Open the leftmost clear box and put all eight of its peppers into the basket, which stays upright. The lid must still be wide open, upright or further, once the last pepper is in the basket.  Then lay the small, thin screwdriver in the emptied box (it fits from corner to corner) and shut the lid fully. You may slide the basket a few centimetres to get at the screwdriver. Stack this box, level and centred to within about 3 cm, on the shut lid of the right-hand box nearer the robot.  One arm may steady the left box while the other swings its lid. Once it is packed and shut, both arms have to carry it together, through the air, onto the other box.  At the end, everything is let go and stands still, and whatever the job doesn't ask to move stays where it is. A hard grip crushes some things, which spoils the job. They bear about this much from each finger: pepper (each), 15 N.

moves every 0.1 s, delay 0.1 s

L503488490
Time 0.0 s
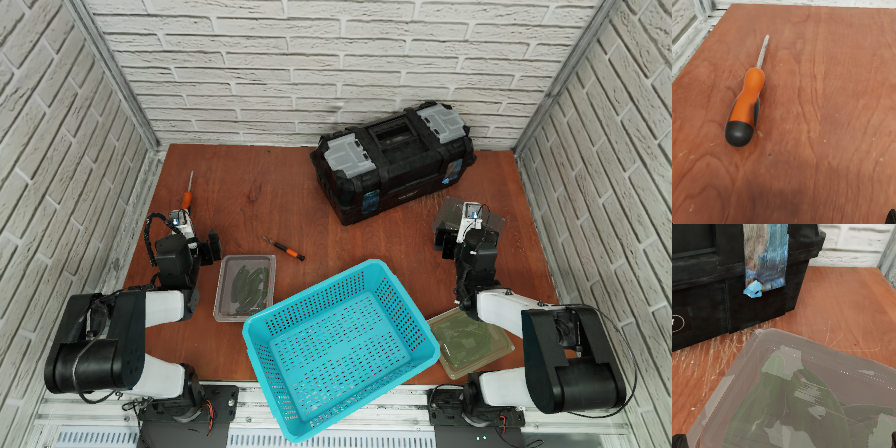C559 R584694371516535592599490487091 L416706367482542589598506517091

L507476480500501500500
L506466477498506501494
L505466479494511503494
L511488475485517504491
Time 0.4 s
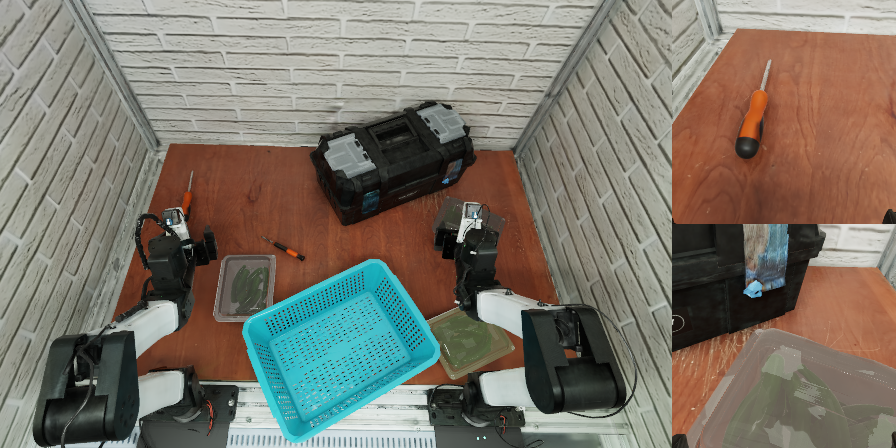C559 R584694371516535592599490487091 L417693362484537592599506515085

L518501472479521504494
L526508466477524504492
L528509463477525504495
L527506463478526504500
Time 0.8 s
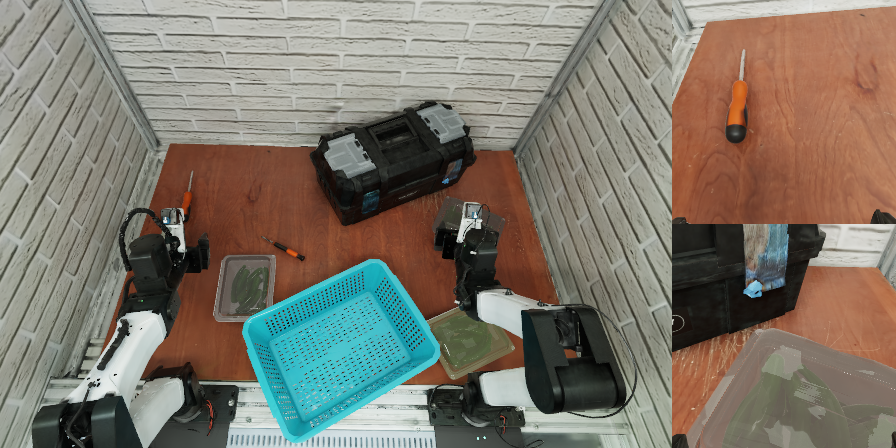C559 R584694371516535592599490487091 L420690355496548588599511498077

L526504464478526504500
L526502464479526504500
L527500462480526503500
L528499460480526503500
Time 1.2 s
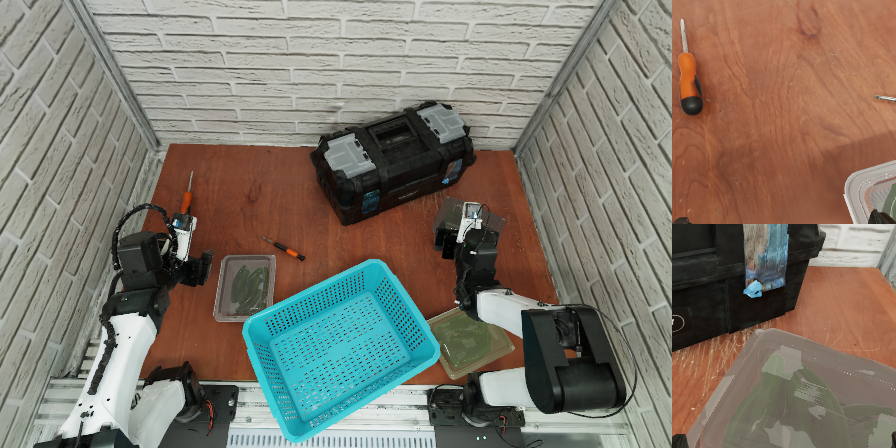C559 R584694371516535592599490487091 L427690345514566574594513470076

L528497459481526502500
L528496459481527502500
L528496459480527502500
L526497460481526502500
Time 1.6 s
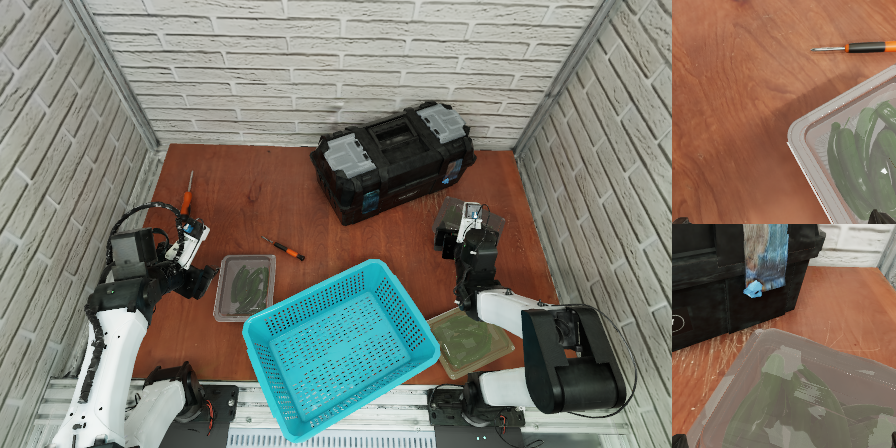C559 R584694371516535592599490487091 L432687336526577558585511448076

L524497463483523501500
L520497466485520500500
L517495471488516500500
L515494476490513499500
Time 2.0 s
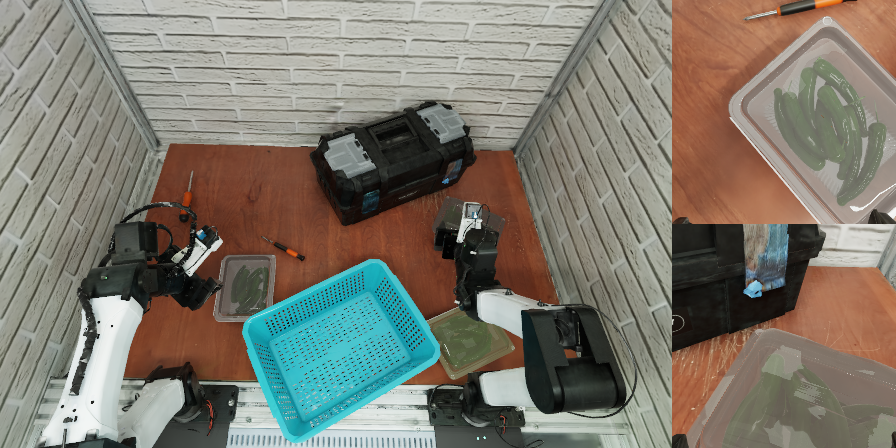C559 R584694371516535592599490487091 L436686329532584543574506433076

L513493479493511499500
L511494482493509499500
L511494483494509499500
L510493484494508499500
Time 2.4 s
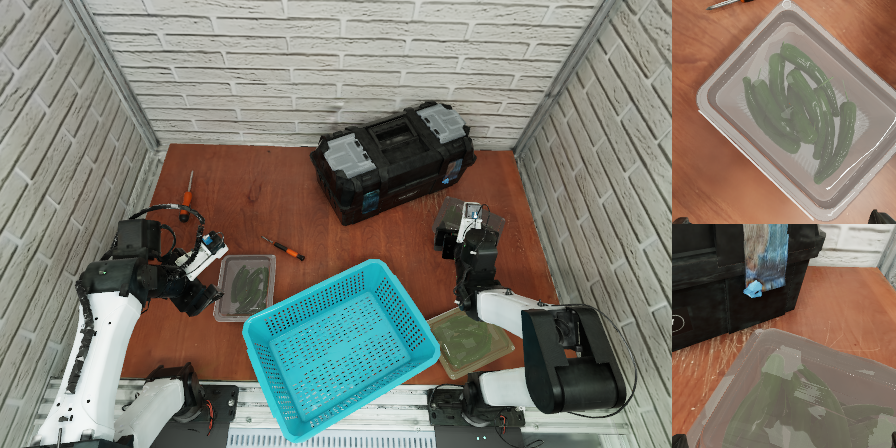C559 R584694371516535592599490487091 L438685325534587535568503427076

L509493485495508499500
L507494488495506498500
L506495490496504498500
L506496492497503498500
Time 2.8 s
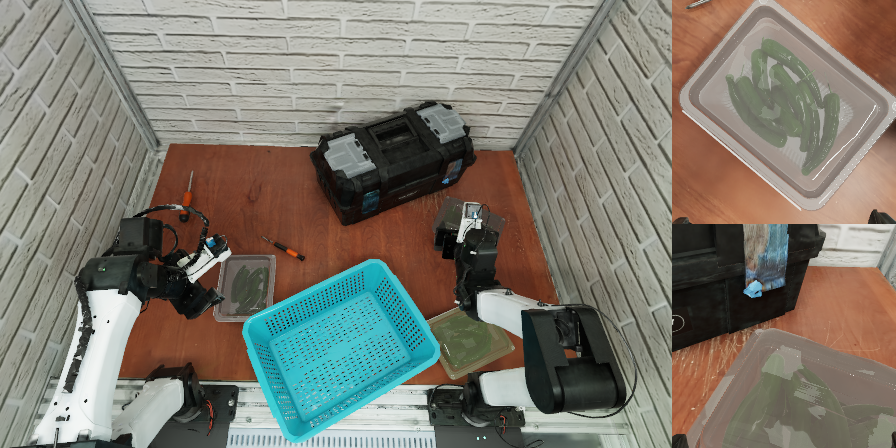C559 R584694371516535592599490487091 L439684323535589531564501423076

L506496493498502498500
L506495494498502498500
L505495494498502498500
L504496495499502498500
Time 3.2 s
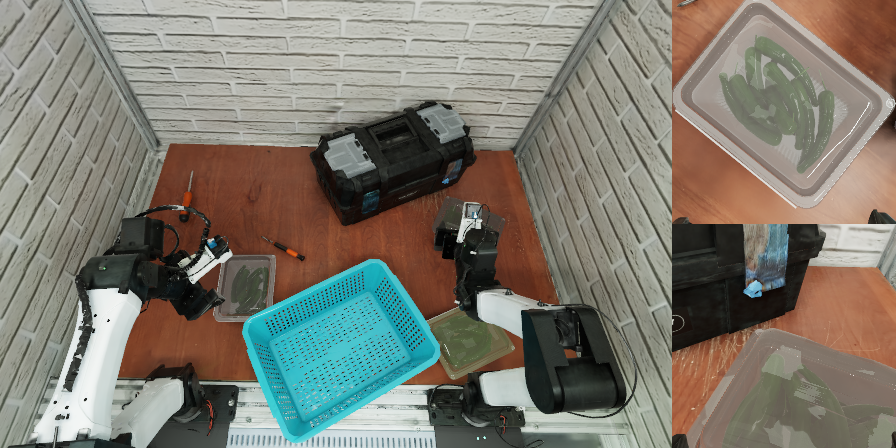C559 R584694371516535592599490487091 L440684322535589529563501423076

L504497496
L503499497
L502499499
hold
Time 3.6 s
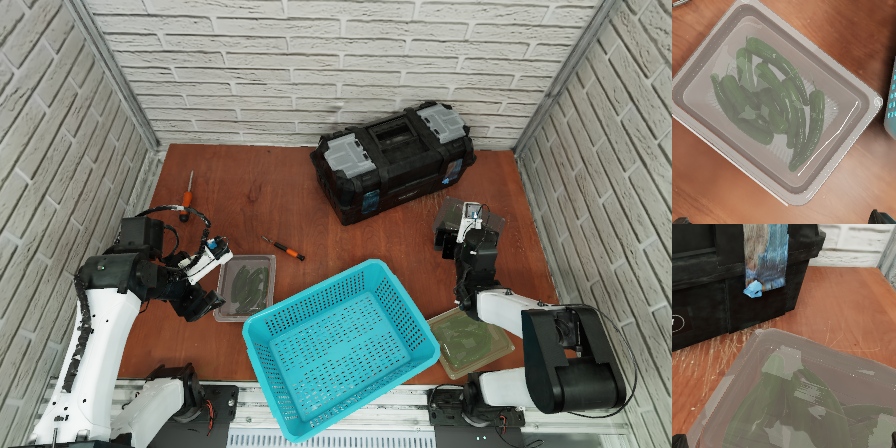C559 R584694371516535592599490487091 L441683321537589528562499422076

hold
hold
hold
L499499501493481494500
L499499501485462487500
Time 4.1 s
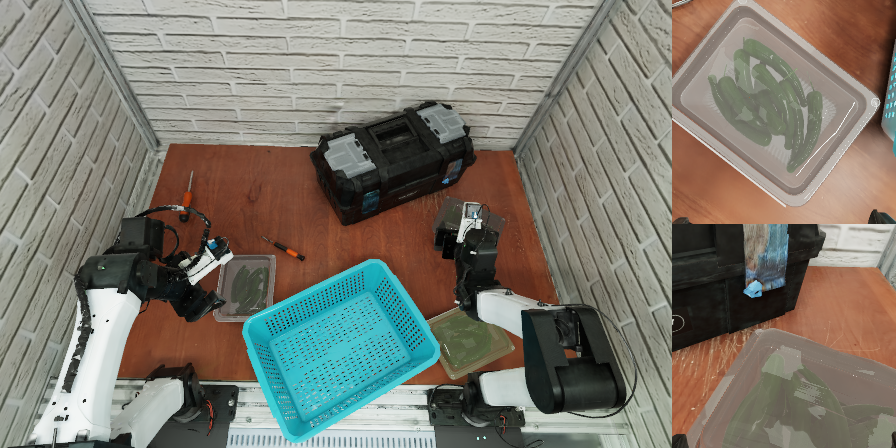C559 R584694371516535592599490487091 L441683321537589528563498422076

L499499501478446482500
L499500500475437479500
L499500500473433478500
L499501500471431477500
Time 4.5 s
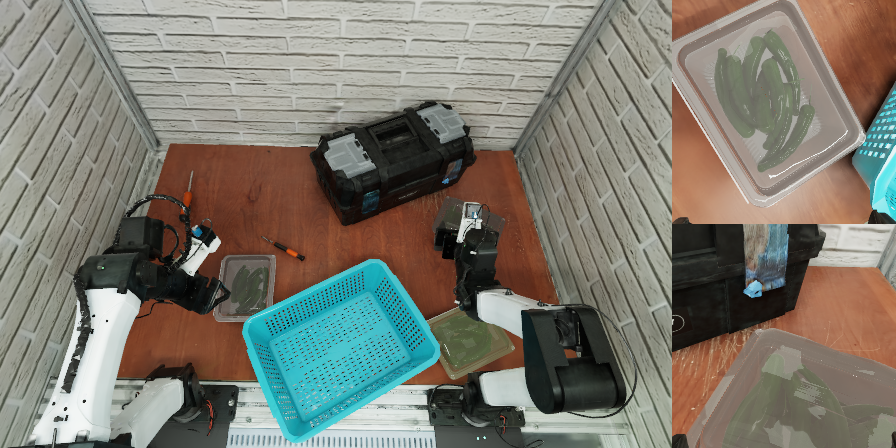C559 R584694371516535592599490487091 L442683320538588529588475460076

L499501500471430477500
L499501500471429477500
L498501500477444482500
L498501500483459487500
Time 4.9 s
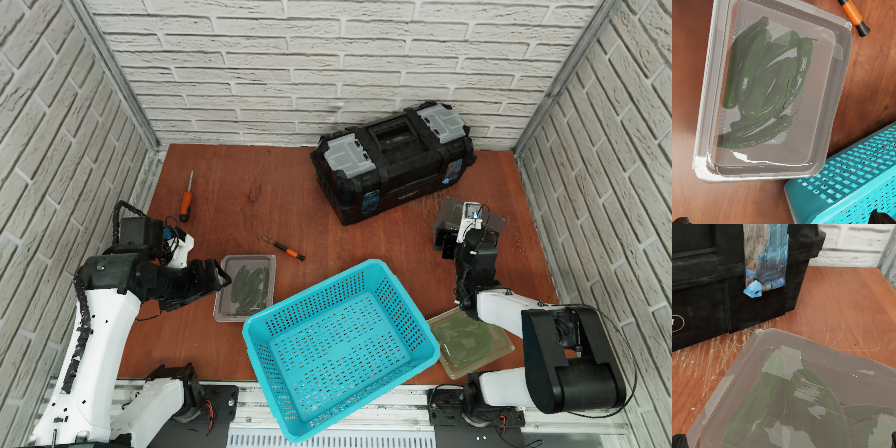C559 R584694371516535592599490487091 L443682321538588529585454527076

L497502500490475493500
L497502500494485496500
L497502500496491499500
L497502500498494500500
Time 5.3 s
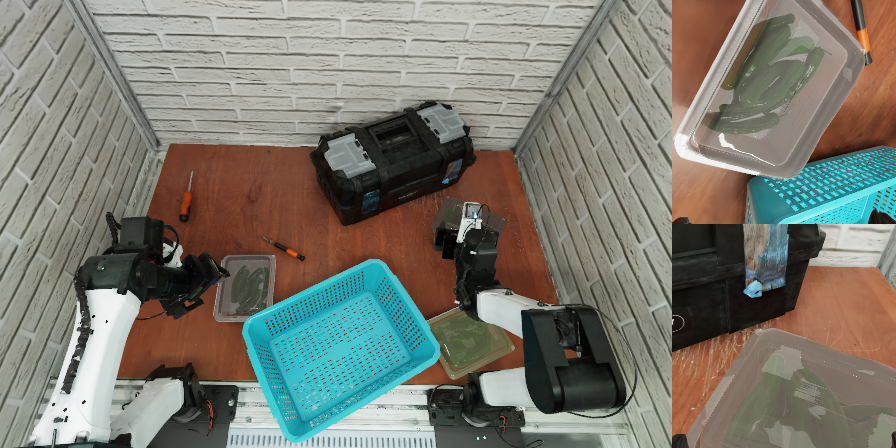C559 R584694371516535592599490487091 L444681321539587530571451551076

L497502500498496501500
L496502501499497501500
L496502500
L496502501
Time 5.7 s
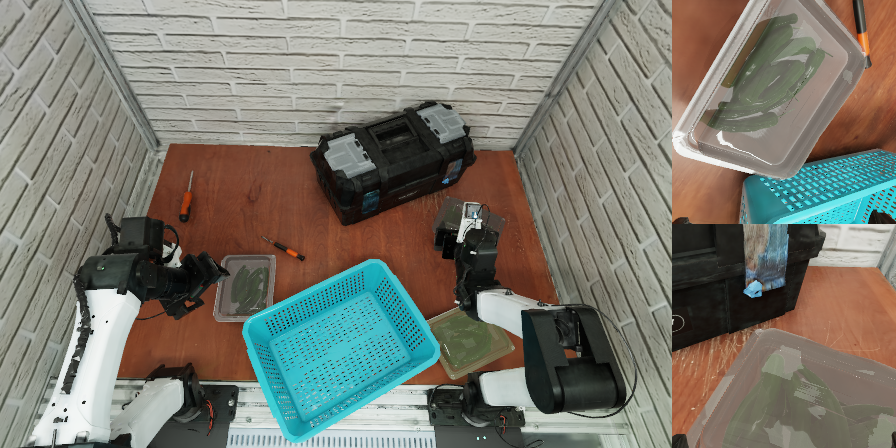C559 R584694371516535592599490487091 L444681321539587530569451554076

L497502500
L498502500
L498502500
L499502500
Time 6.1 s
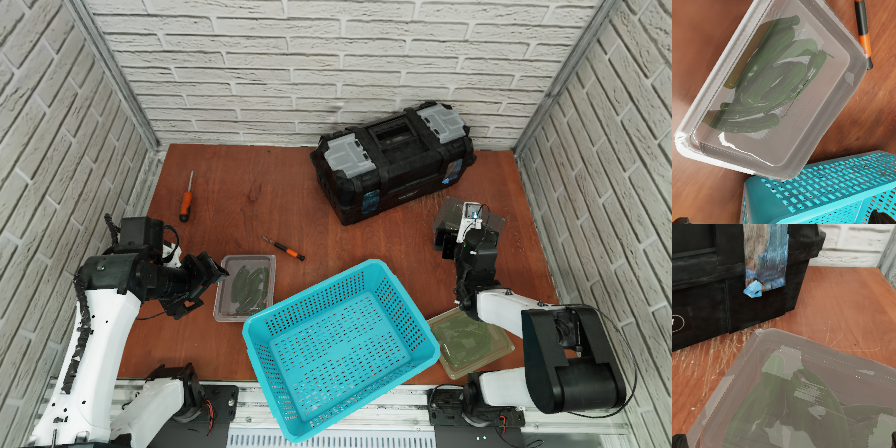C559 R584694371516535592599490487091 L444682321538588530569452555076

hold
hold
hold
L498507494501498494500
L496514489503496488500
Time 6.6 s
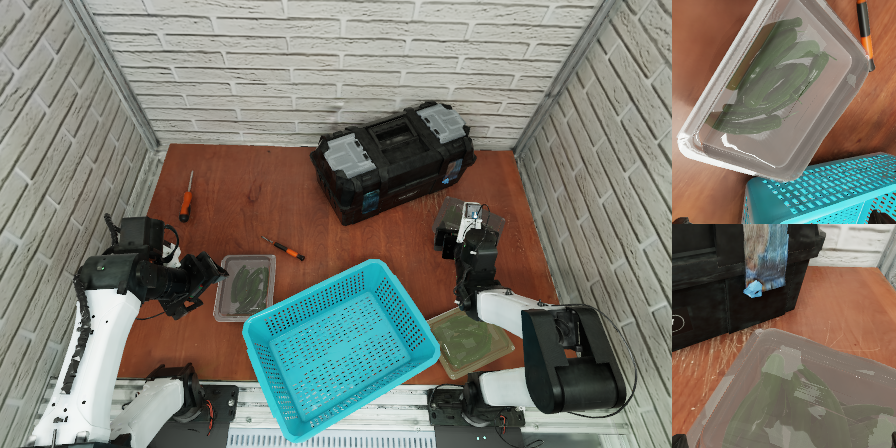C559 R584694371516535592599490487091 L443682321537588530568452555076

L498517487505496482495
L503514490507499478495
L507513494508502474494
L508514495507503472500
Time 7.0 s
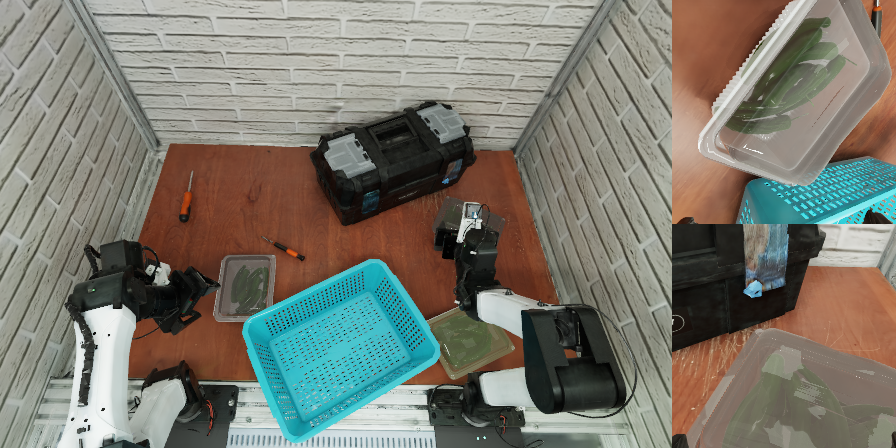C559 R584694371516535592599490487091 L440688317546581536554443561071

L509512493509503472500
L509509492511503472500
L509505491514502473500
L509503490515502474500
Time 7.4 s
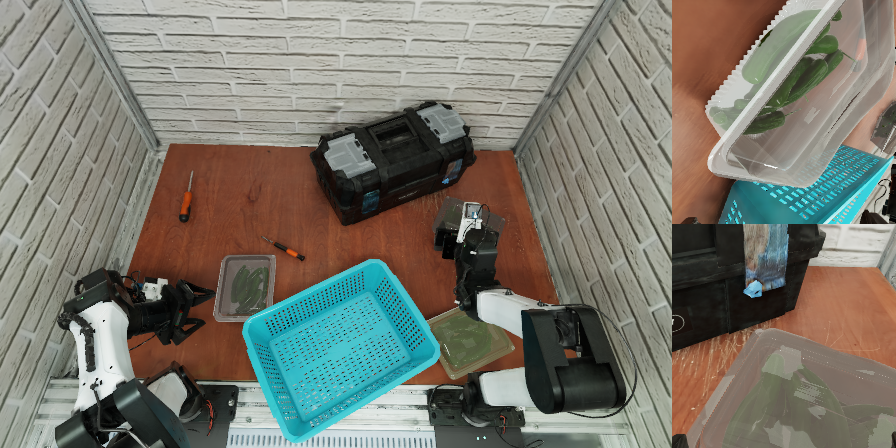C559 R584694371516535592599490487091 L438695315562567541536429561068

L509503490515501474500
L508503489515500475500
L508502492515499476500
L509500495515498477500
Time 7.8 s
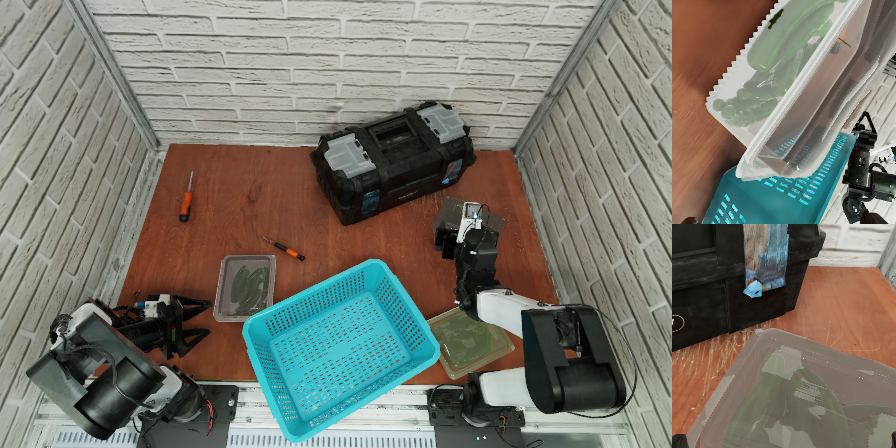C559 R584694371516535592599490487091 L437701311576546547515418556068

L514499503513499484500
L517498508510500490500
L515498511508499496500
L512497513506497497500
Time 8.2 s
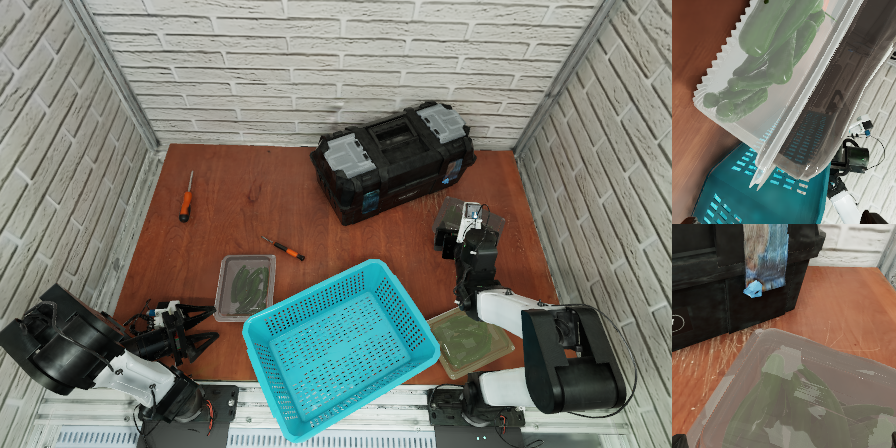C559 R584694371516535592599490487091 L442704310582530548505412547068

L508496514504495498500
L506494513503495498500
L505494511501494496500
L507495510499494493500
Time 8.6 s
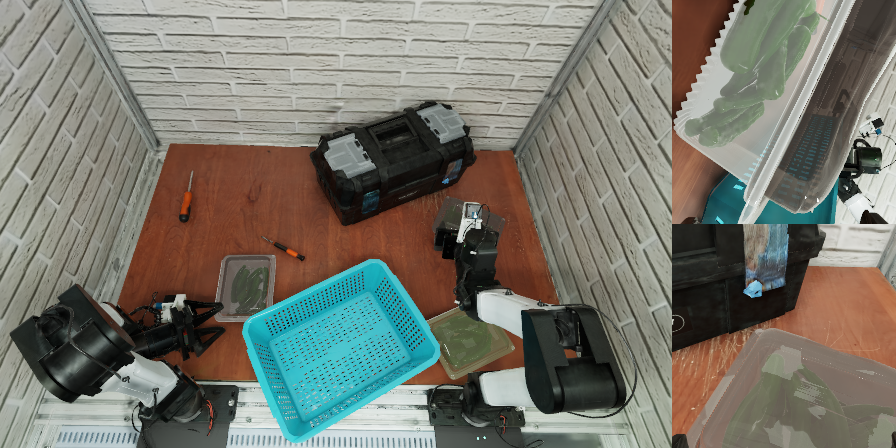C559 R584694371516535592599490487091 L443704313581532549509410543068

L507495507498495492500
L506495506498496492500
L505495506498496492500
L506495505498496492500
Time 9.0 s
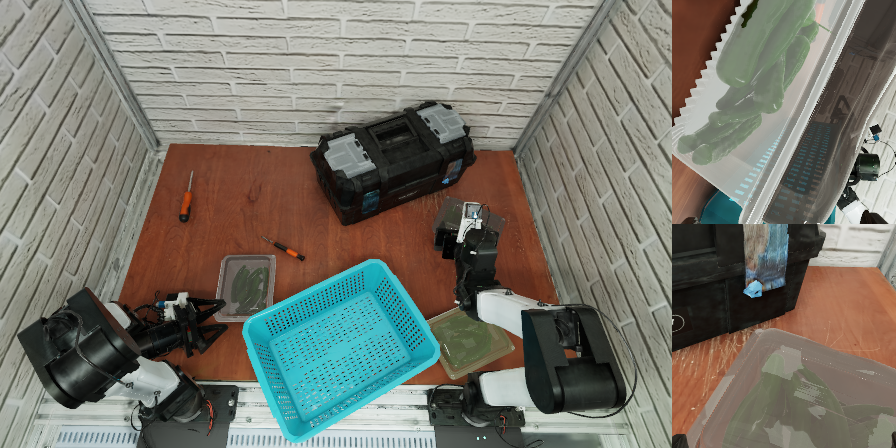C559 R584694371516535592599490487091 L444705315581531550507410544068

L506494504498496492500
L504493503499496492495
L504493502499497493495
L504493501500497493493
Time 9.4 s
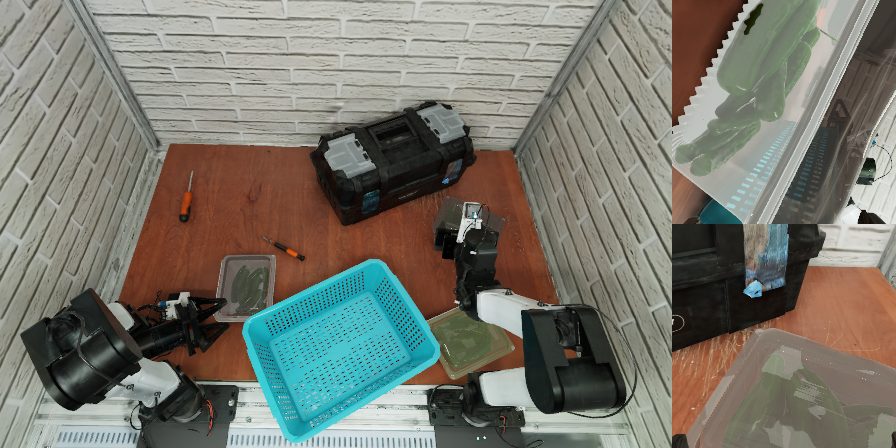C559 R584694371516535592599490487091 L445706316580531551505411545065

L505493500499498493493
L504494500500498494493
L503495499499499496493
L503497499499499497493
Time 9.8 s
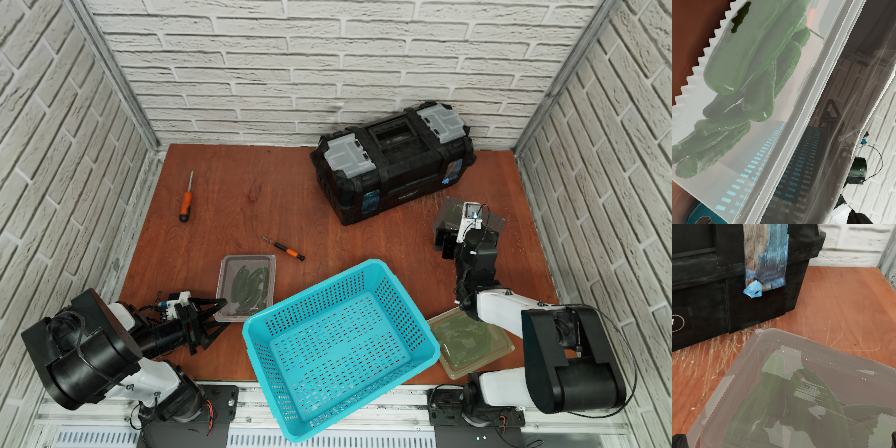C559 R584694371516535592599490487091 L445705316580527553502410544055

L502498498498500498493
L501499499499500499493
L500499499499500500493
L500500500500500500493
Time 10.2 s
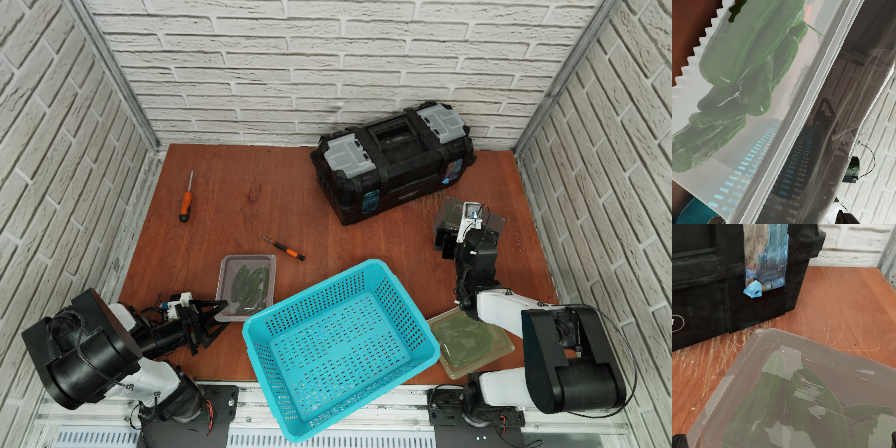C559 R584694371516535592599490487091 L446704316581526553499411545045

L500500500500500500493
L499500500500500500493
L499500500500500500493
L499500500500500501495
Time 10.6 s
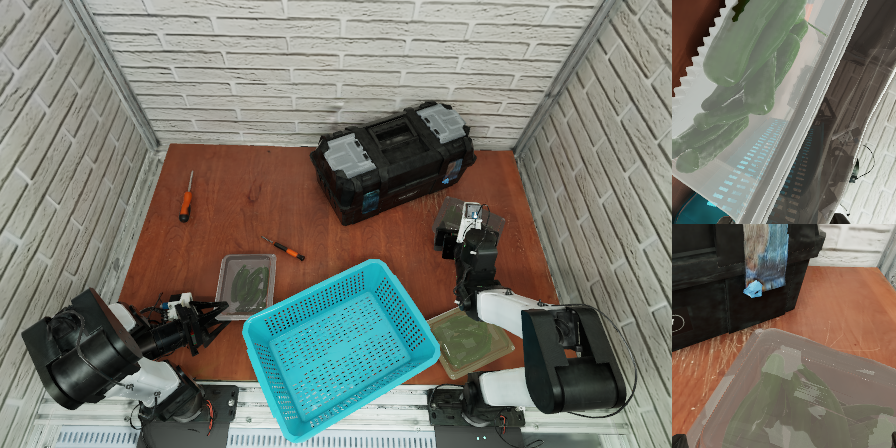C559 R584694371516535592599490487091 L446704316581526553499411546039

L500501500500501501495
L500501500500501501506
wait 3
L490501511500504500500
L481501521499508500500
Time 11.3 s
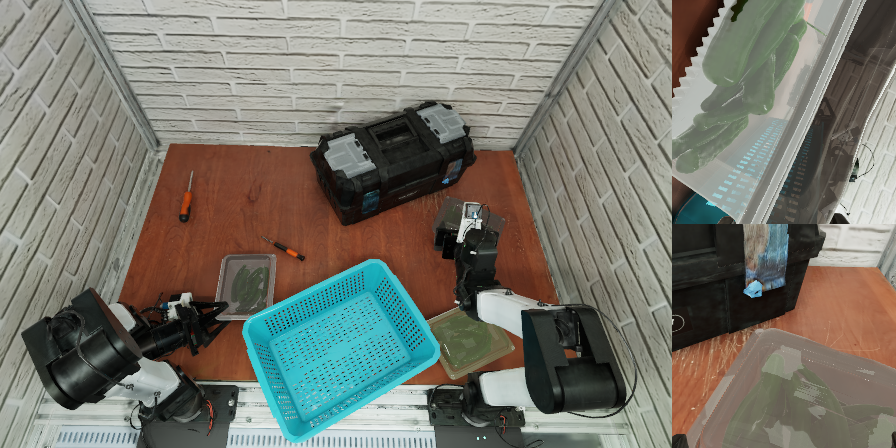C559 R584694371516535592599490487091 L446704316581526553499411545038

L476501528500512501500
L479502525500514502500
L485502519499516502500
L487501517498516500500
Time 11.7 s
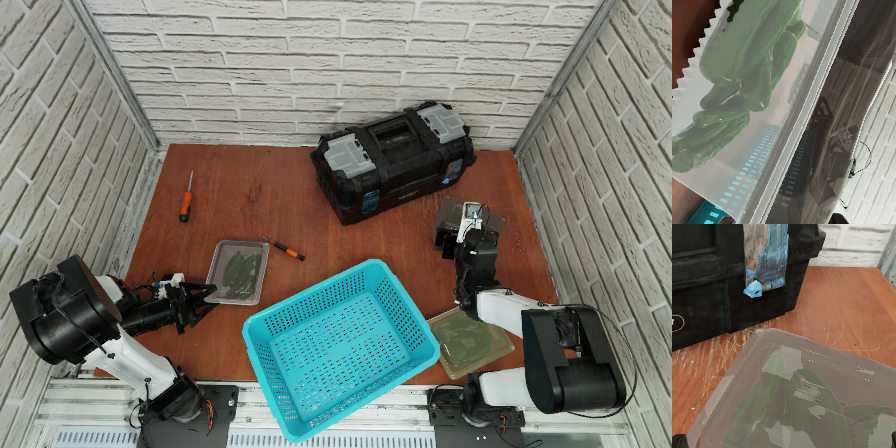C559 R584694371516535592599490487091 L437704327586525545503410544038

L488501515497516500500
L490501511497514500500
L493501507496513500500
L498501500496510499500
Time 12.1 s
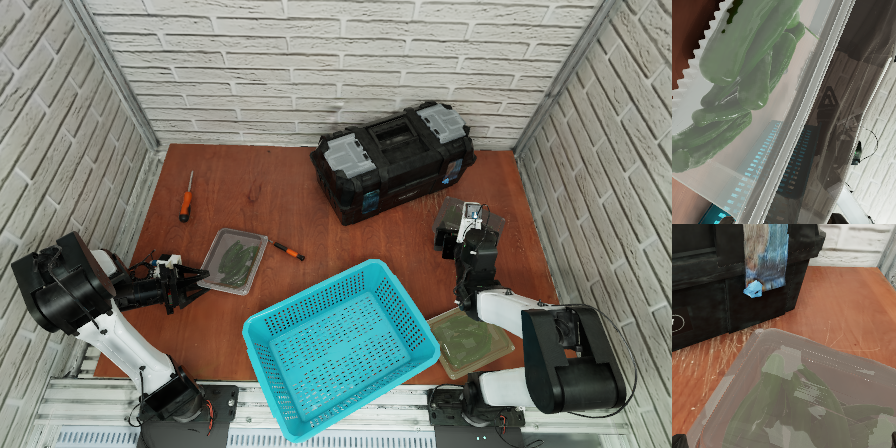C559 R584694371516535592599490487091 L431704335590525534509410542037

L498501499496509499500
L499502499496508499500
L498502500496508500500
L498502501497507500500
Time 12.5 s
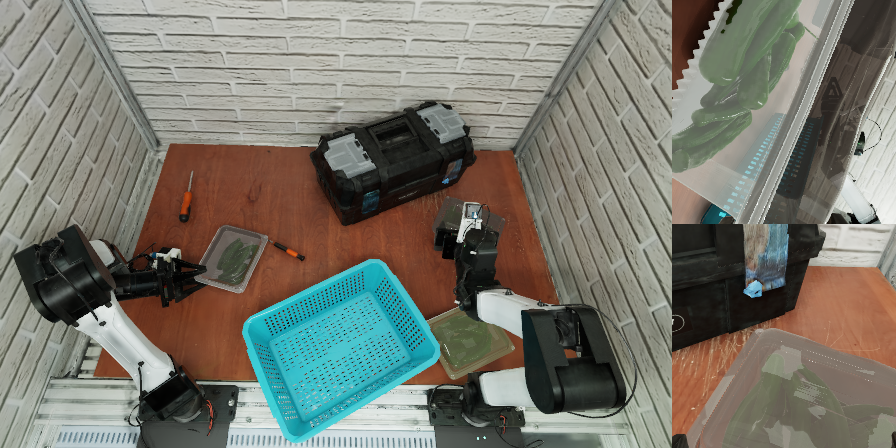C559 R584694371516535592599490487091 L429703337592525528512410541037

L498502500497507500500
L498502501497507499500
L498502501497506499500
L499502499497505499500
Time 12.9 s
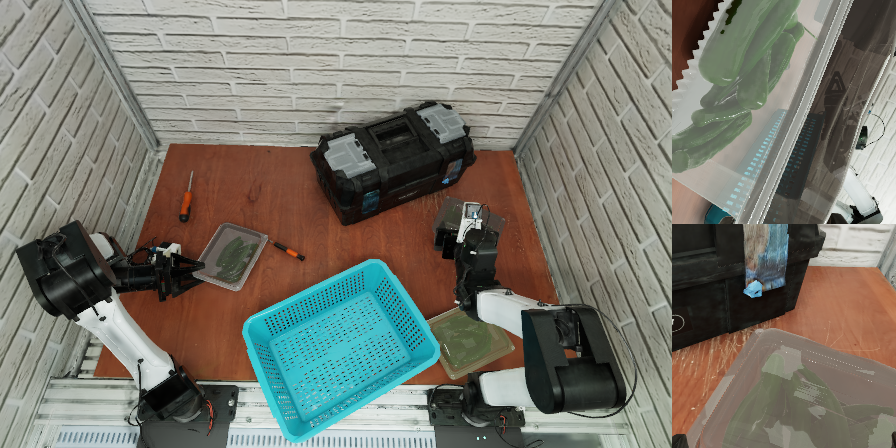C559 R584694371516535592599490487091 L428703340594526524514410541037

L501502496497504500500
L502503495497503500527
L502503495497503500527
L502502495497503499516
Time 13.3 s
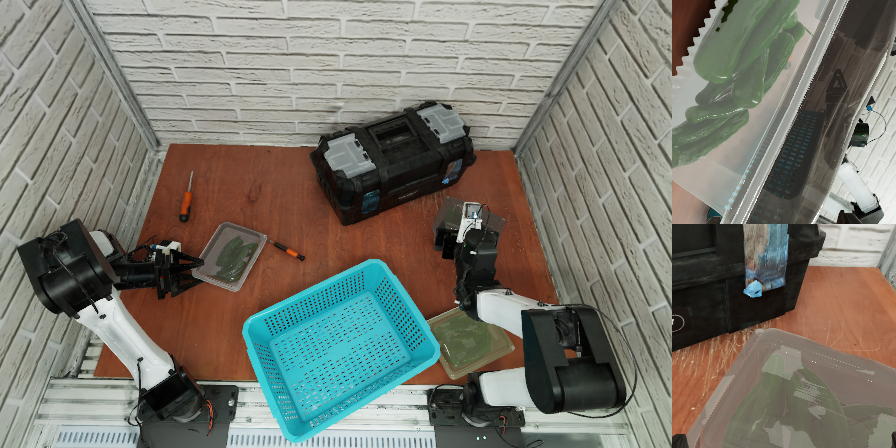C559 R584694371516535592599490487091 L427703340594526523515410541055

L502502496497502499500
L502502497497502499500
L501501498
hold
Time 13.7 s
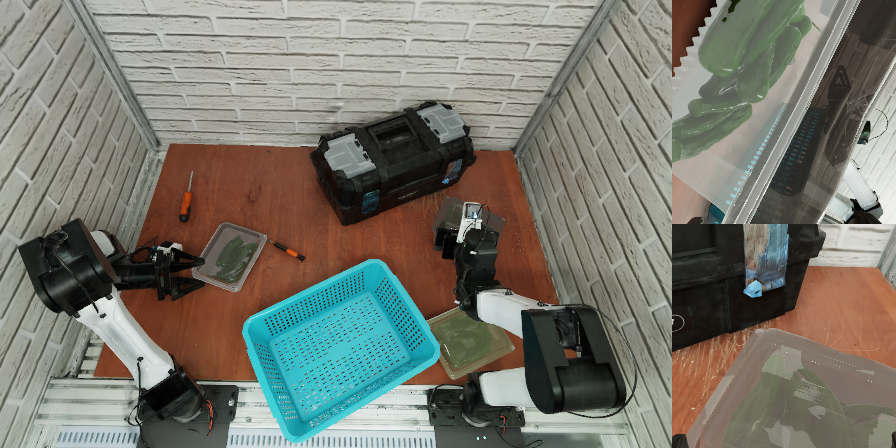C559 R584694371516535592599490487091 L428704339594526520516411542063

hold
hold
hold
L500498498502493503500
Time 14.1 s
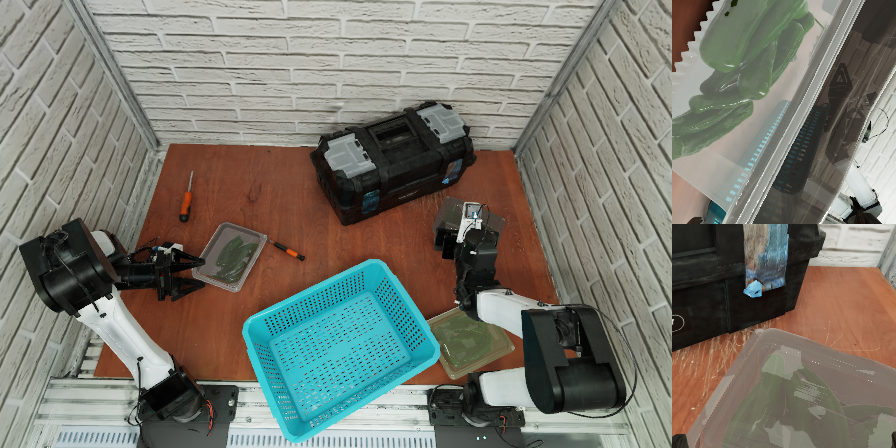C559 R584694371516535592599490487091 L428704339595526519516411543063

L499496495503487506500
L499496496504481510500
L495496504507477513500
L491500511508475514500
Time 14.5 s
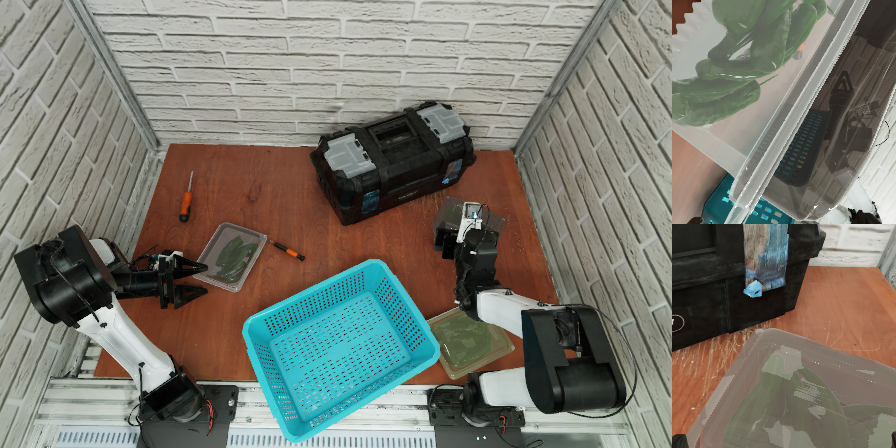C559 R584694371516535592599490487091 L430703334592531526516413547063

L490503514508474513500
L492503515508475513500
L493501518509476513500
L492499520510475513500
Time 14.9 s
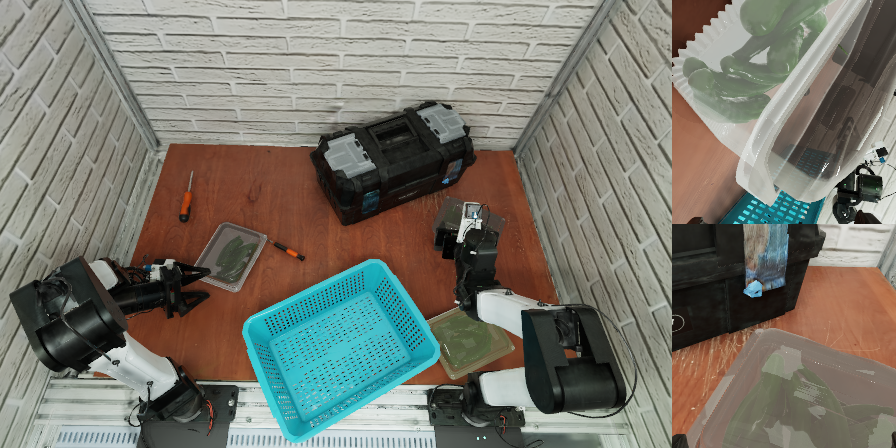C559 R584694371516535592599490487091 L432704333579542545517415549063

L490498521510475514500
L488497520510474515500
L485494521510474515500
L484492522511473516500
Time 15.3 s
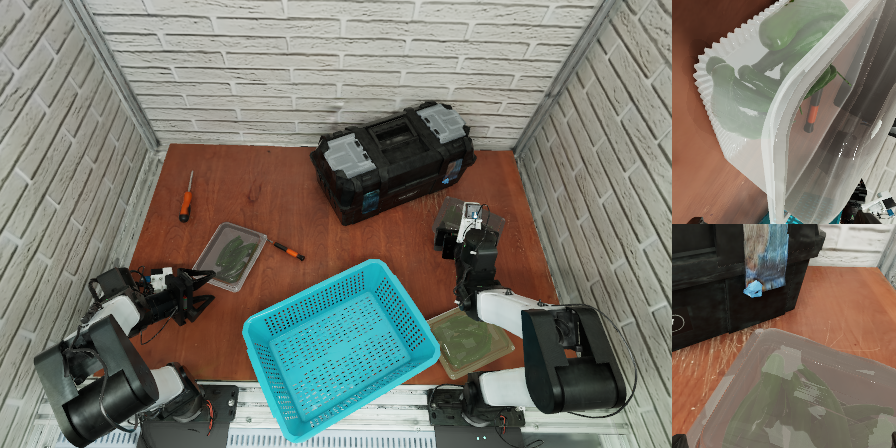C559 R584694371516535592599490487091 L435706333563549561517416551063

L484491522511473516500
L485490521511472516500
L484488520512471516500
L484488519512470515500
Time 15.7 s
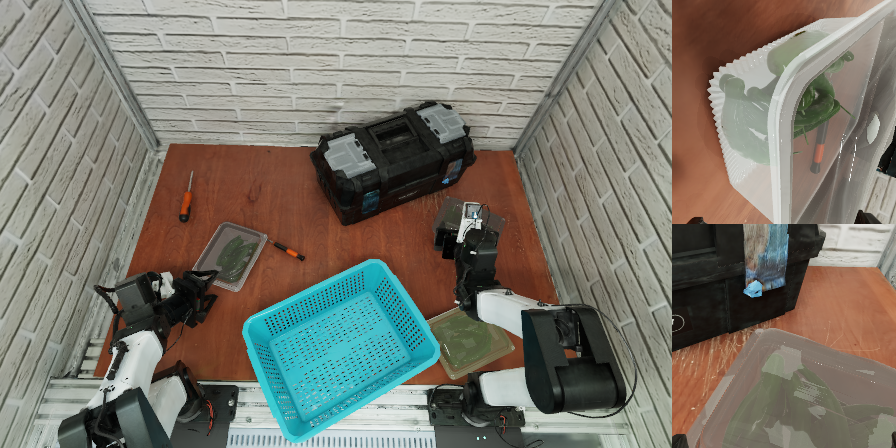C559 R584694371516535592599490487091 L436708334542555572520417551063

L483489517511469515500
L481492516509474510500
L479494515507480506500
L479496514506484503500
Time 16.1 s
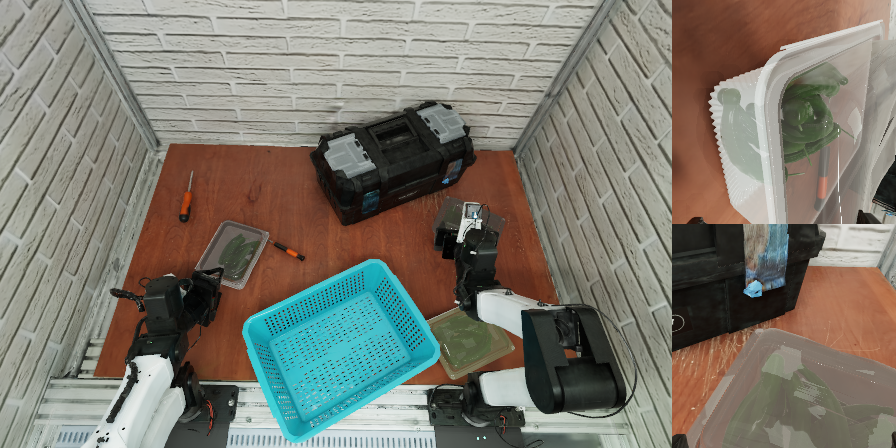C559 R584694371516535592599490487091 L438708337523556580523417552063

L484492512508489502500
L487488510509492502500
L489488508509493502495
L491488507509495502495
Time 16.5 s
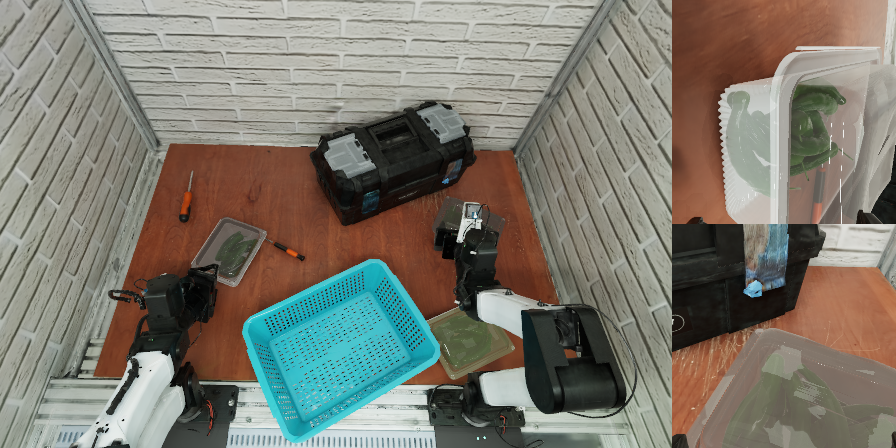C559 R584694371516535592599490487091 L435708339516556581519417553063

L492490507508495502493
L492491506507495502493
L493492505507495502493
L492492505507495502493
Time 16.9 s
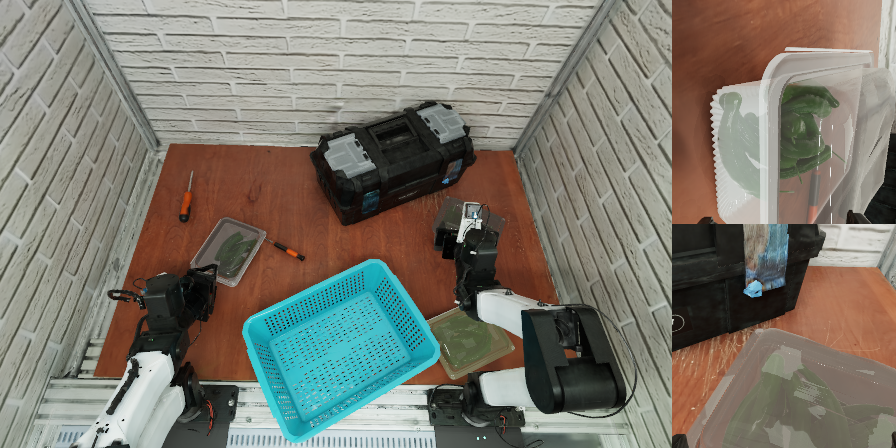C559 R584694371516535592599490487091 L434707339515554583519416551054

L494495503505496501493
L496495503504498501493
L498495503503499501493
L500496503502500500493
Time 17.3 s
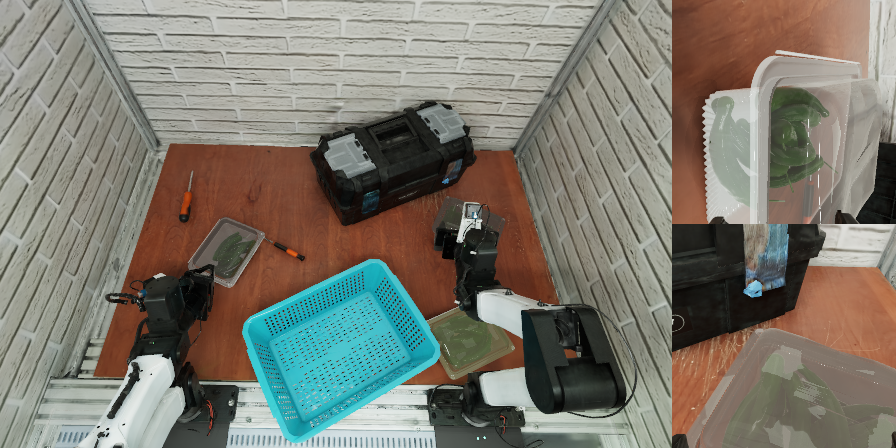C559 R584694371516535592599490487091 L433706340511551585519415549043

L500497502502501500493
L501498501501501500493
L502499500501501500494
L502499500500501500495
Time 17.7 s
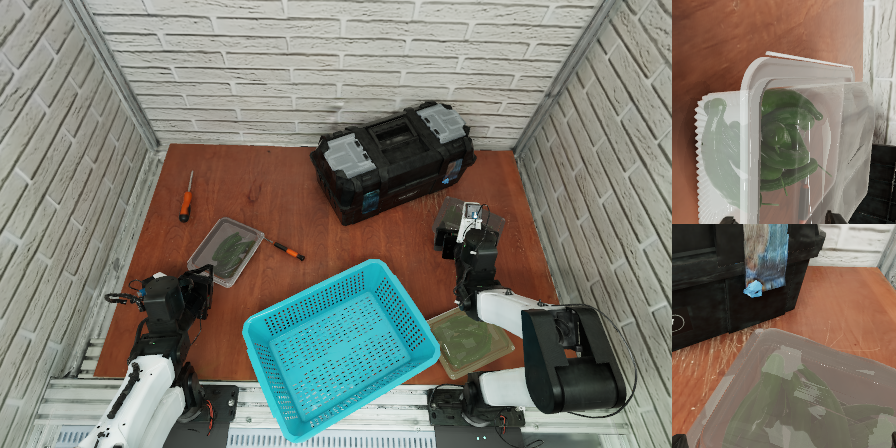C559 R584694371516535592599490487091 L432706341510550586519414548037

hold
hold
L501499500500501500506
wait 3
L494494506501506500500
L485487512503511501500
L483488514503519501500
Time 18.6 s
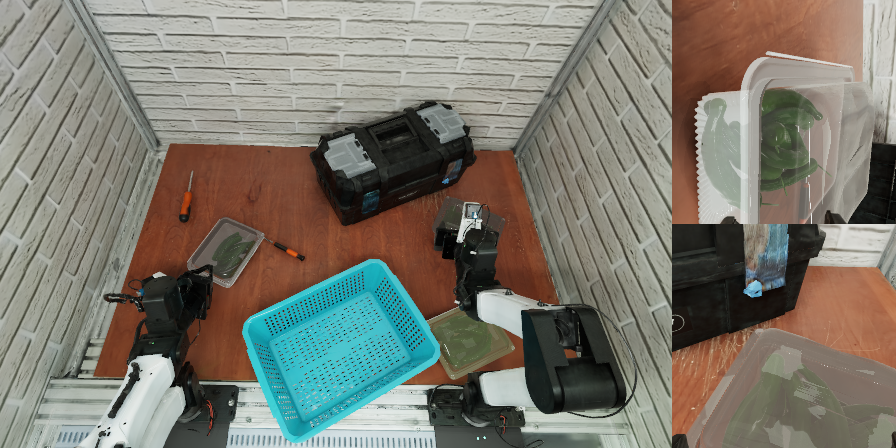C559 R584694371516535592599490487091 L431705341512550586519414548036

L488492514502525501500
L496494512503531501500
L500496510504533501500
L503498508503533501500
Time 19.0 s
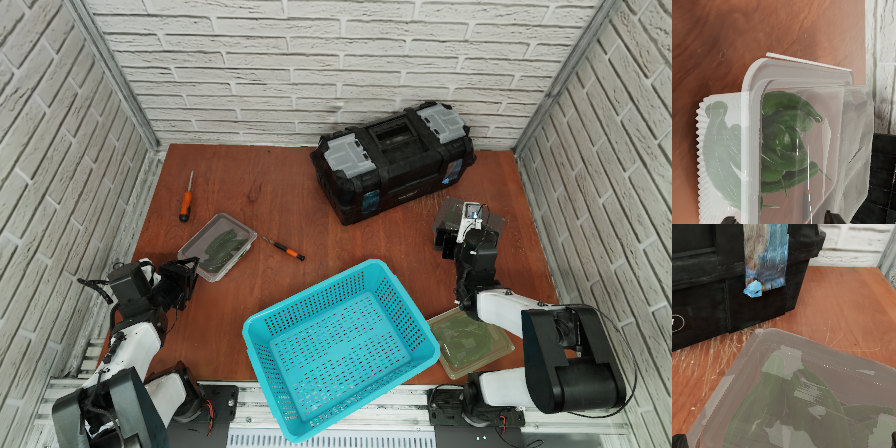C559 R584694371516535592599490487091 L423705345526552582526415545036

L504500506502533500500
L504500506501532499500
L502500505501531498500
L502500504501530498500
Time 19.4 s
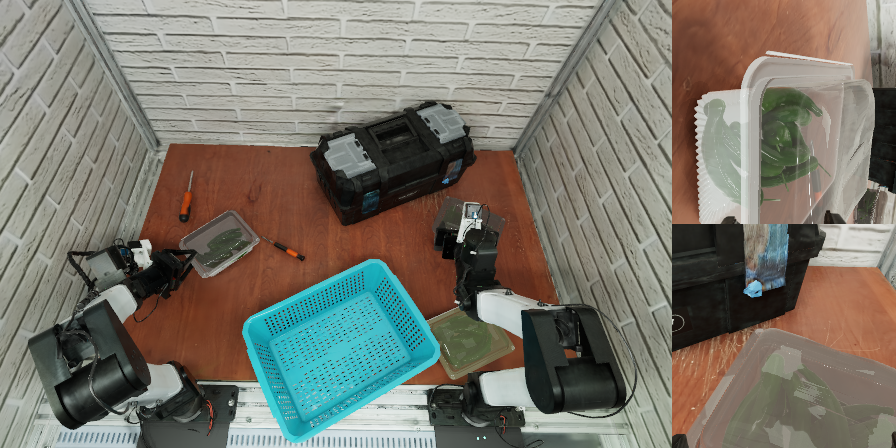C559 R584694371516535592599490487091 L420705351550551569540415534036

L502500503501530498500
L504500502501530498500
L506500502500530498500
L506500500500527498500
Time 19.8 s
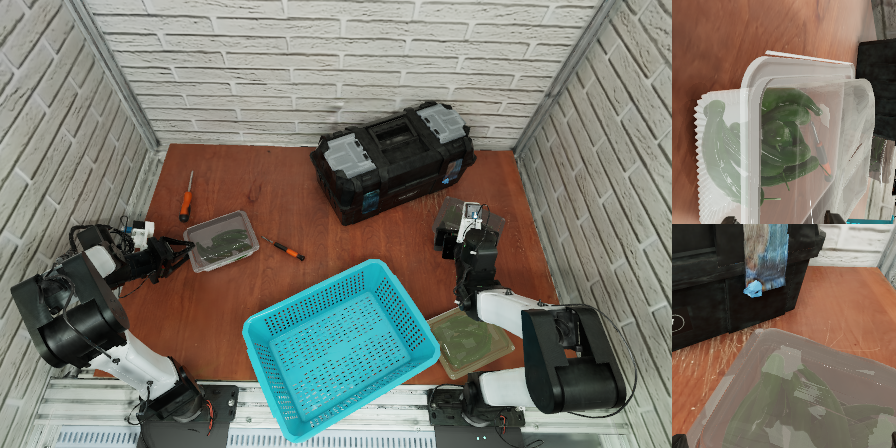C559 R584694371516535592599490487091 L417705355566551556547414522036

L507500498499524498500
L507500496499521498500
L506500495498518498500
L504500495497516499500
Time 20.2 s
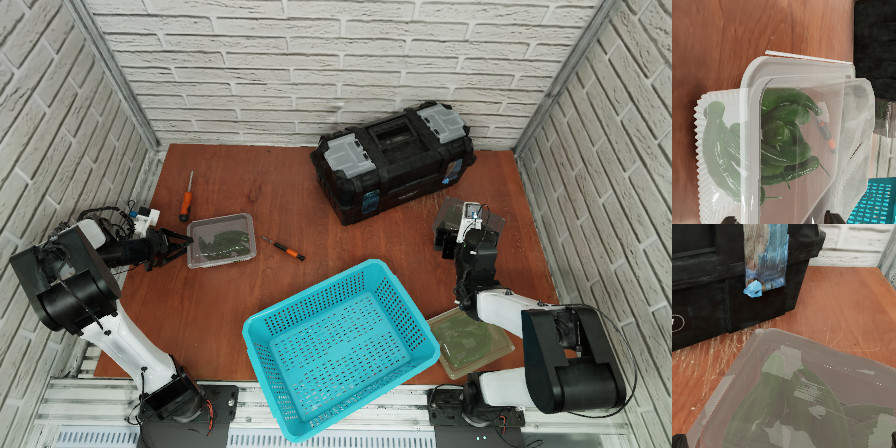C559 R584694371516535592599490487091 L416705358576549541550414510036

L502500496497515499500
L501501497497514499500
L502501496497511498500
L504501494496507498500
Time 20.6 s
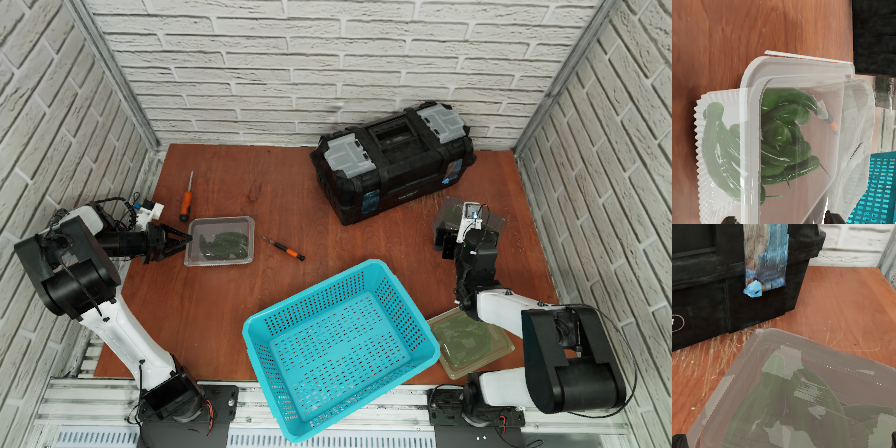C559 R584694371516535592599490487091 L414705360581549532551414503036

L504501492496504499500
L504501494496503499527
L503501496497502499527
L504500497497502498516
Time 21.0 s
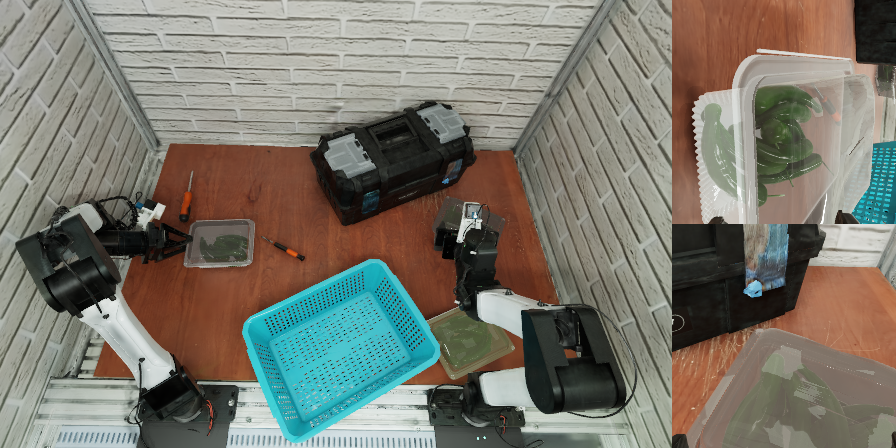C559 R584694371516535592599490487091 L414706359582550528552415501054

L503499498497501497500
L502499499498500498500
hold
hold
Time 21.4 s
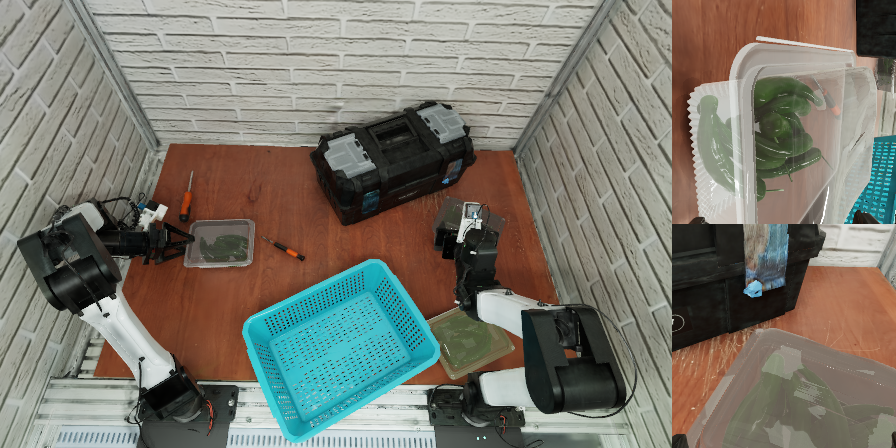C559 R584694371516535592599490487091 L415706358583550525551414503062

hold
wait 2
L496494492500492499500
L491489484501485500500
L489487480501480500500
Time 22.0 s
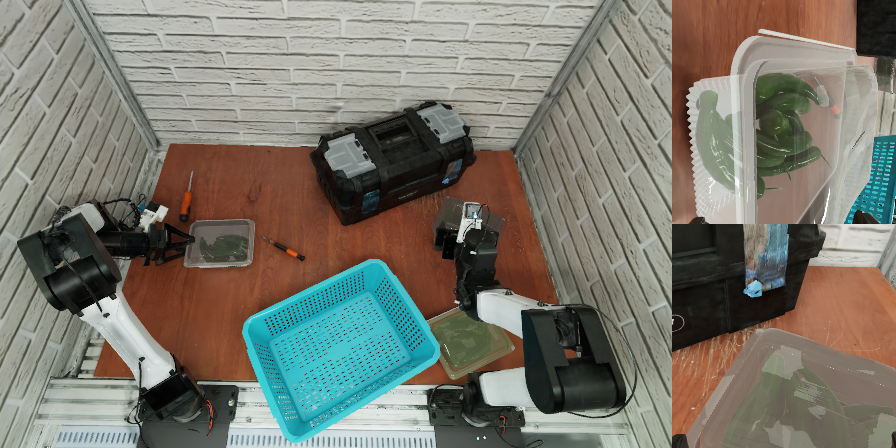C559 R584694371516535592599490487091 L416706356583550526550414506062

L482483486505476502500
L484482484506475503500
L489484477506475502500
L494484473505475501500
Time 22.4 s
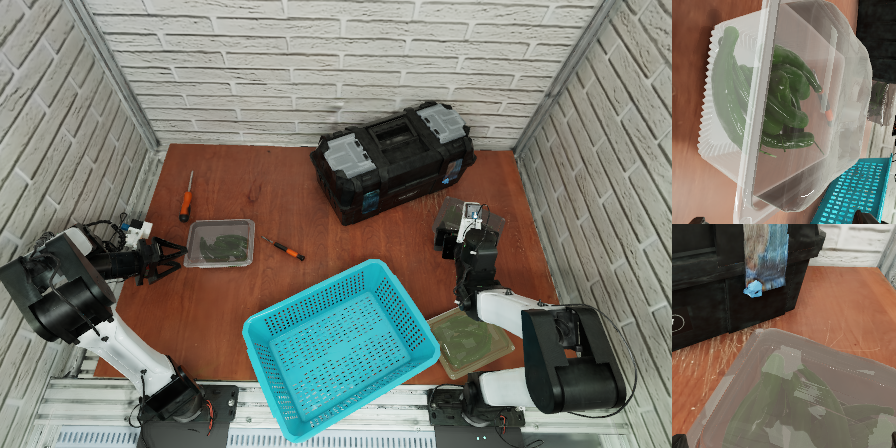C559 R584694371516535592599490487091 L414703346575551542547414519062

L496484475505475501500
L509486486504479496477
L520488496502482491477
L524489504501483487484
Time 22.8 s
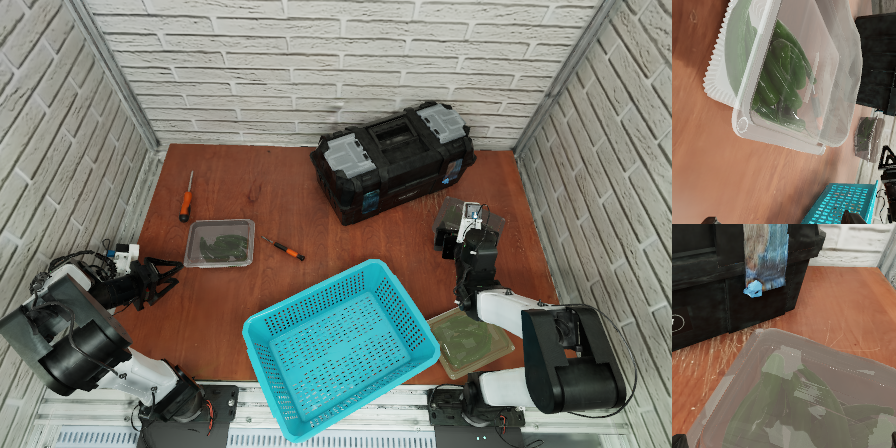C559 R584694371516535592599490487091 L417699336564550558540413530046

L524489508501482485500
L520488510502482486500
L516487511502483487500
L511487512503485489500
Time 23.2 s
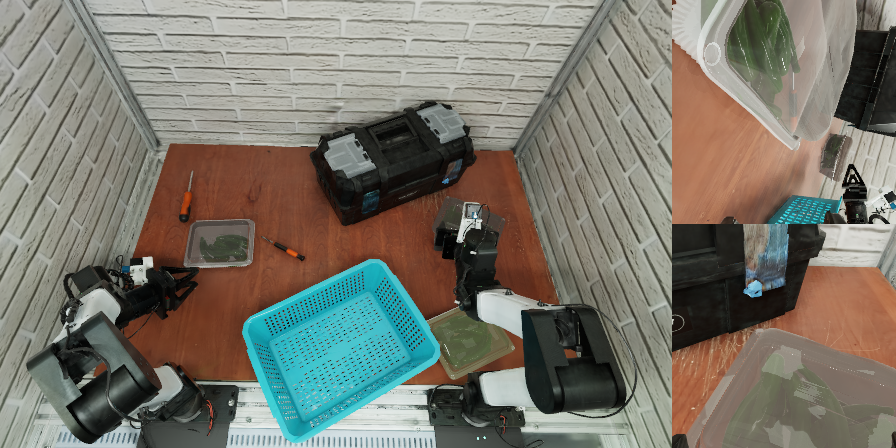C559 R584694371516535592599490487091 L428698334561544565522411540036

L504487513504488492500
L502488512504490493500
L502489511504491495500
L504491508504492496500
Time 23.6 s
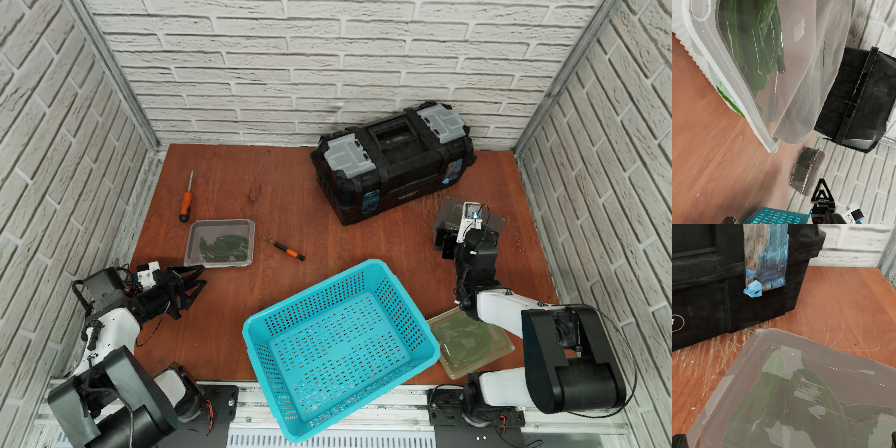C559 R584694371516535592599490487091 L432697336558540571508411544036

L503491508504492497500
L501492508504492498500
L501492509504492498500
L499492508505493500500
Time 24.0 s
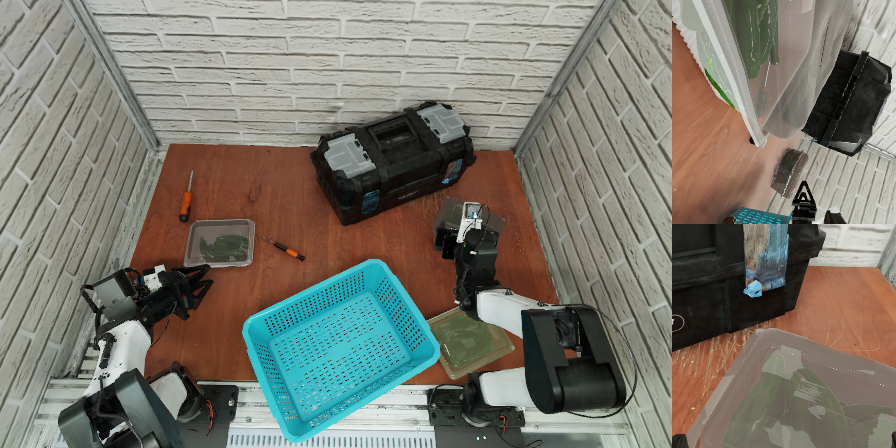C559 R584694371516535592599490487091 L435696336557537573499411546036

L496492508506494502500
L493492508506496503500
L493494508506497504500
L494494507506498505500
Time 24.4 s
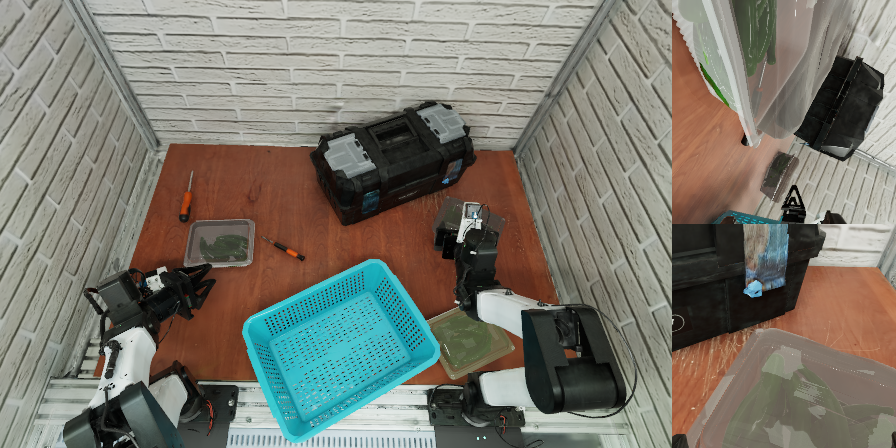C559 R584694371516535592599490487091 L436696336556536575494412547036

L494494507506498505500
L495495505506498504500
L497495504505499504500
L498496503504500503500
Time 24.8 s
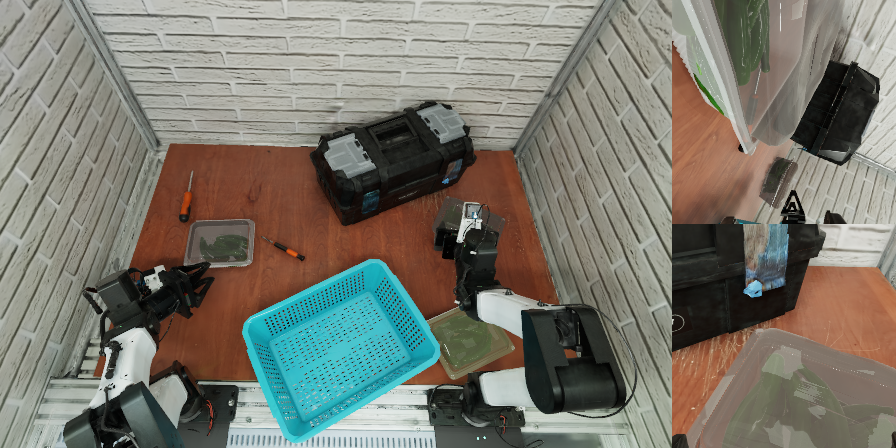C559 R584694371516535592599490487091 L435695337554535577495411544036

L499497502503500502500
L499498501
hold
hold
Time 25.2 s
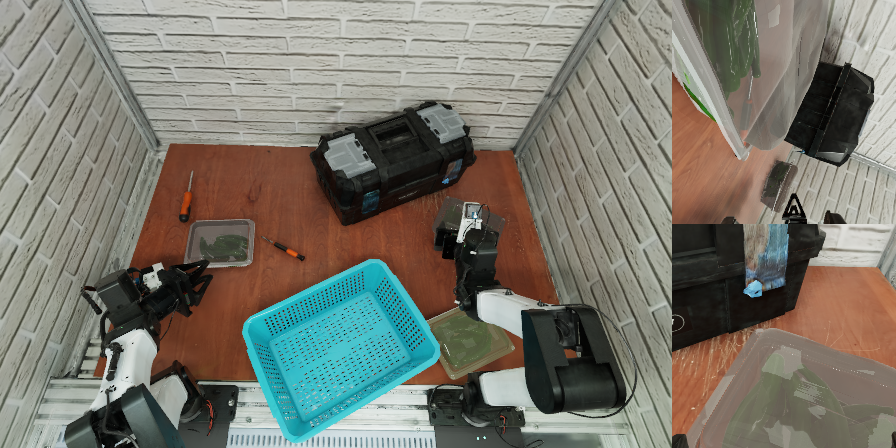C559 R584694371516535592599490487091 L434694338553534578497409541036

hold
L501515501498500499500
L502530503497501498500
L502534504496500498500
L501533506499500499500
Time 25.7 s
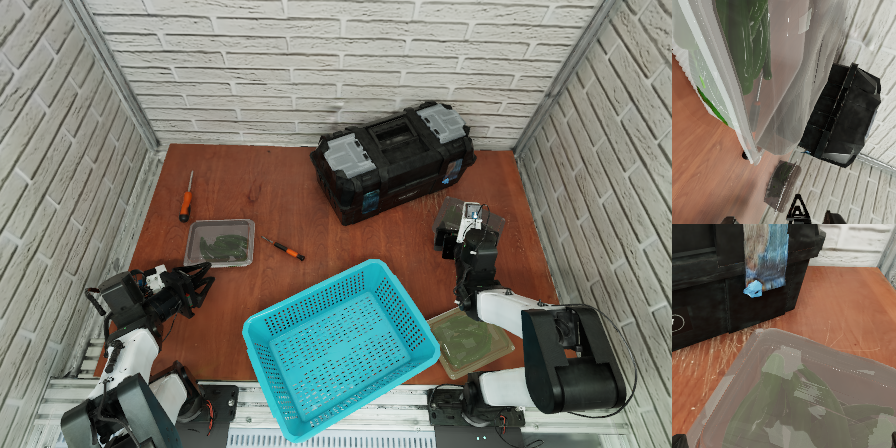C559 R584694371516535592599490487091 L435700338554535576496411544036

L498524510504499503500
L494512515507499504500
L493501518508499505500
L491490528510499505500
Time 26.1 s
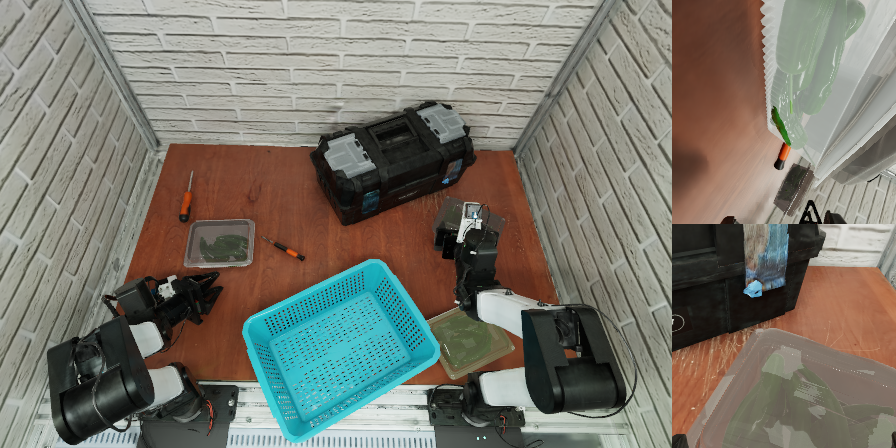C559 R584694371516535592599490487091 L436710338555538575494412548036

L492488535508500504500
L492474539509499504500
L492458540512499504500
L494459537511498502500
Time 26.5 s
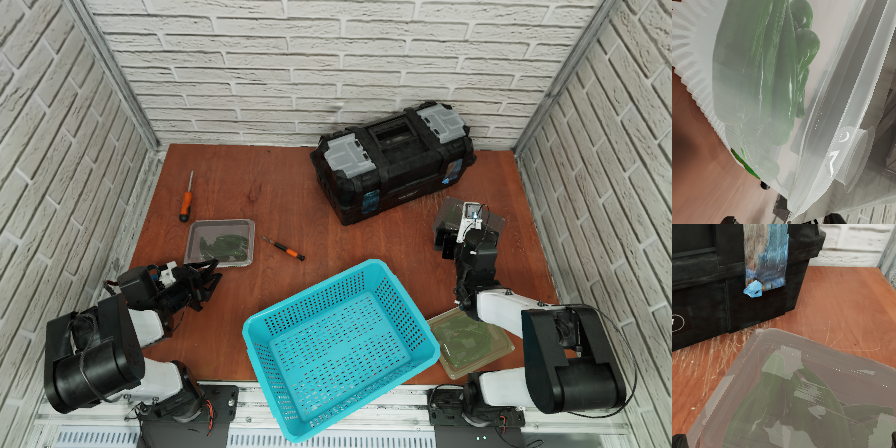C559 R584694371516535592599490487091 L435707347554534577498409542036

L495468534509498499500
L496465529508498499500
L496457525509498500500
L496450528505498501500
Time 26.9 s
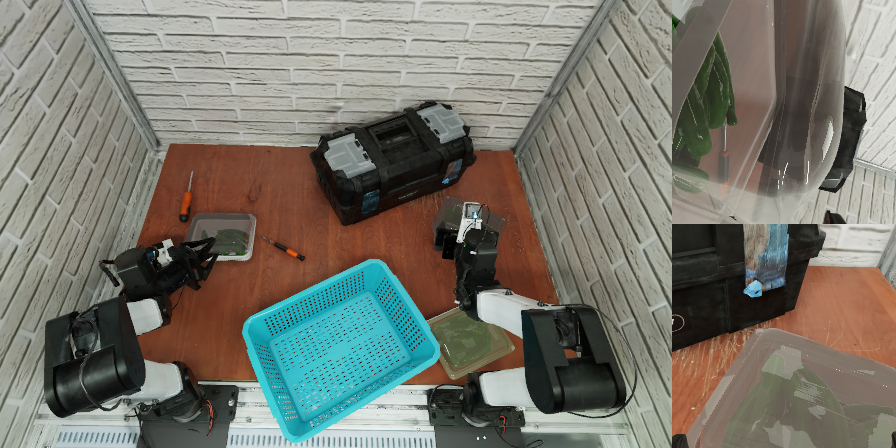C559 R584694371516535592599490487091 L434697355554527580499405532036

L496450530499497501500
L496465535486495499507
L496482536475492498507
L496494536471490498511
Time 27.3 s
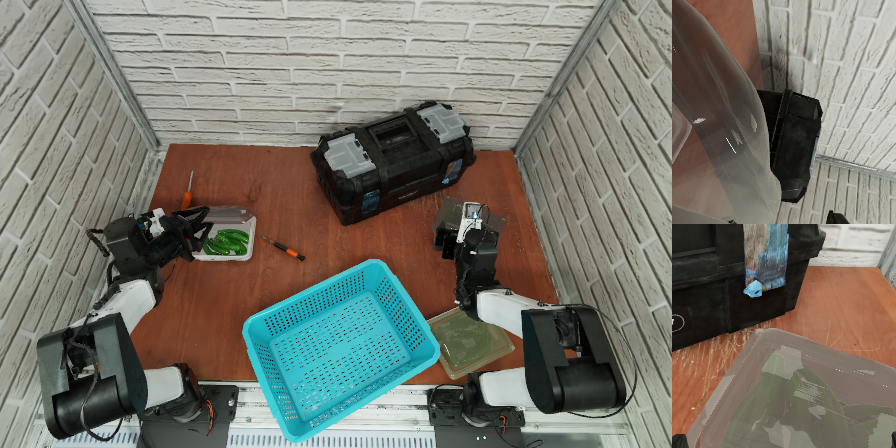C559 R584694371516535592599490487091 L434679367552524582502404528040

L495501535469489499507
L494511524473490499500
L493512525474490501500
L493511528474490502500
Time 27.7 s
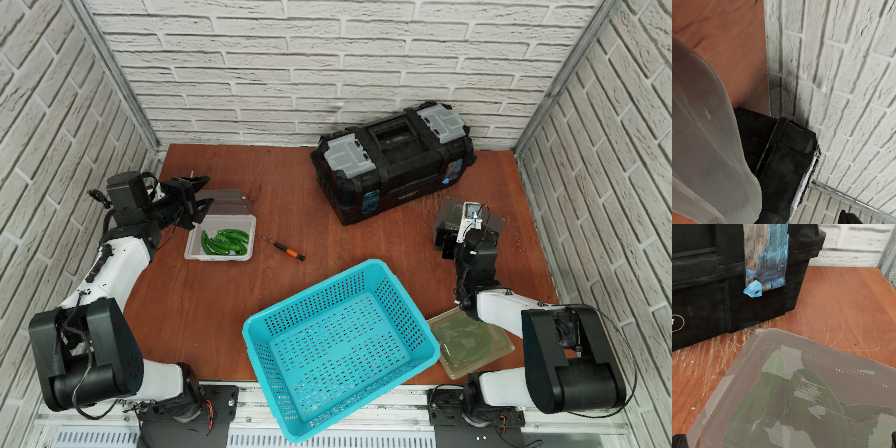C559 R584694371516535592599490487091 L433673379546541579499411546049

L495508526478492502500
L495509528479492503500
L494515528477491504500
L495516525479492504500
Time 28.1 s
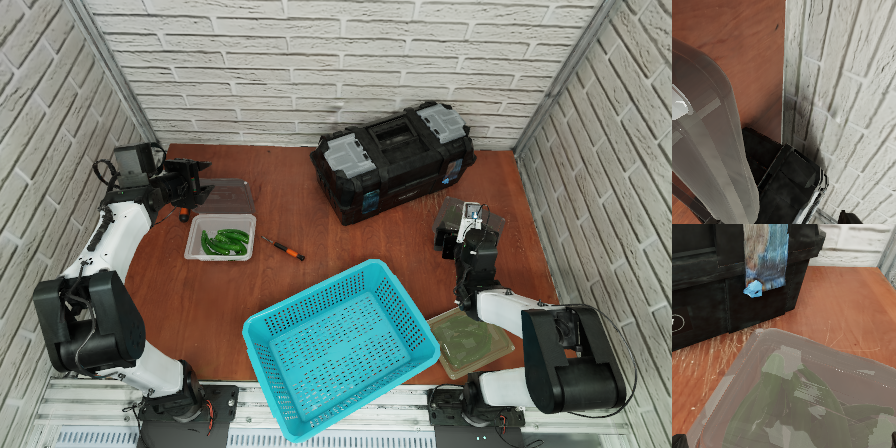C559 R584694371516535592599490487091 L433672392539557573498422562049

L496521526478492504500
L495525525476492505500
L494523522479493504500
L495530518481493506500
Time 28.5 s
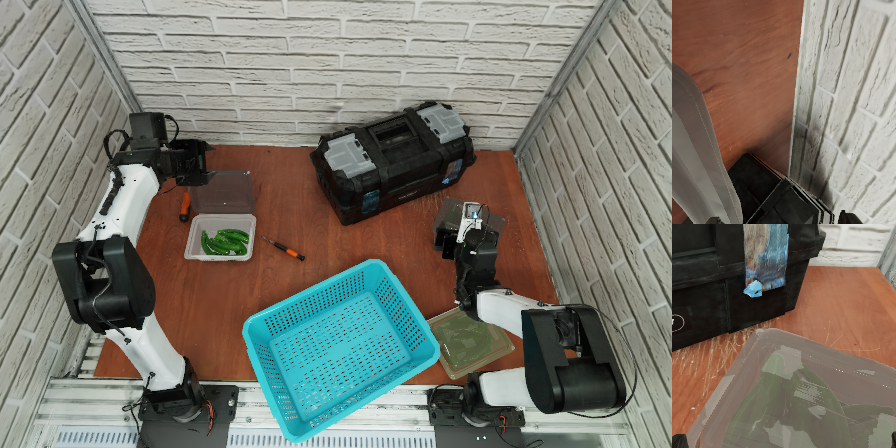C559 R584694371516535592599490487091 L432674403533567566498430572049

L496536512481493508500
L499525494482498512500
L503515473483503515500
L501508467486503513500
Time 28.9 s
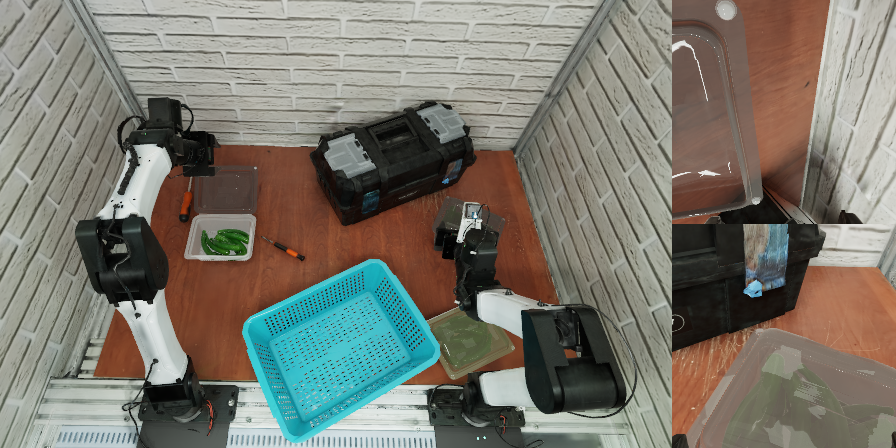C559 R584694371516535592599490487091 L433681407525580555502443582049

L500507462485505514493
L499507457484507515493
L499506462486506513495
L501505458486508514494
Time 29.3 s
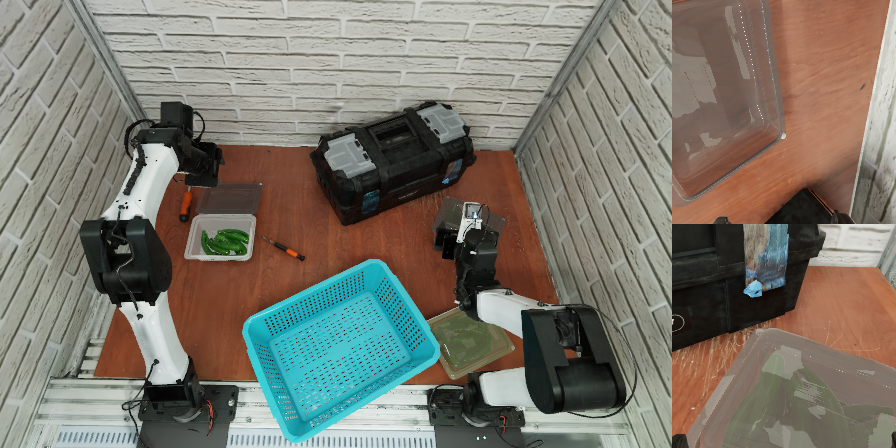C559 R584694371516535592599490487091 L435685398518588543513454588042

L501505454485509516495
L502505447482510519493
L502504445481511520495
L500504447482510520492
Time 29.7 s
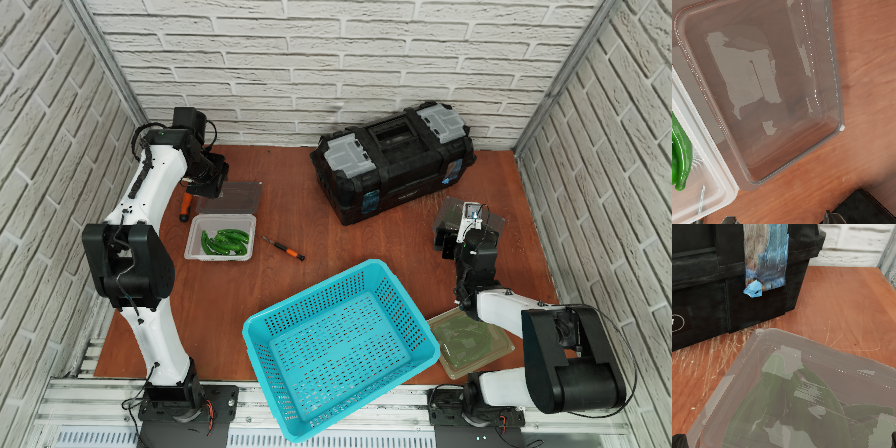C559 R584694371516535592599490487091 L437686389510594533526465590034

L497505450483509518495
L494504456484507516500
L492501466488505512500
L492499471490504511494
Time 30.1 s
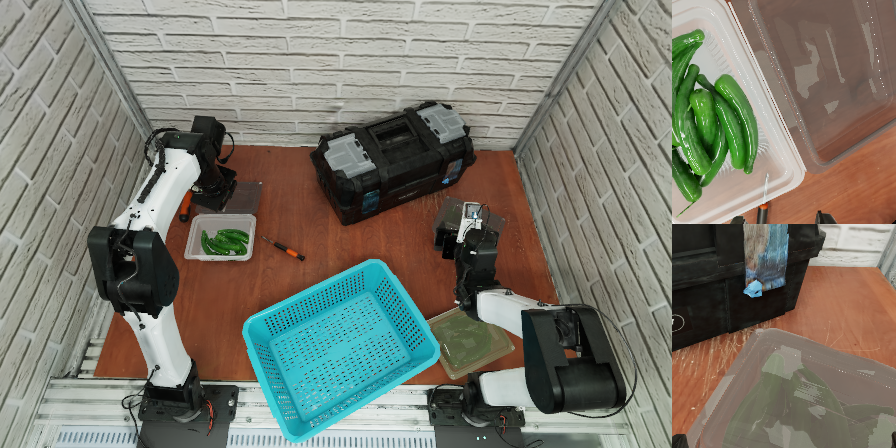C559 R584694371516535592599490487091 L440688378500598521538480590028

L493499472491503510494
L494498473491503510500
L495498474491503509500
L494498475491503508500
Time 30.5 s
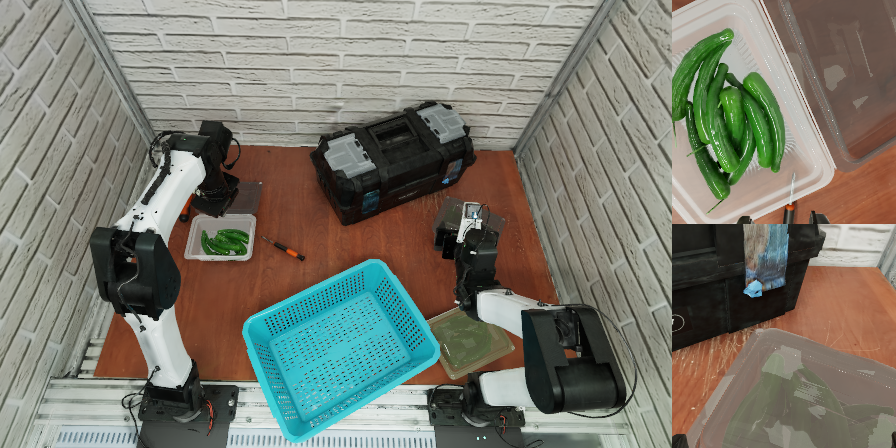C559 R584694371516535592599490487091 L440689374494598517542487590023

L494498475492503508500
L494497475492503508500
L494496477492503508500
L494495481494502506500
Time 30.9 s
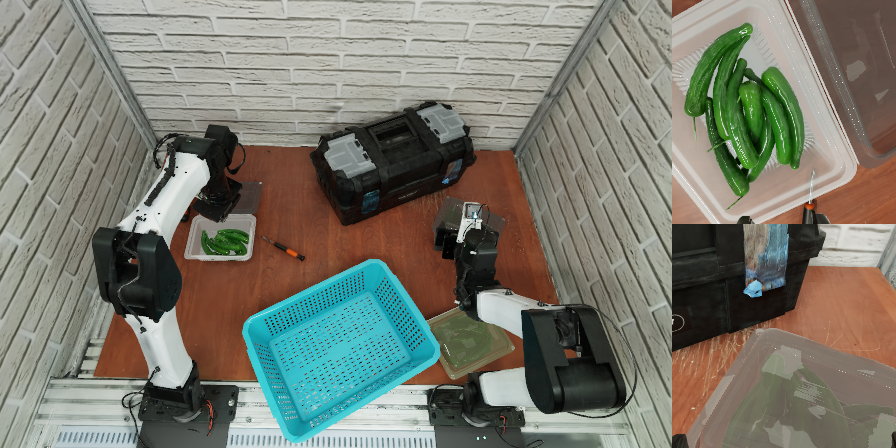C559 R584694371516535592599490487091 L440690371490599513545493589023

L493496484494501505500
L493496485495501505500
L493496486495500505500
L493496486495500504500
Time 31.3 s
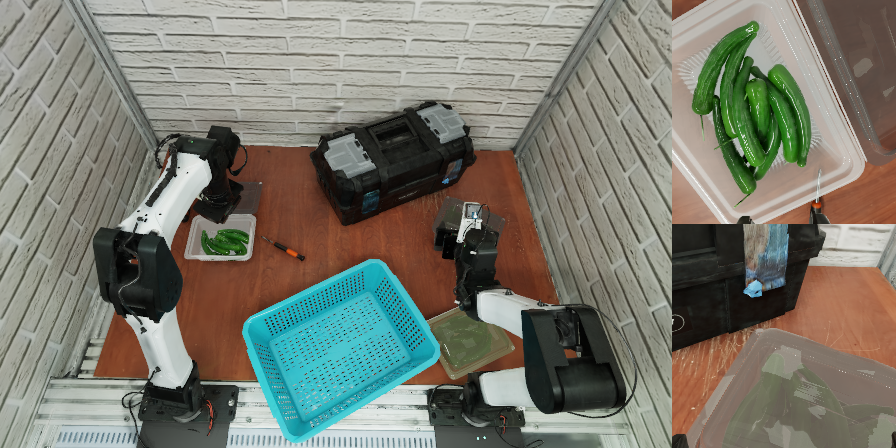C559 R584694371516535592599490487091 L440690370489599512546495589023

L494496487496500503500
L496496491497500502500
L497498494
L499500497
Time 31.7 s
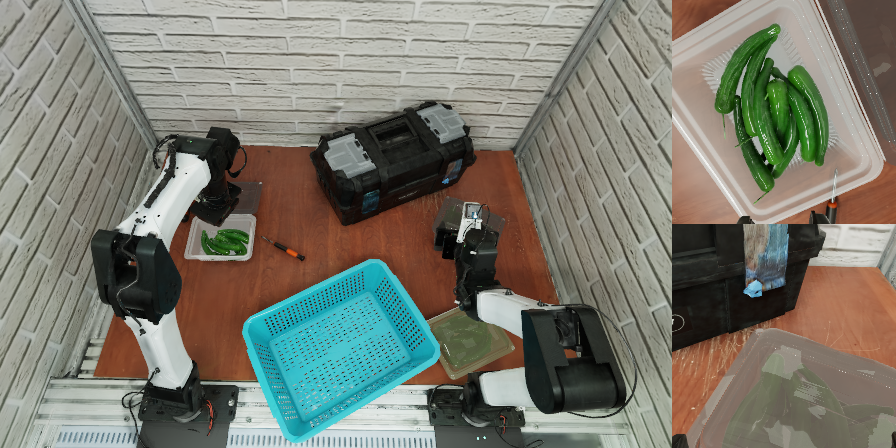C559 R584694371516535592599490487091 L439689367486599509546499589023

hold
hold
hold
L500501502
L500501502
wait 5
L500507500500494499500
L499513499499488498500
L498520497498482498500
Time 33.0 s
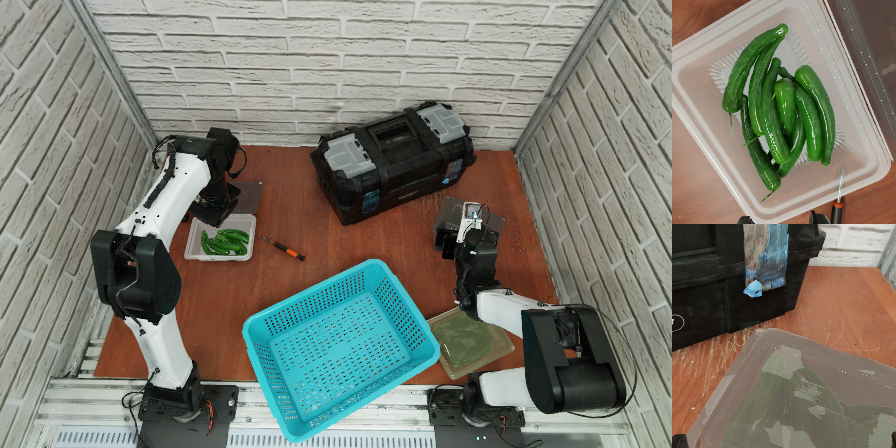C559 R584694371516535592599490487091 L438689366485599508544500590023

L498525495496477497500
L499528495496476496500
L500529495497475496500
L501530496497482496500
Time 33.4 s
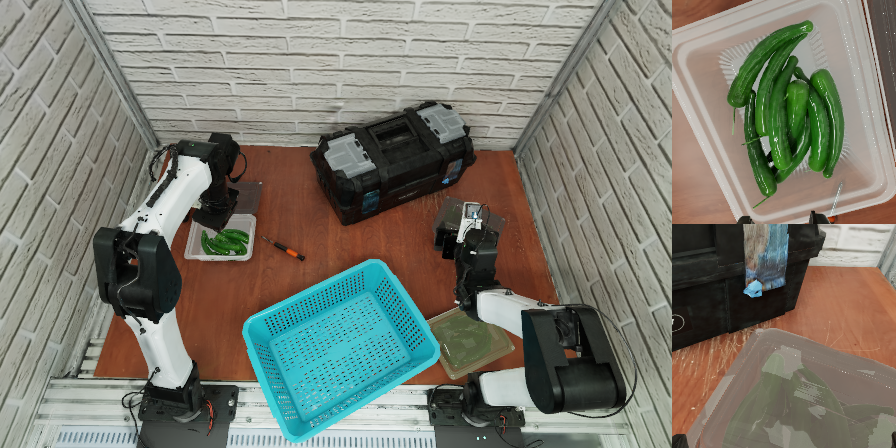C559 R584694371516535592599490487091 L438694365486599503527501596023

L502528498498488497500
L502525500499493498500
L501523500499495498500
L501521500499496498500
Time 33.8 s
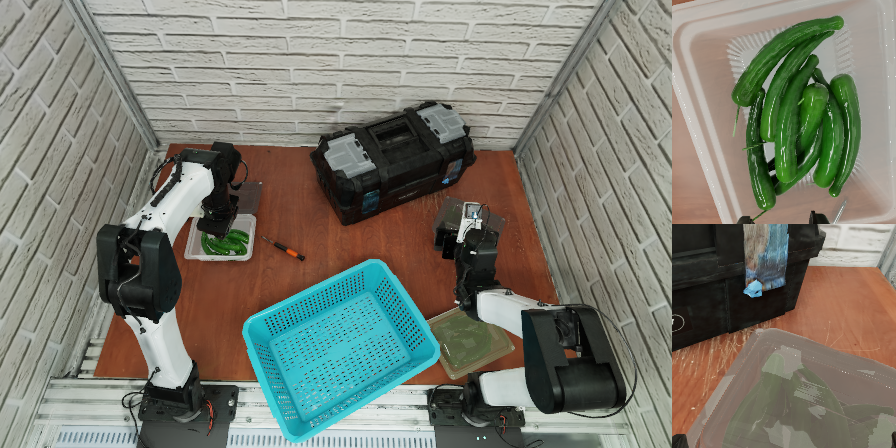C559 R584694371516535592599490487091 L438699364487599502519501598023

L502518501499497498500
L502517501500498498500
L503517500
L503517499
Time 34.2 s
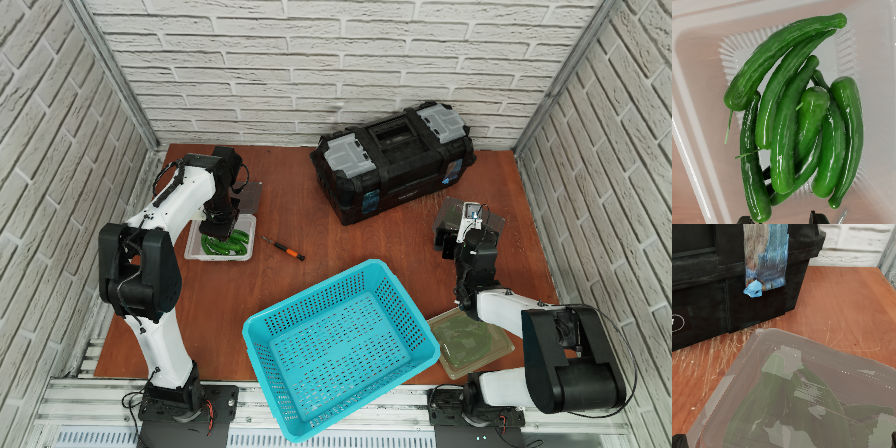C559 R584694371516535592599490487091 L439702364487599503519499598023

L503512500
L503509500
L502509499
L502509498
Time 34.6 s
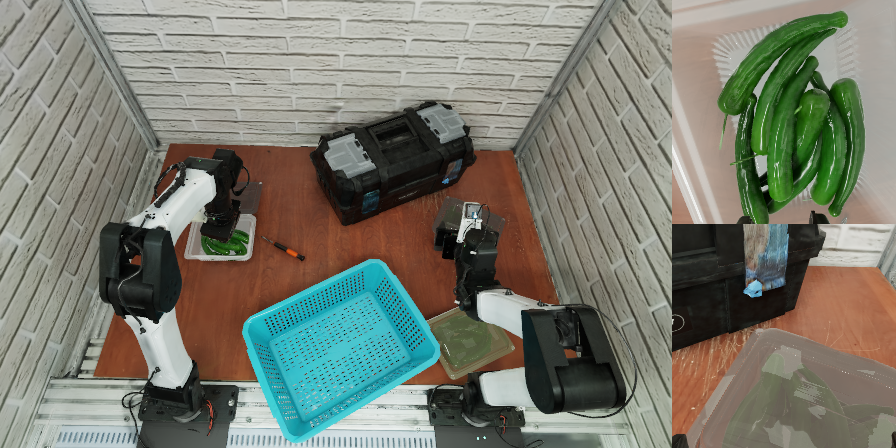C559 R584694371516535592599490487091 L439703365487599504519498598023

L502509497
L502508497
L501507498
L501505499
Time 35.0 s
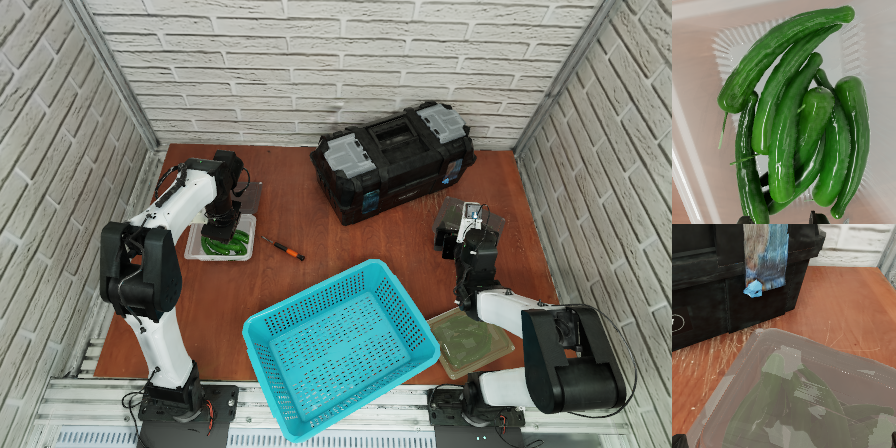C559 R584694371516535592599490487091 L439705364488599503517499598023

L500502499
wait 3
L499505501
L499512502500502500500
L499518502
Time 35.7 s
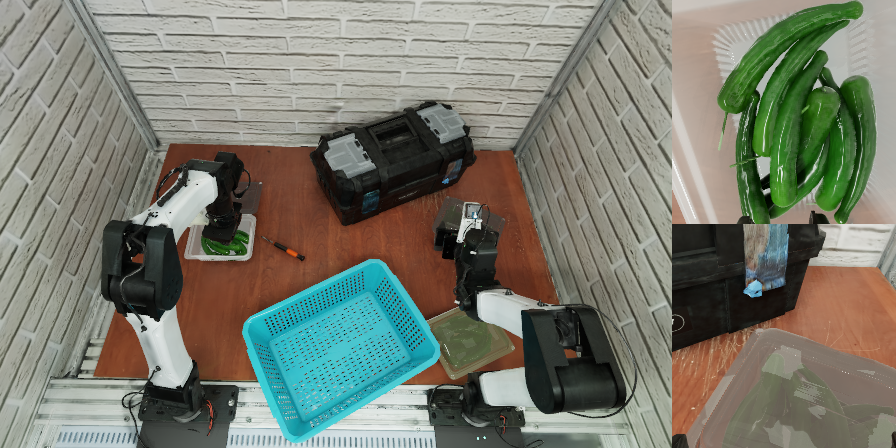C559 R584694371516535592599490487091 L439706364489599502517500599023

L500521503
L500515504
L500509505
L500506505
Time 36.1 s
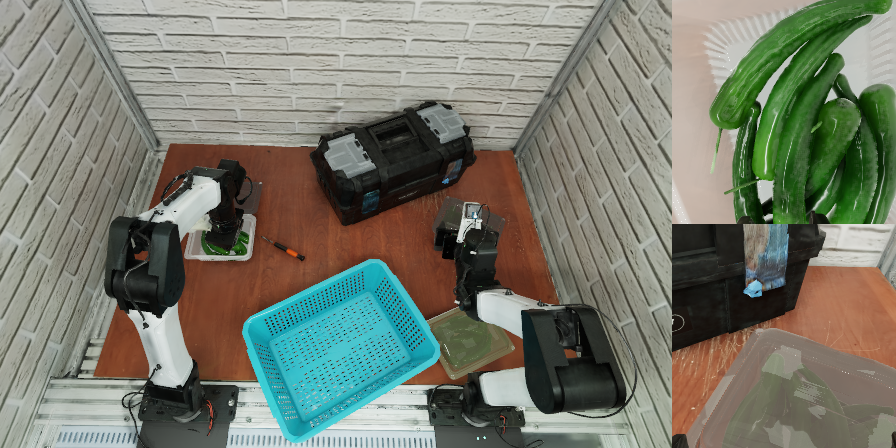C559 R584694371516535592599490487091 L439712364488599501517501599023

L500505503
L499505502
L499505501
L499505502
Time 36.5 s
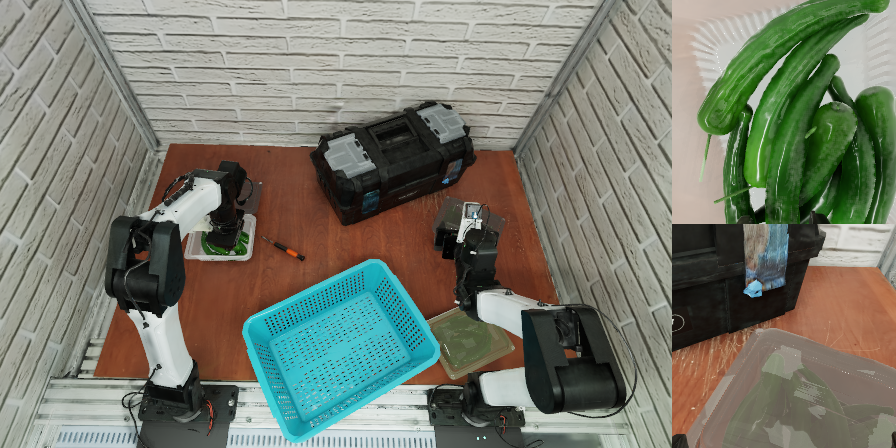C559 R584694371516535592599490487091 L439714364489599502517500599023

L499506501
L499507501
L499508501
L499508501
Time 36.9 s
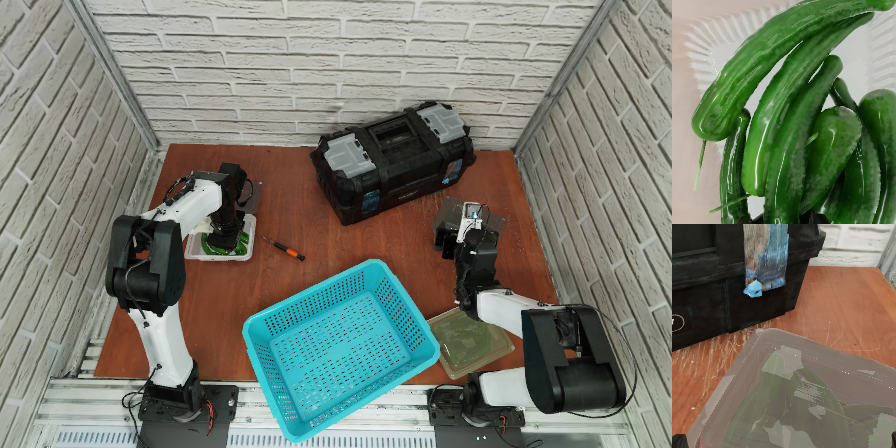C559 R584694371516535592599490487091 L439715364489599502517500599023

L499508502
L499507502
L500505502
L499503501
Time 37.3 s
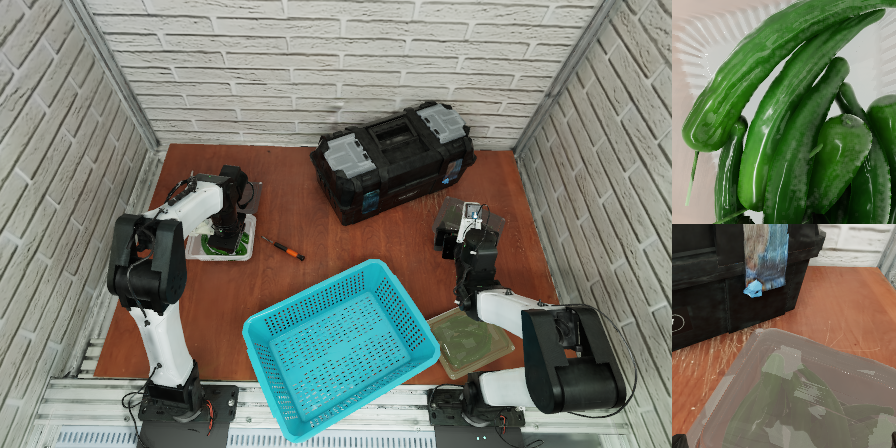C559 R584694371516535592599490487091 L439717364489599502517500599023

hold
hold
hold
hold
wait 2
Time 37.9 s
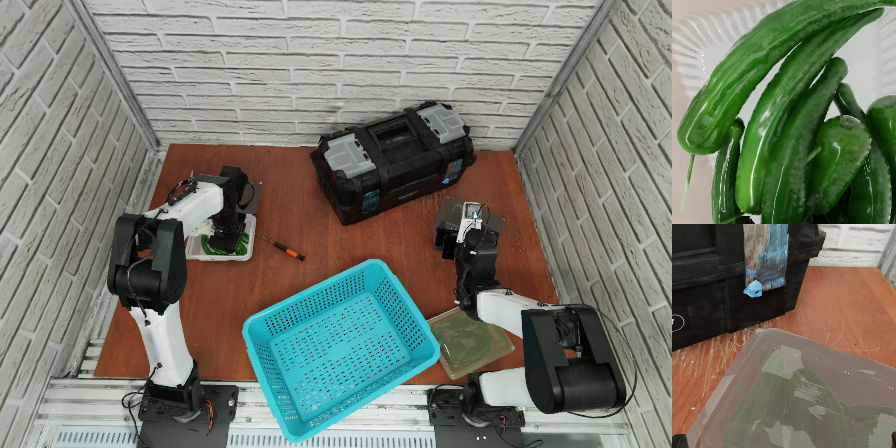C559 R584694371516535592599490487091 L439718364489599502518500598023

hold
L499501501500500500490
L499500501500500500490
L499500499500500501494
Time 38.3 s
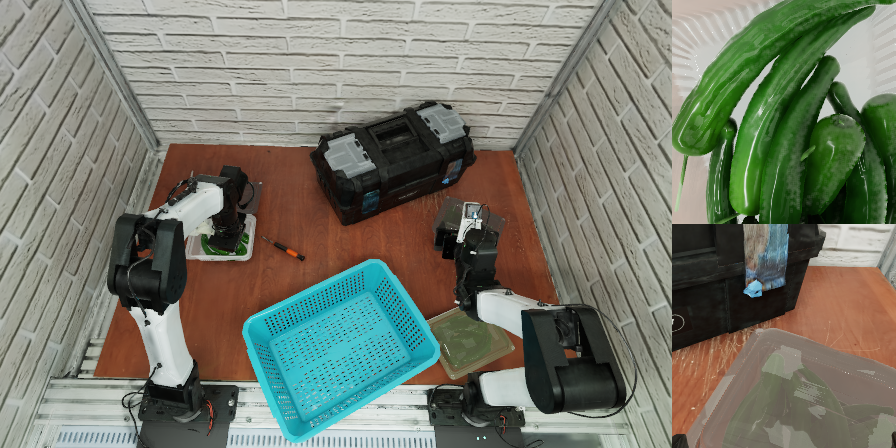C559 R584694371516535592599490487091 L439718365489599502519500598016

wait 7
L500478505504500500500
L501456511507500499500
L501448508506501500500
L501441506505502500500
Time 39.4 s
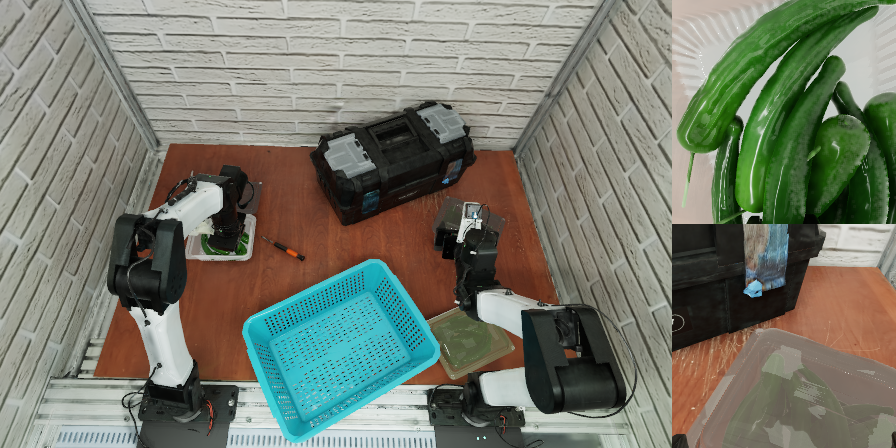C559 R584694371516535592599490487091 L440714366489599503519499598015

L501443500503511501500
L503450494500519503500
L503453492499525503500
L502452493500528504500
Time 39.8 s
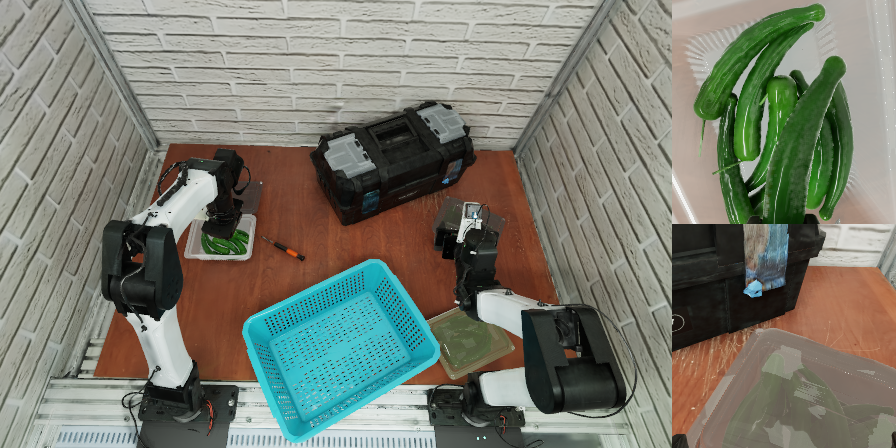C559 R584694371516535592599490487091 L439704367488599506527497596015

L500450495501529503500
L498449495501529503500
L499459496501521502500
L500469496501514502500
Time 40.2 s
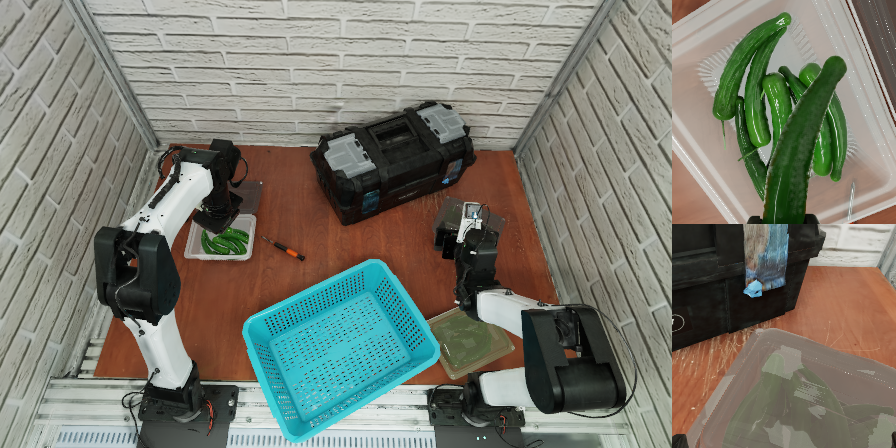C559 R584694371516535592599490487091 L439696366487599508550500586015

L501478496501508501500
L501480497502504500500
L501480499503503500500
L502480500504502499500
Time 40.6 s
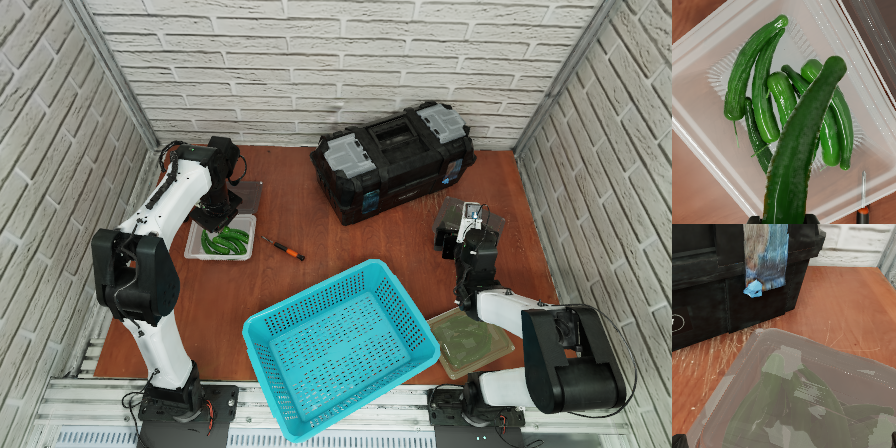C559 R584694371516535592599490487091 L438694364486599506557503582015

L502482501504501499500
L502486500504501499500
L502493500
hold
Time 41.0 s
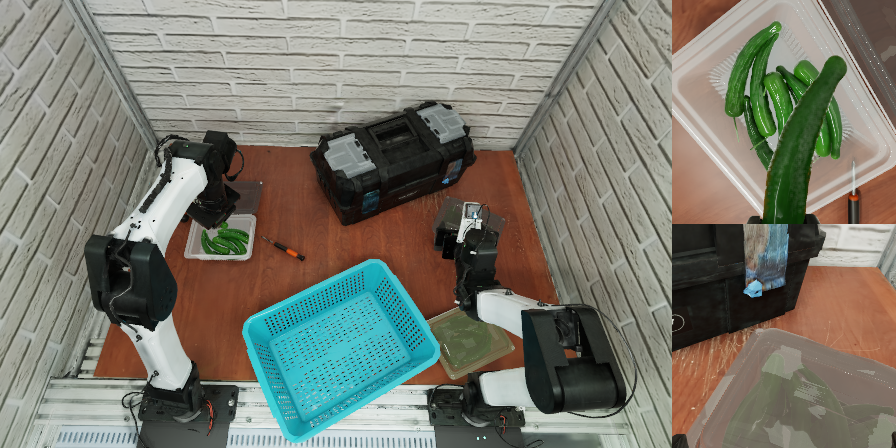C559 R584694371516535592599490487091 L438689365487599510558499582015

L501503500
L501503500
L501503500
L501503500
L501503500
L501503500
L501503500
L501503500
L501503500
L507506487498501501500
L513510474497503502500
L512507476498503501500
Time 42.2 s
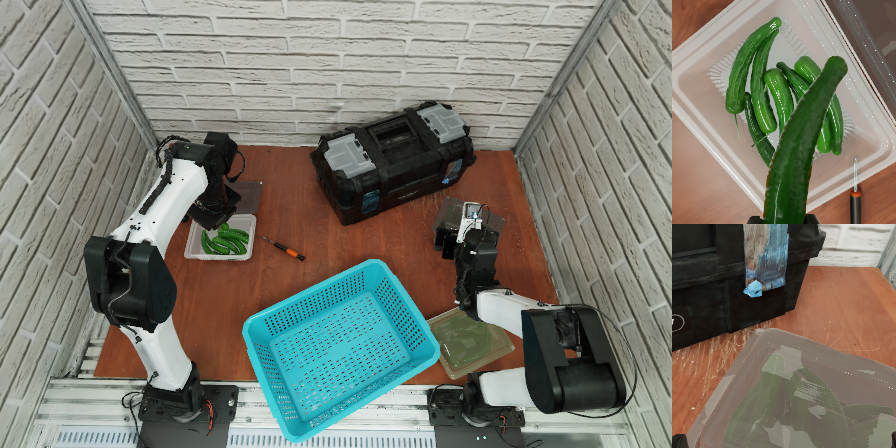C559 R584694371516535592599490487091 L439690362486599509559501580015

L515496476503503501500
L518490478507503501500
L521490471507504502500
L525491469506505502500
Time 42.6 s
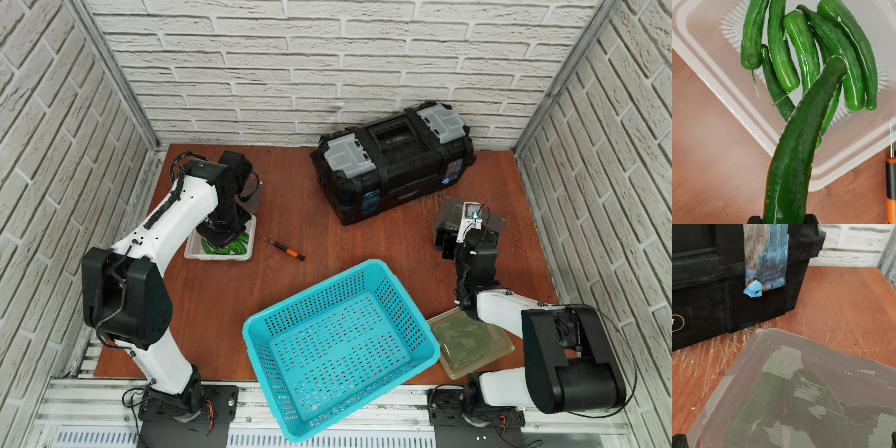C559 R584694371516535592599490487091 L446692352486599508565503576015

L524493470506504502500
L522494469506503503500
L513495480505500502500
L513495480505500502500
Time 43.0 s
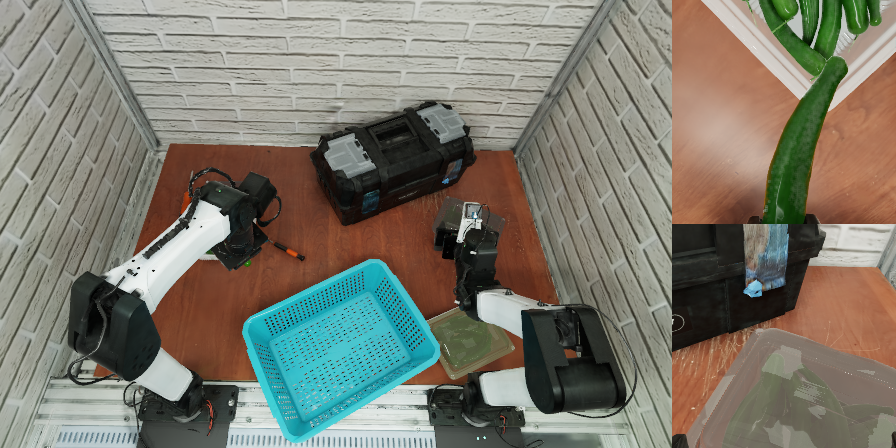C559 R584694371516535592599490487091 L455690341486598513572501569015

L514496478505500502500
L518497469504502503500
L514495477504502502500
L512495477504500502500
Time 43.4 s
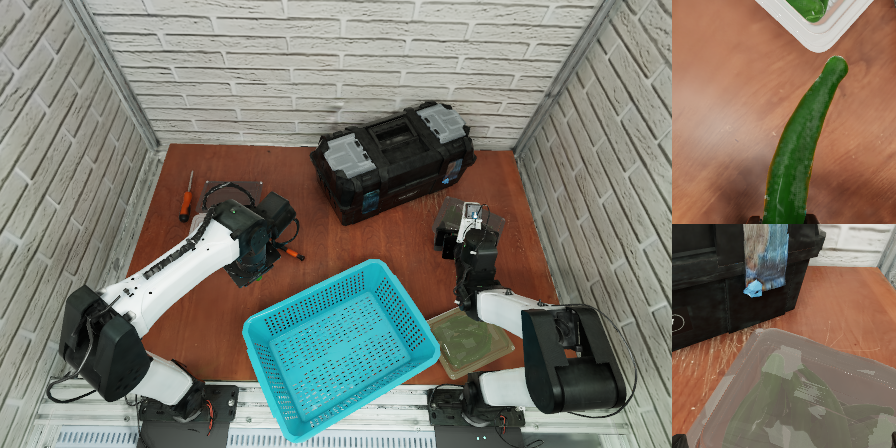C559 R584694371516535592599490487091 L463690332486598517576499564015

L511496474503500503500
L516497466503502504500
L511497474502501503500
L509498475502499504500
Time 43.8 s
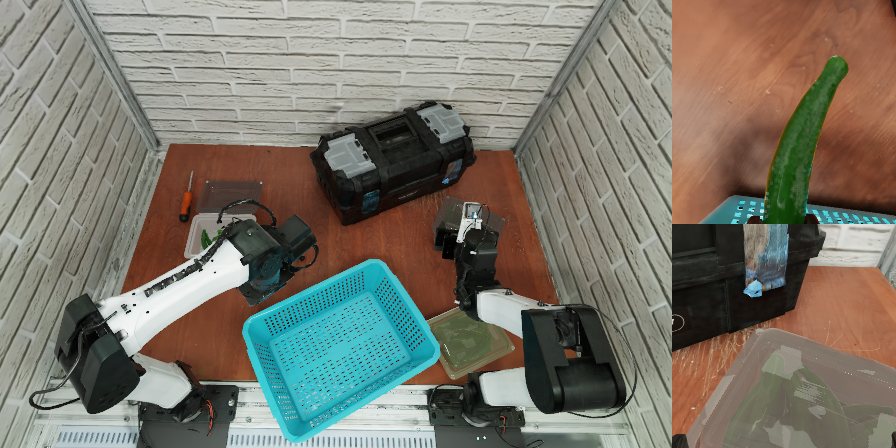C559 R584694371516535592599490487091 L470689323487597521581498559015

L509500474502499505500
L515501467502502506500
L509501474502501505500
L509500477502499505500
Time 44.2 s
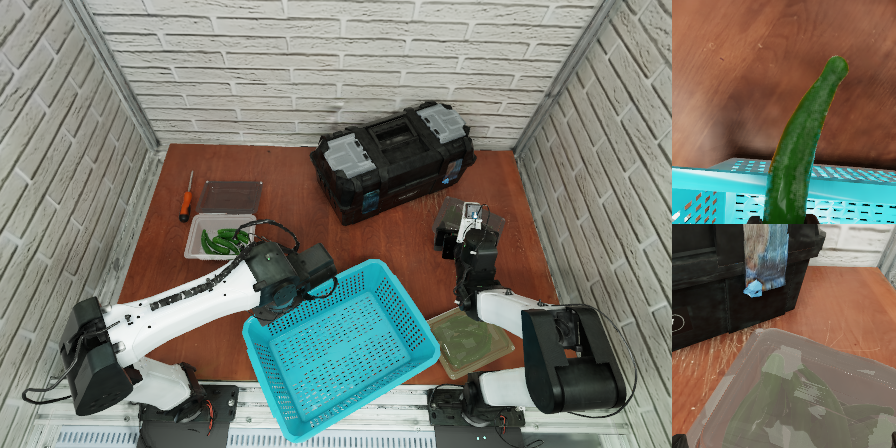C559 R584694371516535592599490487091 L477689314488597523584498554015

L512499477503499505500
L519497472503501505500
L517496478503500504500
L515499479504500503500
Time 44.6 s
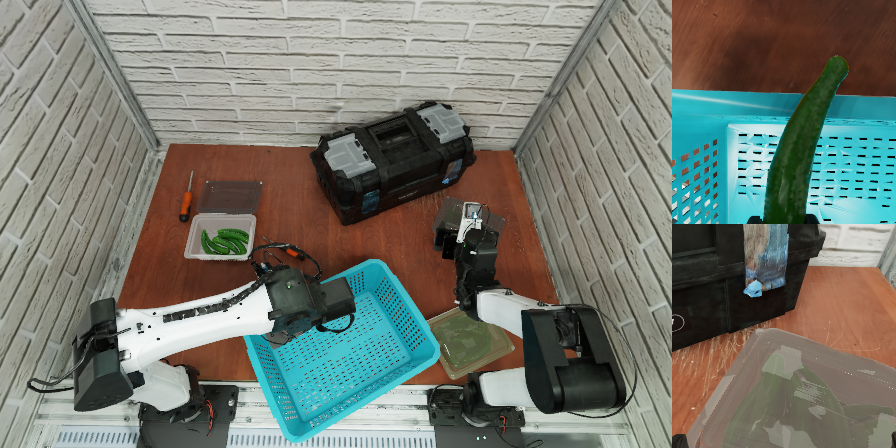C559 R584694371516535592599490487091 L485690303488596525588499548015

L512505476504501504500
L514510471505504505500
L510508480504502504500
L503519489503498504500
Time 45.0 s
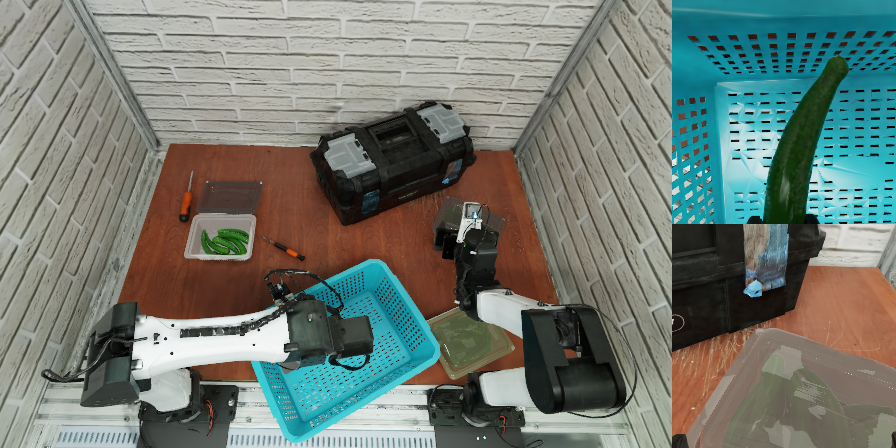C559 R584694371516535592599490487091 L489692294488595528590499543015

L499529496503496504500
L497541494502496505500
L499536495502497504500
L502533498502498501500
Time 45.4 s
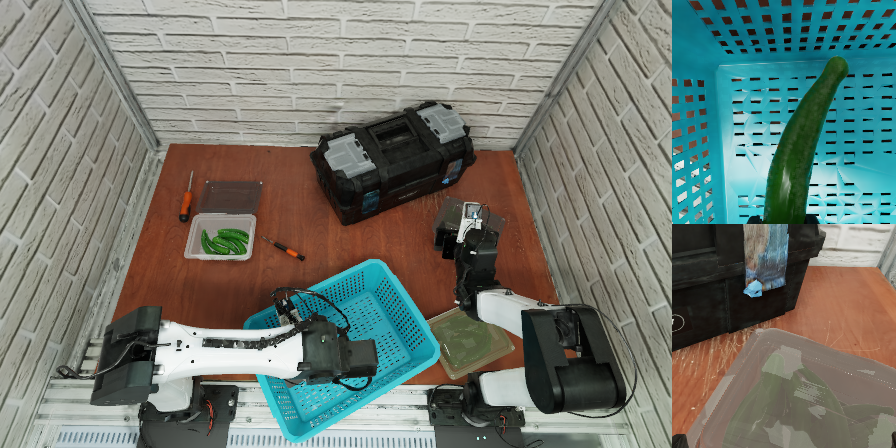C559 R584694371516535592599490487091 L489701291483594529590503544015

L503529502502498499500
L502529503
L501527503
L502522503
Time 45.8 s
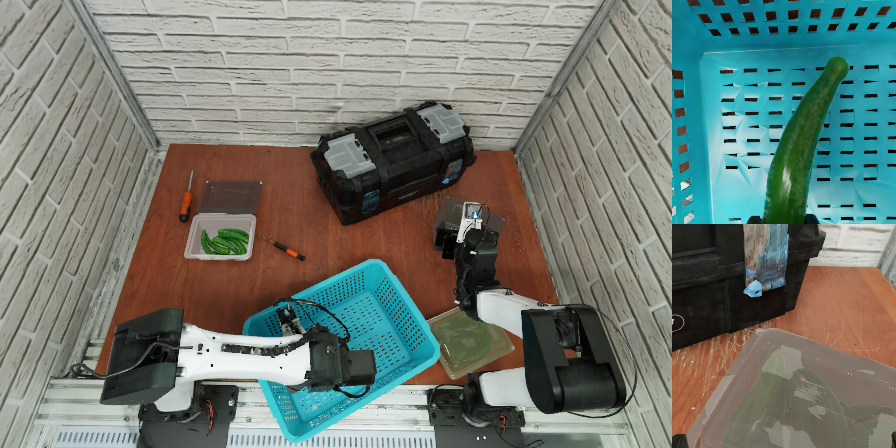C559 R584694371516535592599490487091 L489711290483594529590503544015

L501518503
L500514503
L499512503
L498512503502498501500
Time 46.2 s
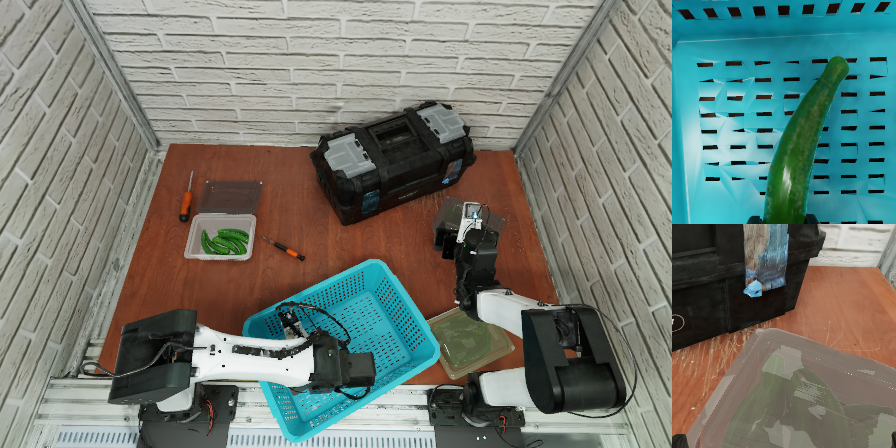C559 R584694371516535592599490487091 L490715290485594529590501544015

L497512503
L497511503
L498509503502499501500
L499506503
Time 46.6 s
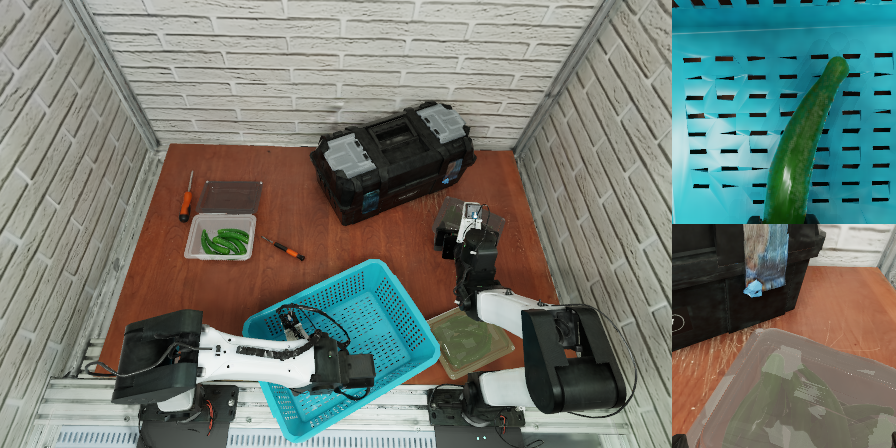C559 R584694371516535592599490487091 L491717290486595529590500545015

L498505503501499502512
L497503503501499502512
L497503502501499502508
L496503502501499503500
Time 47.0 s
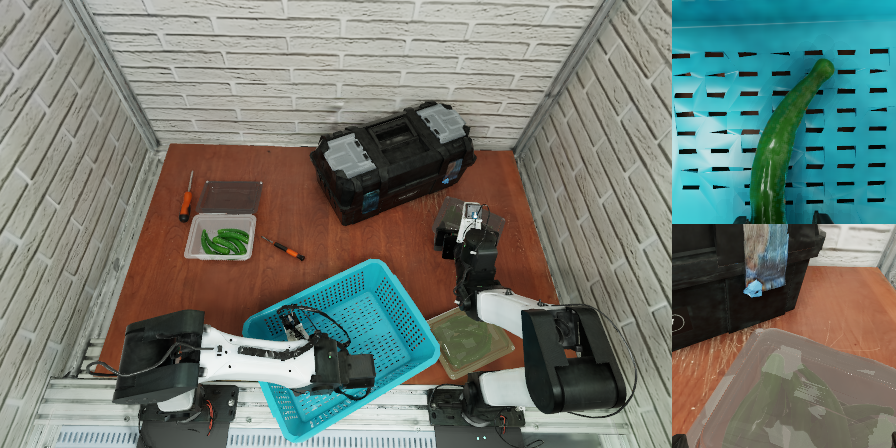C559 R584694371516535592599490487091 L492718290487595529589498545026

L495503502501499503500
L495502502501499503500
L496501502
L496500502
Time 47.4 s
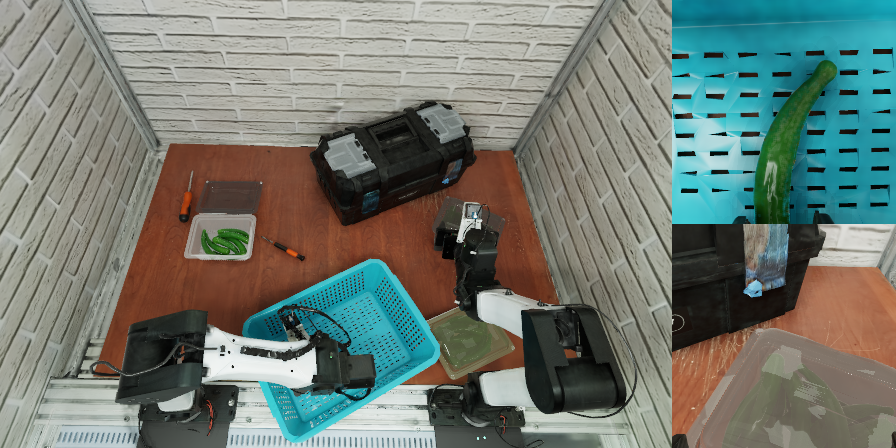C559 R584694371516535592599490487091 L491718291486595530589499545026

L497500501
L497500500
L497500500
L498499500
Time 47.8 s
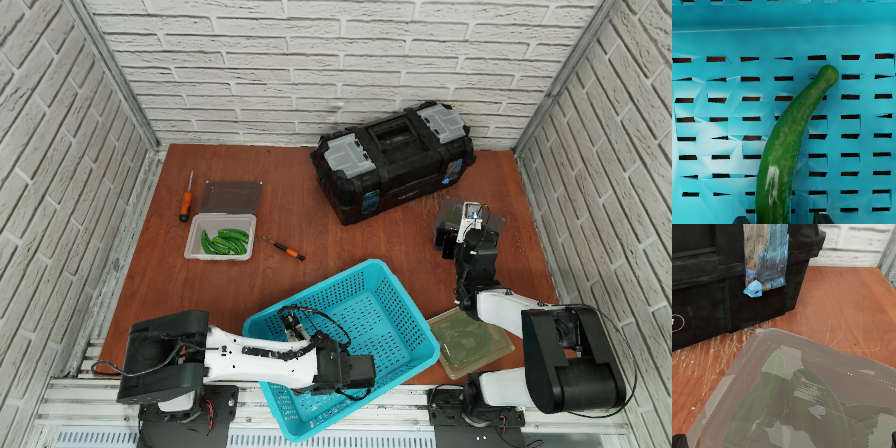C559 R584694371516535592599490487091 L491718291485594530589499545026

hold
hold
L506478500500500496500
L512455501501500493500
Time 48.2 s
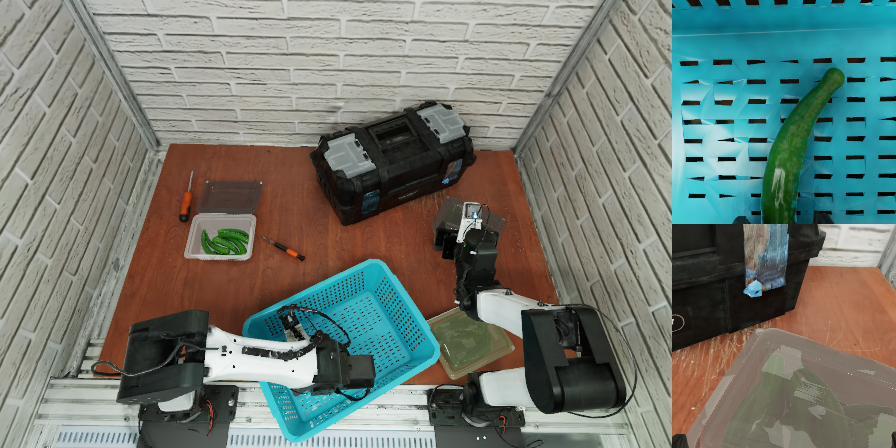C559 R584694371516535592599490487091 L490718291484594530589501545027

L510436501501500493500
L506424501501500495500
L490424506500499500500
L479428511500498504500
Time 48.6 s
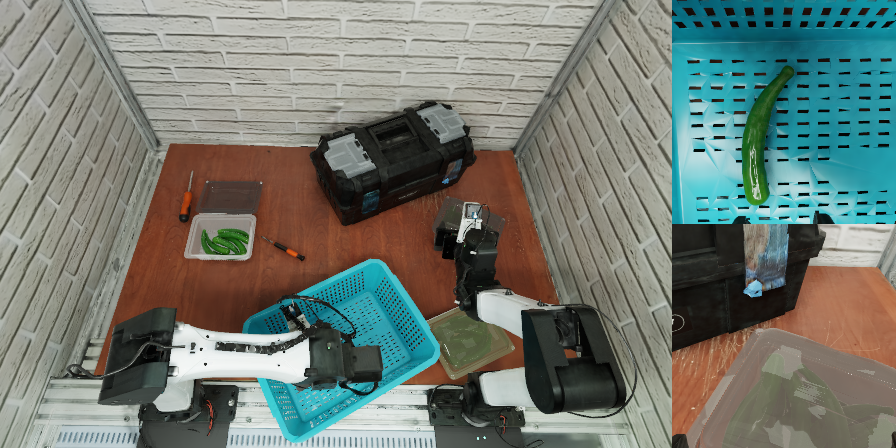C559 R584694371516535592599490487091 L495701291490595531589494545027

L469446520498498506500
L463460527497499506500
L461472530496500506500
L464484528495502506500
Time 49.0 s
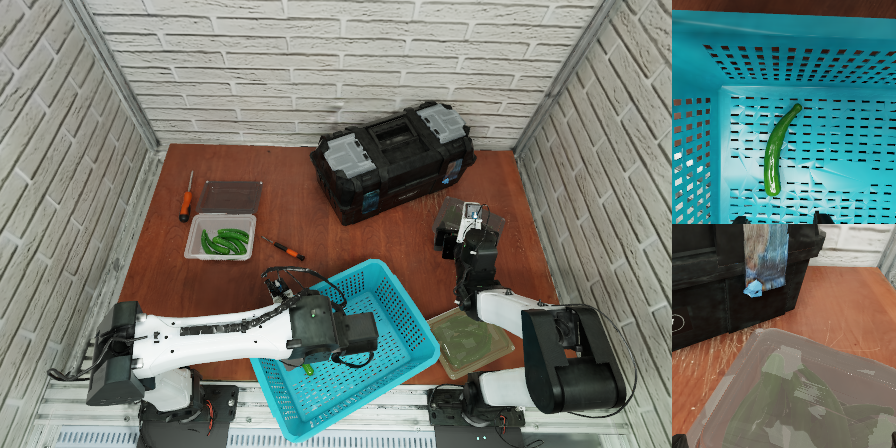C559 R584694371516535592599490487091 L487687298484594529587499550027

L468492528495503504500
L469498528495504503500
L475501520496504502500
L479500523496505501500
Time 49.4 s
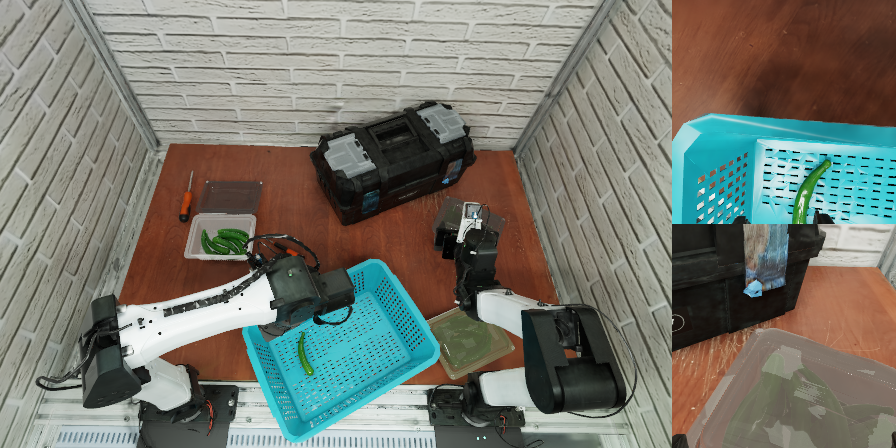C559 R584694371516535592599490487091 L474685309475594523584510553027

L481498528497504499500
L478498535497503498500
L486498526499503497500
L490498528499505497500
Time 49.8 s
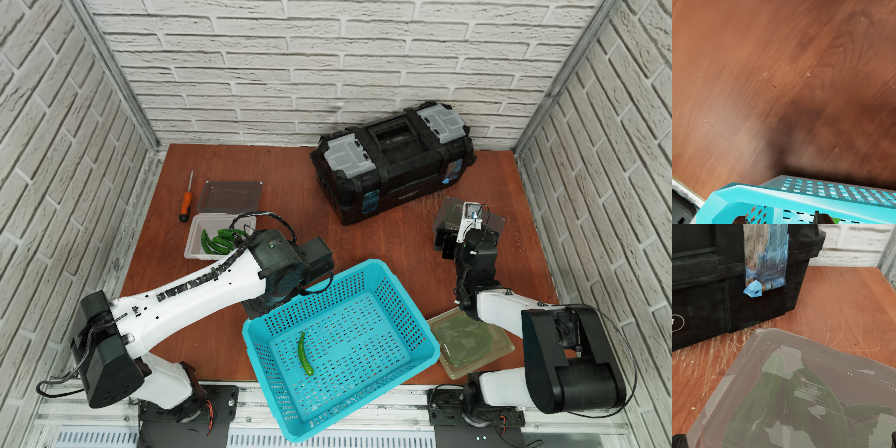C559 R584694371516535592599490487091 L467686317472594518583515554027

L491498532499505497500
L488499541499503497500
L493498537500503497500
L492498536501504497500
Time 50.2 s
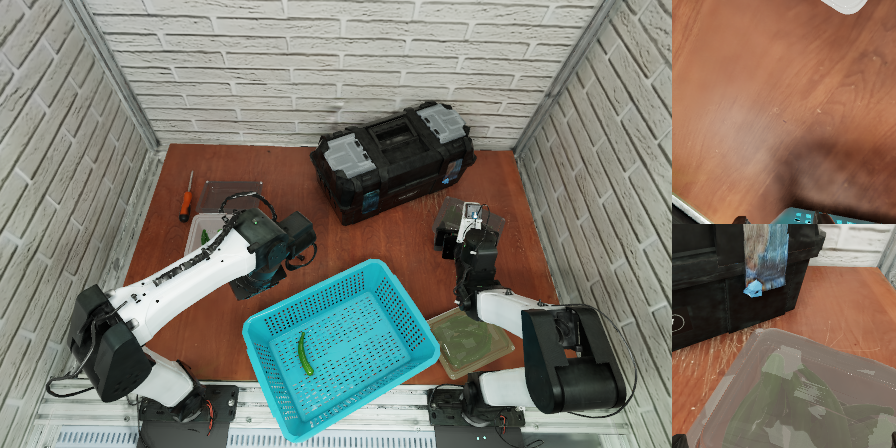C559 R584694371516535592599490487091 L460687327470594513582519554027

L488497537501504497500
L481497542501502497500
L487497536502503497500
L488497536502504498500
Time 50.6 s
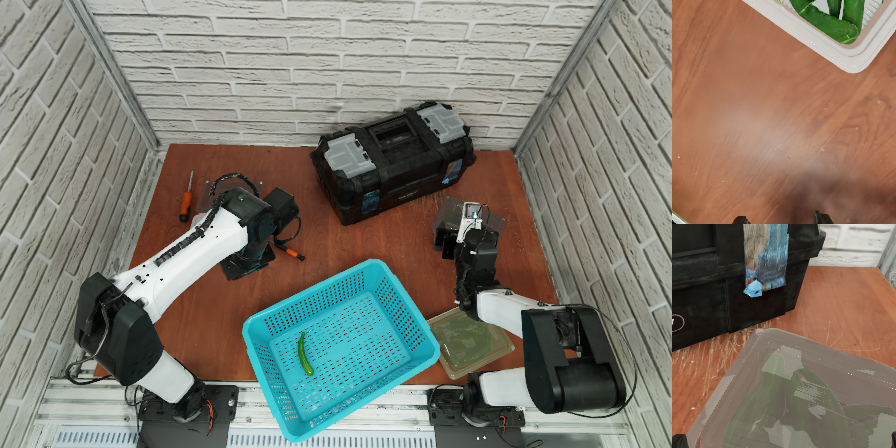C559 R584694371516535592599490487091 L454687334469595510582521554027

L486497538502504498500
L481497544502502499500
L484497536503502499500
L484497536503503499500
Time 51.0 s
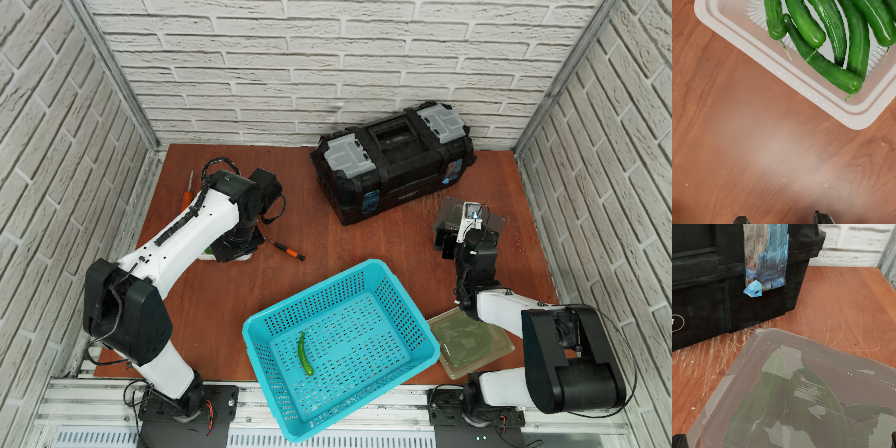C559 R584694371516535592599490487091 L447688343468595507581523554027

L483496538503503499500
L478496545503502500500
L482497537503501500500
L481500535502502501500
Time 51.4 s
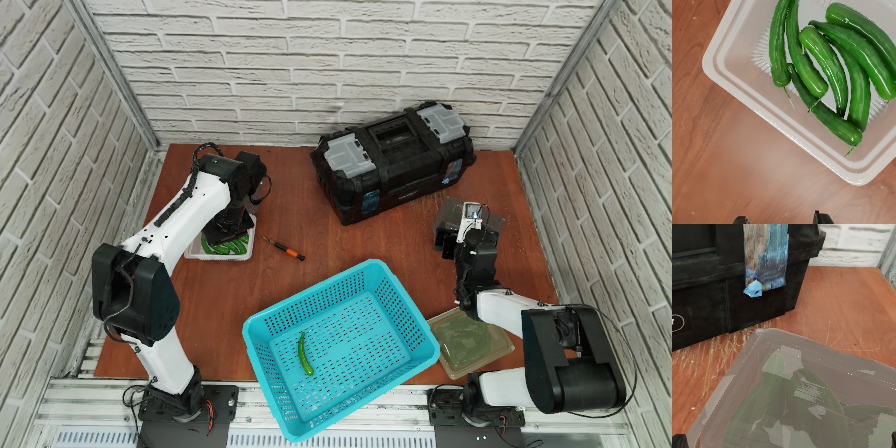C559 R584694371516535592599490487091 L440688353467594505580525554027

L480502535501502501500
L475503540501501501500
L474515529500501501500
L479522517500502501500
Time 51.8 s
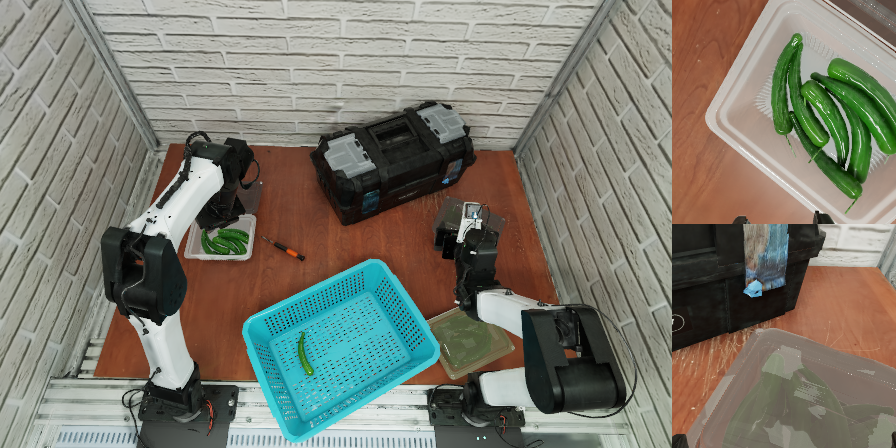C559 R584694371516535592599490487091 L433691362466594502579528554027

L486524509500503501500
L493519510502503500500
L493517512506502499500
L493515512509501499500
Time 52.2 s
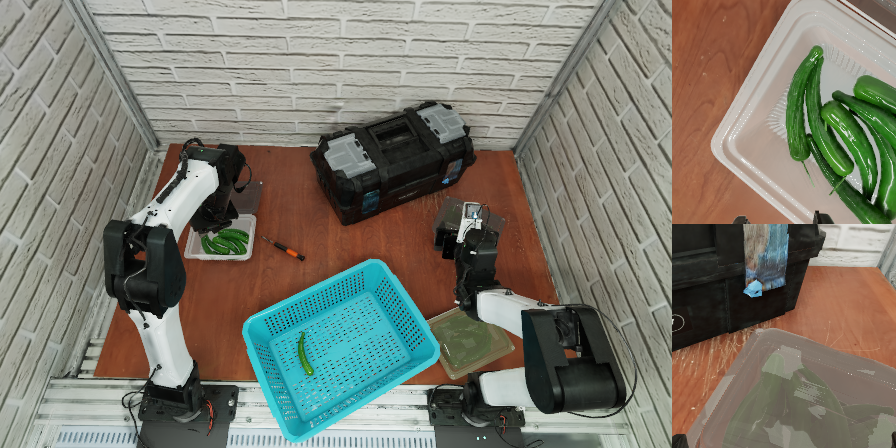C559 R584694371516535592599490487091 L429697362465594498579531552027

L493513511510501499500
L495506514511501498500
L497499518511501498500
L498496518511501498500
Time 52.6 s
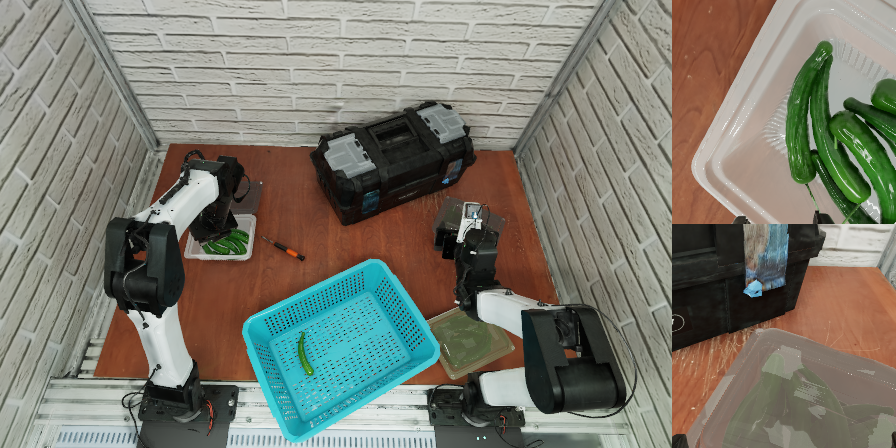C559 R584694371516535592599490487091 L427705360464593497580532551027

L498497516509501499500
L499499513508501499500
L498500512507500499500
L498499512507500499500
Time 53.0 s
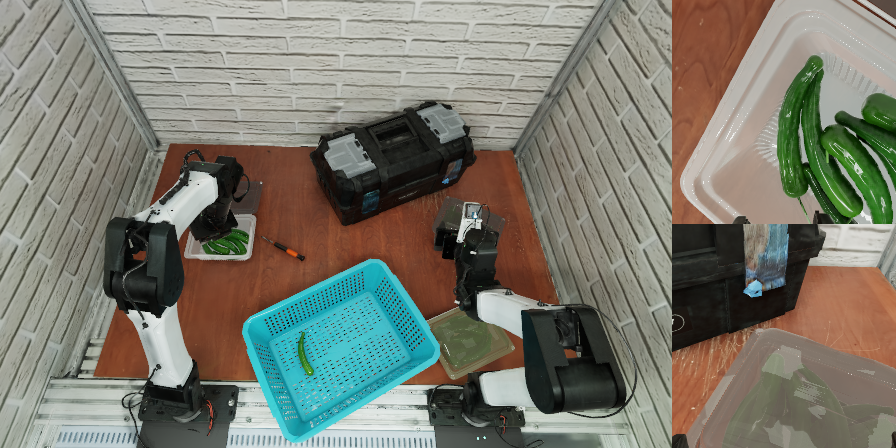C559 R584694371516535592599490487091 L427706362465594499580530552027

L498498512506500499500
L498497511506500499500
L498497510506501499500
L498497510506501499500
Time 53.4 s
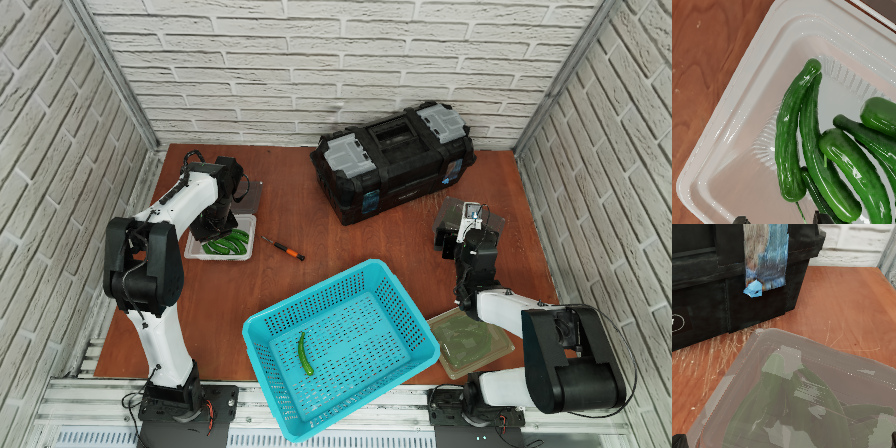C559 R584694371516535592599490487091 L427707362465594500580530552027

L499497510506501499500
L499495509505500499500
L500495507504500499500
L500495504
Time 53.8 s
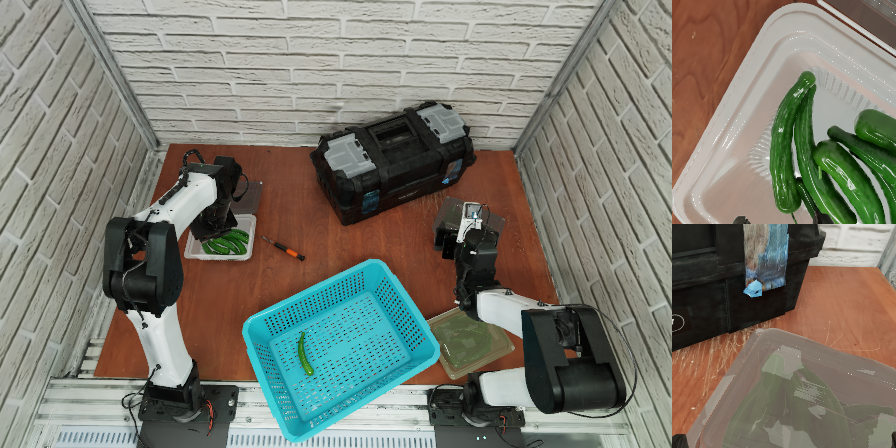C559 R584694371516535592599490487091 L426707364465594503580528553027

L501495503
L501495502
L501496501
L501498500
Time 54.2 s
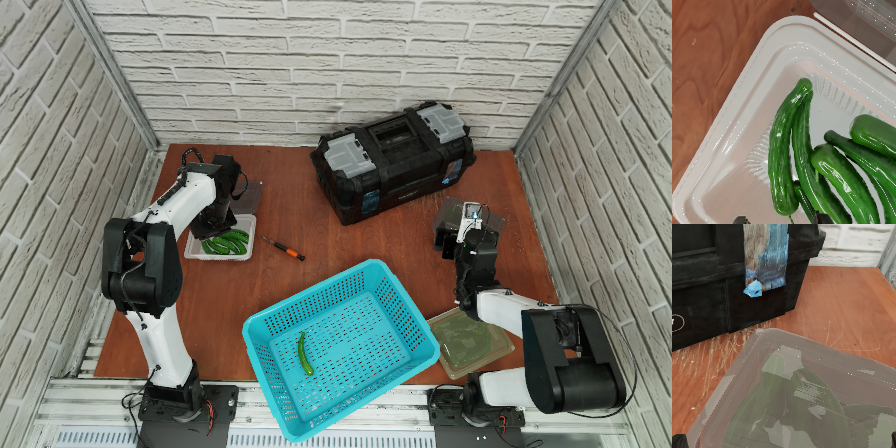C559 R584694371516535592599490487091 L426707365466594504580527553027

hold
hold
L498511497499497500493
L495521494498495500493
L494523493497494500500
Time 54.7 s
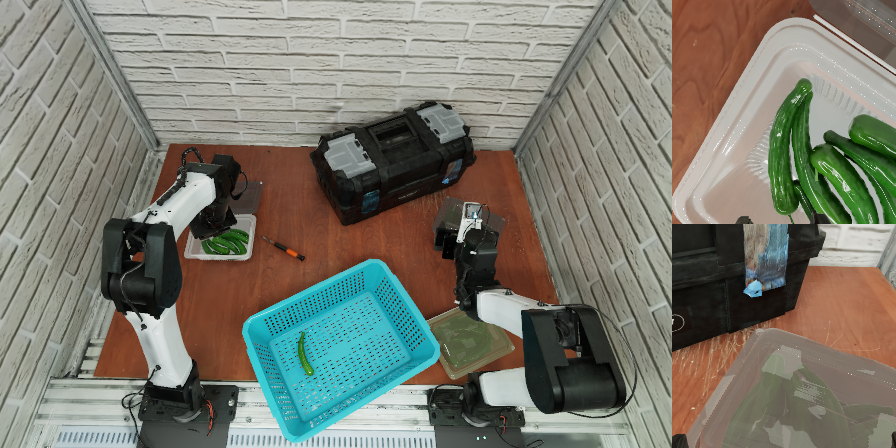C559 R584694371516535592599490487091 L426707365466594505580527554022

L494527492497495500500
L495528493497497500500
L496531493497498500500
L497528494497498500500
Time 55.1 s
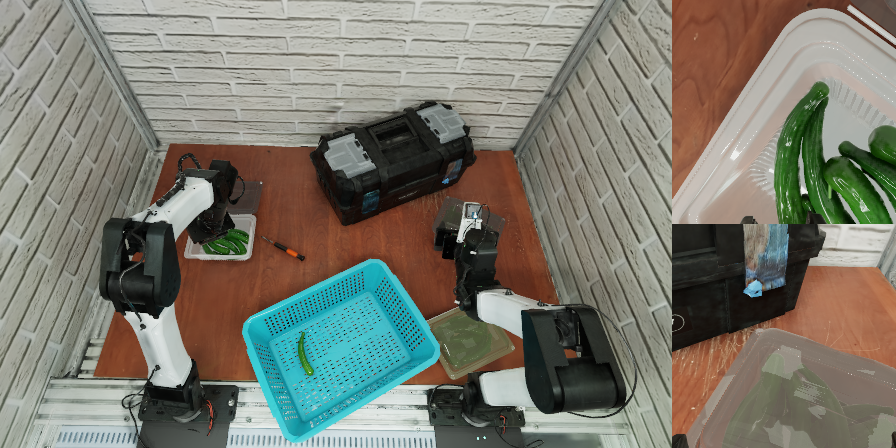C559 R584694371516535592599490487091 L424711363465594503578527556020

L498523496
L499520497498499500500
L499519496
L498518495
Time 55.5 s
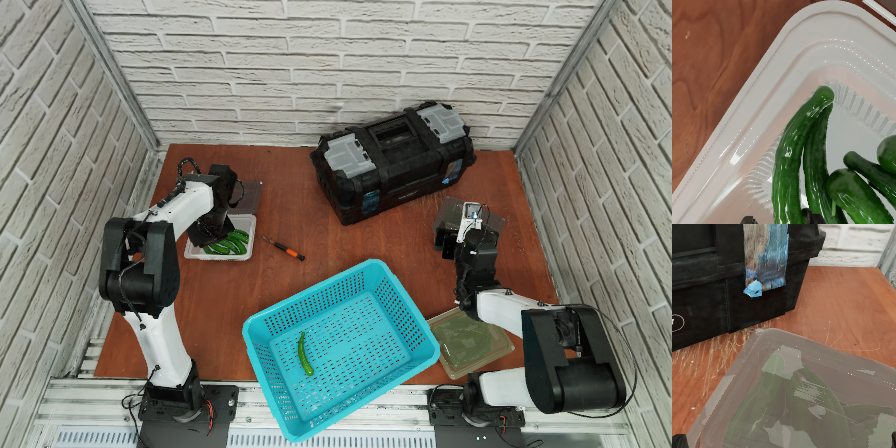C559 R584694371516535592599490487091 L424713363466594505578526557020

L498517494497499500500
L498518494
L498519493497500500500
L498518494
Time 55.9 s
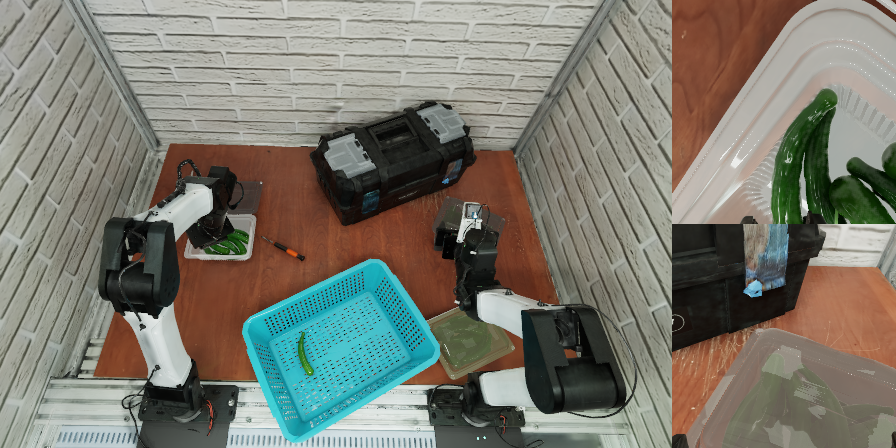C559 R584694371516535592599490487091 L423715363466594505578525558020

L498519494
L497518494
L498517495
L498517494
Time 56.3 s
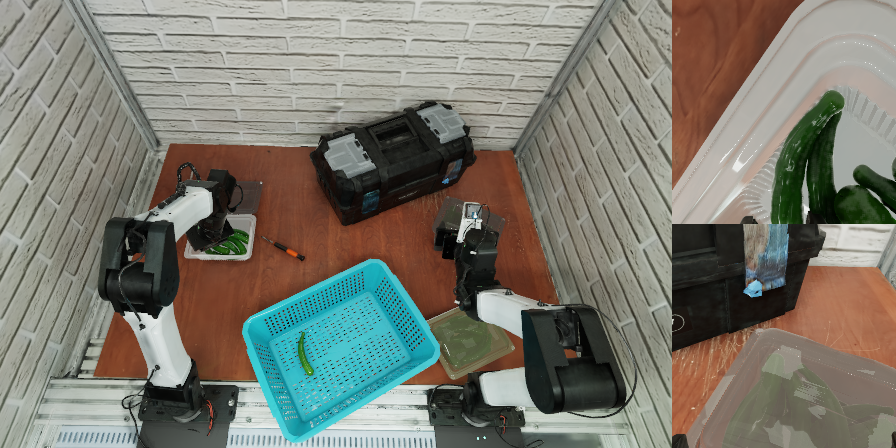C559 R584694371516535592599490487091 L422717363466594505578525558020

L499515495497500500500
L499515494497500500500
L499514494497500500500
L499513494496500500500
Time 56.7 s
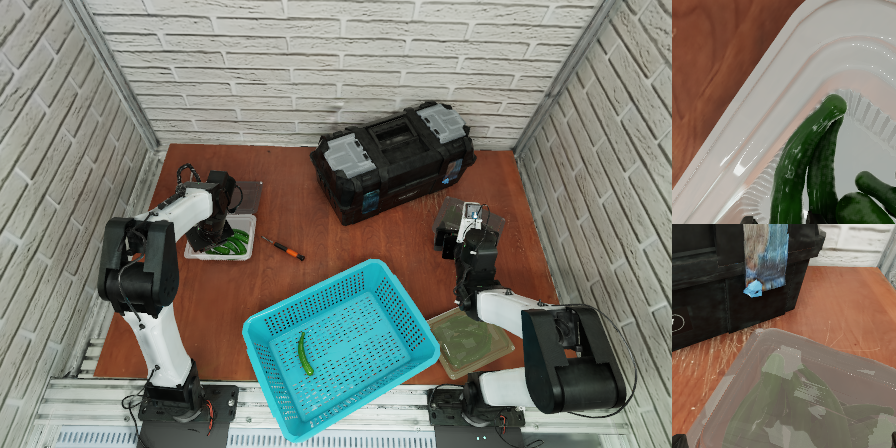C559 R584694371516535592599490487091 L422718363466594506578525558020

L499512494496500500500
L499511494496500500500
L500511495496500500500
L500510495497500500500
L500508496
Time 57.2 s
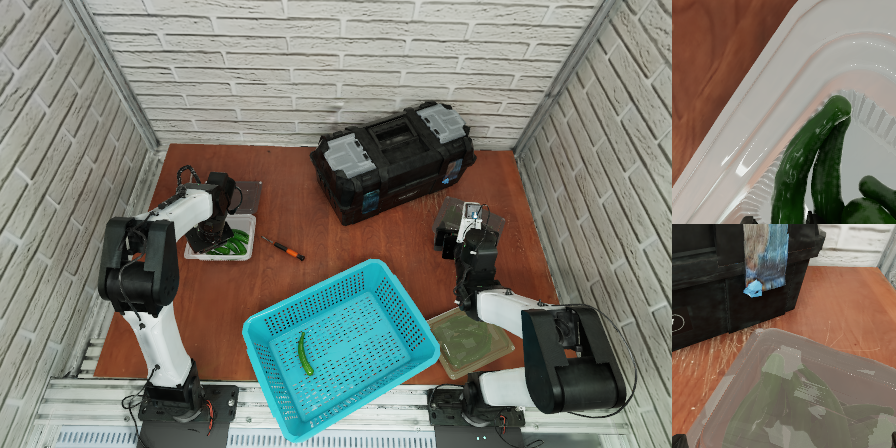C559 R584694371516535592599490487091 L422719362466594505578525558020

L500505497498500500492
L500502499499500500492
L501500500500500500495
hold
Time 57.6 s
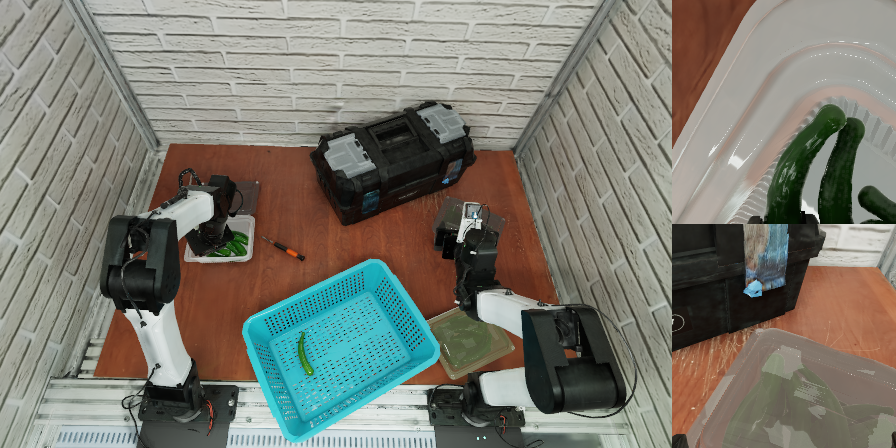C559 R584694371516535592599490487091 L422721361465594503578527557014

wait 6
L507479508503501500500
L513457516507502499500
L514448515506501499500
L513447511504500499500
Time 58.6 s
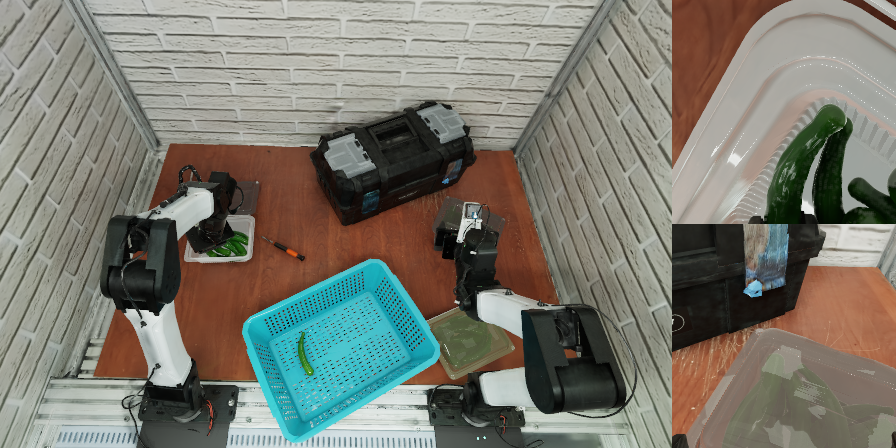C559 R584694371516535592599490487091 L423717363466594504578526557014

L515449501503495496500
L518451495504490492500
L524451492506485487500
L528449492509482484500
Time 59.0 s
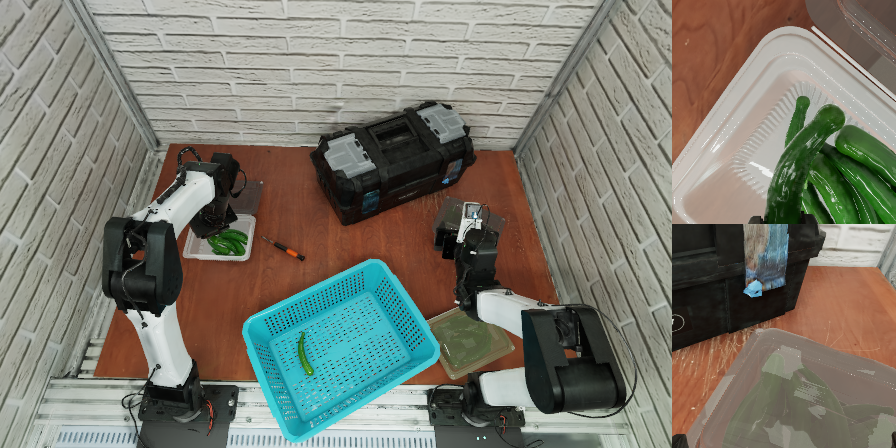C559 R584694371516535592599490487091 L427706366469595505577522561014

L531449492510480483500
L532450493510479482500
L524462493508484487500
L515473494505489491500
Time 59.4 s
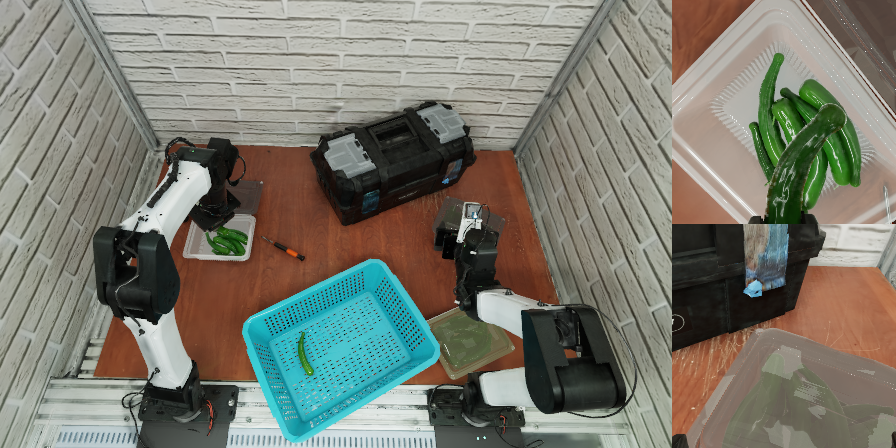C559 R584694371516535592599490487091 L435695366482598508567506574014

L508482494503494495500
L505484497503497497500
L504484499504498498500
L503483500505499498500
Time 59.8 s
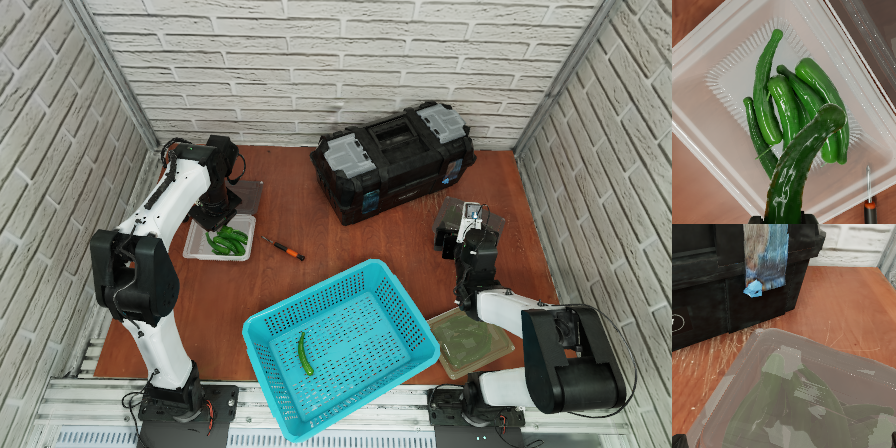C559 R584694371516535592599490487091 L438693365486599507562503578014

L503484501505499499500
L502487501504500499500
L501493501
hold
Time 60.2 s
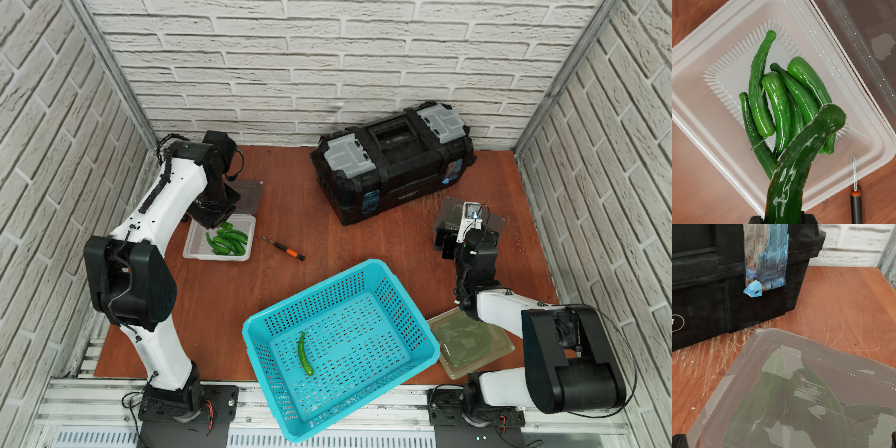C559 R584694371516535592599490487091 L438688365487599512561499579014

L499503499
L500503500
L499503500
L500503500
L500503500
L499503500
L499503500
L500503500
L500503500
L507506487498502501500
L515510475497503502500
L515508476498503502500
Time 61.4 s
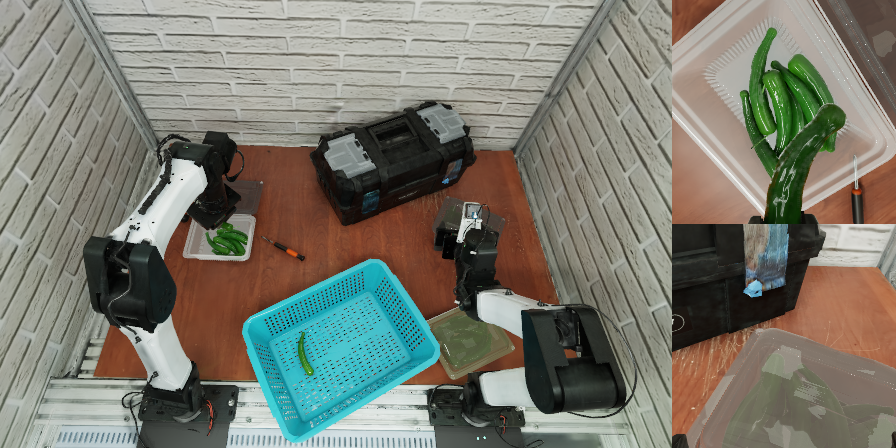C559 R584694371516535592599490487091 L439690363487599509562501578014

L520497478503504502500
L522491480507503502500
L525490474507504502500
L518492482506502502500
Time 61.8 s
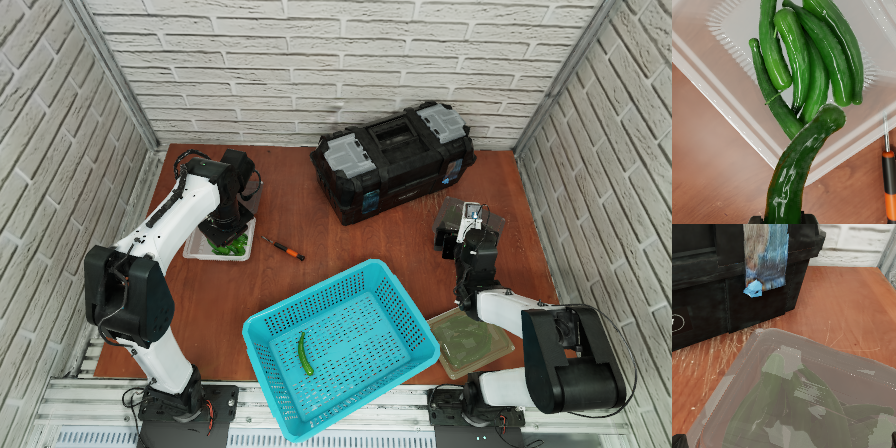C559 R584694371516535592599490487091 L447692353487599508568503574014

L517493482506501502500
L519496480505501503500
L523496473505502503500
L519495480505502502500
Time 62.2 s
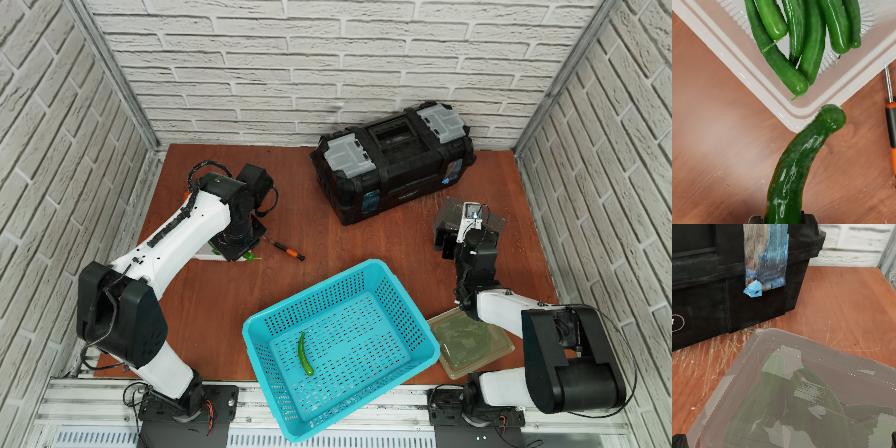C559 R584694371516535592599490487091 L456691344487598512573501569014

L517494480505501502500
L517495479505501503500
L522496473505502504500
L517496478504501503500
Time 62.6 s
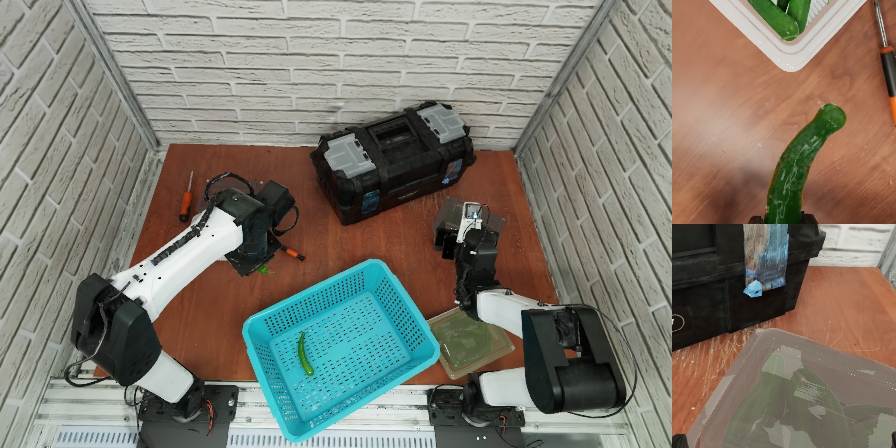C559 R584694371516535592599490487091 L463690337487598516576500565014

L514496477504500503500
L514497475504500503500
L519497469504502504500
L514497475503501503500
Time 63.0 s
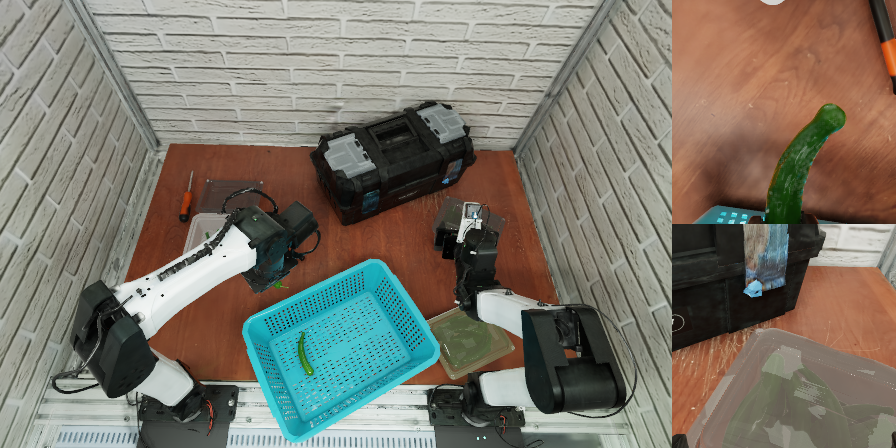C559 R584694371516535592599490487091 L473690328487597520580498559014

L514497478503500504500
L516498479503499505500
L523498475504501505500
L521498480503501504500
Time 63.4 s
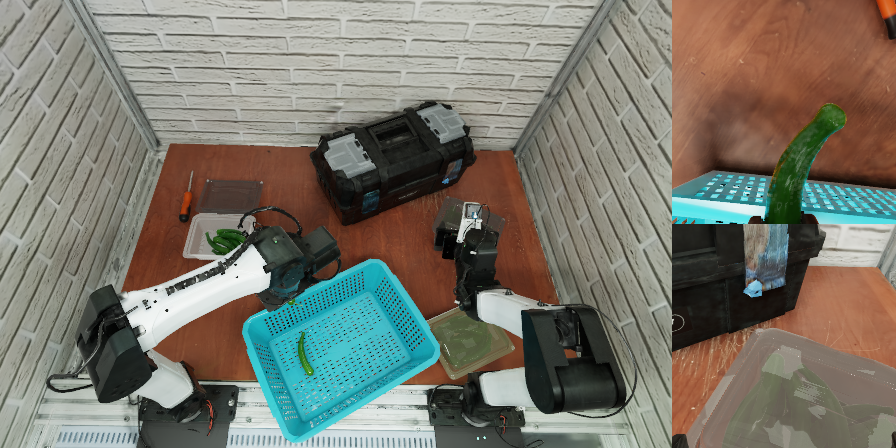C559 R584694371516535592599490487091 L481690319487597522583499555014

L519498480504500504500
L518497477504500504500
L521497472504502505500
L516497479504501504500
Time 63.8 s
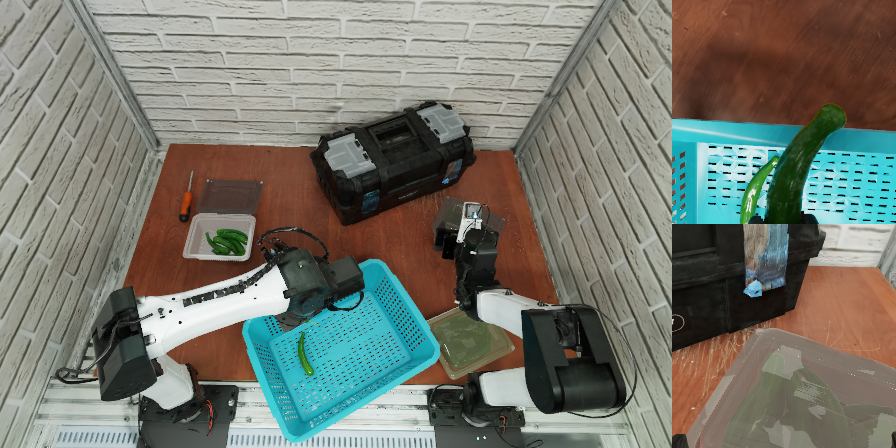C559 R584694371516535592599490487091 L488690311487596524586498551014

L515502480504501504500
L515506479505502505500
L520509475505503505500
L515507481504502504500
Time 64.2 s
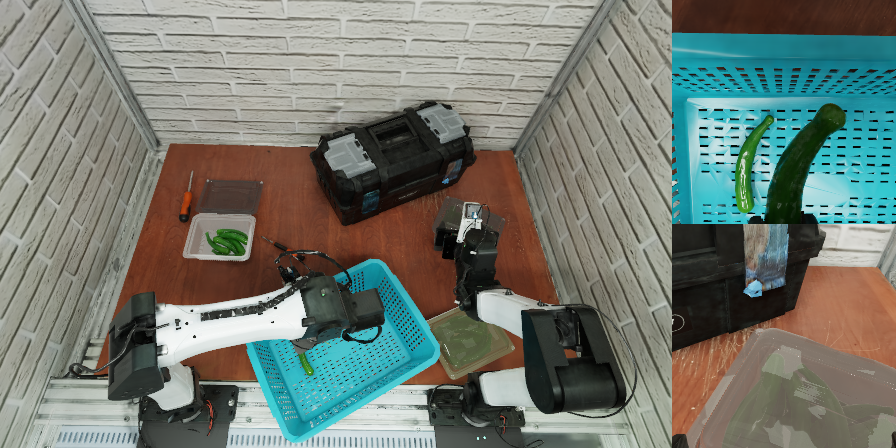C559 R584694371516535592599490487091 L495691302487595527589499546014

L508517490504499504500
L502527496503498503500
L501539495503498504500
L500537495503499504500
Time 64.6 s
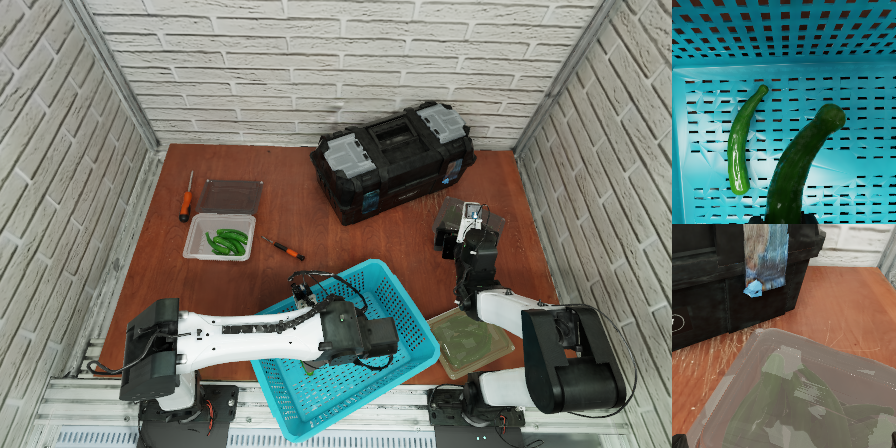C559 R584694371516535592599490487091 L498697297485595528590501545014

L503535497503499502500
L504531502503499500500
L502530504503499500500
L502528504503499501500
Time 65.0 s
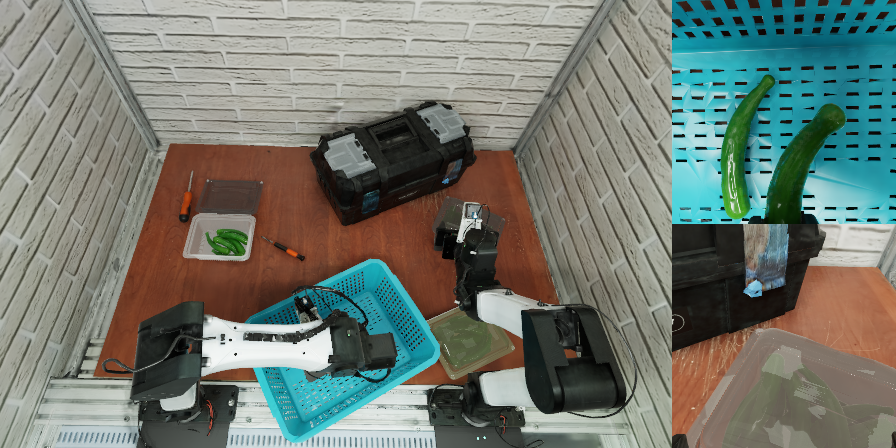C559 R584694371516535592599490487091 L498707295483595528589503545014

L502524504503499500500
L501520504
L499515504
L499513503503499501500
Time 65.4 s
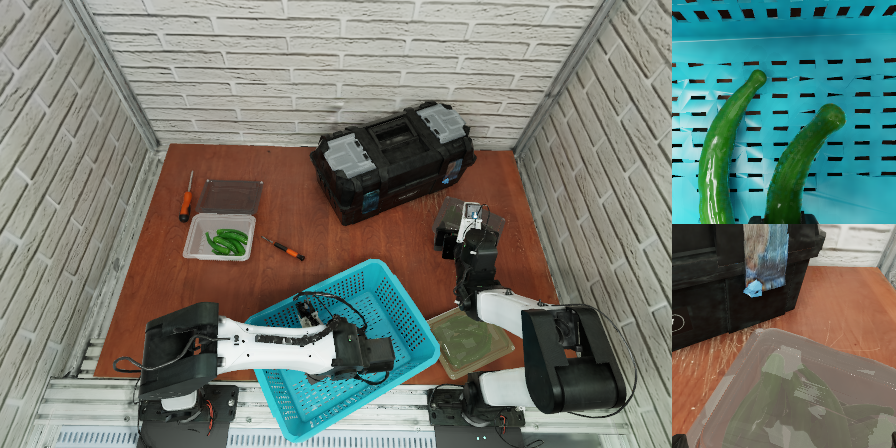C559 R584694371516535592599490487091 L498714295485595528589501545014

L499513503503499502500
L498514503502499502500
L497513503502500503500
L498510503502500502500
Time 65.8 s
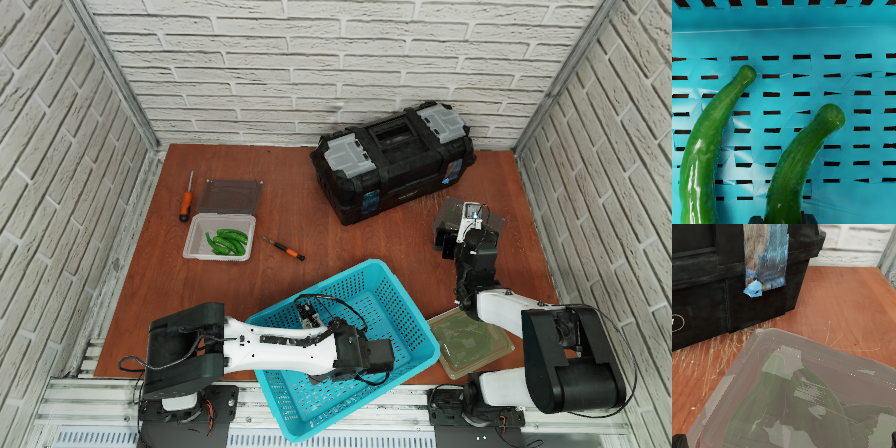C559 R584694371516535592599490487091 L499716295486595528589500545014

L500507504
L499506503502500502513
L497505503502500503513
L497504503502500503508
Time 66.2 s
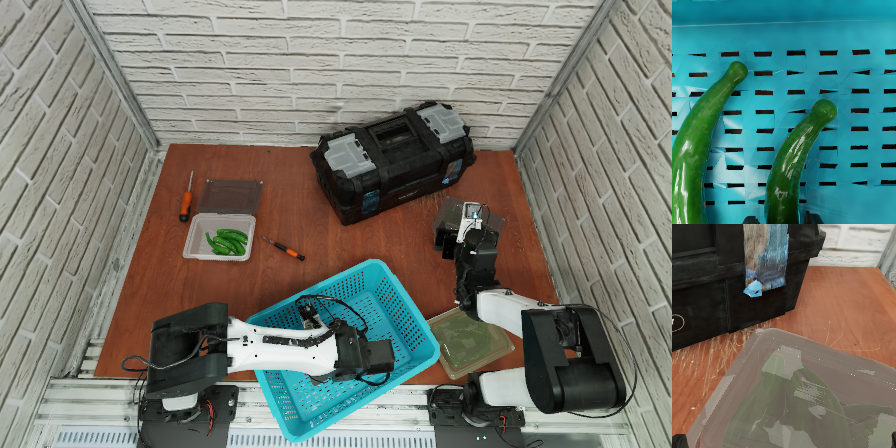C559 R584694371516535592599490487091 L500717295487595528589499545022

L496504503502500503500
L496504503502500503500
L496504503502500503500
L496504502502500503500
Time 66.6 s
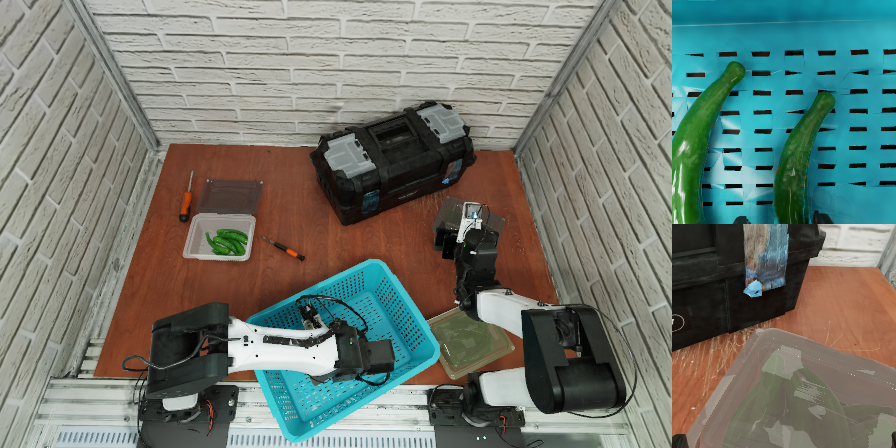C559 R584694371516535592599490487091 L500718295487595529589499545026

L497502502
L497501501
L498500500
hold
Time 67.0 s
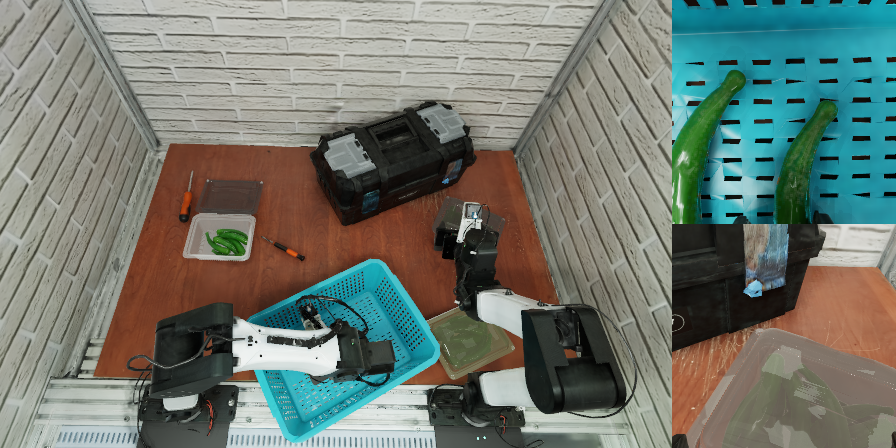C559 R584694371516535592599490487091 L500718296485594530589500545026

L498500499
L498500499
L498500499
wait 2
L504478500500500497500
L510456501501500493500
L508438501501500494500
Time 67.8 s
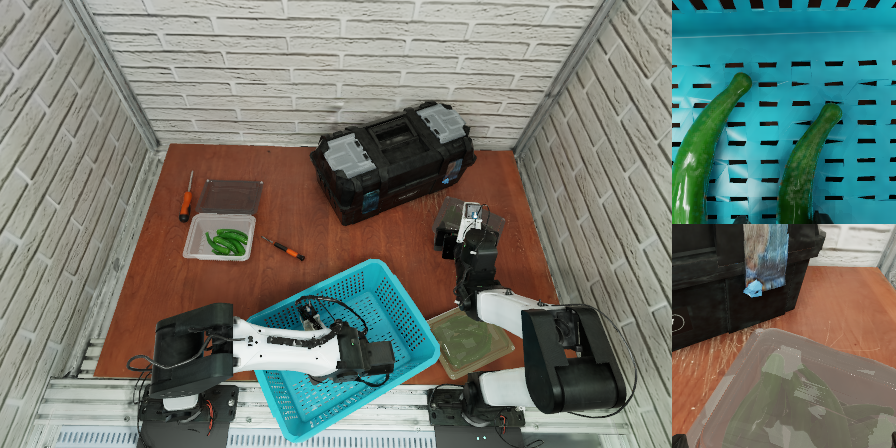C559 R584694371516535592599490487091 L499718296484594530589501545026

L506425501501500494500
L495423505500499498500
L483427509499498503500
L472440517498493504500
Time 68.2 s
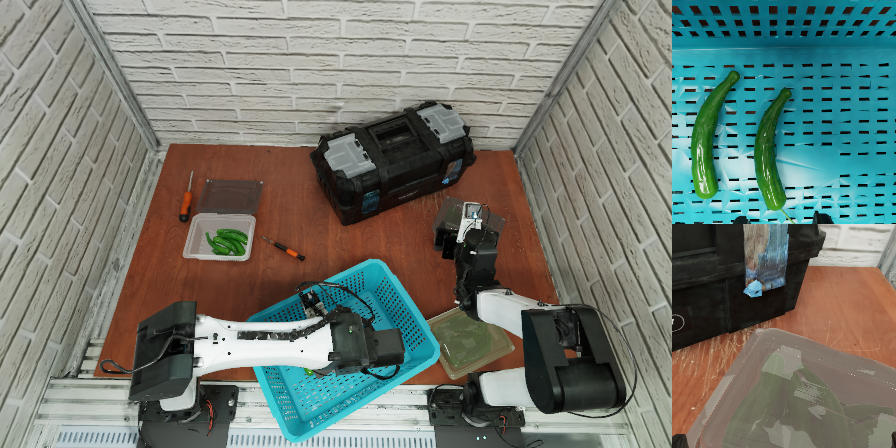C559 R584694371516535592599490487091 L503698296490594531589495545026

L463450525496489503500
L456470528495487503500
L457483527493487502500
L461493524493488500500
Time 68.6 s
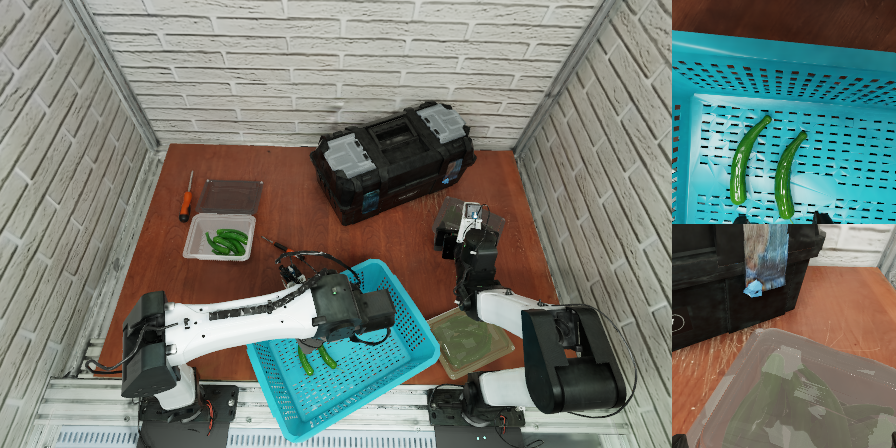C559 R584694371516535592599490487091 L494686305482594528583499556026

L473497514494493499500
L477498516494493497500
L478496520495492495500
L475495526495489494500
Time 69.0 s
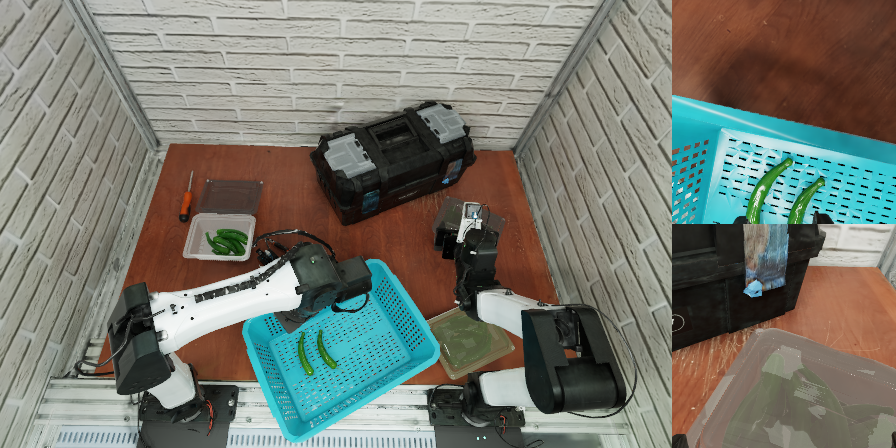C559 R584694371516535592599490487091 L484686313476595521575505566026

L475496532495488493500
L480496534496489493500
L483497536496489493500
L493497526498494493500
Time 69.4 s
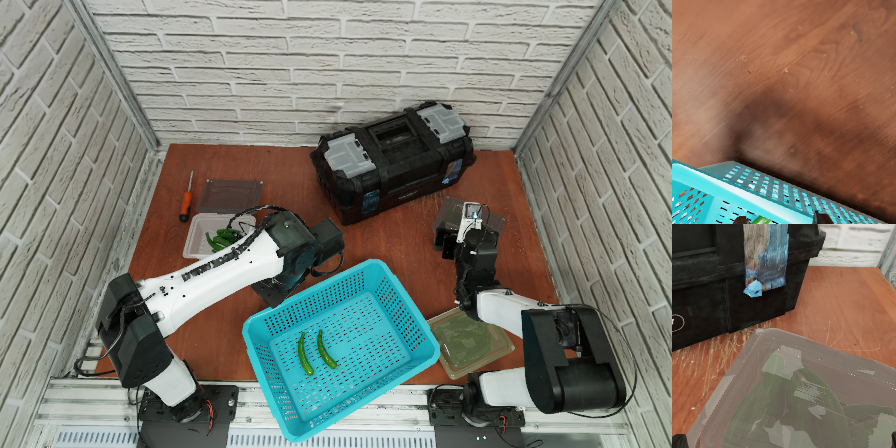C559 R584694371516535592599490487091 L473686323474596512563507577026

L492498526498494493500
L487498527498493493500
L481498534498489492500
L486497528499492493500
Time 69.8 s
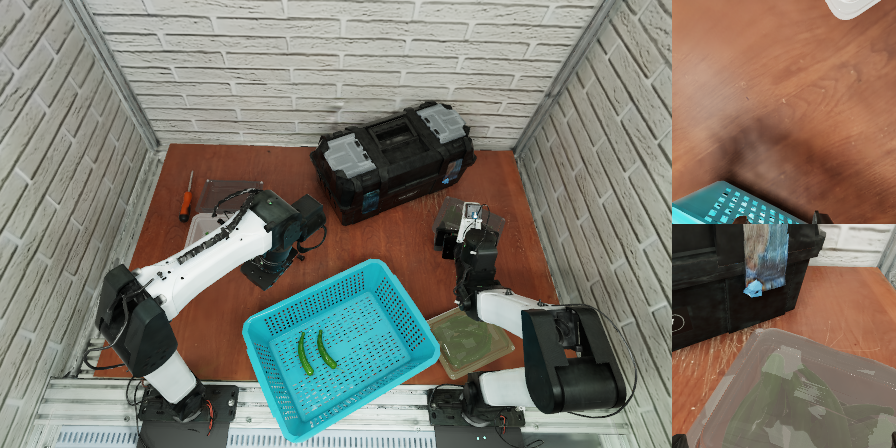C559 R584694371516535592599490487091 L467687331475597506555509583026

L487497527499493493500
L486497529499492493500
L481498535498489493500
L474498538498487494500
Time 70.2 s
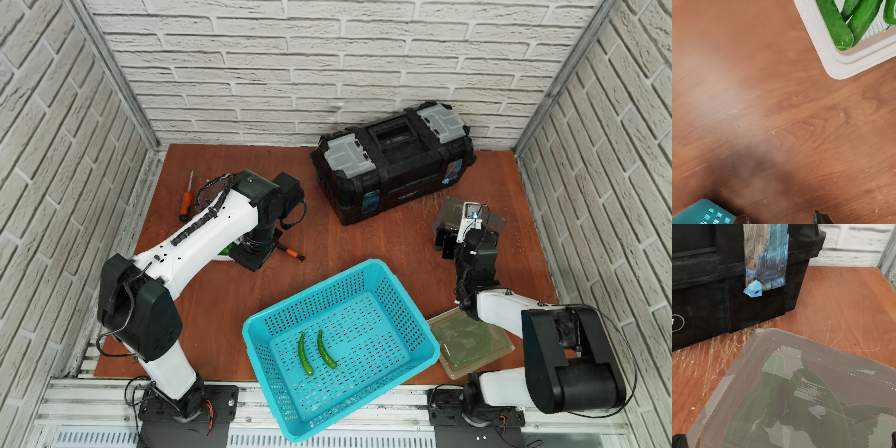C559 R584694371516535592599490487091 L460687340477597501545509589026

L475498536497488494500
L475498533497489494500
L475500532497488494500
L474504531496486494500
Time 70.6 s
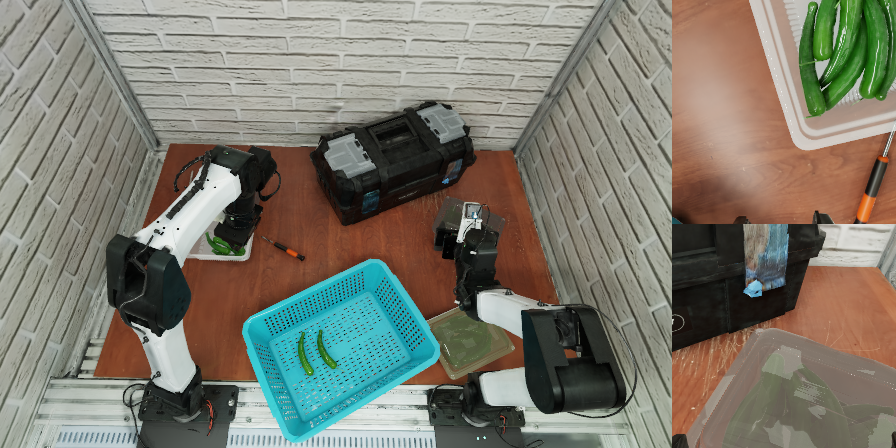C559 R584694371516535592599490487091 L451688352480598495531511594026

L477505527496487495500
L483515516496491495500
L489521506496495496500
L494524500497498496500
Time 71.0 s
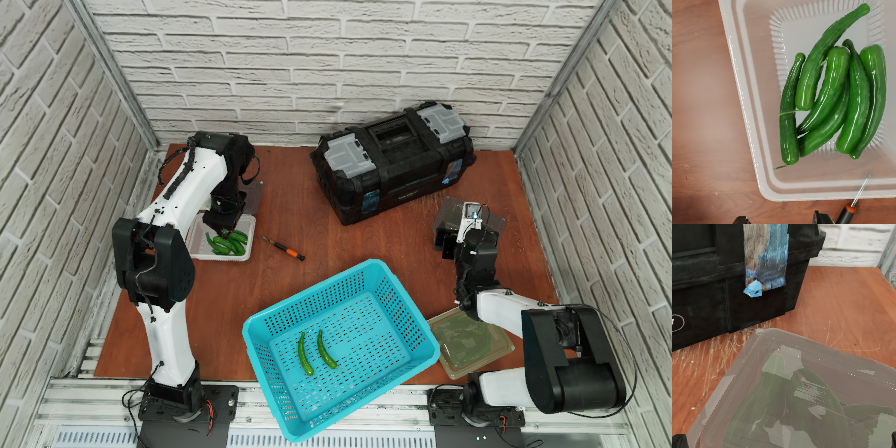C559 R584694371516535592599490487091 L442692360482598488518515597026

L498519503499499496500
L500519506503499496500
L501517508507500496500
L501515507508500496500
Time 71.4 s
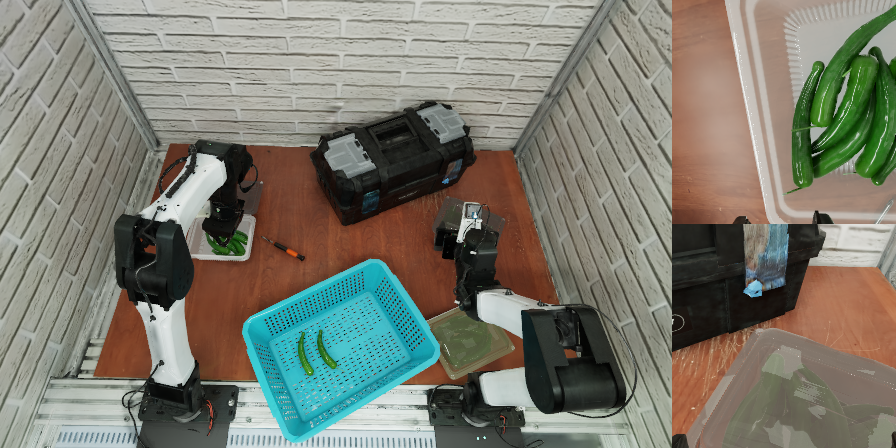C559 R584694371516535592599490487091 L441700358482597483517520596026

L501508511508500496500
L502500515509500495500
L502497515509499495500
L501499511507499496500
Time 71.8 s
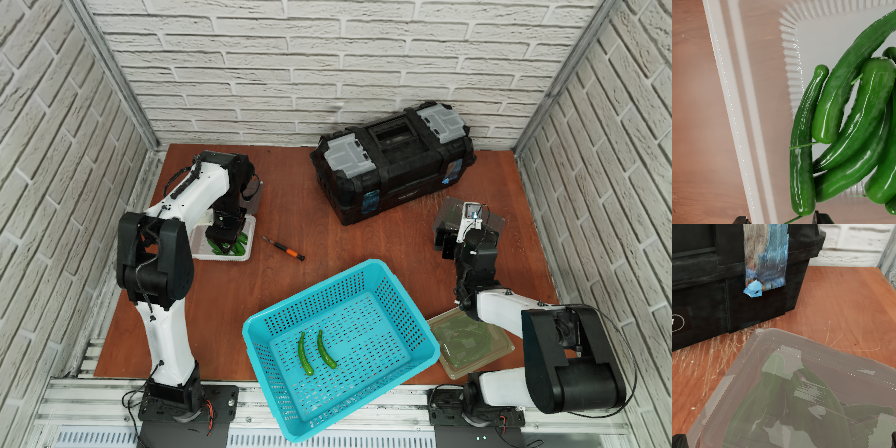C559 R584694371516535592599490487091 L441705358483597485518518597026

L501501509505499496500
L501502509505499496500
L501500508504499496500
L501499507504499496500
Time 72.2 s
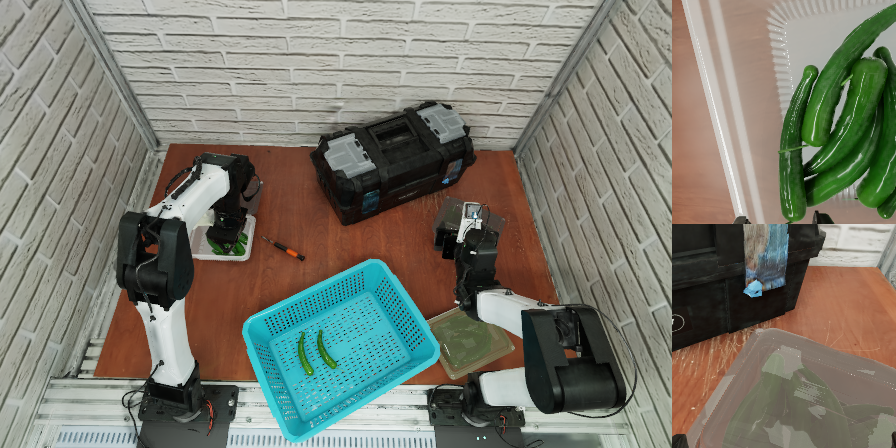C559 R584694371516535592599490487091 L441706359483598486518517597026

L501498507504499497500
L500498506503499497500
L500497506503500497500
L500497506503500497500
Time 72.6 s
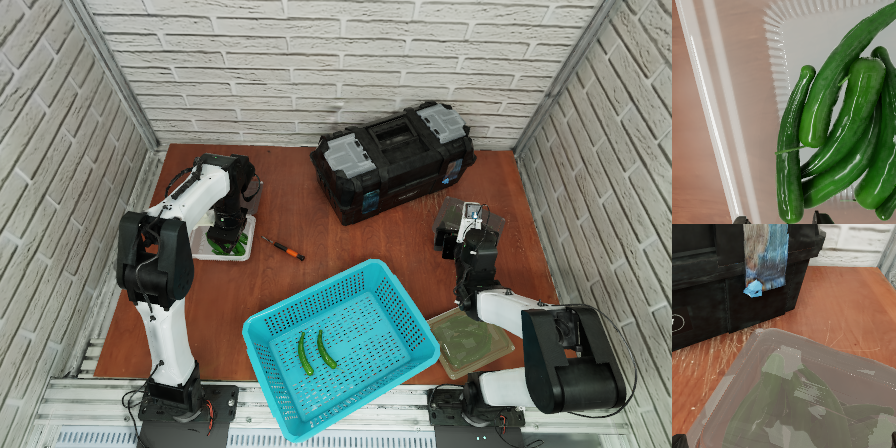C559 R584694371516535592599490487091 L441706359483598486518517597026

L501497505503500497500
L501497504503500497500
L501497503
L501496501
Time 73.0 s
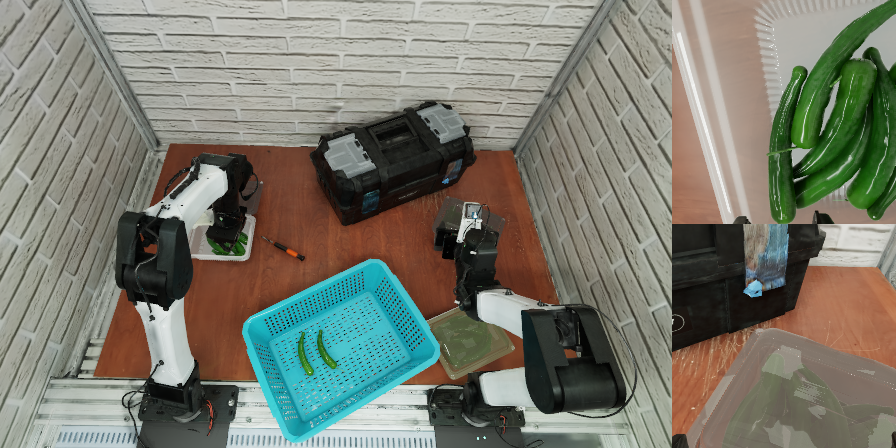C559 R584694371516535592599490487091 L441707360485598488518515597026

L500496500
L500496500
L500497500
hold
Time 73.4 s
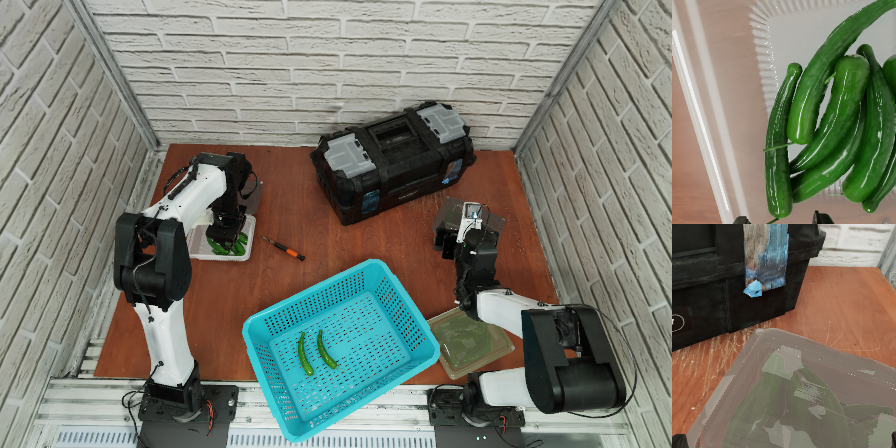C559 R584694371516535592599490487091 L441706361487598489518513597026

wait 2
L498507498499500501493
L497514497499499501493
L497522496
L497524498
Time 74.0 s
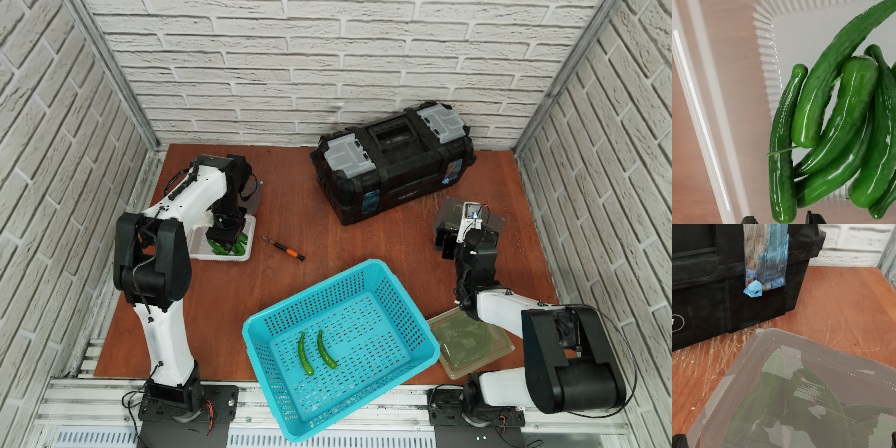C559 R584694371516535592599490487091 L441708359486598488518515597020

L498523500500500500500
L499517503
L499514503
L500514502
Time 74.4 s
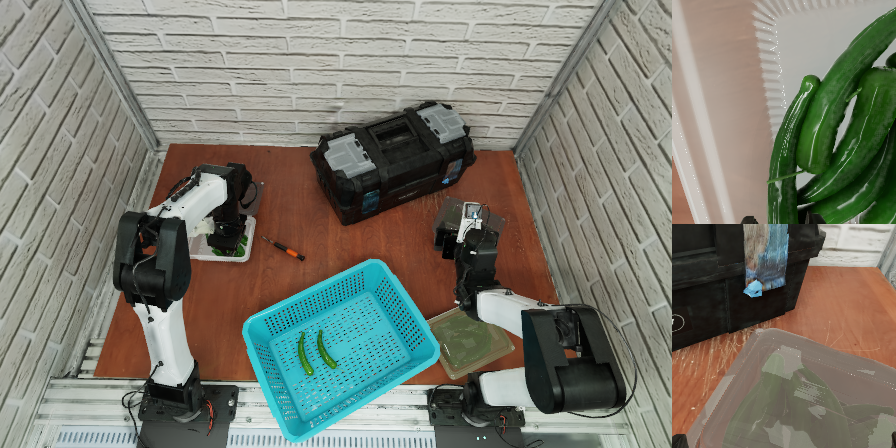C559 R584694371516535592599490487091 L440713359486598488518514597020

L499514500
L499513499
L499512499
L499513499
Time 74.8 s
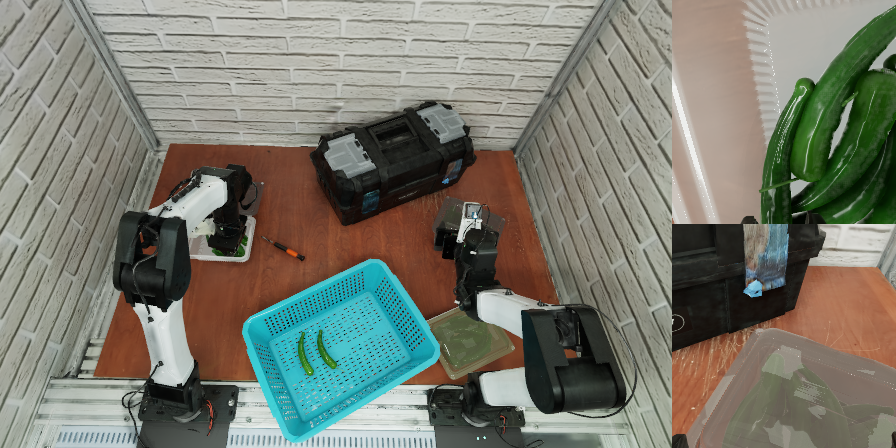C559 R584694371516535592599490487091 L440714359487599489518513598020

L500513498
L500514498
L500515498
L500515499
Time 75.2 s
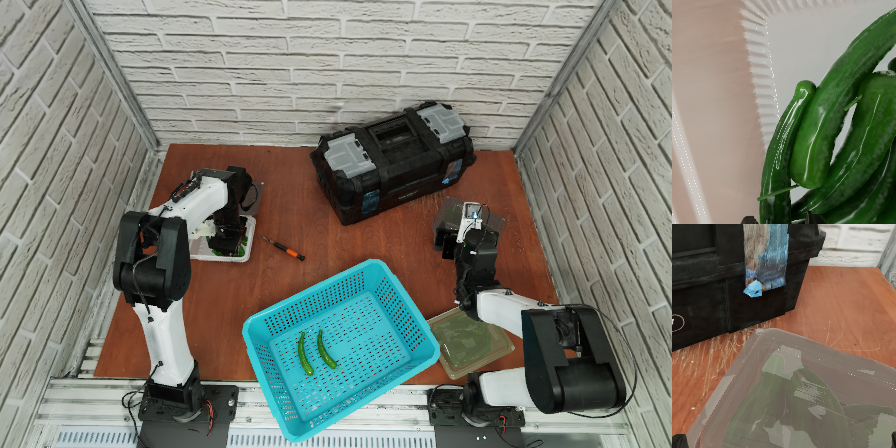C559 R584694371516535592599490487091 L440715359487599489518513598020

L500514498499500501500
L499514498
L499513498
L500510500
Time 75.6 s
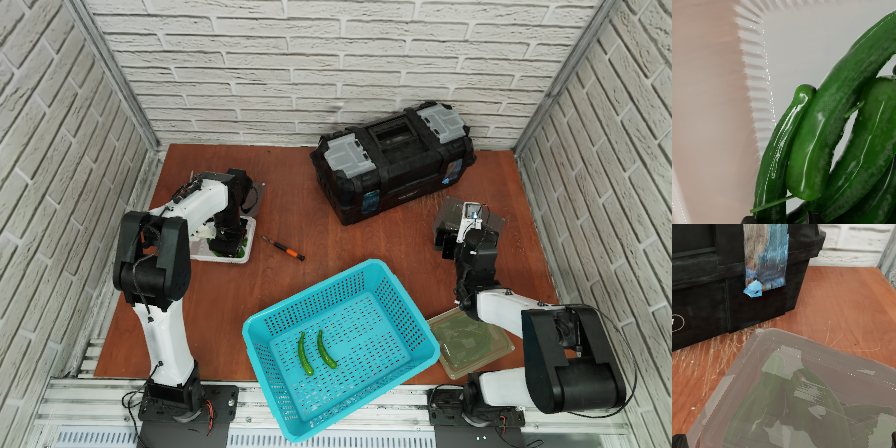C559 R584694371516535592599490487091 L440717358487599490518513598020

L500508500
L500508500
L500508500
L500508500
L500508500
L500508500
L500507500
L500507500499500501492
L499507500499500501492
L499506502500500500495
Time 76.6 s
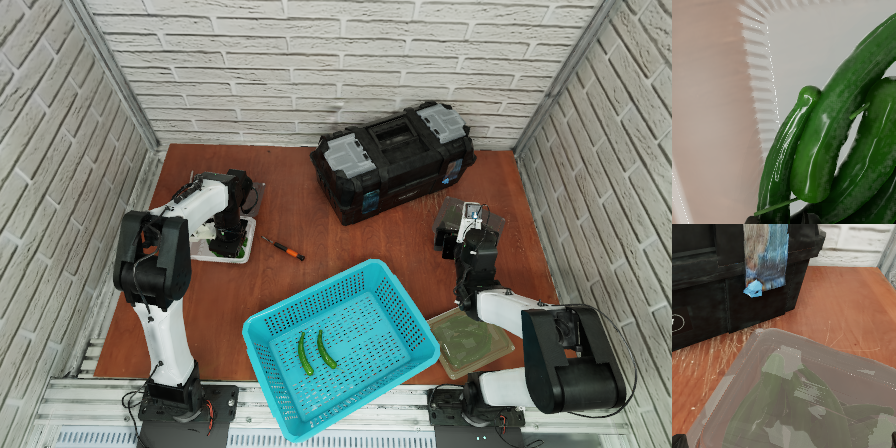C559 R584694371516535592599490487091 L440717358487598489518514597015

L500507503
L500507504
L500507504
L500507504
L500507504
L500506504
L500507504
L500507504
L500506504
L500506504
L500506504
L500507504
L500507504
L500506504
L500507504
L500507504
L501487511504500500500
L502467517508500499500
L502459517507500499500
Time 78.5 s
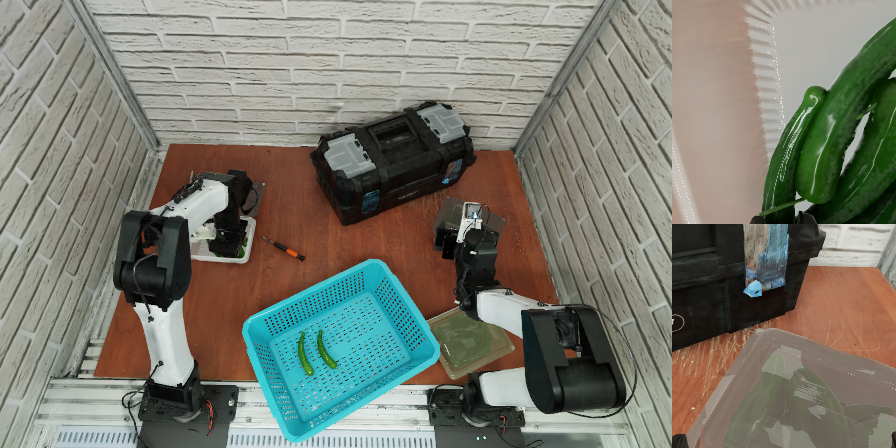C559 R584694371516535592599490487091 L440717358487598489518513597012

L501454510503500500500
L499456500500505501500
L497458494499510501500
L495460493501516502500
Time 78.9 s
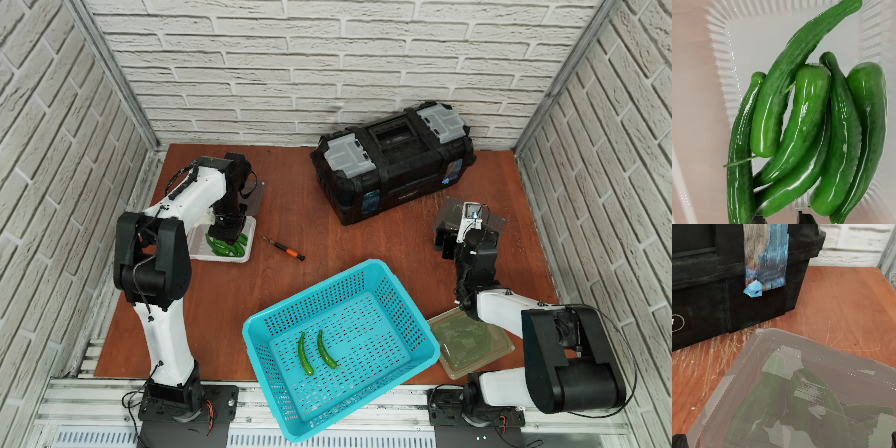C559 R584694371516535592599490487091 L441708364487599495519508598012

L493457495504520502500
L493452500507523501500
L493448503509524501500
L494449505509525501500
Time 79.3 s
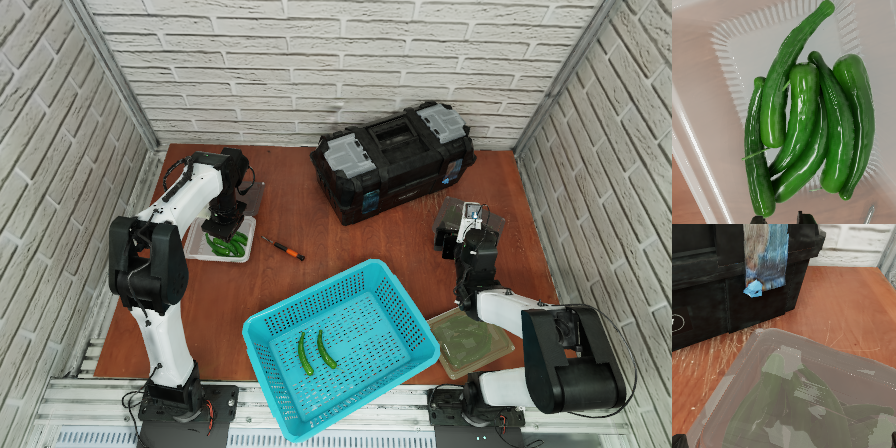C559 R584694371516535592599490487091 L440702364486599498536507593012

L493451504509525501500
L494461502507518501500
L494468499505511501500
L495474499504506500500
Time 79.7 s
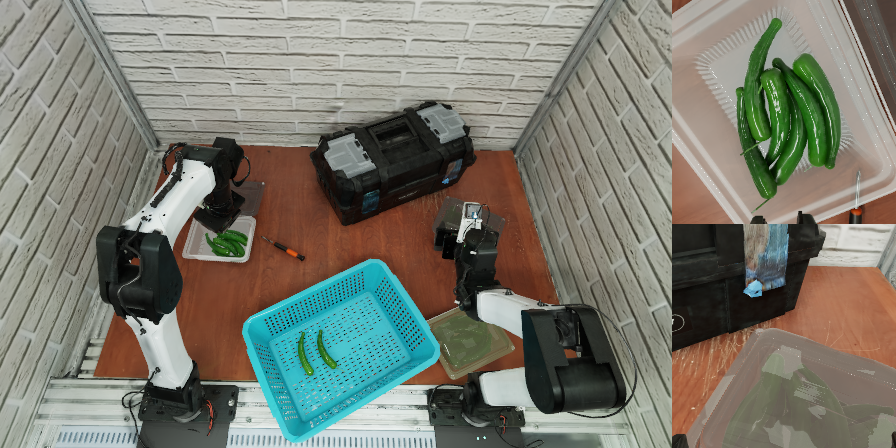C559 R584694371516535592599490487091 L440695365487599506555502584012

L495477498504503500500
L496477498505502500500
L496477499505501500500
L497479499505500500500
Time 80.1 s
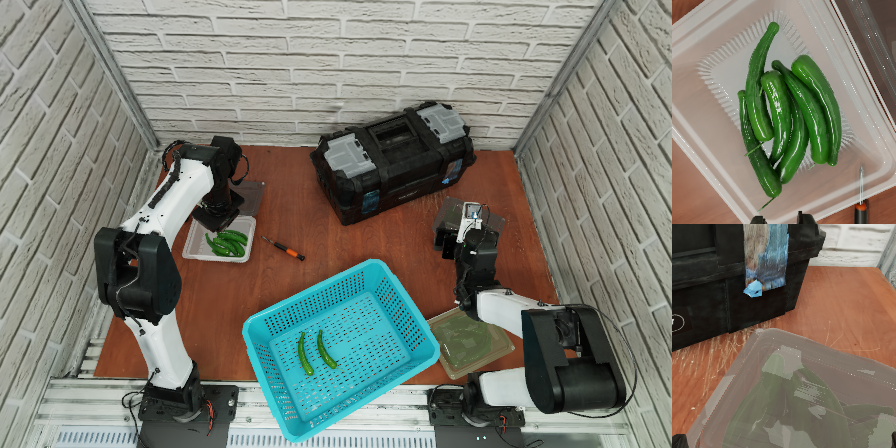C559 R584694371516535592599490487091 L439693365487599507558502582012

L498485500503500500500
L498495499
hold
L500504499
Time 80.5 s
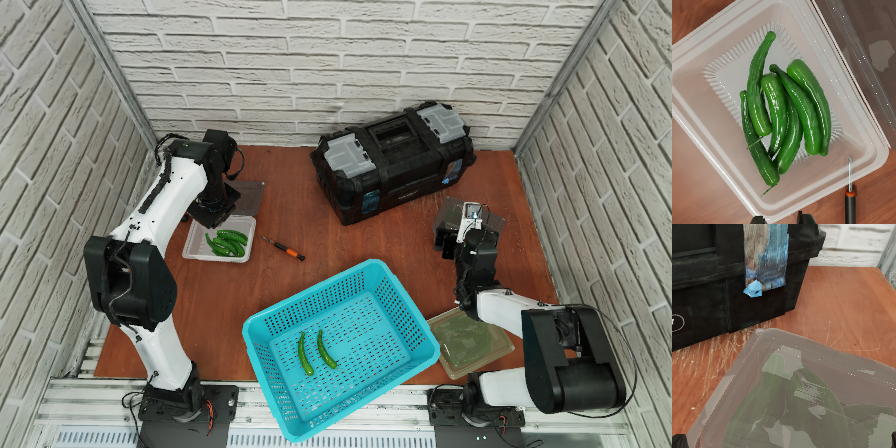C559 R584694371516535592599490487091 L438688365487599511558499581012

L500503500
L500503500
L500503500
L500503500
L500503500
L500503500
L500503500
L500503500
L502511496502498497515
L504520492504496494515
L507520494510493490508
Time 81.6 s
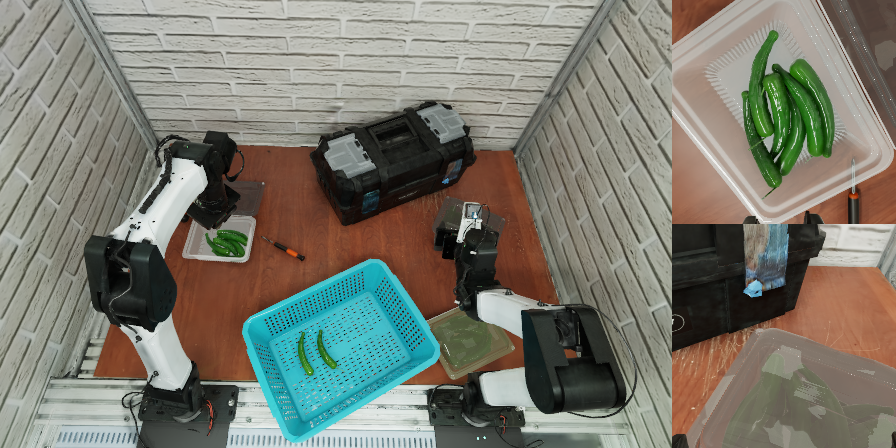C559 R584694371516535592599490487091 L438693362487599508558501582026

L511509505518491486500
L514502515523491484500
L516502520524492484500
L516509520517495488500
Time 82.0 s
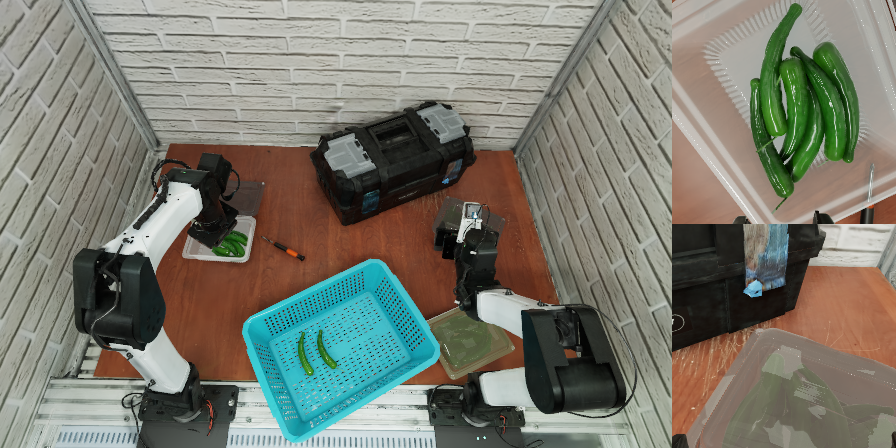C559 R584694371516535592599490487091 L439698359494599516551489585026

L516512519511497491500
L515511519508499493500
L514512515505500495500
L513515509502501496500
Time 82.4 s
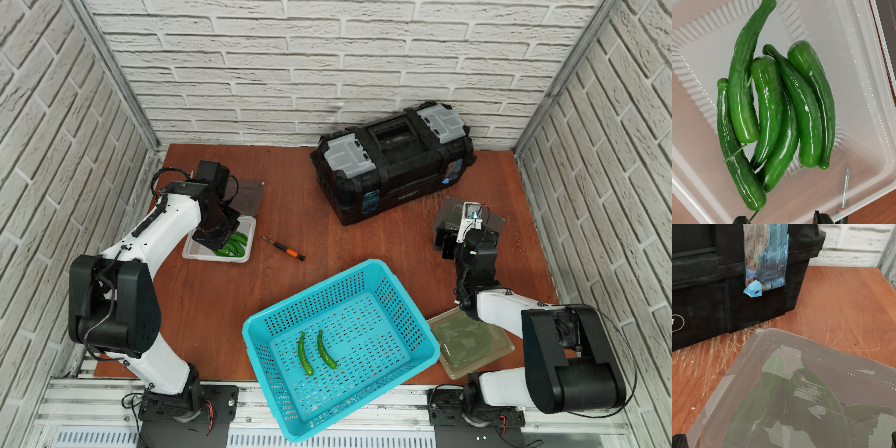C559 R584694371516535592599490487091 L441702363499597525547478585026

L512515507501501497500
L512513505501501497500
L510508508503500496500
L508505509505499496500
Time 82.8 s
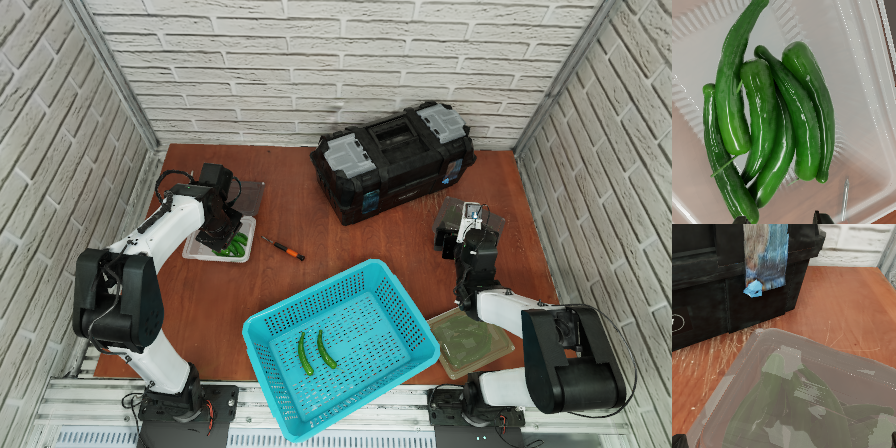C559 R584694371516535592599490487091 L441705363499597525547478586026

L506503511506499496500
L506502509504499497500
L507500507504500497500
L507500506503500497500
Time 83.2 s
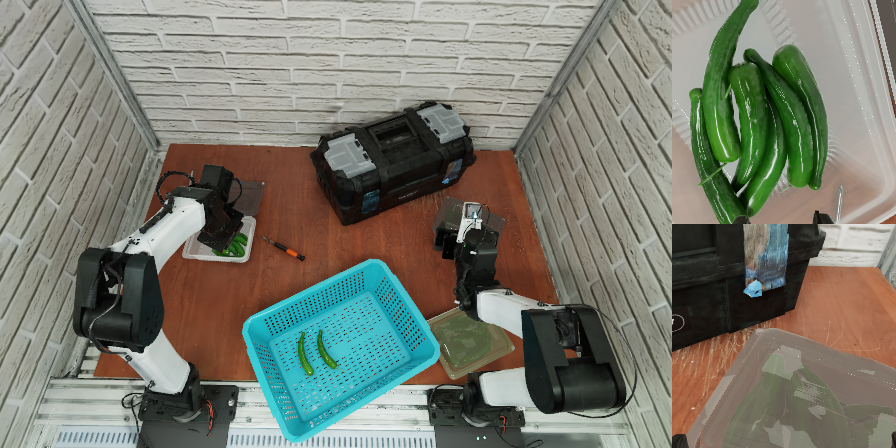C559 R584694371516535592599490487091 L441706365500596527546476585026

L507500505502500497500
L507500504502500497500
L507500504502500497500
L506500504502500497500
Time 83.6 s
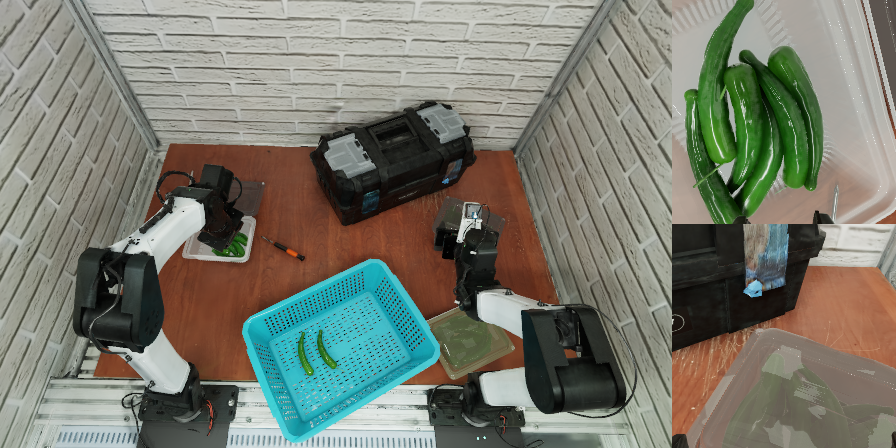C559 R584694371516535592599490487091 L442705365500596528546475585026

L504501502
L503501501
L502501499
hold
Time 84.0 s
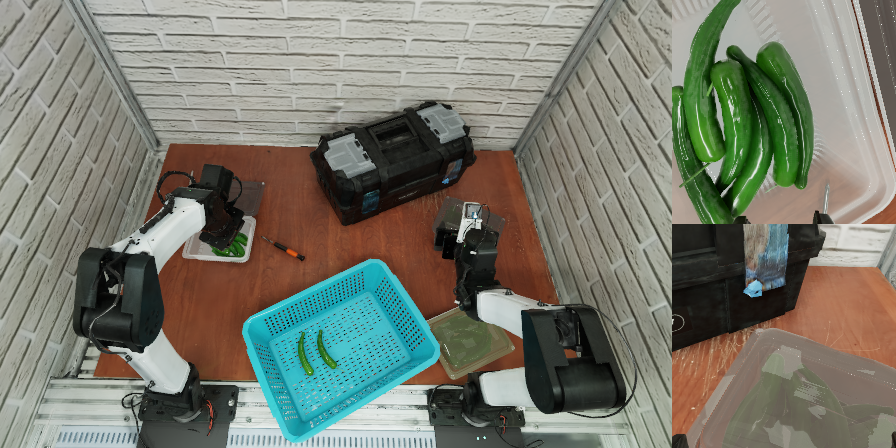C559 R584694371516535592599490487091 L443705366502595530545472585026

hold
hold
L491494505500505503500
L482487510500510506500
L478486509498516509500
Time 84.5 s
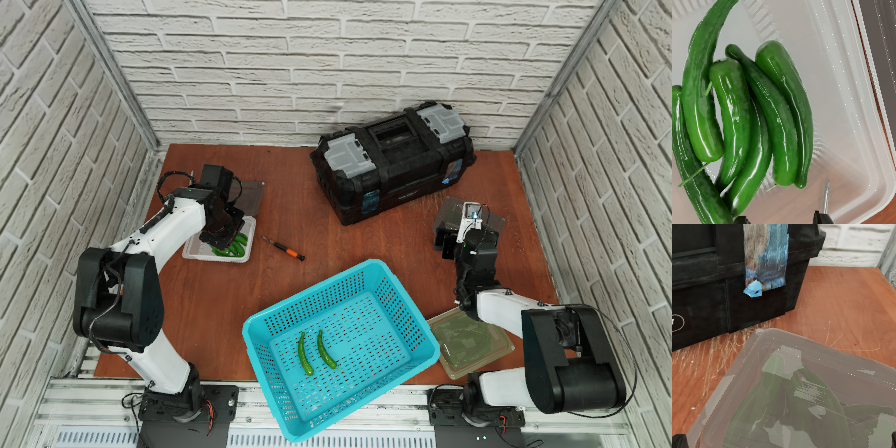C559 R584694371516535592599490487091 L442705366502596529548473584026

L475487508497520511500
L475493502494523513494
L474497498492525515494
L470499499492525515500
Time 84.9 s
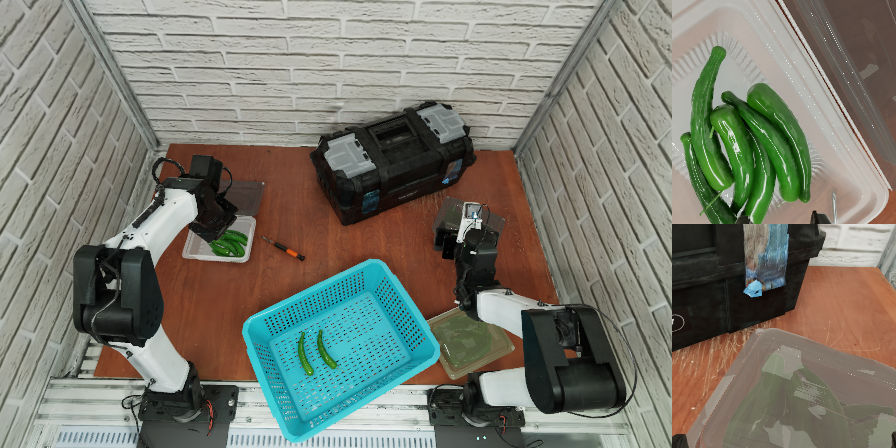C559 R584694371516535592599490487091 L437702369500596528562478575023

L467498501493525515500
L472497501495519512500
L475497502496517510500
L478498502497515509500
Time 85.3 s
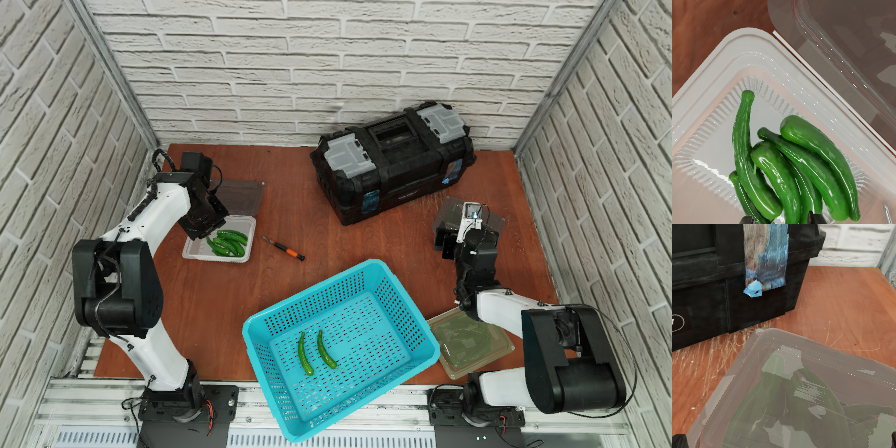C559 R584694371516535592599490487091 L429703368495597523578489562021

L479498504497513509500
L480498504498511508500
L482497505498509507500
L486499504499507505500
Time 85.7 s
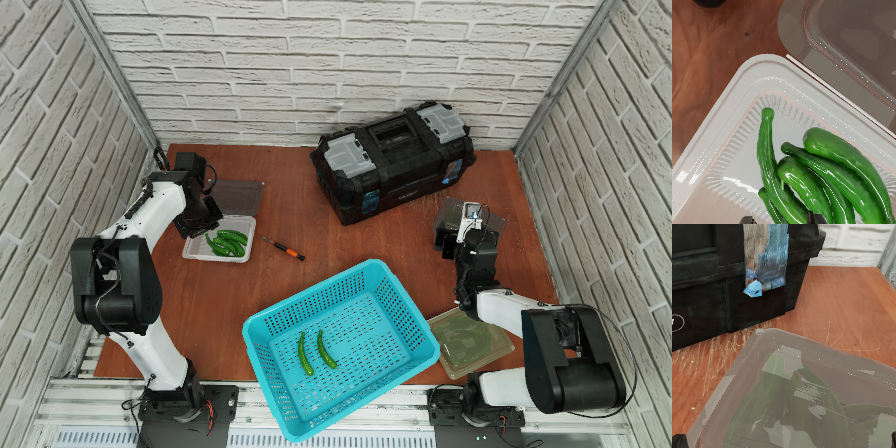C559 R584694371516535592599490487091 L425704368493597521585495552021

L490502503499504504500
L493504502499503504500
L494505502500502503500
L494504502500501503500
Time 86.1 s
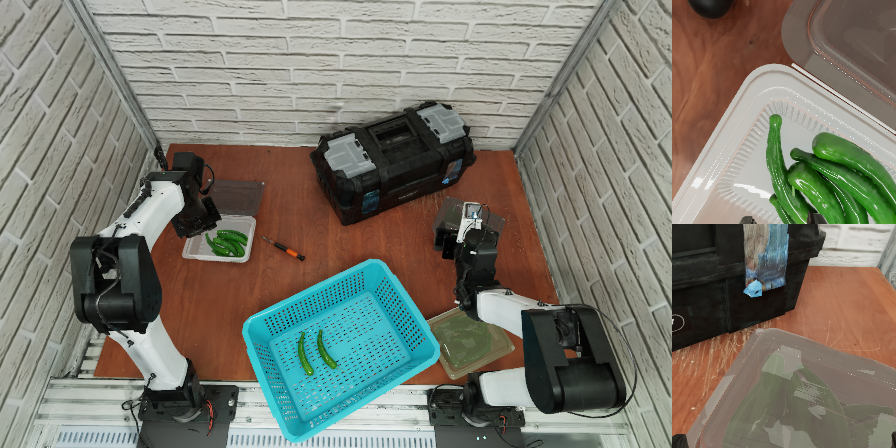C559 R584694371516535592599490487091 L424705368492597521587497548021

L494504501
L494502501
L494502501
L494502500
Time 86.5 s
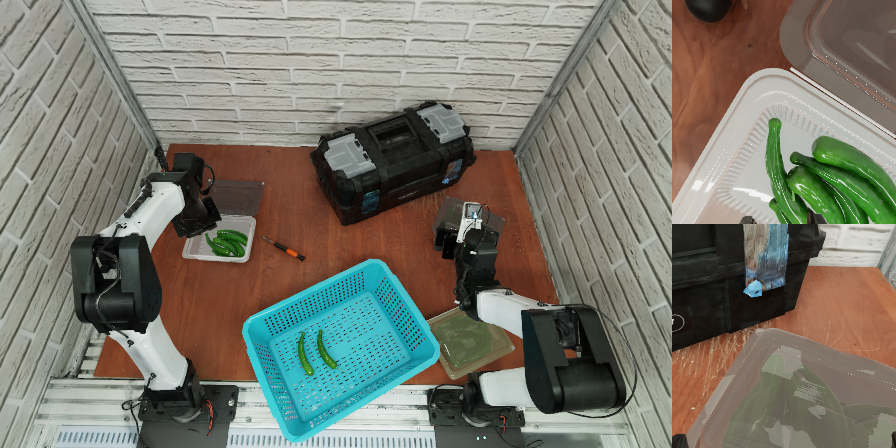C559 R584694371516535592599490487091 L424705369492597521588497548021

L494502500
L495502500
L496502500
L497501501
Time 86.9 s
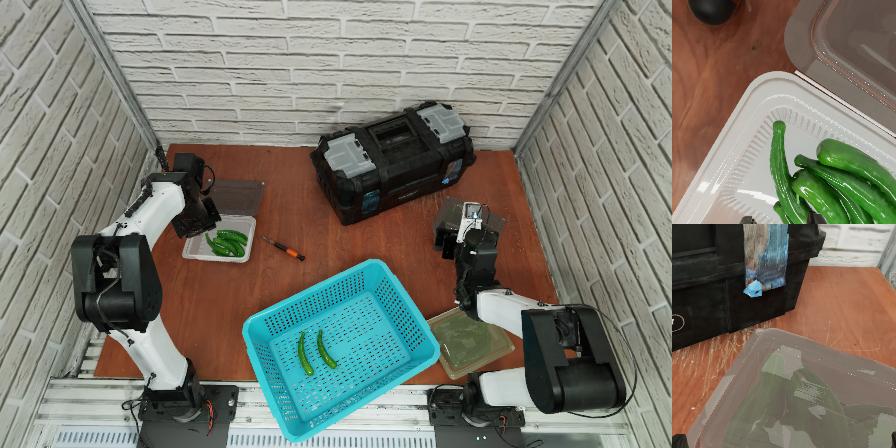C559 R584694371516535592599490487091 L423706369490597521588499547021

hold
hold
hold
hold
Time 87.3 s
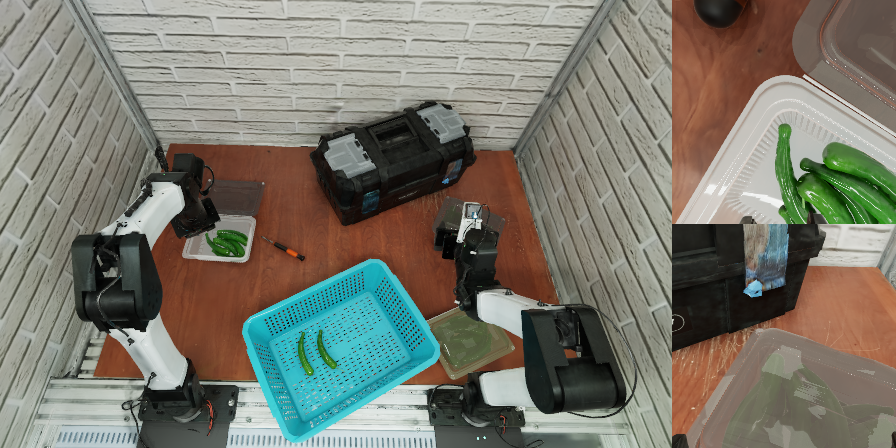C559 R584694371516535592599490487091 L422706369490597520588499548021

L503505502499497503500
L506512504497494506500
L504521502497494506500
L503523500498495504500
L499518499500496502500
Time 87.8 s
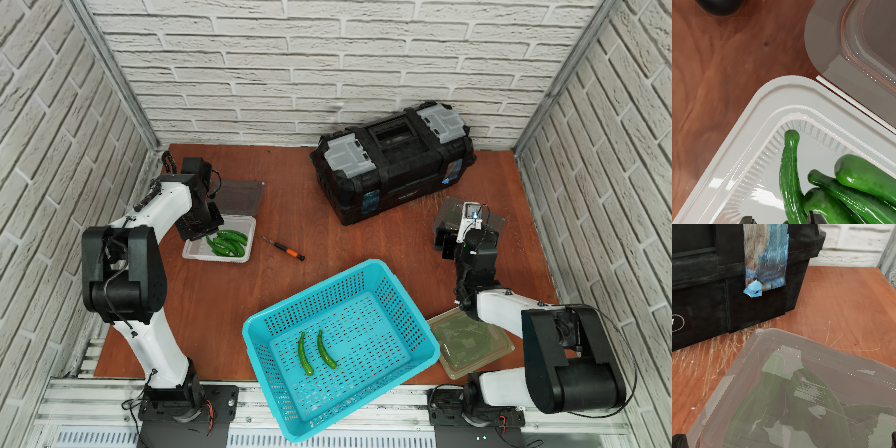C559 R584694371516535592599490487091 L422712369485598516586506550021

L498514498501497501500
L499511499
L499508500
L499506501
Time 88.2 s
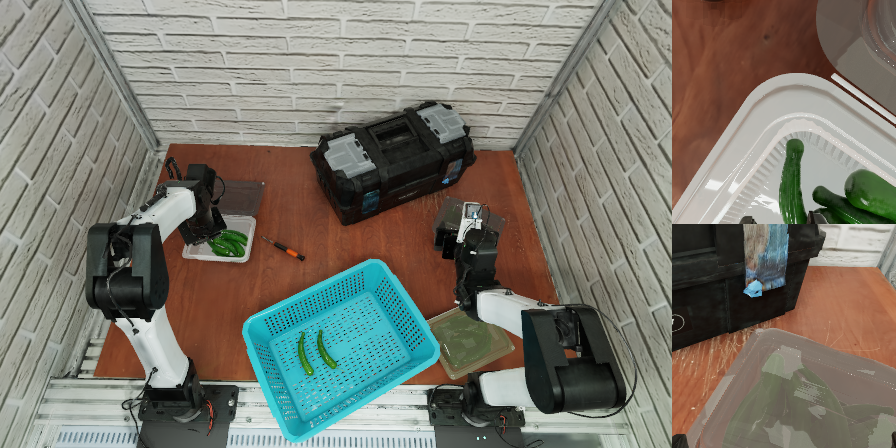C559 R584694371516535592599490487091 L422716368483597516586506551021

L498506500
L498506499
L498507498
L498507498499498500500
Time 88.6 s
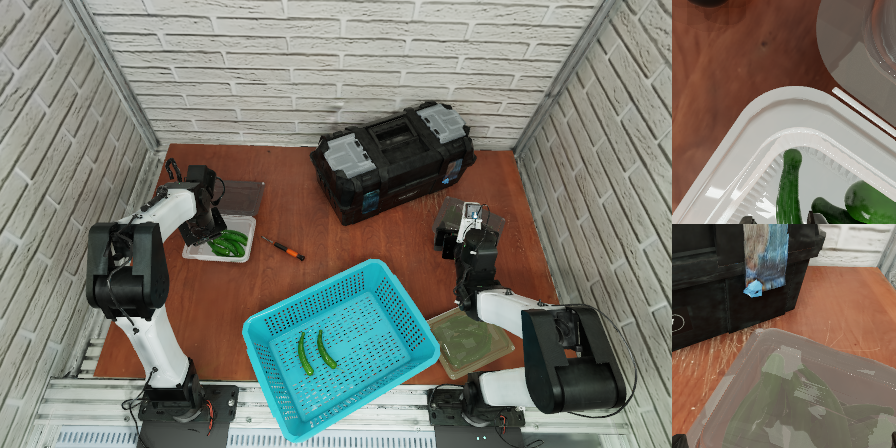C559 R584694371516535592599490487091 L422717369483597517585506552021

L498508498
L497509497
L496510496500498500500
L497509496
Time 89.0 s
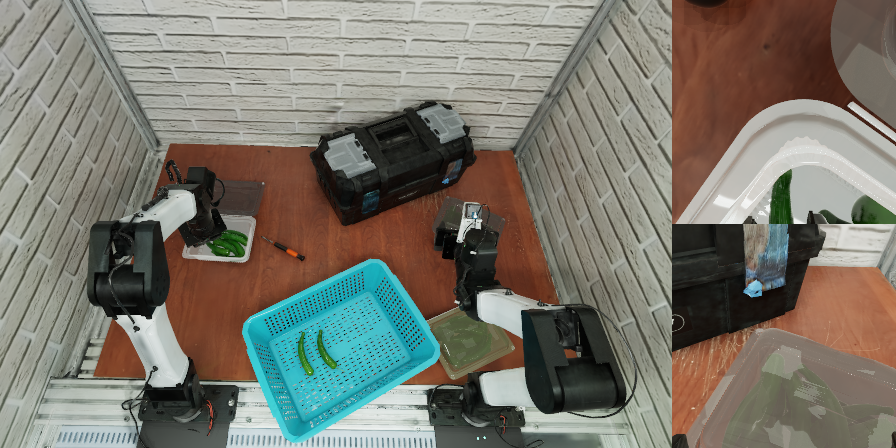C559 R584694371516535592599490487091 L421719369483597516585506552021

L498508497
L500506496
L500505495
L501505495
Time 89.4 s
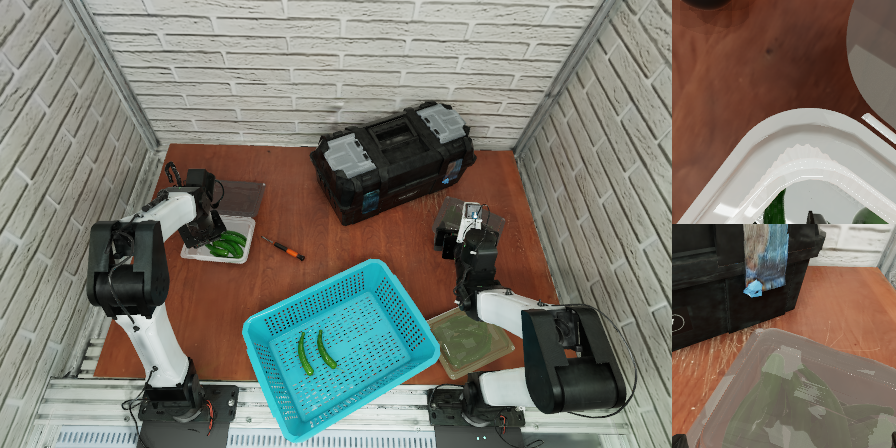C559 R584694371516535592599490487091 L421720369483597518585505553021

L502505495
L501505495498499500494
L501505495498499500494
L501504495
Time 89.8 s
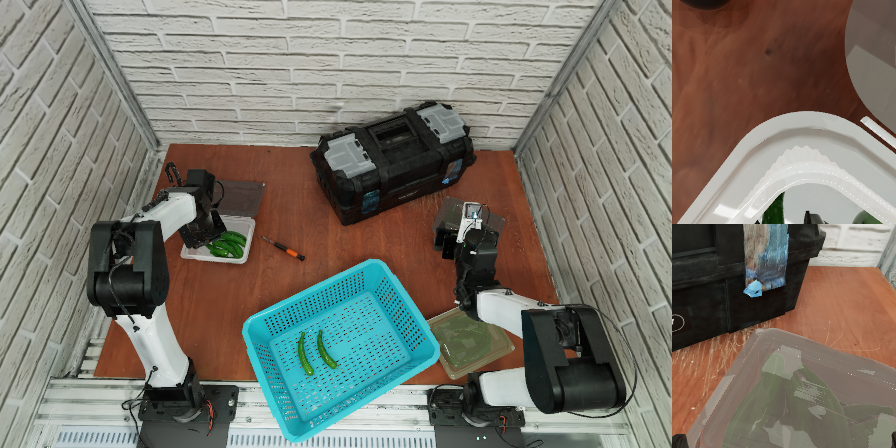C559 R584694371516535592599490487091 L421721369483597518585505553017

L502504495
L502503495
L502503496
L502502497498500500494
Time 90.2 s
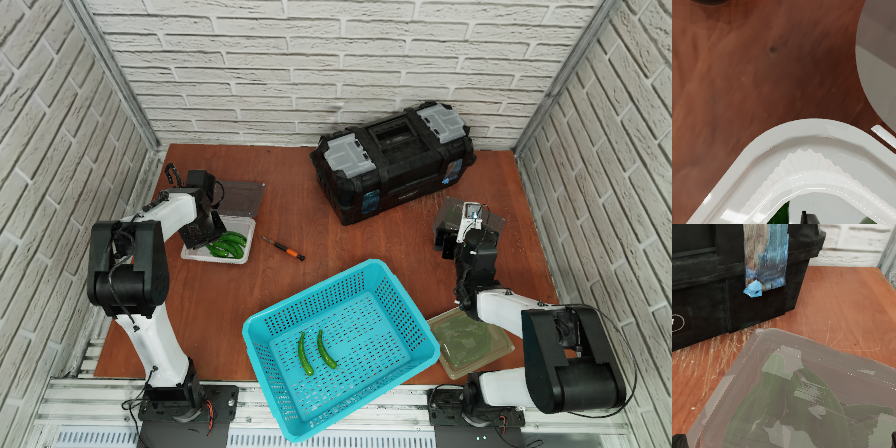C559 R584694371516535592599490487091 L421721369482597518584506554016

L501502497498500500494
hold
hold
hold
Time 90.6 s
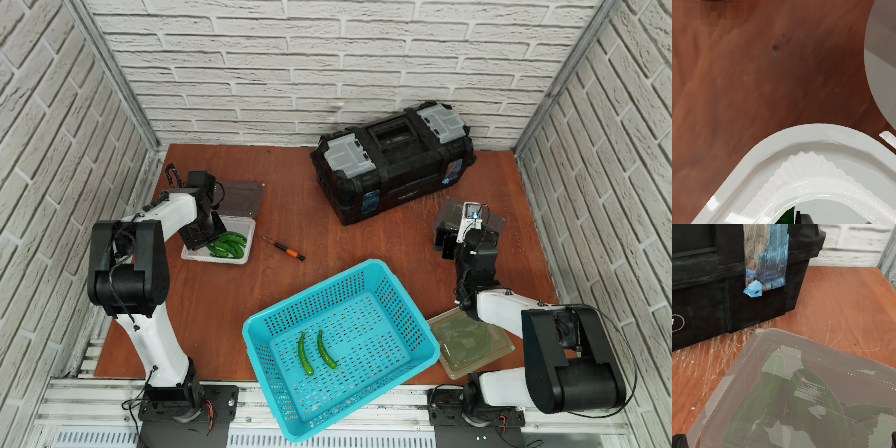C559 R584694371516535592599490487091 L420721369482597517584506554011

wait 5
L502478506503501500500
L504455512507501500500
L507447511506501500500
L509443512507502500500
L514443504506497498500
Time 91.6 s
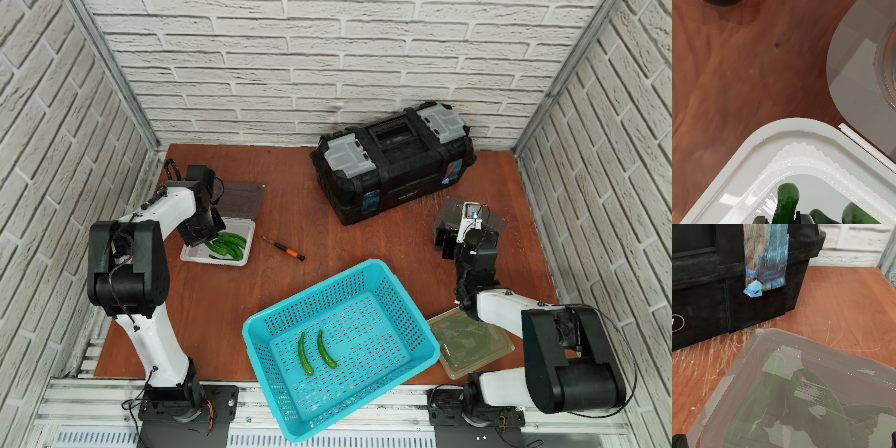C559 R584694371516535592599490487091 L421716369482597515584507553011

L517445497504491497500
L525445491504483495500
L531444488504478493500
L534444484504474493500
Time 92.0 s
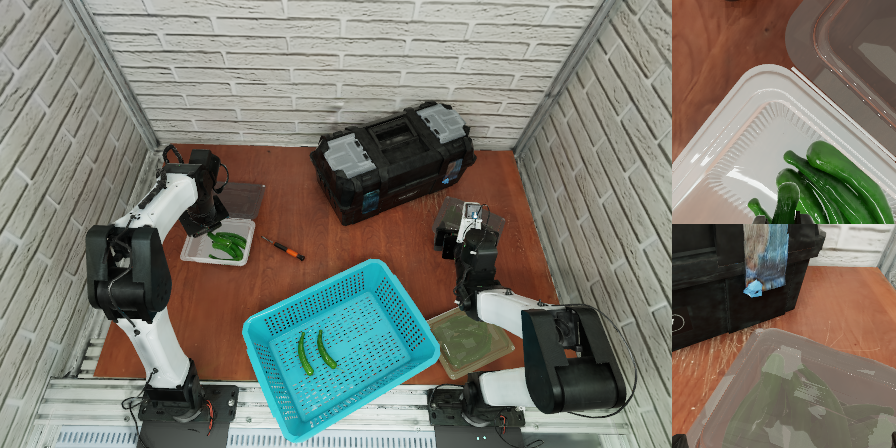C559 R584694371516535592599490487091 L427704368483598512580507560011

L534445482504472492500
L523457486504478494500
L512469490504485495500
L504478495504492496500
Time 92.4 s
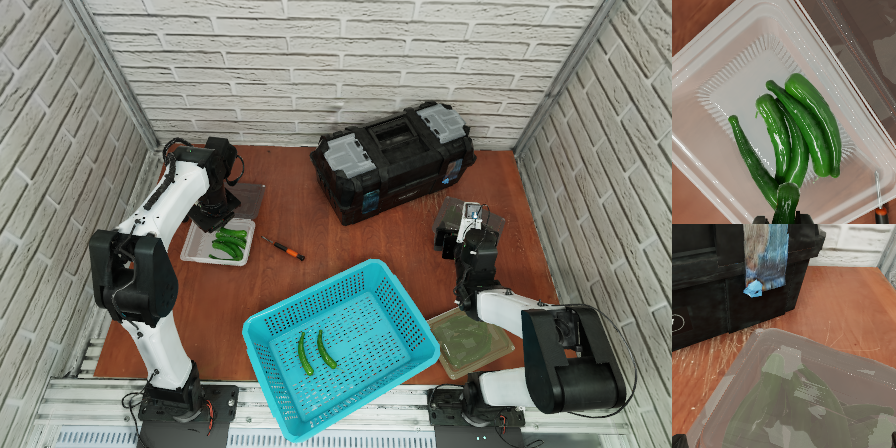C559 R584694371516535592599490487091 L437694364485599507566505575010

L502481499506495497500
L502481503507497497500
L502481505508498497500
L502482505507499498500
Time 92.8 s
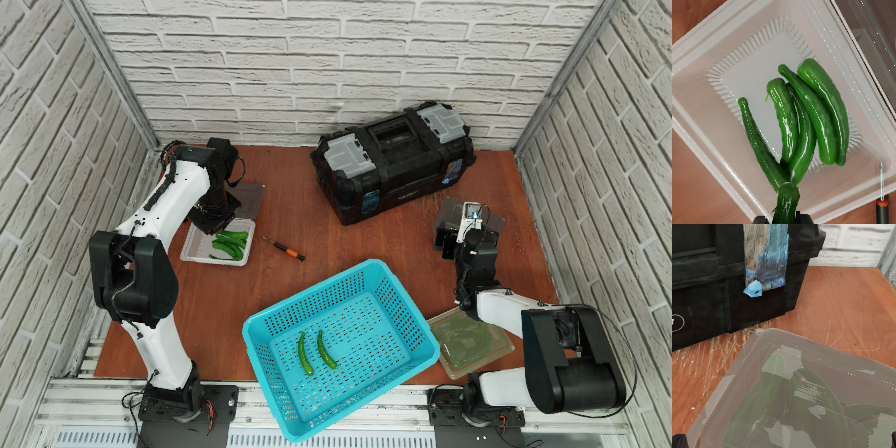C559 R584694371516535592599490487091 L437693362486599505562505578010

L501487505506500499500
L500494504503500499500
hold
L500503502
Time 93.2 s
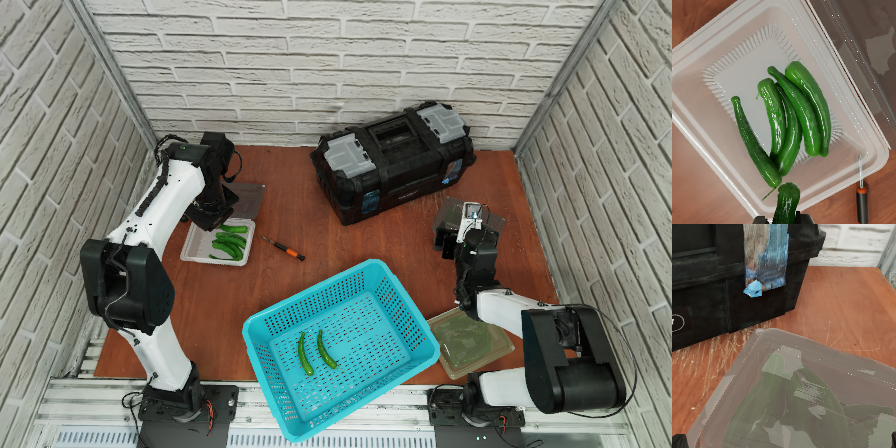C559 R584694371516535592599490487091 L438688363487599511562499579010

L500503502
L499503502
L499502502
L499502501
L500503501
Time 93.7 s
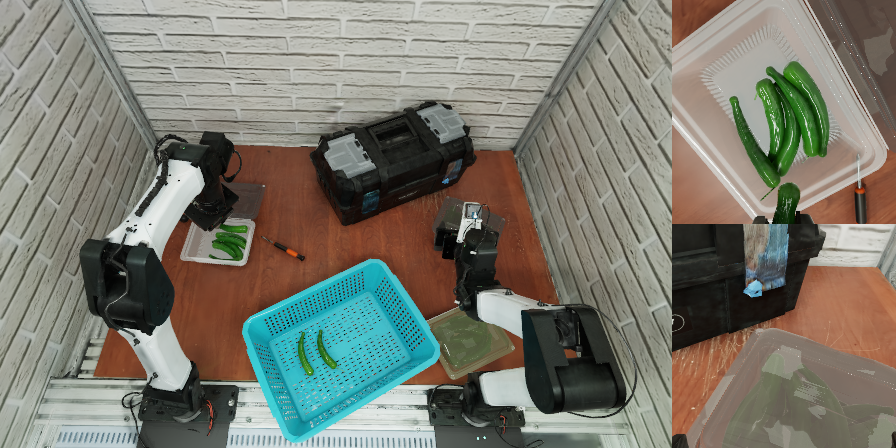C559 R584694371516535592599490487091 L437688364488599511561499579010

L500503501
L500502500
L500502499
L500502499
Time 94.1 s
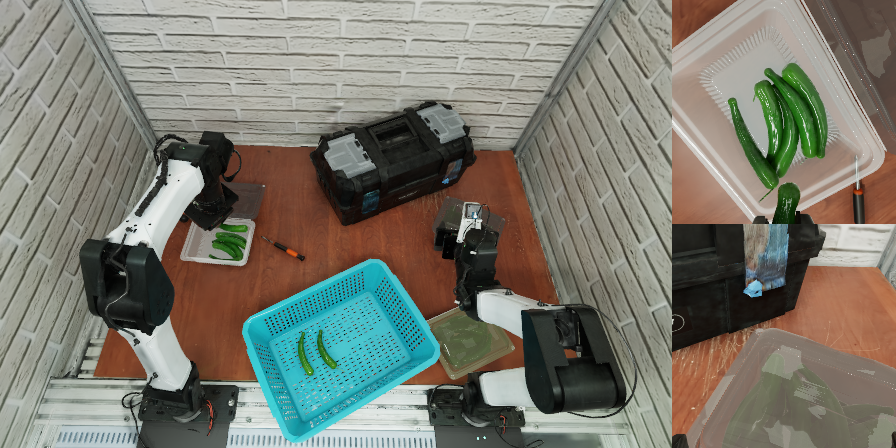C559 R584694371516535592599490487091 L438688364488599512561498579010

L508506489498502501500
L516509478497503502500
L527507469498505503500
L534498467502506503500
L534489471506505502500
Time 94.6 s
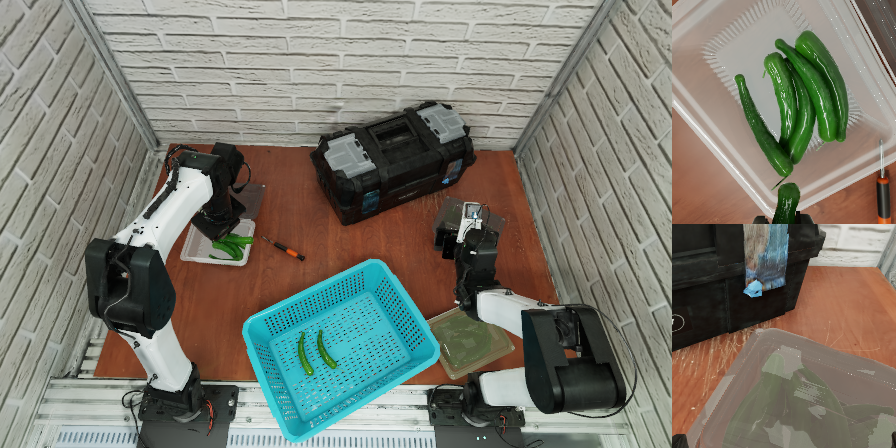C559 R584694371516535592599490487091 L443693358487599507565503576010

L531487473507504502500
L529490472506503503500
L529493471505503504500
L530495470504503504500
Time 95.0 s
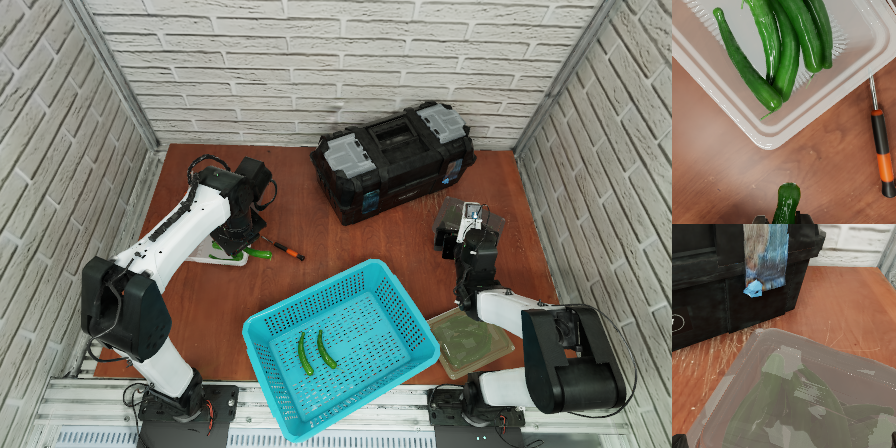C559 R584694371516535592599490487091 L455690349487598512571500570010

L529494469505502503500
L527494468504502503500
L527494467504502503500
L526494468504502504500
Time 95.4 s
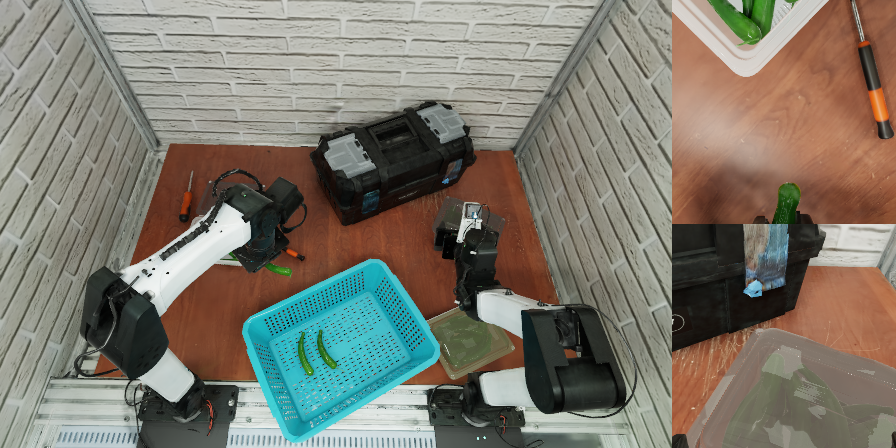C559 R584694371516535592599490487091 L467689340488598517576498565010

L525495466504502505500
L512496475503500504500
L512497477502499505500
L516498478502500505500
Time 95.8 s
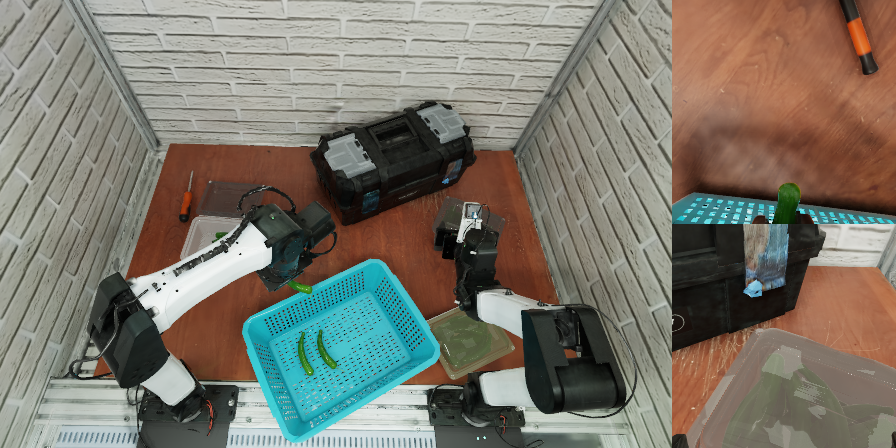C559 R584694371516535592599490487091 L478688331488597520580497560010

L524498474502502506500
L522498479502502505500
L519498479502501505500
L517497476503501505500
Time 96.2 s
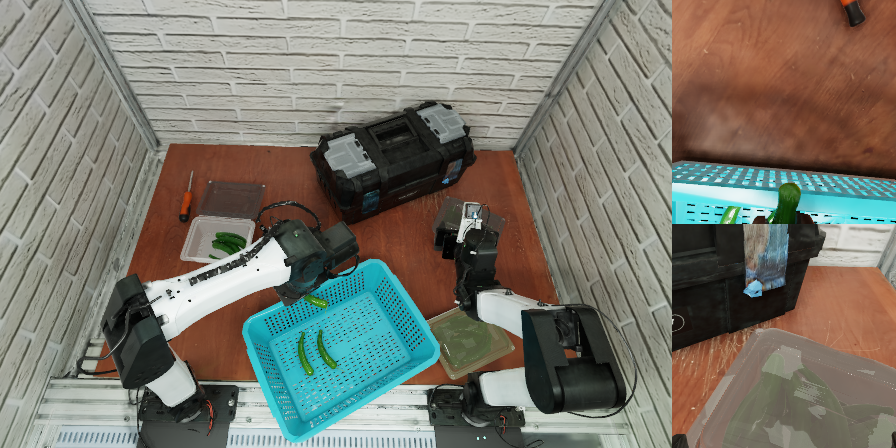C559 R584694371516535592599490487091 L487688324488597522583498556010

L521496471504502505500
L515497476503502505500
L514498478503501505500
L515498478503501506500
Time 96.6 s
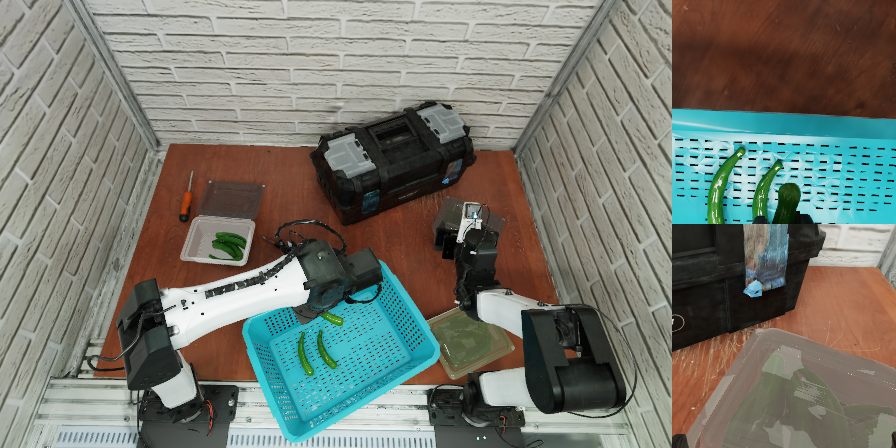C559 R584694371516535592599490487091 L495688315489596525586497552010

L522498473504503506500
L524506469503504506500
L521514471504504506500
L516519476504503506500
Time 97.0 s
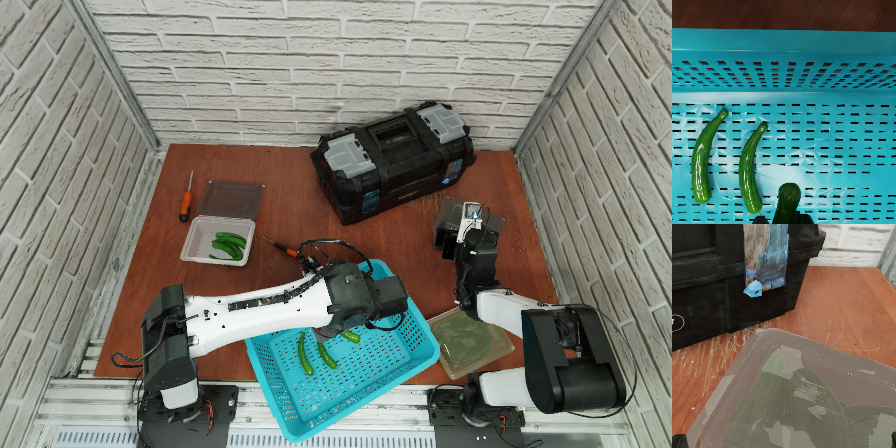C559 R584694371516535592599490487091 L504689307489596527588497547010

L508528484504501506500
L503535491503499504500
L497543495503498504500
L496537497503499504500
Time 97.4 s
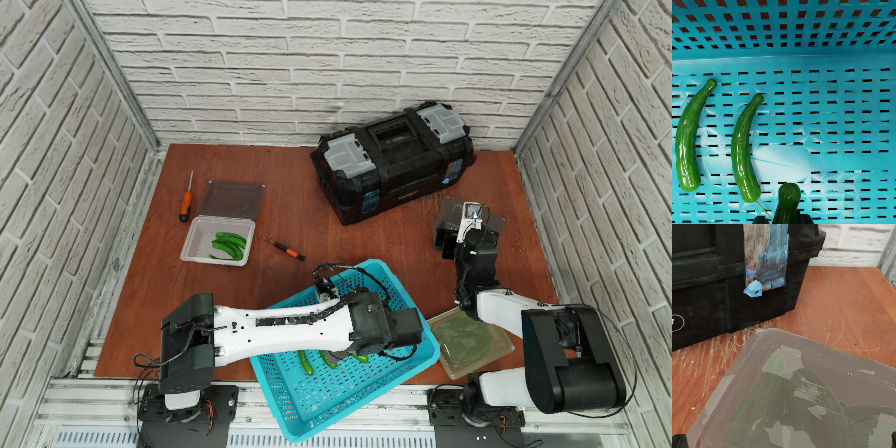C559 R584694371516535592599490487091 L508697301486595528590501544010

L498535499503499503500
L500531500503500501500
L499530500503500501500
L498528499503500502500
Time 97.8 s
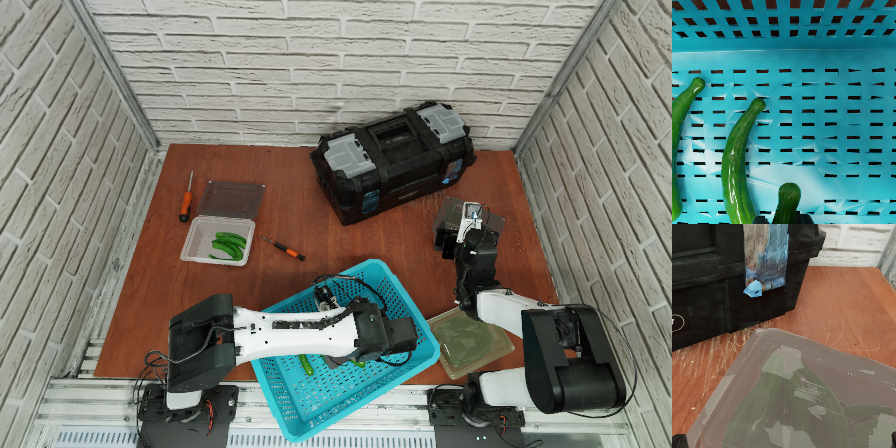C559 R584694371516535592599490487091 L507708300484595528589502546010

L498524500503500502500
L497520499503500502500
L496514499502501502500
L495512499502501503500
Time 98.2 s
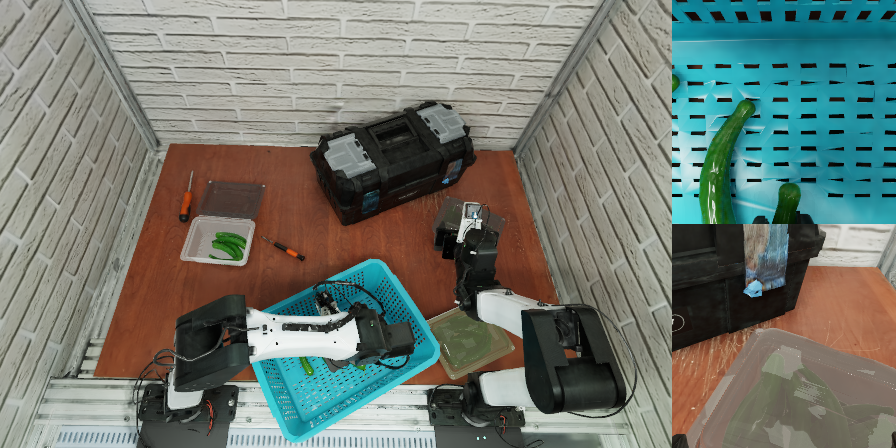C559 R584694371516535592599490487091 L508714301485595528589500546010

L495512499502501503500
L494513499502501504500
L493514499502501504500
L494511499502501503500
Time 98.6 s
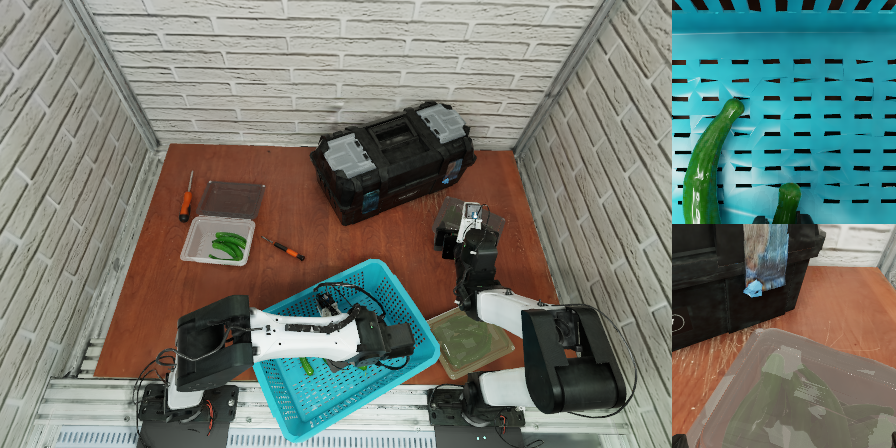C559 R584694371516535592599490487091 L509716301486595528589499546010

L496508499502501503500
L495505499502501503517
L494505499502501504517
L493504499502501504510
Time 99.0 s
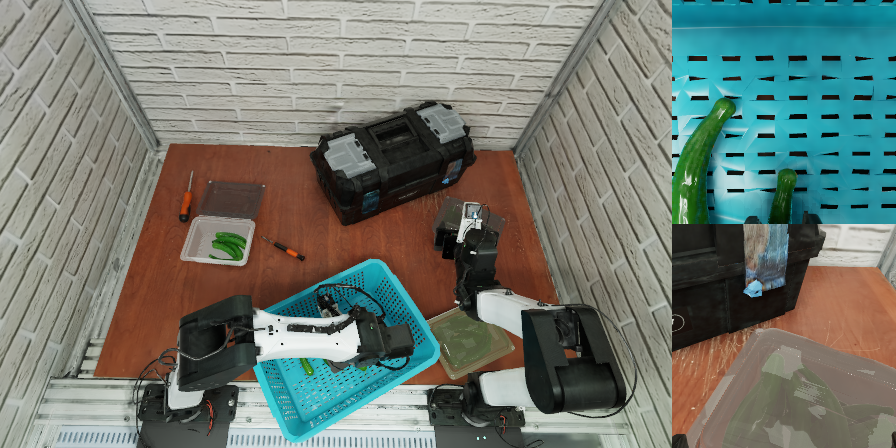C559 R584694371516535592599490487091 L510717301488595528589498546022

L493504499502501504500
L493504498502501504500
L492504498502501504500
L492504498502501504500
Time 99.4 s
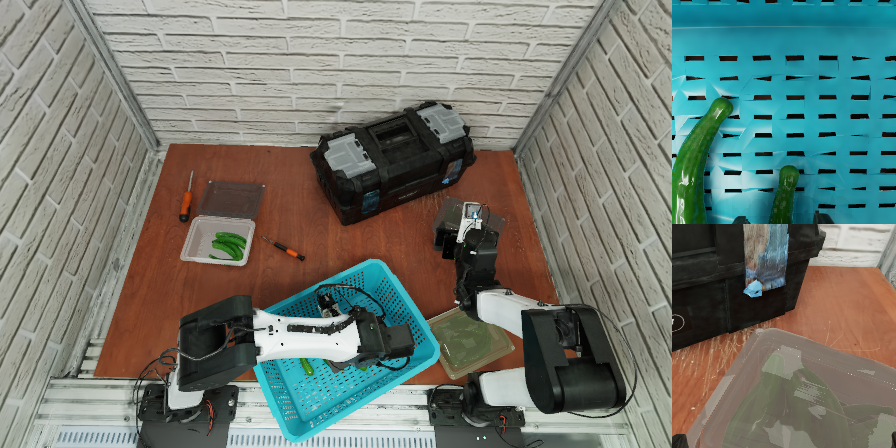C559 R584694371516535592599490487091 L510718301488595529589497546027

L493504499501500504500
L496502500
L497500500
L498498500
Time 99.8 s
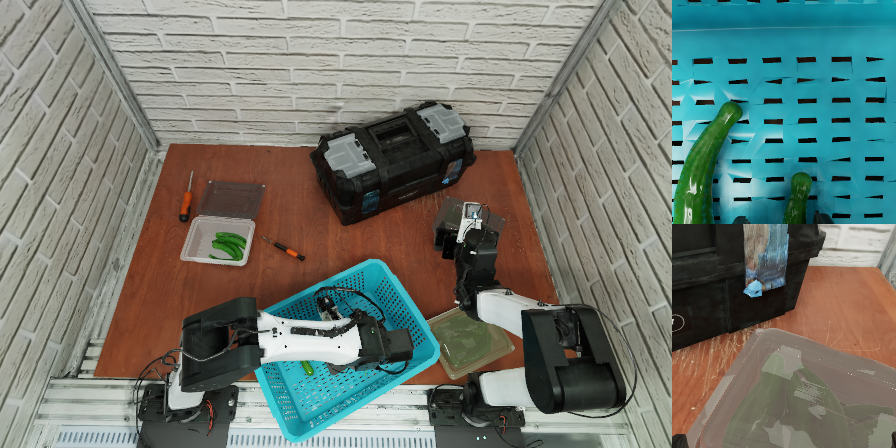C559 R584694371516535592599490487091 L509719301485594530589499545027

L498498500
L499498500
hold
hold
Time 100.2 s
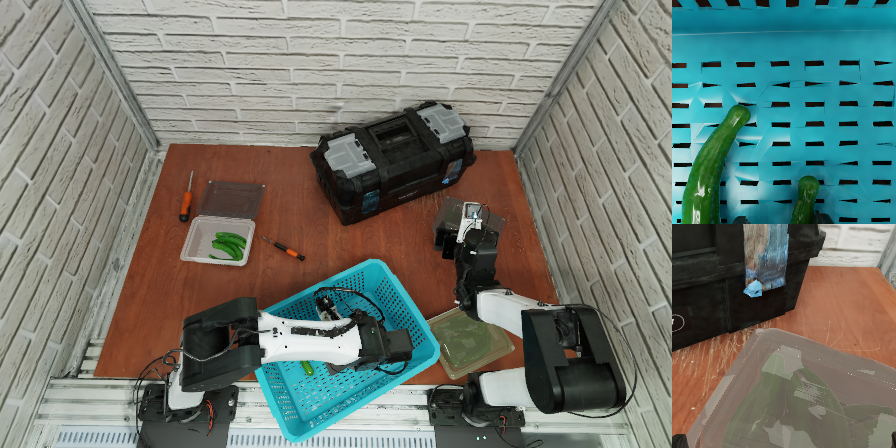C559 R584694371516535592599490487091 L508719301484594530589501545027

L502498500
L502499500
L502499500
L502499500
L507475501501500495500
L512451502501500492500
L509432502501500493500
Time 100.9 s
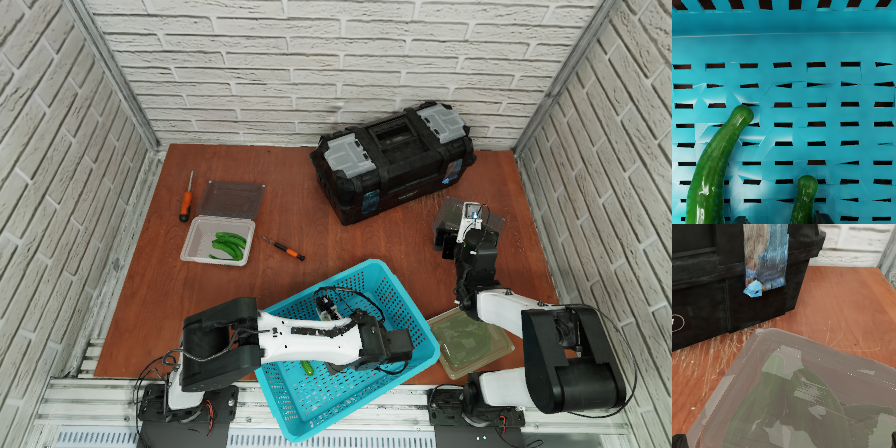C559 R584694371516535592599490487091 L508717301484594530589501545027

L502422500500500496500
L484426506499499501500
L468433512499498505500
L455456517497495507500
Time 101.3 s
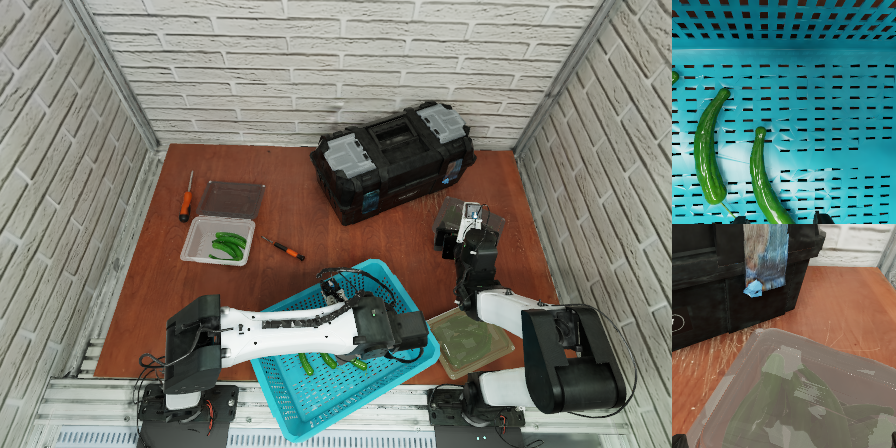C559 R584694371516535592599490487091 L513695302491594532589493546027

L449474522496492506500
L449488522495491504500
L462496514495494503500
L467499514495495500500
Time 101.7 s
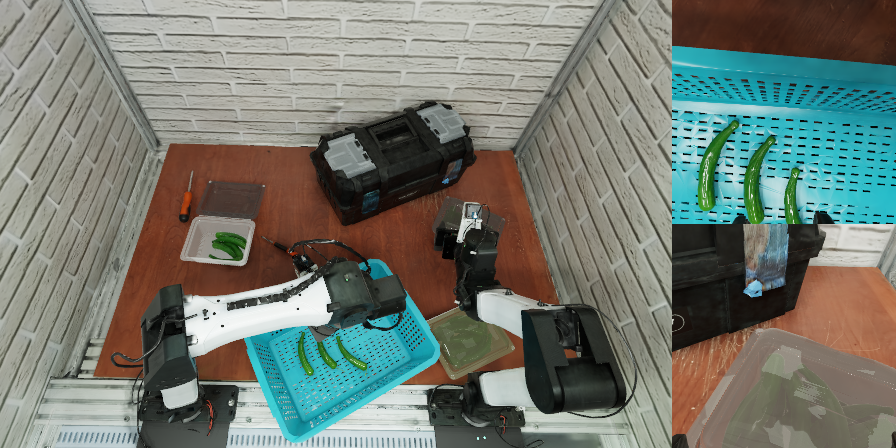C559 R584694371516535592599490487091 L499686310483594529584498555027

L469501517496496498500
L465502523496494496500
L477500518497496495500
L481500519498497494500
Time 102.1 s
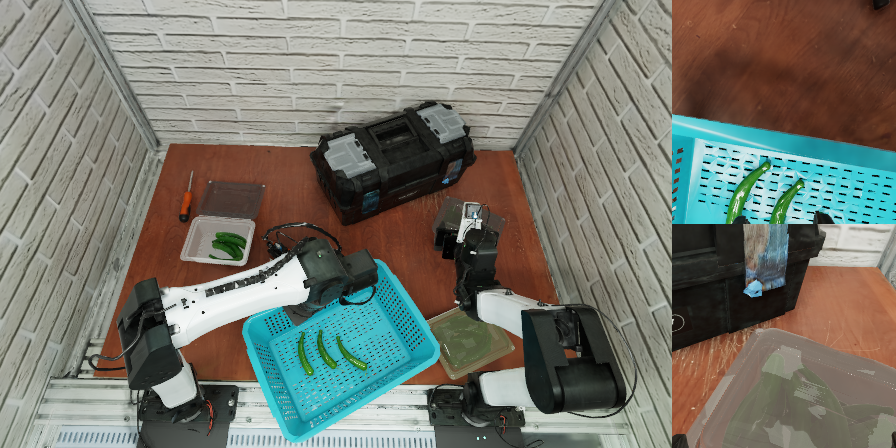C559 R584694371516535592599490487091 L487687317479595524578502562027

L480502520498497493500
L474503524497495493500
L480501520498496493500
L481501520499497493500
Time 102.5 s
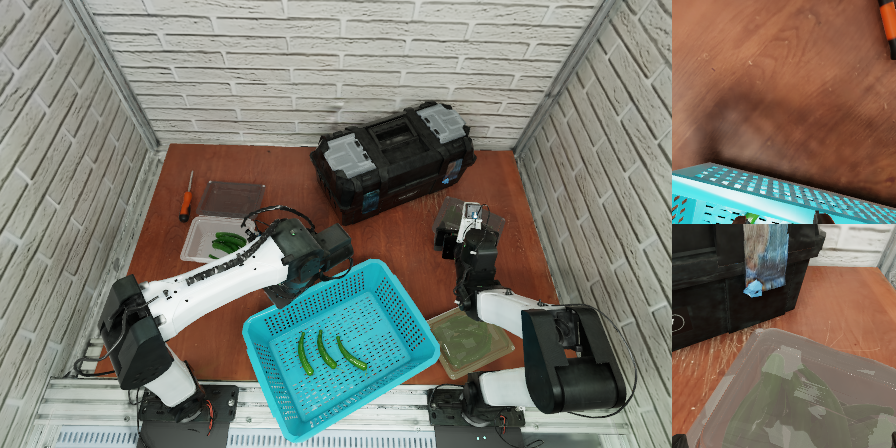C559 R584694371516535592599490487091 L479687324479596520573502568027

L480503521499497493500
L474503526498495493500
L480501522499496494500
L483502523500497494500
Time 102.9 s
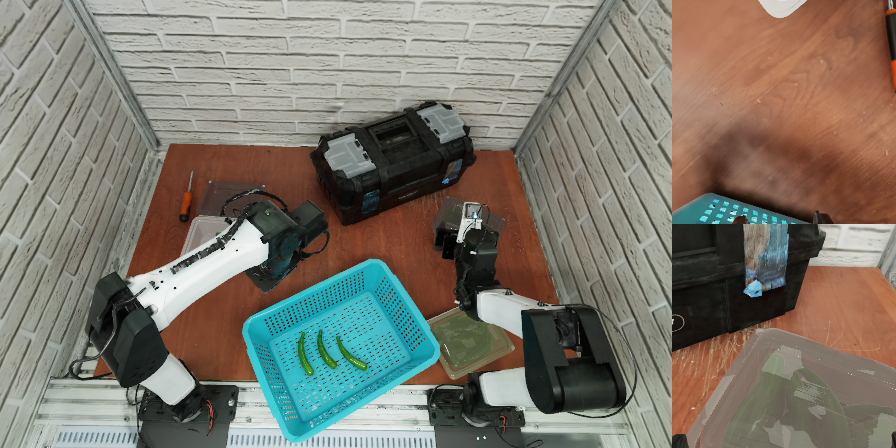C559 R584694371516535592599490487091 L470688332480597516567502574027

L483503526500497494500
L480504532499496493500
L482504530499496494500
L483504530500497494500
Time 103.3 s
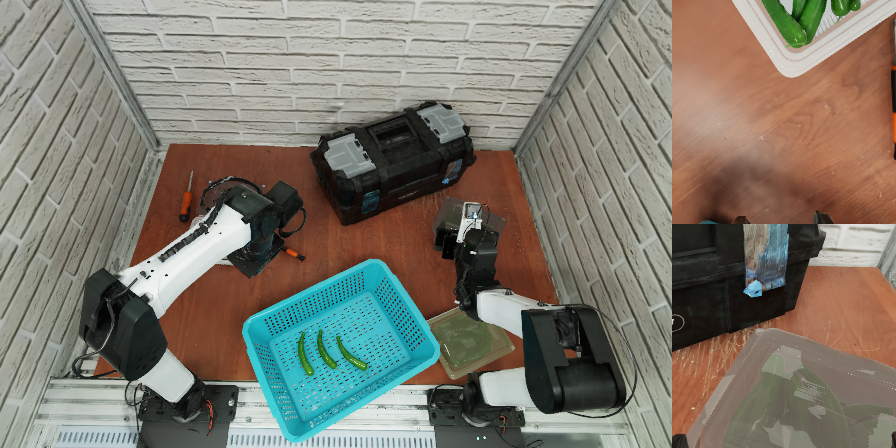C559 R584694371516535592599490487091 L461689339481597513561502579027

L482504529500497494500
L476503532500495493500
L481502528501496494500
L481503528501497494500
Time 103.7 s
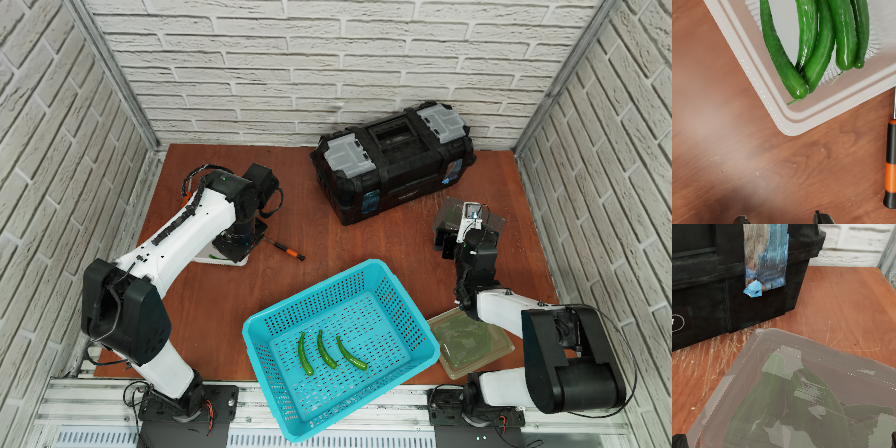C559 R584694371516535592599490487091 L452690347482598509555502583027

L480503529501497494500
L475503534501496494500
L479503528501496495500
L480508527501496495500
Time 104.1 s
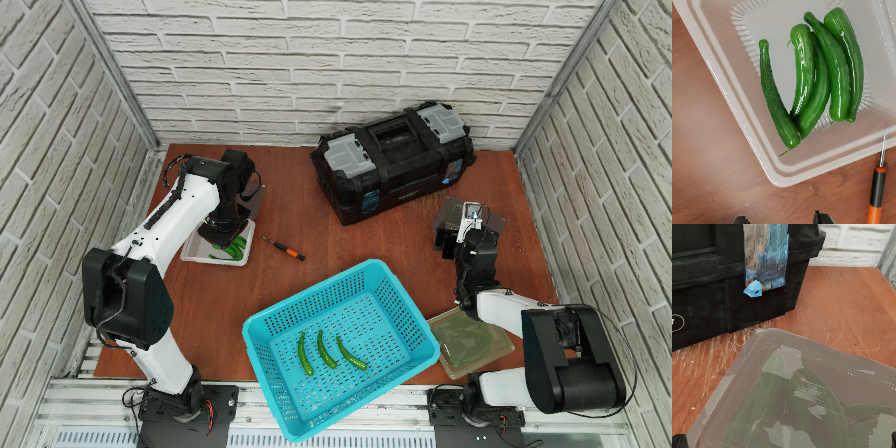C559 R584694371516535592599490487091 L443690354484599506549502587027

L480512527501496494500
L478515530501494494500
L482511525502496495500
L492515517502499496500
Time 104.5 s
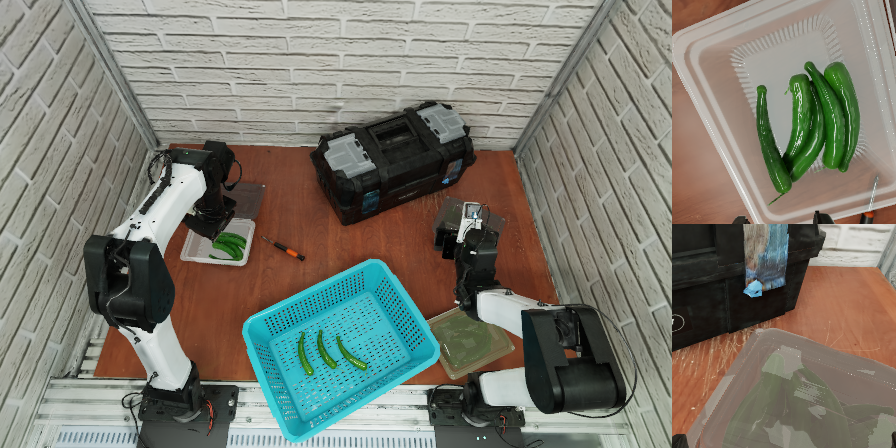C559 R584694371516535592599490487091 L435694361486599502542504591027

L500518510502501496500
L501522508502502497500
L502526505500502497500
L501524505500502497500
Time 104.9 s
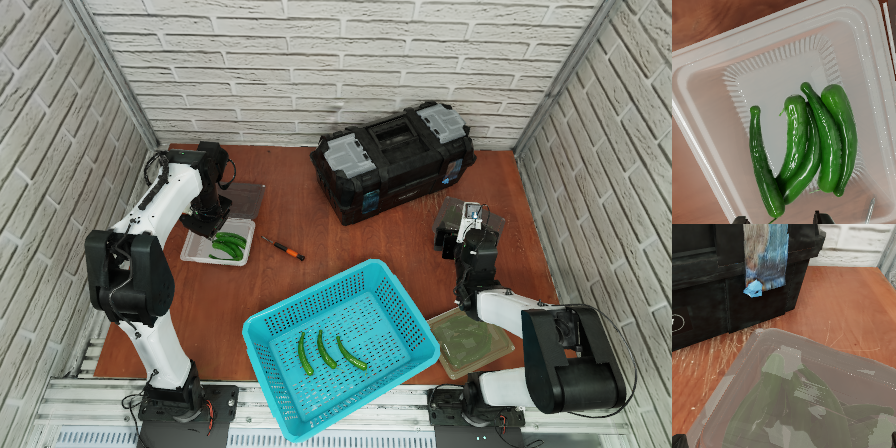C559 R584694371516535592599490487091 L433697362487599502541503591027

L500521506501501497500
L500518506502501497500
L499516505502500497500
L500514508503500497500
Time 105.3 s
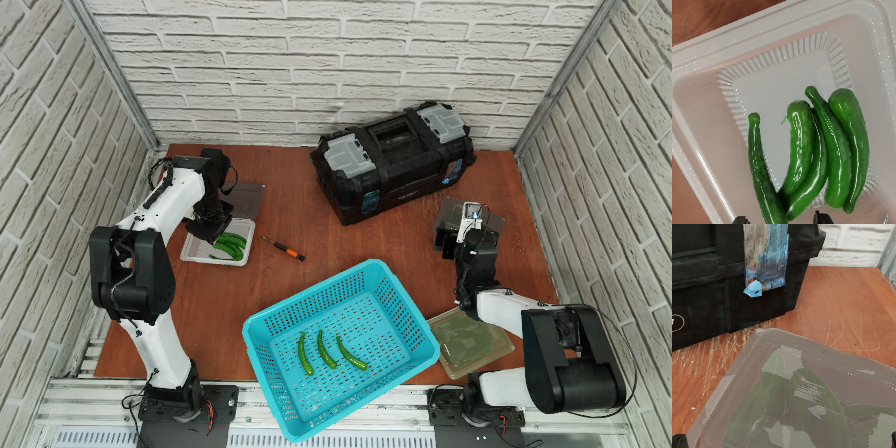C559 R584694371516535592599490487091 L433702362487599501542504591027

L501513511504501497500
L501512512504501497500
L501511510503501497500
L501510507502500498500
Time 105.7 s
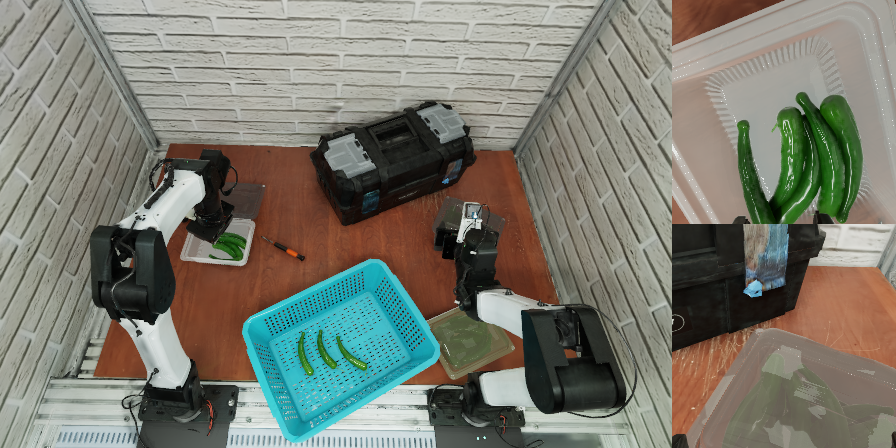C559 R584694371516535592599490487091 L433703364488599504542502591027

L501508505
L500508504
L500508504
L500508504
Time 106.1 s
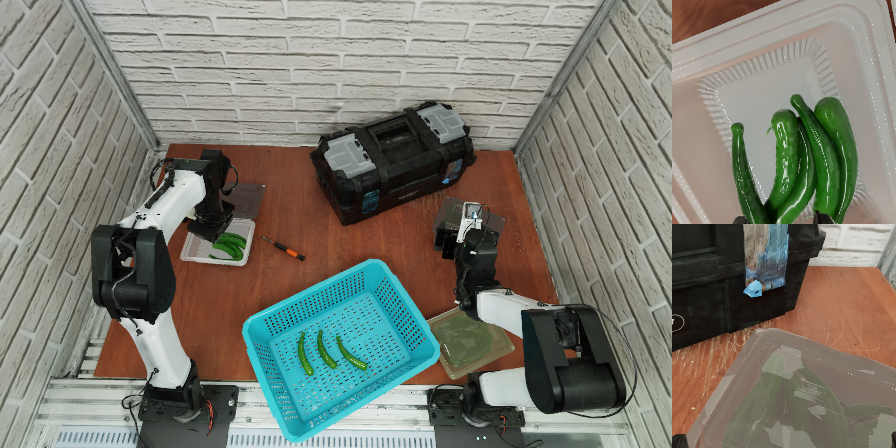C559 R584694371516535592599490487091 L433704364488599504542501591027

L500507503
L500504502
L501502501
hold
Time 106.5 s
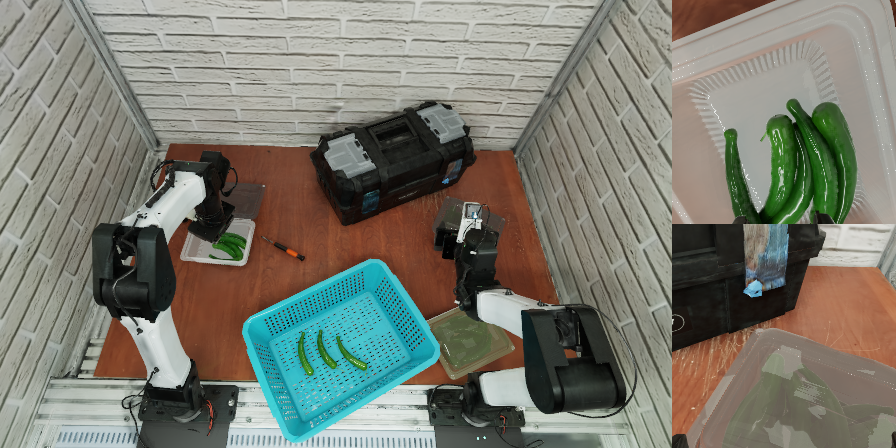C559 R584694371516535592599490487091 L433706365489599505542500591027

hold
hold
hold
L500508498500501500496
L499516496
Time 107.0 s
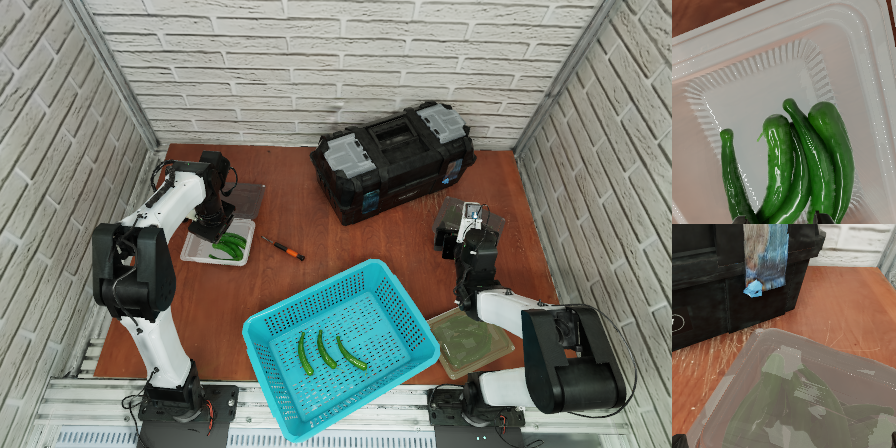C559 R584694371516535592599490487091 L433706365489599505542500591026

L499524496
L500523500
L500519505
L500514507503499500500
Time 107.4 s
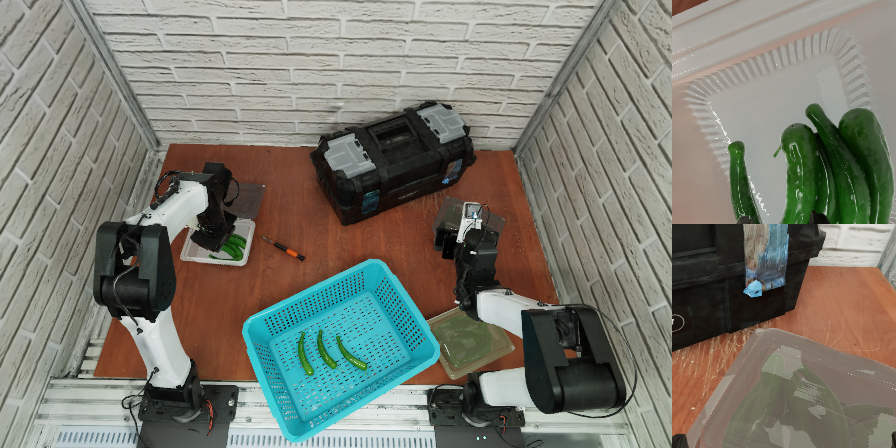C559 R584694371516535592599490487091 L433714362489599503543502590023

L500510507
L500506505
L500504504
L500504502
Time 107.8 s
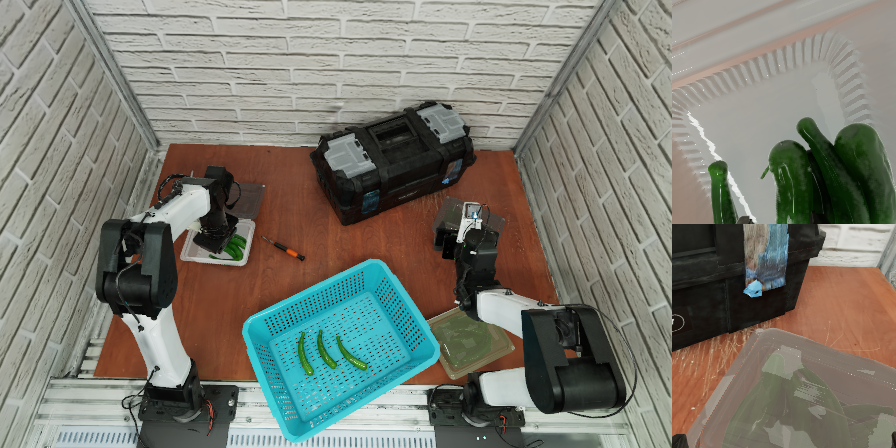C559 R584694371516535592599490487091 L433717363489599505543500590023

L499505502
L499507500
L499507499
L498507498
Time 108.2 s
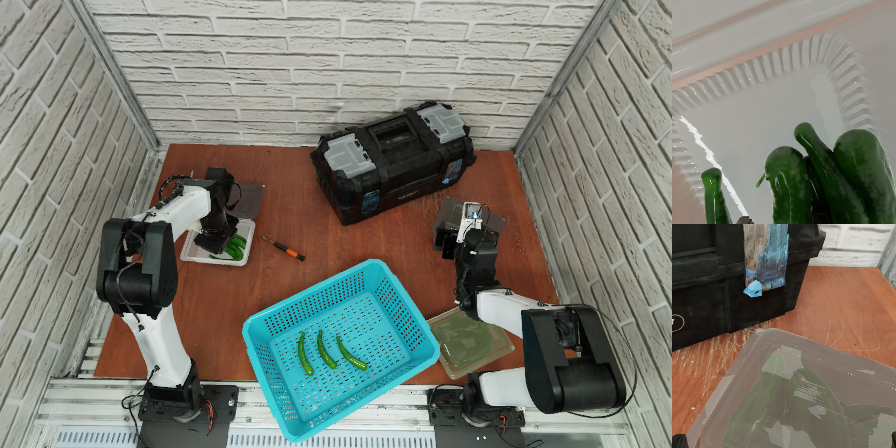C559 R584694371516535592599490487091 L433718364490599505543500590023

L498506499501500500500
L498507499
L498508498
L498508497
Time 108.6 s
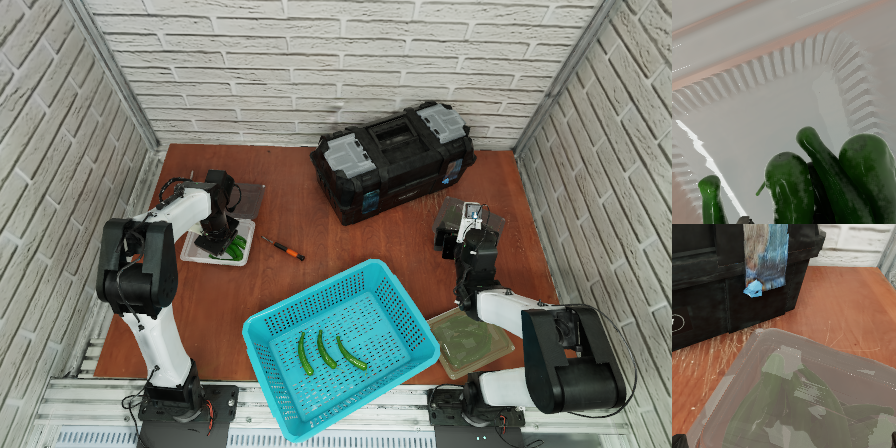C559 R584694371516535592599490487091 L433719363490599506543499590023

L498507498
L498507497
L498507497
L498507497
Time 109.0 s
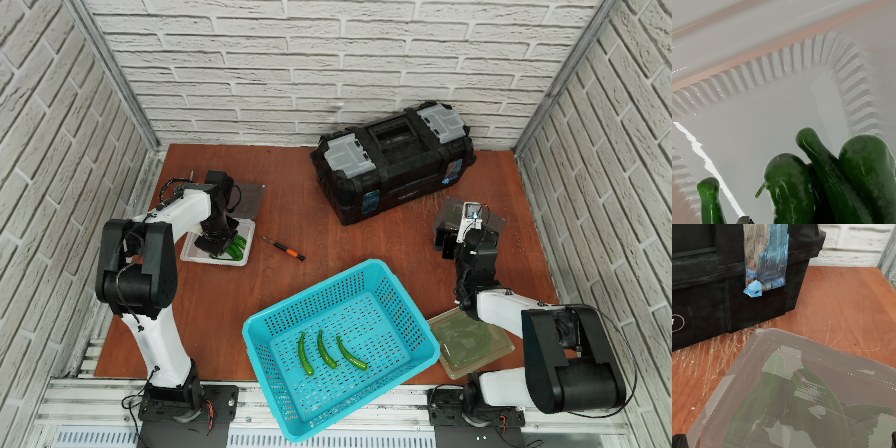C559 R584694371516535592599490487091 L433720363490599507543498590023

L498506497
L498506497
L498506497
L498506497
L498506498
L498506498499499500491
L498506498499499500491
L498505496498499500494
L498505495497499500500
L498504495497499501500
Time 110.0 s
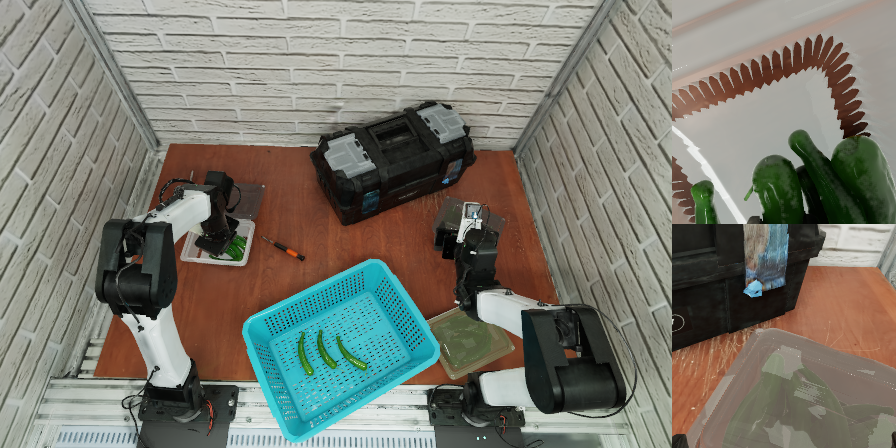C559 R584694371516535592599490487091 L433720364491599508543497590015

L498504495497499501500
L498504495
L498503495
L498503495
L498504495
L498504495497499501500
L498503495
L498503495
L498503495
L498503495
L498503495
L498503495
L498503495
L498503495
L498503495
L499481501501499501500
L499459507504499500500
L500449504503500500500
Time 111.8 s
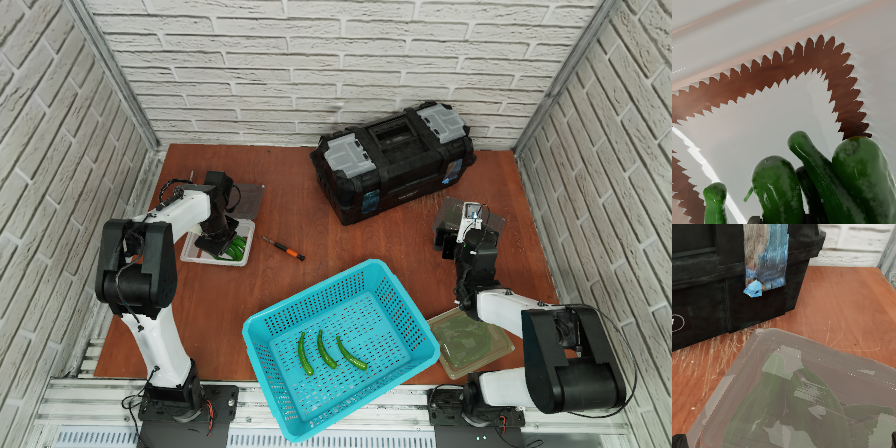C559 R584694371516535592599490487091 L433719363490599506543499590015

L501442505504500500500
L509435503505507501500
L515429499506513502500
L516423498506519504500
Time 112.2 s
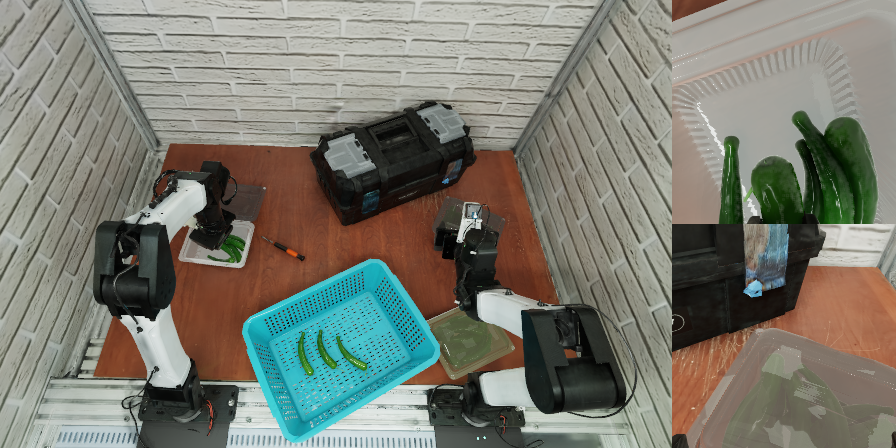C559 R584694371516535592599490487091 L433711363490599503543501590015

L516419496506523505500
L511436497505518504500
L505454497505512503500
L502470496505507502500
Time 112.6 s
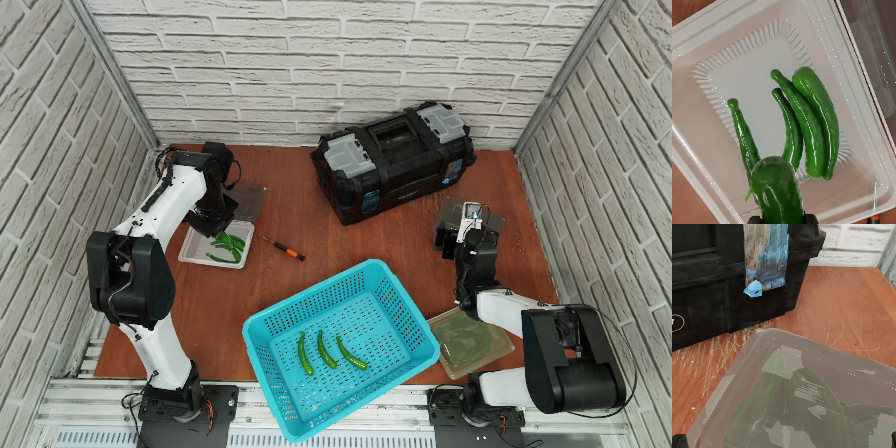C559 R584694371516535592599490487091 L436696362488599506557502582015

L502474499506505501500
L503475503508504501500
L504475504508503500500
L504476505508502500500
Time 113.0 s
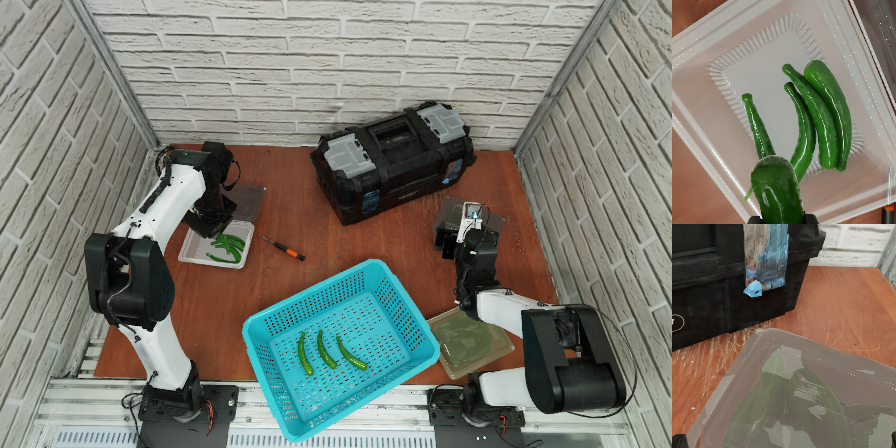C559 R584694371516535592599490487091 L436694361487599504560504580015

L504482505506502500500
L502490504504501500500
L501498502
hold
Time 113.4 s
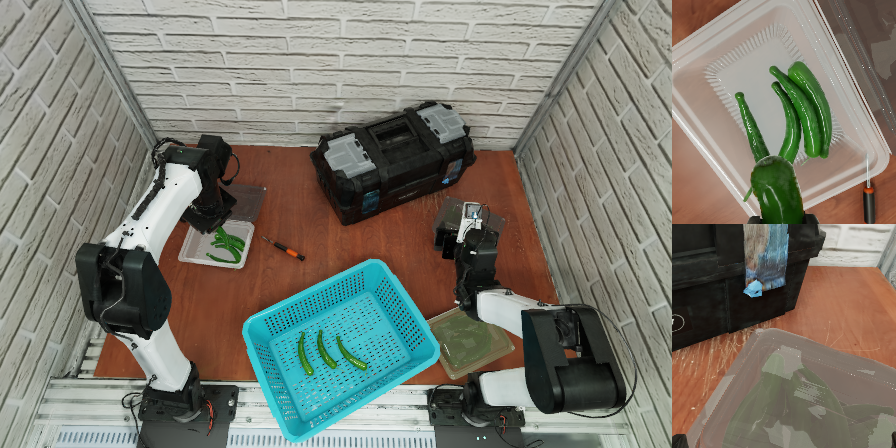C559 R584694371516535592599490487091 L437688362487599511562499579015

L500502501
L500502501
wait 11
L507505486498501501500
L513508473497503502500
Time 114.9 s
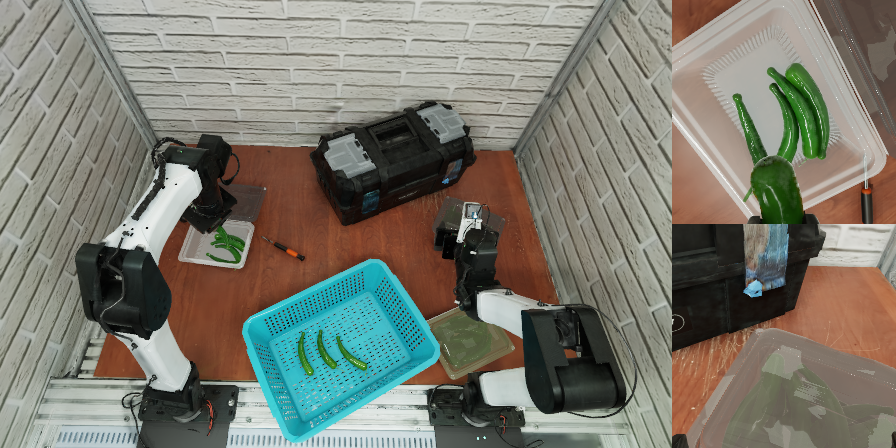C559 R584694371516535592599490487091 L437689362487599511562499579015

L514507473498504502500
L518497472502504501500
L520491474505504501500
L524491468506504502500
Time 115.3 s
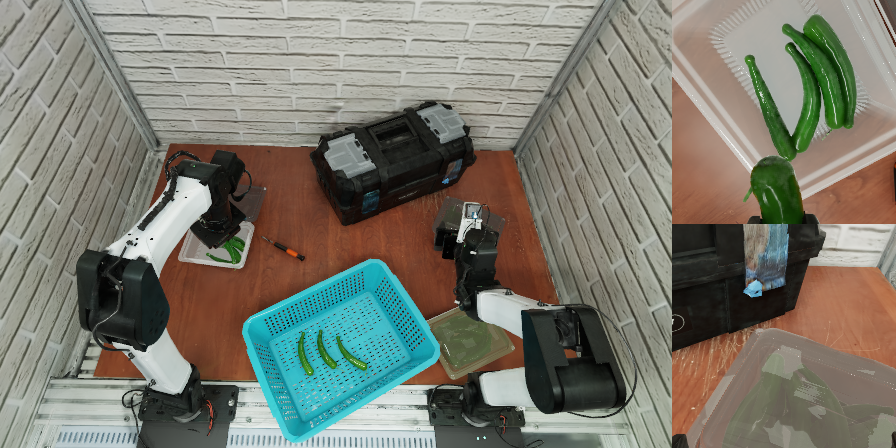C559 R584694371516535592599490487091 L442692353486599508566503575015

L519493476505503501500
L517495476504502501500
L518496475504502502500
L522496468504503502500
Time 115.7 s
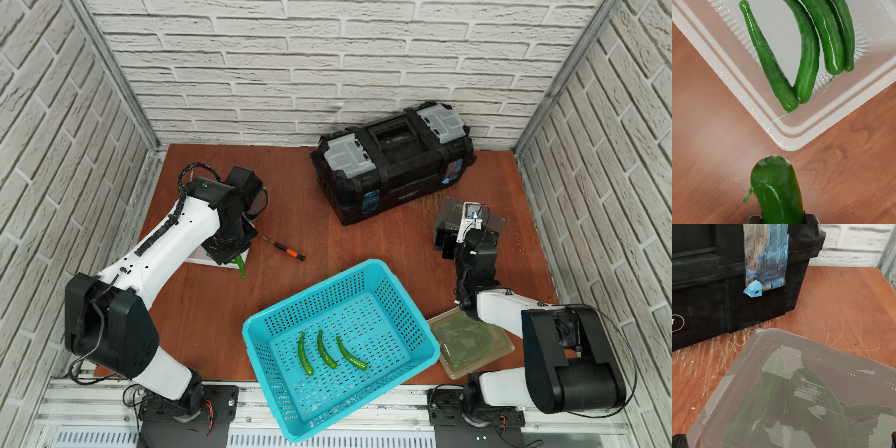C559 R584694371516535592599490487091 L449690344486598513571501570015

L519495474504502501500
L516495473504501501500
L515497471503501502500
L519498465502502503500
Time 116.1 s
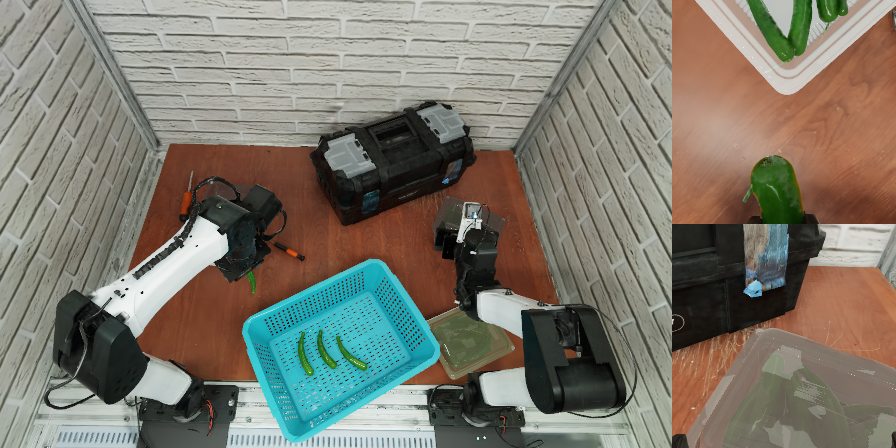C559 R584694371516535592599490487091 L457689335487597518576499565015

L516497471502501502500
L513497471502500503500
L513498468502501503500
L516498462502502504500
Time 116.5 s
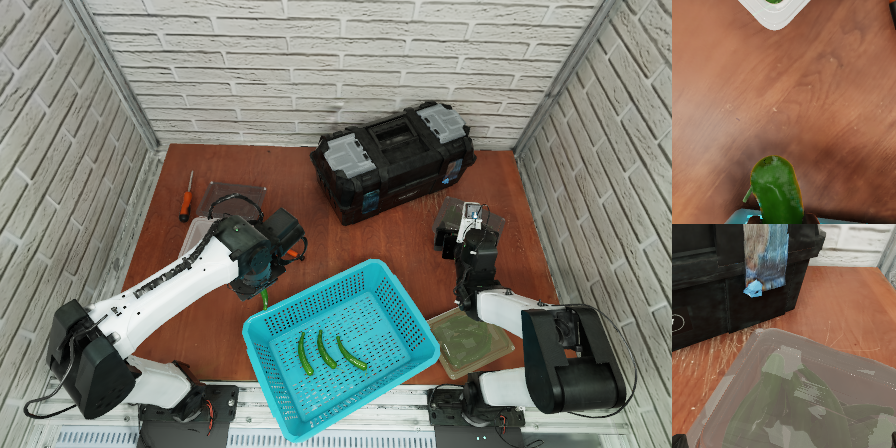C559 R584694371516535592599490487091 L466689326487597522580497560015

L512498469501501503500
L511498471501499504500
L512498470501499504500
L517498465502501505500
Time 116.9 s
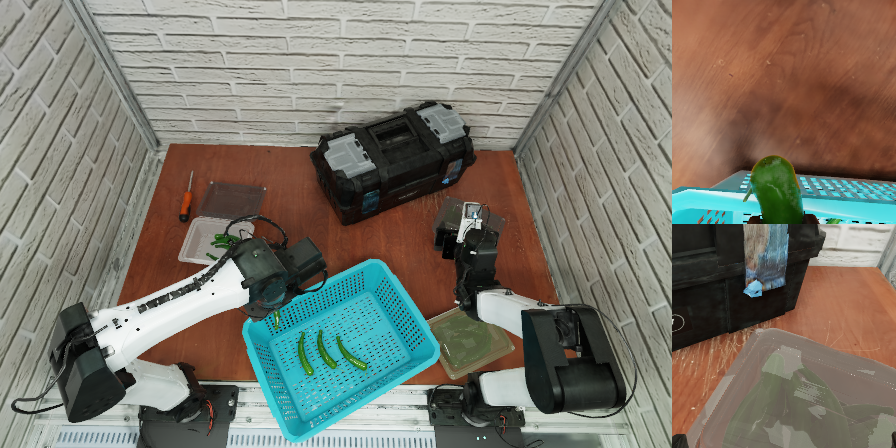C559 R584694371516535592599490487091 L473689316488596524584497555015

L514498472501501505500
L514500474502500505500
L515501473503500505500
L518502468503502505500
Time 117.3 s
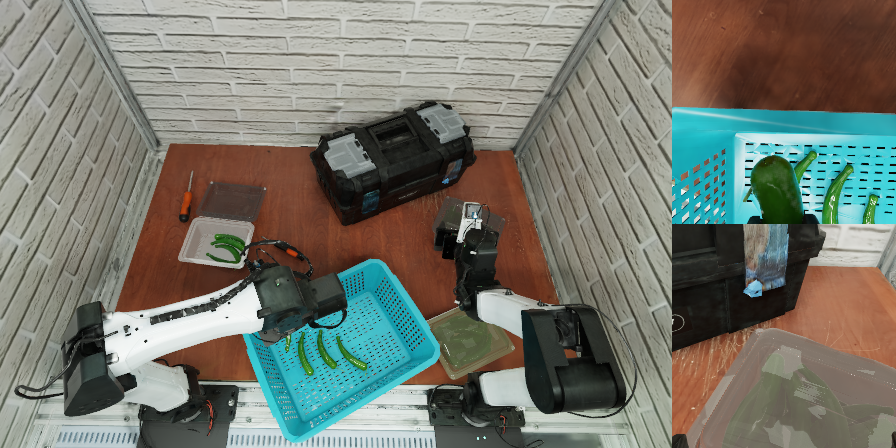C559 R584694371516535592599490487091 L480689306487596526587498549015

L514502474502501504500
L506513481502499504500
L501524484502498505500
L500535483502499506500
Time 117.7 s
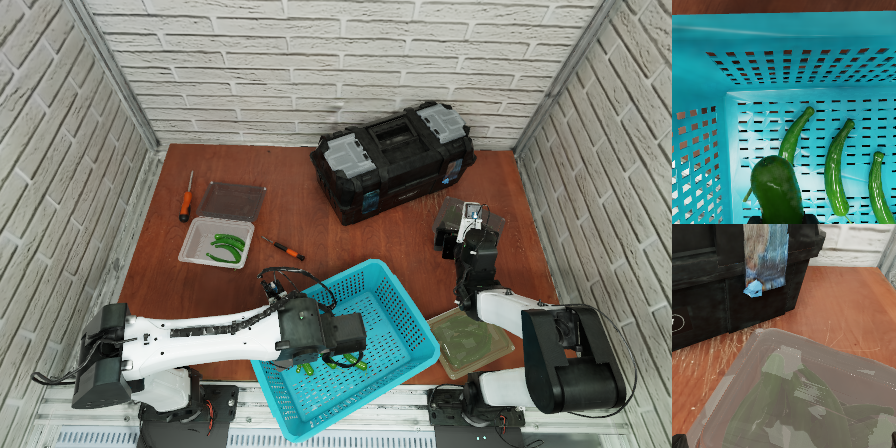C559 R584694371516535592599490487091 L486692296487595529589499545015

L501533485501499505500
L501536493501498503500
L501538499
L499545500501498500500
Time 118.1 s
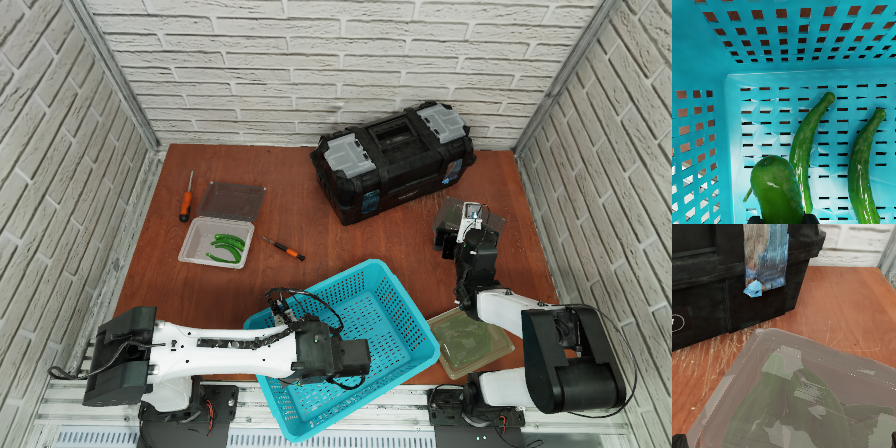C559 R584694371516535592599490487091 L486702292483594529590502544015

L500536500
L503526500
L506519501
L504513501501499499500
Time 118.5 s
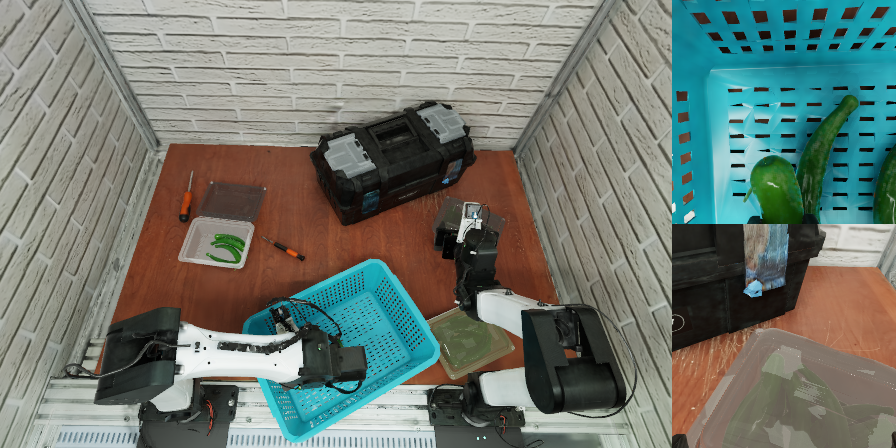C559 R584694371516535592599490487091 L486713292484594529589501545015

L501509500501500500500
L498505500501500501512
L496504500501499502512
L495503499501499502508
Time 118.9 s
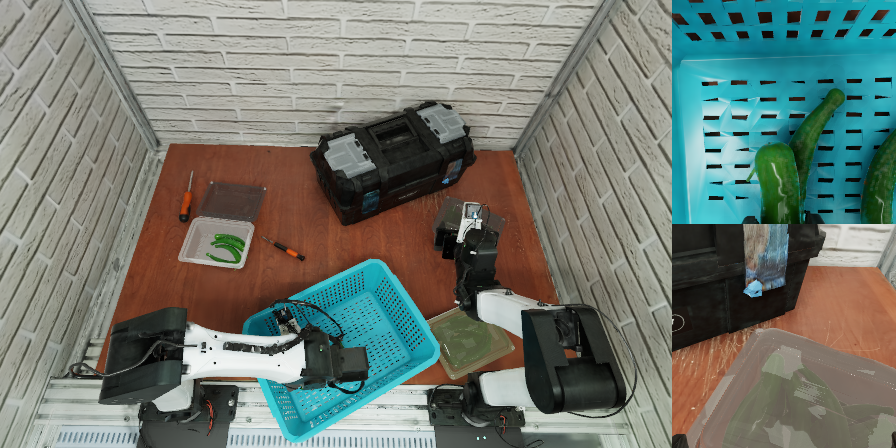C559 R584694371516535592599490487091 L488715292487595530589498545022

L494503499501500503500
L494503499501500503500
L494502500500500503500
L500481501500499499500
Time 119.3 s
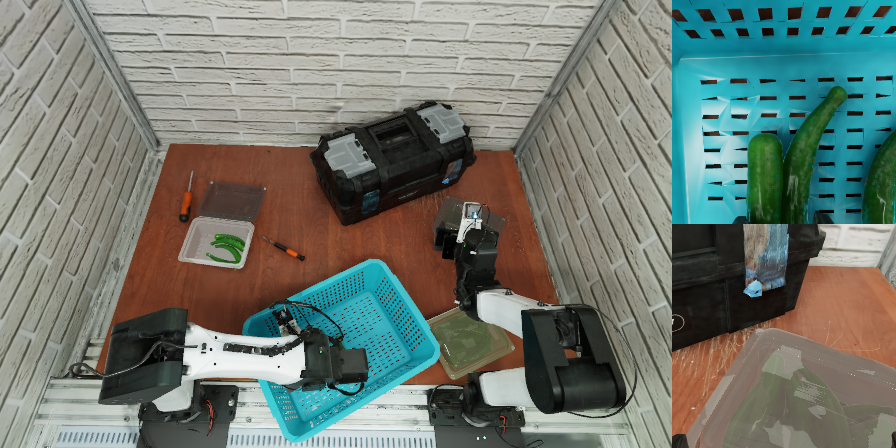C559 R584694371516535592599490487091 L488715292487594530589498545026

L506460501501499495500
L504440501501499496500
L501427501500500497500
L485428510500499501500
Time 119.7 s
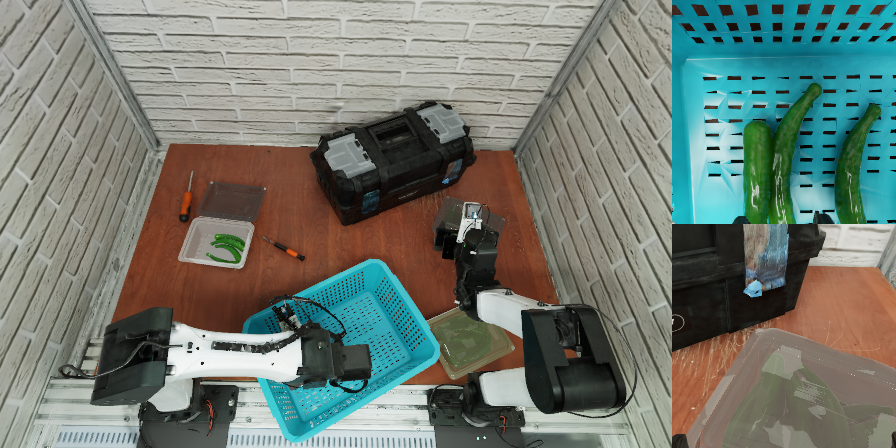C559 R584694371516535592599490487091 L491705293490595531589494546026

L470435518499498505500
L458457525498498507500
L455475530497499506500
L455489529496501504500
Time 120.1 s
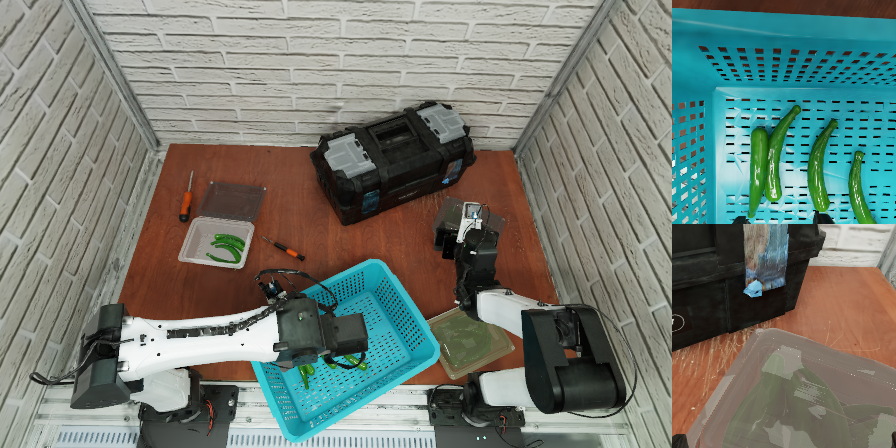C559 R584694371516535592599490487091 L486688299490595530587494550026

L468495518496503503500
L474498519496505500500
L478499523496505497500
L476500530496503495500
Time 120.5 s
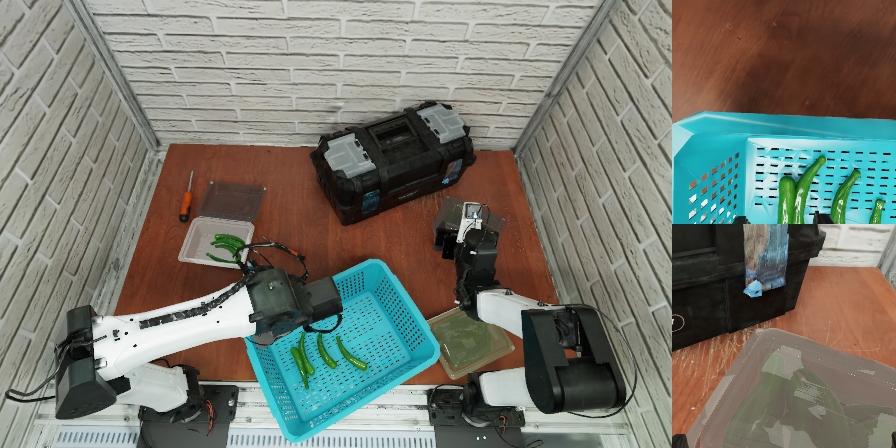C559 R584694371516535592599490487091 L475687307485595528586498551026

L478498533497503493500
L482499533498505492500
L483500534498506491500
L485500536498506491500
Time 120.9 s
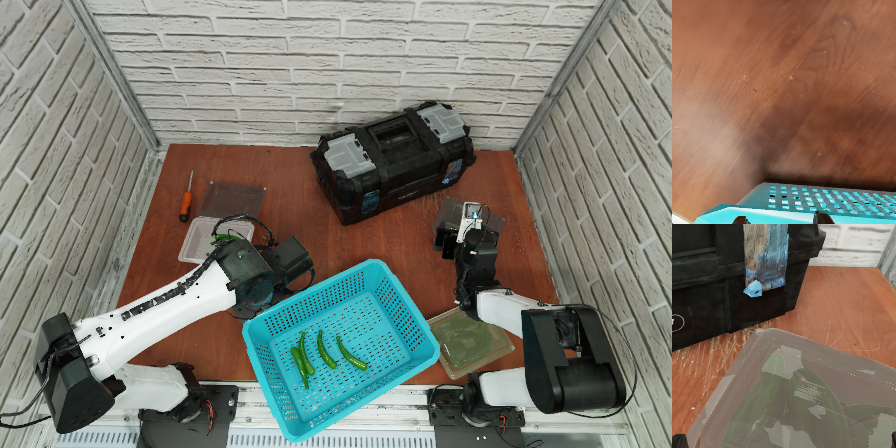C559 R584694371516535592599490487091 L465688318486596524583498555026

L488499539499506491500
L490499540499506491500
L496498533500506492500
L495496535501506492500
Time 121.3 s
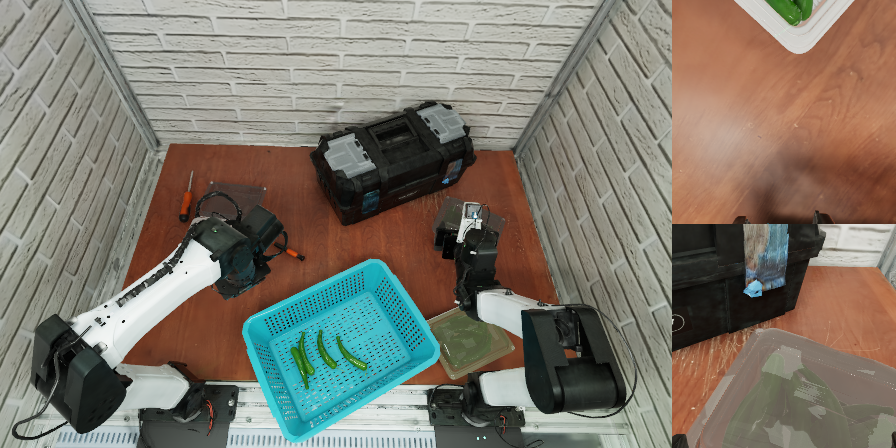C559 R584694371516535592599490487091 L457690329489597520582497557026

L491494537502505491500
L484494542502504490500
L491494533503504492500
L493494533503505492500
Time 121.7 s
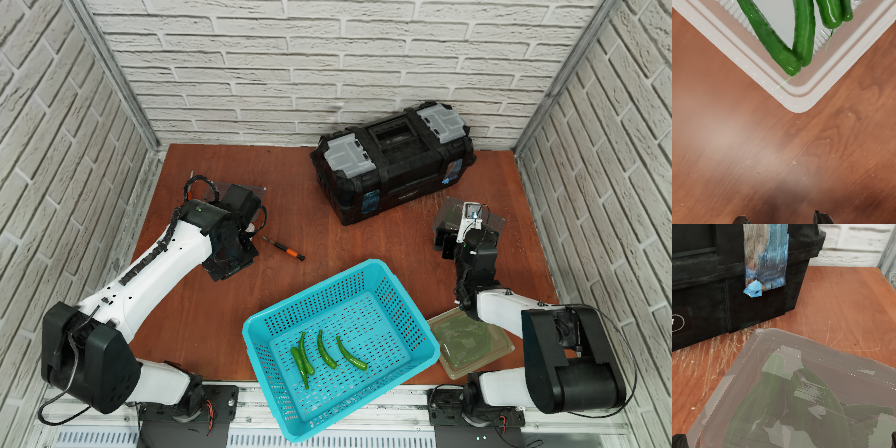C559 R584694371516535592599490487091 L450691338493598517582496558026

L491494536503505491500
L484495543503503491500
L480501545503502491500
L484506544504503491500
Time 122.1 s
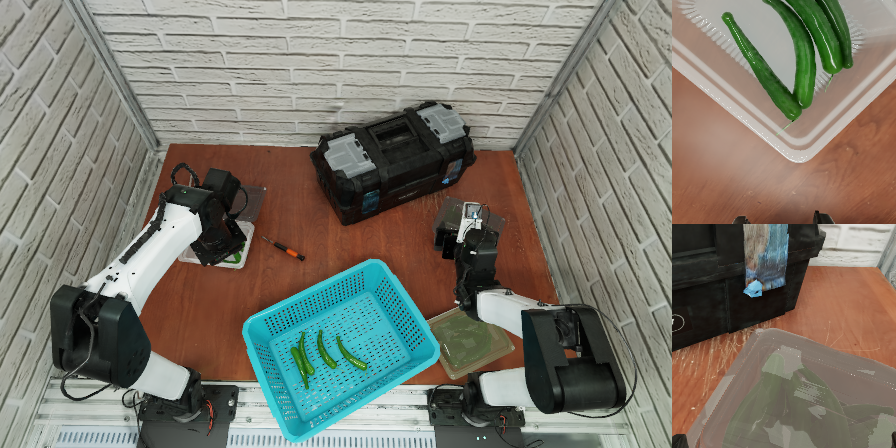C559 R584694371516535592599490487091 L444693346497599514581494558026

L489507540504504491500
L496511530504504493500
L502512522505504494500
L505512516505504495500
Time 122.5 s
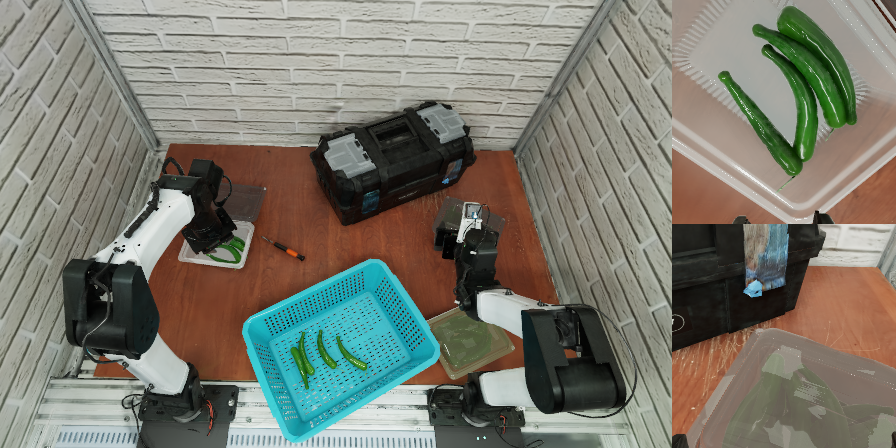C559 R584694371516535592599490487091 L438698354501599512581492559026

L504514511504503496500
L503514509503502496500
L503511509503501497500
L503509510503501497500
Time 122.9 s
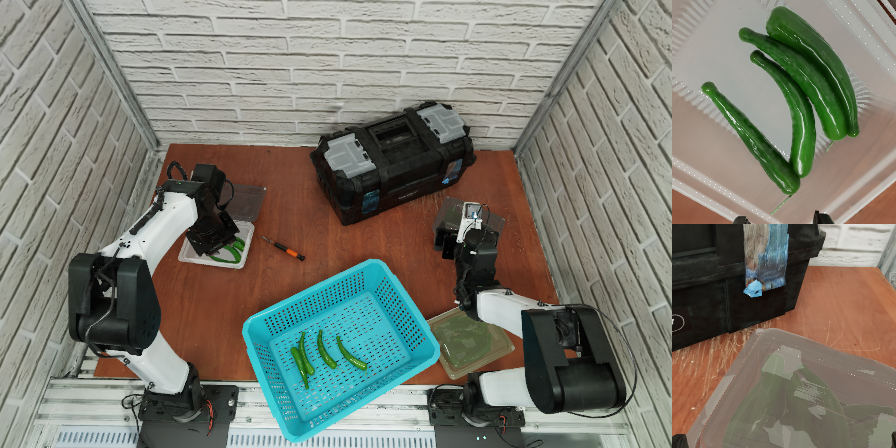C559 R584694371516535592599490487091 L439703355502599512582491557026

L503505510503501497500
L503504511504501497500
L504503513506501496500
L504503515506501496500
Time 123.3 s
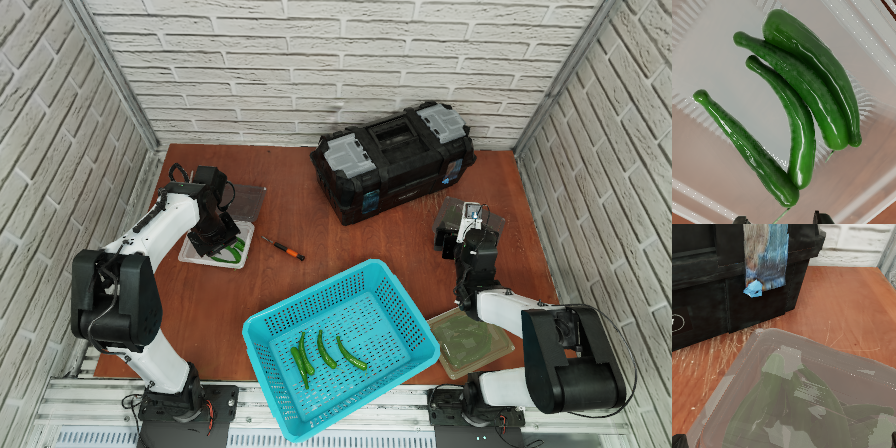C559 R584694371516535592599490487091 L439705355502599512582491557026

L504502513506501496500
L504500512505501497500
L504499510504501497500
L503498509503501497500
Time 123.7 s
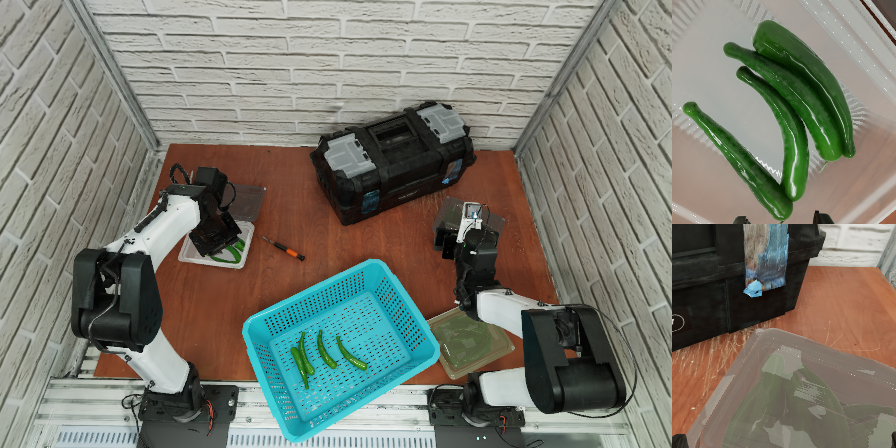C559 R584694371516535592599490487091 L439706357503599515582489557026

L503498508503501497500
L503498508503501497500
L503498508503501497500
L502498506502501498500
L501498504
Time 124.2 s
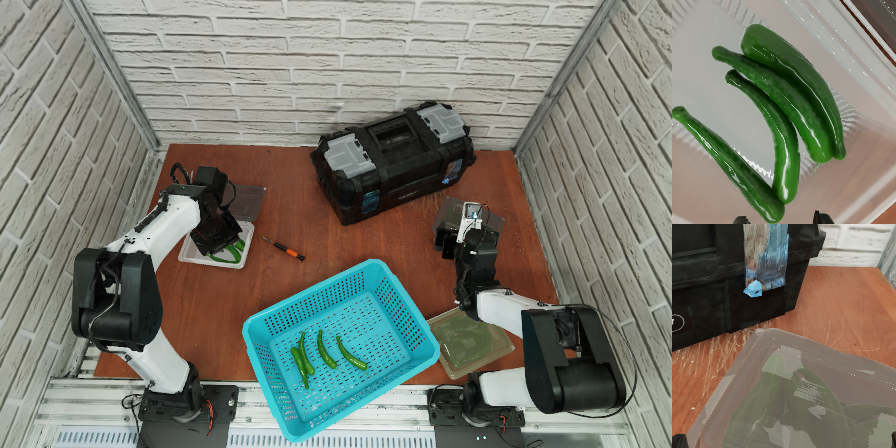C559 R584694371516535592599490487091 L440706358505599516582487556026

L500498503
L499497503
L499498503
L500498502
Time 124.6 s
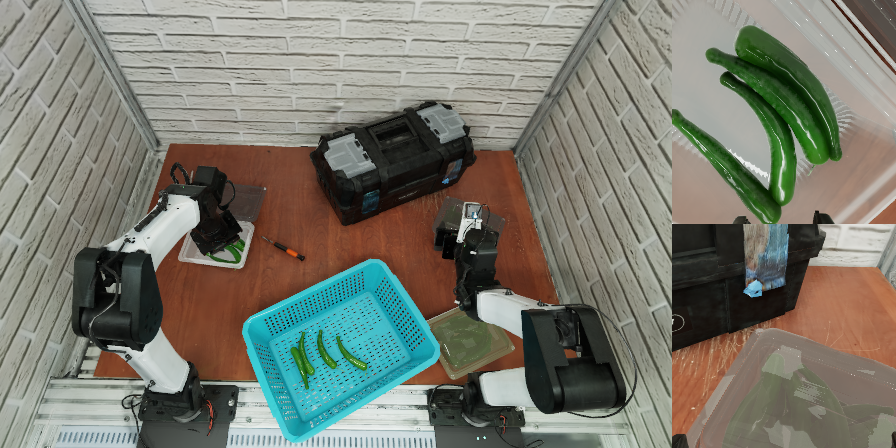C559 R584694371516535592599490487091 L440706359506598516582486556026

hold
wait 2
L502508500501499500495
L504517499500499500495
L505526498
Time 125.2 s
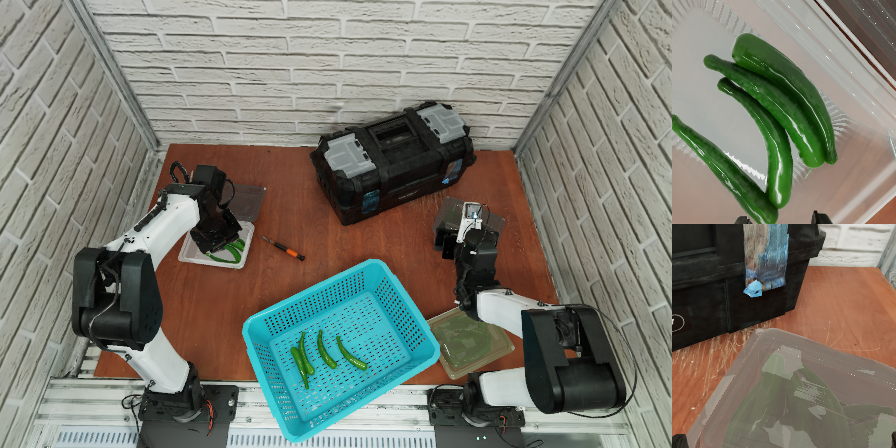C559 R584694371516535592599490487091 L440706360506598518582485556024

L504532495
L503530495
L503521497
L503515498
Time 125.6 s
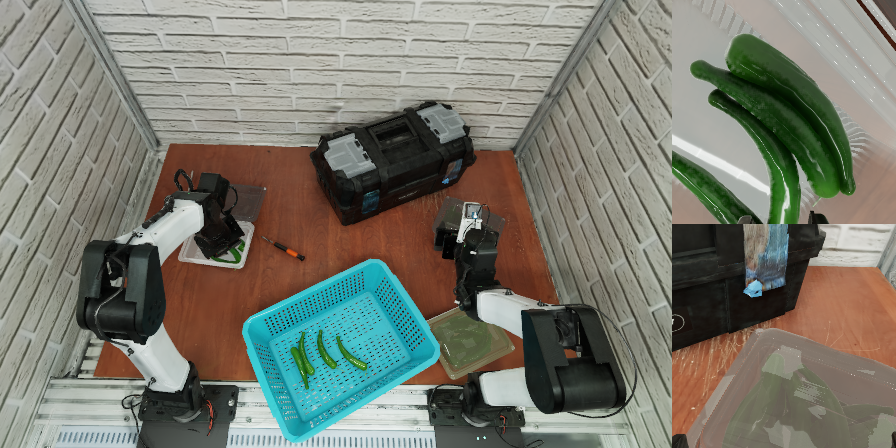C559 R584694371516535592599490487091 L440713360506598517581486556022

L503512498
L503512495499499500500
L502512493
L502512492
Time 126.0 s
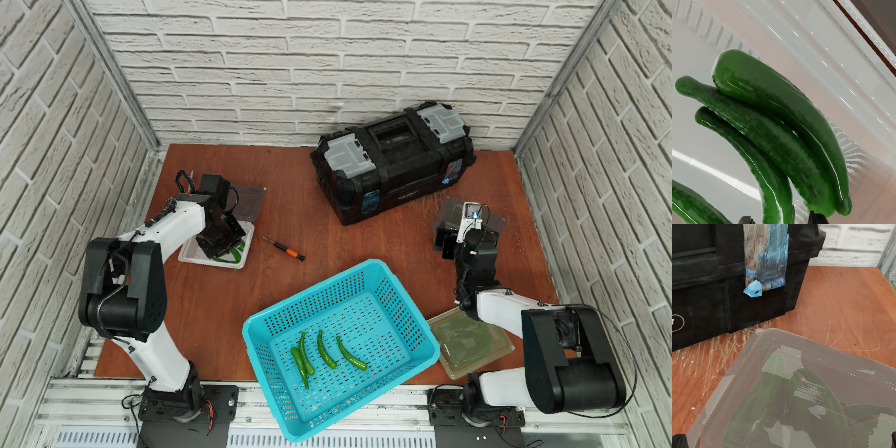C559 R584694371516535592599490487091 L440715361506598519581484556022

L502513492
L502514492
L502516492
L502516492
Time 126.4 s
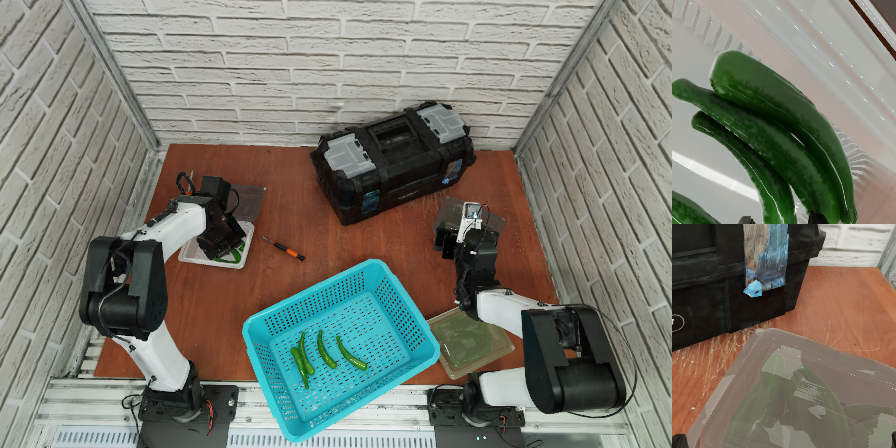C559 R584694371516535592599490487091 L440716361506598519581484556022

L502515492
L502513492
L502512492
L502512491
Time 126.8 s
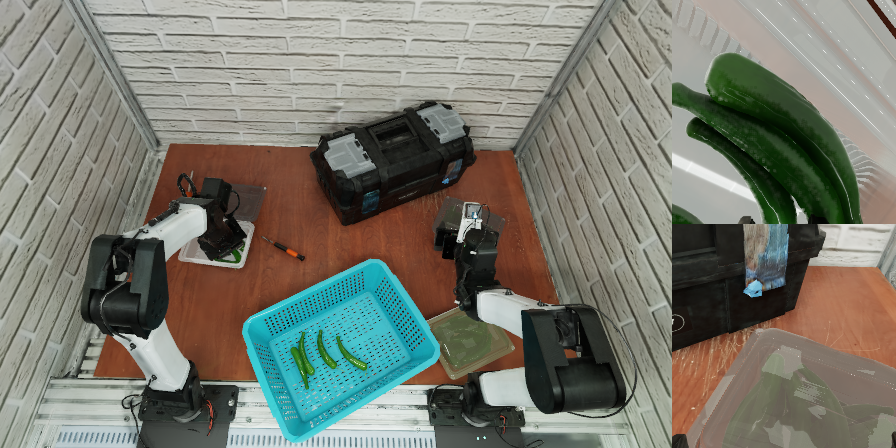C559 R584694371516535592599490487091 L440718362506598520581484556022

L502513490497499501500
L502513490497499501500
L502512490497499501500
L501512490497499501500
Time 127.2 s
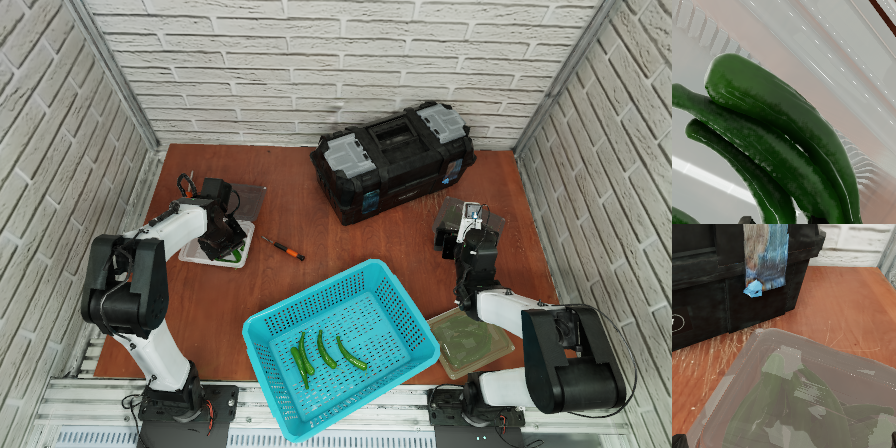C559 R584694371516535592599490487091 L440718362506598521581483557022

L501511489496500501500
L501511489496500501500
L501511489496500501500
L501511489496500501491
L501511489496500501491
L500511489496500501495
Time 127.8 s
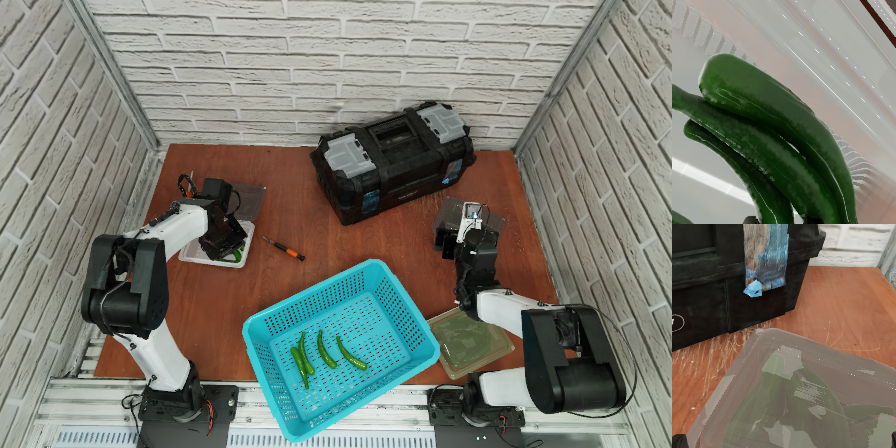C559 R584694371516535592599490487091 L441718362506598521581482557017

L500512488495500501500
L500512488495500501500
L500512488495500501500
L499511488496500501500
L499511488495500501500
L500511488495500501500
L500511488495500501500
L500511488495500501500
L500511488495500501500
L500511488495500501500
L500511488495500501500
L499511488495500501500
L500511488495500501500
L500511488495500501500
L500511488495500501500
L500511488495500501500
L498494494499499501513
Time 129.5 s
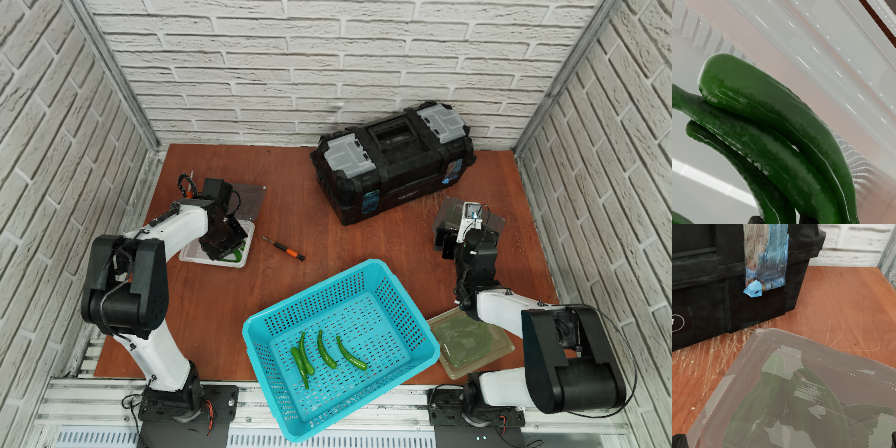C559 R584694371516535592599490487091 L441718362506597522581482557014

L496476499502499500513
L495471496501499500507
L494467495501499500500
L496468495500499500500
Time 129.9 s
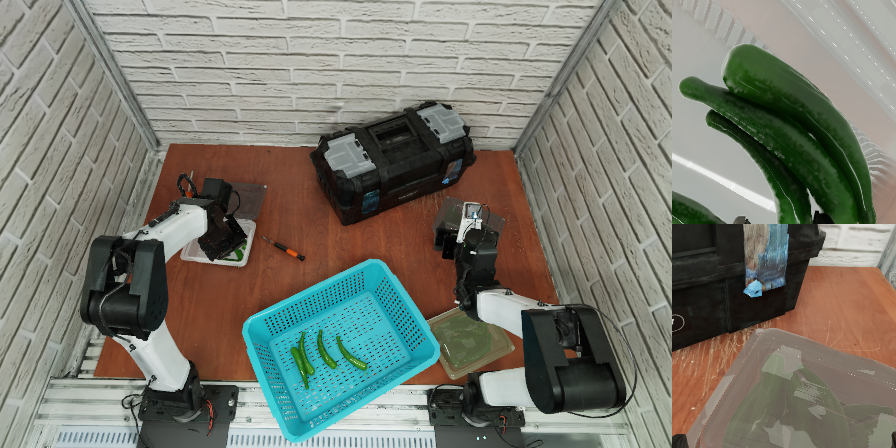C559 R584694371516535592599490487091 L440717361505598520581484557026

L497472495500500500500
L498477494499500500500
L499480494
L499480497
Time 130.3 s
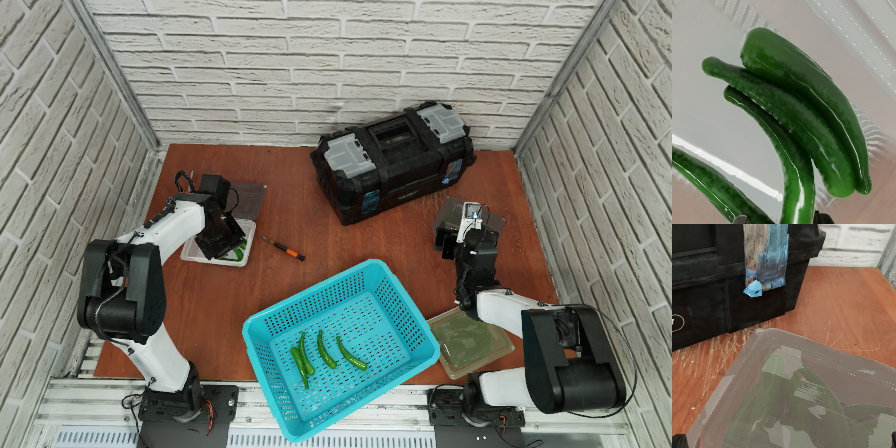C559 R584694371516535592599490487091 L440714359505599516581486558026

L499480501
L499480503504500500500
L499480504504500500500
L499480504504500500500
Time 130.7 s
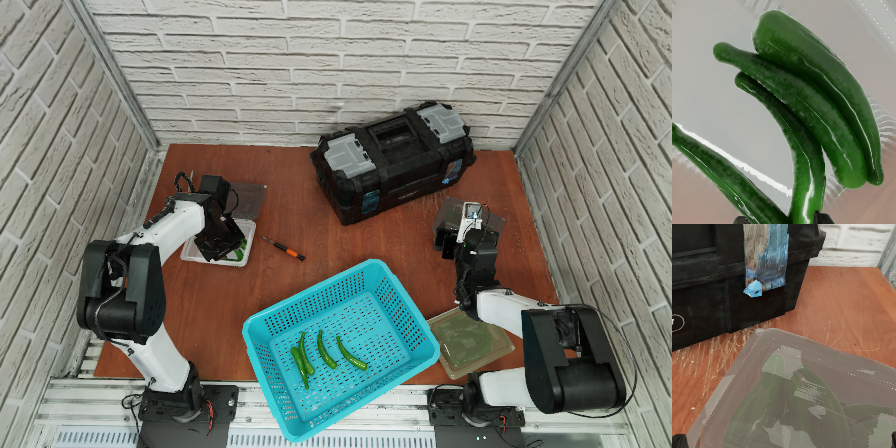C559 R584694371516535592599490487091 L440713358505599514581488558026

L499483505504500500500
L499490503
L499498500
L499502498
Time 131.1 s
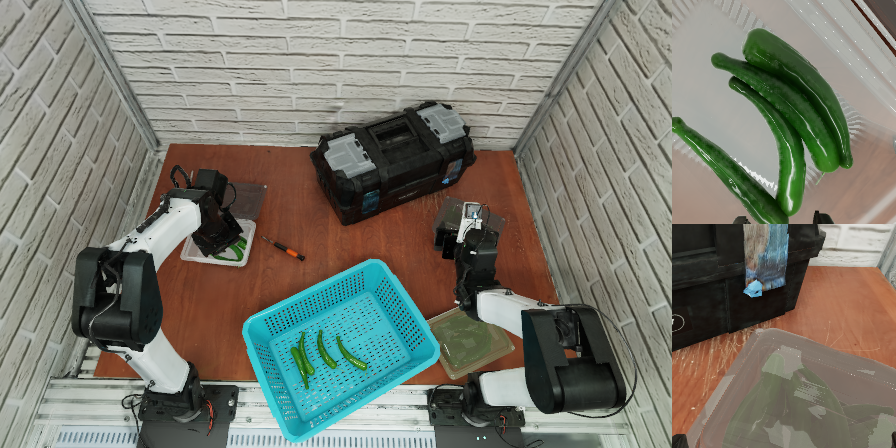C559 R584694371516535592599490487091 L440708359505598519581485557026

L499502499
L499502500
L499502500
L499502500
L499502500
L499502500
L499502500
L499502499
L503513495497502500495
L507522492495503500495
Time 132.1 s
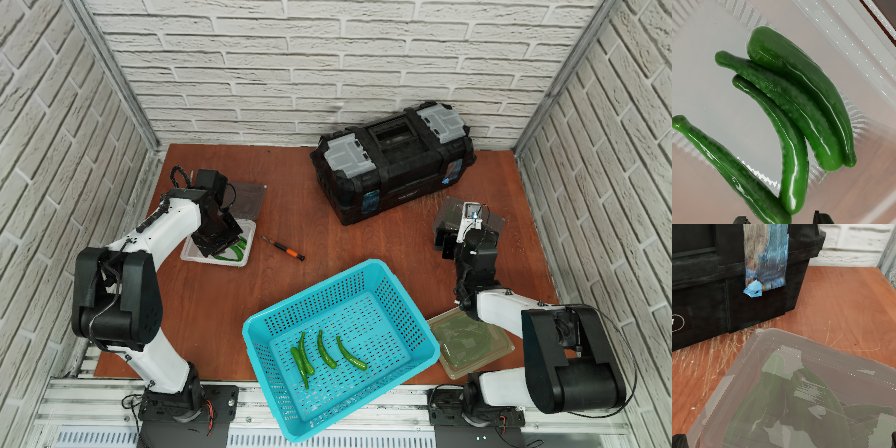C559 R584694371516535592599490487091 L440708359505598518581485557026

L509529490493503500500
L509528491493503500500
L509524497496502500500
L509519503500502500500
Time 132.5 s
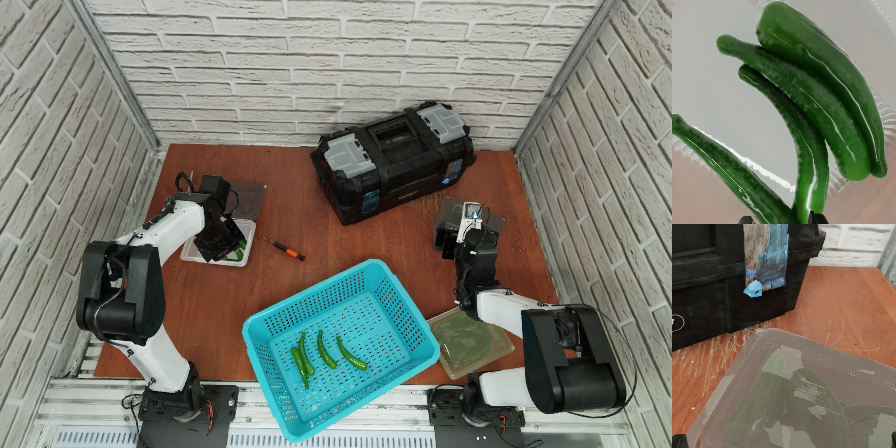C559 R584694371516535592599490487091 L440713357505599513581489557022

L507516503
L505513503501501499500
L504511502
L504510502501500499500
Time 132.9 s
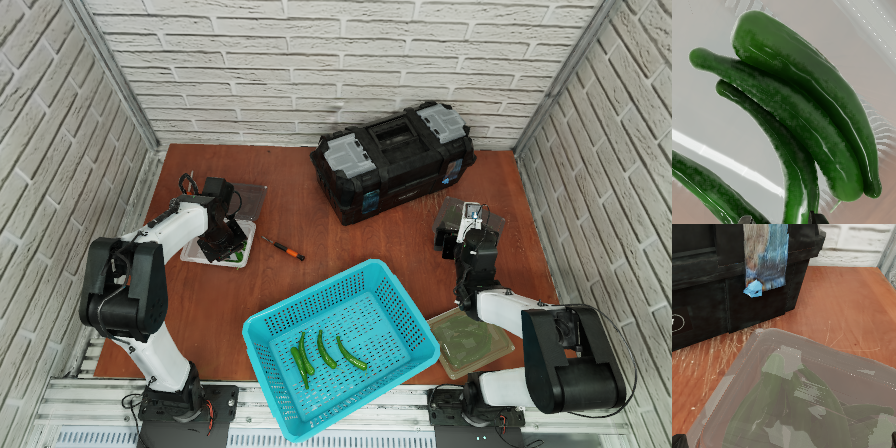C559 R584694371516535592599490487091 L441716358505599515582487556022

L504509502
L504510501
L504510501
L504511500500500500500
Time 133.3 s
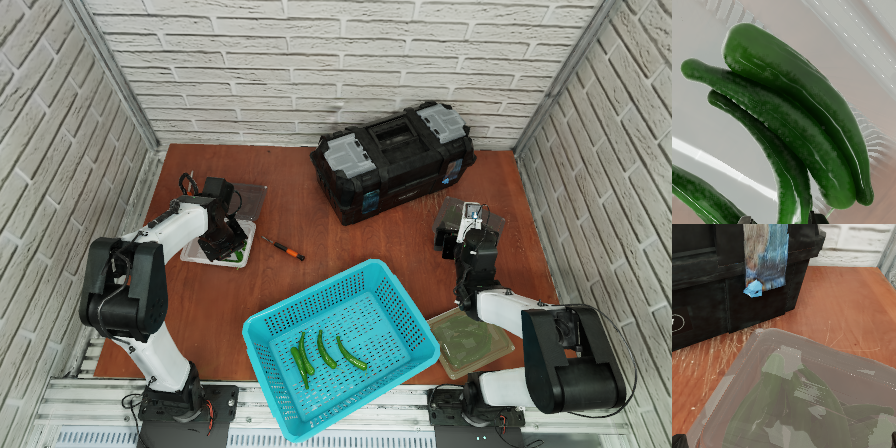C559 R584694371516535592599490487091 L441716359505598517582486556022

L504513500
L504514499
L503514499
L503514499
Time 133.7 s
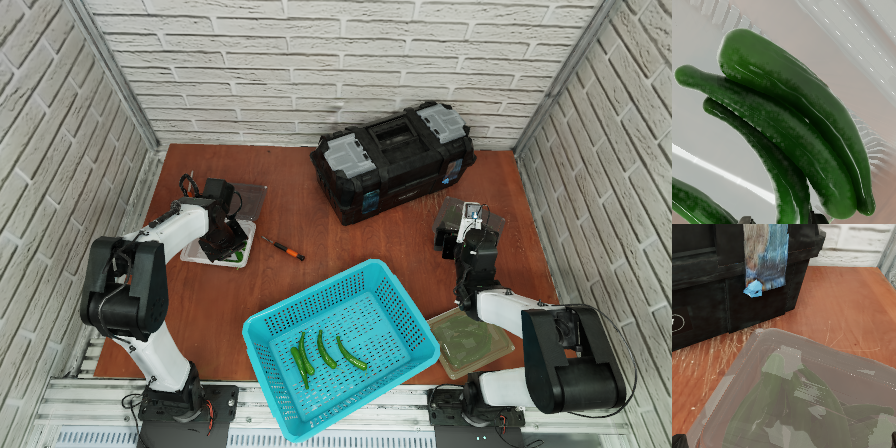C559 R584694371516535592599490487091 L441717360505598518582485556022

L503514499
L503513498
L503512498
L503511498
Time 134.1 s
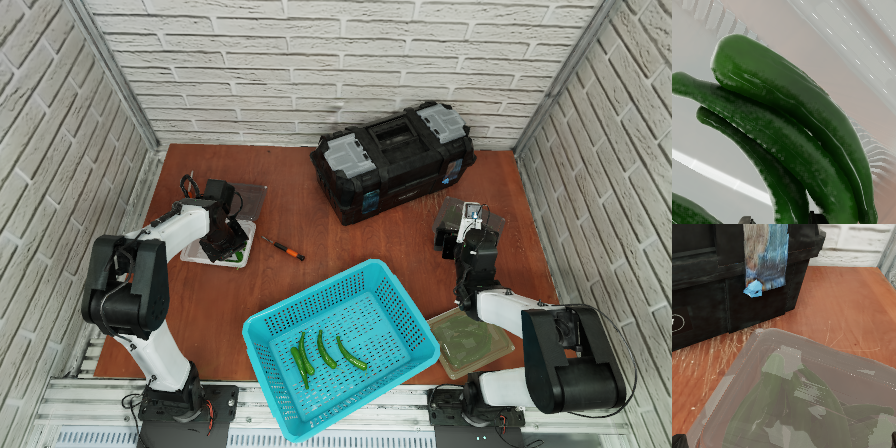C559 R584694371516535592599490487091 L441718360505598519582485556022

L503510497
L503509497
L503509497
L503508497
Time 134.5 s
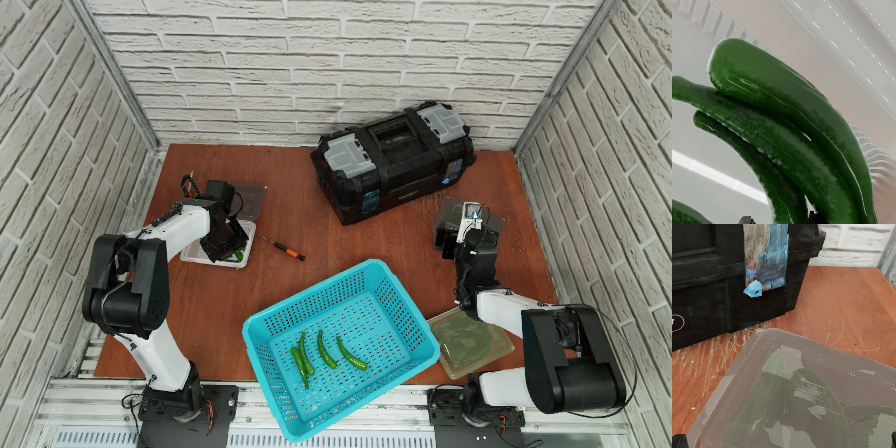C559 R584694371516535592599490487091 L441719361505598519582485556022

L502507496
L502507496
L502507496498500499492
L502506496498500499492
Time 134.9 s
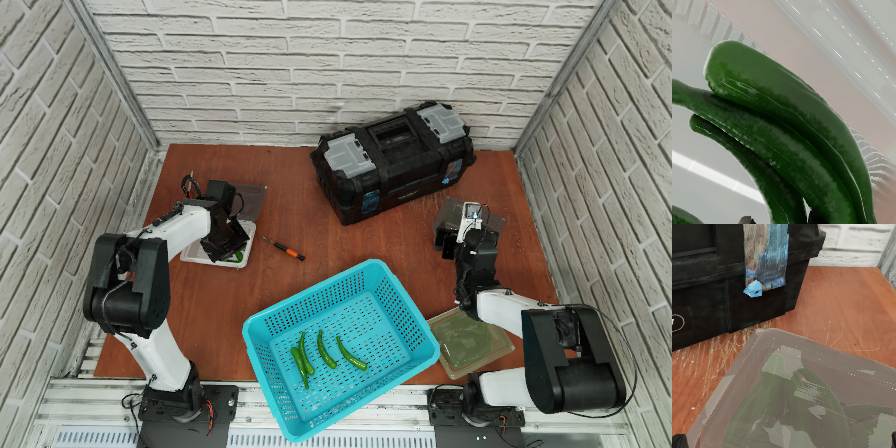C559 R584694371516535592599490487091 L441719361505598519582485556020

L501505496498500499495
L501504496
L501504496
L501504496
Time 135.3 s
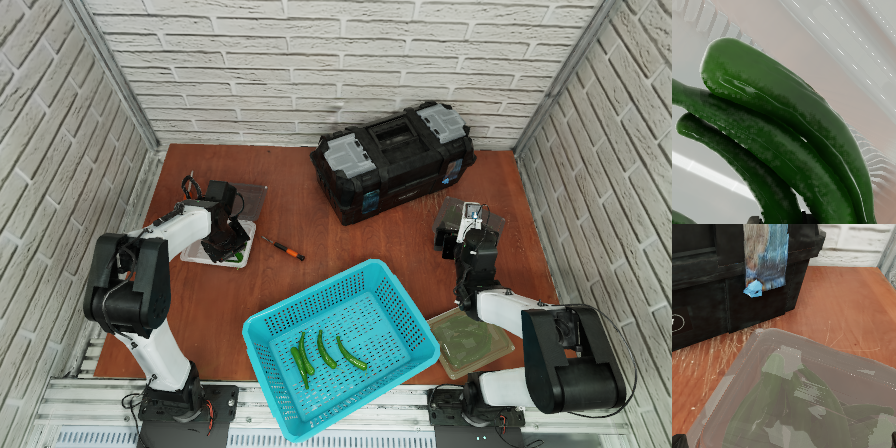C559 R584694371516535592599490487091 L442720361505598519581485556015

L501504496
L501504496
L501504496
L501504496
L501504496
L501504496
L501504496
L501504496
L501504496
L501504496
L501504496
L501504496
L501504496
L498483501502500499500
L495461506505499499500
L493453503504500499500
L493444501504500499500
L495440501503497501500
L496441499501494503500
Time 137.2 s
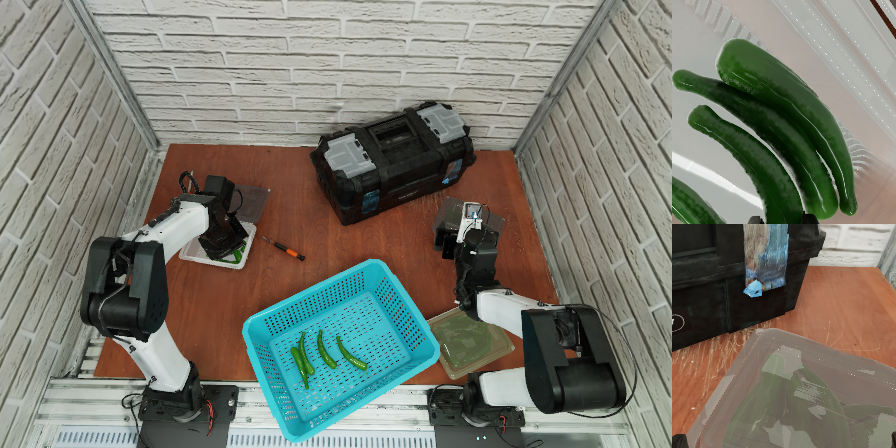C559 R584694371516535592599490487091 L441714360505598518581486557015

L493447499497487506500
L489451498495481509500
L486447497495478510500
L483446495495475511500
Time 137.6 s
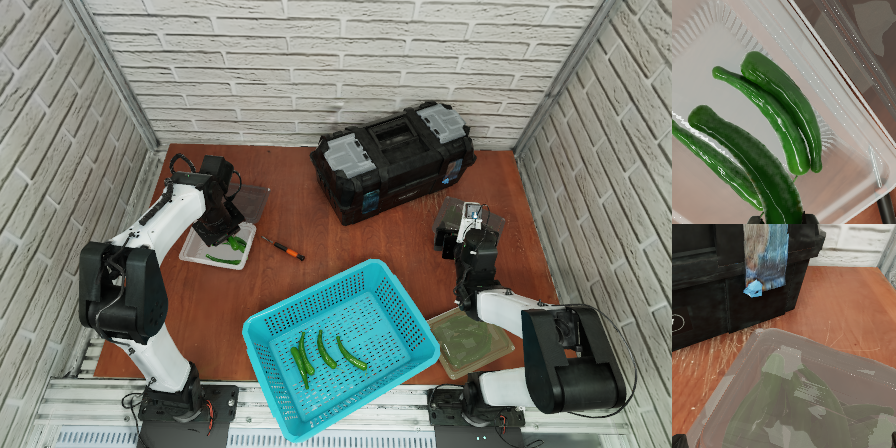C559 R584694371516535592599490487091 L441701363498599516575491566015

L484458491496481508500
L487471489497488506500
L491484488497494504500
L493487492499497503500
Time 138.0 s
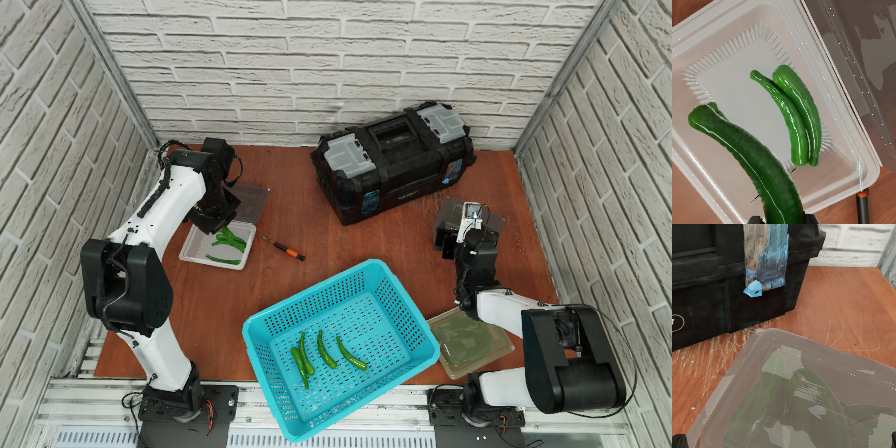C559 R584694371516535592599490487091 L438692363490599511563498577015

L495486497
L496485499
L497485500
L498487501
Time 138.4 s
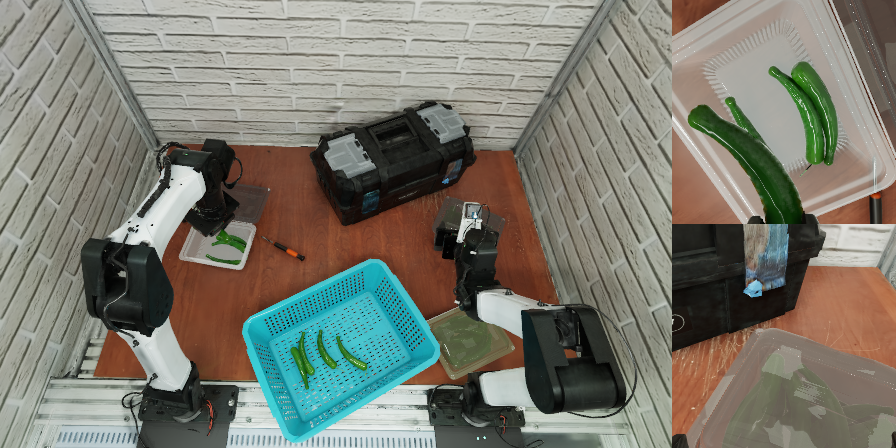C559 R584694371516535592599490487091 L437692361487599509562501579014

L499491500
L499493499
L500494500
L500495500
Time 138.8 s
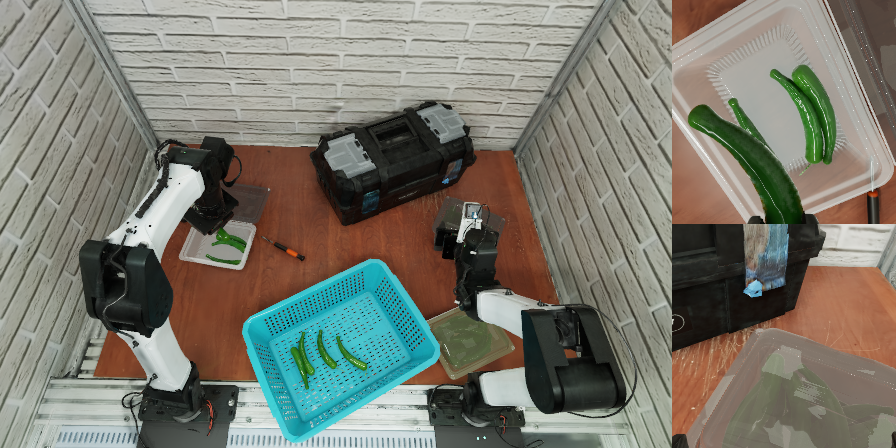C559 R584694371516535592599490487091 L437690362487599510562501579014

L500498500
hold
hold
hold
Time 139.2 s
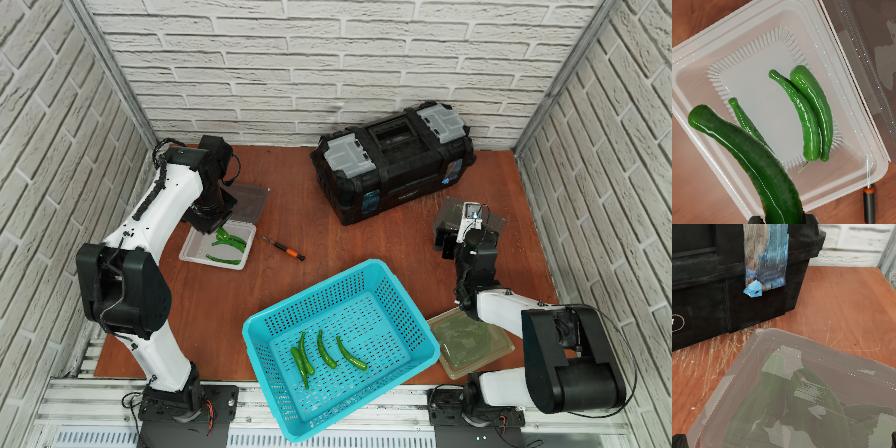C559 R584694371516535592599490487091 L437689361487599511562499579014

L507500488500502500500
L515498475501505500500
L515498474501505500500
L520500473502506501500
L523504475502507501500
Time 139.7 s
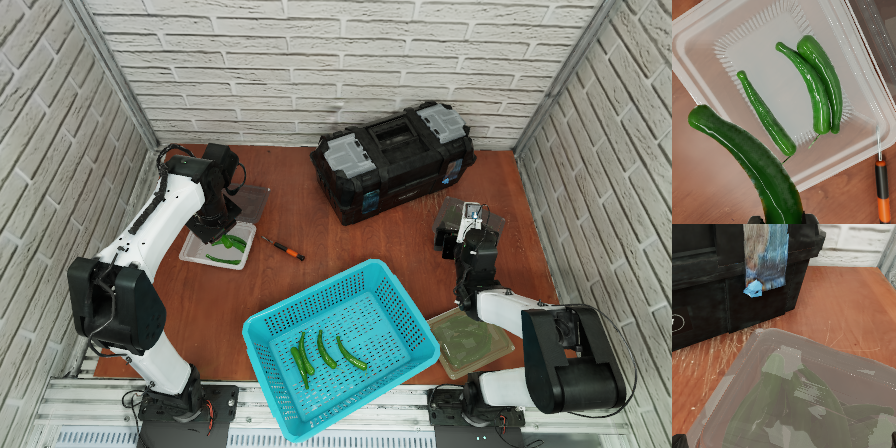C559 R584694371516535592599490487091 L441687355488598513566498575014

L527509469501508502500
L522507478501506502500
L520505479502505502500
L521505478502505502500
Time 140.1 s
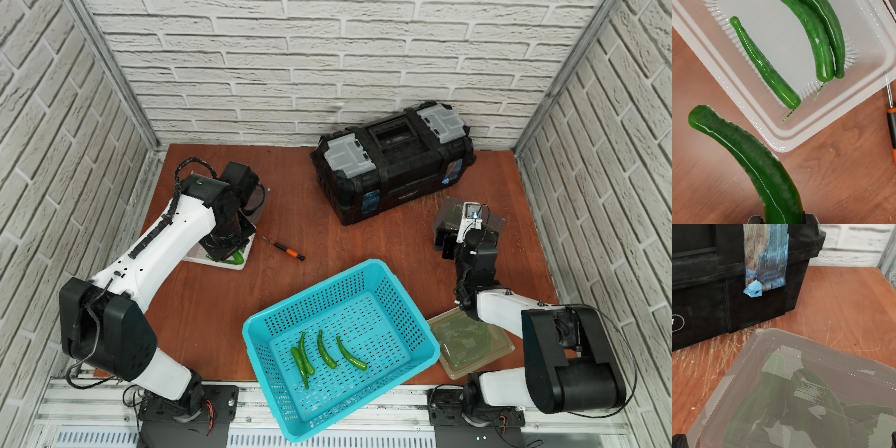C559 R584694371516535592599490487091 L449687345488598516573498568014

L524507470502506502500
L521505476502505501500
L520505476502504502500
L521505476502505502500
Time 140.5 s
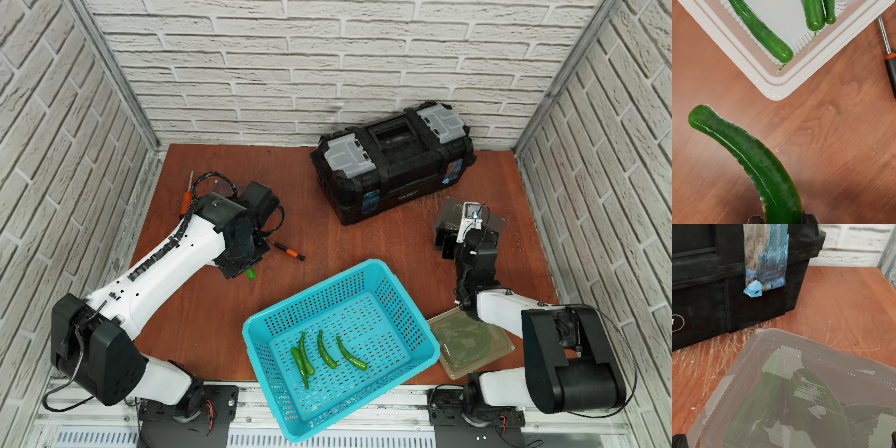C559 R584694371516535592599490487091 L457687336489597520579496561014

L524507470501506503500
L519506475500505502500
L517506475501503503500
L518506471500504504500
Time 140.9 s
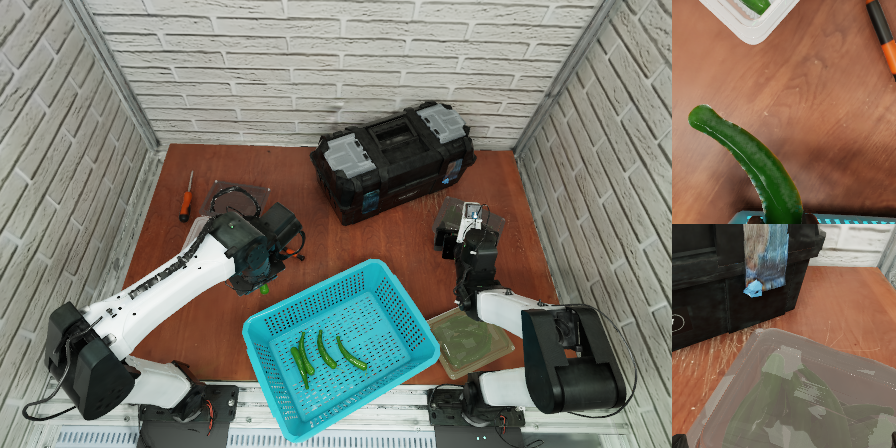C559 R584694371516535592599490487091 L466686328490597524584495554014

L522506465500506505500
L516506472500504504500
L514506473500503504500
L515506472501503505500
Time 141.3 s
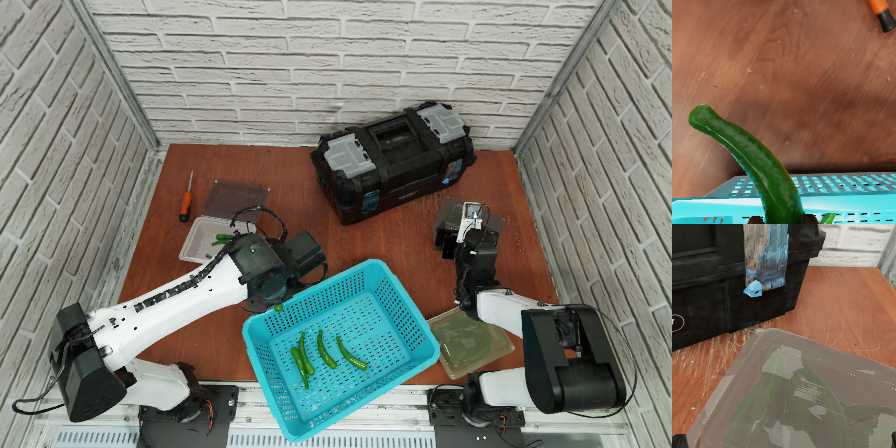C559 R584694371516535592599490487091 L474687319492596526589495546014

L520506467501505505500
L517506473500504505500
L516509475501503506500
L519510474501504506500
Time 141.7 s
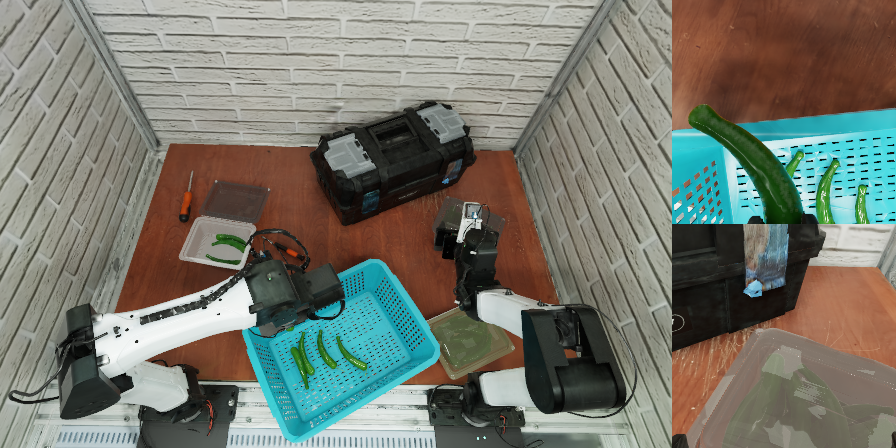C559 R584694371516535592599490487091 L481687309493596528592495539014

L524511470502506506500
L520509476502505505500
L512520482502502505500
L507531486502501506500
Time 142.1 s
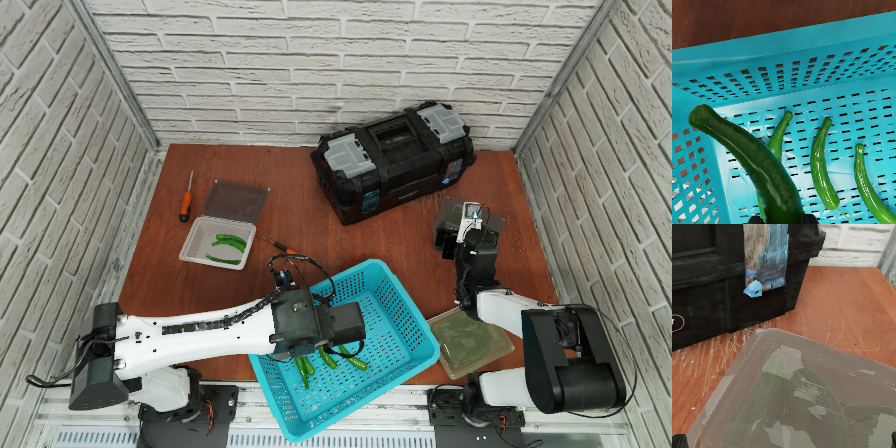C559 R584694371516535592599490487091 L489689299493595531595497530014

L507543485501501506500
L505541486501501506500
L504543492501500504500
L502545498
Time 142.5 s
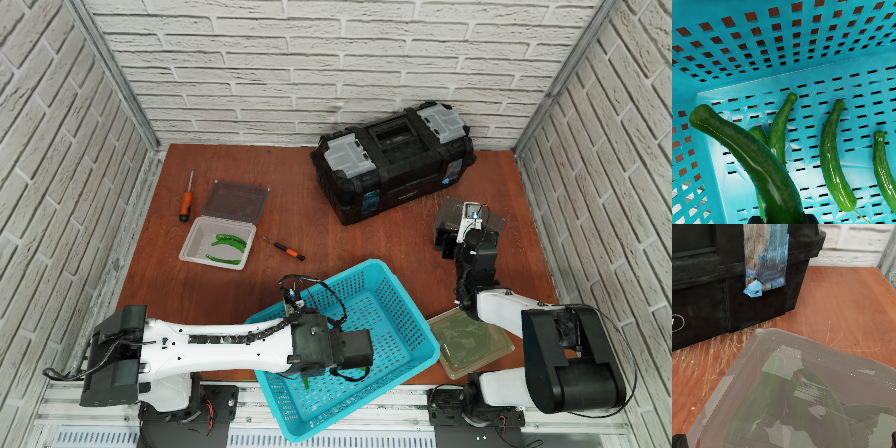C559 R584694371516535592599490487091 L490698294490594532596500528014

L500552501
L500545501
L503536501
L505528501500499499500
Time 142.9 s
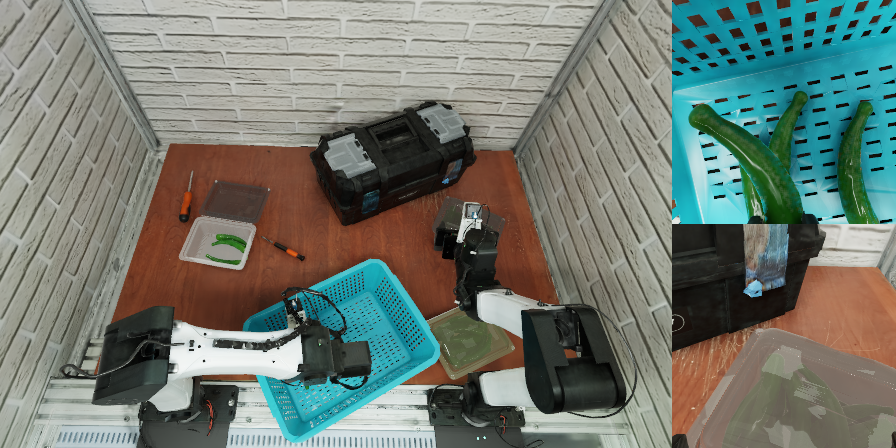C559 R584694371516535592599490487091 L490710294489594532596502529014

L504521501
L501516501500500501500
L499513500500500502513
L496512500500500503513
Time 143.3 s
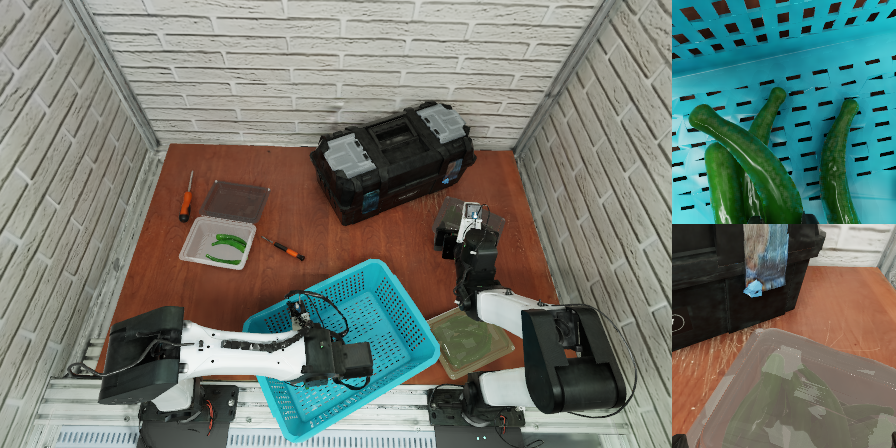C559 R584694371516535592599490487091 L493713294493594533596497529017

L493511499500500504507
L492511499500500505500
L492511499500500505500
L493510500500500504500
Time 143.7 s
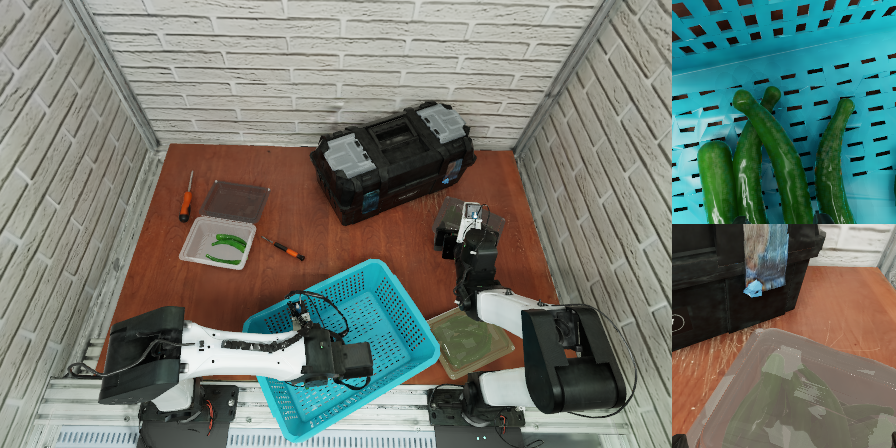C559 R584694371516535592599490487091 L493714294493594533596498529027

L500484500500500499500
L508458501501500494500
L506437502501499495500
L502424502501499497500
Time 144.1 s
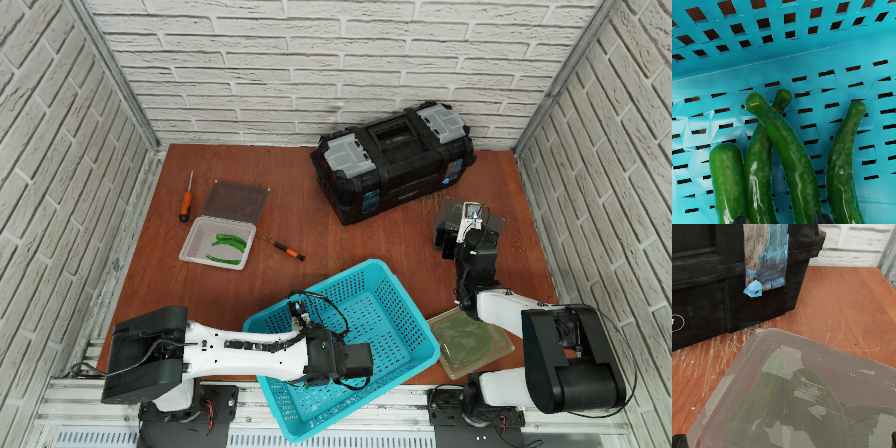C559 R584694371516535592599490487091 L493711295493594533596497529027

L484427510500497501500
L468436519498495505500
L456459526497492506500
L453477530496490506500
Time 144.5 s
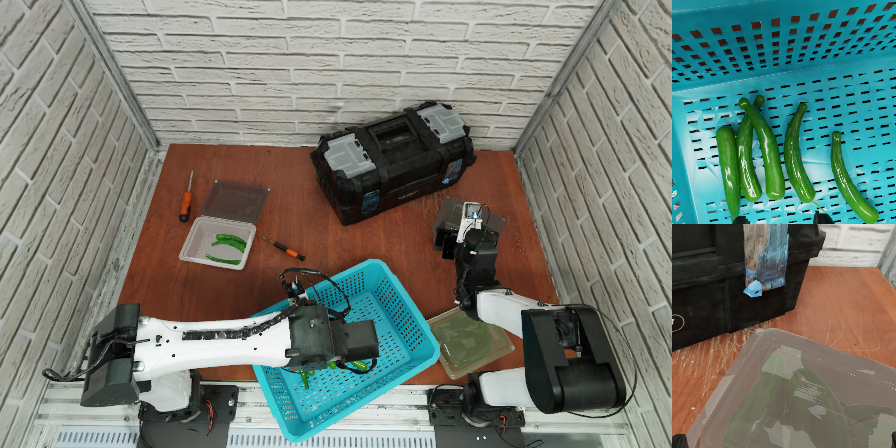C559 R584694371516535592599490487091 L492689301495594533593493535027

L455491527495490504500
L469497516495494503500
L473499516495494500500
L476498520495494497500
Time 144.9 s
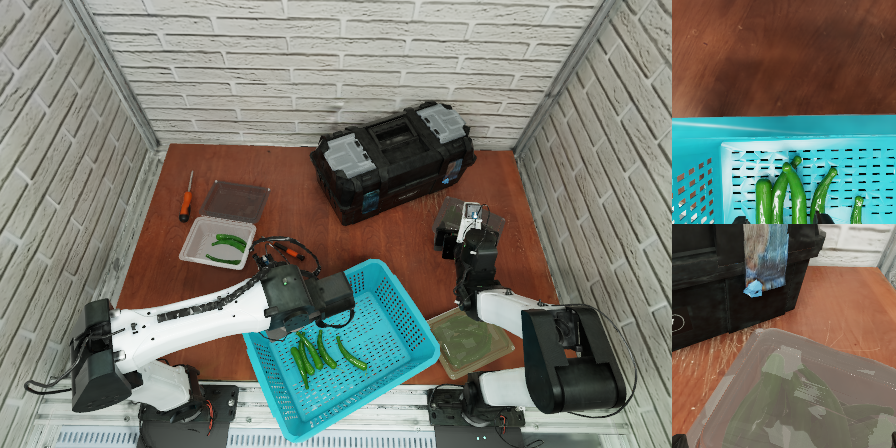C559 R584694371516535592599490487091 L482687309487594531589497546027

L473498528495492495500
L483497521497495495500
L487500520497496495500
L487503522496496495500
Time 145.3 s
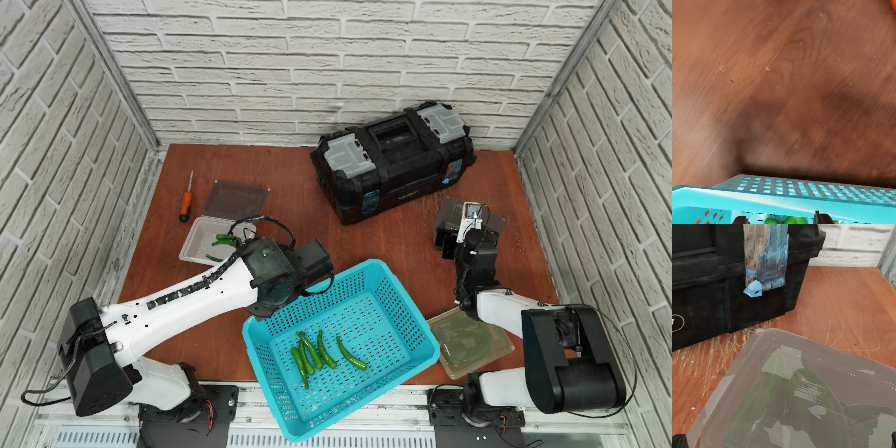C559 R584694371516535592599490487091 L473688318484595526583499556027

L481506530495492495500
L486506525496494496500
L489502525497496495500
L490497529499495492500
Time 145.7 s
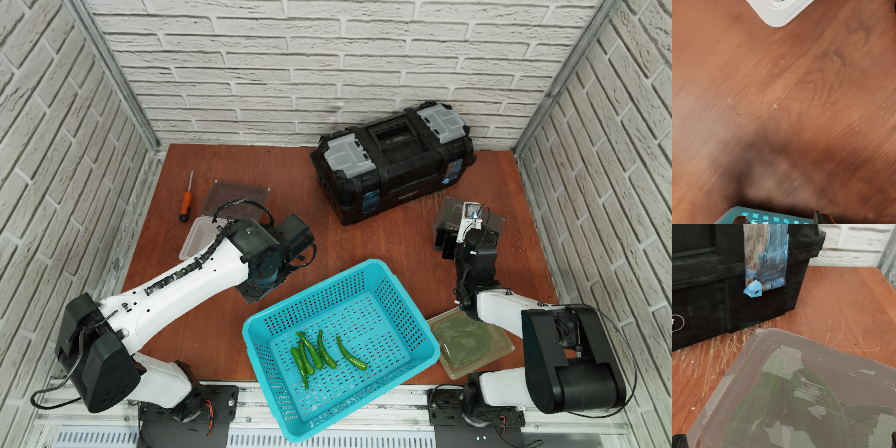C559 R584694371516535592599490487091 L466690327483596521577499564027

L487492537501493491500
L491490534502494491500
L492493533501495492500
L488496533500494492500
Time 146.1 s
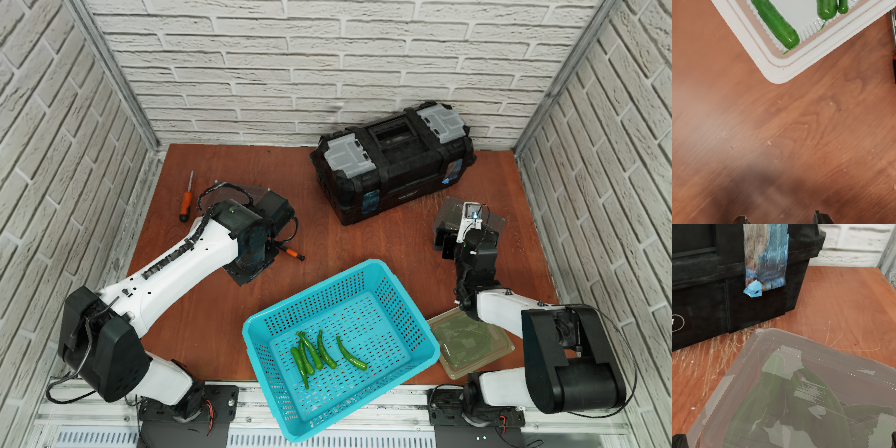C559 R584694371516535592599490487091 L460690336485597519570497571027

L482498538500492492500
L488497530501495493500
L489496530501495493500
L488496533501494493500
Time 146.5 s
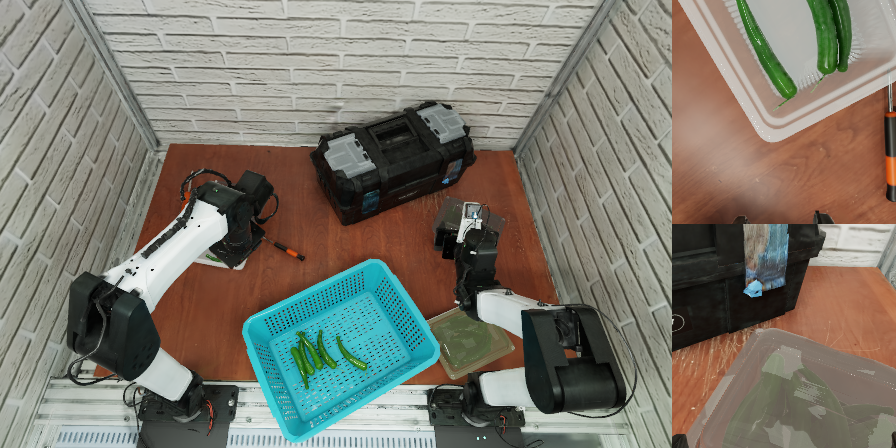C559 R584694371516535592599490487091 L453691345486598516562496578027

L483497539500492492500
L486497531501494494500
L487502529501494493500
L488506530501493493500
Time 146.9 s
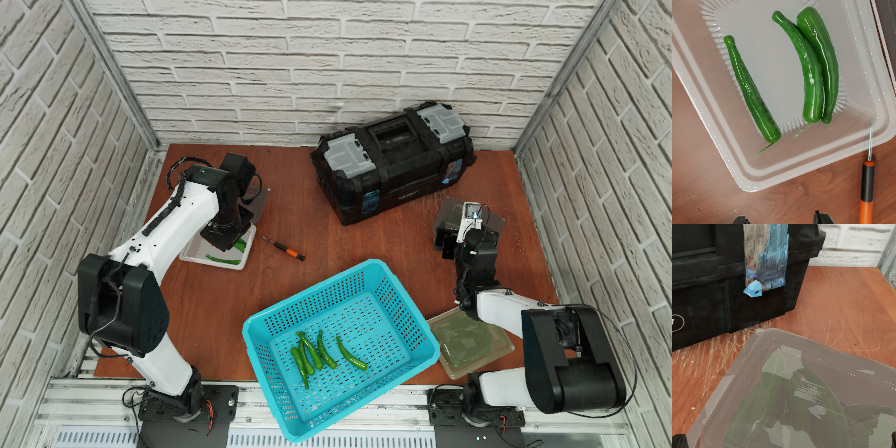C559 R584694371516535592599490487091 L446692355488598513554496584027

L486509535501491493500
L489515527501493494500
L496517516501497495500
L503516509501500496500
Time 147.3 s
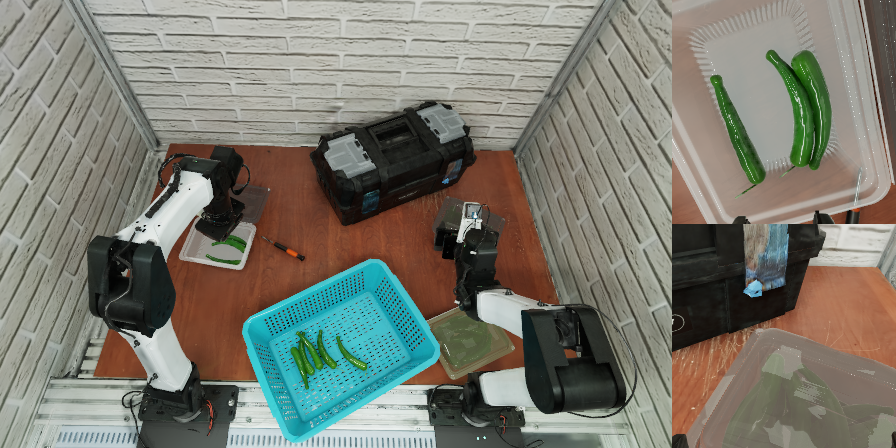C559 R584694371516535592599490487091 L441697362489599510546496589027

L503517505500501496500
L502517505500501497500
L502514504500501497500
L501511505501501497500
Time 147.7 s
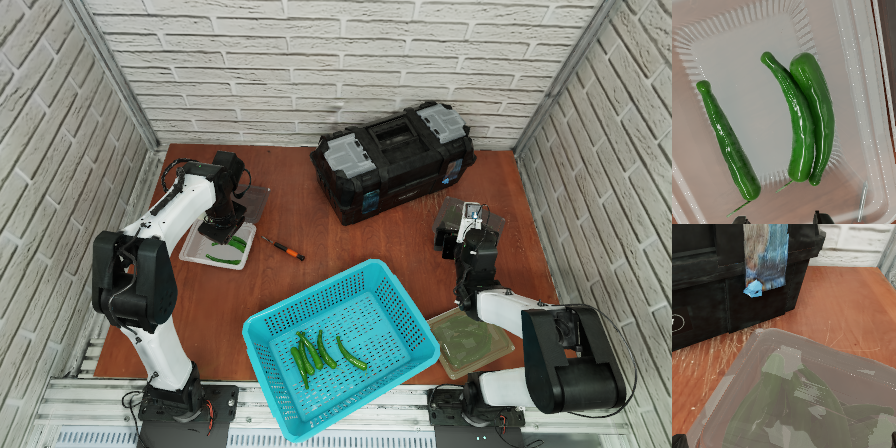C559 R584694371516535592599490487091 L441702362490599509546497589027

L501508505501501497500
L502507507502501496500
L502506509503500496500
L503506511503500496500
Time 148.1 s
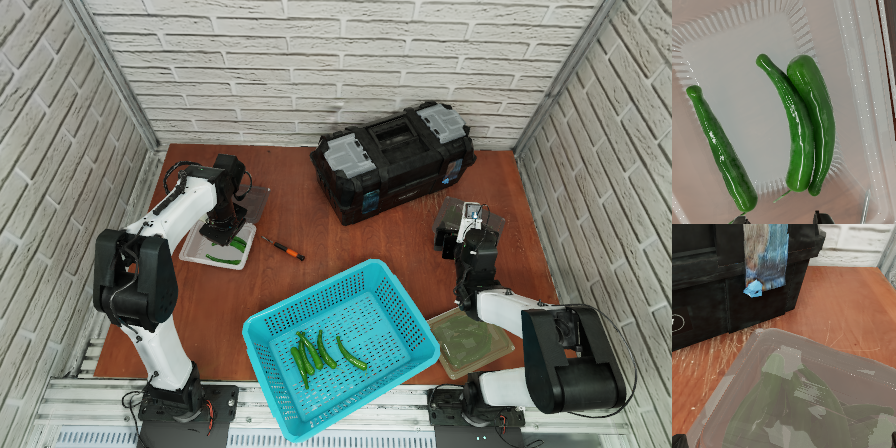C559 R584694371516535592599490487091 L441704363490599510546496589027

L503505509503500497500
L502504507502500497500
L502502505501500497500
L502501504501501497500
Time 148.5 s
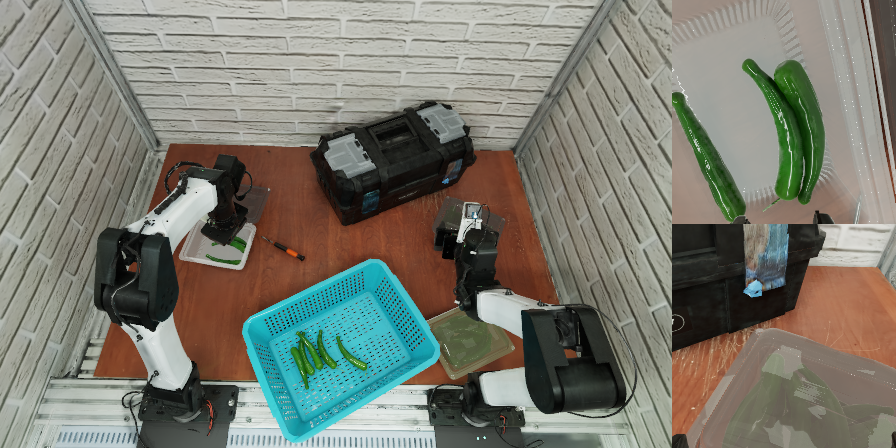C559 R584694371516535592599490487091 L441705365490599512546494589027

L502501503501501497500
L502501503
L501501502
hold
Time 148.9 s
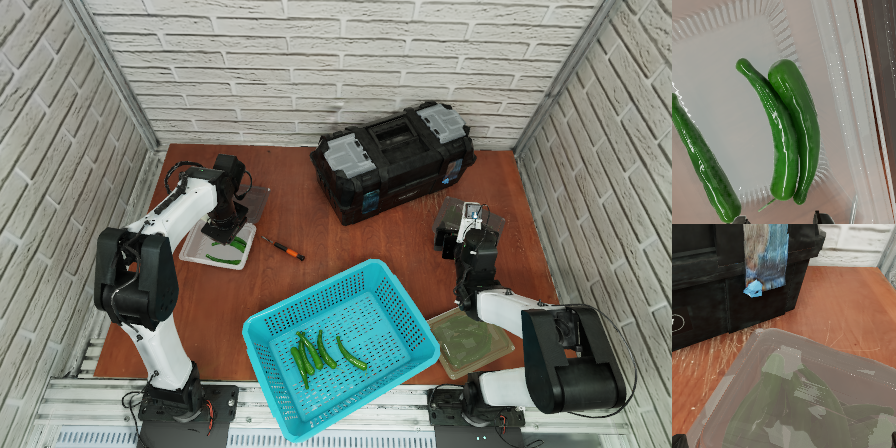C559 R584694371516535592599490487091 L442706365492599512546493589027

hold
hold
hold
hold
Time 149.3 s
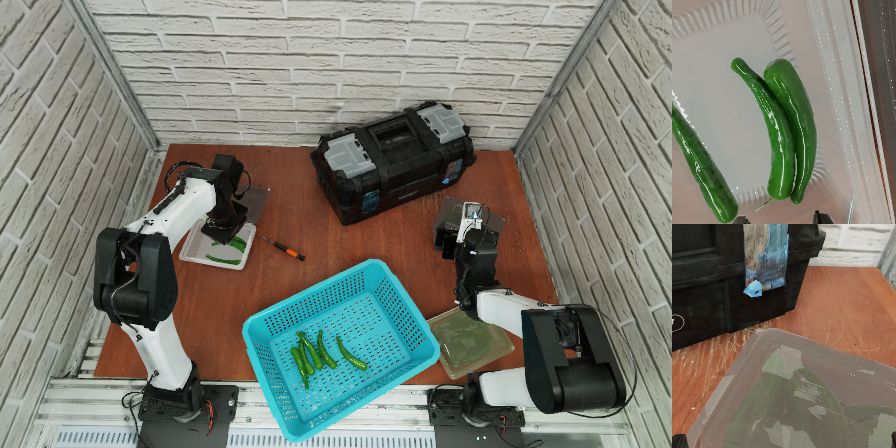C559 R584694371516535592599490487091 L442706366493599513546492588027

hold
L504504503498500502495
L509509506496501503495
L507518502495501503500
L504520498496500503500
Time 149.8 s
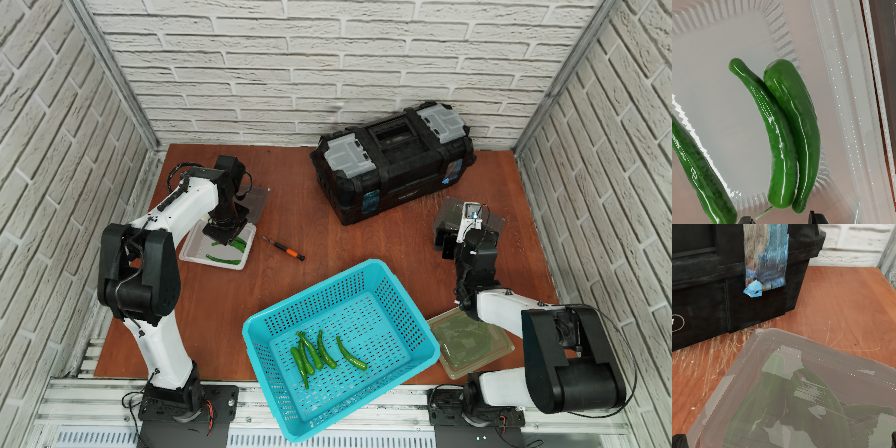C559 R584694371516535592599490487091 L442709366493599509547495588022

L500518494497500503500
L499517494498499503500
L499514497499499503500
L499509501
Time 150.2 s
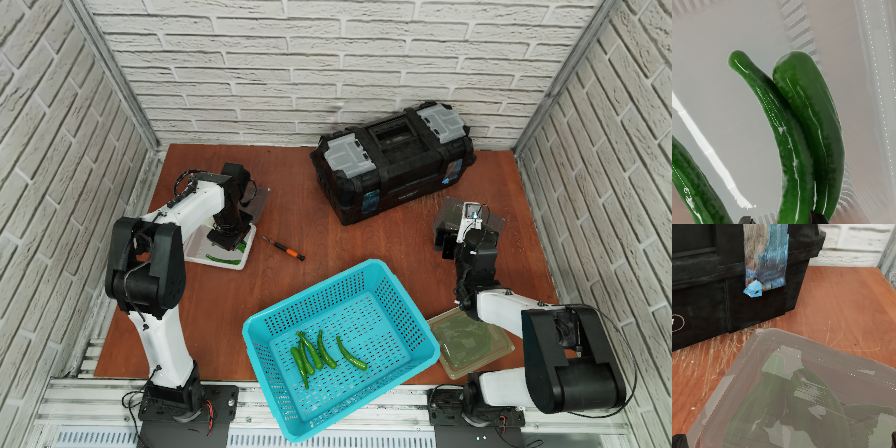C559 R584694371516535592599490487091 L442715364492600504547500588022

L499505503502499502500
L498503504502499502500
L498504502
L499503502
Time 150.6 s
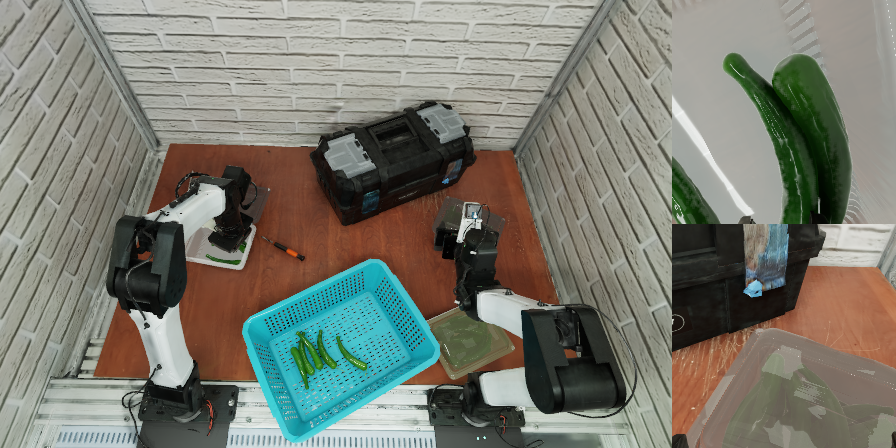C559 R584694371516535592599490487091 L442717364492600505547499588022

L499505501
L498507500
L497508499
L496508498500498502500
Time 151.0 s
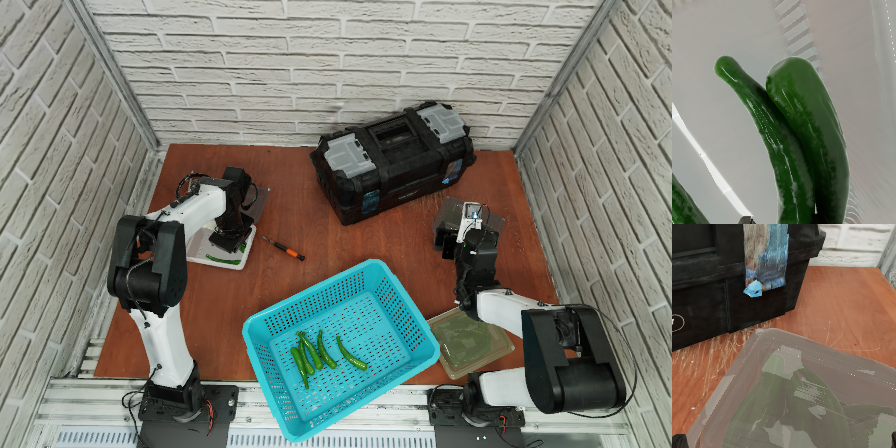C559 R584694371516535592599490487091 L443719365492600506547499588022

L496507498
L496507498
L497506497
L497504498
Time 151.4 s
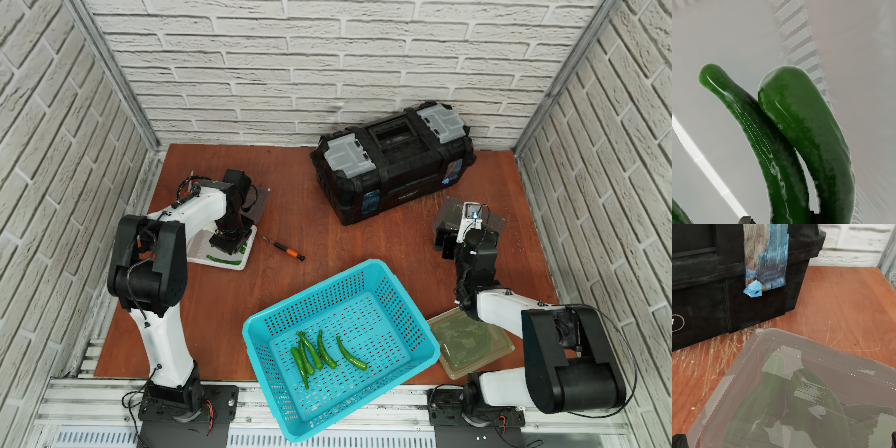C559 R584694371516535592599490487091 L442720364492599506547498588022

L498502499
L498501500
L498501500
L498501499
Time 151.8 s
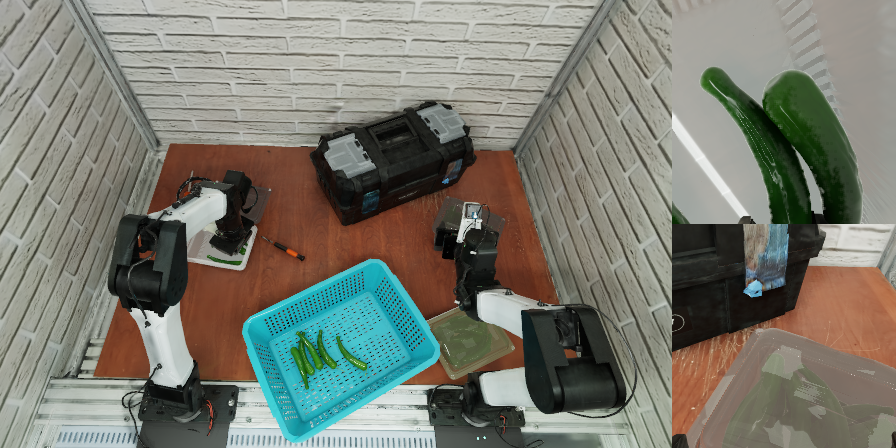C559 R584694371516535592599490487091 L442721364492599506547499588022

hold
hold
hold
L500500499500501501490
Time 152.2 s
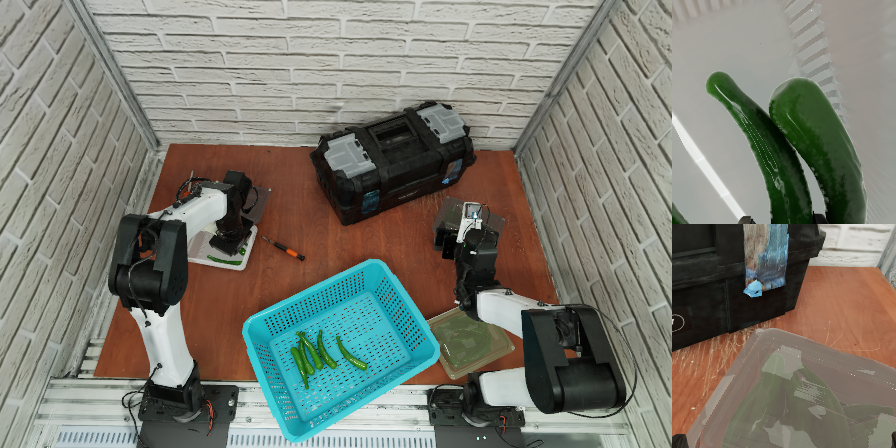C559 R584694371516535592599490487091 L442721364491599506546499589022

L501500500500501501490
L501500500500501500495
hold
hold
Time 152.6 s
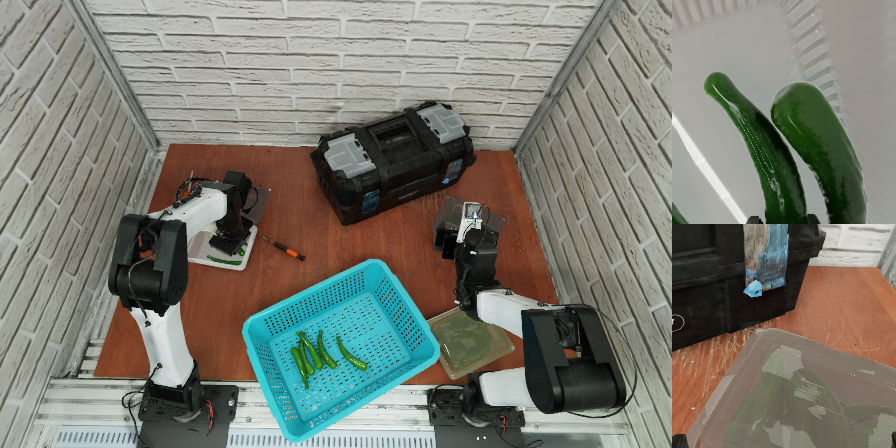C559 R584694371516535592599490487091 L441721364490599506545499589016

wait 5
L501478505503500499500
L502456511507500499500
L502447508506500499500
L501442506505500499500
L494440496503504501500
L489442488500507502500
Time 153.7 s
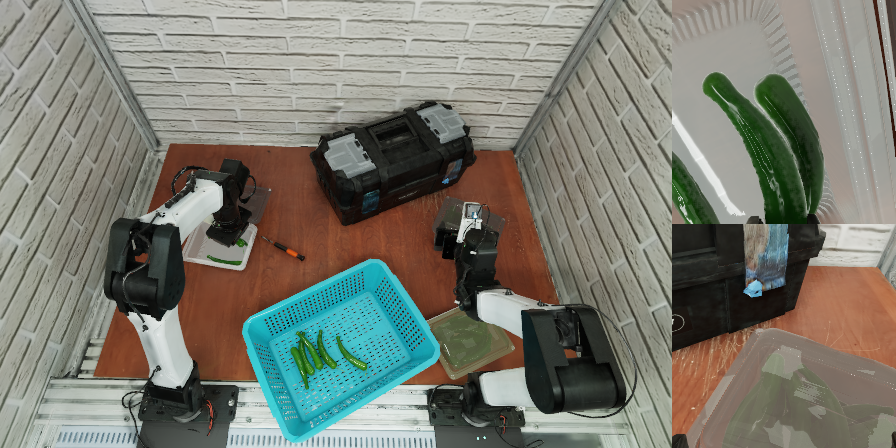C559 R584694371516535592599490487091 L442709367490599509546496589016

L486438480499514504500
L484432477500519506500
L487446482501515505500
L490463488501510503500
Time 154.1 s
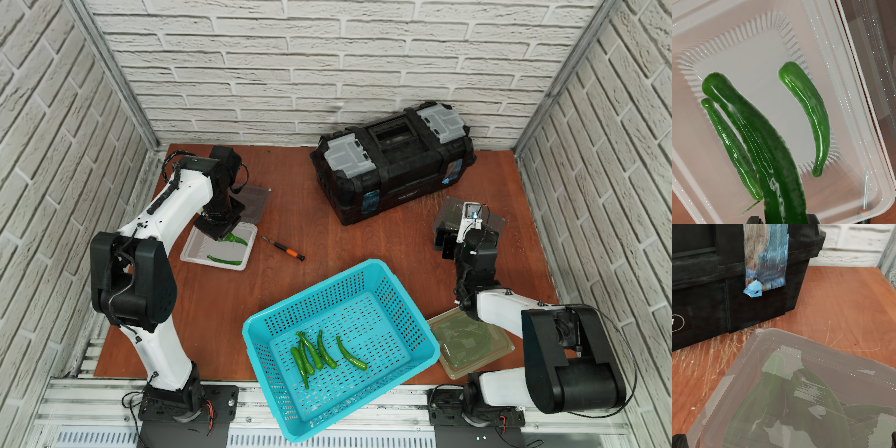C559 R584694371516535592599490487091 L439694362489599510559499581016

L493480493500505502500
L494487497
L495487500
L496487502503500501500
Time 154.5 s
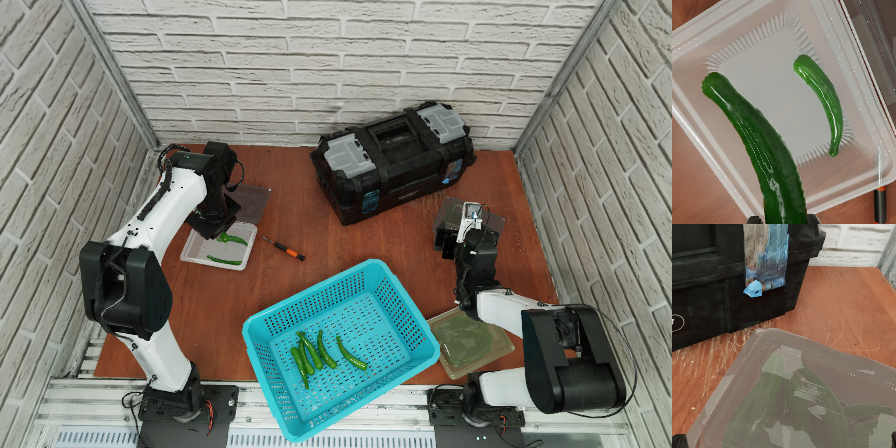C559 R584694371516535592599490487091 L438692359488599508562501578016

L496488502504499501500
L498491501503499500500
L499493500
L500495501
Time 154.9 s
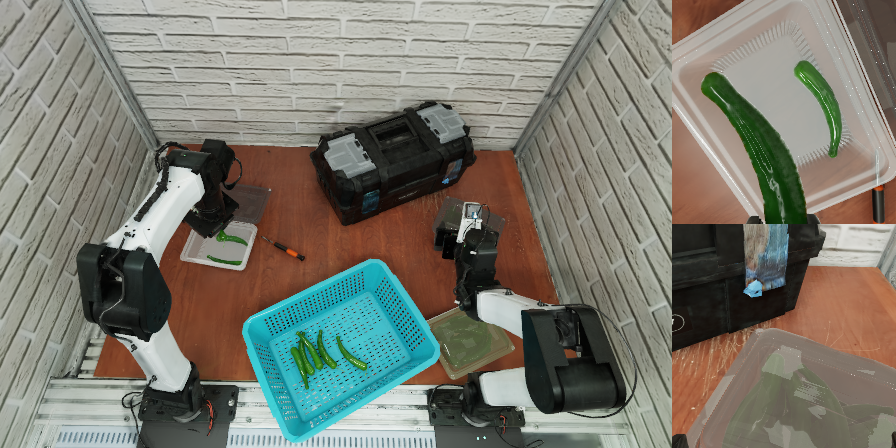C559 R584694371516535592599490487091 L437690360487599509562501578015

L500497501
hold
hold
hold
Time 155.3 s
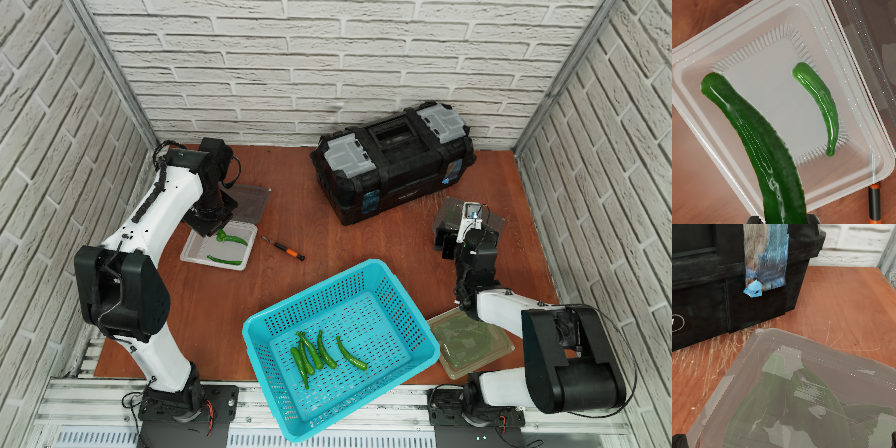C559 R584694371516535592599490487091 L437689360487599511562500579015

L512504491499502501500
L523507482498505501500
L522508481498504501500
L530508478499505501500
L532506479501504502500
L533505477501503502500
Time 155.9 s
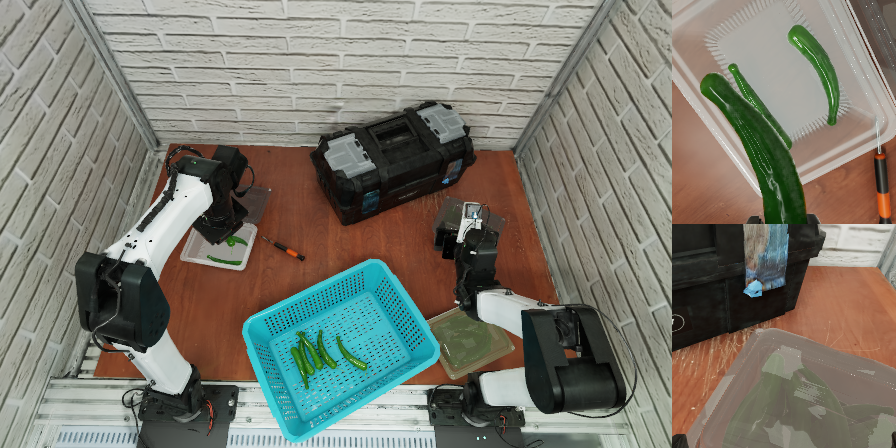C559 R584694371516535592599490487091 L444689354487599511566501575015

L538503477502504502500
L537504477502503502500
L536505476502503502500
L536506475502503503500
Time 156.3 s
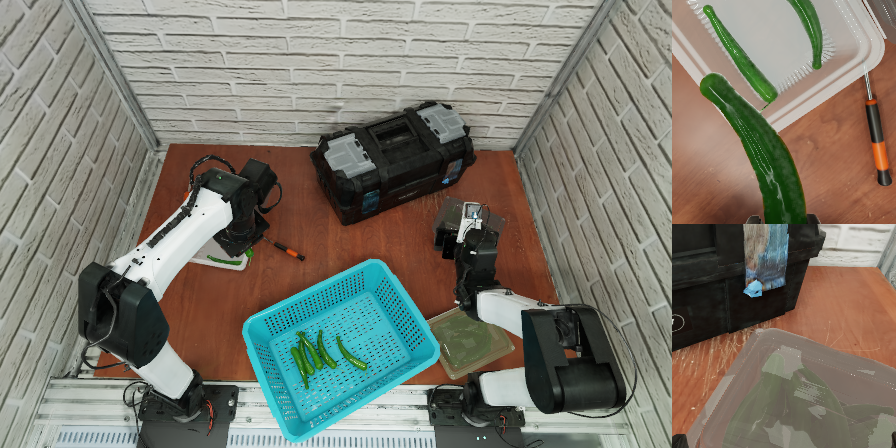C559 R584694371516535592599490487091 L457688347487598515572499570015

L535506475502502503500
L535506474501502503500
L535508475500502503500
L535508476500502504500
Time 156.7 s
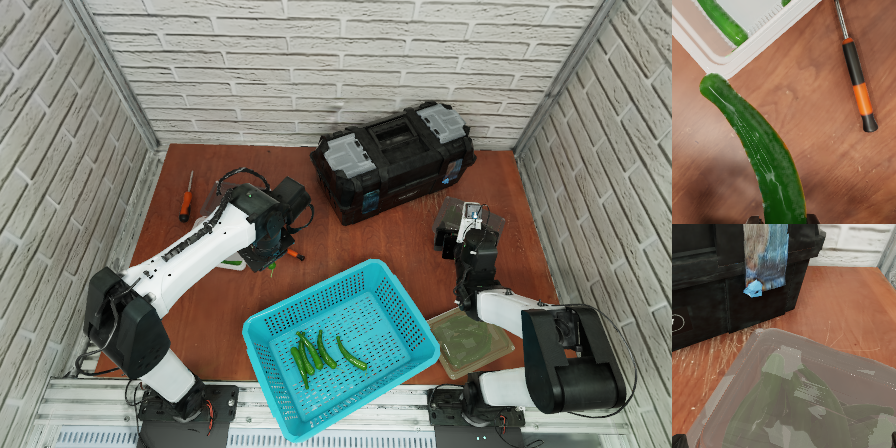C559 R584694371516535592599490487091 L471687339488597520577497564015

L537509478500502505500
L528509485499501504500
L527510484499501505500
L527510479499501505500
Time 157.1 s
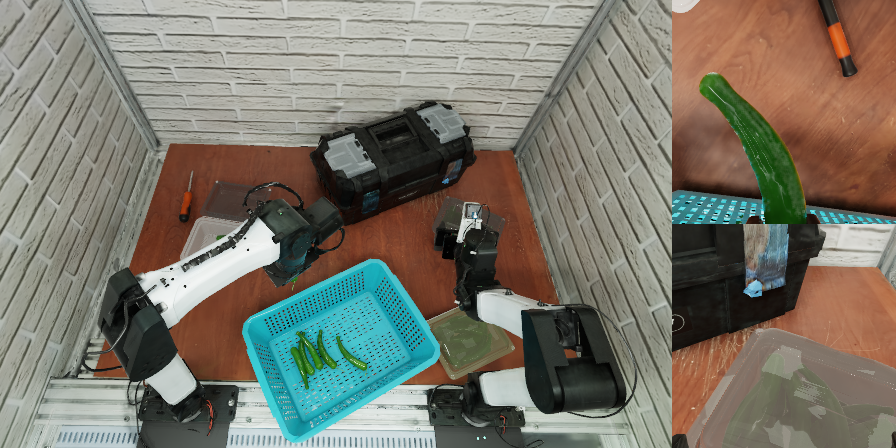C559 R584694371516535592599490487091 L482687333488597522579496561015

L532509475500503505500
L525509479500502505500
L523510480500502505500
L525509480500502506500
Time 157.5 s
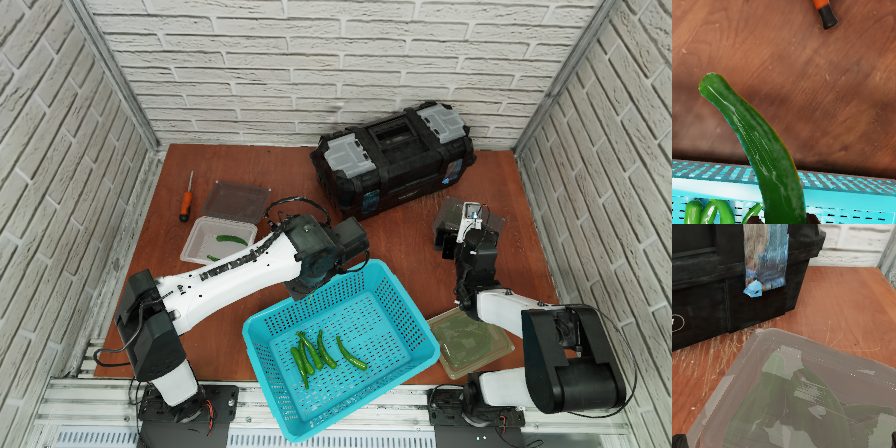C559 R584694371516535592599490487091 L491686326489596524582495557015

L531509476500503506500
L524510480499503506500
L522511480499502507500
L523511479500502507500
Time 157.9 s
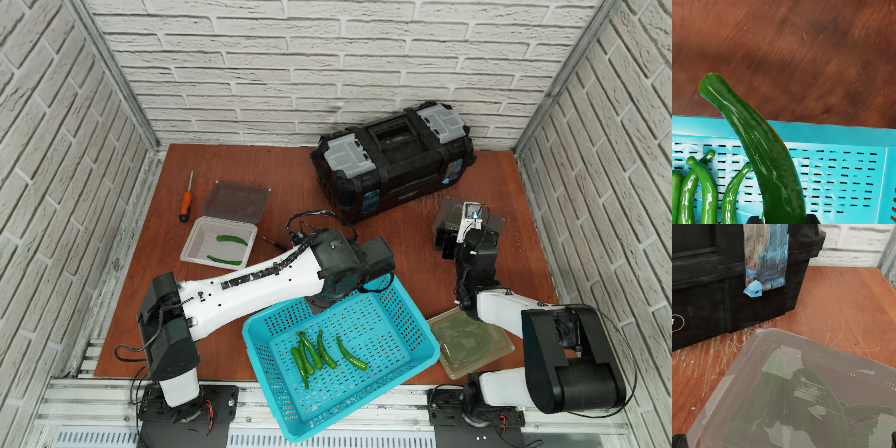C559 R584694371516535592599490487091 L501686320490596527585495553015

L531511475501503507500
L522512478500503507500
L520518479500503507500
L519524480500504508500
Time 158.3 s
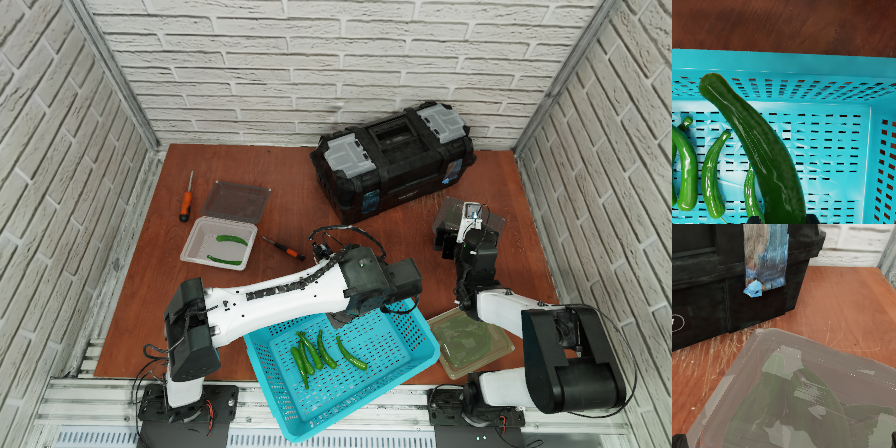C559 R584694371516535592599490487091 L511686314490595529587494549015

L526528479501505508500
L521540479500504508500
L511549483500502508500
L502555489500500508500
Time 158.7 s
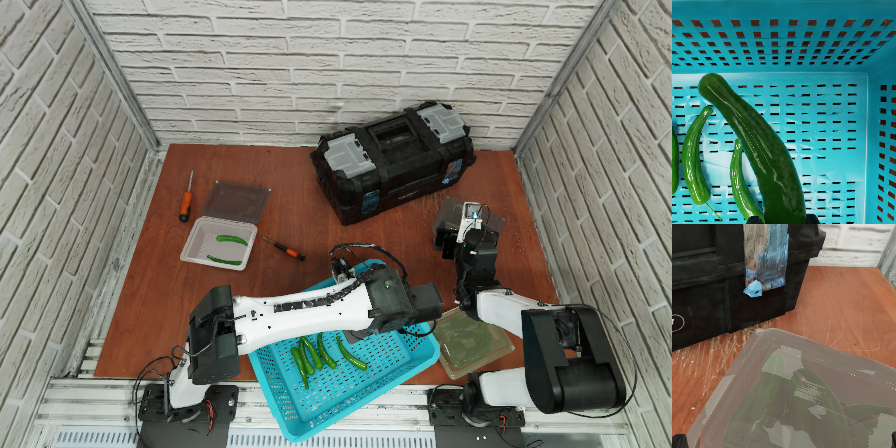C559 R584694371516535592599490487091 L518692308488595530589497545015

L500550494500499507500
L502550496500499505500
L503547497500500503500
L501545497500500503500
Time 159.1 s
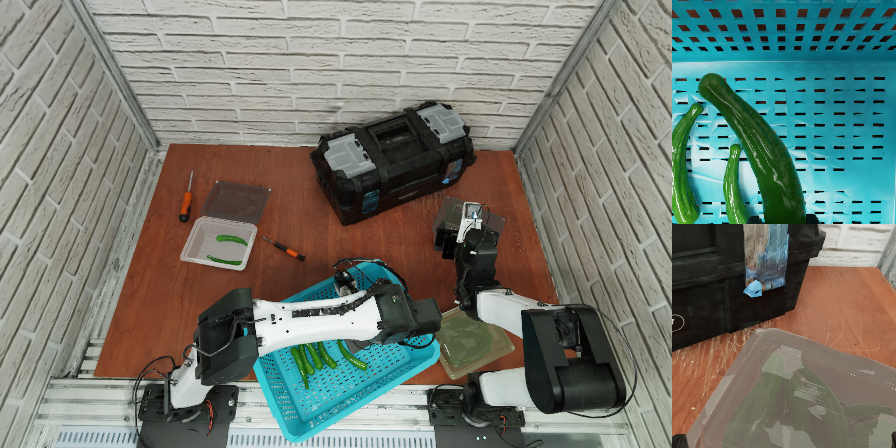C559 R584694371516535592599490487091 L518702307485594529589500546015

L501542497500501504500
L500538497500501504500
L499535496500501504500
L497529496500501504500
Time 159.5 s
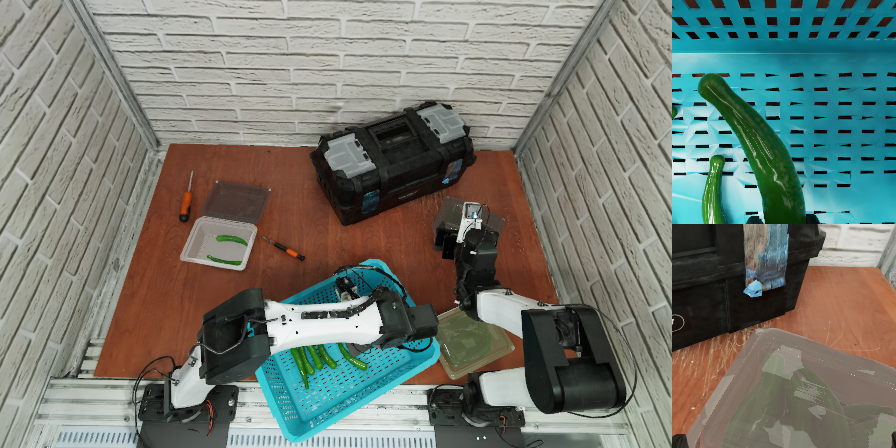C559 R584694371516535592599490487091 L519709307486594530589499546015

L497527496500501504500
L496527496500501505500
L496528496500501505500
L495529495499501506500
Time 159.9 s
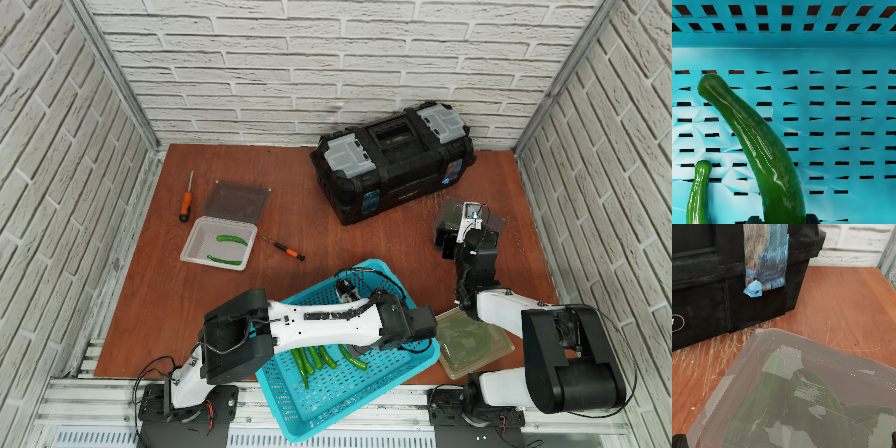C559 R584694371516535592599490487091 L520712307488595530589497546015

L496526495499501505500
L497523495500501505500
L496521495500501505512
L494520495499501505512
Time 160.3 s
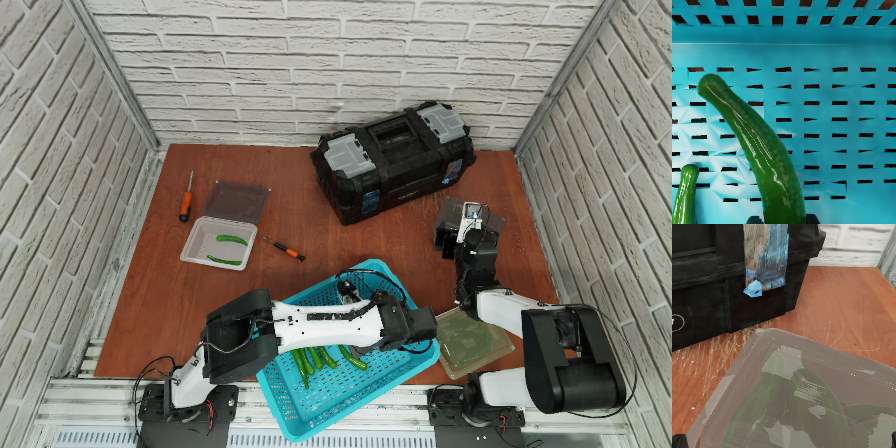C559 R584694371516535592599490487091 L521714308489595531589495546019

L493520495499501506507
L493520494499501506500
L492520494499501506500
L493517494499500506500
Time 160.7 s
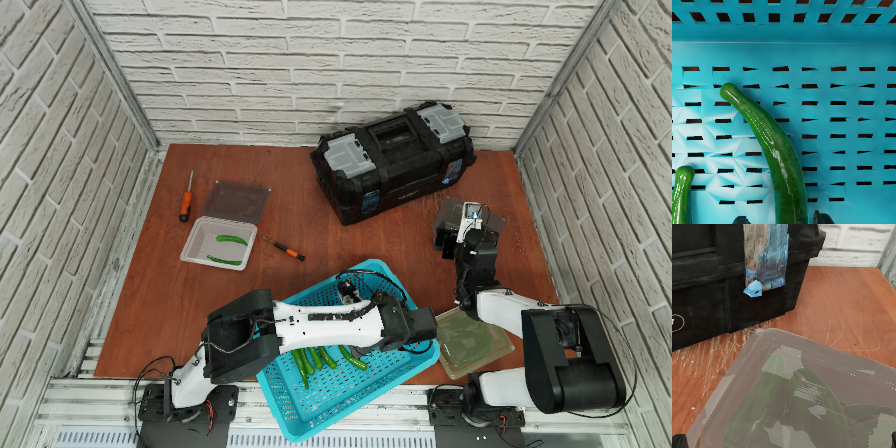C559 R584694371516535592599490487091 L521715308488594531589496546026

L495511496500500504500
L497506497
L497506497
L497506497
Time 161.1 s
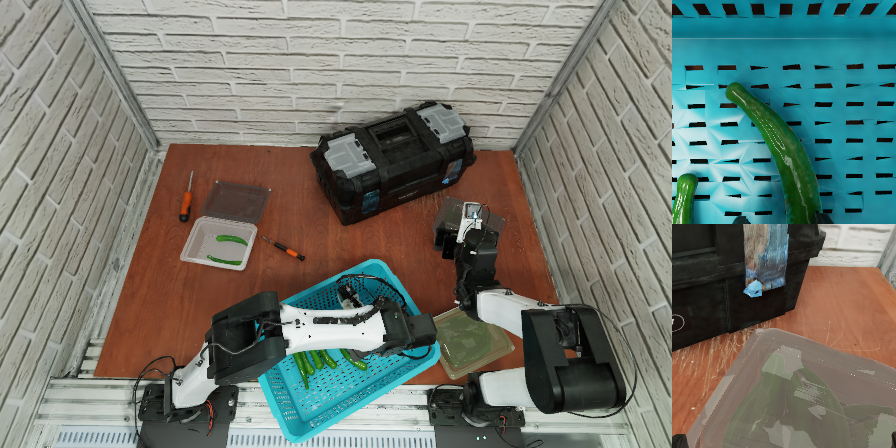C559 R584694371516535592599490487091 L520717307486594532589498545026

L497506497
L497505498
L497505498
L497505498
L497505497
L497505498
L497505498
L497505498
L497505497
L502481499498500498500
L507457500499500495500
L504437499499500496500
L501422500499500497500
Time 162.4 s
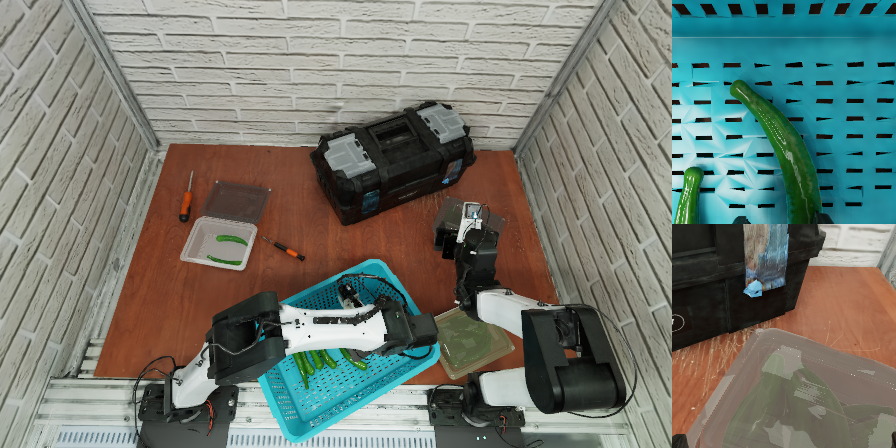C559 R584694371516535592599490487091 L521715307486594531589499545026

L488416506500499498500
L475415512500498500500
L474434509
L465450514500494500500
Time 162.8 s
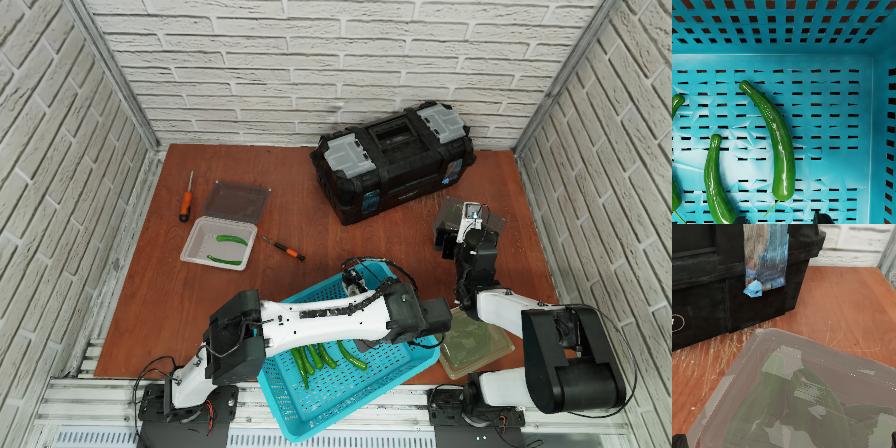C559 R584694371516535592599490487091 L521697308486594530589498546026

L457465515501490500500
L455472516501488499500
L454475520503486496500
L457477523504486493500
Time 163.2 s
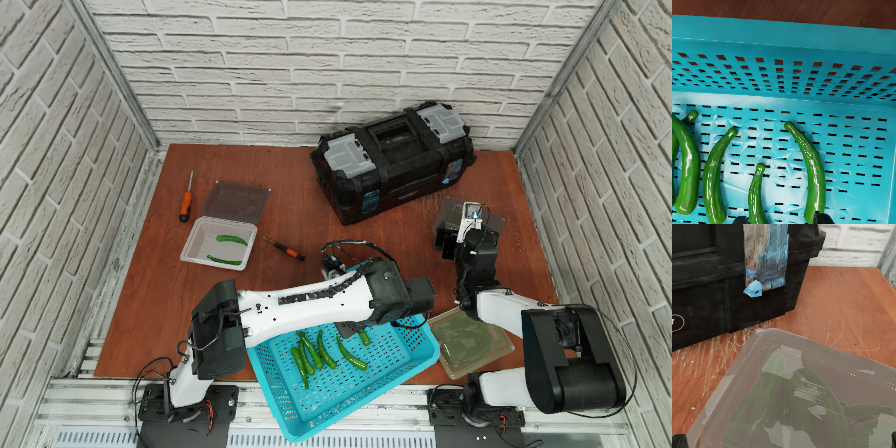C559 R584694371516535592599490487091 L510692312478594528584504554026

L459479526505485491500
L463480529506485490500
L466482530507486489500
L466483530507486489500
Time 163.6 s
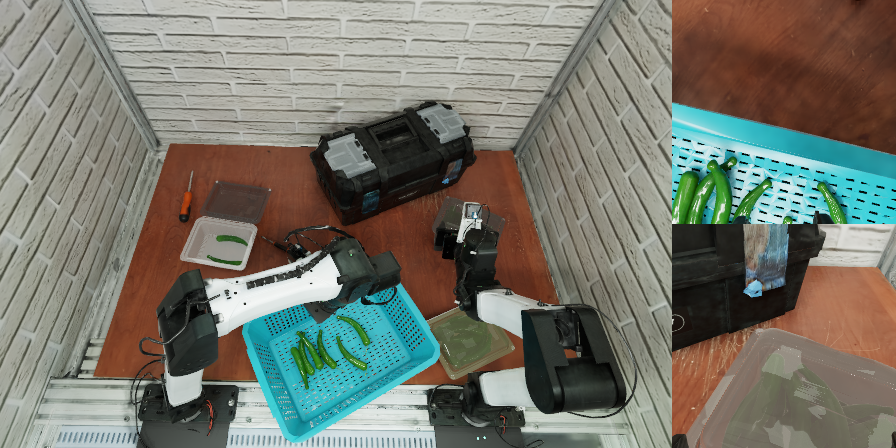C559 R584694371516535592599490487091 L496692320474594524574503567026

L478482522507491490500
L478482523508491490500
L476483524508491491500
L468485527508489491500
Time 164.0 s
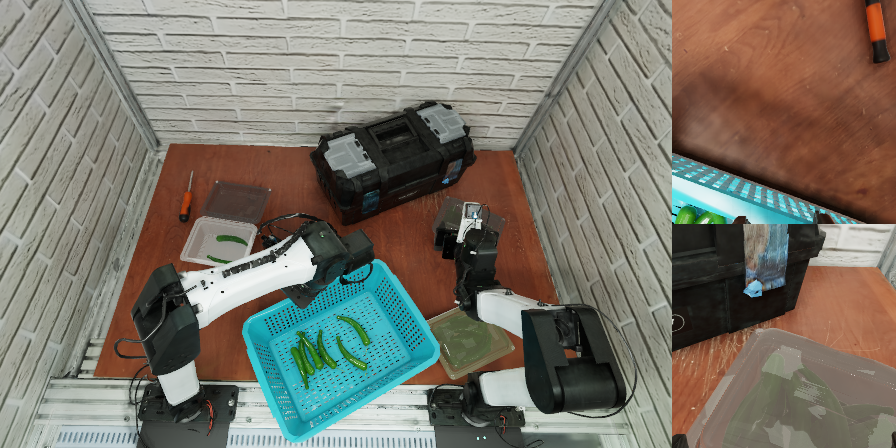C559 R584694371516535592599490487091 L485692327474594522564499577026

L475483524508491492500
L475483523508492492500
L474483525508492492500
L467484528508490492500
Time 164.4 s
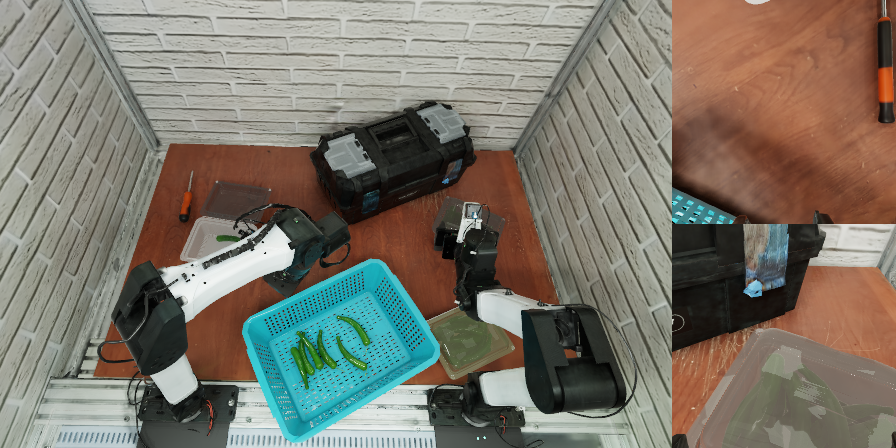C559 R584694371516535592599490487091 L477693333474594521555497583026

L473483524508491493500
L475484522508492493500
L474485523509492493500
L468485527509490492500
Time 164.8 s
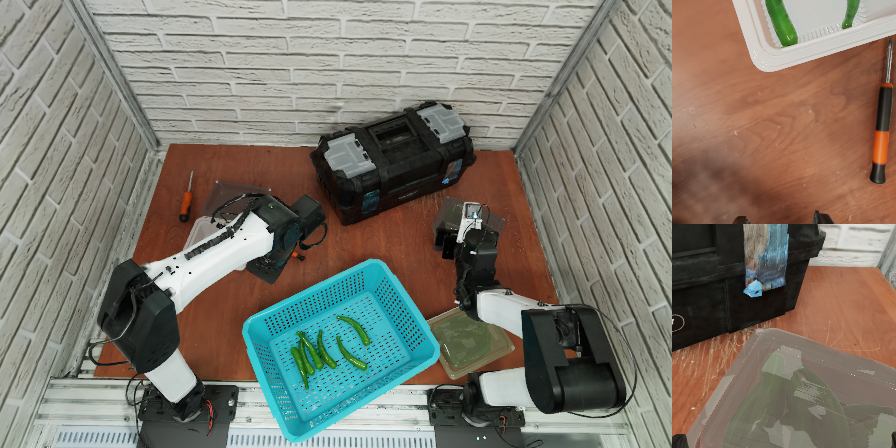C559 R584694371516535592599490487091 L467693340473594519545494589026

L473483523509492493500
L476484525509493493500
L476487526508493494500
L471490531507491494500
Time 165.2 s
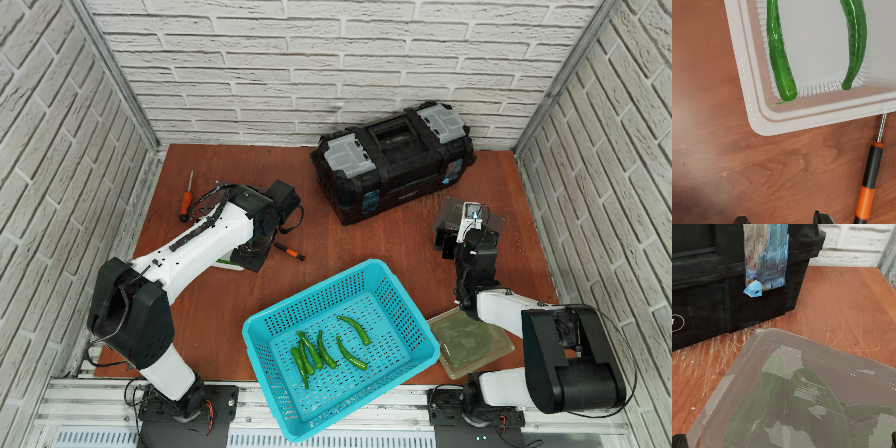C559 R584694371516535592599490487091 L457694346474595518534491594026

L474490527507492495500
L475489528508492496500
L475485531509492495500
L470482535511490494500
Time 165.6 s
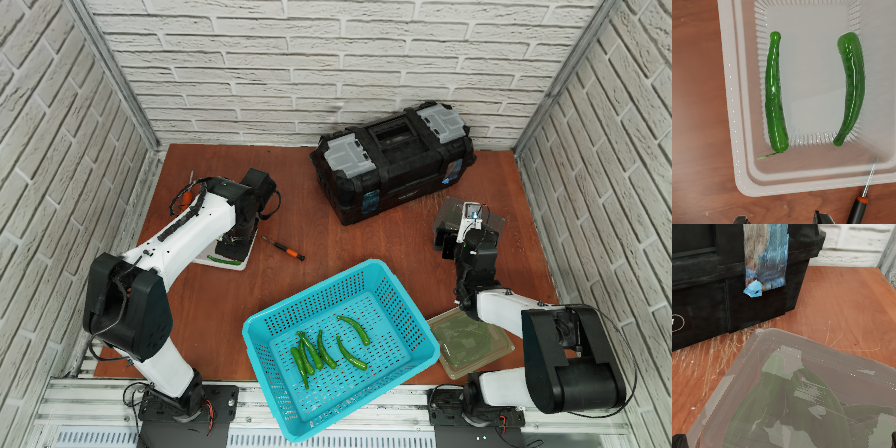C559 R584694371516535592599490487091 L448695352474595515522491597026

L474481532511492495500
L475488530510492496500
L476495531510492496500
L475498532509491496500
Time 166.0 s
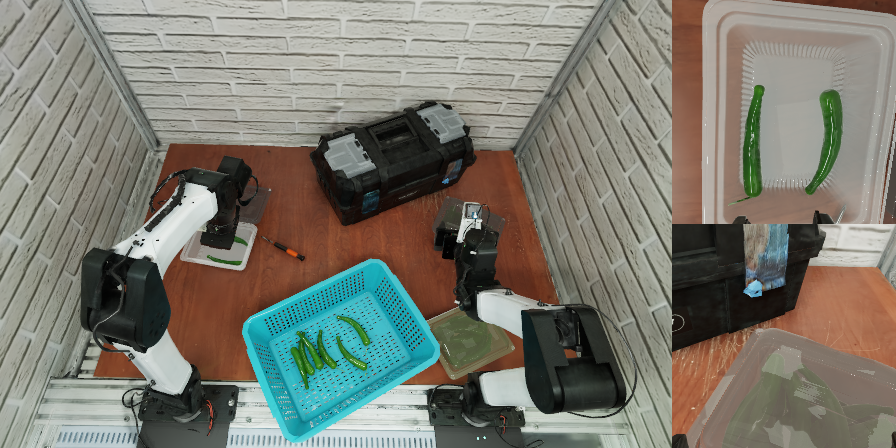C559 R584694371516535592599490487091 L438696359475596515510487599026

L478503527509493497500
L488504522509497498500
L496504517508500498500
L497506513506501499500
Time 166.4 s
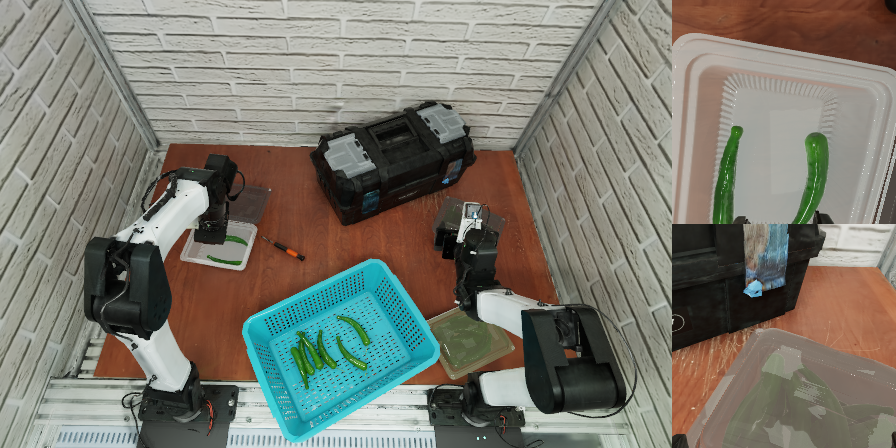C559 R584694371516535592599490487091 L432701364475596514502486599026

L496504511505501499500
L495501511506501499500
L495498511506501499500
L496496510506500500500
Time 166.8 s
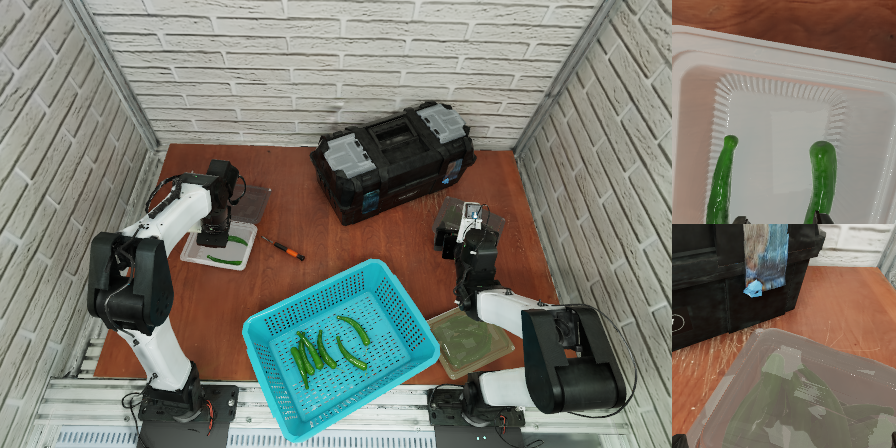C559 R584694371516535592599490487091 L432706364476596513502487599026

L497494513507500500500
L497493515508500500500
L498493517509500499500
L497492514508500500500
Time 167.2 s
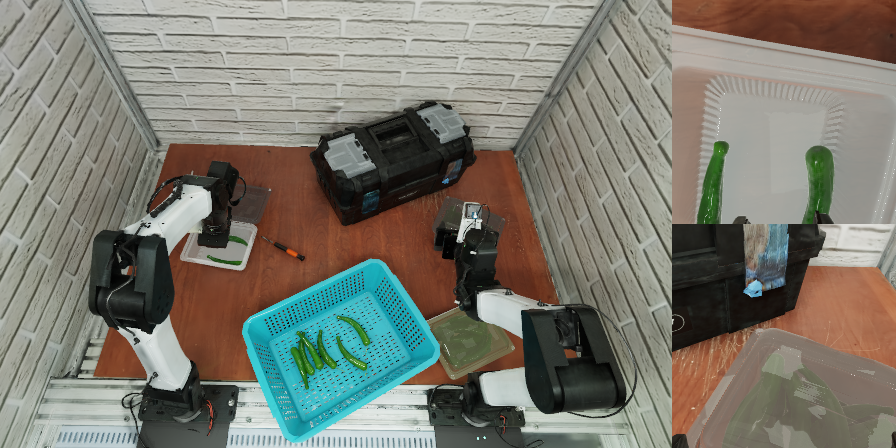C559 R584694371516535592599490487091 L432708365476596515502486599026

L497490512507500500500
L497489510506500500500
L497489509506500500500
L497489509506500500500
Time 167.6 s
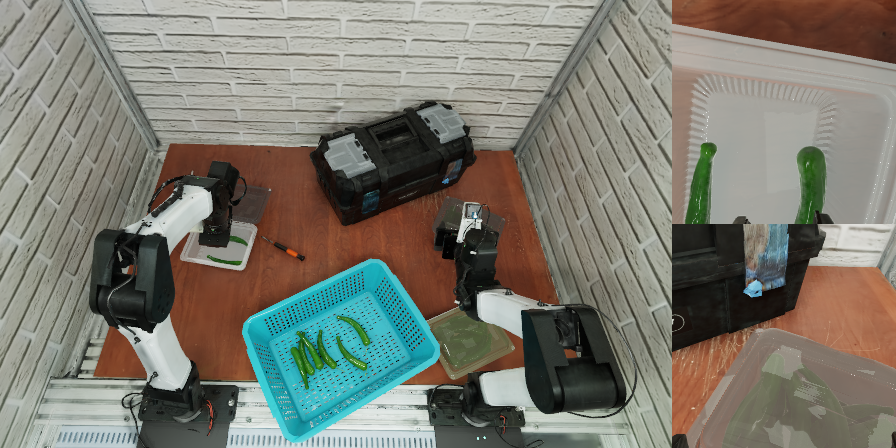C559 R584694371516535592599490487091 L432709366476596516502484599026

L497488509506500500500
L497489508505500500500
L497489506504500500500
L498490505504500500500
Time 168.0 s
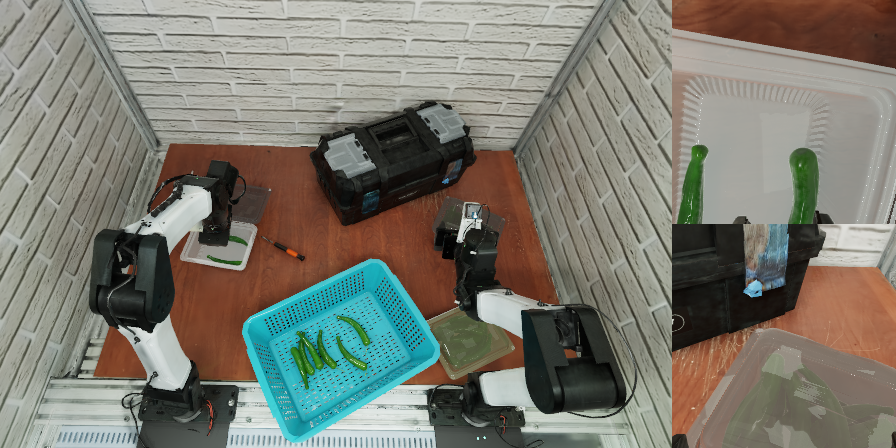C559 R584694371516535592599490487091 L431708367476596517502483598026

L499490504504501500500
L500490504503501500500
L500493502
L499497501
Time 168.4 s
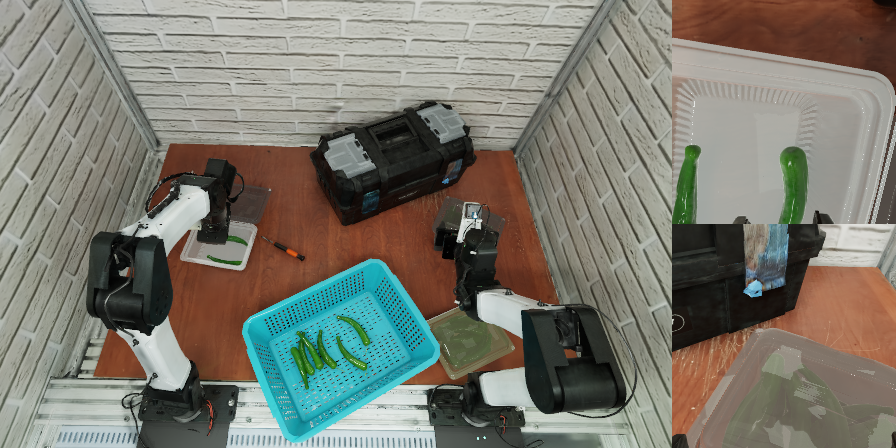C559 R584694371516535592599490487091 L431706368477595520503480598026

hold
hold
hold
hold
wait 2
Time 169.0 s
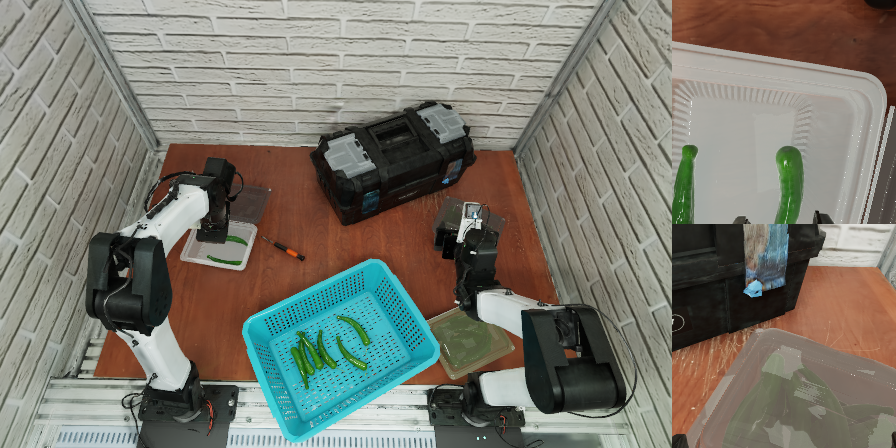C559 R584694371516535592599490487091 L431706369477595521503479598026

hold
L501508502500501500495
L502517506500502500495
L502525507
L501532506
L501537503497500500500
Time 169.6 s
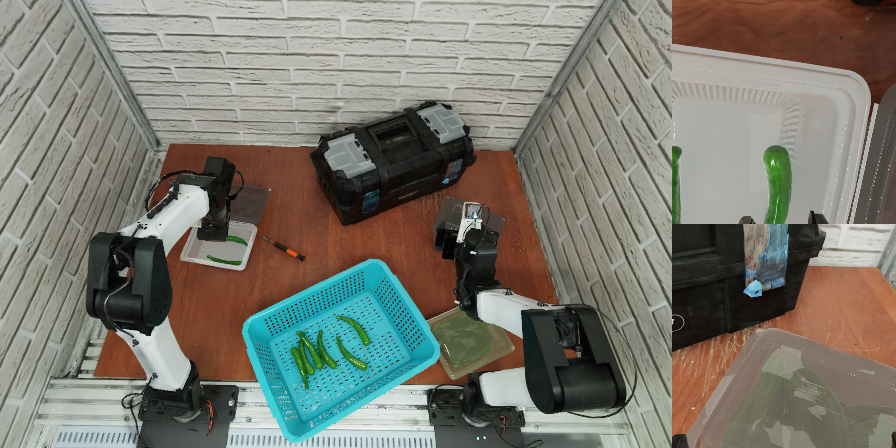C559 R584694371516535592599490487091 L431706371477594524504476597022

L500534500496500500500
L500528499497500500500
L500523498
L500522497497500500500
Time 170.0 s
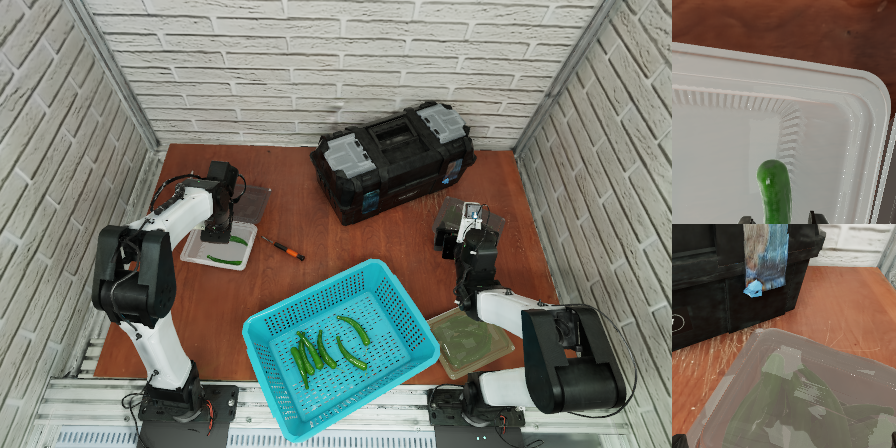C559 R584694371516535592599490487091 L431711372477594524504477597022

L500523496496500500500
L500524494495500500500
L500525494495500500500
L500525493495500500500
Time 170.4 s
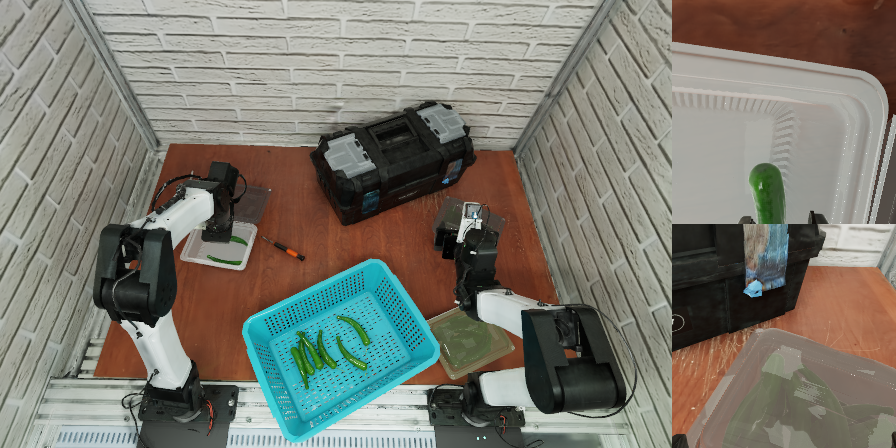C559 R584694371516535592599490487091 L432713373477594524504476597022

L500526493496500500500
L500527493496500500500
L500526493496500500500
L500525494496500500500
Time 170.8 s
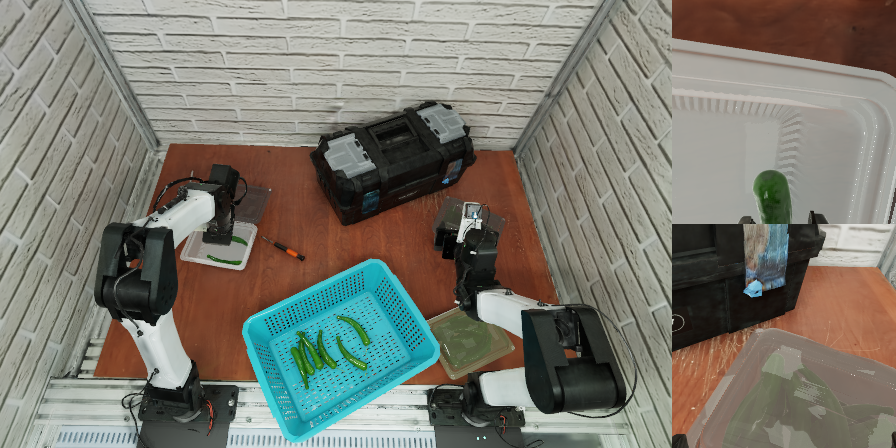C559 R584694371516535592599490487091 L431715373477594524504476597022

L500522494496500500500
L500521494496500500500
L500520493495500500500
L500520493495500500500
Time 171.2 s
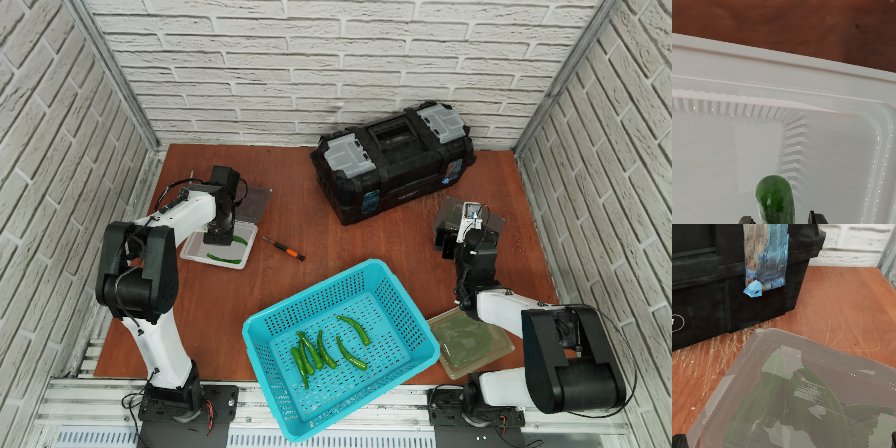C559 R584694371516535592599490487091 L432716373477594524504476597022

L500520493495500500500
L500518493496500500500
L500516493496500500500
L500510495
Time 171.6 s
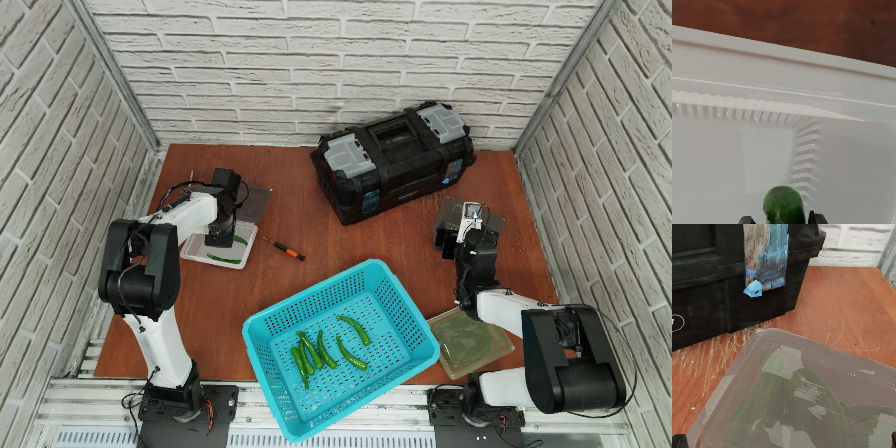C559 R584694371516535592599490487091 L431720372477595522504479598022

L501504499
L501501500500500500492
L501500500500500500492
hold
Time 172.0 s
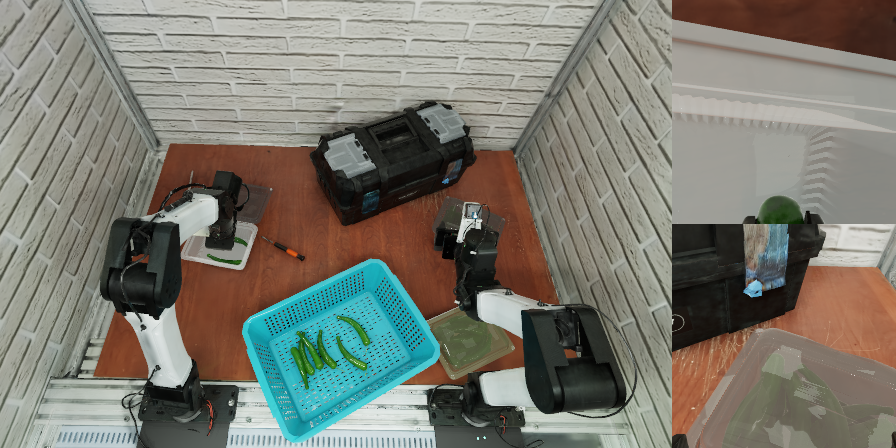C559 R584694371516535592599490487091 L431721372477595521504479598017

hold
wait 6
L501478502503500499500
L502456505507500499500
L503447500505501499500
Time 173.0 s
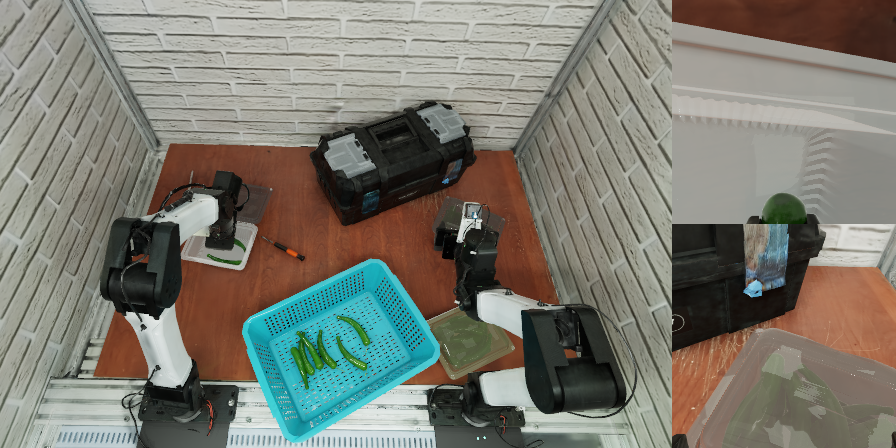C559 R584694371516535592599490487091 L431720372477595521504480598015

L504441498505501499500
L506446493501506499500
L508456486496510500500
L511461482492516500500
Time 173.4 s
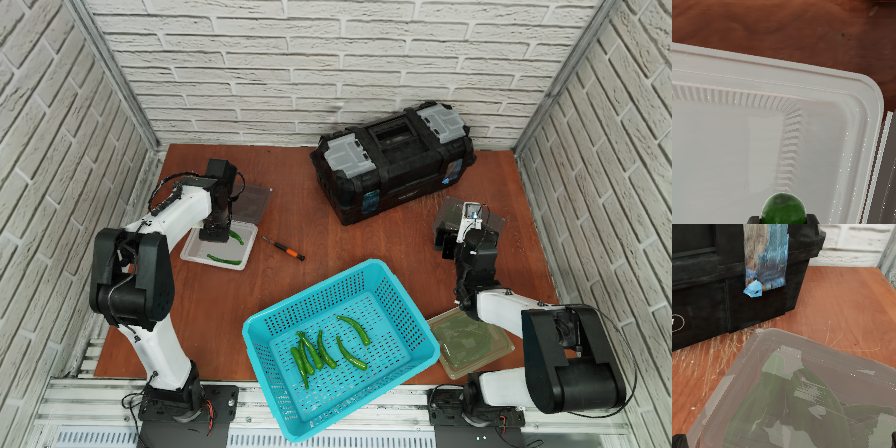C559 R584694371516535592599490487091 L431708371477595523505478597015

L513461482490521499500
L514459482489524498500
L513458482489525498500
L513458480489525498500
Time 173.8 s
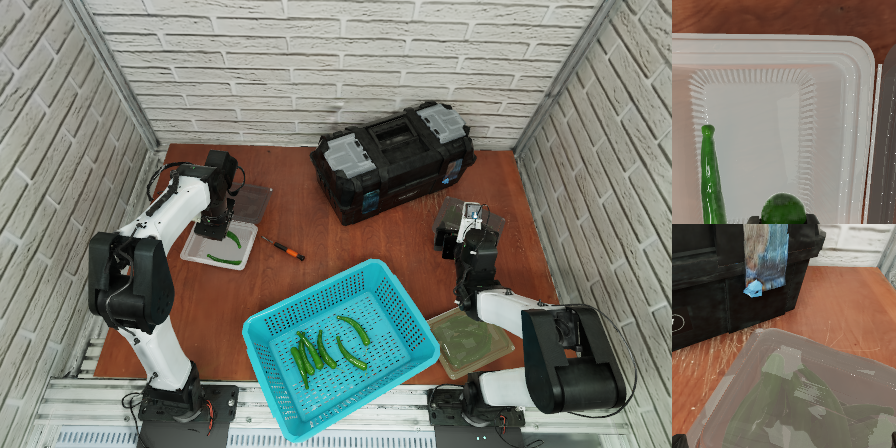C559 R584694371516535592599490487091 L434700367480597515522489597015

L512459478488525498500
L509468482491519499500
L506477487495512499500
L504487490497507499500
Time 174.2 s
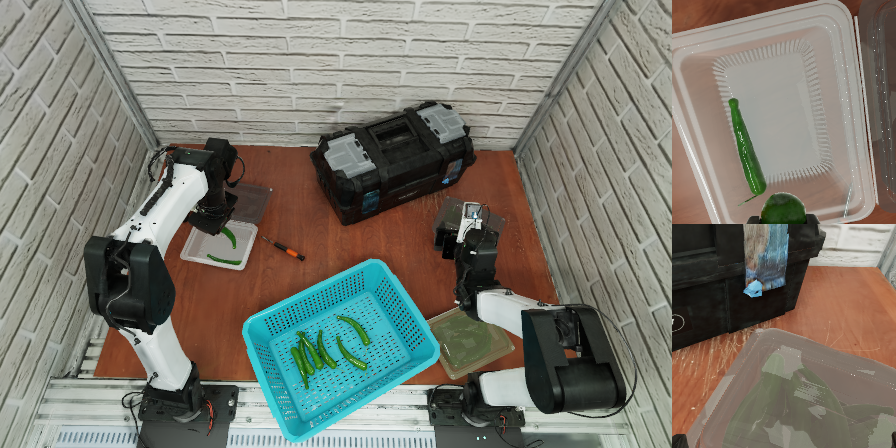C559 R584694371516535592599490487091 L437692363484598509541498591015

L503489494499504499500
L503489497501503499500
L503489499502503499500
L503489500502502499500
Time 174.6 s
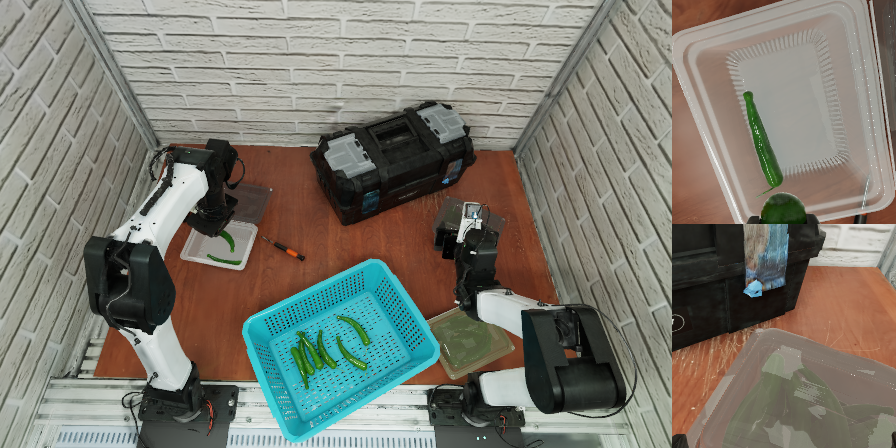C559 R584694371516535592599490487091 L437692361484599506544502590015

L502489501503501499500
L501491501
L500494500
hold
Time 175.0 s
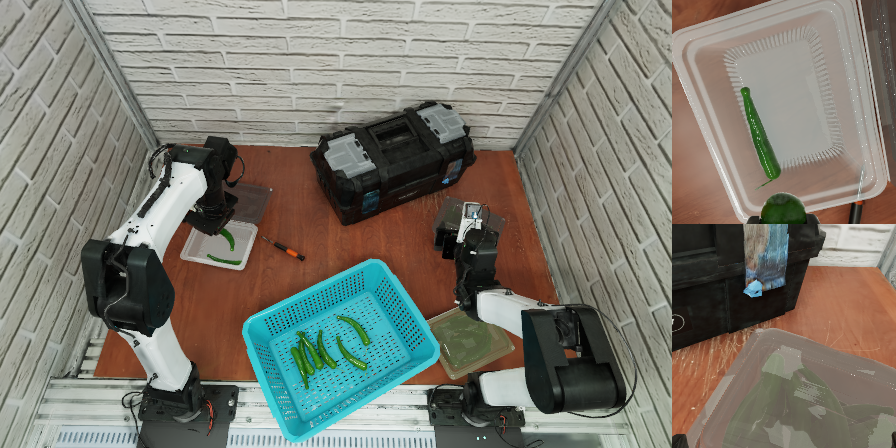C559 R584694371516535592599490487091 L438689361485599508546500589015

hold
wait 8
L507500489501502500500
L514498477501505501500
L524498467502508501500
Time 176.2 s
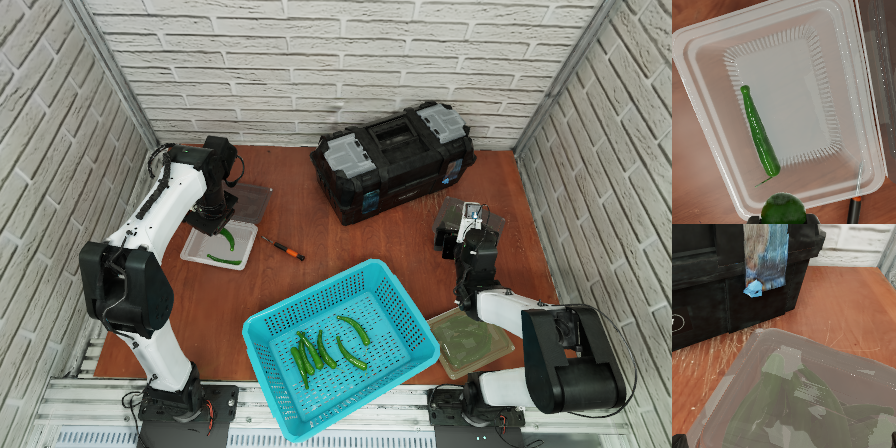C559 R584694371516535592599490487091 L439689359485599508547500588015

L528497466503508502500
L526500472503507502500
L525503473503506503500
L524504473503506504500
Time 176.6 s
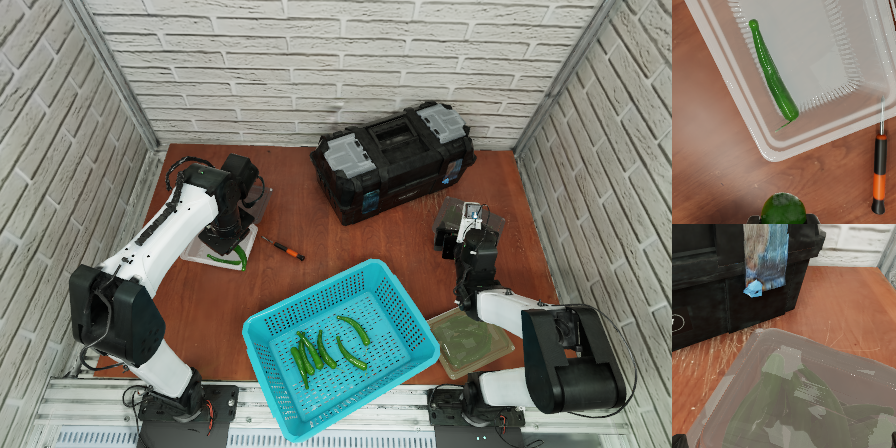C559 R584694371516535592599490487091 L449687348487598512557498582015

L523503472503506504500
L524501472504506504500
L523501472504505504500
L522502472503505505500
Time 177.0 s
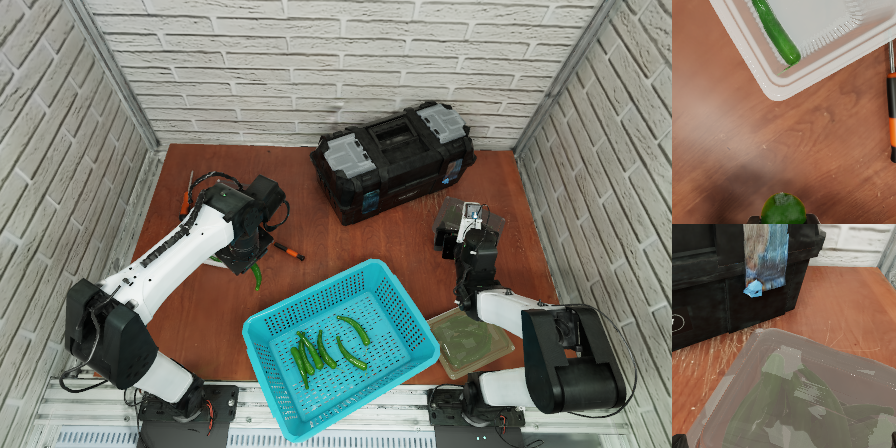C559 R584694371516535592599490487091 L460687338487598515566497575015

L522502471503505505500
L521502469503505505500
L519502467502505506500
L520502469502504506500
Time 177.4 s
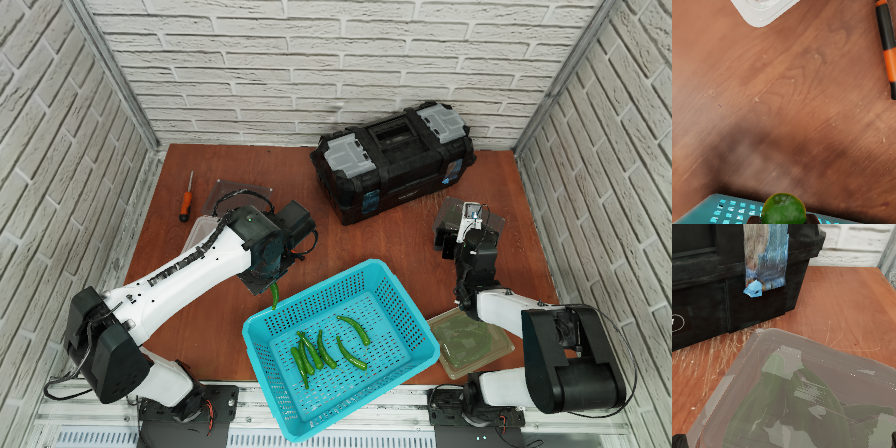C559 R584694371516535592599490487091 L471687328488597520574496567015

L521503472502504506500
L522503473502504507500
L514503483502501506500
L514503483502501506500
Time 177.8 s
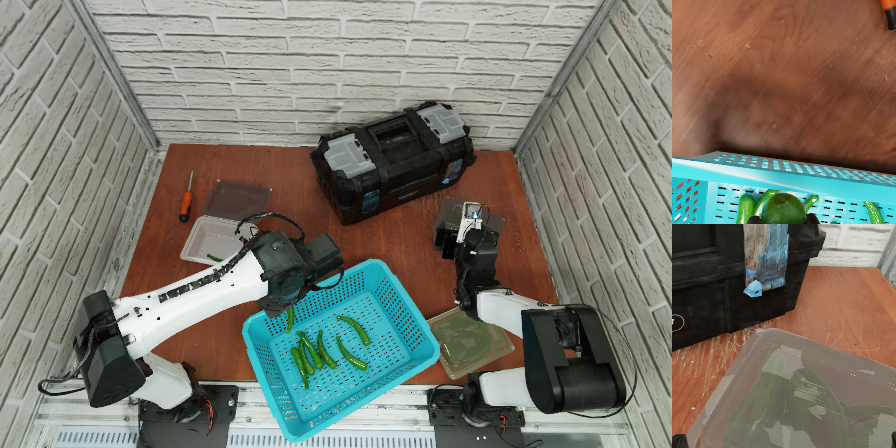C559 R584694371516535592599490487091 L480687317488597522581496559015

L515502479503502506500
L519501473504505506500
L523506470504507506500
L521511472504507507500
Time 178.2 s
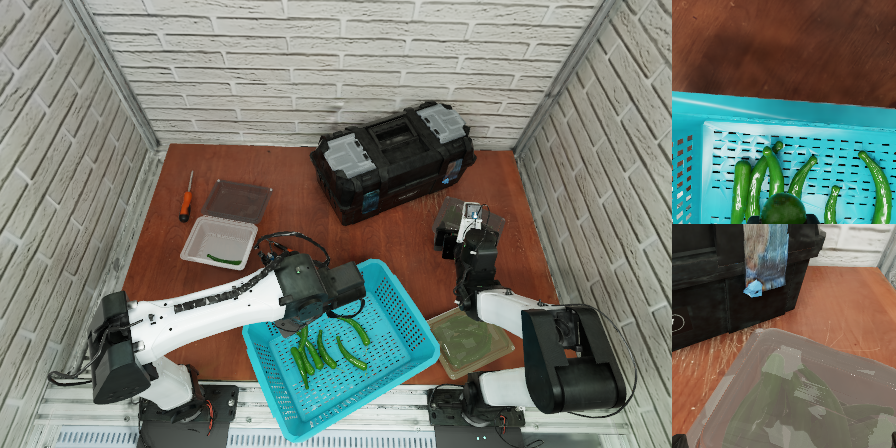C559 R584694371516535592599490487091 L488686308489596525585496553015

L519514475504507507500
L511525481504504507500
L505535488503501506500
L500544493503498506500
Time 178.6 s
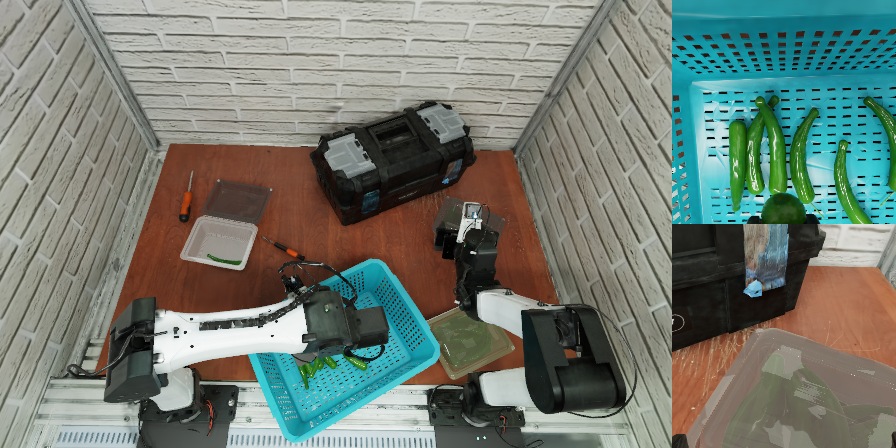C559 R584694371516535592599490487091 L495691298488595528590499544015

L498539496502498506500
L500537500503498504500
L501533502503499501500
L499534504503499502500
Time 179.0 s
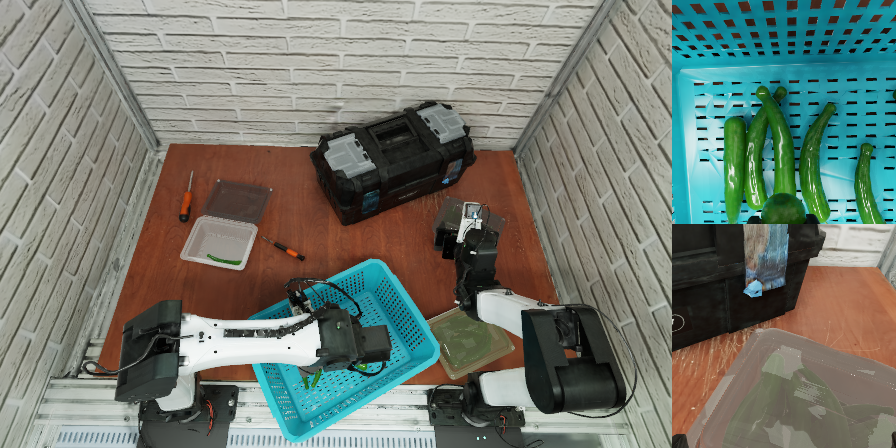C559 R584694371516535592599490487091 L495701296484595528590502544015

L498532504503499502500
L499527504503499502500
L498523504502499502500
L497517503502499502500
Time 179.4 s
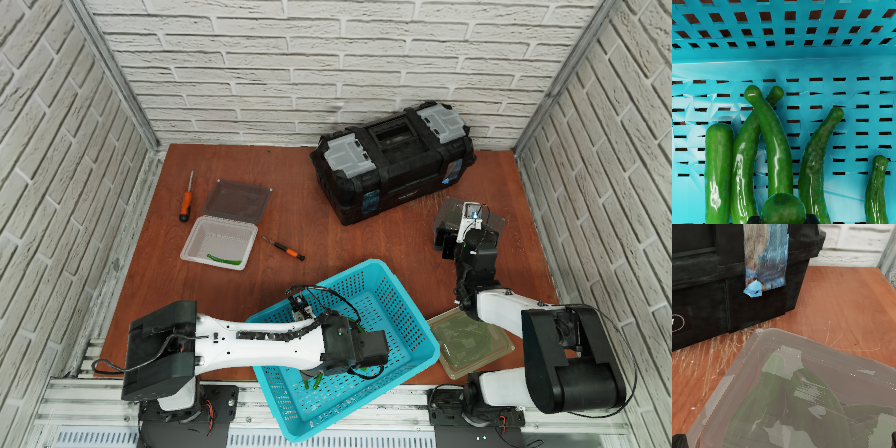C559 R584694371516535592599490487091 L496709296486595528589500545015

L496516503502500503500
L495517503502499503500
L494518503502499504500
L493519503502499504500
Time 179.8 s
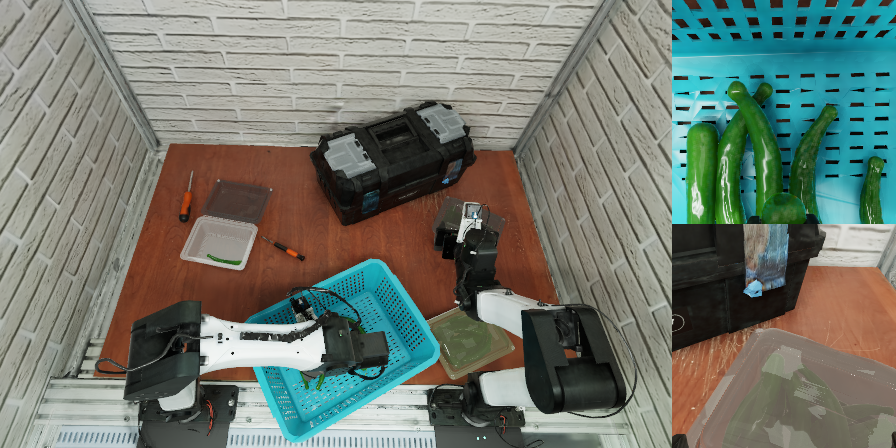C559 R584694371516535592599490487091 L497710296487595528589499545015

L494516503502500504500
L496512503502500503500
L495510503502500503512
L494509503502500504512
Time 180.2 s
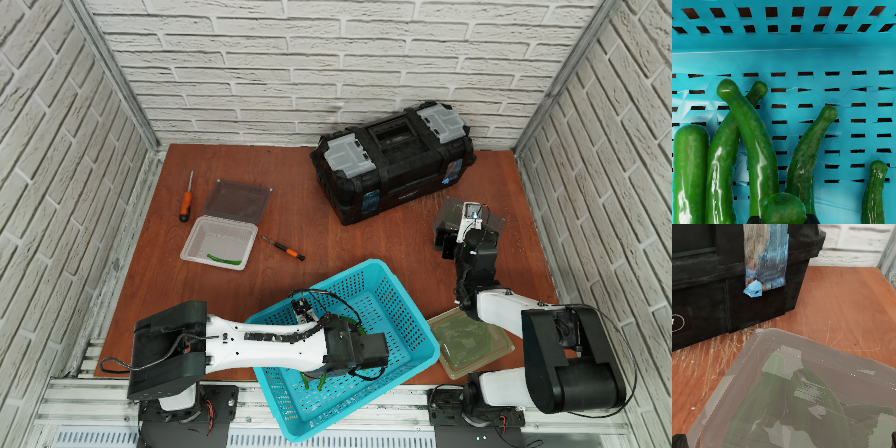C559 R584694371516535592599490487091 L498712296488595529589498545017

L493509503502500505507
L492509502502500505500
L492509502502500505500
L492509502502500505500
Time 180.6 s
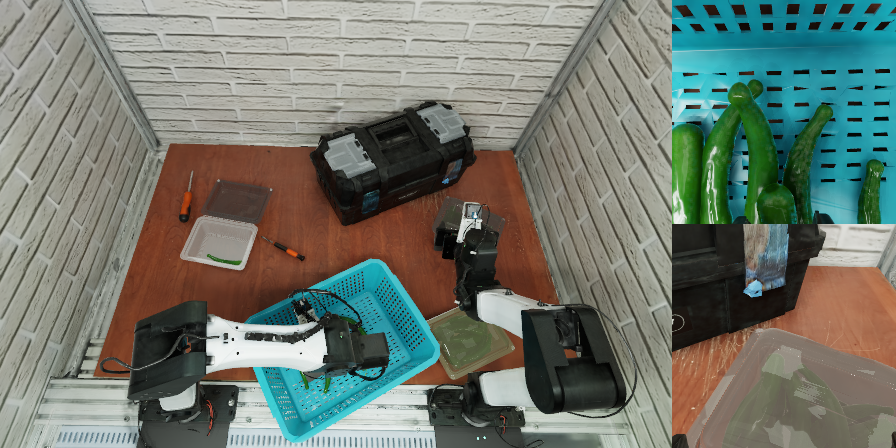C559 R584694371516535592599490487091 L498713296488595529589497545026

L492508502501499504500
L494505502501499503500
L497502501
hold
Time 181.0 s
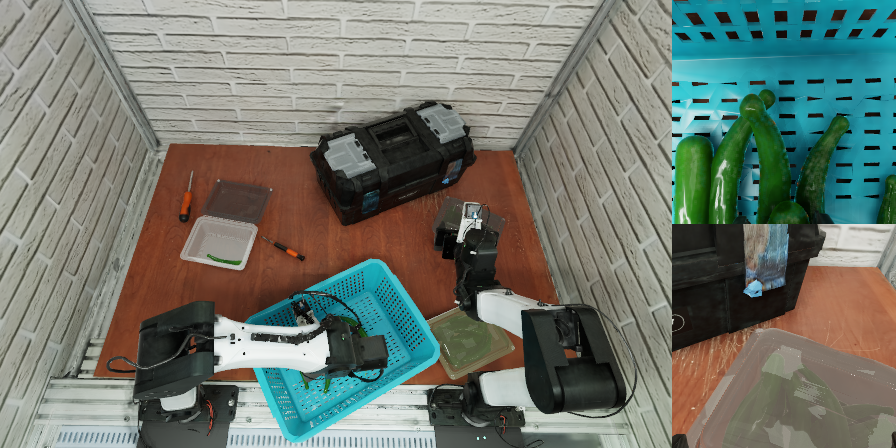C559 R584694371516535592599490487091 L496715297485594530589500545026

hold
L504478501500500497500
L509455501501500493500
L506435502501500495500
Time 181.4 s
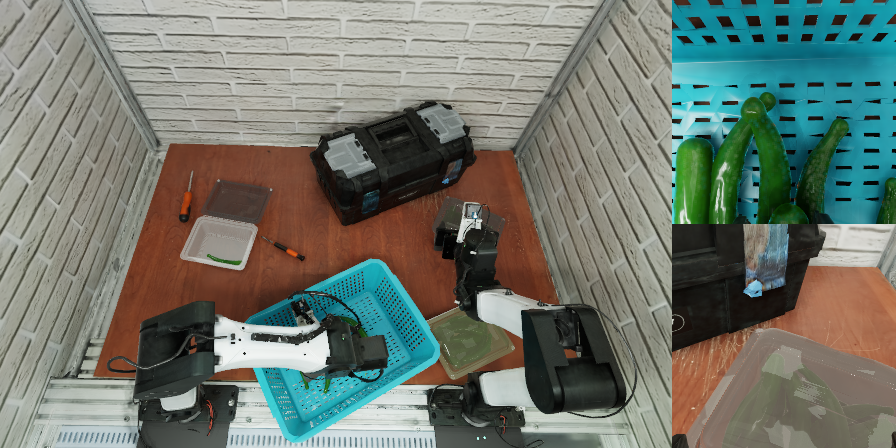C559 R584694371516535592599490487091 L496714297485594530589500545026

L501422502500500496500
L484427509499497500500
L468437516498495504500
L455459522495490506500
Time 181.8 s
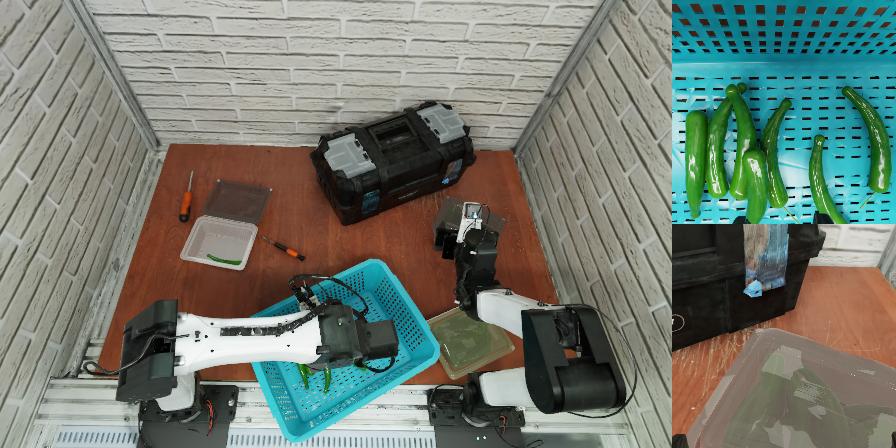C559 R584694371516535592599490487091 L500694299491594532588493547026

L452475525494487506500
L457486520493488504500
L462492519492489501500
L464496519492489499500
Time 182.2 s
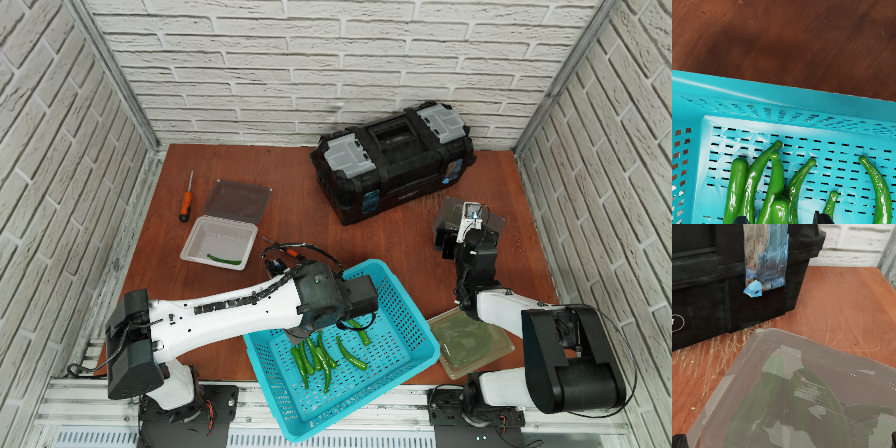C559 R584694371516535592599490487091 L488688309481594527580499560026

L464498522492488498500
L475497513493493497500
L479499514493493497500
L479501517493492497500
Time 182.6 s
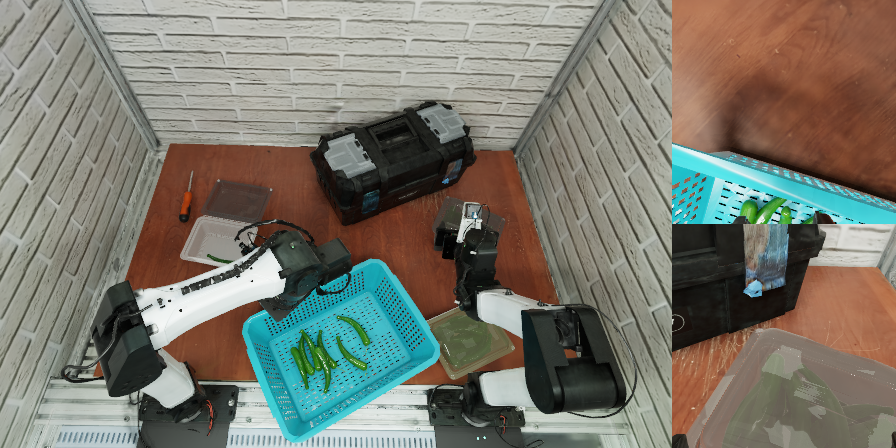C559 R584694371516535592599490487091 L478688318477595519570503571026

L475504524492489497500
L481503519494492497500
L484501521495493496500
L486497525497492493500
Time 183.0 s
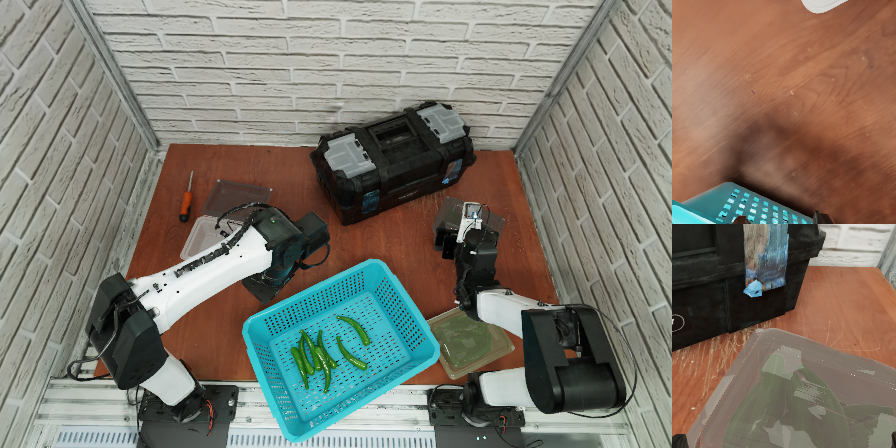C559 R584694371516535592599490487091 L469690325474596511560507579026

L483494532498490492500
L487492529499492492500
L487494527498492493500
L484497527497491493500
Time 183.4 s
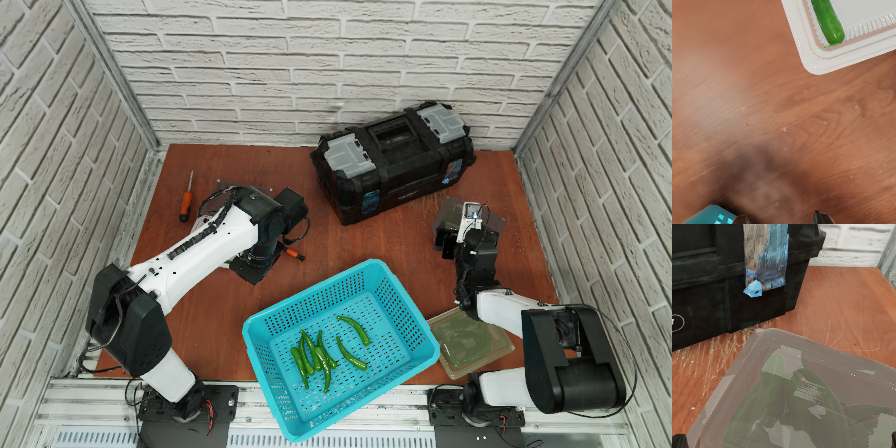C559 R584694371516535592599490487091 L462690334476597506550507586026

L478499530496489493500
L482498523497492494500
L483498522497492495500
L483497524497491494500
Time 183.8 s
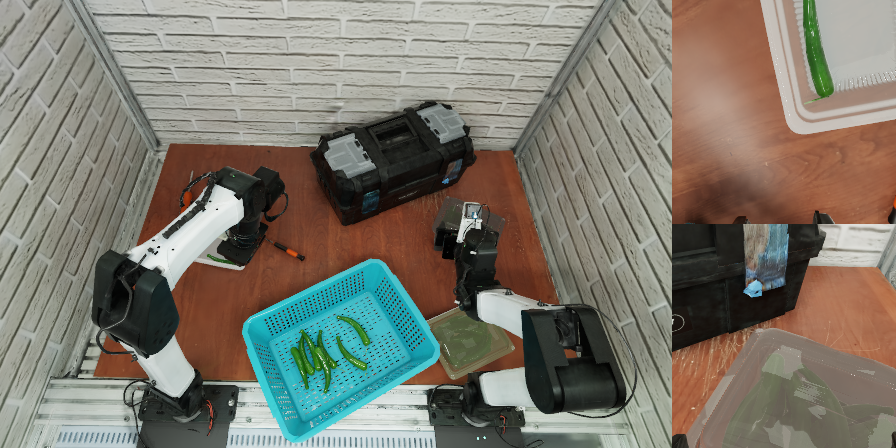C559 R584694371516535592599490487091 L453691344479598499538509592026

L478498529496489494500
L480498521496491495500
L481503517496491495500
L483507516495490495500
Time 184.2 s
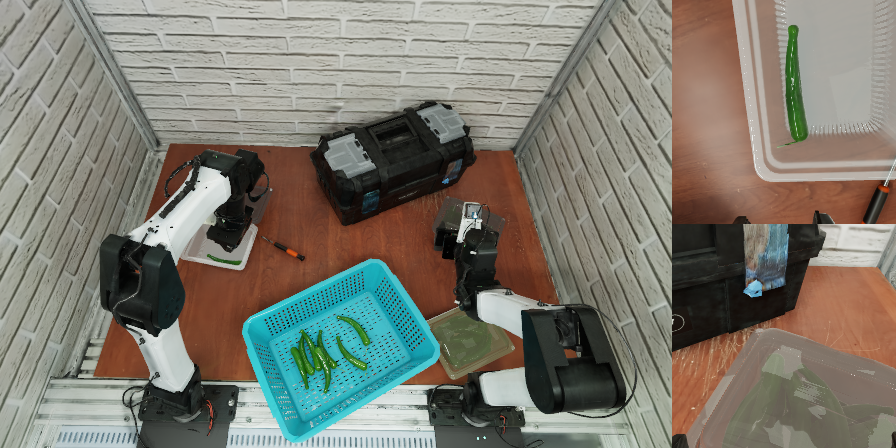C559 R584694371516535592599490487091 L445692353481598495526510596026

L484508517495490495500
L487514510496492496500
L494516500497496496500
L500516496498499496500
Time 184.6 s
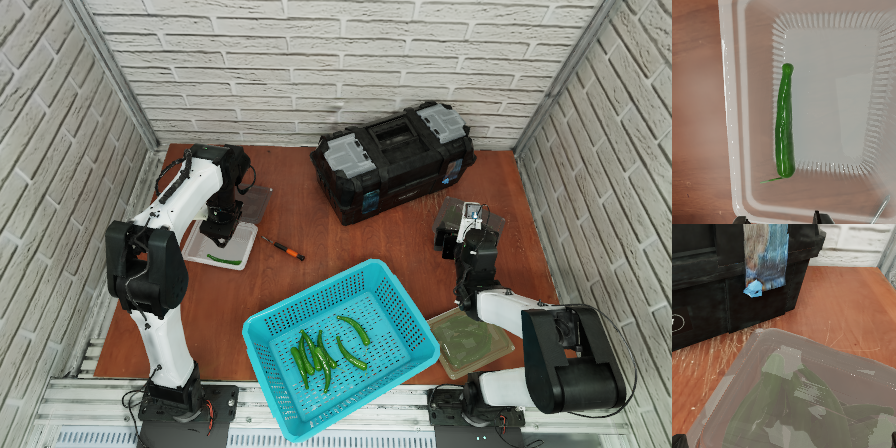C559 R584694371516535592599490487091 L440697357482598489518515597026

L501516497499500496500
L501512500500500496500
L501510501501500496500
L501509502501500496500
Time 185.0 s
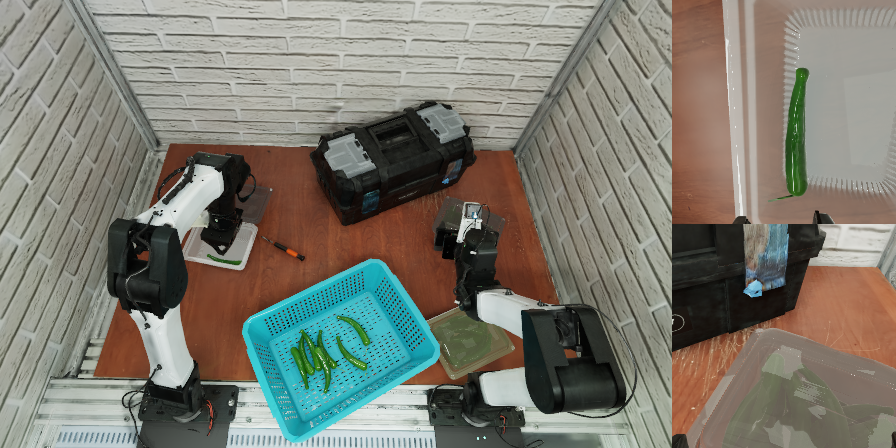C559 R584694371516535592599490487091 L440702355482597486518517597026

L501508501501500496500
L502506504502500496500
L502506506503500496500
L502505507504500496500
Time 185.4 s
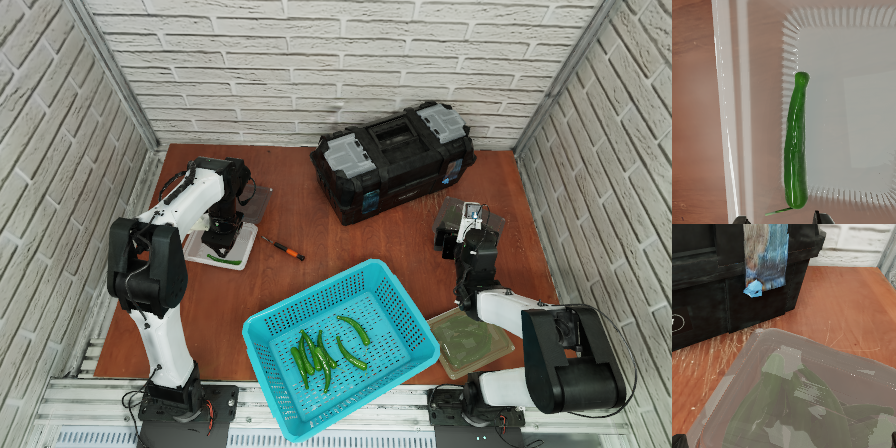C559 R584694371516535592599490487091 L439705355483598486518517597026

L502503505503500496500
L502500504502500496500
L502498503501500496500
L502498502501500497500
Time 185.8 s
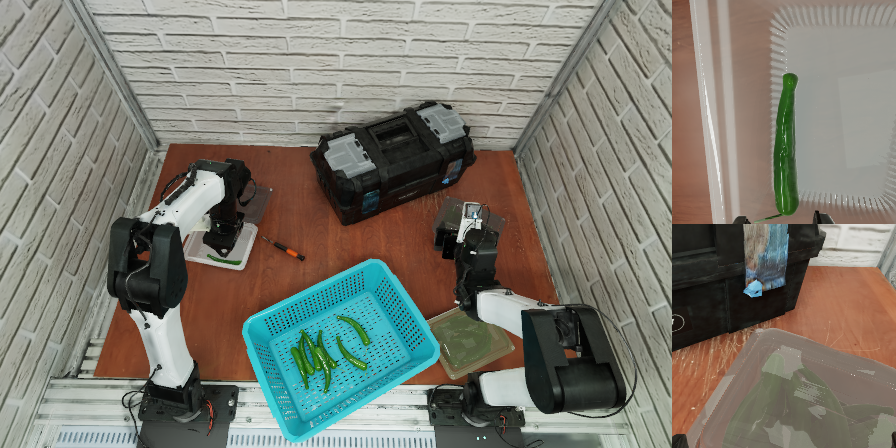C559 R584694371516535592599490487091 L440706356483598488518515597026

L502497502501499497500
L501497502501499497500
L501497502
L501497502
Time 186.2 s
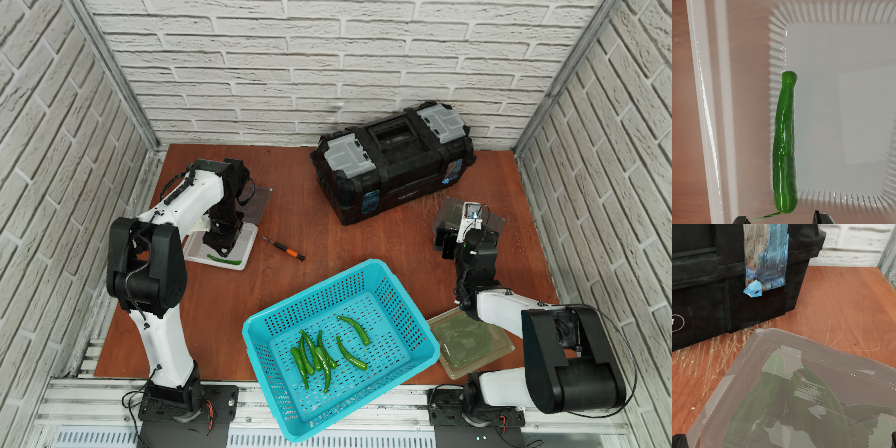C559 R584694371516535592599490487091 L440706356485598488518515597026

L502497502
L501497502
L501497502
L501497502
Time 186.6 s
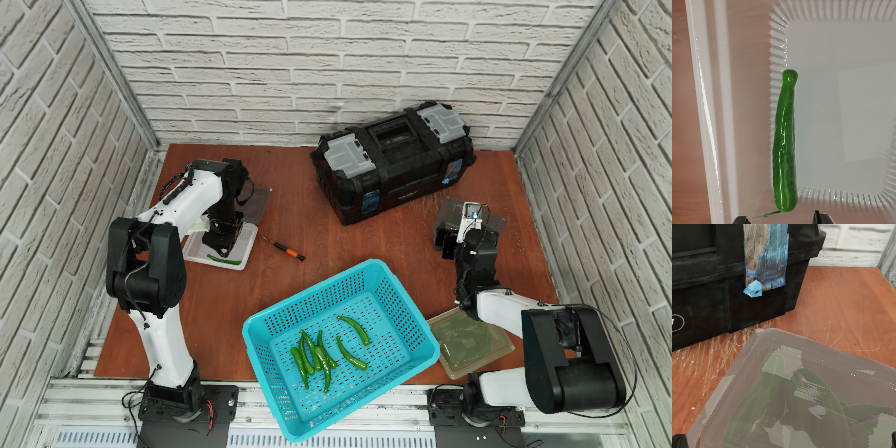C559 R584694371516535592599490487091 L440706356486598488518515597026

L500497502
L500498501
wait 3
L500508499500501500493
L500516497500501500493
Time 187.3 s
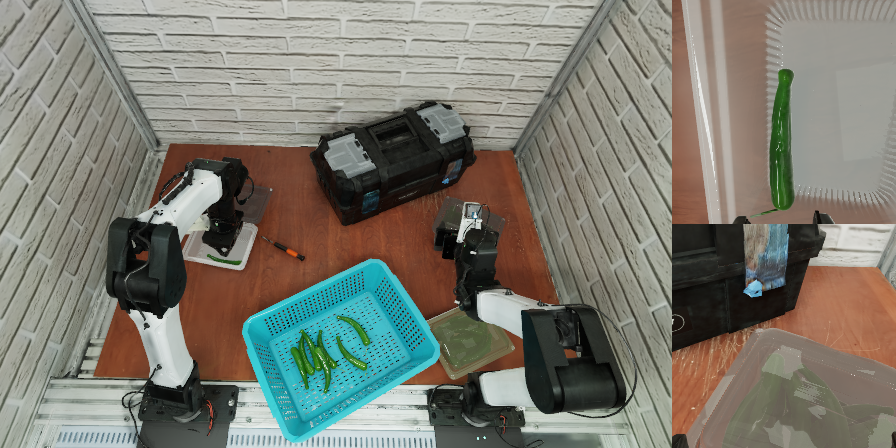C559 R584694371516535592599490487091 L440706357486598489518514597024

L499525496
L499529493
L499526495
L500521497
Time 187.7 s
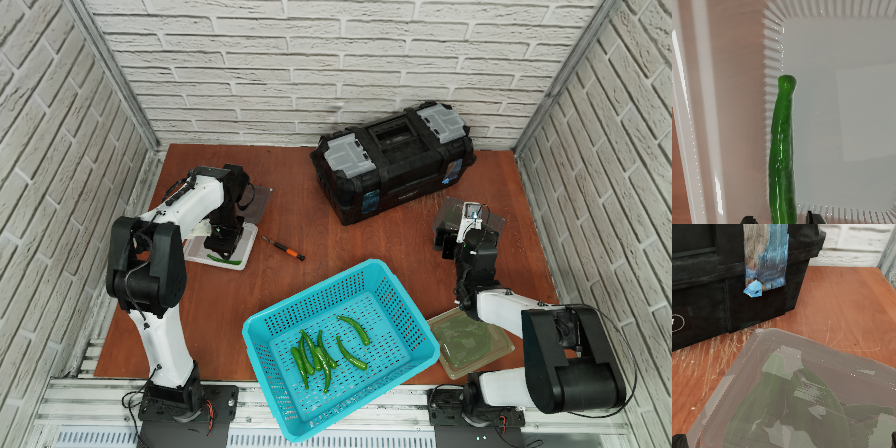C559 R584694371516535592599490487091 L440711356486598489518514597020

L500517498
L500514497
L499513496
L499514494
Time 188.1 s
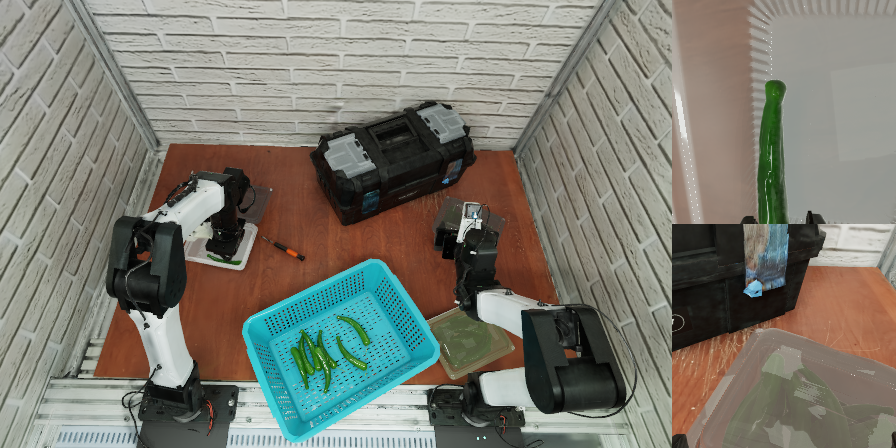C559 R584694371516535592599490487091 L440714357487599491518511598020

L499515493497500501500
L499516492497500501500
L499517492497500501500
L499517493497500501500
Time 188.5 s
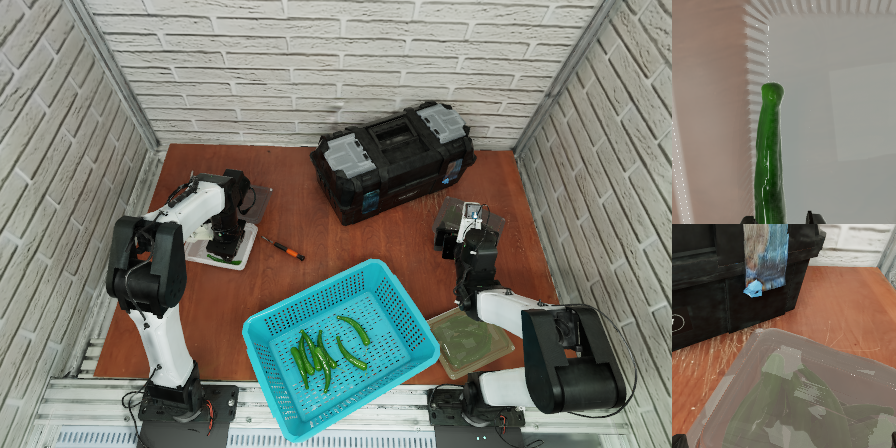C559 R584694371516535592599490487091 L440715357487599492518511598020

L499518494497500501500
L499517494497500501500
L499518493496500501500
L498517492495500501500
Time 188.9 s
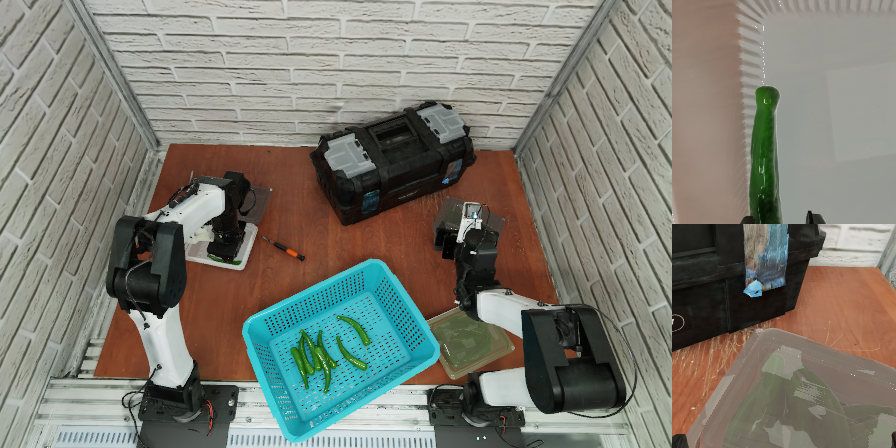C559 R584694371516535592599490487091 L440717357487599493518509598020

L498516492495500501500
L499515491495500501500
L499515491495500501500
L498515490495500501500
L498515490495500501500
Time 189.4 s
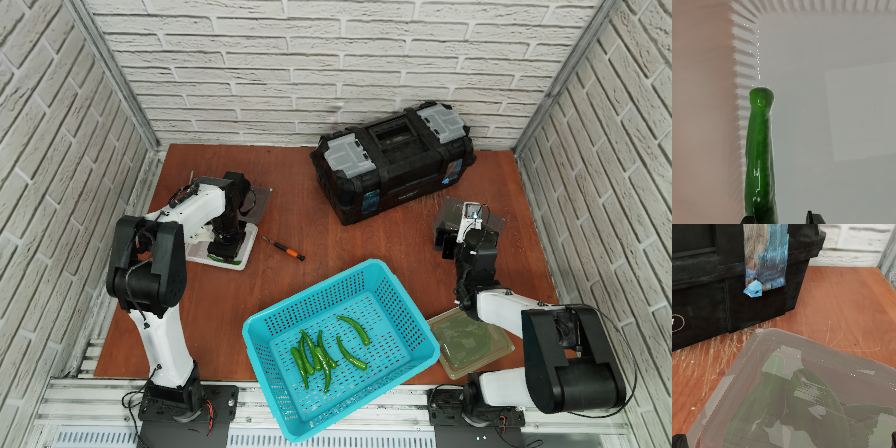C559 R584694371516535592599490487091 L440717357487599493518509598020

L499513491495500501500
L499510494496500501500
L499510494496500501500
L499507496498500501492
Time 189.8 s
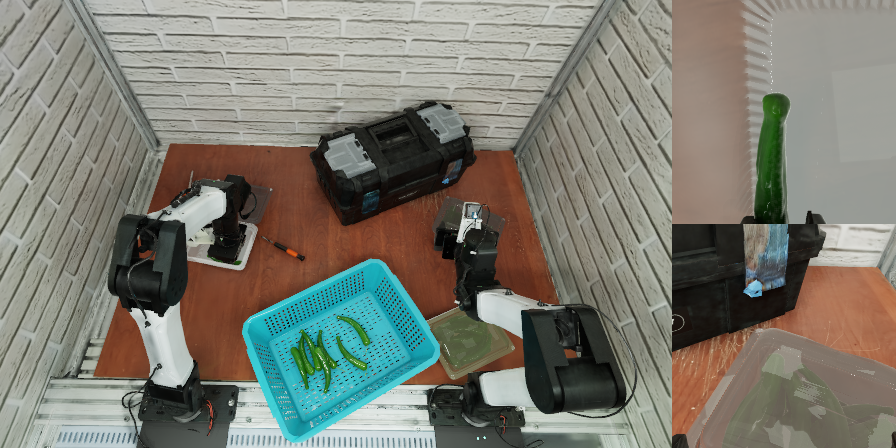C559 R584694371516535592599490487091 L439721355486598488518514597020

L500498501501500500492
L500498500500500500495
L499498498
L499498498
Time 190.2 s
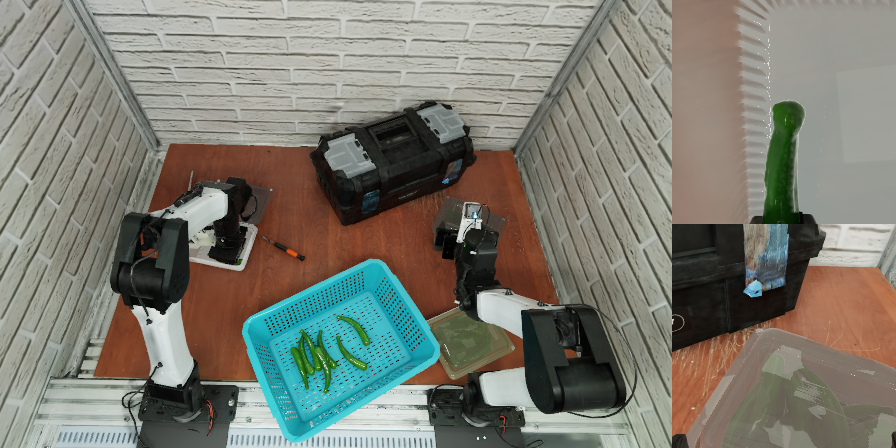C559 R584694371516535592599490487091 L440721355487599490518513597012

L500498498
L500498498
L500498498
L499498498
L499498498
L500498498
L500498498
L500498498
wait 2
L500499503
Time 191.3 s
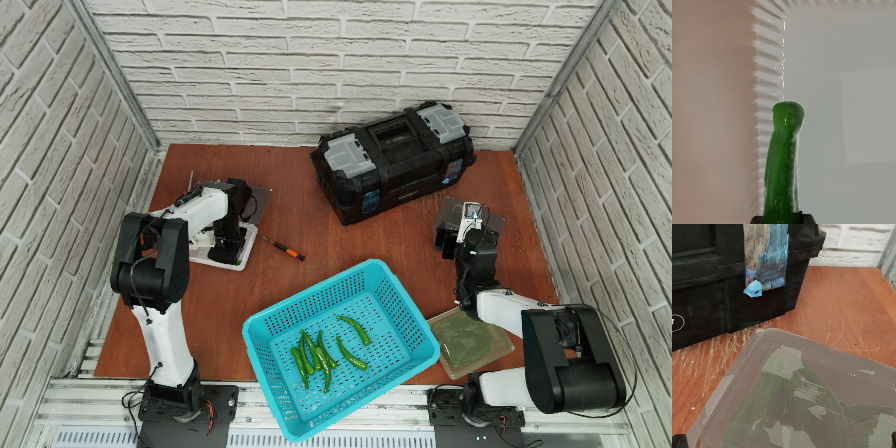C559 R584694371516535592599490487091 L439721354486598487518515597012

L501499505
L501499505
L501500505
L502480512506500499500
L503460519509500499500
L503451518508500499500
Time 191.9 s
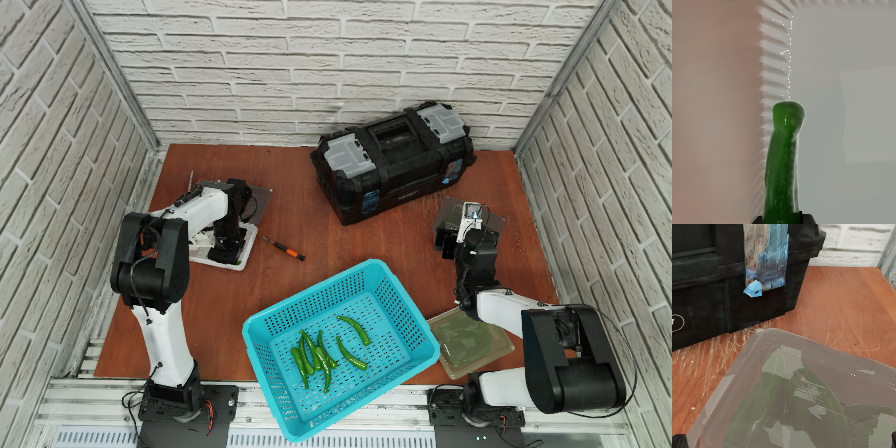C559 R584694371516535592599490487091 L439720354486598487518515597012

L502448513506500499500
L500455503502504500500
L499462496500508501500
L498464497502515501500
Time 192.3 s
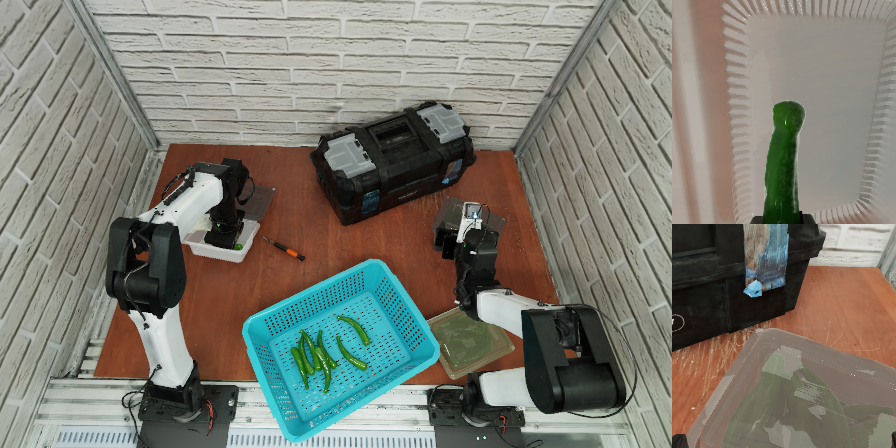C559 R584694371516535592599490487091 L440708359487599493519509598012

L497462500505520501500
L496459504508523501500
L496459507509525501500
L496461508509526501500
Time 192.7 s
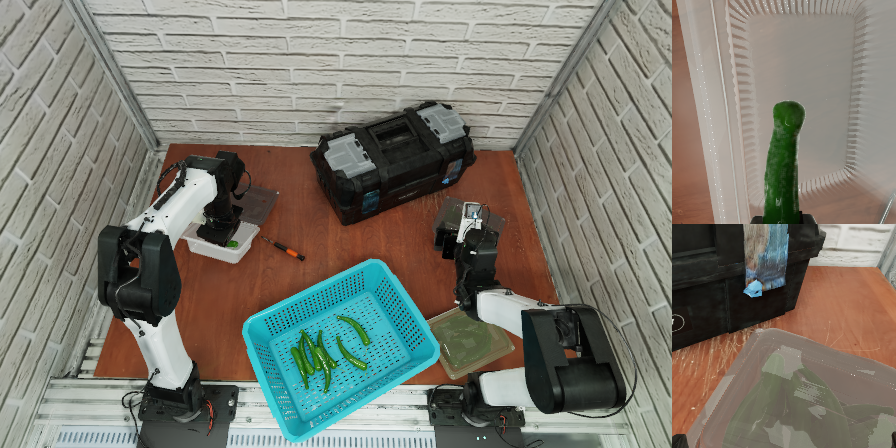C559 R584694371516535592599490487091 L439699358487599498535507593012

L495462509509526501500
L496471508508519501500
L497479506506512501500
L498485505505506501500
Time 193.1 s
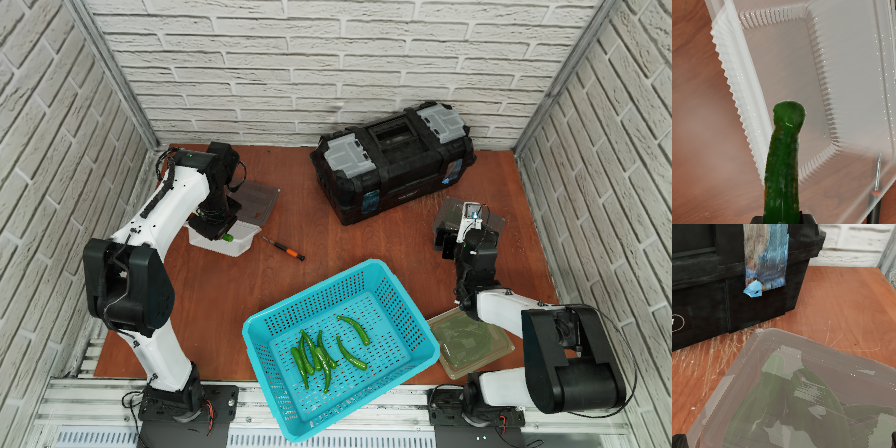C559 R584694371516535592599490487091 L439692359487599505555502584012

L498488506505503501500
L498488506505502501500
L498488506505502501500
L499489506505501500500
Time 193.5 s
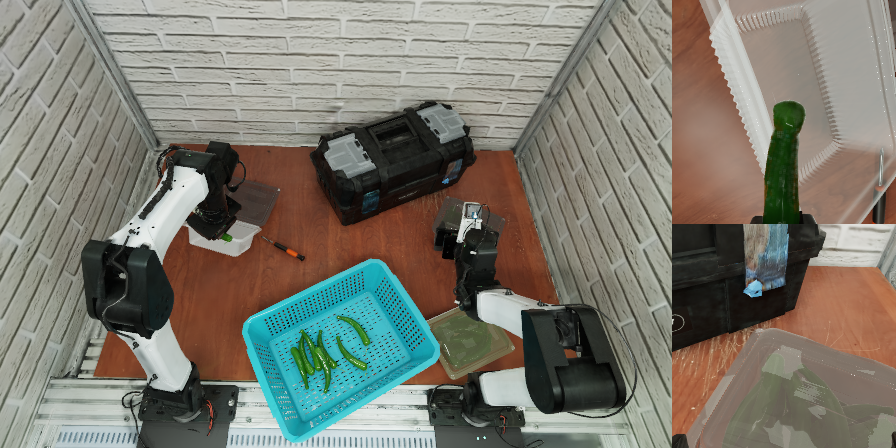C559 R584694371516535592599490487091 L439691359487599506558503582012

L499491505504500500500
L500495503
L500499502
hold
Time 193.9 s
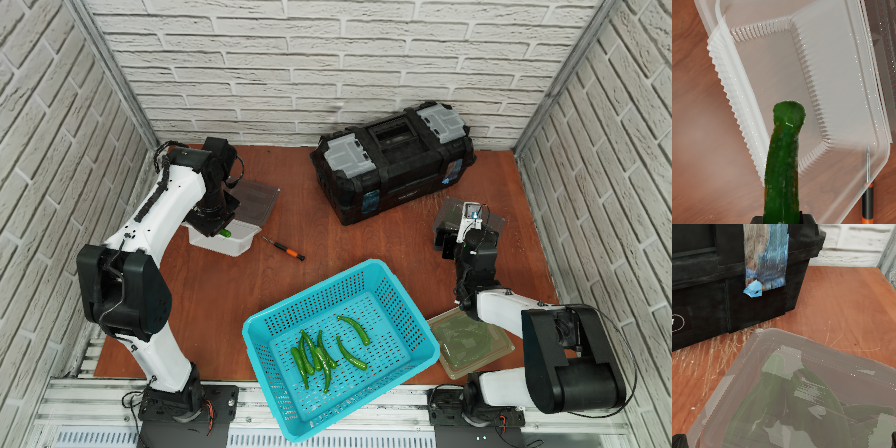C559 R584694371516535592599490487091 L439688360487599510558500581012

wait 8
L510504490499503500500
L520507479498505501500
L520508477497505501500
L527503473498506501500
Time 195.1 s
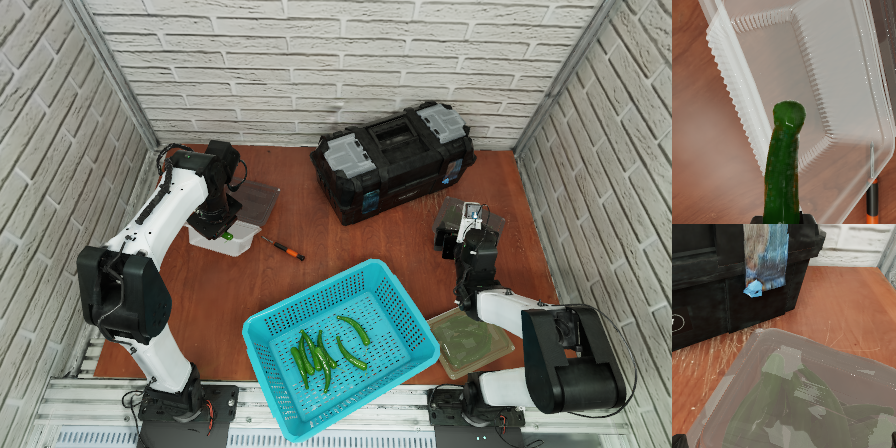C559 R584694371516535592599490487091 L441689357487599510560500580012

L528499473500505500500
L530498467500505501500
L533498465500505501500
L532498466500505501500
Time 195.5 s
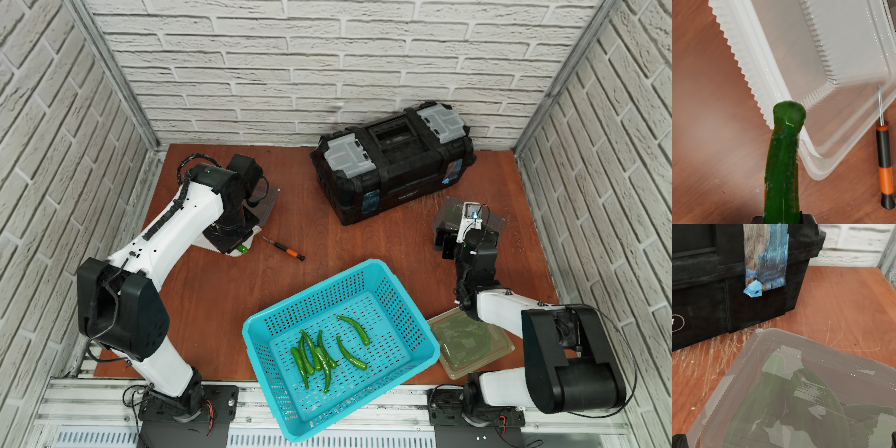C559 R584694371516535592599490487091 L453688348488598512568499574012

L530500465499504501500
L518502473498502502500
L518502471498502502500
L520502469498503503500
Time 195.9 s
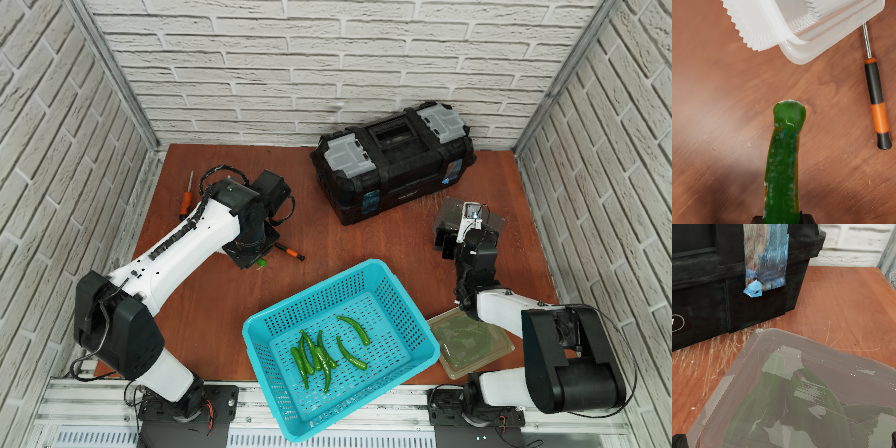C559 R584694371516535592599490487091 L462687341490598515572497570012

L525502463498504503500
L519502469497503502500
L518502472497502503500
L519502473497502503500
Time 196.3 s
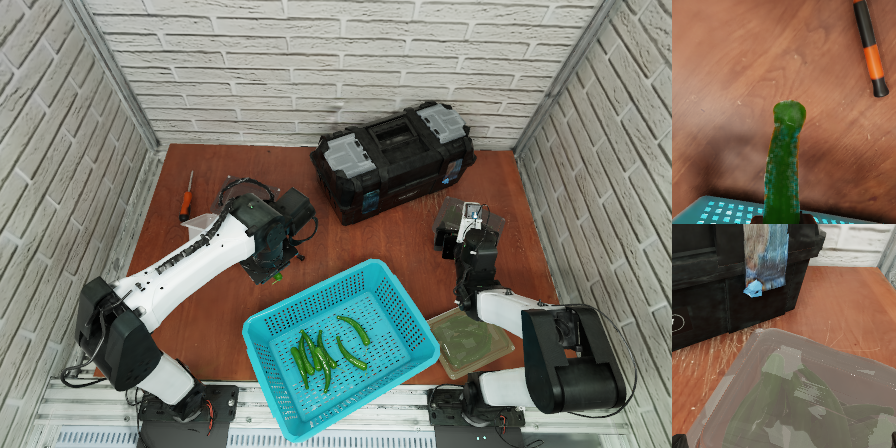C559 R584694371516535592599490487091 L472686333491598517576496565012

L527502469498503503500
L524501474498503503500
L522502475498502503500
L522504473497503505500
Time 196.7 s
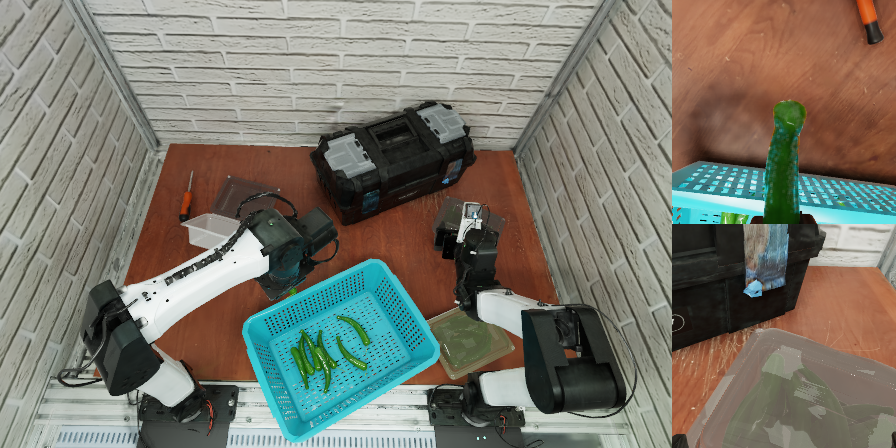C559 R584694371516535592599490487091 L481685325493598518580495560012

L525506468497504506500
L520506472497503505500
L518504473498502505500
L519503472498502505500
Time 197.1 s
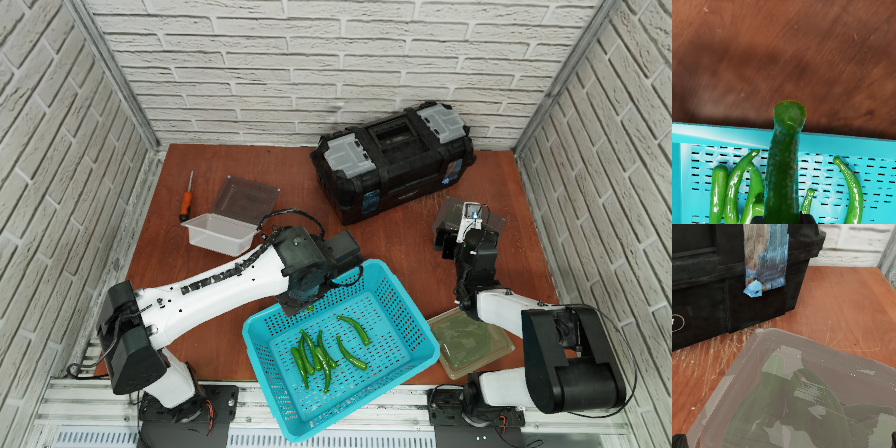C559 R584694371516535592599490487091 L490685317493598518583496555012

L524502469498504505500
L518504473498504505500
L516509474498503506500
L517512473498504506500
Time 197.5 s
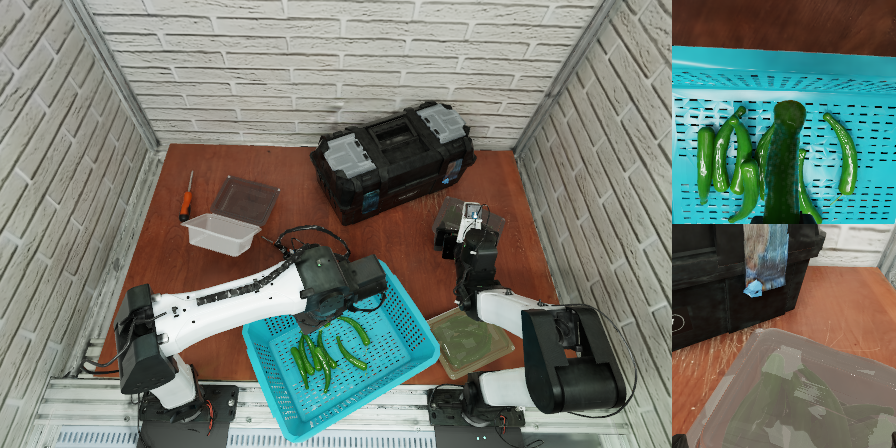C559 R584694371516535592599490487091 L499685308495598519586495550012

L523515470499506506500
L517513475499505505500
L509524482499502505500
L504534488499500505500
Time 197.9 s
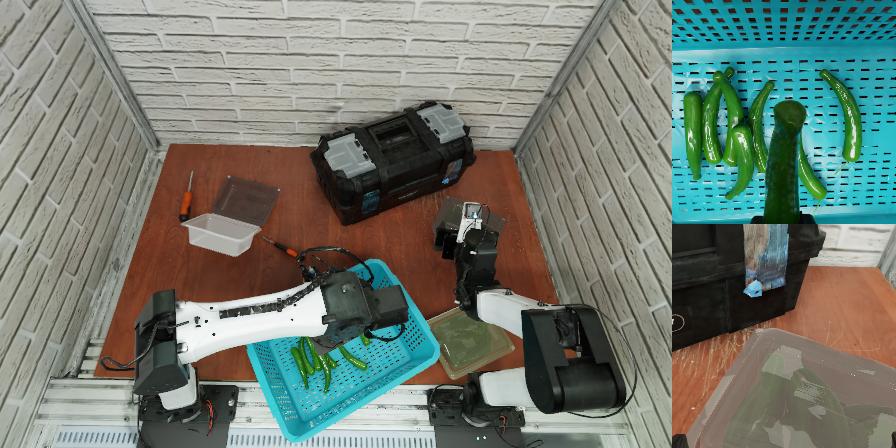C559 R584694371516535592599490487091 L505687300494598519589497545012

L503547489499499506500
L502545489499500507500
L502544492499500505500
L500540496
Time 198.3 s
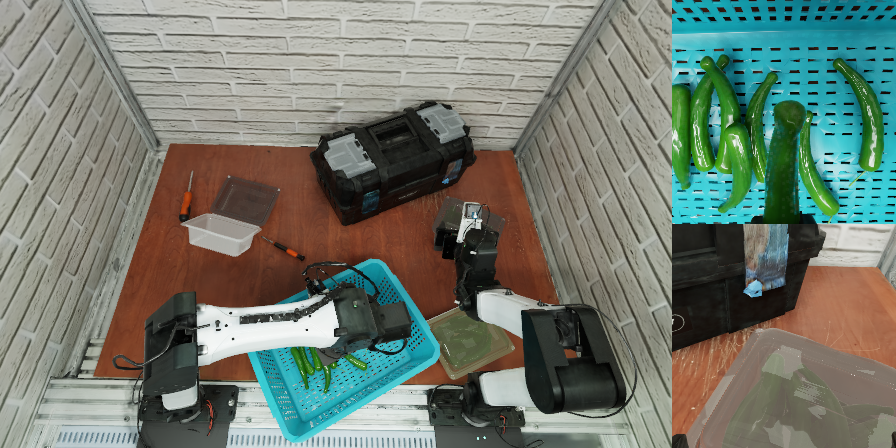C559 R584694371516535592599490487091 L507697297491598518589499545012

L497539497
L497537497499500503500
L498532498499500503500
L497528497499500503500
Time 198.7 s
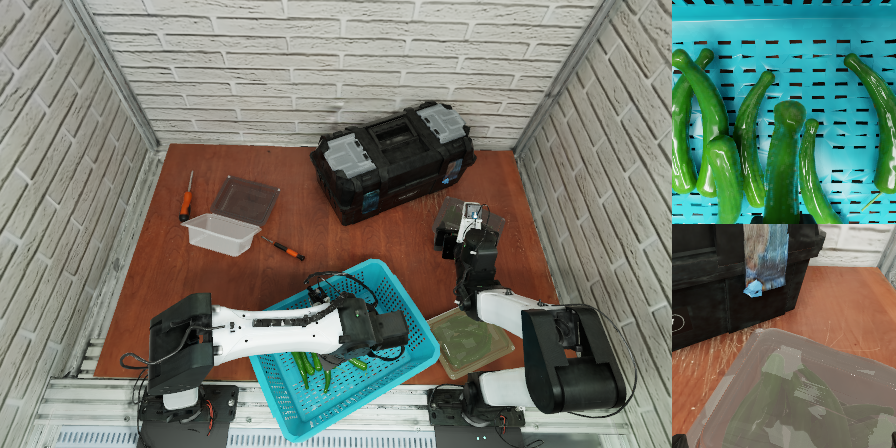C559 R584694371516535592599490487091 L507705297492598519589499546012

L496523497499500504500
L495521497499501504500
L494521497499501505500
L493522497499501505500
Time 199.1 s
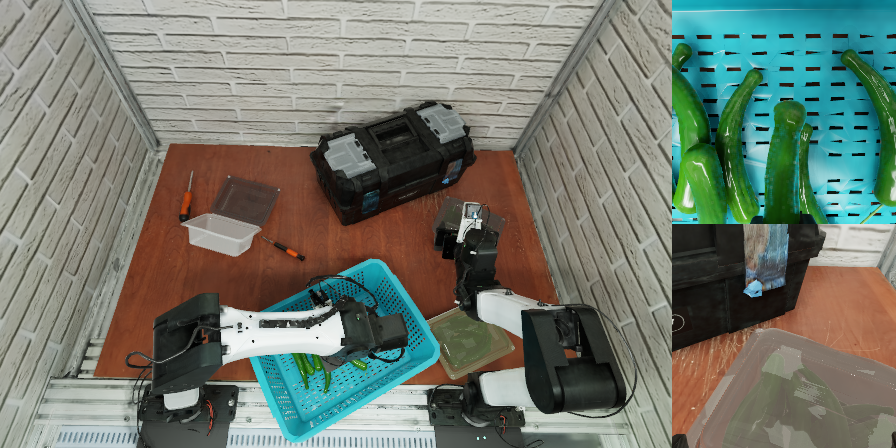C559 R584694371516535592599490487091 L508709297494598519589496546012

L492522496499501505500
L493518497499501505500
L495514497499500504500
L495513497499501504518
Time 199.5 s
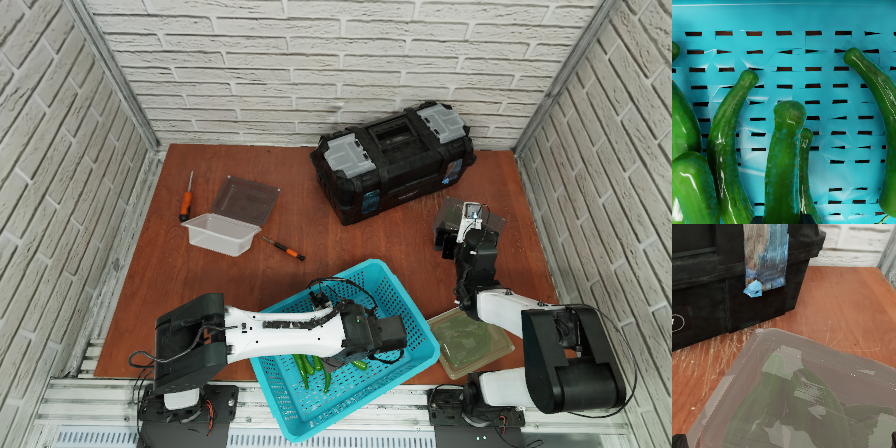C559 R584694371516535592599490487091 L509712298495598519589496546012

L494512497499501505518
L492512497499501505510
L491512496499501506500
L491512496499501506500
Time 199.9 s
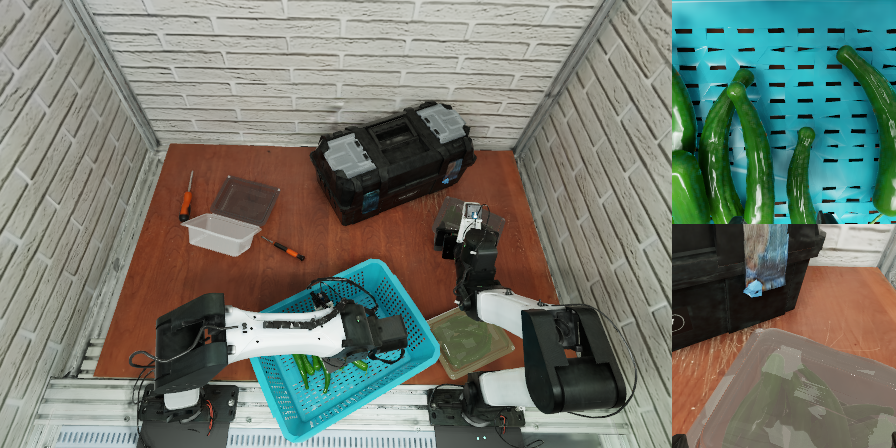C559 R584694371516535592599490487091 L510712298496598519589495546029

L491512496499501506500
L491511496499501506500
L493507497499500504500
L496503498
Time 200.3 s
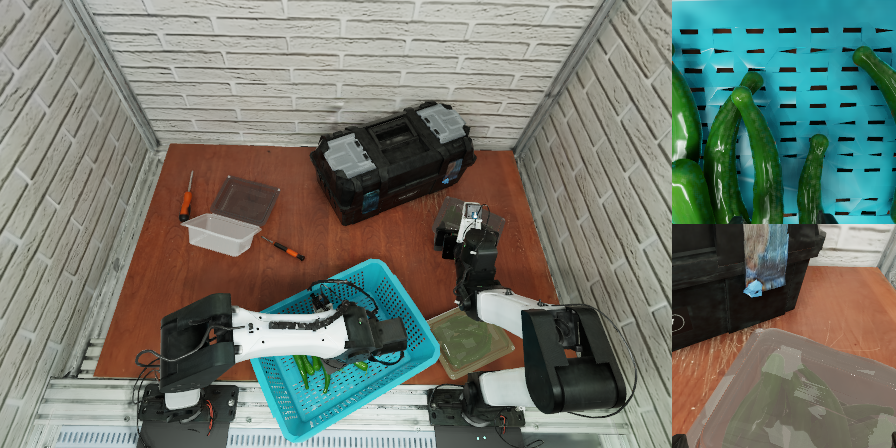C559 R584694371516535592599490487091 L508714297492598519589498546029

L497500499
L497500499
L497500499
L498499499
hold
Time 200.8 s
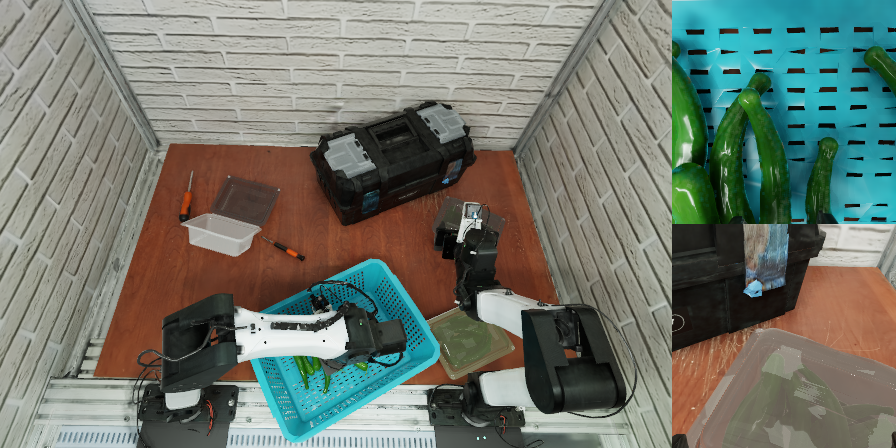C559 R584694371516535592599490487091 L507715297491598519589499545029

hold
hold
hold
hold
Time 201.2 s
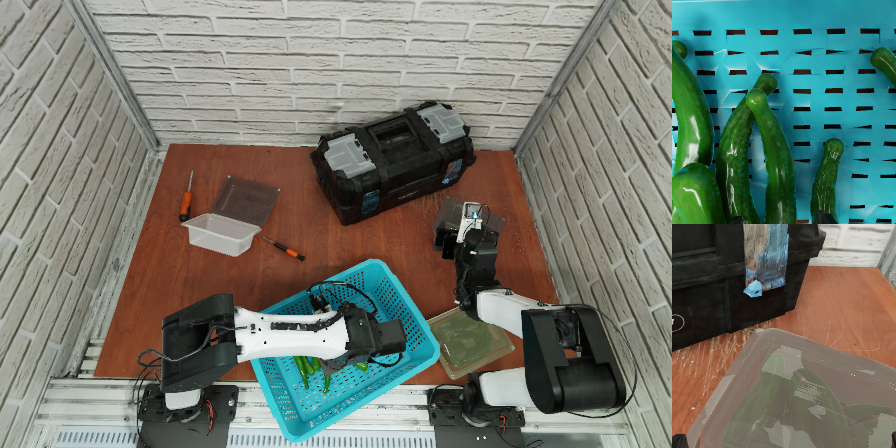C559 R584694371516535592599490487091 L507715297490598518589500546029

L506476501501500496500
L511453502501500493500
L509435502501500494500
L505425501501500495500
L490427509500499499500
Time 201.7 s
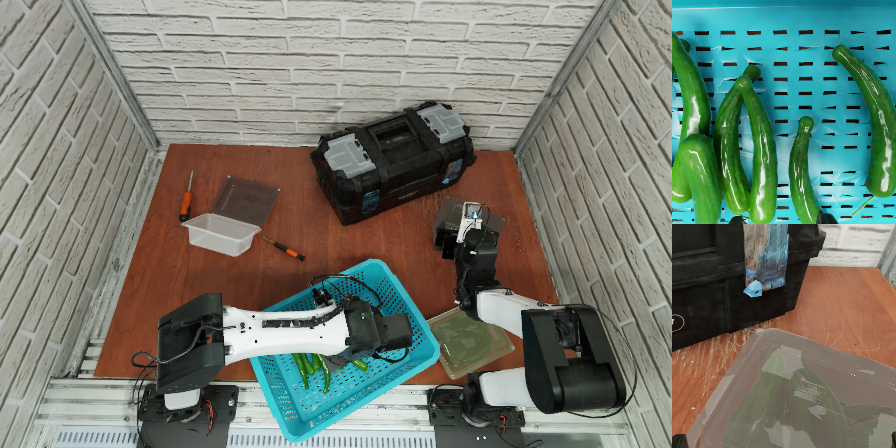C559 R584694371516535592599490487091 L510704297494598519589496546029

L478434517499497503500
L470455528498495505500
L467471537498493505500
L468485537498494504500
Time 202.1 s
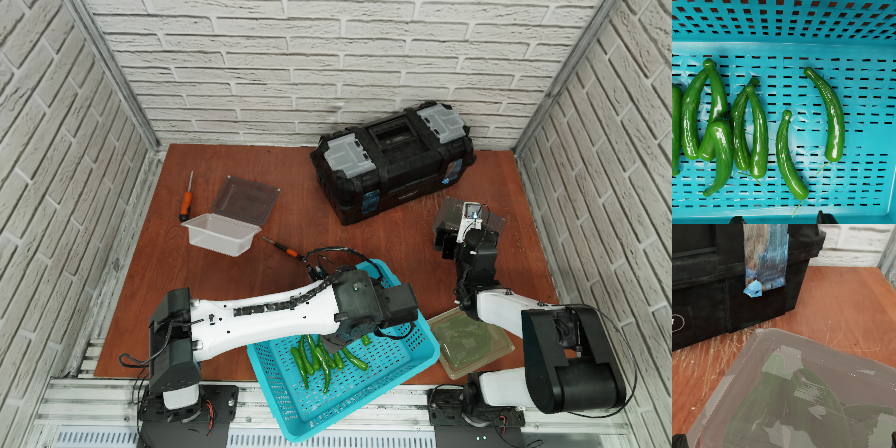C559 R584694371516535592599490487091 L508687303493598519587497550029

L474493536497495503500
L480499537497496502500
L482503539497496502500
L490504528498498501500
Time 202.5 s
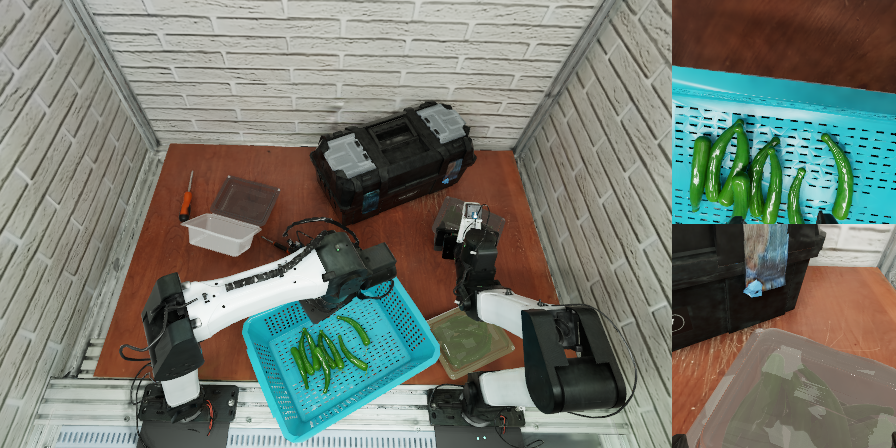C559 R584694371516535592599490487091 L498686315486598515582503558029

L490504529498498500500
L488501532499498499500
L486498539499496498500
L483499545499495498500
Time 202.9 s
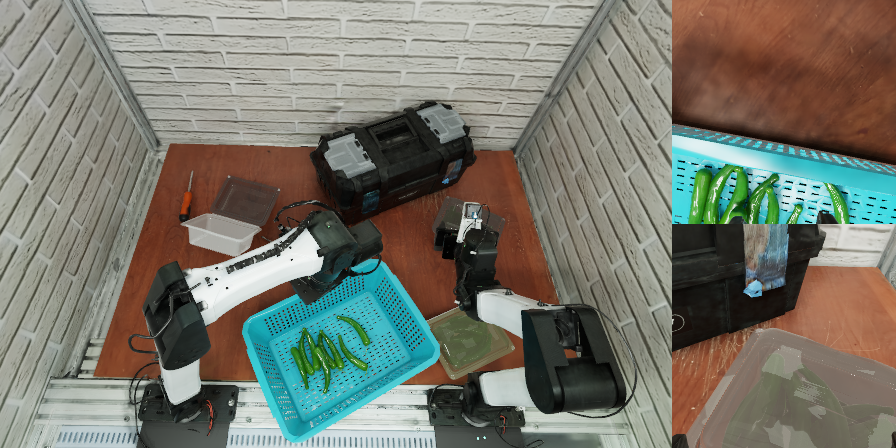C559 R584694371516535592599490487091 L493688324482598512578506562029

L484499545499495498500
L484501543499496499500
L483501542499496499500
L482501542499496499500
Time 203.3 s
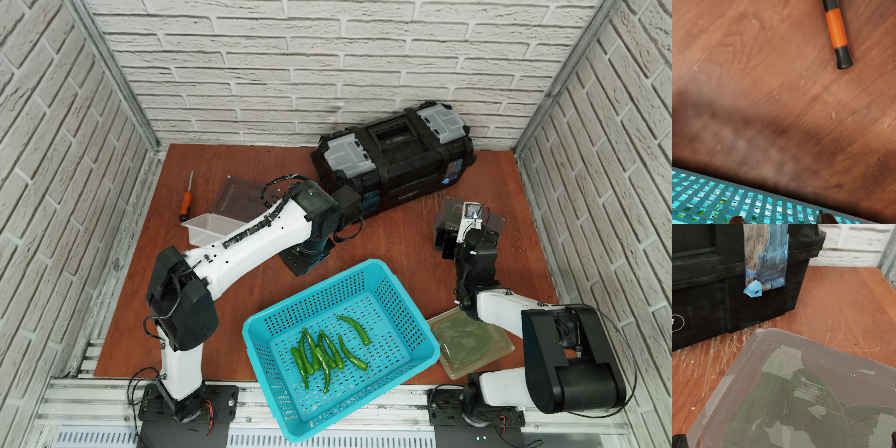C559 R584694371516535592599490487091 L487688339482598510573506568029

L481500542499495499500
L481500543499495500500
L481501542498495500500
L480502541498495500500
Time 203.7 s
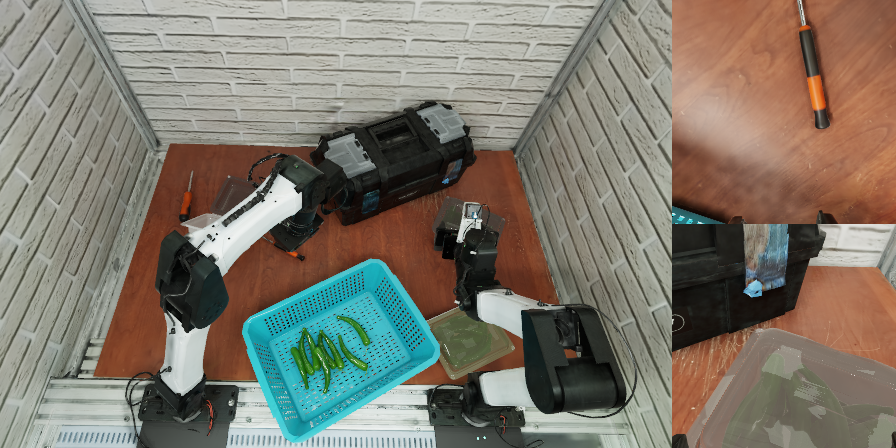C559 R584694371516535592599490487091 L481689352481598508567506574029

L479510538498495500500
L479518535498495500500
L484518526498497500500
L489524514
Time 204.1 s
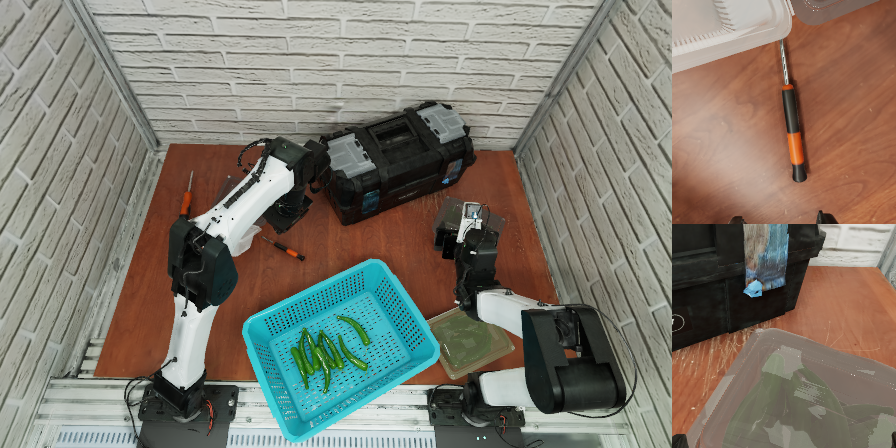C559 R584694371516535592599490487091 L475692364480598505561509579029

L494525505
L497525502503501498500
L500516507505501496500
L504505514509501494500
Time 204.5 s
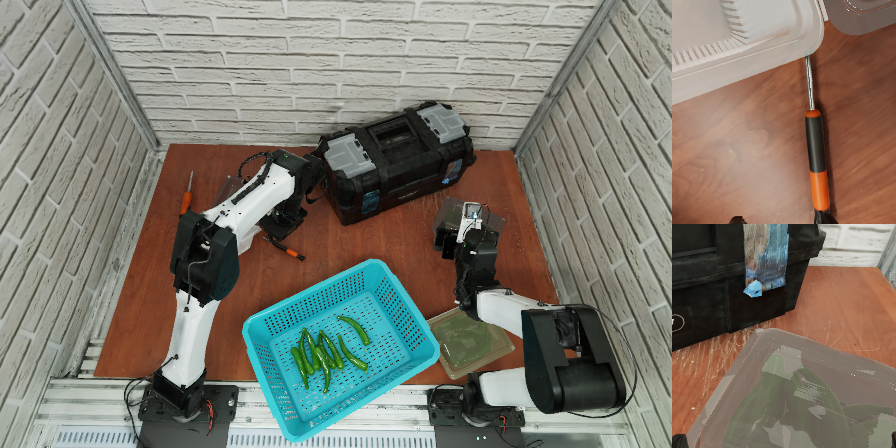C559 R584694371516535592599490487091 L471704362475597497560518578029

L505499517509501494500
L504499514508500495500
L503499512507500496500
L501501510506500496500
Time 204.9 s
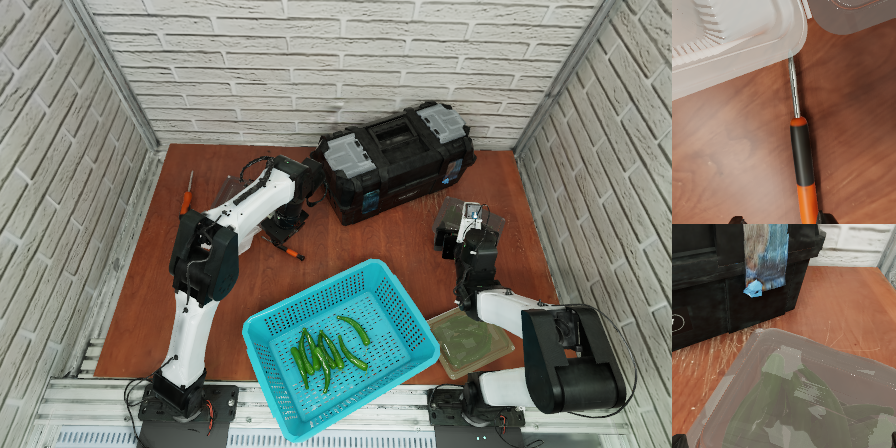C559 R584694371516535592599490487091 L472708364477597500561514578029

L501501510505500496500
L502500510505500496500
L502499511505500497500
L501498509504500497500
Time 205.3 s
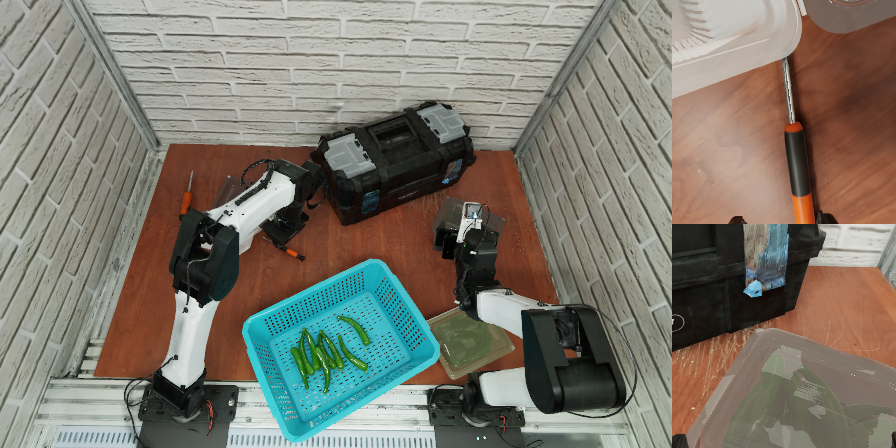C559 R584694371516535592599490487091 L472710364478598501561513578029

L500497508504500497500
L500497507503500497500
L500497507503500497500
L500496507504500497500
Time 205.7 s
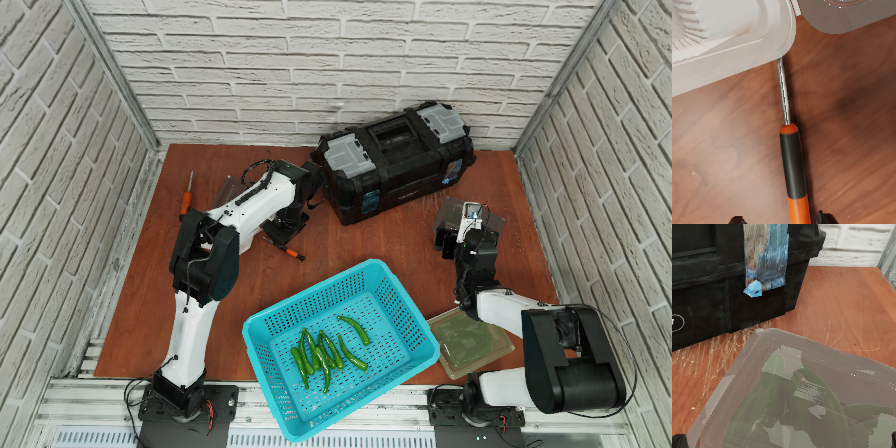C559 R584694371516535592599490487091 L472710365478598502561512578029

L500496507503500497500
L500495506503500498500
L500493505503500498500
L501493504502500498500
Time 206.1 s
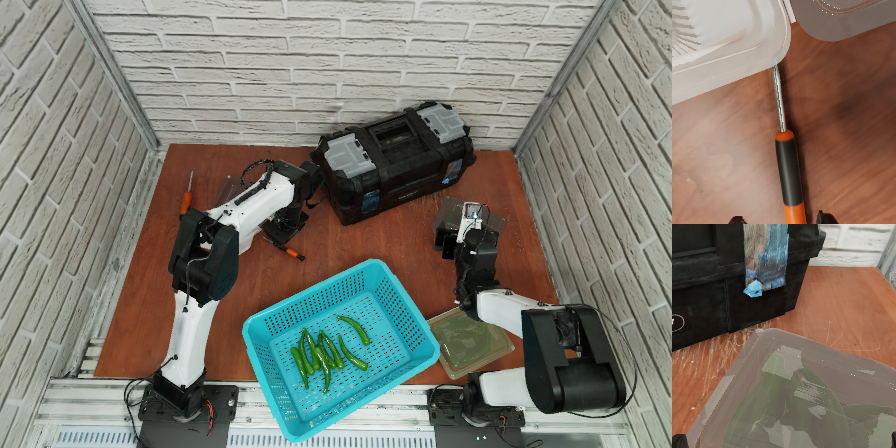C559 R584694371516535592599490487091 L472711366479598503561511579029

L501494502
L501497501
hold
hold
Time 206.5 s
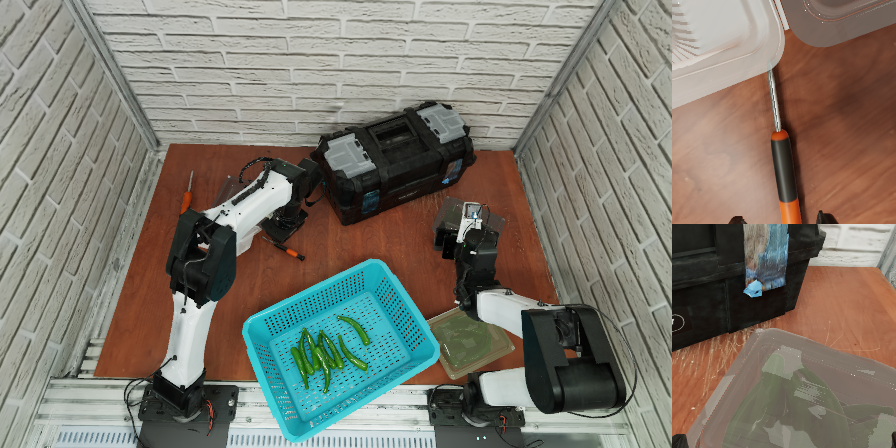C559 R584694371516535592599490487091 L472710366480598504561509579029

hold
L504507498500502500500
L507514495501503500500
L505522494500503501500
L502526494
L502524497499502501500
L502521498
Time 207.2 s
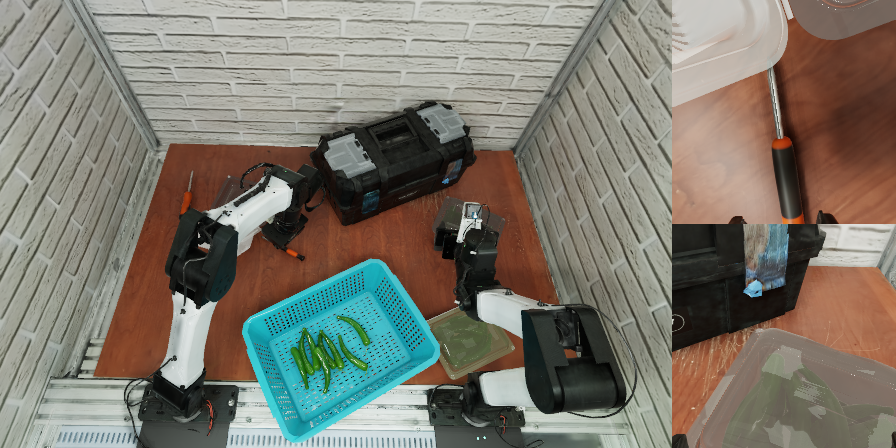C559 R584694371516535592599490487091 L472715365481598505562508578029

L501521497498501502500
L500521495497501502500
L499522494497501502500
L498522494496501502500
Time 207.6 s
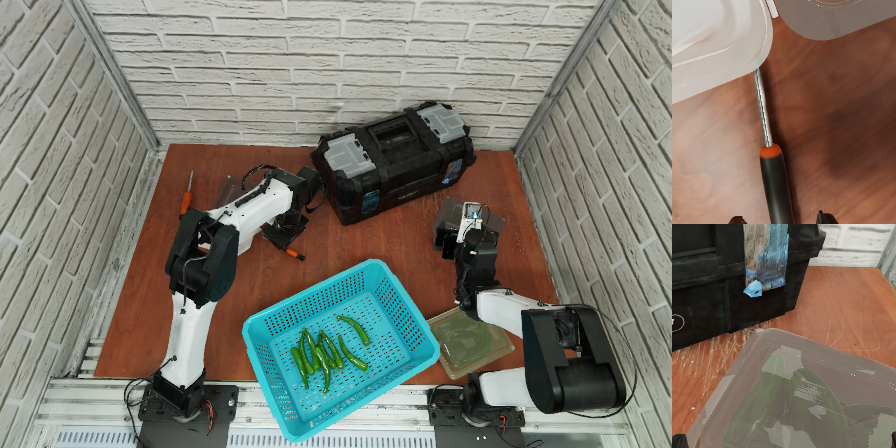C559 R584694371516535592599490487091 L472716366482598506562507578030

L498522494497501502500
L499520495497501502500
L499520494497500502500
L499518494497500502500
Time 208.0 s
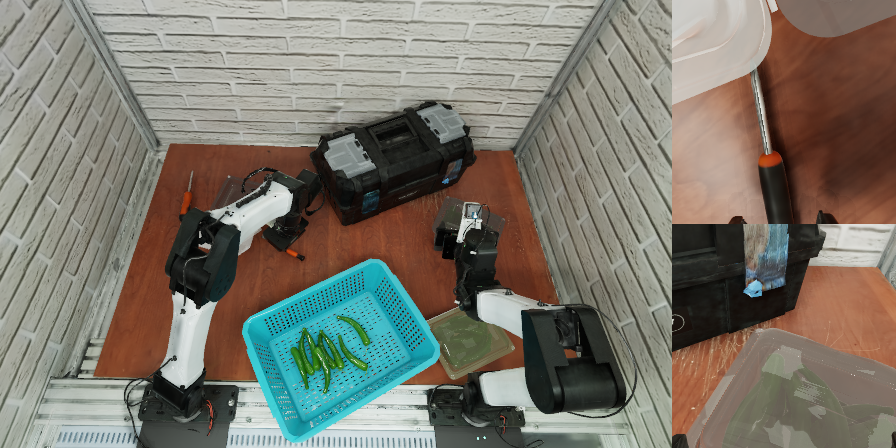C559 R584694371516535592599490487091 L472718366482598507562506578030

L499518494497500502500
L499516494497500502500
L499514494498500502500
L499514494497500502500
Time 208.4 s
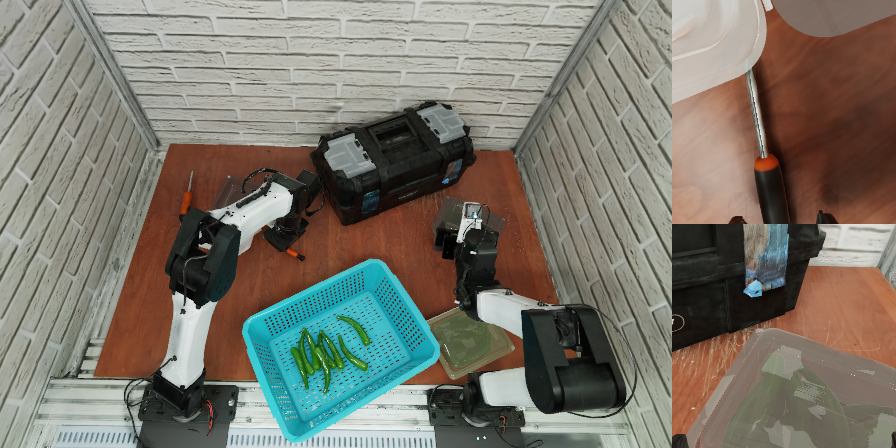C559 R584694371516535592599490487091 L473719366482598507562505578030

L498514494497500502500
L499512494497501502500
L499512494497501502500
L498512494497500502500
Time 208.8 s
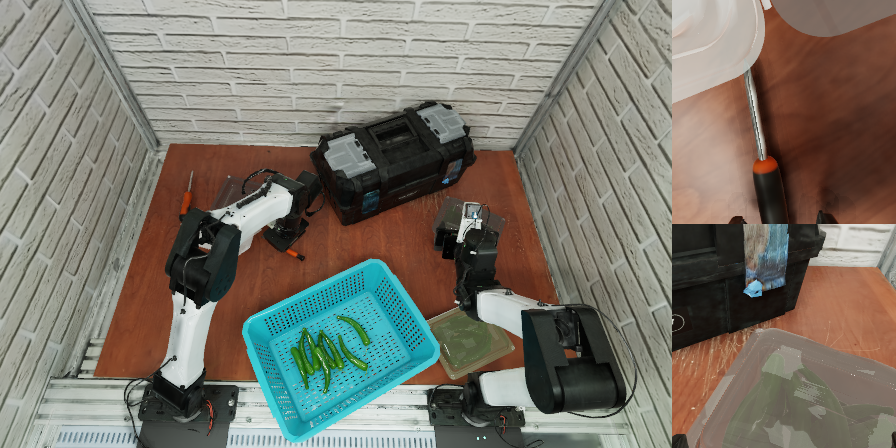C559 R584694371516535592599490487091 L473719366482598507562505578030

L499511494497500502500
L499510496
L499508497
L499507498
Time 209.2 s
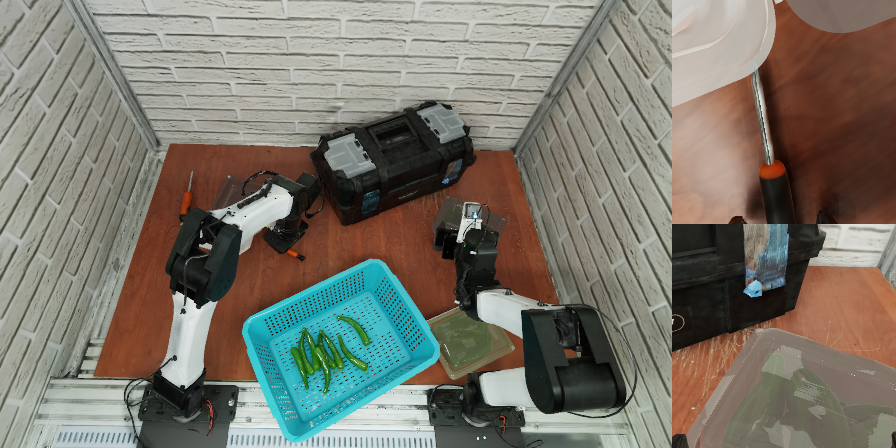C559 R584694371516535592599490487091 L472721365481598506562507578030

L499504499
L499502499
L499502499
L499502499
L499502499
L499502500
L499502499
L500502499
hold
L499502500
hold
L501497503501500500500
L504491506503500499500
L502494504502500499494
L501496503501500500494
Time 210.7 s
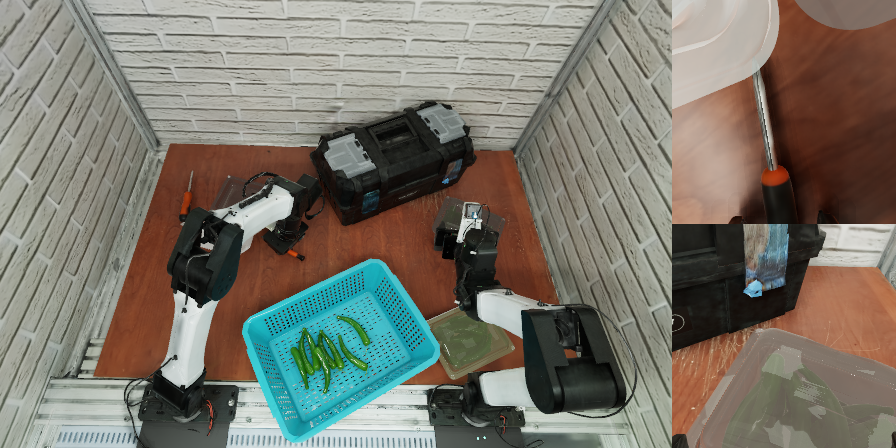C559 R584694371516535592599490487091 L472722365481598505562508578029

L500498501500500500488
L499500499500500501492
L499500499499500501489
L499499499499500501491
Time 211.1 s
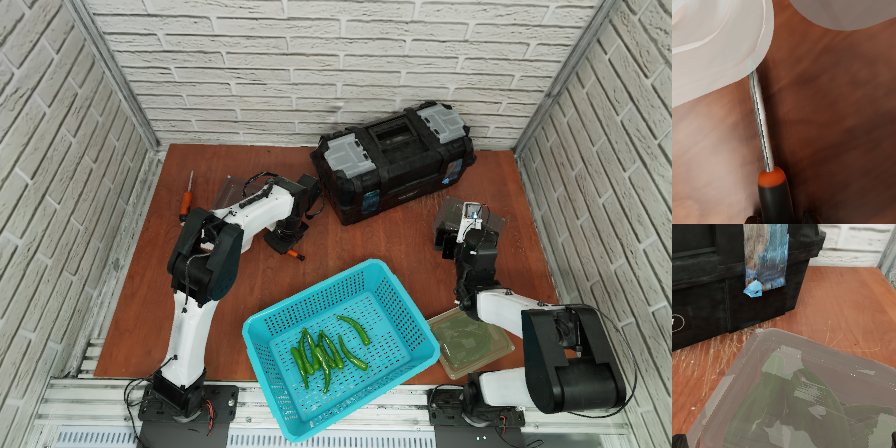C559 R584694371516535592599490487091 L472722365481598506562507578014

L499499498499500501492
L498499498499500501494
L498499498499500501495
L498499498499500501495
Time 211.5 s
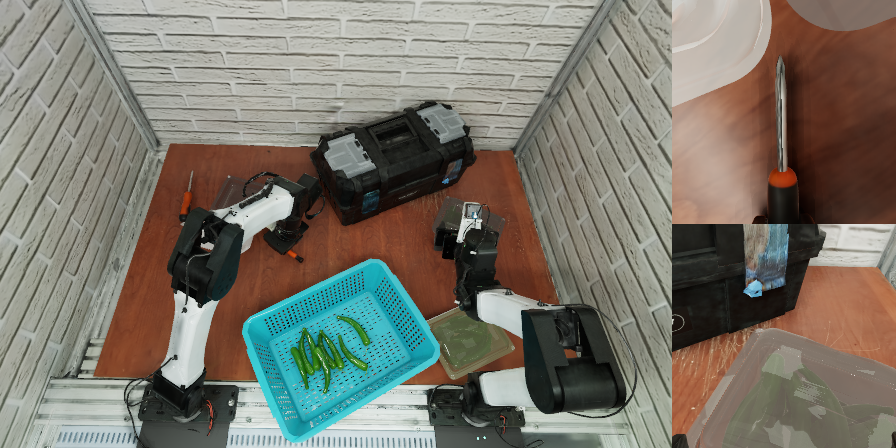C559 R584694371516535592599490487091 L472722365481598506562507578011

L499499498499500501504
L499499498
L499499498
L499499498
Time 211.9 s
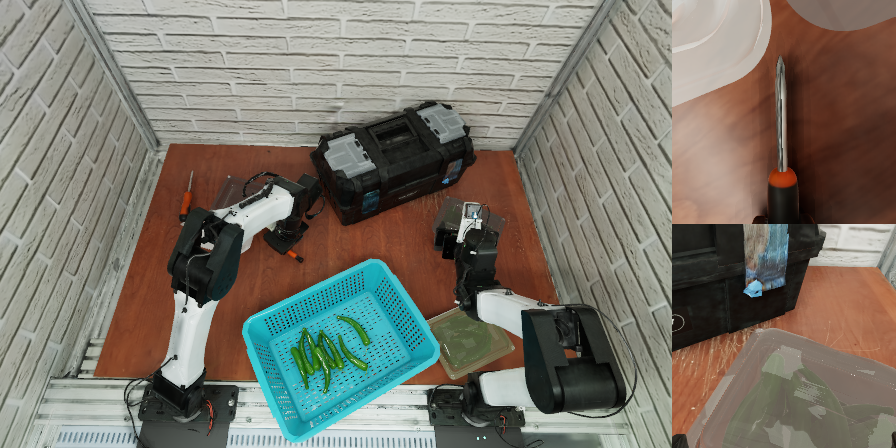C559 R584694371516535592599490487091 L472722365481598506562507578011

L499499498
hold
hold
hold
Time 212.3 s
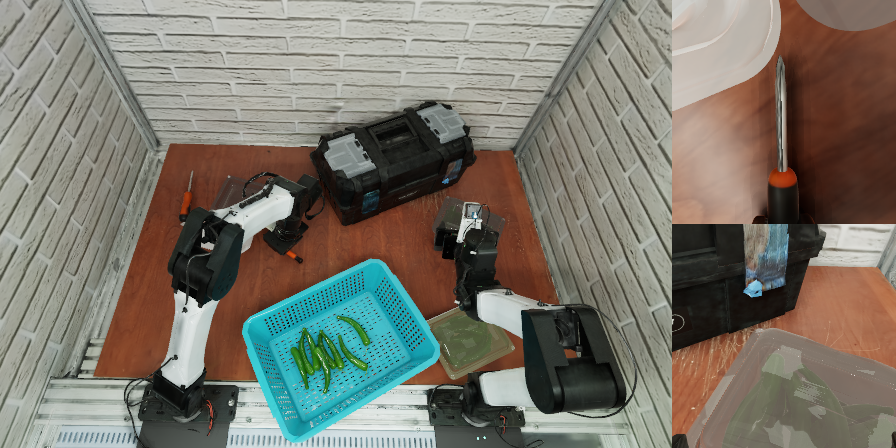C559 R584694371516535592599490487091 L472722365480598505562509578011

hold
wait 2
L508485500503501498500
L515471499505501497500
L513457503506506501500
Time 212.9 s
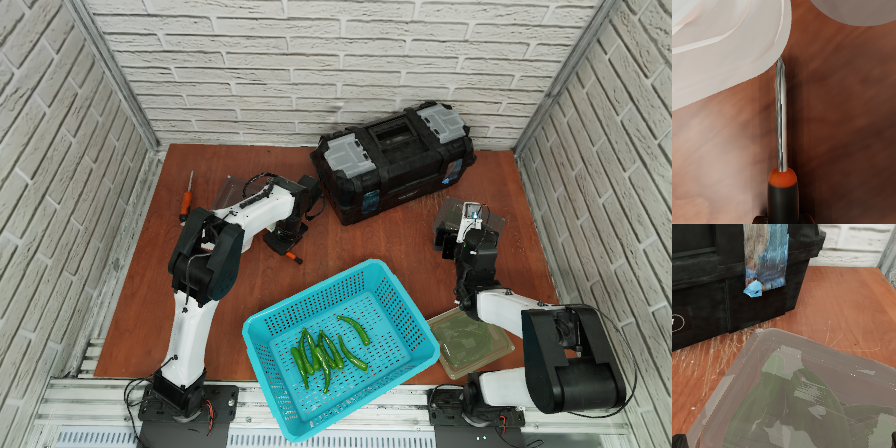C559 R584694371516535592599490487091 L472722364479598504562510578011

L510443510508511504500
L492434522509515508500
L475432528508517511500
L465437531505520514500
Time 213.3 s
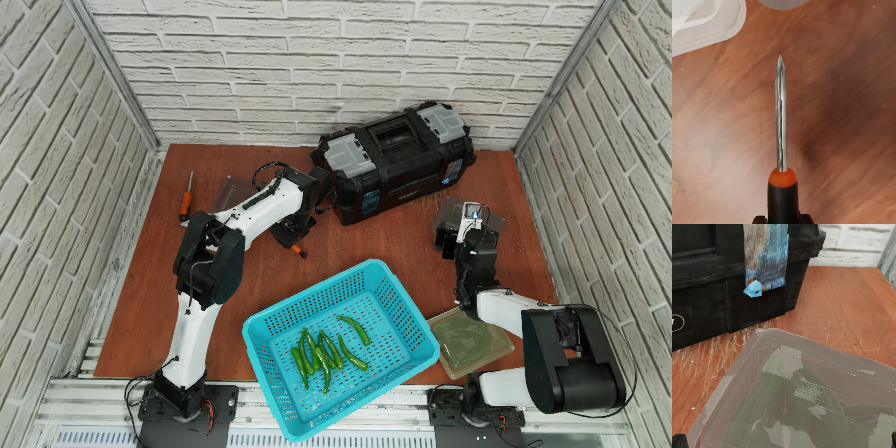C559 R584694371516535592599490487091 L475710366476597509570511571011

L459443533503521515500
L452448528504522515500
L447454520504523515500
L448469513503520513500
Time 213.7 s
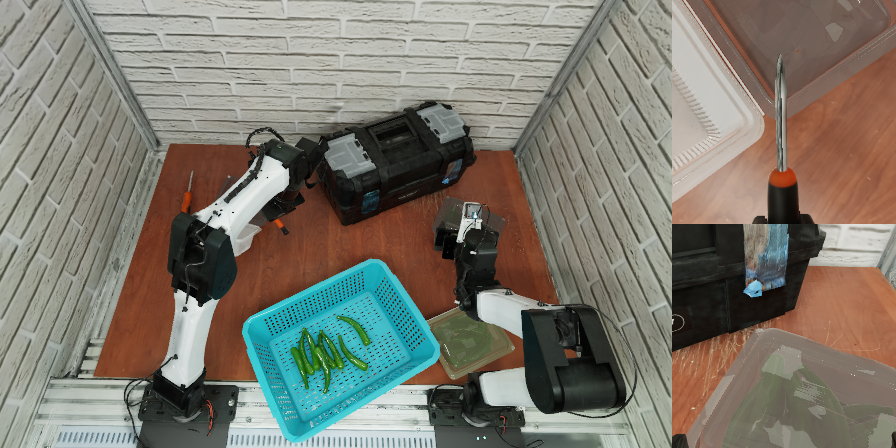C559 R584694371516535592599490487091 L465696375467592518580517558011

L454472512506517509500
L464475515510513504500
L478478517511510501500
L484481518512508500500
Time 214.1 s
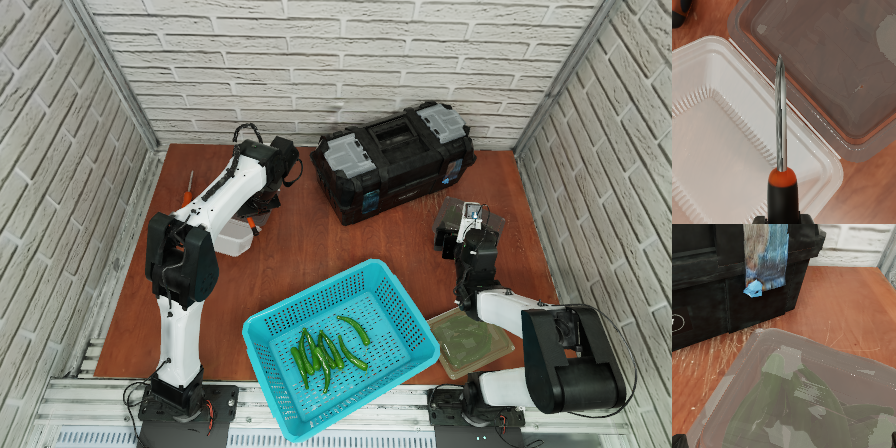C559 R584694371516535592599490487091 L450694375460590519585529544011

L487482518512507500500
L485482516512505500500
L485480516513504499500
L487479516513503499500
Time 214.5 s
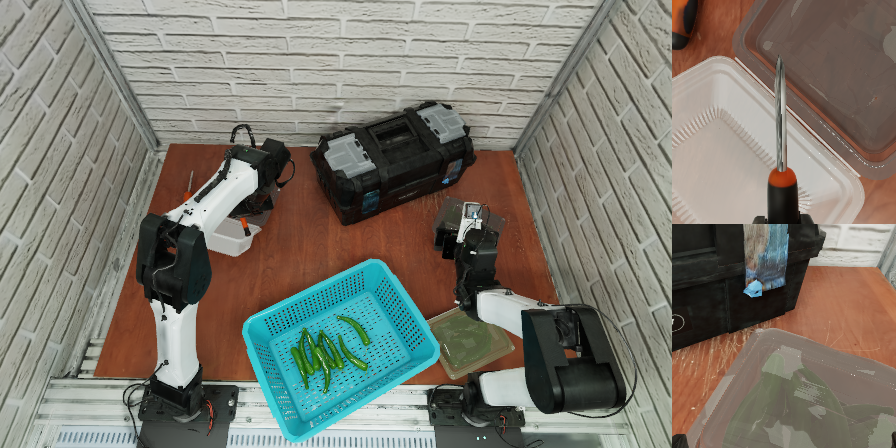C559 R584694371516535592599490487091 L446696376459589522587530539011

L488478515513503499500
L489478516512503499500
L489479515512503499500
L490478514512502499500
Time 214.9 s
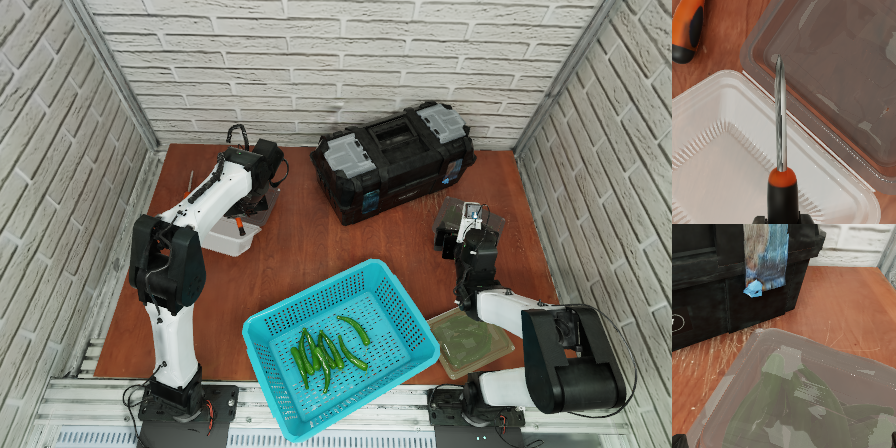C559 R584694371516535592599490487091 L443696377459588524588531537011

L492478512511502498500
L495476513512501498500
L496476512512500498500
L497477511511500498500
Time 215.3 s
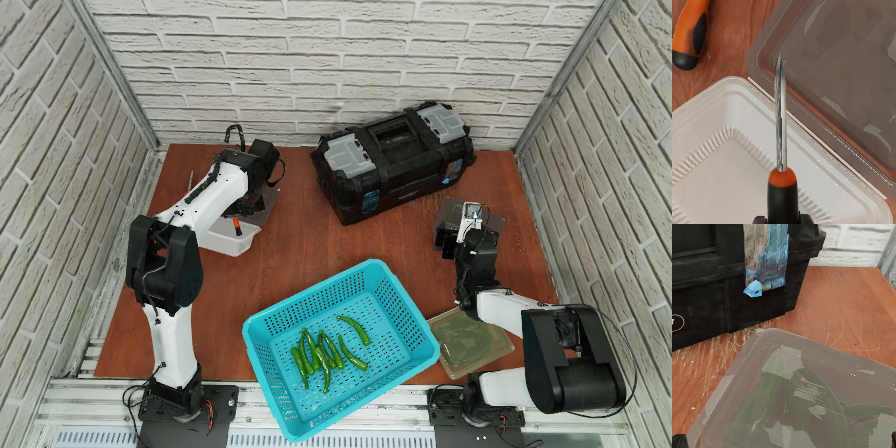C559 R584694371516535592599490487091 L442697377459588525588531535011

L497477510511500498500
L496478510511500498500
L497479509510500498500
L497485508507500499500
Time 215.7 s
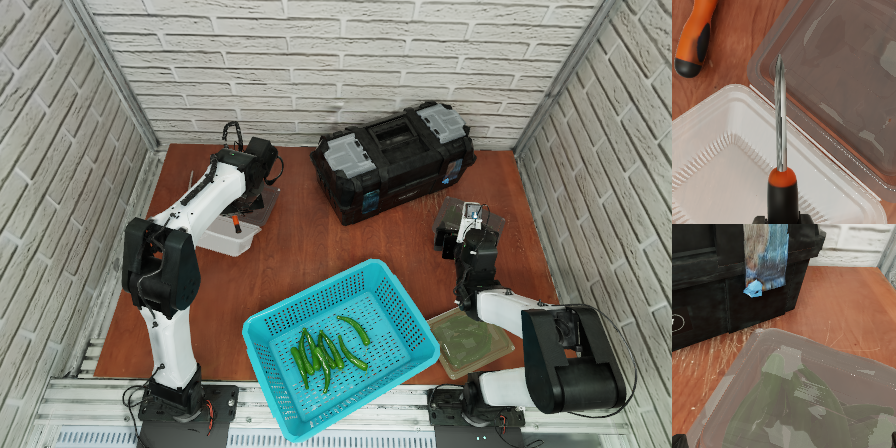C559 R584694371516535592599490487091 L441694378460587529589528537011

L499494505503500500500
L501501503
L501503501
L501503501
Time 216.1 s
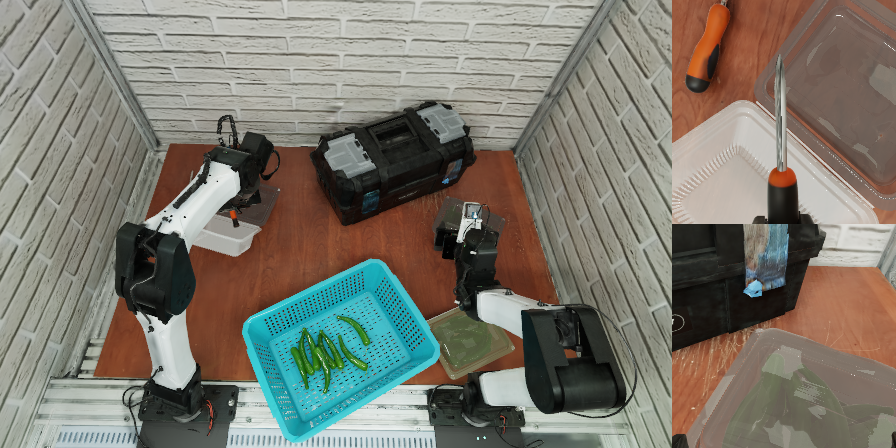C559 R584694371516535592599490487091 L441690379461586533589526538011

L501503501
L501503501
L501503501
L501503501
L501503501
L501502501
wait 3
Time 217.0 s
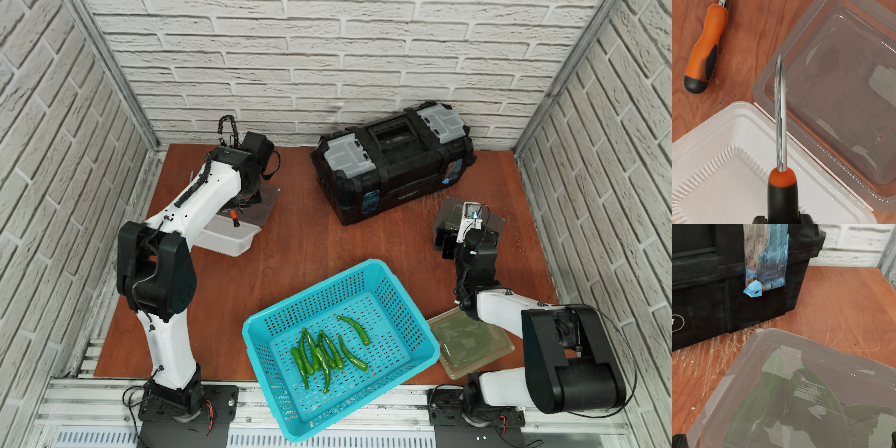C559 R584694371516535592599490487091 L441691380461586533589526538011

hold
L499510495
L497519491
L495525484
L494522479
L494512480504500498500
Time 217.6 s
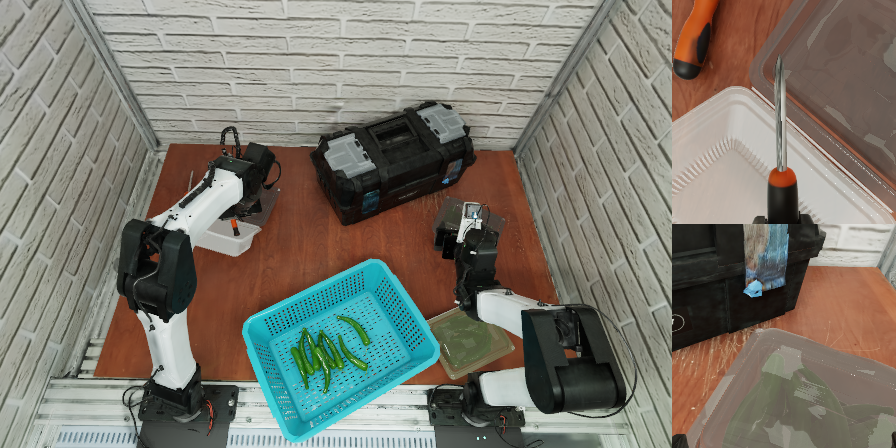C559 R584694371516535592599490487091 L440699376459587529588530537011

L495504483507500497500
L495502486507498496500
L494504488506496495500
L493507489504495493500
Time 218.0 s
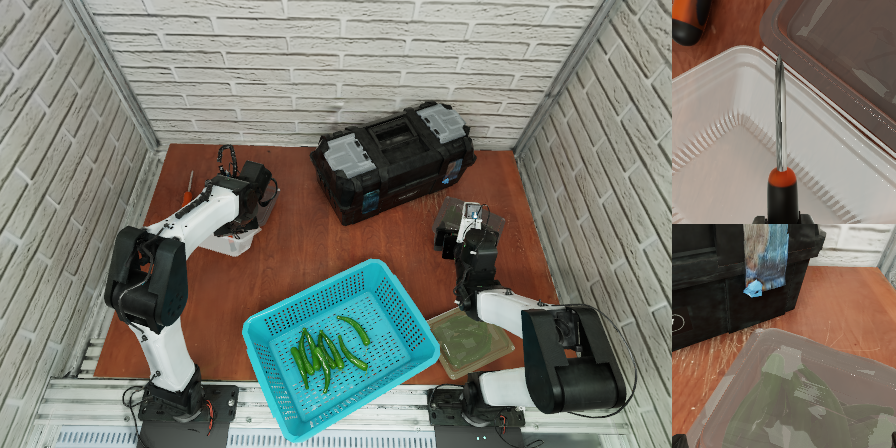C559 R584694371516535592599490487091 L437704369459587529588529537011

L492508487502493492500
L493509487501491490500
L495509487501491489500
L496512486500490488500
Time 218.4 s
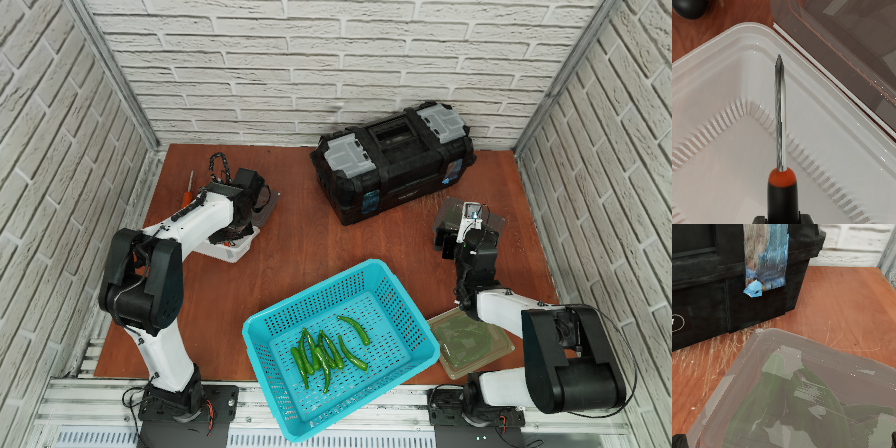C559 R584694371516535592599490487091 L434708366461588525587527542011

L496515486499490487500
L497516487499490488500
L498516488499492489500
L500515489499493490500
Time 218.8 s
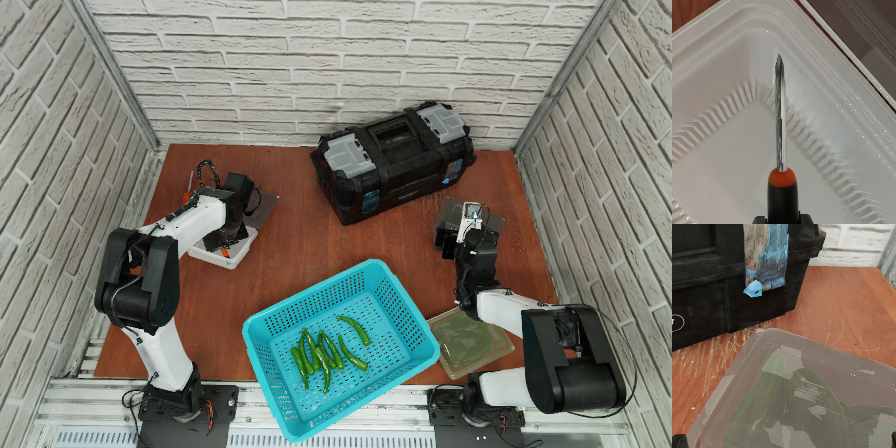C559 R584694371516535592599490487091 L432713363466592520585521549011

L501513490499495492500
L501512491499495492500
L501512491499495493500
L500513491499494492500
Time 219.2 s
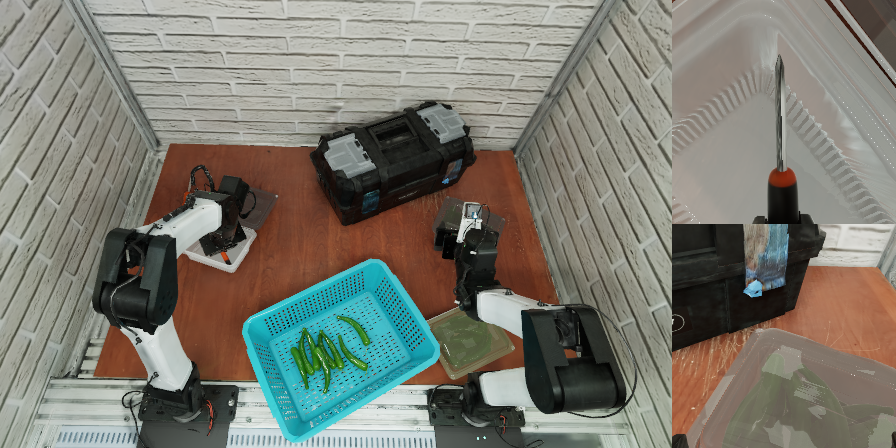C559 R584694371516535592599490487091 L431716362470594518583517553011

L501513491498495493500
L500512491499494491500
L500512491500493490500
L500511491499494492500
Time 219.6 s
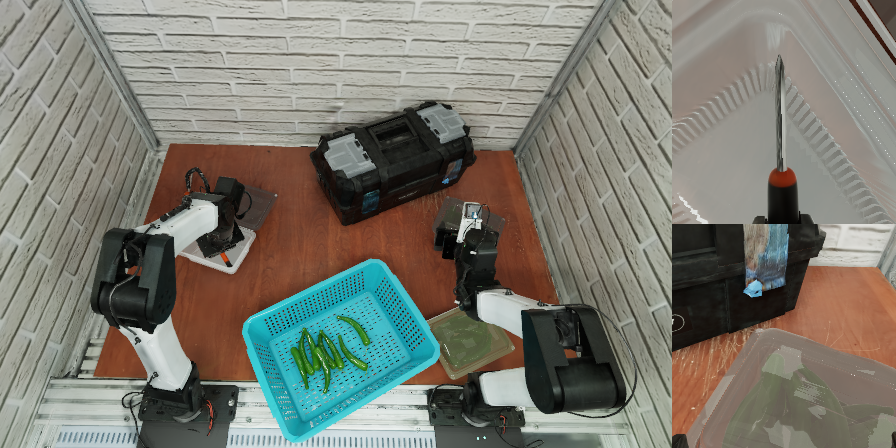C559 R584694371516535592599490487091 L431717361474595517582512556011

L502508492499496494500
L504505495500498495500
L504505495500498496500
L503505494500498496500
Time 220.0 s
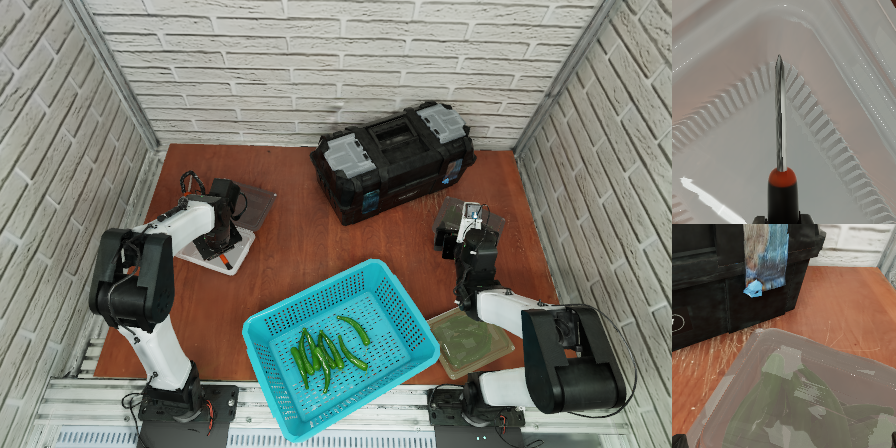C559 R584694371516535592599490487091 L430719361477596516580510559011

L503505493499498497500
L502503494499499497500
L501500497
hold
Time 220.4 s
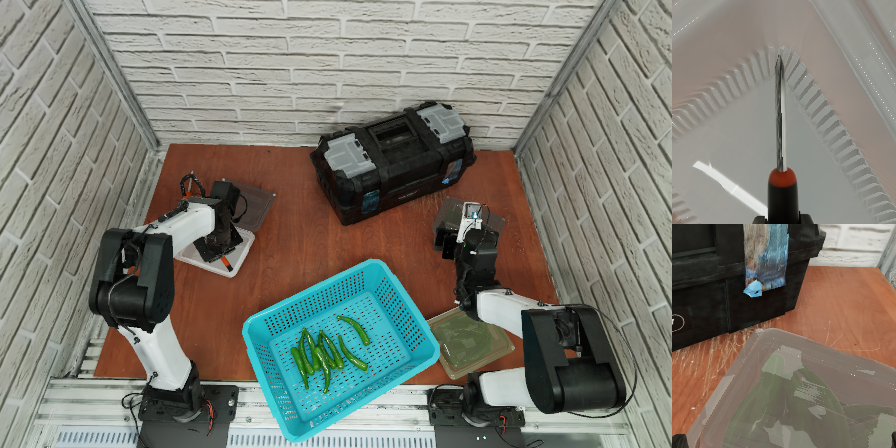C559 R584694371516535592599490487091 L431720360479597515580509560011

L500498500
L500497501
L500497501
L500497501
L500497501
L500497501
L500498501
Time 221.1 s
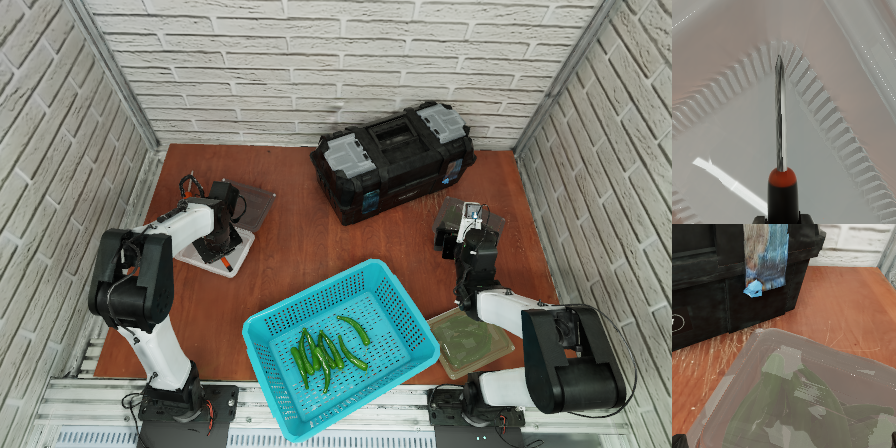C559 R584694371516535592599490487091 L431720359480597514580508560011

hold
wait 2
L507497502501497500500
L513495504502494500500
L517493506503493500500
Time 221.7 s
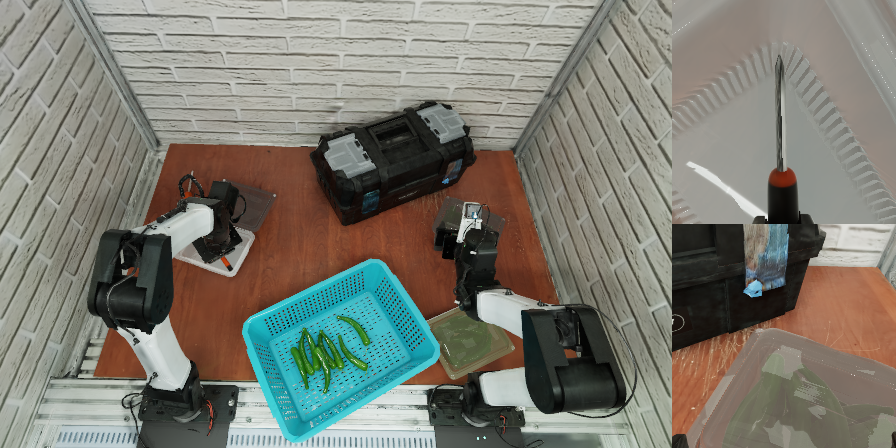C559 R584694371516535592599490487091 L431720359480597515579507561011

L517493507503493500500
L512497503501492501500
L507501497499491502500
L504504493497490502500
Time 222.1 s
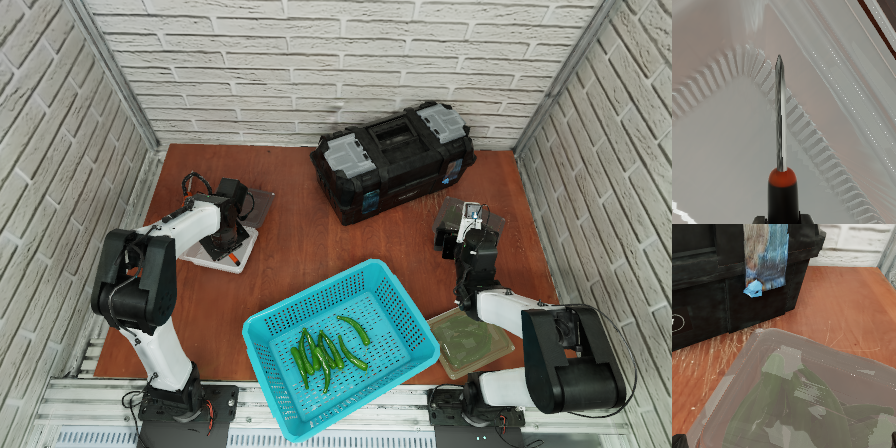C559 R584694371516535592599490487091 L436718361480597517574503567011

L504506491496490503500
L504507491496490503500
L503507493496492503500
L501507495496495503500
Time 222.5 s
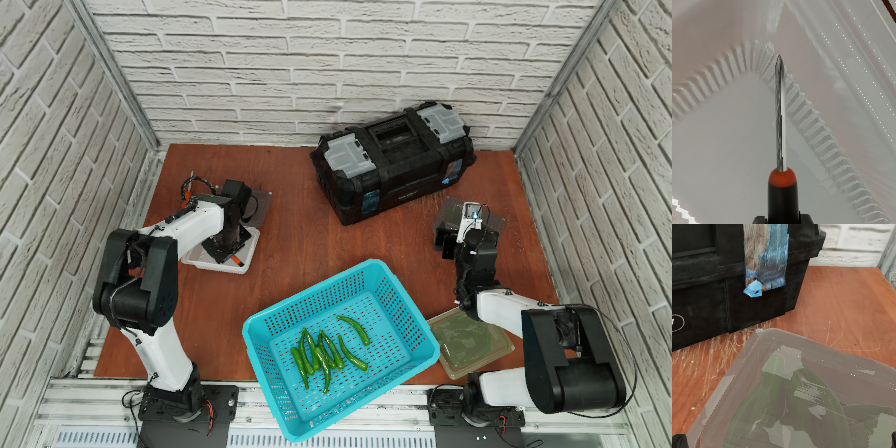C559 R584694371516535592599490487091 L438718359479597515567503574011

L500507497496498503500
L500507498496499503516
L500507499497500503516
L500507499497500503511
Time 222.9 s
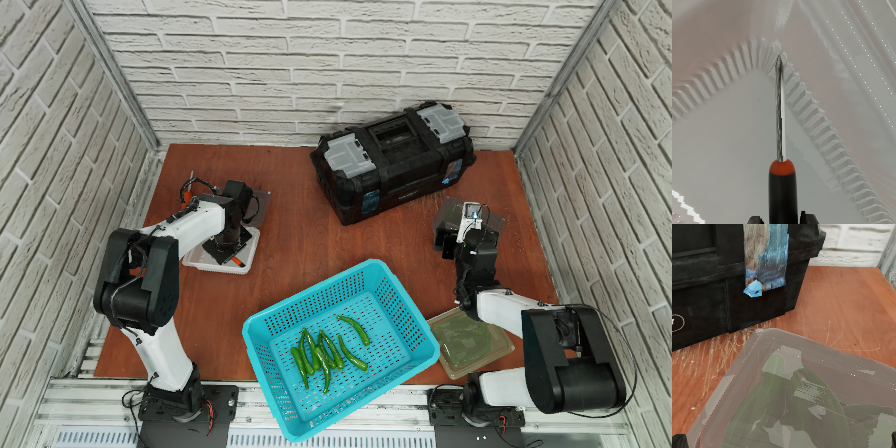C559 R584694371516535592599490487091 L438718359479597513565503576020

L500506498497501503500
L500503499498501502500
hold
hold
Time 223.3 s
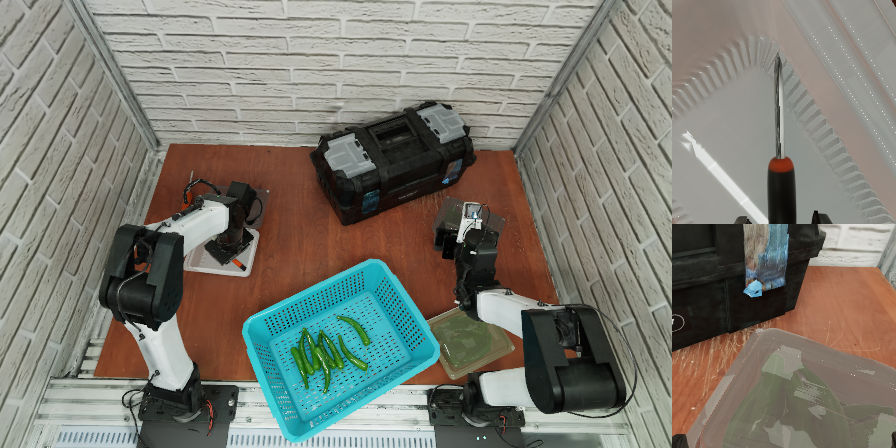C559 R584694371516535592599490487091 L438720358477597511565507576025

hold
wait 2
L501480501502500499500
L502459503503500499500
L498445507503499499500
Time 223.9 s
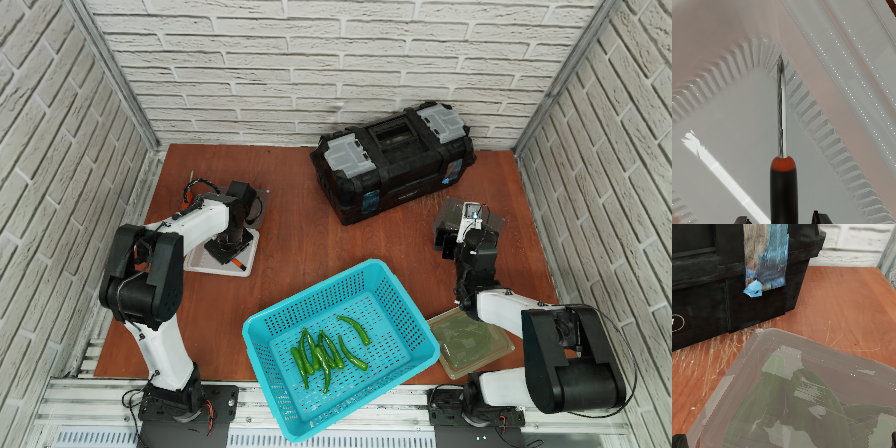C559 R584694371516535592599490487091 L438718358476597510565508576025

L493436509503499499500
L489455506504504494490
L486478500503510490490
L484493504504514486487
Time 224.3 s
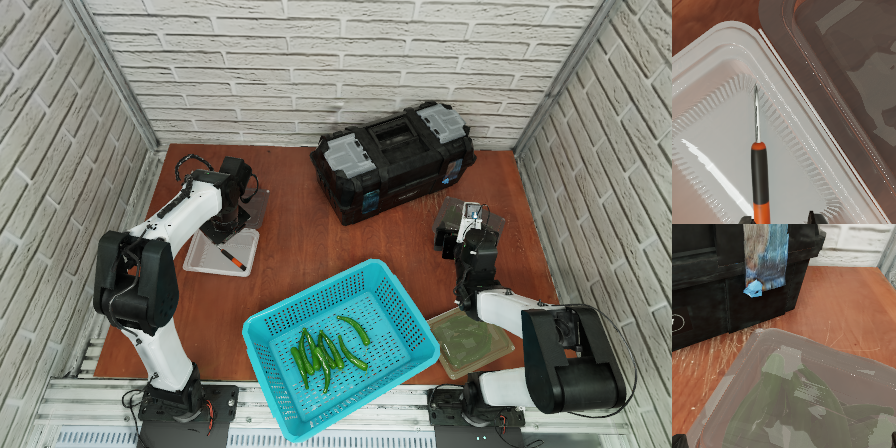C559 R584694371516535592599490487091 L437703364478596516566502575019

L487496517508518482492
L491496533513520480488
L493496543516521479492
L495493542518522478500
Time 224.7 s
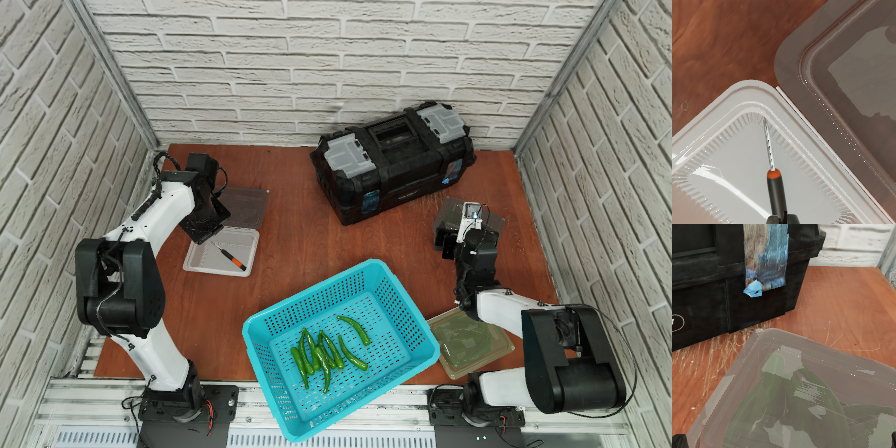C559 R584694371516535592599490487091 L430703367494598520573491567000

L496491542519523478500
L496489540520523478500
L496486540521523479500
L496485540521523479500
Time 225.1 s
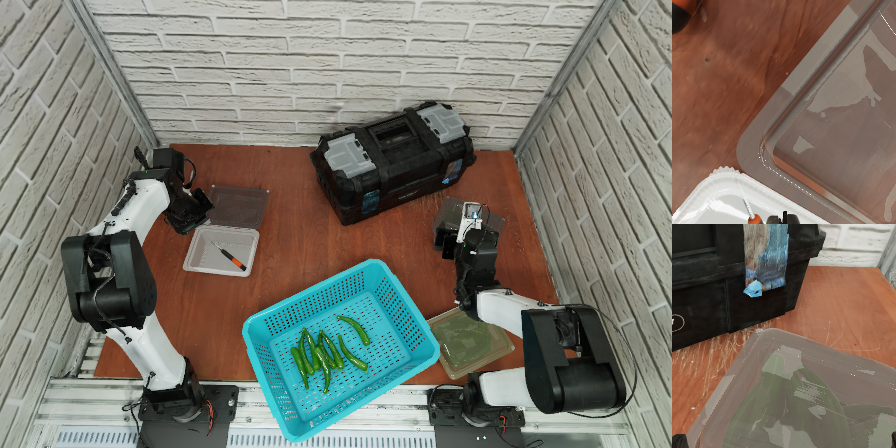C559 R584694371516535592599490487091 L424703376516594530579469553000

L496485539521522478500
L495485538521522478500
L494485536522522478500
L493484534521522478500
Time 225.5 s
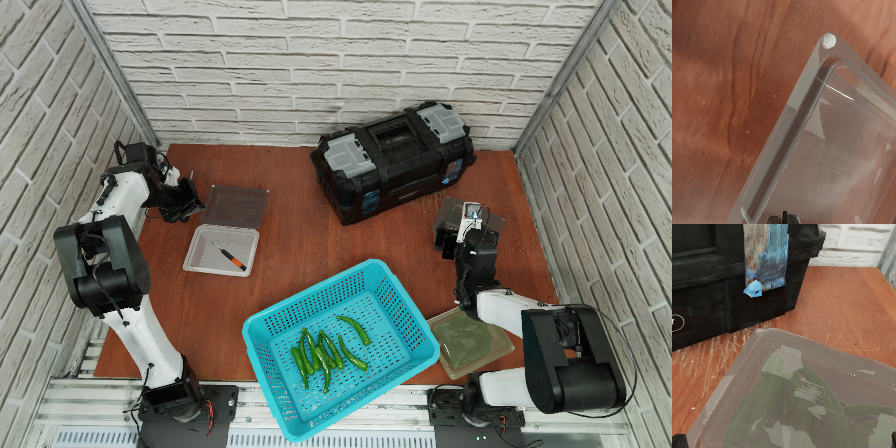C559 R584694371516535592599490487091 L419702386538584538578448534000

L494484532520522478500
L496486527520522477500
L498489521519522476500
L501500513515517480500
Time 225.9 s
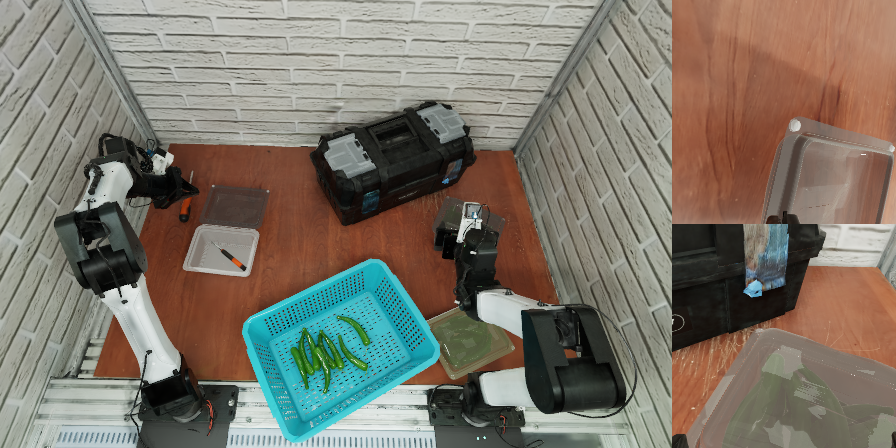C559 R584694371516535592599490487091 L414702397559570541572432512000

L503507508512512485500
L505508503509508488500
L504506504508505491500
L502503505508503493500
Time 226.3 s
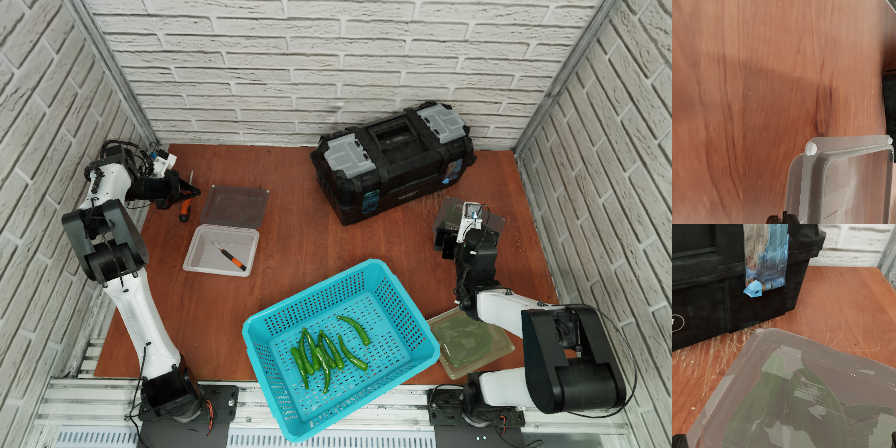C559 R584694371516535592599490487091 L413708399570560538565424501000

L501502505508502494500
L500502504507502495500
L501505503506501494500
L501508502505501494500
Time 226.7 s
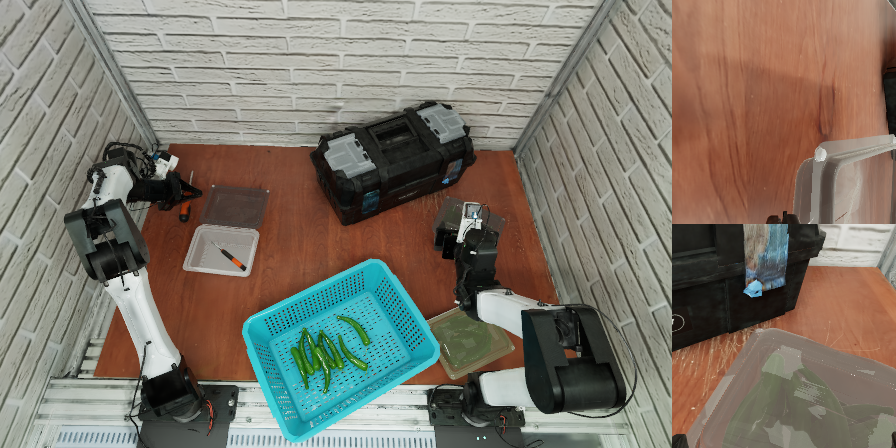C559 R584694371516535592599490487091 L413710400571559538565424499000

L501508502505501494500
L501508502505501494500
L501504501506501494500
L501502501505501494500
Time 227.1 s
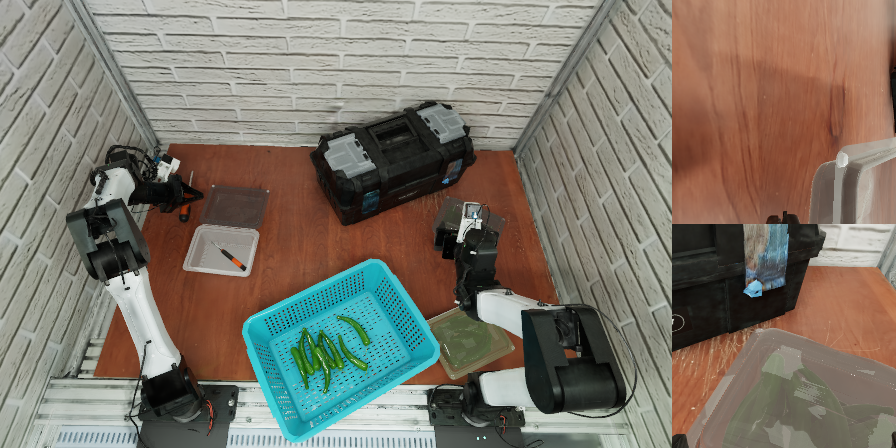C559 R584694371516535592599490487091 L413713400571559538564424499000

L501499502506501495500
L500497502506501495500
L501497502506501495500
L501497501505501494500
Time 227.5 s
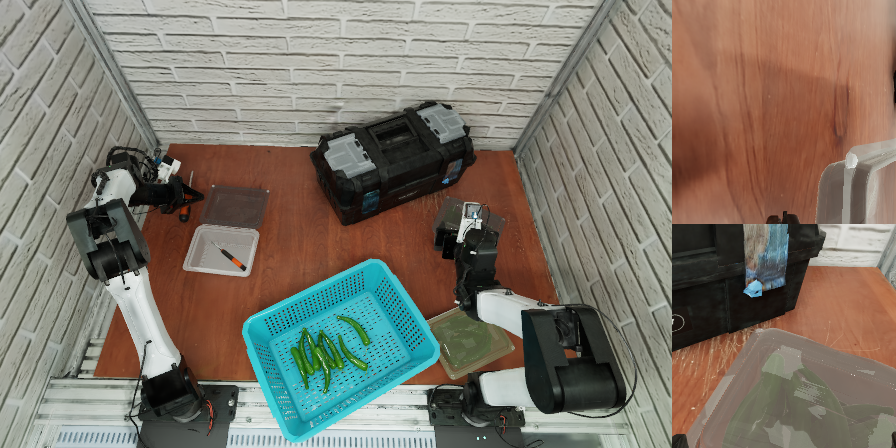C559 R584694371516535592599490487091 L413713400571559538564423498000

L501497501504500495500
L500497501503500496500
L500498501502500497500
L501497501
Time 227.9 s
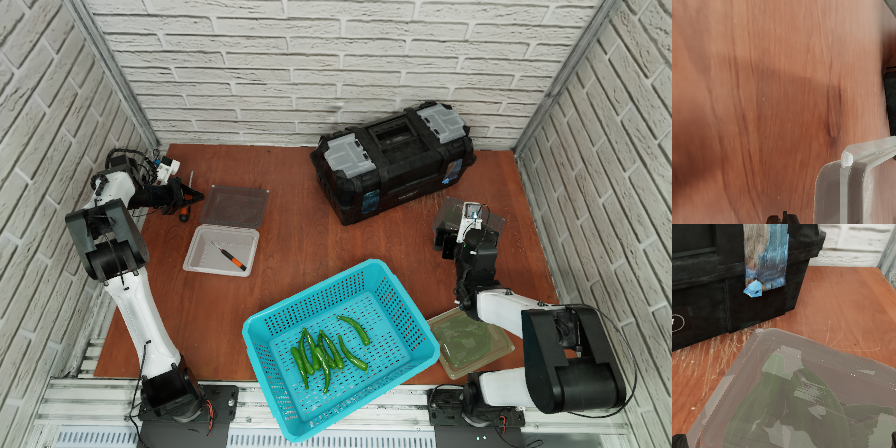C559 R584694371516535592599490487091 L413713400574555540561421495000

hold
hold
hold
hold
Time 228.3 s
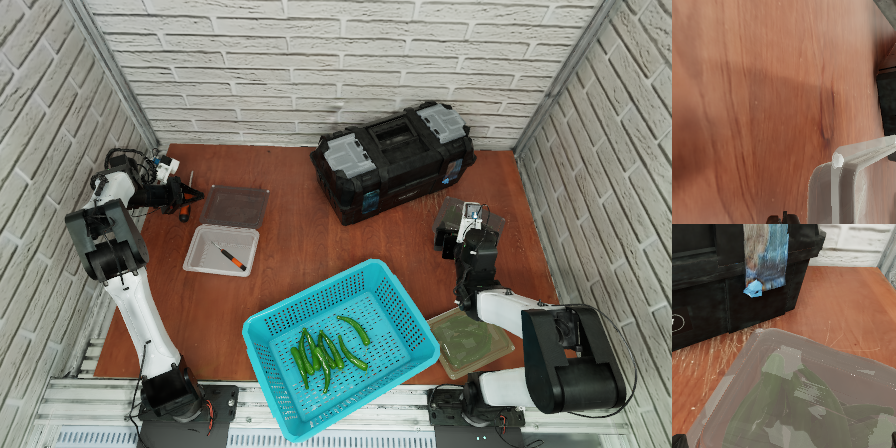C559 R584694371516535592599490487091 L413712400574553540560420494000

L510493500501501502500
L521484501503502502500
L525486500502501502500
L525482502503501502500
L516465508508502505500
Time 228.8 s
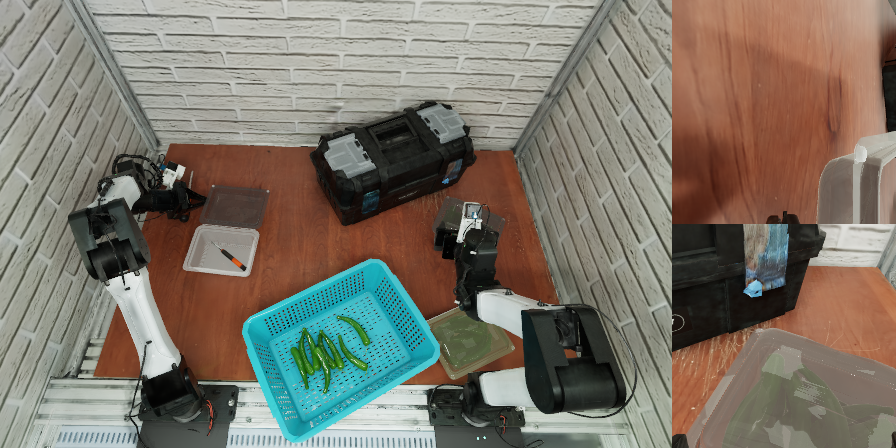C559 R584694371516535592599490487091 L418716398576553538559419496000

L506452511512502508500
L500444505513504510500
L498437499513506512500
L494440486512507513500
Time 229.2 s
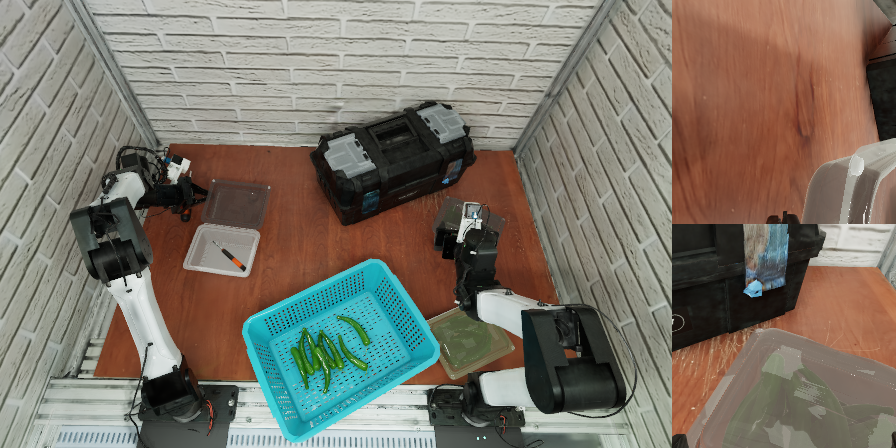C559 R584694371516535592599490487091 L421709399575553539561421489000

L493447473509507512500
L495452464509508513500
L496456459509509513500
L497462456510510514500
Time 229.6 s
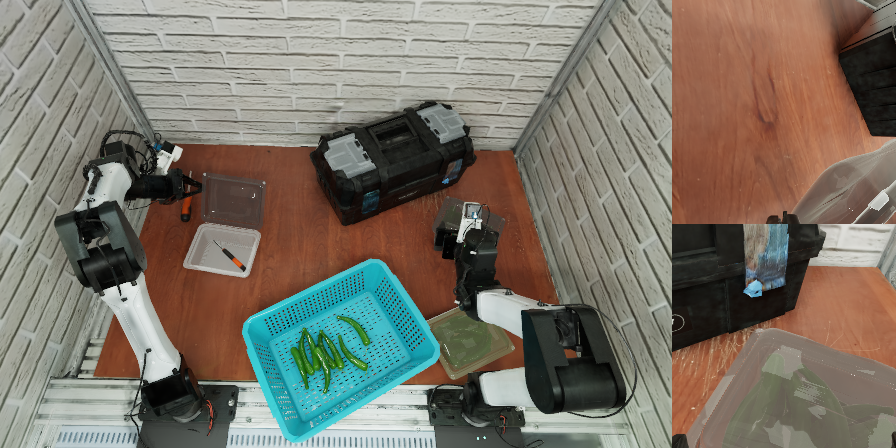C559 R584694371516535592599490487091 L420696394574555539566429476000

L499466454511511514500
L499476465508509511500
L498481464504505508500
L497486460500501506500
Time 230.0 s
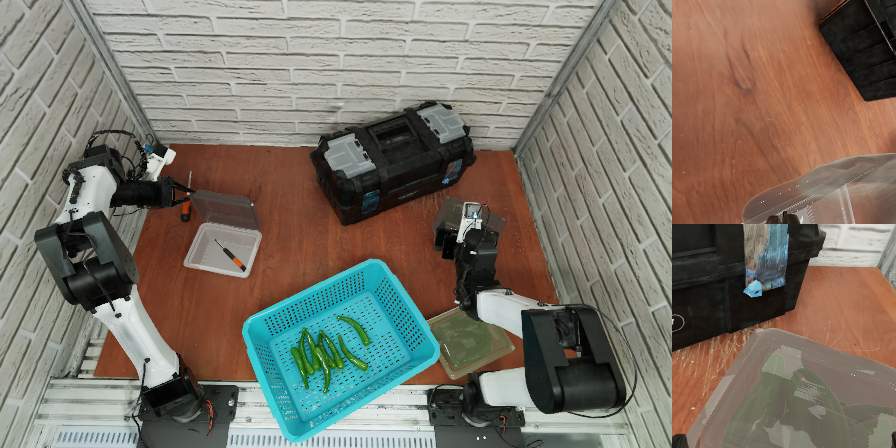C559 R584694371516535592599490487091 L419688383572557538569437464000

L498489465498500505500
L496490463496496502500
L496494462494494500500
L498498466493494500500
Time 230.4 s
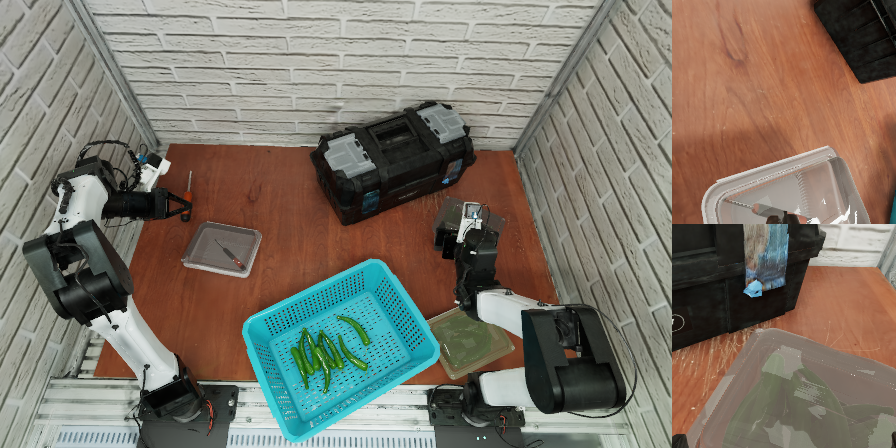C559 R584694371516535592599490487091 L418688372572559538569436467000

L496501468492493499500
L497506467491492499500
L498505472492493499500
L496508475493492499500
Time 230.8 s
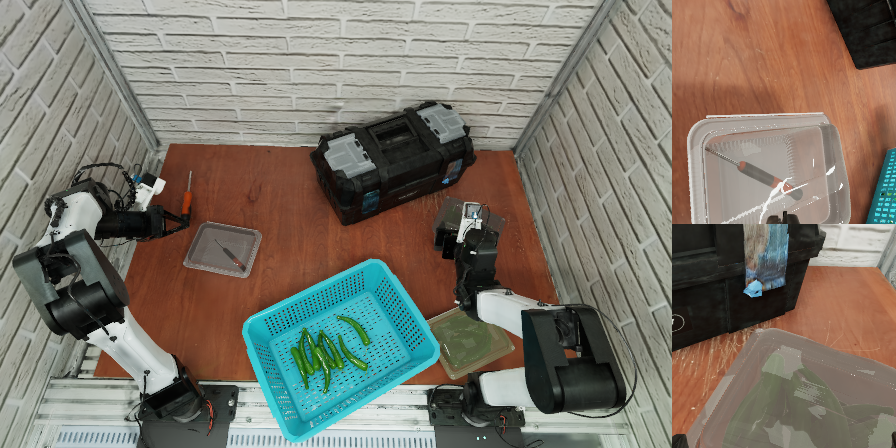C559 R584694371516535592599490487091 L418691362572558537568430479000

L495508480494493500500
L496511479493493500500
L496505486495495501500
L496504490496495502500
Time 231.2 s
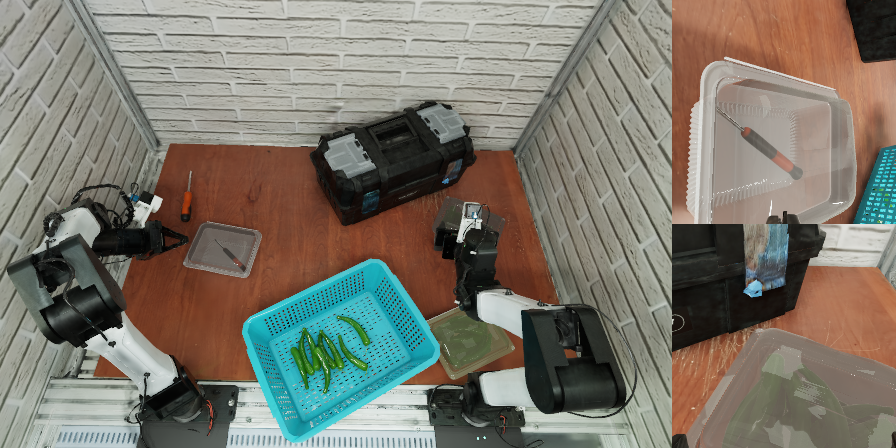C559 R584694371516535592599490487091 L417697355573558537565425489000

L497504492497496502500
L497506491496496502500
L496504492497496502500
L496503493497496502500
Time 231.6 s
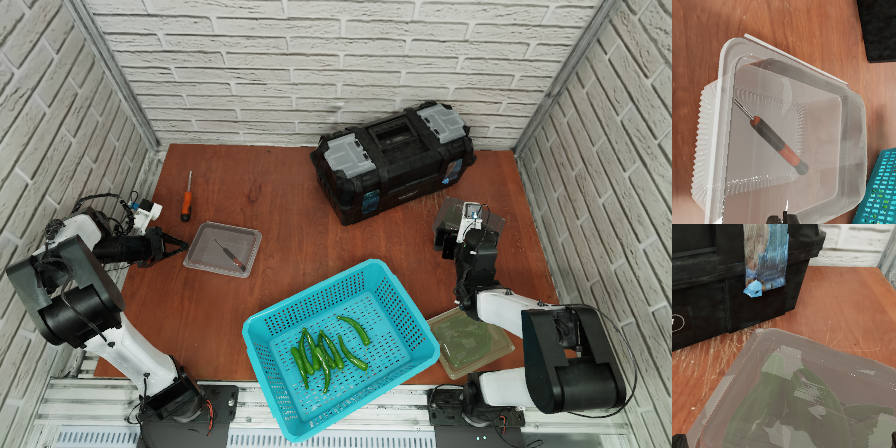C559 R584694371516535592599490487091 L417700353572558538564424494000

L497504493497497502500
L497503493496497502500
L497504494496497502500
L498503494496498502500
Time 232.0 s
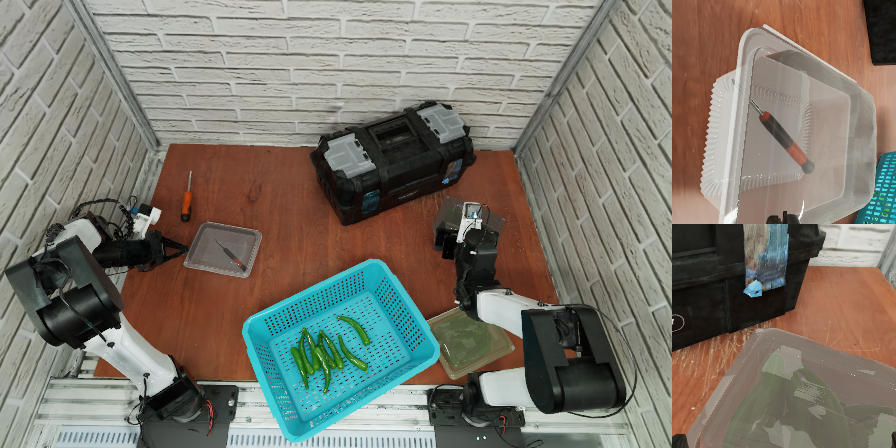C559 R584694371516535592599490487091 L416702352572558539564423497000

L498502494497498503500
L498502494497499503500
L498502494497499503500
L498501495497500504500
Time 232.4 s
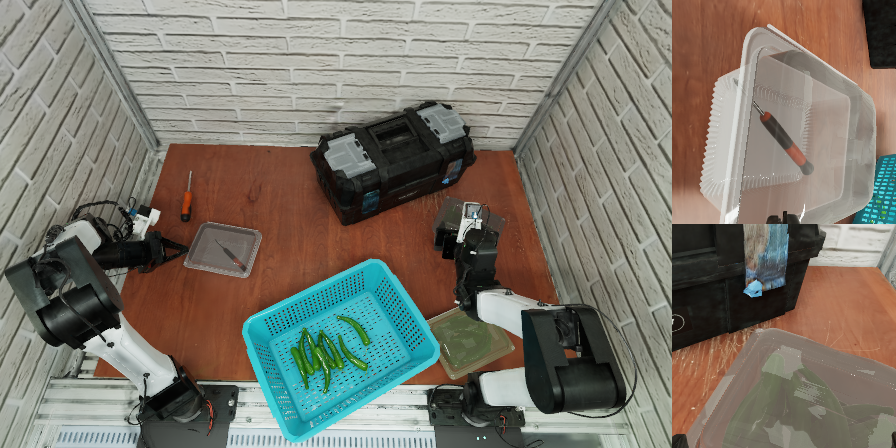C559 R584694371516535592599490487091 L416702352572557539563422499000

L498501495497500504500
L498501495497500504500
L499501495498500503500
L499501496498500502500
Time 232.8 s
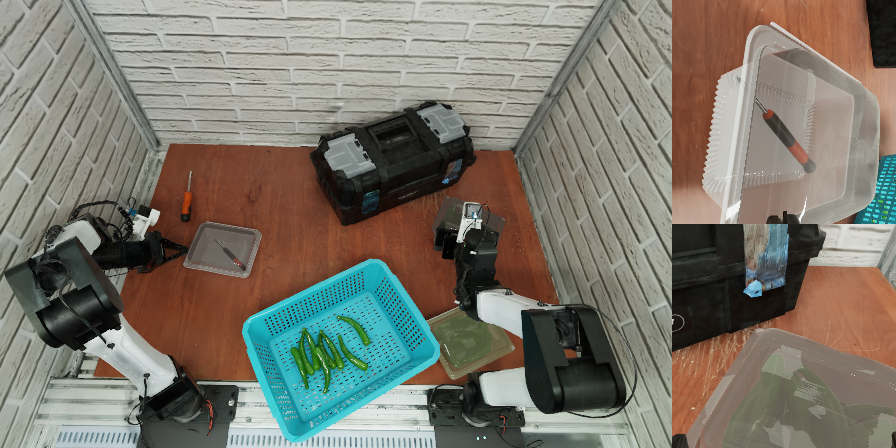C559 R584694371516535592599490487091 L416702352571559539564423500000

L499501497
L500502498
L500501499
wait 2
R489490501499499502500 L491495501500500501500
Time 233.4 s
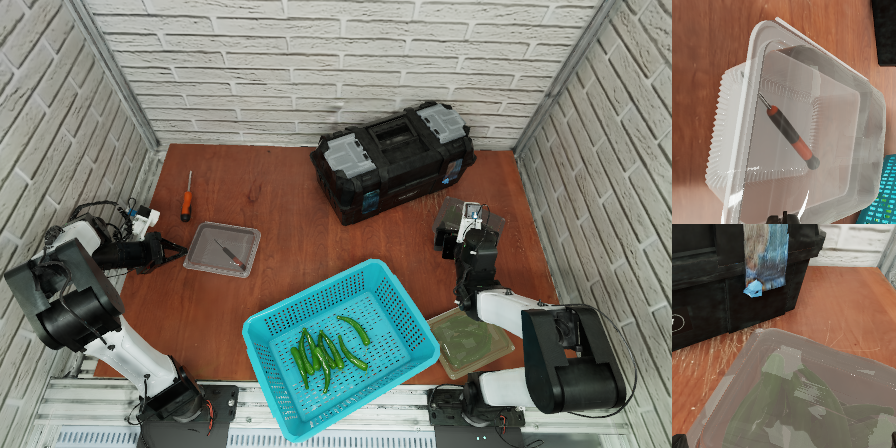C559 R584694371516535592599490487091 L416702351570560539565424500000

R477481501499498505500 L483488502501500502500
R472474502499498506500 L478484504502500502500
R466474500497498508500 L485487512506500496540
R465485496492500509500 L496494516507499489540
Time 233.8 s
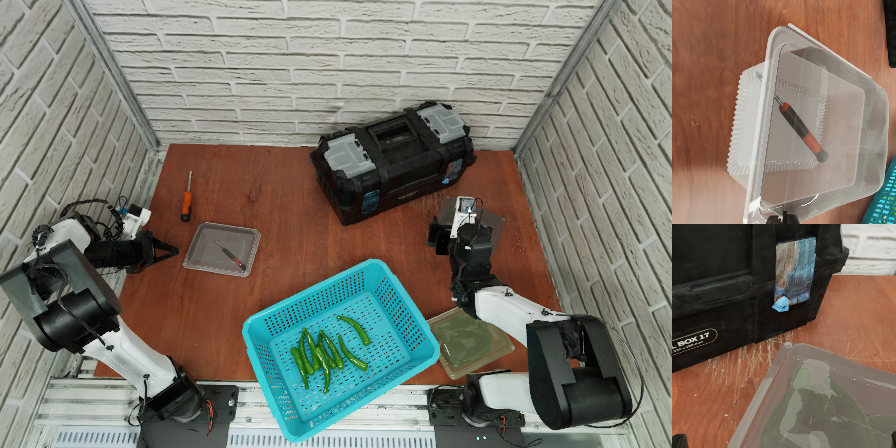C559 R577688372511535593599493491091 L410700351566564539569427502007

R464495493488500509500 L504499517508499484540
R463505492485501509500 L509498521510498481527
R464512492484501509500 L511495525513497481520
R463517493483501508500 L512494528514496480507
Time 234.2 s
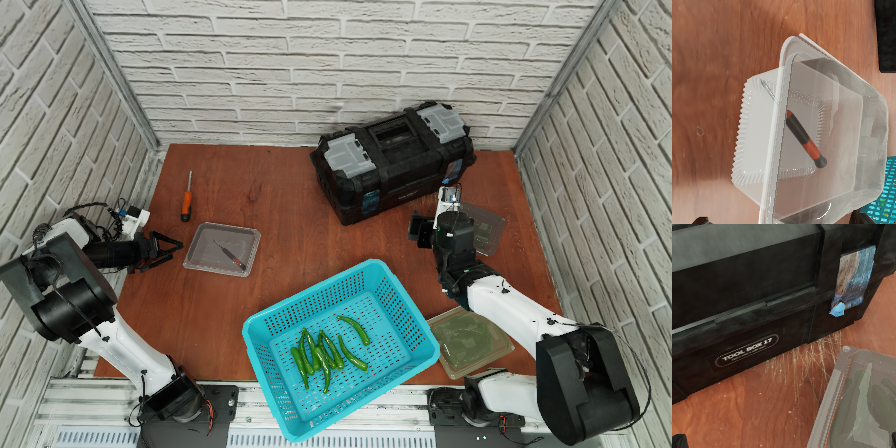C559 R564684372503542591600502495091 L410703353572557540562421502062

R476519494486502505500 L510492524513497484500
R475516493487502506500 L508494523512496484500
R472509493488502507500 L507494524512495484500
R461502495489501509500 L507495526512495482500
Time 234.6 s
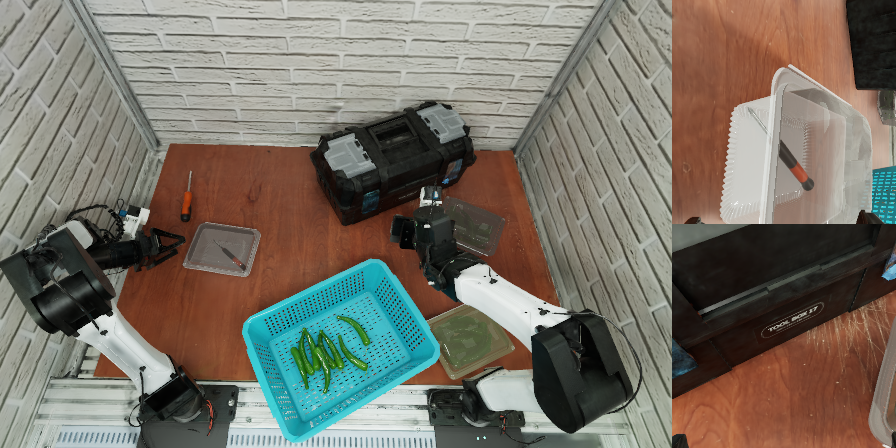C559 R553687370498553585600509496091 L411704357575547546554416499065

R457501496490500510500 L506495521510496485500
R459504494489501510500 L505492517509498488500
R460507493488501510500 L505490513508498491500
R458507493487500510500 L505490511507499492500
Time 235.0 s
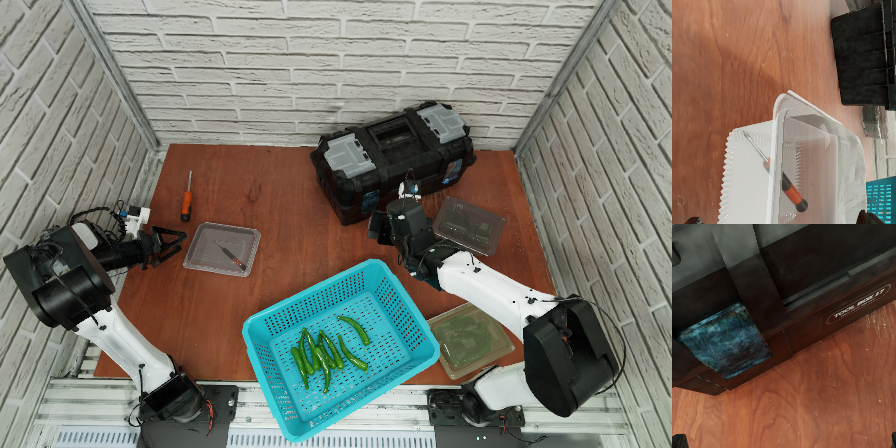C559 R539686370490559580598519498091 L411705360577540550547412498065

R456506493487499510500 L505491510507499492500
R455506493487498510500 L506491509506500492500
R455507492487498510500 L505492508506500493500
R455507492487498510500 L503493506505500495500
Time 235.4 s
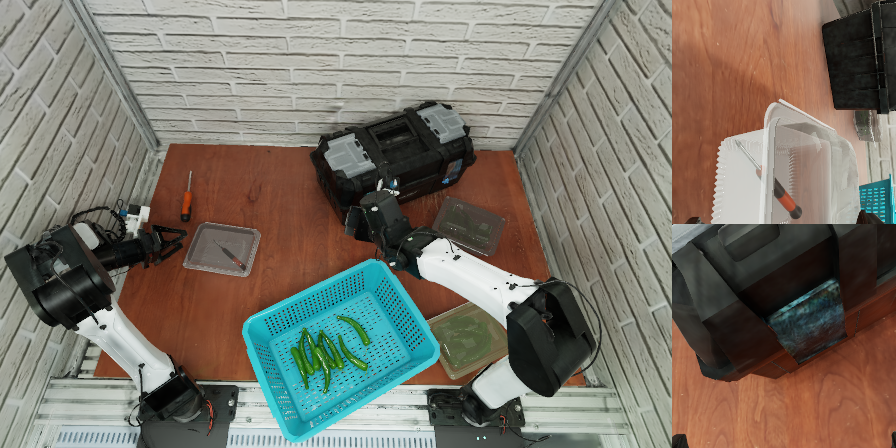C559 R524686370482565574596529498091 L412704361578536551544410496065

R454507491487498510500 L501493505504499497500
R454507491487498510500 L499494504503500499500
R453507491487498510500 L499496502
R453507492487497510500 L499498501
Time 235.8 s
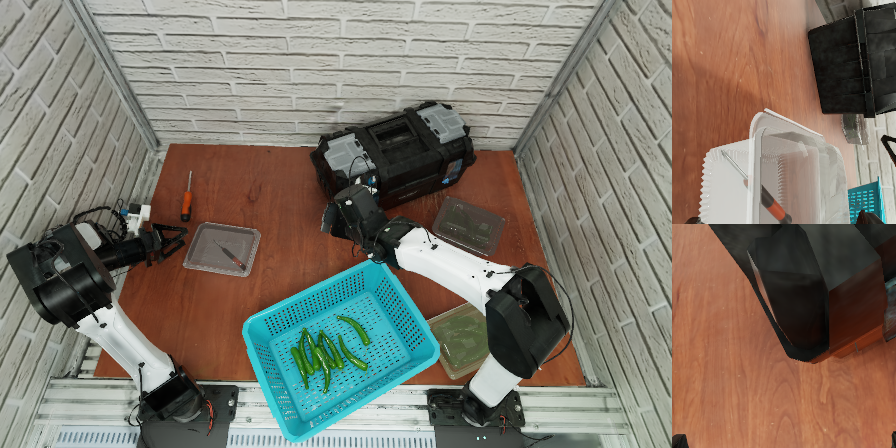C559 R508686369472569566591541497091 L412703363579531553541409493065

R453507492487497510500
R454508491487497510500
R453508490486497510500
R468508491489498506500
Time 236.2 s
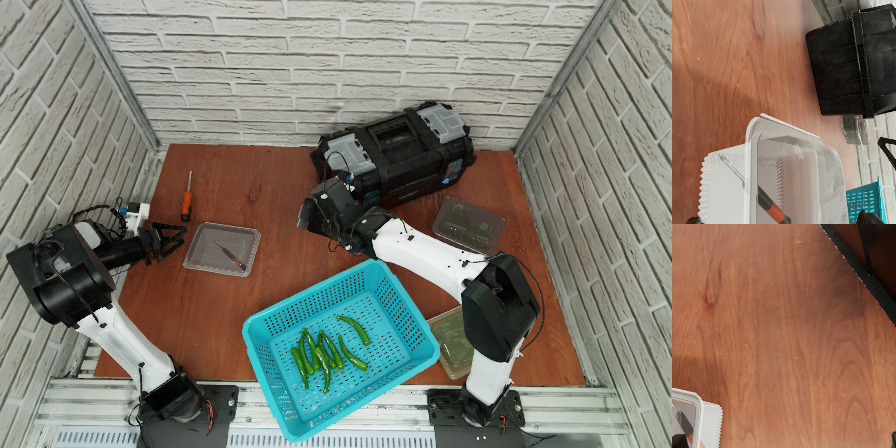C559 R495686369463571560587549496091 L412702363579531553541409492065

R467509491489497506500
R465510491488497507500
R456510492488496509500
R453516490488496509500
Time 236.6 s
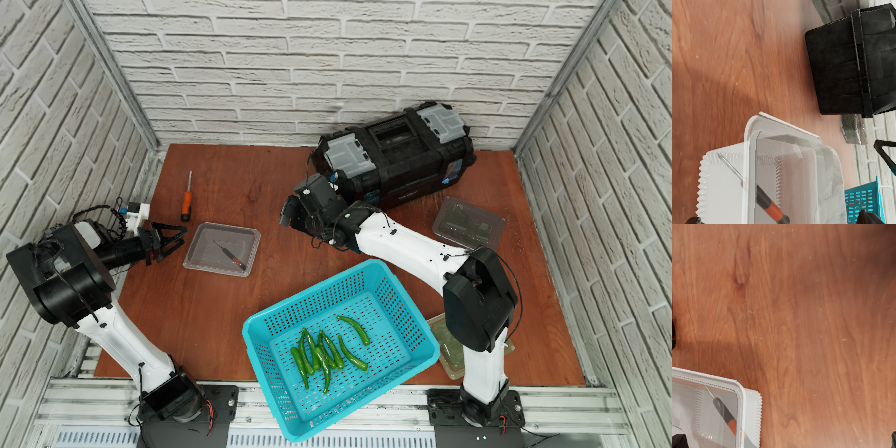C559 R484687369455572553582557493091 L412702363579531553541409492065

R454522489488496508500
R455525490488496508500
R469519493491497505500
R473518494492498505500
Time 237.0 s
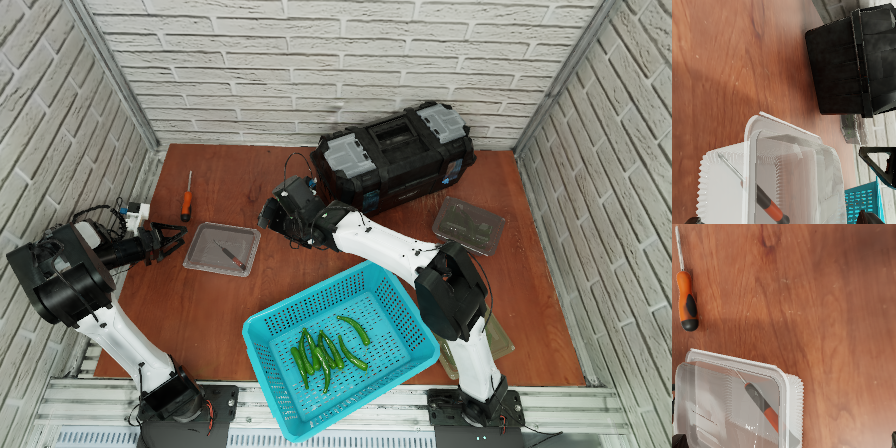C559 R469693367446573543577563489091 L412702363579531553541409492065

R475515496494498506500
R473515497494498506500
R474517496495498505500
R480514495496498504500
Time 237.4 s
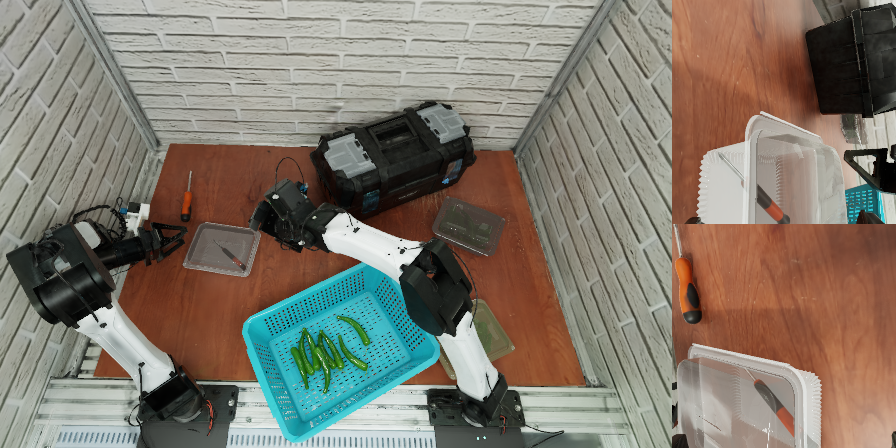C559 R464697367443572540574566487091 L412702363579531552541409492065

R483512496497498503500
R485509498498499502500
R485509499
R486511498
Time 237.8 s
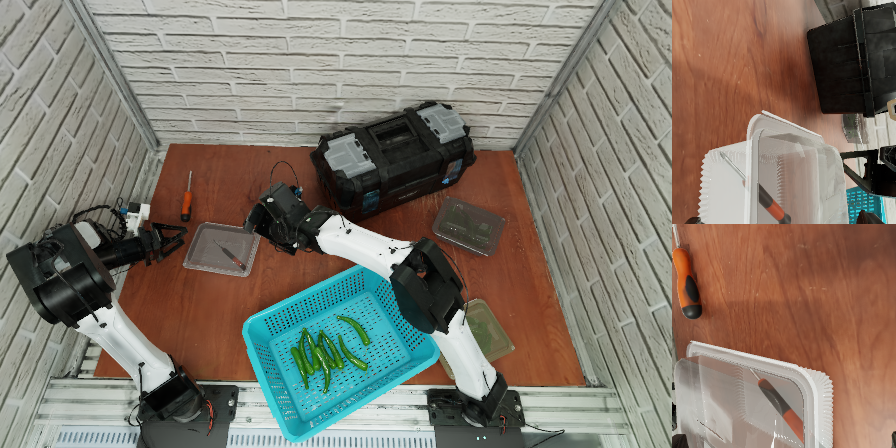C559 R460699367441571538572567486091 L412703363579532552541409493065

R488512497
R488512498
R489511499
R491509499
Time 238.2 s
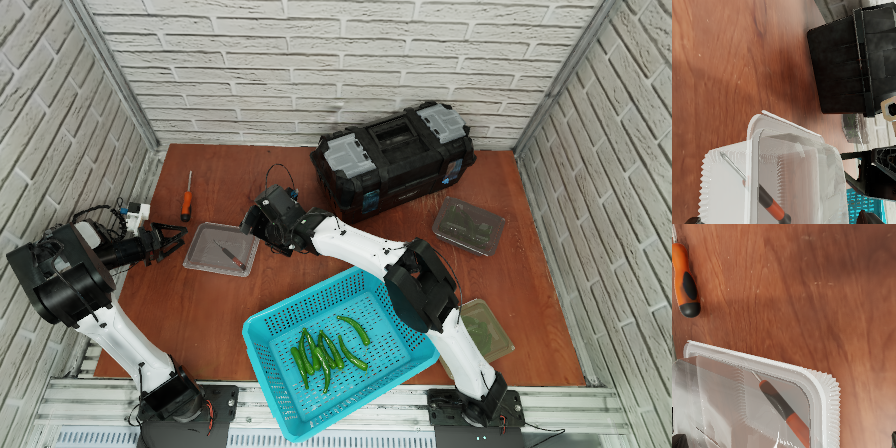C559 R458701367441571538572568485091 L412703363579532552541409493065

R493507498
R494506498
R494505498
R494506498
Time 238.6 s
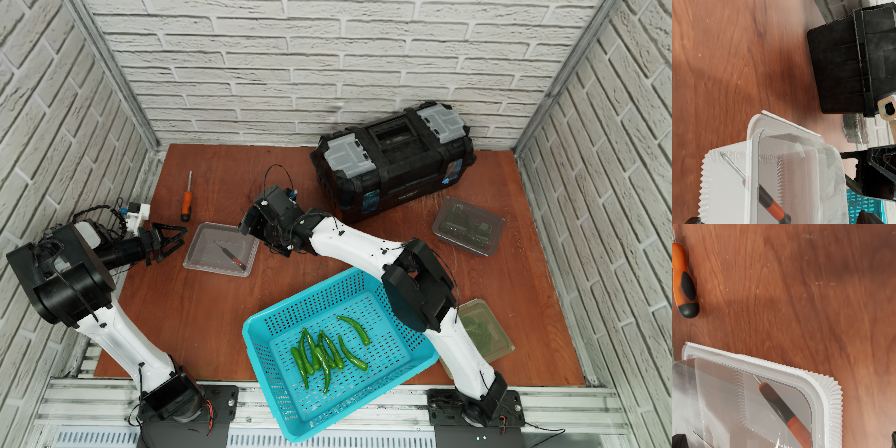C559 R457702367441571537572568485091 L412703363579532552541409493065

R495506497
R498504498
R499502499
hold
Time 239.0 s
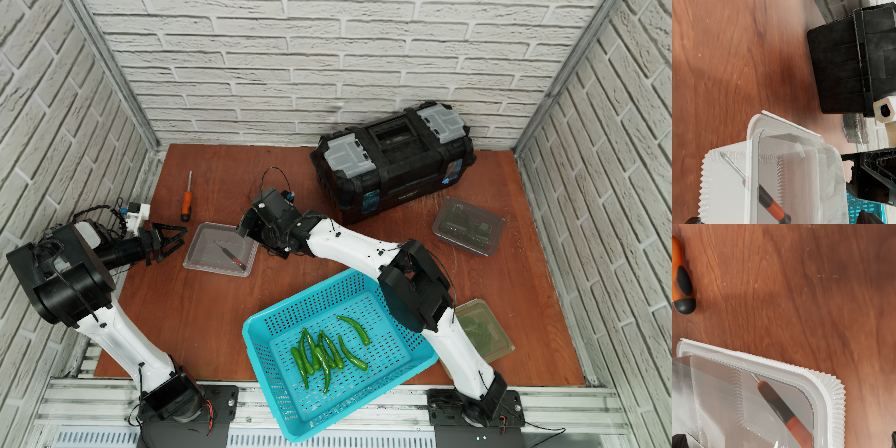C559 R456704366441572537572567485091 L412703363579532552541409493065

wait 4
R502495499504503500500
R504491498508507500500
R504492499513511500500
R504490500516514500500
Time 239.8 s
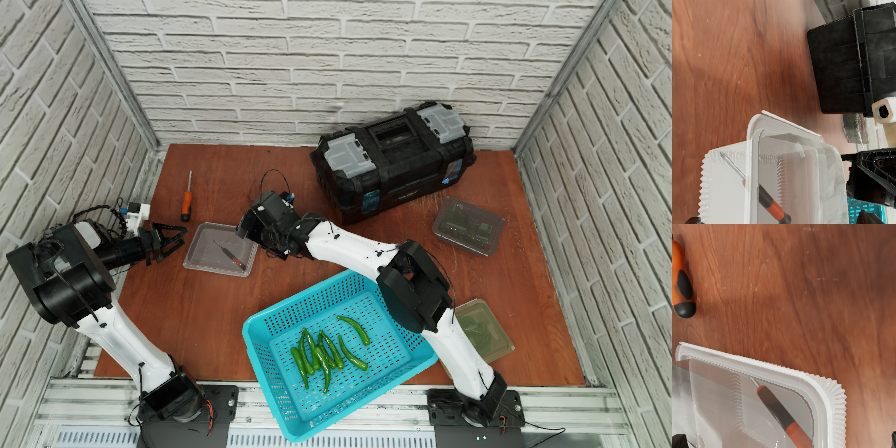C559 R455706366442571540573567485091 L412703363579532552541409493065

R501478506519516502500
R502476508520517502500
R505485510519518500500 L503496500502499502500
R507495511518518498500 L505492501504499504500
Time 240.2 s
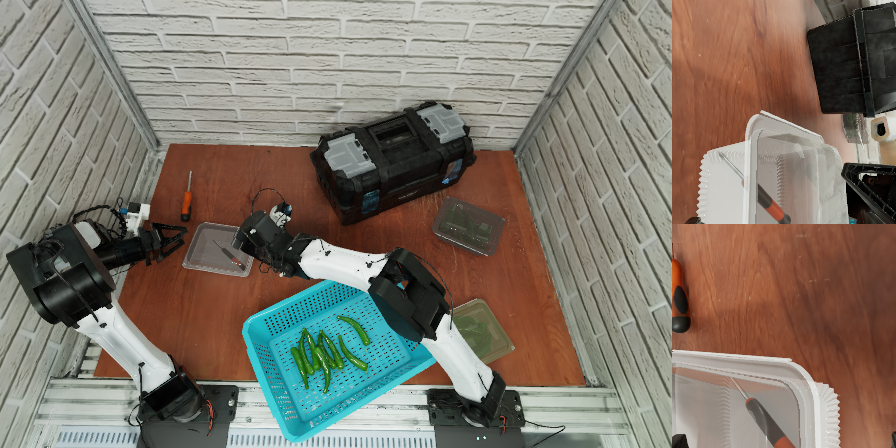C559 R454707364449565556573568487091 L412703363579532552541409493065

R509498510514515498500 L505492500503499504500
R505496511510511500500 L506492499503500503500
R503498510506508500500 L505495499502499502500
R501497509504506500500 L506499497
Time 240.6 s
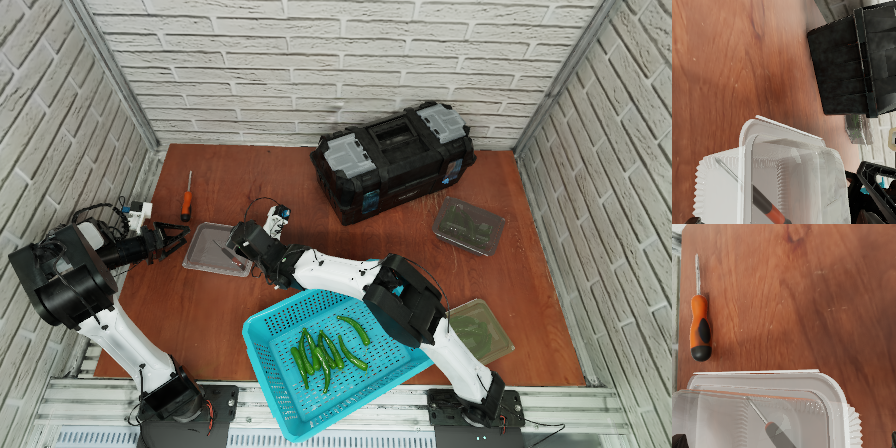C559 R453704366454557569571570489091 L414703363579532553543410491065

R500495507504504501500 L506499497
R500495505503503501500 L506497498
R500499503502503500500 L506497498
R500501502502503499500 L506496498502500501500
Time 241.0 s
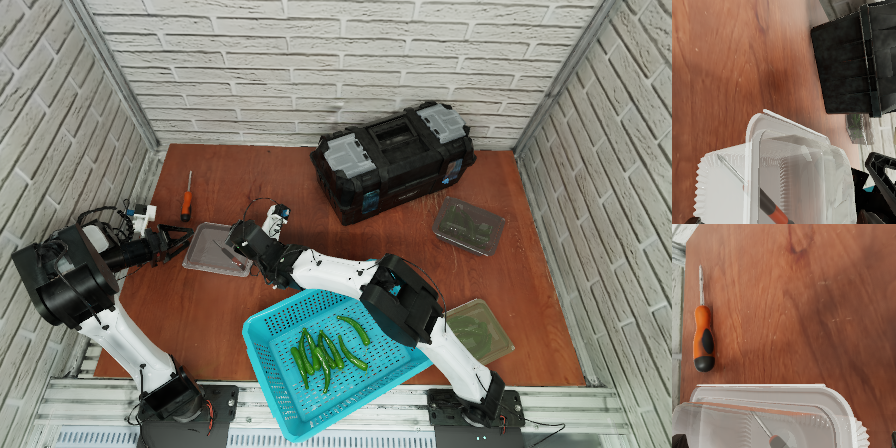C559 R452704367455555571569571489091 L415705363579532553542410492065

R500503501502502499500 L505496498
R501505500 L505497498
R502504501 L505498497501499501500
R503503501501502498500 L505499497500499500500
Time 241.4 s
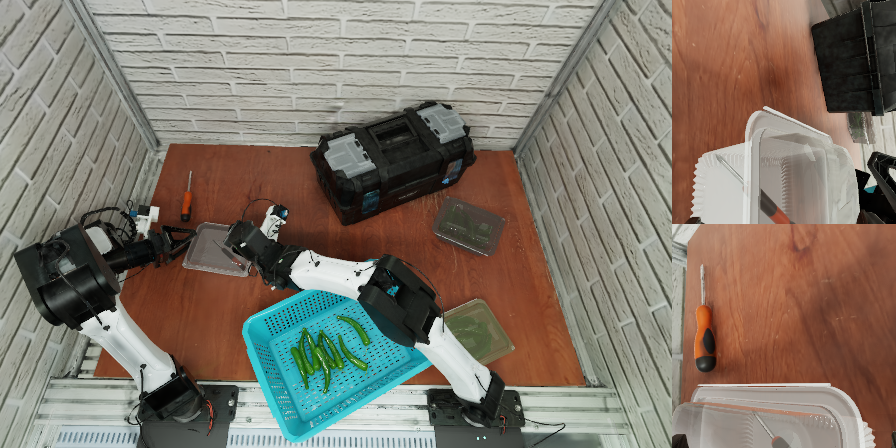C559 R451705367455554571569571489091 L417706362579532552542410492065

R504503501501502498500 L503496498
R504502501501502498500 L501494499
R504502501501502498500 L501493499
R504502501501502498500 L501494498
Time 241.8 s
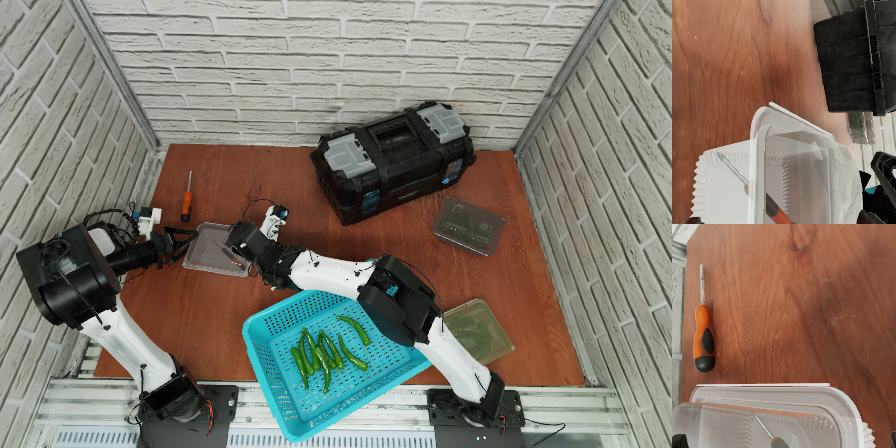C559 R451705367455554571569571489091 L418707362579532552542409493065

R503502500 L501494498
R503502500 L501493498
R502502499 L501494498
R502503500 L500495499
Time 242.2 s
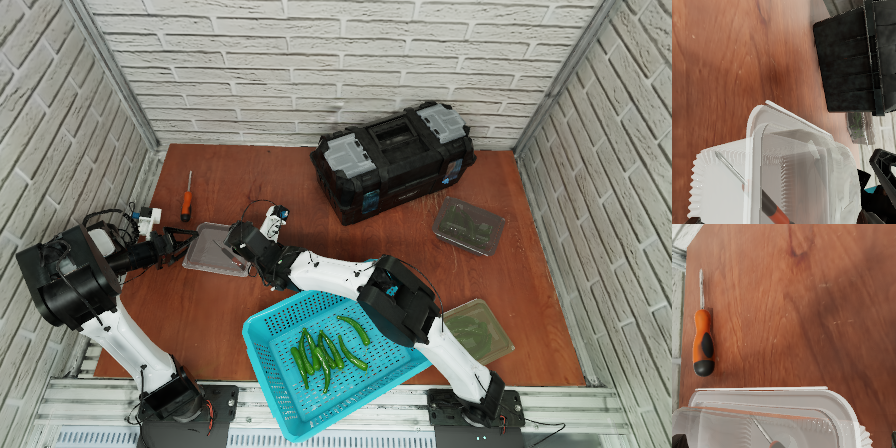C559 R452705368457554572569571489091 L418706362579532553542410493065

R502502500 L500498500
R501503499
R501503499
R501502500
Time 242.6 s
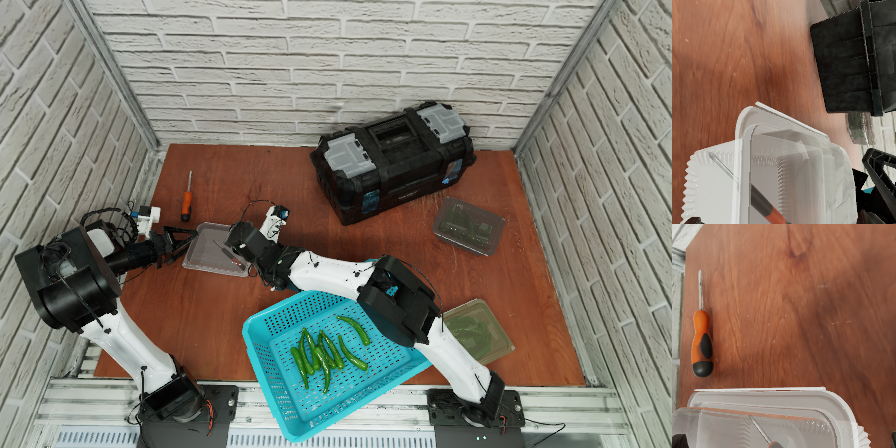C559 R452705368457554573570571488091 L418705362578532553543410492065

hold
R500501500500500500495 L500500500500500500495
R500501500500500500495 L500500500500500500495
R500501500500500500492 L500500500500500500492
R500501500500500500492 L500500500500500500492
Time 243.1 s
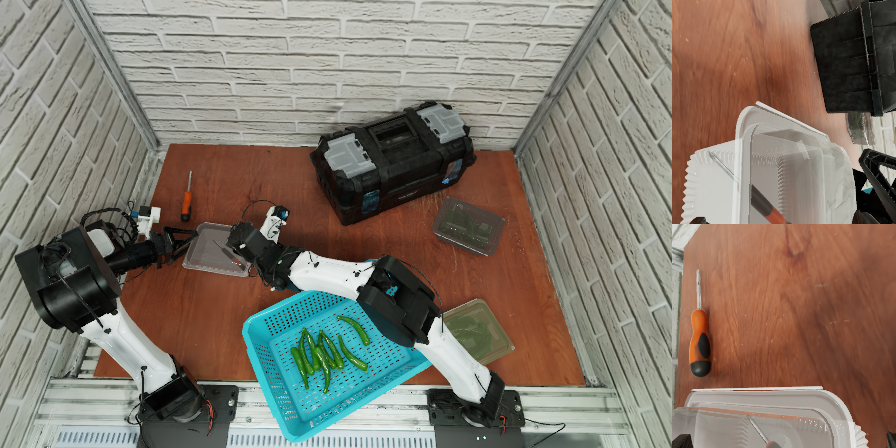C559 R452705367457554572570570488085 L418705362578532553543410492060

R500500500500500500492 L500500500500500500492
R500500500500500500492 L500500500500500500492
R500500500500500500492 L500500500500500500492
R500500500500500500492 L500500500500500500492
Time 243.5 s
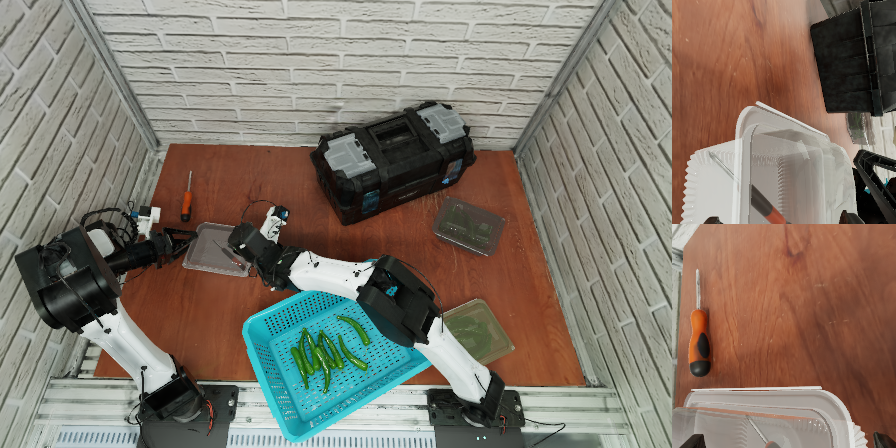C559 R452705367458554572570570488072 L418705362578532553543410492047

R500500500500500500492 L500500500500500500492
R500500500500500500492 L500500500500500500492
R500500500500500500492 L500500499500500500492
R500500500500500500492 L500500500500500500492
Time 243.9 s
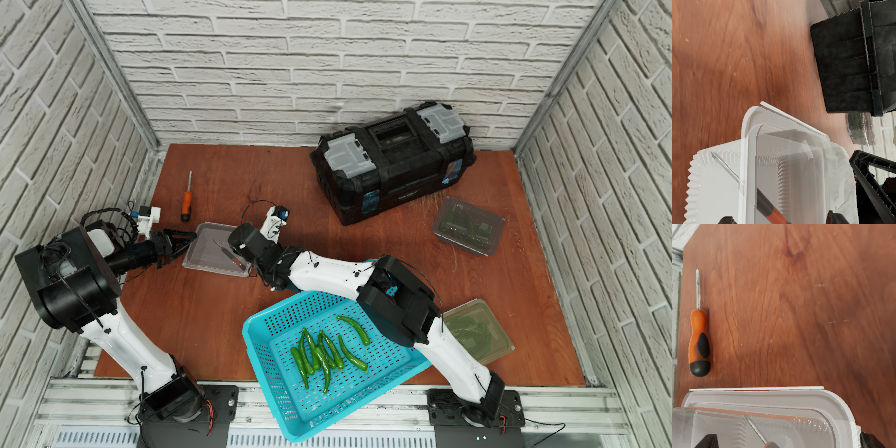C559 R452705367457554572570570488062 L418705362578532553543410492037

R500500500500500500492 L500500500500500500494
R501501500500500500492 L500500500500500500495
R501501500500500499495 L500500500500501500495
R500501499500500499494 L500500500501501501506
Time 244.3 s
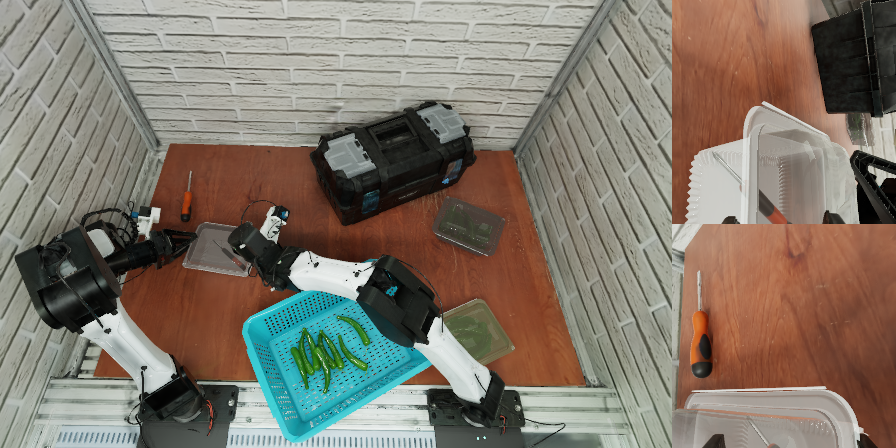C559 R452705368457554573570571488057 L418705362578533553542410494035

R501501499500499499506
hold
hold
hold
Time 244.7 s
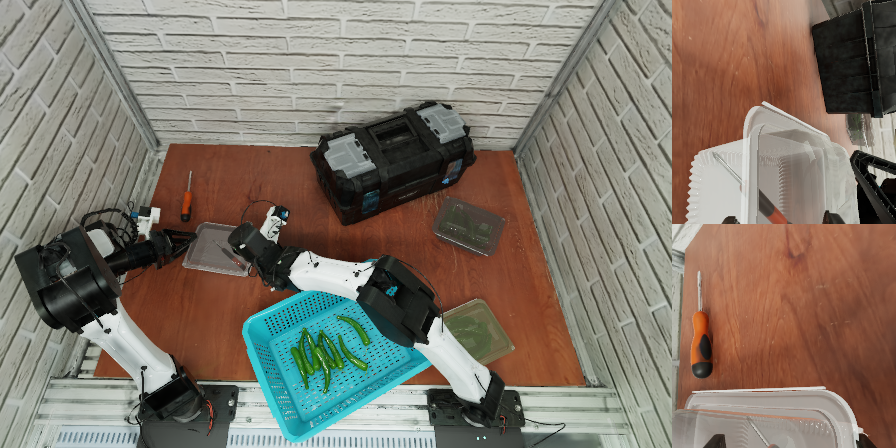C559 R452705368458554573570571488056 L418705362578533553542410494035

hold
hold
hold
hold
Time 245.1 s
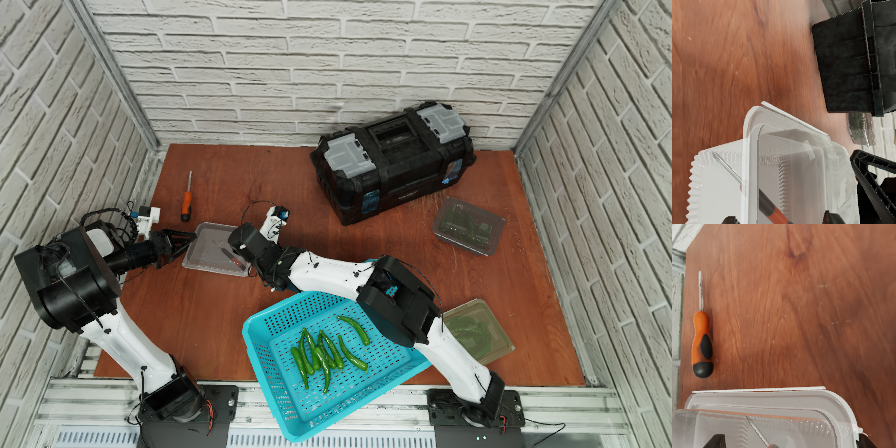C559 R452705368457554573569571488056 L418705362578533553543410493035

hold
R501488500500500500500 L499494503502500500500
R500475500501500502500 L497488506503500501500
R501472500 L497483505
R501470499500500501500 L498480504
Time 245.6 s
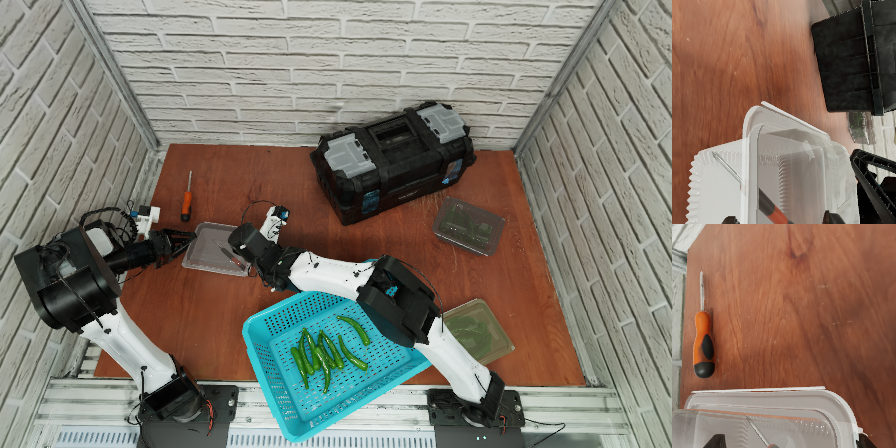C559 R452704368457553573569571488056 L418705362578533553543410493035

R501467500 L499474503502499500500
R500463500500500500500 L499468502
R500454500 L499458502
R500448500 L499451501501499500500
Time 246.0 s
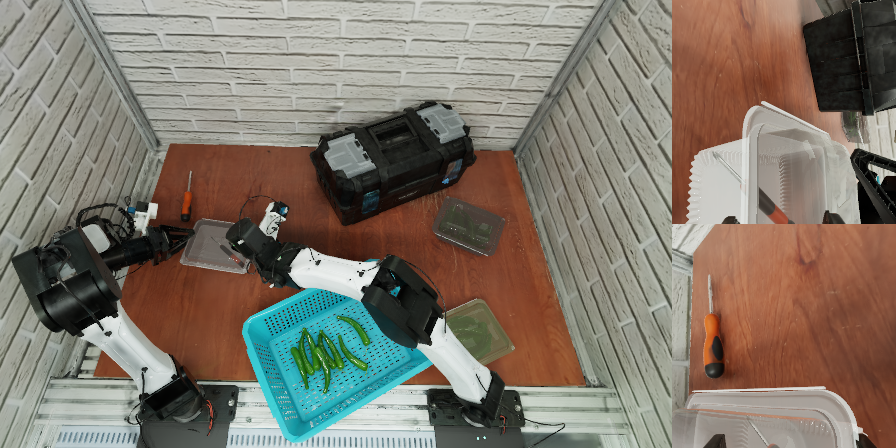C559 R452699368457554573569571488056 L418700362579533552543410493035

R501445499 L501447500
R502445498500500499500 L502446499
R502459498498499498500 L503452498
R501472498498499496500 L503458497
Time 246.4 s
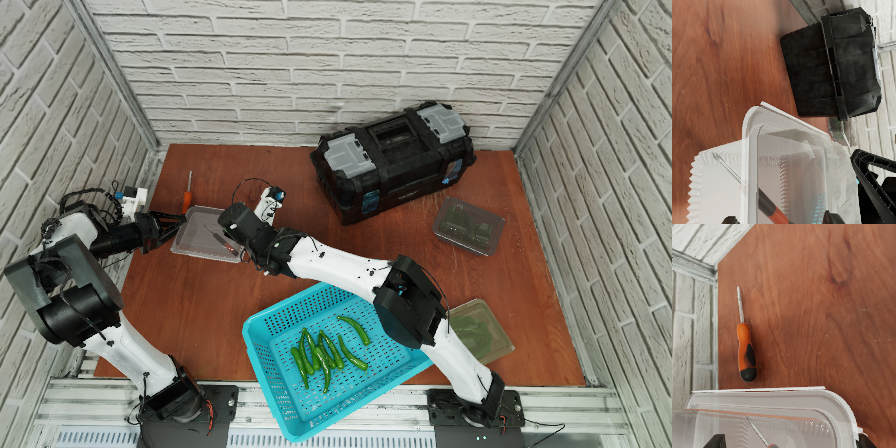C559 R451686368457553573569571488056 L417686363578533553543410492035

R501485498498499496500 L504469497
R501489497498499497500 L504477497
R501493498 L503483498
R500493498499500499500 L502484499
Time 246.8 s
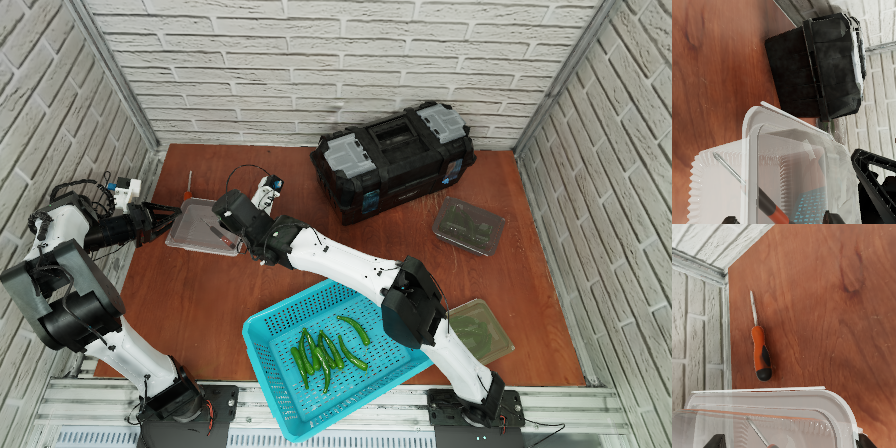C559 R451678368458555572570570488056 L417679363578533553542410493035

R499492499 L501483500
R499491500 L501484500
R499490500 L501484500
R499489500501500501500 L500485501
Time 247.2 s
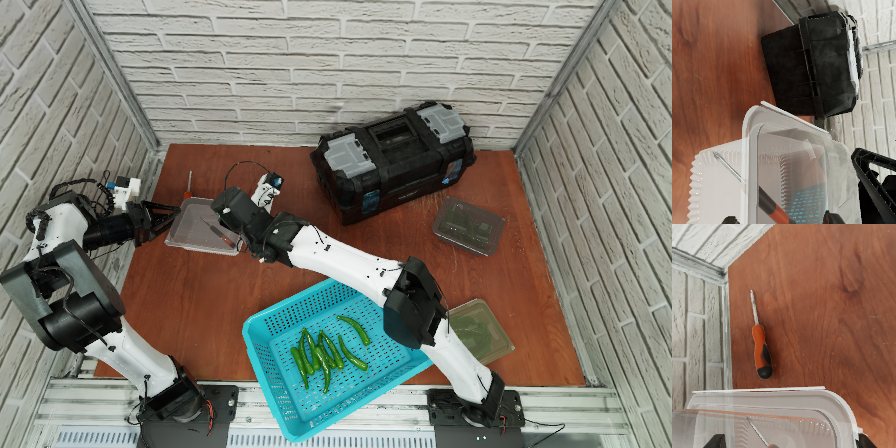C559 R452676368458556572571569488056 L418677362579533552541409494035

R498488501 L500485502
R498491501 L500487502
R498491501 L500488502
R498493501 L500489502
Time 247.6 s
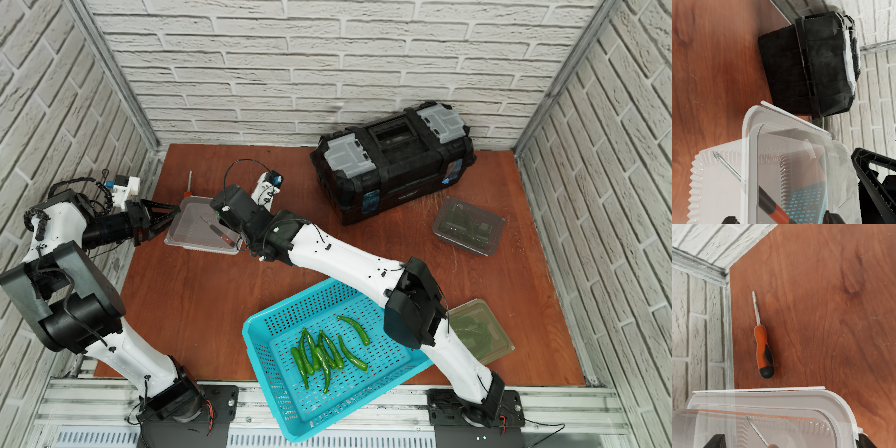C559 R452675368458556572571569488056 L418676362579532552541409494035

R498493501 L500489502
R498493501 L499489502
R498493501 L499490502
R498494501 L499491502
R498497501 L500494501
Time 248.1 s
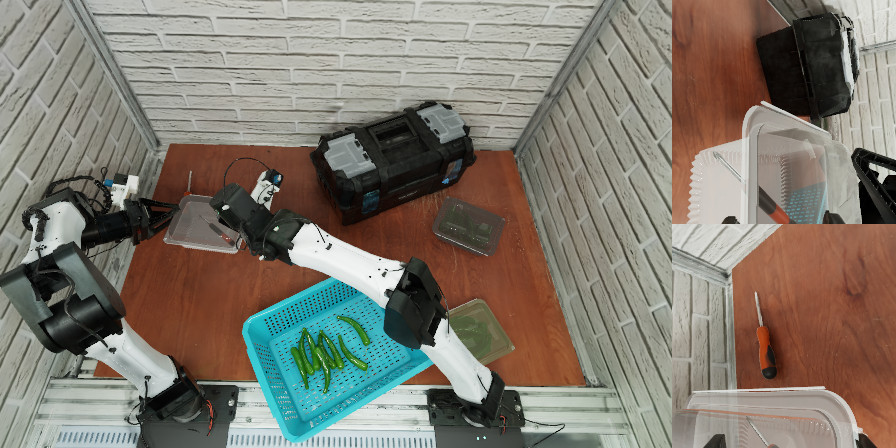C559 R452673368458555572571569488056 L418674362579533552542409493035

R498500500 L500498501
R498502500
R498503500
R498503500
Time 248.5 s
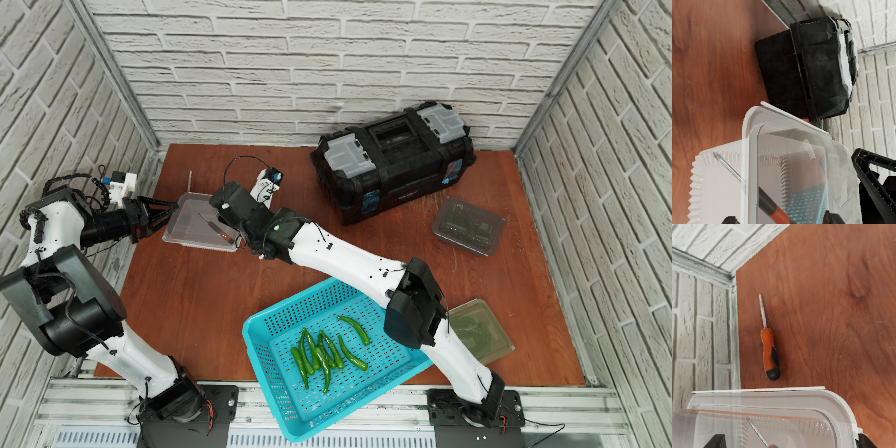C559 R452672368458554573571570489056 L417673362578533553542410493035

R498503500
R498503500
R499503500
R499503500
R499502499
R499502500
R510497498499501501500 L508503495498501499500
R520492497 L516506492497501498500
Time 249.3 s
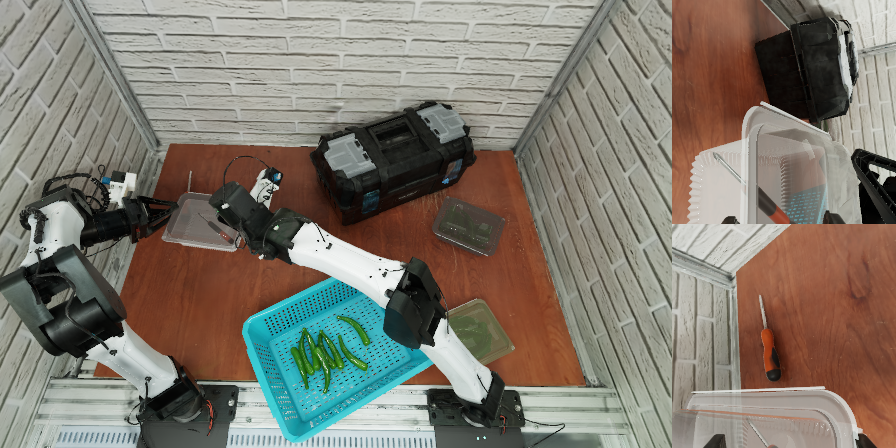C559 R452672368458554573571570489056 L417673362578533553543410493035

R527492496 L522503491
R532486498 L526494492
R529483496 L527489494501500499500
R528485495 L527489494
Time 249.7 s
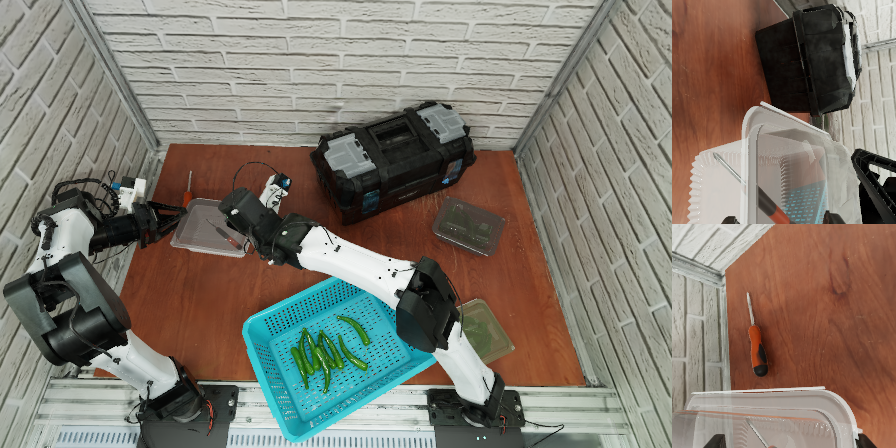C559 R457674365459556572571569487056 L423674360578534552543410495035

R528488494 L527491495502500499500
R527489494 L527491496
R527489494 L528492496
R526489494 L528492496503501499500
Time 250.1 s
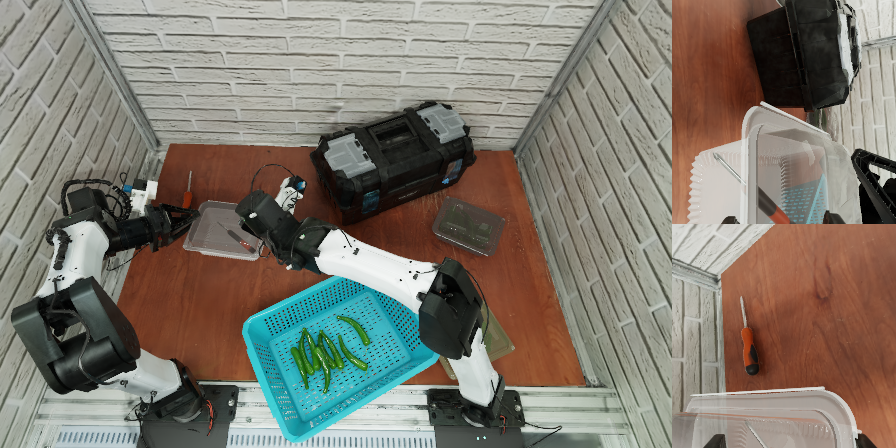C559 R465673363459556572571570486056 L431673357577535553543410496035

R526489494 L528491496503501498500
R526489494502498501500 L528491497503501498500
R527489493502498502500 L529491497504502498500
R527489493502498502500 L529491497504502498500
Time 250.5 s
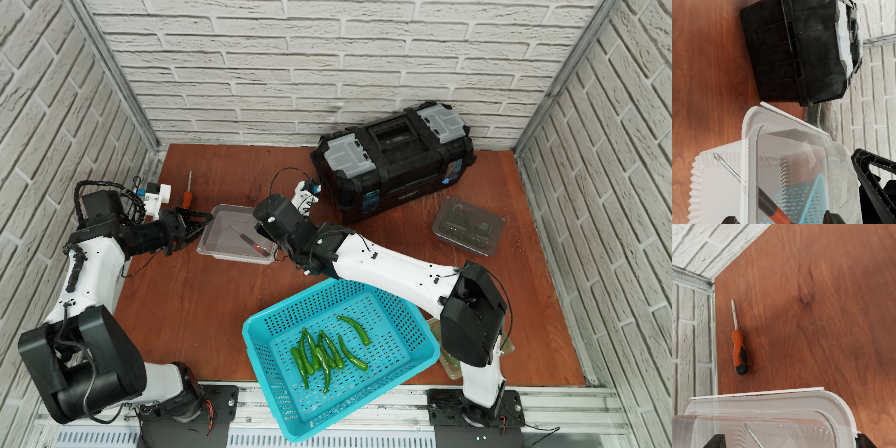C559 R473672361459556572571569486056 L439672354576536553544410498035

R528489493502498501500 L529492496504502498500
R528489493502497501500 L530491496504502498500
R529489492502497501500 L531492496505502498500
R530489491502497501500 L533492496505502498500
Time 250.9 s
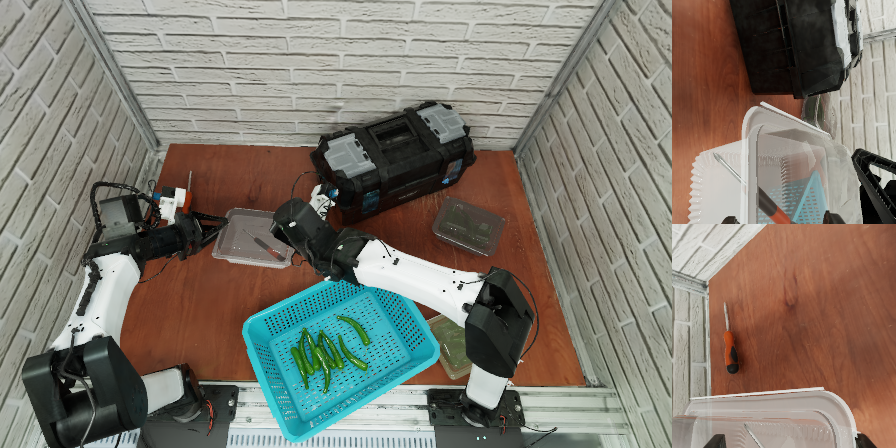C559 R481672358459556572571569486056 L447672352576537553545411499035

R532489490502498501500 L534492495505502498500
R534488491502498502500 L536491495505502498500
R536488491503498502500 L538490495506502498500
R537488490503497502500 L539490495506502498500
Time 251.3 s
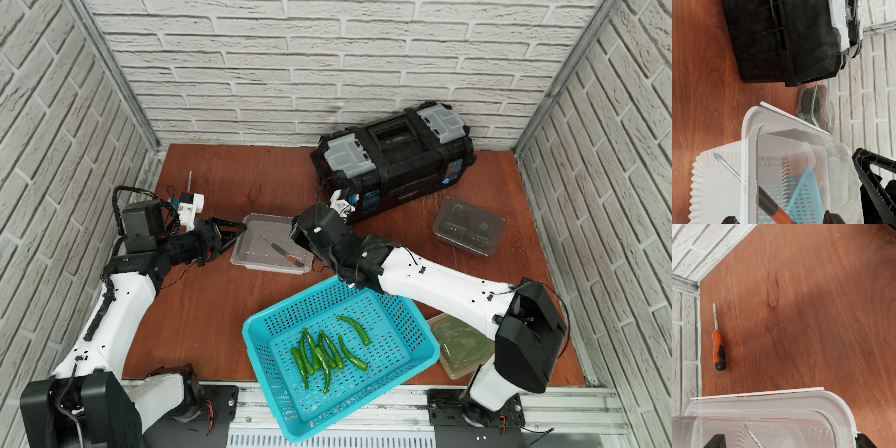C559 R492673355459557571571569485056 L457673348576538553545411499035

R537488489503497502500 L539491495506501498500
R536487489503497502500 L539490495506501498500
R535487489503497502500 L538491496506501498500
R535487490503497502500 L537491496506501498500
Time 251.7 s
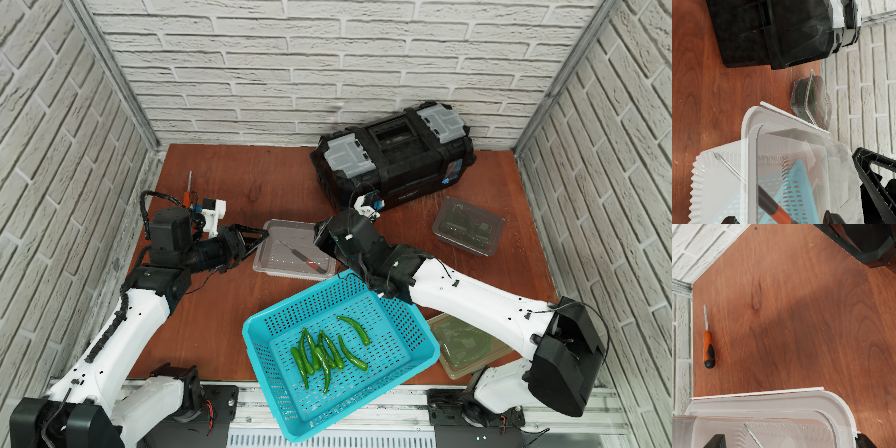C559 R503672351459557571571569486056 L469672345576538553545411499035

R534489489503497502500 L537493496506501498500
R534490488503497502500 L537494495505501498500
R534490488503497502500 L538500496503501499500
R534490488503497502500 L539506497501501500500
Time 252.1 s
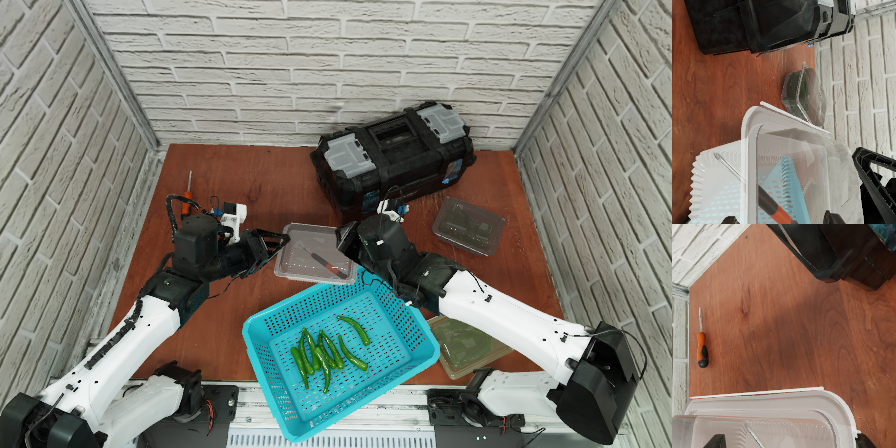C559 R515672348458557571571569486056 L480672342576537553545411498035

R535491488502497502500 L540499498503501499500
R535492487502497501500 L541493498504501498500
R536490486503497502500 L541491496504500498500
R537490486503497502500 L542490495504500498500
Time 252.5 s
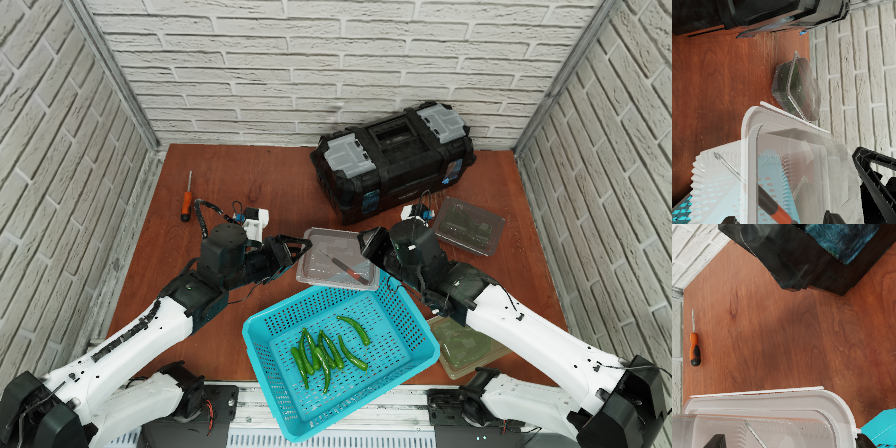C559 R526672345458557571570570486056 L492672339576537553545411497035

R539491485503497502500 L545492494504500498500
R540492485503497501500 L546494494503500498500
R539494485503498501500 L544497494
R538494486503498501500 L543498494
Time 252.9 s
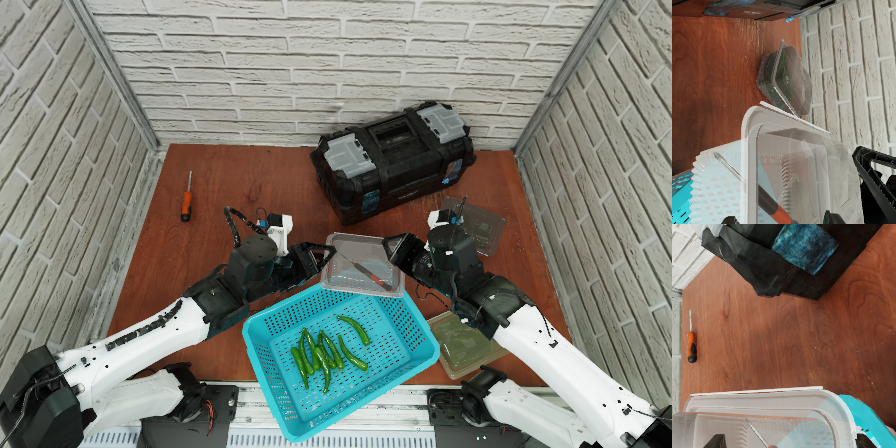C559 R539671341457556570570570487056 L504671335576535554545411495035

R534495487503498501500 L539498494
R532495488503498501500 L537499495
R529495488503498501500 L534500495
R528496488503498500500 L533500496
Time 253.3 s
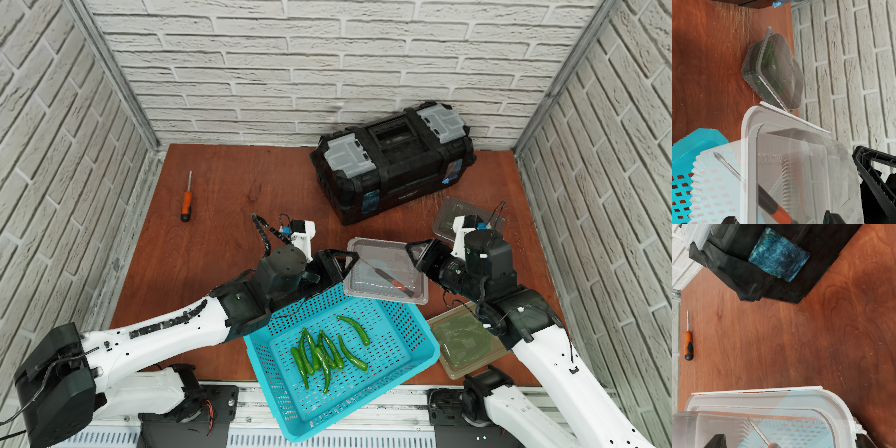C559 R549670338455556570569571487055 L515670331576534555545411493035

R526495489503498500500 L531501496
R525494490504499500500 L530502496499499500500
R523491491505499499500 L528502497
R520489492506499499500 L525502498
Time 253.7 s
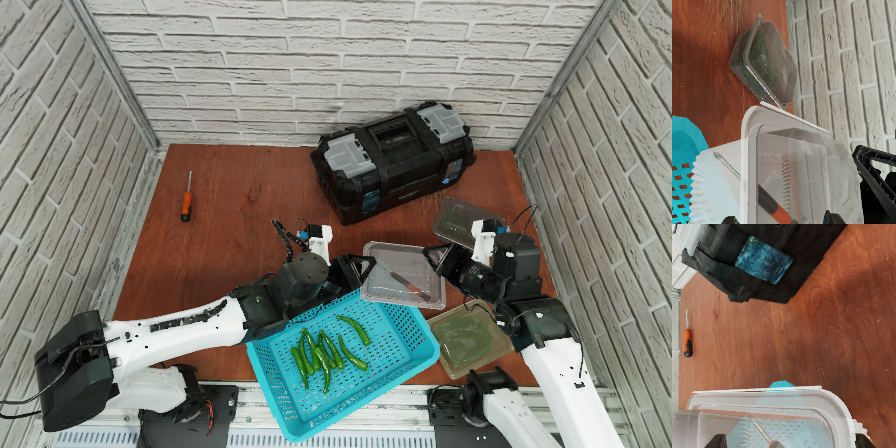C559 R558670335454556569568572487055 L524670328576534555545411493036

R516487493506499499500 L521503499
R513488494506499499500 L518503500
R511489495506500499500 L516503502
R510491495506500498500 L515503502
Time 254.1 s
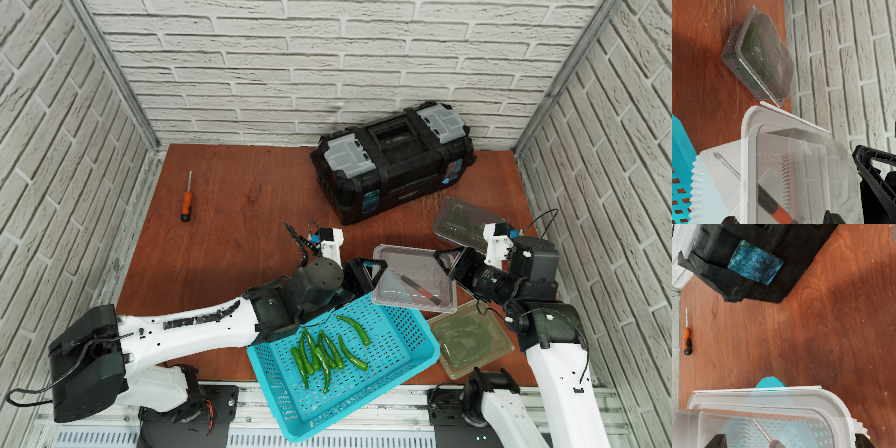C559 R562670334453556568567573487055 L528670327576534555545411493036

R509492495505500498500 L515503502
R510494495504500498500 L515502502
R509494495504500498500 L514502503
R506492496505500498500 L511502504
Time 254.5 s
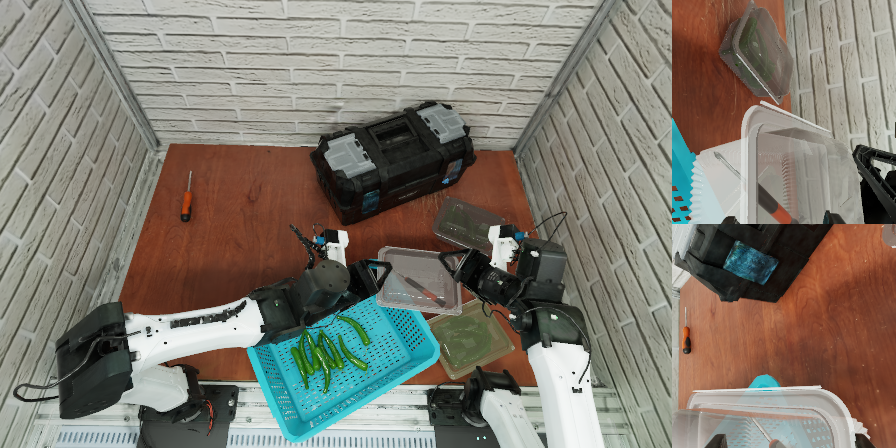C559 R564671333452556568567573487055 L530670326576535555546411493036

R504491496506501498500 L509501505
R503490497506501498500 L508501506
R503491498505501498500 L508501506
R504492498505501498500 L508501505
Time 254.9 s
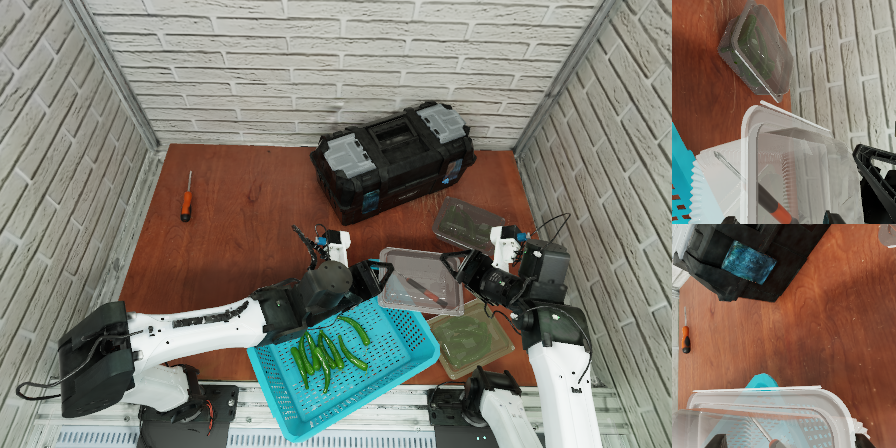C559 R565671333452556568567573487055 L531671326576535555546411493035

R503492498505501498500 L507501505
R500492497504500499500 L505501504
R499494497503499500500 L502501503
R496495498 L500502503
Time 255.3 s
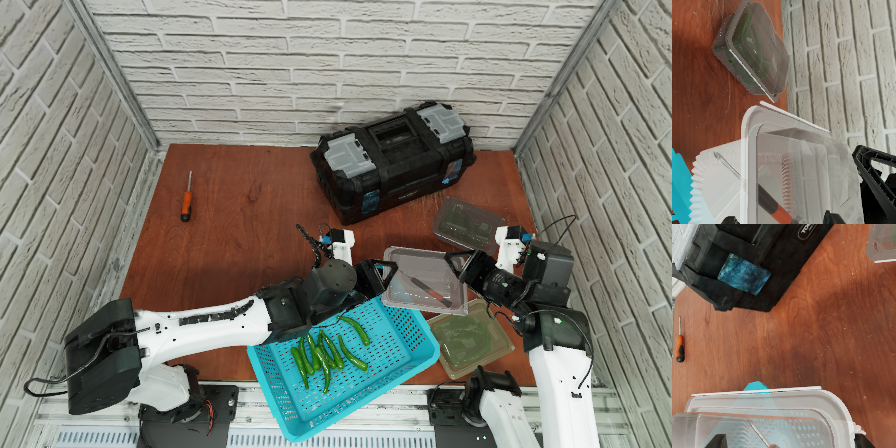C559 R568670333457555571569571487055 L533670326577534554545411493035

R495496498501498502500 L499502503
R495497498501498502500 L499502502
R495497498501498502500 L499502502
R495497498500497502500 L498502502
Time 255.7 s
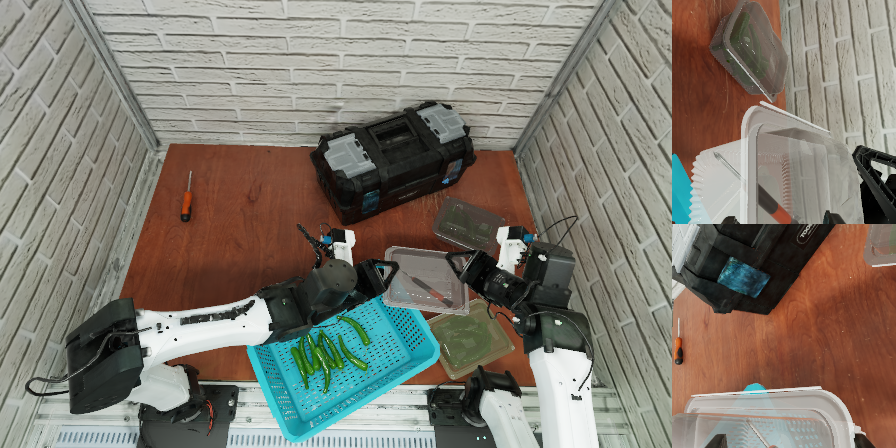C559 R568670333457555572570571487055 L533670326577534554544411493035

R495498498500497502500 L498503502
R495498498500497502500 L498503502
R495498498500497502500 L499503502
R495498498500498502500 L499503502
R495498499500498502500 L498503502
R502500497499498502500 L505503500
R509501496498497503500 L512503498
R514501494499497503500 L517502496
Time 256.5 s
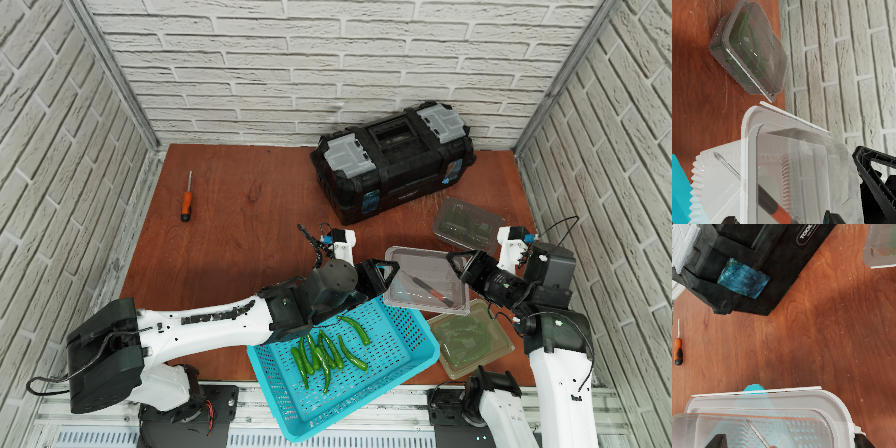C559 R569670333458555572569571487055 L534670326577534554544411493035

R514498492500496502500 L517501494
R512497491501496501500 L516501493
R511497491501496501500 L516501493
R511498491500497501500 L515502493
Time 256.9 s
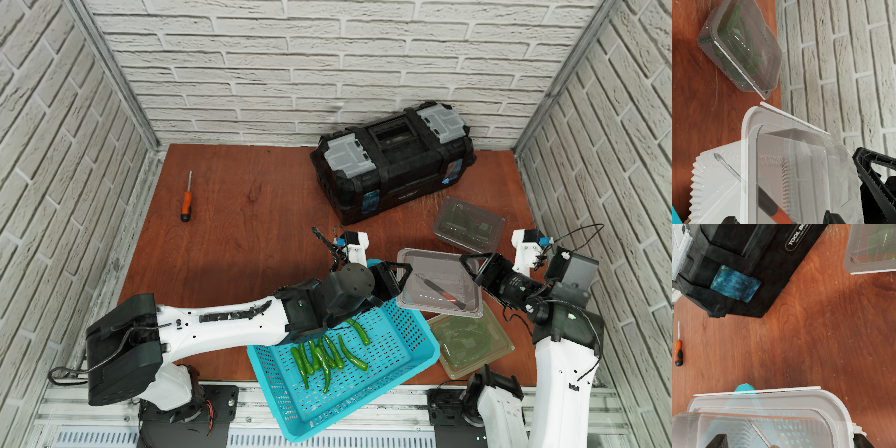C559 R575670332457554572568572487054 L540670325577533555544410493035

R510499490500496502500 L515503493
R509500490500496502500 L514504493
R509500490499496502500 L514504493
R508501490499497502500 L513505493
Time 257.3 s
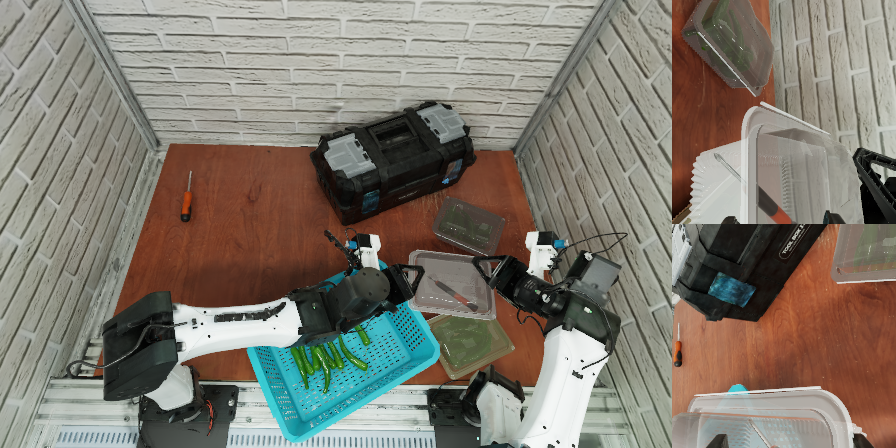C559 R581669330457553573569572488054 L546670324577533555544410493035

R508501489499497502500 L513505493
R508502489498497502500 L513506492
R508502489498497502500 L513506492
R509503488497497502500 L513507492
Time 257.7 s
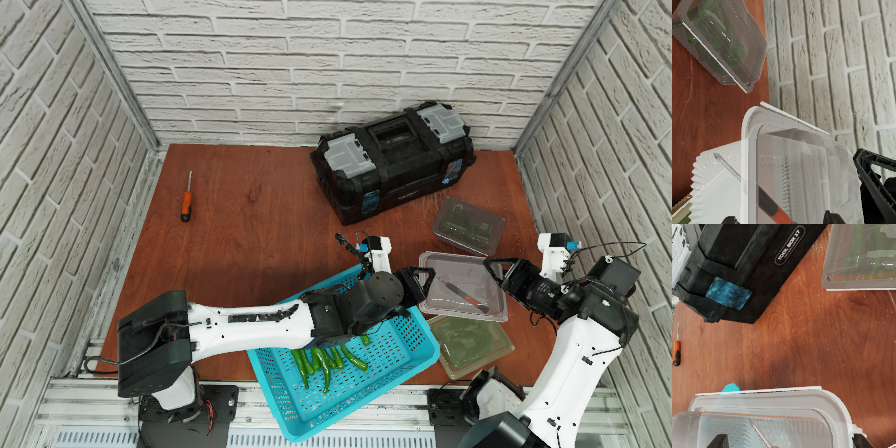C559 R586668329456552573569571490053 L551669323577532556543410492035

R509504487497498503500 L514507491
R509505487497498503500 L514508491498500503500
R509505487497498503500 L514508490498500503500
R509506486496498503500 L514509490498500503500
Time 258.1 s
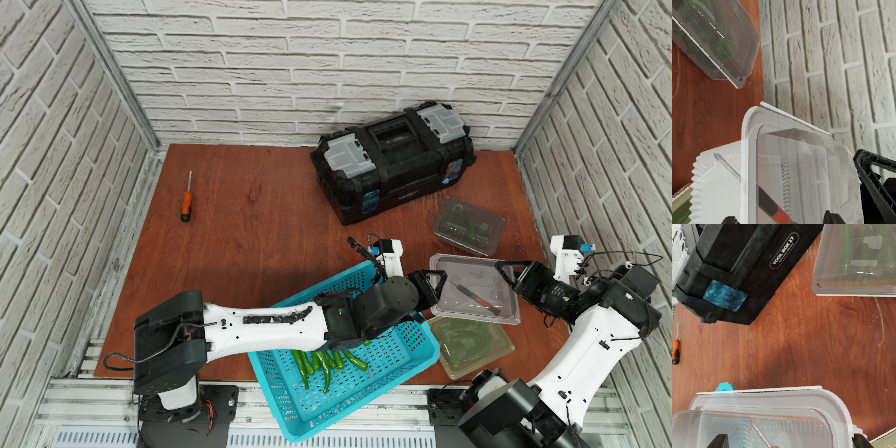C559 R592668328456551574570571492053 L557669321576531556543410492035

R510506485496498503500 L515510490498501503500
R508511483495498504500 L514513488498501503500
R505516481494498504500 L513516487498501503500
R500518481494498505500 L507521487498501504500
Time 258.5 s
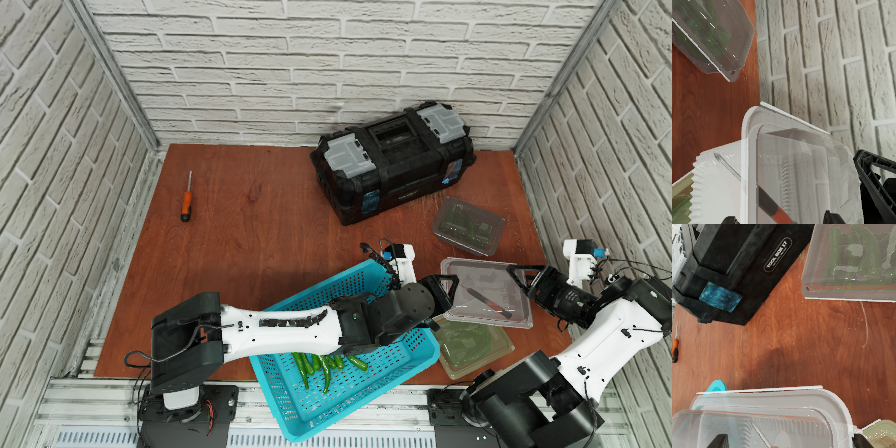C559 R597669326455550574570571494053 L562670319576531557543410492035

R496517482494498505500 L502523489498501504500
R493517483493499505500 L499524490498501505500
R491517484493499506500 L497525492498501505500
R491516485492499506500 L496526492498501506500
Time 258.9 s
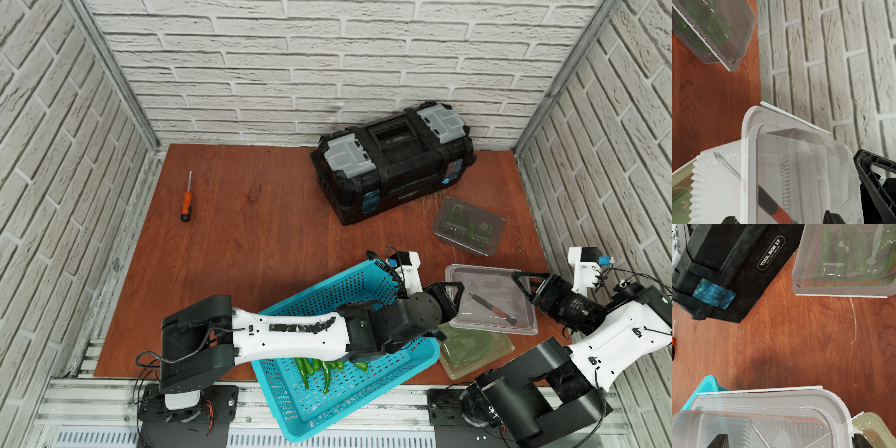C559 R599671324456550575570571495053 L564672317576531557542410493035

R490516485492499506500 L495527492498501506500
R490515486492499506500 L494526493498501506500
R491516485492499505500 L496523492498501505500
R493516485492499504500 L498519492498501504500
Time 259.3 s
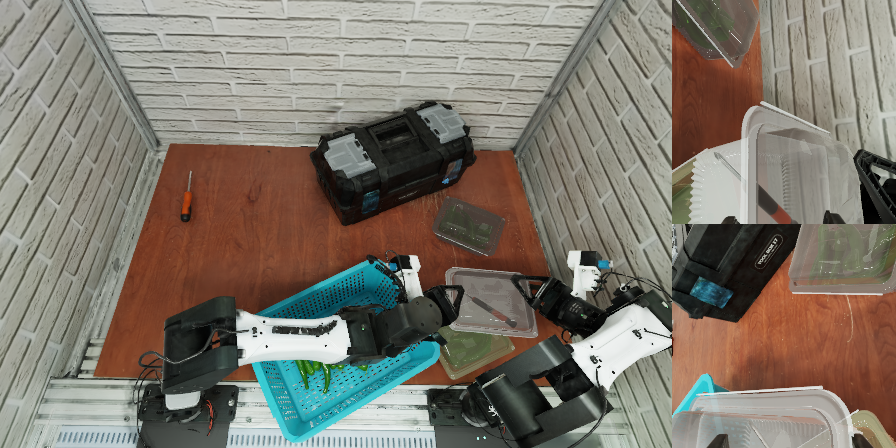C559 R599673323456549575571571495053 L564674316576531557542410493035

R493515485492499504500 L499518492498502503500
R492514486492499505500 L498517493499502504500
R491513487492499505500 L497515494499502504500
R491513487491498505500 L496515494499502504500
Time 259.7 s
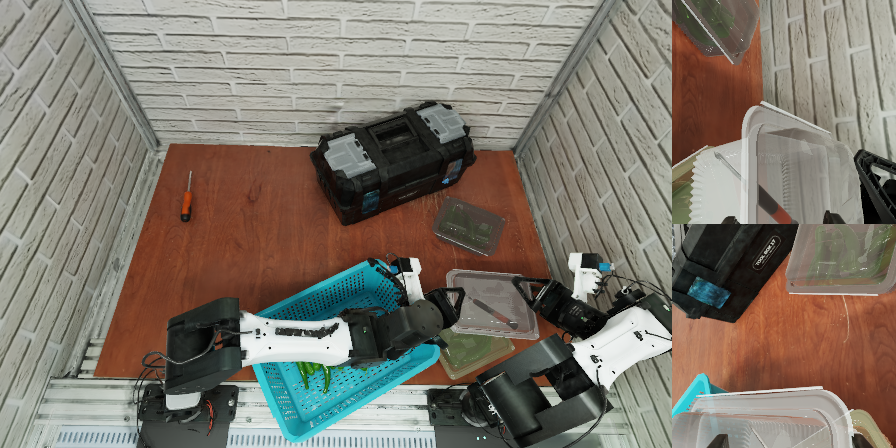C559 R600673322457549576571570496053 L565675315576531557542409493035

R491513487491498505500 L496515495499502504500
R491513487491499505500 L496515495499502504500
R491512488491499505500 L496513496499501504500
R491509489491499505500 L497511497499501504500
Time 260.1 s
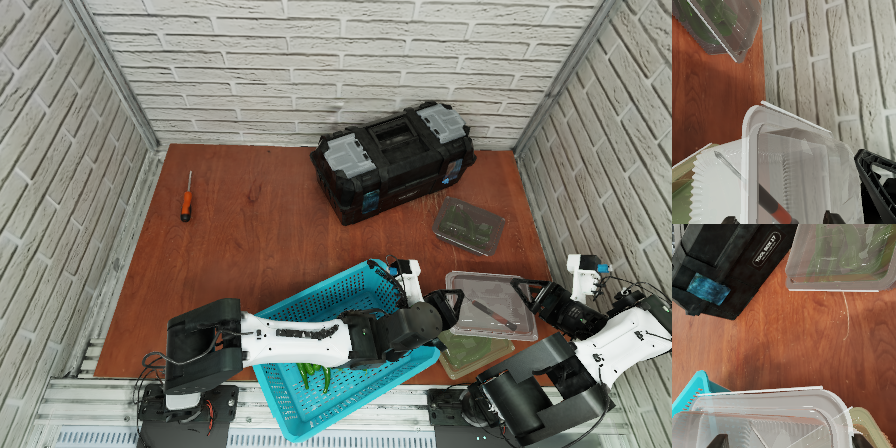C559 R599675321456550575571570495053 L565676314576531556542410493035

R492506492493499505500 L497508499499501503500
R492504493494500505500 L498506500
R492502495496500504500 L498504501
R493500496497500504500 L498503501
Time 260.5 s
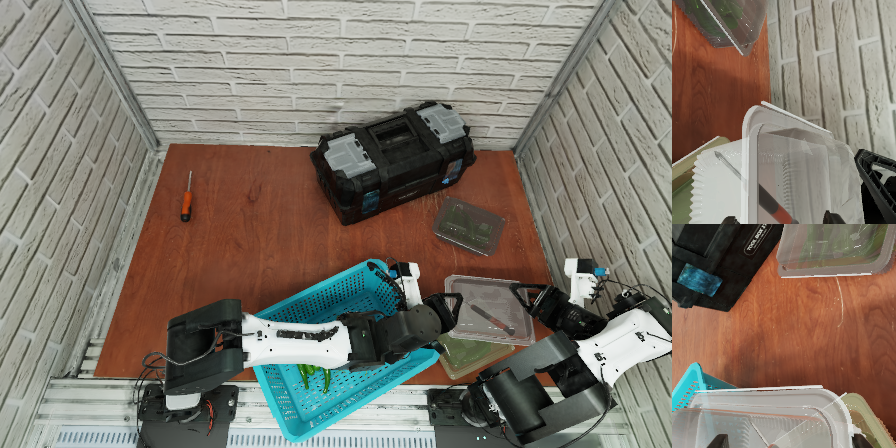C559 R599677320455552573571570493053 L565678313577533555543410493035

R493499497497500504500 L498502501
R493498497498500504500 L499502501
R493498498498500504500 L499501501
R493497498498500504500 L499501501
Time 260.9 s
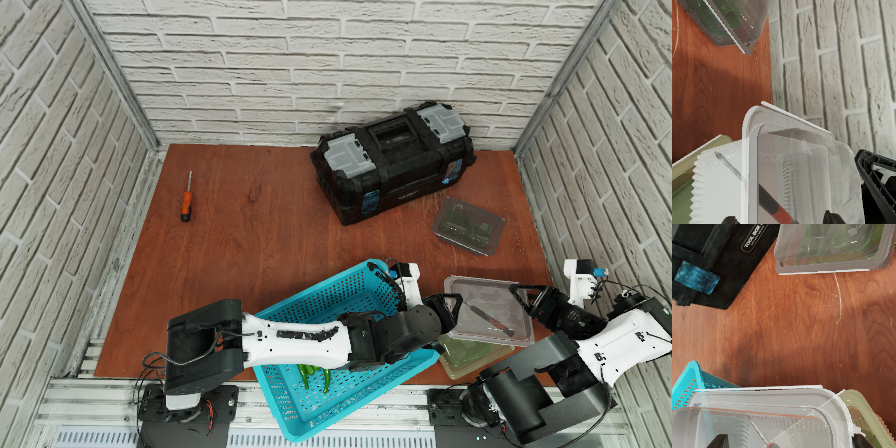C559 R599677320455553572571570492053 L564678313577533555544410493035

R493497498498500504500 L499501501
R493497498498500504500 L499501501
R493497498499500504500 L499501501
R493497498499500504500 L499501502
R493497498499500504500 L499501502
R493497498499500504500 L499501502
R493499497499500504500 L498503500
R493501496499500504500 L498504499
R493503494499500504500 L498507497
R493505493499500504500 L497508496
R493506492499500504500 L496510496
R493507492499500504500 L496511495
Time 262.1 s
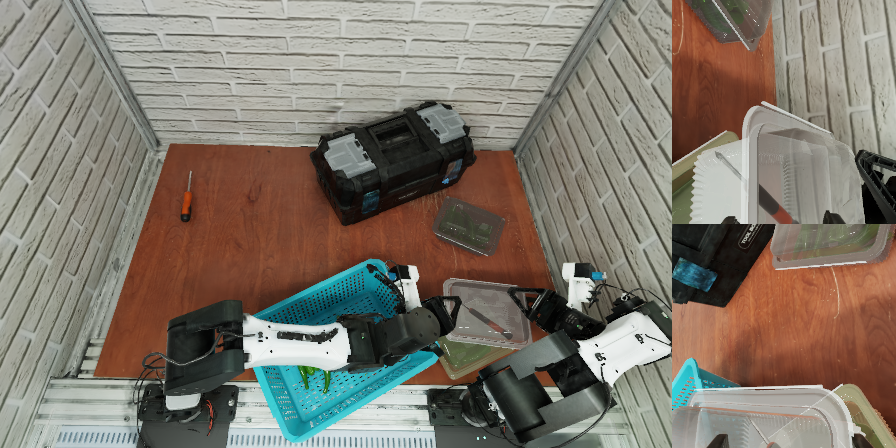C559 R599679319455553572570571491053 L564680312577534555544411493035

R493504494499500503500 L497508496
R494503495500500503500 L498507497
R495503495500500503500 L498507497
R495504495500500503500 L498508497
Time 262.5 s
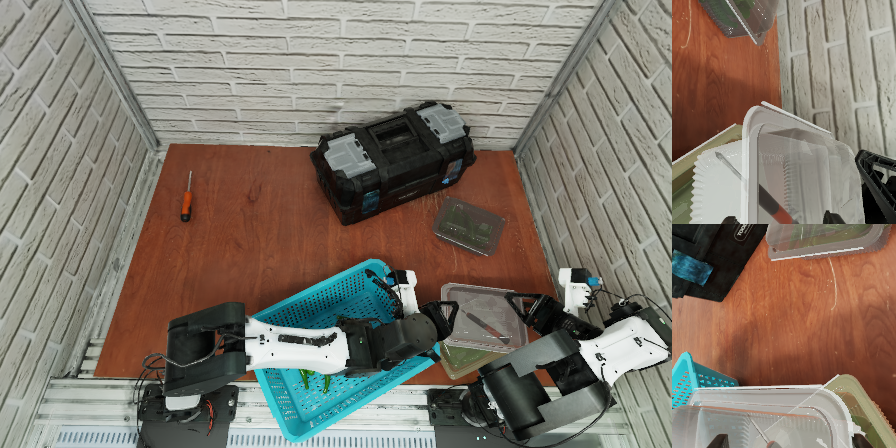C559 R598681317455553571570571491053 L563682311577534554544411493035

R496504496 L499508498
R497504497 L499508499
R498504498 L500508499
R499504499 L501508500
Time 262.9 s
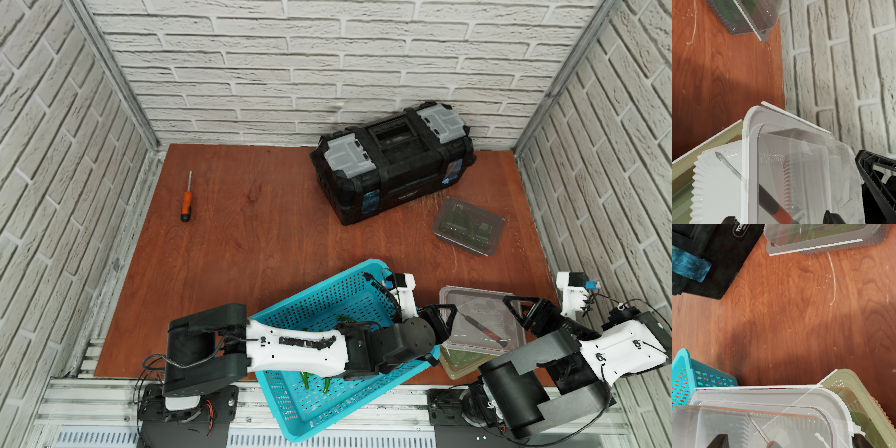C559 R597683316454553571570571492053 L562684309577534554545411493035

R499503499 L501507500
R499502499 L501506501
L501505501
L501505501
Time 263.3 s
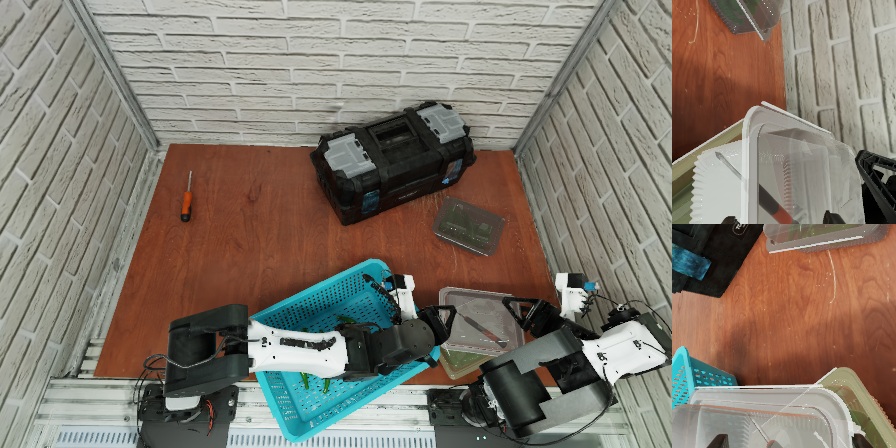C559 R597683316454553571570571492053 L562684309577534555545411493035

L501505501
L501504501
L500504501
L500503501
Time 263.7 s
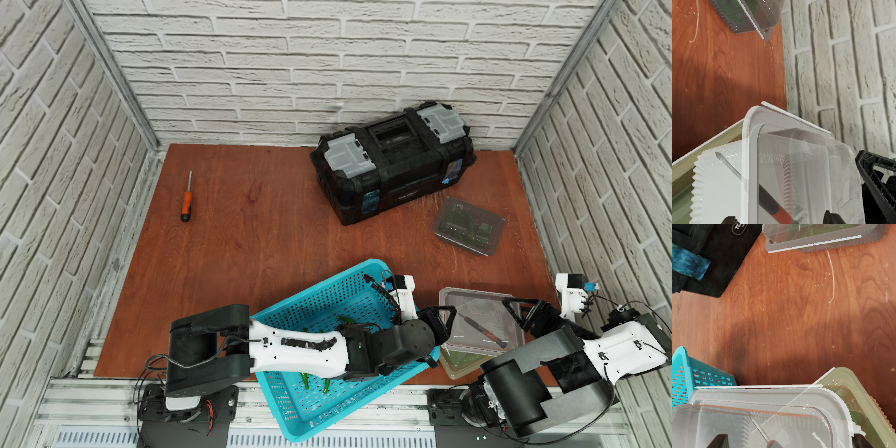C559 R597684316454553571570571492053 L563685309577534555545411493035

L500503501
R498499500 L500502501
R498499500
R498499500
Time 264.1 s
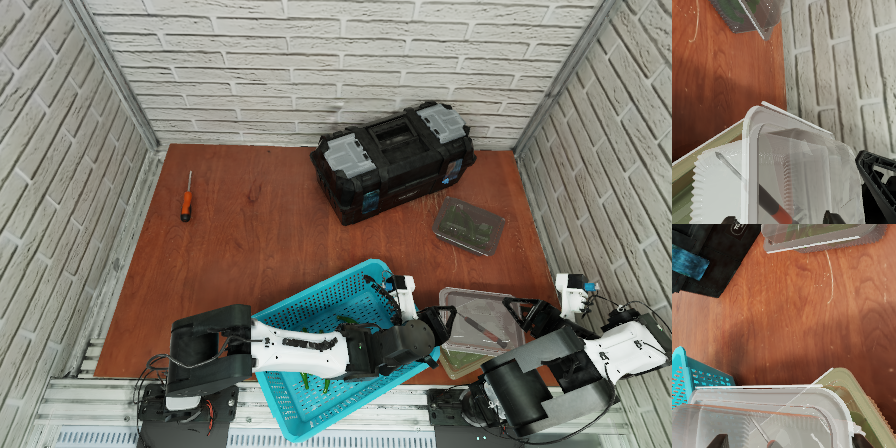C559 R598684316454553571570571492053 L563685309577534555544411493035

R498499500
R498499500
R498498500
R498498500 L499501501500499501526
R498498500 L499501501500499501526
R501499501 L500498500500499500516
R506501502502500496500 L501490500
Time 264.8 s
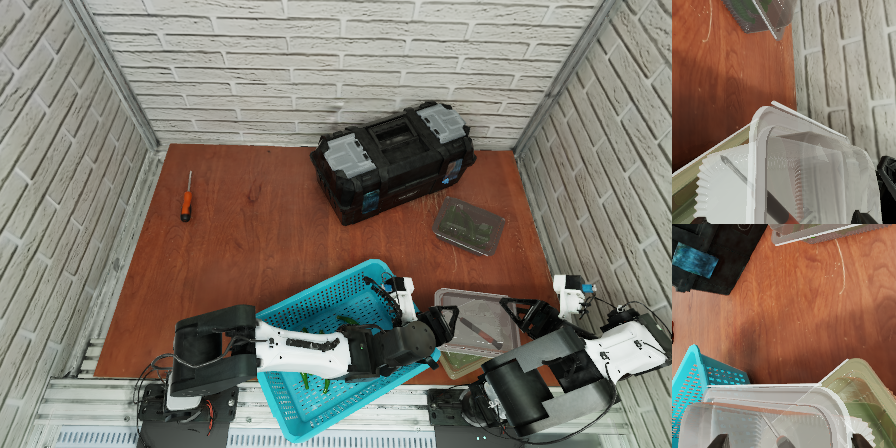C559 R595683315451551570565575490053 L563688310575536555547412494060

R508502503502500495500 L501491499
R508502503502500494500 L501491499
R508502503502500494500 L498483509501498496500
R508502503503500494500 L495475520501496495500
R508502503503500494500 L493479523501495496500
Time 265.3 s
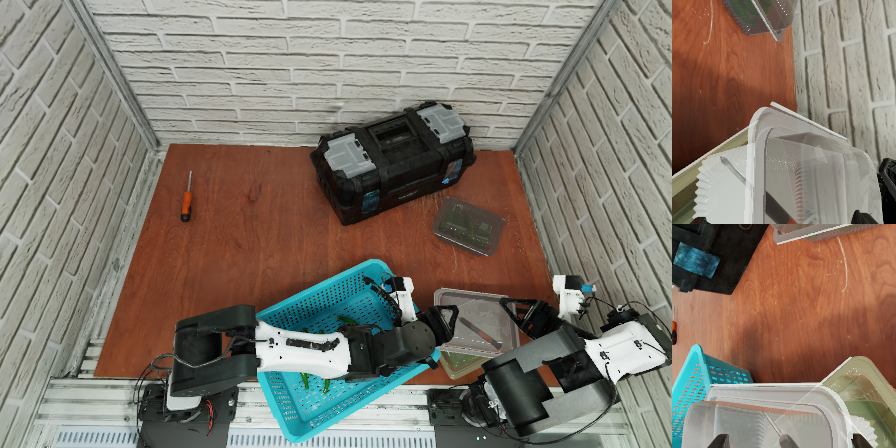C559 R595683315451551570564576490053 L562688310575536556547412494061

R508502503502500494500 L492481524501495496500
R506501502502500495500 L493482524501495496500
R505500502502500497500 L494484521501496496500
R503500501 L495484521501496496500
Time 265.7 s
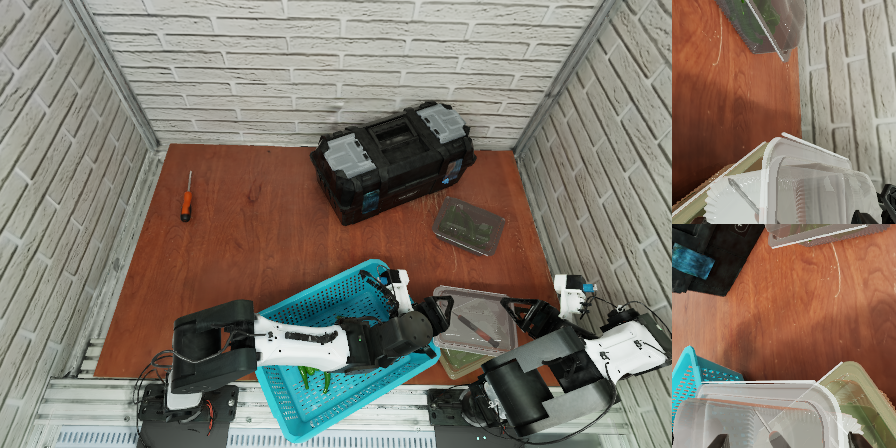C559 R596684315453552571567574491053 L560688316572536559547412496061

R502499501 L495486523501495496500
R501499500501500499536 L495475523501496495500
R501499500500500500536 L496464524502498493500
R506497505501499498520 L497460520502499494500
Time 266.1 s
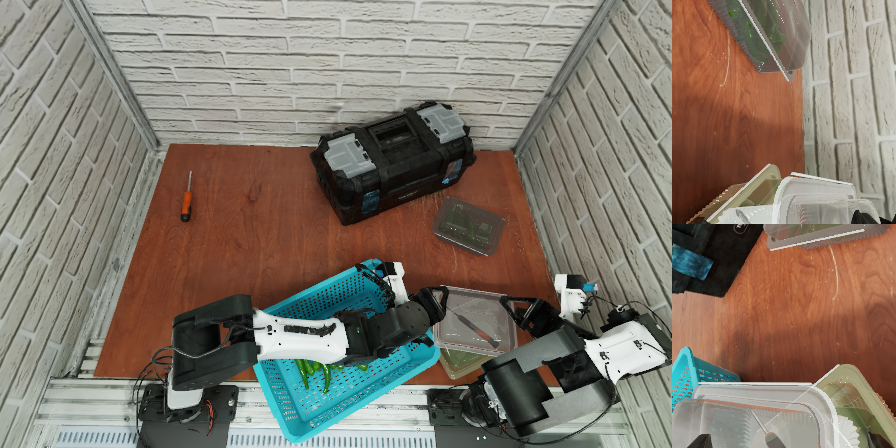C559 R597684316453552571568573491088 L559688321570537561548412498061

R510494510501498497500 L497456516502500494500
R513496512 L498455510502501495500
R513499512500500501500 L499458506502501496500
R512503513499502503500 L499465505502501496500
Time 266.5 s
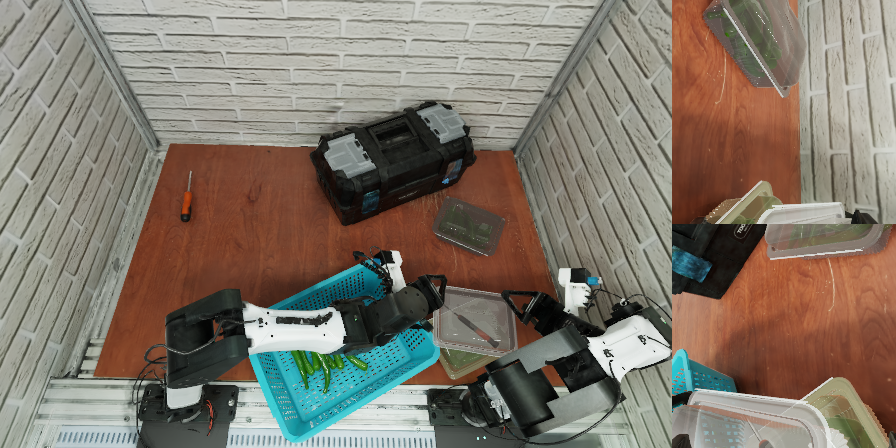C559 R600683318453553571571570494088 L558682324569538561548412499061

R511503516499502503500 L499471505502500496500
R511502520499502502500 L499475505502500496500
R512501522499502502500 L500474506502500495500
R512499523499503502500 L501472506503500494500
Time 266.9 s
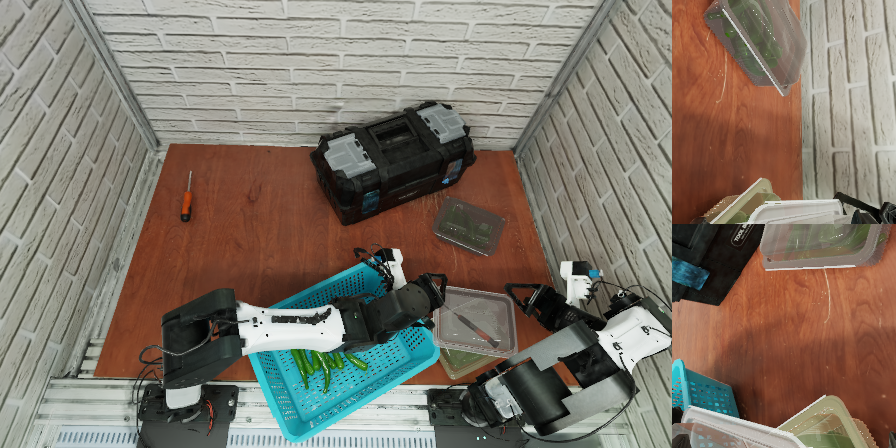C559 R602683322452552570570571494088 L557682324569540561551414499061

R511497522499503502500 L501471506503500493500
R509496519499503502500 L501473505503499493500
R507495515499503502500 L501479503502500494500
R506495512499503502500 L502488501501500496500
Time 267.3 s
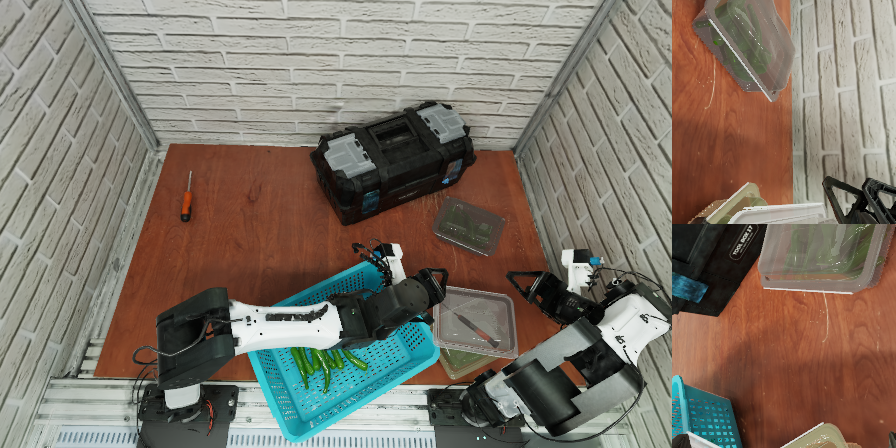C559 R604682328452553570570572494088 L557677325570537561548412498061

R504494510499503502500 L502496501
R504494510
R503493510
R503493510 L501502500
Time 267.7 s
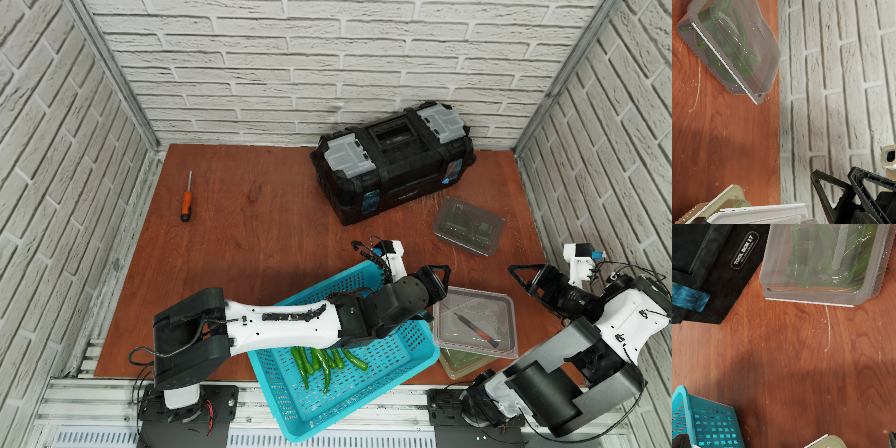C559 R604681331453553571569572492088 L558675326571534562545411498061

R503495508 L500503500
R503497505 L500503500
R503498504 L500503500
R503499503 L500503500
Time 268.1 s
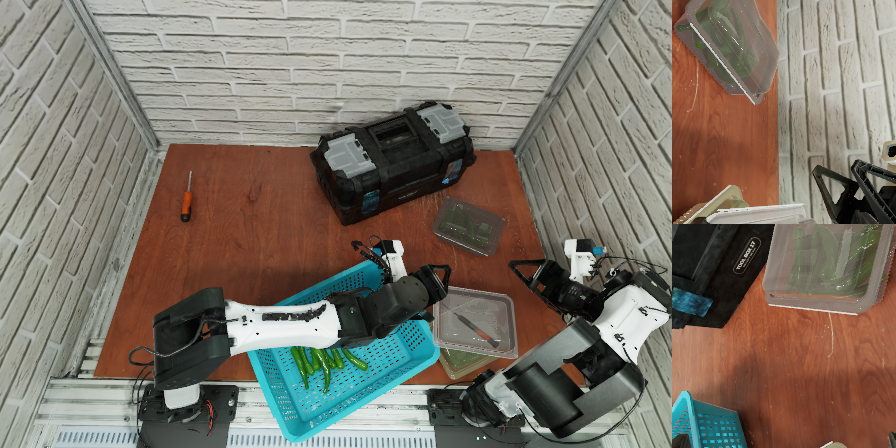C559 R605680332453553571568573491088 L558674326571534562545411497061

R503499503 L500503500
R502499503 L500503500
R502499503 L500503500
R501500502 L500503500
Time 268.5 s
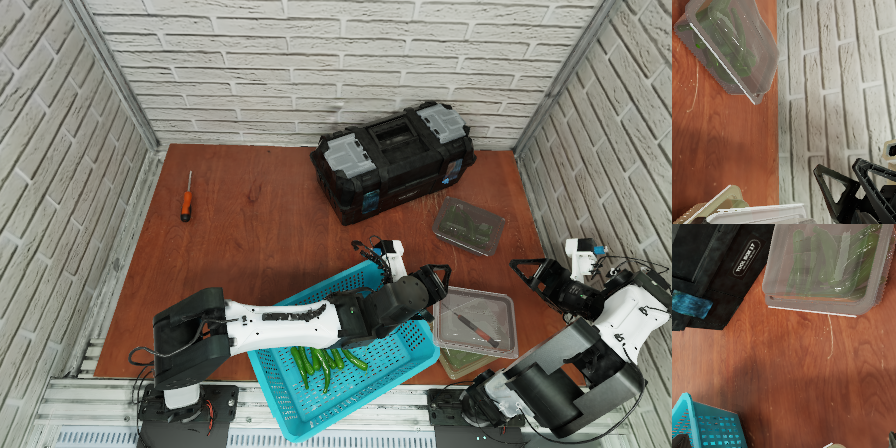C559 R605679333453553571568573491088 L558674326571534562545411497061

L500503500
L500503500
L500503500
L500503500
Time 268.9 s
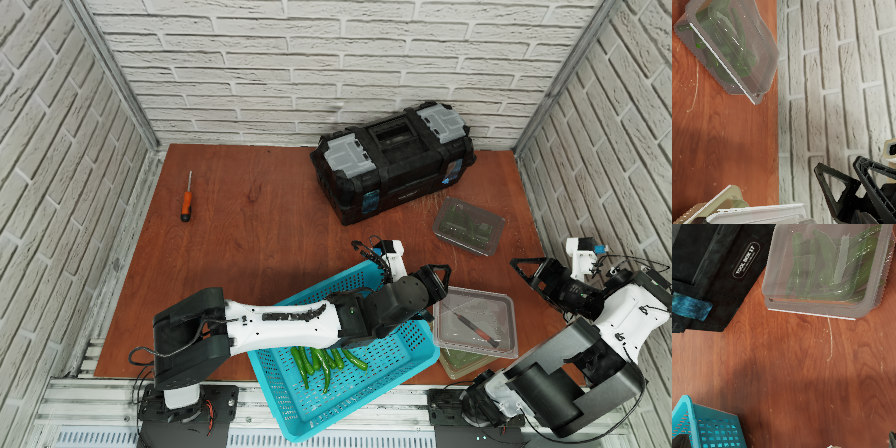C559 R605679333454552571568573491088 L558674326571534562545411497061

L500503500
L500503500
L500503500
L500503500
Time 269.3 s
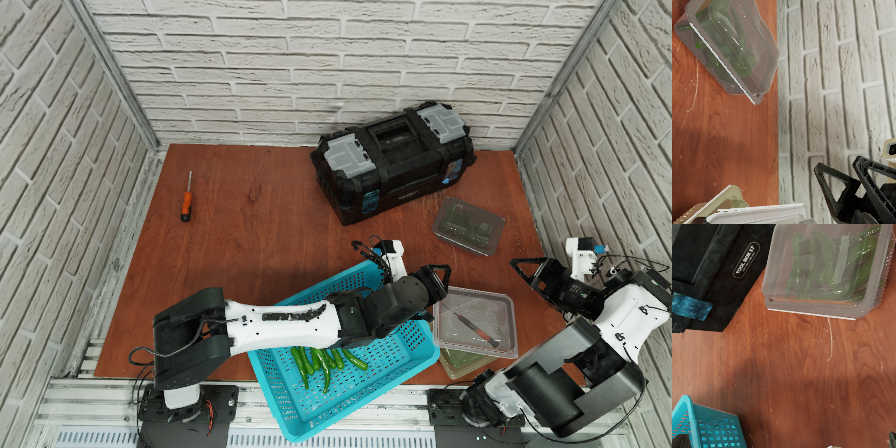C559 R605679333454552571568573491088 L558674326571534562545411497061

L500502500
L500502500
L500502500
L500502500
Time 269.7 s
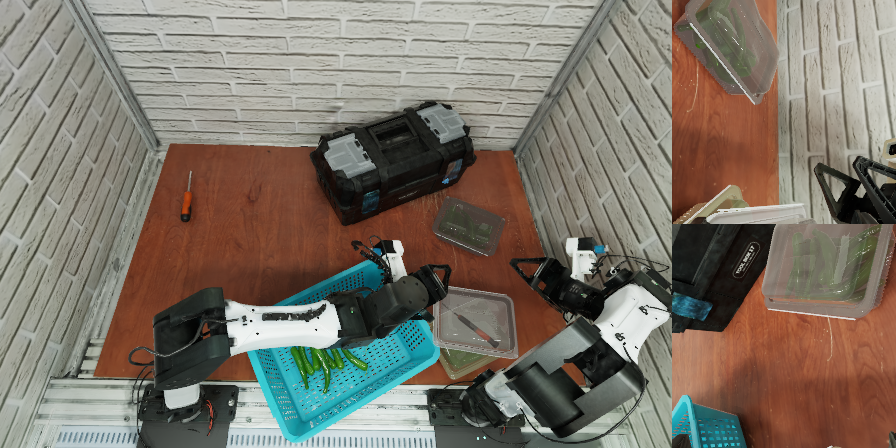C559 R605679333454552571568573491088 L558674326571534562545411497061

L500502500
L500502500
L500502500
hold
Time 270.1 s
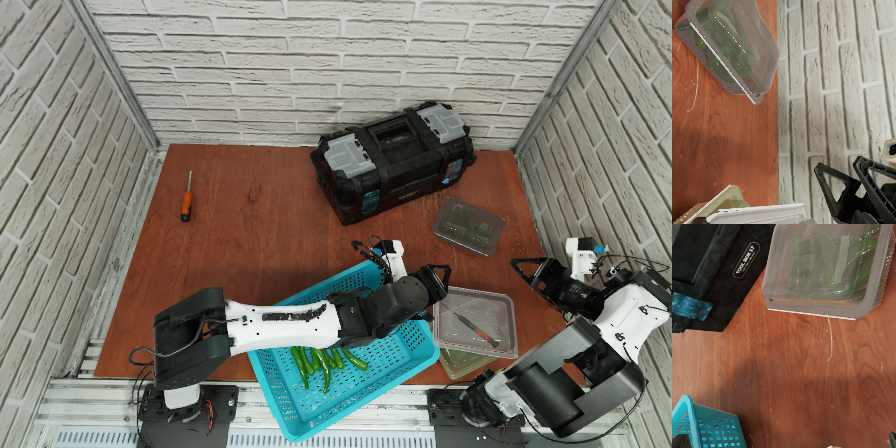C559 R605679333454552571568573491088 L558675326571534562545411498061

done
